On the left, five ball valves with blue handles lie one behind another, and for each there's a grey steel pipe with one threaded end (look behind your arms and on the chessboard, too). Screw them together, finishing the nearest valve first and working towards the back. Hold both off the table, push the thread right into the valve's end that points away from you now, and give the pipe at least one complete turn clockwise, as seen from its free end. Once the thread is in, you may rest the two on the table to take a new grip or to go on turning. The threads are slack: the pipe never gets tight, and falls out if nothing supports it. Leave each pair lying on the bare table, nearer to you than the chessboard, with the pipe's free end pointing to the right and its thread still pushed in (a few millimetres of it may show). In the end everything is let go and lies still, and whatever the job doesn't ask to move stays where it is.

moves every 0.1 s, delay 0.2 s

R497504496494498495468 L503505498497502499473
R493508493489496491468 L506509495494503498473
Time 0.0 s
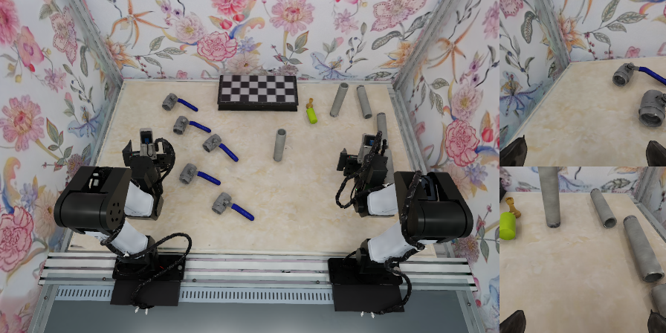C560 R591703383519536591598492483092 L418690385471513595594523526092

R488502492486493486482 L509510492493505497485
R483494494486490482500 L511507490493506496500
R480486496486488479500 L513507488493507495500
R479485496485487477500 L515509486491507495500
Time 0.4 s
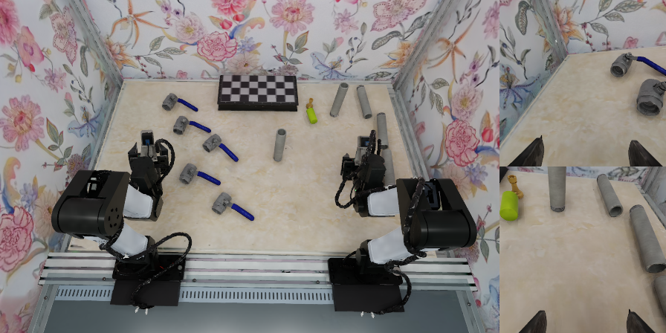C560 R588704380517544588598484489061 L419692383472518594594523523066

R480487494484487476500 L518511484489508494500
R481488493484487476500 L520512483488509494500
R482488492485487475500 L521513481487510494500
R482486493486486476500 L521516479486510494500
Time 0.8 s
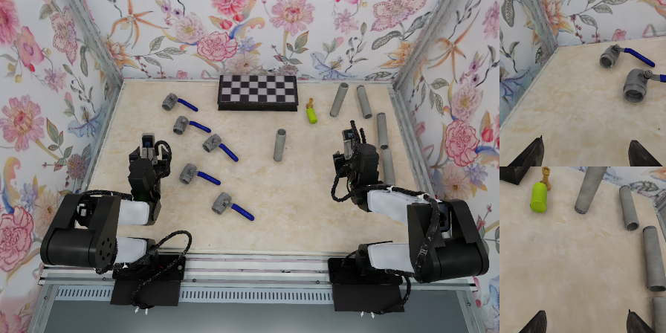C560 R580698381513551585594466506061 L422692379479525595597521516066

R482484493487486476500 L521517478486510494500
R482482494488486476500 L521516478486510495500
R482481494489485476500 L521515478486509495500
R482481494489485476500 L522512478486509495500
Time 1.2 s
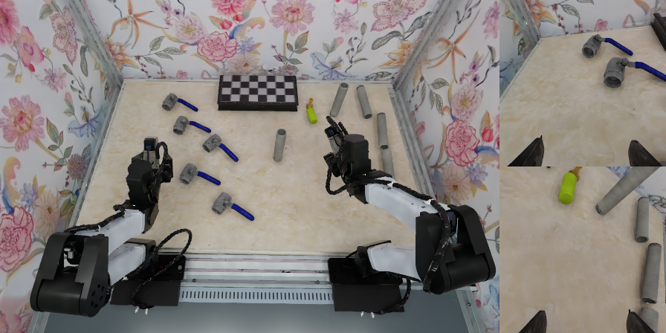C560 R572694380512559580582449526061 L427693374489533594598517506066

R483482494489485476500 L521509479487509495500
R483483494489484476500 L520504481488508495500
R484485494488484476500 L520499482489508496500
R484486493488484476500 L521497483490508496500
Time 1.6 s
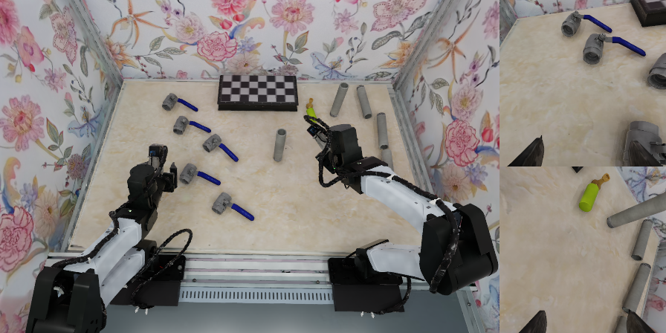C560 R564688379511564576564437544061 L433696367498545589599513496066

R483486493489483476500 L520497482490508496500
R484486493490483476500 L519497481490507496500
R485486493490483475500 L519497481490507497500
R485485494490482475500 L520495481490507497500
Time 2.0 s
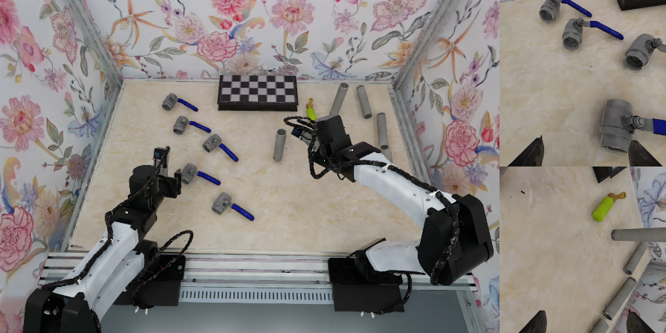C560 R558684379511569571544432559061 L438696363505552585599510488066

R484484494490482476500 L519495481490506498500
R485484493491482476500 L519494481491506498500
R485484493491482476500 L518494481491505498500
R486485493491481475500 L517494481491504498500
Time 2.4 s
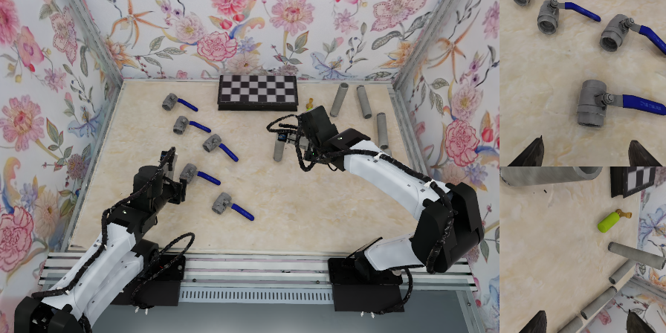C560 R549679378513573567514432572061 L445697356514562577597506478066

R486485493491481475500 L516492481491503499500
R487485493491481475500 L515491482492503500500
R487485492491481475500 L515492482491503501500
R487485493491481475500 L514495481490502501500
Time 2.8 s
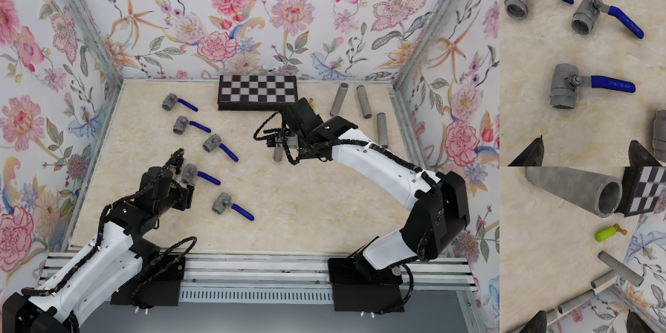C560 R542674378515576563487438577061 L451697350521569569595502469066

R488485492491481475500 L515496481490502502500
R488485492491481475500 L515496481491502502500
R489485492491480474500 L515495481491502503500
R489485492491480474500 L515494481492501503500
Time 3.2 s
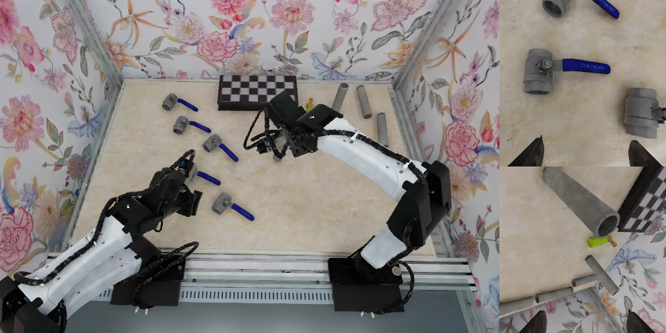C560 R535670377518577561461449576061 L458697343524577560593500462066

R489486492491480474500 L516493482492501503500
R490486491491480473500 L517493482493501503500
R489486492492479474500 L519495486494502503500
R489486492493479474500 L522497489495503503500
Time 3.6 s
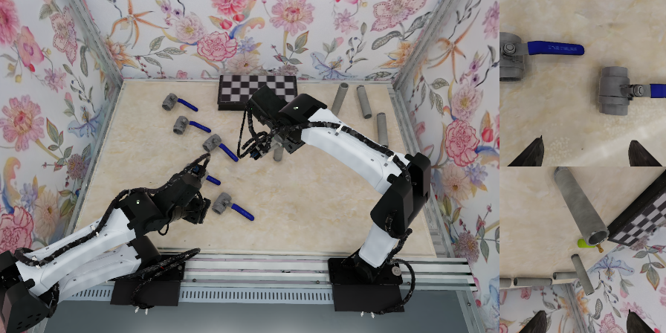C560 R528665377521578559438464569061 L464697336525583549590499456066

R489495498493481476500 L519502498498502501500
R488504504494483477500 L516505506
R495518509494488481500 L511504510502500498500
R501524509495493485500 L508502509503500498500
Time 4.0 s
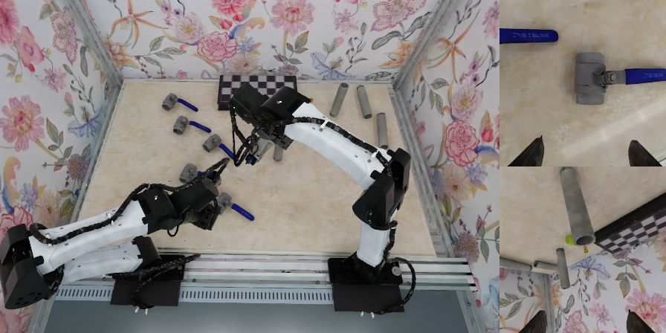C560 R521662377523577559420480557061 L470700332523588541587501451066

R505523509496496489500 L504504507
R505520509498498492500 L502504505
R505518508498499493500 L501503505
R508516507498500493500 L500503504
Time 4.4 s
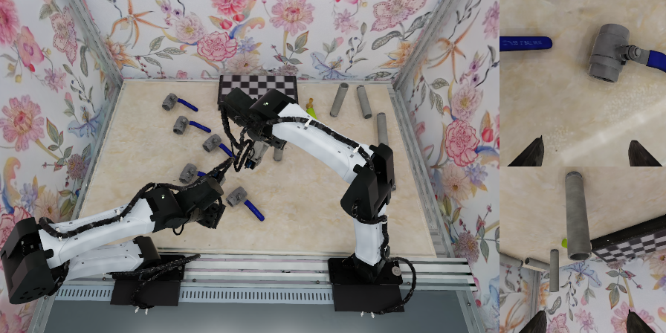C560 R518669379526578557414491551061 L473701334524588542587500451066

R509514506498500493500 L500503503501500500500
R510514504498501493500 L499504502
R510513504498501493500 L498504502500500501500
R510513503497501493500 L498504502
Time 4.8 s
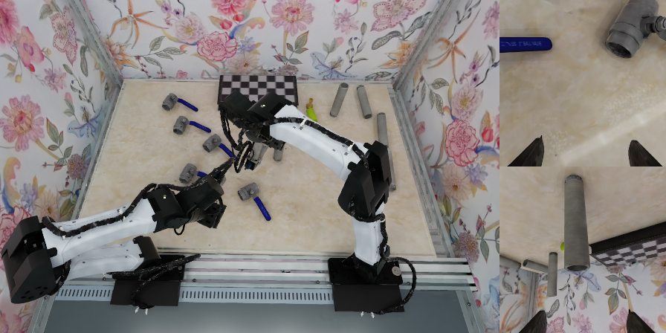C560 R518673381527578557414493551061 L473703334524587542587500451066

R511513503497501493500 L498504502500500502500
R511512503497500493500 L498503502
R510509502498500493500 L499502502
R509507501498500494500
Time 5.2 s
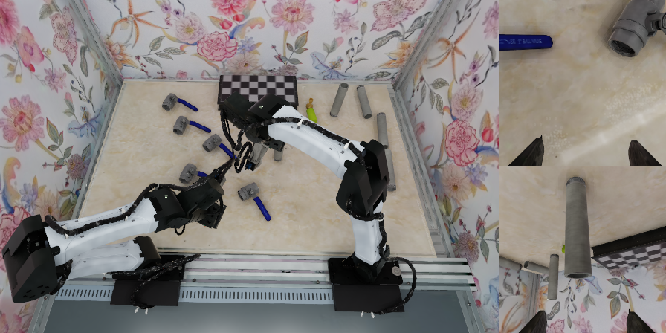C560 R519675382529578556414495551061 L473704335523588542588500452066

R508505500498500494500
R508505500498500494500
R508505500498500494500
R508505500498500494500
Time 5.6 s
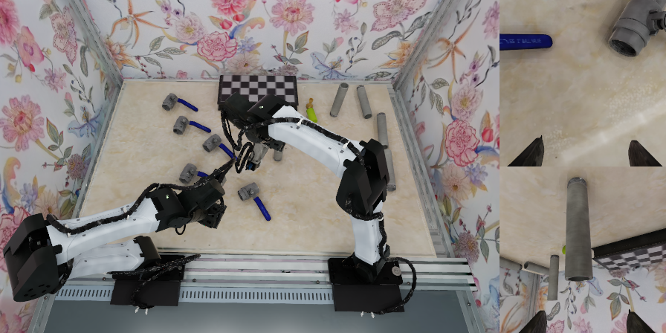C560 R519676382529578555414496551061 L473704335522588542588501452066

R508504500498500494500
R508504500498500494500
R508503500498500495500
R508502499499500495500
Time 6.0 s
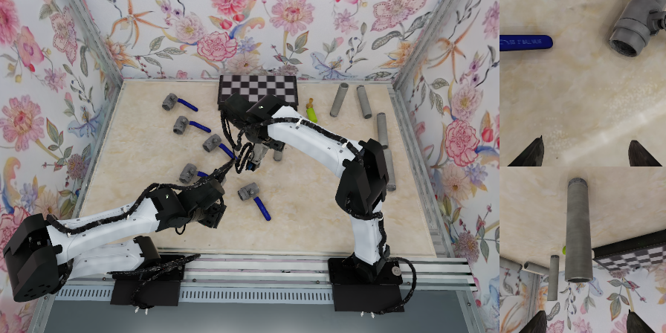C560 R519677382530578555414496551061 L473704335522588542587501451066

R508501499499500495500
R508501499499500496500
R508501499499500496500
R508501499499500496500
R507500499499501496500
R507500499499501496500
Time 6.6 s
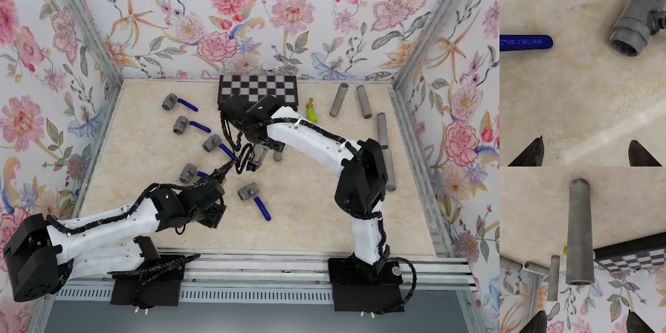C560 R519677382530578555414498551061 L473704335522588542587501451066

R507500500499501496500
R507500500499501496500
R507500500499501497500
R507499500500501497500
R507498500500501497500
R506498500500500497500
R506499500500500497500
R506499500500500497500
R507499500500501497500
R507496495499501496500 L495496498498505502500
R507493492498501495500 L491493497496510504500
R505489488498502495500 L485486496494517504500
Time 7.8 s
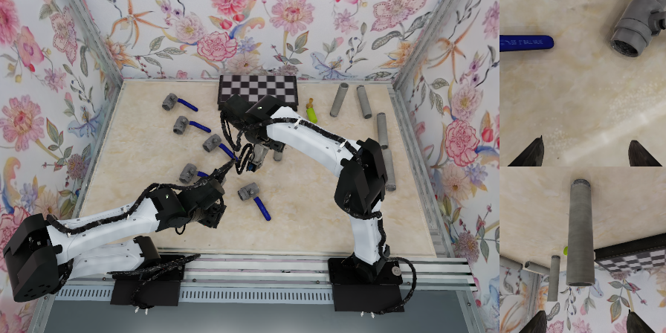C560 R519678382531578555414498551061 L472704335522588542587502451066

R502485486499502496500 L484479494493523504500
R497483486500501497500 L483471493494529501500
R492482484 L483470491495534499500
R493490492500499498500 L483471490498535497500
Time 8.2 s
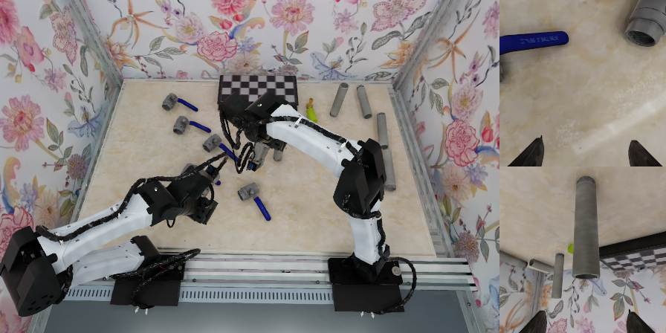C560 R520675381532578554415499552061 L466701337522590537583503444066

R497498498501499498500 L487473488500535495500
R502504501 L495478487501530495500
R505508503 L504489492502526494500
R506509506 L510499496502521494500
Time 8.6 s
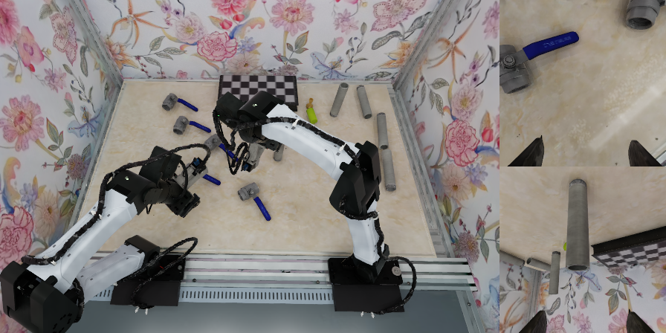C560 R516672379530578555414497551061 L458694339528590532571503430066

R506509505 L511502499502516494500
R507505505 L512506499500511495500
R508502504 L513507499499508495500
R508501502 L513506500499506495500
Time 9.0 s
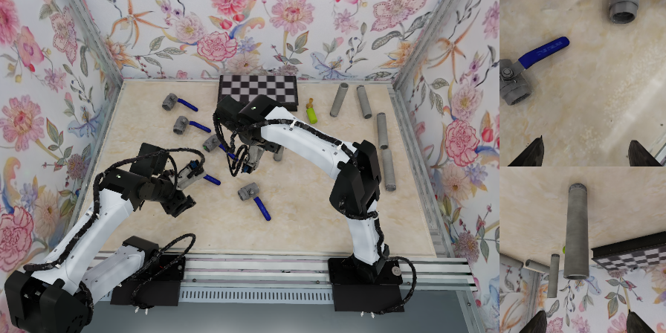C560 R516675379531578555414498551061 L456693338536589528557503418066

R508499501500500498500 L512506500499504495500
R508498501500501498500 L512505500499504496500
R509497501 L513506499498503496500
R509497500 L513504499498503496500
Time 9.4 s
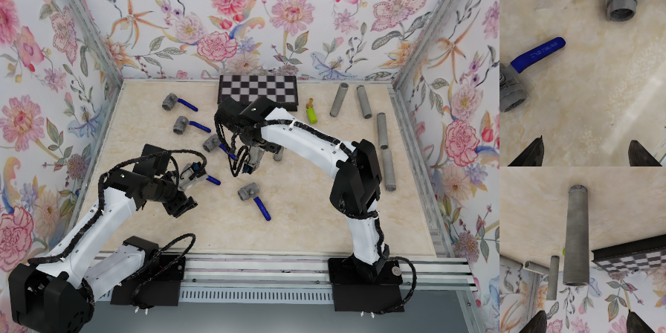C560 R517677380531578555414499551061 L457696339537589527555502417066

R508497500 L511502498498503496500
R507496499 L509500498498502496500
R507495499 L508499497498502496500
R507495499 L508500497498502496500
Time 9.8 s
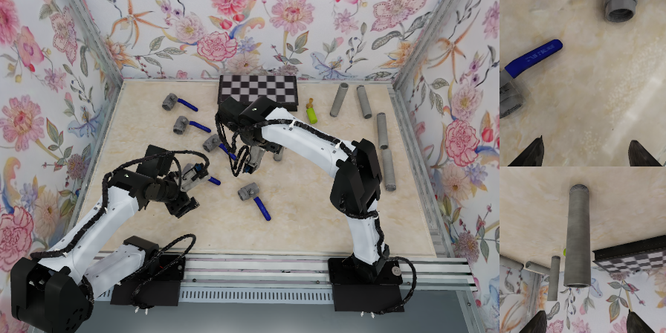C560 R517678381532578554414499551061 L458698339538589527554502416066

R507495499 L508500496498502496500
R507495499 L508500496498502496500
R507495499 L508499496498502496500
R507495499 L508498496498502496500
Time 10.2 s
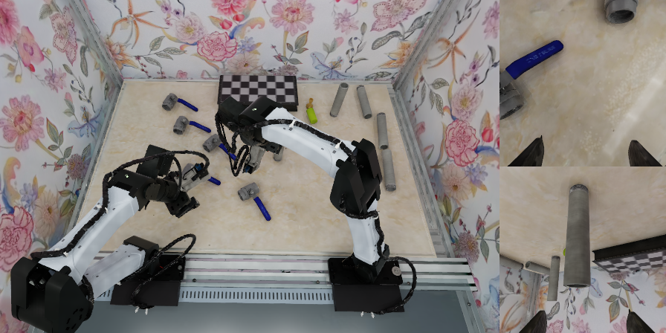C560 R517678381532578554414499551061 L458698340538589527554503416066

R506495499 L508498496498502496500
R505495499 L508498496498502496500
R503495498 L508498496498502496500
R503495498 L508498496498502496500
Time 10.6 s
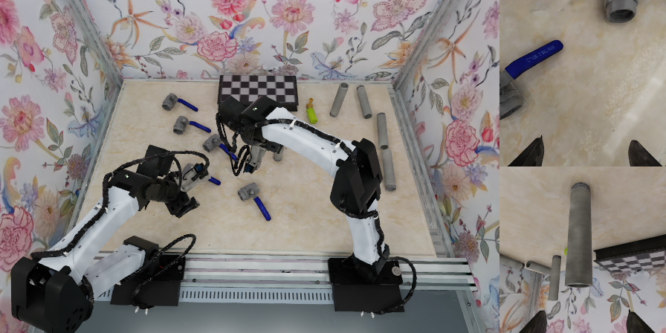C560 R518678381532578554414500552061 L458698340538589527554503416066

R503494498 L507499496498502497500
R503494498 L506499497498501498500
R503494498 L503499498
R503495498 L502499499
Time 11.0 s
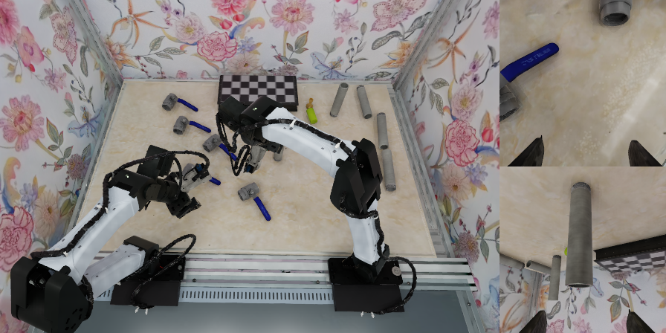C560 R518678381532577554414500552061 L460698339540588526553501415066

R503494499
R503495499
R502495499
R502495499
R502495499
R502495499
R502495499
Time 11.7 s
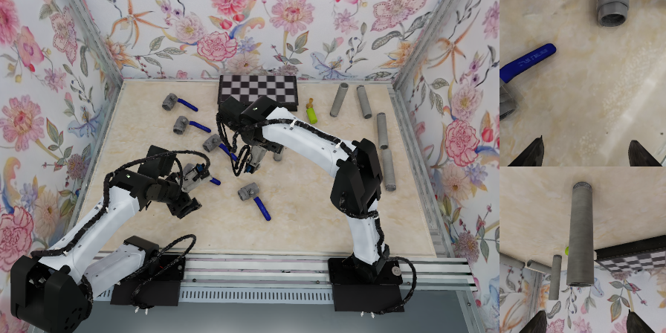C560 R518678381533577554414500552061 L460698339540588525553500415066

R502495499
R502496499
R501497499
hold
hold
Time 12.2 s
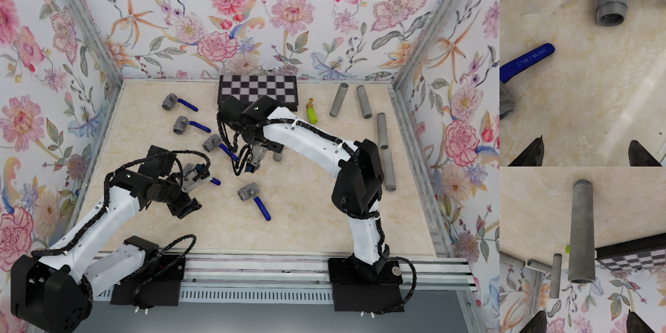C560 R519676381533577555414500551060 L460698338540588524553499415066

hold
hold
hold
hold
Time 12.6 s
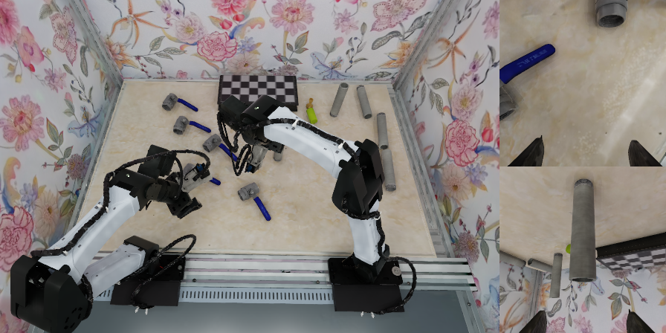C560 R519676380533577555414500551060 L460698339540588524553499415066

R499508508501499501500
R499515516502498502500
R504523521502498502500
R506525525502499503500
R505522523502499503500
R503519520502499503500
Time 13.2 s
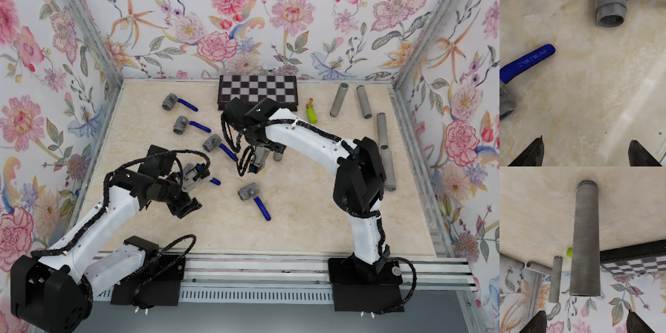C560 R521682383534577554414502551060 L460698339540588524553499415066

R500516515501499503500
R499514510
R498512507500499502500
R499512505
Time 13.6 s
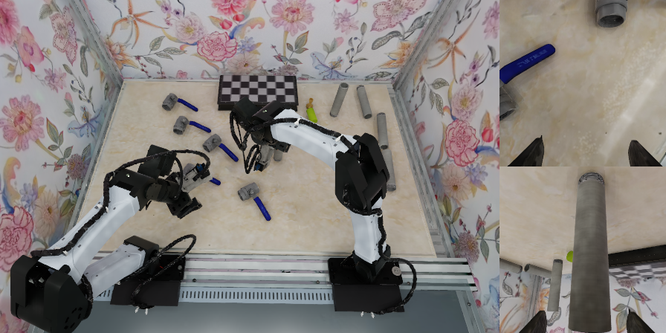C560 R525687388535576554414502552060 L460698339540588524553499415066

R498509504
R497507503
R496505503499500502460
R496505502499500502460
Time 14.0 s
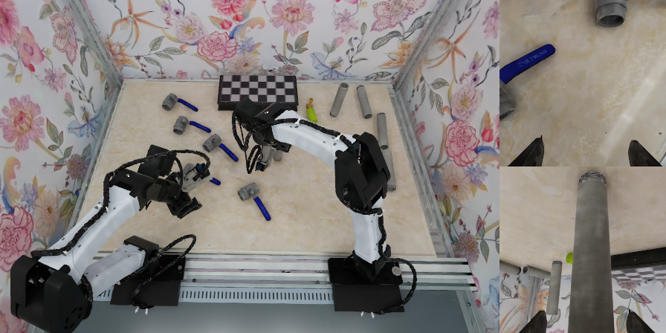C560 R526689389535576555414502551060 L460698339540588524553499415066

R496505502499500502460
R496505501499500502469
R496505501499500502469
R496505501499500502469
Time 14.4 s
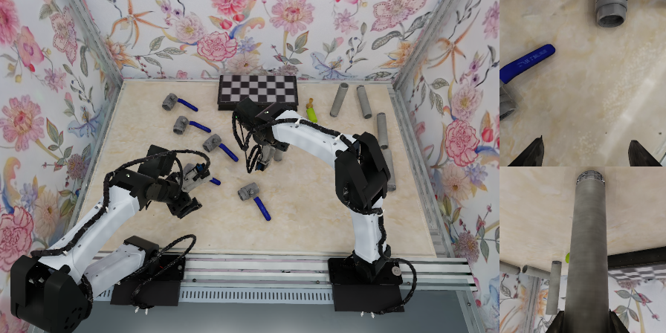C560 R526689390534576555414502551033 L460698339540588524553499415066

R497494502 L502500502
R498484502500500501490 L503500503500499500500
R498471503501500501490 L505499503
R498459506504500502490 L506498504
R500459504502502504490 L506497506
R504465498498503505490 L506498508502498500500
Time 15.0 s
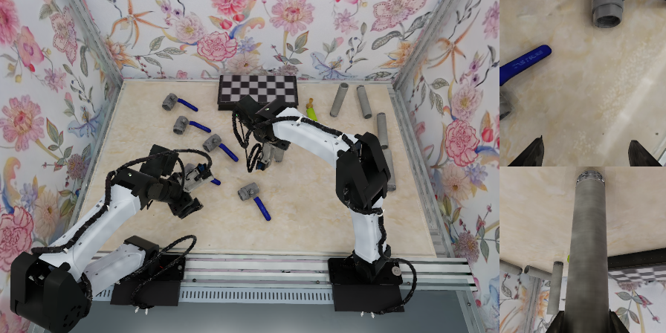C560 R526686389534578553414503551033 L462698338541588523552498415066

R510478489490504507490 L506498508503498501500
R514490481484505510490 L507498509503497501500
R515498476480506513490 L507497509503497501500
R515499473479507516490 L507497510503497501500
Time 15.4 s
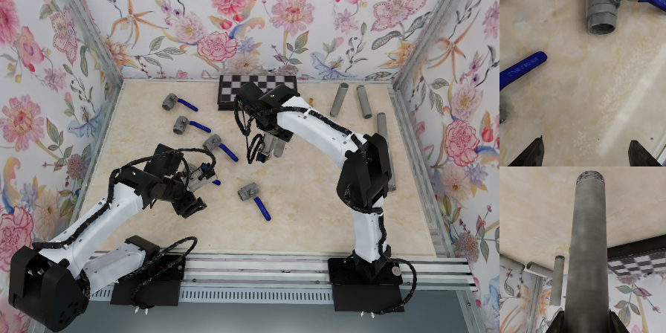C560 R527679388531582548415501553033 L464697338541588522552497414066

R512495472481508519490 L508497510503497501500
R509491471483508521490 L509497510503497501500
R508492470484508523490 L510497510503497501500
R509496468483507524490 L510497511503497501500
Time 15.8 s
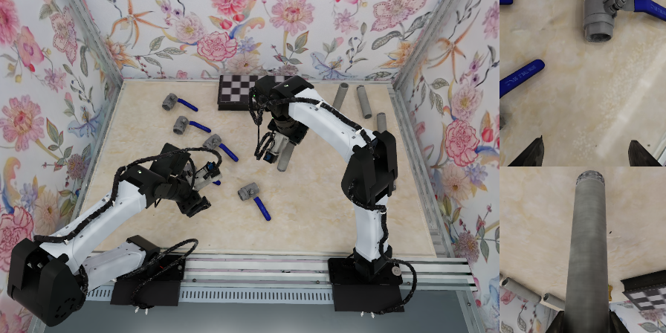C560 R533682381523594526419504559033 L467697339541589522552497414066

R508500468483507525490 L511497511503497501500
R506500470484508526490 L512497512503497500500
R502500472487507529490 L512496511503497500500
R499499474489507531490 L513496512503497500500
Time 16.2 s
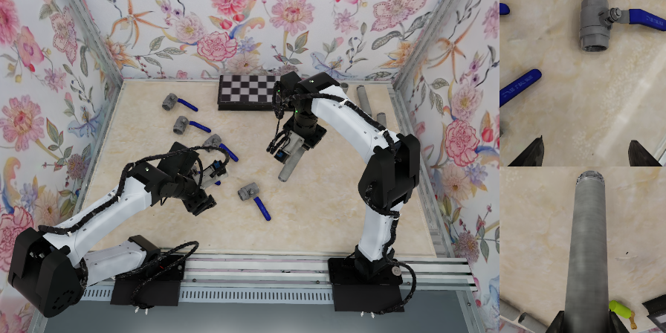C560 R540683373507599509426500567033 L471696340540589522551498414066

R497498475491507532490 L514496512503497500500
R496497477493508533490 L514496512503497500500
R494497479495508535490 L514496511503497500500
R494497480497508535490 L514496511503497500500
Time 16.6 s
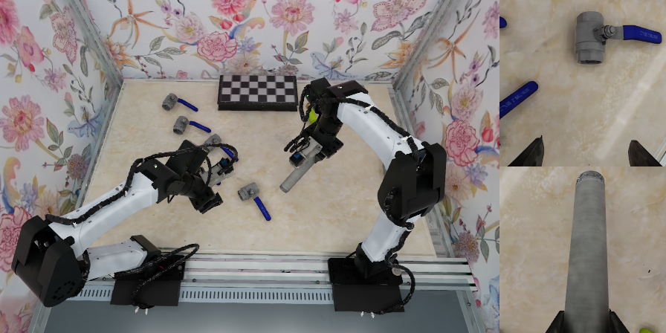C560 R547686364486599497435493576033 L476696341540589522551497414066

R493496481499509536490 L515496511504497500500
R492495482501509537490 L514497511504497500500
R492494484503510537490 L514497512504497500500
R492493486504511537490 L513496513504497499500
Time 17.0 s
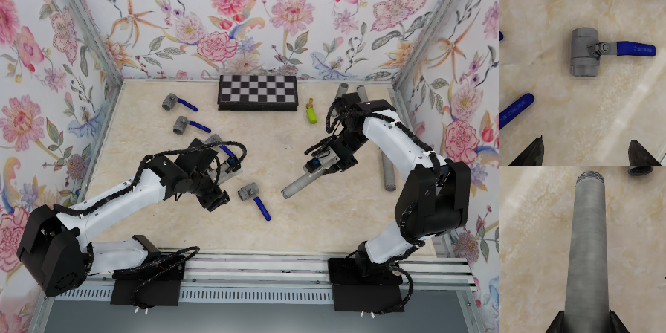C560 R553690356463593496449483584033 L481695342540589522551498414066

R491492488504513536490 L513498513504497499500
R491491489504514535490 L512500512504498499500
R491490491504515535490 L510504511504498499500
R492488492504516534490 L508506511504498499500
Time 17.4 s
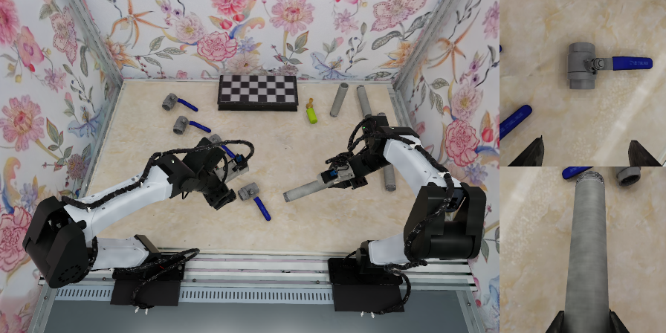C560 R557694349443582504468473591033 L485695343541589522551498414066

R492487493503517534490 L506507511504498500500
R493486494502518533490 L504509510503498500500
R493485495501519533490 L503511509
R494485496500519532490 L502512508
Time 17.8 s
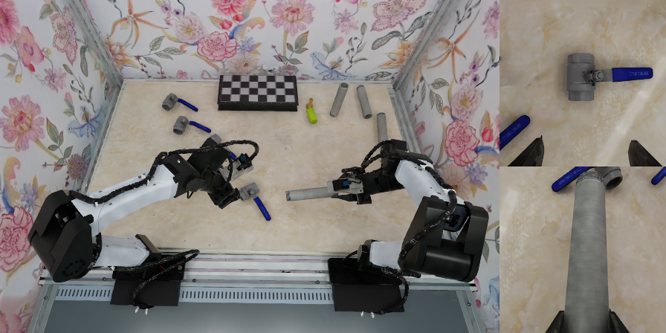C560 R561698343430570516492470595033 L488696345542588523551498414066

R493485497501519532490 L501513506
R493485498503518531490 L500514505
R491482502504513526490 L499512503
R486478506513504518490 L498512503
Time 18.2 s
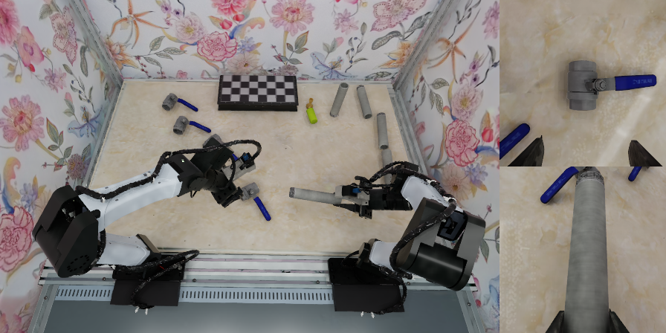C560 R563701340424560527514474595033 L490697346543587524552498414066

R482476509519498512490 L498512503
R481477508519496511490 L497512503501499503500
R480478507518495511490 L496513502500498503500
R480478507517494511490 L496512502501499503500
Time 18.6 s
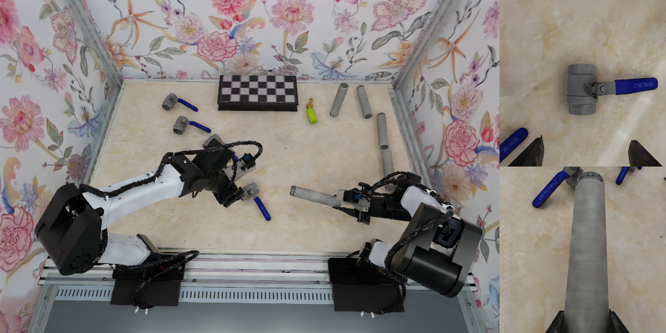C560 R563702338424553536522468592033 L491699347543587524552498414066

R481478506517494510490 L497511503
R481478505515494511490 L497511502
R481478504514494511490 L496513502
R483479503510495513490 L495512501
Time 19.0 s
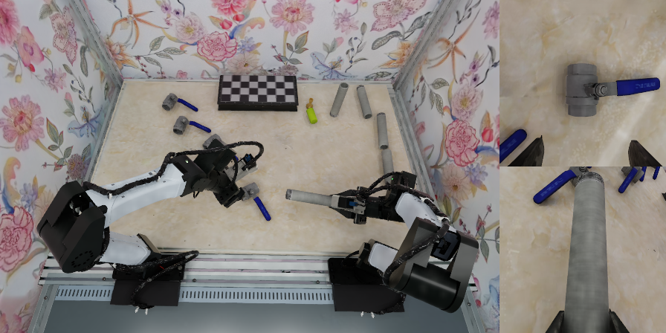C560 R560702339424553538514455588033 L491700347542587524552498414066

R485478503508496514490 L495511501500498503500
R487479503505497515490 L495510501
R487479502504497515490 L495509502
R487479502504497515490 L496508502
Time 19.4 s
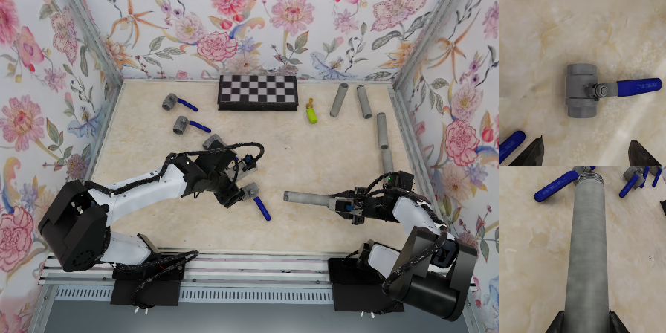C560 R559702339424552539510450586033 L491701347542588524551498414066

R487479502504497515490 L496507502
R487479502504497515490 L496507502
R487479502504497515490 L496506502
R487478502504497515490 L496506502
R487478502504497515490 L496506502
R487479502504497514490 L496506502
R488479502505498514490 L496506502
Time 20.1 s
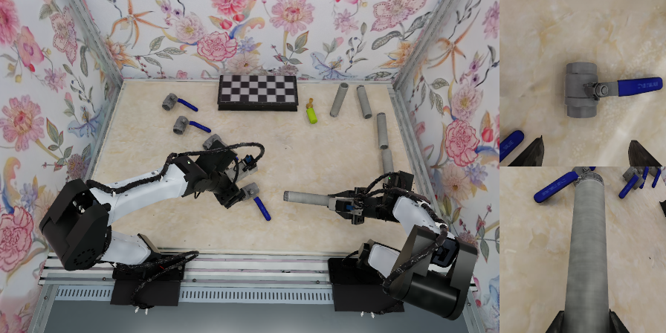C560 R559702339424552539510450586033 L491701347542588523552498414066

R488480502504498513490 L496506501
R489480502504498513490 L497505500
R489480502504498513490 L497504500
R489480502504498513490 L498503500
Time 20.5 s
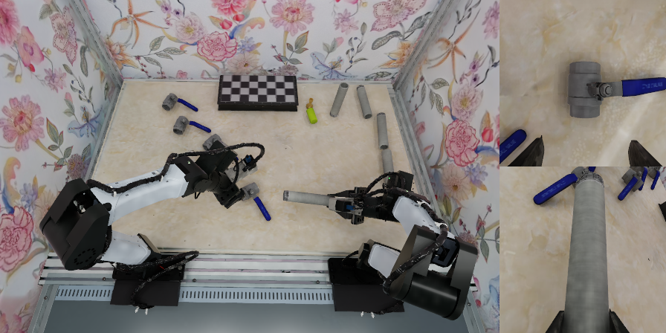C560 R558702339423551539510450586033 L491702347540588524553500415066

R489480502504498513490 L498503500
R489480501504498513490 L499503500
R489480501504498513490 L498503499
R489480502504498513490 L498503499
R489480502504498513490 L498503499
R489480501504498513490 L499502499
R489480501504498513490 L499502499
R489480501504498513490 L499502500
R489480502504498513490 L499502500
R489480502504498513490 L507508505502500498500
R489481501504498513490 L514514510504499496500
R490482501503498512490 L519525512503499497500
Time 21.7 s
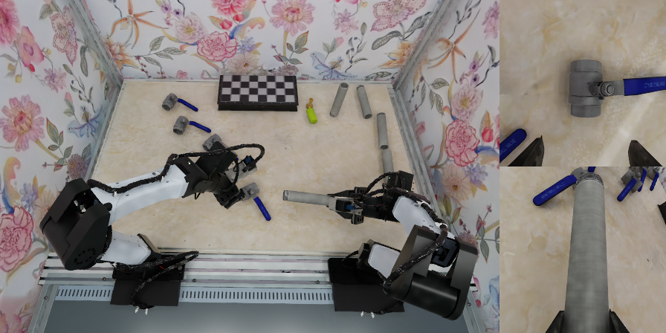C560 R558702339423550539510450586033 L491702348540588525553500415066

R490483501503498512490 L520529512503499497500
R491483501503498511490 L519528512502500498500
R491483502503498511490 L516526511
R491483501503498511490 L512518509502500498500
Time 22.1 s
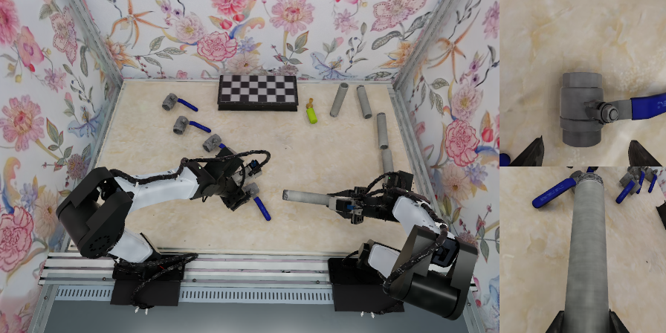C560 R558701339422549539511449586033 L495712349540588525553500415066

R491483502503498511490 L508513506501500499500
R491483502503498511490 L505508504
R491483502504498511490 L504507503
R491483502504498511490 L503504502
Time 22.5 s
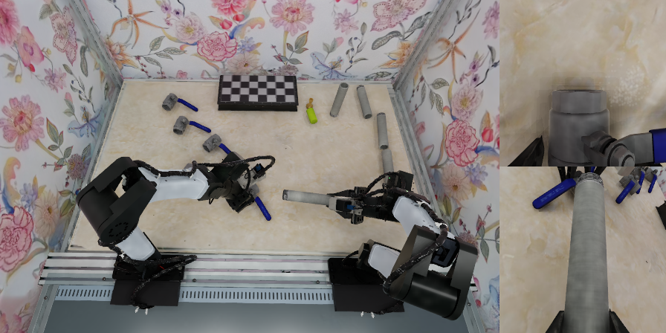C560 R558701339422549539511449586033 L498719351540588524552500415066

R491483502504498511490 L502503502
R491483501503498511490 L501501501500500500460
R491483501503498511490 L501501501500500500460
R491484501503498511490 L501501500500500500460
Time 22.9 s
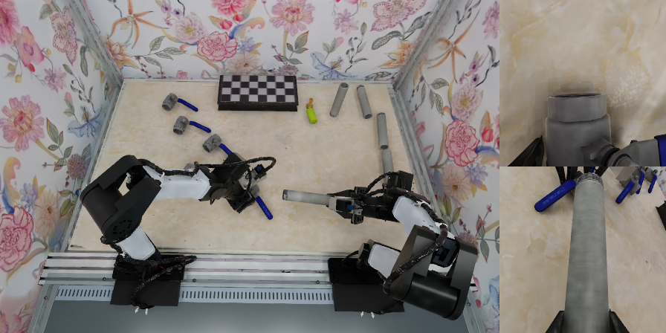C560 R558701339422549539511449585033 L498720351540588525553500415057

R492485502503498510490 L501501500500500500460
R492486502503499509490 L501501500500500500460
R493486501503499509490 L501501500499500500460
R493486501502499509490 L502491501500500499490
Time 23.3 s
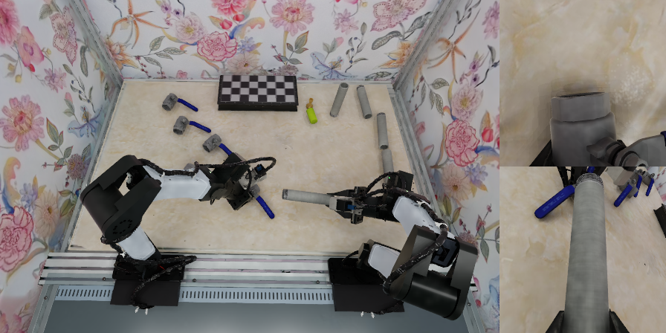C560 R557701339421548539512449585033 L498720351540588525553501415044

R493487501502499509490 L503482501
R493487501502499509490 L506469503501501497490
R493487501502499509490 L509457504502501495490
R493487501502499509490 L515451504502506491490
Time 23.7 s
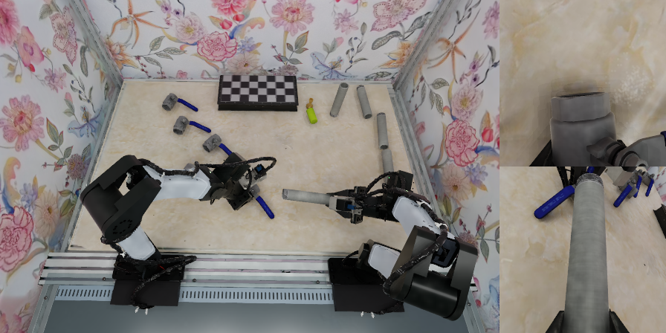C560 R557700339421547539512449585032 L498720351539589525553500415044

R493487501503499509490 L522447505502510487490
R494488501503498508490 L524455501498516483490
R494489500502498507490 L522465495495521482490
R494489500502498507490 L518471492493523481490
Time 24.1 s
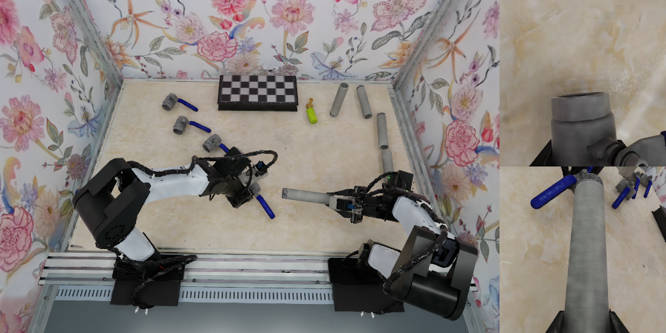C560 R557700340421546539512449585032 L499713349541589520549496413044

R495489501502499507490 L519473489492525480490
R495489501503499507490 L522473489493526477490
R495489501503499507490 L522475489492526475490
R495489501502499507490 L521475488493525473490
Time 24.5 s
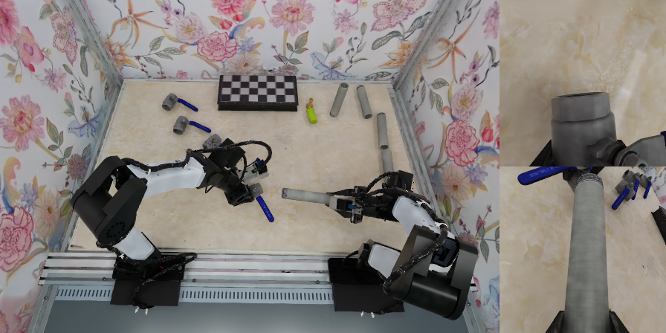C560 R557700340420546539512449585032 L501710346553585503533482407044

R495490500502499507490 L521474487493524471490
R495490500502499507490 L521472488495522469490
R495490500502499507490 L521471489496521468490
R495490500502499507490 L519471494498516471490
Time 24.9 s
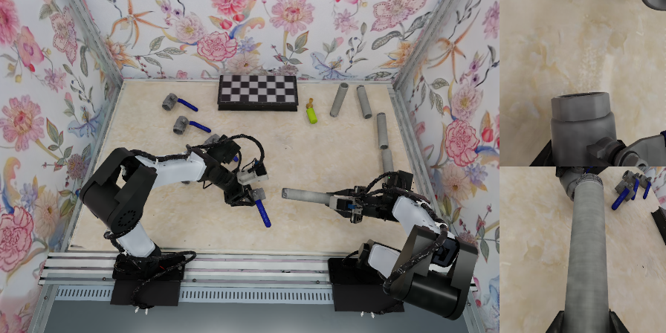C560 R557700340420546539513449585032 L503711342564575483513468406044

R495490500502499507490 L518472494498515471490
R495491500502499506490 L517472494498514470490
R497493500502499504490 L514476493497512472490
R498495500 L511479493497510475490
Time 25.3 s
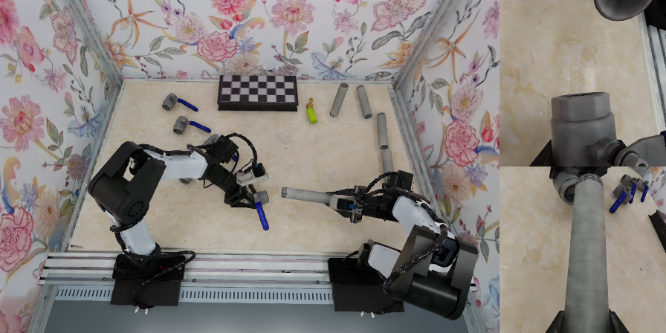C560 R556699340419543539514448585032 L506709340573562471495462408044

R499497500 L508479494498508480490
R499498501 L506478496498506484490
R499498501 L505478498499505486490
R499498501 L504479498499504487490
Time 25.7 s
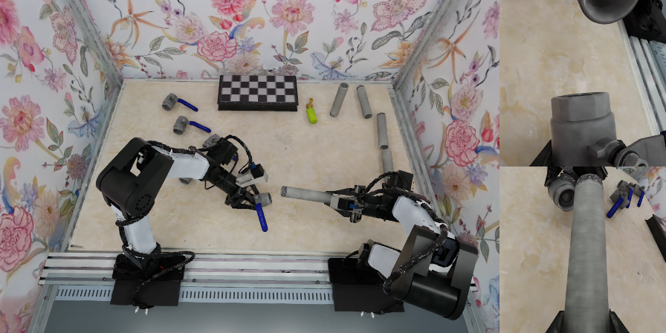C560 R556698340418541539514448584032 L508709338578552465485461409044

R499498500 L504480499499504488490
R499498500 L504480498499504488490
R499498500 L504481498498504489490
R499498500 L503481498498504489490
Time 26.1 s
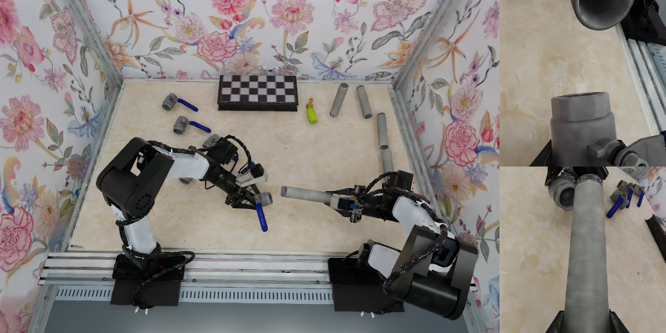C560 R556698340418541539514448584032 L508709339579551465484462409044

R499498500 L503481498498504489490
L503481498498504489490
L503481498498504489490
L503481498498503489490
L503481498498503489490
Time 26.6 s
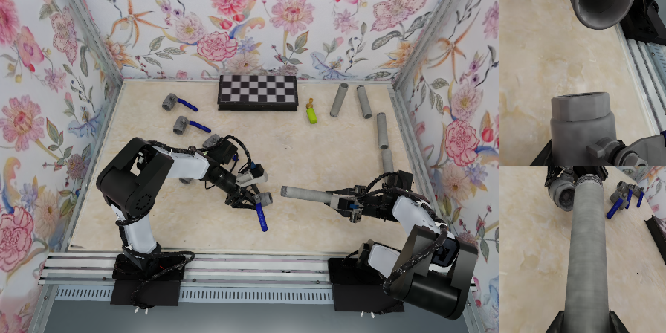C560 R556697340418541539515448584032 L508709339579550465483462409044

L503481498497503489490
L503481498497503490490
L503481498497503490490
L503481498497503490490
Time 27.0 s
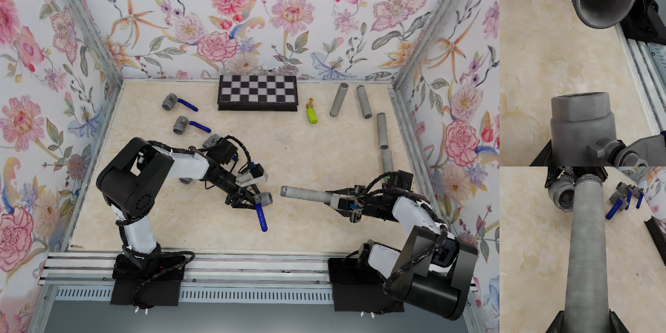C560 R556697340417540539514448584032 L508709339579550465483463409044

L503481498497503490490
L503481498497503490490
L504482497497503490490
L504484497498503491490
L504486497499503493490
L503488498500503494490
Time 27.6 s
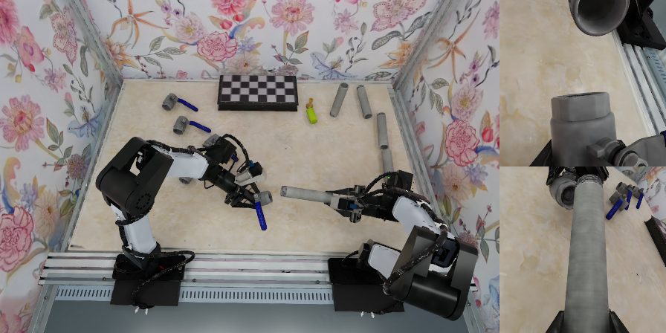C560 R556697340417540539514447584032 L508707339581547464482462409044

L503489498500502495490
L503489498500502495490
R496500498499498500490 L506479491496505490490
R492500496500495500490 L508469482492509484490
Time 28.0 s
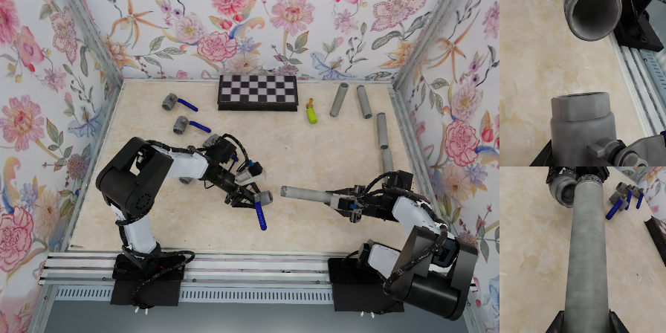C560 R556697340417540539514447584032 L508707338581546463481462410044

R490500494500494500490 L509466480490510482490
R491500495500494500490 L508465480490510482490
R492500495500495500490 L507472483493508486490
R492500495500495500490 L506477485495507489490
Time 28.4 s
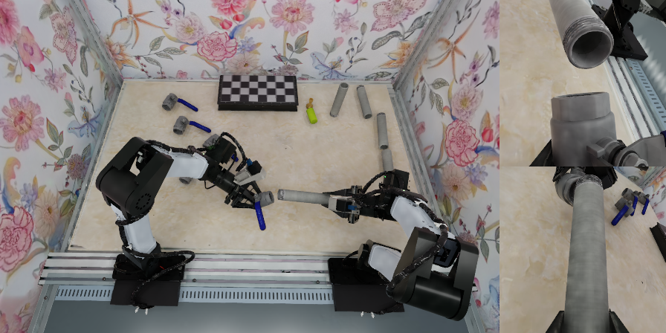C560 R553697338415540535510448585032 L509703336583537458474458413044

R494502496500496499490 L506481488497506491490
R496503497499497498490 L505483490499505492490
R498506497499498497490 L505482492499505492490
R499509497499498496490 L505481494500505491490
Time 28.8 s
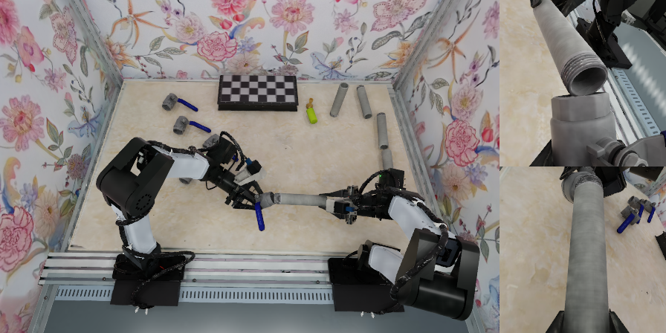C560 R550697337414540531506447585032 L510699334583530454468457415044

R501514497498499496490 L506479494500505490490
R503518497496500495490 L506477495501505489490
R505522495494501494490 L506477494500505489490
R506524493493501493490 L505478494499505491490
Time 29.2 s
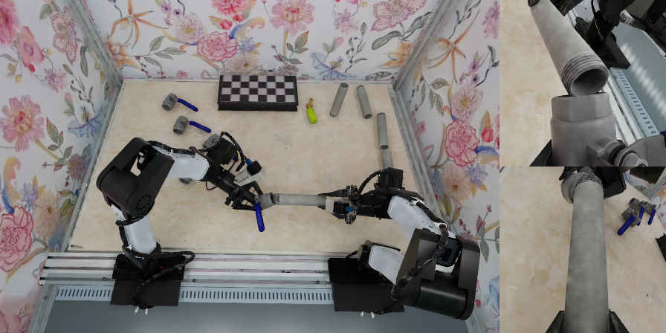C560 R550697337413540530505447585032 L510699333583529453468456416044

R508523491493501488490 L503478493498505494490
R510523490493500483490 L502478492497504497490
R512516491494500478490 L502476492497504502490
R514510493495501473490 L502475494498504507490
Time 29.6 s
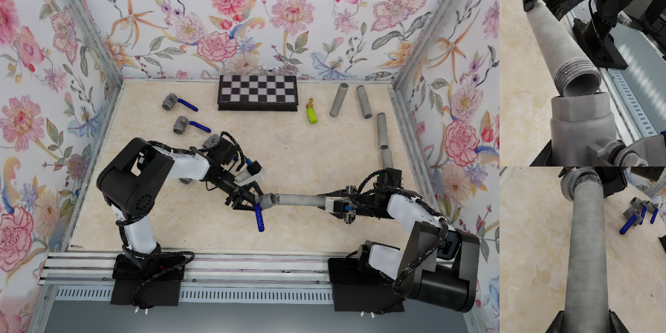C560 R550698337413540529506449586032 L510699332583529452468455417044

R515504497496501471490 L503472498501504509490
R515501499495503471490 L503472499502504510490
R511501499494504473490 L502474498502503511490
R509502500495505475490 L501477496502503511490
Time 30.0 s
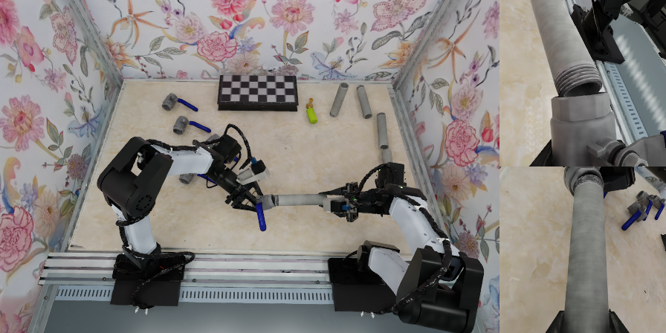C560 R550694337419550529497446584032 L510698332578537449473447420044

R510506500495505479490 L501479496502502508490
R509506502497505483490 L502479498503502504490
R508506502498504486490 L503479500503502501490
R506503504501503487490 L504479501503502499490
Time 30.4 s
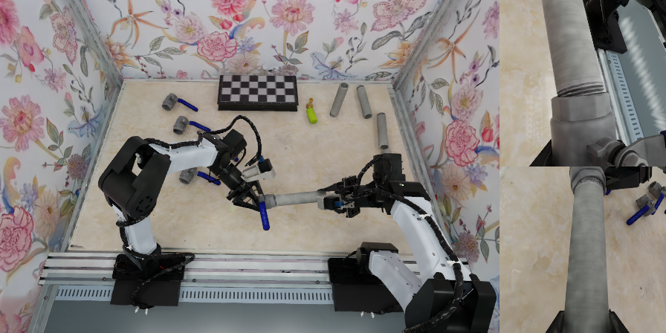C560 R549689337426561528489448584032 L510697331570548447479444420044

R506502504502502488490 L506478502504502497490
R506502504502501489490 L507479502504502496490
R505502505502501490490 L508479502504502496490
R504501505502501491490 L509479502504502496490
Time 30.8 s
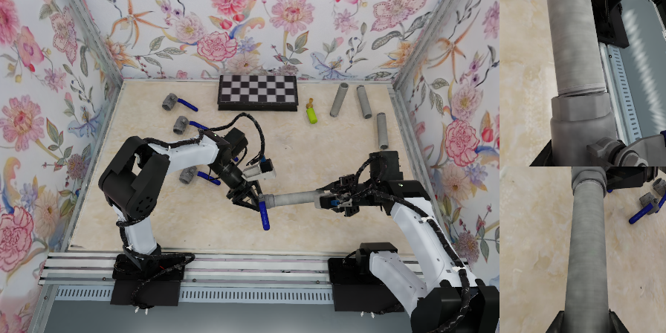C560 R548688337429565528486448584032 L509696331567552447482442420044

R503500504503501491490 L509479502504502495490
R504501504502501492490 L510479502504502494490
R505502504502501493490 L511479502504502493490
R506503504502501494490 L511479502504502492490
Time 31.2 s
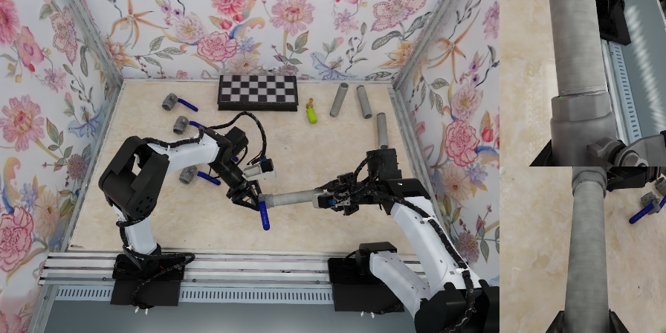C560 R547687337431566528484448584032 L508696331565554447484442420044

R506503504502501494490 L511479502504502492490
R506504504502501494490 L511479502504502492490
R506504504502501494490 L511479502504502492490
R506504504502501494490 L511479502504502492490
R505503504502501494490 L511479502504502492490
R506504504502501494490 L511480502504502492490
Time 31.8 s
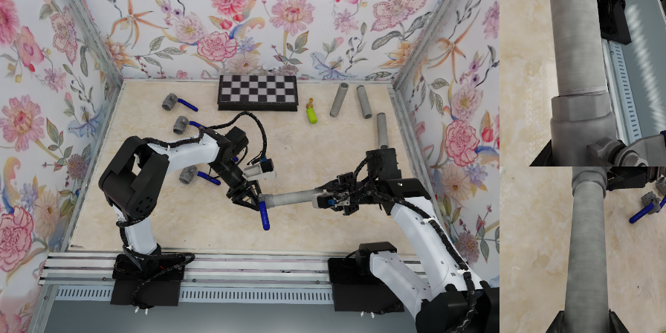C560 R547687337431567528483448583032 L508696331565555447484442420044

R505504503501501495490 L510481501503502492490
R505505503501501495490 L510481500503502492490
R505505502501501495490 L510481500503502492490
R505506502501501495490 L510481500503502492490
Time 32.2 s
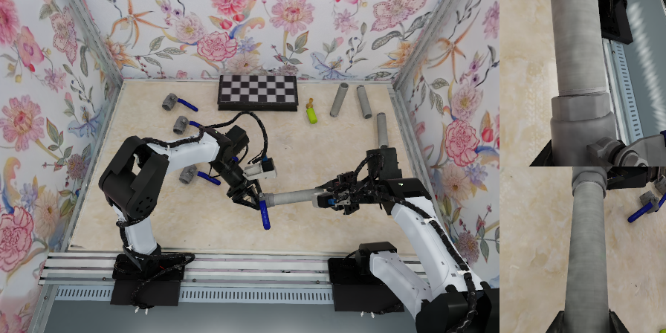C560 R547686337432567529483447583032 L509696332565556448484443419044

R505506502501501495490 L510481500502502491490
R505506503501501495490 L510481500502501491490
R505506503501501495490 L510482499502501491490
R505506502500501495490 L510482499502501491490
R503505500498499497506 L511482503506501492490
R501505498495497500500 L512482507510501493490
R499503498493495503500 L513485514516501494490
R497502497491493507500 L515488521522501496490
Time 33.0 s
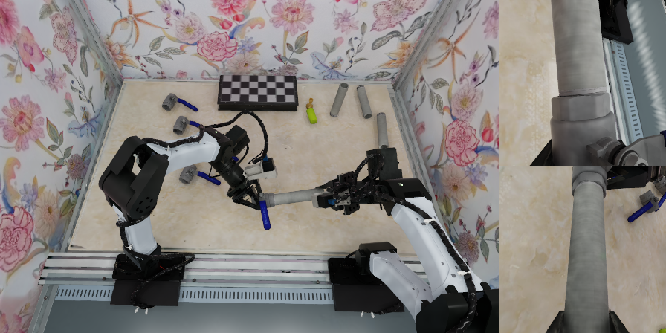C560 R547686337432567529483447583032 L509696332564556448484443419044

R496504496490493509500 L518492526527502495490
R495506494490493511500 L521496529531503493490
R493505494491492513500 L520502527532503489490
R490503494491492514500 L519505527534503484490
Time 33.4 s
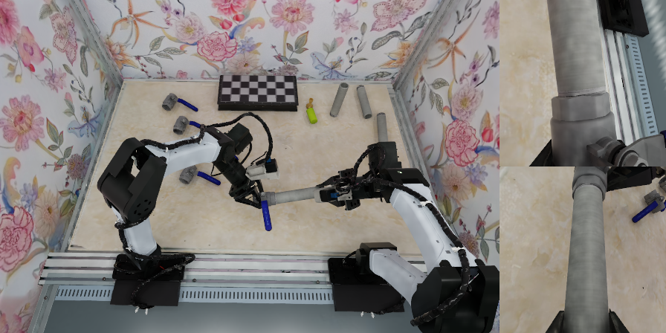C560 R548688340429567523483453587033 L510697334561565454485453413044

R488500492491491514500 L520502529534501479490
R487498491492492513500 L522497532535499477490
R489497491493492512500 L527485532534498474490
R489498491493492510500 L530475532534498471490
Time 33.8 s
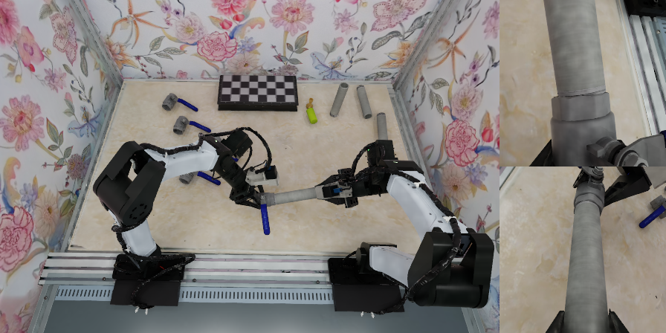C560 R548691341423563514483459589032 L510704337563570467482472406044

R489500490492492508500 L527470527532496469490
R488501488491492507500 L524468524531495467490
R488501487490493507500 L517476515524497474490
R489500487490494507500 L510485507517498482490
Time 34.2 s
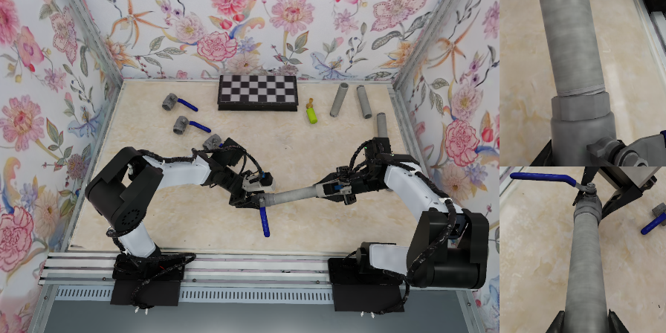C560 R547692342421560510480460589032 L510708339573565481482491402044

R490499487491496506500 L510482508513499486490
R491497487474509506500 L511480509512500487490
R493496488457523505500 L512479510511500488490
R493496489442534504500 L512479510510500487490
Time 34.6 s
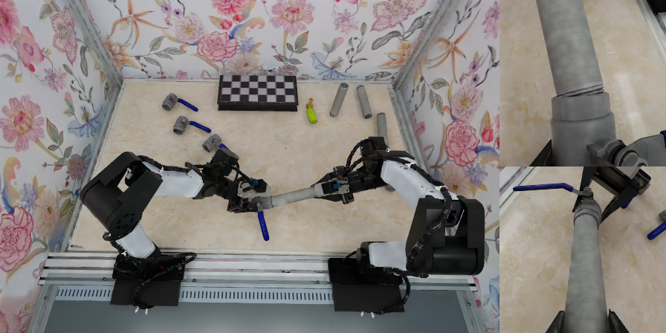C560 R546693342420559504478464591032 L510711338579560487484499401044

R494496491435540504500 L512479510510500487490
R494496495432543503500 L512479509509501487490
R495497497431545502500 L512479507509502486490
R496498500431546501500 L512480505508503486490
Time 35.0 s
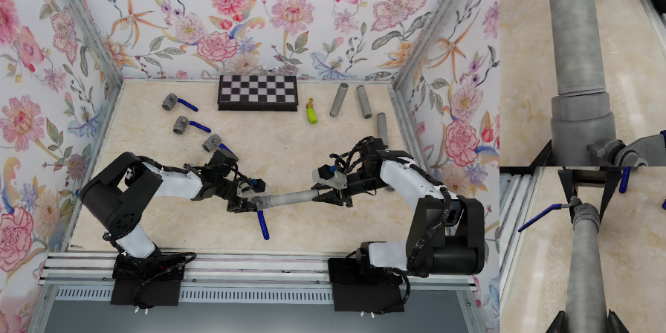C560 R545693339419559500508510599032 L509711339580559489487500401044

R498500502431546499500 L512481503508504485490
R499502503432546498500 L513481501507504485490
R501504503432545496500 L513481500507505484490
R502507504432544494500 L513482500506505484490
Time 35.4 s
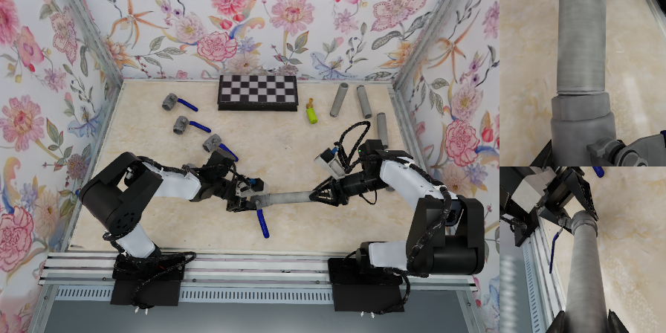C560 R544691338416554498542567561032 L509711340581558492489502401044

R504508504433544493500 L513481500505506484490
R505510504433543492500 L512481500505506484490
R505511504433543491500 L511480500505505484490
R506512504432543490500 L511480500506505485490
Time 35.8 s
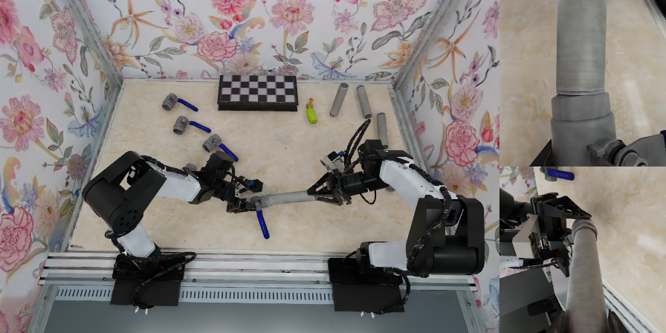C560 R543690337414551498551585486032 L509712340583555492488502401044

R507514504432543489500 L511480500506504485490
R508515503432542488500 L510480502506504486490
R508516502431542488500 L510481503506504486490
R509517502431542487500 L510481503506504486490
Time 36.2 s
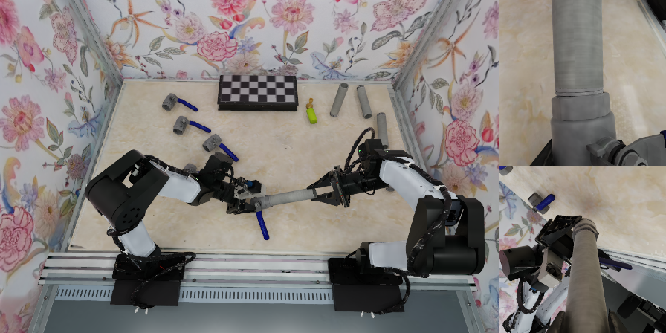C560 R542689337413548498535559427032 L509712339585552490488501401044

R509518501430542487500 L509481504507503487490
R512522499449530484500 L509480505507503488490
R514526497467518481500 L509480506508502490490
R518532495480507476500 L510479510509501492490
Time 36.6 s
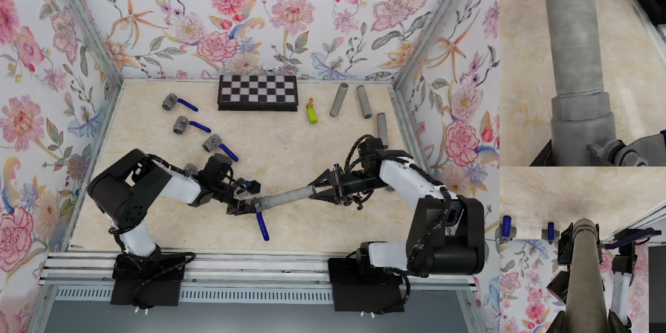C560 R541688338412547499497493400032 L510712338586550488486500401044

R522538493486501471500 L511478512510501493490
R527544491489496465500 L513478515510500497490
R531548490491493461500 L514477518511499500490
R534552492492491456500 L512481518512499504490
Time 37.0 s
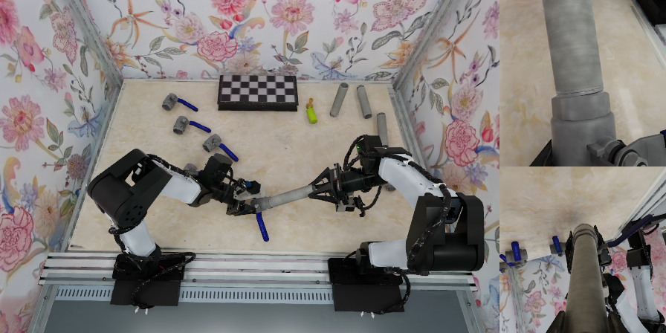C560 R542689339414551497488474404032 L509713338585550487486499401044

R533550494494490455500 L510485515511499506490
R531548497496489456500 L510484513511500508490
R530546500497489457500 L511483513511500509490
R529547504499489457500 L513483514511501510490
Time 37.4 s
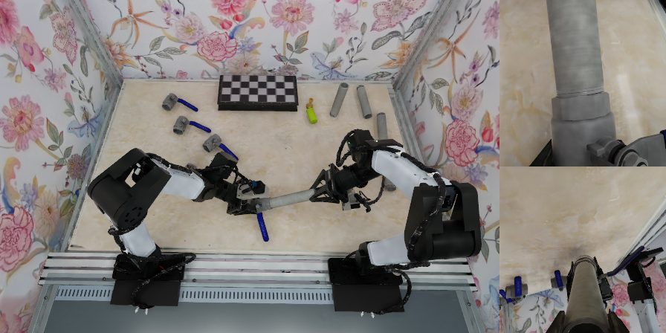C560 R544697339431571488489473404032 L509716339578562487487495401044

R528546507501489457500 L514483515511501511490
R526542509503490461500 L510489513510501513490
R524538511505491464500 L508496511508501514490
R518535512506491469500 L508501509507501514490
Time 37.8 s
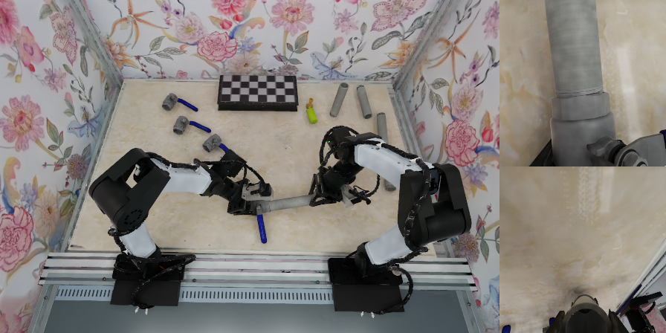C560 R546706339457587477494472404032 L507718338562577488488493401044

R512533514507490472500 L509505508505502514490
R511532511506491478500 L509505507504502509490
R510531507504493484500 L509504506504502504490
R515524504503496487500 L498513501503500506490
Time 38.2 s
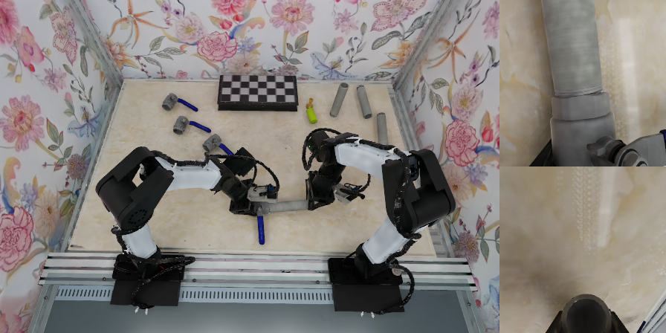C560 R547714338479594473498472404032 L506720338546588487488492401044

R521521503503498487500 L486521498501499510490
R522517503503498488524 L487521498501499510490
R521515504503498488524 L487521498501499510490
R521513503503498488516 L487521498501499510490
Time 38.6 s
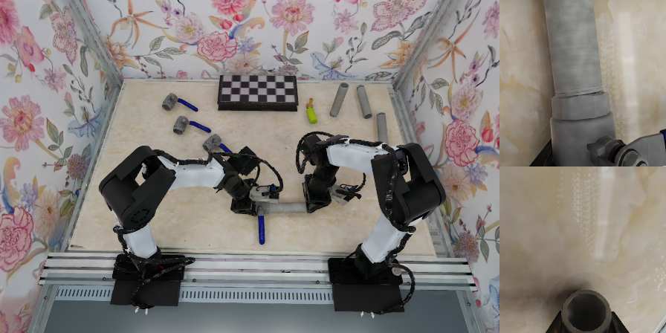C560 R546718338484595472500471404036 L506720338544589487488492401044

R523512500502498487500 L487521498501499510490
R523512499501498487500 L486520498500499510490
R524512499501498487500 L486520498500499510490
R523499500503500492500 L486521498500499509490
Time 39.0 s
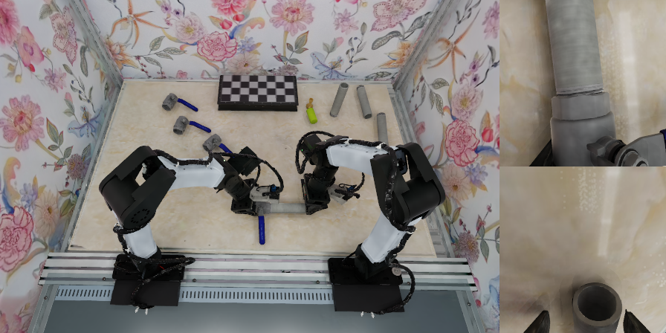C560 R546719340483595474500474404056 L506720338544589487487492401044

R523487501506501496500 L486521498500499509490
R524474501510503502500 L486521498500499509490
R527468500511504505500 L486520498500499509490
R532476494510504506500 L486521498500499509490
R535487489509503506500 L486521498500499509490
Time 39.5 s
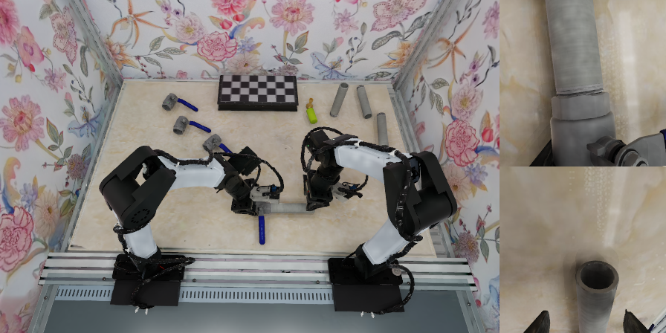C560 R546712341474595482499481402056 L506720338544589487487492401044

R538498485508503507500 L486521498500499509490
R538501485509503507500 L486521498500499509490
R529505490507500502500 L486520498500499509490
R526506490507499502500 L486520498500499509490
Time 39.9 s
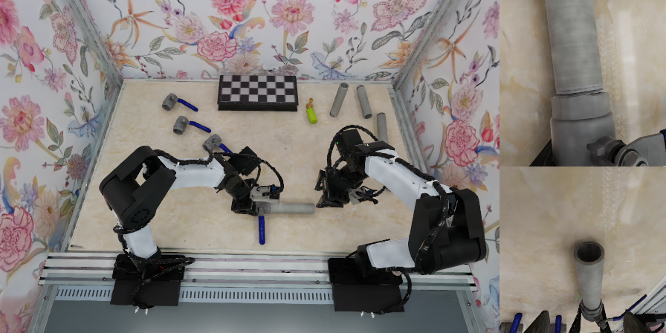C560 R552703340456590496493492401056 L506720338544589487487492401044

R525507491506499501500 L486520498500498509490
R527508490506501502500 L485520497500498510490
R522508491504499498500 L485520497500498510490
R519509490503498497500 L485520497500498510490
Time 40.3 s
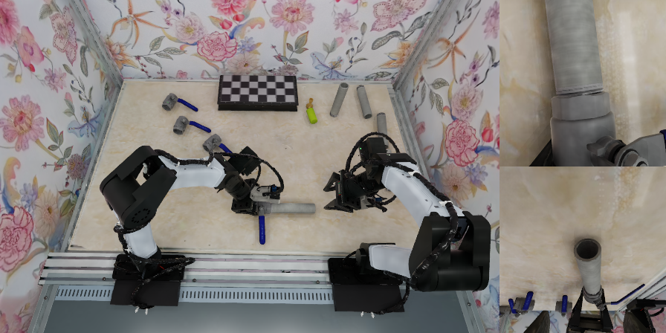C560 R556701338446584504490499401056 L506720339544589487487493401044

R518511489502498497500 L485520497500498510490
R521512489502500497500 L485520497500498510490
R520512488501500497500 L485520497500498510490
R519511488501500497500 L484520497500498510490
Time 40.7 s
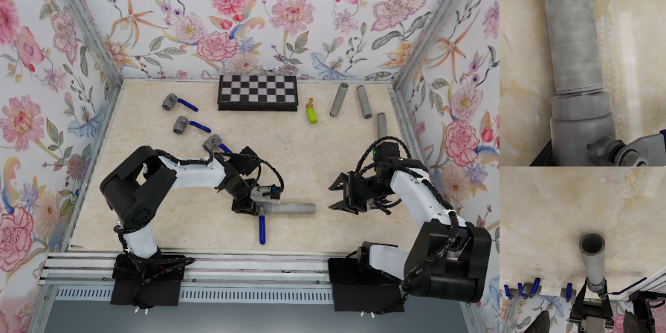C560 R559699338439579512488506401056 L507720339544589488487493401044

R517511488500499497500 L484520497500498510490
R514513488513481491500 L484520497499498510490
R512514488527462486500 L484520497499498510490
R511516489538448482500 L484520497500498510490
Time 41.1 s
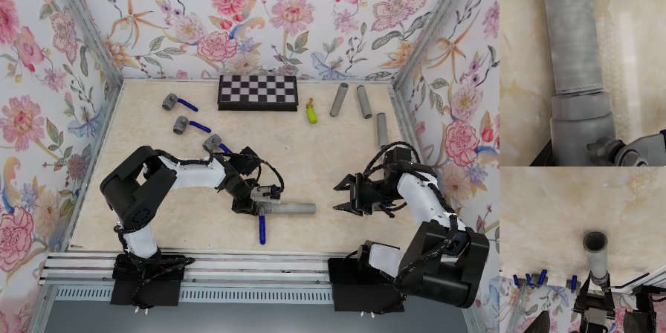C560 R562698337435574517486511402056 L507720339544589488486493401044

R512516490545441480500 L484520497500498510490
R512516490547438479500 L484520497499498510490
R512516491549436479500 L484520497499498510490
R512516491550435478500 L484520497500498510490
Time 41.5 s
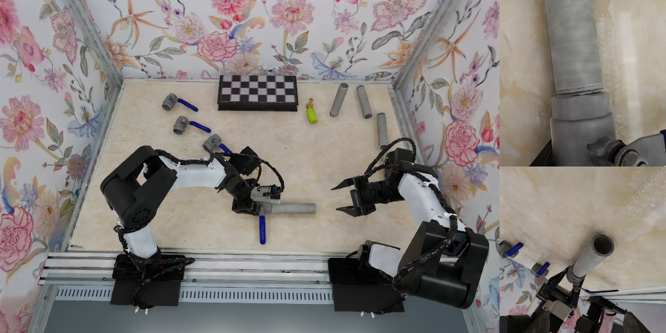C560 R562698337435574517530546417056 L507720339544589488486493401044

R512516491551435478500 L483520497500498510490
R512516491551434478500 L483520496499498510490
R512516492551434478500 L483520496499498510490
R512516492536452482500 L483520496499498510490
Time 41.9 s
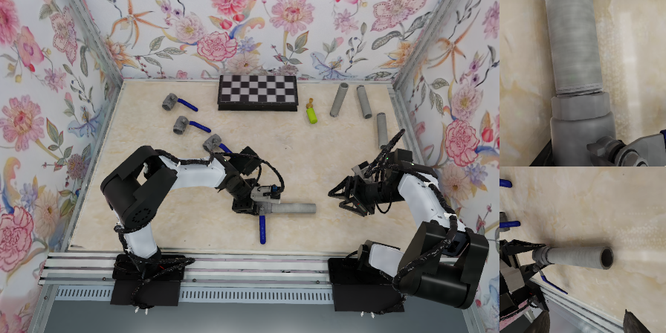C560 R562698337435574517571567479056 L507720339544589488486493401044

R512516492521470485500 L483519497500498510490
R512516492509484488500 L483520496500498510490
R512516492503492490500 L483520496499498510490
R512516492499495490500 L483520496499498510490
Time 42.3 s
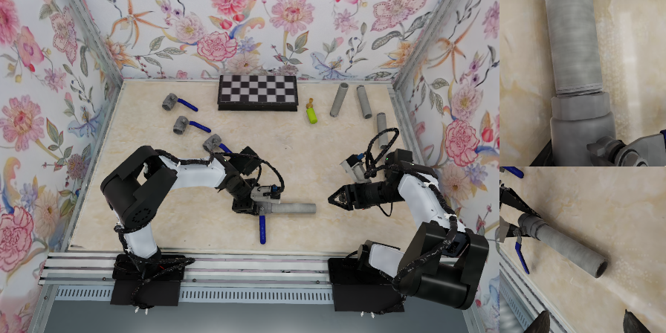C560 R562698337435574518574557535056 L507720339544589488486493401044

R512516492498498491500 L483520496500498510490
R512516492497499491500 L483520496500498510490
R512516492497499491500 L483520496499498510490
R513516492496499491500 L483520497500498510490
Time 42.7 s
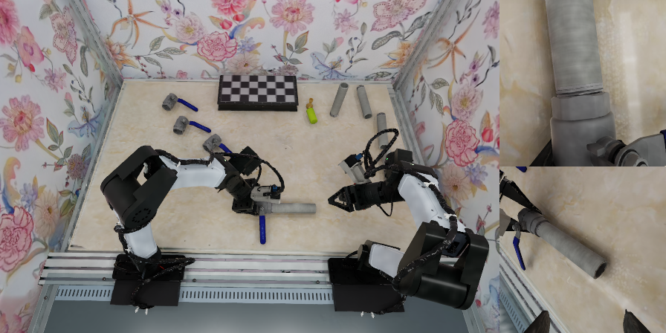C560 R562698337435574518573555541056 L507720339544589488486493401044

R513516492496499491500 L483520496500498510490
R512516492496500491500 L483520496499498510490
R513516493496500491500 L483520496499498510490
R513516493496500491500 L483519497500498510490
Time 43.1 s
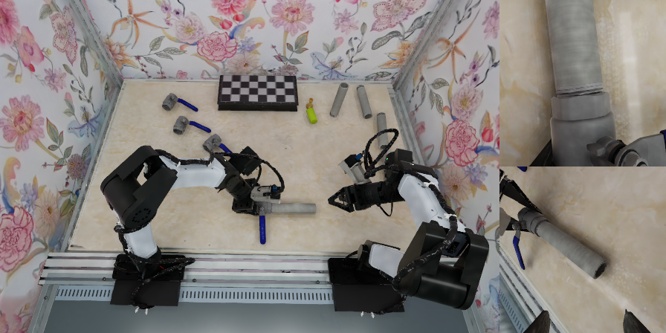C560 R562698337435574518573554542056 L507720339544589488486493401044

R512516492496500491500 L483520496500498510490
R512516492496500491500 L483520496499498510490
R513516492496500491500 L483520496499498510490
R513516492496500491500 L483520496500498510490
R512516492496500491500 L483520496499498510490
R512516492496500491500 L483520497500498510490
R512516492496500491500 L483520496499498510490
R512516492496500491500 L483520496499498510490
R513516492496500491500 L483520496499498510490
R512515493496500491500 L483520496500498510490
R511512495497500492500 L483520496499498510490
R509510496497500493500 L483520496499498510490
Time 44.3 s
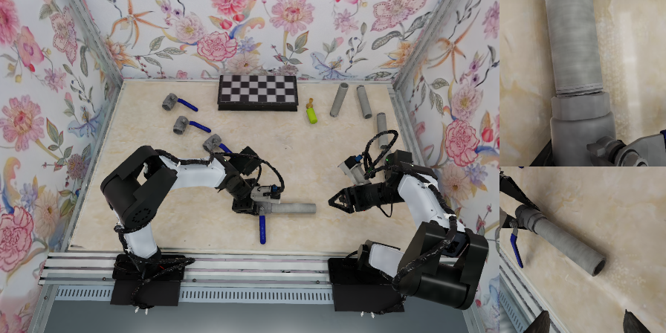C560 R562699336436575517573554541056 L507720339544589488486493401044

R509510496497500494500 L483520496500498510490
R509510496497500494500 L483519496500498510490
R509510496512482490500 L483520496499498510490
R508510496527463487500 L483520496499498510490
R508510496539449484500 L483519496499498510490
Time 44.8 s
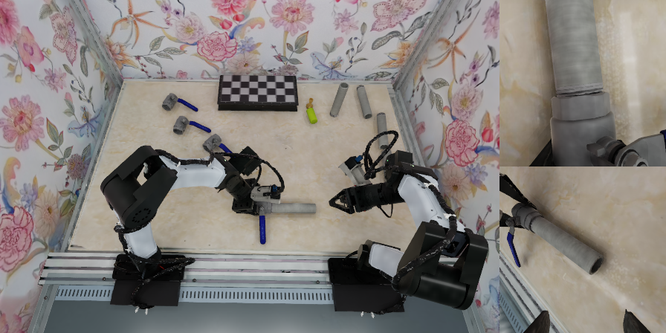C560 R563699336436575517574553543056 L507720339544589488486493401044

R508510496545441482500 L483520496499498510490
R508510496548437482500 L483520496499498510490
R508509496549435481500 L483520496500498510490
R503515505537456484514 L483519496500498510490
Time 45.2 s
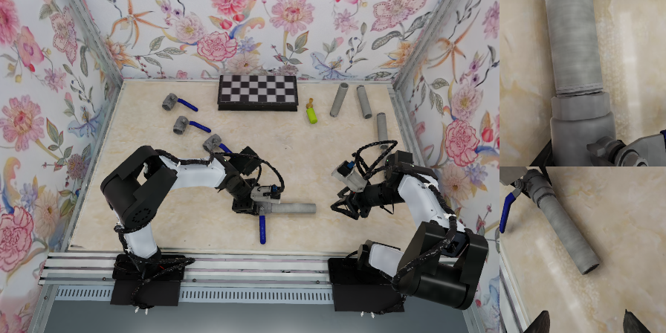C560 R563699336436575517555528579056 L507720339544589488486493401044

R499520514524477487514 L483520496499498510490
R488527517514491490508 L483520496499498510490
R480530520509498492500 L483520496500498510490
R485525518506502493500 L483520496499498510490
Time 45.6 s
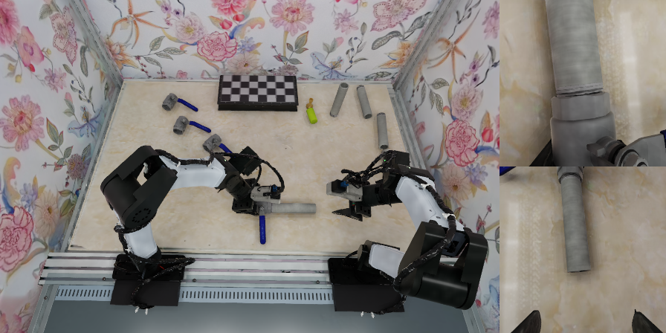C560 R561701338437575519511485598069 L507720339544589488486493401044

R487526518504505494500 L483520496499498510490
R489526517503505495500 L483519497500498510490
R487529512502504495500 L483519496499498510490
R494521512502504494500 L483520496499498510490
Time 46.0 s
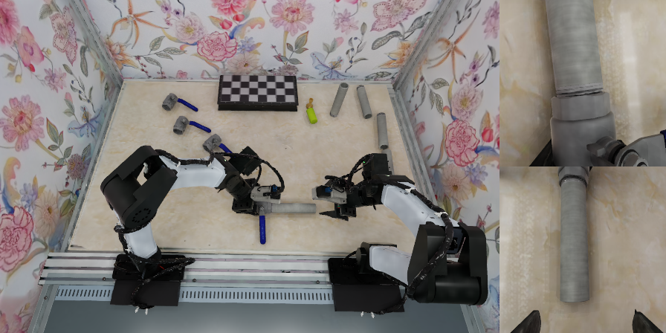C560 R553708340436575519506480598069 L507720339544589488486493401044

R498518511502504494500 L483520496499498510490
R500517510502503494500 L483520496499498510490
R500520504500502494500 L483519496500498510490
R501519502500502494500 L483520496499498510490
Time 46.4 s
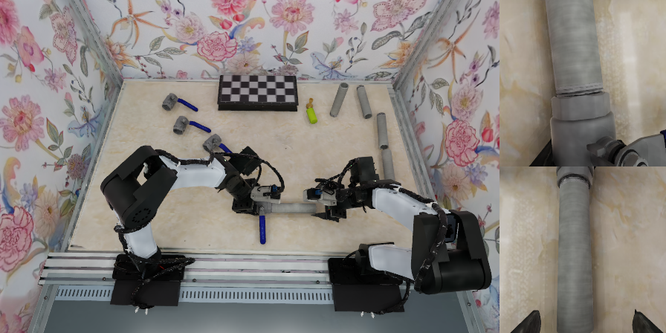C560 R548713341436575518505480598069 L507720339544589488486493401044

R503516502500502494500 L483520496499498510490
R505515502500502494500 L483520496499498510490
R506515500499502494500 L483519496500498510490
R507516498498502493500 L483520496499498510490
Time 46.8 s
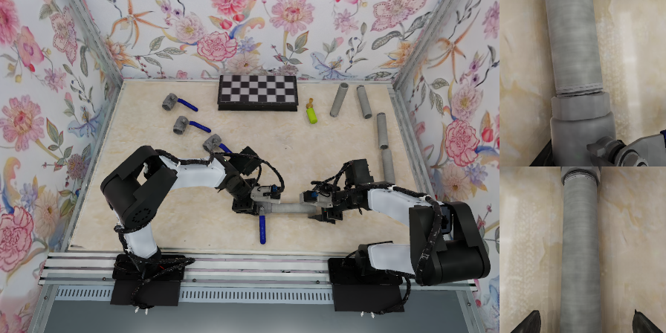C560 R546717340436575517504481598069 L507720339544589488486493401044

R507516497498502493500 L483520496499498510490
R507514499499502493500 L483519496499498510490
R507512501500502494500 L483519496499498510490
R507510502500502494500 L483520496499498510490
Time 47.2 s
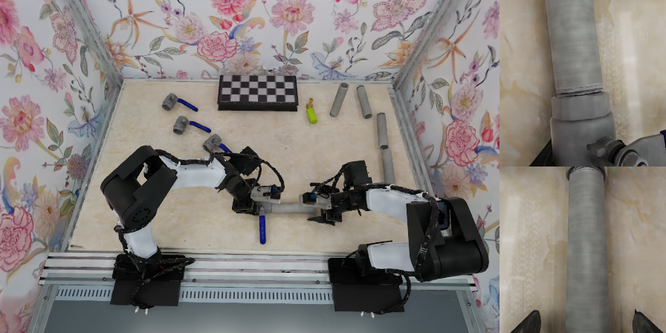C560 R546719339436576515503483599069 L507720339544589488486493401044

R507510502500502494500 L483519496500498510490
R507509501500502494500 L483520496499498510490
R507509501500502494500 L483519496499498510490
R507509502500502494500 L483519496499498510490
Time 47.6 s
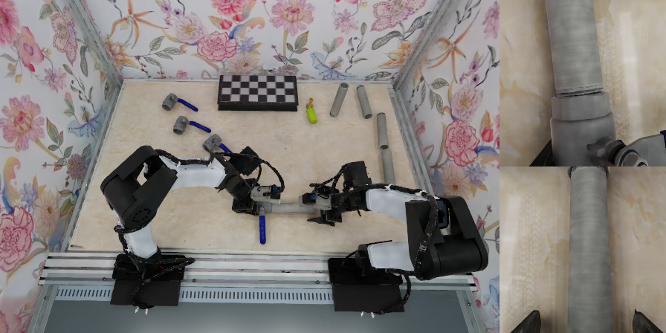C560 R546719339436576515503484599069 L507720339544589488486493401044

R507509502500502494500 L483520496499498510490
R507509502500502494500 L483520496499498510490
R507509502500502494500 L483519496499498510490
R507509502500502494500 L483519496499498510490
R506508501500502495500 L483519496499498510490
R506507501501501495500 L483519496499498510490
R505507501501501495500 L483520496499498510490
R505508505502502494477 L483519496499498510490
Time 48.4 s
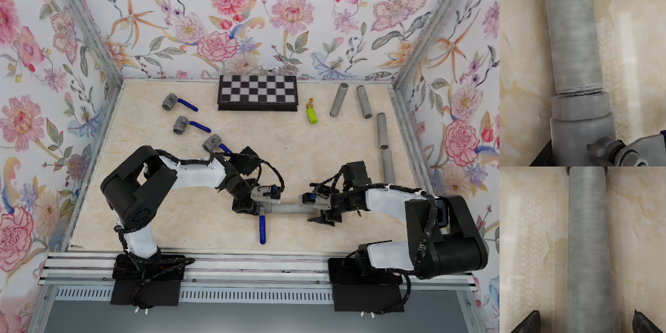C560 R546720339437576515504484599069 L507720339544589488486493401044

R505509509503503492477 L483519496499498510490
R506509510503503493486 L483520496499498510490
R507509510504503493500 L483520496499498510490
R507509508503502493480 L483519496499498510490
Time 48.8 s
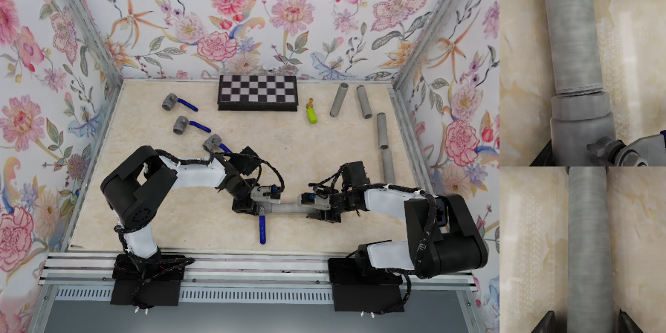C560 R546720339438577515505485599047 L507720339544589488486493401044

R508509507503502493481 L483519496499498510490
R508509506503502493489 L483519496499498510490
R509508506503502493495 L483520496499498510490
R509508506503502493495 L483520496499498510490
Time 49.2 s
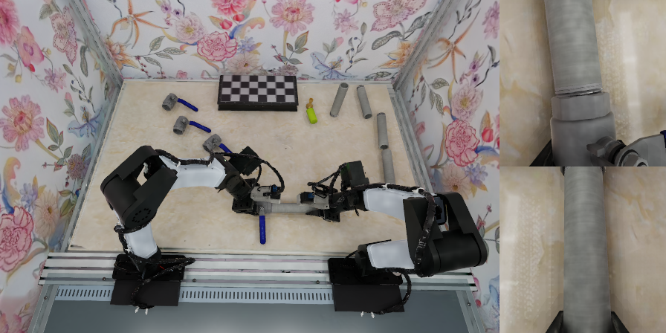C560 R546720340438577515505485599032 L507720339544589488486493401044

R509508506503502493495 L483519496499498510490
R504496514507501496505 L483519496499498510490
R499483521511500499500 L483519496499498510490
R497479524512500500500 L483519496499498510490
R497480524512500500500 L489515499501498507490
R496481522510500501500 L495510501502498503490
R495481521509500503500 L501503503503498500490
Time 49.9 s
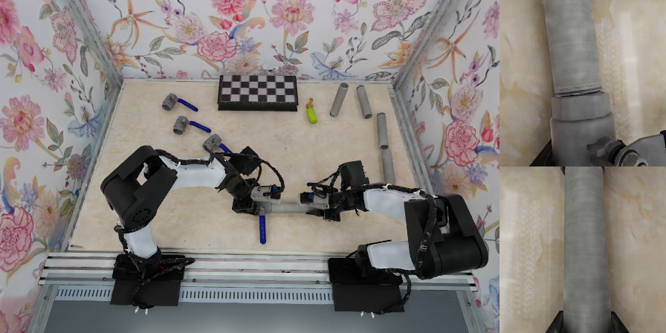C560 R546720340439578516504483598032 L507720339544589488486494401044

R494480519508500503500 L506495504504498496490
R494478512505501503500 L506486503505497494490
R494476506502501503500 L505476502506496493490
R487464502502496508500 L503473501506496495490
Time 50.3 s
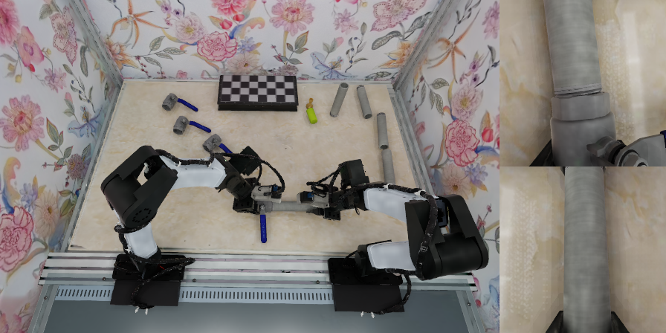C560 R546720341440578517504481598032 L508720340545589490487496401044

R479453501504492514500 L501471503507495496490
R478455501504491515500 L501475505506496497490
R478450503506490520500 L510474508507497493490
R478445505506489524500 L520471511508499489490
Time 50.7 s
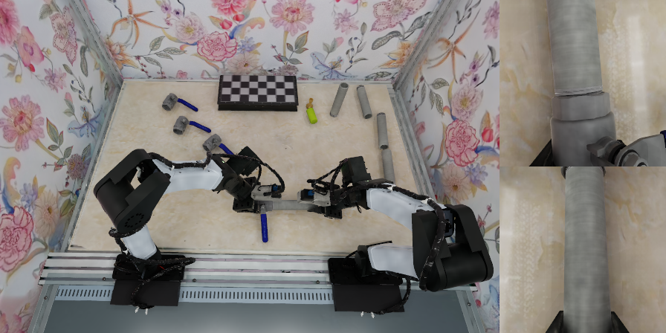C560 R546715340440579517504482598032 L508716340547588494489499401044

R478443504505489527500 L524469511508501481490
R476442503504489528500 L526467511508502474490
R474442502503489529500 L524464509508504467490
R473441502502489529500 L522460507508505462490
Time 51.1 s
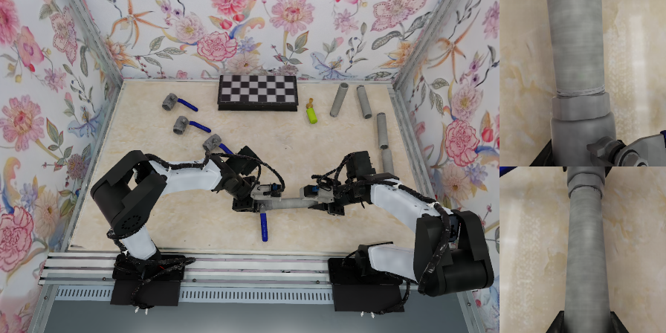C560 R545708340434574513501483599032 L508716340547588495490500400044

R475446502501490527500 L526451508509506460490
R478451502500492524500 L530444509511507458490
R477453503501493523500 L525449508511507461490
R476455504501493522500 L519453506510507462490
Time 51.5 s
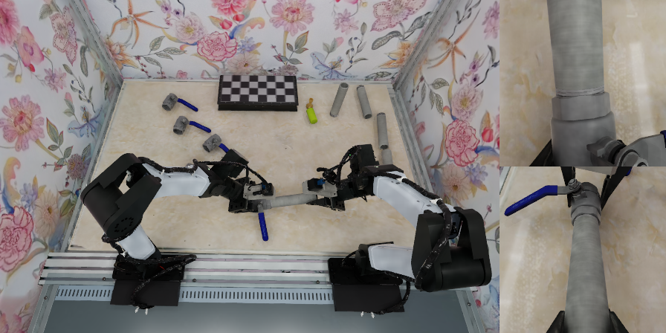C560 R543701340426566508498485599032 L508715340565576496491503400044

R475457503502492521500 L510468502506505471490
R476458504504492520500 L503482498503503481490
R478461503486506519500 L504484498502503485490
R480463503467520519500 L505485499502503487490
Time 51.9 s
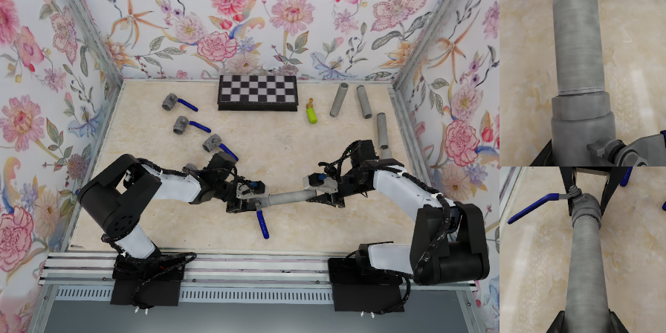C560 R541698341423564505497488599032 L508713341579562497492505400044

R482464504452531519500 L506485500502503488490
R483465506444538518500 L507485498502503489490
R483466508441540517500 L507485496502504489490
R485467511439542515500 L507485494502504488490
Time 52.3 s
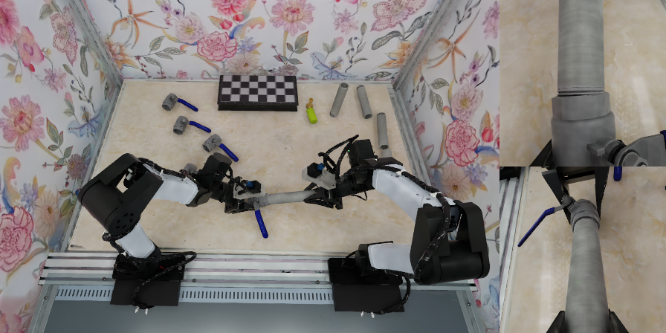C560 R540697340422562502518520596032 L507713341582558498493506400044

R487470513439543513500 L508484494502505487490
R490472515439543510500 L508483494502505486490
R491475516439543508500 L508482494502506486490
R493477517440543507500 L507481493502506486490
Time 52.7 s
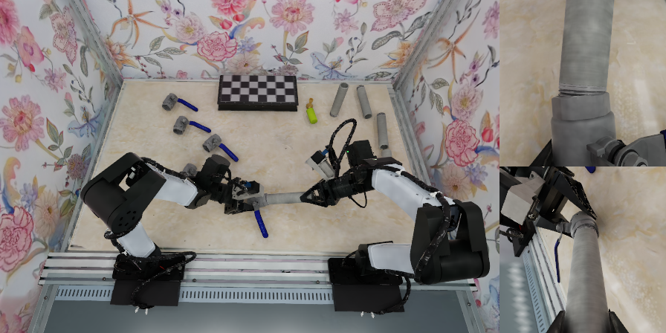C560 R538695338418557498549572550032 L507714342583556499495506400044

R494479517439543506500 L507481493502506486490
R495481517439543504500 L506480494502506486490
R496483517439542503500 L506480495502506486490
R497484516439542502500 L506480496503505487490
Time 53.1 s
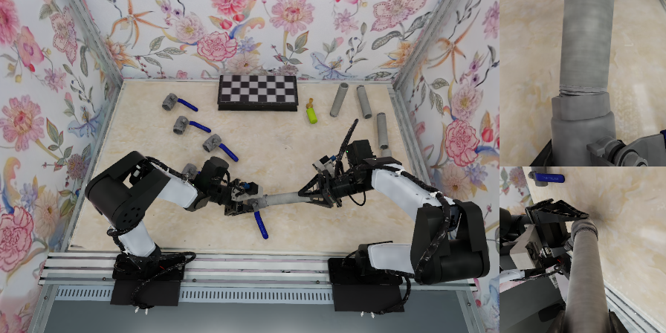C560 R537693337415553497552581474032 L507715341585553498495505400044

R498486516438542501500 L506479496503505487490
R499487515437542500500 L505479498504504487490
R499488513436542500500 L505480499504504488490
R500489512435542500500 L504480500504504488490
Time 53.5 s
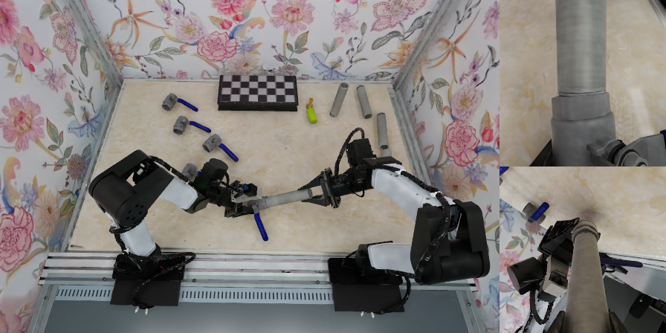C560 R536692338414551497528544415032 L507715339586550496493504400044

R502495511454531496500 L504480502504503490490
R505500509472520493500 L504480503505502491490
R508506507486511488500 L506478507506501493490
R511512505492506483500 L507477509507501494490
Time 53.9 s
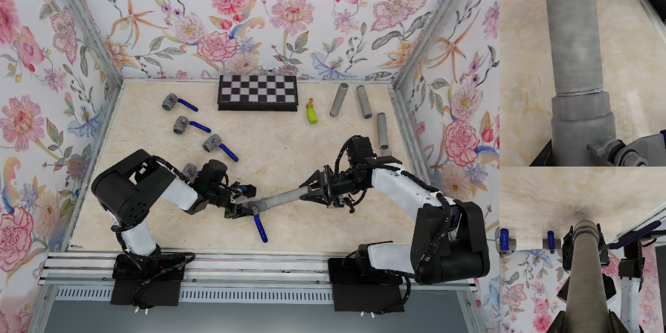C560 R536691339414550499497492400032 L507715338587548494492503400044

R515519504494502477500 L508477512507500497490
R517521504496499473500 L509477515508499500490
R518524506497497469500 L507479515509498503490
R520527504497496466500 L506481513509498506490
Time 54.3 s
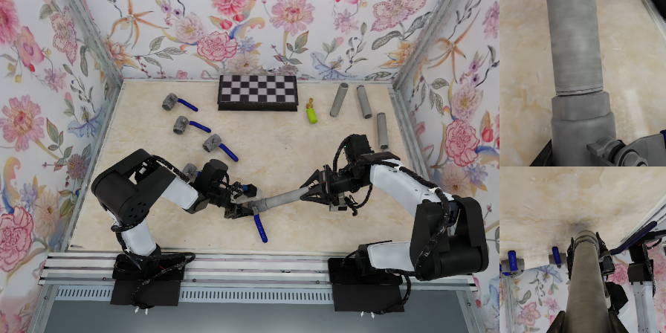C560 R537693340419559496489479403032 L507716339586551494492501400044

R518526506498494466500 L506481511509499507490
R517526508499493466500 L508479511509500508490
R515528509500493466500 L509479511509500509490
R513528509501492467500 L509481511509501510490
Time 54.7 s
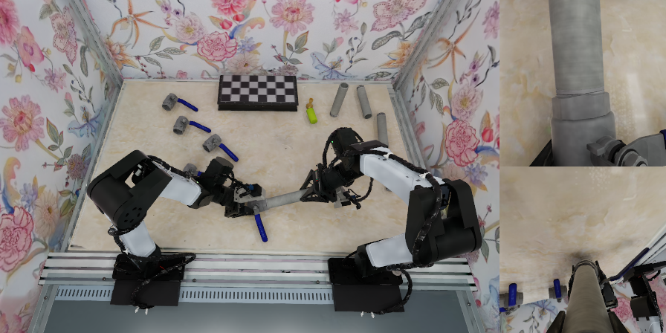C560 R538700340437577488491477403032 L506718340578563495494500400044

R510526510503491470500 L506488507506501513490
R506522511504491475500 L501496505504500516490
R498519514506490481500 L500502502503500516490
R490516516506490485500 L499509499501500516490
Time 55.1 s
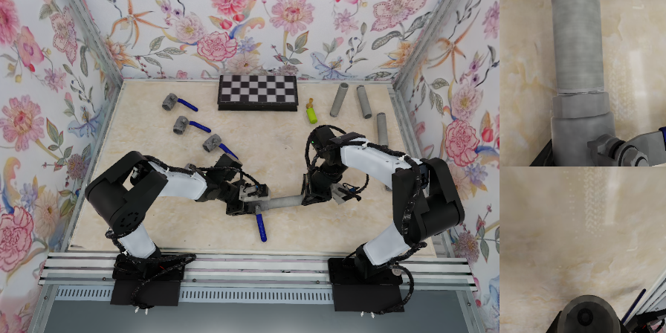C560 R541709341466592480495476403032 L506719340565576496494500400044

R486515515506492492500 L498511497500501512490
R482514514505495498500 L497515495499501510490
R479509516506498505500 L501513496500502513490
R476506518507499508500 L506511497501503518490
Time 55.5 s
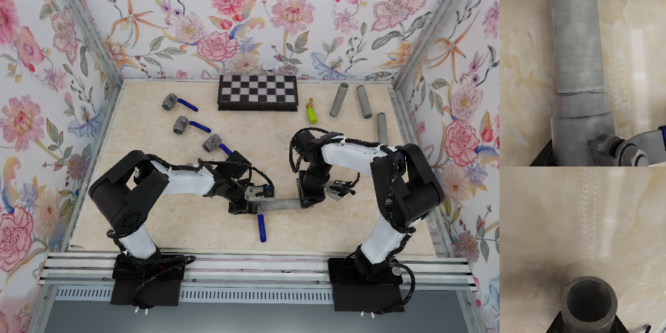C560 R542716341486596476501476403032 L506720340554584496494499400044

R485504515506501506500 L502512497501502517490
R492505511504502503500 L496512495501501512490
R491504510504502504500 L493512494501500507490
R491504511504502504500 L491512494500499506490
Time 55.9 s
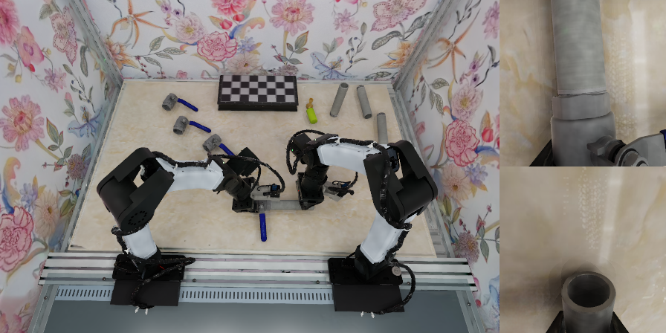C560 R543719341490596475501475403032 L506720341544590495492499400044

R490504510504502505525 L491512494500499506525
R490504510504502505525 L491512494500499506525
R493503508503501503516 L491512494500499506523
R499502501 L489511496500498506500
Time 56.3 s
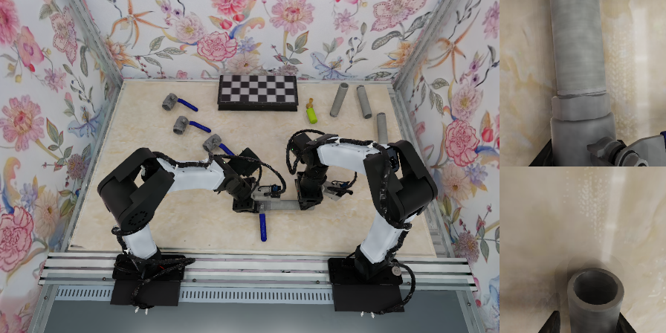C560 R541719343487597478501478402048 L507720341543590496491499400055

R501502500 L488510498500498505500
L489509498500497505500
L489509498499498505500
R503491501 L480506498499497506500
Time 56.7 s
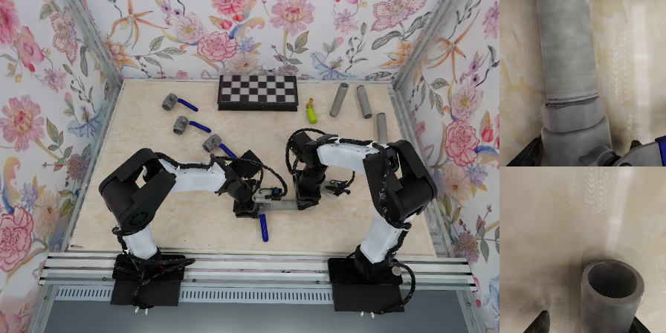C560 R540719344485597480501480402056 L507721340542591496490500400067

R505480501 L471504497498497507500
R506472501 L465500497497497508500
R506467501 L464494497498497507500
R507467500 L467492497498498506500
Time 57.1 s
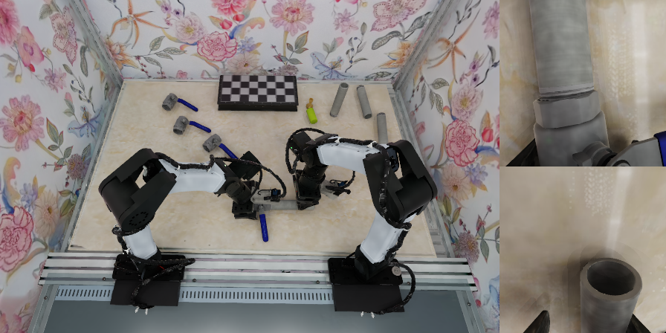C560 R540718344485597479501479402056 L505721339540591495491499400067

R508474498 L474493496499499505500
R510471498 L480487497499500502500
R510466498 L484480497498500500500
R509469499 L486482497
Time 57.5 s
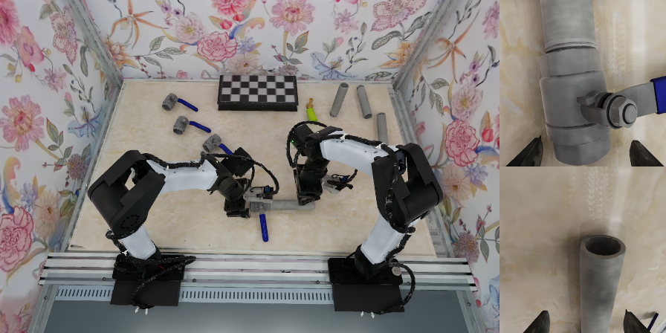C560 R540712345485597480501480402056 L499719340538592495492498400067

R508477498 L490486497
R508486495 L493492498
R507490496 L494494499
R506490498 L494494500
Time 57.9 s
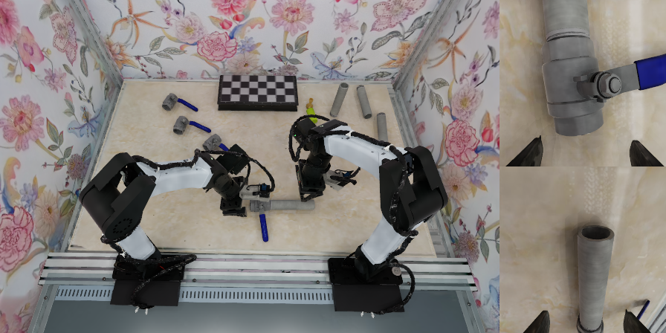C560 R540706345485597480501480402056 L497716339539592494492496400067

R506491499 L495494501
R505491500 L495494501
R505491500 L495494501
R505491500 L495494501
R505491500 L495494501
R505491500 L495494501
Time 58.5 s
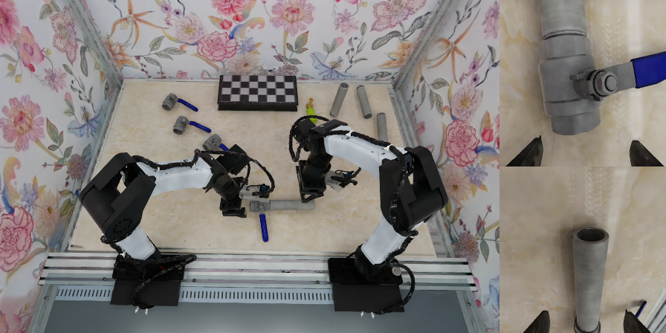C560 R541706344485597479501479402056 L497716339538592493492496400068

R504491500 L497494502
R503493500 L499496501
R502496500
R502498500
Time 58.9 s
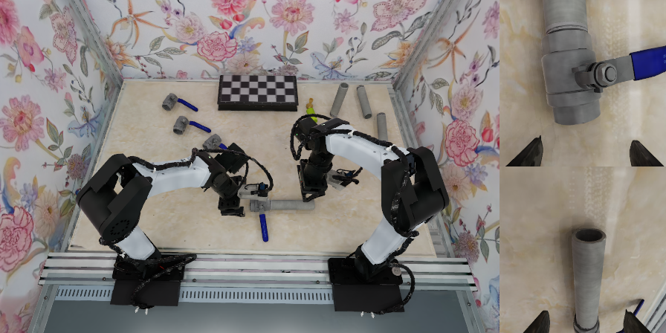C560 R542704344485597479501479402056 L496714339538592493492496400068

R502499500
R501499501
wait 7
R503505505507500501500 L506497504501496496500
R504512510514501502500 L513493507502493493500
R509520506519501502500 L519491509503491490500
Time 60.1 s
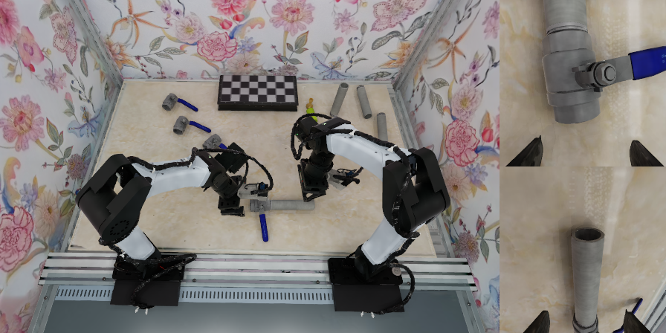C560 R542704344485597479502479402056 L496714339538592493492496400068

R511527502520502502500 L523492509504490488500
R508532501516502501500 L522505505502492491500
R502535502512502502500 L520518500501496495500
R497534504507501501500 L516526496
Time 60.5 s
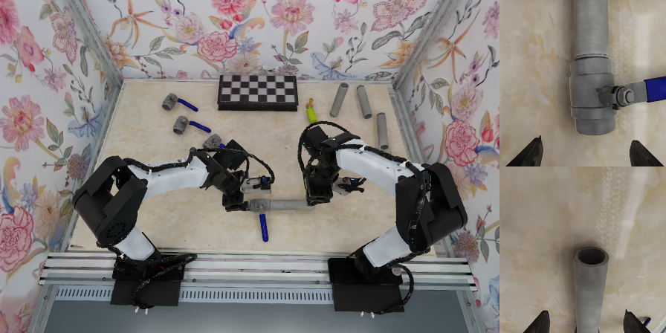C560 R546709342484599493502493400056 L500711343546589500500500400068

R495533502504500501500 L511532494498499501500
R494526502 L505530493497499502500
R496524499500499499500 L504524495497499502500
R497520497 L502520495498499502500
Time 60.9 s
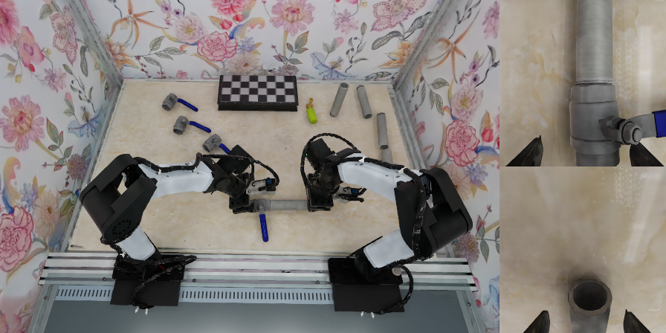C560 R547717342484599499500499400056 L505714342550587502501501400068

R498518496498500499500 L501520494498499503500
R499515494 L500518493498500503500
R500513494 L499517494498500503500
R500511494498500499471 L499516495498499503460
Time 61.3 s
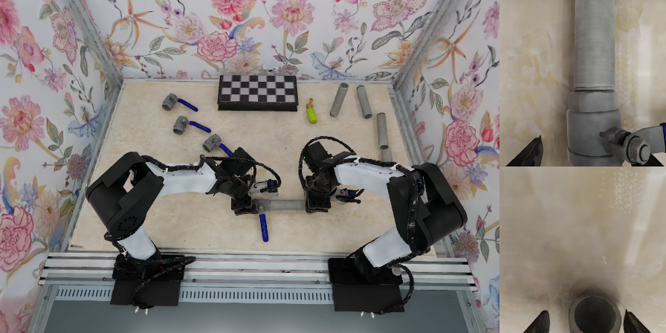C560 R547720342484599499501500400056 L506717342550587501501501400068

R500511494498500499471 L499515495498499503460
R500511494498500499484 L499515496499499503460
R499511495 L499514497499499502460
R499511495 L499514496499499502460
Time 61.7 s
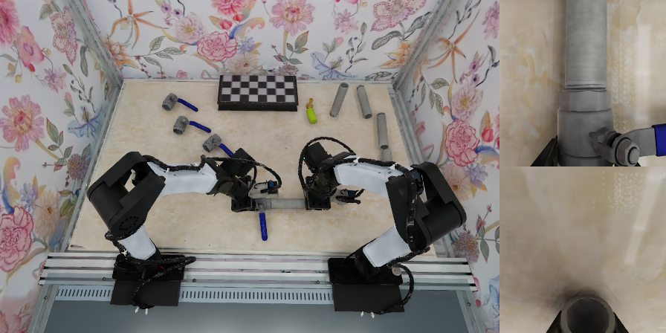C560 R547721342484599499501499400032 L506717342549587500501500400043

R499511495 L499515496499499502460
R494505495499498499506 L503512497
R489500495499496499500 L506510497
R483498495499493499500 L510510497
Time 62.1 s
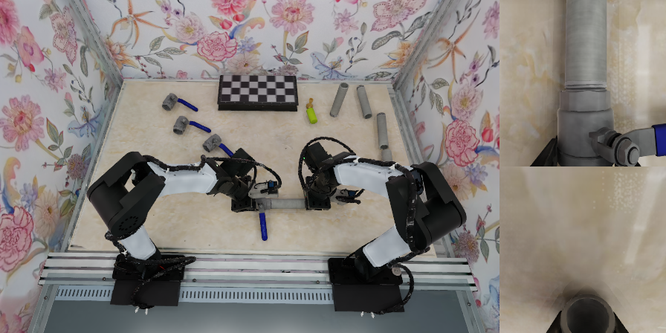C560 R547721342485599499501499400032 L506717342549587500501500400043

R478495495499492500500 L514510497
R476494496499491502500 L516510498
R473494494498491504500 L519511498
R473495493498491507500 L518511498
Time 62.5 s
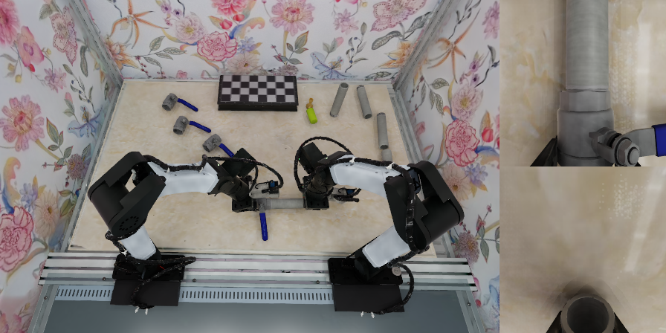C560 R546720342491600501503501400032 L506717342547588500502499400043

R473497493497492509500 L518511498
R472497492496492510500 L518511498
R472497492496492511500 L518511498
R482502492496497511500 L510509498500501497504
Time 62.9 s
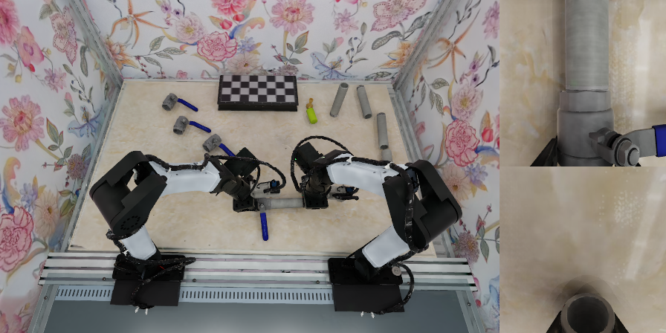C560 R547719343496600502504502400032 L506717342545589500503499400043

R493507493495501511500 L502508498
R492507492495501511500 L503508497
R491505493496499510500 L503508497500501498490
R490502495498497507525 L503508497500501498525
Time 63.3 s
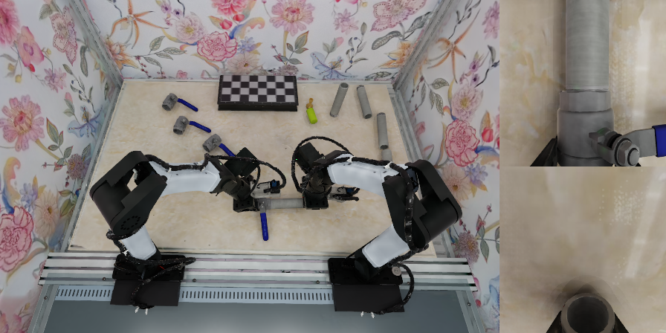C560 R547720342493600500503501400032 L506717342546589500503499400043

R491502494498498506525 L503508497500501499526
R493502495498498505516 L503508497500501499518
R496502496499498503500 L502508496
R497502496499499503500 L501508496
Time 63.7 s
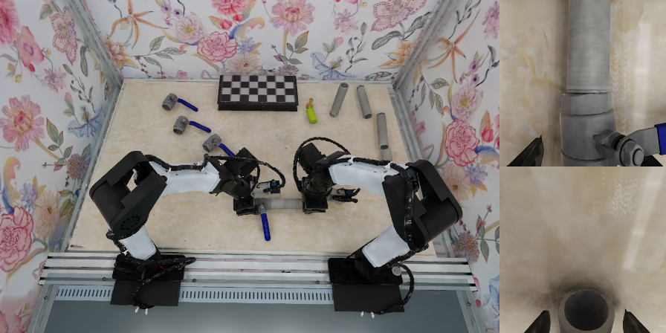C560 R545721342488599499503499400055 L507717342547588500503499400066

R497502496 L501508496
R498502496 L501508496
R501492497499500502500 L494505496
R504482497499501501500 L486502496
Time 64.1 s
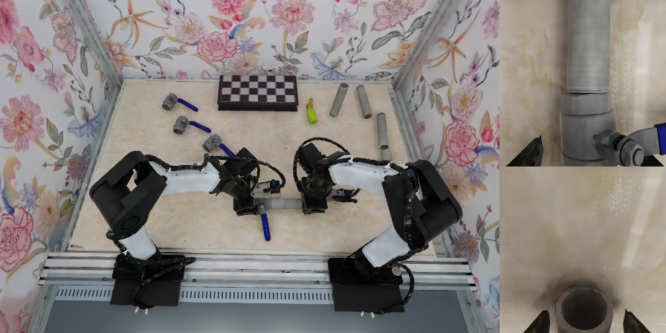C560 R545721341487599498503499400056 L507717342547588500503499400067

R507475498 L481497496
R508472499499502501500 L481492497
R507475500 L483492497
R506480498 L484496495
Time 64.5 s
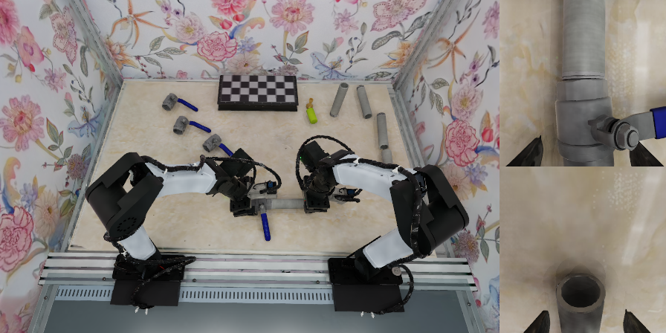C560 R545716341486599499502499400056 L504716341548588500502499400067

R505485497498501500500 L485502493498501502500
R505483498 L484499493498501502500
R506478499 L483495493498501502500
R504481500 L487496494
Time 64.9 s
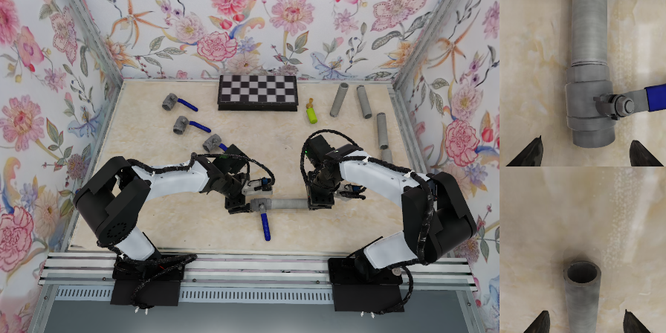C560 R547711341486599499501499400056 L501713342549587501502500400067

R502487500 L490499494
R501494498 L493504494498501502500
R500497499 L494505495498500502500
R500497501 L495505496
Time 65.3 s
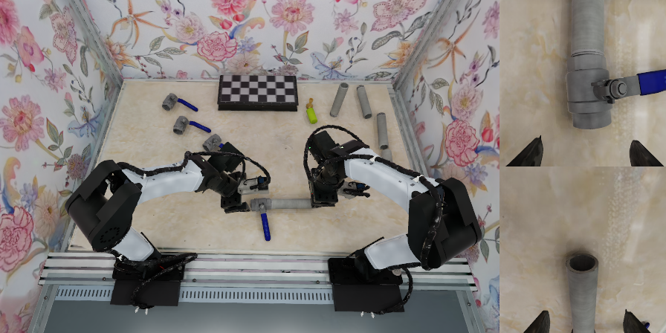C560 R548707341486599499500499400056 L499710342549587501501501400067

R499496502 L495505496
R499496502 L495505496
R499497502 L495505496
R499496502 L495505496
R499496502 L495505496
R499496502 L496504497
R499496502 L497502498
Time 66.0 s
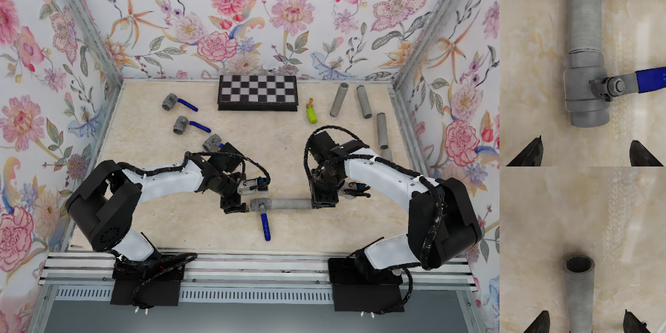C560 R549707340486599498500498400056 L498711341549587501501500400067

R498496502
R498497502
R499498502
hold
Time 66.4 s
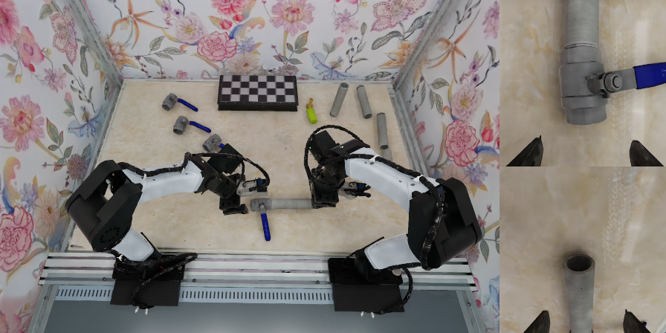C560 R549706341486599498500498400056 L498712341548588500501499400067

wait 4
R507497503501492499500 L492494495498501502500
R515496504502484498500 L483487491496502504500
R525494509504477498500 L478474493496501503500
R531493511505473497500 L477464497498499502500
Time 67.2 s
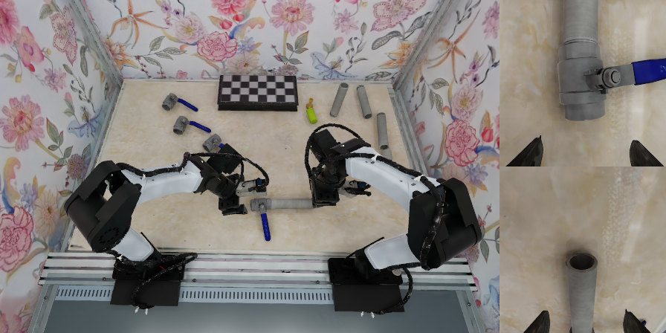C560 R550706341485599498503499400056 L496711340547588499502498400067

R524494508504478497500 L487470499
R526492510505476497500 L485476504500493500500
R531492512505474496500 L480484508500487501500
R527493511504479497500 L483489509500488501500
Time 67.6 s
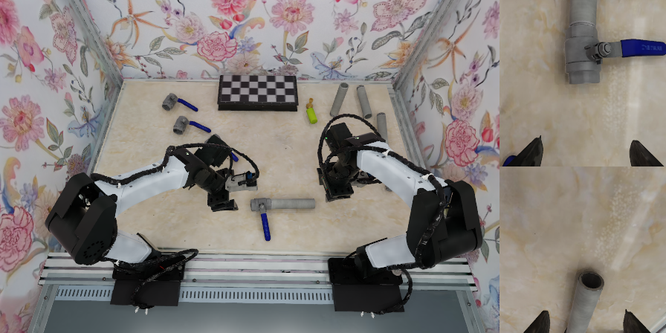C560 R557704345486599499519502402056 L490703340546589500504497400067

R529493512504477496500 L481493509500484501500
R531493513504475495500 L477499509499481503500
R525495510503480496500 L480502508499483503500
R530496512503479495500 L478501509500481503500
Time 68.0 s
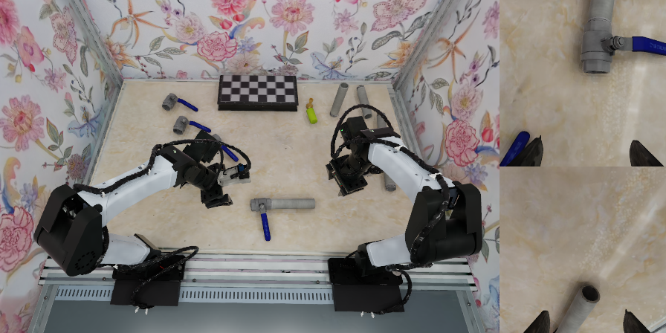C560 R566700349487599502540507409056 L484698342547588506517498401067

R532497513502476494500 L476501509500480503500
R526498511501480495500 L479501508500483503500
R529497514501478495500 L477500510500481503500
R531496514501476494500 L475501510500479503500
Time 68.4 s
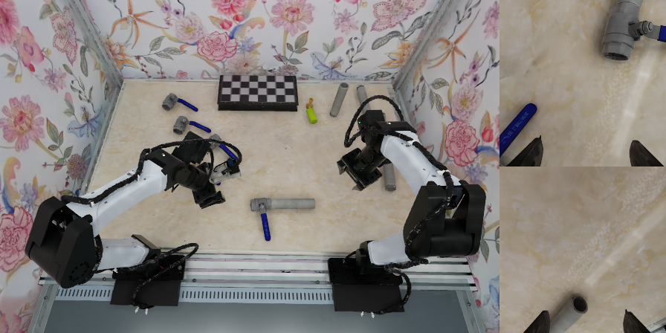C560 R576698353490599504555509417056 L477698344544589514534498406067

R525498512501481495500 L479502508499483503500
R530497513501479495500 L477502508500482502500
R531497513500476495500 L475501510500480502500
R526498512500481496500 L479502508500483502500
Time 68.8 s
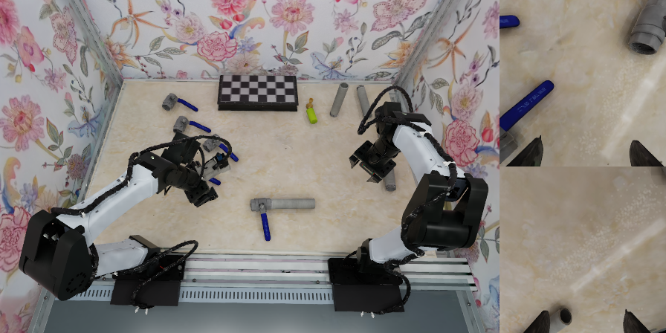C560 R585695357492600504569508428056 L471697346540589521550498413067

R530498513500479495500 L478500509501481502500
R531497513499476495500 L475500510500480502500
R525498512499481496500 L478501509500483502500
R529497513499480495500 L476500510501481502500
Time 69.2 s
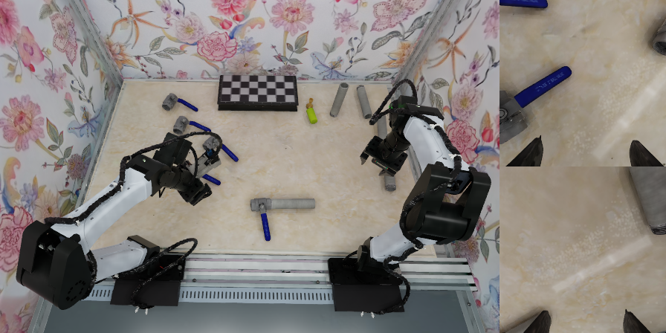C560 R594693361495600505581507442056 L465697348536589528564498423067

R530497512498477495500 L475500509501480501500
R525498511499481496500 L479501508501483501500
R529499512499480496500 L477499510501481501500
R530498512498478496500 L475500510501480501500
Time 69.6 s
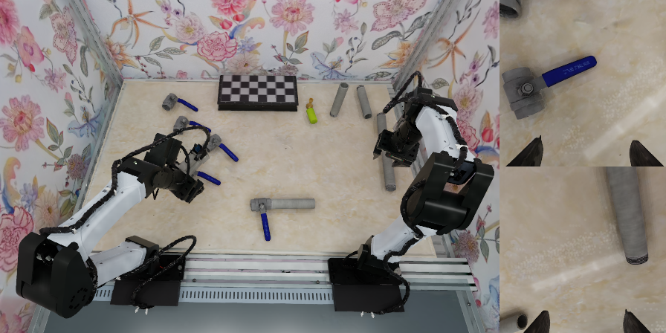C560 R602691365497600505590505456056 L459697350531589533575499434067

R525499513498482497500 L478500509501483501500
R528503516498483496500 L478499511503482501500
R528507517498483496500 L478497515504482501500
R526508517499486497500 L480497515504483501500
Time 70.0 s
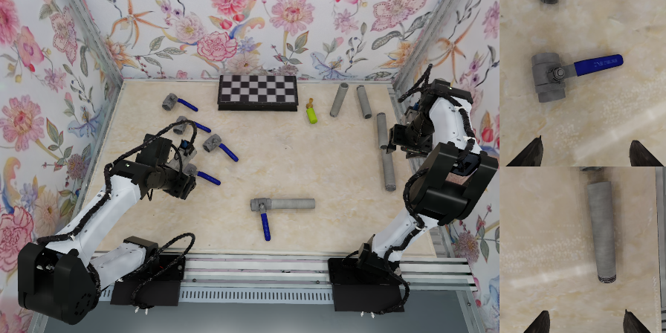C560 R613688370500600505596501473056 L452696352524589539586498450067

R518519513499491498500 L485501519505486501500
R508527507498496500500 L491506520505490500500
R503531508 L492509521505492500500
R502533506498501501500 L493510521505493501500
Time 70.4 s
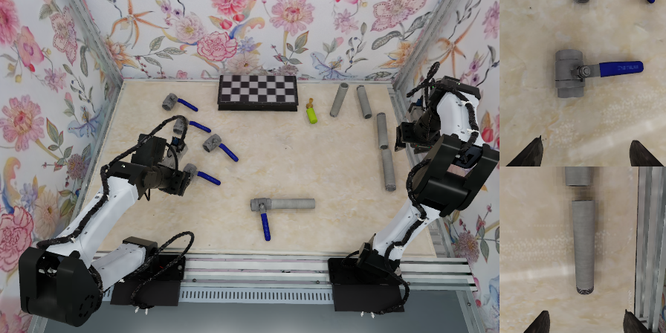C560 R620689373502600505599498484056 L447696354519588544592499462067

R502528505 L495506518505495501500
R501524503498501501500 L497506515504496502500
R500521501 L498507512502497502500
R499522499497501501500 L498509510500498502500
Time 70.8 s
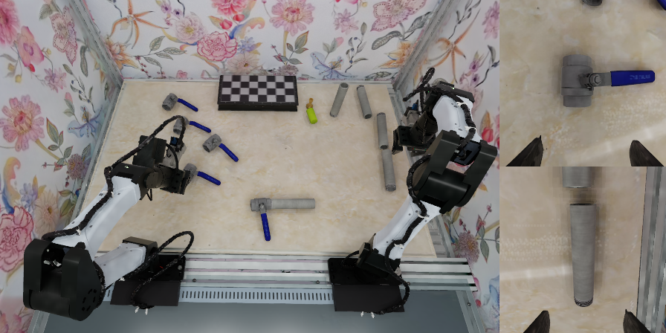C560 R620695374502600503599499485056 L446699357518587546594498466067

R499522498496501501500 L498510508
R499522498496501501500 L499510507500499502500
R498522498496501502500 L499510506
R498521497496501502500 L499509507500499502500
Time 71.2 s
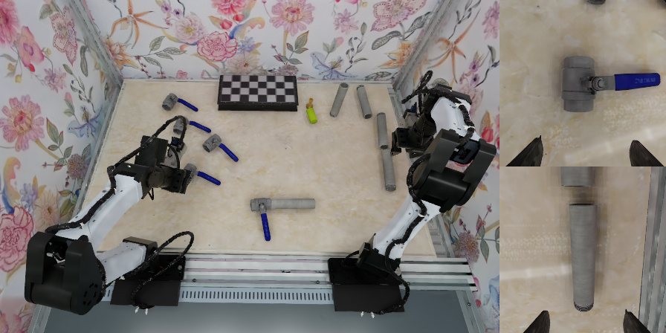C560 R620698374501600502599499485056 L446702358517588545594498467067

R499518498497501501500 L498506507
R499515498497501501500 L498503508
R499514499 L499501507
R499513499 L498501507
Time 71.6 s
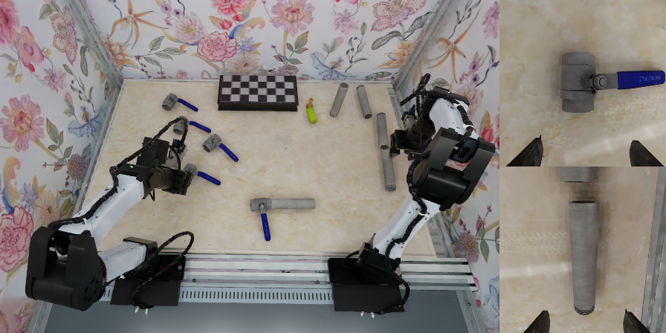C560 R620700374500600500599500485056 L446704358517588544594498467067

R499513499 L498502507
R499512499 L498502507
R499512499 L498502507
R499512499 L498502506
R499512499 L498502506
R499512499 L499501505
R499511499 L499501505
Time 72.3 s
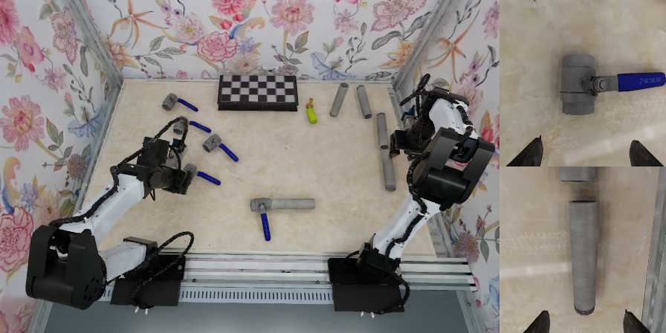C560 R620700374500600500599500485056 L446704358517588544594498467067

R499508499 L499501504
R500504500 L498501504
L498501504
L498501504
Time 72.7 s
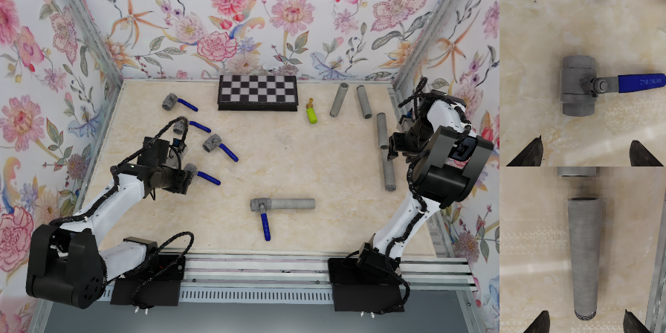C560 R620703373499600498599500485056 L446704359517588544594498467067

L499501504
L499501504
L499501504
L498501504
L499501504
L499500503
L499500503
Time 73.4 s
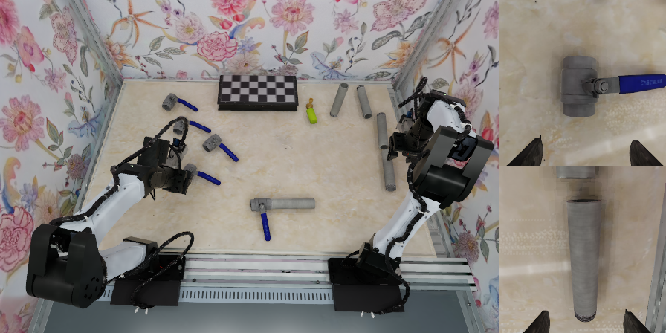C560 R620703373500600499599500485056 L446704359517588544594498467067

L498500503
L499500503
L499500503
R501510505502499499500 L499500502
R503519509504498498500 L499500502
R503530509504498498500 L499500502
R503534509503498499500 L499500502
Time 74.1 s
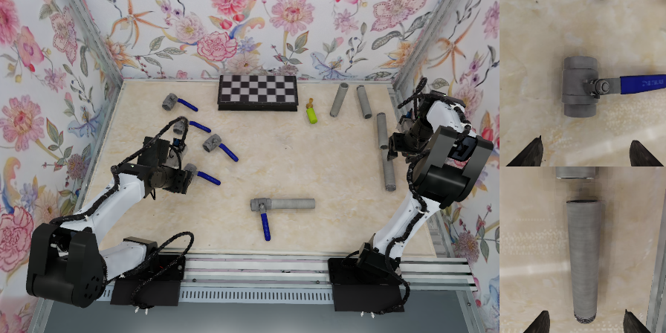C560 R620705373500600499599500484056 L446704359517588544594499467067

R503532507503499499500 L499500503
R503528506502499499500 L499500502
R502520505 L500500502
R501513504502499499500 L500500502
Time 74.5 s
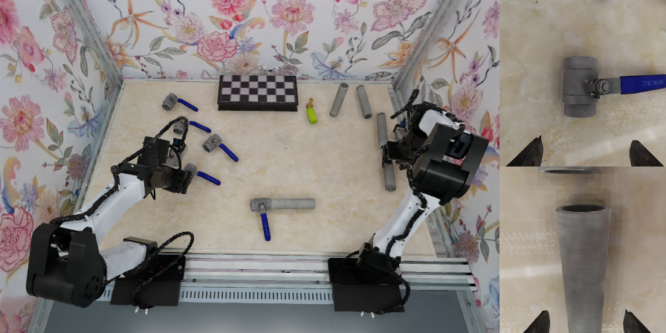C560 R620716373499600498599500484056 L446704359517588544594499467067

R501509503 L499500502
R501507502501499500500 L499500503
R501504502 L499500502
R501502501 L499500502
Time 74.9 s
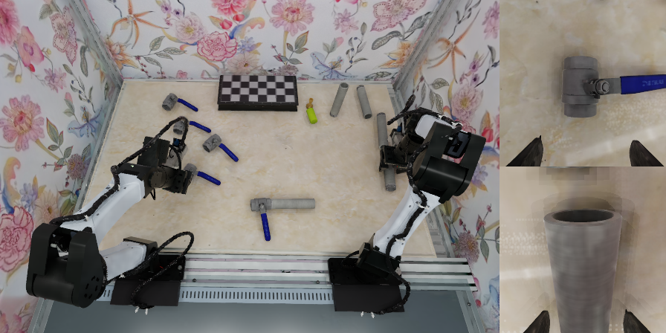C560 R620721373500600498599500484056 L446704359516588544594499467067

R500500501500499500460 L499500503
R500500501500499500460 L499500503
R500499501500499500462 L499500502
R501500500500499499470 L499500502
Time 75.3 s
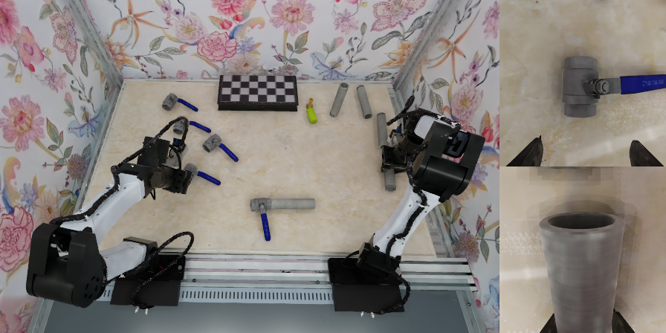C560 R620722373499600499599501484035 L446704359516588544594499467067

R501500501500499499469 L499500502
R501500501500499499469 L499500502
R502489501 L499500502
R502478501 L499500502
R503466502501499499490
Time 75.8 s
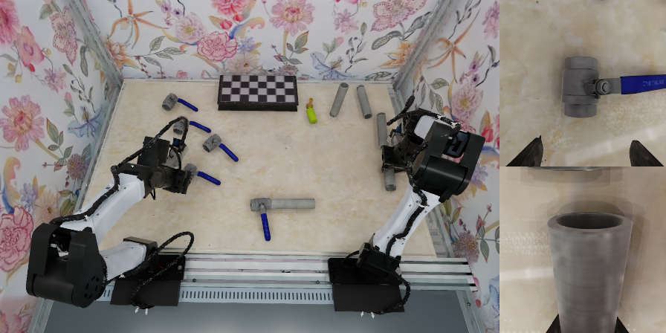C560 R620722373499600499599501484032 L446704359516588545594499467067

R503454505503499498490
R499448510505501498490
R494444512506504497490
R480451513506511497490
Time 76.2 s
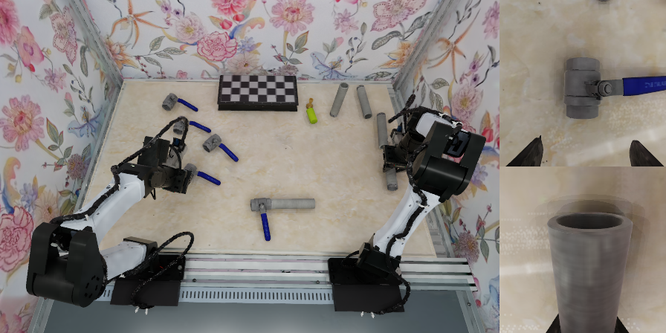C560 R620719372498600495599501484032 L445704360516588545595500468067

R466462515506517498490
R470471512505514499490
R468477512505518499490
R467478512506522499490
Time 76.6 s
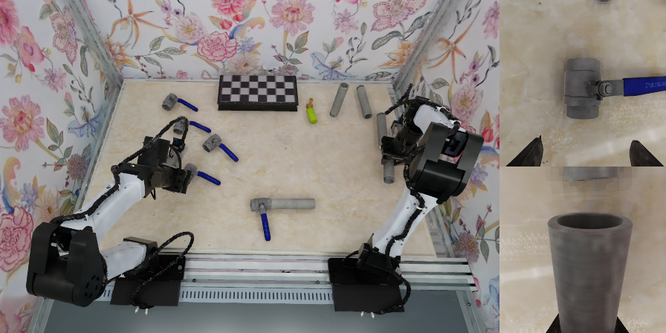C560 R616712375500600496597499477032 L445705360516588545595500468067

R472478512506520499490
R466479513506521499490
R463479513506523499490
R470479512506521499490
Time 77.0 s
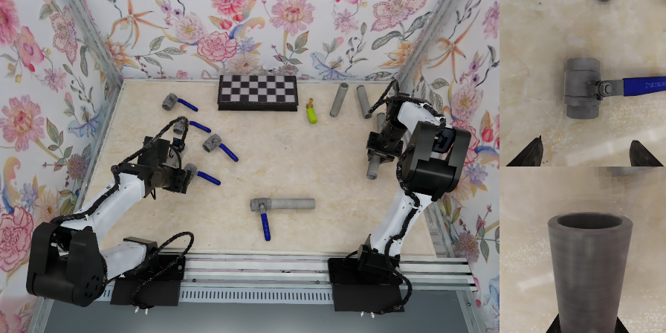C560 R604711378500600495592498460032 L445705360516588545595500468067

R467479513506522500490
R465480515506524500490
R470480514506521500490
R465480517506521500490
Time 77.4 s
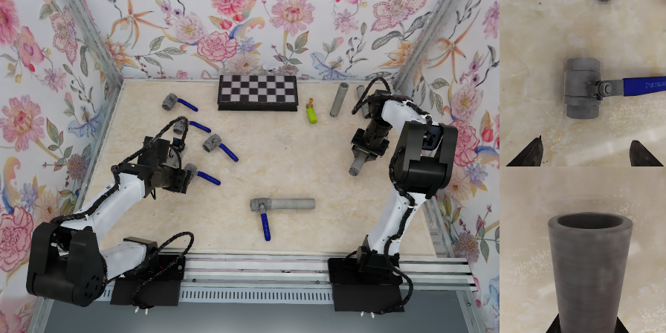C560 R593711380500600495583497444032 L445705360516588545595500468067

R463481518506523500490
R469483517505521500490
R466486516504522501490
R464488515503524501490
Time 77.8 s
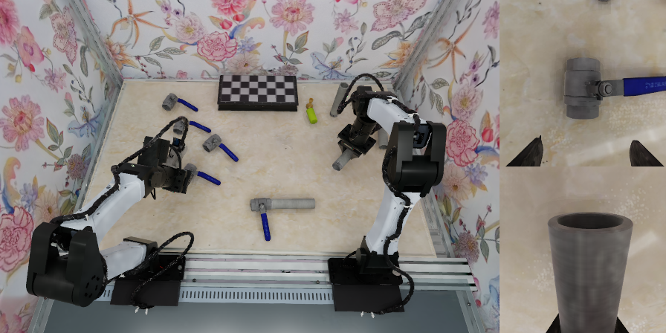C560 R582710383500600497571498429032 L445705360516588545595500468067

R470487514503521501490
R464486515504522501490
R462486515504524501490
R468486513504520501490
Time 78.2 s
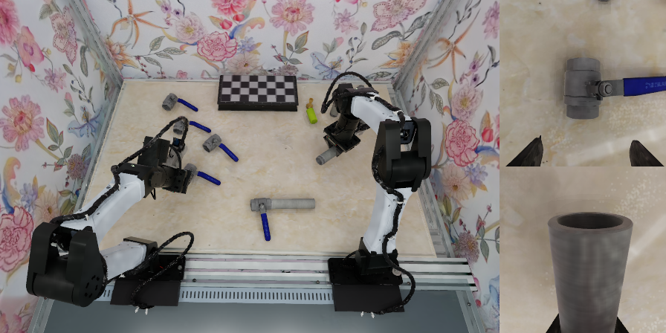C560 R572710386500600497556498417032 L445705360516588545595500468067

R465486514503521501490
R463486514503523501490
R470486513503520501490
R470490511503519501490
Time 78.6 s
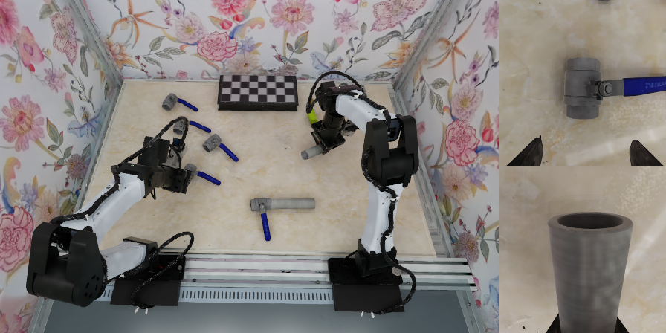C560 R561711389500600497539498408032 L445705360516588545595500468067

R473495509502518501490
R479504509502515500490
R483511508503511501490
R490510506503507501490
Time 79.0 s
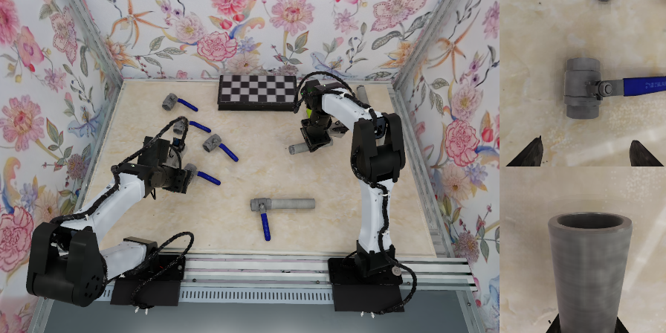C560 R552713391500600497523497403032 L445705360516588545595500468067

R495508506503504501490
R497506505502502500490
R498505504
R498504503
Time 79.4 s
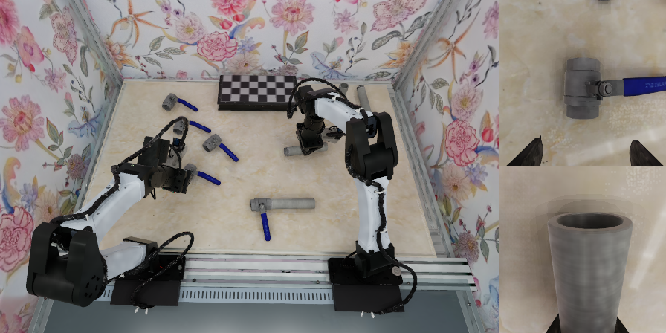C560 R549719392500600497515497401032 L445705360516588545595500468067

R499503501501500500490
R498499502
R498496503
R498496503502500500524
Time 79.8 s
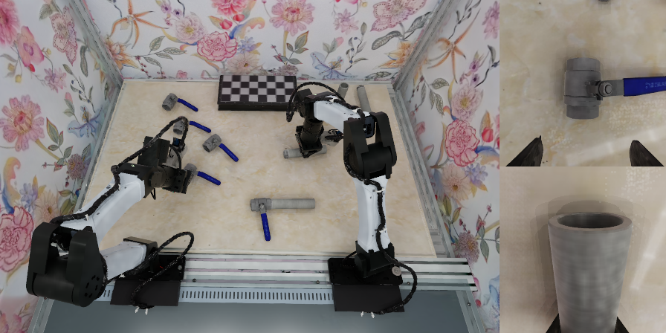C560 R549722392500600496515496401032 L445705360516588545595500468067

R498496503502500500524
R498496503502500500522
R499496501
R499496500
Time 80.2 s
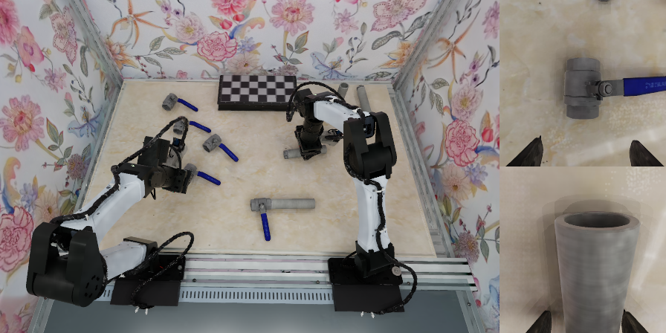C560 R549722392499600497514497401054 L445705360516588545595500468067

R499496500
R499496500
R499496500
R499496500
R499485500
R499475500
R500460500500498500500
R499447501
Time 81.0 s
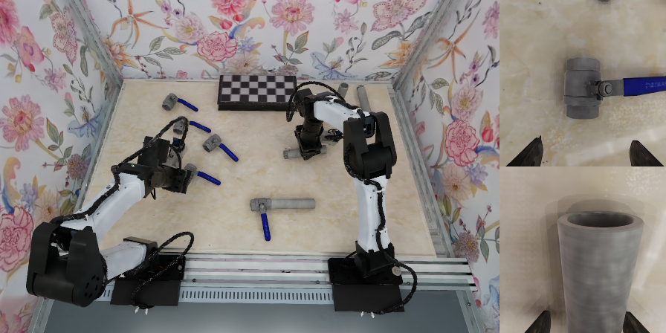C560 R549722392499600497514497401055 L445705360516588545595500468067

R500450500
R503459498500490501506
R506467496499482503506
R508473497499476505500
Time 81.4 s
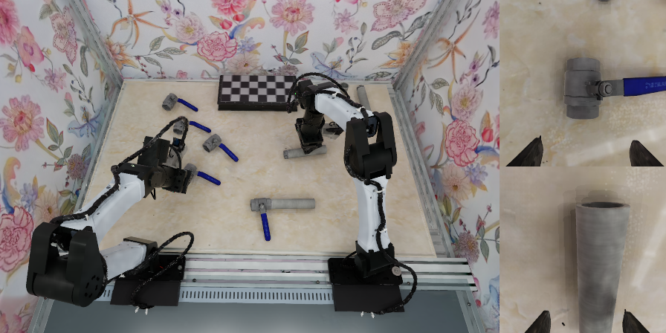C560 R549713394500600497515497401056 L445705360516588545595500468067

R509476499499472506500
R511478501500471507500
R510479503501470507500
R508482502501469508500
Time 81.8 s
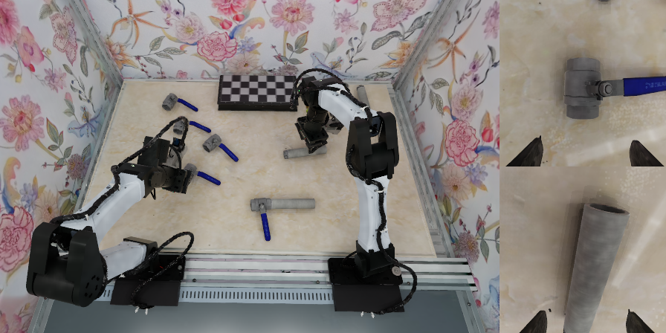C560 R550710392497600493535495406060 L445705360516588545595500468067

R507483501501468508500
R507485502501468508500
R508487502501469508500
R508489502501469509500
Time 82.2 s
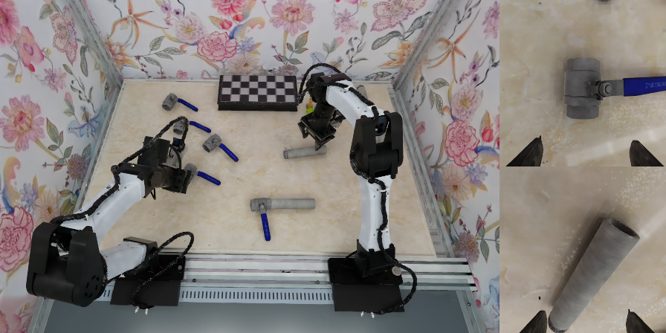C560 R553708393492599491559498419060 L445705360516588545595500468067

R509492501501469509500
R508494500501469509500
R508494500501469509500
R507493501502469510500
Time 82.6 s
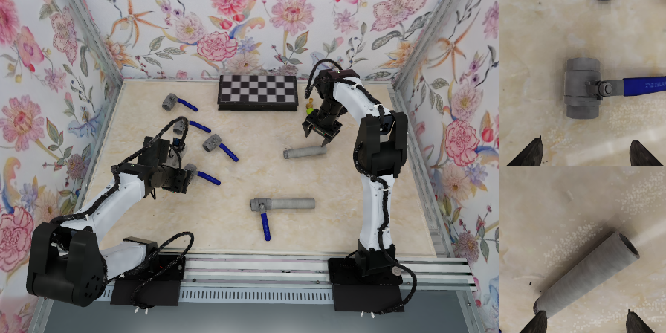C560 R557706394487599490578504438060 L445705360516588545595500468067

R507492501503469511500
R507492501504469511500
R507492501504469511500
R506492502505469512500
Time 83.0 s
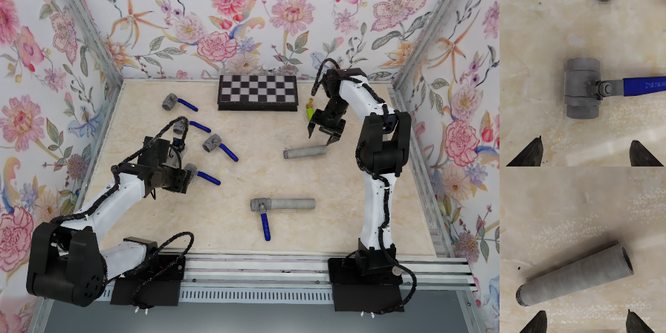C560 R559706394483598487590510459060 L445705360516588545595500468067

R506493501505470512500
R506493501506470513500
R506492501507470513500
R506492502507470513500
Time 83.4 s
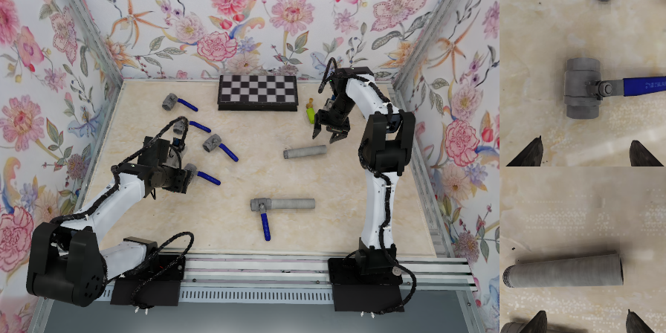C560 R562705395477596486597521488060 L445705360516588545595500468067

R505491502508471513500
R502492501506478510500
R499493499504486508500
R497493499502492506500
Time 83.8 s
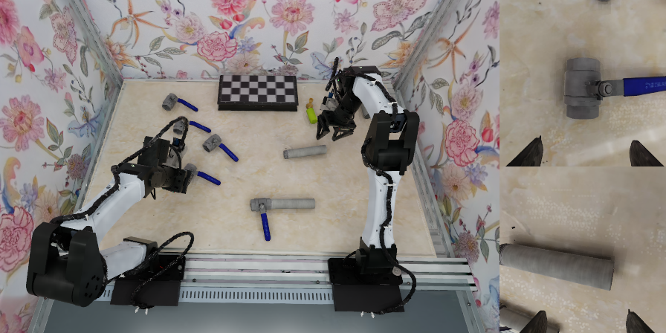C560 R565705396472595485594530515060 L445705360516588545595500468067

R497493500501495505500
R497493500501497504500
R498494500500498503500
R498494500500499503500
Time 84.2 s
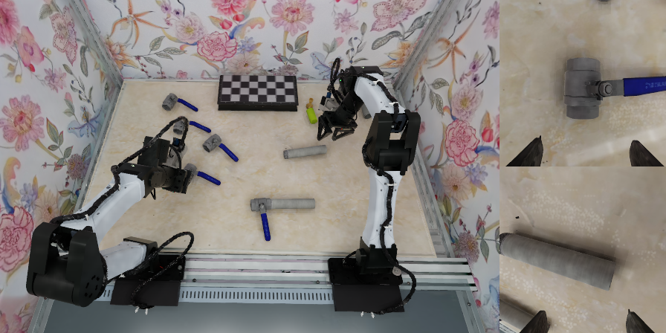C560 R565705396470594485592533523060 L445705360516588545595500468067

R498494500500499503500
R498494500501499503500
R498494501501499503500
R498494500500499503500
R498494500501499503500
R498494500501499503500
R498494500500499503500
R498494500500499503500
R498494500501499503500
R498494501501499503500
R498494501501499503500
R498494501501499503500
R498494501501499503500
R498494501501499503500
R498494501500499503500
R499494500
R499497500
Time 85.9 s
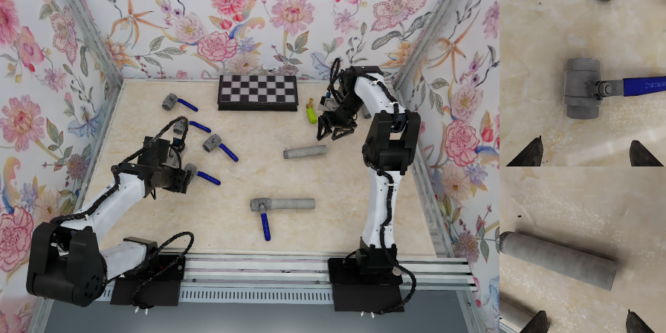C560 R565704396469594484591534524060 L445704360516588545595500468067

R500500498
R503500499502493504500
R505500500504486507500
R508499500507480509500
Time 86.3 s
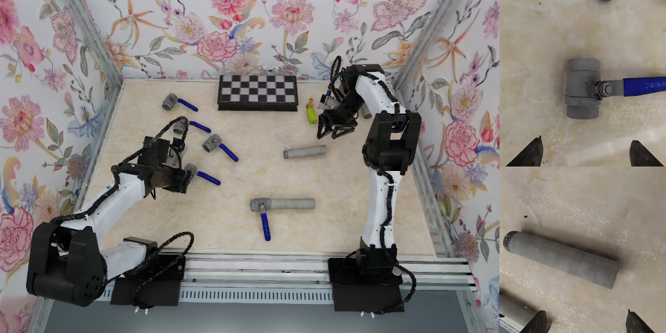C560 R565703396468594485590535525060 L445704360516588545595500468067

R508499500508477510500
R507499500509475511500
R506498500510474511500
R505498500511473511500
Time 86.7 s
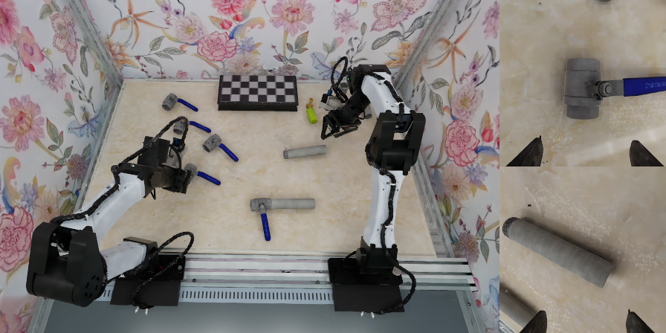C560 R568703396464592486582539542060 L445704360516588545595500468067

R505498499511474512500
R505497500512474512500
R505498500512474512500
R505498499512475512500
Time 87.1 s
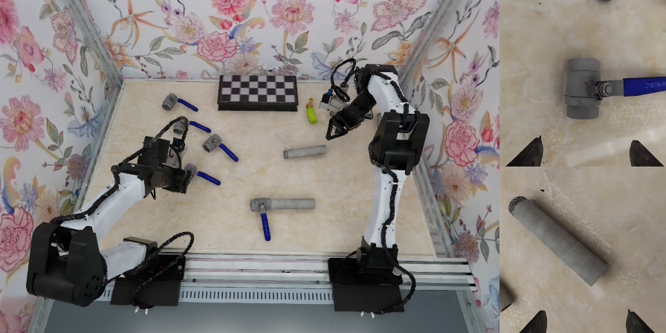C560 R570702397458590487565540565060 L445704360516588545595500468067

R505497499513475512500
R504497498513475512500
R504497499514475512500
R504497499514476512500
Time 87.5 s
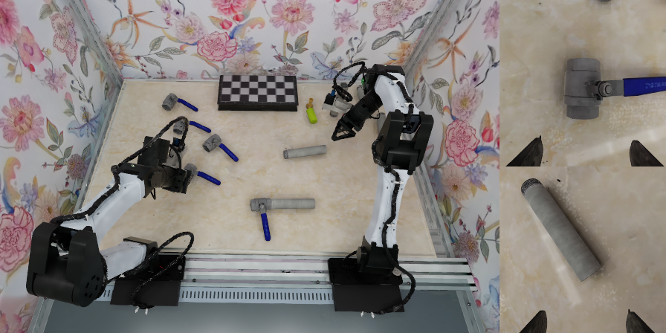C560 R573702398452587488544535583060 L445704360516588545595500468067

R504497498515476512500
R505497498515477512500
R504497498516477512500
R504497498516477512500 L499493494499500501500
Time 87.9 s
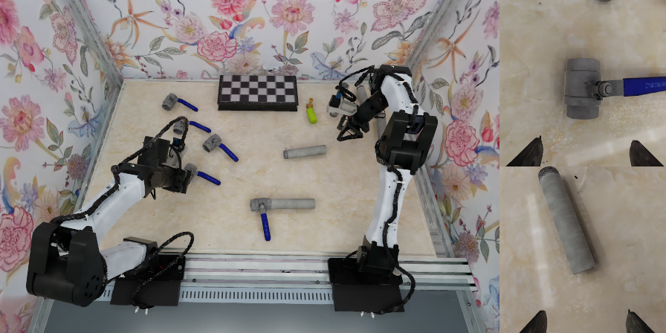C560 R576701399447584490520524595060 L445704360516588545595500468067

R504497498516478512500 L497487488498500501500
R497504496513481511500 L498486493500500500500
R491509495509485509500 L499489499502500500500
R486513494506488507500 L500496503503500500500
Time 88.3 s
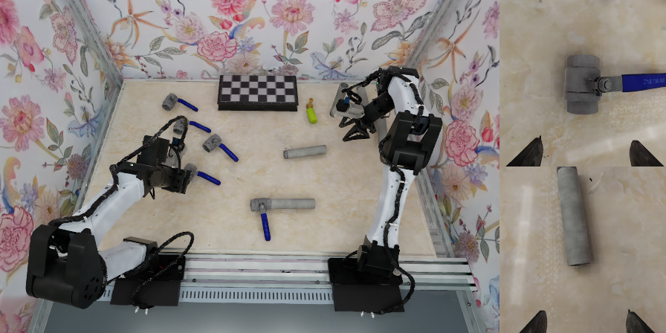C560 R578701399441581493498508600060 L445702359515588544595500468067

R488510495503492505500
R489508497502496504500 L500503502501500500500
R489507497500498503500 L500506503
R487508495499499503500 L501508503
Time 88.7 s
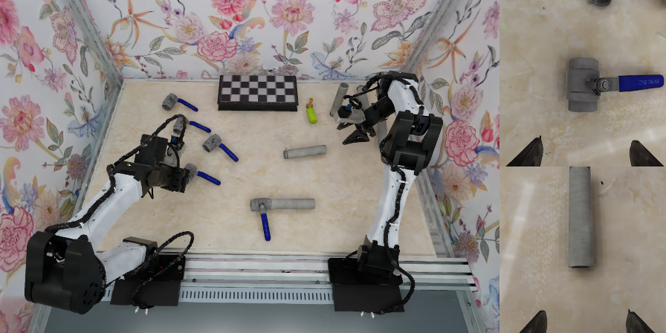C560 R578704398438578492488501599060 L445701359516588546595500468067

R486507496 L501511502499500500500
R485505496 L501513501
R486503497 L500514500
R488500498499500501500 L500512499
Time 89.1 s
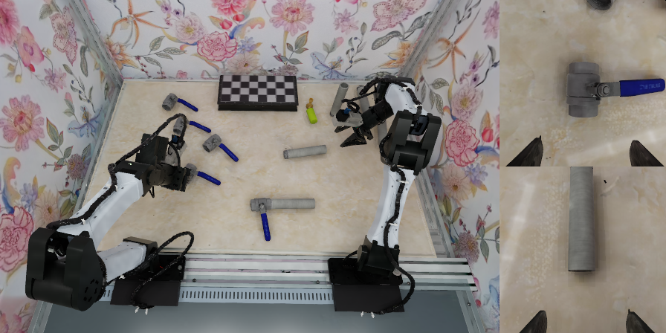C560 R576708398437577491486500599060 L445701360516588546595500468067

R490496498 L500510498
R492494498 L500508497
R493494497 L500508497
R493494497 L500508496
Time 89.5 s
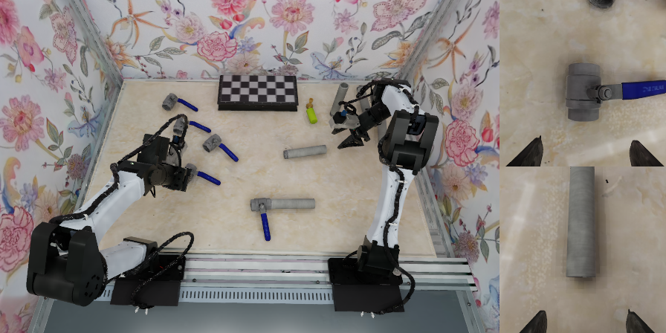C560 R575709398437577491485500599060 L445703361516588546595500468067

R493494497 L500508496
R493494497 L500508496
R493494497 L500508496
R493493497 L500508496
R493493497 L500507496
R493494497 L500504498
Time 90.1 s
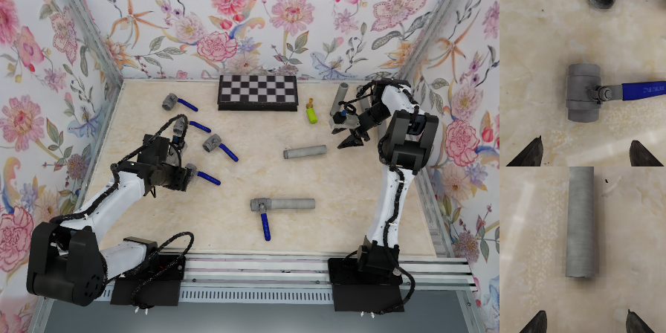C560 R575710398437577491485499599060 L445703360516588546595500468067

R493493497
R493493497
R493493497
R493494497
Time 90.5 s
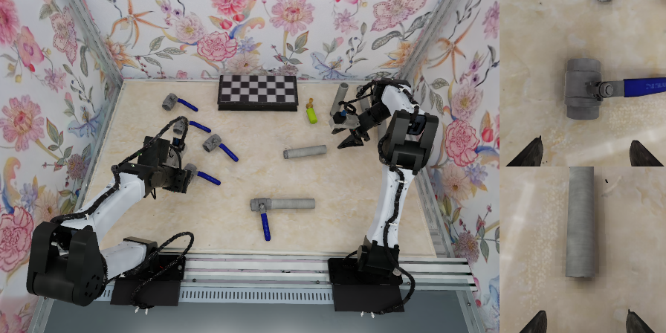C560 R575710398437577491485499599060 L445705360515588545595500468067

R493493497
R493494497
R494494497
R494494497
R495494497
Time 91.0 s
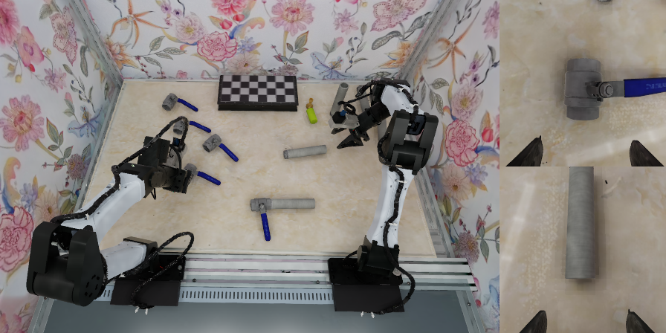C560 R574709398437577491486500599060 L445705360515588545595500468067

R495494497
R495494497
R495494497
R494494497
R495494497
R496494497
R498494497
R498494497
R498494497
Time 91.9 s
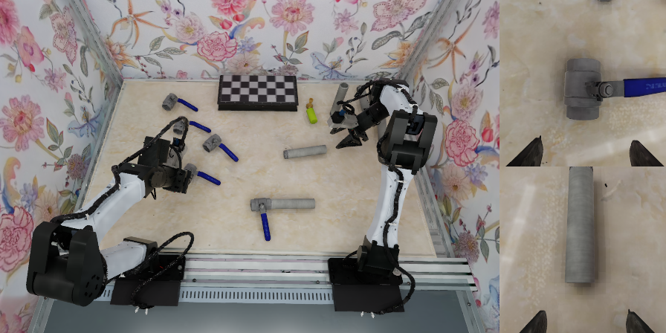C560 R573709398437577491486500599060 L445705360515588545595500468067

R498494498
R499494498
R499494498
R493501500502501500500 L502505511502500500500
R487509501504501500500 L504509521505500499500
R481516500504501500500 L505518525505500499500
R477518502504501500500 L506522525505500499500
R479516502504501500500 L506521522504500499500
R482514502504501500500 L505520519503500500500
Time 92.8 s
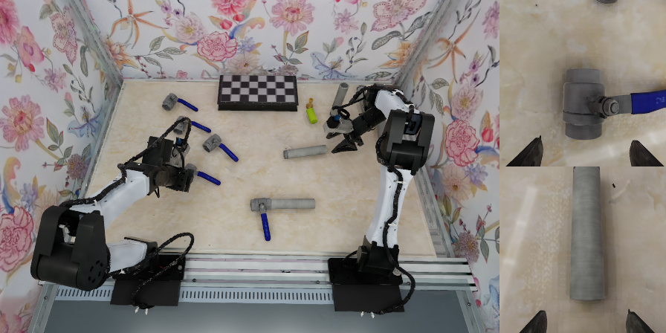C560 R570713396436576489486502599060 L446709363515588545595500468067

R487508502504501500500 L504514515502500500500
R491503504504501500500 L503510511
R494499504503500500500 L502507507501499499500
R495498502 L501506505
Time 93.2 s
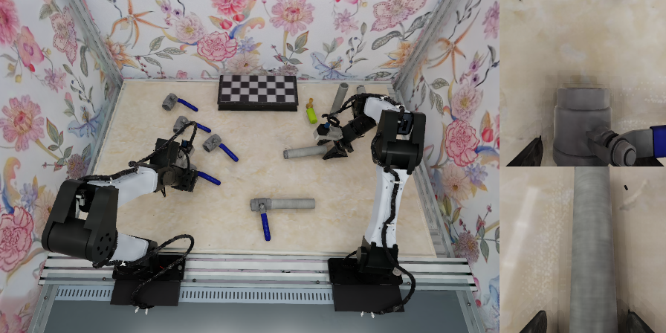C560 R563721394436576489486503599060 L447718367515588544595500467067

R496498501 L500504504
R497498500 L500501503
R498498501501500500460 L500500503500500500460
R498498500501500500460 L500499503500500500460
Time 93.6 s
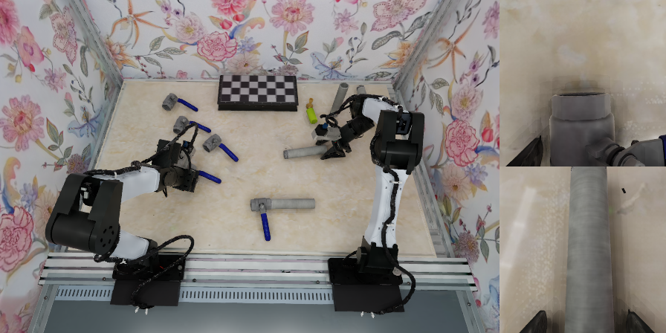C560 R562721394436576490486501599060 L448720368515588545595500468067

R499498500501500499460 L500499502500500500460
R499498500501500499470 L500499502500500500460
R499498500501500499469 L501499502500500500460
R499498500501500499469 L501499502500500499460
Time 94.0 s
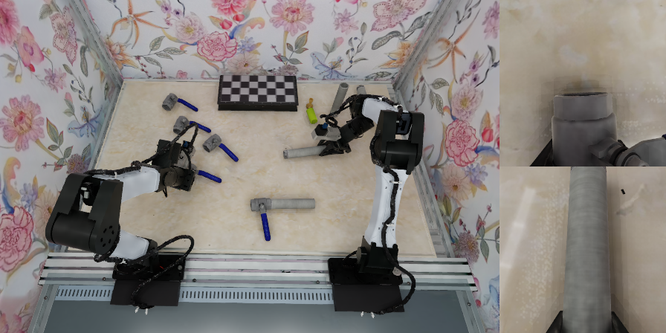C560 R562721394436576490486501599032 L448720368515588545595501468044

R498491499500500500490 L501490502
R497484497499500501490 L501482502
R496477497499500502490 L503470505502501499490
R495469497499501503490 L504458510504502498490
R494462500501501504490 L511453514506507496490
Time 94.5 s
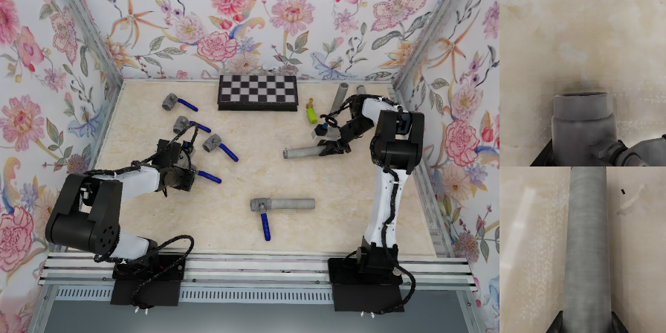C560 R562721394436576490486501599032 L447720367515589544595500468044

R493455503503501505490 L517453516507513494490
R491452508507502506490 L523464509504520492490
R489452510510502506490 L526474501500525490490
R484458506514503507490 L527479497498527489490
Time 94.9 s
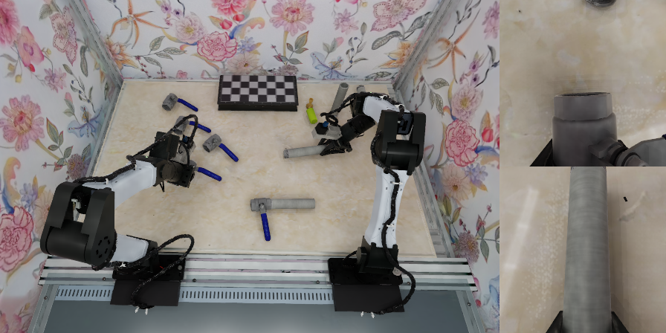C560 R562717393436576489486503599032 L449712367518590541593499463044

R480465503517503508490 L528481497498528488490
R475471494519504510490 L528482497499528486490
R472473494521503512490 L529481496499528484490
R470473493523503513490 L530480495500528482490
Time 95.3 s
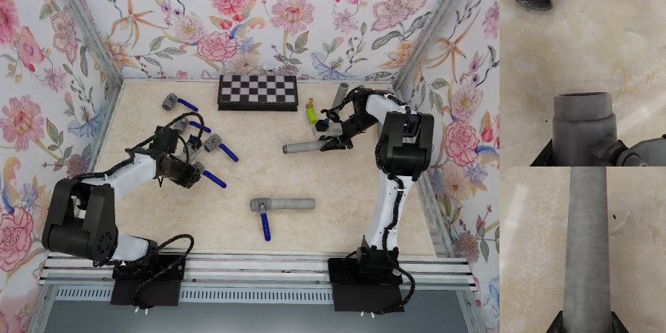C560 R560710392437578497487493599032 L455711364532590528581489443044

R469470495524502514490 L531479495500528481490
R468469494525502516490 L532478494501527479490
R467467494525501517490 L532478494502527477490
R467467493525500518490 L532477493502526475490
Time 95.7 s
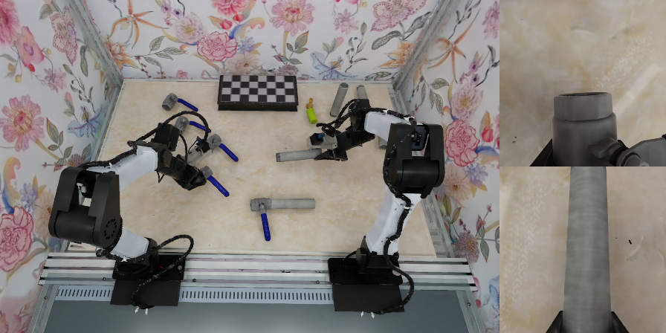C560 R553709382435575509490480597032 L462710360547587513564477426044

R467466493525499518490 L533476493503525473490
R467465493525498519490 L534475493504523471490
R467465492525497519490 L534473493504522469490
R468466492523497519490 L534473493505520468490
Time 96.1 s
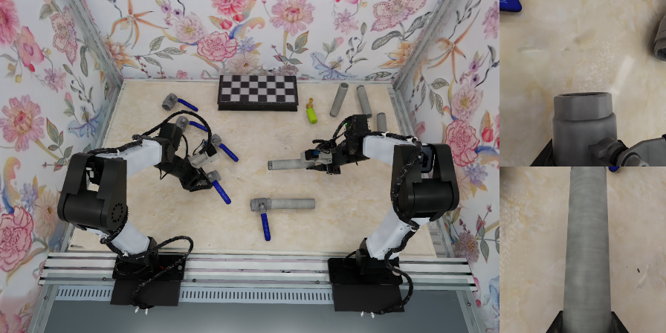C560 R546708373430568520493465594032 L468710357561579499541467415044

R470467494521497518490 L533472494505517468490
R475467501518497516490 L527472496504513472490
R477469506516497513490 L526472497504510473490
R478471509514497511490 L524473498504509475490
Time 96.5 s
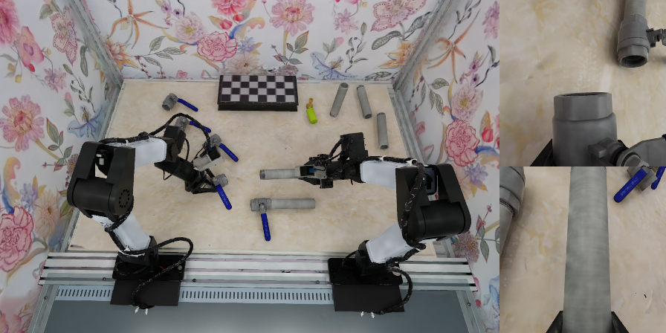C560 R539707364424560527496455589032 L474710354574566488519462409044

R478473507512497510490 L523474498503508476490
R482475507511498509490 L520475498502506478490
R485477509511498508490 L517476499501504481490
R486477510511498507490 L515477499501503482490
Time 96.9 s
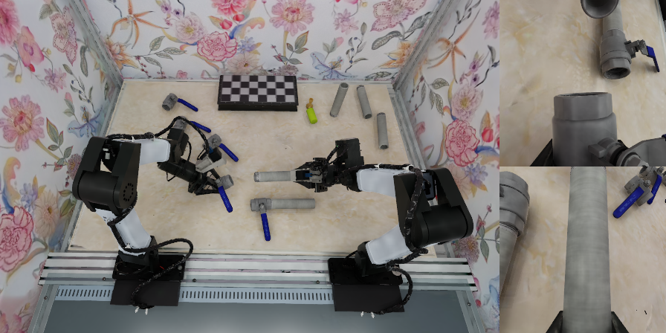C560 R535706362422556528497452588032 L478709353580558484508463407044

R486478510510498506490 L514479497499503484490
R486479509510498505490 L513481496498503484490
R487480509510498505490 L512482494497503485490
R490480511510498505490 L511481495497502486490
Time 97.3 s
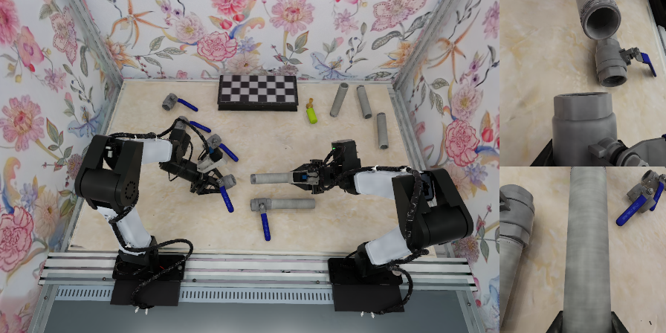C560 R532706360420555526496453588032 L481708353583553483503465406044

R492479513511499506490 L510480496497501487490
R494478515511499506490 L509480497497501487490
R494478515511499506490 L509480497497501487490
R494478514511499506490 L508480496496501487490
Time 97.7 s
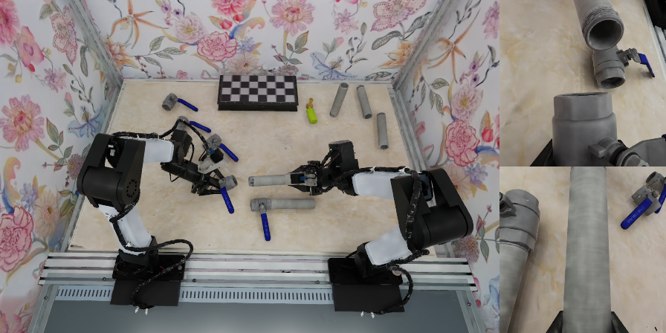C560 R530706359420555525495454588032 L481709353583552482501466406044

R494478514511499506490 L508480496496501488490
R494478514511499506490 L508481496496501488490
R494478514511499506490 L508480497496500488490
R494478515511499506490 L508481497496500488490
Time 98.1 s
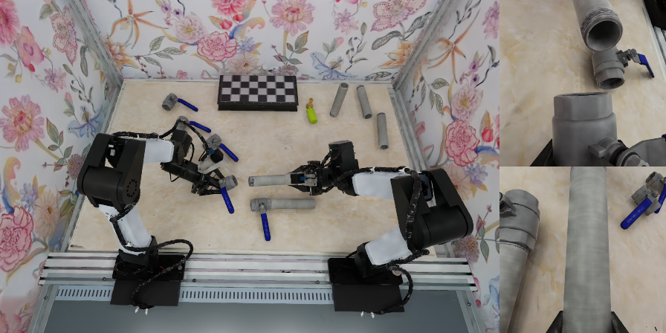C560 R530706359420555525495453588032 L482709352584551482500466406044

R494479514510499505490 L508480497496500488490
R494482511509499505490 L508480496496500488490
R495484510508499504490 L508480496496500488490
R495484510508499504490 L508480496496500488490
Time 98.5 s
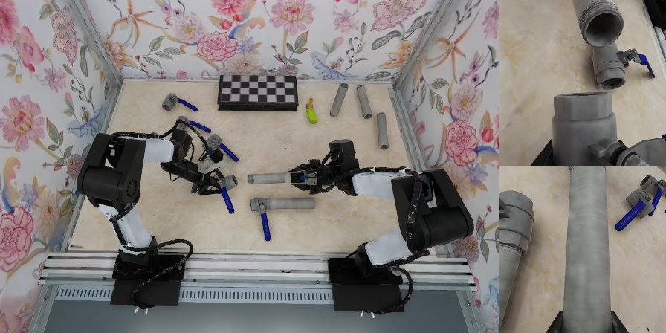C560 R530705360420554527496451587032 L482709353584551482500466406044

R495485509507499504490 L508480496496500488490
R495485509507499504490 L508480496496500488490
R495485509507499504490 L508480496495500488490
R495485509507499504490 L508479496495500488490
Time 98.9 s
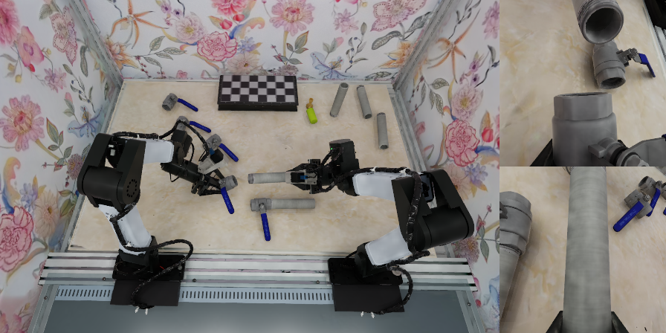C560 R530705361420553527496450587032 L482709353584551482500466406044

R495485509507499504490 L508479496495500488490
R496487508506499504490 L508479496495500488490
R496488507505498503490 L508479496495500488490
R496489506505498503490 L508479496495500488490
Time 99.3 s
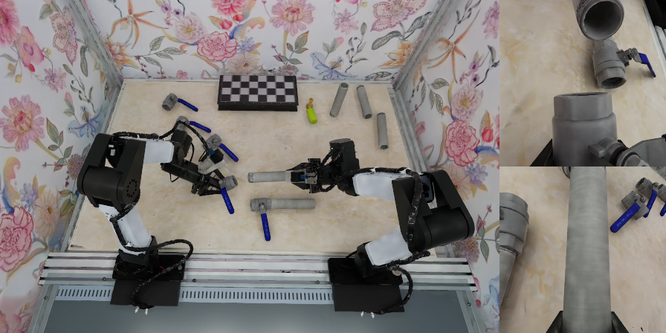C560 R530704361419552528497449586032 L482709353584551482500467406044

R496489506505498503490 L508480497496500489490
R496489506505498503490 L507482498497500490490
R496489506505498503490 L505485500498500492490
R496489506505498503490 L505487500499500493490
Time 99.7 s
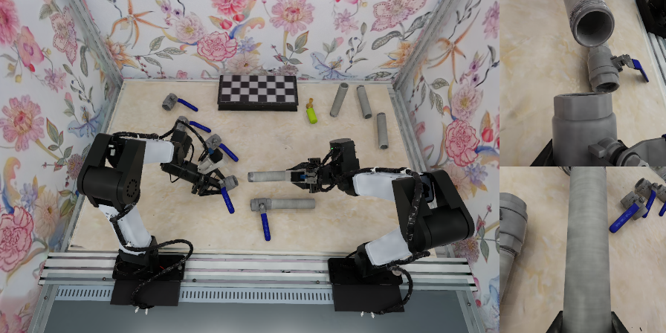C560 R530704361419552528497449586032 L482707352586548481499464407044

R496490506505498503490 L504488501499500494490
R497491506504499502490 L504488501500500494490
R498493505503499502490 L504488501500500494490
R498494504 L504488502500500494490
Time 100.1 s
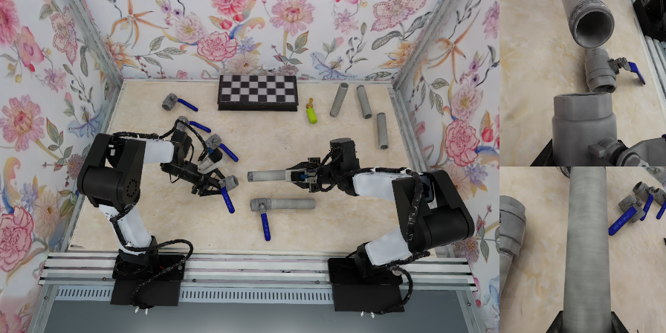C560 R529703362418550528497447585032 L483707351586547480499463407044

R498495504 L504488502500500494490
R498496503 L504488502500500494490
R499496504 L504488502500500494490
R499496504 L504488502500500494490
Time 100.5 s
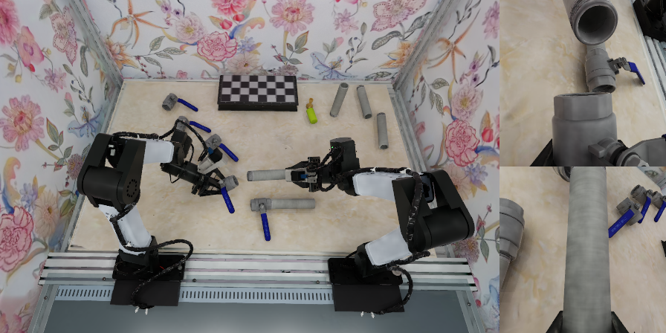C560 R529702362418550528497447585032 L482707351586547480499463407044

R499496503 L504489502500500494490
R499496503 L503491502501500496490
R499496504 L502494502501500497490
R499496504 L501496502
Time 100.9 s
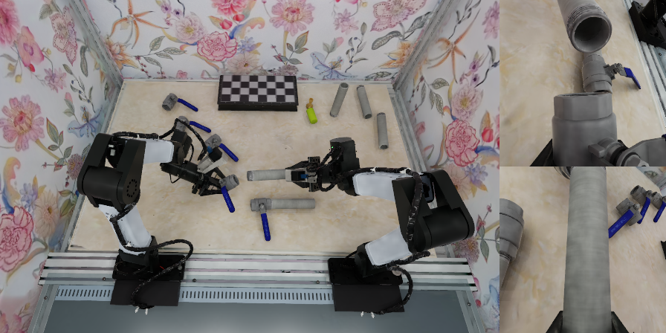C560 R529702362418549528497447584032 L483705351588543480498462408044

R499496503 L501497502
R499497503 L501497502
R499497503 L500497502
R495497500502498500490 L506495498501502498490
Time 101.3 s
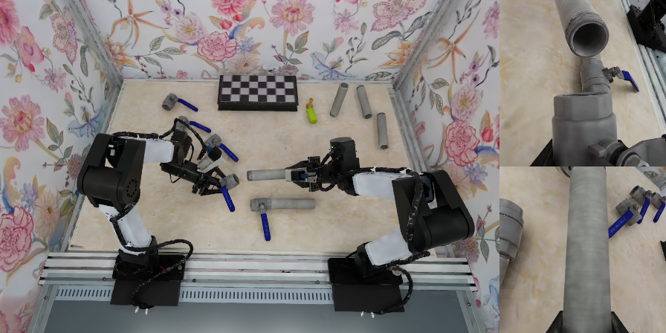C560 R529702362418549528497446584032 L484705351588542480497461408044

R491497497502497500490 L511493494501504496490
R489497495502496500490 L513492492501506496490
R488497494502495500490 L513493492501505496490
R490497495502496500490 L511494493501505497490
R491497496502497500490 L509496493501504498490
R492498496501497500490 L508495495502504497490
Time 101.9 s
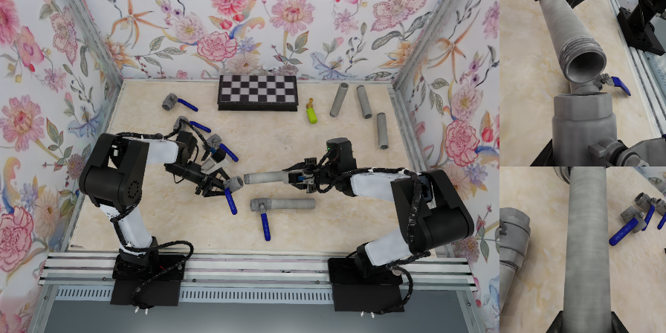C560 R526702360417549526494446584032 L487703348588540475492461408044

R493499496 L508494497502503497490
R495502498501498499490 L506493500503502496490
R496504499 L506492501503502496490
R498508499501499498490 L506491501503502495490
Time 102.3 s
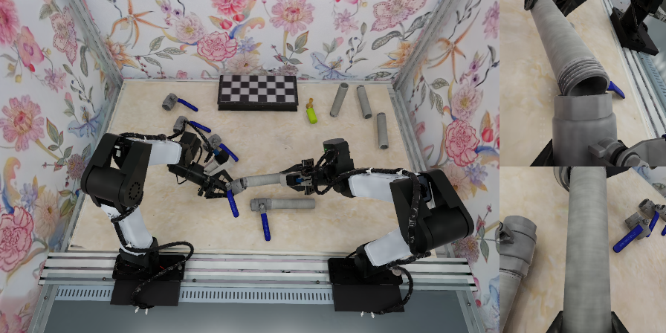C560 R524702358416549523491446584032 L489703346588538472488461409044

R500513499500500497490 L506490501503502495490
R502519498499501495490 L506489501502501495490
R505525496497501494490 L506489501502501495490
R509527493495502489490 L505488500501501498490
R512528490493503485490 L505488500499501501490
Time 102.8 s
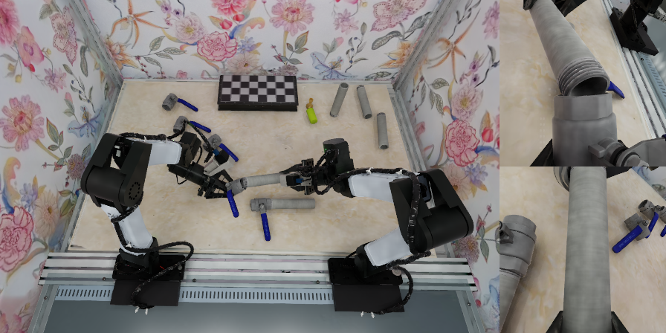C560 R524702359416549523491445583032 L489703346588538472488460409044

R515522488494503479490 L503487499498501506490
R518516488495503474490 L502485501499500510490
R517508491498503471490 L502483503500500512490
R515504491499502472490 L501482503501500514490
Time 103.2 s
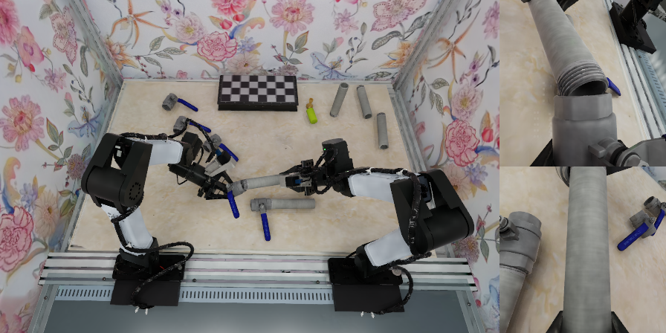C560 R525702358419554522488446584032 L489703345585542469490455411044

R510501491500502474490 L501485503501500516490
R507500492500502477490 L500487503501500516490
R507505492499502481490 L500490503502500512490
R504504494499501486490 L501490504503500508490
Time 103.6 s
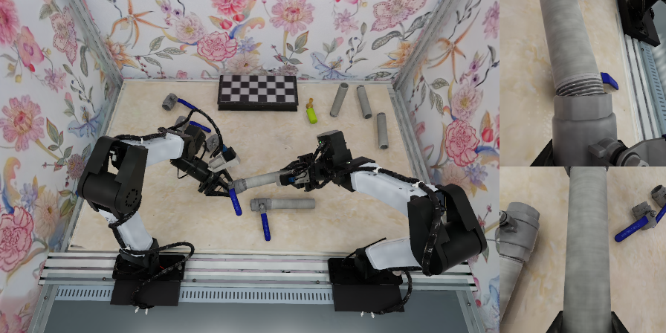C560 R525697358430566526478445581032 L488700345578554467497451413044

R501503496500501489490 L503490505505500504490
R499501497501500491490 L503490506506501503490
R498499498501500493490 L504489508507501502490
R498497499501500495490 L505488508507501501490
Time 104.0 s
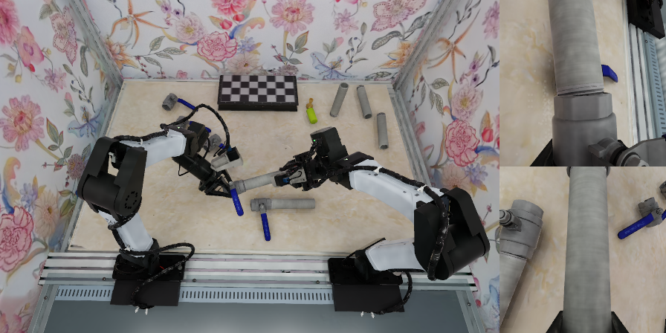C560 R524695357436572527473446580032 L488700344572560466502449414044

R497496499502500496490 L506488508507501500490
R495495499502499496490 L506488508507501499490
R493493500503499497490 L507488508508502499490
R493493500502499497490 L507488508508502499490
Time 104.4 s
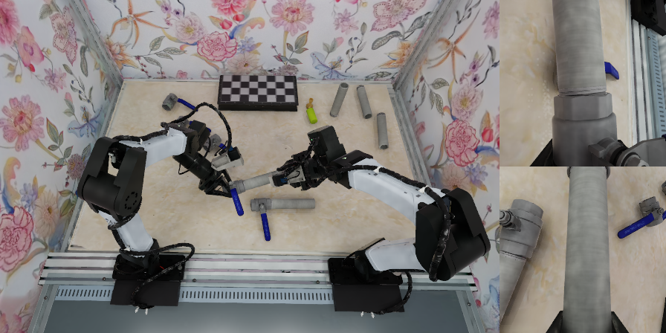C560 R524694357438573528472446580032 L487700344570563465504448415044

R494494501502499498490 L507488508508502498490
R494495501 L508488508508501497490
R494496500 L508488508508501497490
R494496500 L508489508508501497490
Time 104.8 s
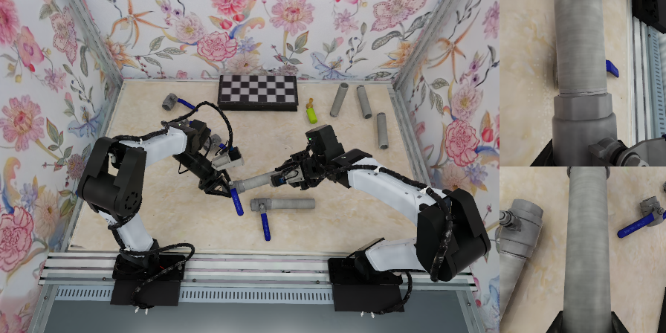C560 R523693357440575528471447579032 L487700344568564465505448415044

R494496501 L508489508508502497490
R494496501 L507488508508502496490
R494496501 L507488508508502496490
R494496501 L508488508508502496490
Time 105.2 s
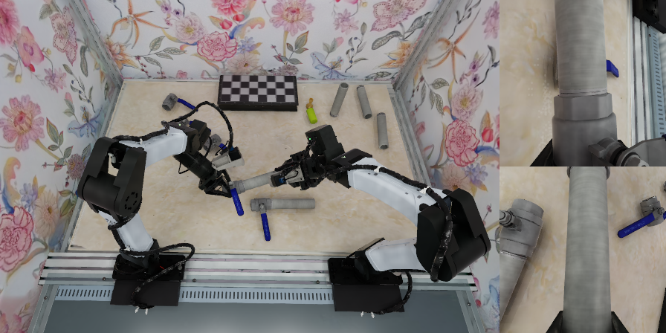C560 R523693357440575528470447579032 L487700344568564465505448415044

R494496501 L508488508508502496490
R495497501 L508488508508502496490
R495497501 L508488508508502496490
R495497501 L508488509508502496490
R495497501 L508488509509502496490
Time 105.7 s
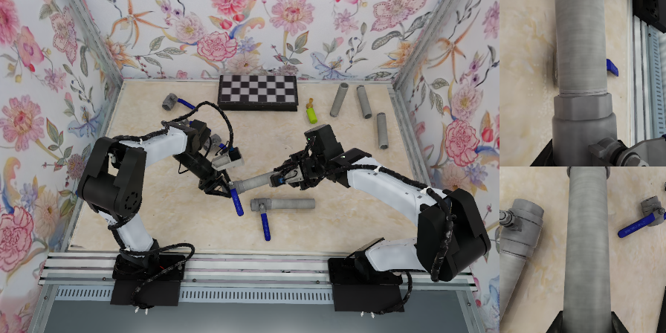C560 R523693357441575528470447579032 L487700344568564465506448415044

R495497502 L509488509509502495490
R495497501 L509488509509502495490
R495497501 L509488509509502495490
R496497501 L509488509509502495490
R496497501 L509488509509502495490
R494497499499497503506 L509489513511501496490
R493497497497495505500 L509490517514501496490
R491498494492491507500 L509492523519500498490
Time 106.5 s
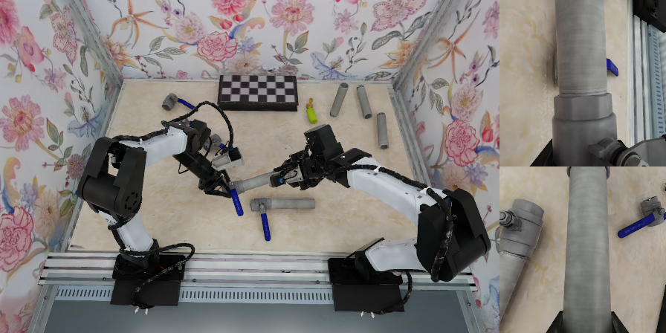C560 R523693357441575528470447579032 L487700344567565464506447415044

R488499490488487510500 L508494528522500500490
R486502485483483513500 L508501531526499501490
R484504479479481515500 L507508532528499502490
R483504475477480517500 L508508534531498497490
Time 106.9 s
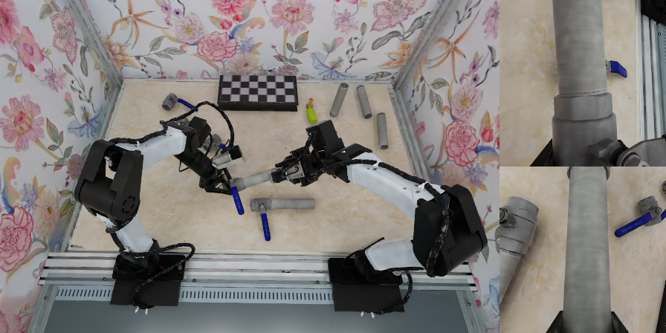C560 R523692359439575525470448580032 L487699347567568471506456411044

R483502474476481518500 L509504537533498493490
R483499475476482519500 L509499542536497490490
R484496477477484519500 L509493547538496488490
R485496476479485518500 L512485547539496484490
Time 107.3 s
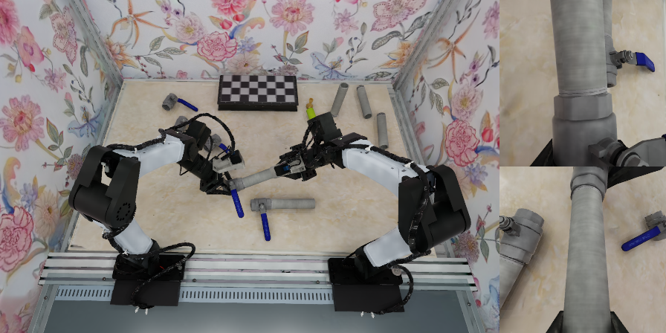C560 R522694360432572512466455583032 L486704349565573481507469405044

R487496474480486517500 L516477545539496481490
R489499473480487515500 L516472539539496478490
R491502474480487512500 L516467535539496475490
R492504477481490510500 L511475524530497480490
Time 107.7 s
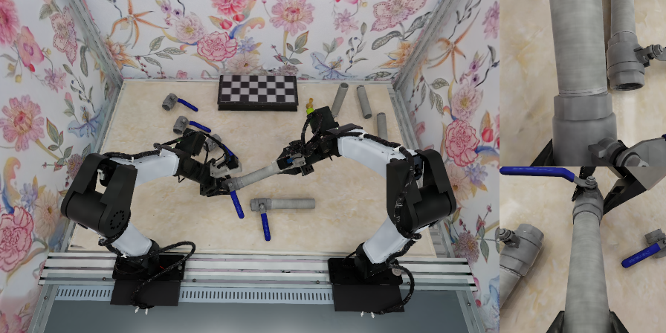C560 R519694362423564498463459583032 L486709353571570499509489401044

R494505479482493508500 L507483514521498485490
R496503479484495507500 L507481515518499488490
R497501479468508502500 L507479517516500490490
R497499481452521498500 L507478519515500490490
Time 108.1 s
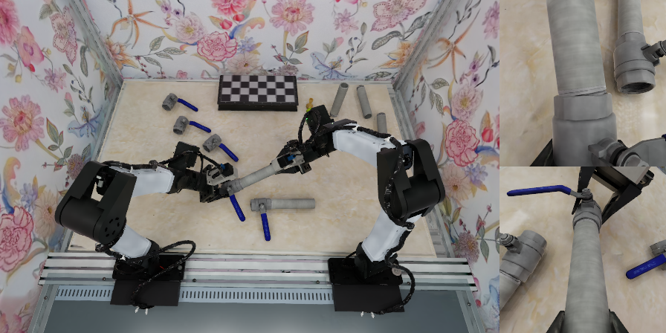C560 R518695362421560489459462583032 L486711352578562510513500401044

R498499482437533494500 L507478519515500490490
R497499483430539492500 L508480516514501490490
R497500485426542490500 L509481514514501490490
R497501487426543489500 L509483511513503490490
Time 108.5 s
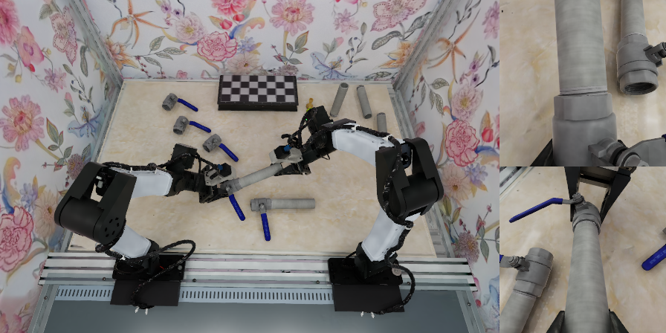C560 R518696361421560487472484595032 L485711353579560512514501401044

R498502490427544487500 L510483509512503490490
R499504492427544485500 L510483508512504489490
R501507494428544483500 L511484507511505488490
R502509495429543482500 L511484507511505488490
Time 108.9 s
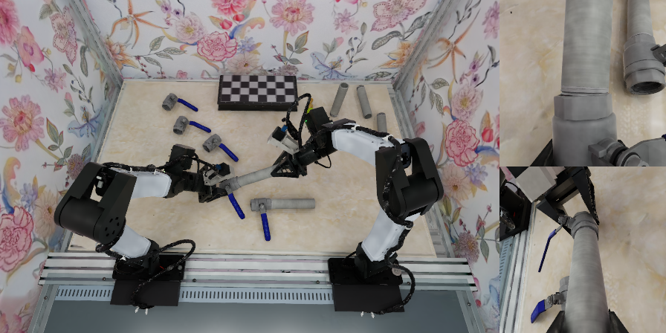C560 R517694358419555482518553583032 L485711354579559515517503401044

R503511496429543480500 L510484507511505488490
R504512497429543480500 L510483506511505488490
R505513498429543479500 L509483506511504488490
R506515498429543478500 L509483506510504488490
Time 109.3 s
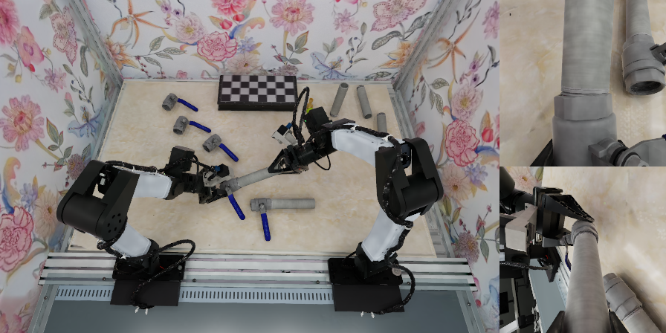C560 R516692357417552480548585523032 L485712353581556515516503401044

R507516498430543477500 L508483507510504488490
R507518498430543476500 L507483508510503489490
R508519498429543475500 L507483509511503489490
R509519497429542475500 L506483509511503490490
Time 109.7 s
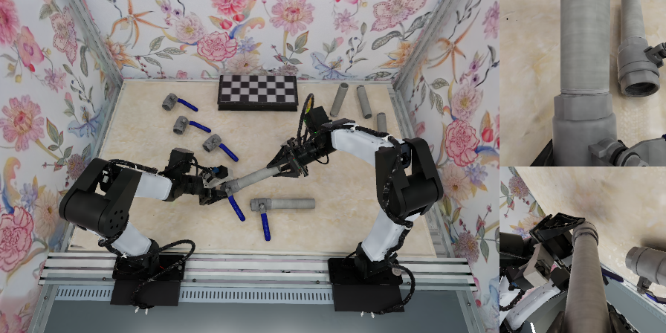C560 R515691357416550479553569450032 L485712353584553514515502401044

R510520496428542474500 L506484509511503490490
R510521496428542474500 L505484510511502491490
R513526495446532474500 L505484511511501493490
R516532493463521475500 L505484512510501495490
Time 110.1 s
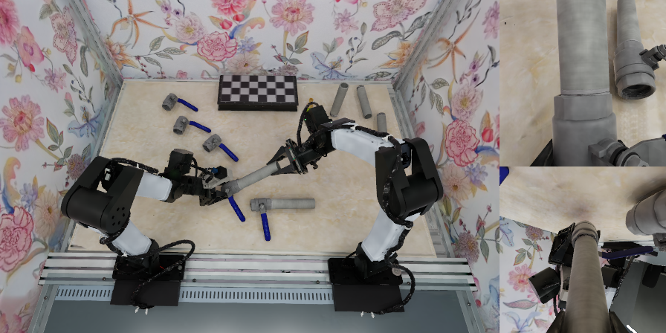C560 R515690357415548480531516406032 L486712352585550513514501401044

R520538491477511473500 L505483515511500497490
R524545488484505470500 L505482518512500498490
R529551486487501464500 L505482522512499502490
R535555484489498460500 L506480526514498505490
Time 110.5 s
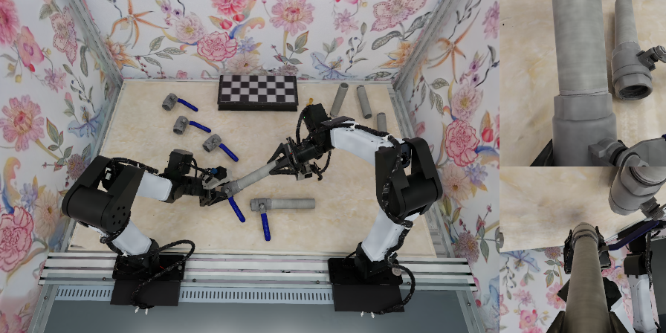C560 R514690358417551480514484402032 L486712351586550512514500401044

R535554484491495458500 L505483526513497508490
R537554483492493456500 L504485524512497510490
R538556483492491454500 L504484525512498512490
R537554484493490454500 L506483525512498513490
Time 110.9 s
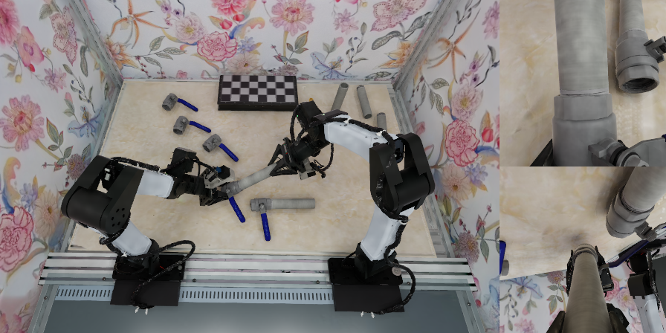C560 R515695359429566477512479403032 L485715352580559511515497401044

R537553485494489455500 L507483526512499514490
R537551485495488456500 L509483526512499514490
R536549485496488458500 L507488524510499515490
R535546486496489459500 L504493523508498516490
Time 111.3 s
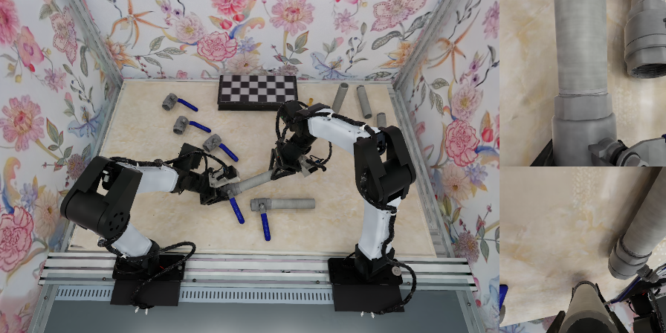C560 R517704359453584473514476404032 L484717352567574509517497401044

R530543488497489464500 L505498520507499516490
R525541490498490467500 L506504518505500515490
R520539490497491475500 L507504517505500510490
R515537491497493482500 L507502516505500506490
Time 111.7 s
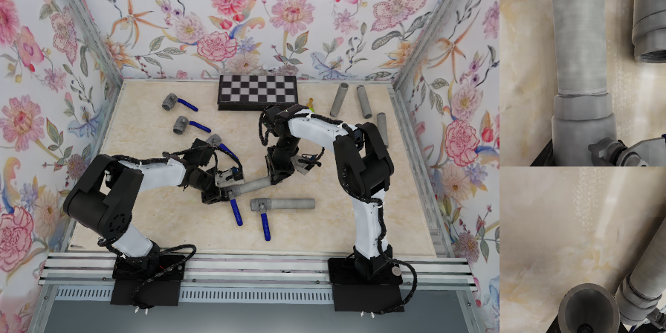C560 R518713359479593471518474405032 L483719351550586506516497401044

R521529491496496485500 L497510509503498508490
R527525492496498486500 L487518502501497511490
R527521492496499487525 L487518502501497510490
R526520492496499487525 L488518503501497510490
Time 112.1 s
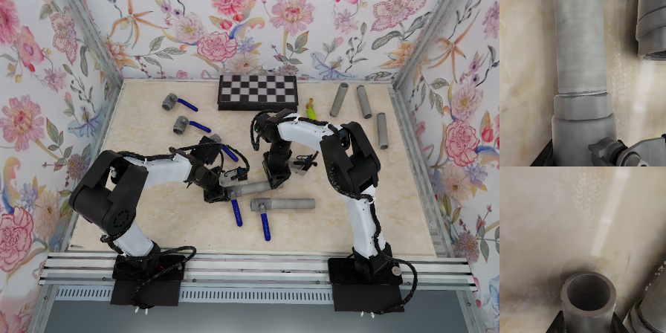C560 R519718359490595470520472406032 L483720351545589504515497401044

R528520489495499486515 L488518503501497510490
R532519484492499484500 L487518503501497510490
R533519482492499484500 L487518503501497510490
R533519482492499484500 L487518503501497510490
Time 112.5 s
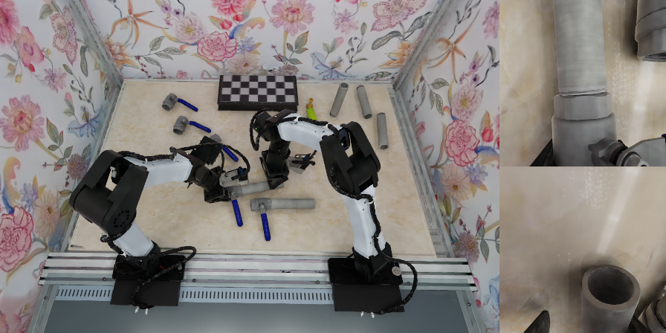C560 R517719362487596474521477405056 L483720351544590504514497401044

R532506484494501489500 L486518503501497510490
R532493486496502494500 L487518503501497510490
R533481487499504500500 L487518503501497510490
R533468489501506505500 L486518503501497510490
R540473491502507508500 L486518503501497510490
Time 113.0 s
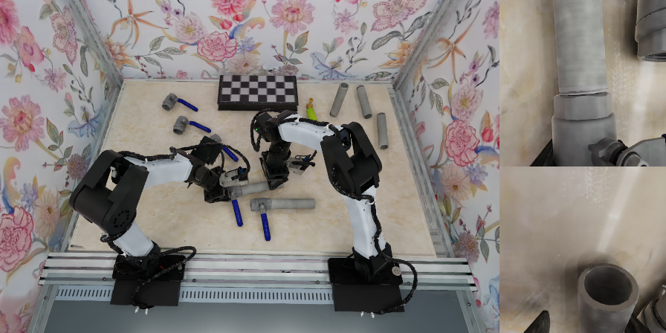C560 R517718361484595475522478405056 L483720351544590504514497401044

R544485491502507508500 L486518503501497510490
R547499488501506508500 L486518503501497510490
R546505488501505509500 L486518503501497510490
R537509488500503504500 L486518503501497509490
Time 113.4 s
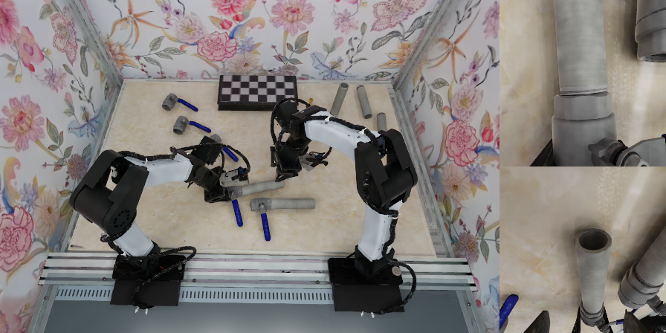C560 R521705362463592486516492402056 L483720351544590503514497401044

R533509489500503504500 L485517502501497510490
R530510489500502503500 L484517501501497510490
R533512486498503503500 L484517500501496510490
R531513487497503500500 L484517500501496510490
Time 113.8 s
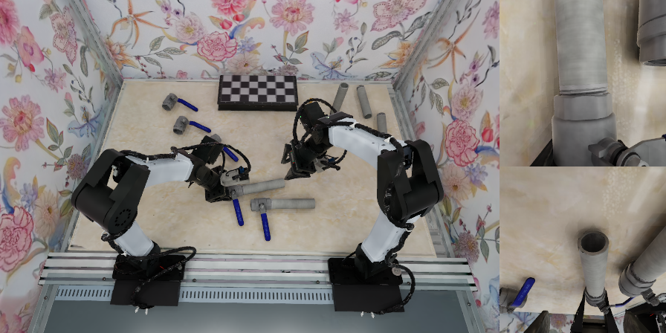C560 R527702362450587494512500401056 L484720352545589504514497401044

R527514487497502499500 L484517500501496510490
R525516485496502498500 L483517500501496510490
R527516484495502498500 L483517500500496510490
R528516484495503498500 L483517500500496510490
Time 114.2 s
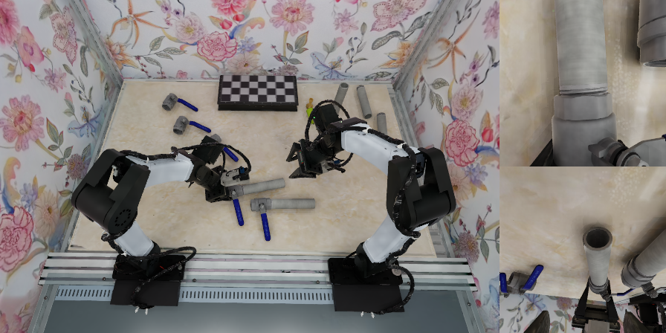C560 R531699363440580500509507401056 L484720352545589504514497401044

R527516484495503498500 L483517500500496510490
R525517483495503497500 L483517500500496510490
R522519484509484495500 L483517500500496510490
R519520484523465492500 L483517500500496510490
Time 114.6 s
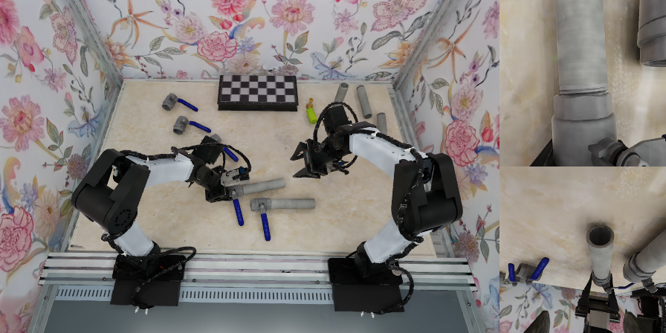C560 R534698363435576504507511401056 L484720352545589504514497401044

R518522484535450491500 L483517500500496510490
R519522483541443490500 L483517500500496510490
R519523484545439489500 L483517500500496510490
R519523484546438489500 L483517500500496510490
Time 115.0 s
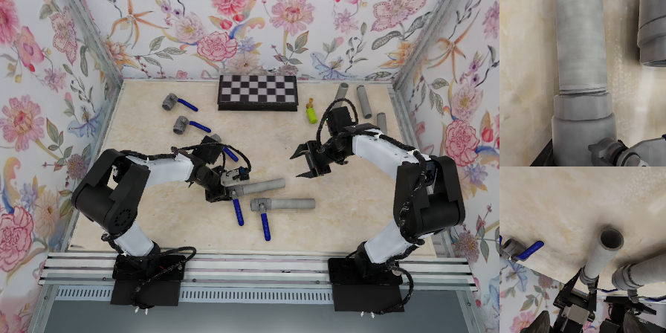C560 R534697363433574505536538415056 L484720352545589504514497401044

R519523484547437489500 L483517500500496510490
R519523484548436489500 L483517500500496510490
R519523484548436488500 L483517500500496510490
R519523484548436488500 L483517500500496510490
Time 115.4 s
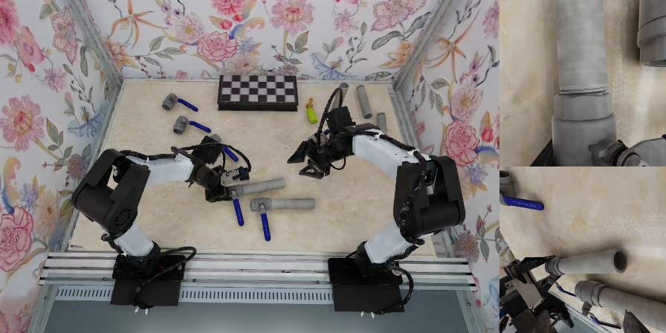C560 R534697363433574506572566477056 L484720352545589504514497401044

R519523484532454489500 L483517500500496510490
R519523484517472490500 L483517500500496510490
R519523484505486490500 L483517500500496510490
R519523484498494491500 L483517500500496510490
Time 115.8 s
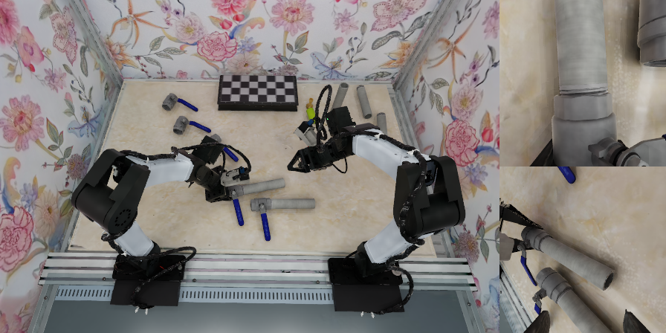C560 R534697364433574506567557548056 L484720352545589504514497401044

R519523484495498491500 L483517500500496510490
R519523484493500491500 L483517500500496510490
R519523484492501491500 L483517500500496510490
R519523484492501491500 L483517500500496510490
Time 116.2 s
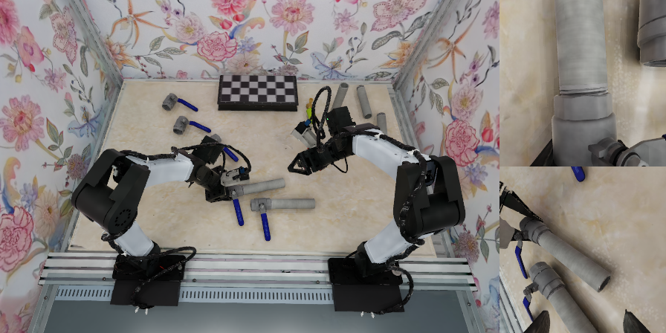C560 R534697364433574506563552558056 L484720352545589504514497401044

R519523484492502491500 L483517500500496510490
R519523484492502491500 L483517500500496510490
R519523484492502491500 L483517500500496510490
R519523484491502491500 L483517500500496510490
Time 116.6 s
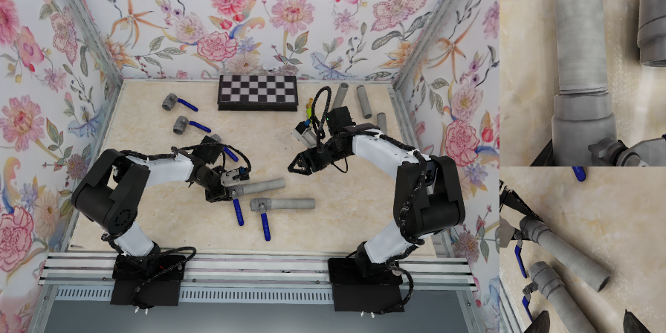C560 R534697364433574506563551559056 L484720352545589504514497401044

R519523483491502491500 L483517500500496510490
R519523483491502491500 L483517500500496510490
R519523484492502491500 L483517500500496510490
R519523484491502491500 L483517500500496510490
R519523484491502491500 L483517500500496510490
R519523483491502491500 L483517500500496510490
R519523484491502491500 L483517500500496510490
R519523484491502491500 L483517500500496510490
R519523484491502491500 L483517500500496510490
R519523484491502491500 L483517500500496510490
R519523484491502491500 L483517500500496510490
R518522484492502492500 L483517500500496510490
R513518487493501493500 L483517500500496510490
R508511491495500495500 L483517500500496510490
R504506495497500497500 L483517500500496510490
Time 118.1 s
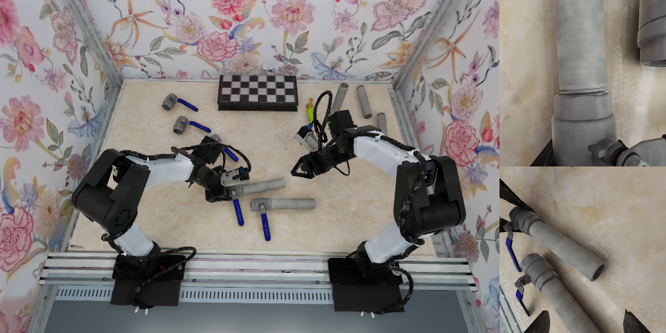C560 R537700361437577504566551556056 L484720352545589504514497401044

R503505496497500498500 L483517500500496510490
R503505497 L483517500500496510490
R503505497 L483517500500496510490
R503505497513482498500 L483517500500496510490
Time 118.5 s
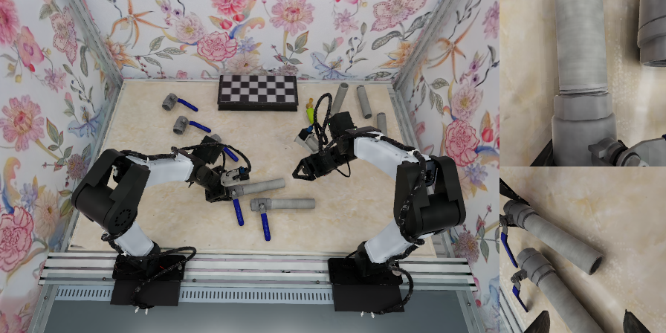C560 R538701360438578503566550555056 L484720352545589504514497401044

R503505497527464497500 L483517500500496510490
R503505497539448497500 L483517500500496510490
R502505497546440497500 L483517500500496510490
R502505497549436497500 L483517500500496510490
R502505497550435497500 L483517500500496510490
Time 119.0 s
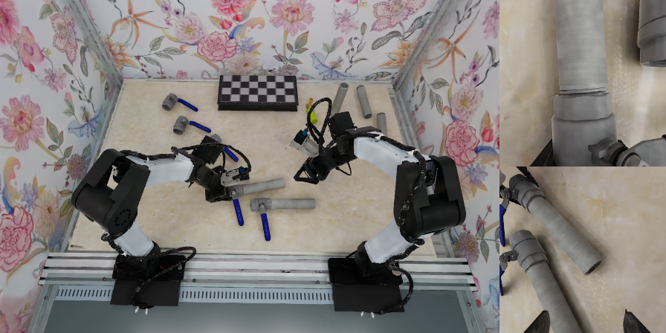C560 R538701361438578503544531584056 L484720352545589504514497401044

R495509503538453497500 L483517500500496510490
R489514508526472498500 L483517500500496510490
R479524509514487499500 L483517500500496510490
R471533507507494500500 L483517500500496510490
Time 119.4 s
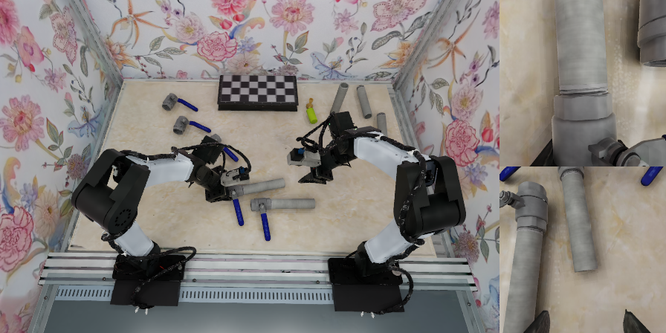C560 R538701361438578504496492600056 L484720352545589504514497401044

R476528505503498500500 L483517500500496510490
R478528504501500499500 L483517500500496510490
R480526504 L483517500500496510490
R480527501498501499500 L483517500500496510490
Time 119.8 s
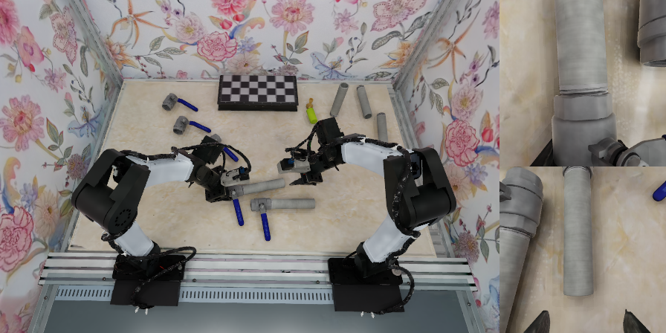C560 R531709363437577506484479596056 L484720352545589504514497401044

R484528496497501499500 L483517500500496510490
R489524496497501499500 L483517500500496510490
R492521496497501499500 L483517500500496510490
R495519495496501498500 L483517500500496510490
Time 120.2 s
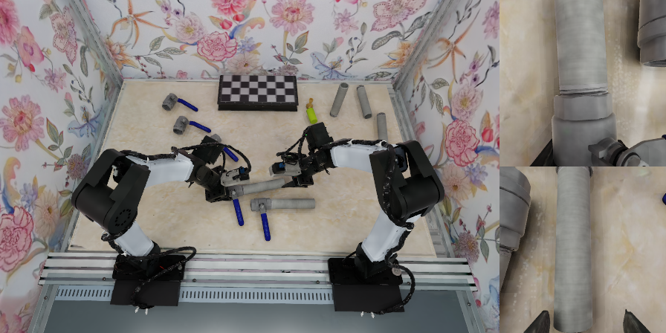C560 R525715363437578506483479596056 L484720352545589504514497401044

R497518494496501498500 L483517500500496510490
R499517492496501498500 L483517500500496510490
R500516491495500498500 L483517500500496510490
R500513493496500498500 L483517500500496510490
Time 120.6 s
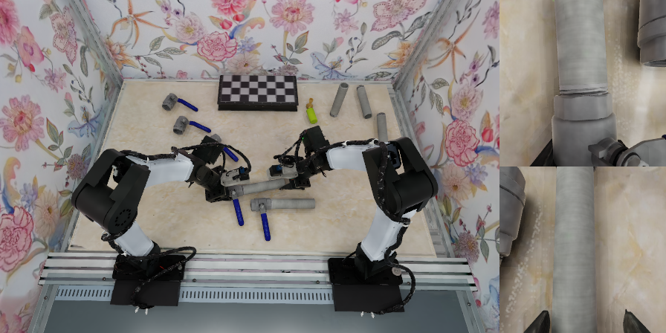C560 R524719363437578505483479596056 L484720352545589504514497401044

R499510494496500498500 L483517500500496510490
R499507494496500498500 L483517500500496510490
R499504494496500498500 L483517500500496510490
R499502494496500498500 L483517500500496510490
R499502494496500498500 L483517500500496510490
R499502494496500498500 L483517500500496510490
R499502494497500498500 L483517500500496510490
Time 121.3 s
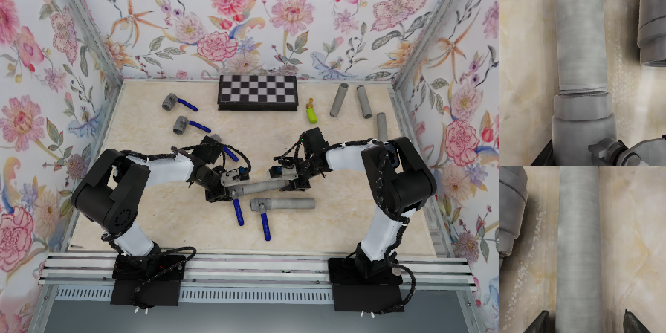C560 R524720363437578505482480596056 L484720352545589504514497401044

R499502495497500498500 L483517500500496510490
R499501496497501498500 L483517500500496510490
R499502496497501498500 L483517500500496510490
R499501497 L483517500500496510490
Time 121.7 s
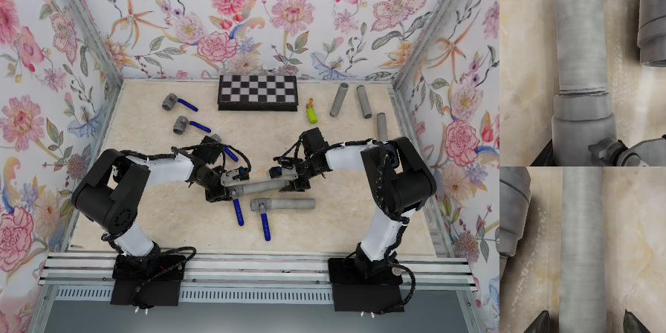C560 R524720362438578504482481597056 L484720352545589504514497401044

R499501497 L483517500500496510490
R499501498 L483517500500496510490
R499501498 L483517500500496510490
R499501498 L483517500500496510490
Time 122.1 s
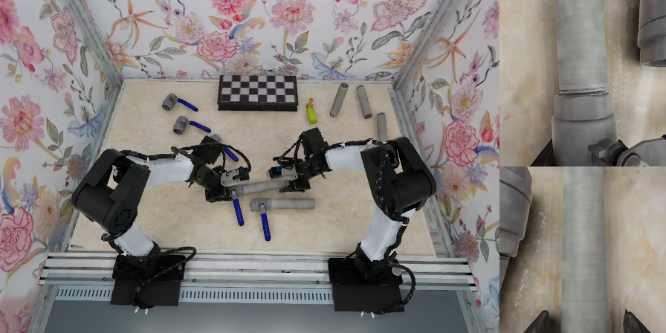C560 R524720362438578503482482597056 L484720352545589504514497401044

R499501498 L483517500500496510490
R499501498 L483517500500496510490
L483517500500496510490
L483517500500496510490
L483517500500496510490
L483517500500496510490
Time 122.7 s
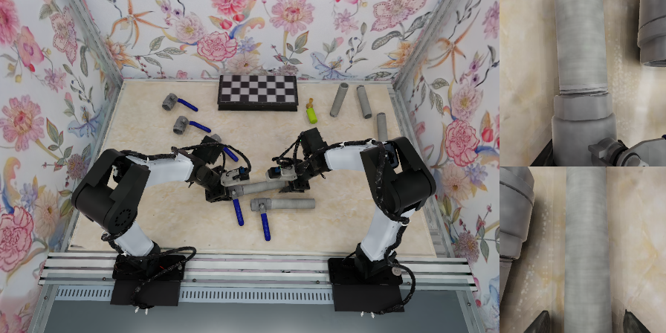C560 R524720361439579502482484597056 L484720352545589504514497401044

L483517500500496510490
R500506503501500501490 L483517500500496510490
R499511505502500501490 L483517500500496510490
R499510505502500501475 L483517500500496510490
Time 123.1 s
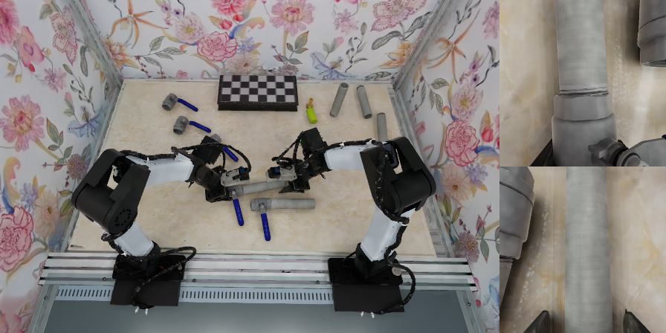C560 R524720361439579502483484597054 L484720352545589504514497401044

R500510504502500501481 L483517500500496510490
R501509503502500500489 L483517500500496510490
R502509503502500499495 L483517500500496510490
R502509503502500499495 L483517500500496510490
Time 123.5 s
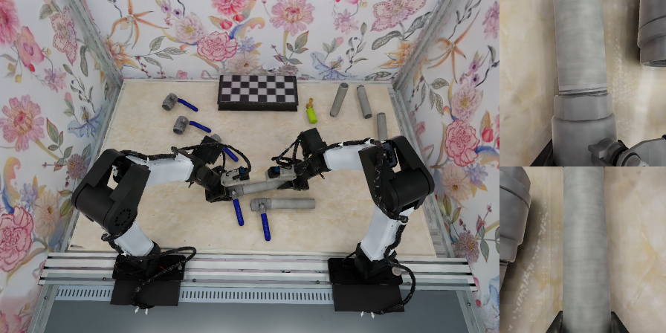C560 R523720362438578502483484597032 L484720352545589504514497401044

R502509503502500499495 L483517500500496510490
R496495507504499502505 L483517500500496510490
R491481511506498505500 L483517500500496510490
R486468514509497507500 L483517500500496510490
R485469514509497508500 L489511505502496507490
R485471513509497509500 L495506510504496504490
R484471511508497510500 L501495515507496501490
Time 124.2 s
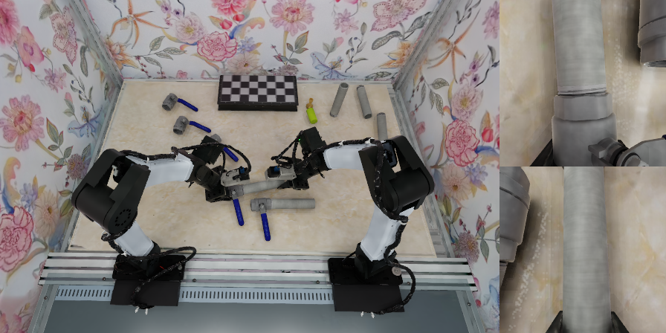C560 R523720362439579502482484597032 L484720352545589504514498401044

R483469510507497510500 L507485520509497498490
R480462503505496511500 L507476522509495500490
R477455497503494513500 L507467523510494501490
R475442497503492518500 L508463525511494500490
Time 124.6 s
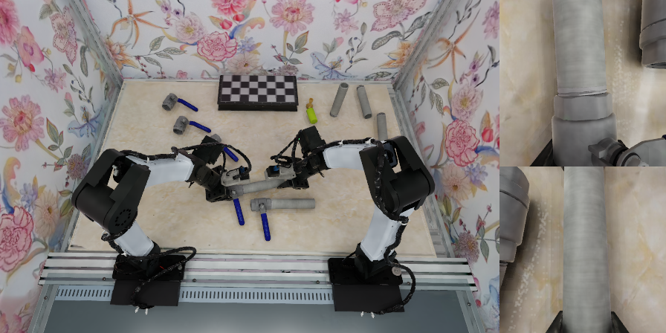C560 R523719362440580502482484597032 L484720352545589504515497401044

R473432497503489524500 L510460528514495498490
R471431497504488527500 L511460529515496496490
R472435494501487529500 L524457533518500489490
R473440492499487530500 L536453536520504481490
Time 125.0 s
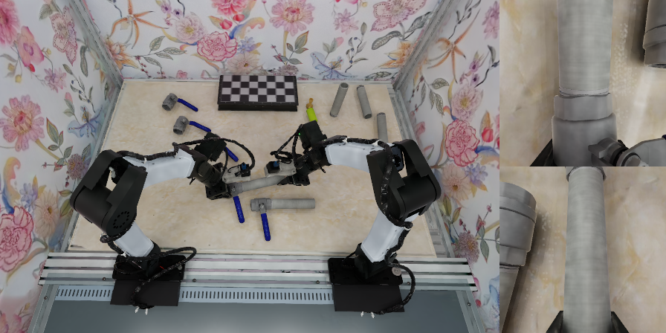C560 R522712362439579501481484597032 L483716353539592505519498402044

R472437490497486532500 L533457530521505473490
R469432487496485535500 L527460525522506466490
R467437486497485533500 L524461523521505468490
R467439486497486532500 L525456523522507467490
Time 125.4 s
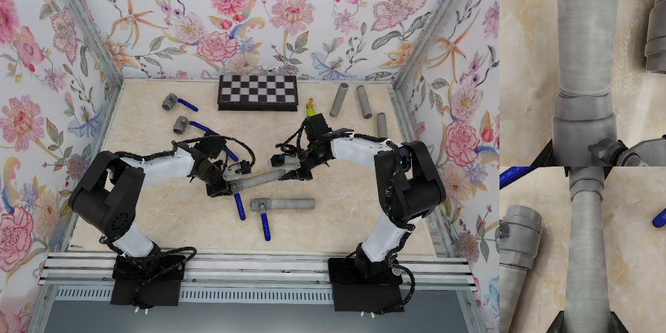C560 R522705363433574498480485597032 L484715355543590508519499402044

R471444488496488529500 L527450525524508467490
R470444489496488529500 L525448524525508463490
R469447490495489528500 L521446523527509462490
R470454491496489526500 L513460517521506470490
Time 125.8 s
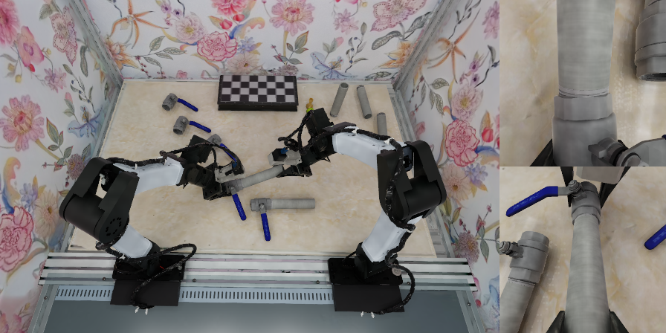C560 R520699362427567493477486596032 L485714354560579511519499402044

R471459493497490524500 L504475512516503479490
R474463492498490523500 L505477511514502485490
R476464492481503518500 L506478511513502488490
R478464493464516514500 L507477512512502490490
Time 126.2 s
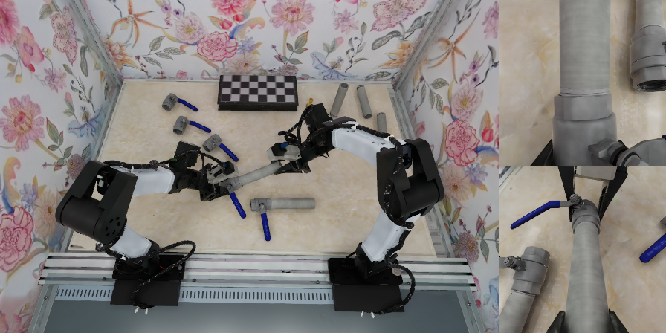C560 R518695362423563489476488596032 L485713355574565514519501402044

R478464494449527510500 L507478512512502490490
R478465496442533508500 L507479511511502490490
R479466497439535506500 L508480509511503489490
R480467499438537504500 L509480508510504489490
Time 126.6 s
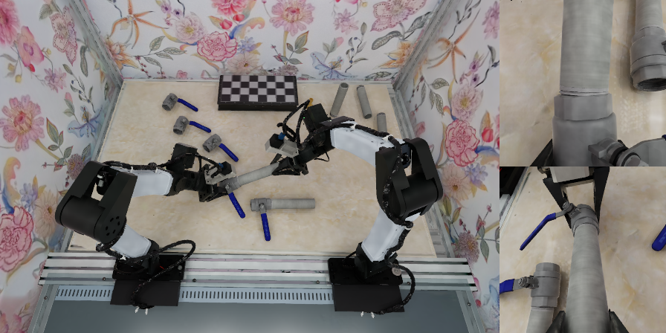C560 R517695361423562486498519598032 L484713355576563516519502402044

R481469501438537503500 L510480507510504488490
R482470503438538501500 L510480506510505488490
R483472505438538500500 L510479505510505487490
R484473506439538499500 L510479504510505486490
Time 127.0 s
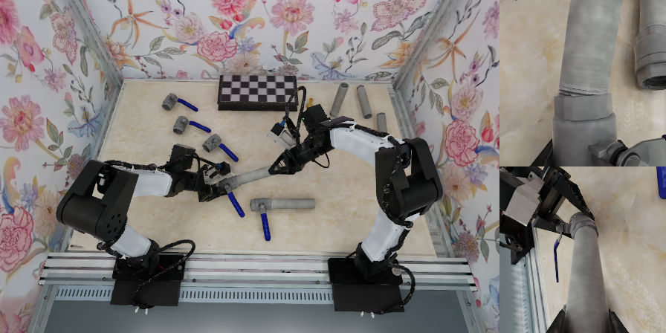C560 R516693359421559483538569561032 L483713356577562518521502402044

R485475507439538498500 L509478504510505486490
R486477508439538497500 L509478504509505487490
R488478509440538495500 L509478505509505487490
R489480509440538494500 L508478506510504488490
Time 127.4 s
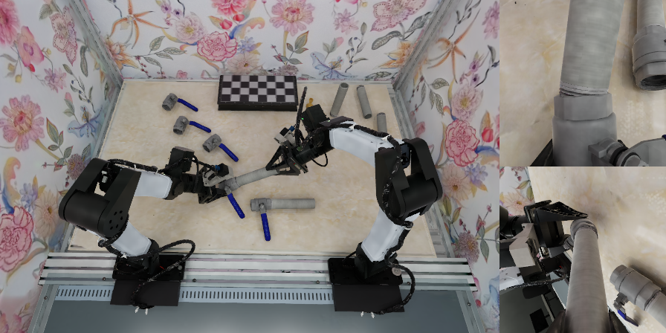C560 R515692358419555480558581490032 L484714355579559517520502402044

R490482509439538493500 L508478507510504488490
R491484508439539492500 L507478507510504488490
R493485508438538491500 L506478509510503489490
R494486507438538491500 L506477509511503489490
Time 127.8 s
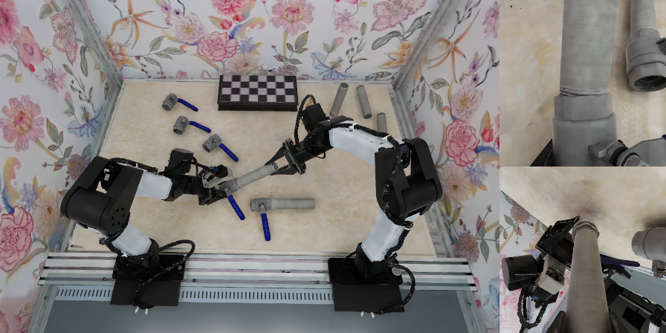C560 R514690358417552480548547426032 L484714354582556516519500402044

R496493506456528491500 L506477511511502491490
R498499505473518491500 L505477513511501493490
R501507503487509489500 L505477516512501495490
R504516501493504486500 L505476518512500496490
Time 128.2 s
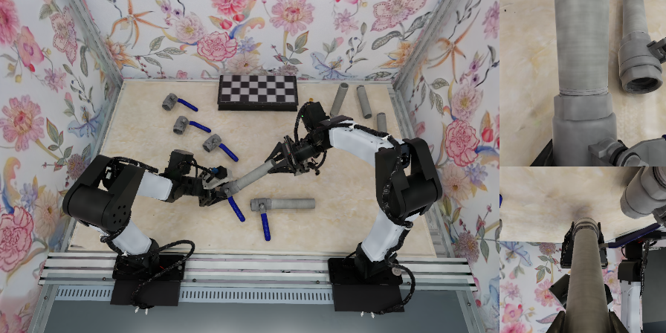C560 R513689359416551481519495402032 L485714352583553514517499401044

R510525499495501480500 L504476522512499499490
R516532498496500474500 L504475526513498502490
R518534498498499470500 L504477528513497505490
R520535497499497467500 L504478529513497507490
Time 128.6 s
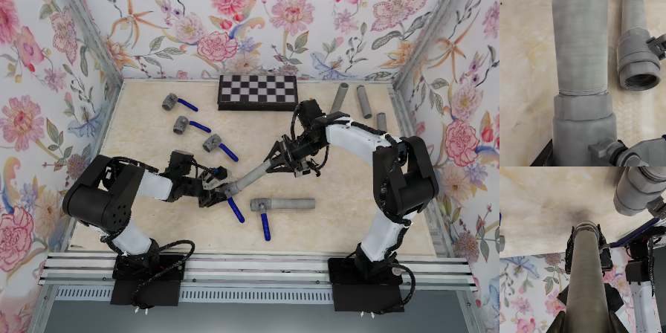C560 R512690359421557480515486402032 L484716352582556512518496402044

R518535497500494466500 L505478528513498509490
R517536498500493465500 L506476529514498510490
R516539497500492465500 L507475529514498511490
R514541495500490465500 L507477529514498512490
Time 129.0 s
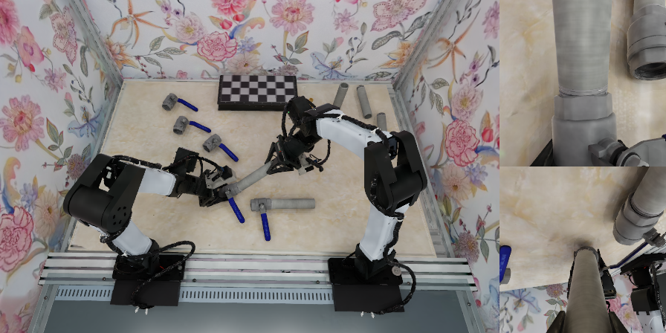C560 R514695361438575478513482403032 L483718352573567511520494402044

R510540495501489468500 L505483526511498514490
R506537494501489471500 L503490523509498516490
R496533496502489477500 L502495520507499516490
R489530497502489482500 L503500516505499516490
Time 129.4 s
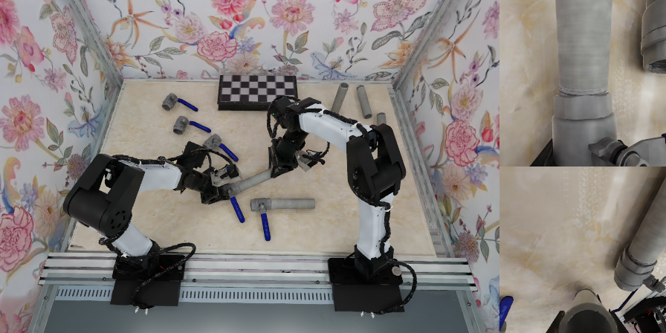C560 R518705362467591474513477404032 L483719353560579510521496402044

R482528497502490491500 L503501514505499511490
R476527498502491499500 L502503512505500508490
R471519499502494507500 L507502514505500510490
R468512501502496511500 L512501516504500515490
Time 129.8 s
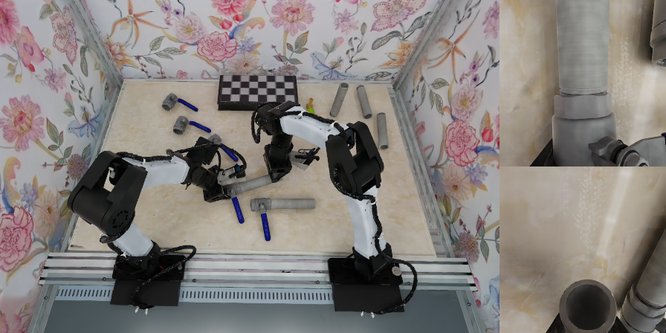C560 R519713362491596473517474405032 L483720353548587508520498402044

R478510501501497509500 L508502515504499514490
R486511500500499506500 L503503512505498509490
R484509498499499508500 L499504510505497505490
R483508498499499508500 L496504509505497504490
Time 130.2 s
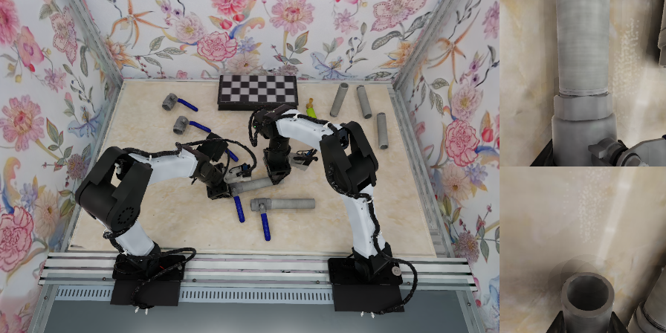C560 R521717362497596473518474405032 L484719354537593505519498402044

R482507498499499508525 L496504508505497504525
R482507498499499508525 L496504508505498504525
R487506497499499506516 L496504508505498504523
R497506497 L493504508504497504500
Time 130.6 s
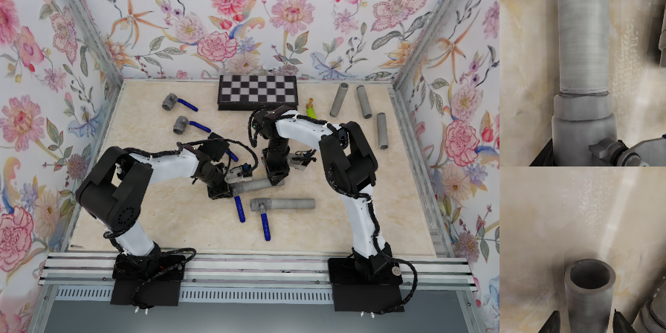C560 R518717362493596474520476405048 L484719354536593506519499402055

R502506498 L492504508504497504500
R504506497 L492504508504497504500
R505506497 L492504508504497504500
R506496498 L483502506503496506500
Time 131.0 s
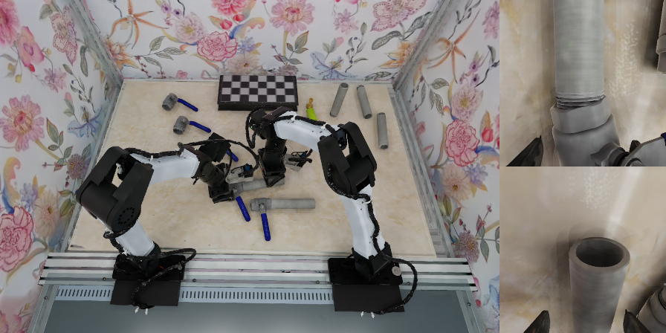C560 R515717363488596475522478405056 L485719354537593506518499402067

R508485498 L474501503502496507500
R509477499 L469497500501496507500
R509472499 L466495496500497507500
R510472498 L468493494500498507500
R510477497 L474495494500499507500
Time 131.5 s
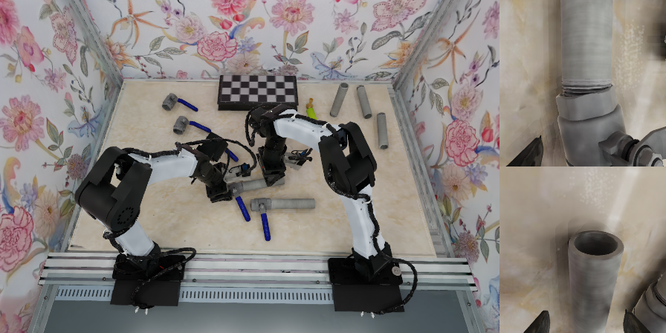C560 R514715363489596474521477405056 L482719355535593506520499402067

R511471498 L477490491499500504500
R512465500 L479484489498500502500
R511469501 L482485491
R511476500 L486490492
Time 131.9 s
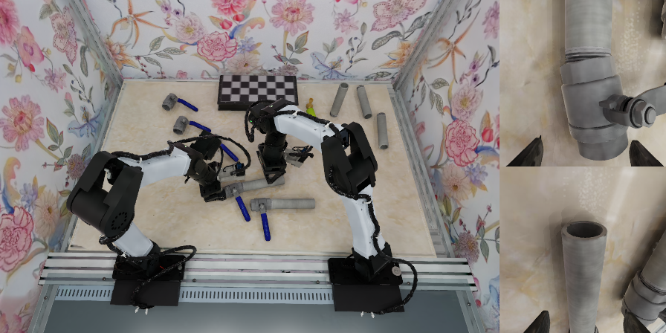C560 R515710362490596473522476405056 L477716354534594506520499402067

R511486498 L489496494499500503500
R510491498 L490499497499500503500
R509491499 L490498498
R508492500 L491498500
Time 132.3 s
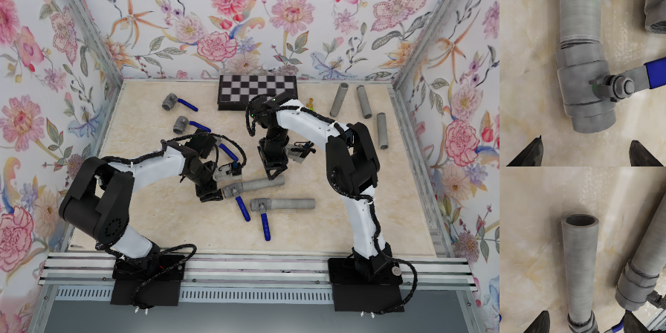C560 R515705363489596473522476405056 L476713352535594504520497402067

R508492500 L491498501
R508492500 L491498501501499503500
R508492500 L491498501501499503500
R508492500 L491498501501499503500
R508492500 L491498501501499503500
R508492500 L492497502501499502500
R507492500 L492497502501499502500
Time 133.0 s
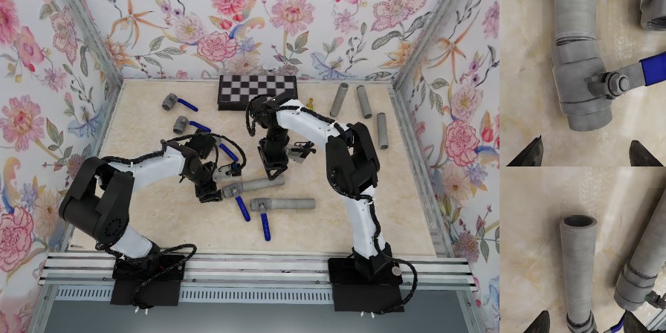C560 R516705363489596473522475405056 L475714351535594503519496402067

R505494500 L494497502
R503498499 L496497502
L497497503503499502500
L497497503503499502500
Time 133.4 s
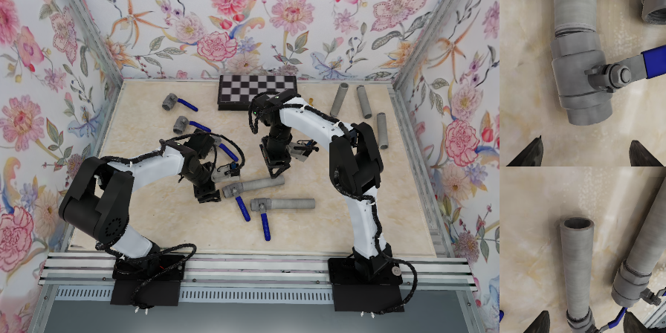C560 R517703363489596473522476405056 L474714351534594502519495402067

L497497503502499502500
L496497503
L496497503
L497497503
L497497503
L497497503
L497497503
L497497503
R501508507507501502500 L504494506504499496500
R502515514514501504500 L510491509506499491500
R508523515519502506500 L515489512508499487500
R511525519524502507500 L517491512508498484500
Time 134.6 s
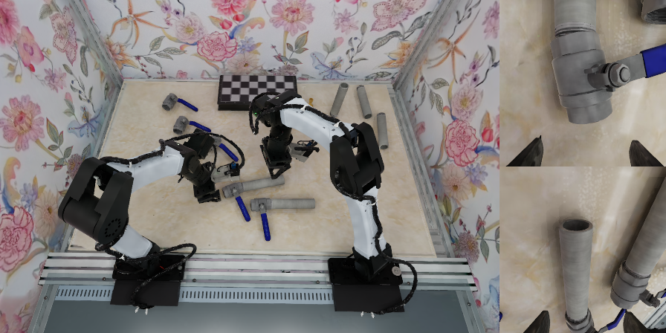C560 R518704362489596474522477405056 L475713351535594503519496402067

R509529517522502506500 L517504509505498488500
R504531517519502505500 L518514508504498491500
R496532516513501504500 L516520505501498495500
R494533512508501502500 L514526501
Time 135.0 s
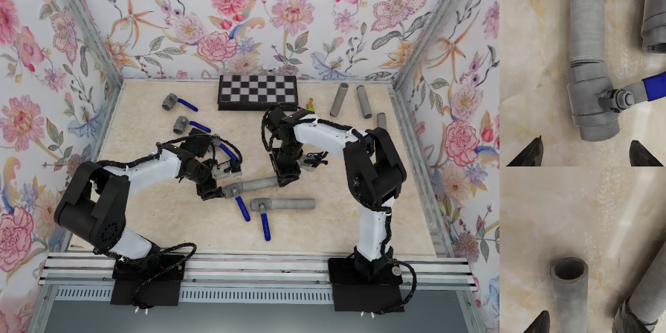C560 R524712360486598487521490403056 L479711355545589510520501402067

R493525511506501501500 L511523497498499499500
R494524507504501500500 L508518497
R496524503 L505514498498500500500
R498523500500501498500 L504514497
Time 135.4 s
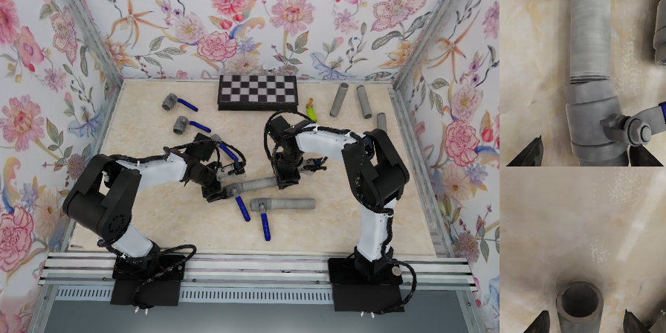C560 R524718362483598494521498402056 L482717355547588510521501402067

R499519500 L502513496
R499516501 L502510497
R499514501500500498471 L502508497499499500460
R499514500500500498471 L501508496498499500460
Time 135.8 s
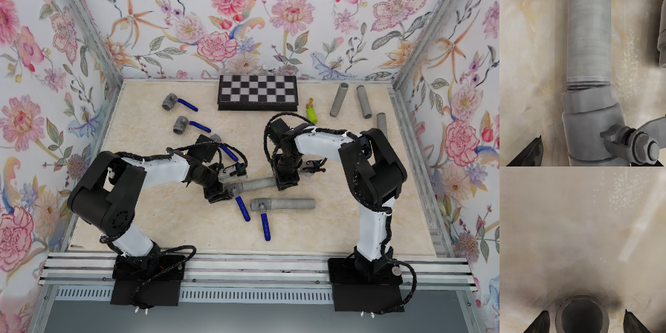C560 R524721362483598495520498402056 L483719355547588510520500402067

R499514500500500498484 L501508498499499501460
R499514499499500498495 L500507498499499501460
R500514499499501498495 L500507498499499501460
R500514499499501498495 L500507498499499501460
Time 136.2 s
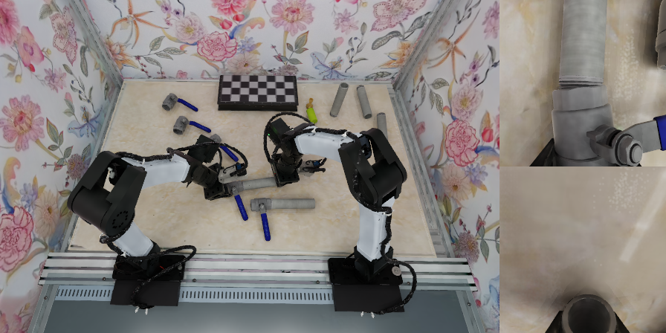C560 R524721363483598495520499402033 L483719355547588509520500402044

R494509498499500498505 L504504499
R489504496 L508500500
R484501496 L511501501
R478499496 L514501502
R474498496 L516501503
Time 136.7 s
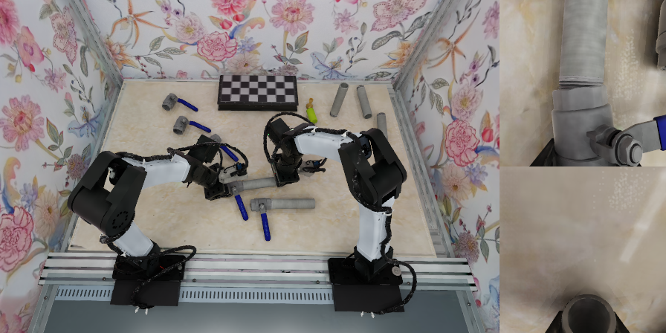C560 R524721363484599495519498402033 L483719355546588510521499402044

R471498494 L518502503
R470500494499498505500 L516502503
R469501494499498507500 L515502503501501497490
R468501493498497508500 L514502503501501496490
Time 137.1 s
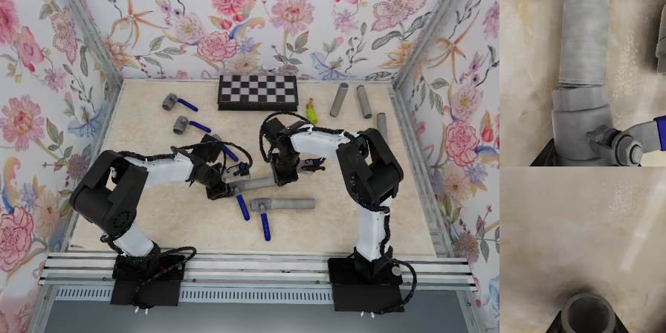C560 R525720363492600496517498402032 L484718355544589509522499402044

R468501494498497508500 L514502504501501496490
R478506496498497509500 L507500502501501496490
R489511498498497509500 L500498500501501496490
R488512498498497509500 L500498500501501496490
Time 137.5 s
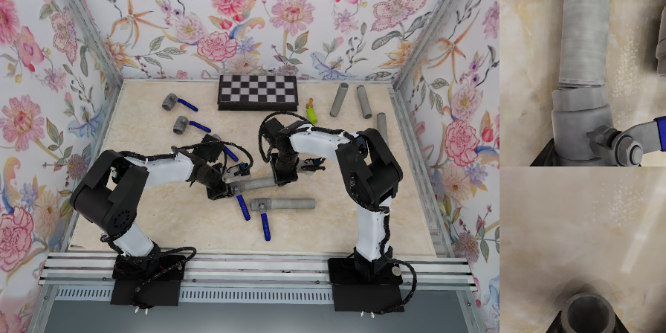C560 R525720363493600496516497401032 L485718355544590509522499402044

R487510498499497508500 L501499500501501496490
R487506499500497506525 L502499499500501497525
R488506498500497505525 L502498499501501497525
R490506498500497504515 L502498499501501497523
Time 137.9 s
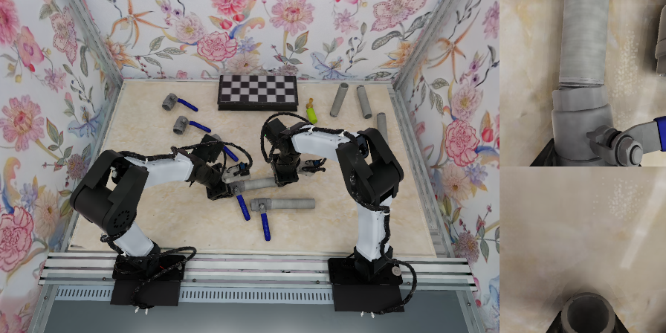C560 R525721363489599495517497401036 L485718355545589509522499402044

R493506498500498502500
R494506498
R494506498
R495506499
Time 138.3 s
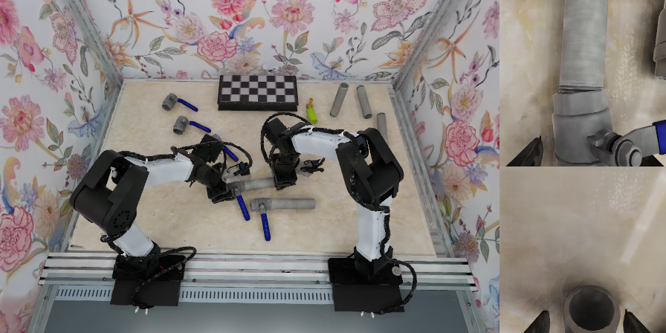C560 R523721363485599495518497402056 L485718355546589509521499402067

R498496500 L492495499
R501487500 L485491498
R503478501 L481489496
R501473502 L482490494
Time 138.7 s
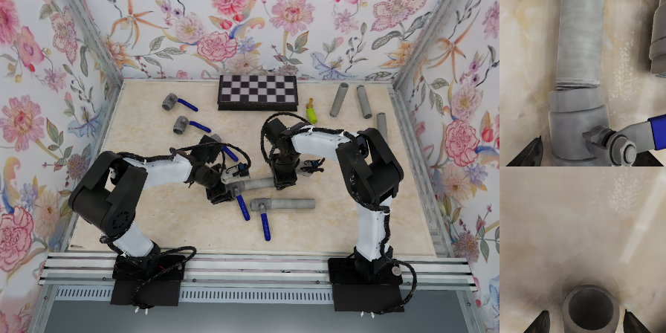C560 R523721362486599494518497402056 L484718354547588509521499402067

R501473505502499502500 L484494491497502502500
R502478505 L486497490496502502500
R502485503 L489499490496502502500
R502484503 L490495491497501502500
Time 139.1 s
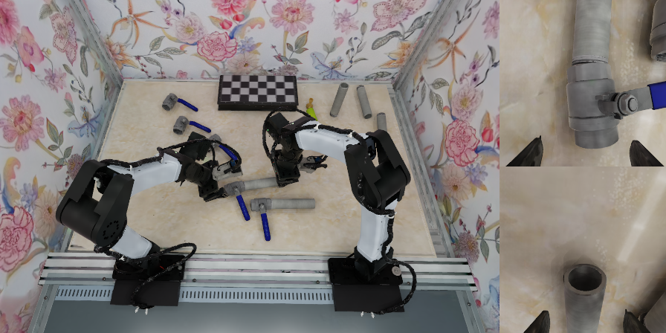C560 R524714362485599494519497402056 L479714355548587512522501402067

R502480503 L489491492497501501500
R500482504 L491493493
R499486505 L494496495
R497493504 L498499495
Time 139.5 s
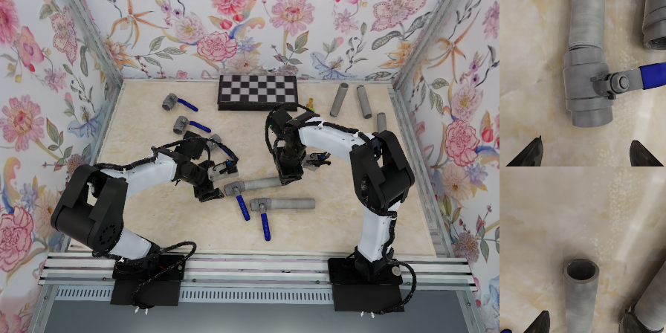C560 R526710362486599493519496402056 L476712354548587511521500402067

R497497503 L499499497
R496497504 L499499498
R496497505
R496497505
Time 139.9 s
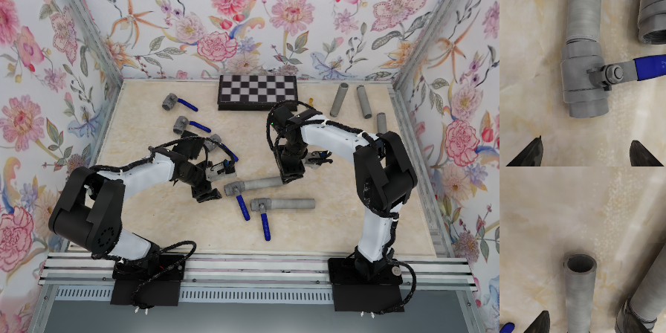C560 R527708362486599493520496402056 L475711353548587509521499402067

R496497505
R496497505
R496497505
R495497505 L500498501
R496497505 L501498502
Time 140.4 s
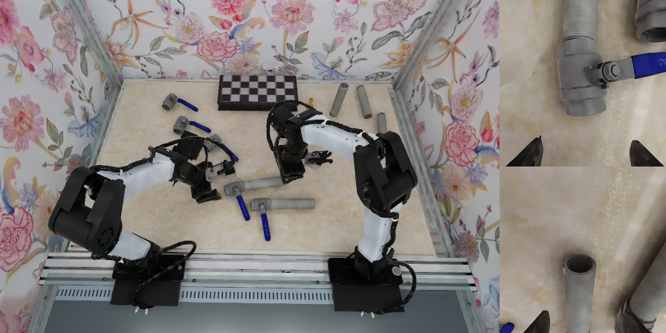C560 R527708362486599493520496402056 L475711352547588508521498402067

R496497505 L501499502
R496497505
R496497505
R496497505
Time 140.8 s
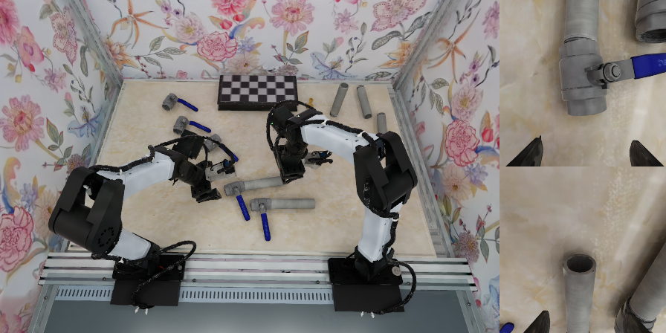C560 R527708362486599493520496402056 L475711352547588508521498402067

R496498505
R497499504
R498500503
R498500502
R498501502
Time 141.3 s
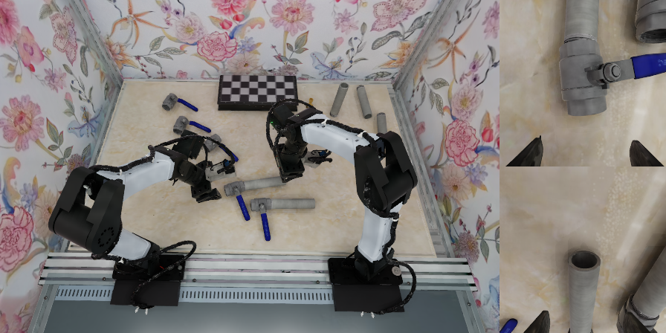C560 R526707363485599494520497402056 L475711352547588508521498402067

R499500502
R499501502
R499501501
hold
R502499508505495500500 L498500502500498501500
R504498514510491500500 L497499505500496501500
R509495521516487499500 L495497509500494501500
R515493525520485498500 L493496511499493501500
R520494525522484496500 L490496514499491502500
R522495527523483495500 L489497513498490502500
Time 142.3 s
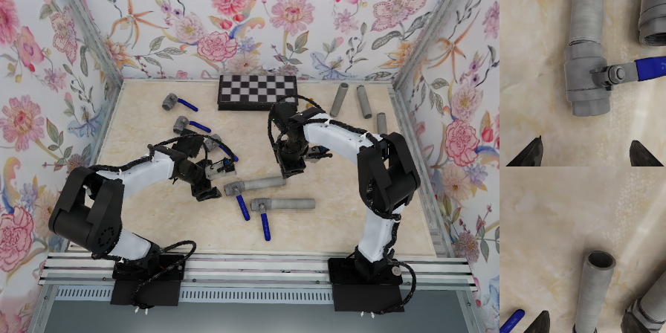C560 R527705366483599502528506404056 L475710354548587510522499403067

R522495528523483493500 L487498514498489503500
R522493530524483492500 L486498515498487503500
R522492531525484491500 L485497517498486503500
R522492531525484490500 L485496519498486503500
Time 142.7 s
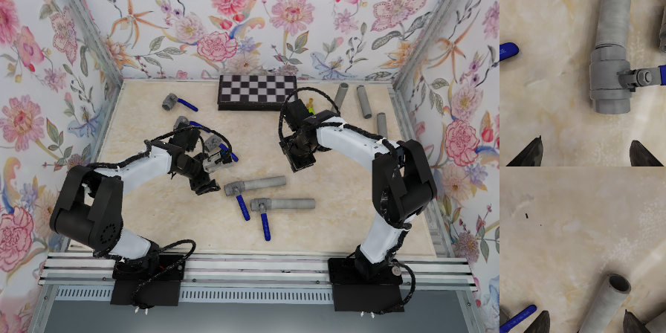C560 R533702373484597519542524413056 L473707359547587514530499405067

R522491532525485488500 L484495520498486503500
R521490533526486487500 L484495520498486503500
R522488533526487486500 L484496519498485503500
R523487533526488485500 L484496518498485503500
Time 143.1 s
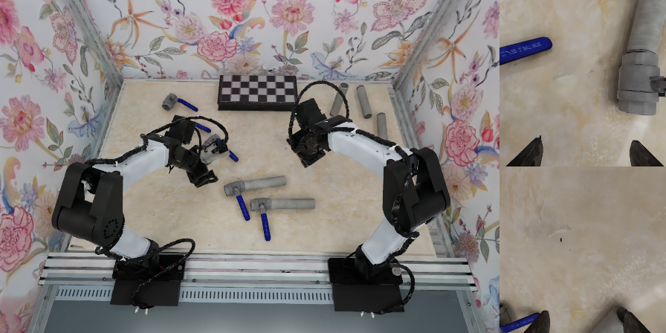C560 R539700379487593535555536425056 L471705365545587518540499408067

R523485535526489484500 L484497518498485503500
R523484535526490483500 L484496519498485503500
R523483535526491482500 L484496520498485503500
R524481535526493481500 L484496519498485503500
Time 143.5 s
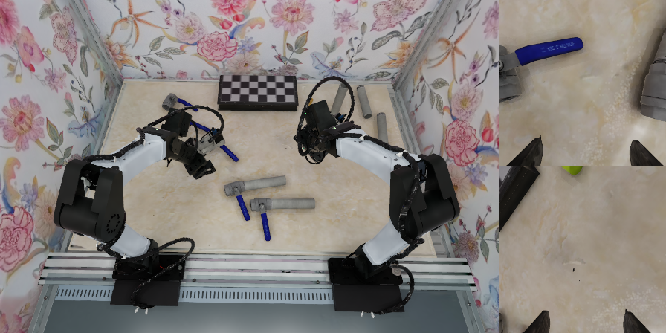C560 R547697387494584554570542443056 L467702372542587524552499414067

R524480535526494480500 L483496519498485502500
R524478535526495479500 L483496519498485502500
R525477534525497478500 L483496519498485502500
R526477534524498478500 L484495519499485502500
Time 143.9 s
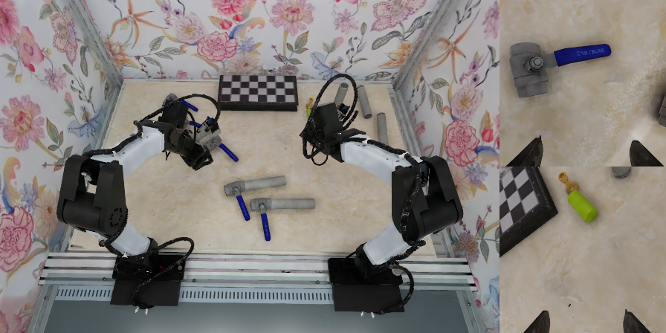C560 R554694395502572569582538458056 L464700378539587529562498421067

R527478533523500477500 L484495520499485502500
R527482532522502476500 L484495521500485502500
R527486531519503475500 L487500522501487502500
R527487529518505475500 L490505522501489502500
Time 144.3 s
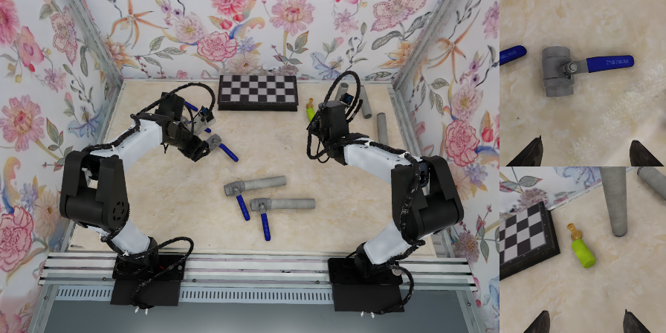C560 R561688402511557581590530467056 L461698384536587533569498428067

R527487528517506476500 L495512519501492502500
R526487527516506477500 L498514518502494502500
R523494527512505482500 L499513514502496502500
R519498527509504488500 L500510511502496502500
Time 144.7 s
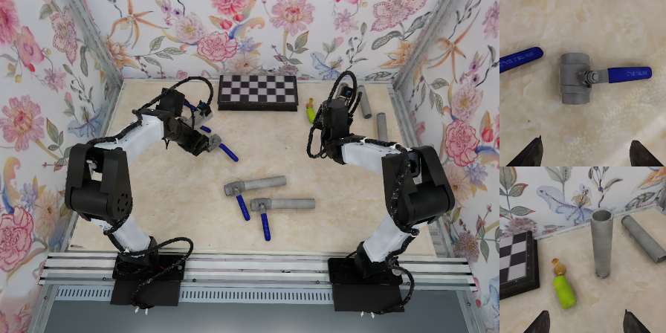C560 R570684412525539588594510469056 L460699389533588535576497435067

R514498526508503492500 L499508509502497502500
R509495524508502495500 L499506508502497502500
R505494517507502498500 L499505506502498502500
R504496514506502499500 L499506505501498502500
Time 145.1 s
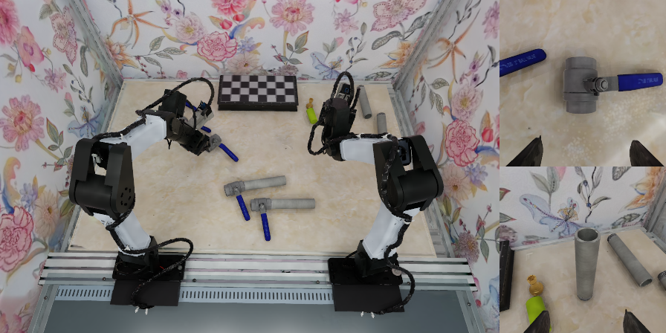C560 R575686417532533589594498466056 L460702392532588535577497436067

R503499513505502501500 L499506504501498502500
R504502513505502501500 L499507503501498502500
R505504513504502501500 L499507503501498502500
R504504513504502501500 L500507502500498502500
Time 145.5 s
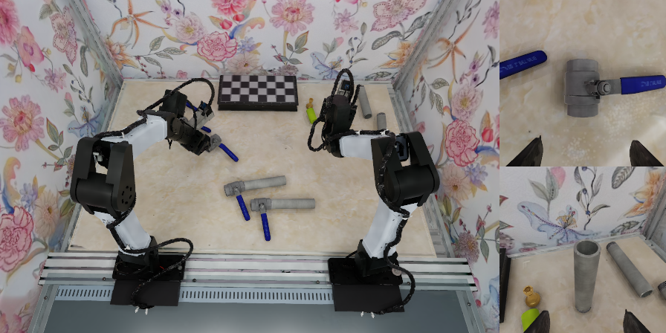C560 R577685422534530589594497466056 L460703393532588536577498436067

R503503513504502502500 L500509501500498503500
R502502511504501502500 L500508500499498503500
R501502508504501502500 L499506500500498502500
R501502506503501502500 L499506500
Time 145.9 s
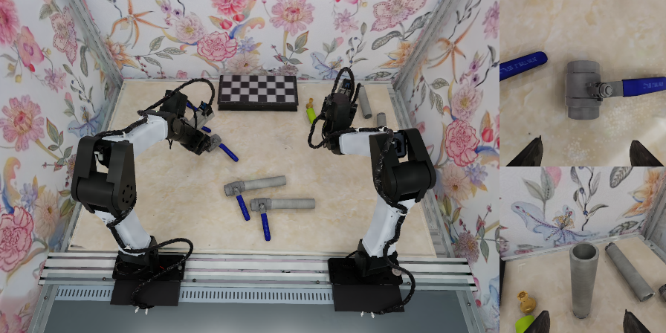C560 R578686424535530589593497465056 L460704393532587536577498436067

R499502505503500502500 L499505501
R499502505503500502500 L499505500
R499503505503500501500 L499505500
R499503505503500501500 L499505500
R499503505503500502500 L499505500
R499503505503500502500 L499505500
R499503505503500502500 L499505500
R499503505503500501500 L499506500
R499503505503500501500 L499506499
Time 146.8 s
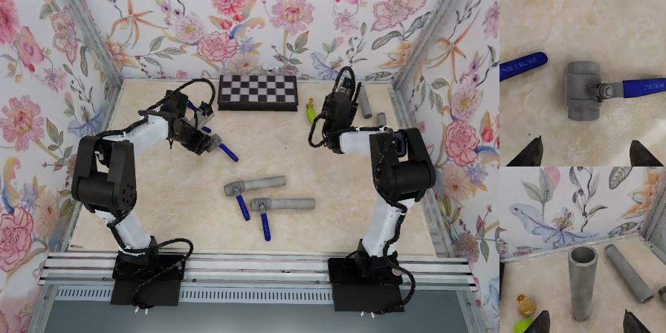C560 R579686424535530589593497464056 L460704393532587536577498437067

R499502504503500501500 L499505498
R499499504503500502500 L499504498
R499499504504500502500 L499504498
R499499504504500501500 L499504497
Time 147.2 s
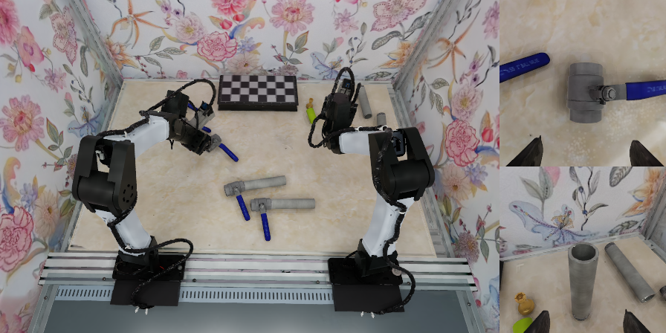C560 R579687425535530589593497464056 L460704394531588537578499437067

R499499504503501501500 L499504497
R499500504503501501500 L499504497
R499500503503501501500 L499503498
R499501503 L499503498
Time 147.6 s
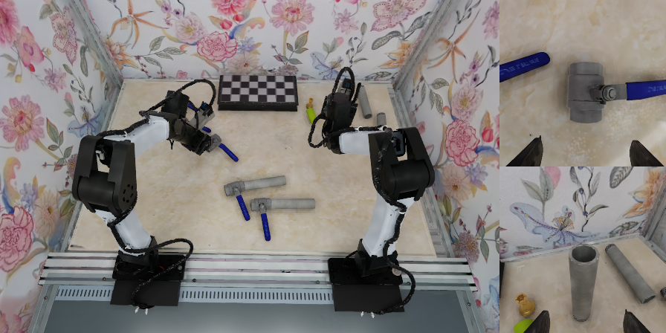C560 R579687425535530589593497464056 L460704394531588537578499437067

R499501503 L500503498
R500501503 L500503498
R500501503 L500503498
R499501503 L500503498
R499501503 L500503498
R499501503 L500502498
R502499512502500501500 L500502498
R504498521501499501500 L500502498
R504498519 L499502499
R505501518 L499502498
R503507515499499500500 L500502498
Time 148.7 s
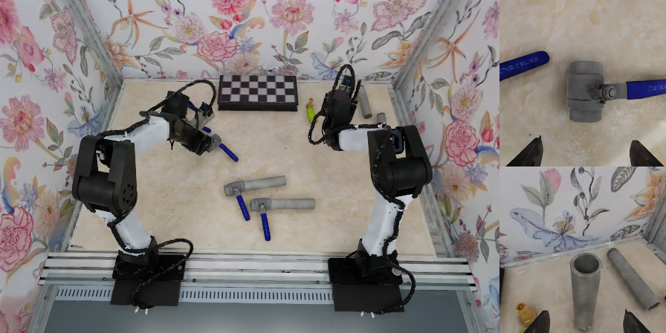C560 R580686429535528589593498464056 L460705394530588537578499438068

R503510517 L500502499
R503509512
R503509509
R502508508500499500500
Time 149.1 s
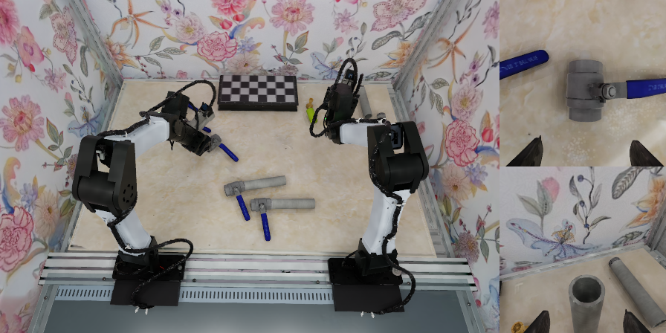C560 R581685434535527590593500464056 L460705393530588537578499438068

R501509509
R501508507
R501506507
R502504508
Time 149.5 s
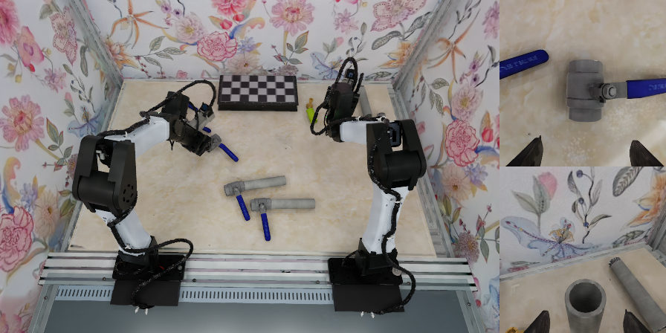C560 R583687436535528589593499464056 L460705393530588537578499438068

R502505508501500500500
R501505506
R500503504
R499501503
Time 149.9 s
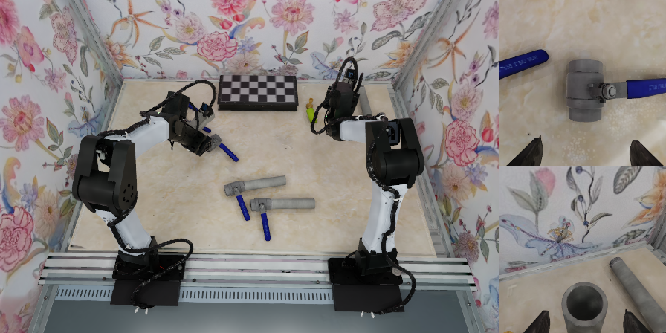C560 R583689438535529589593499464056 L460705393530588537578499438068

R500501503
R499501503
R499501502
R500502502
R500502502
R500502502
R500502502
R500501502
R500501502
R500500502
R499498502
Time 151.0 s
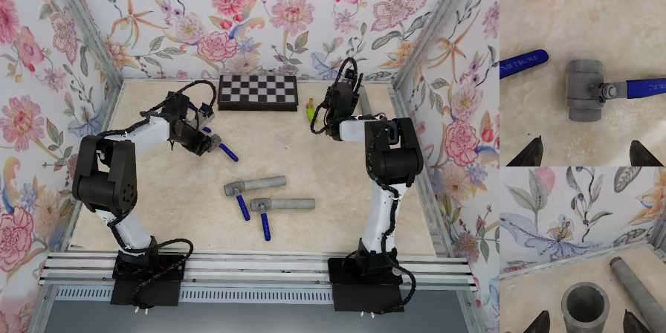C560 R583689438535529589593499464056 L460705393530588537578499438068

R499498502
R499499502
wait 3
R499499501
R500499501
R500499501
hold
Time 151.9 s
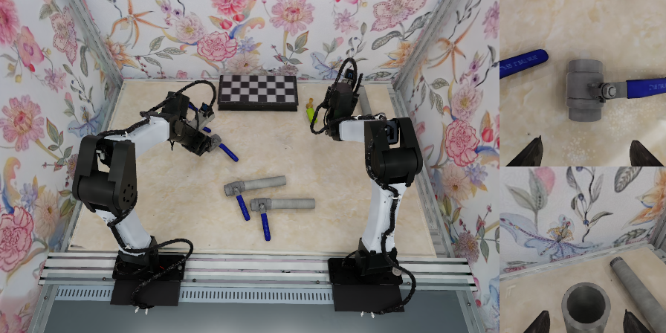C560 R583690438535528589593499464056 L460705393530588537578499438068

R500501503
R501503506
R502504509
R504505509
R503503506
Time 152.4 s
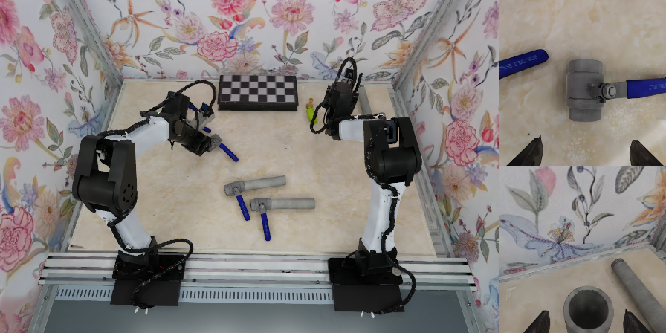C560 R583690439535528589593499464056 L460705393530588537578499438068

R502501503
R500500501500500500460
R499500500500500500460
R499501500500500500462
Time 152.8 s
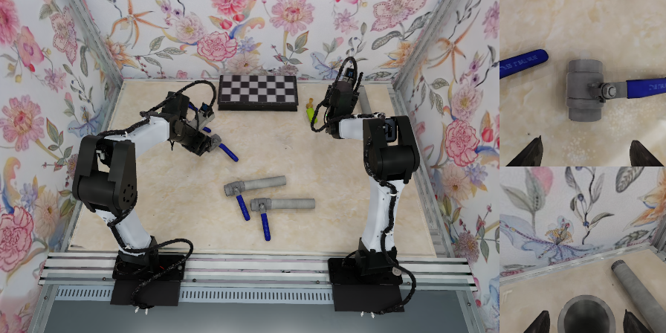C560 R584691441535528589593499464047 L460705393530588537578499438068

R500501500500500500469
R500501500500500500469
R499501500500500500469
R500490500501500500490
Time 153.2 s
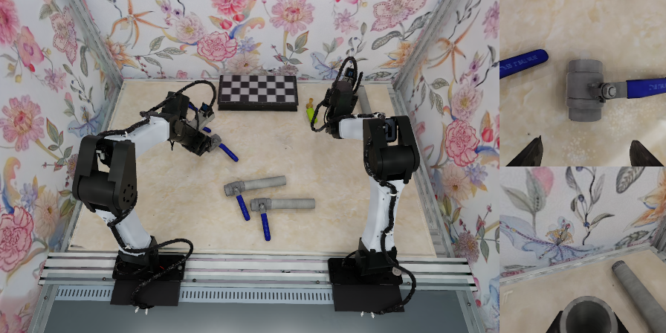C560 R584691441535528589593499464032 L460705393530588537578499438068

R500479501503500500490
R500467501504500500490
R500454502506500500490
R500442502508501501490
R500430502511501501490
R500421498512501504490
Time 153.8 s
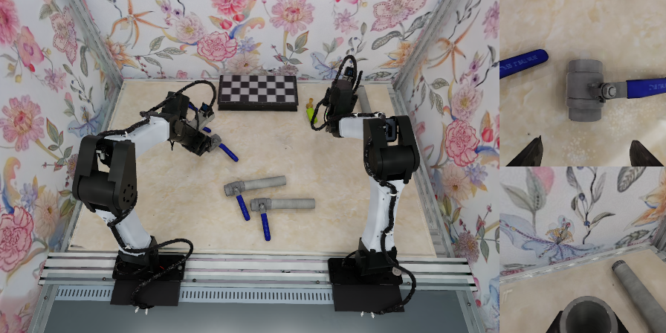C560 R584691442535530589593498464032 L460705393530588537578499438068

R500422499514501504490
R500426499515501504490
R500426498515501507490
R499436488509501512490
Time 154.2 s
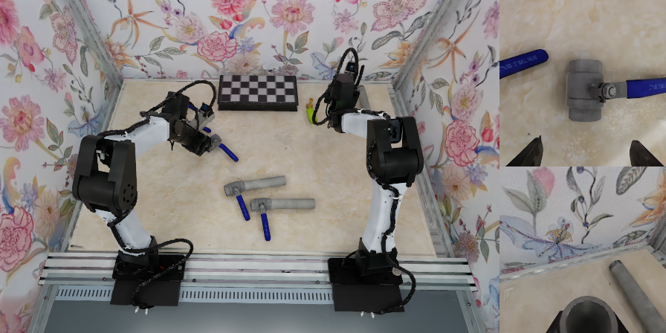C560 R584686441535533588593497464032 L460705393530588537578499438068

R499440478504500518490
R499444471501501522490
R499452468499503525490
R498466466496504525490
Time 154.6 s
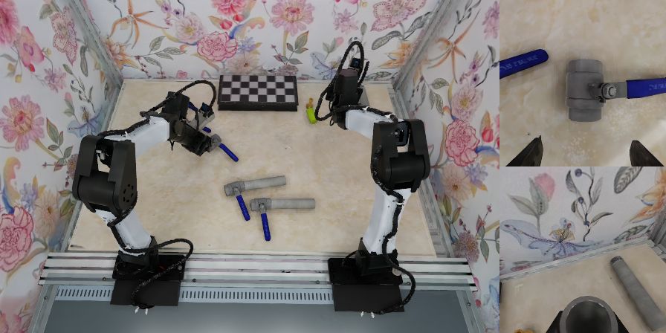C560 R584683438533538587593502464032 L460705393530588537578499438068

R497479466493505526490
R496485466491506526490
R496484466491507526490
R496480467492509525490
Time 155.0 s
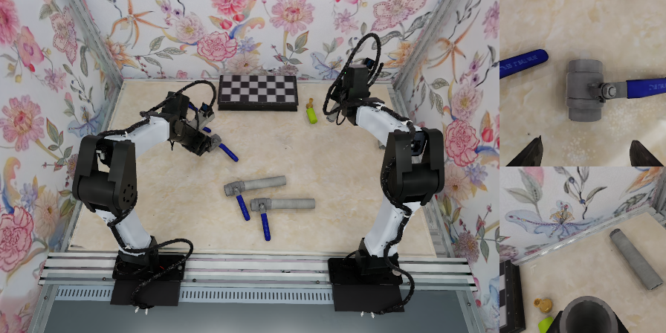C560 R583680427525556579589519459032 L460705393530588537578499438068

R496477468493510524490
R495477469493511524490
R495480469493512523490
R495484468492513523490
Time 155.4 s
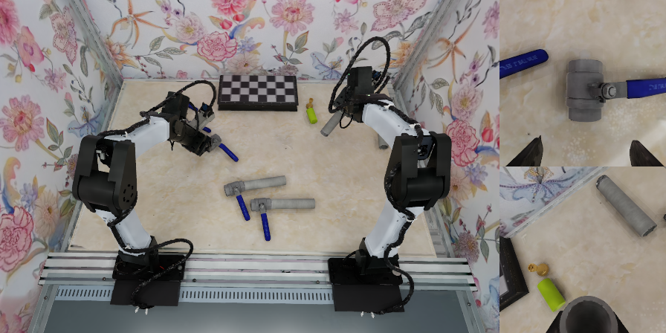C560 R583686417517574565580529447032 L460705393530588537578499438068

R495487468491514522490
R495488468490514522490
R494488469490515521490
R494490469489515520490
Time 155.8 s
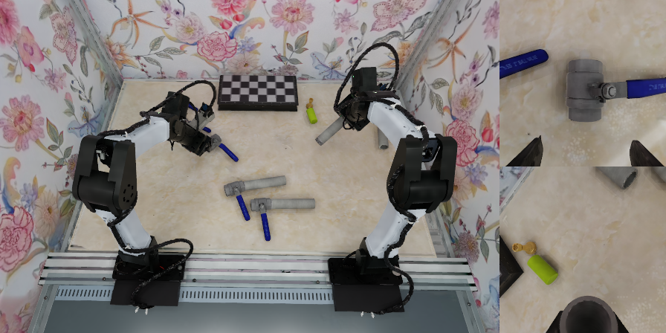C560 R582691407509585551566534433032 L460705393530588537578499438068

R493493468488516520490
R493496467487516519490
R492500466486517519490
R492503466485517518490
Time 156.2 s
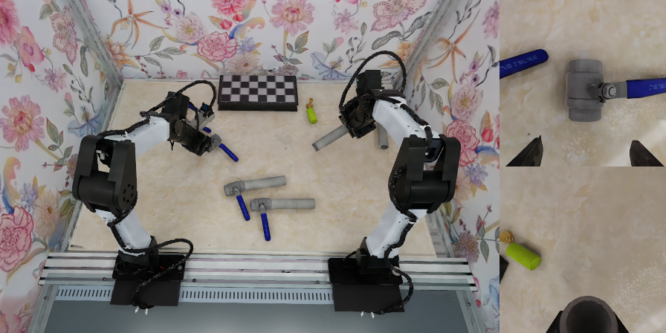C560 R581694398500593537549532419032 L460705393530588537578499438068

R491507465484518518490
R491512463482518518490
R491518460480518518490
R490523458478518517490
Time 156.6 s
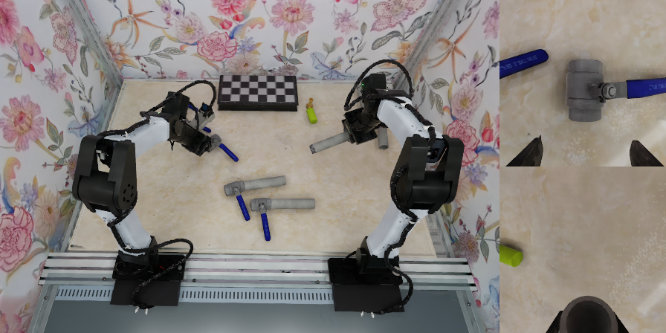C560 R581696391491596526531528409032 L460705393530588537578499438068

R489526456476518517490
R489526460478517515490
R489526463480515514490
R489527469485511511490
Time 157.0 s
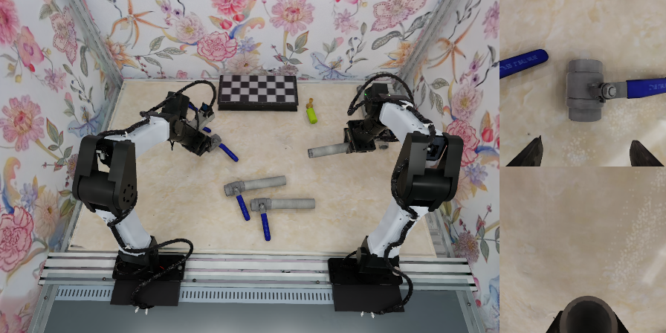C560 R580704383482598513512515402032 L460705393530588537578499438068

R489528475488508510490
R491523482492505507490
R492518486494504506490
R494512488495503504490
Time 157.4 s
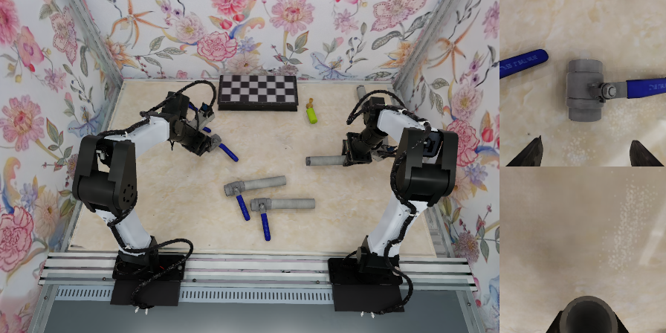C560 R580714377477597503501503400032 L460705393530588537578499438068

R494510487495502504490
R495509485494502503490
R496510483494502503490
R495506482494502503490
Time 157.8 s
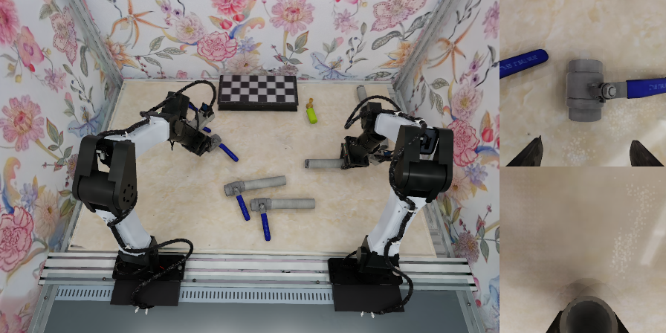C560 R580718378476597503500503400032 L460705393530588537578499438068

R495503483494501503490
R495500483494501502524
R496500483494501502524
R496500483493501502522
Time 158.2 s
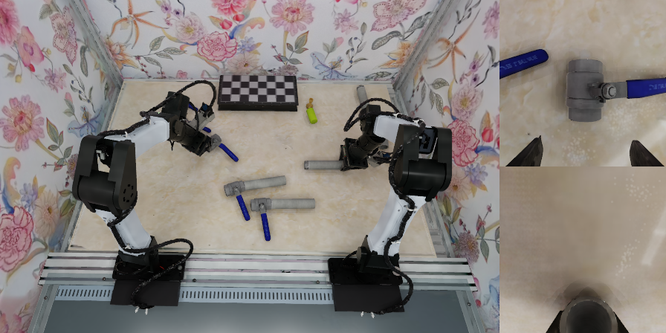C560 R580721378476597503499503400033 L460705393530588537578499438068

R496500482493501502500
R497500482493501502500
R497500482493501501500
R497501481493501501500
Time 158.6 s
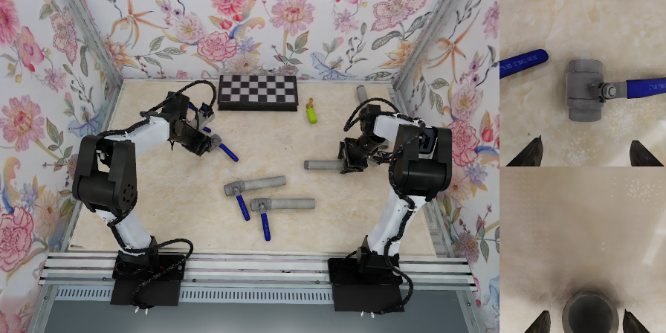C560 R579721378475597504499504400055 L460705393530588537578499438068

R498501481493501501500
R498501481493501501500
R500490481493501501500
R503480481493501501500
R507467482493500501500
R508458483494499501500
R507456482495498501500
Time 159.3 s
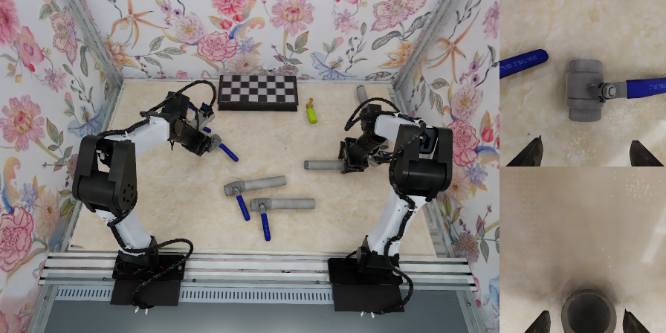C560 R580719378475597503498503400055 L460705393530588537578499438068

R504465478496491502505
R502475475496483502505
R500483476498477503500
R500485478500473503500
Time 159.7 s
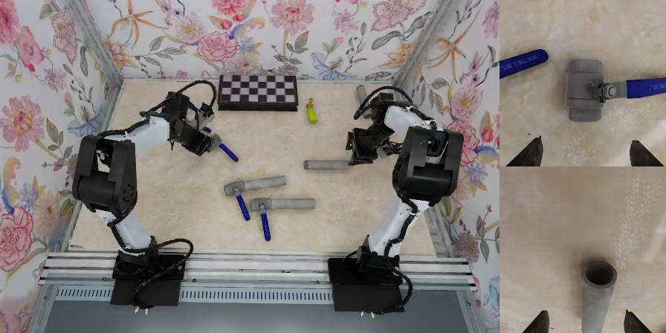C560 R583709380475597505502506400058 L460705393530588537578499438068

R499487480502472503500
R499487481503471503500
R499487482503471504500
R499486484504470504500
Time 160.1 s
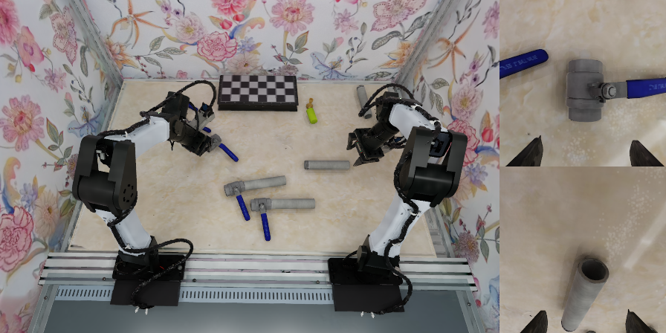C560 R585707378473596503521509403059 L460705393530588537578499438068

R499486485504470504500
R498488484504470504500
R498490483504470504500
R498491482504471505500
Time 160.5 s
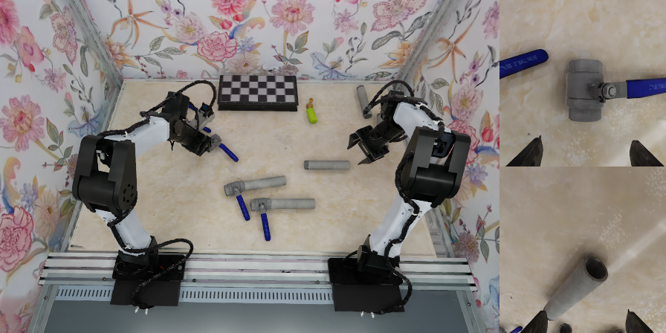C560 R586705378471596504549519415059 L460705393530588537578499438068

R498491483504471505500
R498490484504471505500
R497490485505470505500
R496492484505470505500
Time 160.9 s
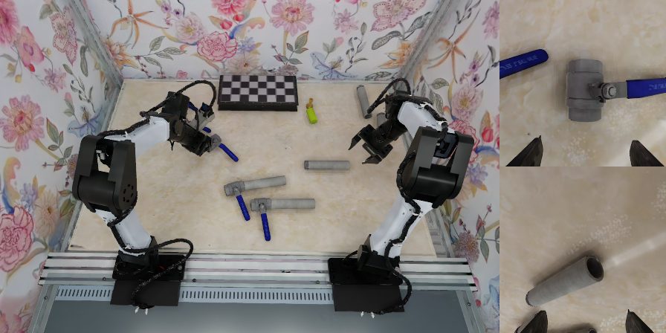C560 R588704378469595504570526433059 L460705393530588537578499438068

R496493483504471505500
R496494483504471505500
R495494484502479505500
R494496484499486505500
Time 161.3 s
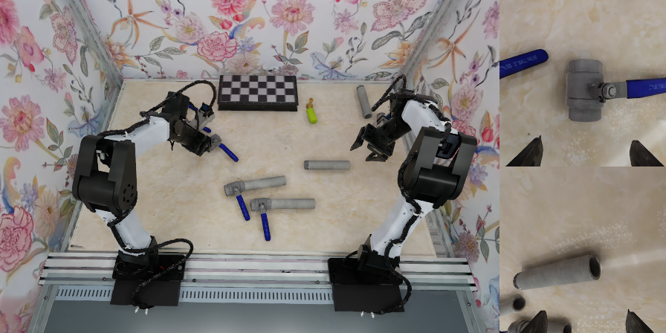C560 R589702378467594505585532457059 L460705393530588537578499438068

R493497484496493505500
R492498484495496504500
R492498485494498504500
R492498485494498504500
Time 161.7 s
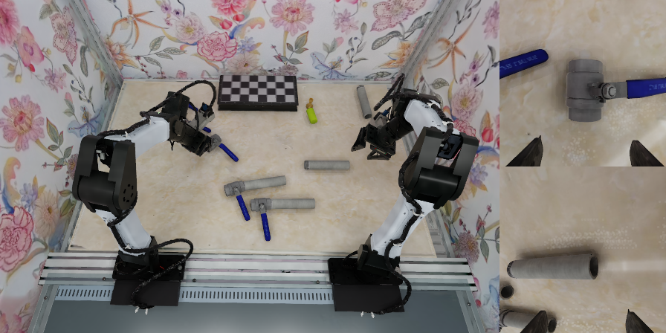C560 R590701378466594505589534471059 L460705393530588537578499438068

R492498485494499504500
R492498485494499504500
R492498485493499504500
R492498485493499504500
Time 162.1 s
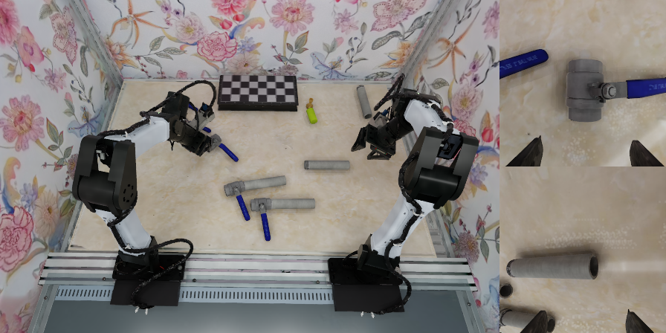C560 R590701378466594505590534472059 L460705393530588537578499438068

R492498485493499504500
R492498485494499504500
R492498485494499504500
R493498486494500504500
R494499487495500503500
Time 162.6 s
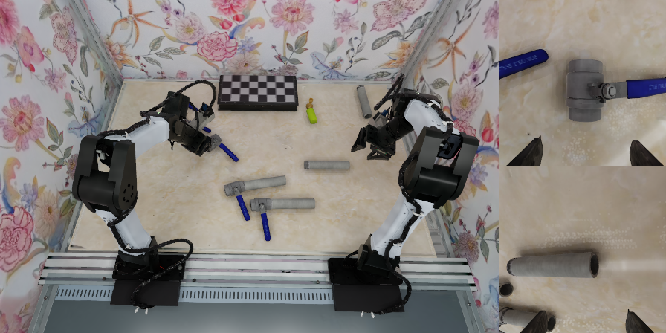C560 R589701378465594505590535472059 L460705393530588537578499438068

R494499487495500503500
R494499488495500503500
R494499488495500503500
R494499488495500503500
R494499488495500503500
R494499488495500503500
R495499489496500502500
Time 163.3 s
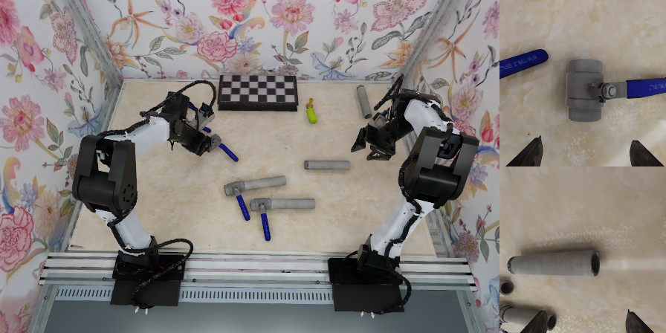C560 R589701377465593504589535472059 L460705393530588537578499438068

R496499491497500502500
R498500494
R498500495
R500499496502492501500
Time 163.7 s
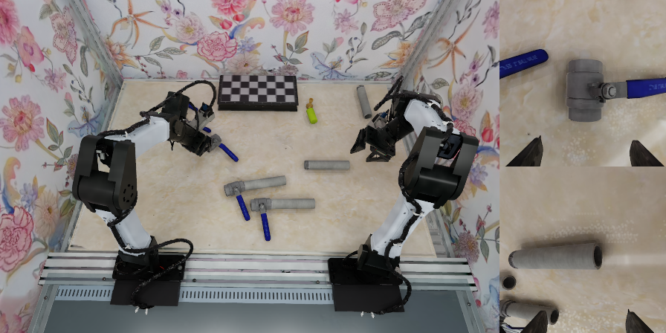C560 R588701376463593501589536471059 L460705393530588537578499438068

R501498496505485502500
R502496496508478502500
R504496498510475503500
R504495499512474503500
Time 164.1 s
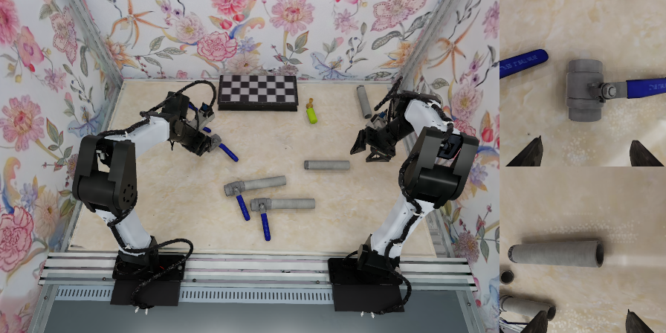C560 R588700375462592501590538479059 L460705393530588537578499438068

R504495500513473503500
R503495500513473503500
R503494500513473503500
R503494501514473503500
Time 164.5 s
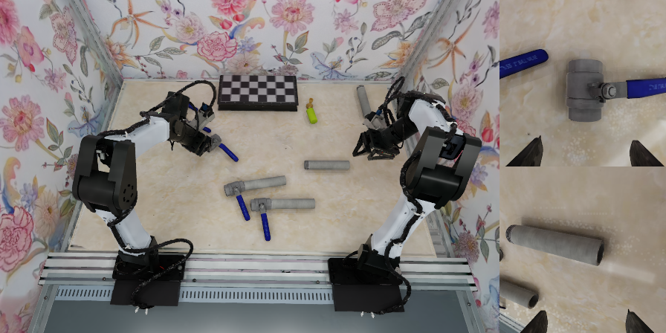C560 R589699375459591501591540505059 L460705393530588537578499438068

R503495500513473503500
R502495500513473503500
R502495500514473503500
R502495499514473503500
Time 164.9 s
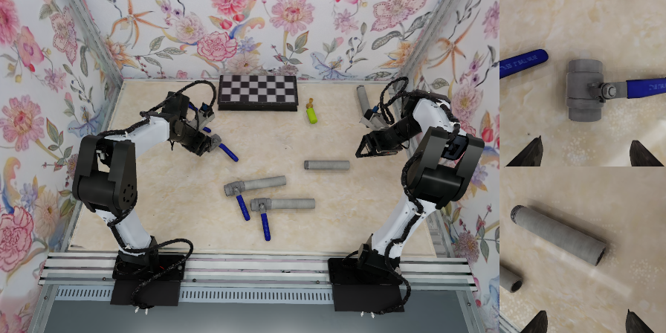C560 R591698375457590503586539533059 L460705393530588537578499438068

R502495499514473504500
R502494499514473504500
R501494500515473504500
R501494499515473503500
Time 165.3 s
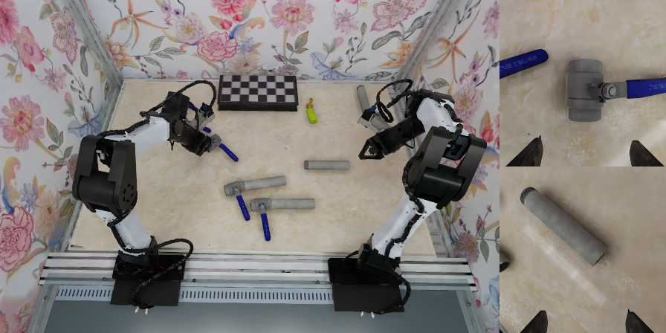C560 R592697375455589504574534558059 L460705393530588537578499438068

R501494498515474503500
R501494498515474503500
R501494498515474503500
R501494499515474503500
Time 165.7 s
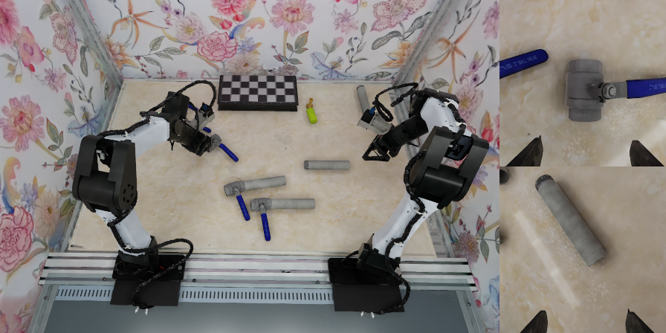C560 R593695375453588505558526577059 L460705393530588537578499438068

R501494499515474504500
R501494498515475504500
R501495497515475504500
R498498497514475504500 L497492495499500501500
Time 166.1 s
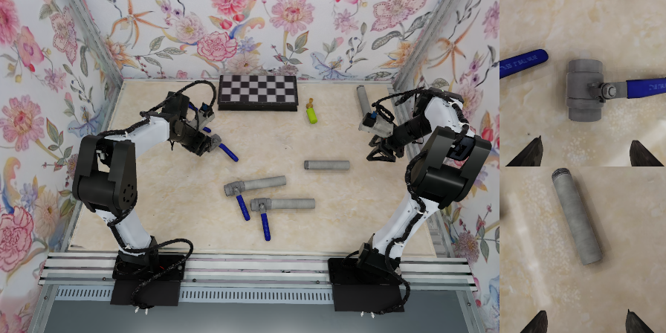C560 R594694376451587507537513592059 L460705393530588537578499438068

R496502497514475504500 L494485489
R492514497508481504500 L494485492
R489520496503488504500 L495483496502500500500
R488525496499494504500 L496484501503500500500
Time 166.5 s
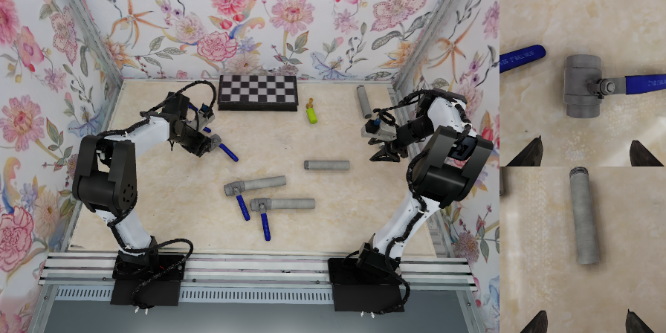C560 R594694376448585508511498599059 L460705392530589535578498438068

R488524496497497504500 L498485503504500500500
R489519498498498503500 L498486503504500500500
R488515498498498503500 L499489504504500500500
R489513498497499503500 L499491505503500500500
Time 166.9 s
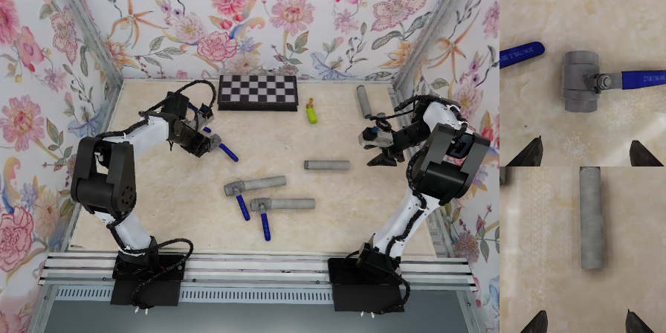C560 R594699375445584506505497600059 L460705391530589534578498438068

R489513497497499503500 L499494506503500500500
R490513496496499503500 L500496506
R489513495496499503500 L500499506
R489512496496500503500 L501501506
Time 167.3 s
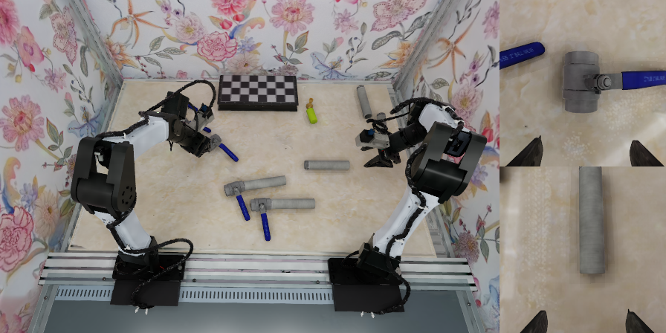C560 R592703376445583505504497600059 L460705391530589535578498438068

R490510495496500503500 L500502505
R491507495497500502500 L500503503
R492505495497500502500 L500502501
R492504495497500502500
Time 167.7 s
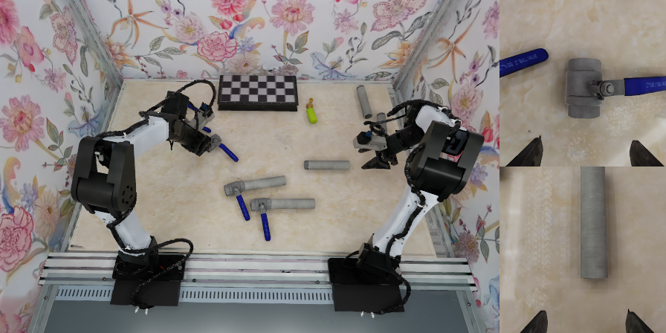C560 R591706376444583504503497600059 L460704393530588537578499438068

R492503495497500502500
R492503495497500502500
R492503495496500502500
R492503495496500502500
R492503494496500502500
R493503494496501502500
R493503494496501502500
R493503494496501502500
R493503494496500502500
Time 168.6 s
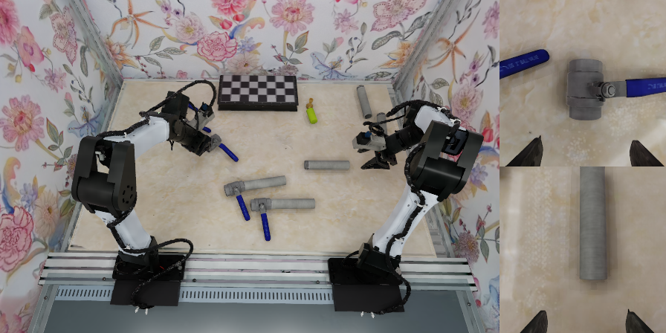C560 R591706376444583504503497600059 L460705393530588537578500438068

R493503494496500502500
R494502495497500502500
R494502495497501502500
R494502495497501502500
R494502495497500502500
R495501496498500502500
R495501497
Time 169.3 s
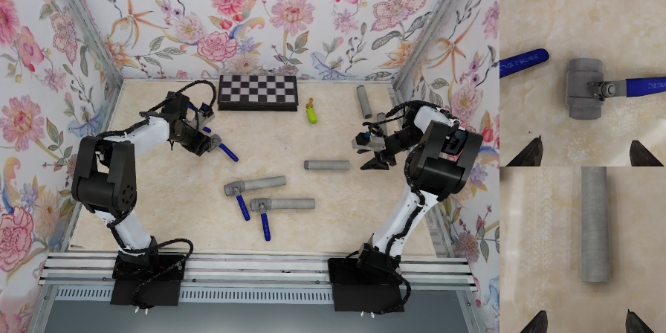C560 R591706376444583503503498600059 L460705393530588537578500438068

R495501497
R495501496
R495501497
R495501496
R495501496
R496501496
R491510504499500501500 L504507507501501499500
R487518512500501501500 L507514515503501499500
R481527514 L510523518
R477532512500501501500 L512525519
R478530505 L512523517502501499500
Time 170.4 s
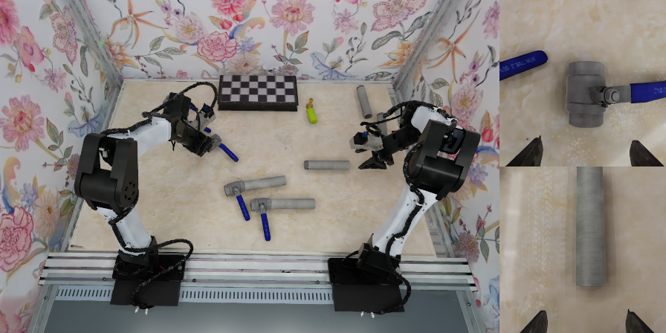C560 R589709378444583504502497600059 L461708395530588537578500437068

R479527502499501501500 L510521516
R484520500 L507514513
R487516500499501501500 L506506513502499499500
R490512498498501501500 L505500511
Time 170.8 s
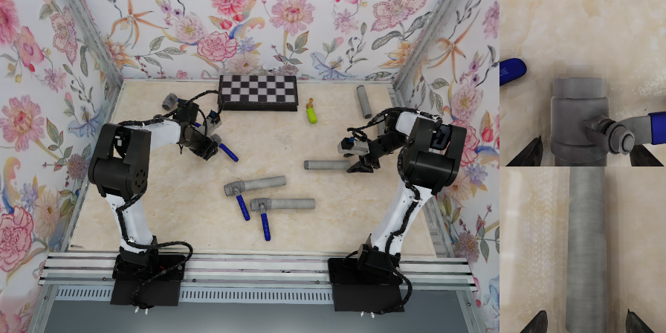C560 R583717379444583502502498600059 L464718397530589535576499436068

R491509497 L504500510
R493507496 L503497510
R494505496 L502497509
R495503497498500502460 L501497507501499500460
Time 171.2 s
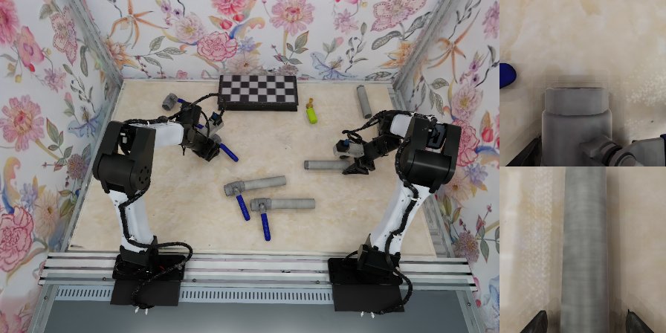C560 R580721379444583502502498600059 L465721398531589535576499435068

R495503497498500502460 L501497507501499500460
R495503497498500502460 L501497506500499500460
R495502497498500502470 L501496505500499499460
R495502497498500502469 L501496505500499499460
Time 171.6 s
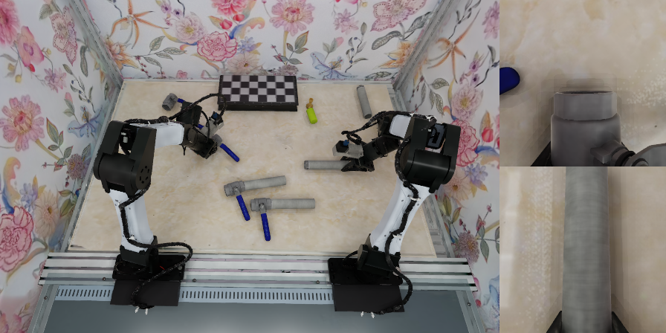C560 R580721379444583502502498600032 L465721399530588536577500436043

R496502497498500502469 L501496505500499499460
R494497495497500503490 L502488504
R493492494497500503490 L502479503
R492486494497500504490 L502467505
R491480494497500505490 L504456507503500498490
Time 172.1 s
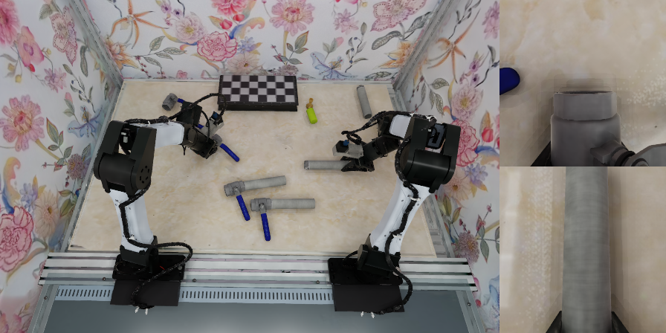C560 R580721379444583502502498600032 L465721399530589535577500436043

R490474495497501505490 L506445511506501497490
R490468498499501506490 L509434516510502495490
R490463503501501506490 L517431516511507493490
R490459505503501506490 L525433513511513491490
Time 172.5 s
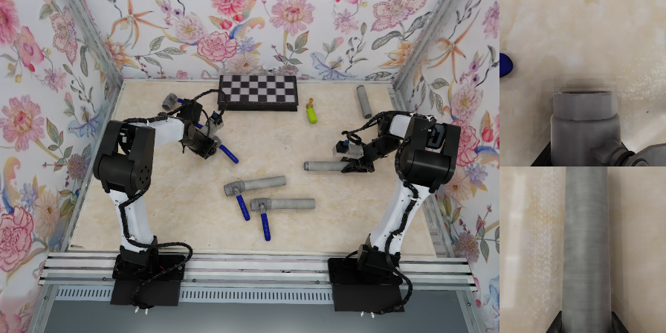C560 R580720377443582500502502600032 L465720396528592529577497436043

R490458506507503507490 L534446504507520488490
R490458505510504507490 L540458494504525487490
R490462502512506508490 L544465489502527486490
R490468499513507509490 L545471488501528486490
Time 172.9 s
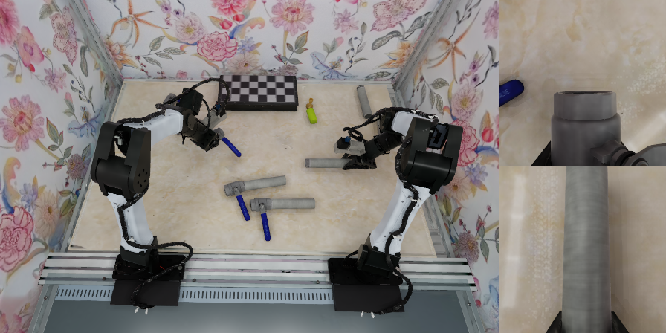C560 R580716378443582501502500600032 L469710397534590528570495429043

R490473497514508510490 L546475488500528485490
R493474498515509510490 L545479487499528484490
R494472499517510510490 L545479485498528483490
R494470500518510511490 L546477485498528482490
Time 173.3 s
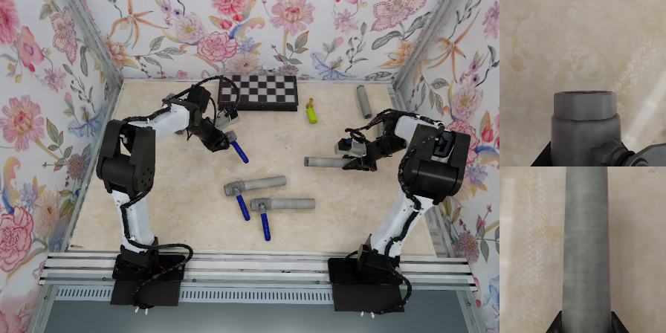C560 R578712375442581509506493600032 L480708393547587514550487415043

R493470500519509511490 L547475484498527480490
R494470500519508511490 L548474483498527478490
R494471499520508511490 L547474481497526477490
R494470498520508511490 L548474480497525476490
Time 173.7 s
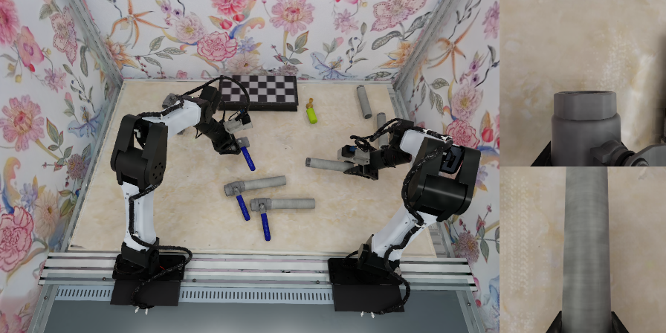C560 R578710371442578521514484598032 L490709389555583499530479407043

R494470498520507510490 L548474479496524475490
R494470499520506510490 L548473478496524474490
R493471501519506509490 L548472479495522473490
R493473503517506509490 L545471480495519473490
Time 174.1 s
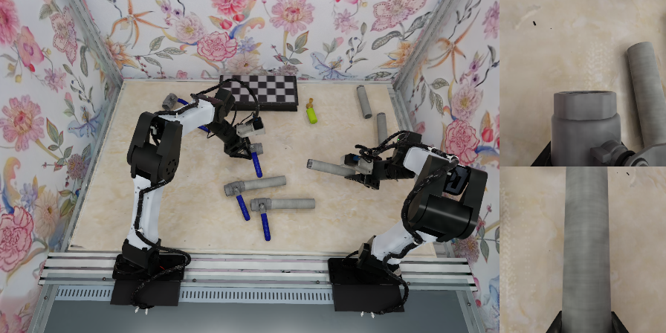C560 R578708365442573536524473593032 L503710383564574479501472404043

R493475505515504508490 L536470483495515476490
R490477510512503508490 L531469486495512478490
R488479512511502507490 L527469489495510480490
R486479512510501507490 L524470490495508481490
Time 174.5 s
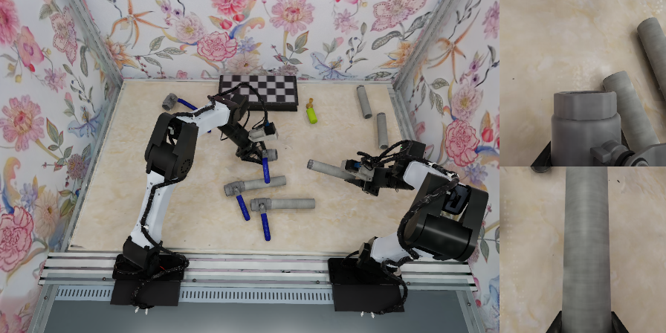C560 R578706362443569544529467590032 L515711379569563465480471407043

R486479511509500506490 L522471490495507482490
R487479511509499506490 L518471490495505484490
R488480510509498505490 L516471493495504485490
R488482508509498505490 L516472495495503486490
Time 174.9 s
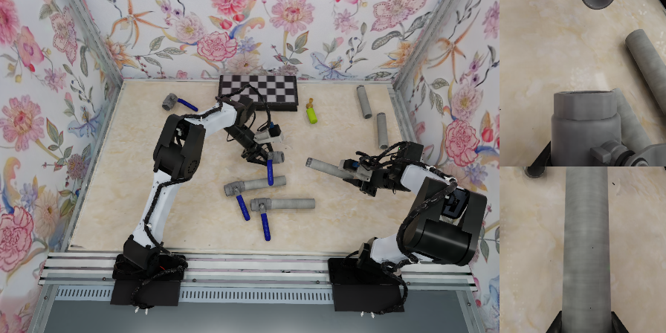C560 R576706363443568547533466588032 L520711376571557459471471409043

R486482507509497505490 L516473497496503486490
R486482507509497505490 L516474496496503487490
R487481508509497504490 L515474495495503488490
R490481509509498504490 L513472496495502488490
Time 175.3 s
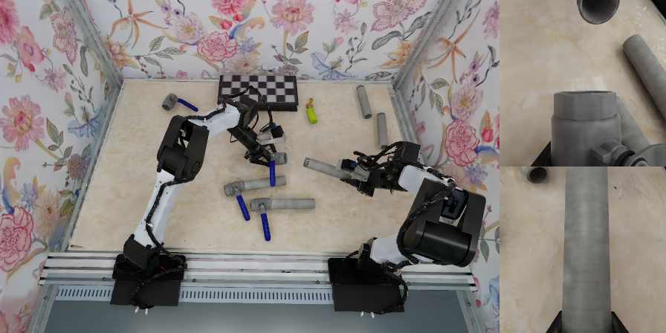C560 R574706363442568546532467589032 L522711376572555457467472410043

R492481509509498504490 L510471496495501489490
R494481509509499504490 L508470496495501489490
R494482509509498504490 L507471497495501489490
R494482509509498504490 L507470497495501489490
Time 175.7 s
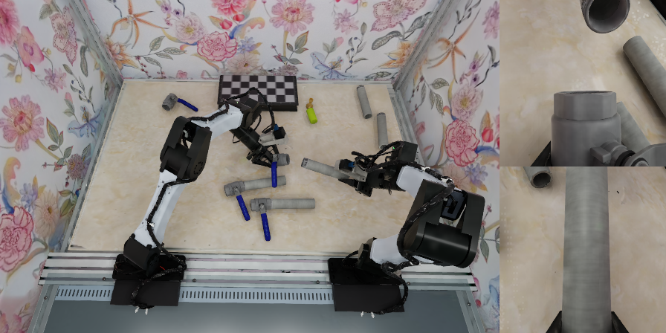C560 R573706362442567545532467589032 L524712375572554456465472410043

R494482509509498504490 L507470497495501489490
R494482509509498504490 L507471497495500489490
R494482509509498504490 L507471497495500489490
R494483508509498504490 L507471497495500489490
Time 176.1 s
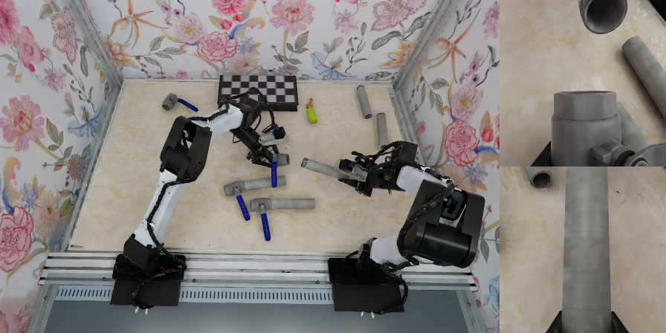C560 R573706363442567546532467589032 L524712375572554455465472411043

R494486506507498504490 L507472497495500490490
R495491504504499503490 L507472497495500490490
R496495502502499503490 L507472497495500490490
R497496501 L507472497495500490490
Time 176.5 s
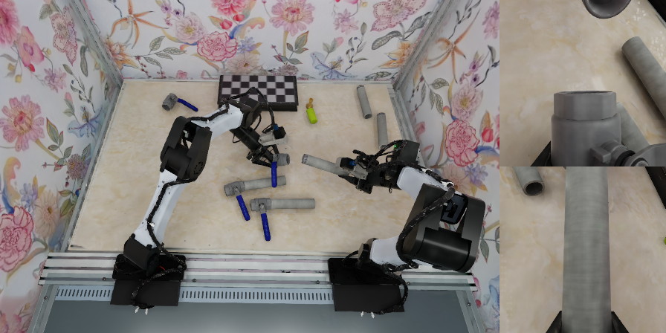C560 R572703364441564549532462587032 L524712375572554455465472411043

R497496501 L507472497495500490490
R497496501 L507473498496500490490
R498496501 L506475498497500491490
R498496501 L505480499498500493490
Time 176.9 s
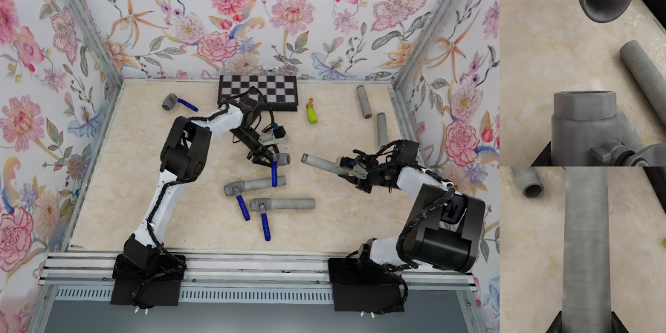C560 R572702365441563550532462587032 L524710375573552454464472411043

R498496501 L503482499498500494490
R498496501 L503483499498500494490
R498496501 L503483499499500494490
R498497501 L503484500499500494490
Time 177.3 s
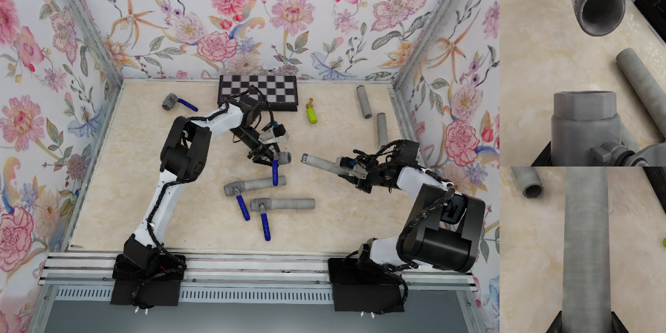C560 R572702365440563550532462587032 L525709375574549454464471411043

R499498501 L503484500499500495490
L503484500499500495490
L503484500499500495490
L503485500499500495490
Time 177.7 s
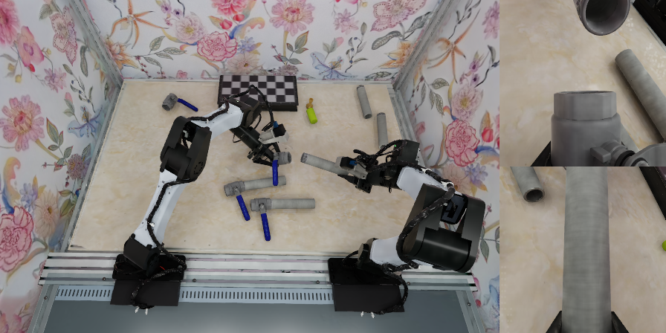C560 R571702365439562550532462587032 L525709375574549454464471412043

L503485500499500495490
L503487500500500495490
L502489500500500496490
L501491500
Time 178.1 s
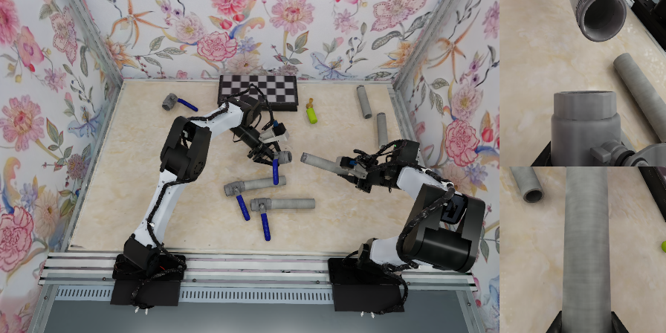C560 R571702365439562550532461587032 L525707375575547453463470412043

L501492501
L501492501
L501492501
R497500499500499500490 L507488495499502495490
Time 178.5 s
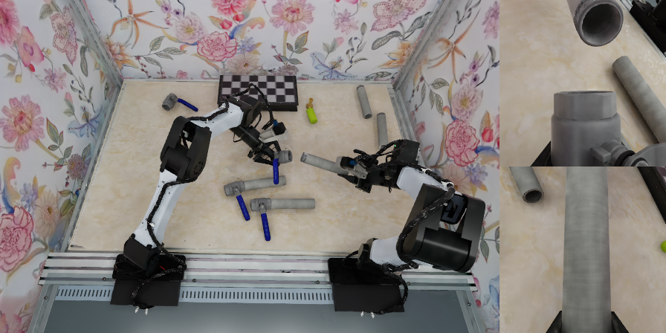C560 R571701365439561550531461587032 L526707374575546453463470412043

R494500499500498500490 L513484488498503493490
R492500498500497500490 L515484485498504492490
R491500498500497500490 L515487483498504494490
R492500498499497500490 L513490485498504495490
R493500498 L510492488499503496490
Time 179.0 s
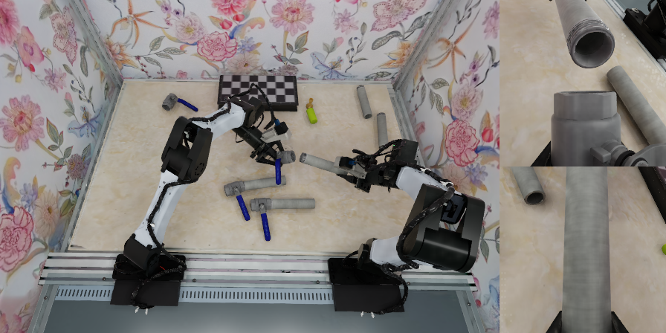C560 R570701365438561549530461587032 L529704372576542450460470413043

R494501498499498499490 L508491491500502496490
R495502498 L508490491500502496490
R496504498499498498490 L507489493500502496490
R497506498499499497490 L507487493500502495490
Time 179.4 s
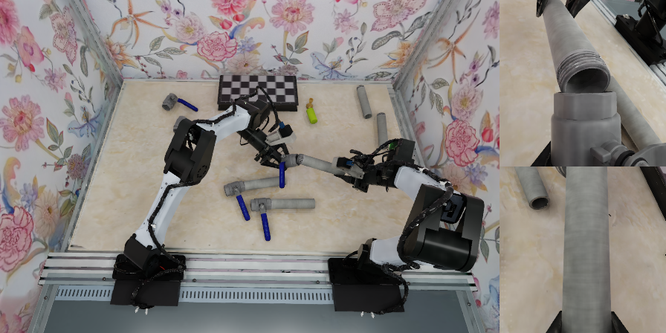C560 R568701364437561548528461588032 L531703369575539447456470415043

R499511497499499497490 L507485493500502494490
R501515497498499496490 L508484493500502494490
R503519494496500495490 L508482493500502494490
R505523492494501493490 L508481493500502494490
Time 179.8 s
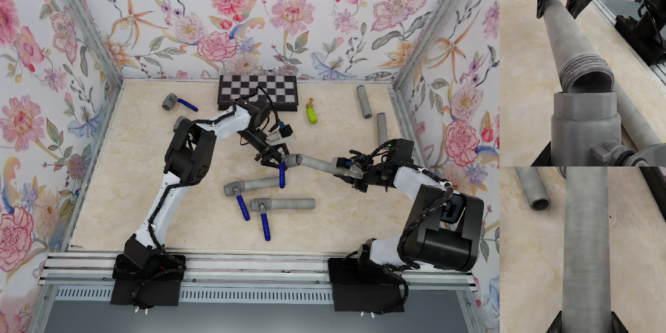C560 R568701365437561548528461588032 L531703369575539447456470415043

R508524489491501490490 L506480493500501497490
R510524486488502486490 L505480493500501500490
R512518484486503481490 L504479493501500505490
R515511483485503476490 L503478494503500510490
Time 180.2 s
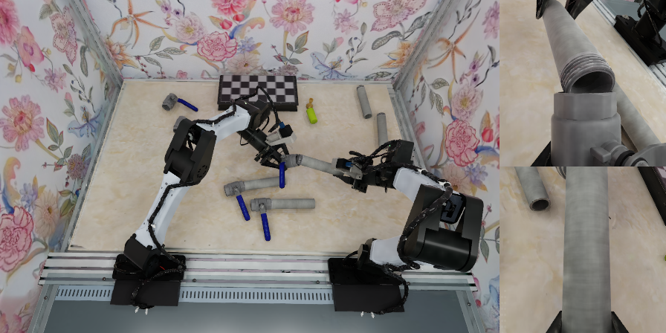C560 R568702364436560548528460587032 L531703368575540447457469415043

R515501486487503473490 L503473496505500512490
R514496489489503473490 L504470497507500513490
R510494491491503475490 L503473496507500514490
R506494492492503478490 L502477494506500514490
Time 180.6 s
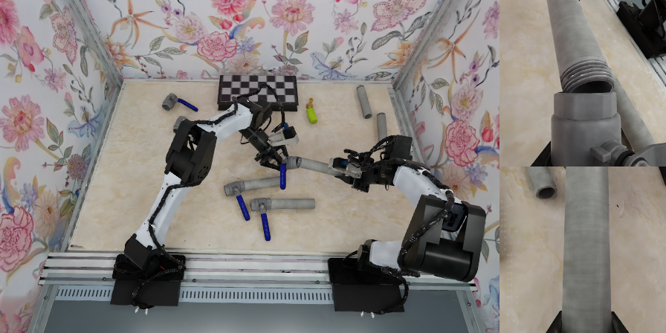C560 R569700363446571545524461589032 L530703367569549447461463415043

R506497493492503482490 L503480494505500510490
R504498496494502486490 L505481495505501506490
R503499498496502488490 L507483495505501502490
R502498499498501490490 L509483497505501500490
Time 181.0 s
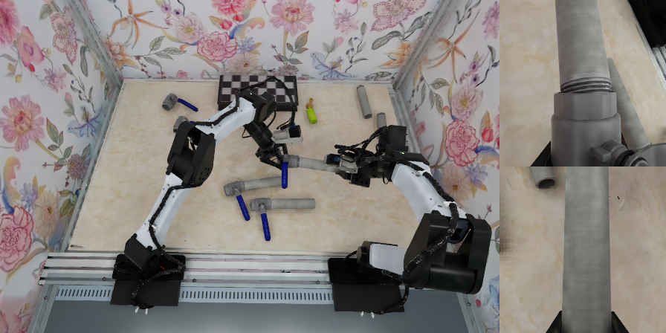C560 R568695363457579543518461590032 L529701367560562449468461414043

R502497500499501490490 L510484497504501498490
R502495502499500492490 L512483497504502498490
R501494504500499492490 L513483498504502497490
R500494504501499493490 L514485497504502497490
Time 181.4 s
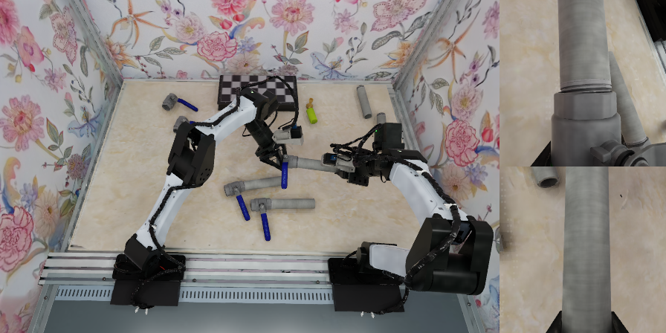C560 R567694362461582542517461591032 L528701367556566450470461413043

R499497502500499492490 L515490495502502496490
R500500501499499493490 L515492493501502496490
R501500501500499493490 L516492494501502495490
R502500502500499494490 L517492494501502494490
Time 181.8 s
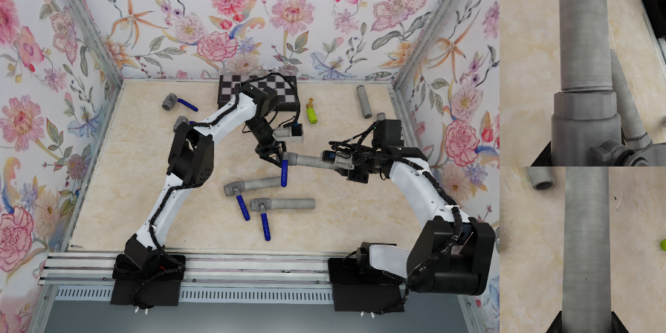C560 R566692363462582543516460590032 L527699368555569453471463412043

R502500502500499494490 L517492494501502494490
R502500502500499494490 L517492494501502494490
R502500502500499494490 L517492494501502494490
R502500502500499494490 L517492494501502494490
R502500502500499494490 L516492494501503493490
R502500502500499494490 L516492495502503493490
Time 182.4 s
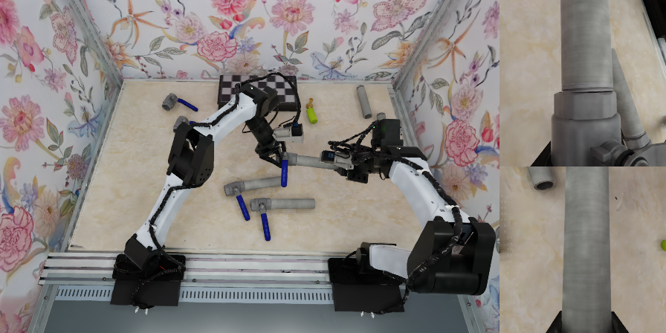C560 R566692363463582543516460590032 L527699368554570453472462412043

R502500502500499494490 L516492495502503493490
R502500502500499494490 L516492495502503493490
R502500502500499495490 L516492495502503493490
R502500502500499495490 L516492495502503493490
R501500502500499495490 L516492495502503493490
R501500502500499495490 L516492495502503493490
R500501502499497497506 L517493497503502494490
R499501501497496500500 L519494499504502494490
R499502499493493504500 L521496502506502496490
R497503498490490509500 L523498506508501497490
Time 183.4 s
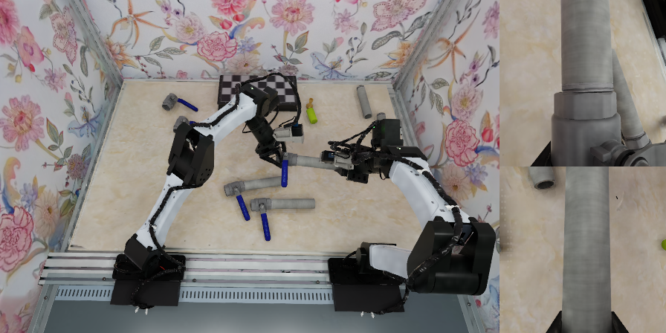C560 R566692363463582543516460590032 L527699368554570453472462412043

R495500497489487515500 L528505514513501498490
R491497494489485520500 L531512520517500498490
R492495494488486524500 L540513523519500492490
R490493494487487528500 L547513525519501487490
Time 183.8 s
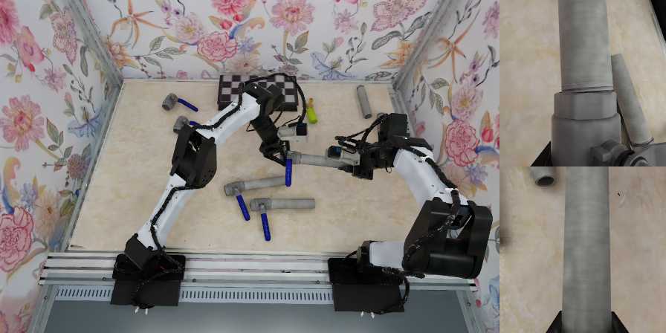C560 R570693365457583536516467593032 L531698370554573457473467410043

R490491497486489530500 L548514526518501482490
R489489498486491532500 L547515526517501479490
R486487498489493531500 L545504525518501475490
R484486498492494530500 L544491523520501472490
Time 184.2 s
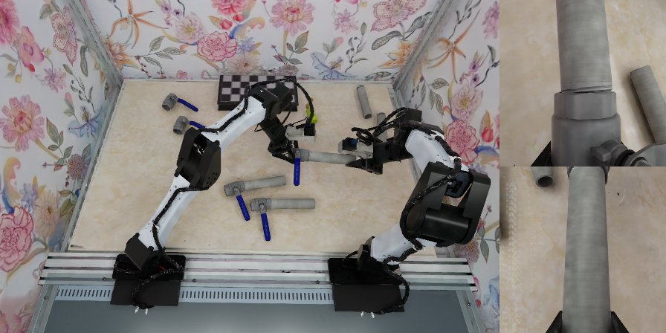C560 R576694369443578527516478596032 L538702375558574466471479407043

R481488495494494525500 L537477520519500467490
R480491493495493523500 L529462518520499464490
R482495492494495518500 L517462509515499470490
R486499493493496515500 L507465504511500476490
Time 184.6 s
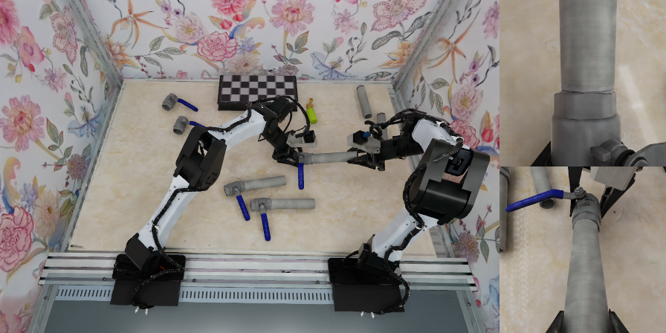C560 R576694372428566521516485598032 L544714378568567472471489405043

R488498493493497512500 L507465505510500481490
R490497494476511513500 L509465506509501484490
R492495494458525514500 L511465508509501485490
R492494495443536515500 L511464508509502485490
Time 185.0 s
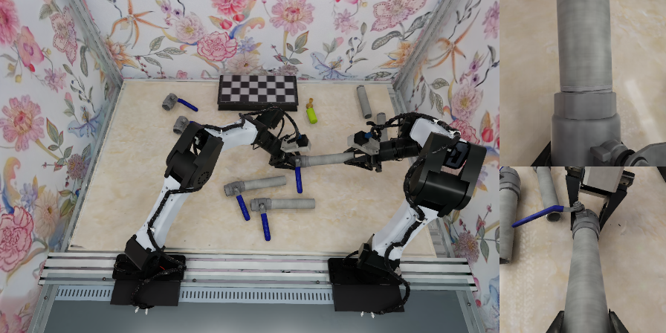C560 R574695371422560518514490598032 L542715376577559475473494404043

R493495495434542516500 L511465506509502486490
R494496496430545516500 L510465504508502486490
R495498497429546516500 L510465502508503486490
R496499498428546515500 L510464502508503485490
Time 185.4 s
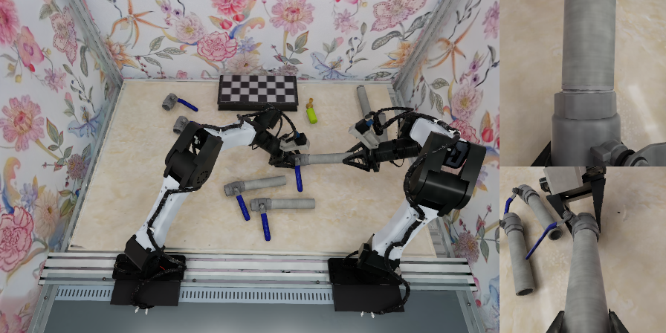C560 R573695371421558517539527588032 L543715378579556476474495404043

R497501498428546513500 L510463502508503485490
R498503498428545512500 L510462503508503484490
R499504498428544512500 L509461503508503484490
R500505497428544511500 L509460504508503484490
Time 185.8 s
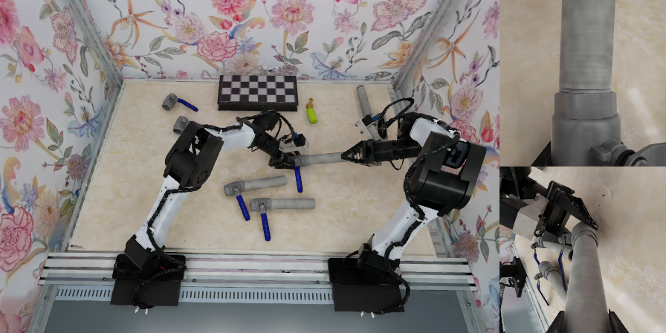C560 R572693370418555517558576530032 L543716378581554476474495403043

R500505497427544511500 L508459505509503484490
R500506497427544511500 L508458505509503484490
R500506496427543510500 L508458506509503484490
R500507496427543510500 L508458506509503485490
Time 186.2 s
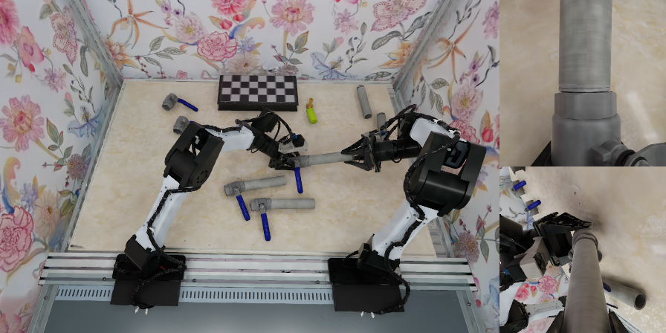C560 R572693370418554517538575445032 L543716377583550475474494404043

R501507496427543510500 L508458506510503485490
R501508496427542509500 L508459506510502485490
R501508495426542509500 L508460506510502485490
R503513493444529502500 L507460506510502487490
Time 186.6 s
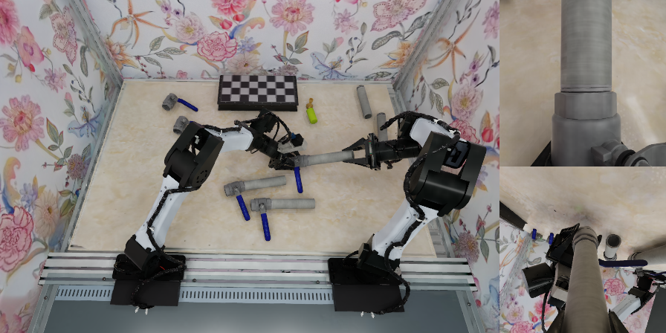C560 R572692370417552517496525403032 L543715377584547474474494404043

R504517491461516496500 L507459507511502489490
R507522488474504488500 L507457510512501491490
R509528485479497482500 L508456512513501492490
R514534482480492475500 L508457515515500496490
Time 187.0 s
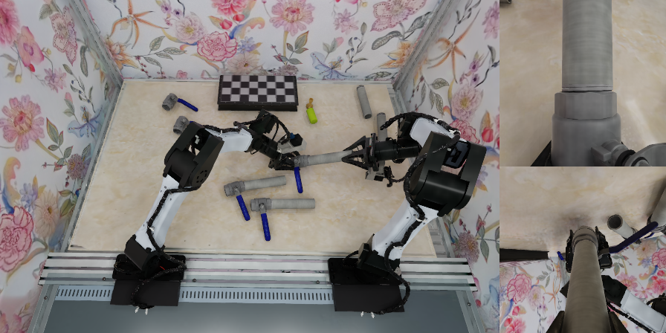C560 R572692370416552517468481407032 L543715377585545474474494404043

R520541480480489470500 L509458520517499498490
R524545480480487465500 L509470517516499503490
R526546480479486463500 L508484511514500508490
R525545481480485462500 L508492507513501511490
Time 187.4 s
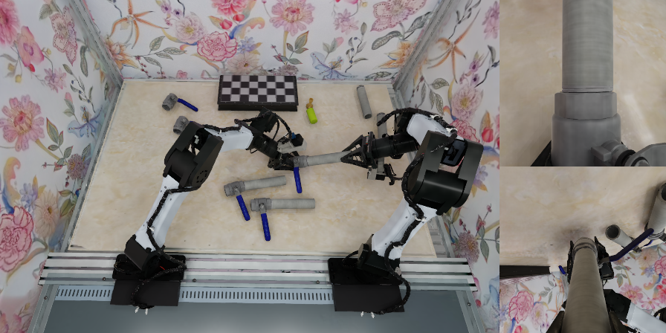C560 R572694371422562511467474409032 L542716377582551474475492404043

R525545483481484461500 L508497505512501512490
R526546487483484460500 L509501505511502513490
R526546490485485460500 L509504504510502514490
R526544492487486461500 L505506504510502517490
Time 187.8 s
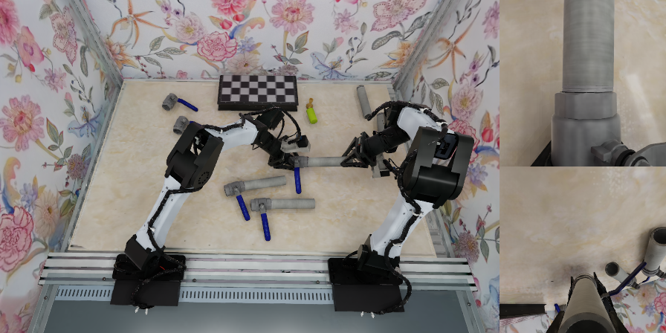C560 R574701370440580496471473408032 L541718377572566477477492403043

R525541494489487463500 L502507504510501519490
R520538496491487466500 L500514502509501519490
R515536499492487469500 L499524501507501520490
R509534497493488476500 L499528499505502516490
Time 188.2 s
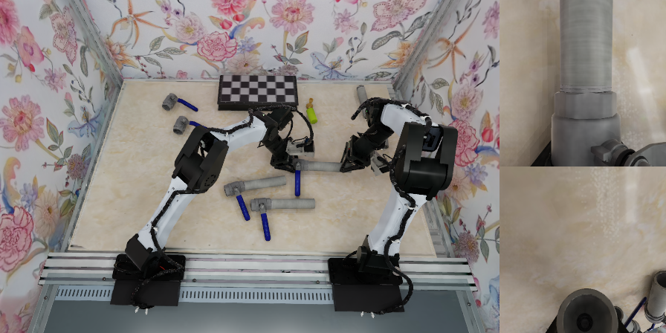C560 R575709370460591484474473407032 L540721377559578479477492403043

R504532497494489484500 L499532498504502513490
R509526495495493488500 L491534499502500511490
R515521493495495489500 L483536502501498512490
R514516494496496490525 L483536501501498511490
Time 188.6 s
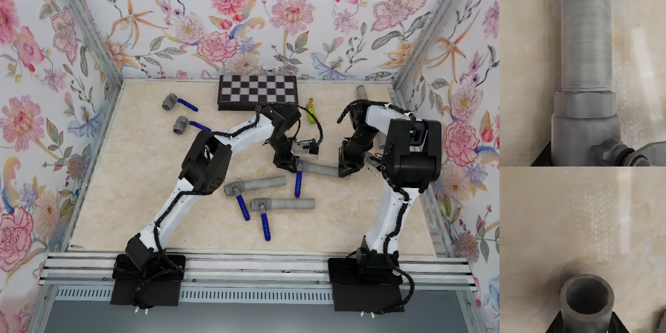C560 R576718369480595475479471407032 L540721377548586481476492403043

R514514494496497490525 L484536501501498511490
R514513492495496490516 L484536501501498511490
R515512485492496489500 L484536501501498511490
R516512483491496489500 L484536501501498511490
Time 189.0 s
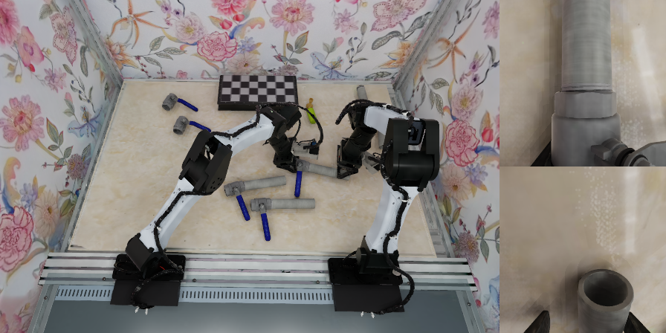C560 R576719371480596479478475406056 L540721377547586481476492403043

R516512483491496489500 L484536501501498511490
R516499485495497493500 L484535501501498511490
R516486487500499497500 L484535501501499511490
R518474487505500502500 L484535501501498511490
R520464487509501504500 L484535501501498511490
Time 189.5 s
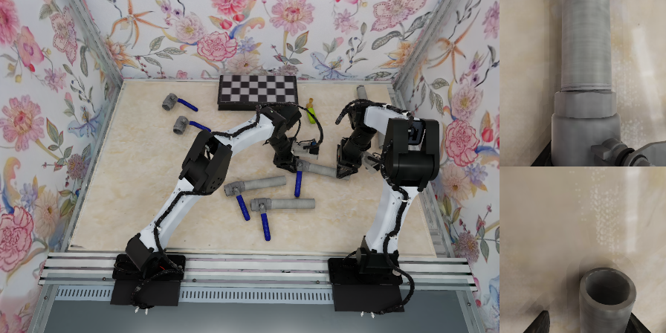C560 R575719372478596480478475406056 L540721377547586482476492403043

R527470484510502505500 L484535501501498511490
R529482479509502506500 L484535501501498511490
R531495474508501507500 L484535501501498511490
R531499474509501508500 L484535501501498511490
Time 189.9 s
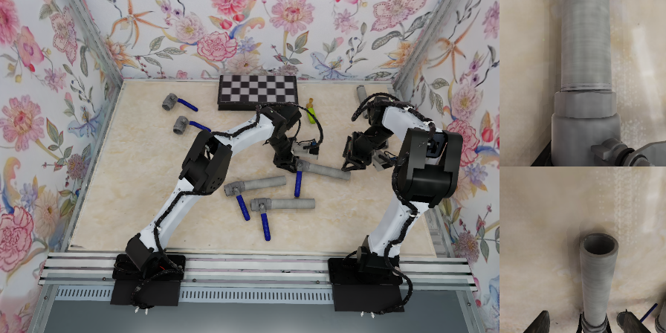C560 R578707372465594498474489404056 L540721377547586482476492403043

R523503480505498503500 L484535501501498511490
R520502483505497502500 L484535501501498511490
R518504483505497501500 L484535501501498511490
R518505479504498502500 L484535501501498511490
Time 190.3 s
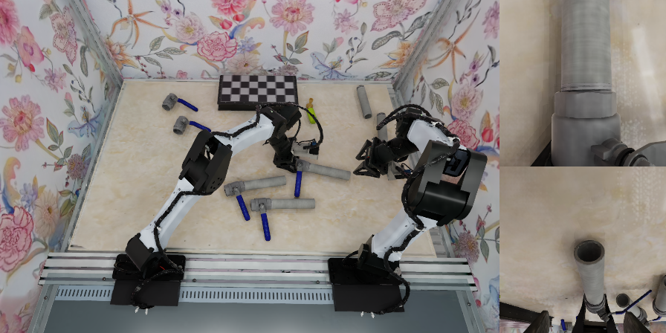C560 R585703368453587514468498405056 L540721377547586482476492403043

R518506480 L484535501501498511490
R515506482500498498500 L484535501501498511490
R512507482499497498500 L484535501501498511490
R513508480499498499500 L484535501501498511490
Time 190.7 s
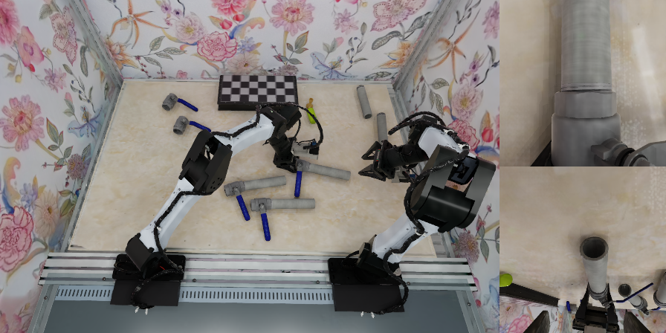C560 R588701367447581524466505406056 L540721377547586482476492403043

R514508480499499499500 L484535501501498511490
R513509480498498499500 L484535501501498511490
R511509481498498498500 L484535501501498511490
R508510482509479490500 L484535501501498511490
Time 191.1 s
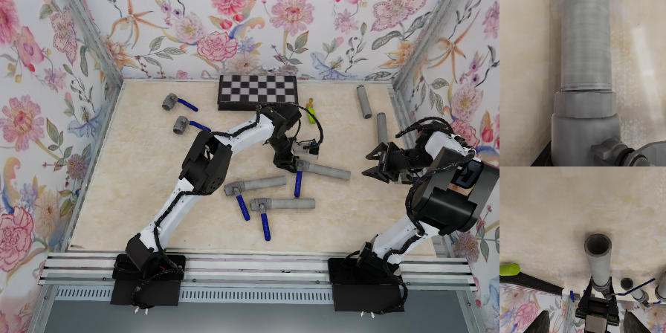C560 R591700366443577530464509407056 L540721377547586482476492403043

R505511482521461482500 L484535501501498511490
R504512483531447475500 L484535501501498511490
R505513483536440471500 L484535501501498511490
R505513483538436469500 L484535501501498511490
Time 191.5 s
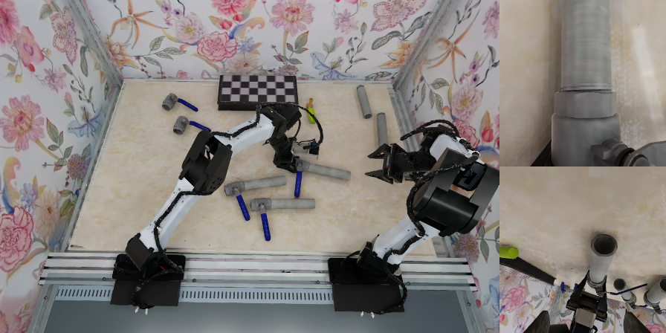C560 R592699366441574534475523406056 L540721377547586482476492403043

R505513483540434468500 L484535501501498511490
R505513483540433468500 L484535501501498511490
R505513483541433468500 L484535501501498511490
R505513483541432468500 L484535501501498511490
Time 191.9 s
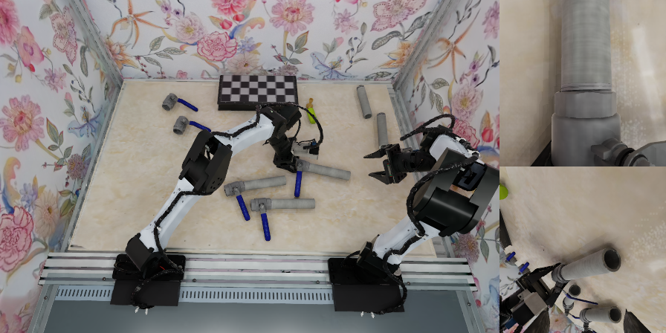C560 R592699366442574534540563433056 L540721377547586482476492403043

R505513483541432468500 L484535501501498511490
R505513482541432468500 L484535501501498511490
R506513483541432468500 L484535501501498511490
R506513483528450475500 L484535501501498511490
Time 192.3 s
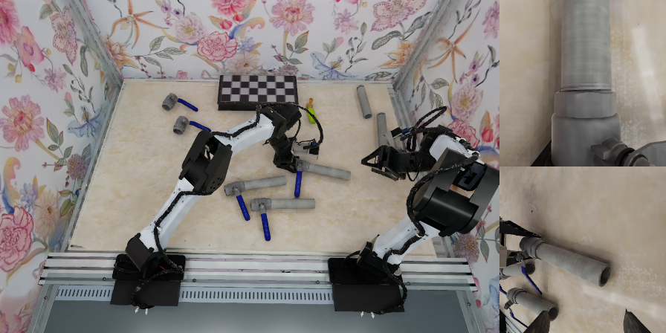C560 R592699367442574534579561502056 L540721377547586482476492403043

R506513483514468482500 L484535501501498511490
R506513483503483487500 L484535501501498511490
R506513483497490491500 L484535501501498511490
R506513483494494492500 L484535501501498511490
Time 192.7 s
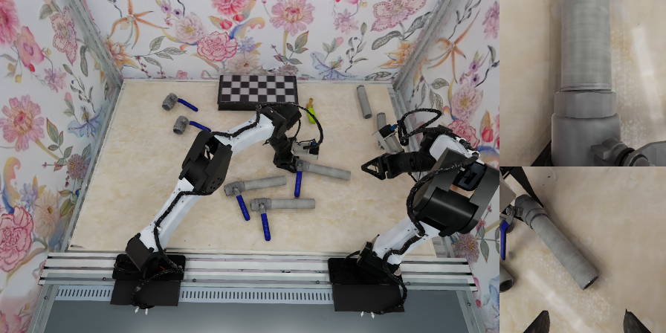C560 R592699367442573535577535554056 L540721377547586482476492403043

R506513483493496493500 L484535501501498511490
R506513483492497493500 L484535501501498511490
R506513483492498493500 L484535501501498511490
R506513483491498494500 L484535501501498511490
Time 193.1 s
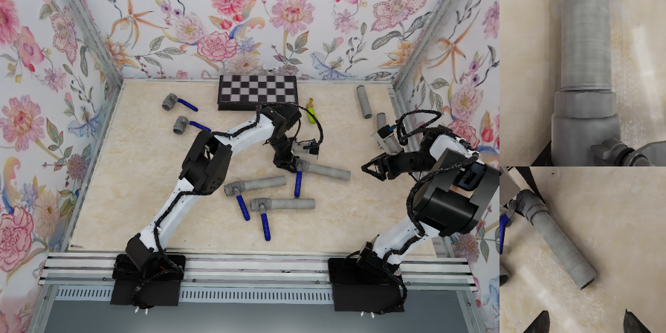C560 R592699367442573535575532558056 L540721377547586482476492403043

R505513483491498494500 L484535501501498511490
R505514483491498494500 L484535501501498511490
R506514483491498494500 L484535501501498511490
R506514483491498494500 L484535501501498511490
R505514483491498494500 L484535501501498511490
R505514483491498494500 L484535501501498511490
R505514483491498494500 L484535501501498511490
R505514483491498494500 L484535501501498511490
R505514482491498494500 L484535501501498511490
R506513484491498494500 L484535501501498511490
R505511486492498495500 L484535501501498511490
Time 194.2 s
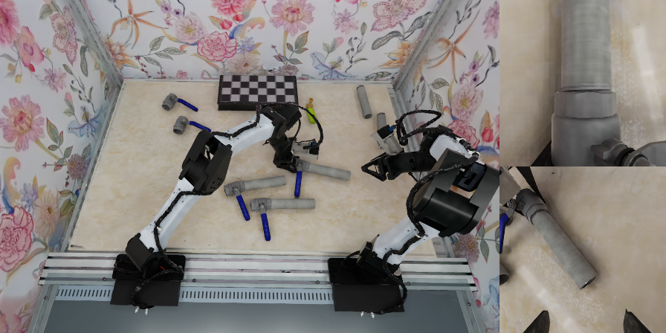C560 R592699366442574535575531559056 L540721377547586482476492403043

R505509488493499495500 L484535501501498511490
R505509490494499496500 L484535501501498511490
R505509490494499496500 L484535501501498511490
R505508490494499496500 L484535501501498511490
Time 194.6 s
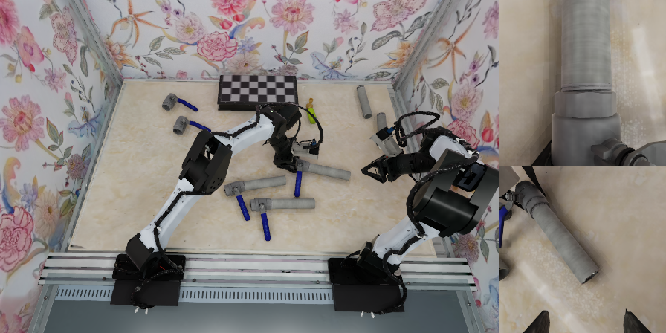C560 R592700365443575533575531559056 L540721377547586482476492403043

R505508490494499496500 L484535501501498511490
R505508490507482489500 L484535501501498511490
R505508490520464482500 L484535501501498511490
R505508490531449477500 L484535501501498511490
R505508490537441474500 L484535501501498511490
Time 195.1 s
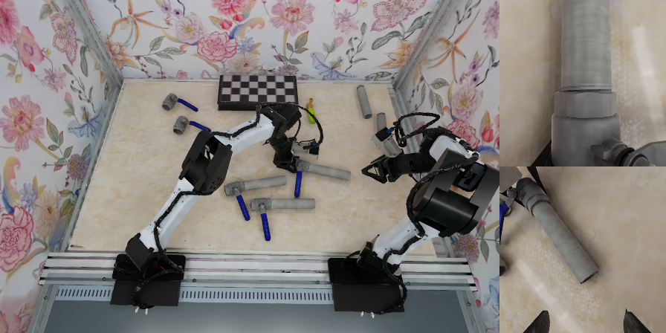C560 R592700365443575533571525566056 L540721377547586482476492403043

R502514497528456478514 L484535501501498511490
R499520503517473483514 L484535501501498511490
R490529508508487488508 L484535501501498511490
R482536511503493491500 L484535501501498511490
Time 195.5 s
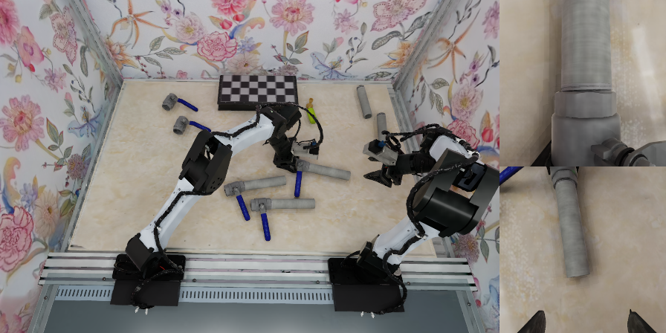C560 R592700365443575533539489591062 L540721377547586482476492403043

R487530508500497493500 L484535501501498511490
R491530507498500494500 L484535501501498511490
R493530506496501495500 L484535501501498511490
R491533503494501496500 L484535501501498511490
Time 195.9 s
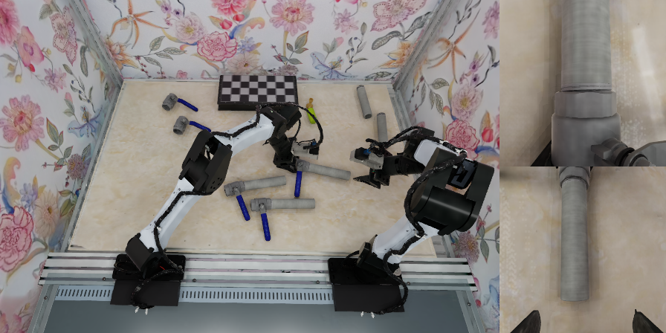C560 R586707368443575534526477594070 L540721377547586482476492403043

R492528500494501496500 L484535501501498511490
R496526498494501496500 L484535501501498511490
R498524497494501496500 L484535501501498511490
R498524496493500496500 L484535501501498511490
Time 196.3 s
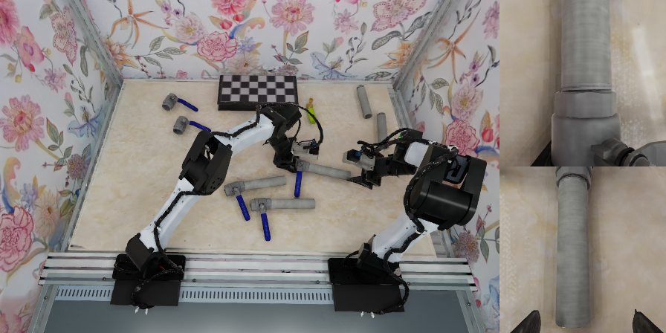C560 R582712370443574534526476594070 L540721377547586482476492403043

R497524494492500496500 L484535501501498511490
R498523492492500496500 L484535501501498511490
R500523490492500496500 L484535501501498511490
R501523489492500496500 L484535501501498511490
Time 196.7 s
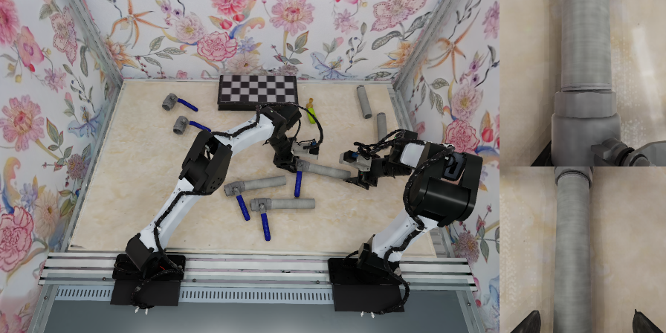C560 R580714371442574534525477594070 L540721377547586482476492403043

R501522489492500496500 L484535501500498511490
R502519490492500496500 L484535501501498511490
R502517491493500495500 L484535501501498511490
R502516492493500495500 L484535501501498511490
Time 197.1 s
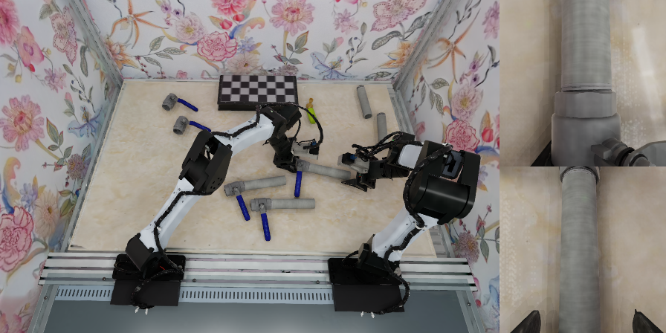C560 R580717370442575533525478594070 L540721377547586482476492403043

R502516492493500495500 L484535501501498511490
R502515492493500496500 L484535501501498511490
R503515492493501496500 L484535501501498511490
R503515491493501496500 L484535501501498511490
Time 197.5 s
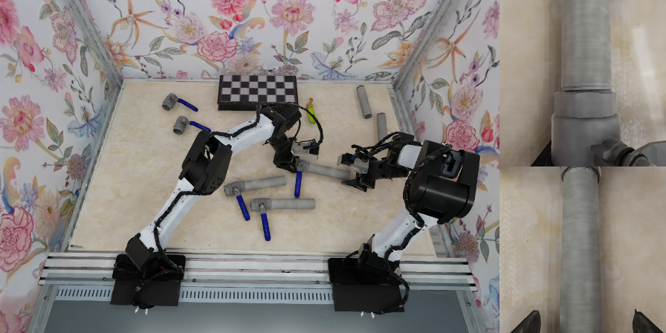C560 R580717370442575533525478594070 L540721377547586482476492403043

R503515492493501496500 L484535501501498511490
R503515491492501496500 L484535501501498511490
R503515492493500496500 L484535501501498511490
R503515492493500496500 L484535501501498511490
R503515492493500496500 L484535501501498511490
R503514492493500496500 L484535501501498511490
R503514492493500496500 L484535501501498511490
R503512493494500496500 L484535501501498511490
R502509494495500496500 L484535501501498511490
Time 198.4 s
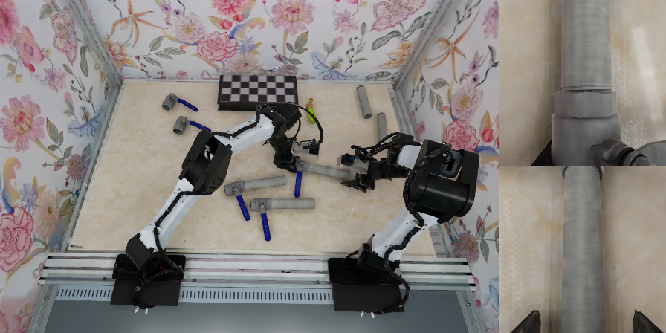C560 R580718370442575532525479595070 L540721377547586482476493403043

R502509495495500496500 L484535501501498511490
R502509495495500496500 L484535501501498511490
R502508495495500497500 L484535501501498511490
R502508495496500497500 L484535501501498511490
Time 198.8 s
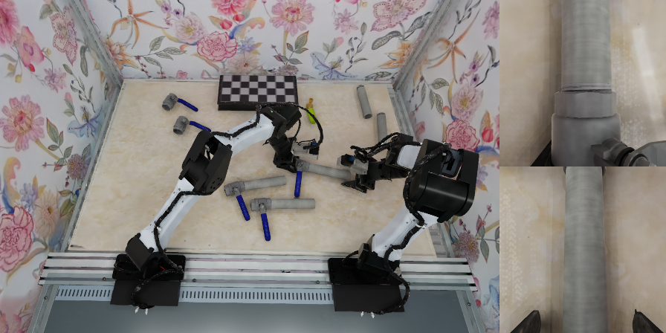C560 R580719370443576531525480595070 L540721377547586482476493403043

R502508495496500497500 L484535501501498511490
R502508495496500497500 L484535501501498511490
R502508495496500497500 L484535501501498511490
R502508495495500497500 L484535501501498511490
R501507495496500498500 L484535501500498511490
R501507495496500498500 L484535501501498511490
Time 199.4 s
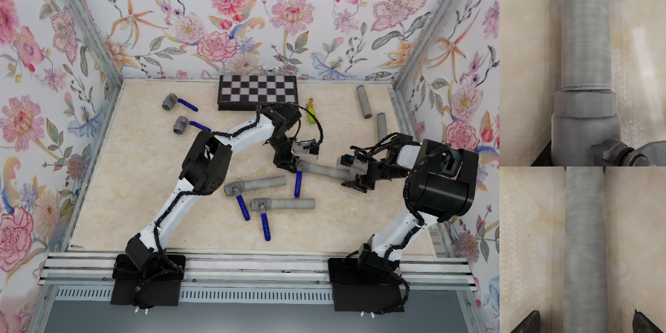C560 R580719370443576531525480595070 L540721377547586482476493403043

R500508498495501498477 L484535501501498511490
R499510501494501497477 L484535501501498511490
R499509501495501497467 L484535501501498511490
R501507503497501497479 L484535501501498511490
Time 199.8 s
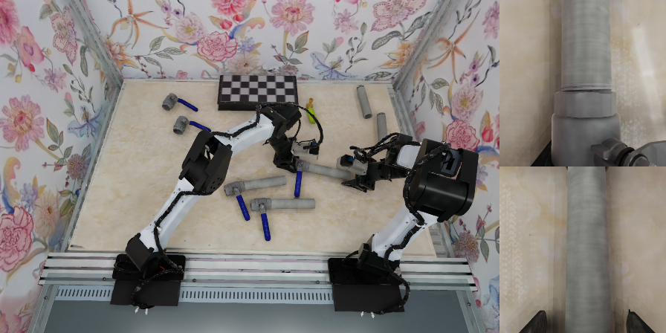C560 R580720369443577529525482595054 L540721377547586482476493403043

R503506502498501497489 L484535501501498511490
R502505501498501497500 L484535501501498511490
R502505500498501498500 L484535501501498511490
R502506500498501498500 L484535501501498511490
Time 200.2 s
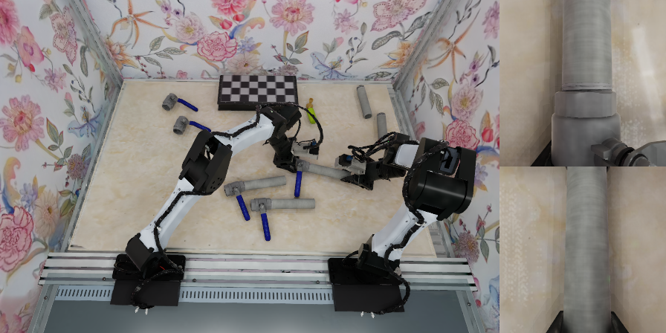C560 R579720369444578528525483595032 L540721377547586482476493403043

R500492507501500499506 L484535501501498511490
R498479514505500500500 L484535501500498511490
R498474517507499500500 L484535501501498511490
R498475517507499501500 L490527503502498508490
R497477516507500502500 L495519505503498505490
R496477515508500503500 L501508507504499501490
R495476515508500504500 L507497509505499498490
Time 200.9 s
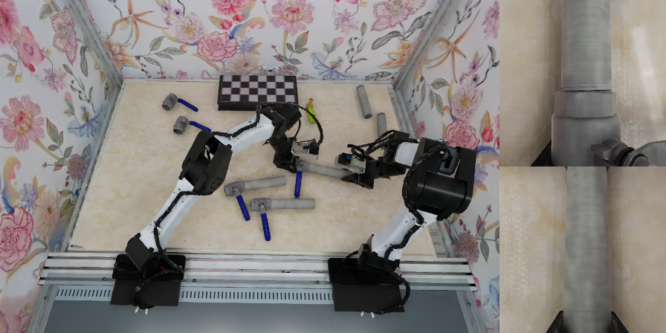C560 R579720370445579527524484596032 L540721377547586482476493403043

R494473514507500504500 L509485509506499496490
R493469513506500504500 L511474510507498495490
R488459512507499507500 L509474510507498497490
R483451511508497510500 L507473511507497499490
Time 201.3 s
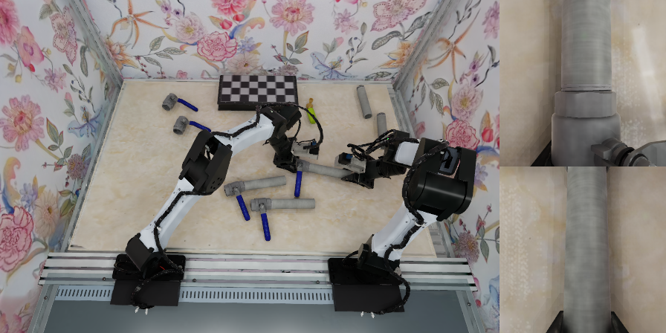C560 R579719369445579527524485596032 L540721377547586482476493403043

R482443512509496515500 L507477512508498500490
R481438512510494519500 L507483513508498501490
R480444511510494522500 L514487513508499497490
R479451507508495523500 L522489513508500492490
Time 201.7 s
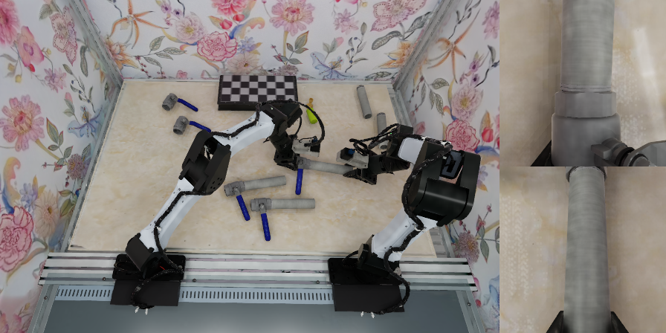C560 R579713370445579527524484596032 L540718378547587483477493403043

R477456505507495524500 L520488511506501488490
R475457504506494525500 L516486510504501484490
R473457505504494526500 L516482508504501480490
R472458505504494527500 L516472509504502476490
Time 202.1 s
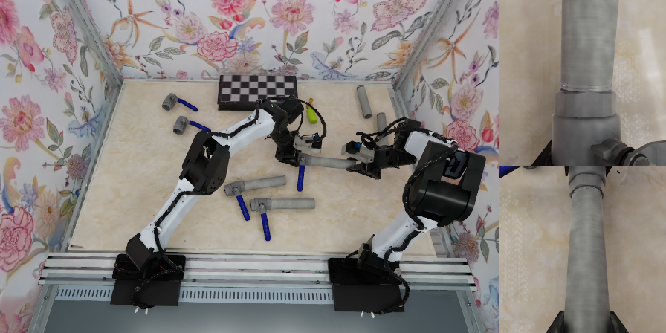C560 R580706372439575527522483596032 L542716380549586485477496403043

R476456508505496526500 L516457511506501473490
R478455509506496524500 L516451513506502472490
R478454508505497524500 L518450513507502471490
R478455508505498522500 L519448514507502471490
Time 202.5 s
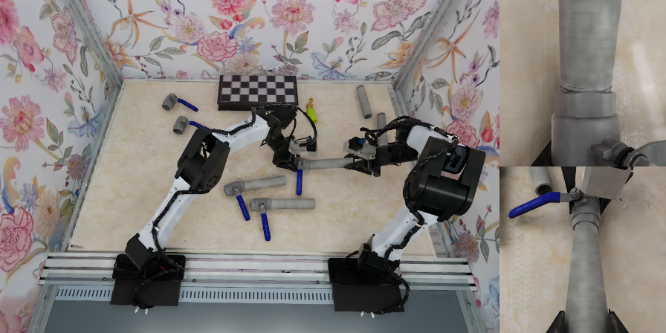C560 R576701371429568522518487598032 L542720378559579480477493403043

R478458507504498521500 L518449513507502471490
R478460506503498520500 L516448512507502471490
R478463507503498519500 L510454511507501475490
R478465508504498518500 L504460509506500479490
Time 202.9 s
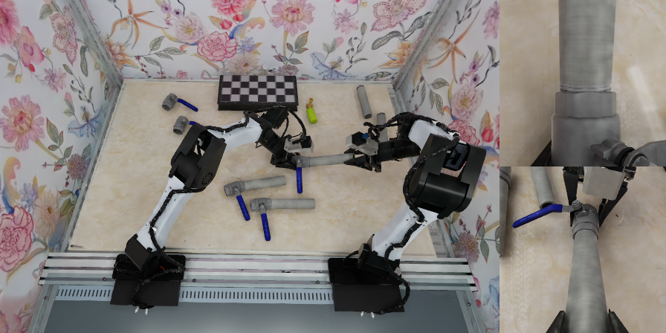C560 R575697373425563520515487598032 L543718379571566478476494403043

R479468507486512521500 L504462510507500483490
R481469507467525524500 L506462511508500486490
R484470507452537526500 L507462512509500487490
R485471508443543527500 L507463510509500488490
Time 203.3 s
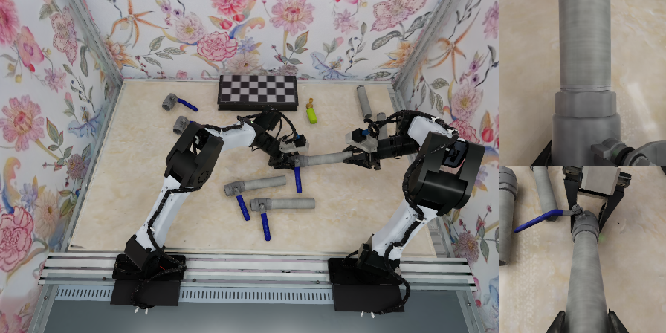C560 R573695373423562517518495598032 L542717378579557476475494403043

R485472509439545527500 L507463508508501488490
R486473510437547527500 L507462508508501488490
R487474511437547526500 L507461508508501487490
R488475512437547526500 L508460507508501486490
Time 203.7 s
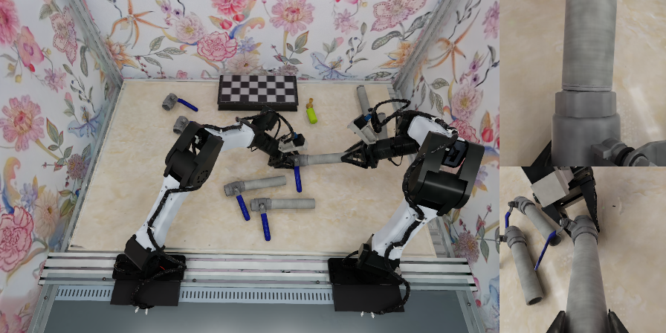C560 R573694372422560516551548572032 L542717379581554477476495403043

R490476512437547524500 L508460507507501485490
R491477513437547524500 L508458507507502485490
R491478513437547523500 L508457507508502485490
R492479513437546522500 L508456508508502485490
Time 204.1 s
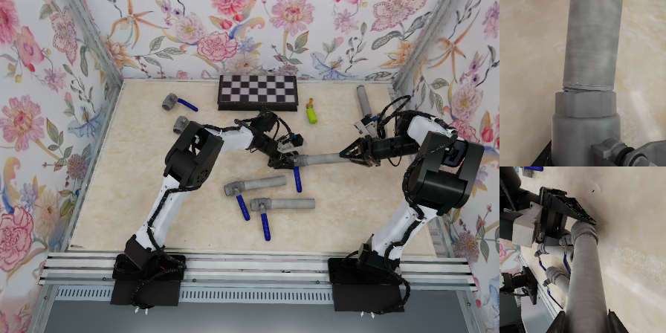C560 R572694371420558515560579511032 L542717379582552477476495403043

R493480512437546521500 L508456507509502485490
R494481512437545521500 L508455508509502485490
R494482511436545520500 L508455508509502485490
R494483511436545520500 L507455509510502485490
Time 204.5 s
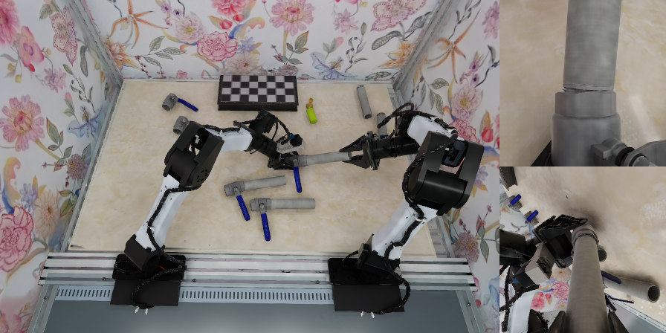C560 R571693371418556515531564430032 L542717378584548476476494403043

R495484510435545520500 L507455510510502485490
R495484510435544520500 L507454511510501486490
R497489507453532512500 L507454512510501487490
R499494505470520505500 L507454513511501489490
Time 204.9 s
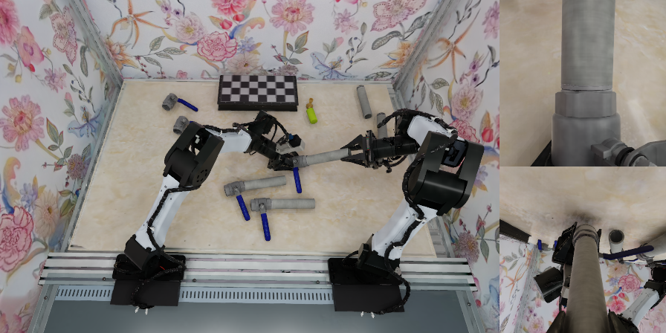C560 R570692372418554516487509401032 L542717378586545475475494403043

R501500502483509497500 L507453515512500490490
R503506499488502491500 L507451517513500491490
R507513497489497484500 L508452521515499494490
R512520494488494479500 L509452525517498497490
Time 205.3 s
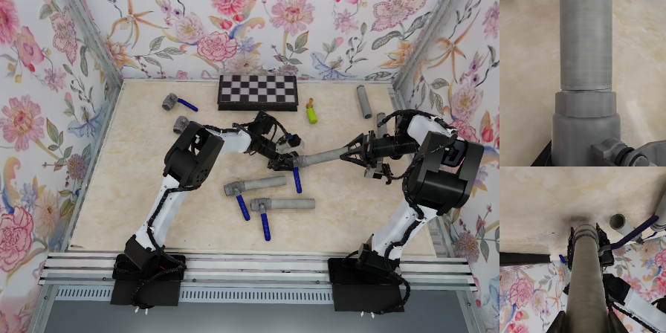C560 R570691372418555516467477408032 L542717377586545474475492403043

R514524494488492475500 L509464523516498501490
R514526494487491472500 L509477517515498505490
R511526495488490471500 L508485512513499508490
R510526496488490470500 L509490510513500510490
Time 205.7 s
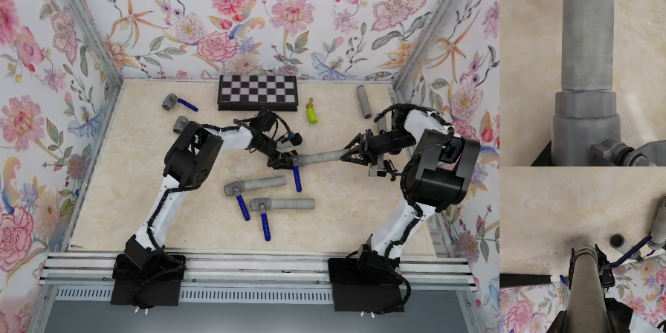C560 R572695372427568508467475409032 L541717379582552476477491403043

R511528498490490470500 L510490511513501510490
R511529501491490470500 L510494511512502511490
R509530503493490471500 L507500509511501515490
R507529506495491472500 L503507507511501518490
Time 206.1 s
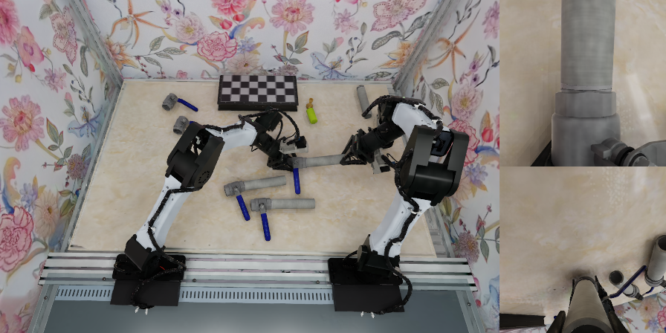C560 R574702372447585493471474408032 L540720378572566478479491403043

R501526509498491476500 L501517505510500520490
R495524513500491480500 L498526503508500521490
R489522514501492488500 L498531501505500517490
R483521513502494495500 L497535499503500513490
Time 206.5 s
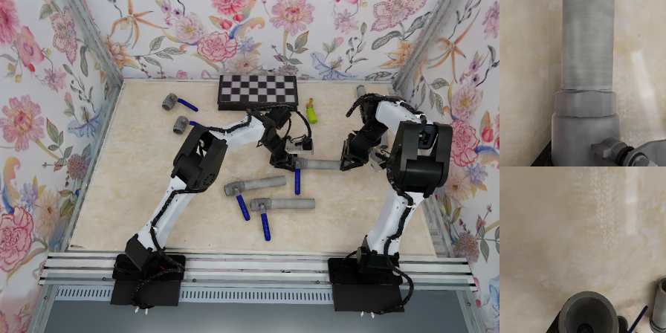C560 R576710371472594481474474407032 L540721379560578481478492403043

R481516514504497502500 L502533498505501516504
R479511517506498505500 L506531498507501521500
R487510513505500504500 L502528501507500519500
R493510508503500502500 L498525503507499514500
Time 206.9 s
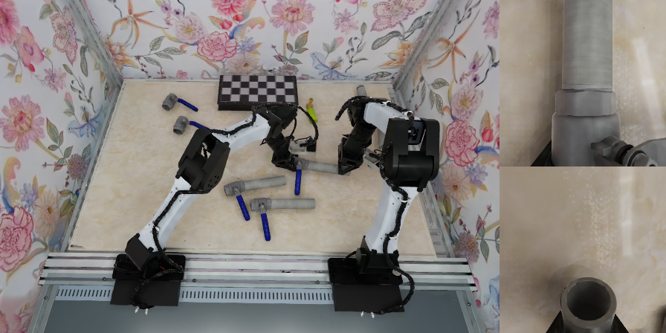C560 R577716371483596476477472407032 L540721379551584482478492403043

R491507506502501503500 L495522504505499509500
R491505506502501503500 L492519506505498509500
R491505506502500503525 L493519506505498509526
R491504507502501503525 L493519506505498508526
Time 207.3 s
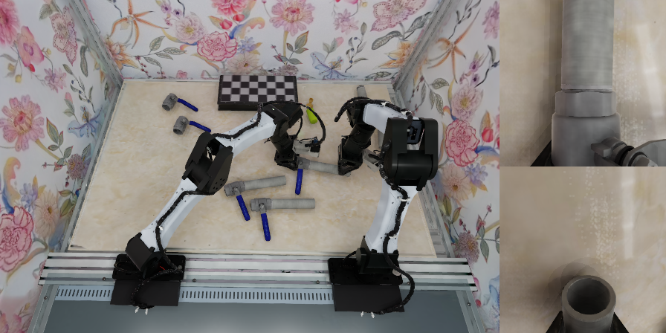C560 R577718371485596476478473406032 L540721380545588484478493403043

R493504504501500502516 L493519506505498508517
R499503500 L490520509504497508500
R501503499 L488520511504497508500
R502503498 L488519511504497508500
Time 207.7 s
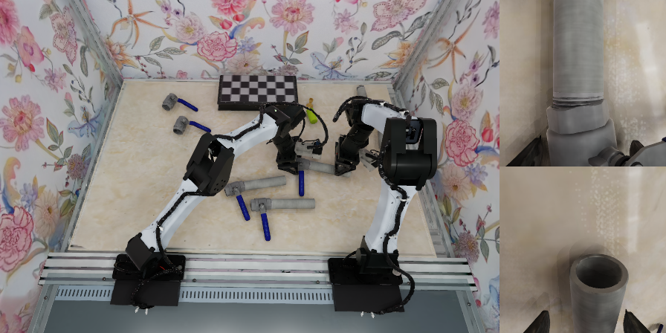C560 R574718374480596480478476405056 L542721378544588484477494403067

R504493498 L478517514504496509500
R506482498 L468515517503496511500
R508471498 L460509518503495511500
R509462499 L454502518502496511500
R510457498 L456492516501495509500
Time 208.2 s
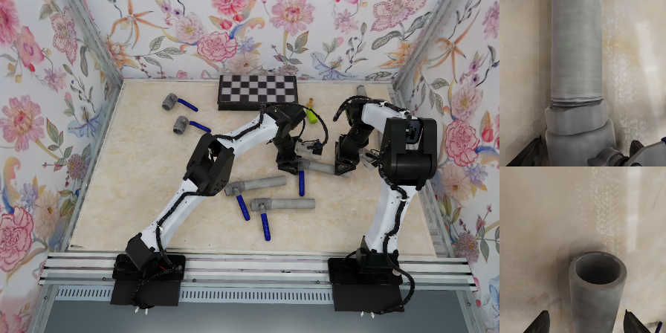C560 R574717374480596479478475406056 L542721378544588484476494403067

R510455496 L463482515502496507500
R510464494 L474483511503498505500
R509475493 L481486508504499505500
R508485492 L485491508504499505500
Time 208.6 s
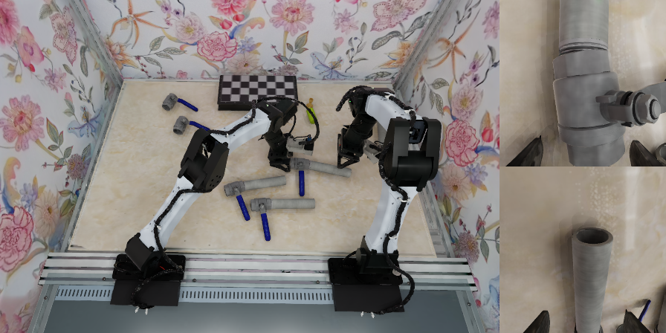C560 R575708375480596480479475405056 L534719381542589482479490403067

R507488495 L485495509504498505500
R507489497 L486495510505498505500
R507489498 L487495511505498504500
R507489498 L487495512505498504500
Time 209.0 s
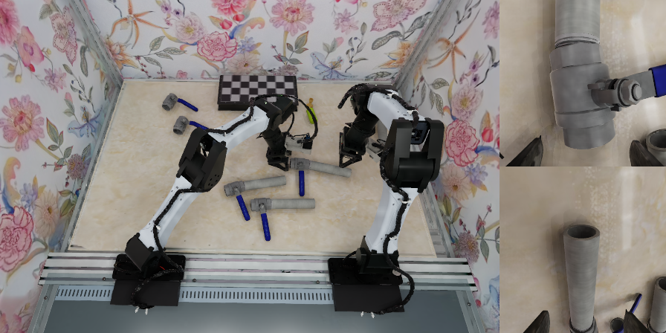C560 R575706374480595478479474406056 L533718380542589481478489403067

R507489498 L487495512505498504500
R507489498 L487495511505498504500
R507489498 L487495511506498505500
R507489498 L487495511506497505500
R506490499 L487495512506497505500
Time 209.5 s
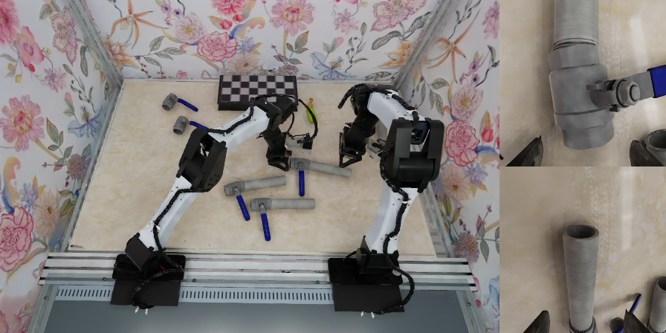C560 R575706374480595478479473406056 L533718380542589480478489403067

R505492500 L486495512505497505500
R504496501 L486495512506497505500
R503499500 L486495512506497505500
R503500501 L486495512506497505500
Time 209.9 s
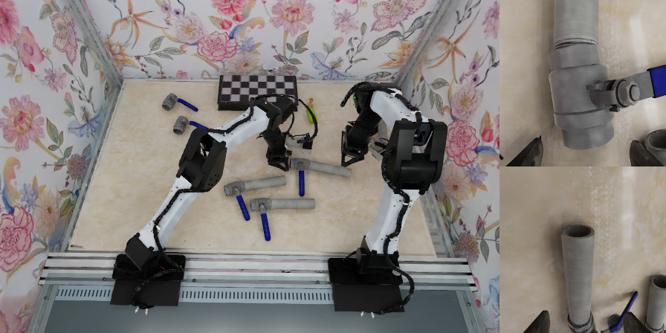C560 R576703373480596478479474406056 L533718380542589480478489403067

R503500501 L486495512506497505500
R503500501 L486495512505497505500
R503500501 L488496511505498505500
R503500501 L490499510505498504500
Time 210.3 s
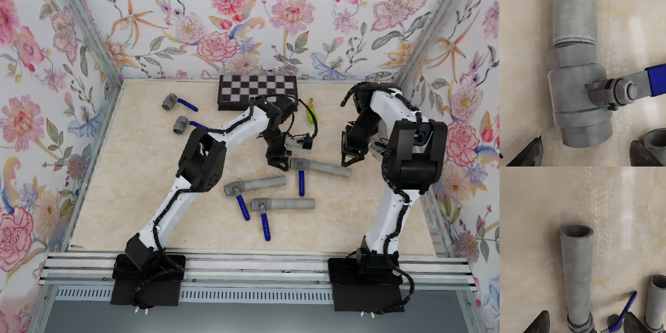C560 R576703373480596478479474406056 L533717380542589481478489403067

R503500501 L490501509504498504500
R503499501 L490501509504498504500
R502499501 L491501509504498504500
L491501509504498504500
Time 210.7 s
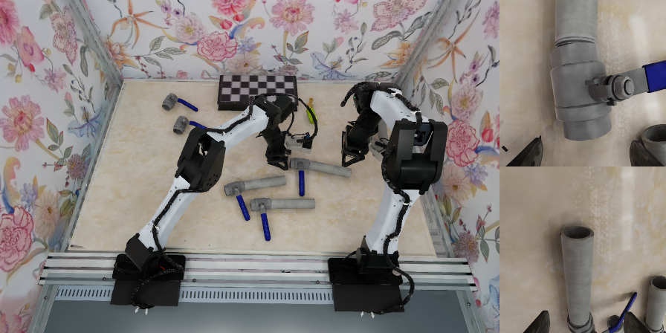C560 R576703373481596478479474406056 L532716380542589482478490403067

L491502509504498504500
L491502509503498504500
R503501504504495501500 L485494507502499505500
R506501507509489502500 L479485505501499506500
R511501510513484502500 L475472510502498505500
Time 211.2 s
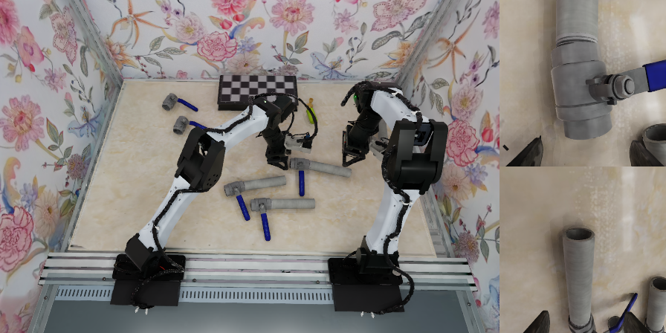C560 R577703373481596478479475406056 L532716380541589482478490403067

R514501510516480502500 L474460517504497503500
R510503507512484502500 L479466517505497502500
R511505508513483501500 L473471520507491502500
R512505509515481501500 L466480521506486503500
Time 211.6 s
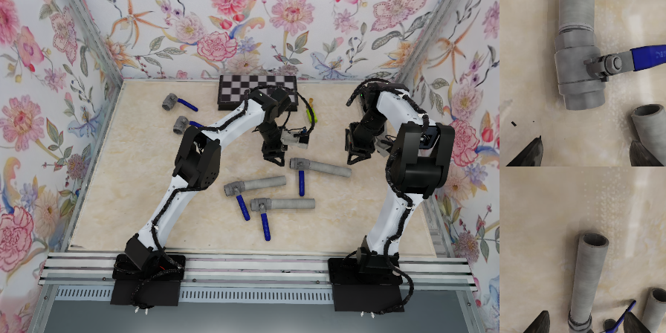C560 R580701375482597487492485401056 L528709382541590482479490403067

R510505507512484500500 L471490518505487504500
R512503509514483500500 L466493524506483503500
R512503510515482499500 L461500523506479504500
R510505507513485499500 L465504517504482505500
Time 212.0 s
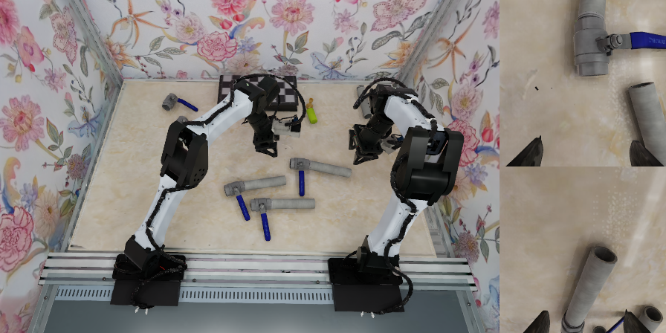C560 R584701376482598495507496400056 L521701385543589488488493401067

R512504509514484498500 L463500521505480504500
R513503511515482498500 L462497524506478504500
R510503511513484498500 L465501518504481504500
R512503511514483497500 L461499520504479504500
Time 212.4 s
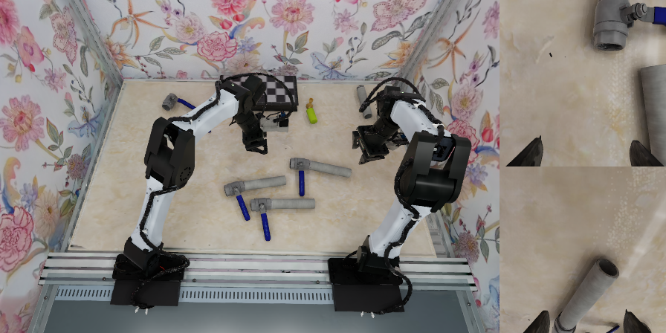C560 R587701376484599502519505402056 L513701387543590495502493400067

R512503511516481496500 L458499521505478504500
R510503510513485496500 L464502517504481505500
R512501512515483495500 L460500518504479505500
R513501514517481494500 L459499520505478504500
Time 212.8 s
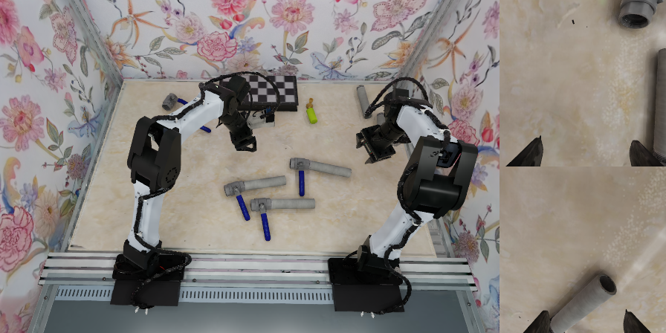C560 R592701377486598511536516408056 L501700389542591503521493403067

R510502511514485495500 L465502516503482504500
R512501513515484494500 L459500518504479504500
R513500516516482492500 L457500520504477504500
R510501513514485494500 L463502515503481504500
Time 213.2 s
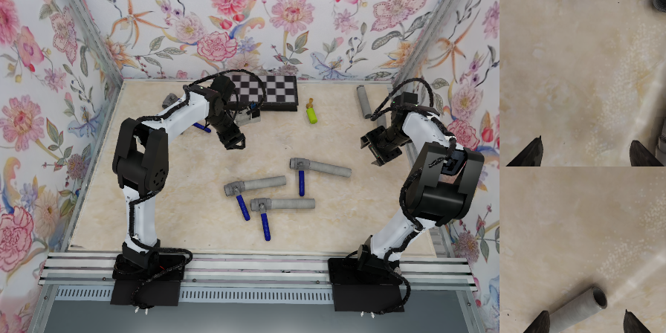C560 R596701377488597520549523416056 L491699392540591511537494407067

R512500514515484492500 L459500517504479504500
R513499515516482490500 L457500518504478504500
R510500514514485492500 L463502514503482504500
R513498515515484491500 L458500517504479504500
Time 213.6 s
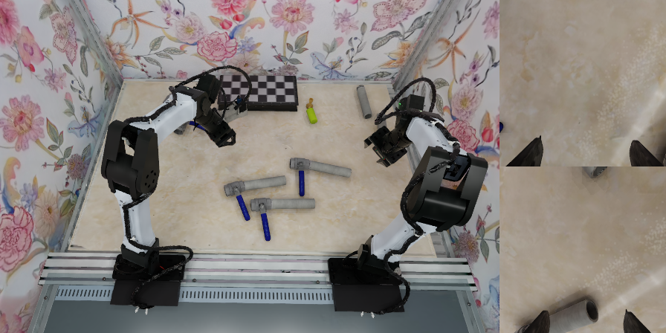C560 R600701378491596528562527426056 L481699394537591518553495415067

R515498516516482489500 L456500517504477504500
R512499514514486491500 L463501514504481504500
R512497515514484489500 L458499516504479504500
R513496517516483487500 L455499517505477503500
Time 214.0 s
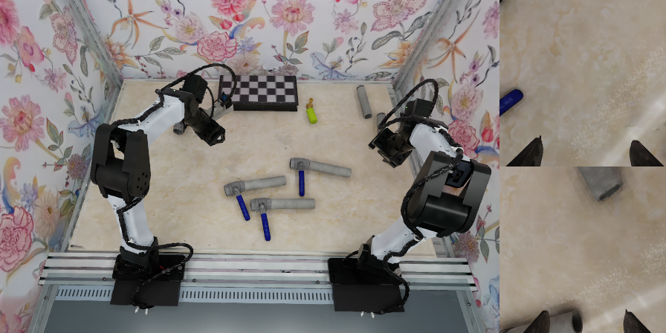C560 R604701379495593535574527438056 L471698396534591524566496425067

R511497515514486489500 L462501514504481504500
R513496515514485487500 L457500515504479504500
R515495517515483485500 L455499516504477503500
R518495517516482482500 L448499516504474503500
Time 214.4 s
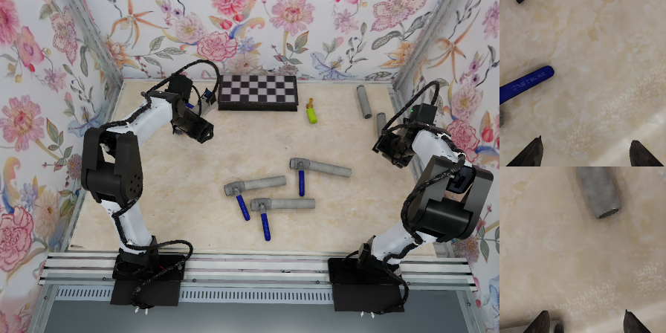C560 R608701379499591542584524451056 L461697399529590531578496438067

R520494516517481480500 L441499517504471503500
R521492518517481479500 L441497519506471503500
R521490520517483479500 L446497518506473503500
R516490519515487483500 L458498515506479503500
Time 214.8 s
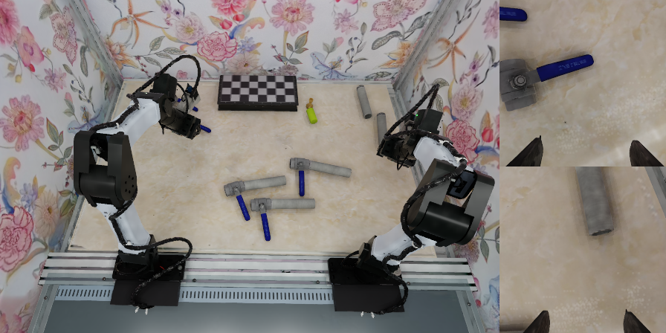C560 R613701380505586550593514466056 L449697402523590538590496456067

R512497522513490487500 L468506517505484503500
R510503523511492490500 L476512518504488504500
R510508524510494492500 L478517519503489504500
R508511520508496494500 L480519517502490504500
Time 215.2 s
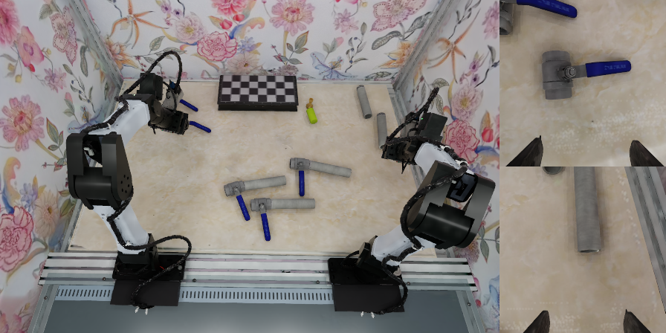C560 R617700383511581558598503478056 L440696405517588545596496471067

R504515515505497497500 L482524513500492505500
R502513513504498498500 L484526509498494505500
R501513513504499500500 L485526507497494505500
R500514512503499500500 L486525507497495505500
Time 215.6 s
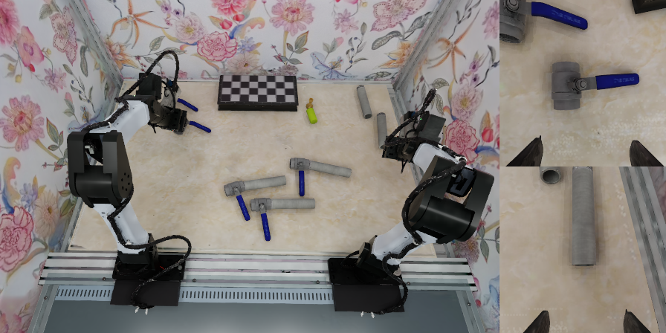C560 R619702386513578561598499481056 L438697409516586549597497475067

R498513512503499501500 L486525506497495505500
R498513511 L486524506497495505500
R498512511503499501500 L487523506497495505500
R498509511503499501500 L487521506498495505500
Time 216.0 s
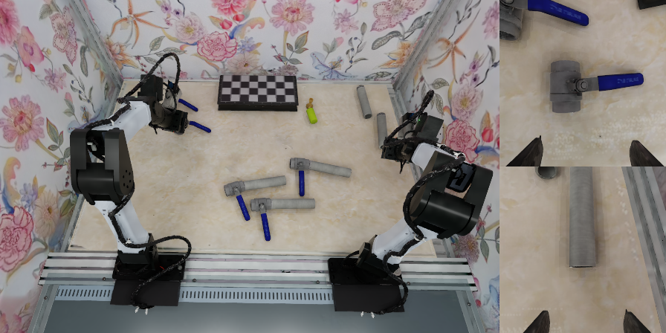C560 R620706387512579560598499481056 L438700409516587547597496475067

R498507510503499501500 L487519505498495505500
R498504510504499501500 L487517505499495505500
R498503511504499500500 L487517505498495505500
R498503511504499500500 L487517504498495505500
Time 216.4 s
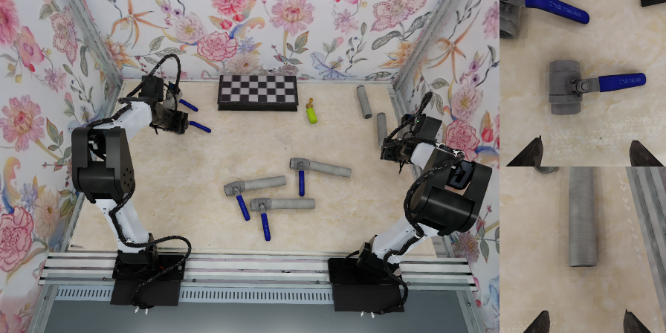C560 R620707387512580559598499481056 L438701409516587547597496475067

R498503511504499500500 L487517504498495505500
R499503510504499501500 L487517504498495505500
R498503510504499501500 L487517504498495505500
R498503511504499501500 L487517504498495505500
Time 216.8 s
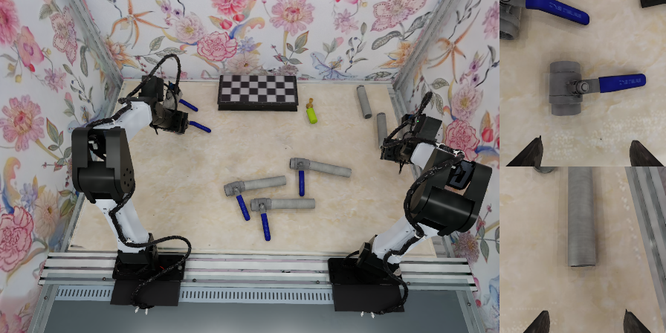C560 R620707387512580559598499481056 L438701410516587547597496475067

R497503511504499501500 L487517504498495505500
R498503511504499501500 L488515503498496504500
R498503511505499501500 L490510501499497503500
R498503511504499501500 L493503501
R497503511505499501500 L496500501
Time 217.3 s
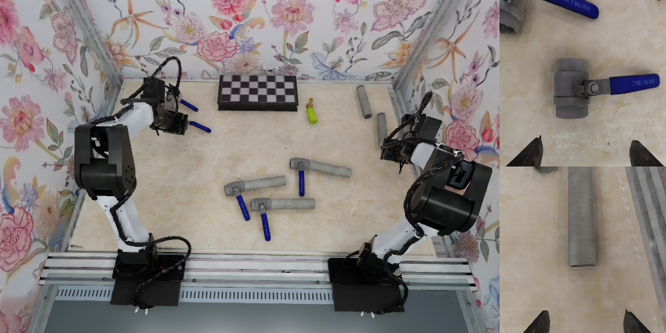C560 R620707387512580559598499481056 L436705410512588546597499477067

R497503511505499501500 L498500501
R498503511504499501500 L498500501
R498503510504499501500
R497503510504499501500
R497503511504499501500
R497503511504499501500
R498503510504499501500
R498503510504499501500
R498503510504499501500
R497503510504499501500
R497503511504499501500
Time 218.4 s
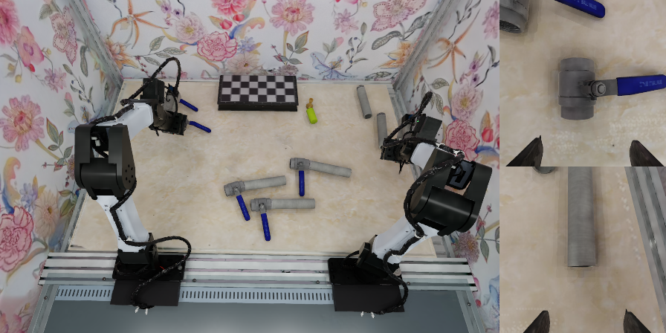C560 R620707387512580559598499481056 L435705411511588546598500478067

R498502510504499501500
R499501509505499500500
R499500509505499500500
R498500509505499500500
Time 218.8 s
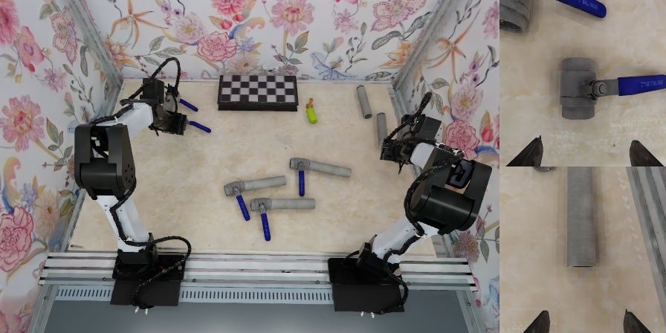C560 R620708387512580558598499481056 L435705411510588546598500478067

R498501508504499501500
R497502507503499501500
R497502507503499501500
R498506517504499501500 L499507508
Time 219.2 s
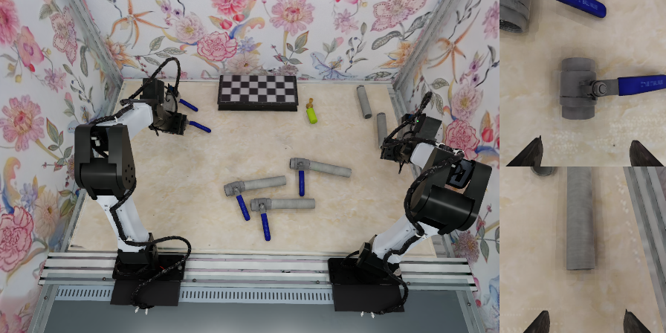C560 R621708388513579559598499481056 L435705411510588546598500479067

R500510527505498500500 L497513516502499500500
R501517536506498500500 L497522521
R500517542507498499500 L498521526503499500500
R500517540507498499500 L500516527504500500500
R501516536507499499500 L502512527505500500500
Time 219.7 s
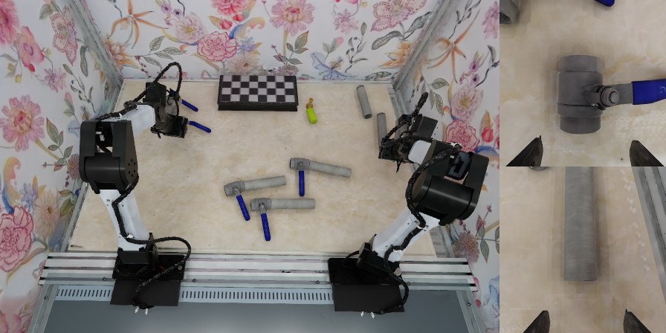C560 R621713391511581558598500481056 L435713412510589544598499479067

R501512529506499499500 L502506522505500500500
R500508523506499499500 L503502517504500500500
R499504520505499499500 L503499514503500500500
R499503518505499500500 L503498513503500500500
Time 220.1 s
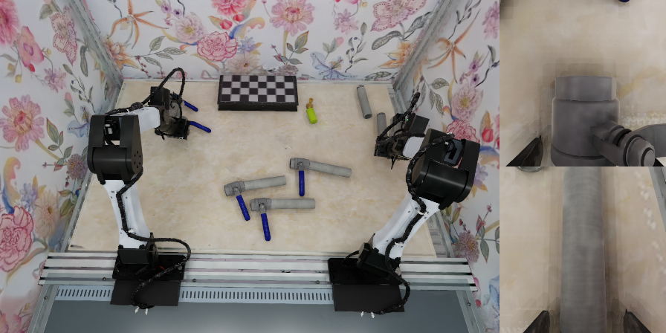C560 R622720398511581558598500482056 L435721417510589544598499480067

R498502516505499500500 L503497510
R497502513504499500500 L503497507
R496502510504499500460 L503497506501501500460
R496502510504499500460 L503497506501501500460
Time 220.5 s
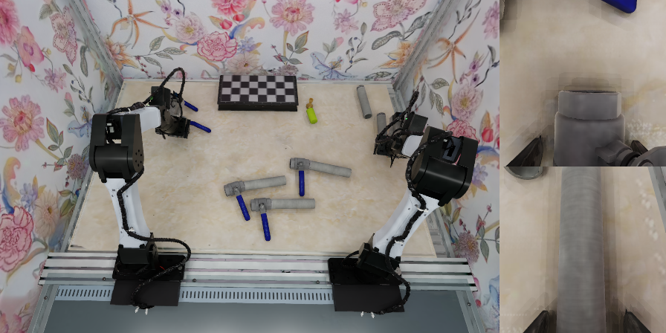C560 R623721400511580559598499482056 L434721419510589545598499480067

R496502510504499500462 L503497505501501500460
R497502509503500500469 L502497505501501500460
R498502509503500500469 L503497505501501500460
R498502509503500500469 L503497505501501500460
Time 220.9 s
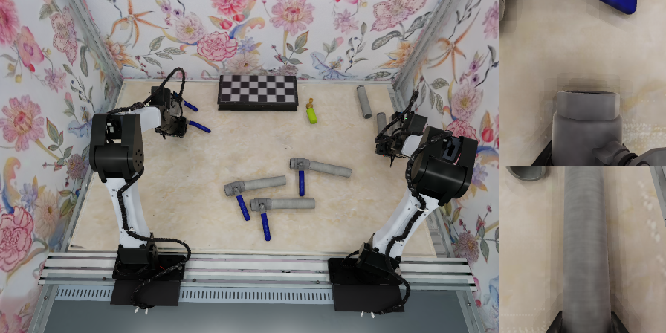C560 R622721401511580560599500483032 L434721419510589545598499480043

R497493509504499500490 L503490505
R497484510504499500490 L503483504
R498472512505499500490 L503474505
R498460514507499499490 L504464507503501500490
R499449517510499498490 L503455511505501500490
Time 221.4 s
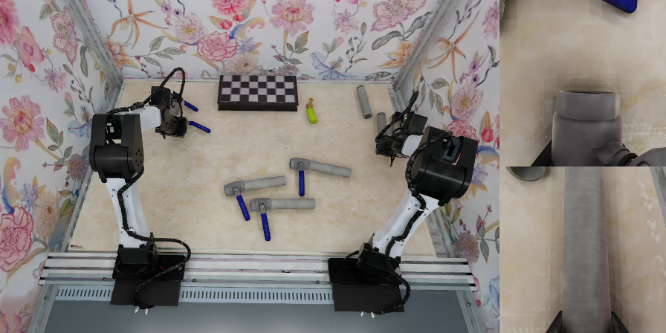C560 R622721401510580559599500483032 L434721418509589545598499481043

R500439522513498497490 L504446515508501500490
R498429529518495495490 L504437518511502500490
R499434532520495494490 L505440519512502500490
R495430533522492494490 L505434519513503499490
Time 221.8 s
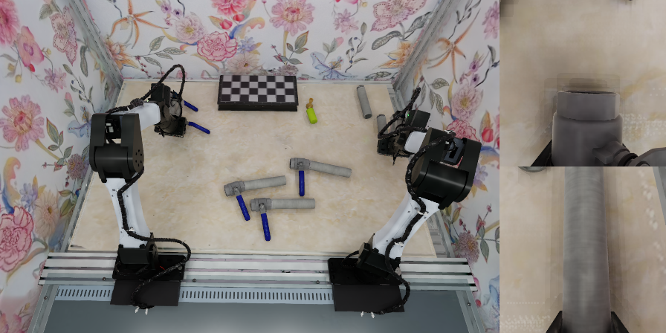C560 R621717398509584554598501482032 L434720417509592539598499481043

R481435529521485493490 L508436514512507499490
R468436525521479492490 L511437510510511498490
R467440524521479493490 L512441509510512498490
R461444520522477494490 L514448504508515497490
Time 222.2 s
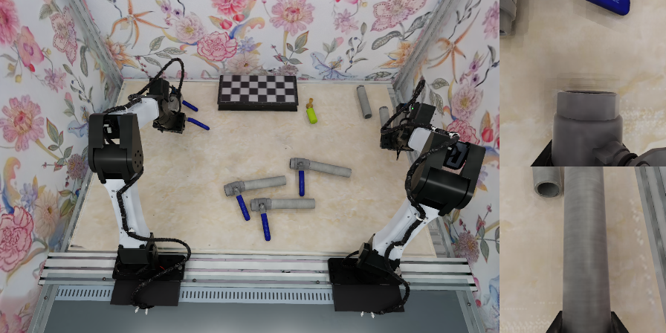C560 R620709399509581558599498487032 L434715417509592539598499480043

R458452513520476494490 L515454499506517496490
R462459511518478495490 L514457498506516496490
R458457512520476495490 L514458496506517495490
R455454512521475495490 L515458495506519494490
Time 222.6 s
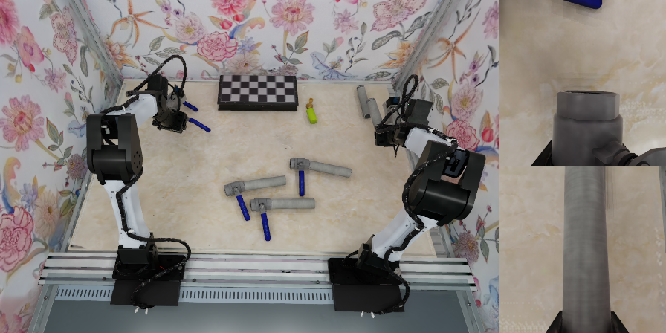C560 R610701399501577564600495505032 L437713414515593534595496469043

R460455512521478495490 L514457498507517495490
R456454513522476495490 L515457497506518494490
R453455512523475496490 L517457495506519492490
R460458512522478497490 L516458497506517492490
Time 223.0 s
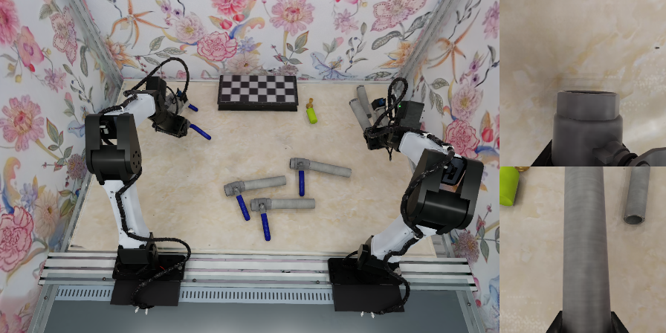C560 R599698397491575566597491523032 L438713409521594525590491458043

R456458511523476497490 L516462493505518491490
R453456511524475497490 L517464490505519490490
R459457512524478498490 L516465492505516490490
R454457511525476498490 L518466490505517489490
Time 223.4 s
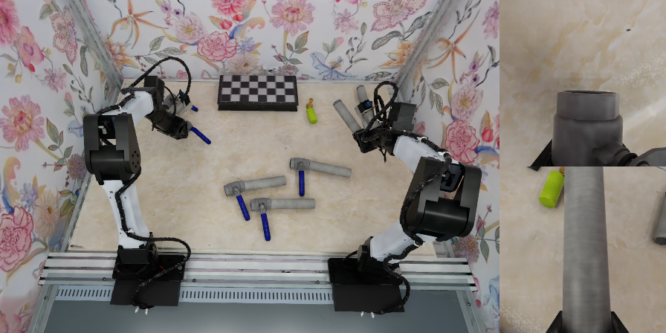C560 R589696395482573566591486540032 L440712405528594519583485447043

R451457511526475498490 L519466488504519487490
R458458512525478499490 L518466491505516488490
R453458510526476500490 L519467489505517486490
R451458509527475500490 L520470486504518485490
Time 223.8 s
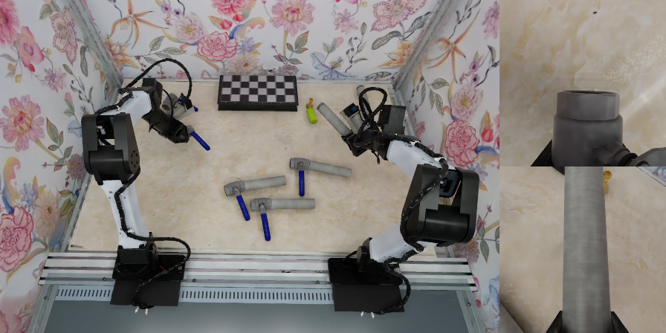C560 R578695393472570566581481555032 L442711401536593511575479437043

R457460509526478501490 L519471488504516486490
R451460508526476501490 L520472485504516484490
R449461507527475502490 L521473483504517483490
R455461508526478502490 L520474485503514484490
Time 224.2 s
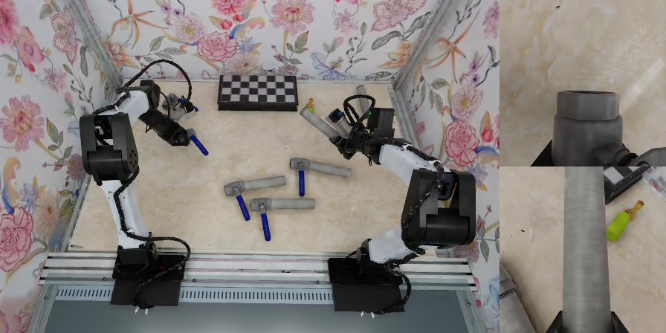C560 R569694391464567565571475566032 L444710397543590506566473429043

R451462505527476503490 L521476481503514482490
R449463504528475503490 L522477477502515480490
R455463506526478504490 L521479479502513481490
R450466504526476505490 L522478476502513480490
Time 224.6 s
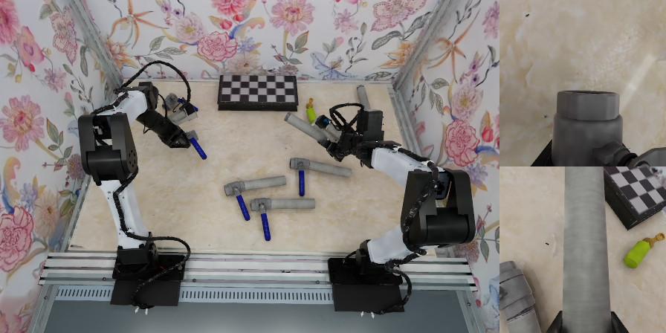C560 R559694390455564562558468575032 L446708394550587502555470422043

R448469503527475505490 L523479475502513478490
R454472503524478505490 L522478477502511479490
R450478500523476505490 L522477476502511478490
R449479499524476506490 L523477475503511476490
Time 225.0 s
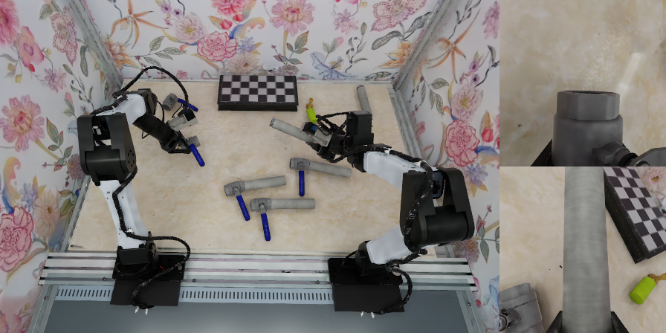C560 R546693388444557560541456580032 L448708388560580495540465415043

R454478501523478507490 L522477477503509478490
R451480498523477507490 L522476475503508476490
R449480497525476507490 L523475475504508475490
R453478498524478508490 L521474478504506476490
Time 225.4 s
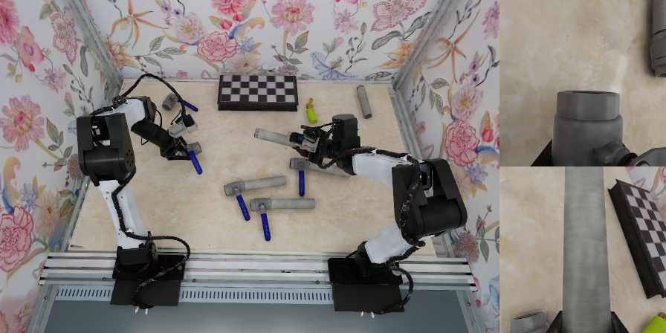C560 R536696387435554554526449582032 L451709382568573490527463411043

R451482495523477508490 L522473477504505476490
R450484495523476509490 L522472477505504475490
R455483496521479509490 L520472479504502476490
R456483496519481509490 L519470482504501478490
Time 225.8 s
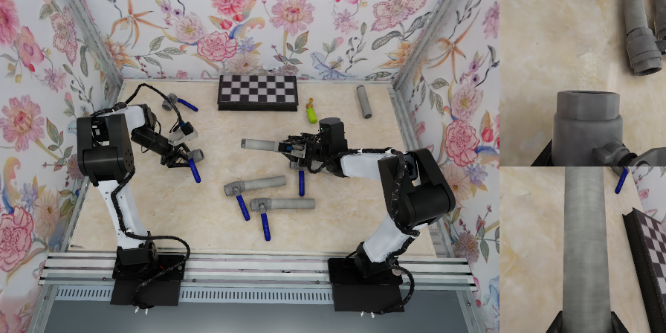C560 R526699385428551548513442580032 L453709376575565487517463409043

R459478498518484510490 L517469486504499480490
R461475500518486511490 L516469488503498481490
R463474501516487511490 L515469490503498483490
R469470504515489511490 L513468495503497485490
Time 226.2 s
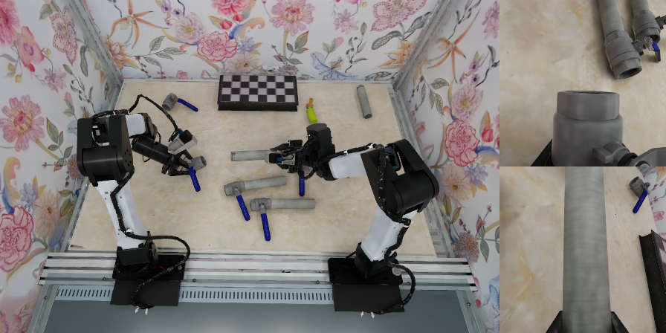C560 R517706382423549540500437578032 L456710369582555484507463407043

R472468505514490511490 L512468497502497486490
R473467504513492511490 L511468497501497487490
R473469502512492511490 L510469496501496487490
R473471501511492511490 L510470495500496488490
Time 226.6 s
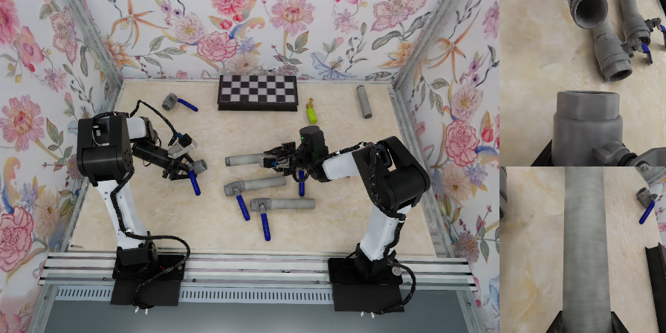C560 R512707381421549538496435576032 L457710367584552484505464407043

R474473502510493511490 L510470494499496488490
R475473503509494510490 L510469497500496488490
R476471504509495511490 L510469497500496488490
R478469506510495511490 L509469498500496489490
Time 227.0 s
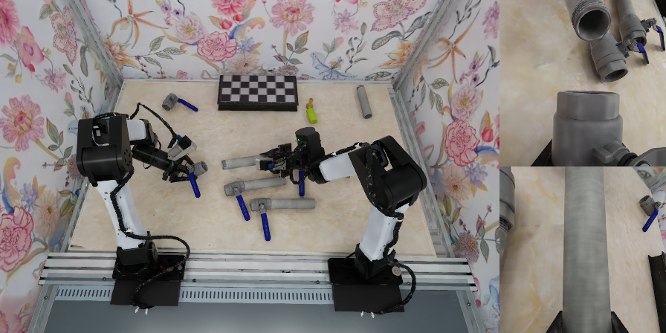C560 R509708379420548535494435576032 L457711365585550484504463407043

R482470507509496511490 L509469499500496489490
R483470508510496511490 L509469500500496490490
R483470508510496511490 L509469500500496490490
R483470508510496511490 L509469500500496490490
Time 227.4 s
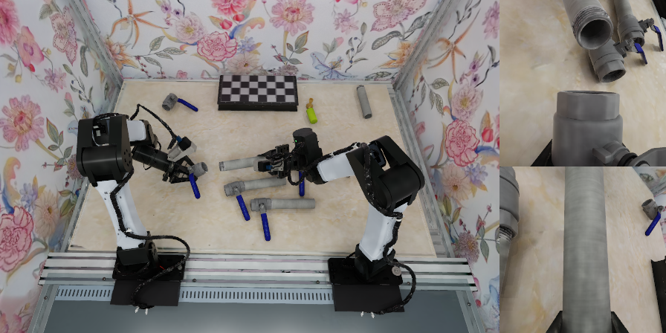C560 R508708378419548534493435576032 L458711365586549484503463407043

R484470508510496510490 L509469500500496490490
R484469508510496511490 L509469501500496490490
R485470507509496510490 L509469501500496490490
R486472506509496510490 L508471500499496490490
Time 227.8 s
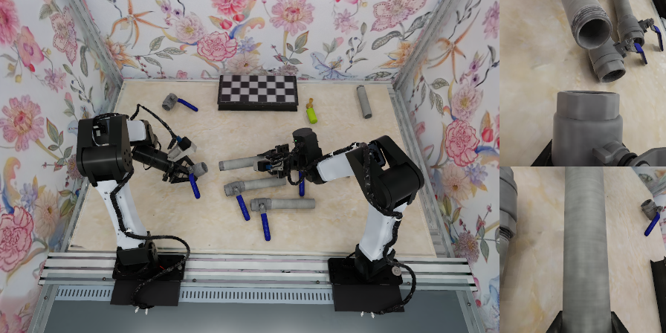C560 R507708379419548534493435575032 L458711365586549484503464407043

R486474505508496509490 L508474499498496491490
R486474505508496509490 L508475498497496491490
R486474505509496509490 L508475498497496491490
R486474505508496509490 L507475498497496491490
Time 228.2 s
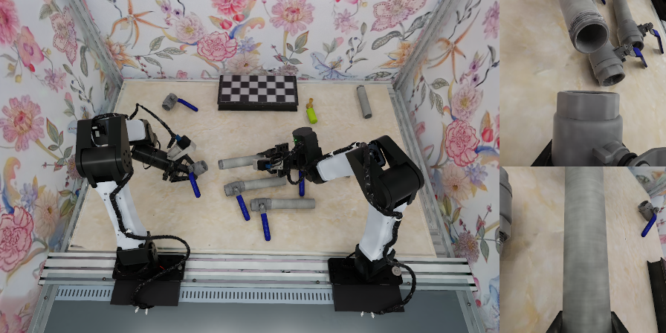C560 R507707379419547535494434575032 L458709365586548485503465406043

R487474505508496509490 L507475499497496491490
R487474505508496509490 L507475499497497492490
R487475504508496509490 L507475498497497492490
R487475504508496509490 L507475499497497492490
R487475505509496509490 L507476499497497492490
R487475504509496509490 L507476499498497492490
R487475504509496509490 L507476499498496492490
R487475504508496509490 L507476499498496492490
R487476504508496509490 L507476499498497492490
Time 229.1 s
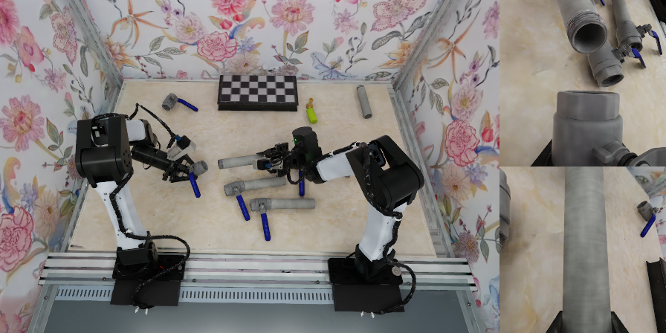C560 R507707379419547535494434575032 L458709365587548485503465406043

R487476504508496509490 L507476500498497492490
R487476504508496508490 L507476500498497492490
R487476504508496508490 L507476500497496492490
R487475504508496508490 L507476500497496492490
R487476504508496508490 L507476500497496492490
R487476504508496508490 L507476500497496492490
R487475504508496508490 L507476500497496492490
R487476504508496508490 L507478500497497492490
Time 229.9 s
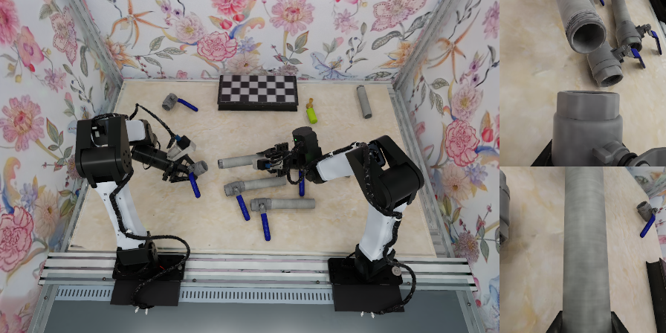C560 R507707379419547535494434575032 L458709365587547485503465406043

R487476504508496508490 L506482500497497494490
R488476504508496508490 L504489500498498495490
R488476505508496509490 L502493501499499497490
R488475505508496508490 L502494500
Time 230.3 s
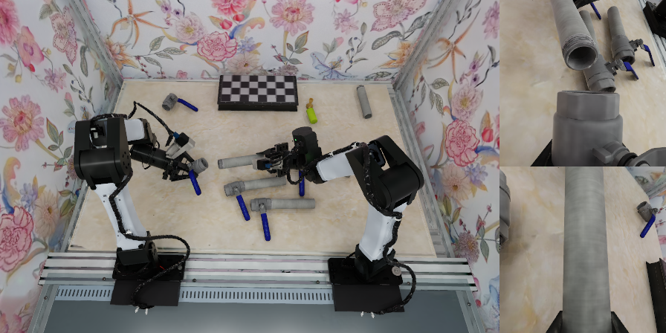C560 R507707379419547535494434575032 L459705365589543487504464407043

R488476504508496508490 L502494500
R488475505508496508490 L502495501
R488476504508496508490 L502495501
R488476504508496508490 L502495501
R488476504508496508490 L502495501
R488476504508496508490 L502495501
R488476504508496508490 L501495501
R488476504508496508490 L501496501
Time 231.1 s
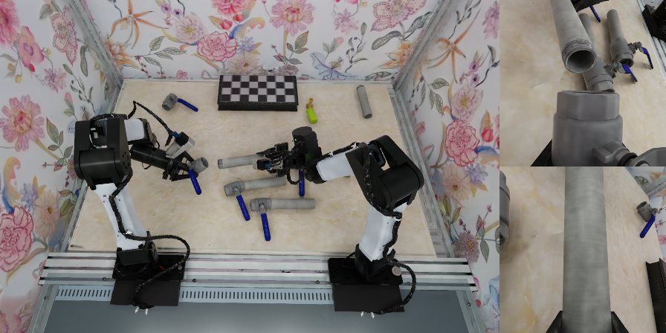C560 R507707379419547535494434575032 L459704365590543487504463407043

R490479504508497508490 L501498501
R493483503506498506490
R496489503504499504490
R498493502503500502490
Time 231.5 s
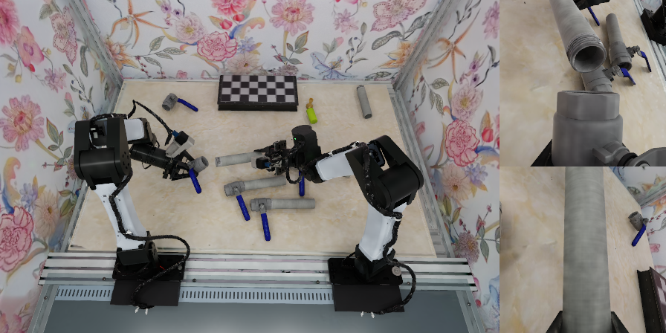C560 R504703380416541534495431572032 L460703365590541487504462408043

R499495503503500502490
R499495503503500502490
R499495503503500501490
R500496503
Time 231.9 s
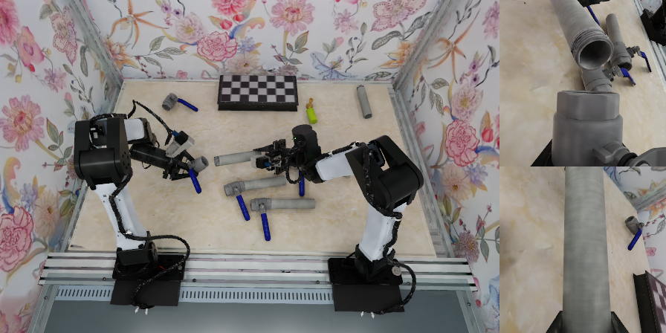C560 R504702380415540534496430571032 L460703365590541487504462408043

R500496503
R500497503
R500497503
R496492502504500502490 L506500497500502500490
R492488501507499503490 L511500495500505500490
R491487500507499504490 L514500493500506500490
R491486501508499504490 L516500492500507500490
R494489501506499503490 L515500492500506500490
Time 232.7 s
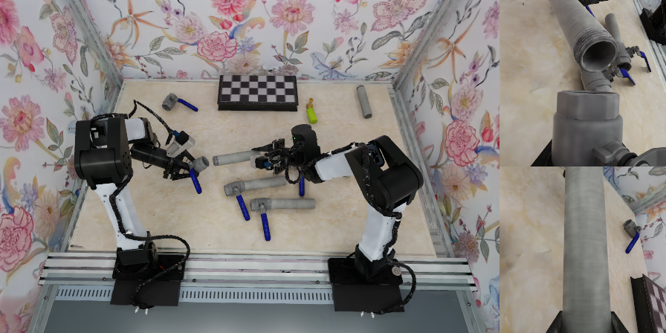C560 R503701380414538534496429570032 L460703365590541486503463407043

R495492501504500502490 L514500493499505500490
R496496500503500501490 L512499494499504499490
R496499499 L511498496500503498490
R496501499502500500490 L510497497
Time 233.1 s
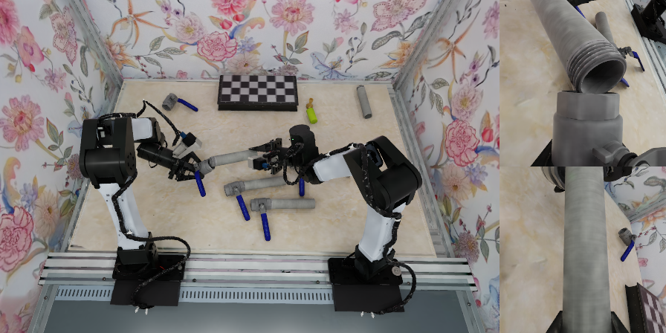C560 R500699379412535533496426568032 L465703362589541480496463407043

R495503498 L510495497500501497490
R497509498502500499490 L510494498499501497490
R498514497501500498490 L511493498499501497490
R501520497500501496490 L511493498499500497490
R504525495498501494490 L511492499499500497490
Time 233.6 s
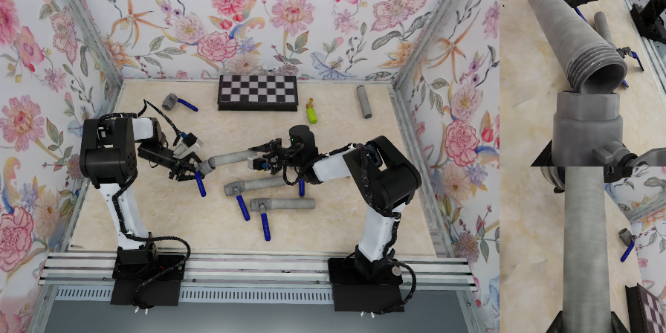C560 R500699379412535533496426567032 L465703362589541480496463407043

R507527493498502490490 L509492499497499499490
R511529491497503485490 L508492500496498502490
R513525489498504480490 L507491500495497506490
R515518486499503476490 L505491500495496510490
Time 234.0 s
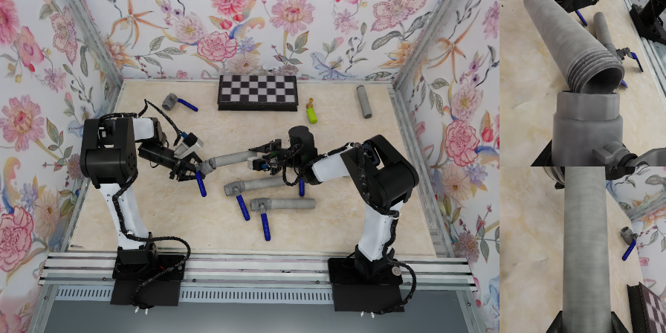C560 R500701379413536534495426568032 L466703362589541479496462408043

R514510484501503474490 L503489500495494512490
R512506482502502473490 L503489500495494514490
R507503481503501475490 L503493500495494515490
R503501481503501477490 L503497501496495514490
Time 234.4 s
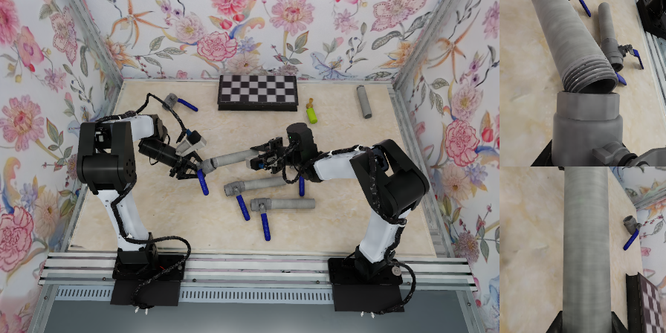C560 R502698379420545539490426566032 L466700362584551479503458409043

R502505483501500481490 L504499502498496510490
R499502485502498487490 L505499504500498506490
R497499486502497491490 L507498505502499503490
R495496487502497494490 L508497506504500502490
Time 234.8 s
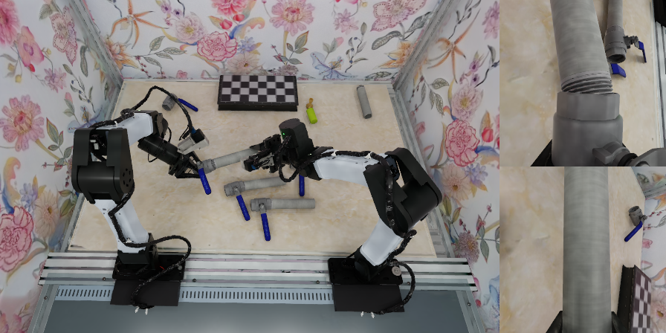C560 R502695378429556543480425563032 L464699360576562479513454412043

R493492488503497495490 L508495507505500501490
R492490489503496497490 L508494508506500500490
R491488490504496498490 L508494508506500499490
R490487490504495499490 L509494508506500499490
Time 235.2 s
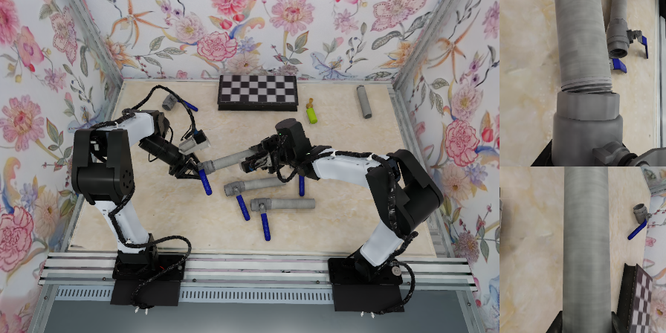C560 R501694377432559544477426563032 L464700359573565478516452414043

R489485490504495499490 L509494509506501499490
R488484490504495500490 L510494508506501499490
R489484490504495501490 L510495509506501498490
R489485491504495501490 L510494509506501498490
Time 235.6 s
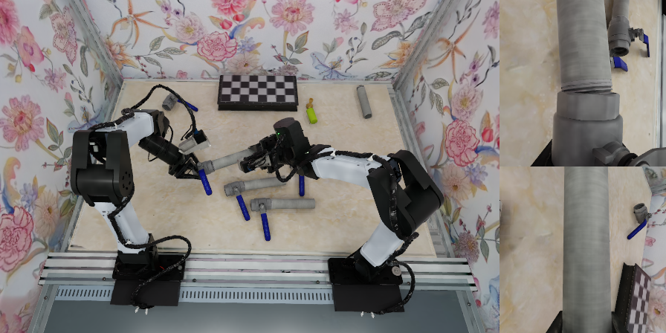C560 R501694377434560545475426563032 L464700359571567478518453414043

R489485491504495502490 L510494509507501497490
R489485491504495502490 L510494510507501497490
R489485491504495502490 L510494509507501497490
R489485491504495502490 L510494509507501497490
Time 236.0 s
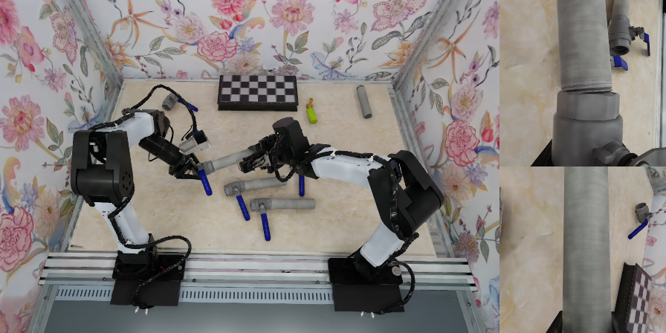C560 R501694376434561545474426563032 L464700359571567478518453414043

R489485491504495502490 L510494509506501497490
R489486491504495502490 L510494509506501497490
R489486491504495502490 L510494509506501497490
R490487492503495503490 L511494510507501497490
R490487493503495503490 L511494511507501496490
R490488493503495503490 L511495511507501496490
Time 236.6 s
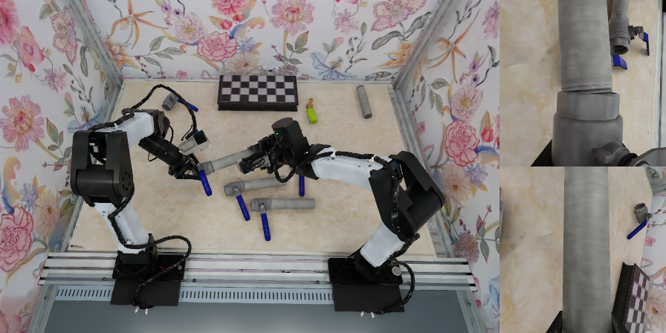C560 R501693376435561545474426562032 L464700359570567477518452414043

R490488493503495503490 L511494511507501496490
R490488493502495503490 L511494511507501496490
R490488493502495503490 L511494511507501496490
R490488493502495503490 L511495511507501496490
R490488493502495503490 L511494511507501496490
R490488493502495503490 L510494511507500496490
R489488491501492504506 L509495512508500497490
R488488489499489505500 L509496513509500498490
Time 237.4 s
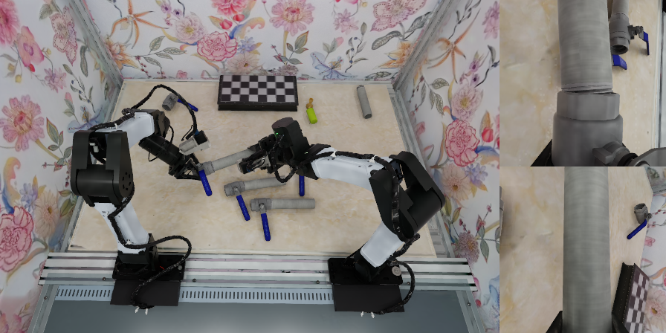C560 R501693376435561545473426561032 L464700359570567477518452414043

R486490485497484505500 L507498516511499500490
R484493481493479505500 L506500519513499502490
R482499475490474506500 L503507521515498504490
R480507469487470506500 L501514522516498506490
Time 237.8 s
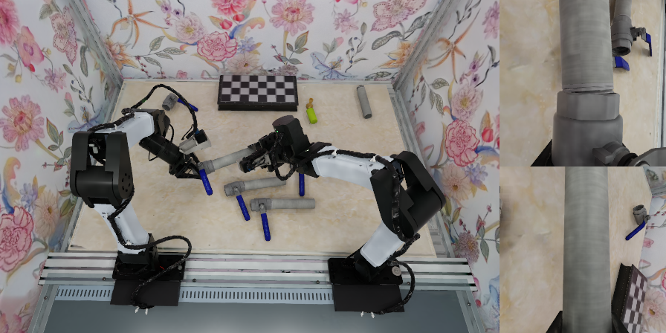C560 R501691377434561544472426560032 L464699360570569480519455413043

R481513466483468506500 L503516524519499503490
R485515464480467505500 L507514527523500500490
R486512464479466506500 L506511530527499495490
R486509462477466507500 L504510533530498492490
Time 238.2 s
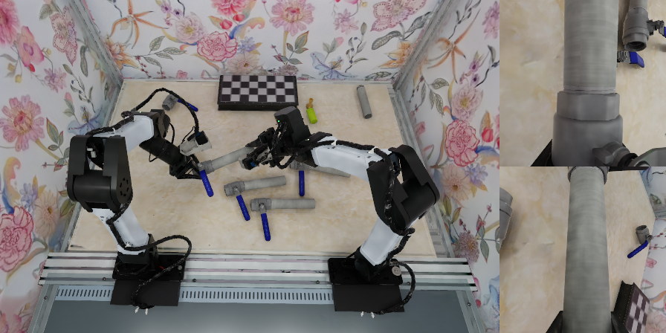C560 R499691377428561532465428559032 L463701361567573485522461411043

R486508461475466508500 L503508535532497489490
R487507461473468508500 L503504537534496486490
R492508462474472506500 L506497535535497483490
R497510463475476505500 L509490532536498480490
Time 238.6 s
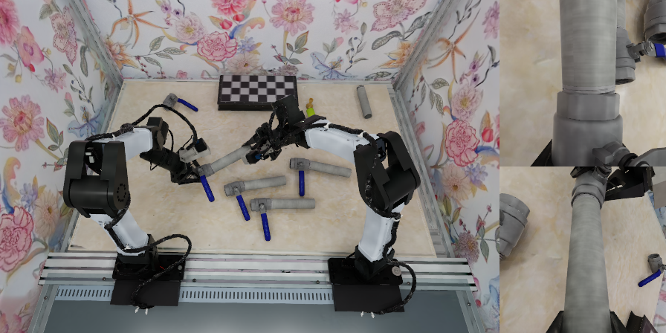C560 R496693378422562506452434558032 L462709362569573498524475406043

R497510472479482504500 L508495519527498482490
R494511480481486504500 L505502508518498485490
R496509480465503498500 L504499509514499488490
R499507479449519493500 L504495511512500490490
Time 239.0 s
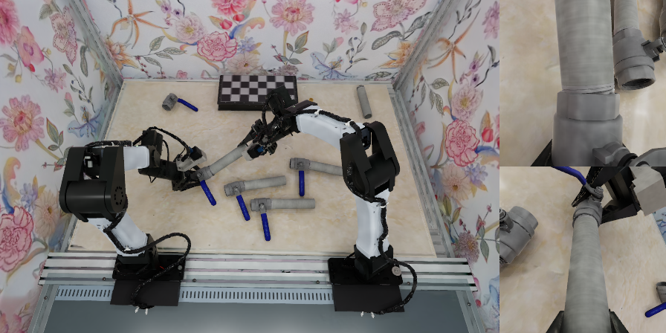C560 R493694378421560487443438554032 L462713363576563513527487404043

R501503479436532487500 L506493512510501491490
R500502480429538485500 L507493510509502491490
R500502482426542483500 L508495506508502491490
R499502485425544482500 L509496504507503490490
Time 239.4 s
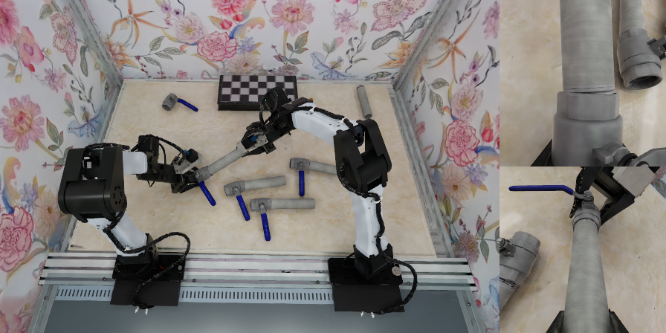C560 R492695377422559481453465581032 L461714364578559518529491405043

R499503488425545480500 L510497501506504489490
R499505491427545479500 L511497499505504488490
R500507493427545477500 L511496499506504488490
R502510494428545475500 L510495499506504488490
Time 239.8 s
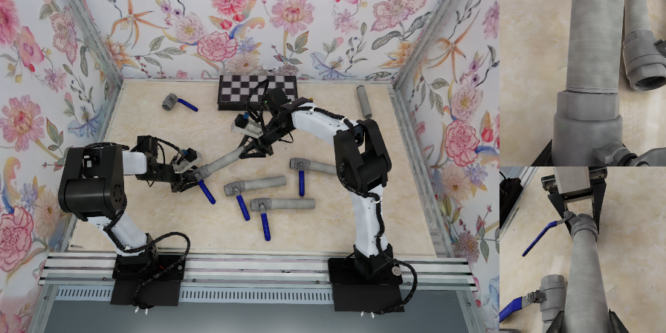C560 R492694375421556476492529595032 L461714365579558520530492405043

R503511495429545474500 L510494500506504488490
R504514496429545473500 L509494501506503487490
R504515496429545473500 L508494501507503487490
R505515496429545472500 L508494502507503488490
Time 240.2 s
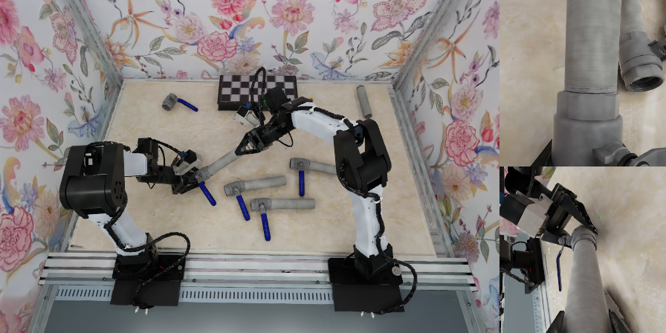C560 R491693374420554475535578552032 L462715364581555519529490405043

R505516495429545472500 L507494503507503489490
R506516495429544472500 L506494503507502490490
R506516495429544473500 L506495502507502490490
R505515494428545473500 L506495503507502490490
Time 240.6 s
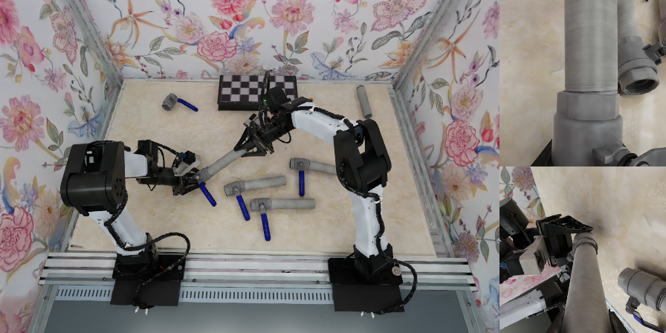C560 R491693374420554475559578479032 L462715363584551518528488405043

R505514493427545473500 L506495503507503490490
R505514493427545473500 L506496502506503491490
R507519494447534477500 L506496501506503492490
R509523496467522480500 L506495501506503494490
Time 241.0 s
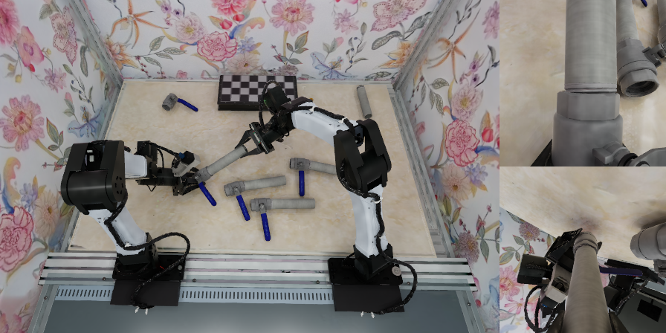C560 R491693374420554474548532418032 L462715363585548519528488405043

R512530496483512479500 L506495502505503496490
R516536496492507477500 L506495503505503498490
R521545496497504471500 L505497504504502502490
R527553497500503465500 L504499506504502506490
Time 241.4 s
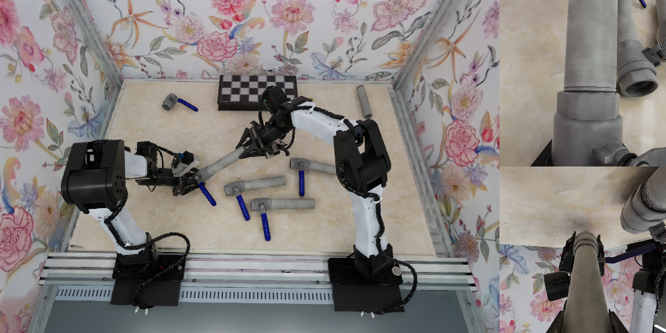C560 R491692373421556474531499405032 L462715363586548519528488405043

R530556499503502461500 L502500508503501511490
R532557501505501459500 L500500510503501513490
R532557502507501458500 L500496514504500515490
R533558503508500457500 L500493518505500515490
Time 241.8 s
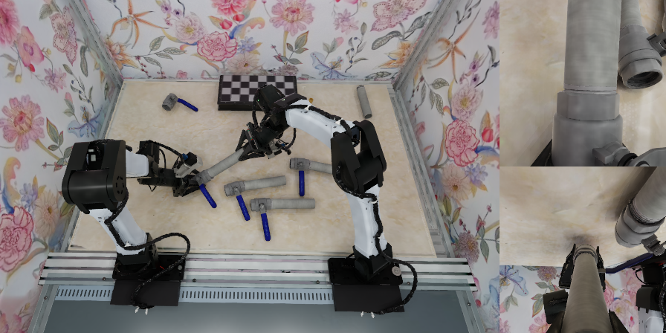C560 R491695373432569476529496405032 L462718363581556517528487405043

R533558502508500457500 L501493517504500516490
R532557501508500458500 L502494516503500517490
R531555498507500459500 L501499513501499518490
R529552497506500461500 L498503510500498520490
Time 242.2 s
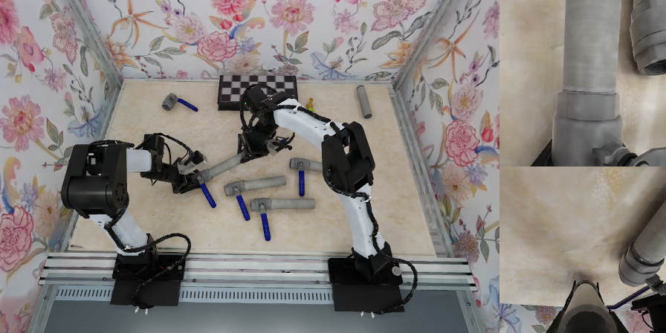C560 R493703375454587484529498404032 L460719364569571515530491405043

R519546498506500467500 L499506509499499519490
R511541500507500473500 L500507508499500517490
R507539498504500481500 L500509506499499513490
R503538496502500487500 L500510504500499508490
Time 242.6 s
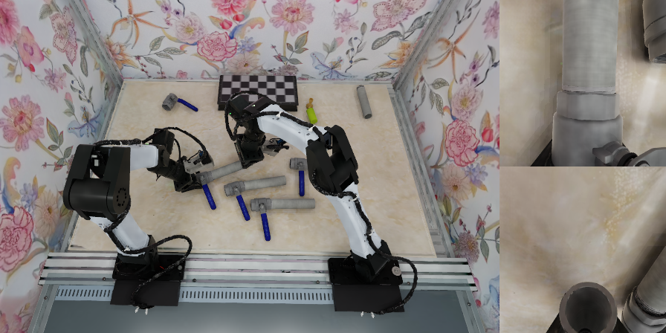C560 R495712375480598491530498405032 L460721364553584510530492405043

R511534497499501490500 L493516500498498509490
R520530499498502489500 L486522496496496511490
R519526499498502490525 L486521496496496510490
R519525498498502490525 L487521496497496510490
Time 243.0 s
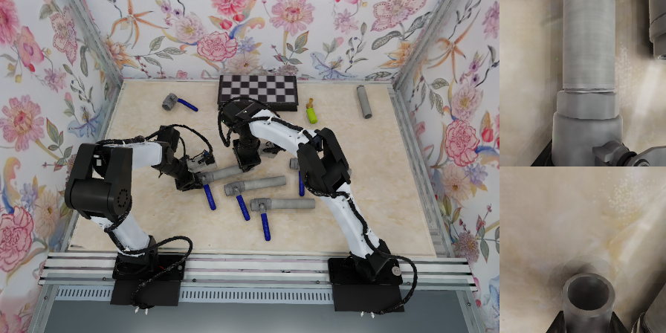C560 R496718375489599494530497405032 L459721364547588508530493405043

R522525496497501489516 L487521497497496510490
R530526491495501486500 L487521497497496510490
R532526490494500485500 L487521497497496510490
R533526490494500485500 L487521497497497510490
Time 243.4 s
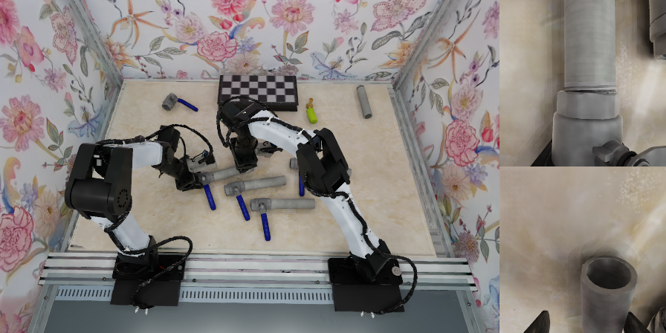C560 R492717377484599497529502404056 L459721364547588508530493405043

R532511492494501490500 L487521497497497510490
R532496493495501496500 L487521497497497510490
R532496493495501496500 L487521497497497510490
R536483494496501501500 L487521497497497510490
R540477498497501505500 L487521497497497509490
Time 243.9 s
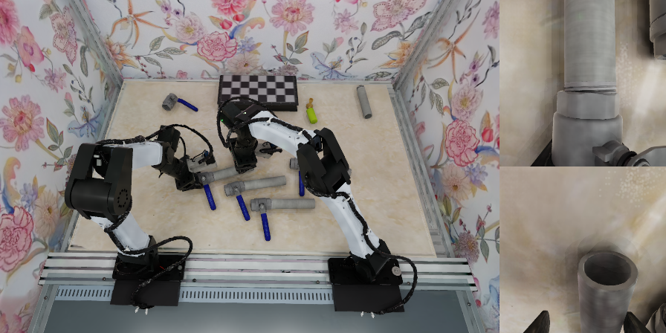C560 R491717376480598495529502404056 L459721364547588508530493405043

R550483498496501509500 L487521496497496509490
R553489500496501511500 L487521496497497509490
R544502498496500505500 L487521496497497509490
R540509497496500505500 L487521496497497509490
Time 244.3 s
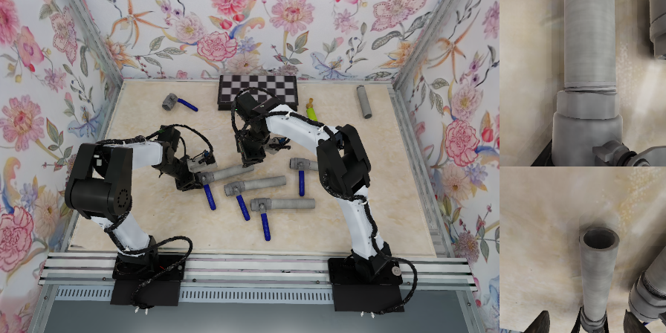C560 R495705377463593497527508404056 L459721364547588508530493405043

R536512495496499504500 L487521496497496509490
R539513490495499504500 L487521496497496509490
R535510494496500501500 L487521496497497509490
R533510495496500500500 L487521496497497509490
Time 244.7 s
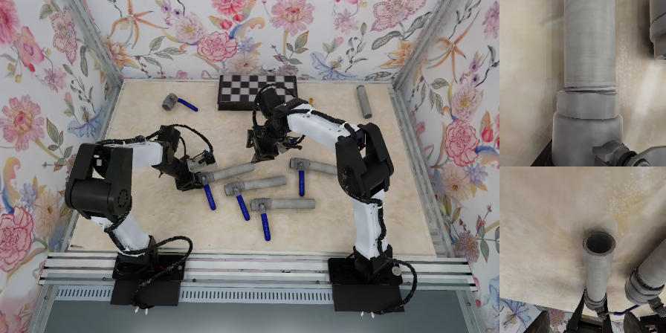C560 R501702378449586497525512404056 L459721364547588508530493405043

R530512493495500499500 L487521496497497509490
R532516489494500498500 L487521496497497509490
R534517490494501497500 L487521496497497509490
R533516490495501497500 L487521496497497509490
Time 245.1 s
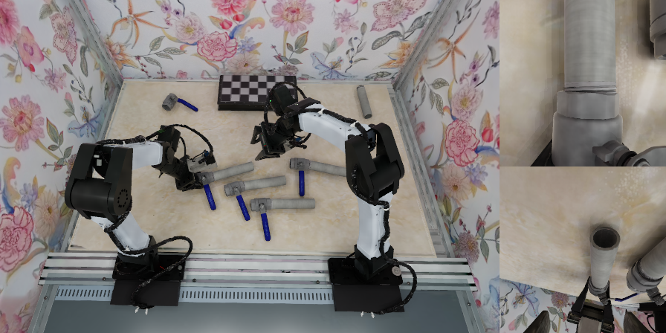C560 R504699379440580498524516404056 L459721364547588508530493405043

R532515490495501498500 L487521496497497509490
R530516490494501497500 L487521496497497509490
R527517490509484495500 L487521496497497509490
R524519489523466494500 L487521496497497509490
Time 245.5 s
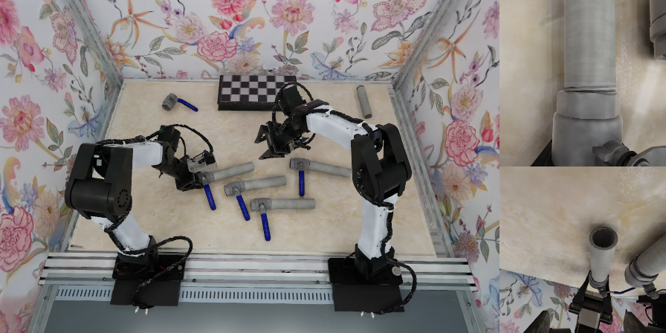C560 R507698380435576499523518404056 L459721364547588508530493405043

R523521487536452493500 L487521496497497509490
R524521488542445493500 L487521496497497509490
R524521488545441493500 L487521496497497509490
R524521488547439493500 L487521496497497509490
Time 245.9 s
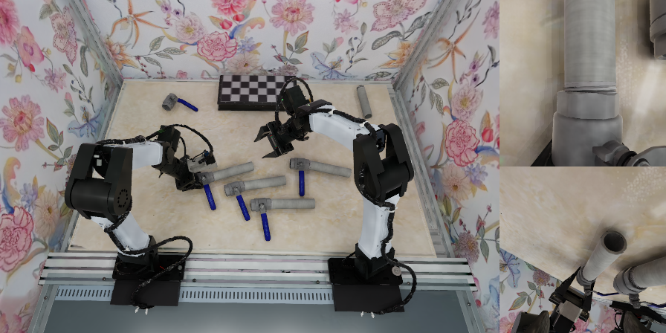C560 R508698380433574499548542423056 L459721364547588508530493405043

R524521488548439493500 L487521496497497509490
R524521488548438493500 L487521496497497509490
R524521488548438493500 L487521496497497509490
R524521488548438493500 L487521496497497509490
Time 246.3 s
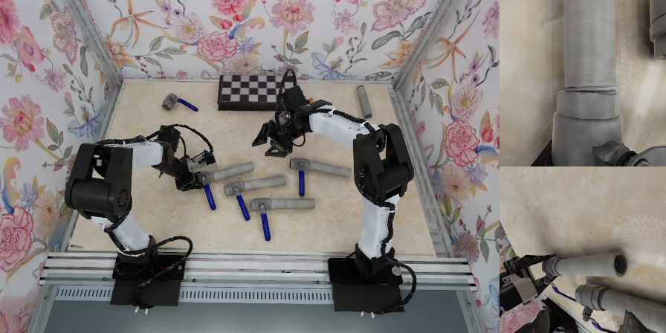C560 R508698380433574499573565480056 L459721364547588508530493405043

R524521488548438493500 L487521496497497509490
R524521488548438493500 L487521496497497509490
R524521488533455492500 L487521496497497509490
R524521488518473491500 L487521496497497509490
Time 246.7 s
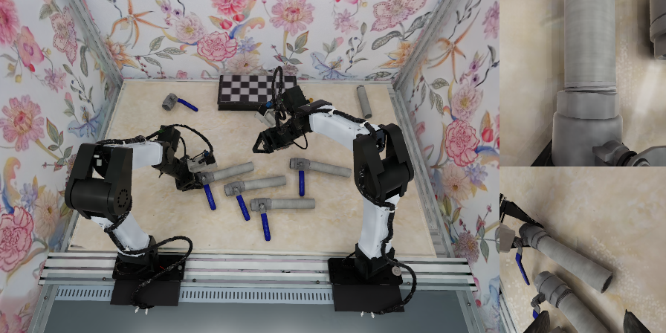C560 R508698381433574500557552564056 L459721364547588508530493405043

R524521488506487491500 L487521496497497509490
R524521488500494490500 L487521496497497509490
R524521488497498490500 L487521496497497509490
R524521488495500490500 L487521496497497509490
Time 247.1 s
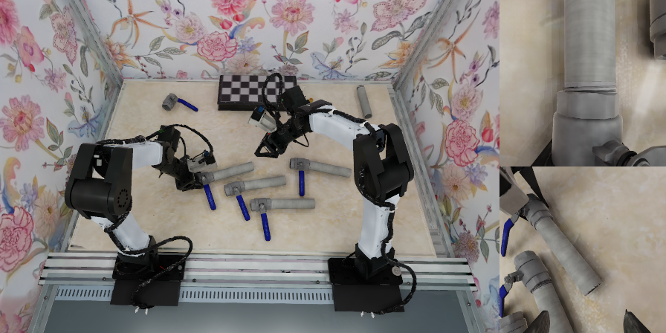C560 R508697381433574500534531589056 L459721364547588508530493405043

R524521488494501490500 L487521496497497509490
R524521488494501490500 L487521496497497509490
R524521488494502490500 L487521496497497509490
R524521488493502490500 L487521496497497509490
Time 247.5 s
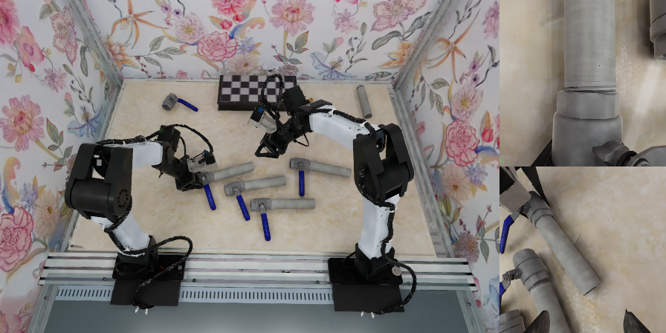C560 R508697381433574500532529590056 L459721364547588508530493405043

R524521488493502490500 L487521496497497509490
R524521488493502490500 L487521496497497509490
R524521488493502490500 L487521496497497509490
R524521488493502490500 L487521496497497509490
R524521488493502490500 L487521496497497509490
R523520489494502491500 L487521496497497509490
R518515490495501492500 L487521496497497509490
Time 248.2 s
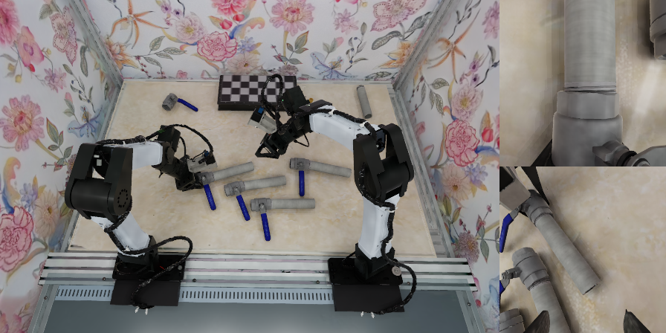C560 R508698381434575500532529590056 L459721364547588508530493405043

R511508493496501495500 L487521496497497509490
R506504494497500497500 L487521496497497509490
R504503495498500498500 L487521496497497509490
R504503495498500498500 L487521496497497509490
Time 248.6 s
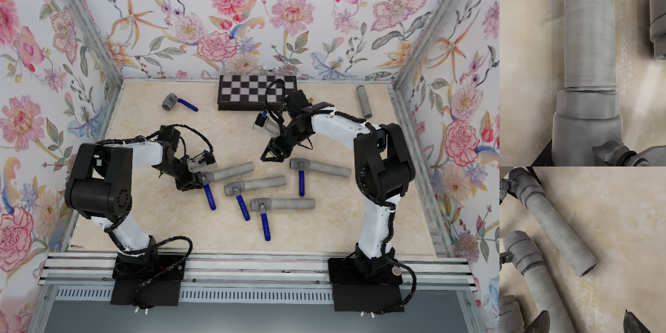C560 R512702379438578498535530589056 L459721364547588508530493405043

R504503496498500498500 L487521496497497509490
R504503495498500498500 L487521496497497509490
R504503496498500498500 L487521496497497509490
R504503495498500498500 L487521496497497509490
R504503496512483499500 L487521496497497509490
R504503495526465499500 L487521496497497509490
R504503495538450500500 L487521496497497509490
R504502495544442501500 L487521496497497509490
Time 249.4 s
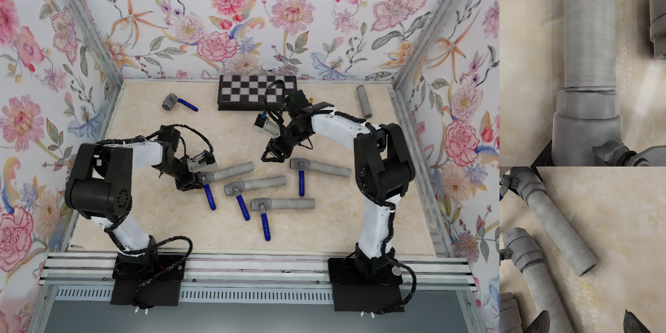C560 R513702379438578498528525593056 L459721364547588508530493405043

R497508498534456500507 L487521496497497509490
R489513500523472500507 L487521496497497509490
R480524500512485500500 L487521496497497509490
R473535499505491500500 L487521496497497509490
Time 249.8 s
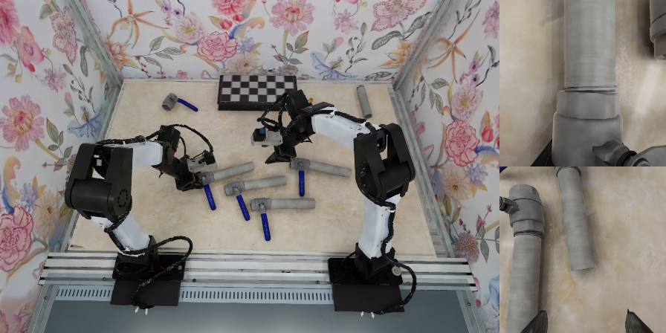C560 R512702379438578499484488598061 L459721364547588508530493405043

R475538496500494499500 L487521496497497509490
R477546493497497497500 L487521496497497509490
R478546493497499497500 L487521496497497509490
R482541493497500497500 L487521496497497509490
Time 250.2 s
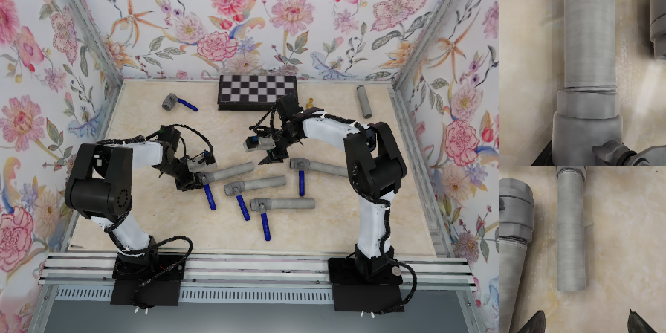C560 R505707381436577500474478594062 L459721364547588508530493405043

R485541491495500497500 L487521496497497509490
R489540491494500497500 L487521496497497509490
R494538491494501496500 L487521496497497509490
R498537488493500496500 L487521496497497509490
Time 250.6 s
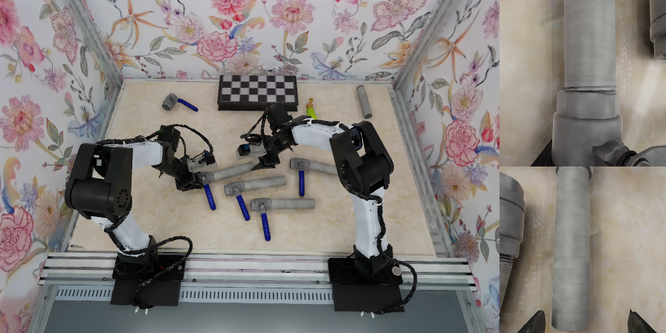C560 R499715380436577499472477593062 L459721364547588508530493405043

R500529489494500496500 L487521496497497509490
R501524490494501496500 L487521496497497509490
R501516490495501497500 L487521496497497509490
R502512490494501496500 L487521496497497509490
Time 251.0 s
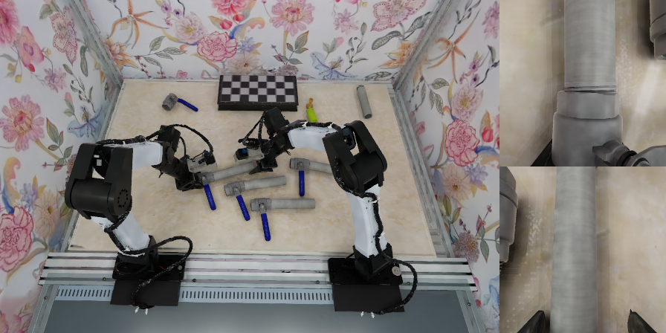C560 R498719380437577498471478593062 L459721364547588508530493405043

R502510489494500496500 L487521496497497509490
R502507489494500496500 L487521496497497509490
R502504489494500496500 L487521496497497509490
R502501489494500496500 L487521496497497509490
R502498490495500496500 L487521496497497509490
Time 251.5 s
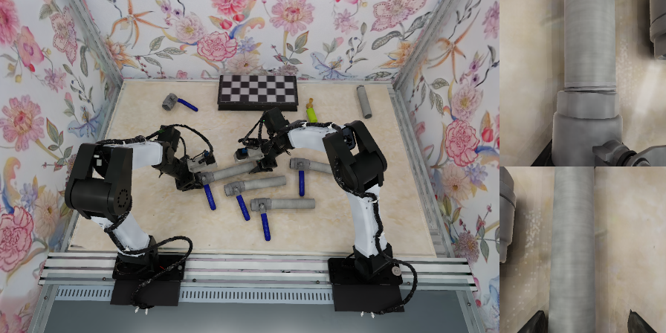C560 R498719380437577499471478593062 L459721364547588508530493405043

R501497491495500497500 L487521496497497509490
R500497493496500498500 L487521496497497509490
R498497495497500498500 L487521496497497509490
R498496496 L487521496497497509490
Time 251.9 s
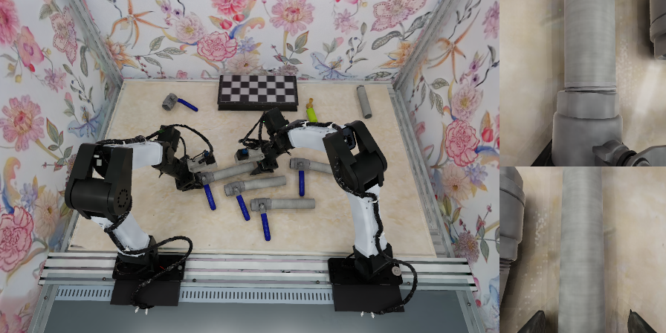C560 R499720378438578496471482594062 L459721364547588508530493405043

R498496496 L487521496497497509490
R498497496 L487521496497497509490
R498497496 L487521496497497509490
R497497496 L487521496497497509490
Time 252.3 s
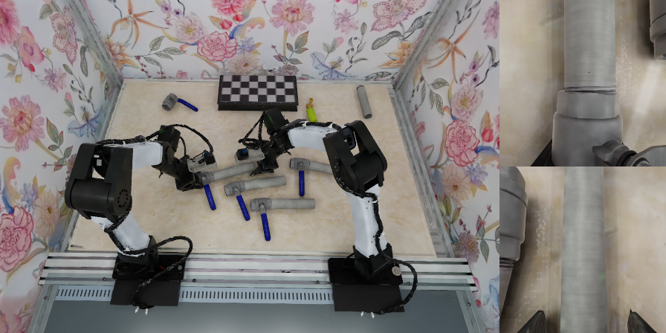C560 R499720378438579496471483594062 L459721364547588508530493405043

R497497496 L487521496497497509490
R497497496 L487521496497497509490
R497497496 L487521496497497509490
R497497496 L487521496497497509490
R498497497 L487521496497497509490
R499498498 L487521496497497509490
L487521496497497509490
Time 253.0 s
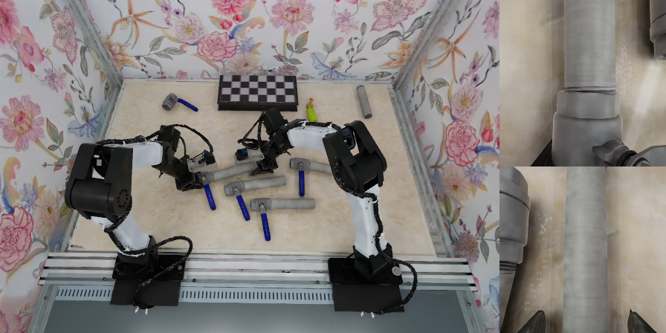C560 R499719377439579495471483594062 L459721364547588508530493405043

L487521496497497509490
L487521496497497509490
R499512503501501500484 L487521496497497509490
R498525505501501500484 L487521496497497509490
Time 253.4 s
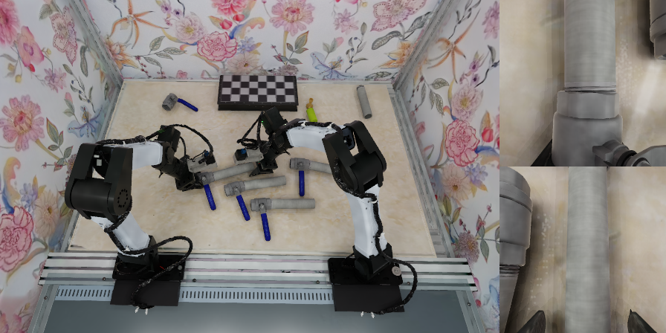C560 R498719377439579494471484594062 L459721364547588508530493405043

R498525504501501500471 L487521496497497509490
R500525501500500500480 L487521496497497509490
R502524498498500499489 L487521496497497509490
R502524497498500499495 L487521496497497509490
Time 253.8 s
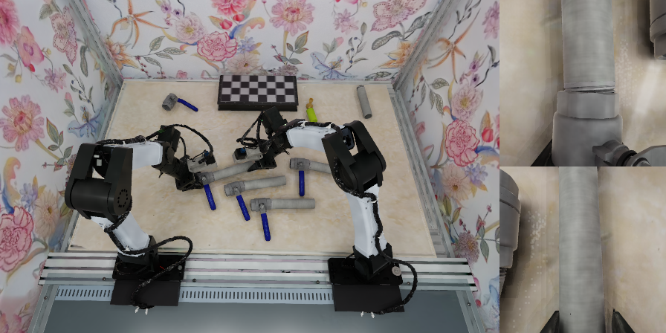C560 R498719379438578497472481594036 L459721364547588508530493405043

R502524497498500499495 L487521496497497509490
R502524497498500499495 L487521496497497509490
R498510498499499500505 L487521496497497509490
R493497499501498502500 L487521496497497509490
R489484500502498504500 L487521496497497509490
R485472500503497506500 L487521496497497509490
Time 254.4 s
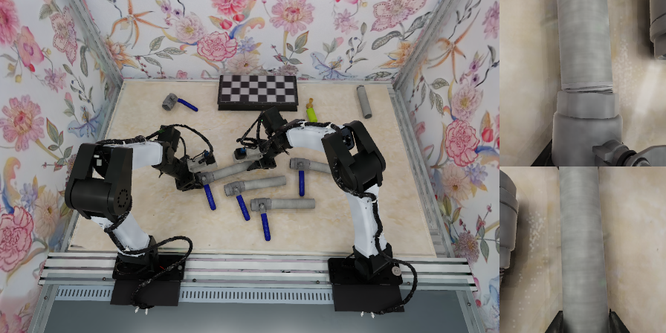C560 R497719379438578497472481594033 L459721364547588508530493405043

R485472500503497506500 L491516501499496507490
R485473500503497506500 L494511506501496504490
R484472499502497507500 L498502510504496502490
R483470499502496508500 L502493515507496499490
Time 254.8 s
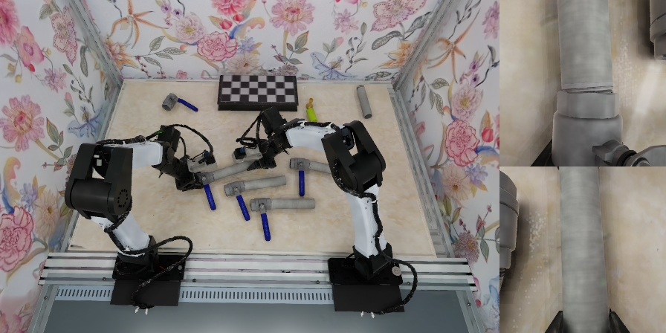C560 R497719379438579497471481594033 L459721364547588508530493405043

R481464493500495509500 L502485516508494499490
R479458488498493510500 L501478517509493500490
R477445489498491516500 L500474520511494501490
R476435490497489521500 L501473525512496502490
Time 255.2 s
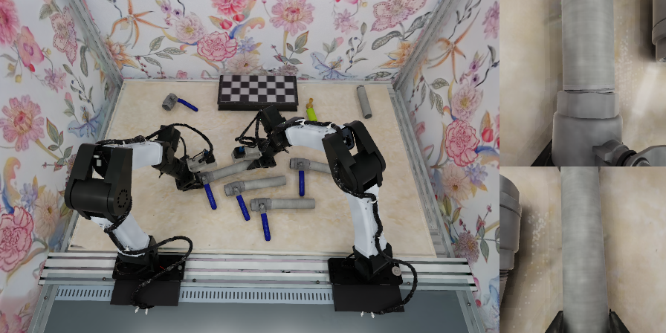C560 R497717379440580496471482594033 L459720364547588508533491406043

R476436490498489523500 L501477526512497502490
R476440489496488525500 L511476532516501496490
R477445489494488526500 L521473538520505490490
R474446488492487527500 L520476531520506482490
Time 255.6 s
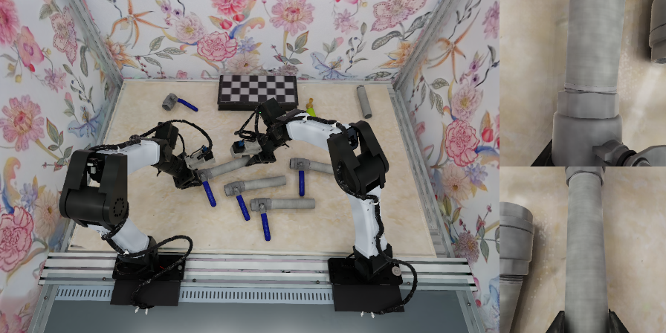C560 R496709378437577493469483594032 L458716364544589511537493408043

R471444486489486529500 L518480524520506475490
R466443483488485531500 L515480520521506471490
R464449479486484530500 L515481515521507470490
R471464482487487524500 L518478514521508469490
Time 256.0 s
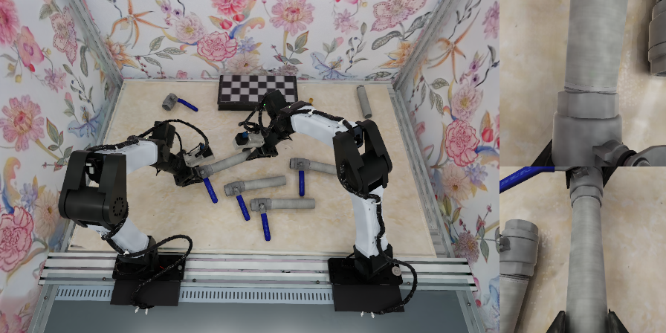C560 R495701379431571488467484593032 L459715366553583515537494407043

R477477485488490518500 L519475514522509468490
R480485490491492515500 L514484510516506472490
R482491494493493512500 L508493504511503476490
R484495495475507503500 L507492505510503481490
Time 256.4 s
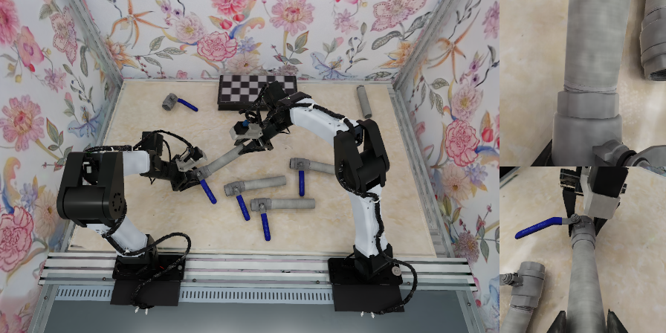C560 R490690377422558478463485592031 L459716365568570521536492407043

R487497496458520495500 L507489506510503485490
R490497496443531488500 L508487508511504488490
R491496496435536485500 L507486509512504489490
R491496496430539483500 L506486510512503488490
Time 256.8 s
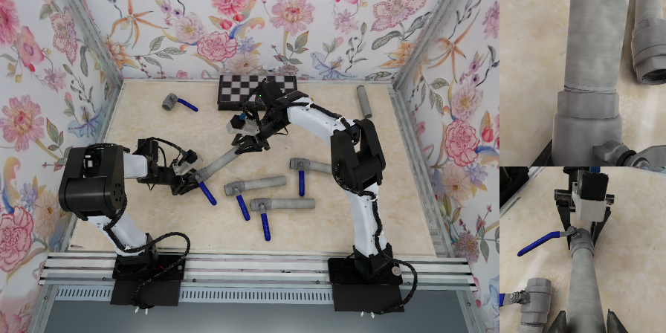C560 R488690377421555475474505596031 L460717364576561521536487408043

R492497495427540482500 L506485510513503488490
R492498493425541481500 L504485512513502489490
R493500492423541480500 L503486513514502489490
R493501491422541480500 L502487514514502490490
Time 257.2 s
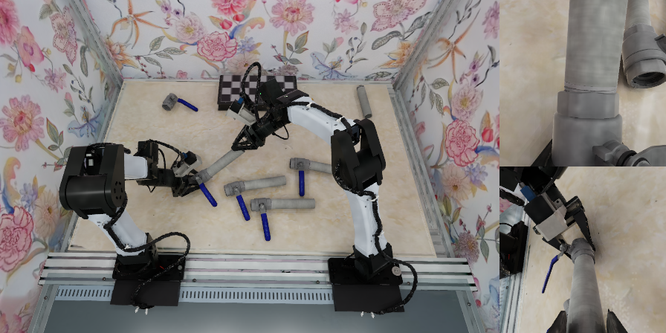C560 R488689378420555477518559578031 L461717362580556520534485407043

R493501490422541481500 L502487514514501490490
R493501489422541480500 L502487513513501490490
R494504491423541478500 L503486510512502490490
R495506493424541477500 L503486509511502490490
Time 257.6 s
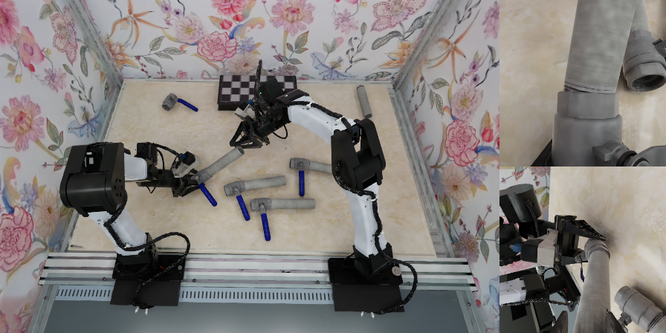C560 R487688377419553475553584510029 L461717363582552522533487407043

R500500500500500500500 L500500500500500500490
R500500500500500500500 L500500500500500500490
R501501501507496502500 L498502500
L497501505502499502490
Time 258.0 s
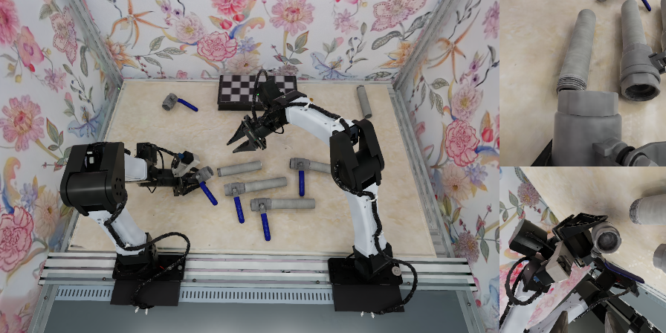C560 R485687375418550471558570458028 L462715363585547521531487406043

R501501502 L496501507504499502490
R502501502 L496500508505499502490
R502501502 L496500508505499502490
R502501502 L496500508505499502490
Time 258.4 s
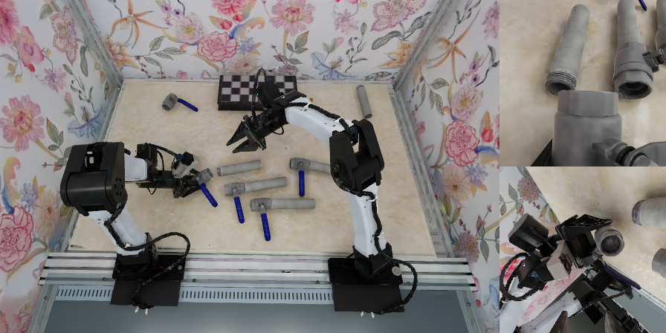C560 R485687374418550471558571460028 L462715362586548520531483406043

R502501502 L496500508505499502490
R506502502506498500528 L496500509505499502490
R509504502512495501528 L496500509505499502490
R515505501519492501516 L496500509505499502490
R522506500524490501500 L496500509505499502490
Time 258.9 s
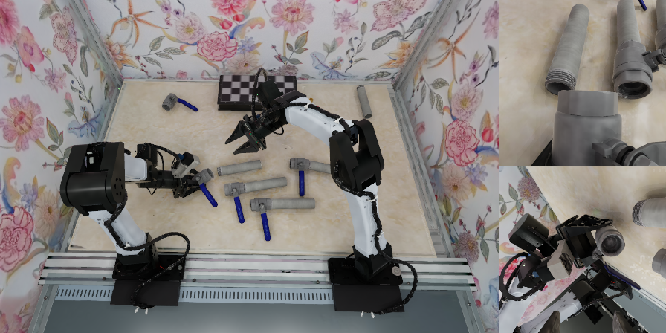C560 R485687374418550471558572462048 L462715362586548520531483407043

R527507499527489500500 L496500509505499502490
R529509499528488500500 L497500508505499502490
R531511501528488499500 L498501505504499502490
R533512502528488499500 L498501503
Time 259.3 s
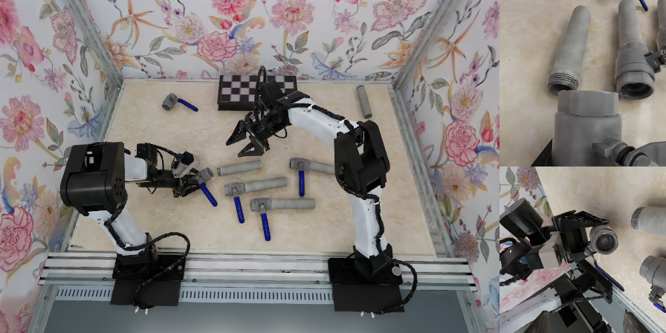C560 R488686372420553473558580484056 L462715363585548521531485406043

R533512502528487498500 L498502501
R532512501528486498500 L498502500
R532511501528485497500 L499502500
R532512500527484497500 L499502499
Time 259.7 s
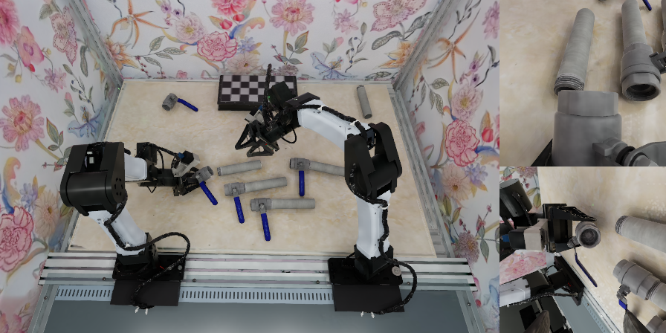C560 R495687371422559478558581511056 L462715364585547522531488406043

R533512500527483496500 L499502499
R534513499526483496500 L499502499
R534513498525482495500 L499502499
R534513497524482495500 L499502499
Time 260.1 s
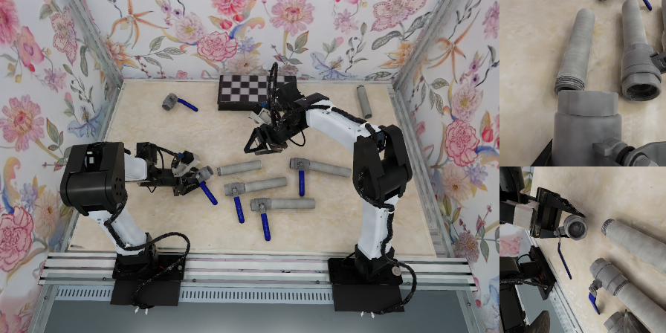C560 R502687371425564483554574540056 L462715364585547522531488406043

R533513497524481495500 L498502499
R534513496523481494500 L498503499
R534513496523480494500 L499502499
R534513496522480494500 L499502498
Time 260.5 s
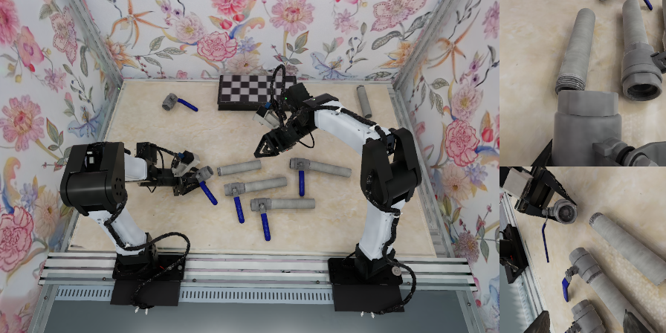C560 R509688370429569486546560565056 L462715364585548522531489406043

R534513495521479493500 L499502498
R534513495520479493500 L499502498
R534513494520478493500 L500502498
R535513493519478493500 L500502498
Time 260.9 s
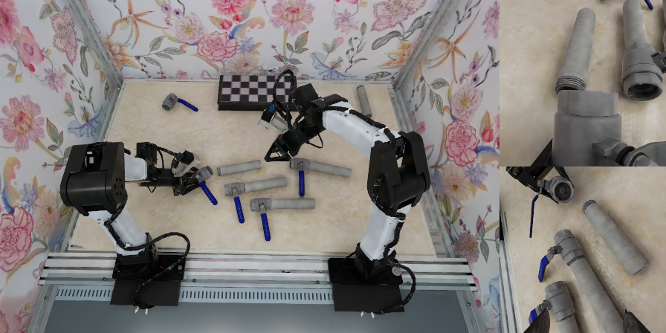C560 R515689370434574490534541585056 L462715364585548523531489406043

R535513493518477492500 L499502498
R534513493518477492500 L499502498
R534513492517476492500 L499502498
R535514491516476492500 L500502498
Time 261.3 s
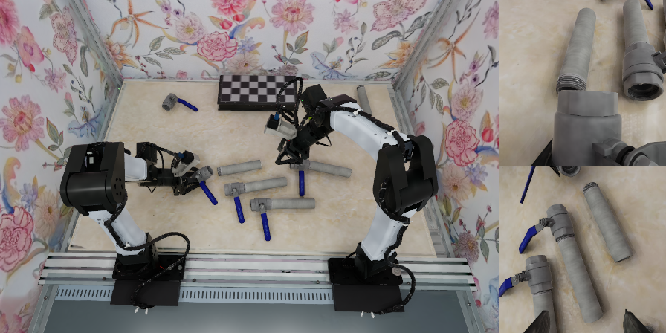C560 R522689369439579493516521596056 L462715364585548523531489406043

R534513493515477492500 L499502498
R533513494515478492500 L499502498
R523521494509483493500 L499502498
R514528493504488494500 L500502498
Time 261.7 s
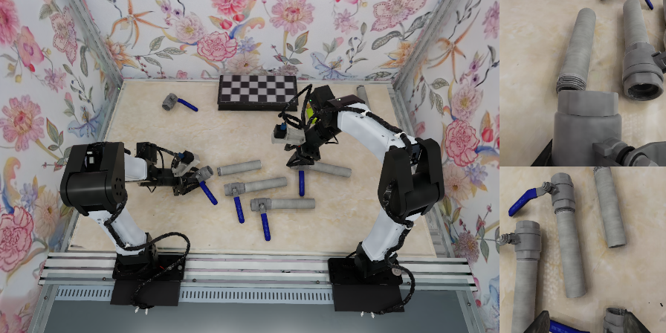C560 R529690369444583496495502600056 L462715364585548523531489406043

R507533493500493495500 L500502498
R505533495499496495500 L499502498
R504531495497498495500 L499502498
R503529494496498496500 L499502498
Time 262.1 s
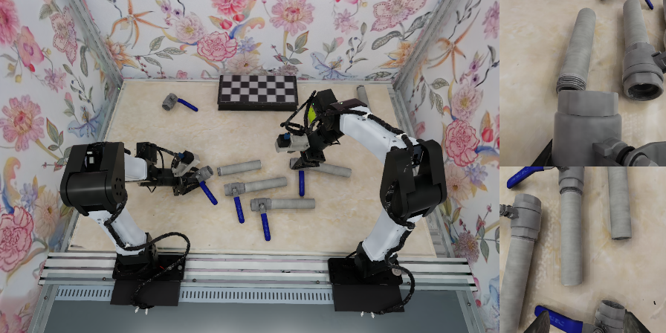C560 R532694368447585497484494599056 L462715364585548523531489406043

R503528492494499496500 L500502498
R504528491493500496500 L499502498
R504527491493500495500 L499502498
R504527490492500495500 L499502498
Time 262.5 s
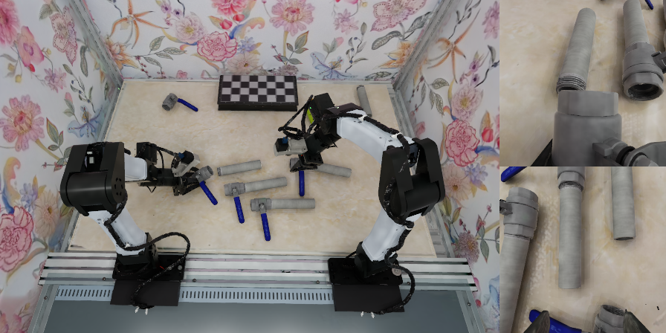C560 R531697368447585497483493598056 L462715364585548523531489406043

R505526490492500495500 L500502498
R507524490492500496500 L500502498
R508521491493501496500 L499502498
R508519491493501496500 L499502498
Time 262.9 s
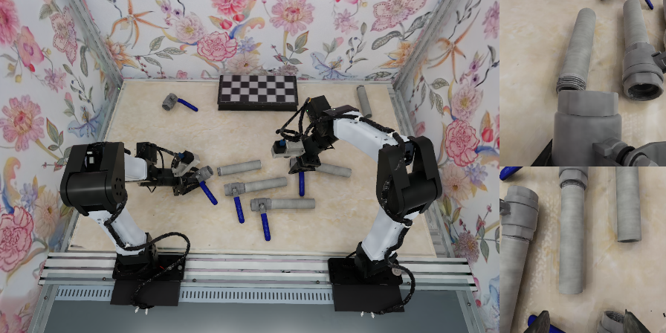C560 R530699367448585495482494598056 L462715364585548523531489406043

R507518492494501496500 L499502498
R507518492494501496500 L500502498
R508518491494501496500 L499502498
R508518491493500496500 L499502498
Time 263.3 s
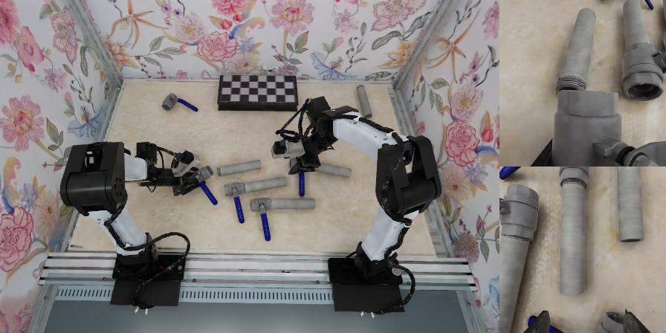C560 R530700367448585495482495598056 L462715364585548523531489406043

R508518491493500496500 L499502498
R507517491494500496500 L500502498
R507517491494500496500 L500502498
R508517491494500496500 L499502498
R508517491494500496500 L499502498
R508517491494500496500 L499502498
R508517491494500496500 L500502498
R508517491494500496500 L500502498
R508517492494500496500 L500502498
R507515493494501496500 L499502498
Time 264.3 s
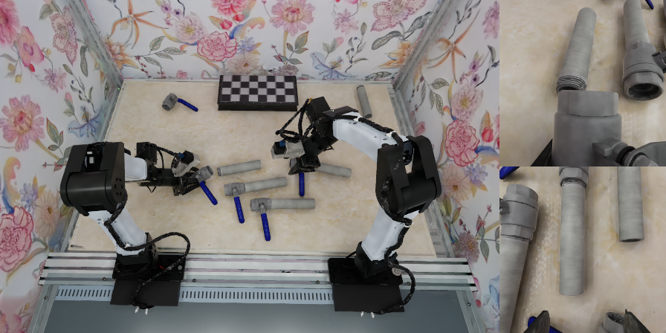C560 R530701367448585495482495598056 L462715364585548523531489406043

R506511495495500497500 L499502498
R505507495497500498500 L500502498
R505506496497500498500 L500502498
R504506496497500498500 L500502498
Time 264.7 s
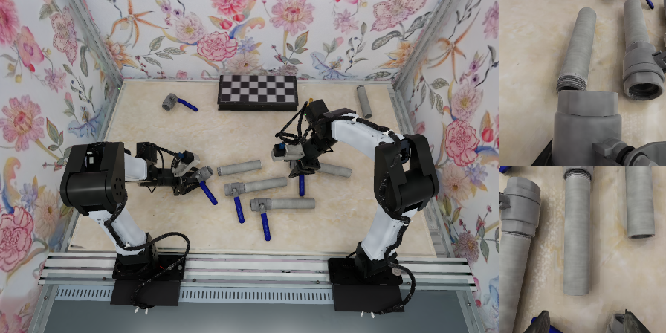C560 R531703366450586492482498598056 L462715364585548523532489406043

R504505496497500498500 L500501498
R504505496497500498500 L500502497
R504505496497500498500 L500502498
R504505497 L500502498
R498514498499501499500 L500502498
R493522500501502500500 L499502497
R488533496 L499502497
R485537496 L500502497
R485536497 L500502497
R486532498500502500500 L500502497
R491522501 L500501497
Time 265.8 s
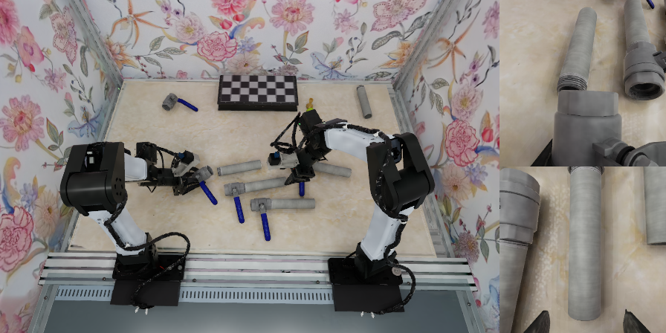C560 R527712363450586492482499598056 L462715365585548523532489406043

R494516501500501500500 L500501497
R497513500 L500502497
R498513497498501499500 L500501497
R499514494497500498500 L500501497
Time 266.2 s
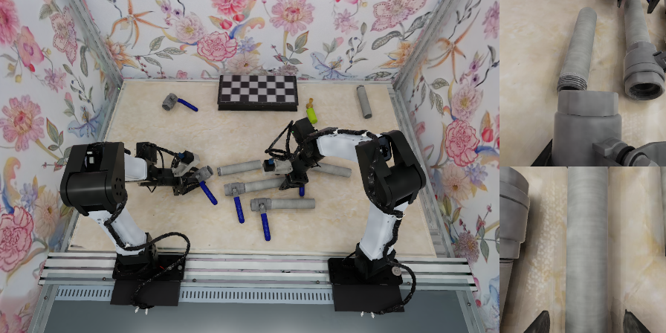C560 R524718362450586492482499598056 L462715365585548523532489406043

R500511496497500498500 L500501497
R501509497 L500501497
R502506498499501498471 L500501497
R502505498499501499471 L500501497
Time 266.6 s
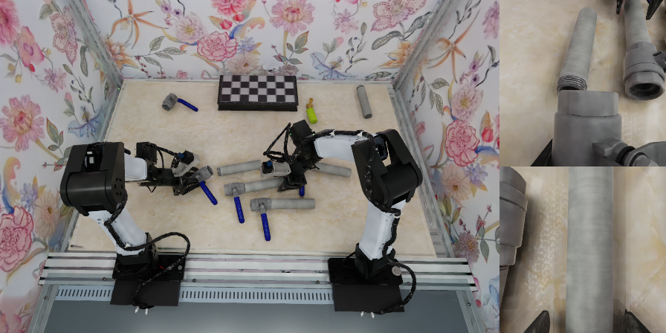C560 R523720362450586491482500598056 L462715364585548523532489406043

R502505498499501499484
R502505497
R502505497
R502505497
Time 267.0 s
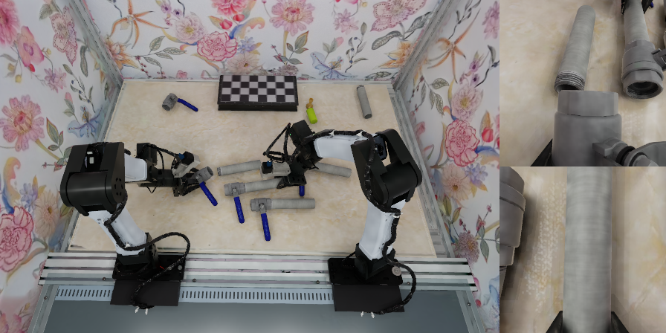C560 R523721362450586491482499598032 L462715364585548523532489406043

R499504498499500500506
R495502498
R493501498499500502500
R490500498
R490499499500499503500
R489498499500499503500
R488496500500498504500
R488496500500499504500
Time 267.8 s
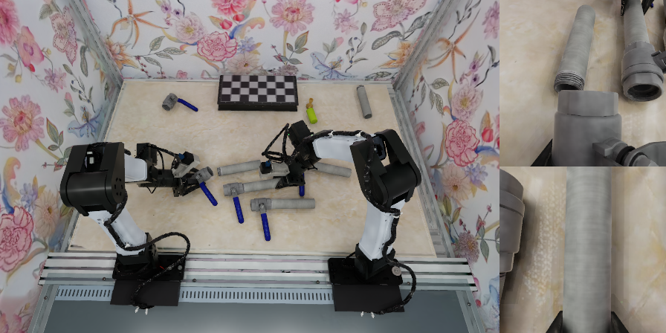C560 R522721362450586492482499598032 L462715364585548523532488406043

R489496500500499504500
R490496500500499504500
R492496501500499504500
R493496501500499504500
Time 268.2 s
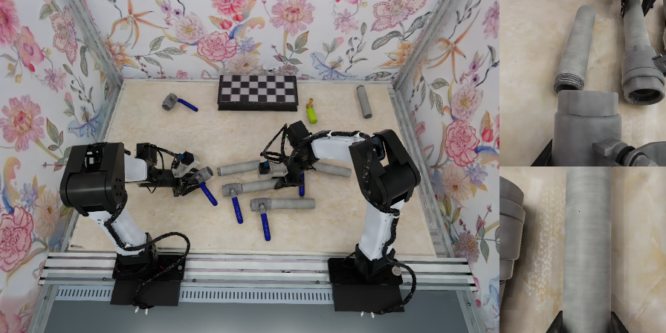C560 R520721361450586492482499598032 L462715364585548523532488406043

R493496501500499504500
R493496501500499504500
R493496501500499504500
R493496501500499504500
R493496501500499504500
R493496501500499504500
R494496501500499503500
R495496501500499503500
R496497501
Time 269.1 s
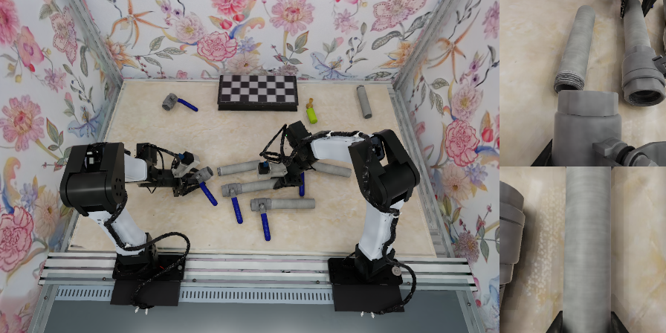C560 R520721361449586491482499598032 L462715364585548523532488406043

R496497501
R496497501
R496497501
R496497501
R497497501
R497497501
R498497501
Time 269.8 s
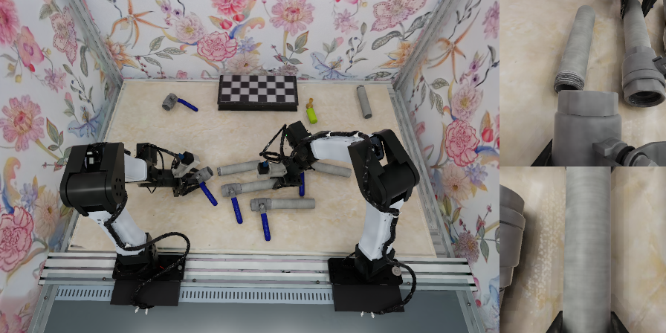C560 R519721361448585491481499598032 L462715364585548523532488406043

R498497501
R498497501
R498497501
R498497501
R498497501
R498498501
R498500501
R498500501500500501525
R499500501500500501525
R502502501500500499516
R507506500500501496500
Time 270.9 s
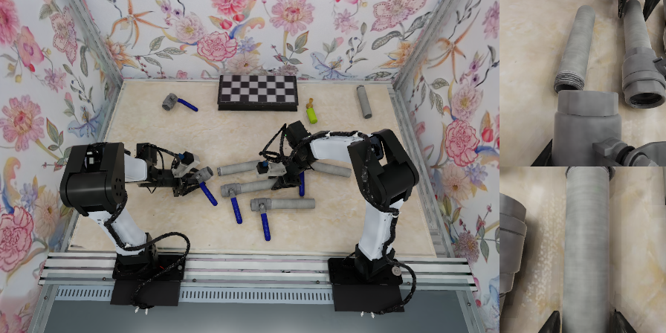C560 R517719362445583490480498598048 L462715364585548523532488406043

R510508500500502494500
R510509500500502494500
R511509500500502493500
R511509500500502493500
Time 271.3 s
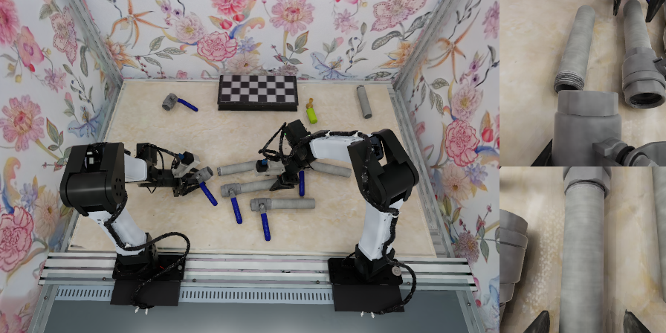C560 R516718362442581490480498598056 L462715364585548523532488406043

R517500501500502493500
R523490503500502493500
R530478505500502494500
R534468506501501494500
R532472505501501494500
R524475511500501496500
R518480517498500497500
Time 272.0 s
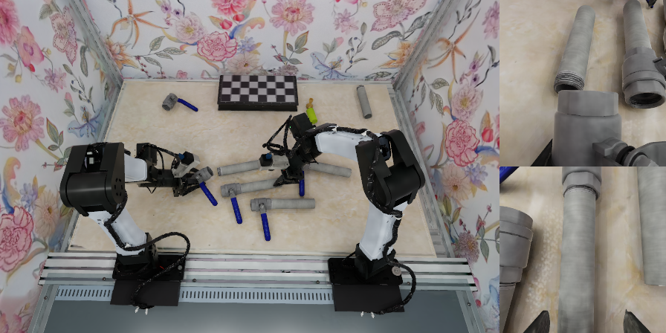C560 R519711364442581491480497598056 L462715364585548523532488406043

R516482521497501498500
R513486526496501498500
R512492523494501498500
R510494524493501499500
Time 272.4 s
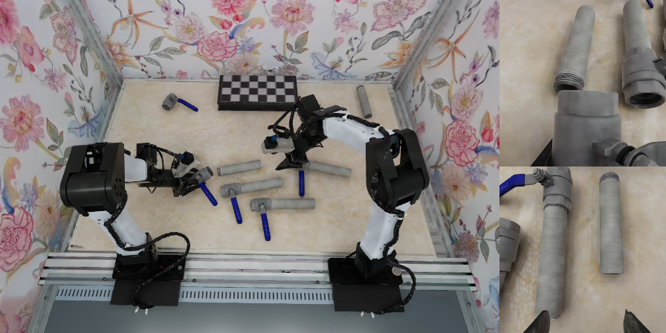C560 R520700373437578494480491598056 L462715364585548523532488406043

R511498516494501498500
R508513507493501496500
R505525499492501494500
R502532498492502493500
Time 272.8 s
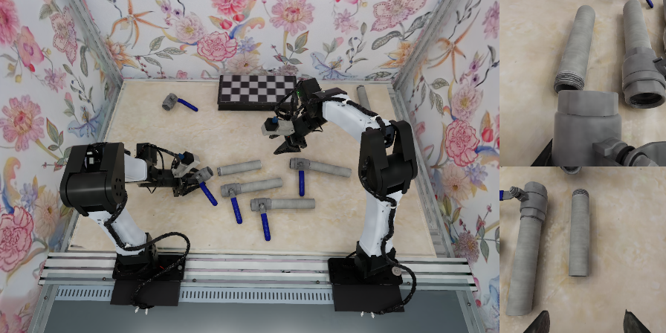C560 R518694383433574493480491598056 L462715364585548523532488406043

R503531499493502493500
R504522500495502494500
R504519499497502494500
R505518499497502494500
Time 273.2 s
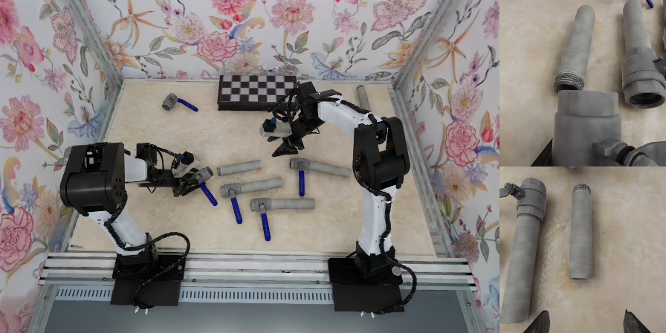C560 R517700383433573489480497598056 L462715364585548523532488406043

R505519498497502493500
R505522497496502493500
R506523497496502493500
R506523497497502493500
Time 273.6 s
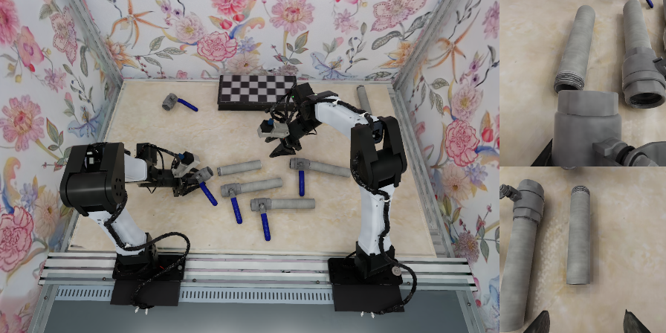C560 R515701383432573489480497598056 L462715364585548523532488406043

R508522497497502493500
R509520496497502492500
R511520495496502492500
R512519494496503492500
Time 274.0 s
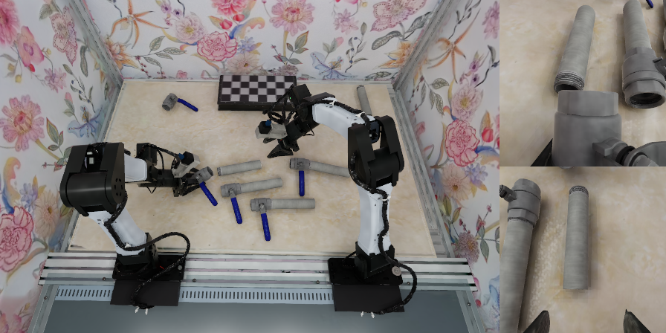C560 R514702384432573489480496598056 L462715364585548523532488406043

R512519494496503492500
R512519494496502492500
R512518494496502492500
R512518494496502492500
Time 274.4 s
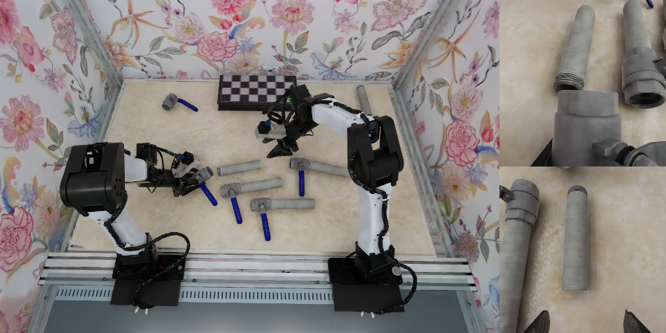C560 R513703384432572489480496598056 L462715364585548523532488406043

R512518494496502492500
R512518494496502492500
R512518494496502492500
R512518494496502492500
R512517494496502492500
R511515495497502493500
R508509498498501495500
R506505499499501496500
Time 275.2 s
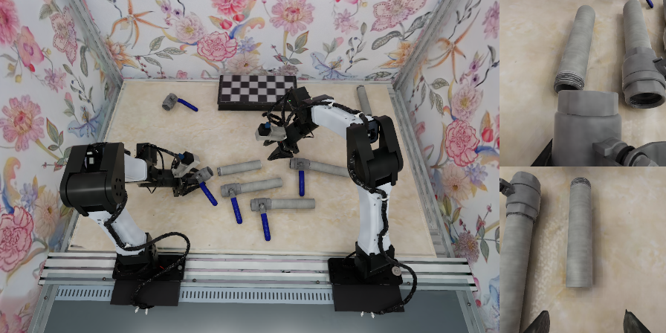C560 R514705383434574488481499598056 L462715364585548523532488406043

R505504500500501497500
R505503500
R505503500
R505502501
R504501501
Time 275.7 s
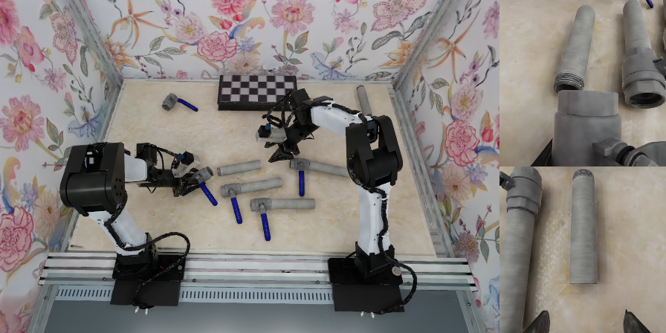C560 R515707382435575487481501598056 L462715364585548523532488406043

R504501502
R504501502
R504501502
R504501502
R504501502
R504501501
R503500501
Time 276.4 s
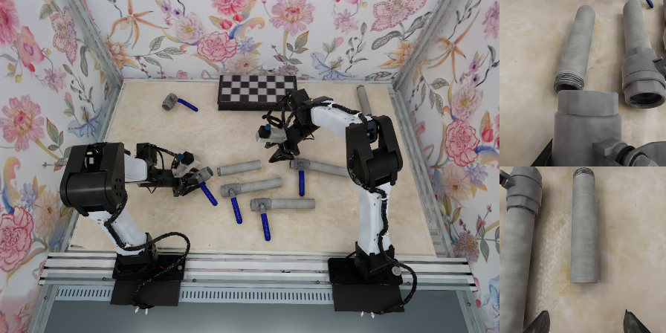C560 R515707382436575487482501598056 L462715364585548523532488406043

R502500500
hold
hold
R494506502501501500500
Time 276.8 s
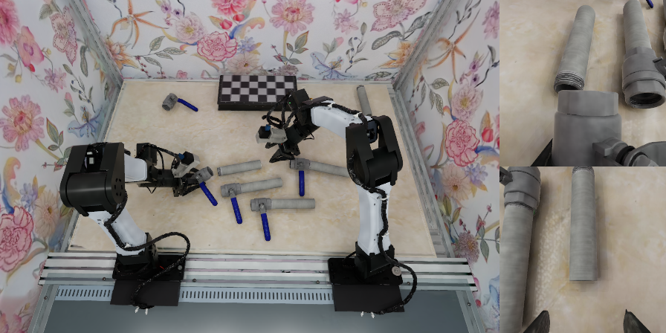C560 R516707382437576487482501598056 L462715364585548523532488406043

R486513503502501501500
R479522501
R474529498
R475531496
R478528496501500500500
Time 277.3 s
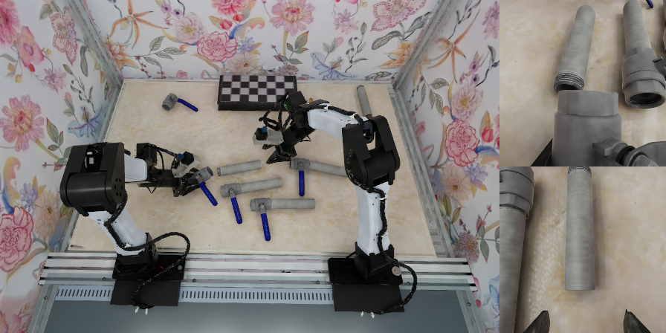C560 R512711382436576488482500598056 L462715364585548523532488406043

R484520499
R488514501
R492510501501500501500
R493509499
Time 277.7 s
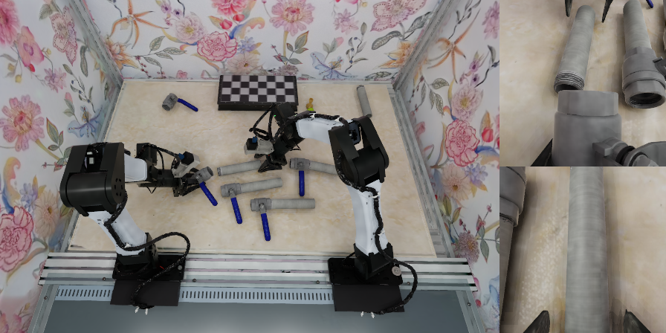C560 R506719380437577487481502598056 L462715364585548523532488406043

R495507499
R496504499
R497503500500499500460
R497503499500499500460
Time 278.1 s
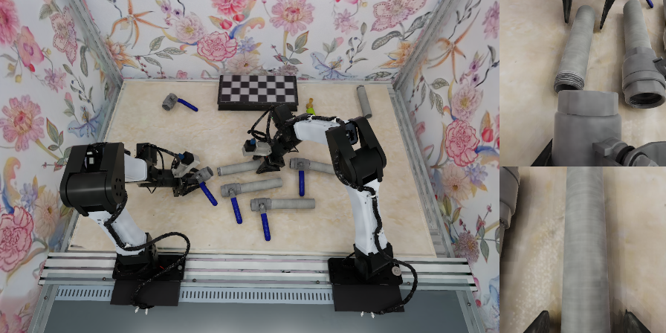C560 R505721380437577487482501598056 L462715364585548523532488406043

R497503499500499500462
R497503500500500500469
R497503500500500500469
R497503500500499500469
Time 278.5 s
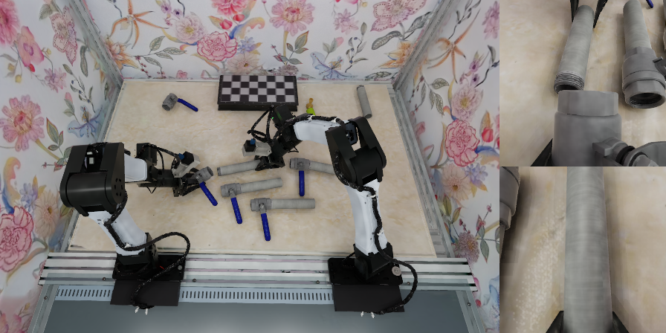C560 R505721379437577487482501598032 L462715364585548523532488406043

R497503500 L501491498498501499490
R497503500 L502482496497501497490
R497503500 L503471497498501496490
R497503500 L503464501500501496490
R496492500501499501490 L503461501501502496490
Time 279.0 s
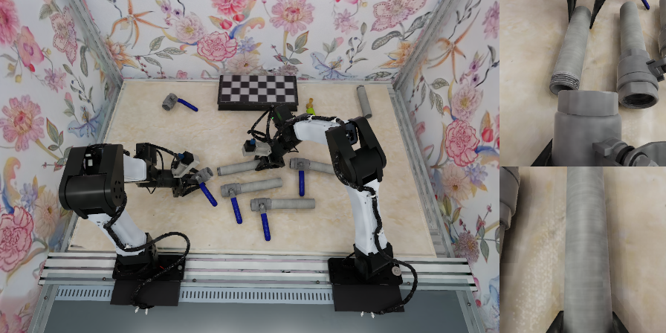C560 R505721379437577487482501598032 L462713362585549521532486406043

R495481501501499502490 L504461498500503495490
R494469501501499503490 L503472494495506496490
R492457502502499505490 L501482492490509497490
R490445503503499507490 L497493494486513497490
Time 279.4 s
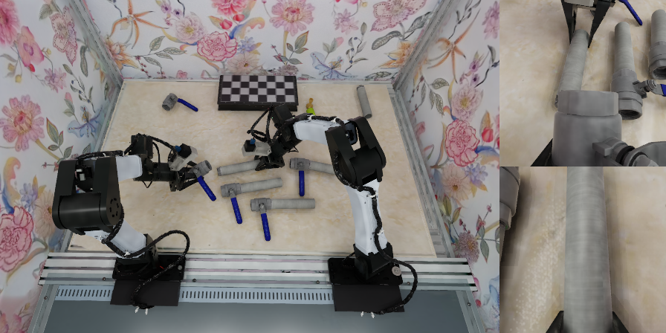C560 R505721379438577487482502598032 L462703363585548522531488406043

R488434505505499510490 L495502494482515496490
R488432508511499514490 L494508494480514494490
R489431509517499517490 L495507493481513493490
R492439510523499520490 L496506495485510493490
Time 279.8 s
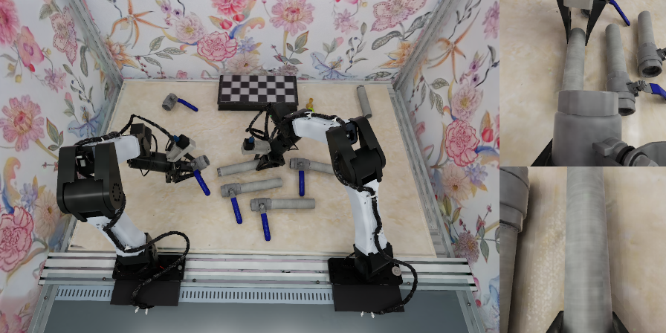C560 R506718378440579484482506598032 L460701366586550509521480404043

R495450510527499522490 L497505499487507494490
R496458513530499523490 L499502496490505495490
R494458517533499524490 L501500493491503496490
R494453524537499525490 L502498490492502497490
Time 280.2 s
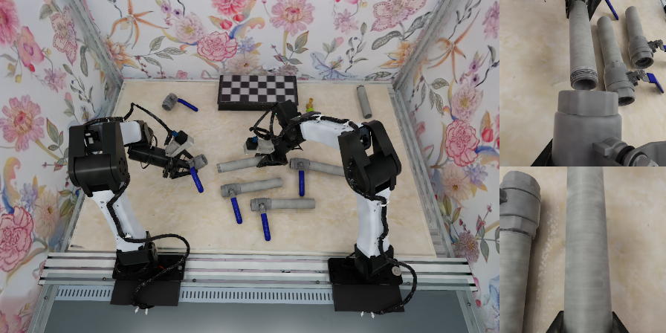C560 R506712377435576494482492598032 L458705369588547496512471405043

R493447529540499526490 L502498490491501497490
R493443530542499527490 L501499492492500497490
R493442530543498527490 L501499492492500497490
R491442527542498526490 L501499493492500497490
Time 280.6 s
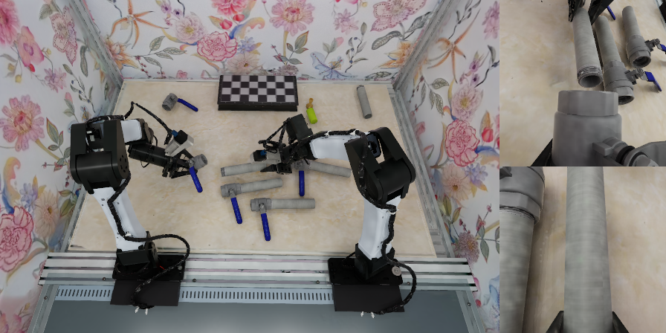C560 R509715375428569510485471594032 L458705368588547494509471405043

R489440525542497525490 L501499493492500497490
R484438522536497522490 L502499492491500497490
R481439520530496518490 L502499493491500497490
R479442517524496515490 L502499493491500497490
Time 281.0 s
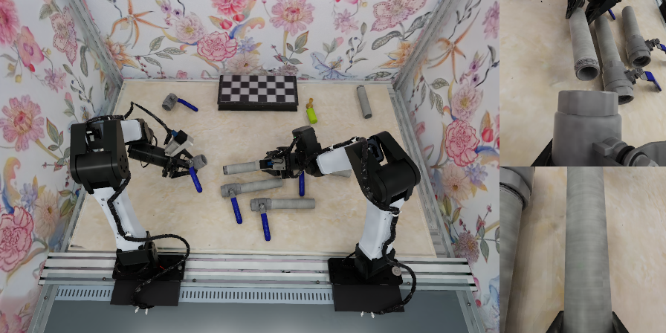C560 R510715377422557525490449585032 L458705368588547494509471405043

R481449513520497513490 L502499493491500497490
R480454509517497512490 L502499493492500498490
R481457509516498511490 L502499493492500498490
R484459510514499511490 L501499493492500498490
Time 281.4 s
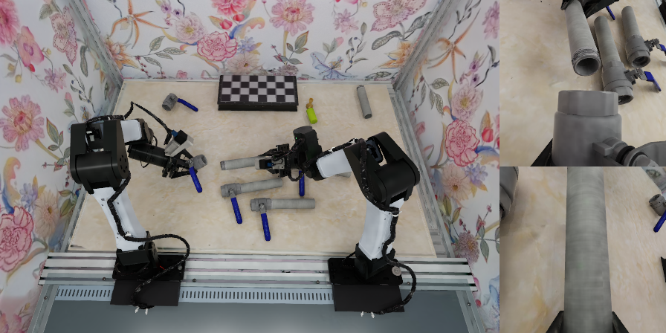C560 R508711379419550530492439579032 L458705368588546494509470405043

R488461511513499510490 L501499493492500498490
R491462511512500510490 L502499494493500498490
R492462511512500510490 L501500494493500498490
R492462511512499510490 L501500494493500498490
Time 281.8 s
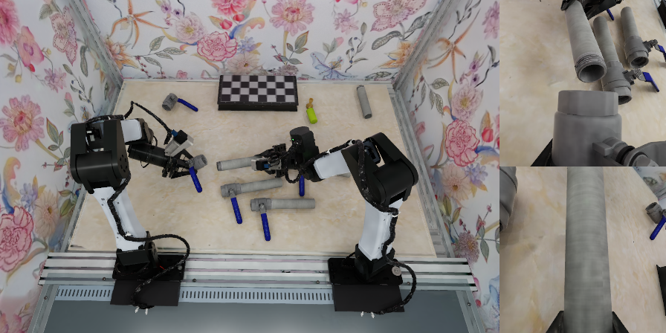C560 R505710379418548531492437577032 L458704368588546494509469405043

R491462511512499510490 L501500494493500498490
R491462510512499510490 L501500494493500498490
R491462510512499510490 L501499494494500498490
R491462510512499510490 L501499495495500498490
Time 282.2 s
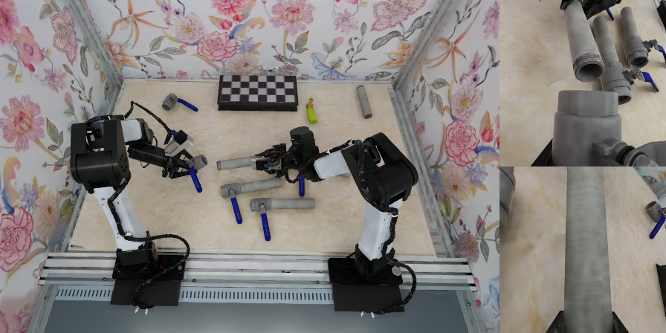C560 R505710379418548531492437577032 L458705368588546493509469406043

R492462510512499510490 L501498495495500498490
R492462510512499510490 L501499495495500498490
R492463510512498510490 L501499496495500498490
R492465509511498509490 L501499496496500498490
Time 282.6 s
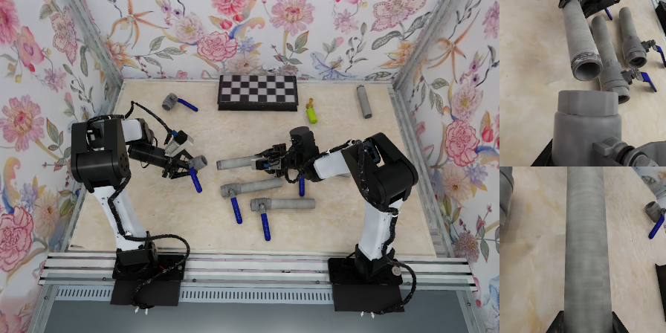C560 R505710379418548531493437577032 L458705368589546492509467406043

R493465509511498509490 L501498496496499498490
R493466508511498509490 L501498496496499498490
R493465508511498509490 L501498496496499499490
R493466508511498509490 L501498496496499498490
R493466508511498509490 L501498496496499498490
R493466508511498509490 L501498496496499499490
R493466508511498509490 L501498496496500499490
R493466508511498509490 L501498496496499498490
R493468507510498508490 L501498496496499498490
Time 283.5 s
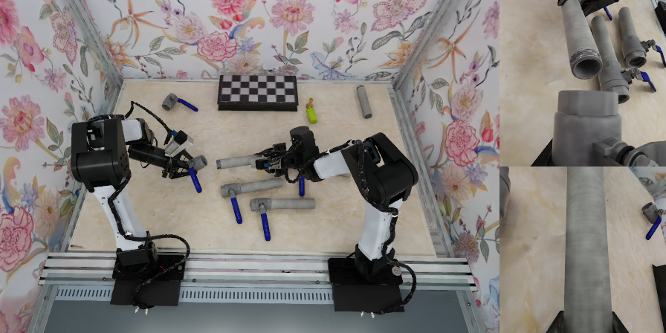C560 R505709380418547532493436576032 L458705367589546492509467406043

R494469506509498508490 L501498496496499498490
R494470506509498508490 L502498496496500499490
R494470506509498508490 L502498496496500499490
R494470506509498508490 L502498496496500499490
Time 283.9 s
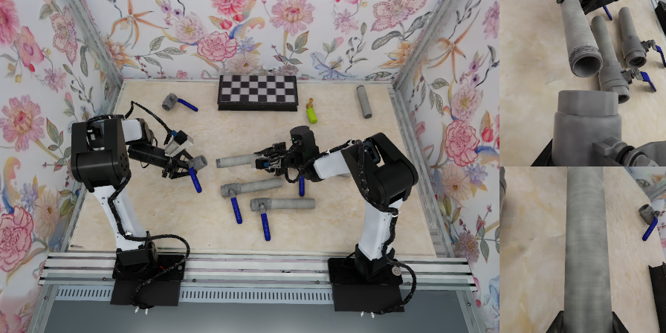C560 R505708380417546533494435576032 L458705367589546492509467406043

R494470506509498507490 L501498496496500498490
R494470506509498507490 L502498496496500499490
R495472505508498507490 L501499497497500499490
R495472505508499507490 L501499498
R495473506508499506490 L501499498
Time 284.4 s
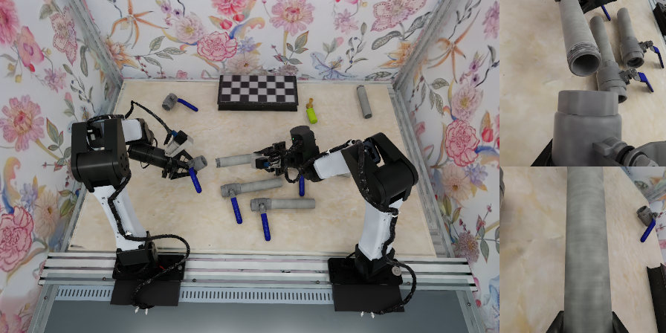C560 R505708380417545533494434575032 L458705367589545492509466406043

R496473506508499506490 L501499498
R496474505508499506490 L501499498
R496474505508499506490 L501499498
R496474505508499506490
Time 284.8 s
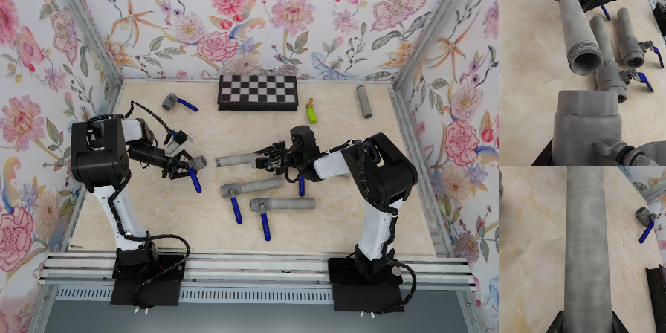C560 R504707380417544533495434575032 L458705367589545492509466407043

R496475505508499506490
R496475505508499505490
R496477504507499505490
R497482504506499504490
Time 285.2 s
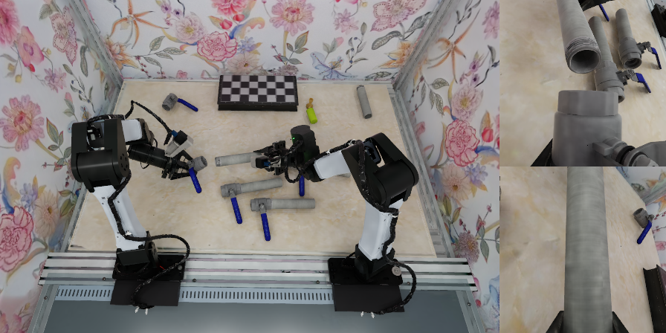C560 R504706381416543533495433574032 L458704366589545491509464407043

R497484503505499504490
R498485503505499503490
R498485503505499503490
R498485503505499503490
R498485504505499503490
R498485503505499503490
R498486503505499503490
R498488503504500503490
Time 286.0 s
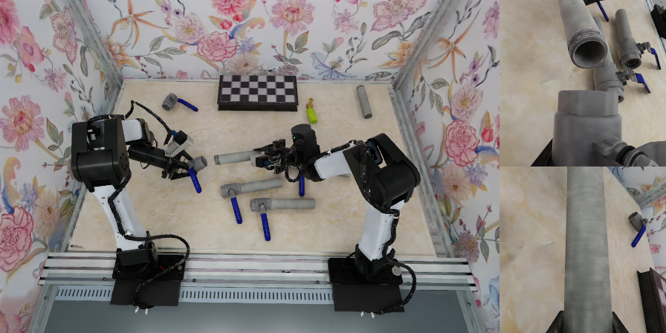C560 R504704381415541534496432573032 L458704366589545491509464407043

R498489503504500503490
R498490503504500502490
R499490503503500502490
R499491503503500502490
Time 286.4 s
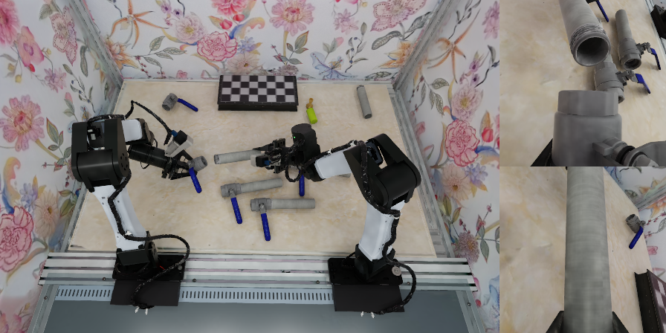C560 R504703381415540534496431572032 L458704366589544491509464407043

R499491503503500502490
R494485502506499504490 L506500498500502500490
R488479501509497505490 L513500495500504500490
R486480498509497505490 L516500494500506500490
R486483495507496504490 L518500493500506500490
R488488495505497503490 L515498494500505499490
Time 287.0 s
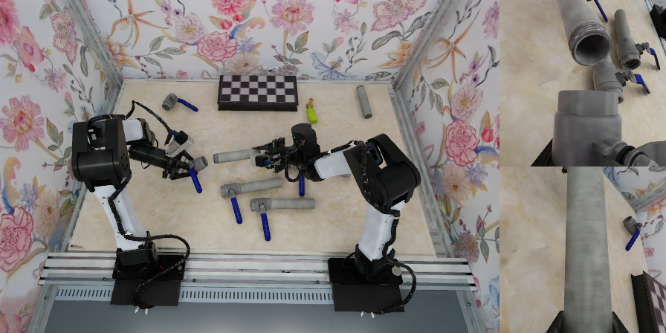C560 R503702381414538534496429570032 L460704366589544489507464407043

R491492496504497502490 L511497497500503498490
R493494497503498501490 L508496499
R494497498503498501490 L506496500500500498490
R496502498503499500490 L506495500
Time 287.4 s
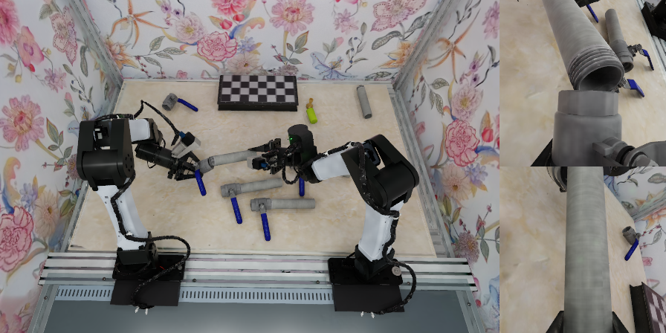C560 R500701379413537532495428569032 L464704364589544485502464407043

R497508498502499499490 L506494500500500497490
R500515497501500498490 L506493501500499497490
R502521497499500496490 L506493501499499497490
R505525495498501491490 L505493501498498499490
R508529494497502487490 L504492501497498502490
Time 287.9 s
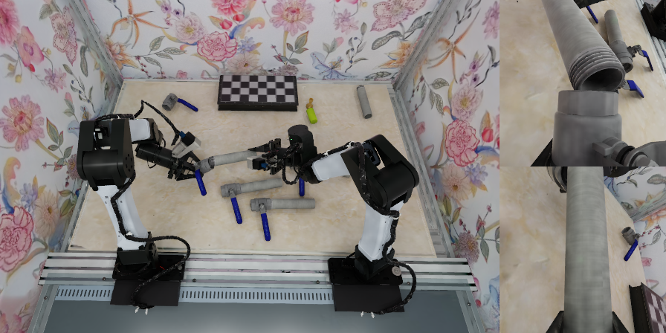C560 R500701379413536532495427568032 L464704364589543485502464407043

R510524491498502482490 L503492501496497507490
R511516489499502479490 L502491500496497512490
R509506489501502477490 L501488501498497514490
R507501489502501477490 L499484501500497516490
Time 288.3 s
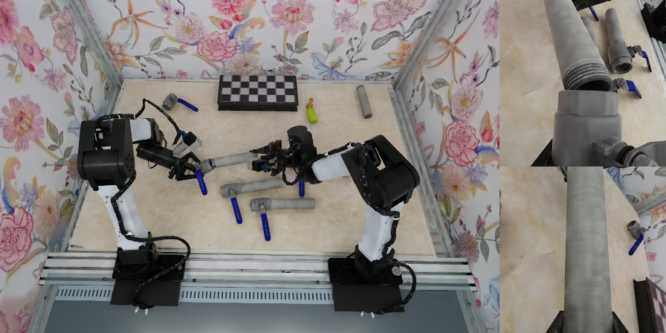C560 R501703379416542534492428569032 L464705364587546483504458409043

R502496490503500478490 L497486502500497517490
R499495490504500480490 L497490502500497517490
R500501492502500484490 L497493504501498514490
R498499493502500489490 L498493505503498511490
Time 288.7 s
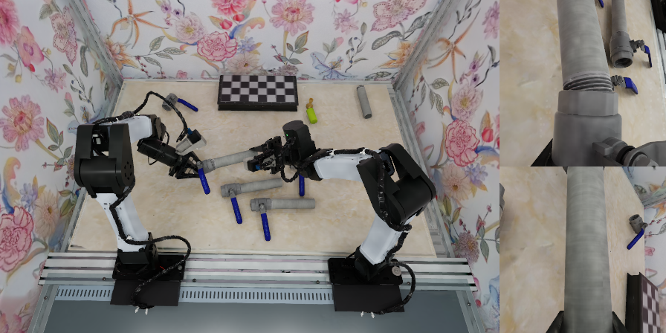C560 R501697377423552538482426565032 L464702362580557482511455411043

R495496495502499492490 L499492507505499508490
R493492496503499494490 L499490508507499507490
R492489497504498496490 L500489509508500505490
R491488498504498497490 L500489509508500505490
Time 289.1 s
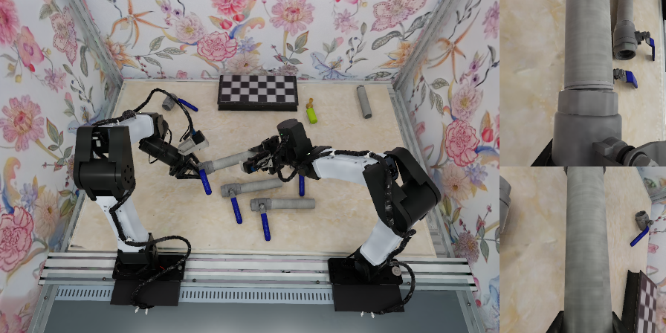C560 R501696376429558540477427564032 L463703361575563480516452414043

R491487498504497498490 L501489509508501504490
R489486498504497499490 L501489508508501504490
R488484498504497500490 L502489508508501504490
R487483497505497500490 L502489507508501504490
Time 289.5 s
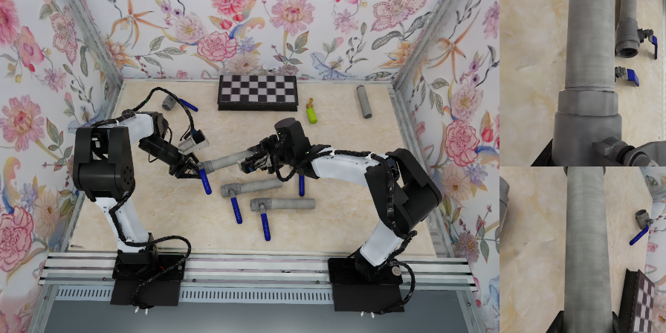C560 R500695376430559541475427563032 L463703362573565480518453414043

R487483498505496501490 L502489507508501503490
R488484498504496501490 L502489507508500503490
R488484499504496502490 L503489508508500502490
R488484498504496502490 L503489508508500502490
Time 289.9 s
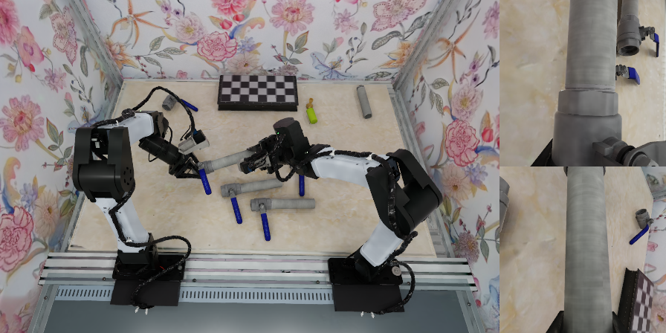C560 R500694376431560541474427563032 L463703362572566480518453413043

R488485498504496502490 L503490508508501502490
R488485498504496502490 L503490508508501502490
R488485498504496502490 L503490508508501502490
R488485498504496502490 L503490508508501502490
R488485498504496502490 L503490508508501502490
R489486498504497502490 L503490508508501501490
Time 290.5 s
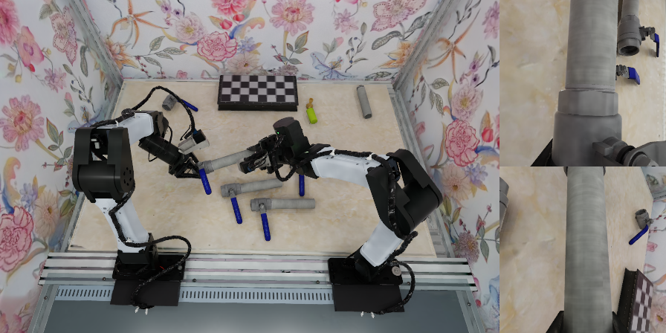C560 R500694376431560541474427563032 L463702362572567480519454413043

R490487498503497503490 L504491508508501500490
R491490498502497503490 L505493506506500499490
R491493497501497503490 L505496505504500499490
R491494497501497502490 L505496505504500499490
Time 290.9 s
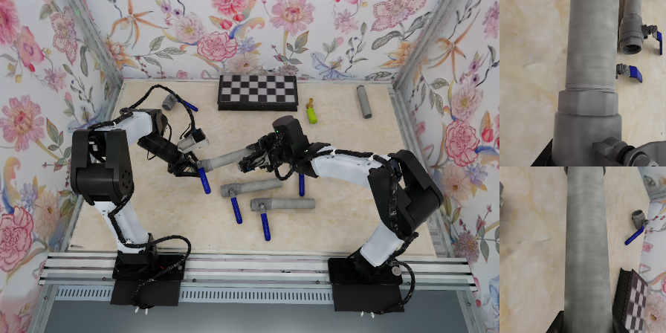C560 R499692376432559543473425561032 L462701362570569482520457412043

R491494497501497502490 L505497505504501499490
R491494497501497503490 L505497505504501499490
R491494497501497503490 L505496505504501498490
R491494497501497503490 L505496505504500498490
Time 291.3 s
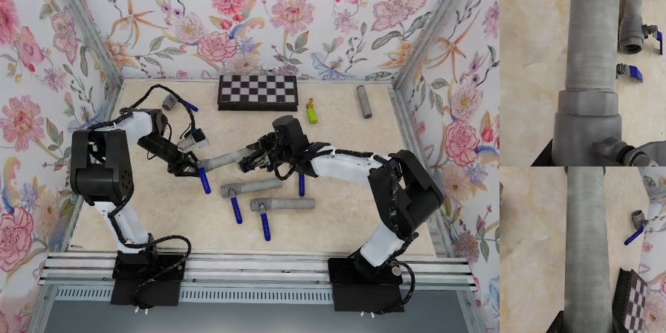C560 R499692376432559543473425561032 L462701362570569482520457412043

R491494497501497503490 L505496505504500498490
R491494497501497503490 L506496505504500498490
R491494497501497503490 L506496505504501498490
R491494497501497503490 L505496505504501498490
R491494497501497503490 L505496505504501498490
R490494494499494503506 L505497506505500499490
R490495492497491504500 L505498507506500499490
R489498488495486504500 L504500509509499499490
R488501484492482504500 L503501511511498499490
R487509478487477504500 L503506512513497499490
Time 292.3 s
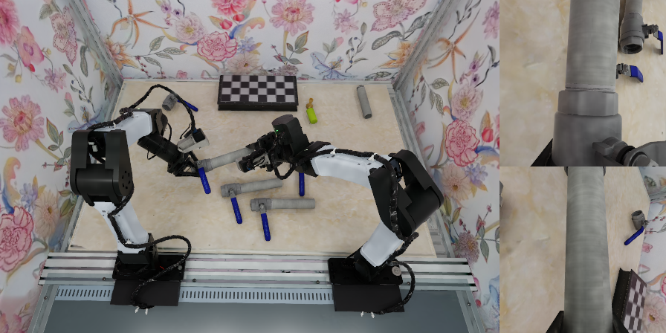C560 R499692376432560542472425560032 L462701362570569482520457412043

R486517473484473504500 L502511513514497500490
R488525471480472503500 L505509516517497496490
R491528469478472503500 L507505520520497492490
R493526468476472503500 L507501523524496488490
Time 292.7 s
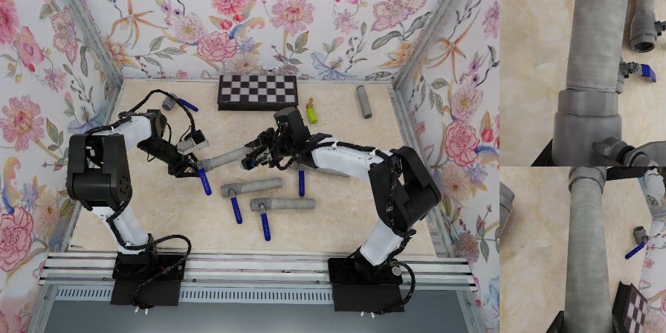C560 R498690376426561530465428559032 L461703363569572489522465409043

R494524467474471503500 L506498525527495484490
R494522467472472503500 L506496526529495481490
R496521467470473503500 L507494528531496480490
R500521466470476502500 L508490527532497478490
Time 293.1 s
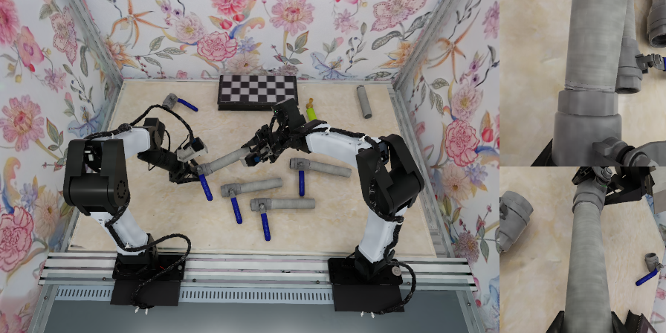C560 R496692376422561512455432558032 L461708363570571498524473407043

R503522465470479500500 L509486525533498476490
R502521473474484500500 L507492513524498478490
R499521480477488500500 L504500503515498482490
R501520479479492500500 L503498504511499487490
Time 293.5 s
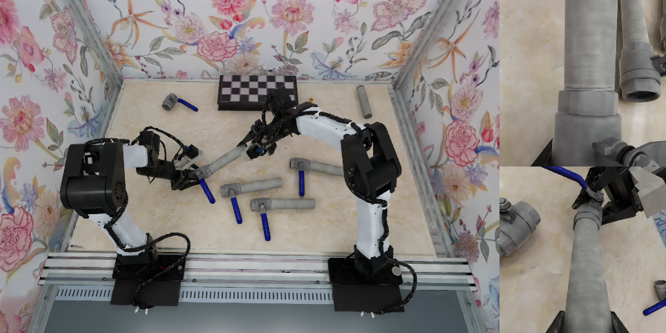C560 R492693378421560489444437554032 L462713364580558514528485405043

R504519478462508494500 L504496505509500489490
R506517476446523488500 L504494505508501491490
R506516477431534483500 L504493506508501491490
R505515479424541481500 L504494504508502491490
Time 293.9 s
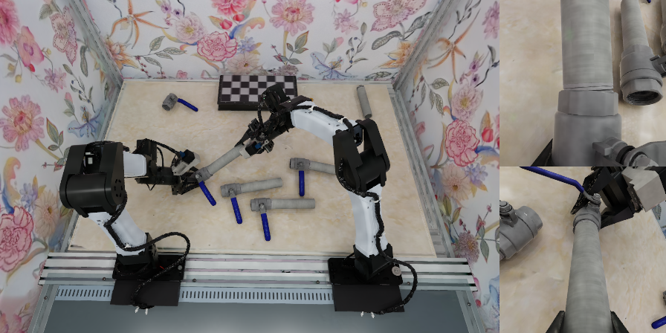C560 R491694378422560482443443559032 L461714364584551519530487405043

R504515480421544479500 L505495502507502490490
R503516483420547477500 L505495500507503490490
R503517486421547476500 L506495498506503489490
R503518488422548475500 L507495496506503489490
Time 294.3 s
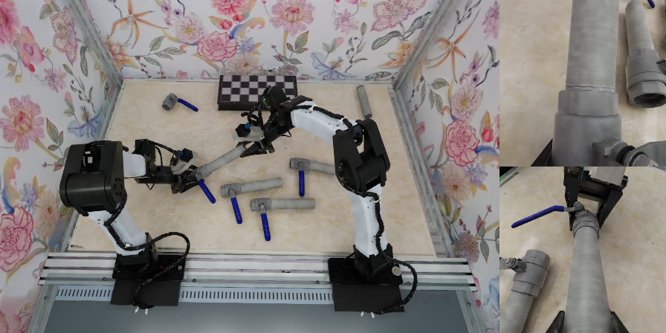C560 R492694376422558478469495595032 L461714366584549522531489406043

R504519490423548474500 L508494495505503488490
R505520492424548473500 L508494495505503487490
R506521493425547472500 L508492495505503487490
R507522494426547471500 L507492496506503487490
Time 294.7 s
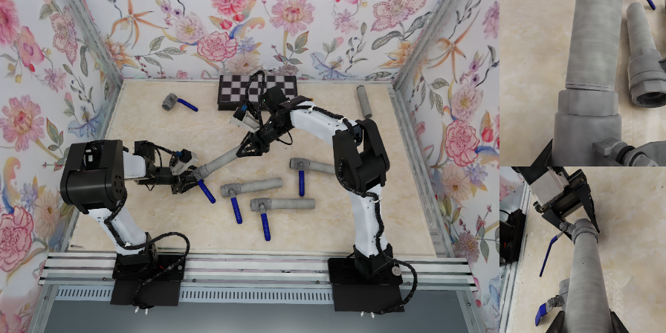C560 R491693375421556475510551586032 L461715366585547523531489406043

R507523495426547471500 L507490496506503487490
R508524496426547470500 L506490497506503487490
R509525496426547469500 L506490497506503487490
R509526496426547469500 L505489497506503487490
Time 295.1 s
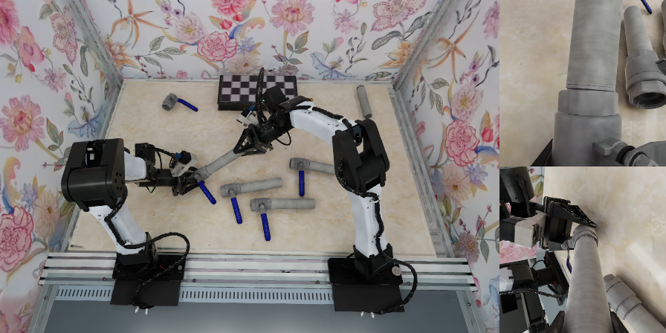C560 R490692374420554474552584517032 L461715365587544523531488406043

R510527496426547468500 L505490497506503488490
R510527495426547468500 L504490498506503488490
R511528495425547467500 L504490498507503489490
R511528495425547467500 L504490498507502489490
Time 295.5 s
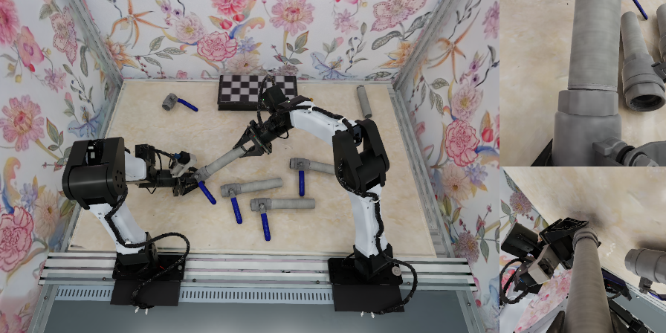C560 R490692374420553473558560445032 L462715364589541522530486406043

R513533495444536470500 L503490499507502491490
R516539495463524473500 L503491499507502492490
R520546495478514473500 L503491500506503495490
R525553494486509470500 L503492500505503497490
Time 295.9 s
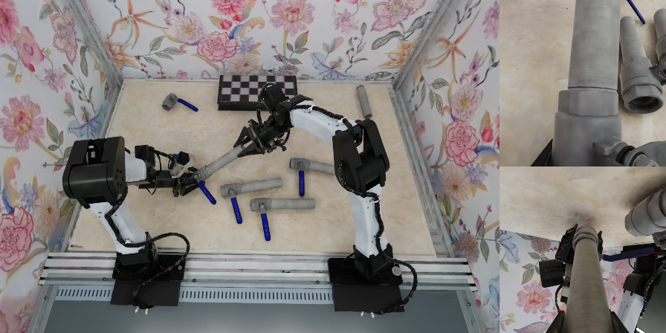C560 R490691374420553473537509407032 L462715364590538522530486406043

R531561494491506465500 L502494501505503501490
R537569495495505460500 L502495504505502505490
R537567495494504464500 L502494505506502504490
R539567496496504462500 L501495506506502508490
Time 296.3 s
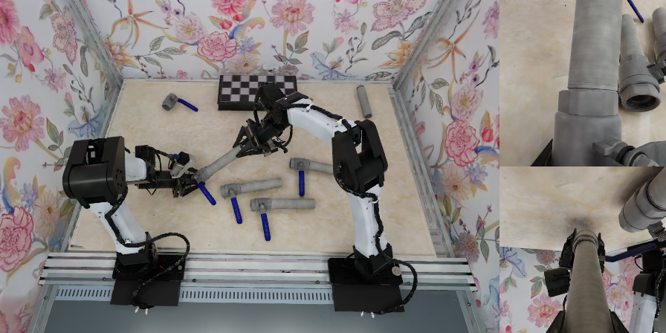C560 R489691373425560474532499405032 L462716364589541521530484406043

R538564497498503460500 L499496507506502510490
R536563498501501458500 L498496511506502514490
R537563497503501456500 L498495513506502516490
R539566497503501455500 L499496512504502517490
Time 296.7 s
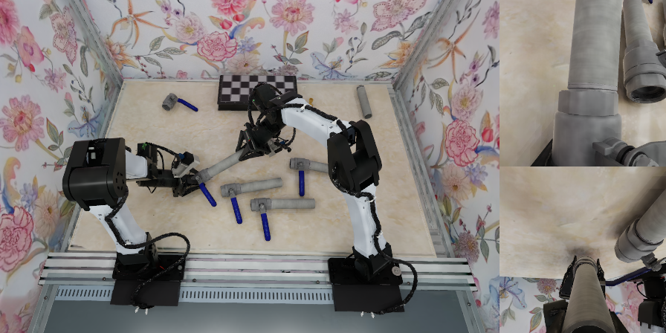C560 R491697374436573477530497405032 L461717363585549519531484406043

R540568495503501454500 L501496512504502517490
R539562494500502461500 L502493510505502510490
R537558493500503463500 L500497508503501512490
R535553493500503465500 L497502506501500515490
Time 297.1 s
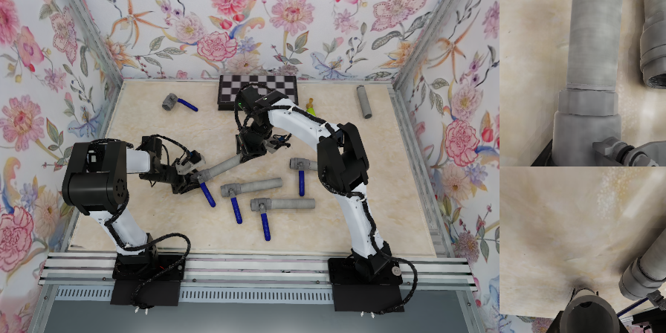C560 R493705376461591487531500405032 L459720365572568516532489406043

R526552495501502467500 L497505505499501517490
R517552496502501471500 L497507503498501518490
R513552494500501478500 L497509501498501513490
R510551491498501484500 L497511499499500510490
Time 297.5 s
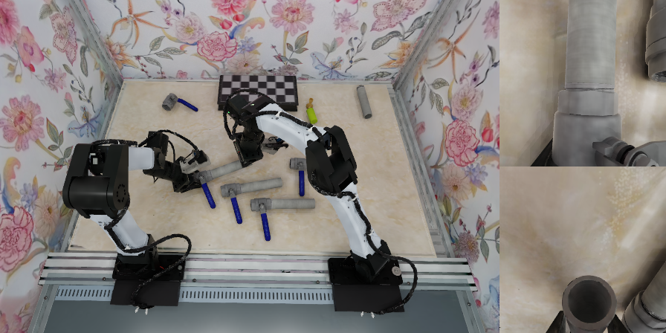C560 R495711376481598493531499405032 L459721365562578513531491405043

R518545492496502486500 L491517495498498509490
R527541494494503486500 L484522492496497511490
R526537493494503487525 L485522492496497510490
R526536493494503488525 L485522492496497510490
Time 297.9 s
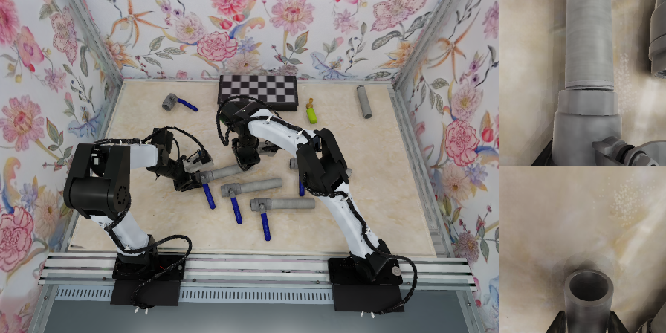C560 R495717376491599495531498405032 L459721365556582511530492405043

R529535491494503486516 L485522492496497510490
R537536488492503483500 L485522492496497510490
R541536486491503481500 L485522492496497510490
R541535486491503481500 L485522492496497510490
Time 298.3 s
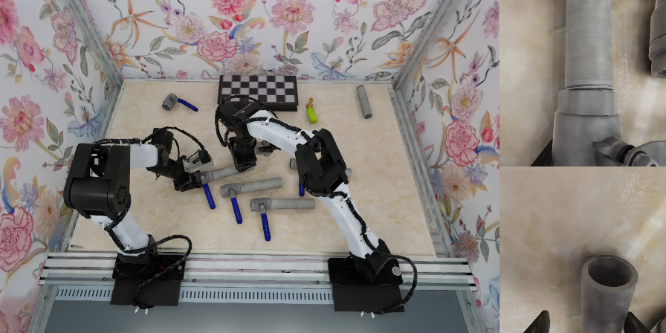C560 R491717378485599498531503405056 L459721365556582511530492405043

R541520487491503487500 L485521492496497510490
R540505488491503493500 L486521492496497510490
R540503488491503493500 L486521492496497509490
R540488494493503500500 L486521492496497509490
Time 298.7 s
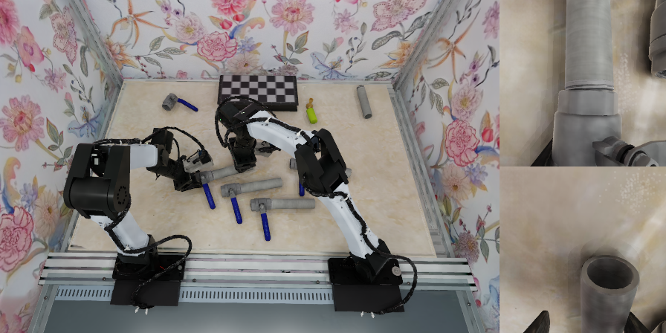C560 R491718377484599498531503405056 L459721365556582511530492405043

R544483499495503504500 L486521492496497510490
R553490499494503507500 L486521492496497510490
R555497502494503510500 L486521492496497509490
R546510499493502504500 L486521492496497509490
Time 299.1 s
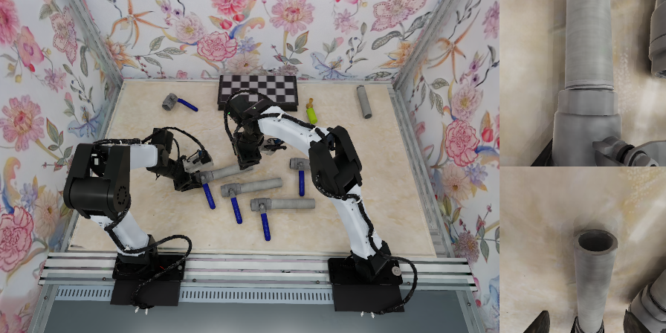C560 R492709376472596496530505405056 L459721365556582511530492405043

R542516498493502504500 L486521492496497510490
R538519496493501503500 L486521492496497510490
R541519493492501503500 L486521492495497509490
R537518495493502500500 L486521492495497509490
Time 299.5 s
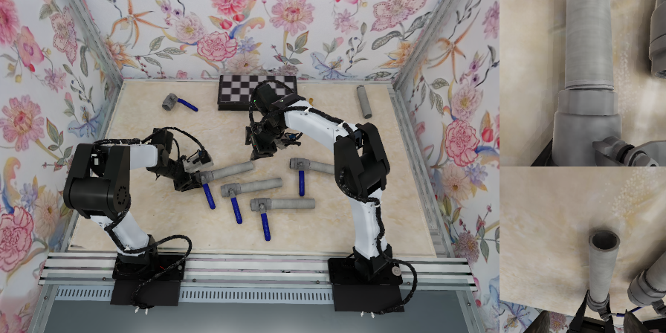C560 R500701379452588499526513404056 L459721365556582511530493405043

R536518496493502499500 L486521492496497510490
R533521493493502497500 L486521492496497510490
R534524491492502497500 L486521492495497509490
R535524492491503496500 L486521492495497509490
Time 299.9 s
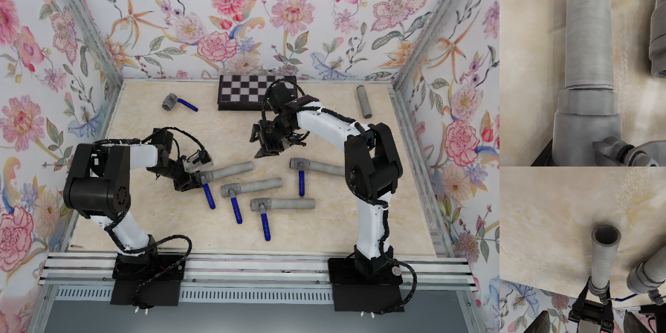C560 R503698380442581500525517405056 L459721365556582511530493405043

R535524492491503496500 L486521492495497510490
R534524492491503497500 L486521492496497510490
R533525490491503495500 L486521492495497509490
R530527490505485494500 L486521492495497509490
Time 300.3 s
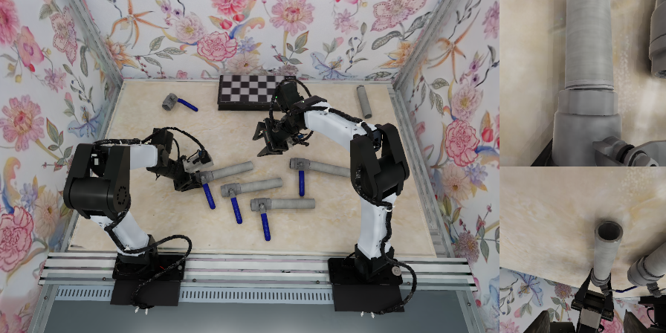C560 R506696381436577500524520405056 L459721365556582511530493405043

R527528490521468493500 L486521492495497510490
R526530489533454492500 L486521492495497510490
R527530489539447491500 L486521492496497510490
R527530490543443491500 L486520492496497509490
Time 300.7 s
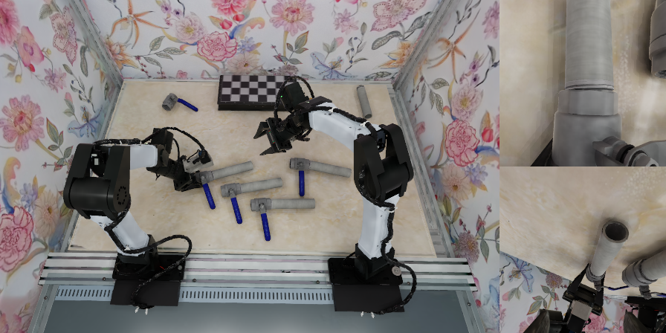C560 R507695381433574500539535415056 L459721365556582511530493405043

R527530490544442491500 L486521492495497509490
R527530490545441491500 L486521492495497510490
R527530490545440491500 L486521492495497510490
R527530490546440492500 L486521492495497509490
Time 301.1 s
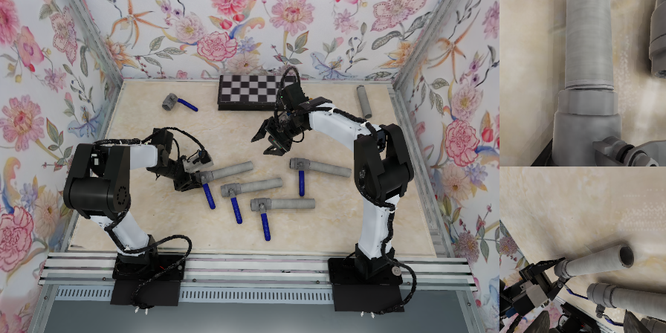C560 R507695381433574500569563463056 L459721365556582511530493405043

R527530490546440492500 L486521492495497510490
R527530490546440492500 L486521492495497509490
R527530490546440492500 L486521492495497509490
R527529490531457491500 L486521492495497510490
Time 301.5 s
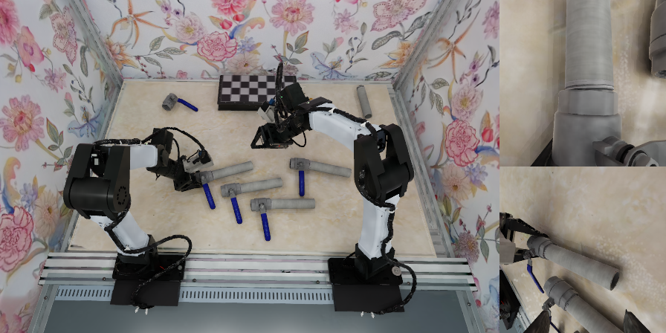C560 R507695382433574501565558549056 L459721365556582511530493405043

R527529490516474491500 L486520492495497510490
R527530490503489490500 L486521492495497509490
R527530490497496490500 L486521492495497509490
R527530490493500490500 L486521492495497509490
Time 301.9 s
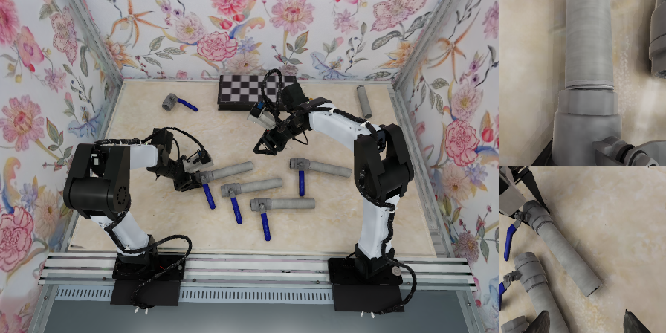C560 R507695382432574501536532588056 L459721365556582511530493405043

R527530490492502490500 L486521492495497510490
R527530489491503490500 L486521492495497510490
R527530489490503490500 L486521492495497509490
R528530489490503490500 L486521492495497510490
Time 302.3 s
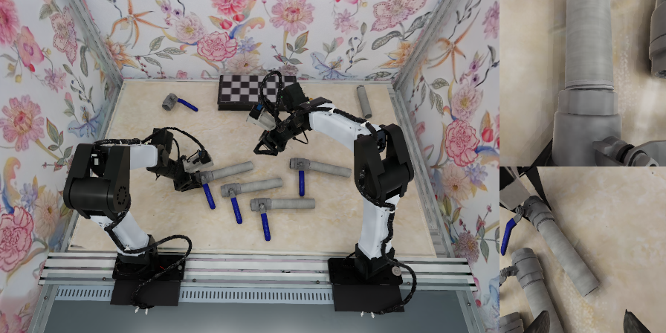C560 R506695382432574502531527591056 L459721365556582511530493405043

R527530489490504490500 L486521492495497510490
R528530489490504490500 L486521492495497510490
R527530489490504490500 L486521492495497509490
R527530489489504490500 L486521492495497509490
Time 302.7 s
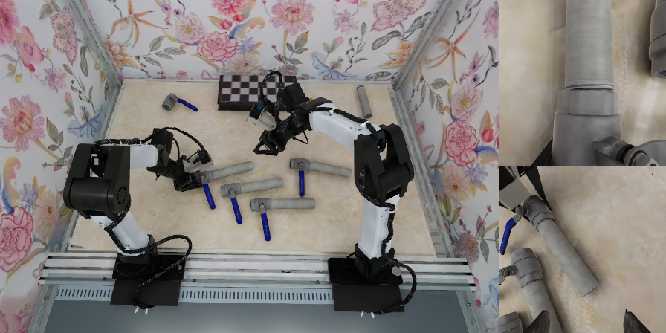C560 R507695382432573502531526592056 L459721365556582511530493405043

R527530489489504490500 L486521492495497510490
R527530489489504490500 L486521492495497510490
R527530489489504490500 L486521492495497509490
R527530489489504490500 L486521492495497509490
R527530489489504490500 L486521492495497510490
R525528489490503490500 L486521492495497510490
R518523489492502491500 L486521492495497509490
R510517491494501493500 L486521492495497510490
R506514493495500495500 L486521492495497510490
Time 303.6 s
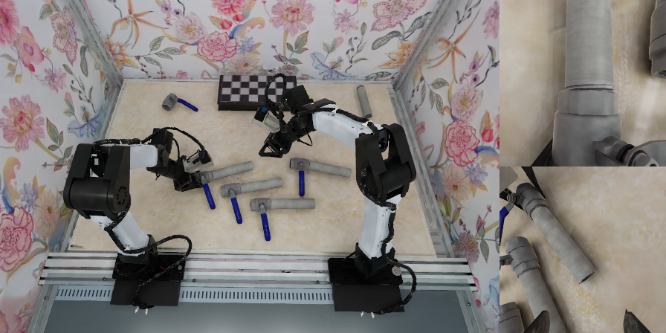C560 R511698381435576500534529589056 L459721365556582511530493405043

R505513493495500496500 L486521492495497510490
R505513493495500496500 L486521492495497509490
R505513494496500496500 L486521492495497509490
R505513494496500496500 L486521492495497510490
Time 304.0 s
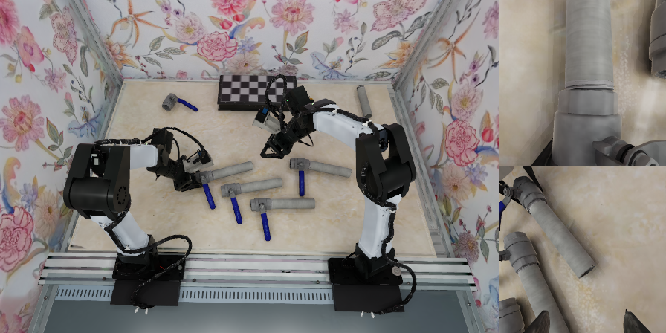C560 R512699381436577500535529589056 L459721365556582511530493405043

R505512494510482497500 L486521492495497510490
R505513494525465497500 L486521492495497509490
R505512494536450498500 L486521492495497509490
R505513494542443498500 L486520492495497510490
R499517496532457498507 L486521492495497510490
R493522498521473498507 L486521492495497510490
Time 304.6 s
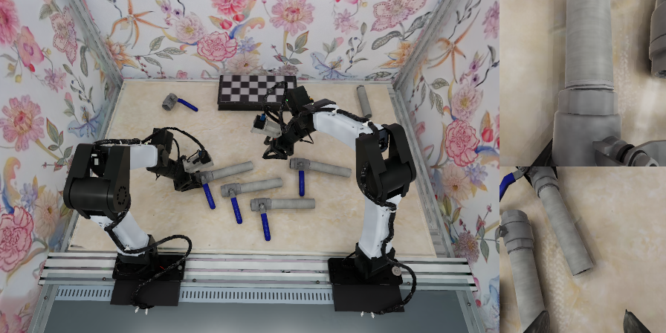C560 R512699381436577500505505600056 L459721365556582511530493405043

R485532498510486498500 L486521492495497509490
R480542498504492497500 L486521492495497510490
R474550494500495497500 L486521492495497510490
R472554492498497497500 L486521492495497510490
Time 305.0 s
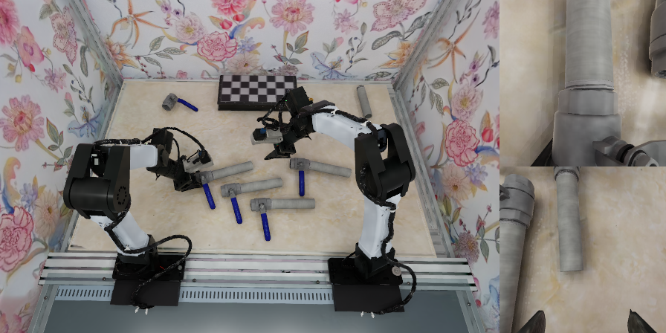C560 R510701382435576502478479595062 L459721365556582511530493405043

R479545493498499497500 L486521492495497509490
R482542494497500497500 L486521492495497510490
R484542494496501496500 L486521492495497510490
R487542492495501496500 L486521492495497509490
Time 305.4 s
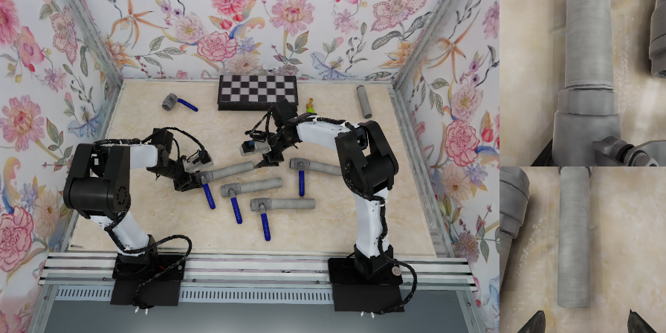C560 R503711381435576499473478594062 L459721365556582511530493405043

R490541490495500495500 L486521492495497510490
R496535490495500496500 L486521492495497509490
R500532491495501495500 L486520492495497509490
R502530490494501495500 L486521492495497510490
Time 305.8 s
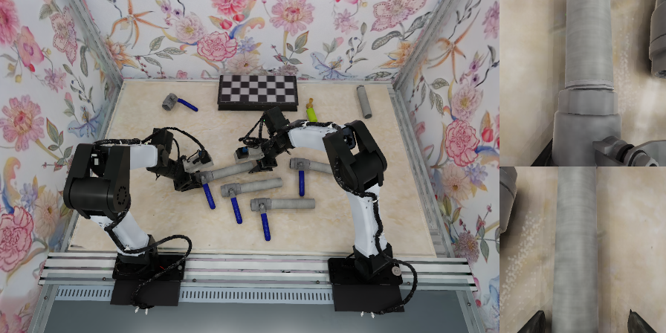C560 R498719380435576498472478593062 L459721365556582511530493405043

R503530489494501494500 L486521492495497510490
R504523488494501494500 L486521492495497510490
R505517488493501493500 L486521492495497509490
R505513487493501493500 L486520492495497510490
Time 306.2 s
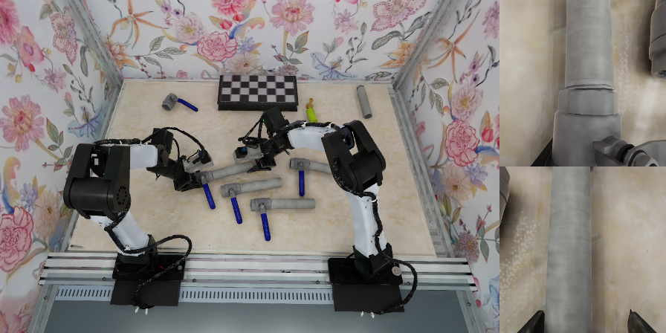C560 R497719381434575499472477593062 L459721365556582511530493405043

R505510488493501493500 L486521492495497510490
R505507487494501493500 L486521492495497509490
R504504488494500494500 L486521492495497509490
R504501489495500494500 L486521492495497509490
R503498490495500495500 L486521492495497510490
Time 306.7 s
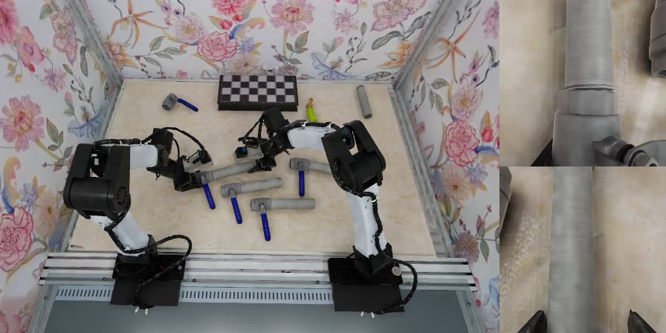C560 R497719380435576498472478594062 L459721365556582511530493405043

R502495491496500495500 L486521492495497510490
R501495493497500496500 L486521492495497510490
R499494495498500497500 L486521492495497509490
R498495496 L486521492495497509490
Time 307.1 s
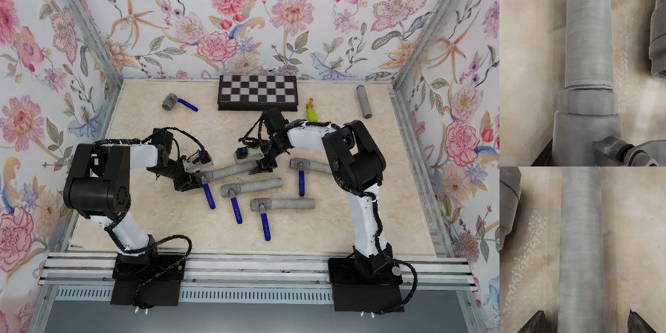C560 R498720379437577496472482594062 L459721365556582511530493405043

R498495496 L486521492495497509490
R498496496 L486521492495497510490
R498496496 L486521492495497510490
R498496497 L486521492495497510490
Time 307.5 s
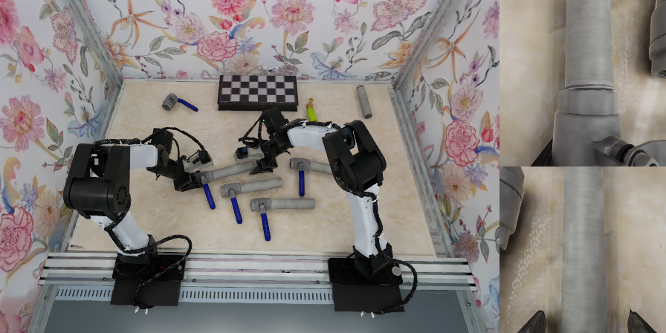C560 R498719379437578495472483595062 L459721365556582511530493405043

R498496496 L486521492495497509490
R498496496 L486521492495497509490
R498496496 L486521492495497509490
R498496496 L486521492495497510490
R498496496 L486521492495497510490
R498496497 L486521492495497509490
R499497499 L486521492495497509490
L486521492495497510490
L486521492495497510490
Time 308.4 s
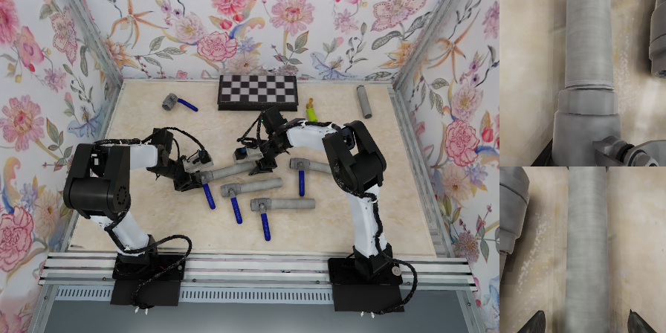C560 R498718378438578495471483594062 L459721365556582511530493405043

L486520492495497510490
R499515501499501499484 L486521492495497509490
R497530501499501499484 L486521492495497510490
R497536502499501500490 L486521492495497510490
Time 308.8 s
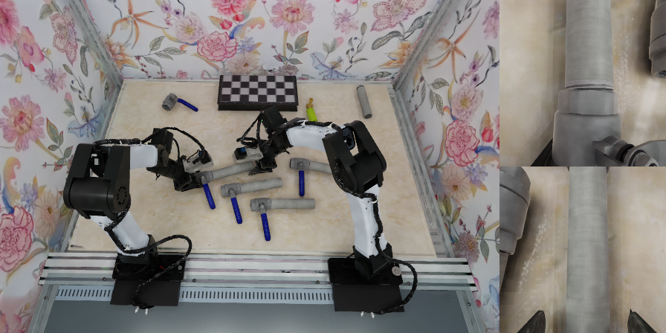C560 R498718377438579495471484594059 L459721365556582511530493405043

R498537500 L486520492495497510490
R501535496497501498500 L486521492495497509490
R503532494497500497481 L486521492495497509490
R504532493497500497481 L486520492495497510490
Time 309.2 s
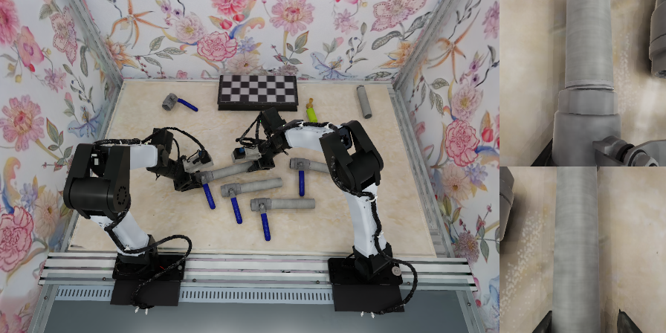C560 R496720380437577497472481594047 L459721365556582511530493405043

R505531494497500497489 L486520492495497509490
R505531494497500497494 L486521492495497509490
R505531494497500497494 L486521492495497509490
R505531494497500497494 L486520492495497510490
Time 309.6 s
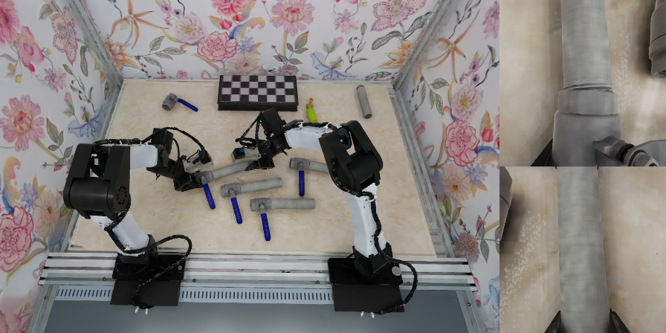C560 R496720380436577497472481594034 L459721365556582511530493405043

R501516495498499498504 L486521492495497509490
R496502495499499500500 L486521492495497509490
R496501496 L486521492495497509490
R492487497501498502500 L486521492495497510490
R488473497502497504500 L486521492495497510490
R488472498502497505500 L486521492495497509490
R487474499502497506500 L490515496498497507490
R485477501502497507500 L494510501500497504490
R484477501503497508500 L498501505502497501490
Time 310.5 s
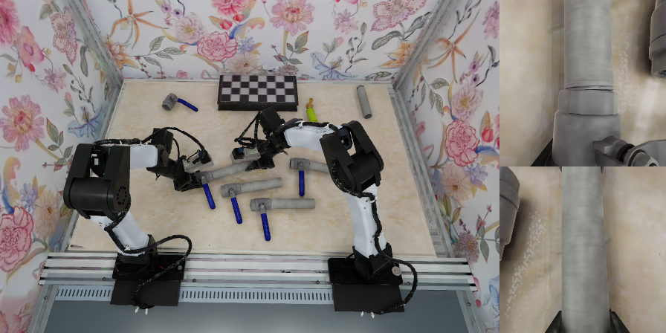C560 R496719378439579496472483594033 L459721365556582511530493405043

R483476500502497509500 L502492509504497499490
R480469495500495510500 L502485509504496499490
R477461489498493511500 L502478509504496500490
R475447489498491516500 L501474512506497501490
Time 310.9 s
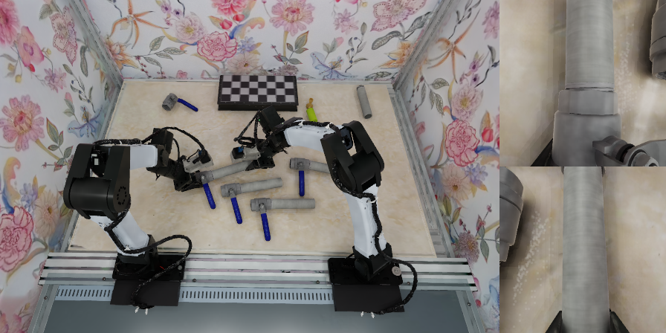C560 R496718378439579495472484594033 L459721365556582511531492405043

R474435492498489522500 L501472518508498501490
R474434494499489525500 L502473522510499501490
R474439494497489526500 L511470528514503494490
R476446492495489526500 L520466532519506487490
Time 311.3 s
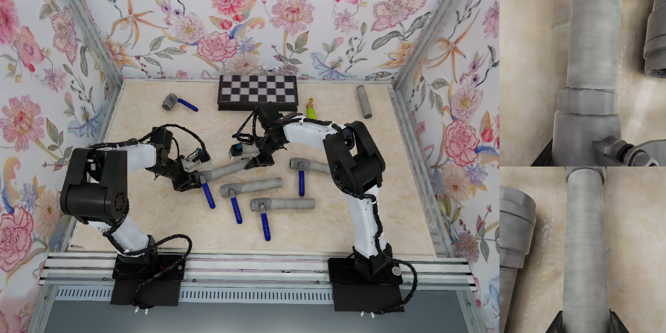C560 R495712377439579492470486594032 L458718363553584511535490407043

R475449489493488527500 L520470524518506480490
R471447486490486529500 L518475516518506473490
R467447483489485530500 L515477512518506469490
R465449481487485530500 L514479509517506467490
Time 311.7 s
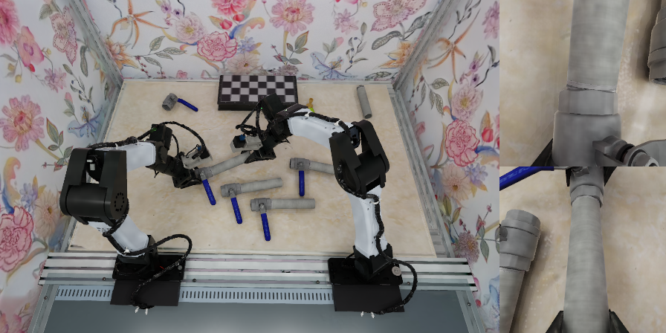C560 R495706378434574489469486594032 L459717366555583513535492407043

R470464483488487524500 L515476509518507467490
R474475486488489520500 L515474508518507467490
R475478489490490519500 L510481504514505472490
R475477492493491519500 L504487502510502477490
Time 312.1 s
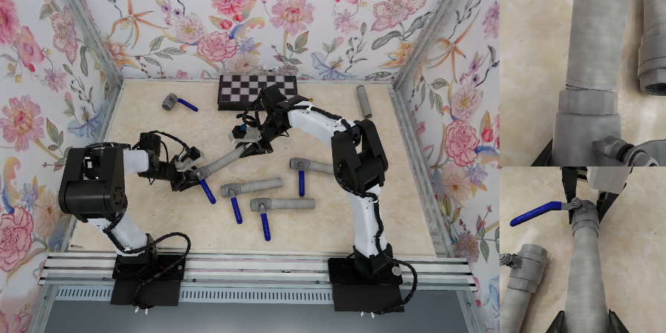C560 R491696377426564480465488593032 L460716365574565519534489407043

R477478493476505512500 L504487503509502482490
R479479492458519504500 L505487503509503486490
R481479493444531497500 L505486503509503488490
R481479494436537494500 L506486503509503488490
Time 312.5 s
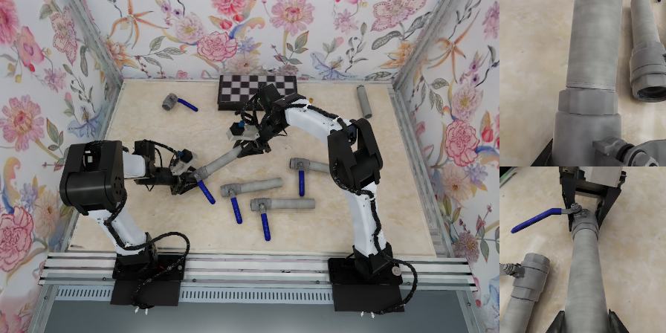C560 R489695377425562476469499595032 L460716365583551522534486407043

R481480496433539492500 L506486501508503488490
R482482497432541490500 L507485500508504487490
R483483498432541488500 L507484499507504486490
R483484499432542487500 L507484499507504486490
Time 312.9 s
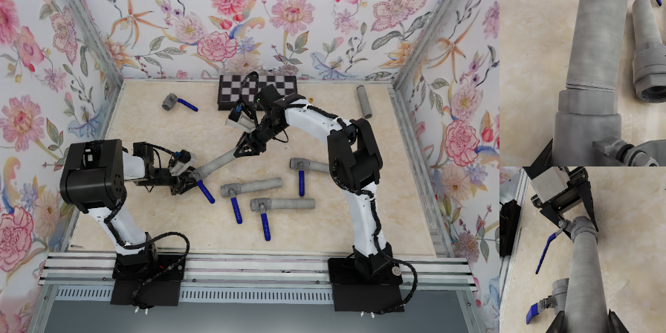C560 R489694375424559474512553584032 L459716366584549524534488407043

R484485500433542486500 L507483499508504485490
R485487501433542485500 L507482499509504485490
R486488502434542484500 L507481500509504485490
R487488503434542483500 L506480501509503486490
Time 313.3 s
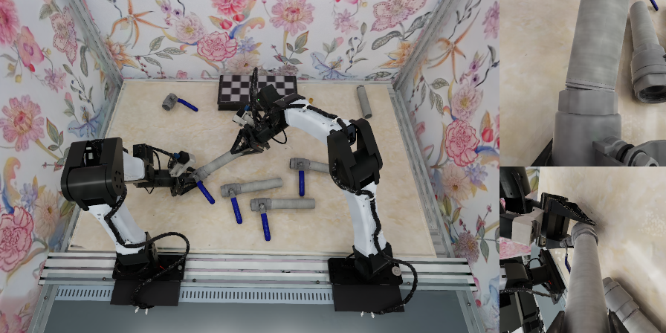C560 R488694374423557472549581531032 L459717365586546524534486407043

R487489504434542483500 L505480502509503486490
R488490504434542482500 L505479502509503486490
R489492503433542481500 L504480503509503487490
R490493503432542480500 L504480503508503487490
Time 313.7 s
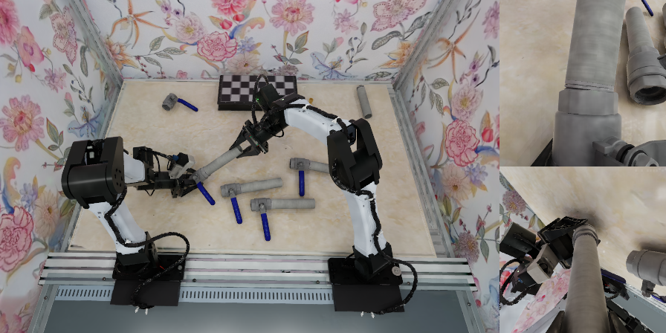C560 R487692374422555470561558446032 L460717364588541525533486407043

R492499503452531484500 L504480504508503489490
R495505504472520488500 L503481504508503491490
R498514503488510488500 L502482505507503493490
R501522503496505486500 L502483505507503495490
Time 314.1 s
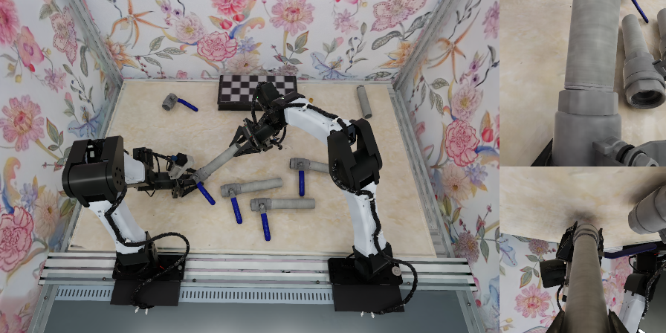C560 R487691374421555471538506408032 L460716364589538524532485406043

R506532503501503480500 L502485507506502499490
R511542505503503475500 L501487509507502503490
R514547506506502471500 L500489510506502507490
R514547507508502469500 L499490512506502510490
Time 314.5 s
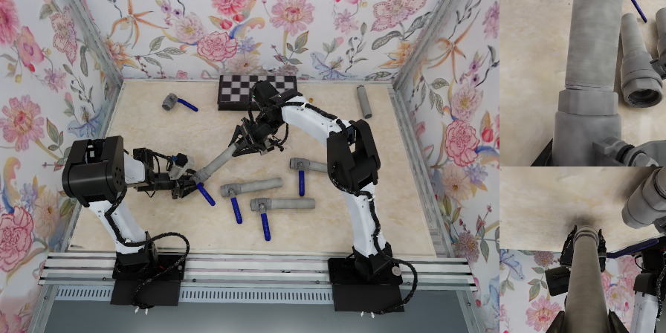C560 R486691374426562472533497406032 L460717363589540523532483407043

R514547508510501467500 L499486516507502512490
R513551508512501466500 L499486518508502513490
R512555508512501466500 L499487519507502515490
R510557507512501466500 L500487519507502515490
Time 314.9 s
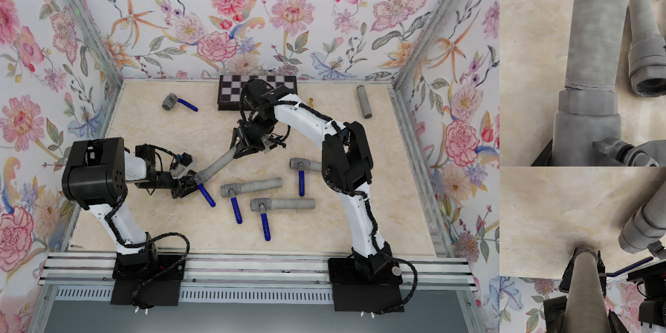C560 R488695374441578478532497405032 L460719364583552521534483407043

R506556505511501467500 L498493516504502518490
R502554503510500470500 L496499513502501520490
R489547503510499478500 L497501510500501519490
R476541503510498486500 L498504508500501518490
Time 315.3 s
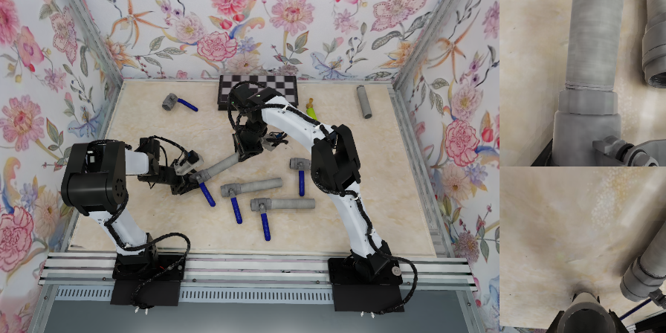C560 R492702376465593487531498405032 L459720365574565519535487407043

R471537500507498494500 L497505506499500514490
R467536497504498501500 L497507504499500510490
R463528496502498508500 L499506507499500513504
R458523497502497512500 L501505510499500518500
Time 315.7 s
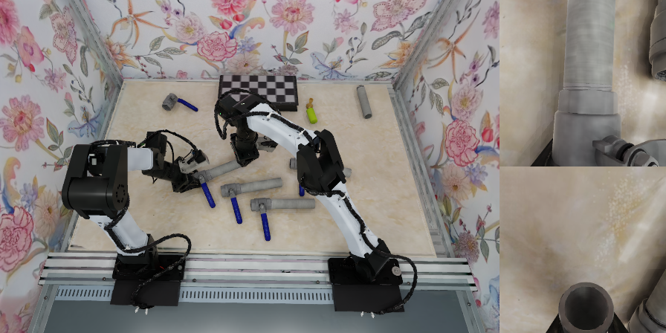C560 R494712377491599494531497405032 L459721365563577514533491406043

R470527499501499508500 L499507508498499517500
R481529501500500505500 L496509506499498513500
R479525501500500506500 L494511504500498508500
R478522500500500507500 L492513503500497506500
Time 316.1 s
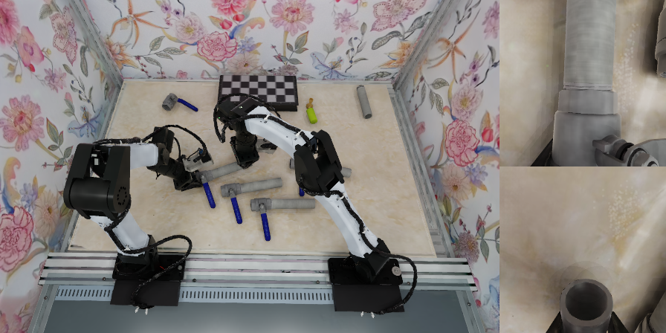C560 R496715377495600494531496405032 L459721365553584511533491406043

R478521500500500507525 L492513503500498506526
R478520500500500507525 L492512503500498506526
R483519499499499504516 L492513503500498507517
R496520497 L491514503500498507500
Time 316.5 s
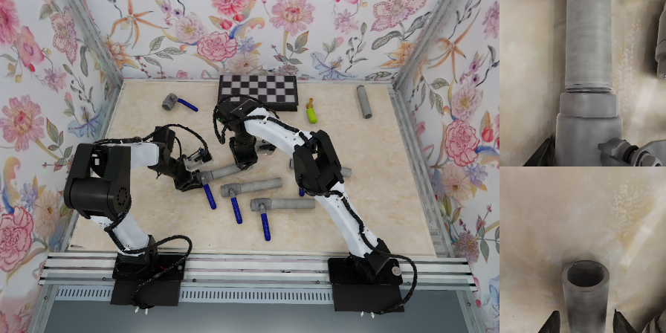C560 R492716377490599496530499405048 L459721365553584510533491406058

R503520498497500497500 L490514503500498507500
R505522498497500497500 L490514503500498507500
R507512499497500496500 L482511500499497508500
R509502499497500496500 L474508497498497509500
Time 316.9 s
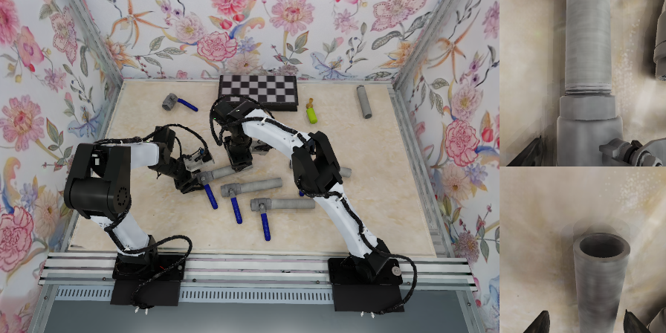C560 R488716377485599497531501405056 L459720365553584510533490406067

R512491500497500496500 L467502495498497509500
R514484499497500496500 L462496494498497509500
R515481498497500495500 L466488495499498508500
R516479498497500495500 L474480500502500506500
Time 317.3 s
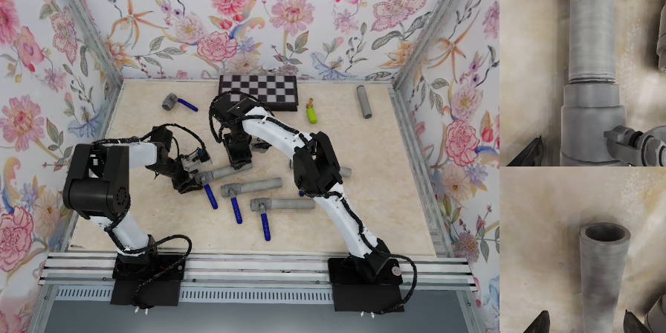C560 R487712378484599497531502405056 L456720364552585510535490407067

R515488499497500495500 L483482504504502504500
R516501498496500494500 L488488505504502504500
R516512498495500494500 L491495503503501504500
R513515499496500494500 L492498503503500504500
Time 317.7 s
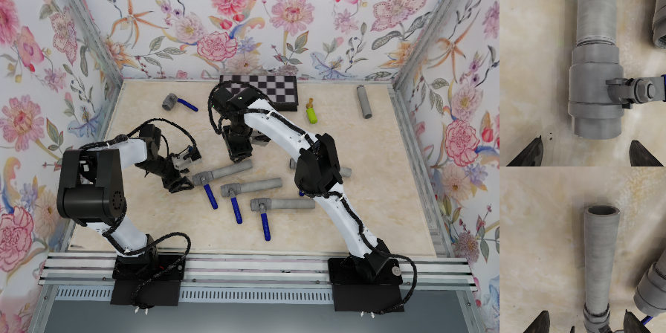C560 R488702378483599498531504405056 L450716363550586510536490407067

R511514501497500495500 L492498505503500504500
R510514502497499496500 L492497505504500504500
R509514502498499496500 L492497505504500504500
R509514503498500496500 L491497506504500504500
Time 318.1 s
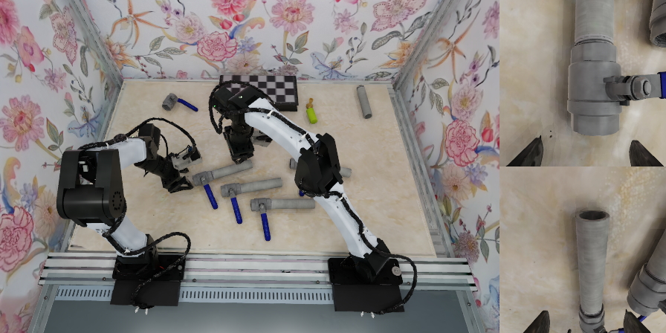C560 R489702377485599496531501405056 L450716363550586509535489407067

R509514503498500496500 L491498506503500504500
R509514503498500496500 L492498505503500504500
R509514503498500496500 L492498506503500504500
R509514503498500496500 L492498506504500504500
R509514503498500496500 L491498506504500504500
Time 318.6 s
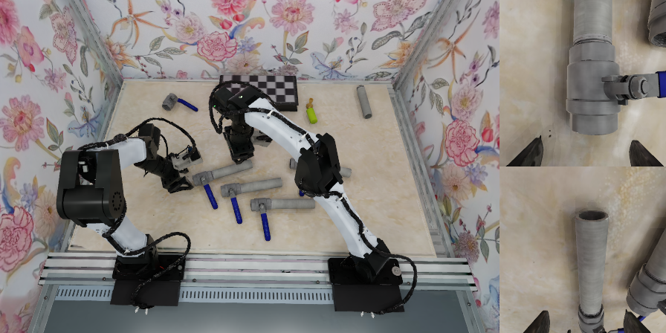C560 R489702377485599496531501405056 L450716363550586509535489407067

R508514502498500496500 L491498507504500504500
R507513501498500496500 L492498507504500504500
R505513499498499496500 L492498506504499504500
R503511498498499497500 L492498507504499504500
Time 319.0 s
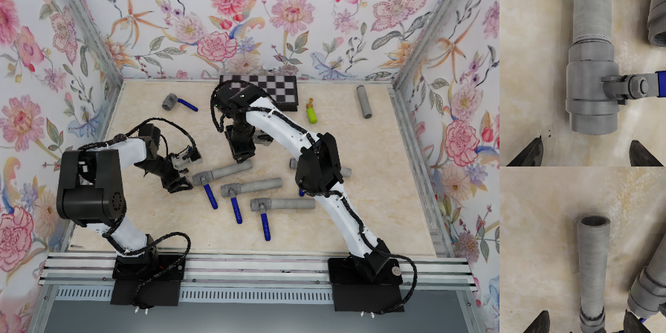C560 R490702377485599496531501405056 L450716363550586509535489407067

R503510499499499497500 L491498506504499504500
R502508500 L491498506503499504500
R502508500 L492498506503499504500
R502508500 L492498506503499504500
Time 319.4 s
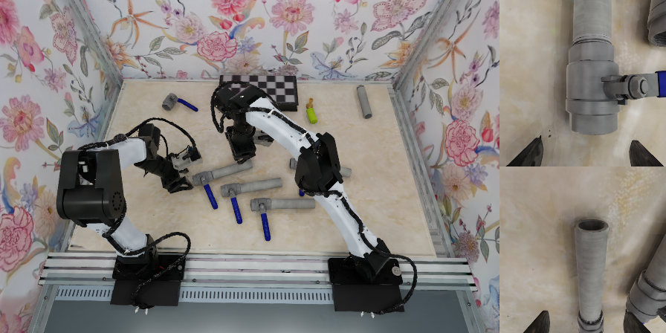C560 R491703377486599495532500405056 L450716363550586509535489407067

R502508500 L492498506504499504500
R502507500 L491498507504499504500
R502507500 L491498506504499504500
R502507500 L491498506503499504500
R503514506501499500500 L492498506503499504500
R504521512503498502500 L492498506503499504500
R511531512503498501500 L492498507504499504500
R514527515504498503500 L491498507504499504500
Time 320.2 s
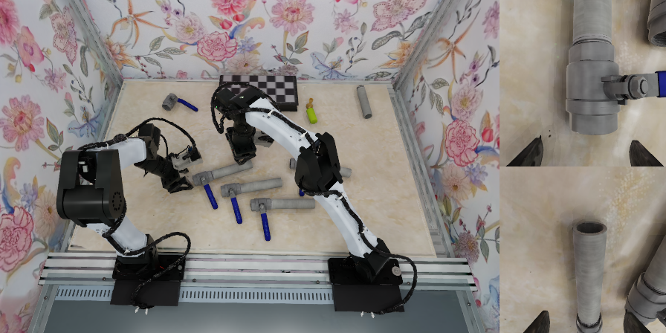C560 R492706377488599494532498405056 L450716363550586509535489407067

R509519513505499504500 L491498507504499504500
R501514511506499505500 L491498506503499504500
R495512507506499504500 L492498506503499504500
R493513502504499503500 L492498506503499504500
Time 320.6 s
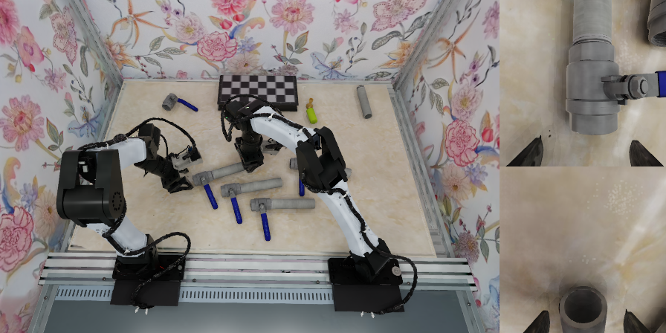C560 R498720378491599491532494406056 L450716363550586509535489407067

R494512500503499502500 L492498506504499504500
R495514500 L491498507504499504500
R496516499 L491498506504499504500
R496518499501499500500 L491498506503499504500
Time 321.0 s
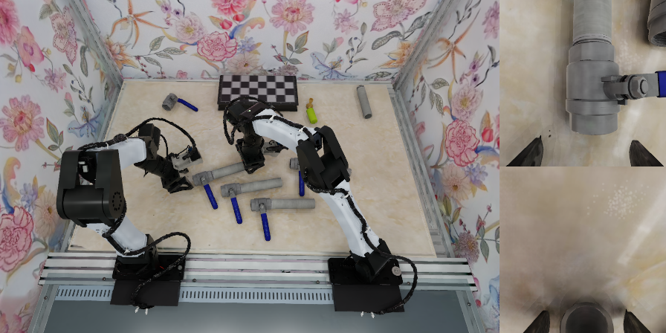C560 R499722379489599492532496405056 L450716363550586509535489407067

R496518499 L492498506503499504500
R497518499 L492498506503499504500
R497518500500499499471 L492498507504499504500
R497518500500500500471 L491498507504499504500
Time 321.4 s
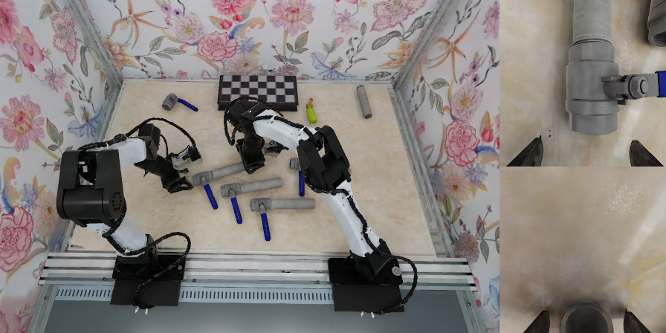C560 R499722379488599493532497405056 L450716363550586509535489407067

R499517497499500499484 L491498506504499504500
R500517496499500498495 L491498506503499504500
R499517496499500498495 L492498506503499504500
R500517496498500498495 L492498506503499504500
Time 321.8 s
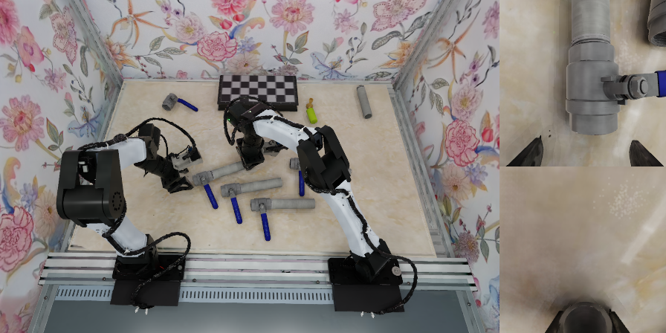C560 R498722379487599495533499406033 L450716363550586509535489407067

R497513495498500498505 L492498506504499504500
R495509494 L491498507504499504500
R492508493 L491498506504499504500
R490507493 L491498506503499504500
R489506492 L492498506503499504500
R487505492 L492498506503499504500
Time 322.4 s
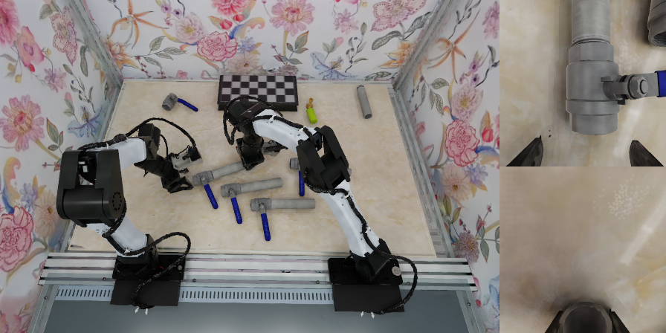C560 R498722379488599494533498406033 L450716363550586509535489407067

R487505492 L492498507504499504500
R487505493 L491498507504499504500
R488505493 L491498506504499504500
R488505493 L491498506503499504500
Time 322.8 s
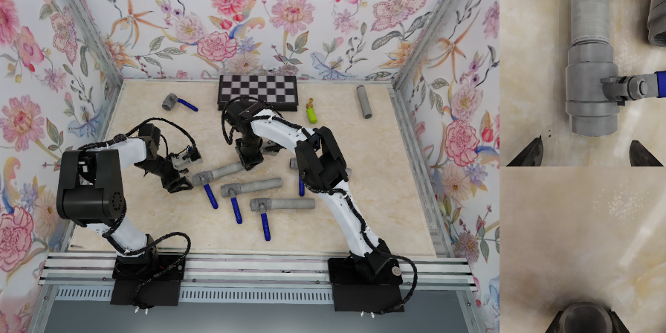C560 R498722379490599494533497406033 L450716363550586509535489407067

R490507494 L492498506503499504500
R491508495 L492498506503499504500
R491508494500500501524 L492498506504499504500
R491508494500500501524 L491498507504499504500
R491508494500500501515 L491498506504499504500
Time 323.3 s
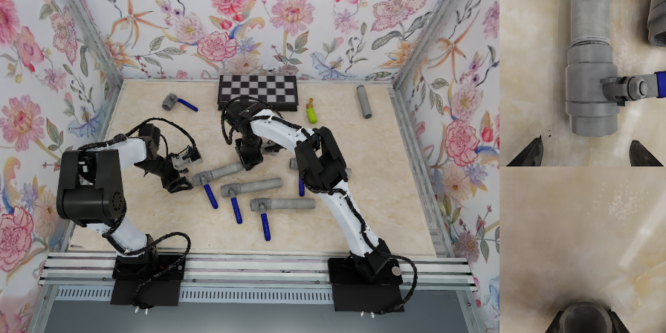C560 R498722379490599494533497406037 L450716363550586509535489407067

R494508494 L492498506503499504500
R495508494 L492498506503499504500
R496508494 L492498506503499504500
R498498495 L491498506504499504500
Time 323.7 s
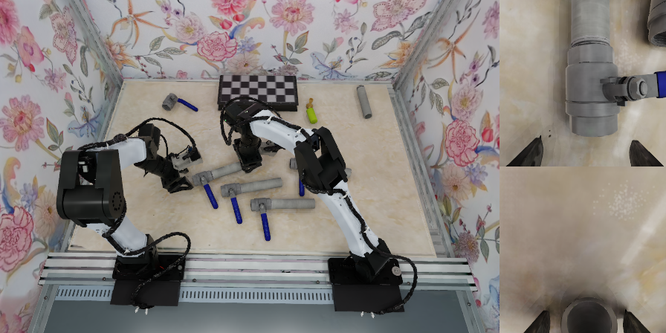C560 R496722379489599494533498406055 L450716363550586509535489407067

R501489495 L491498507504499504500
R503481496 L492498506503500503500
R503475498 L493499505503500503500
R502471499 L493499505503500503500
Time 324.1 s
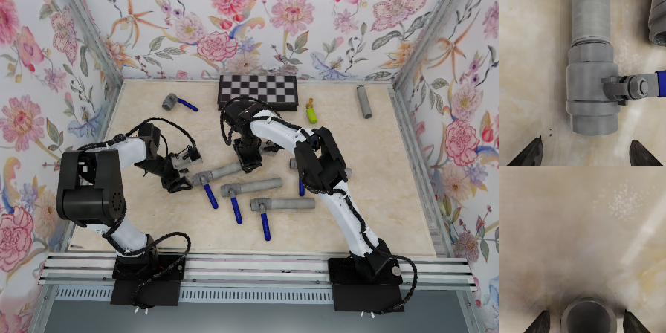C560 R496722379489599494533498406055 L450716363550586509535490407067

R501471499 L493499506503499503500
R502474499 L493499505503499503500
R502475500 L493499505503499503500
R502476500 L493499505502499503500
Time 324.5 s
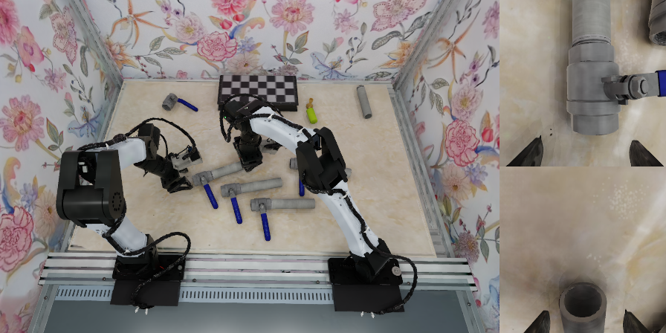C560 R497718378490599493533496406055 L450716363550586509535490407067

R501475501 L493499505502499503500
R501474501502500503500 L493499505502499503500
R501473502502500503500 L493499505503499503500
R500476501502499503500 L493499505503499503500
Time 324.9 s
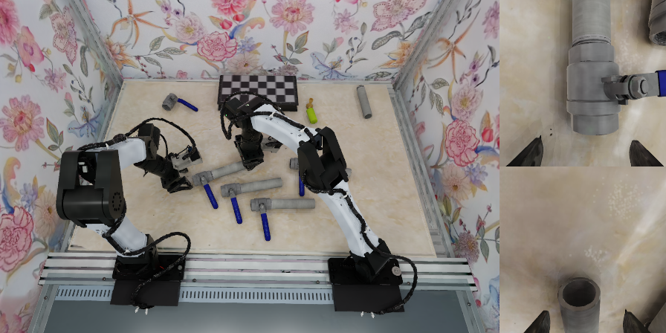C560 R498716378491599492533495406055 L450716363550586509535490407067

R499479501502499503500 L494498505502500503500
R499482500 L495498504502500502500
R498483500 L495498504502500502500
R498483500 L495498504503500502500
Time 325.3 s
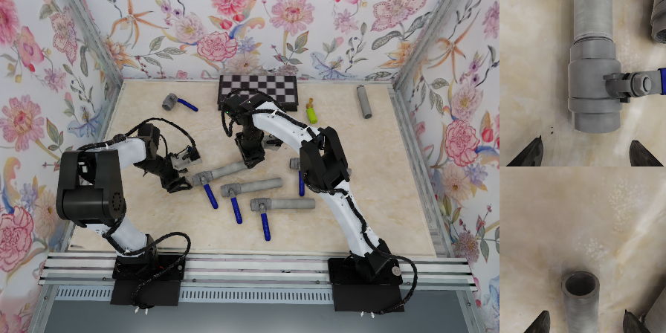C560 R499713379491599492533496406055 L449716363549587509535490407067

R498484501 L495499504503500502500
R498483501502500502500 L495499504503500502500
R498484501502500502500 L495499503
R498484501502500503500 L495499503
R498486500 L495499503
R499487500 L496499503
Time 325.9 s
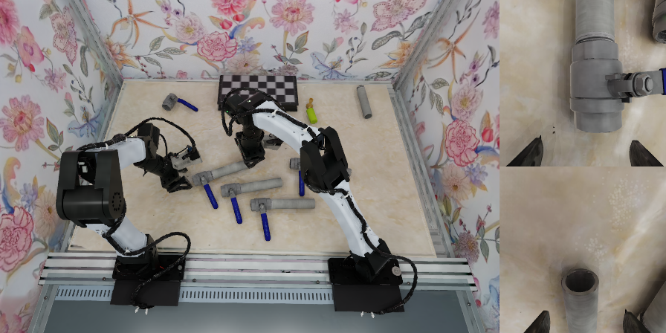C560 R499713379491599492533496406055 L449716363549587510535491407067

R499487500 L498499502
R499487500
R499487500
R499487500
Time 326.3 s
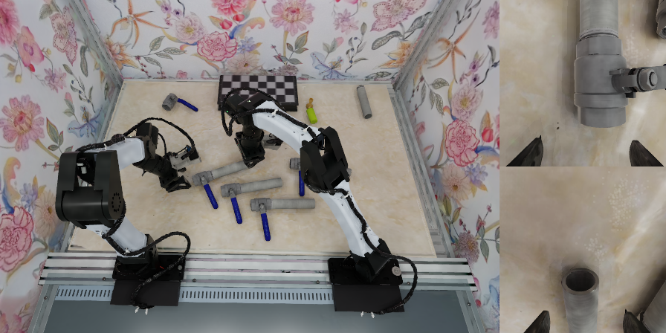C560 R499713379490599492533496406055 L448715364548587511535492407067

R499489500
R499494500
hold
hold
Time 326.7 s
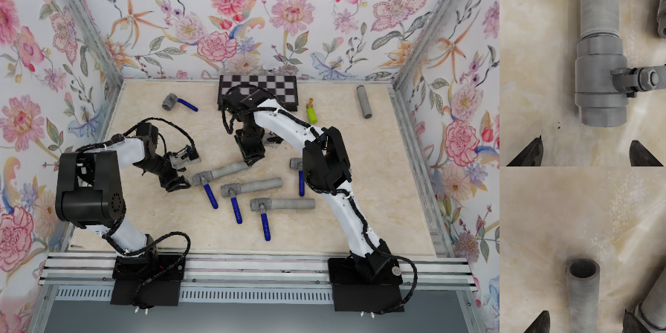C560 R498709379488599494533498406055 L448715364547587511535493407067

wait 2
R503498501498500503500
R506495503496500508500
R510491505494500513500
R510485508493500518500
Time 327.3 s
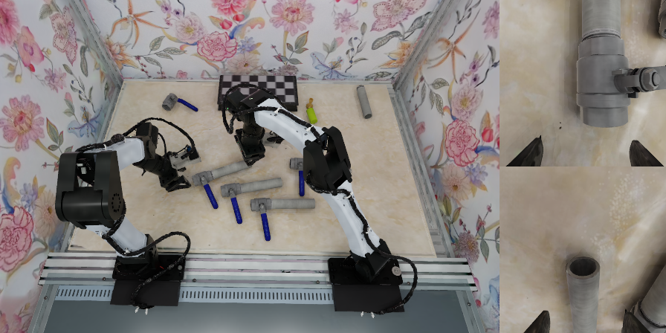C560 R498709379487599493533497406055 L448715364547587512535493407067

R507481509494499522500
R504480508493498524500
R502481505493497524500
R501482504493497523500
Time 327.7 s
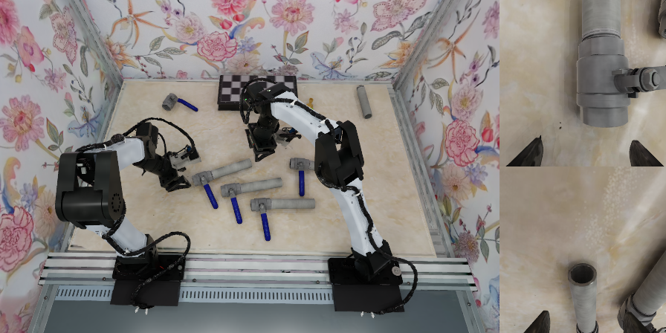C560 R504707381475596487531495405055 L448715364547587512535493407067

R498488500505477521500
R494491498518457520500
R491493497529442519500
R491494498535435519500
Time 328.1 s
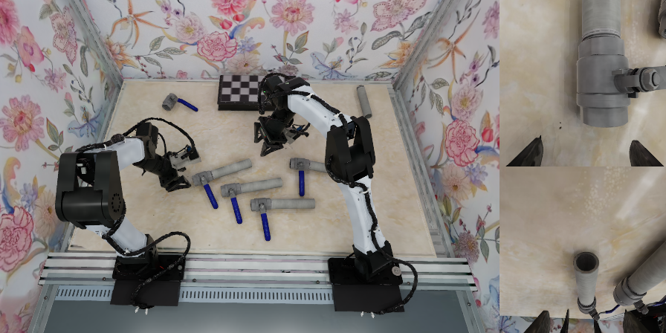C560 R508703384456588480539499408055 L448715364547587512535493407067

R492495498538431519500
R493495499540429519500
R494496499541429519500
R494496499541428520500
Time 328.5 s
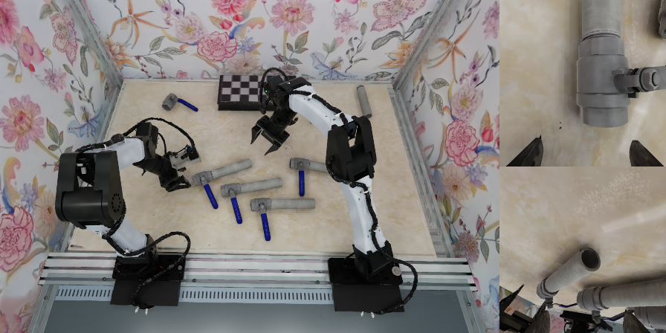C560 R508702384454586479580531449055 L448715364547587512535493407067

R493496499541428520500
R493495500541428520500
R492495499541427520500
R492495499541427520500
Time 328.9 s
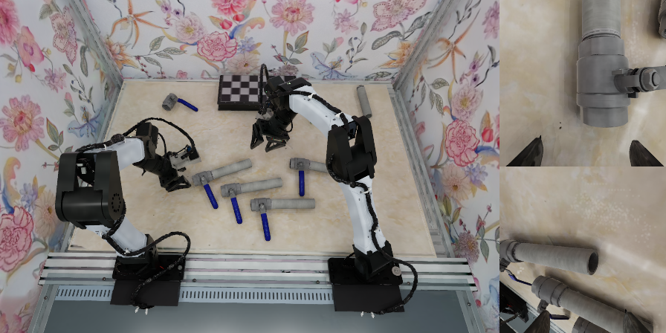C560 R508702384454586480584550523055 L448715364547587512535493407067

R492495499541427520500
R492495500541428520500
R492495500541428520500
R492495499541427520500
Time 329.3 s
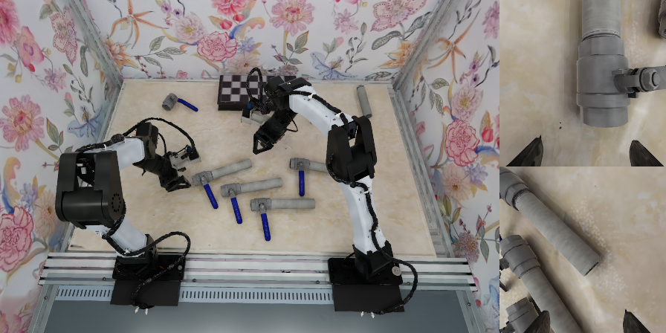C560 R508702384454586480537539584055 L448715364547587512535493407067

R490499498530447516500
R488503498519466511500
R487505497510482508500
R488505497505490505500
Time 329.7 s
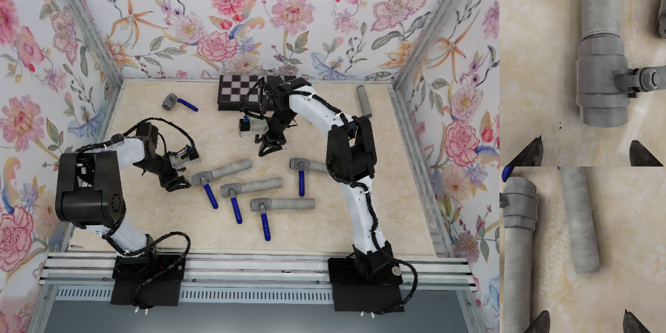C560 R507702385453586481477509597055 L448715364547587512535493407067

R488506495502494504500
R486506494501496504500
R486508493500497503500
R486509493499498503500
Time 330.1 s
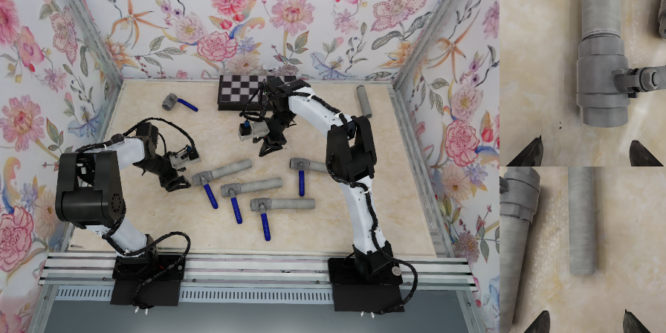C560 R506704385452586482468502595055 L448715364547587512535493407067

R487505495500498503500
R489504495499499503500
R491503495
R491502495
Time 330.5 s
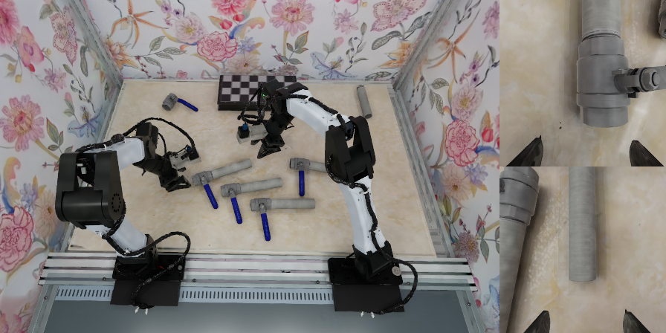C560 R505705384452586482466501594055 L448715364547587512535493407067

R491501495
R491501494
R491501494
R491501494
R491501494
R492501494
R492501495
R493500496
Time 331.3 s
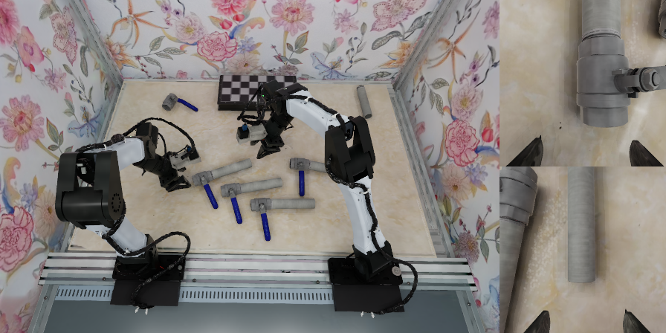C560 R505706384452586482466500594055 L448715364547587512535493407067

R493500496
R493500496
R493500496
R493500496
R493500496
R494501496
R496501498
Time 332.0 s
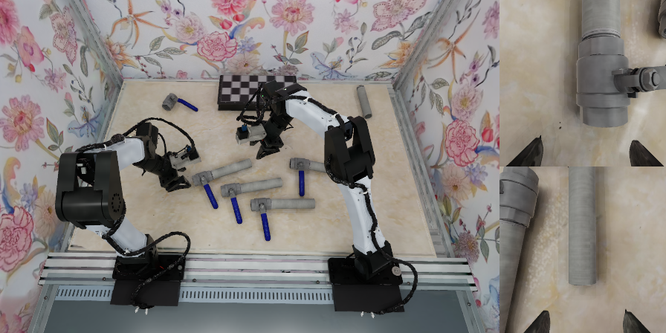C560 R504706384452586482466501594055 L448715364547587511535493407067

R498502499
R499502499
R499502499
R499502499
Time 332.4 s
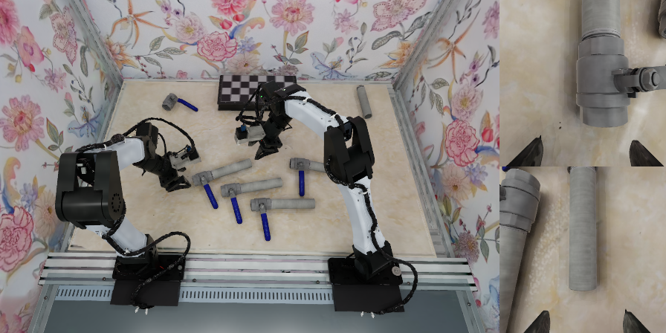C560 R503706384451585481465501594056 L448715364547587511535493407067

R499502499
R499502499
R492510499501501501500
R485517499502501502500
R479525496
R476527495
R479529495501501501500
R483532495500501499500
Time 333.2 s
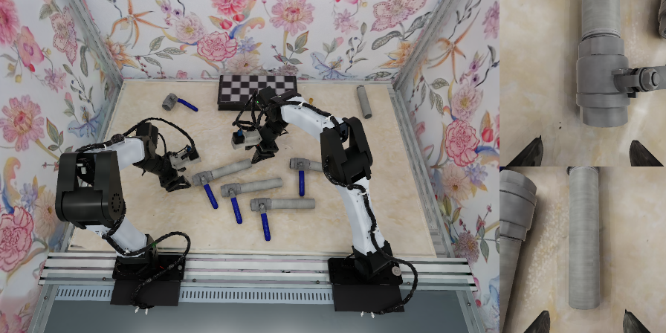C560 R499710382450584482465500594056 L448715364547587511535493407067

R490526499
R495525500
R498522499499501498500
R499521498498500498500
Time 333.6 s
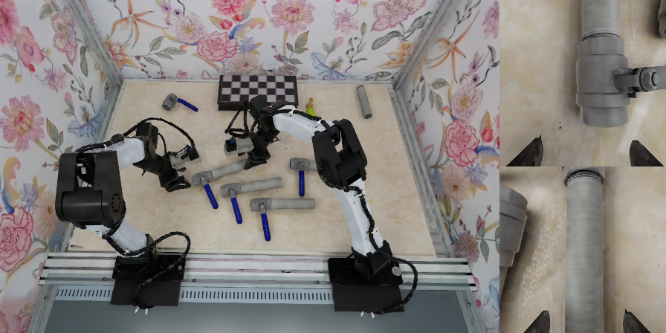C560 R494715379449584482465499594056 L448715364547587511535493407067

R499521497498500497500
R499520497498500497500
R500517498498500497500
R501514499499500498472
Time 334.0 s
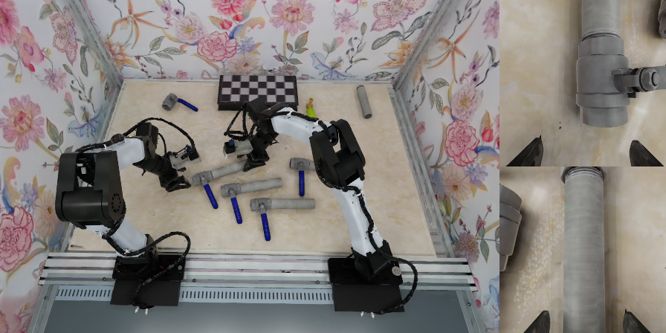C560 R493718379449584482465499594056 L448715364547587511535493407067

R502514499499500498472
R502513499499500498484
R502513500499500498495
R502513500499500498495
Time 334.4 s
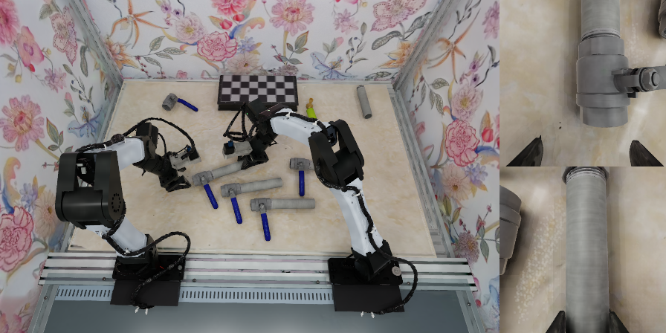C560 R492718379449584481465500594032 L448715364547587511535493407067

R502513500499500498495
R499511499499500499505
R496509498499499500500
R493507498
R491505498500499502500
R490505498
R488503497500498503500
R485501497500498504500
R484500497500498504500
R485500497500498504500
R487500497500498503500
R488501498500498503500
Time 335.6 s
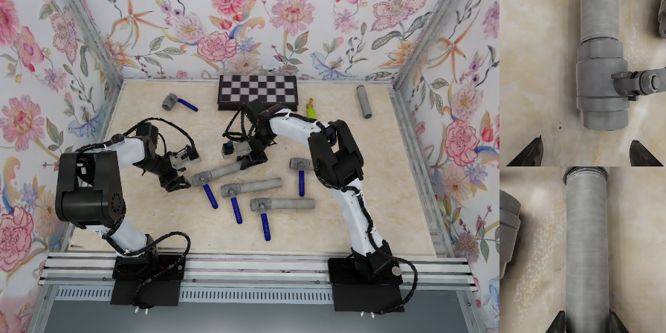C560 R492718378449584482465499594032 L448715364547587511535493407067

R489501498500498503500
R489500498500498503500
R489501498500498503500
R489500498500498503500
R489500498500498503500
R489501498500498503500
R489500498500498503500
R489500498500498503500
R489501498500498503500
R489500498500498503500
R489501498500498503500
R489501498500498503500
R489500498500498503500
R489500498500498503500
R489500498500498503500
R489501498500498503500
R489500498500498503500
R490500498500498503500
R491501499499499503500
R492500499
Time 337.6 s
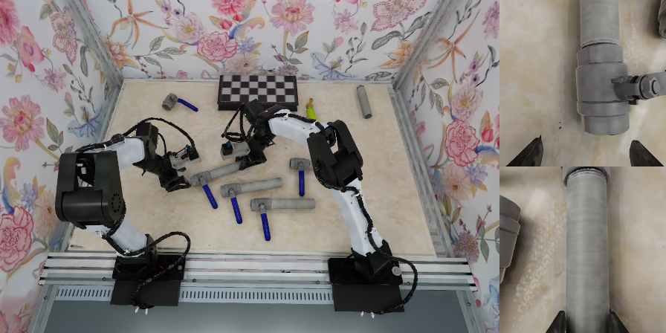C560 R491718378448583482465499593032 L448715364547587511535493407067

R492501499
R492501499
R492503499
R493506499
R493508499
R494509500
R495509500500499502525
R496509500500499501525
R497509499499499500516
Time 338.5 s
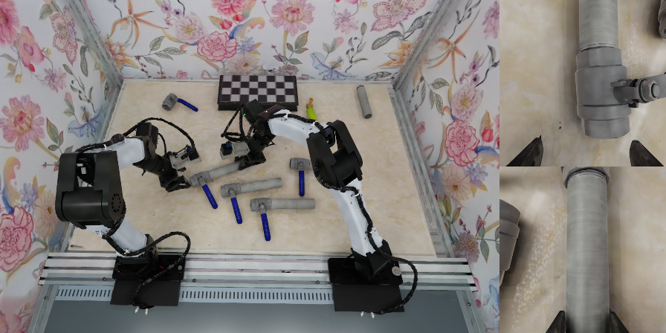C560 R490718378447583481464498593036 L448715364547587511535493407067

R501507500
R502506501
R502504502
R510494502
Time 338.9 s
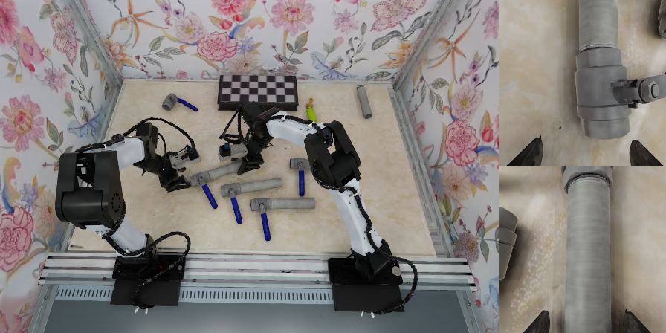C560 R488720378446582480463498593056 L448715364547587511535493407067

R518485502498499498500
R526474505499500498500
R530462509
R526460514
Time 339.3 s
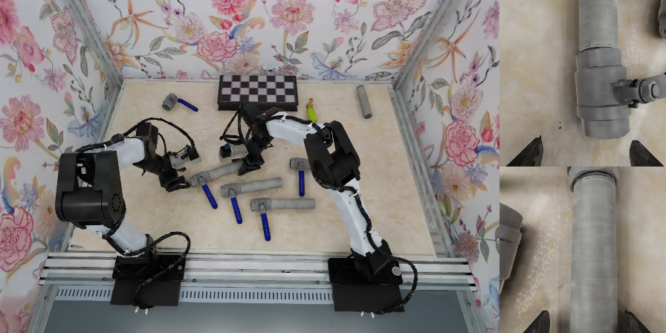C560 R489720376447582478462500593056 L448715364547587511535493407067

R531456514505503502500
R537459509506505502500
R540464504505506501500
R545470503504507500500
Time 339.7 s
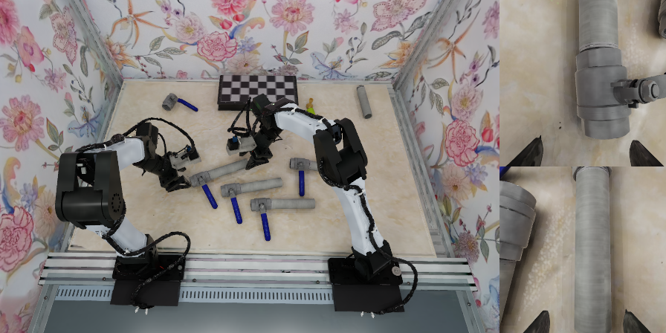C560 R496713379447582479464501593056 L448715364547587511535493407067

R546476502504508499500
R549480499503508498500
R539482501504506498500
R540481503505506498500
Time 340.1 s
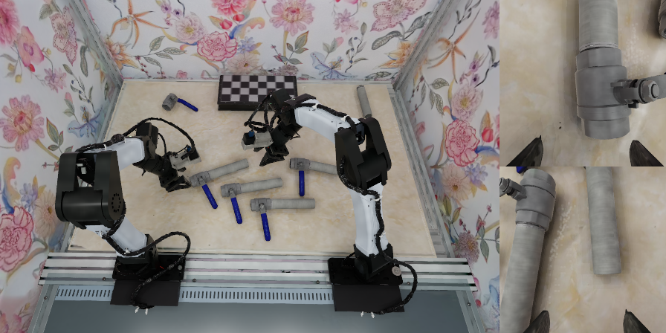C560 R509706378446582484471500596056 L448715364547587511535493407067

R543483501505506497500
R551484498504508497500
R544485500504507497500
R544486499504506496500
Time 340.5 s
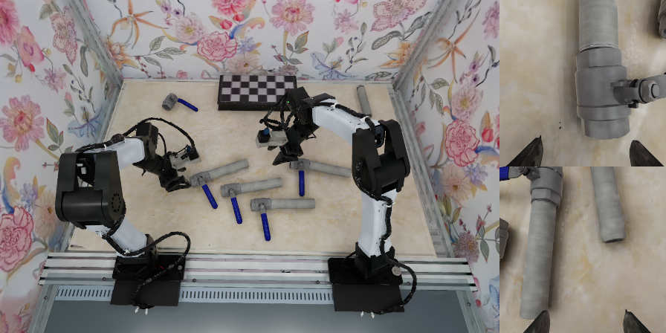C560 R520702377445582488478499598056 L448715364547587511535493407067

R545487497503506496500
R552488494502507495500
R545489495502506495500
R545489494502506495500
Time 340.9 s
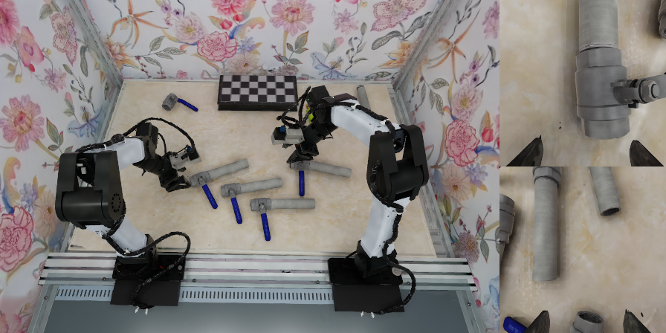C560 R531698377444583494486497599056 L448715364547587511535493407067

R545491492501506495500
R552492490501507495500
R545492492501506495500
R544492491501505495500
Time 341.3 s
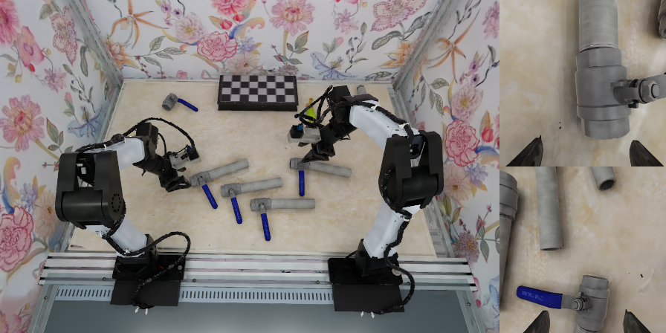C560 R543696376444583500494496600056 L448715364547587511535493407067

R545493490500505495500
R551494488500506495500
R544495489500505495500
R543495488500505495500
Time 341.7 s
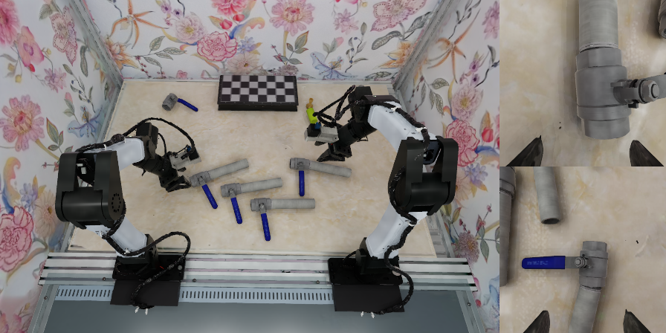C560 R555694376445584505501495600056 L448715364547587511535493407067

R543495487500505495500
R549495486499506495500
R542496487499505495500
R541497488499505495500
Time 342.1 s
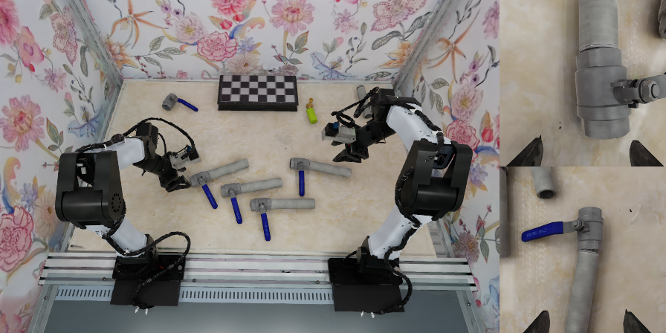C560 R568693375447584510509494599056 L448715364547587511535493407067

R542497490500506495500
R548497491500508495500
R543497492500507495500
R527508494498504496500
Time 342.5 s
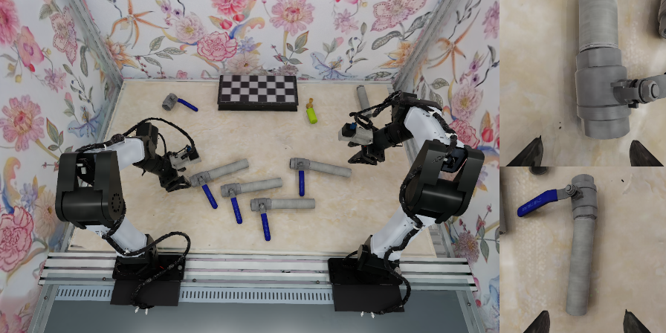C560 R580693374449585514517494598056 L448715364547587511535493407067

R513516497497502497500
R508522498496502498500
R507526497496502498500
R507521496496502498500
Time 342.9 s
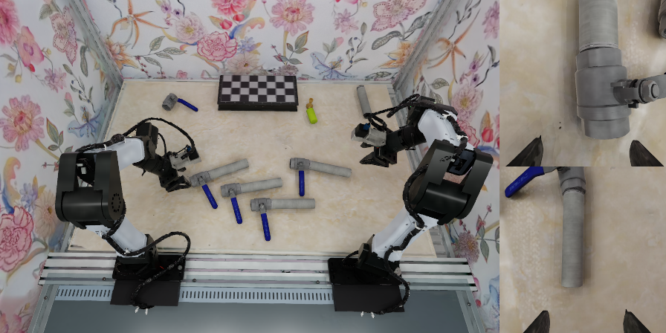C560 R587693374451585518523492597056 L448715364547587511535493407067

R505516495496502498500
R504513495496501498500
R502514492494501499500
R500515491494501499500
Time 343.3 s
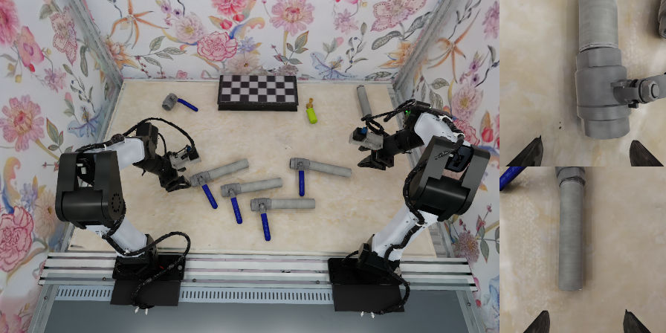C560 R588699374451585518524494597056 L448715364547587511535493407067

R499515491494501499500
R499514491494500499500
R500512492494500499500
R501510492495500499500
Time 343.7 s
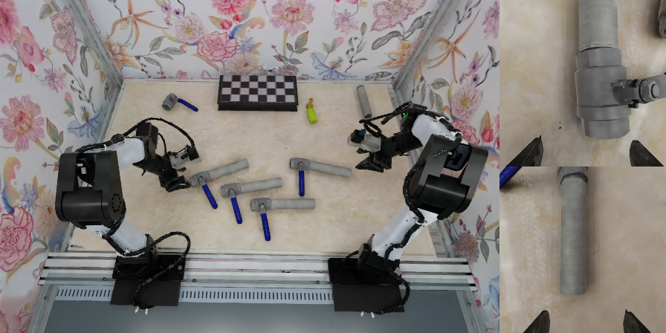C560 R587702374450585516524496597056 L448715364547587511535493407067

R502508492495501498500
R502506492496501498500
R502505492496500498500
R503505492496500498500
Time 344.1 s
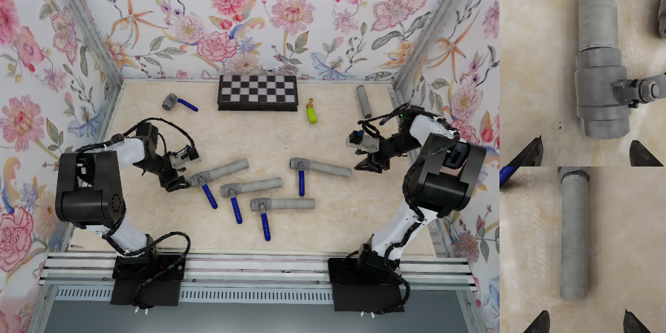C560 R586704374450585515524497597056 L448715364547587511535493407067

R503505492496500498500
R503505492496500498500
R503505492496500498500
R503505492496500498500
R503505492496500498500
R503504492496500499500
R502503493496500499500
R501502495
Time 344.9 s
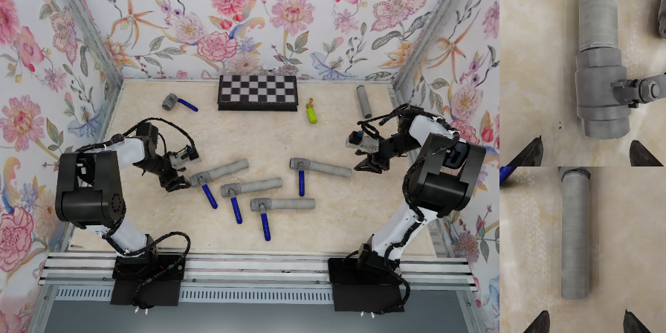C560 R586704373450585515524497597056 L448715364547587511535493407067

R501502496
R501501496
R501500497
R501500497
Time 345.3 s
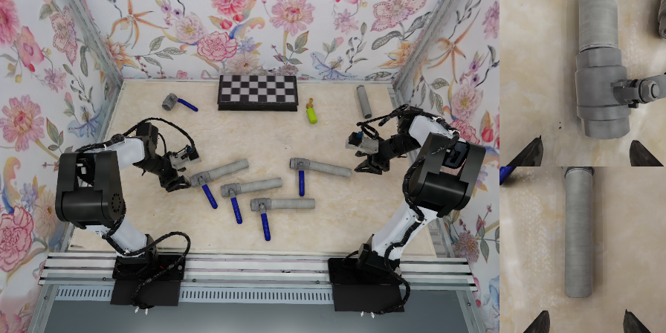C560 R587705372451586513524499597056 L448715364547587511535493407067

R501500497
R501500497
R501500497
R501500498
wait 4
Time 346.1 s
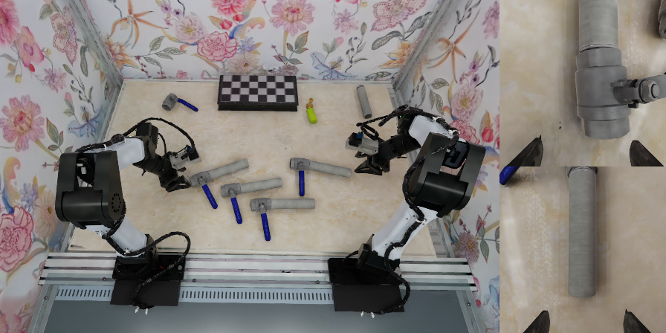C560 R586705372451586511524501597056 L448715364547587511535493407067

R497508505502501499500
R493516509504502499500
R488526509504502499500
R484530509504501499500
R484529509503501499500
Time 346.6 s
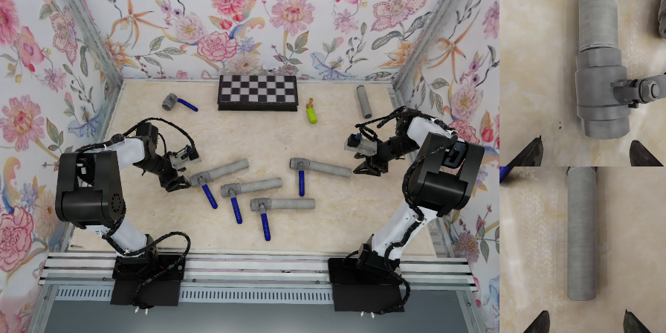C560 R585708372451586512524501597056 L448715364547587511535493407067

R485526509503501500500
R489519508503501500500
R492514506
R494509505502500500500
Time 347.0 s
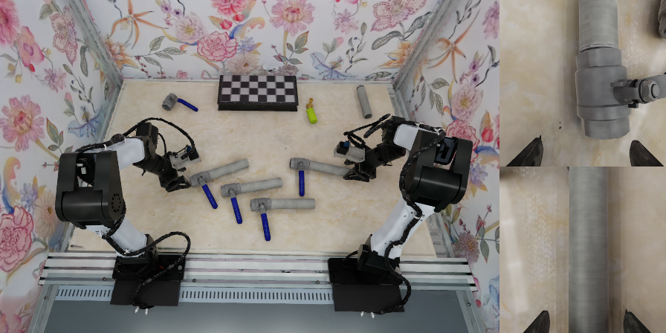C560 R580717371451587510524502597056 L448715364547587511535493407067

R494507504
R495505503
R496503503
R498502503501500500471
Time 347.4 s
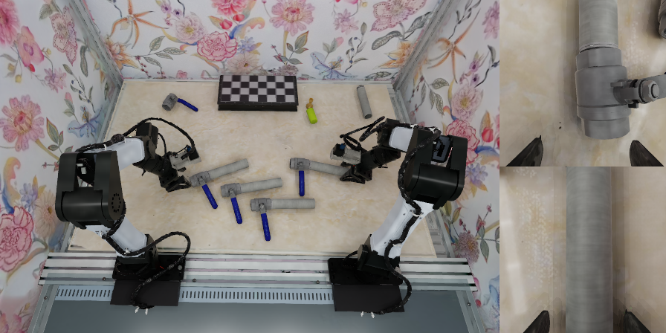C560 R579720372451587511524502597056 L448715364547587511535493407067

R498501502501500500471
R498501502501500500484
R498501502
R498501502
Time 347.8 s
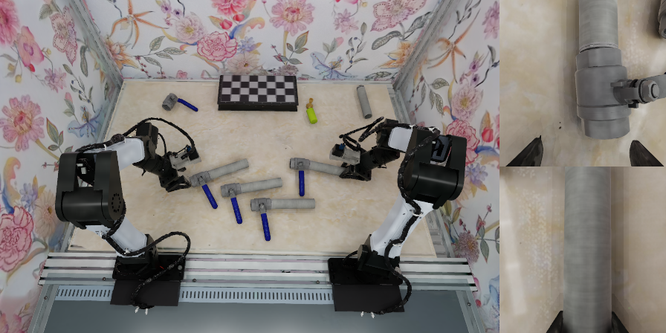C560 R578720372451587511524501597032 L448715364547587511535493407067

R498501502
R496497506502498501506
R495495509502496502500
R495494510503496502500
R494492513504495502500
R493490514505494503500
R492489515505494503500
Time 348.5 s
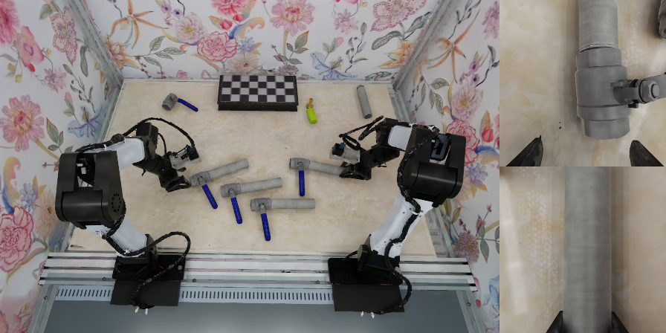C560 R578720372451587509523503597032 L448715364547587511535493407067

R492489513505495504500
R492488512505494504500
R491487512504493505500
R490488512504492505500
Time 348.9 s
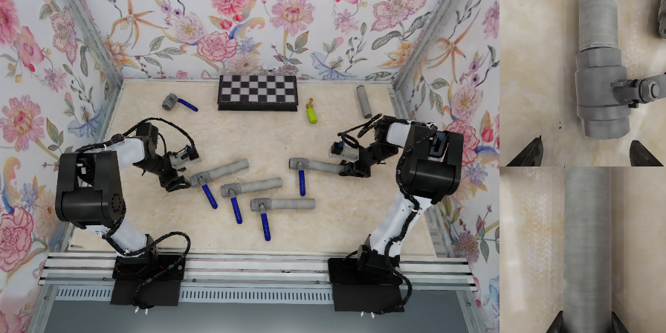C560 R578720374451587508519502598032 L448715364547587511535493407067

R490488511504492505500
R491488509504494505500
R491488507504496505500
R491488506503497505500
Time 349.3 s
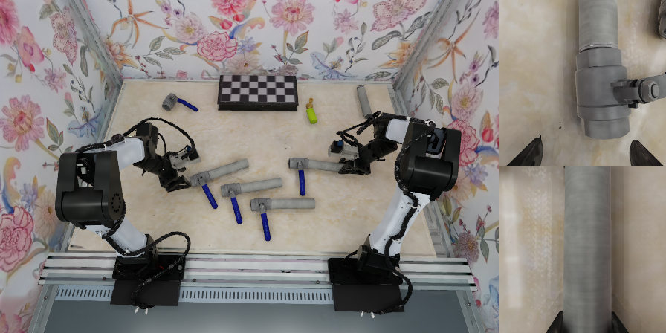C560 R578720376450586505513502599032 L448715364547587511535493407067

R491488505503498505500
R491488506503498505500
R491488506503498505500
R491488505503498505500
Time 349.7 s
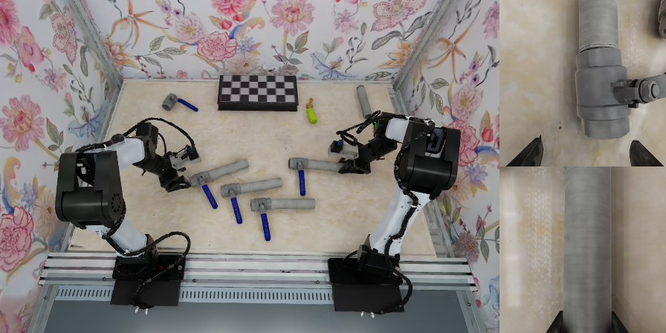C560 R578720376450586504512502599032 L448715364547587511535493407067

R491488505503498505500
R491488506503498505500
R491488505503498505500
R491488505503498505500
R491488505503498505500
R491488505503498505500
R491488505503498505500
R492489506503499505500
R493490505503499504500
R494491505503500504500
R494492504502500504500
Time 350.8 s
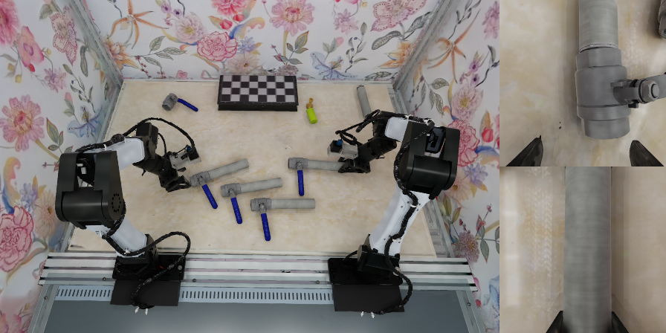C560 R577719377450586504510501599032 L448715364547587511535493407067

R494492504502500504500
R494492504503501504500
R495493504502501504500
R495493504502501504500
R495493504502501504500
R495493504502501504500
R495493504502501504500
R495493504502501504500
R496493503502501504500
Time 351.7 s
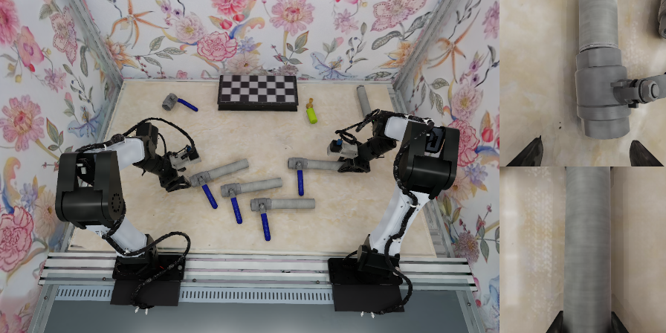C560 R577719377450586504509501600032 L448715364547587511535493407067

R497494503502501503500
R497494503502501503500
R497495503502501503500
R497495503502501502500
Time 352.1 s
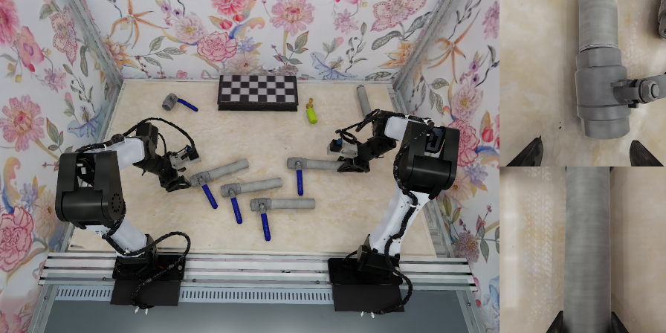C560 R576719377449586504509501600032 L448715364547587511535493407067

R498498500
R499502498501501501500
R500504496
R500507494500501500500
R500506494
R502505495
R502505495499500499525
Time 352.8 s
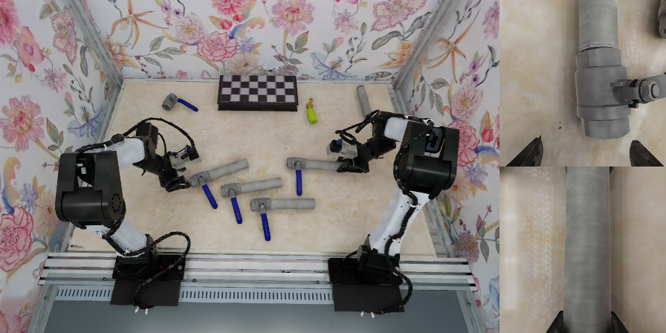C560 R576719377447585505510501600032 L448715364547587511535493407067

R503504495499500499525
R505506495499500497516
R508508494499500494500
R510509494499500493500
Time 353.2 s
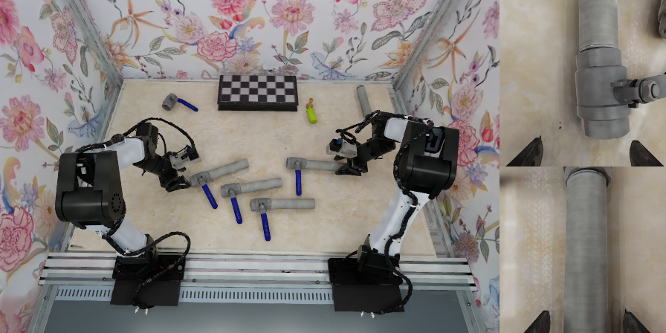C560 R574718377444583506510500599055 L448715364547587511535493407067

R510510494498500493500
R516500492498500493500 L497494495498501500500
R522491491497500493500 L494488489496502500500
R531477493498501492500 L489479489496502500500
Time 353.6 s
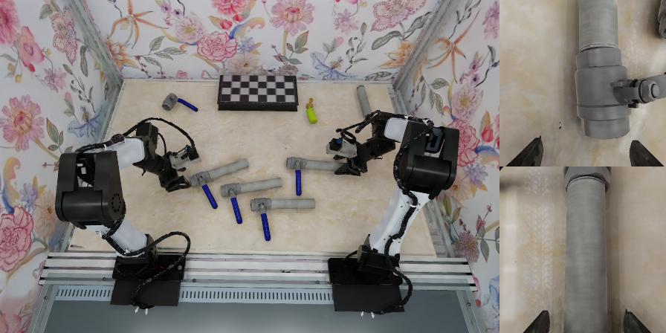C560 R573718377442581506510500599056 L448715364547587511535493407067

R538467496499502491500 L485470493
R541472505498510489500 L481466502501498500500
R538484510496517487500 L479466508501496501500
R533498512493521486500 L481475520500492502500
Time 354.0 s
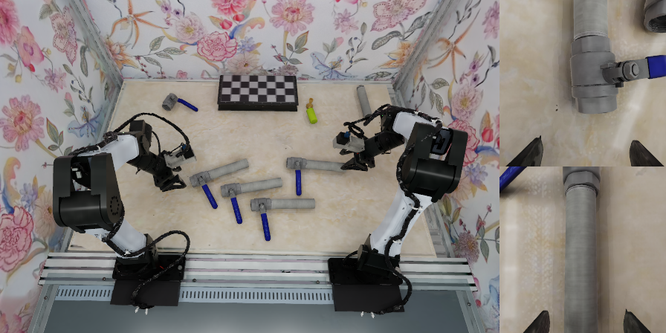C560 R577711378442581507511500599056 L445711362547588508535490407067

R533505514493523485500 L482484531500489504500
R532507514494521485500 L486493530499489504500
R534507518496523485500 L485500532497487504500
R536507521497525485500 L483502537497485504500
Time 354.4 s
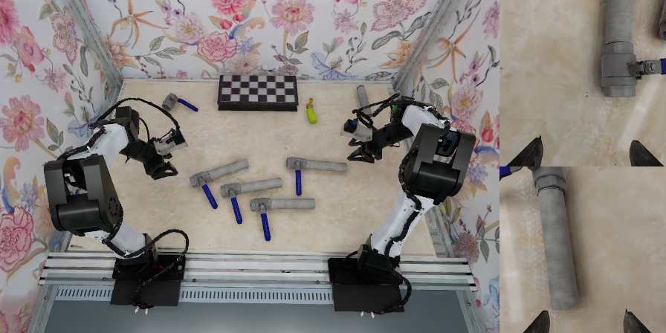C560 R583704383446583514528502596056 L439701369545588516542495410067

R535507520498522486500 L484501535498486504500
R536506522499523486500 L483499539499485504500
R538506525500525486500 L482499541499484504500
R536508521500523487500 L484500537500486503500
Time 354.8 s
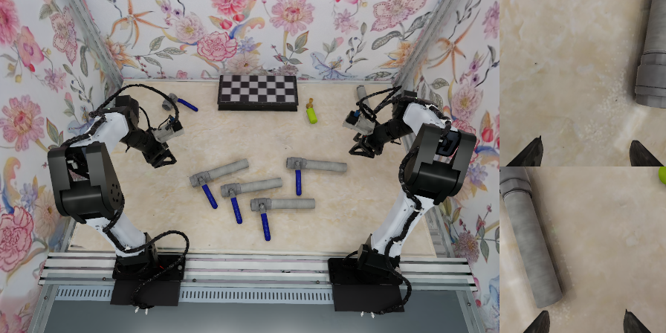C560 R586703388452586520544504590056 L436701379540590518553494415067

R538508523501525487500 L483500539500485503500
R539507526501526488500 L482501540500484503500
R537506523501524488500 L484500537500486503500
R539505526502525489500 L483501539501485503500
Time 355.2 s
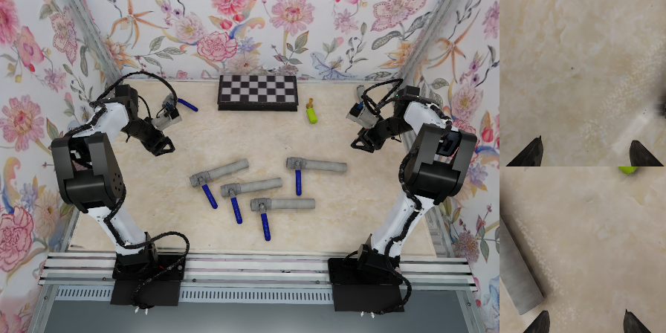C560 R590702393458587527560503580056 L433700389535591523563495423067

R540507527503527489500 L482501541501483503500
R538508524502525489500 L484501537501485503500
R540508526503526490500 L483501541501484502500
R541507528504528491500 L482501542501484502500
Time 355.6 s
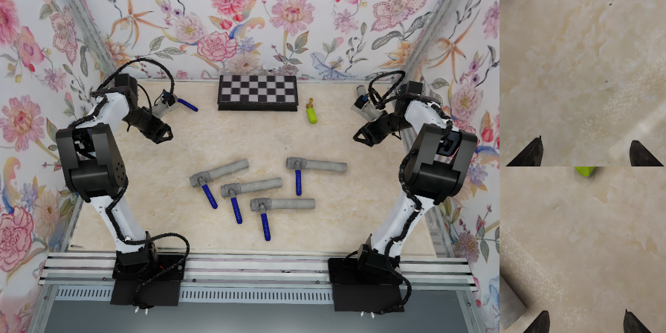C560 R593701399465587535573502568056 L429699400530591528573497432067

R539507526504525491500 L484501538501486502500
R540507528504527492500 L483503538501484502500
R542507530505528493500 L482503538501483501500
R540508527505525492500 L484503535501485501500
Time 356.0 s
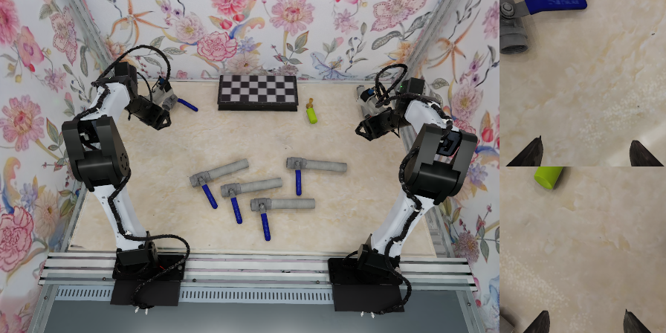C560 R597700404471586543584502554056 L425697412525591534581499442067

R541507528506527493500 L484503537502485501500
R542505529507529494500 L483504539501484501500
R540506527506526494500 L485504535501486501500
R542505529507528495500 L485507538502486501500
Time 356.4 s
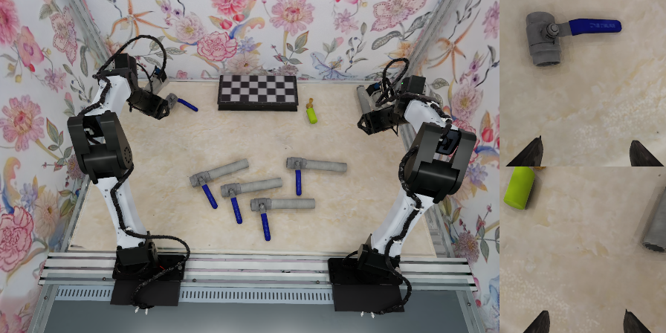C560 R600699410477584550592503538056 L422696423520590539588500453067

R543504530508528495500 L487510534502487501500
R541503527508526494500 L488510531502489501500
R539508529508523494500 L492516524502493501500
R537512529507521493500 L496519518501496501500
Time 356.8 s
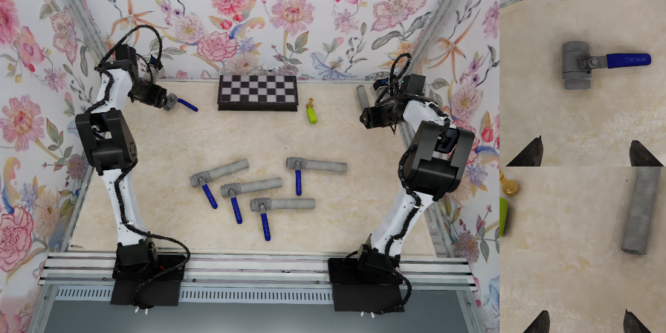C560 R604699415483581556598506521056 L418696434515589544593502464067

R536515529506519493500 L498520517501497501500
R534514526505517492500 L498517519502498502500
R531511522505514491500 L499514518503499502500
R529509520505512490500 L500511516503499502500
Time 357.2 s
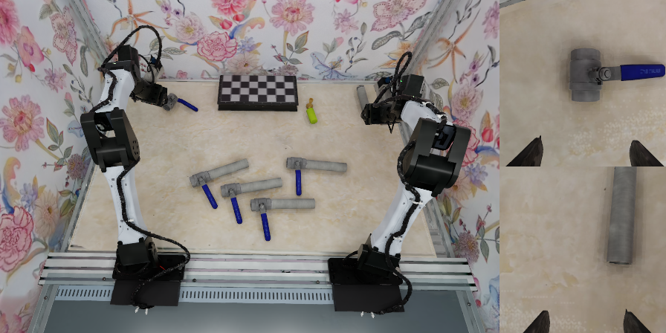C560 R607702420487579559599509510056 L417700437514589543595501468067

R528510518505510490500 L501510514503499502500
R528511517504510490500 L501510514503499502500
R527512516504509490500 L502511514502500502500
R527512516503509490500 L501512513
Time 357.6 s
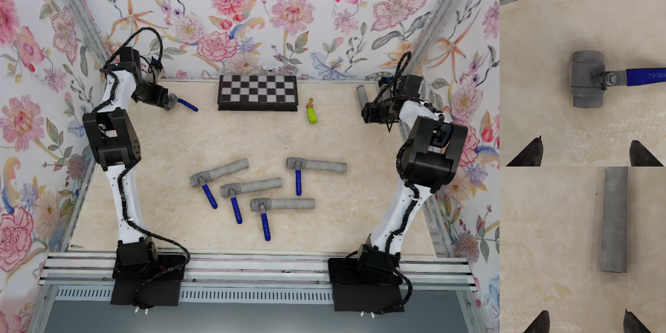C560 R608704423488579561599510507056 L417702438514589543595501468067

R526510514503509489500 L501512512
R526507513503509489500 L501510510
R525506510503509489500 L501508509
R525505510504509490500 L501508509
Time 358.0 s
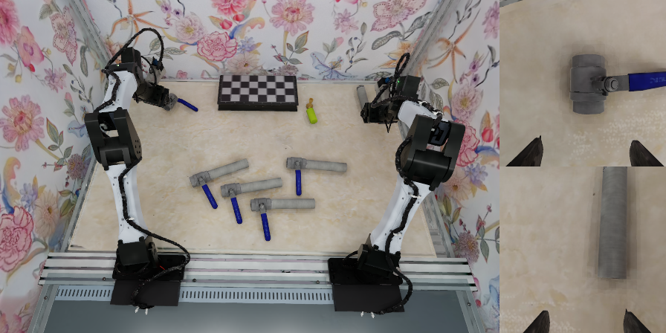C560 R609707425489579561599510506056 L417704440514589543595501468067

R524505510503509490500 L501508509
R524506510503509490500 L501508509
R524506509503508490500 L501508509
R524506509503508490500 L501508509
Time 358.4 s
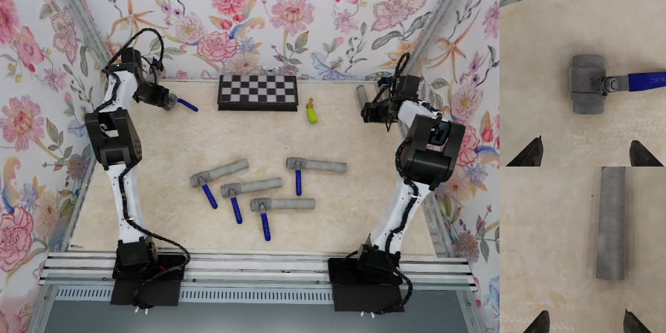C560 R609706425489578561599509506056 L417704440514589543595501468067

R524506509503508490500 L501508509
R524506509503509490500 L501508509
R524506509503509490500 L500507508
R522506508503508491500 L499504507
R521505507502507491500 L498499505
R520505506502507491500 L498496504
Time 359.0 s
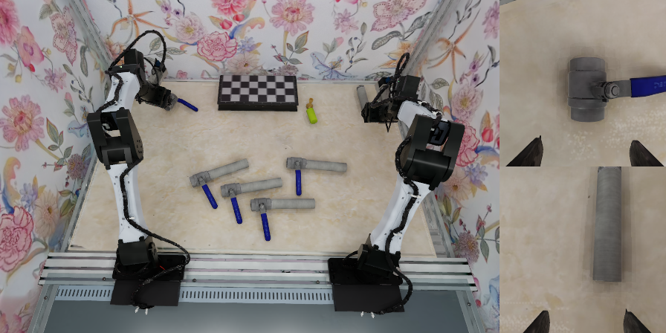C560 R610707426491578562600508505056 L418706441513589543594502467067

R520505506502507491500 L498496503
R520504506502507492500 L499497502
R520504506502507492500 L499497502
R520504506502507492500 L499497502
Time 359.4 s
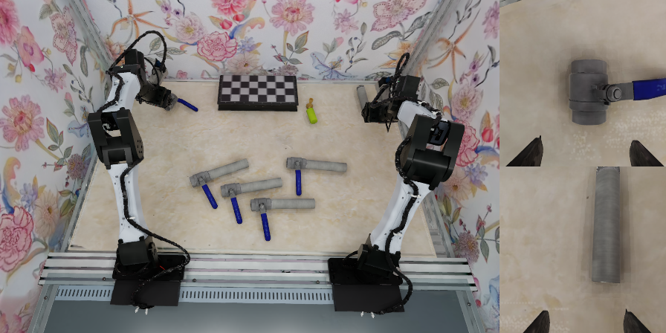C560 R610707426491578562600508505056 L418707441513589544595503467067

R520504506502507492500 L499497502
R520504506502507492500 L499497502
R520504506502507492500 L499497502
R518504505502507492500 L499497502
R515502503501505494500 L499497502
R510501501501504495500 L499498502
R508502500500503497500
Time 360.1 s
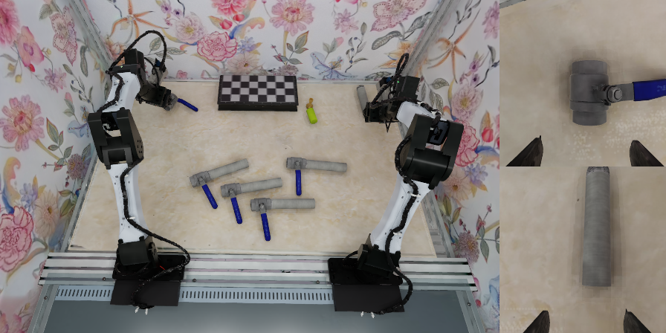C560 R612707427496578563600504502056 L418706442513589544595503468067

R506502499500503497500
R506503499499503497500
R506503498499502497500
R506503498499502498500
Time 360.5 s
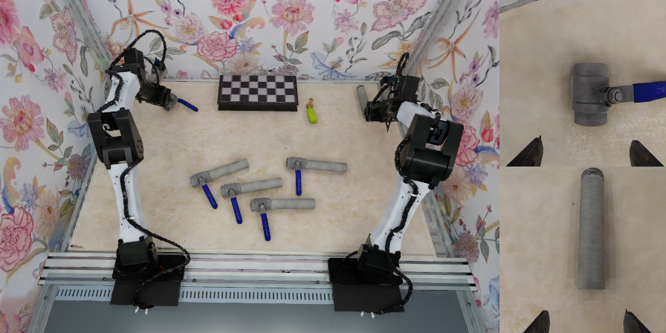C560 R613707428497577564600502501056 L418706442512589545595503468067

R506503498499502498500
R505503498499502498500
R505509506499502498500 L503507504500499498500
R506513514499503498500 L506512508501498496500
R506512513500503498500 L506512507501499496500
R506512512500503497500 L508514507500500497500
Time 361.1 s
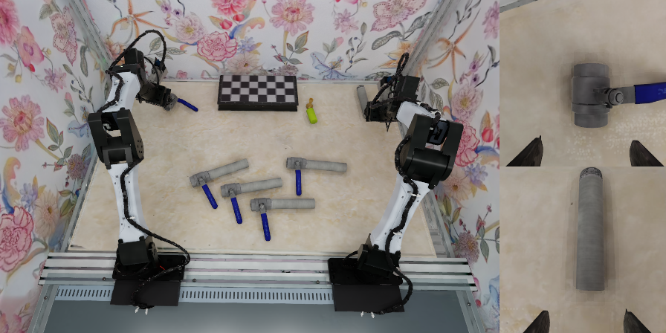C560 R614708429498577564600502501056 L418706443512588545595503469067

R504509510501502497500 L508513507
R504507513501502497500 L508512507
R503505510501501497500 L507508505
R502504508501501497500 L505506504
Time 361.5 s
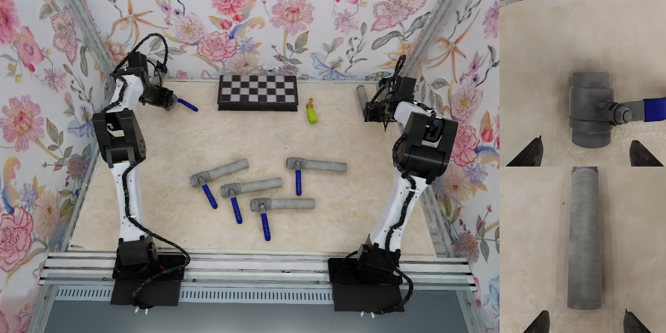C560 R615713432498578563600502500056 L419711445513588545595502470067

R502504506501501497500 L504504504
R502504507501501497500 L504504504
R502506507 L505506504
R502507506 L505507504
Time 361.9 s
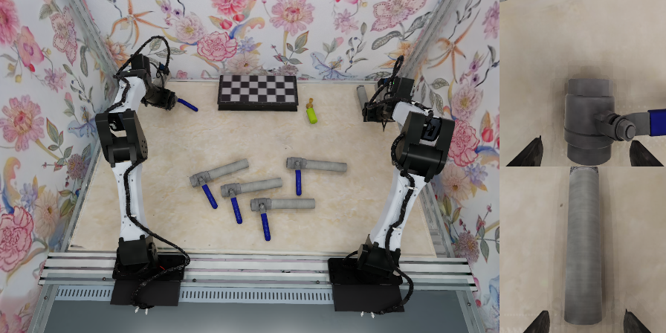C560 R615715434498578563600502500056 L419714446513588545595501470067

R502506505 L505506503
R502504504 L505504502
R502501504 L504501501
R502499504 L503499501
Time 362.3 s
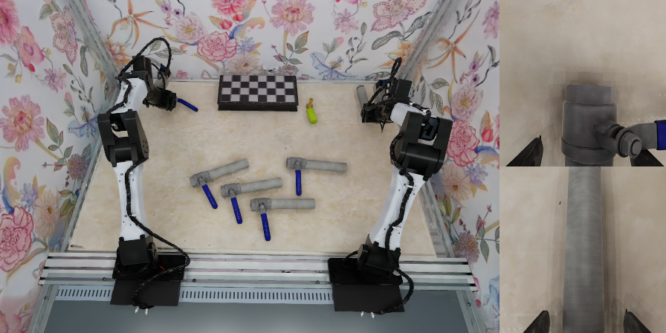C560 R615718435498578563600502500056 L420716447513588545595501470067

R502499503 L503499501
R502499503 L503499500
R502499502 L503500500
R503499502 L504501499
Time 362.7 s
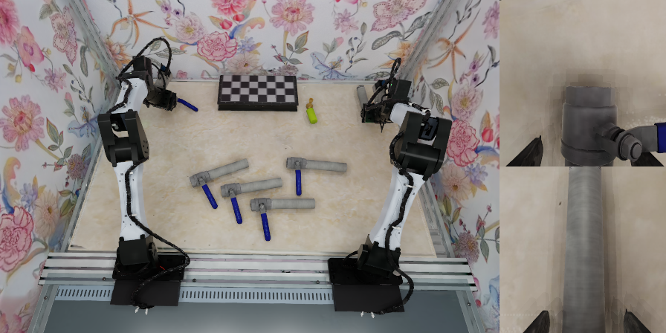C560 R615718435498577563600502500056 L420716447513588545595501470067

R502499502 L504501499
R502499502 L503501499
R503499502 L504501499
R502499502 L504501499
R502499502 L504501499
R502499502 L504501499
R503499502 L504501499
R503499502 L503501499
R502499502 L503501499
R502499502 L503501499
R501499502 L503501499
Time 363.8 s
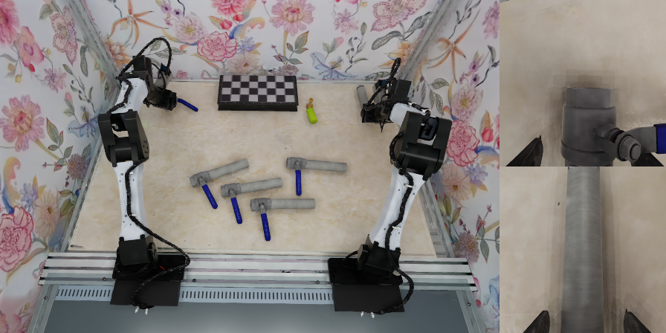C560 R615718435499577563600501500056 L420716447513588546595501470067

R501499502 L503501499
L503501499
L503501499
L502501499
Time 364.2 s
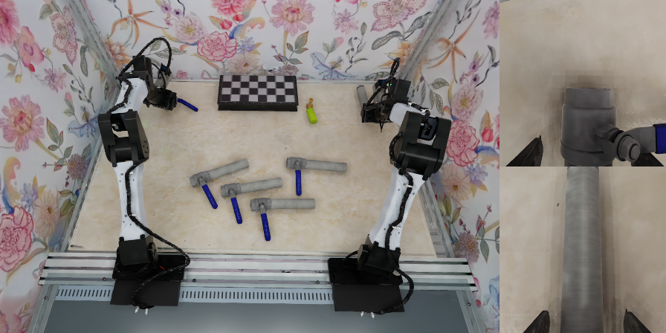C560 R615718435500577563600501499056 L420716447513588546595501470067

L501501499
hold
hold
hold
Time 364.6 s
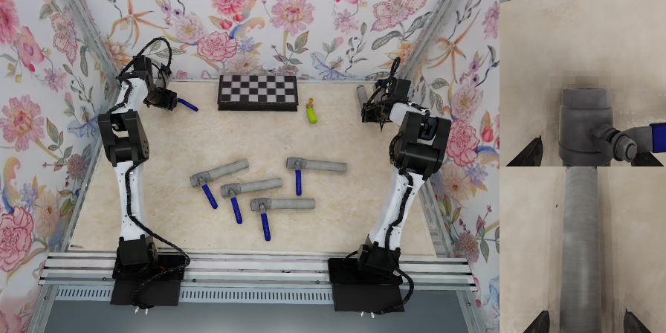C560 R615717436501577563600500499056 L420716447514588546595500469067

R499503502 L501504500
R499505503 L501506502
R499506504 L501510503
R498507504 L502511503
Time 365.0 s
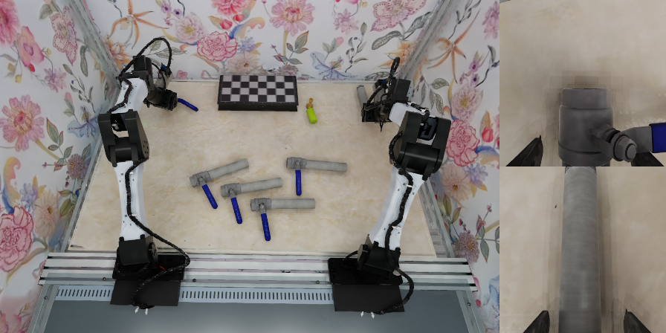C560 R616718436501577564600500499056 L421716447514588545595500469067

R499507504 L503510503
R498506504 L502508503
R499504502 L501503504
L499501503
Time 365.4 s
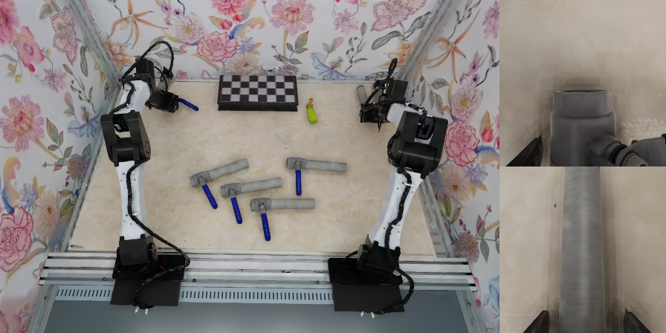C560 R615720437501577563600500499056 L421720448515589544595499469067

R500499501500500501460 L498502502500499500460
R500500500499500501460 L498502501500499500460
R500500500499500501462 L498501501500499500460
R500500499499500501469 L498501500500499500460
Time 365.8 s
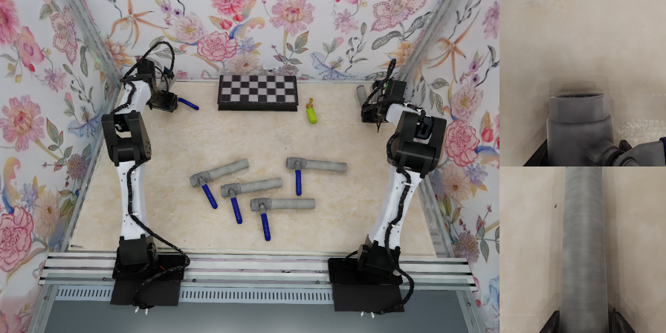C560 R615721438501577564600500499039 L422721448515588544595500469050

R500500498499500501469 L498501500500499500460
R500500498499500500469 L498501500500499500460
R500491500500500500490 L499493499
R500481501501500500490 L499484498501500500490
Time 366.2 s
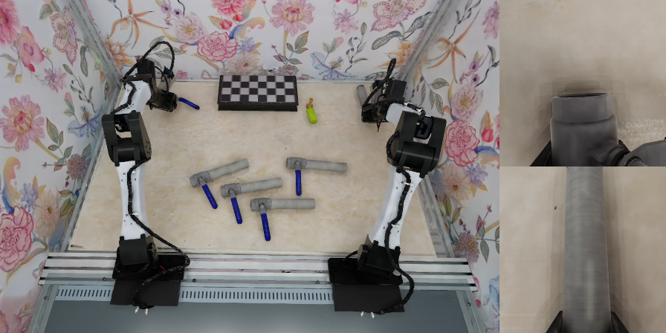C560 R615721438501577564600500499032 L422721448515588545595500469044

R500469503503500500490 L500473499
R501458506505500500490 L500462499503500500490
R501446509507499499490 L501452500505501500490
R501435512510498499490 L501443505508502500490
R497426512513494497490 L509435506510506499490
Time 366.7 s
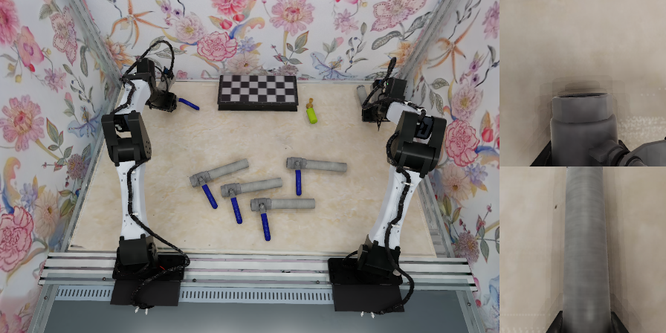C560 R615720438501579562600500499032 L422720446515590542595498469044

R497428513515494497490 L508436508511506499490
R498430515516495497490 L507444509512505499490
R494422516518492497490 L512443505512509498490
R494427516518492497490 L510444506512508499490
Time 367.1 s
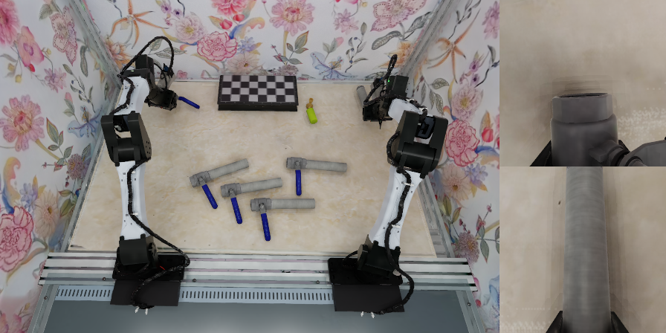C560 R614718436500581559600500500032 L423717445517590540594496467044

R495431516517493497490 L508444506512507499490
R486432509517486496490 L518444502511512498490
R477434500517479495490 L529444497511518496490
R468435491518472495490 L539444490511523494490
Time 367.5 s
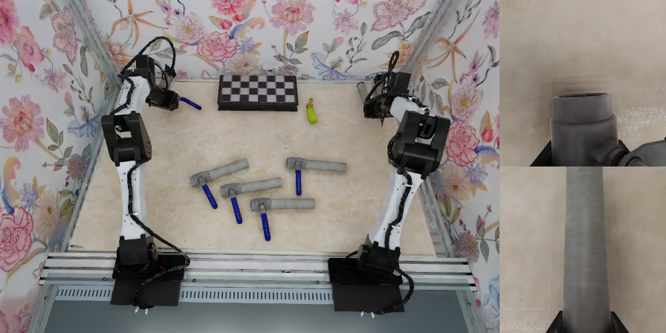C560 R614714437499579561600499502032 L425716445521590539593494464044

R462437487518468495490 L546445485511526492490
R461440488520467495490 L548446481510526491490
R461443489521467495490 L547448481510526490490
R470447495520474496490 L534450487511520492490
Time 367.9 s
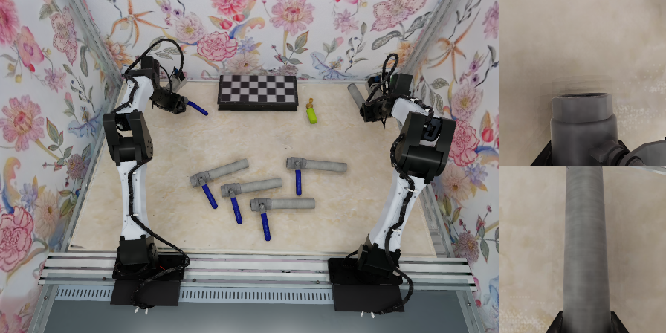C560 R606710430488579561597497523032 L435716439533589532584488447044

R470448495520475497490 L533453485510519491490
R469449493521474497490 L535454482510520490490
R473450494520478498490 L529453486510517491490
R469451492521476498490 L535453483510519490490
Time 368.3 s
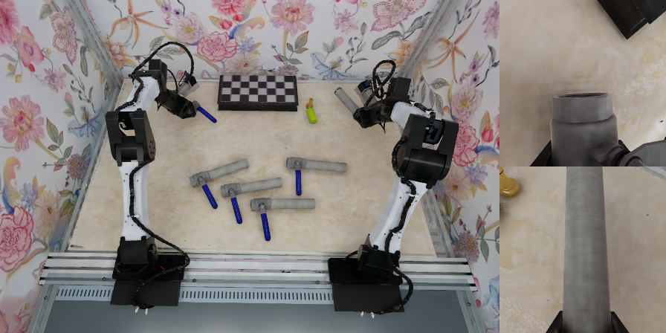C560 R599708425477577560589493544032 L445715433544586524572481433044

R467451491522474499490 L539452481510520488490
R471453493521477500490 L533453483509517489490
R468454491521475500490 L537453481509518487490
R466455489522474500490 L539454479509519486490
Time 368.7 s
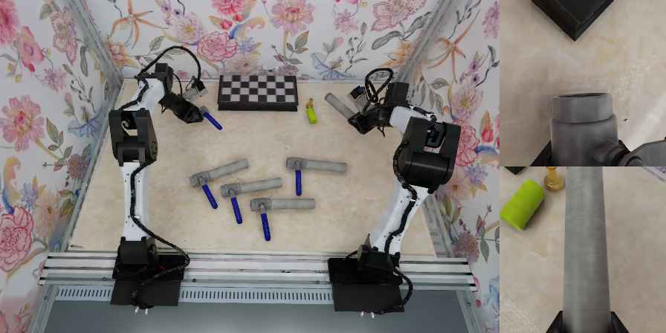C560 R592707419468575558580488559032 L454715427553583516560477423044

R470456490521477501490 L534455481509516487490
R467457488522476502490 L537455478508517486490
R466457487523475502490 L540454476509518484490
R469458488522477502490 L535453480509516485490
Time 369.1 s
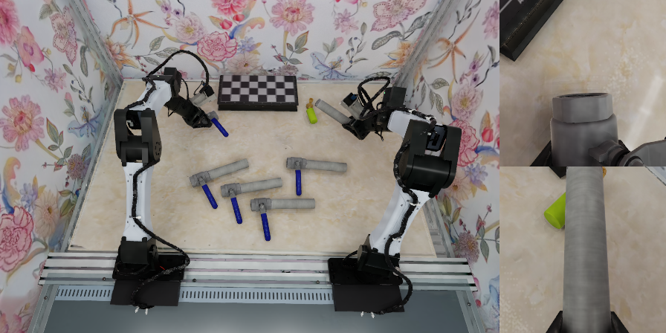C560 R586706415460572557568482571032 L463715421560579507546472416044

R466459486522476503490 L538453478508517483490
R465460485523475503490 L541453477508517482490
R468461486521477504490 L536454479508515483490
R467463484522476504490 L539457475507515482490
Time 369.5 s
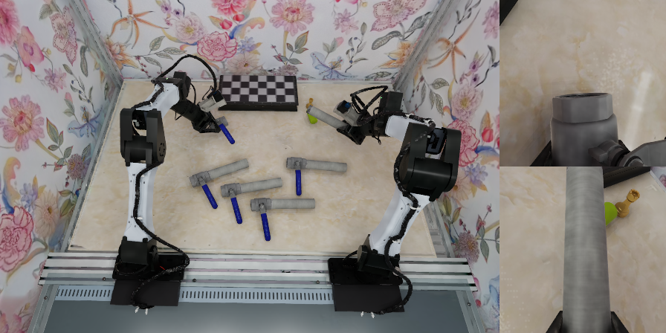C560 R579706410452568555554474580032 L472714415567574499531470410044

R465464483523476505490 L541457473506516481490
R468464483522478505490 L536456477506514481490
R466465482522477506490 L539454477507514480490
R466465483523477506490 L540457475506514479490
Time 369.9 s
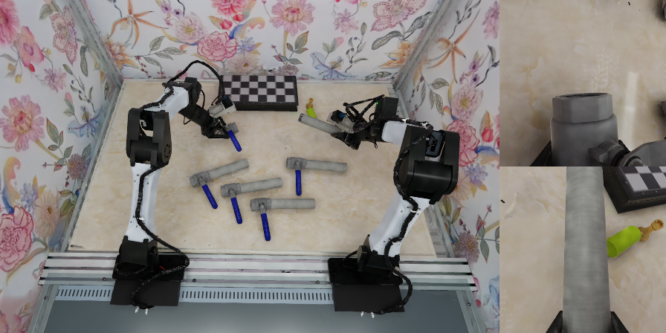C560 R572706405444564552540466585032 L482714408573568489516468406044

R469465483522479506490 L536460476504512480490
R468468483520481507490 L535460478504511481490
R469468485518483507490 L530461481504510481490
R471469487517485508490 L526464483503508483490
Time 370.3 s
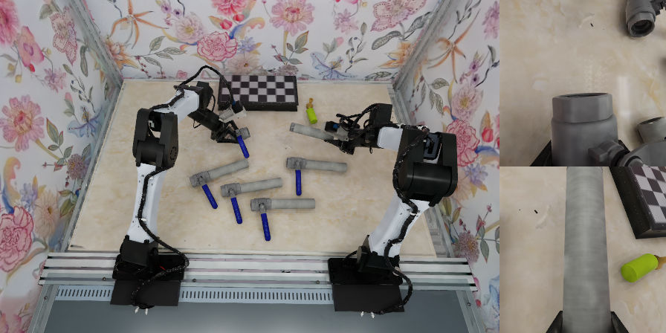C560 R566706401437560550527457586032 L492713402577561482502469405044

R473468489515486508490 L521467485502507484490
R476468490513489508490 L517470486501505486490
R478468492511491508490 L514471488501504487490
R479469492509492508490 L512473489500503488490
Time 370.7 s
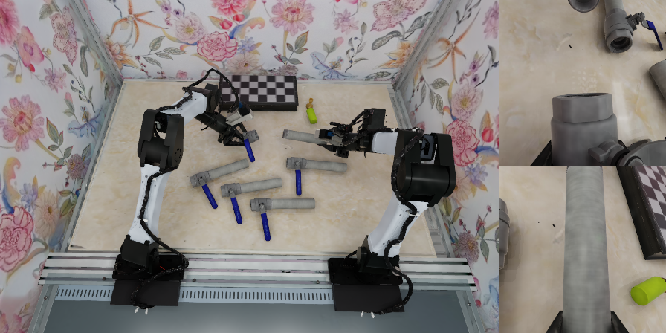C560 R560707398433557547518451585032 L499711398580555476491471405044

R480470493508493508490 L511471491500503489490
R481471493507494508490 L512470492500503489490
R482472492506494508490 L512471492500503489490
R484472493506495508490 L511471492500503489490
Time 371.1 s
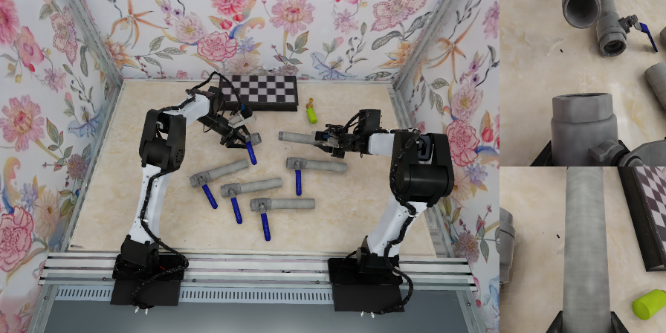C560 R556707397431556546515449584032 L502711396581553474489471405044

R487471494506495508490 L508471494500502490490
R490471495506496508490 L506472495500501490490
R491471495506496507490 L505472496500501490490
R491471495507495507490 L505472496499501490490
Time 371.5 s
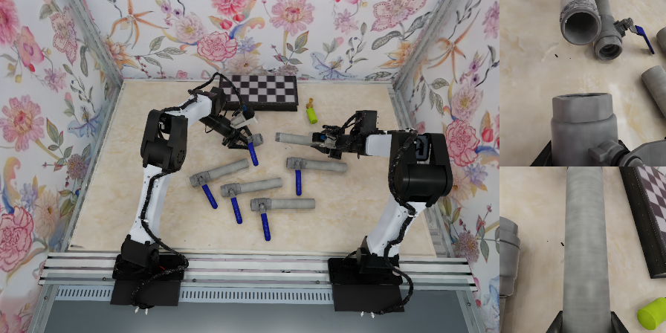C560 R554708396430555545515449585032 L503711394581552473487471405044

R491471495507495507490 L505472495499501490490
R491471495507495507490 L505472495499501490490
R491471495507495507490 L505472495499501491490
R491471495507495507490 L505472495499501491490
R491471495506495507490 L505472495499501491490
R491473496506495507490 L505472495499501491490
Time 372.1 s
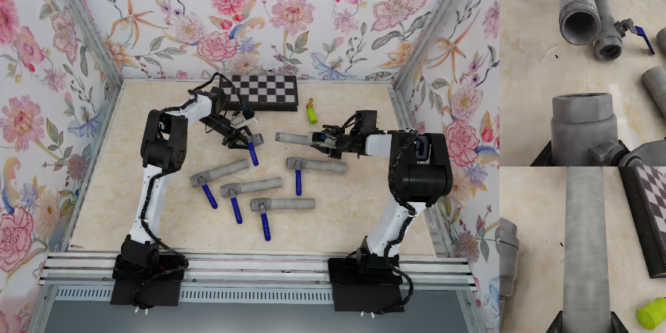C560 R554707396430555546515449585032 L503711395581552473487471405044

R492479496504496506490 L505472495499501491490
R493487496502496506490 L505473496500501491490
R494489495501496505490 L504476497500501492490
R494489495502496505490 L503479499501500494490
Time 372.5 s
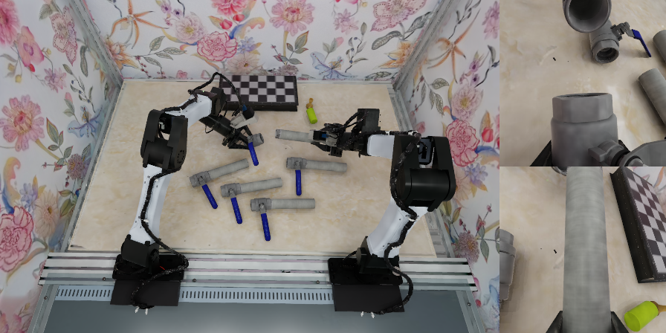C560 R553703396429552547515446583032 L504710394582550472486470406044

R494489495502496505490 L502481500502500495490
R494489495502496505490 L502482501502500496490
R494489496502496505490 L502482501502500496490
R494489496502496505490 L501482501502500496490
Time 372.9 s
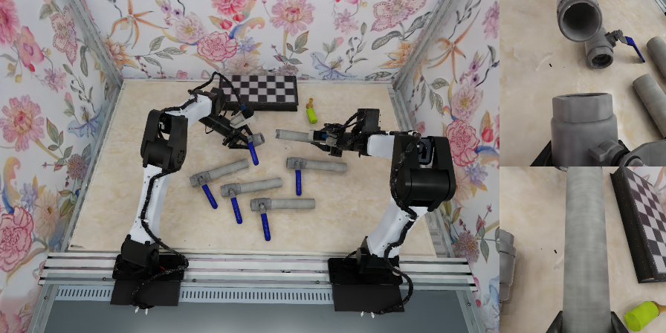C560 R553703396429552547515446583032 L504709393583547471485469406044

R495489496502497504490 L501482501502500496490
R496490497501497504490 L501482501502500497490
R496491497501498504490 L502483501502500497490
R496491497501498504490 L502483501503500497490
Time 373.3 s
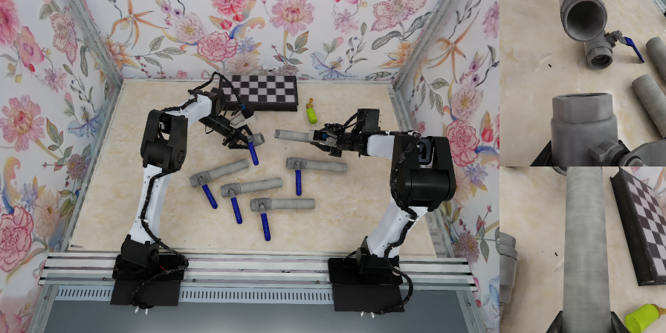C560 R553703396428551546515446583032 L504709393583547471484469406044

R496491498501498503490 L502483502503500497490
R496491497501498503490 L501483502503500497490
R496491497501498503490 L502482502503500497490
R491491496501496503490 L507478498502501494490
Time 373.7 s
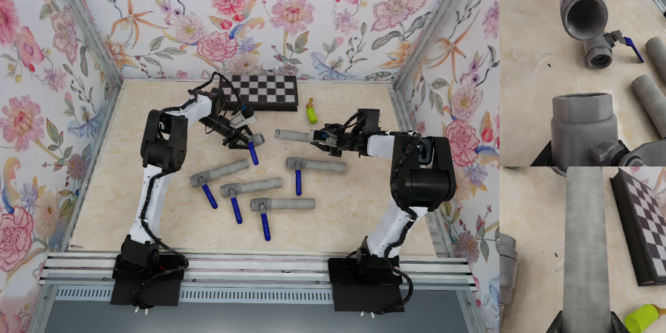C560 R553702396428551546515446583032 L504709393583547471484469406044

R487492494501495503490 L512474495501502491490
R484492494501494503490 L515472494501502490490
R485492493501494503490 L515472493501502490490
R487492494501495503490 L513473494501502491490
R488492494501495503490 L510474495500501491490
R488492494501495503490 L509475496501501492490
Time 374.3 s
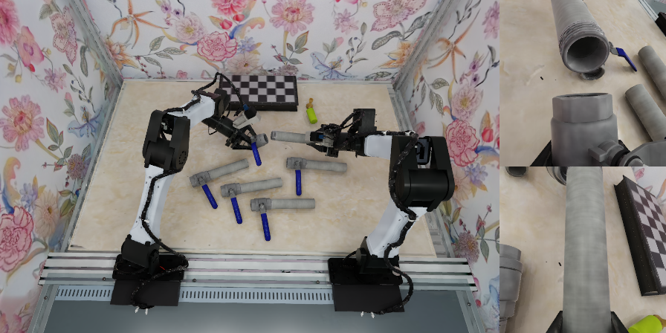C560 R549702395426551544512446583032 L508707391585542468481469407044

R488493494501495503490 L508477496501501493490
R489494494500496503490 L509477496502501494490
R490495493500496503490 L509476497502501494490
R490497493500496502490 L508474498502501493490
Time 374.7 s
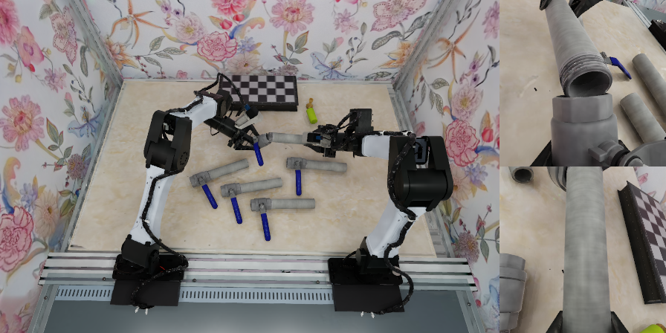C560 R547702394425551542510446583032 L510705390586539466478468408044

R489500492500496502490 L509472498503501492490
R491504492499496501490 L509470498503501492490
R493509492499496500490 L509468498503501491490
R495514491497497499490 L509467498502501491490
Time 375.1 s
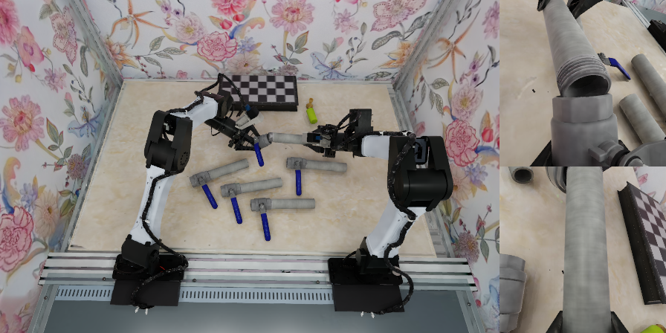C560 R547702394425551543510445583032 L510705389586539466478468408044

R497519490495498498490 L509466498502501491490
R499521487493498494490 L508465497502501494490
R501522485492498491490 L507465497502501497490
R503517484491498486490 L505465497501500503490
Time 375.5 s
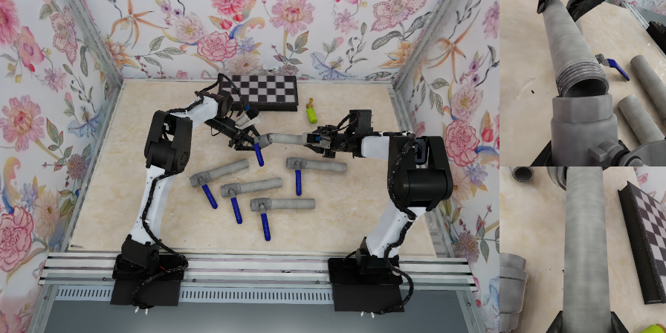C560 R547703394425551543510445583032 L510705389586538466478468408044

R505512484491498481490 L505463498502500507490
R504503486493498478490 L505459501504500509490
R502497487495498478490 L506458501505501510490
R498494488496497480490 L506461499505501511490
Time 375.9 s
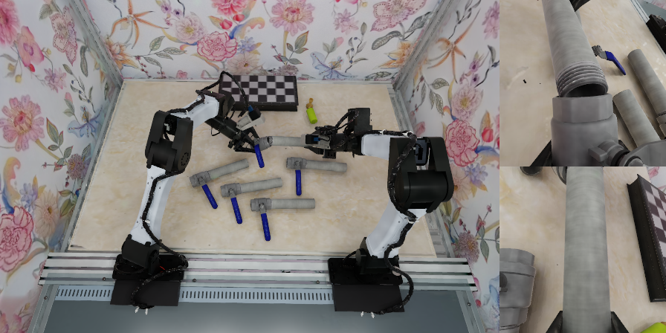C560 R547703393429558541505447584032 L509705387582545464481462410044

R494494488496497482490 L506465498504501511490
R494501487495497486490 L506470497503500507490
R493502488495497489490 L508473498503501503490
R493502489495497492490 L511475498503501499490
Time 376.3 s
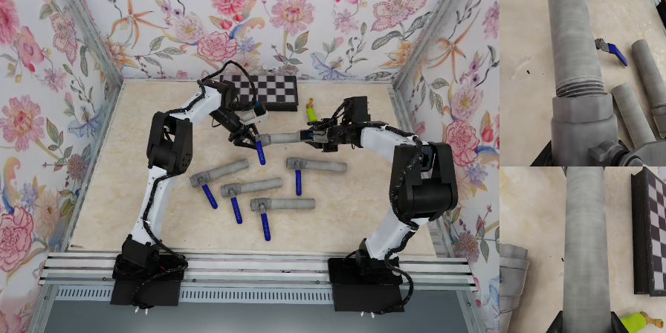C560 R546696393439567542496444583032 L508702388573558464486461409044

R492500491497496494490 L513475501505501497490
R492500492497497494490 L514476502504501495490
R491500492498496495490 L515478501504501495490
R490498493498496496490 L516478502504501495490
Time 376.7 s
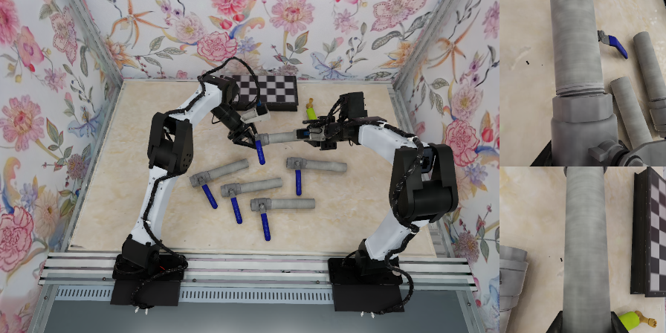C560 R545695393442570542493444583032 L507701388568564464489460409044

R490498493498496496490 L517480501504501494490
R488498493498496496490 L517481501504501494490
R489500492498496497490 L518482500503502494490
R489500492498495498490 L518482500503502493490
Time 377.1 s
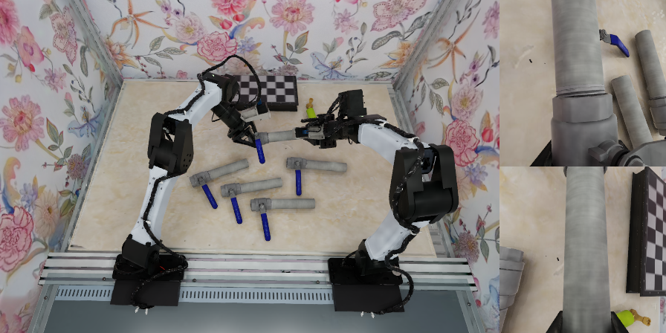C560 R545693394444571543492444582032 L506700388567566465490461408044

R490501492498495498490 L519481500503502493490
R490503492497495498490 L519484498502502492490
R491503492497495498490 L519485498502502492490
R491504491497495498490 L519485498502502492490
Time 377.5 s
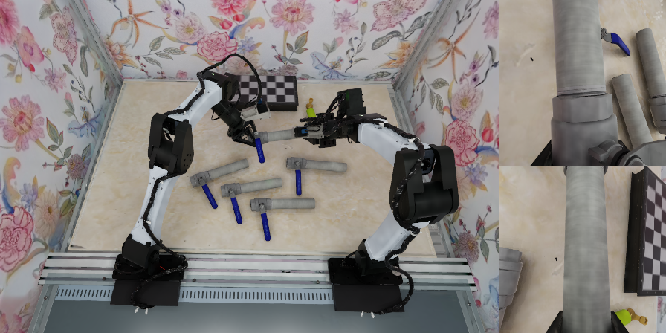C560 R544692394444571544491443582032 L506699389565567466491462408044

R491504492497496498490 L519485498502502492490
R490504492497496498490 L519485499502502492490
R490504492497496498490 L519485499502502492490
R491504492497495498490 L519485499503502492490
R491504492497495498490 L519485499503502491490
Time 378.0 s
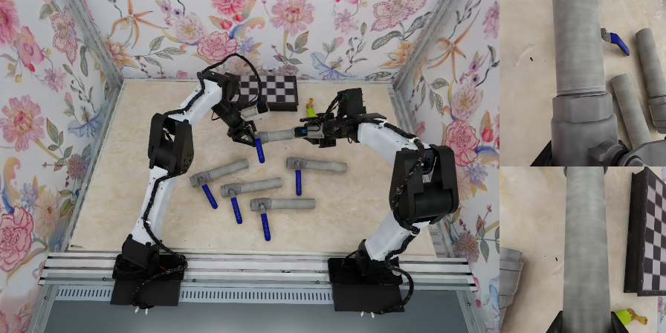C560 R544692394444571543491443582032 L506699388565567465491462408044

R491504492497495498490 L519485499502502491490
R491504492497496498490 L519485499502502491490
R491504492497496499490 L519485499502502492490
R491505492498496499490 L519485499503502491490
R491505493498496499490 L519485499503502491490
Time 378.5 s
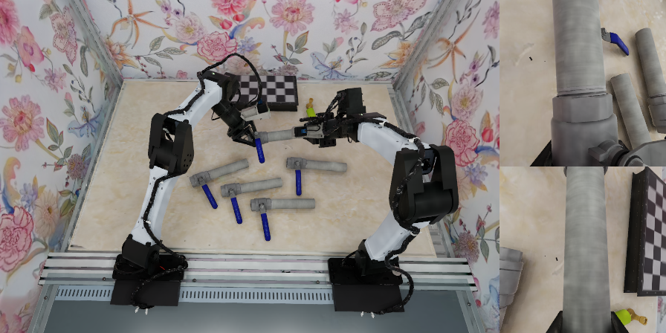C560 R544692394445571543491443582032 L506699388565567465491461408044

R491505493498496499490 L519485499503502491490
R491505493498496499490 L520485499503502491490
R492505493498496499490 L520485499503502491490
R492505493498496499490 L520485499503502491490
R491505493498496499490 L520485499503502491490
R491504492498496499490 L520485499503502491490
R490505491495494502506 L519488502504501492490
R489505490493491504500 L519490505505501493490
R486505488489487508500 L520493513509501496490
R483507486486484513500 L520497520513501498490
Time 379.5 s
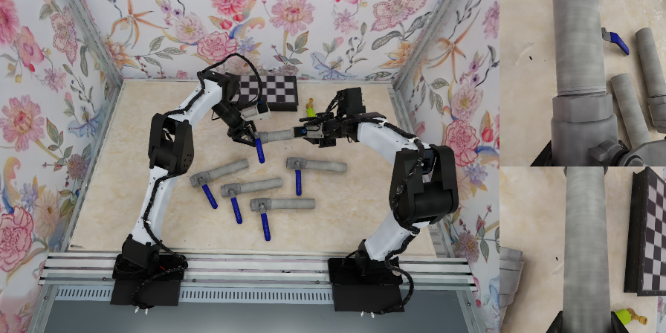C560 R544692394445572543490444582032 L506699388565568465491461408044

R481505485483481518500 L522502529518501498490
R478504479480479521500 L525508534522502498490
R477499480477479524500 L524509537524502492490
R476494481476480527500 L523506538525501485490
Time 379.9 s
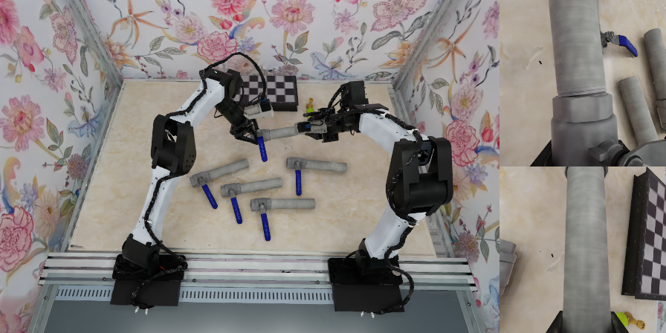C560 R546692398441572537486446583032 L508699391563571469492466406044

R474492482476481528500 L523500540527501480490
R473490483478482529500 L522490541529500476490
R476488484482485526500 L522470536530500471490
R480488484484487523500 L522454530530500466490
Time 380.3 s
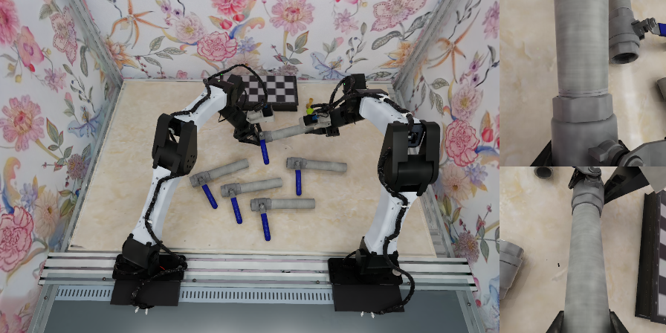C560 R545694400429568518481457588032 L510710397566572478491479403044

R484493487486490519500 L515457514522500471490
R485496492487492517500 L507467504516499477490
R485498491469508515500 L507469505512500482490
R487497489450523512500 L508469507511501485490
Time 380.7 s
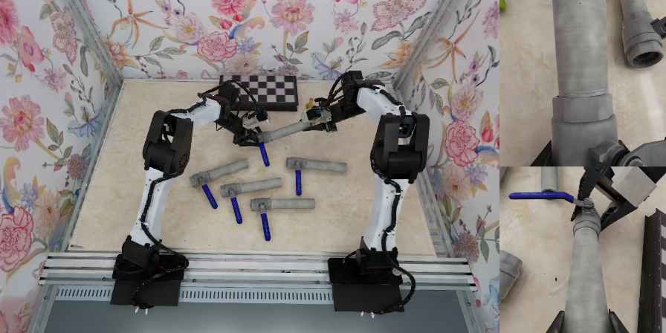C560 R543693402421561506476460588032 L511713399578561489491493401044

R489493491436535509500 L510467510510502486490
R490492492427542508500 L510466509511503487490
R490493493423545508500 L510467506510503487490
R490495494421547507500 L510468504509503487490
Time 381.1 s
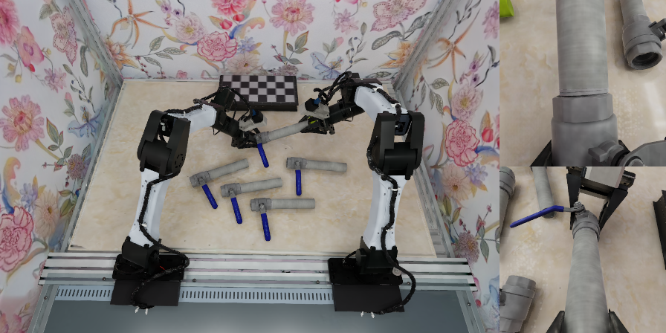C560 R542694401419558501497493600032 L510713400582557492494495400044

R491497495421547505500 L511468502508504486490
R493498497422547504500 L511466501508504486490
R494500497422547502500 L511465501508504486490
R496501498422546501500 L510464502508505485490
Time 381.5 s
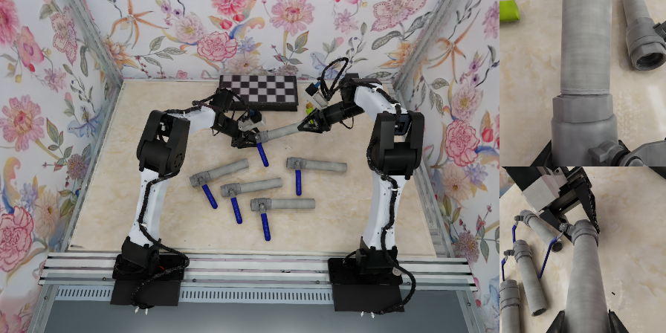C560 R541693400417556500533550580032 L510713400584554493495496400044

R497502498423546501500 L510463502509505485490
R497503498423546500500 L510462503509505485490
R498504498422545499500 L510463503509504485490
R498505497422545499500 L509462504509504485490
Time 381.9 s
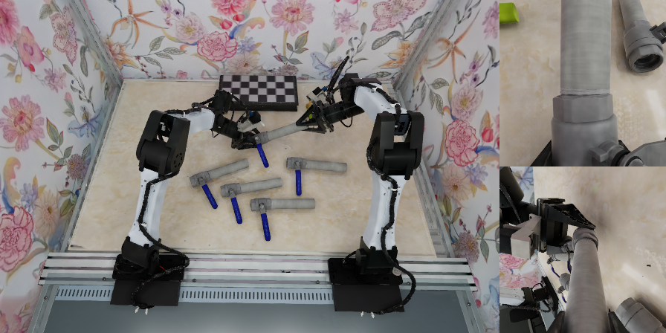C560 R540692400416554499554584509032 L510714400585552493494495400044

R499505497422545498500 L509462504510504485490
R499505497422545498500 L508462505510504486490
R499505497422544498500 L508462505510504487490
R499505497422544498500 L508462505510504487490
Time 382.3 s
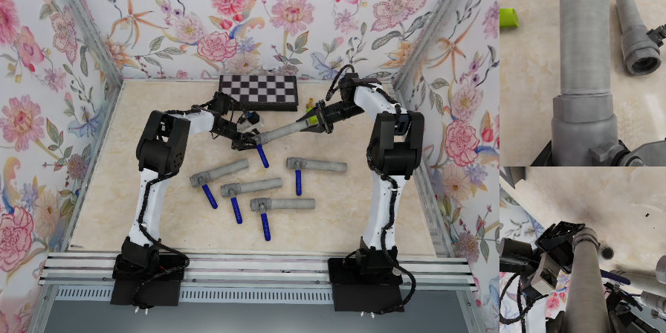C560 R540692399415553499536556426032 L511714399587548493494495400043

R501510496442533495500 L508461506510504489490
R503517495461521492500 L508462506510504490490
R506524494475511487500 L507461508511503492490
R509531492483505481500 L508460510512503494490
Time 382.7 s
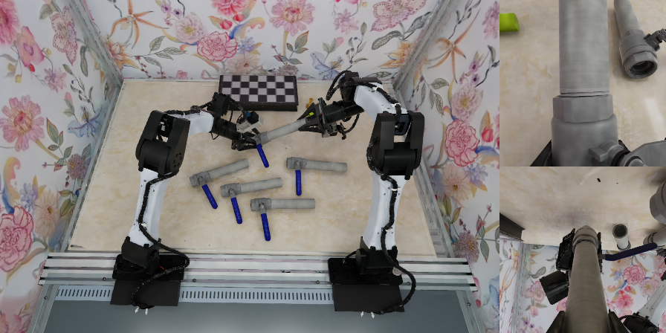C560 R540691399415552499503502400032 L511713399589546492494494400043

R514539491487501474500 L508462512512502498490
R520548490488499469500 L508463515513502501490
R524552491489498464500 L509473514512502506490
R524555490489498461500 L509485510510502510490
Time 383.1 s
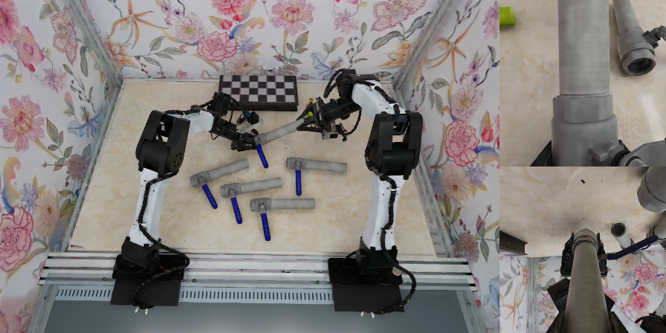C560 R539691399419559497497492400032 L510714399587548491494493400043

R523557489489497459500 L509493506508502512490
R522557489490497459500 L509498504506503513490
R521556491492497460500 L510501504505503515490
R520553492493497461500 L510504504504503516490
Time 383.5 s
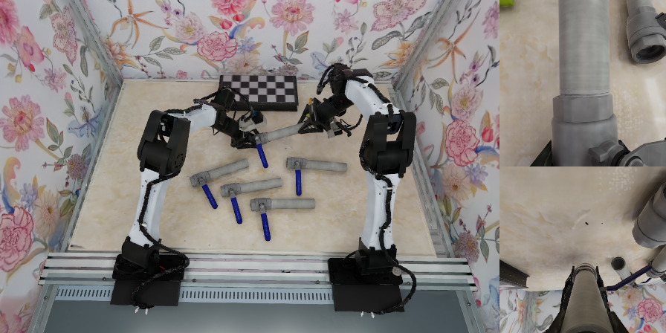C560 R541698400438578495498492400032 L509715399578562492495494400043

R519549492494497463500 L507506503504502518490
R517546493494497465500 L503508502503501520490
R509542496496497471500 L503511502503502519490
R502539499498497476500 L504518501502502518490
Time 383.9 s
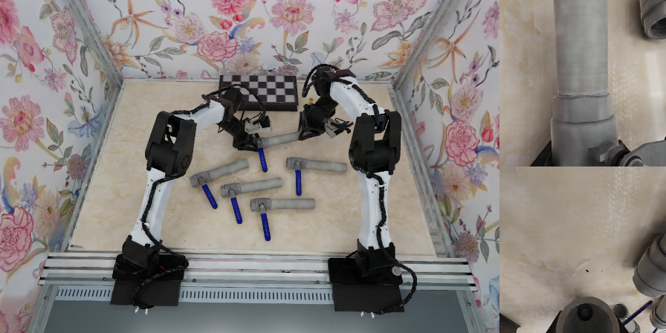C560 R544707400465593492499491400032 L508720399563577491496491400043

R498537497498497484500 L504521499501502513490
R494535494497497490500 L504524497500502510490
R502530493496499493500 L495527497499501509490
R510530492494501493500 L485530497497499511490
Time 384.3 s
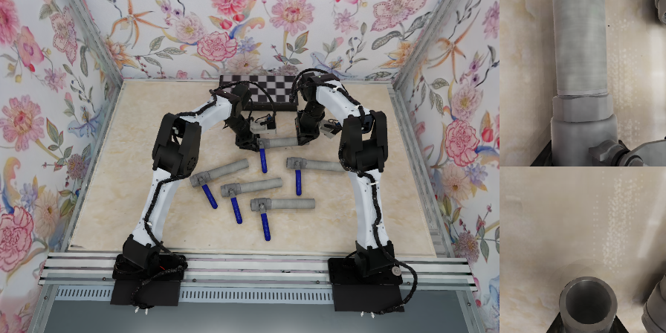C560 R545715400485598490501490400032 L508721399551586491496492400043

R509529492494501493525 L486530497497499510490
R509527492494501494525 L486530497497499510490
R511525490493501493516 L487530497497499510490
R516523486492501492500 L487530497497499510490
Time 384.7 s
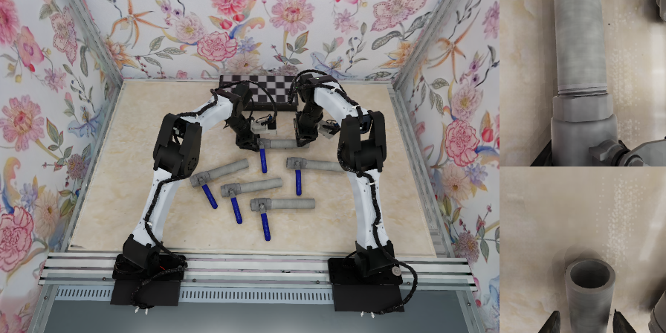C560 R543716401485599492501492400048 L508721399550586491496492400044

R520523485491501491500 L487530497497499510490
R520524484490501490500 L486530497498499510490
R520508485493502496500 L486530497498499510490
R520493487495503501500 L486530497498499510490
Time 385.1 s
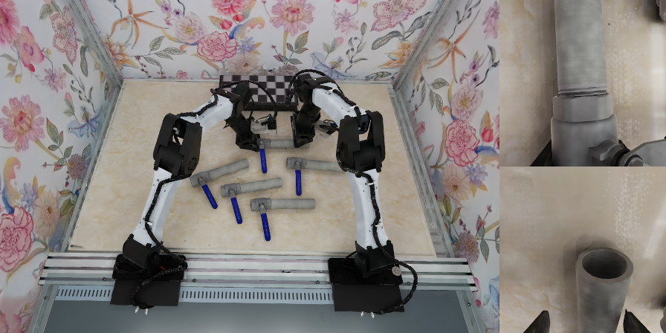C560 R542717402483598494502495400056 L508721399550586490496492400043

R521492487495503501500 L486530497498499510490
R524477491500503505500 L487530497498499510490
R530469493503504509500 L486530497498499510490
R540474490504504513500 L487530497498499510490
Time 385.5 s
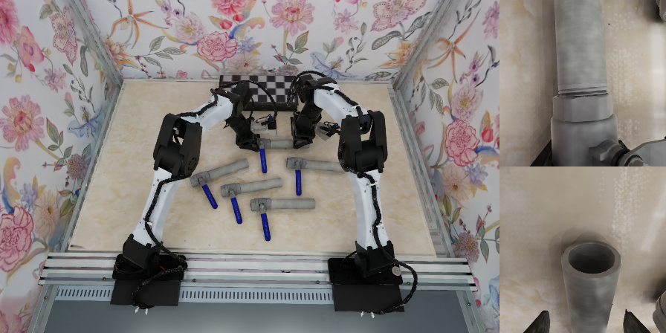C560 R541715401477597494501494400056 L508721399550586490496492400043

R546481491505504515500 L487530497498499510490
R545491491505503515500 L487530497498499510490
R539498492504502513500 L486529497498499510490
R531501492503500511500 L487530497498499510490
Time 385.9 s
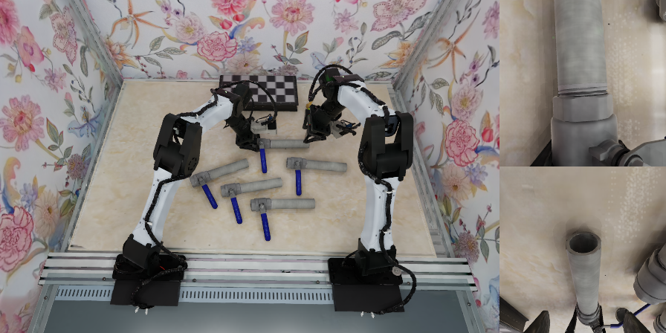C560 R549704399460592503496501400056 L508721399550586490495492400043

R522502492502499506500 L487529497498499509490
R520502491501499504500 L487529497498499509490
R520502490500500503500 L487529497498499509490
R522503489499501503500 L487529497498499509490
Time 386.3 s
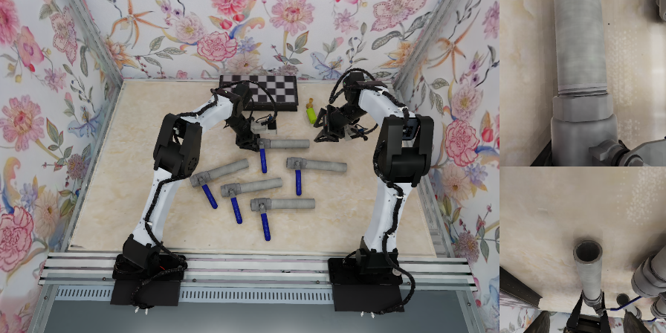C560 R556702399448585510494507400056 L508721399550586490495492400043

R523504489499502502500 L487529497498499510490
R522505489498502502500 L487529497498499510490
R520505489498501501500 L487529497498499510490
R520505489498501502500 L487529497498499509490
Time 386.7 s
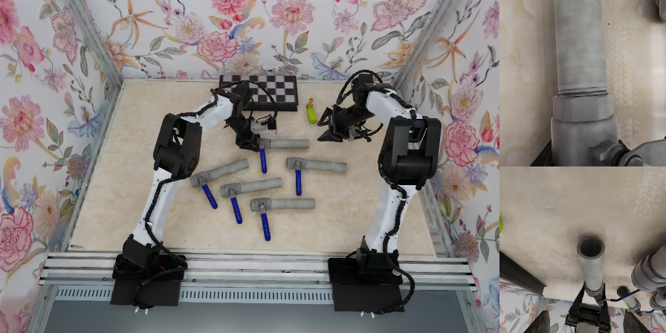C560 R559701399442580513493511401056 L508721399550586490495492400043

R518507489497501500500 L487529497498499509490
R516508488510483495500 L487529497498499509490
R514509489524465490500 L487529497498499509490
R513509489536451487500 L487529497498499510490
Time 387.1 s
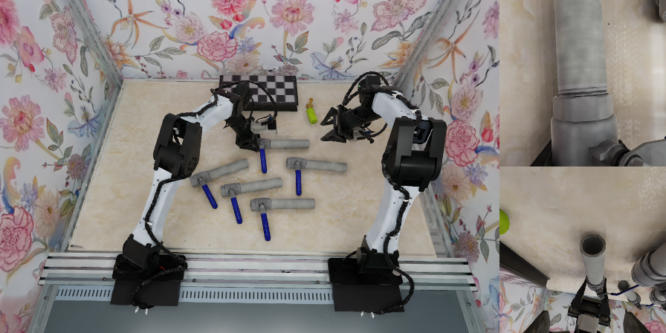C560 R561700399438577516493514401056 L508721399550586490495492400043

R513509489541444485500 L487529497498499509490
R513509489545440484500 L487529497497499509490
R514509490546438484500 L487529497497499510490
R513509490547437483500 L487529497497499510490
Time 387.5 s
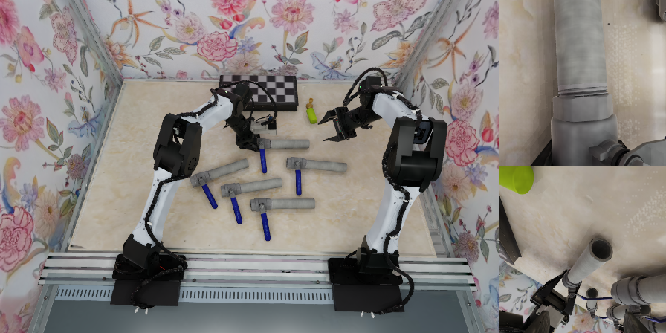C560 R561700399438577516536546419056 L508721399550586490495492400043

R514509490547436483500 L487529497498498509490
R514509490548436483500 L487529497498498509490
R514509491548436484500 L487529497498498509490
R514509490548436484500 L487529497498498509490
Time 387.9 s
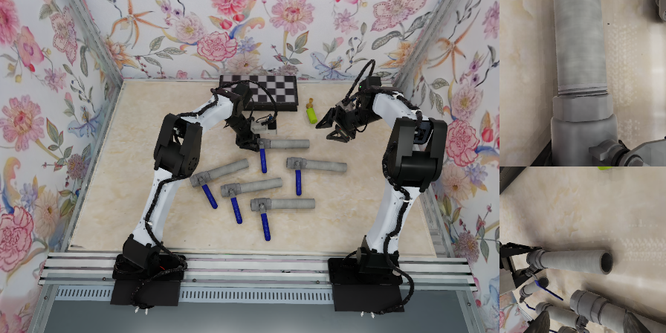C560 R561700399438577517575564483056 L508721399549586490495491400043

R514509490548436484500 L487529497498498509490
R513509490548436484500 L487529497498498509490
R512509490547436484500 L487529497498499509490
R512509490547436484500 L487529497498498509490
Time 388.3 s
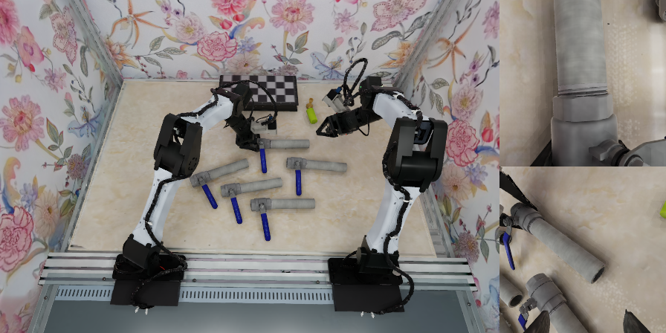C560 R561699399438577517569543558056 L508721399549586490495491400043

R512509490547436484500 L487529497498498509490
R512509490533454488500 L487529497498498509490
R513509490518472491500 L487529497498498509490
R512509490506487494500 L487529497498499509490
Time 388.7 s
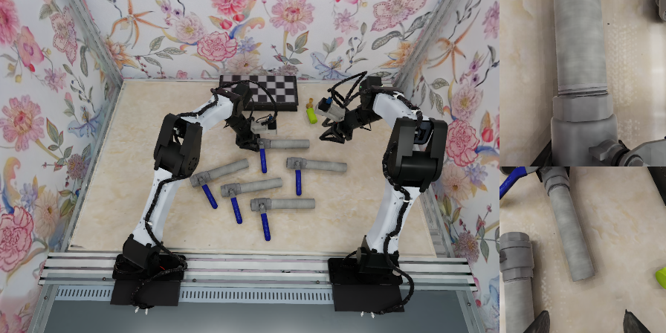C560 R561699400438576518522495597056 L508721399549586490495491400043

R512509489500494496500 L487529497498498509490
R512509490497498496500 L487529497498498509490
R512509490496500497500 L487529497498498509490
R513509490495501497500 L487529497498498509490
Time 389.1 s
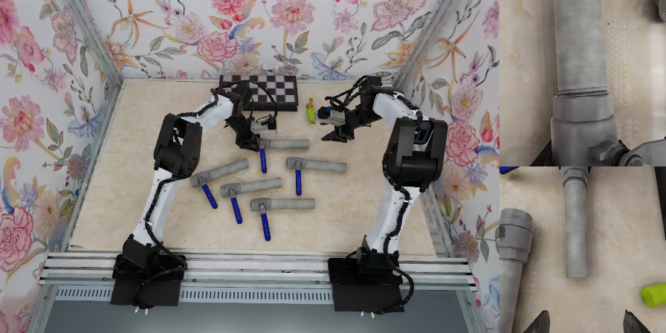C560 R561699400438576518504480598056 L508721399549586490495491400043

R512509489494501497500 L487529497498498509490
R512509489494502497500 L487529497498499509490
R512509489494502497500 L487529497498498509490
R512509489494502497500 L487529497498498509490
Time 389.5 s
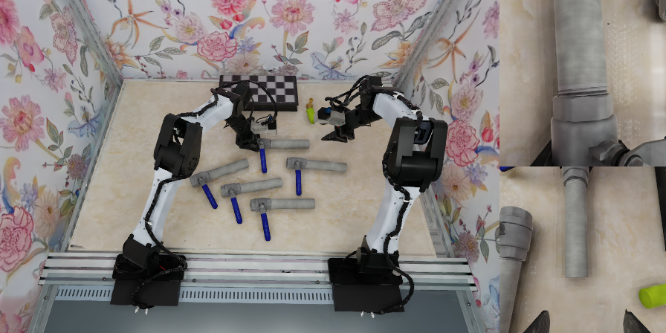C560 R561699400438576518502479598056 L508721399549586490495491400043

R512509489493502497500 L487529497498498509490
R512509488493502497500 L487529497498498509490
R512509488493502497500 L487529497498498509490
R512509488493502497500 L487529497498498509490
R512509488493502497500 L487529497498498509490
R512510488493502497500 L487529497498498509490
R512509489494502497500 L487529497498499509490
R509509491495501498500 L487529497498498509490
R506508492495501498500 L487529497498498509490
R505508492495501498500 L487529497498498509490
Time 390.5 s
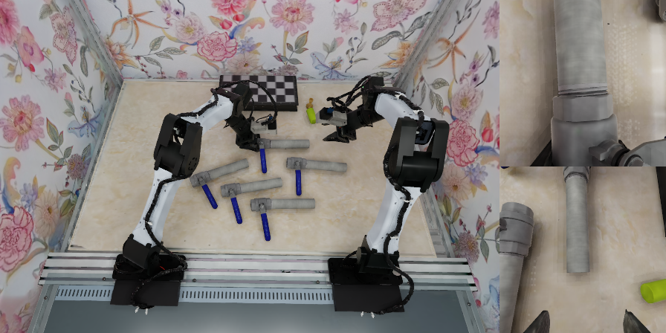C560 R562699399438576518503480598056 L508721399549586490495491400043

R505508492495501498500 L487529497498498509490
R505508492496501498500 L487529497498498509490
R505508493496501498500 L487529497498498509490
R505508493496501498500 L487529497498498509490
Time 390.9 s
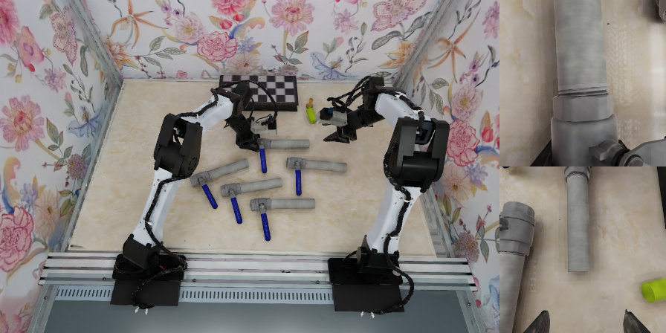C560 R562699399438577517503480598056 L508721399549586490495491400043

R505507493496501498500 L487529497498498509490
R505507493496501498500 L487529497498498509490
R498516500498501498507 L487529497498498509490
R491526507500501498507 L487529497498498509490
R482537508500500498500 L487529497498498509490
R476546508 L487529497498498509490
R477548506496499498500 L487529497498498509490
R479552503495500498500 L487529497498498509490
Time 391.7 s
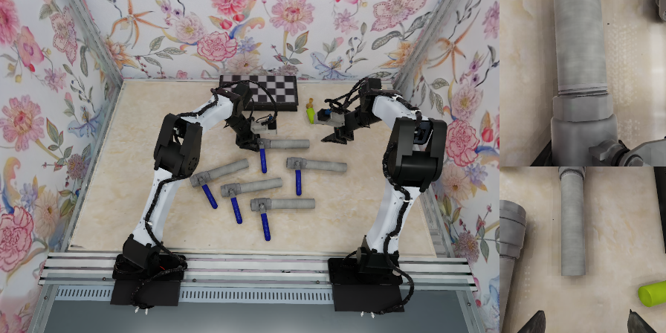C560 R560702401438576520503476597062 L508721399549586490495491400043

R482552502495501497500 L487529497498498509490
R488542499495502497500 L487529497498498509490
R489539497495501497500 L487529497498499509490
R492536495494501497500 L487529497498498509490
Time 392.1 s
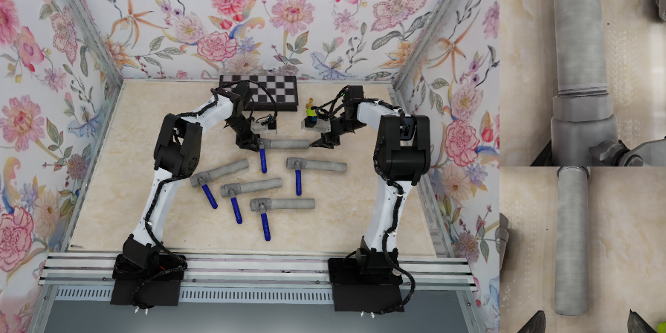C560 R552713403437576518500477597062 L508721399549586490495491400043

R496537493494501497500 L487529497498498509490
R498539489492501497500 L487529497498498509490
R500533489492501497500 L487529497498498509490
R501527491493501497500 L487529497498498509490
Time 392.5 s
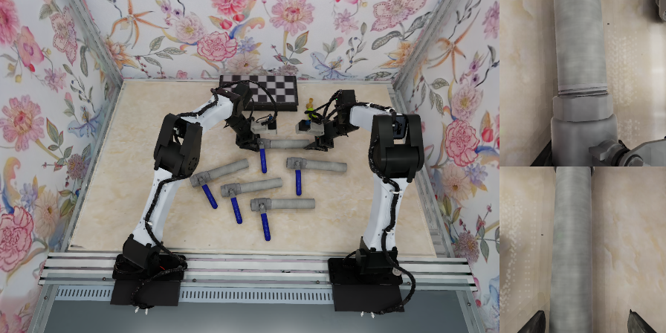C560 R549718403438576517500478597062 L508721399549586490495491400043

R501518492494501497500 L487529497498498509490
R501513492494501497500 L487529497498498509490
R501510492494501497500 L487529497498498509490
R501507492494501497500 L487529497498498509490
R501504492494501497500 L487529497498498509490
R501501493495501497500 L487529497498498509490
R501498495496501497500 L487529497498498509490
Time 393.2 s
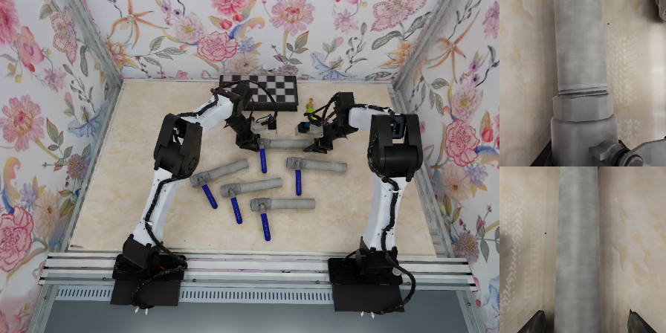C560 R549719402437576516500480598062 L508721399549586490495491400043

R501495497497501497500 L487529497498498509490
R501495498498501497500 L487529497498498509490
R500495499498501498500 L487529497498498509490
R500497499 L487529497498498509490
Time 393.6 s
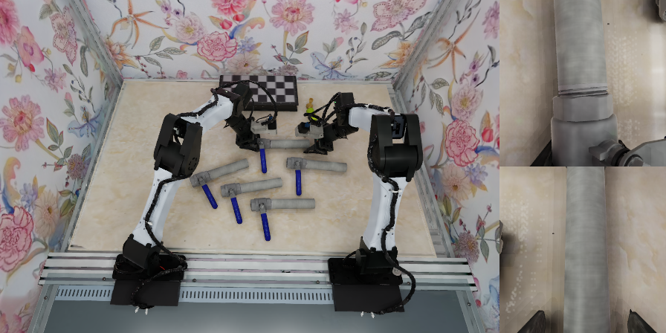C560 R549719401438577514500482598062 L508721399549586490495491400043

R500498499 L487529497498498509490
L487529497498498509490
L487529497498498509490
L487529497498498509490
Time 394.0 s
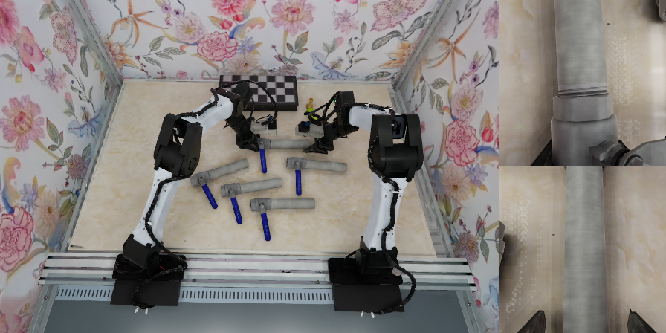C560 R549719401438577514500483599062 L508721399549586490495491400043

L487529497498498509490
L487529497498498509490
L487529497498498509490
L487529497498498509490
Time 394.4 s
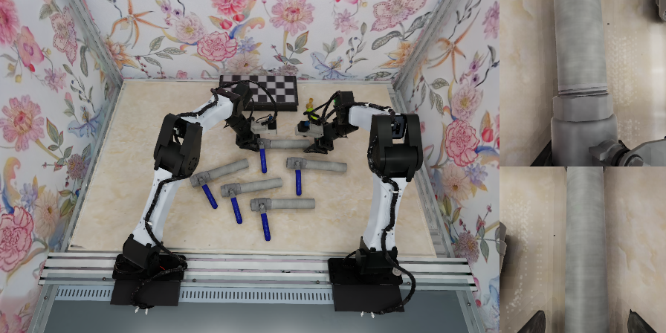C560 R549718401439578513501484599062 L508721399549586490495491400043

L487529497498498509490
L487529497498498509490
L487529497498498509490
L487529497498498509490
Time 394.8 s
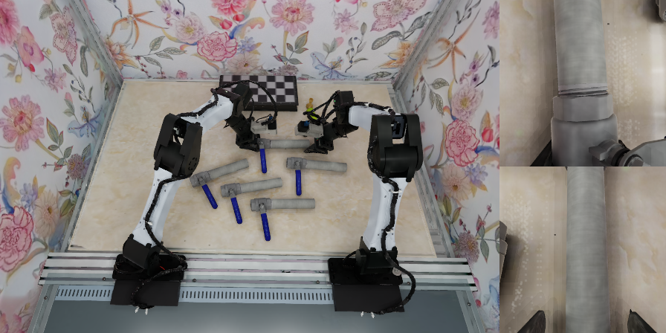C560 R549718401439578513501484599062 L508721399549586490495491400043

R499515501500500498484 L487529497498498509490
R499530502500500497484 L487529497498498509490
R499532502500500497490 L487529497498498509490
R500532499 L487529497498498509490
R501532495496500499500 L487529497498498509490
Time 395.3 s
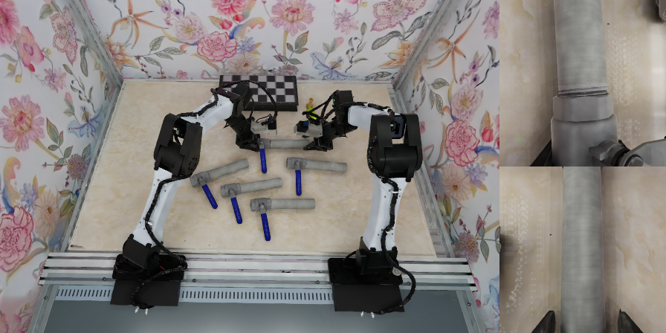C560 R549719402440579515500482598047 L508721399549586490495491400043

R502528494496500499481 L487529497498498509490
R502528493496500499481 L487529497498498509490
R502527493496500499489 L487529497498498509490
R502527493496500499495 L487529497498498509490
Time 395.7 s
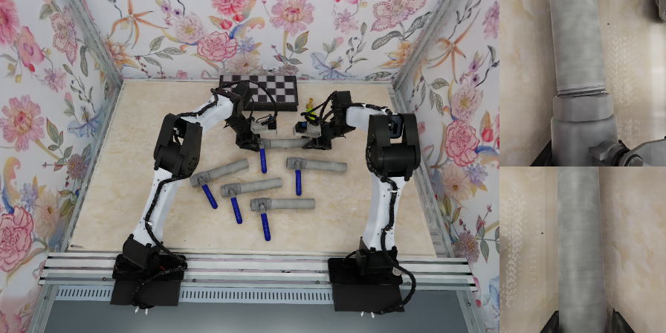C560 R549720403441579516500481598036 L508721399549586490495491400043

R502526493496500499495 L487529497498498509490
R502527493496500499495 L487529497498498509490
R498514495497500500505 L487529497498498509490
R495501497499499501500 L487529497498498509490
R492489499500498502500 L487529497498498509490
R488476501502497504500 L486529497498498509490
R488477501502497504500 L492521500500498507490
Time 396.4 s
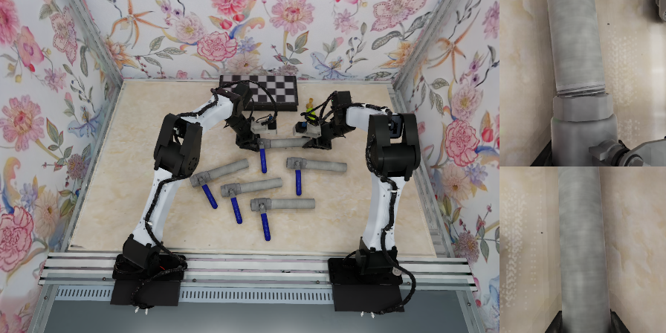C560 R549720403441579516500480598033 L508721399549586490495491400043

R488479502503498505500 L496513504502498504490
R488481502503498506500 L502500507504498501490
R487481503503498507500 L507487511507498498490
R485475501502497507500 L507477512508496499490
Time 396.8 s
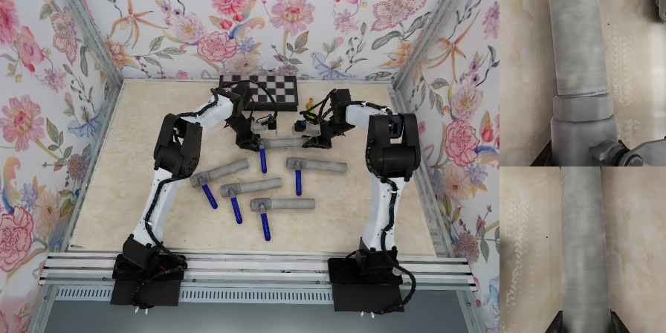C560 R548718402442580514499482598033 L508721399549586490495491400043

R482468499502497507500 L508466513509494499490
R478457498502495512500 L506466513509494501490
R475447498502493517500 L505466513509495502490
R473444500503491522500 L508466516510497500490
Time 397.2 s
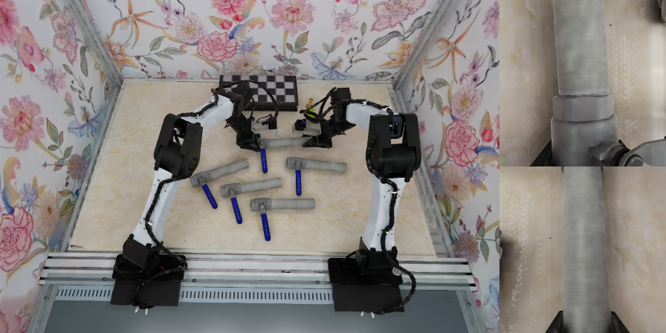C560 R548716402443581513499484599033 L508720399549587491497491400043

R471443500503490527500 L511467518511498498490
R473451498502491527500 L516465517511500491490
R475459496500492526500 L520464516511501484490
R475466495498492525500 L520461514510502479490
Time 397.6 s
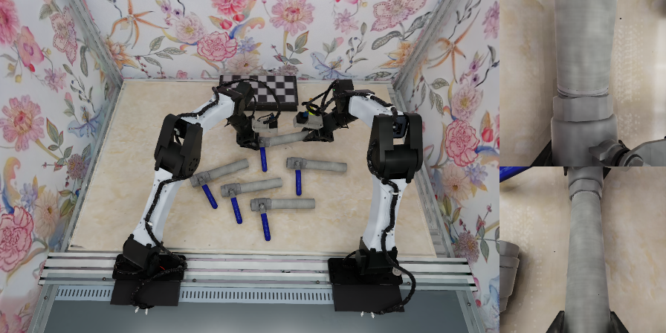C560 R546707402437577510497484599032 L507720400544590494500493400043

R472467495497491526500 L518457513510502475490
R471468496496491527500 L514451513511502473490
R472473496495492526500 L513449513511502471490
R475477496494493524500 L515447513512503470490
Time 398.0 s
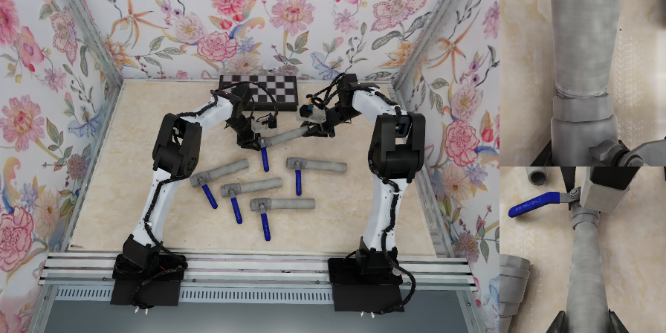C560 R544700402430571507494485599032 L509721401553585494499494400043

R477477496495494523500 L516444514512503470490
R479479496495495521500 L516442514513504470490
R481481496495495519500 L514440514513504469490
R482485499496496517500 L509444512512503472490
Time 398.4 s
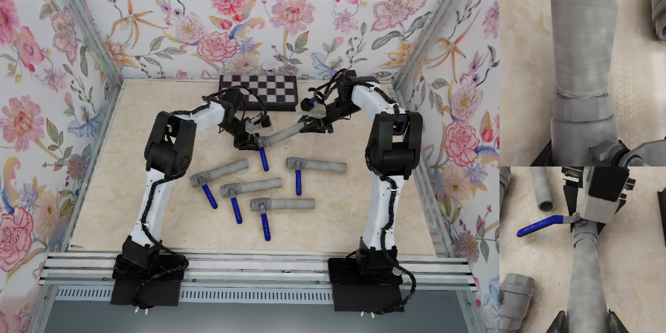C560 R541695402423564502491487599032 L509720400567574495499494400043

R482488502497496516500 L504449510510501476490
R484492502480509513500 L503450510510501481490
R485493502463521511500 L503450511510501484490
R487494501448532509500 L505450512510501485490
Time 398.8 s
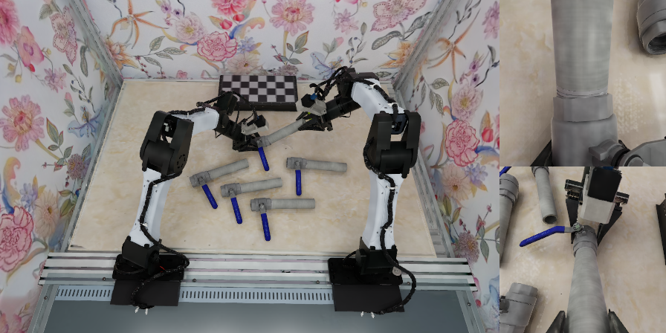C560 R540692401420560499490489599032 L510719400577564495497495400043

R488494501440538508500 L505450512510501486490
R488494501435540508500 L504450513510501486490
R488495500433542508500 L504450513511501486490
R488495500432542507500 L504449514512501485490
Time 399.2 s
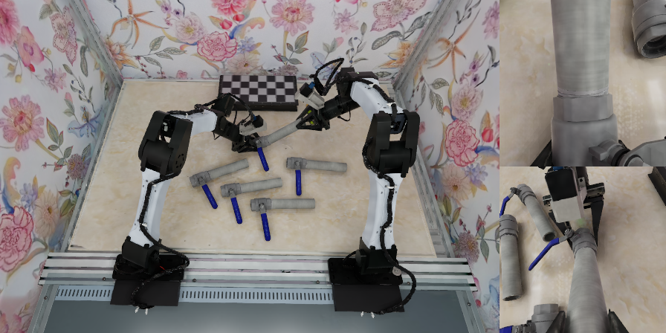C560 R539692402420560498521530593032 L510719399581559494497494400043

R488495499431543507500 L504449515512501485490
R488495498430543508500 L504449516513500486490
R488494497430543508500 L503449516513500486490
R487494496430543508500 L503450516513500486490
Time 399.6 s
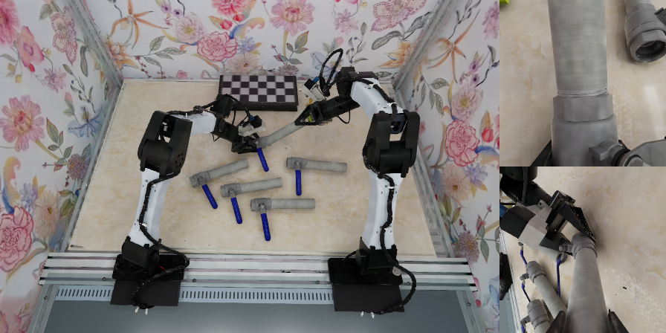C560 R540692403420560499554571545032 L510718398584554493496493400043

R487493496430543508500 L504451516513500486490
R486493496430543509500 L504452516513500487490
R485493496430543509500 L504452515513501488490
R485492496430542509500 L504452514513501488490
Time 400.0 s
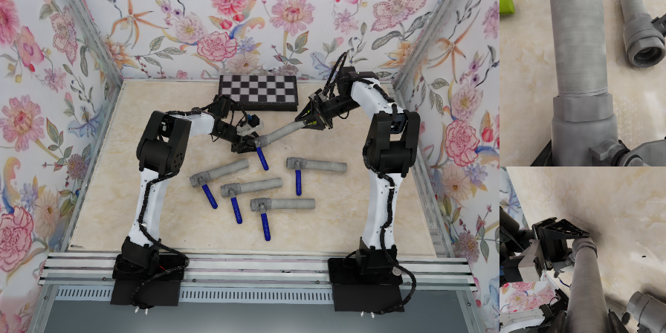C560 R540693403421561499560577480032 L510717398586550493496493400043

R485492497431542509500 L504453513512501488490
R485492498431542509500 L504453512512501488490
R485494499432542508500 L504453511512501488490
R488499500450531505500 L504453511511502490490
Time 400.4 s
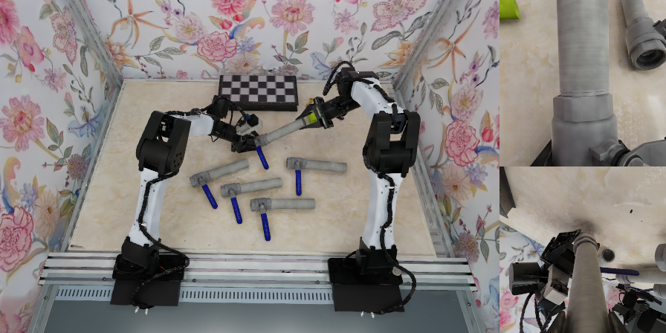C560 R540692401421561497531536412032 L510717399588548495497495400043

R491505500468519502500 L503452512511502491490
R494512500482509497500 L503450514512501493490
R498520499489503492500 L503449515512501494490
R502528498492500485500 L503450519513500498490
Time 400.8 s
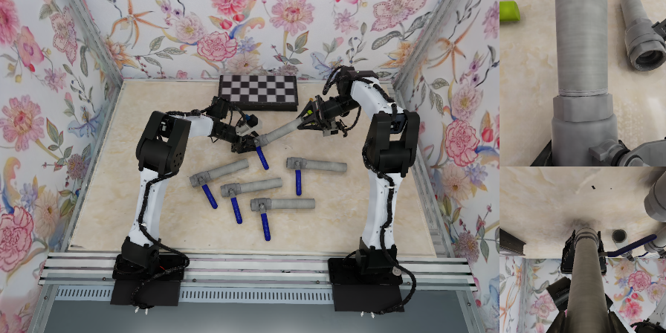C560 R539691401420560496501495400032 L510717399588547495497495400043

R508537498493499479500 L504451523514499501490
R511541498495498474500 L505461521513499505490
R513545497495497470500 L506471517511500507490
R512549497495497467500 L507475514510501509490
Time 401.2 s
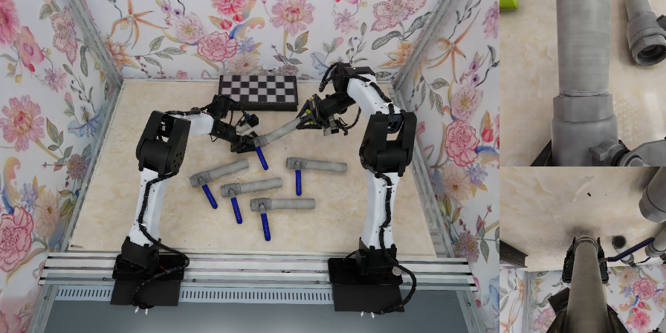C560 R539692401427568495499492400032 L509718399585552494498492400043

R511550498495497467500 L507478513509501510490
R509551498496496467500 L508484513508501511490
R507552498497496467500 L509489511507502512490
R504552498497496468500 L506497508505501515490
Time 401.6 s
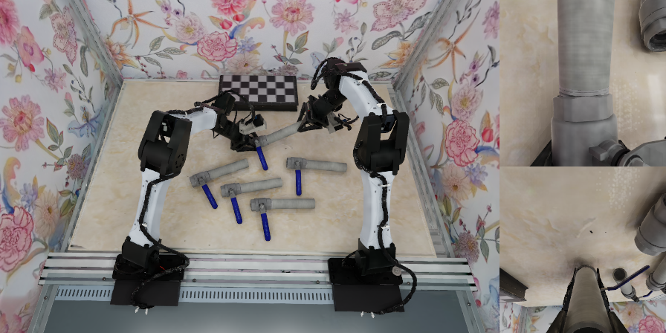C560 R541697402448585494499492400032 L508719400575566495500492400043

R501551498497496470500 L502506505504501519490
R491548502499495477500 L501513504503501519490
R481545505501495483500 L501520502501501519490
R477544502500495491500 L501524500500501514490
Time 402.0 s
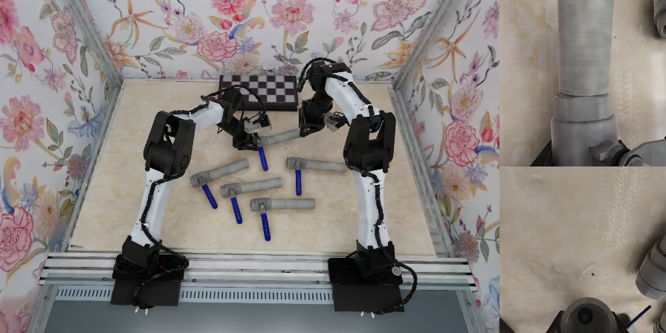C560 R545705402477597492500492400032 L508720400563578495501493400043

R474544498498495497500 L500527497500501511490
R470537499499496503500 L504525498503501514504
R467534500499496507500 L508523500506502519500
R478534498498498505500 L504520501506500518500
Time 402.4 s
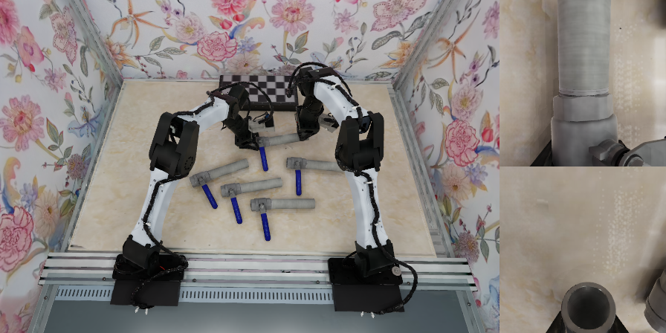C560 R546711402492599492502492400032 L508720401554584494501493400043

R488534497496499502500 L499517503505499514490
R486531497497499503500 L496515504504498509490
R485527498497499503500 L493512506504498508490
R485526498497499504525 L493513506504498508525
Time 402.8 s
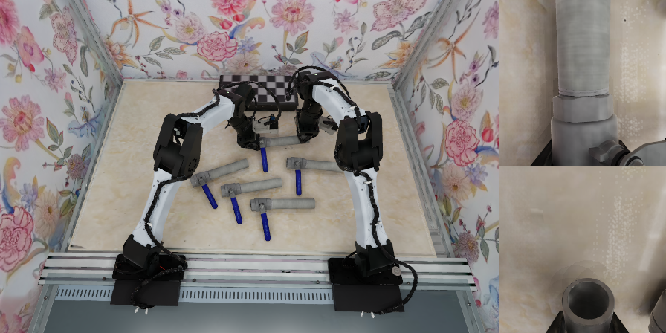C560 R547714402494599491501491400032 L508720401545589497500496400044

R485525498497499503525 L493513506504498508525
R489524497497498502515 L493512505503498507518
R498524495495499499500 L491511507502497506500
R504524495495500498500 L488510508502496505500
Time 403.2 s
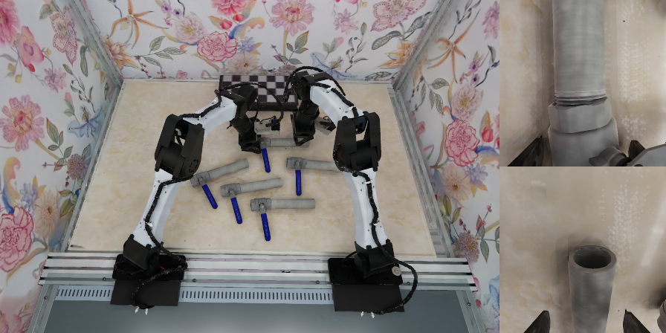C560 R542715403489599493503494400056 L509721400543590498499498400066

R505524495495500498500 L488510508502496505500
R505524495495500498500 L488509508502496505500
R507511495495500498500 L476506508501496507500
R510501495494500497500 L466504508501495508500
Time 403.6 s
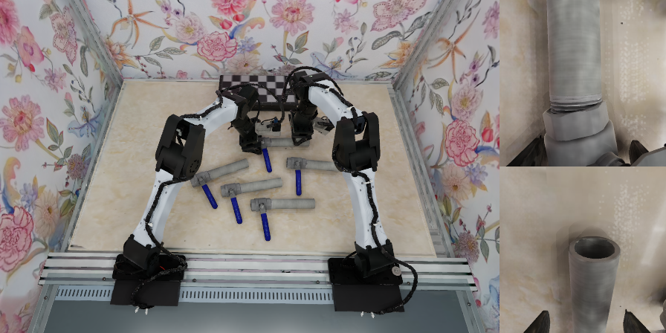C560 R541715403488599494503494400056 L509721400543590497499498400067

R511493495495500497500 L460502508500495509500
R510498495495500497500 L461502506500495509500
R512494491493500497500 L459488506500495507500
R514483492493500497500 L458475503499496505500
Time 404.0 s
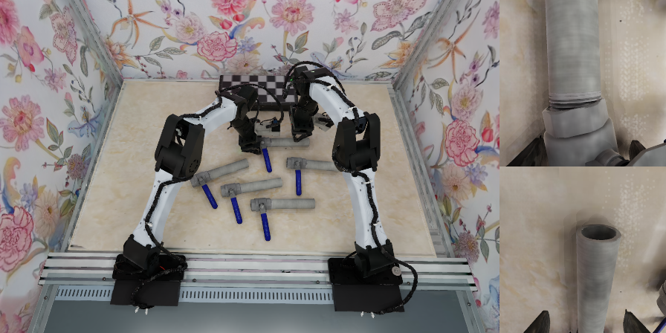C560 R540710404487599495503496400056 L509722400543590498498498400067

R513486495494500497500 L464475502500496505500
R514502493492500496500 L473477503501497504500
R514522487489499495500 L482481504503498503500
R513529489489499495500 L485485504503498503500
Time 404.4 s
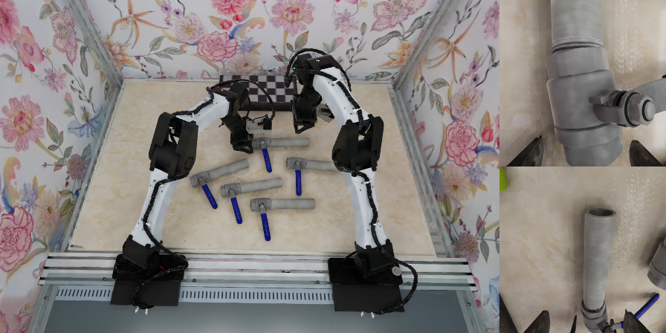C560 R541699405486599499503499400056 L501720400541591495500494400067

R512527492491499496500 L486486506503498503500
R511525494492500496500 L487486506504497502500
R511525495492500496500 L487486507504497502500
R511525495493500496500 L487486507504497502500
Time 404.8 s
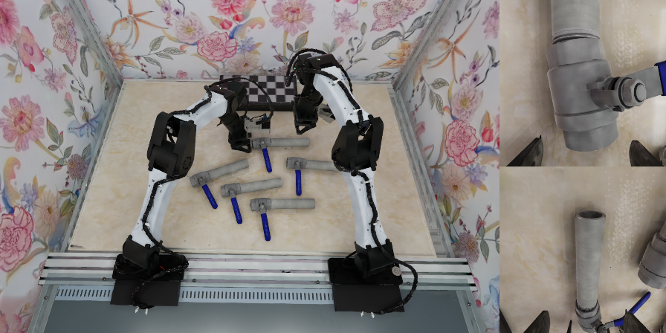C560 R541699403487599496503496400056 L500719400540591494500494400067

R510525496493500497500 L488485508504497502500
R510524497494500497500 L488485508504497502500
R510523498494500497500 L488485508504497502500
R510523498494500497500 L488485508504497502500
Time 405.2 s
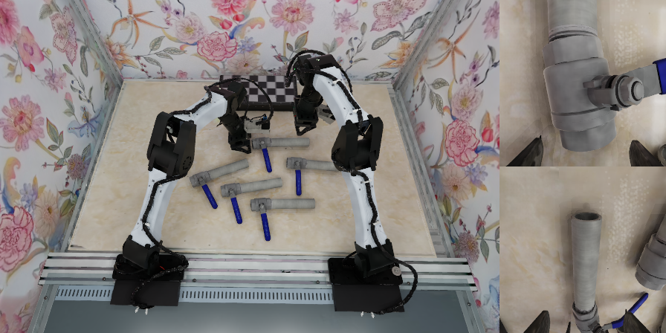C560 R541699403488599494503495400056 L500719399540591494500493400067

R510522498494500497500 L488485508504497502500
R510522498494500497500 L490486507504498502500
R510522498494500497500 L490490506503498502500
R510522498494500497500 L491497504502498502500
R510522498494500497500 L493502502
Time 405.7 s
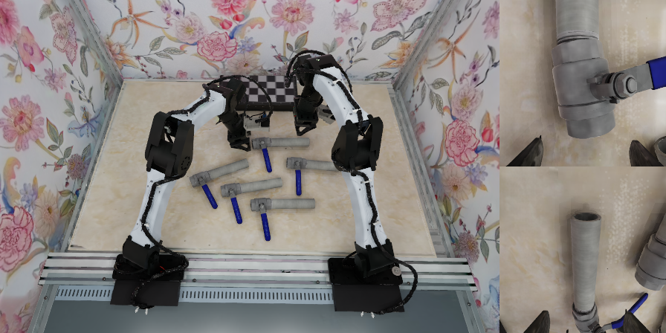C560 R541699402488599494503494400056 L499715400541591496500496400067

R509520498495500497500 L494503502
R506512499497499498500 L495502503
R503504499 L495502503
R502501499 L495502503
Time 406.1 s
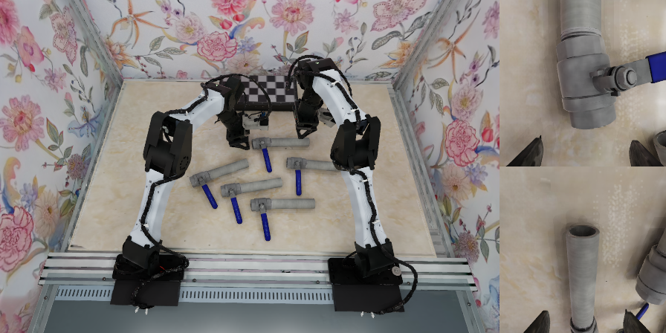C560 R543704402489599490503490401056 L498715400541591497501496400067

R501501499 L495502503
R501501499 L495502503
R501501499 L495502503
L496502502
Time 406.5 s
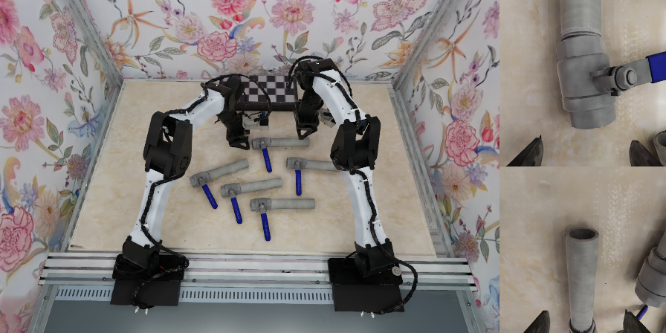C560 R544705402489599489503489401056 L498715400540591497501496400067

R501501499 L497501502
hold
hold
hold
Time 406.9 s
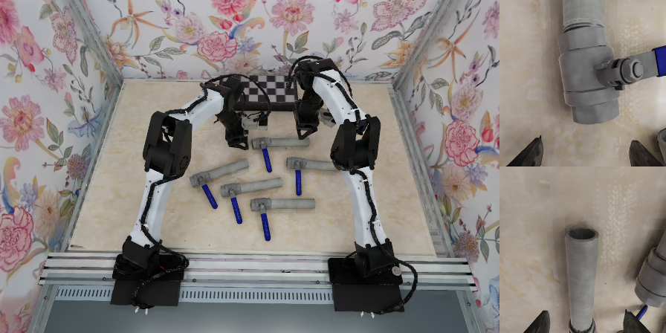C560 R544705402489599489503489401056 L497715401539592497502496400067

R506500500501500504500
R512498500501501508500
R519492502503502516500
R521478509508503522500
R519469513512502526500
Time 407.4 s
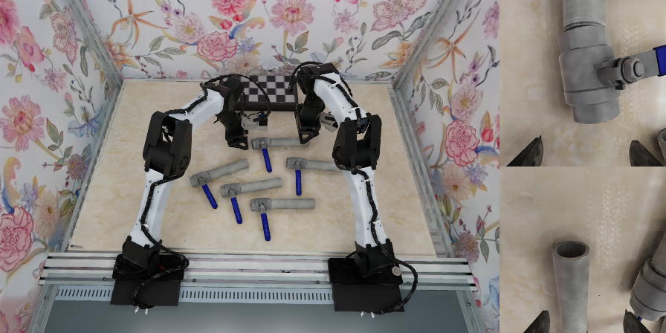C560 R546709400487598483503484401056 L497715401539592497502497400067

R516468513513501528500
R511473511512500528500
R508477508510500527500
R502479507509499521500
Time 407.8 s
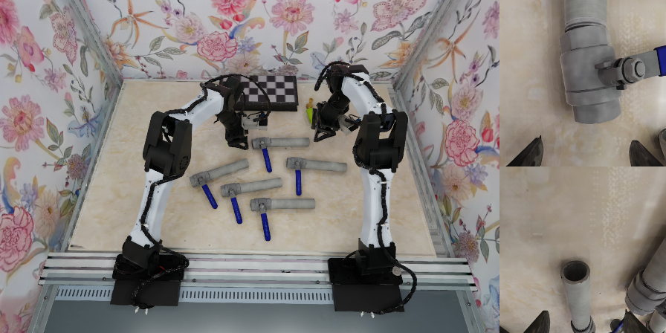C560 R557706401466594489499488401056 L497715401539592498502497400067

R495479506519478515500
R490479505530458511500
R490480503539443508500
R491481503544435507500
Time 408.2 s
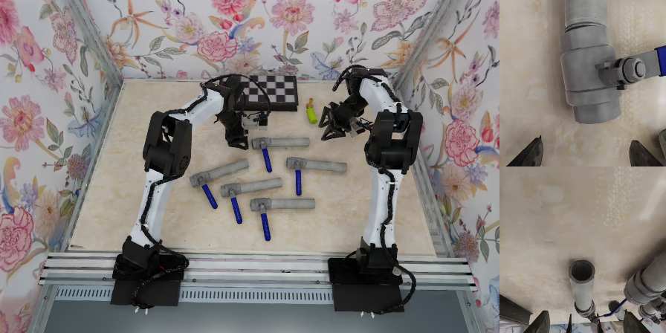C560 R562705402451587493507496400056 L497715401539592498502497400067

R492482503546432507500
R492482503547430507500
R492482503548429507500
R492482503548429507500
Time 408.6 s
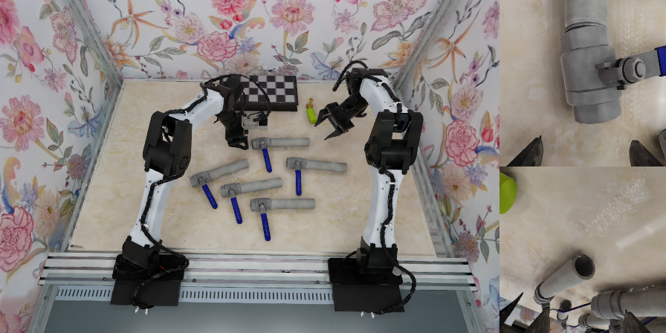C560 R562705402450586494559529425056 L497715401539592498502497400067

R493482503549428507500
R492482502549428507500
R492482502548428507500
R492481502548428507500
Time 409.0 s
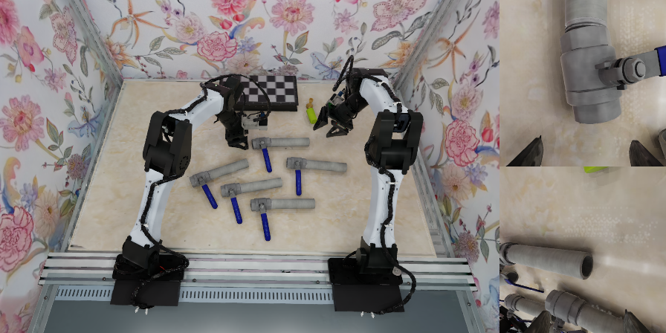C560 R562705403450587494587549493056 L497715401539592498502497400067

R492481503549428507500
R492481504549428507500
R492481504549428507500
R492481504549428507500
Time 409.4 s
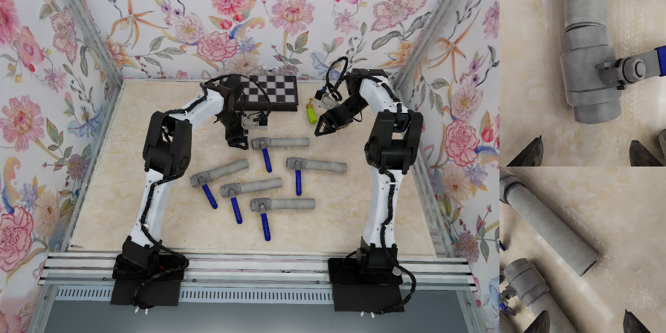C560 R561705403450586494564541565056 L497715401539592498502497400067

R490485504537447507500
R488489503525467506500
R486491503515483505500
R486491502510491504500
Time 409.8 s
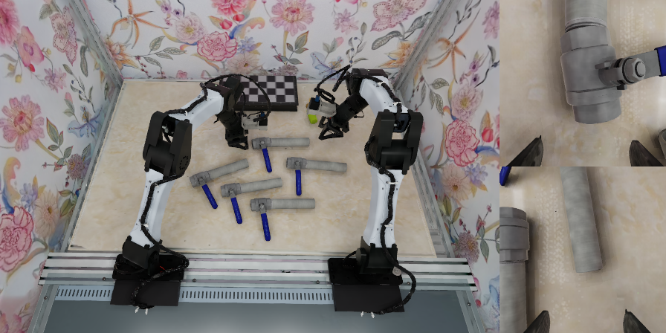C560 R561705403450586495511512599056 L497715401539592498502497400067

R485490502508495504500
R484490502506497504500
R484491501506498504500
R484490502506498504500
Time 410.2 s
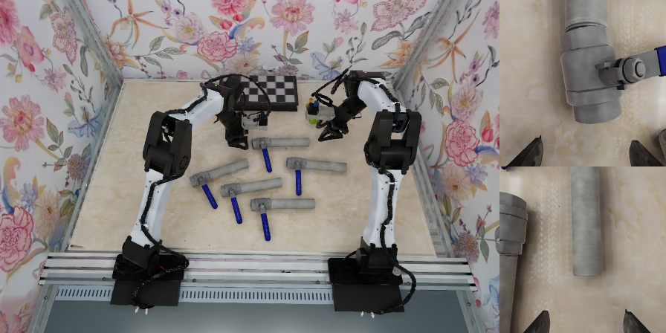C560 R560708403450586496501506600056 L497715401539592498502497400067

R486488501505499504500
R488484503505499504500
R489483503505499504500
R489483502504499504500
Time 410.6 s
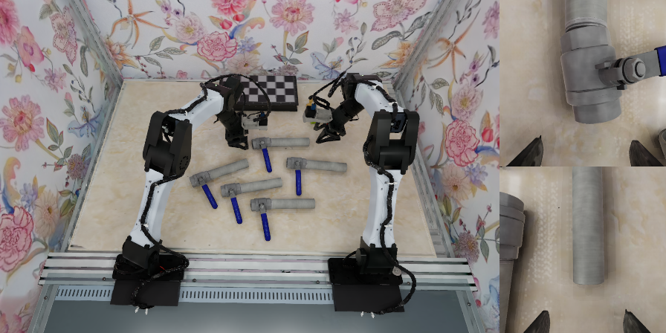C560 R559710403450586496500505600056 L497715401539592498502497400067

R489483502504499504500
R489483502504499504500
R489483502504499504500
R489483502504499504500
R490483502504500504500
R493485502504500504500
R496491502502501503500
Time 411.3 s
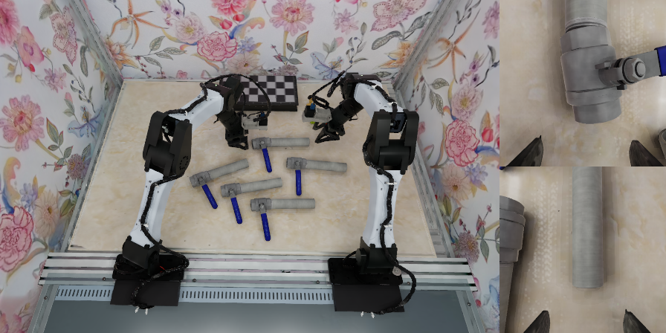C560 R557709403449586496499504600056 L497715401539592498502497400067

R498498500
hold
R500502499
R500502499
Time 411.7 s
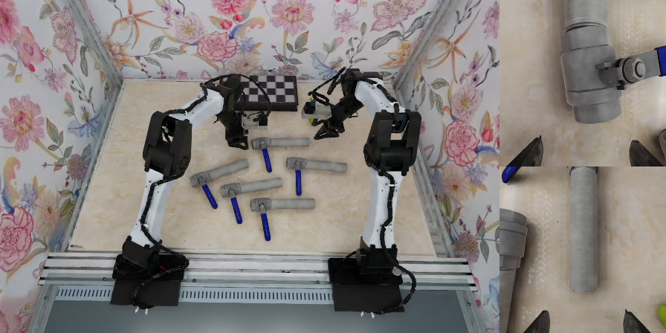C560 R556705404447585499499500600056 L497715401539592498502497400067

R500502499
R500502499
R500502499
R500502499
R500502499
R500502499
R500502499
R500502499
R500502499
R500502499
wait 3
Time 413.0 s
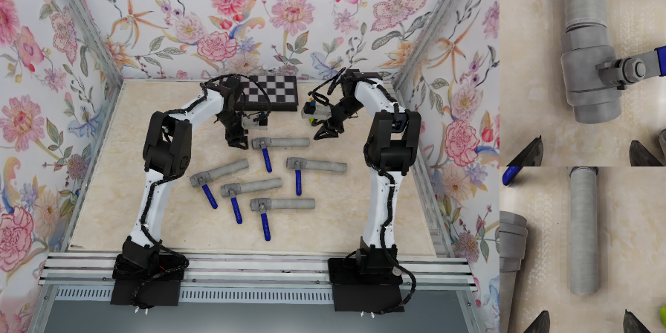C560 R556705404446584499499501600056 L497715401539592498502497400067

hold
R495509503502500500500
R489517507504501500500
R483525506503500500500
R478527506504500500500
R478527505503500500500
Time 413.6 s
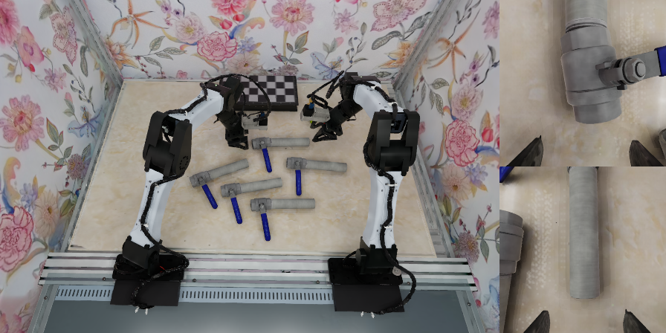C560 R555709404446584499500501600056 L497715401539592498502497400067

R481530502501500500500
R487524502
R491521502500500499500
R494520500
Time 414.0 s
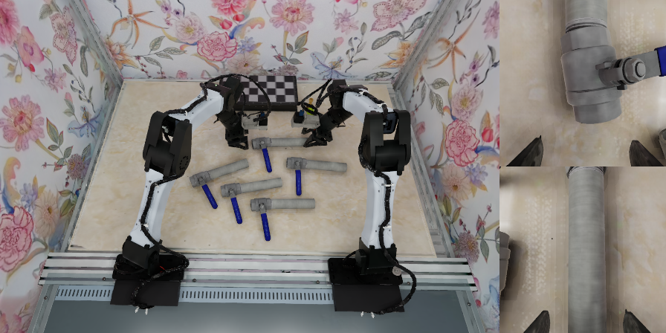C560 R548716403446584500499500600056 L497715401539592498502497400067

R495519499497499499500
R496519497497499499500
R498518497496499499500
R498516497497500499471
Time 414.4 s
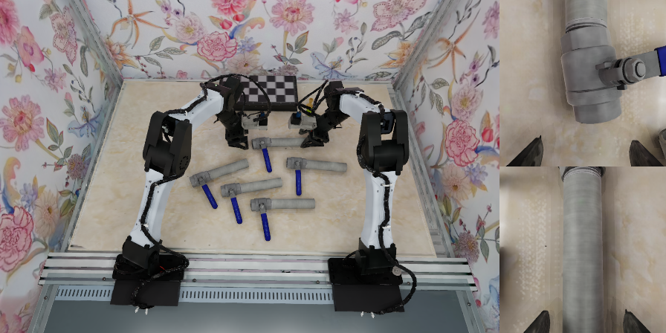C560 R546717404446584501499498600056 L497715401539592498502497400067

R499515498497500499471
R499515497497500499484
R499515498497499499500
R499515498497499499500
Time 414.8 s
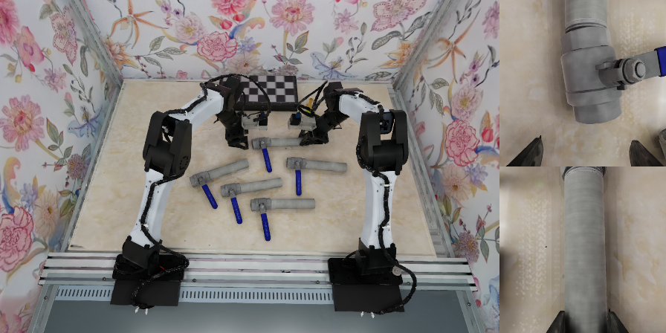C560 R546718403446584501500499600032 L497715401539592498502497400067

R499515498497499499500
R496510501498498500506
R494507503499496500500
R493503505499495501500
R493502506500495501500
R490501506501494502500
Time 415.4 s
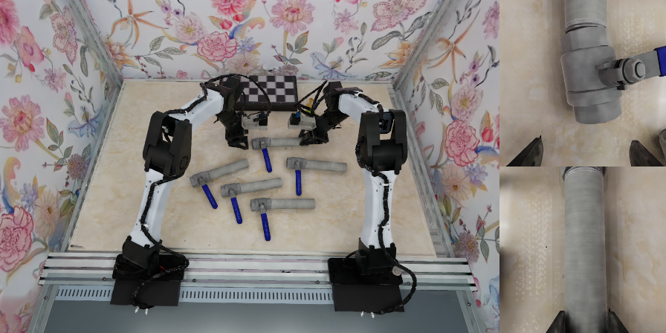C560 R546718404446584499499500600032 L497715401539592498502497400067

R488500505501493503500
R488500504501494503500
R487499503501493503500
R486499502500492504500
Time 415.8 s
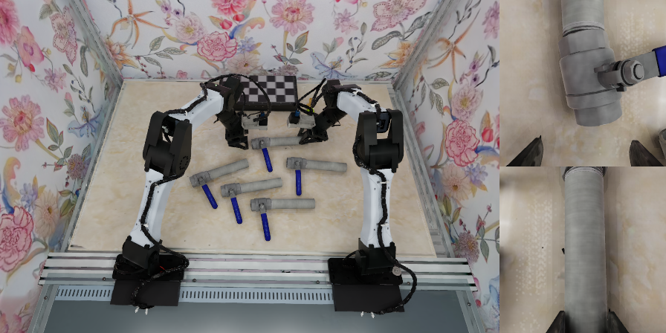C560 R545718405446584497495500600032 L497715401539592498502497400067

R487499503500491504500
R488499502500491504500
R489499499500493503500
R491499498499495503500
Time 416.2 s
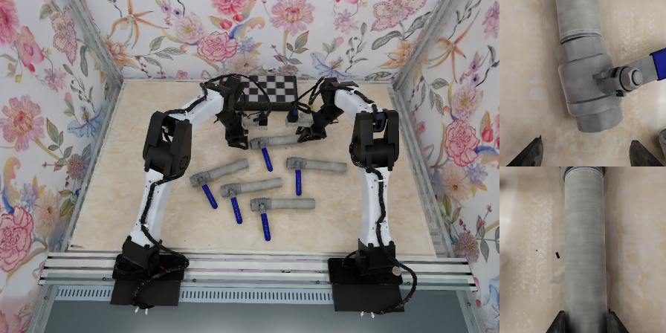C560 R544718407446584495490499599032 L497715401539592498502497400067

R491499497499496503500
R491499497499496503500
R491499496499496503500
R491499496499497503500
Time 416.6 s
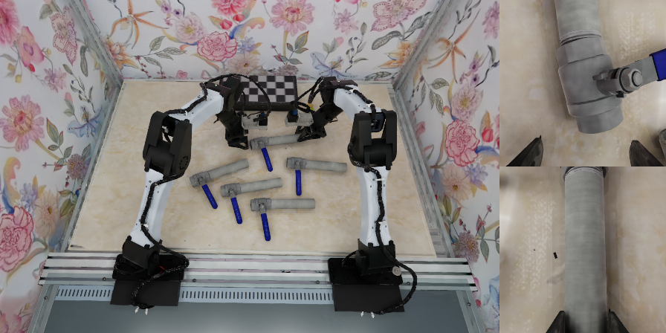C560 R544718407446584494487499599032 L497715401539592498502497400067

R491499496499497503500
R491499496499497503500
R491499496499497503500
R491499496499497503500
R491499496499497503500
R492499496499497503500
R493499497498498503500
R496499498
R497499499
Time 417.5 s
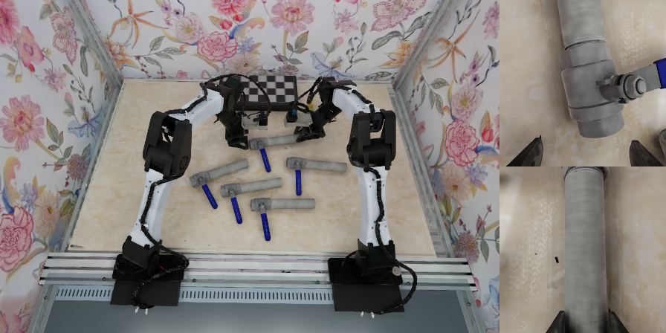C560 R543718407445583493485498599032 L497715401539592498502497400067

R498499499
R498499499
R498499499
R498499499
R498499499
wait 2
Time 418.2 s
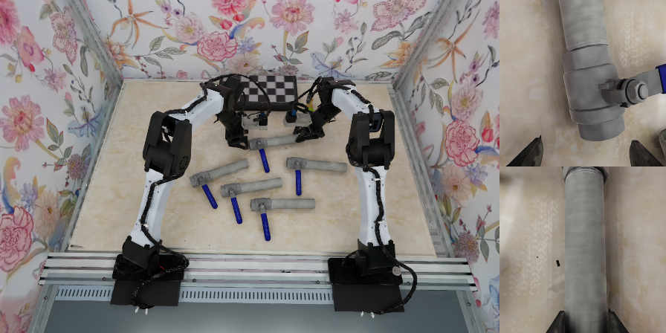C560 R542718407444583492484499599032 L497715401539592498502497400067

hold
hold
hold
hold
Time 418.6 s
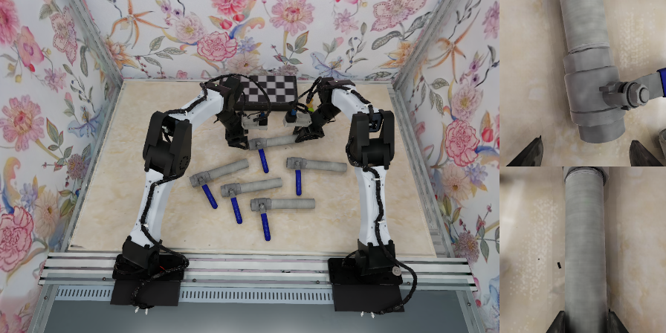C560 R541718407443582491484499599032 L497715401539592498502497400067

R500503500
R500507500
R500510500
R500513500
R501513500
R501513500
R502513500501500499525
R502513500500500498525
R504513500500500497515
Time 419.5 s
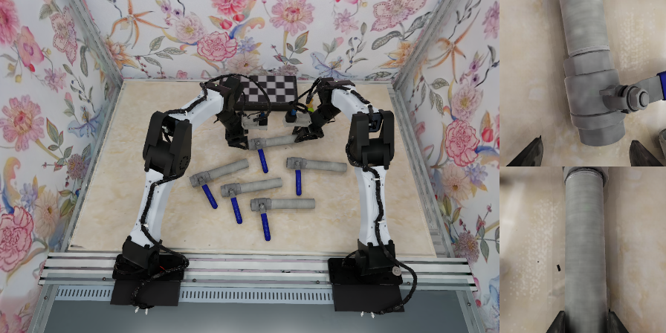C560 R541718407442581491484499599036 L497715401539592498502497400067

R508513502501501496500
R510513503501501495500
R511513503501501495500
R518504498499500495500 L494491496498501501500
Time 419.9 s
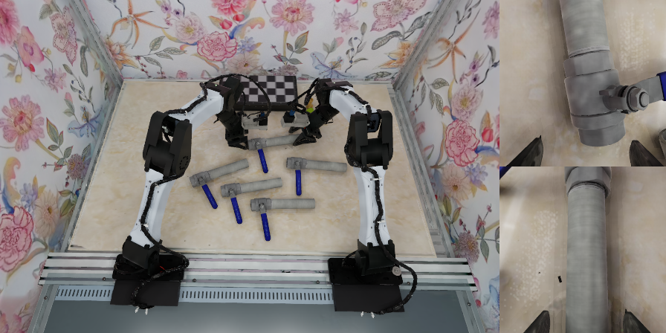C560 R538718406440580491483499599056 L497715401539592498502497400067

R525495494497500494500 L488482491496501502500
R533481496496500494500 L481468491496501502500
R539470500498501495500 L477459491497500501500
R546464504499504495500 L473454494498498501500
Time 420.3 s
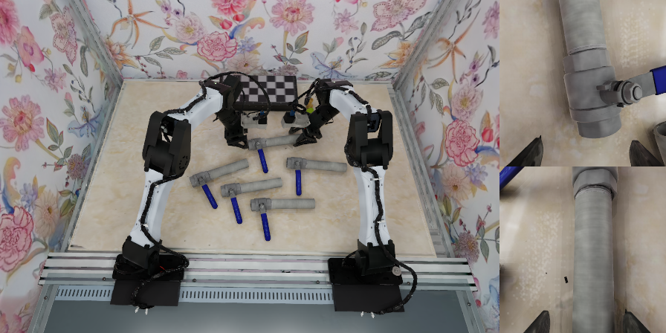C560 R539716404440579488482501598056 L496713401538592497502496400067

R549467502498506494500 L471454494498497501500
R544472502499507494500 L474462497499496500500
R538475504502506494500 L478471498499496500500
R529487502501504494500 L486486496
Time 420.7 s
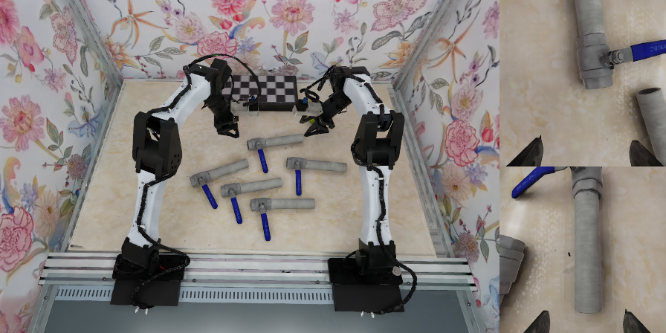C560 R548703407439579491485500599056 L488697402539592500505498400067

R522492501502503494500 L494496495
R518496501502502494500 L498502494497501501500
R517499501501502494500 L500503494
R517499501501502494500 L500503496
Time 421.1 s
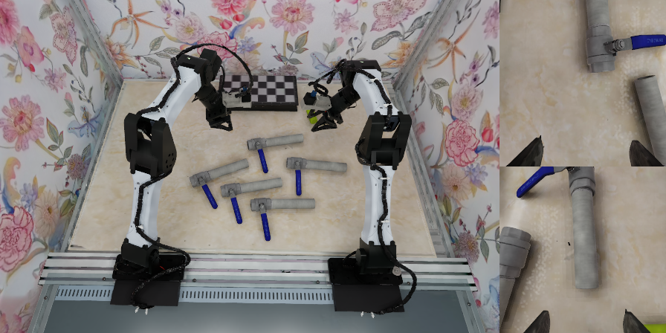C560 R552699408439579493488500599056 L484691403539592502509499400067

R517499501502502494500 L500503497
R517499502502502494500 L500503497
R517500503503502494500 L501503497
R517499503503502494500 L501503497
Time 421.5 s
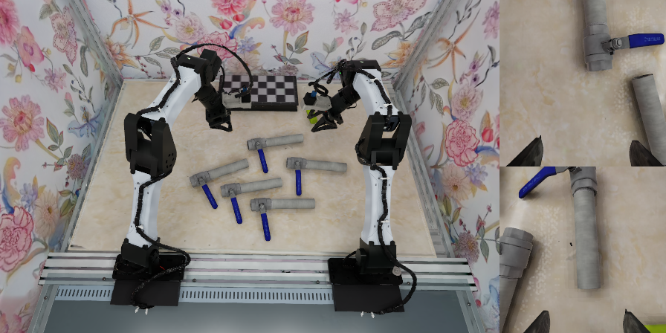C560 R552699407439579492488501599056 L484691402539592502509498400067

R517500503503502494500 L500503497
R517499503503502494500 L500503497
R517499503503502494500 L501503497
R517499503503502494500 L501503497
R517499503503502494500 L501503497
R517499503503502494500 L500503497
R516499503503501494500 L500503497
R513497503503501495500 L500503498
R508498502502500496500 L501503497
R504499501502500497500 L501503498
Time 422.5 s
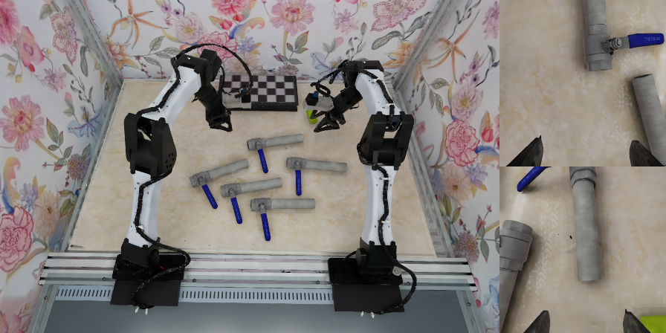C560 R555699407441580493490501599056 L484691402539592502509498400067

R503499501502500497500 L500503498
R503499501 L500503498
R502498501 L501503498
R502499501 L501503498
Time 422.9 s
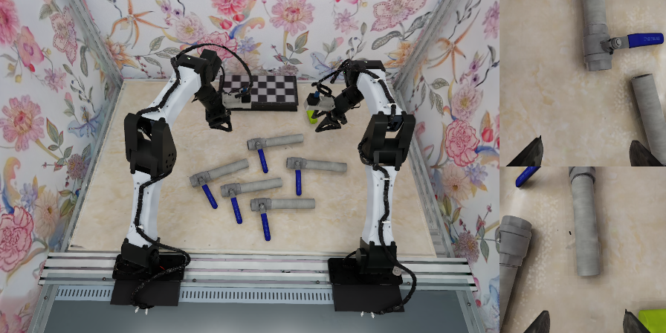C560 R556699408441581494490500600056 L484691402539592501509498400067

R502499500 L500503498
R502499500 L500503498
R502499500 L500503498
R502499500 L501503498
R502499500 L501503498
R502499500 L501503498
R502499500 L500503498
R502499500 L500503498
L500503499
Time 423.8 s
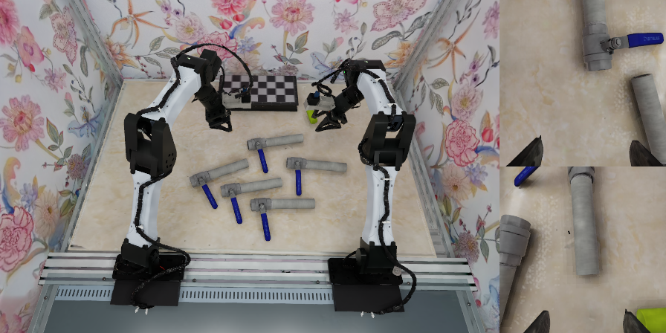C560 R556699408442581495490499600056 L484691402539592501509498400067

L500503499
L500502498
L500502499
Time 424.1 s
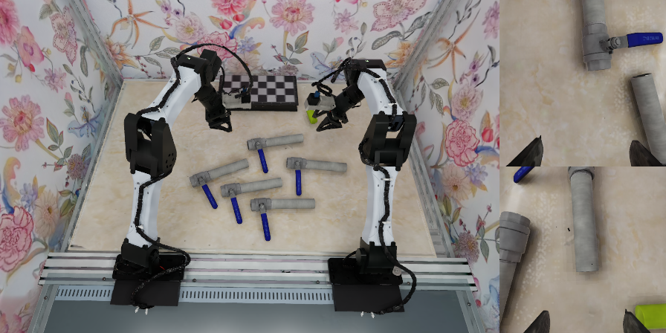C560 R556699408443582496490499599056 L484691402539592501508498400067

done
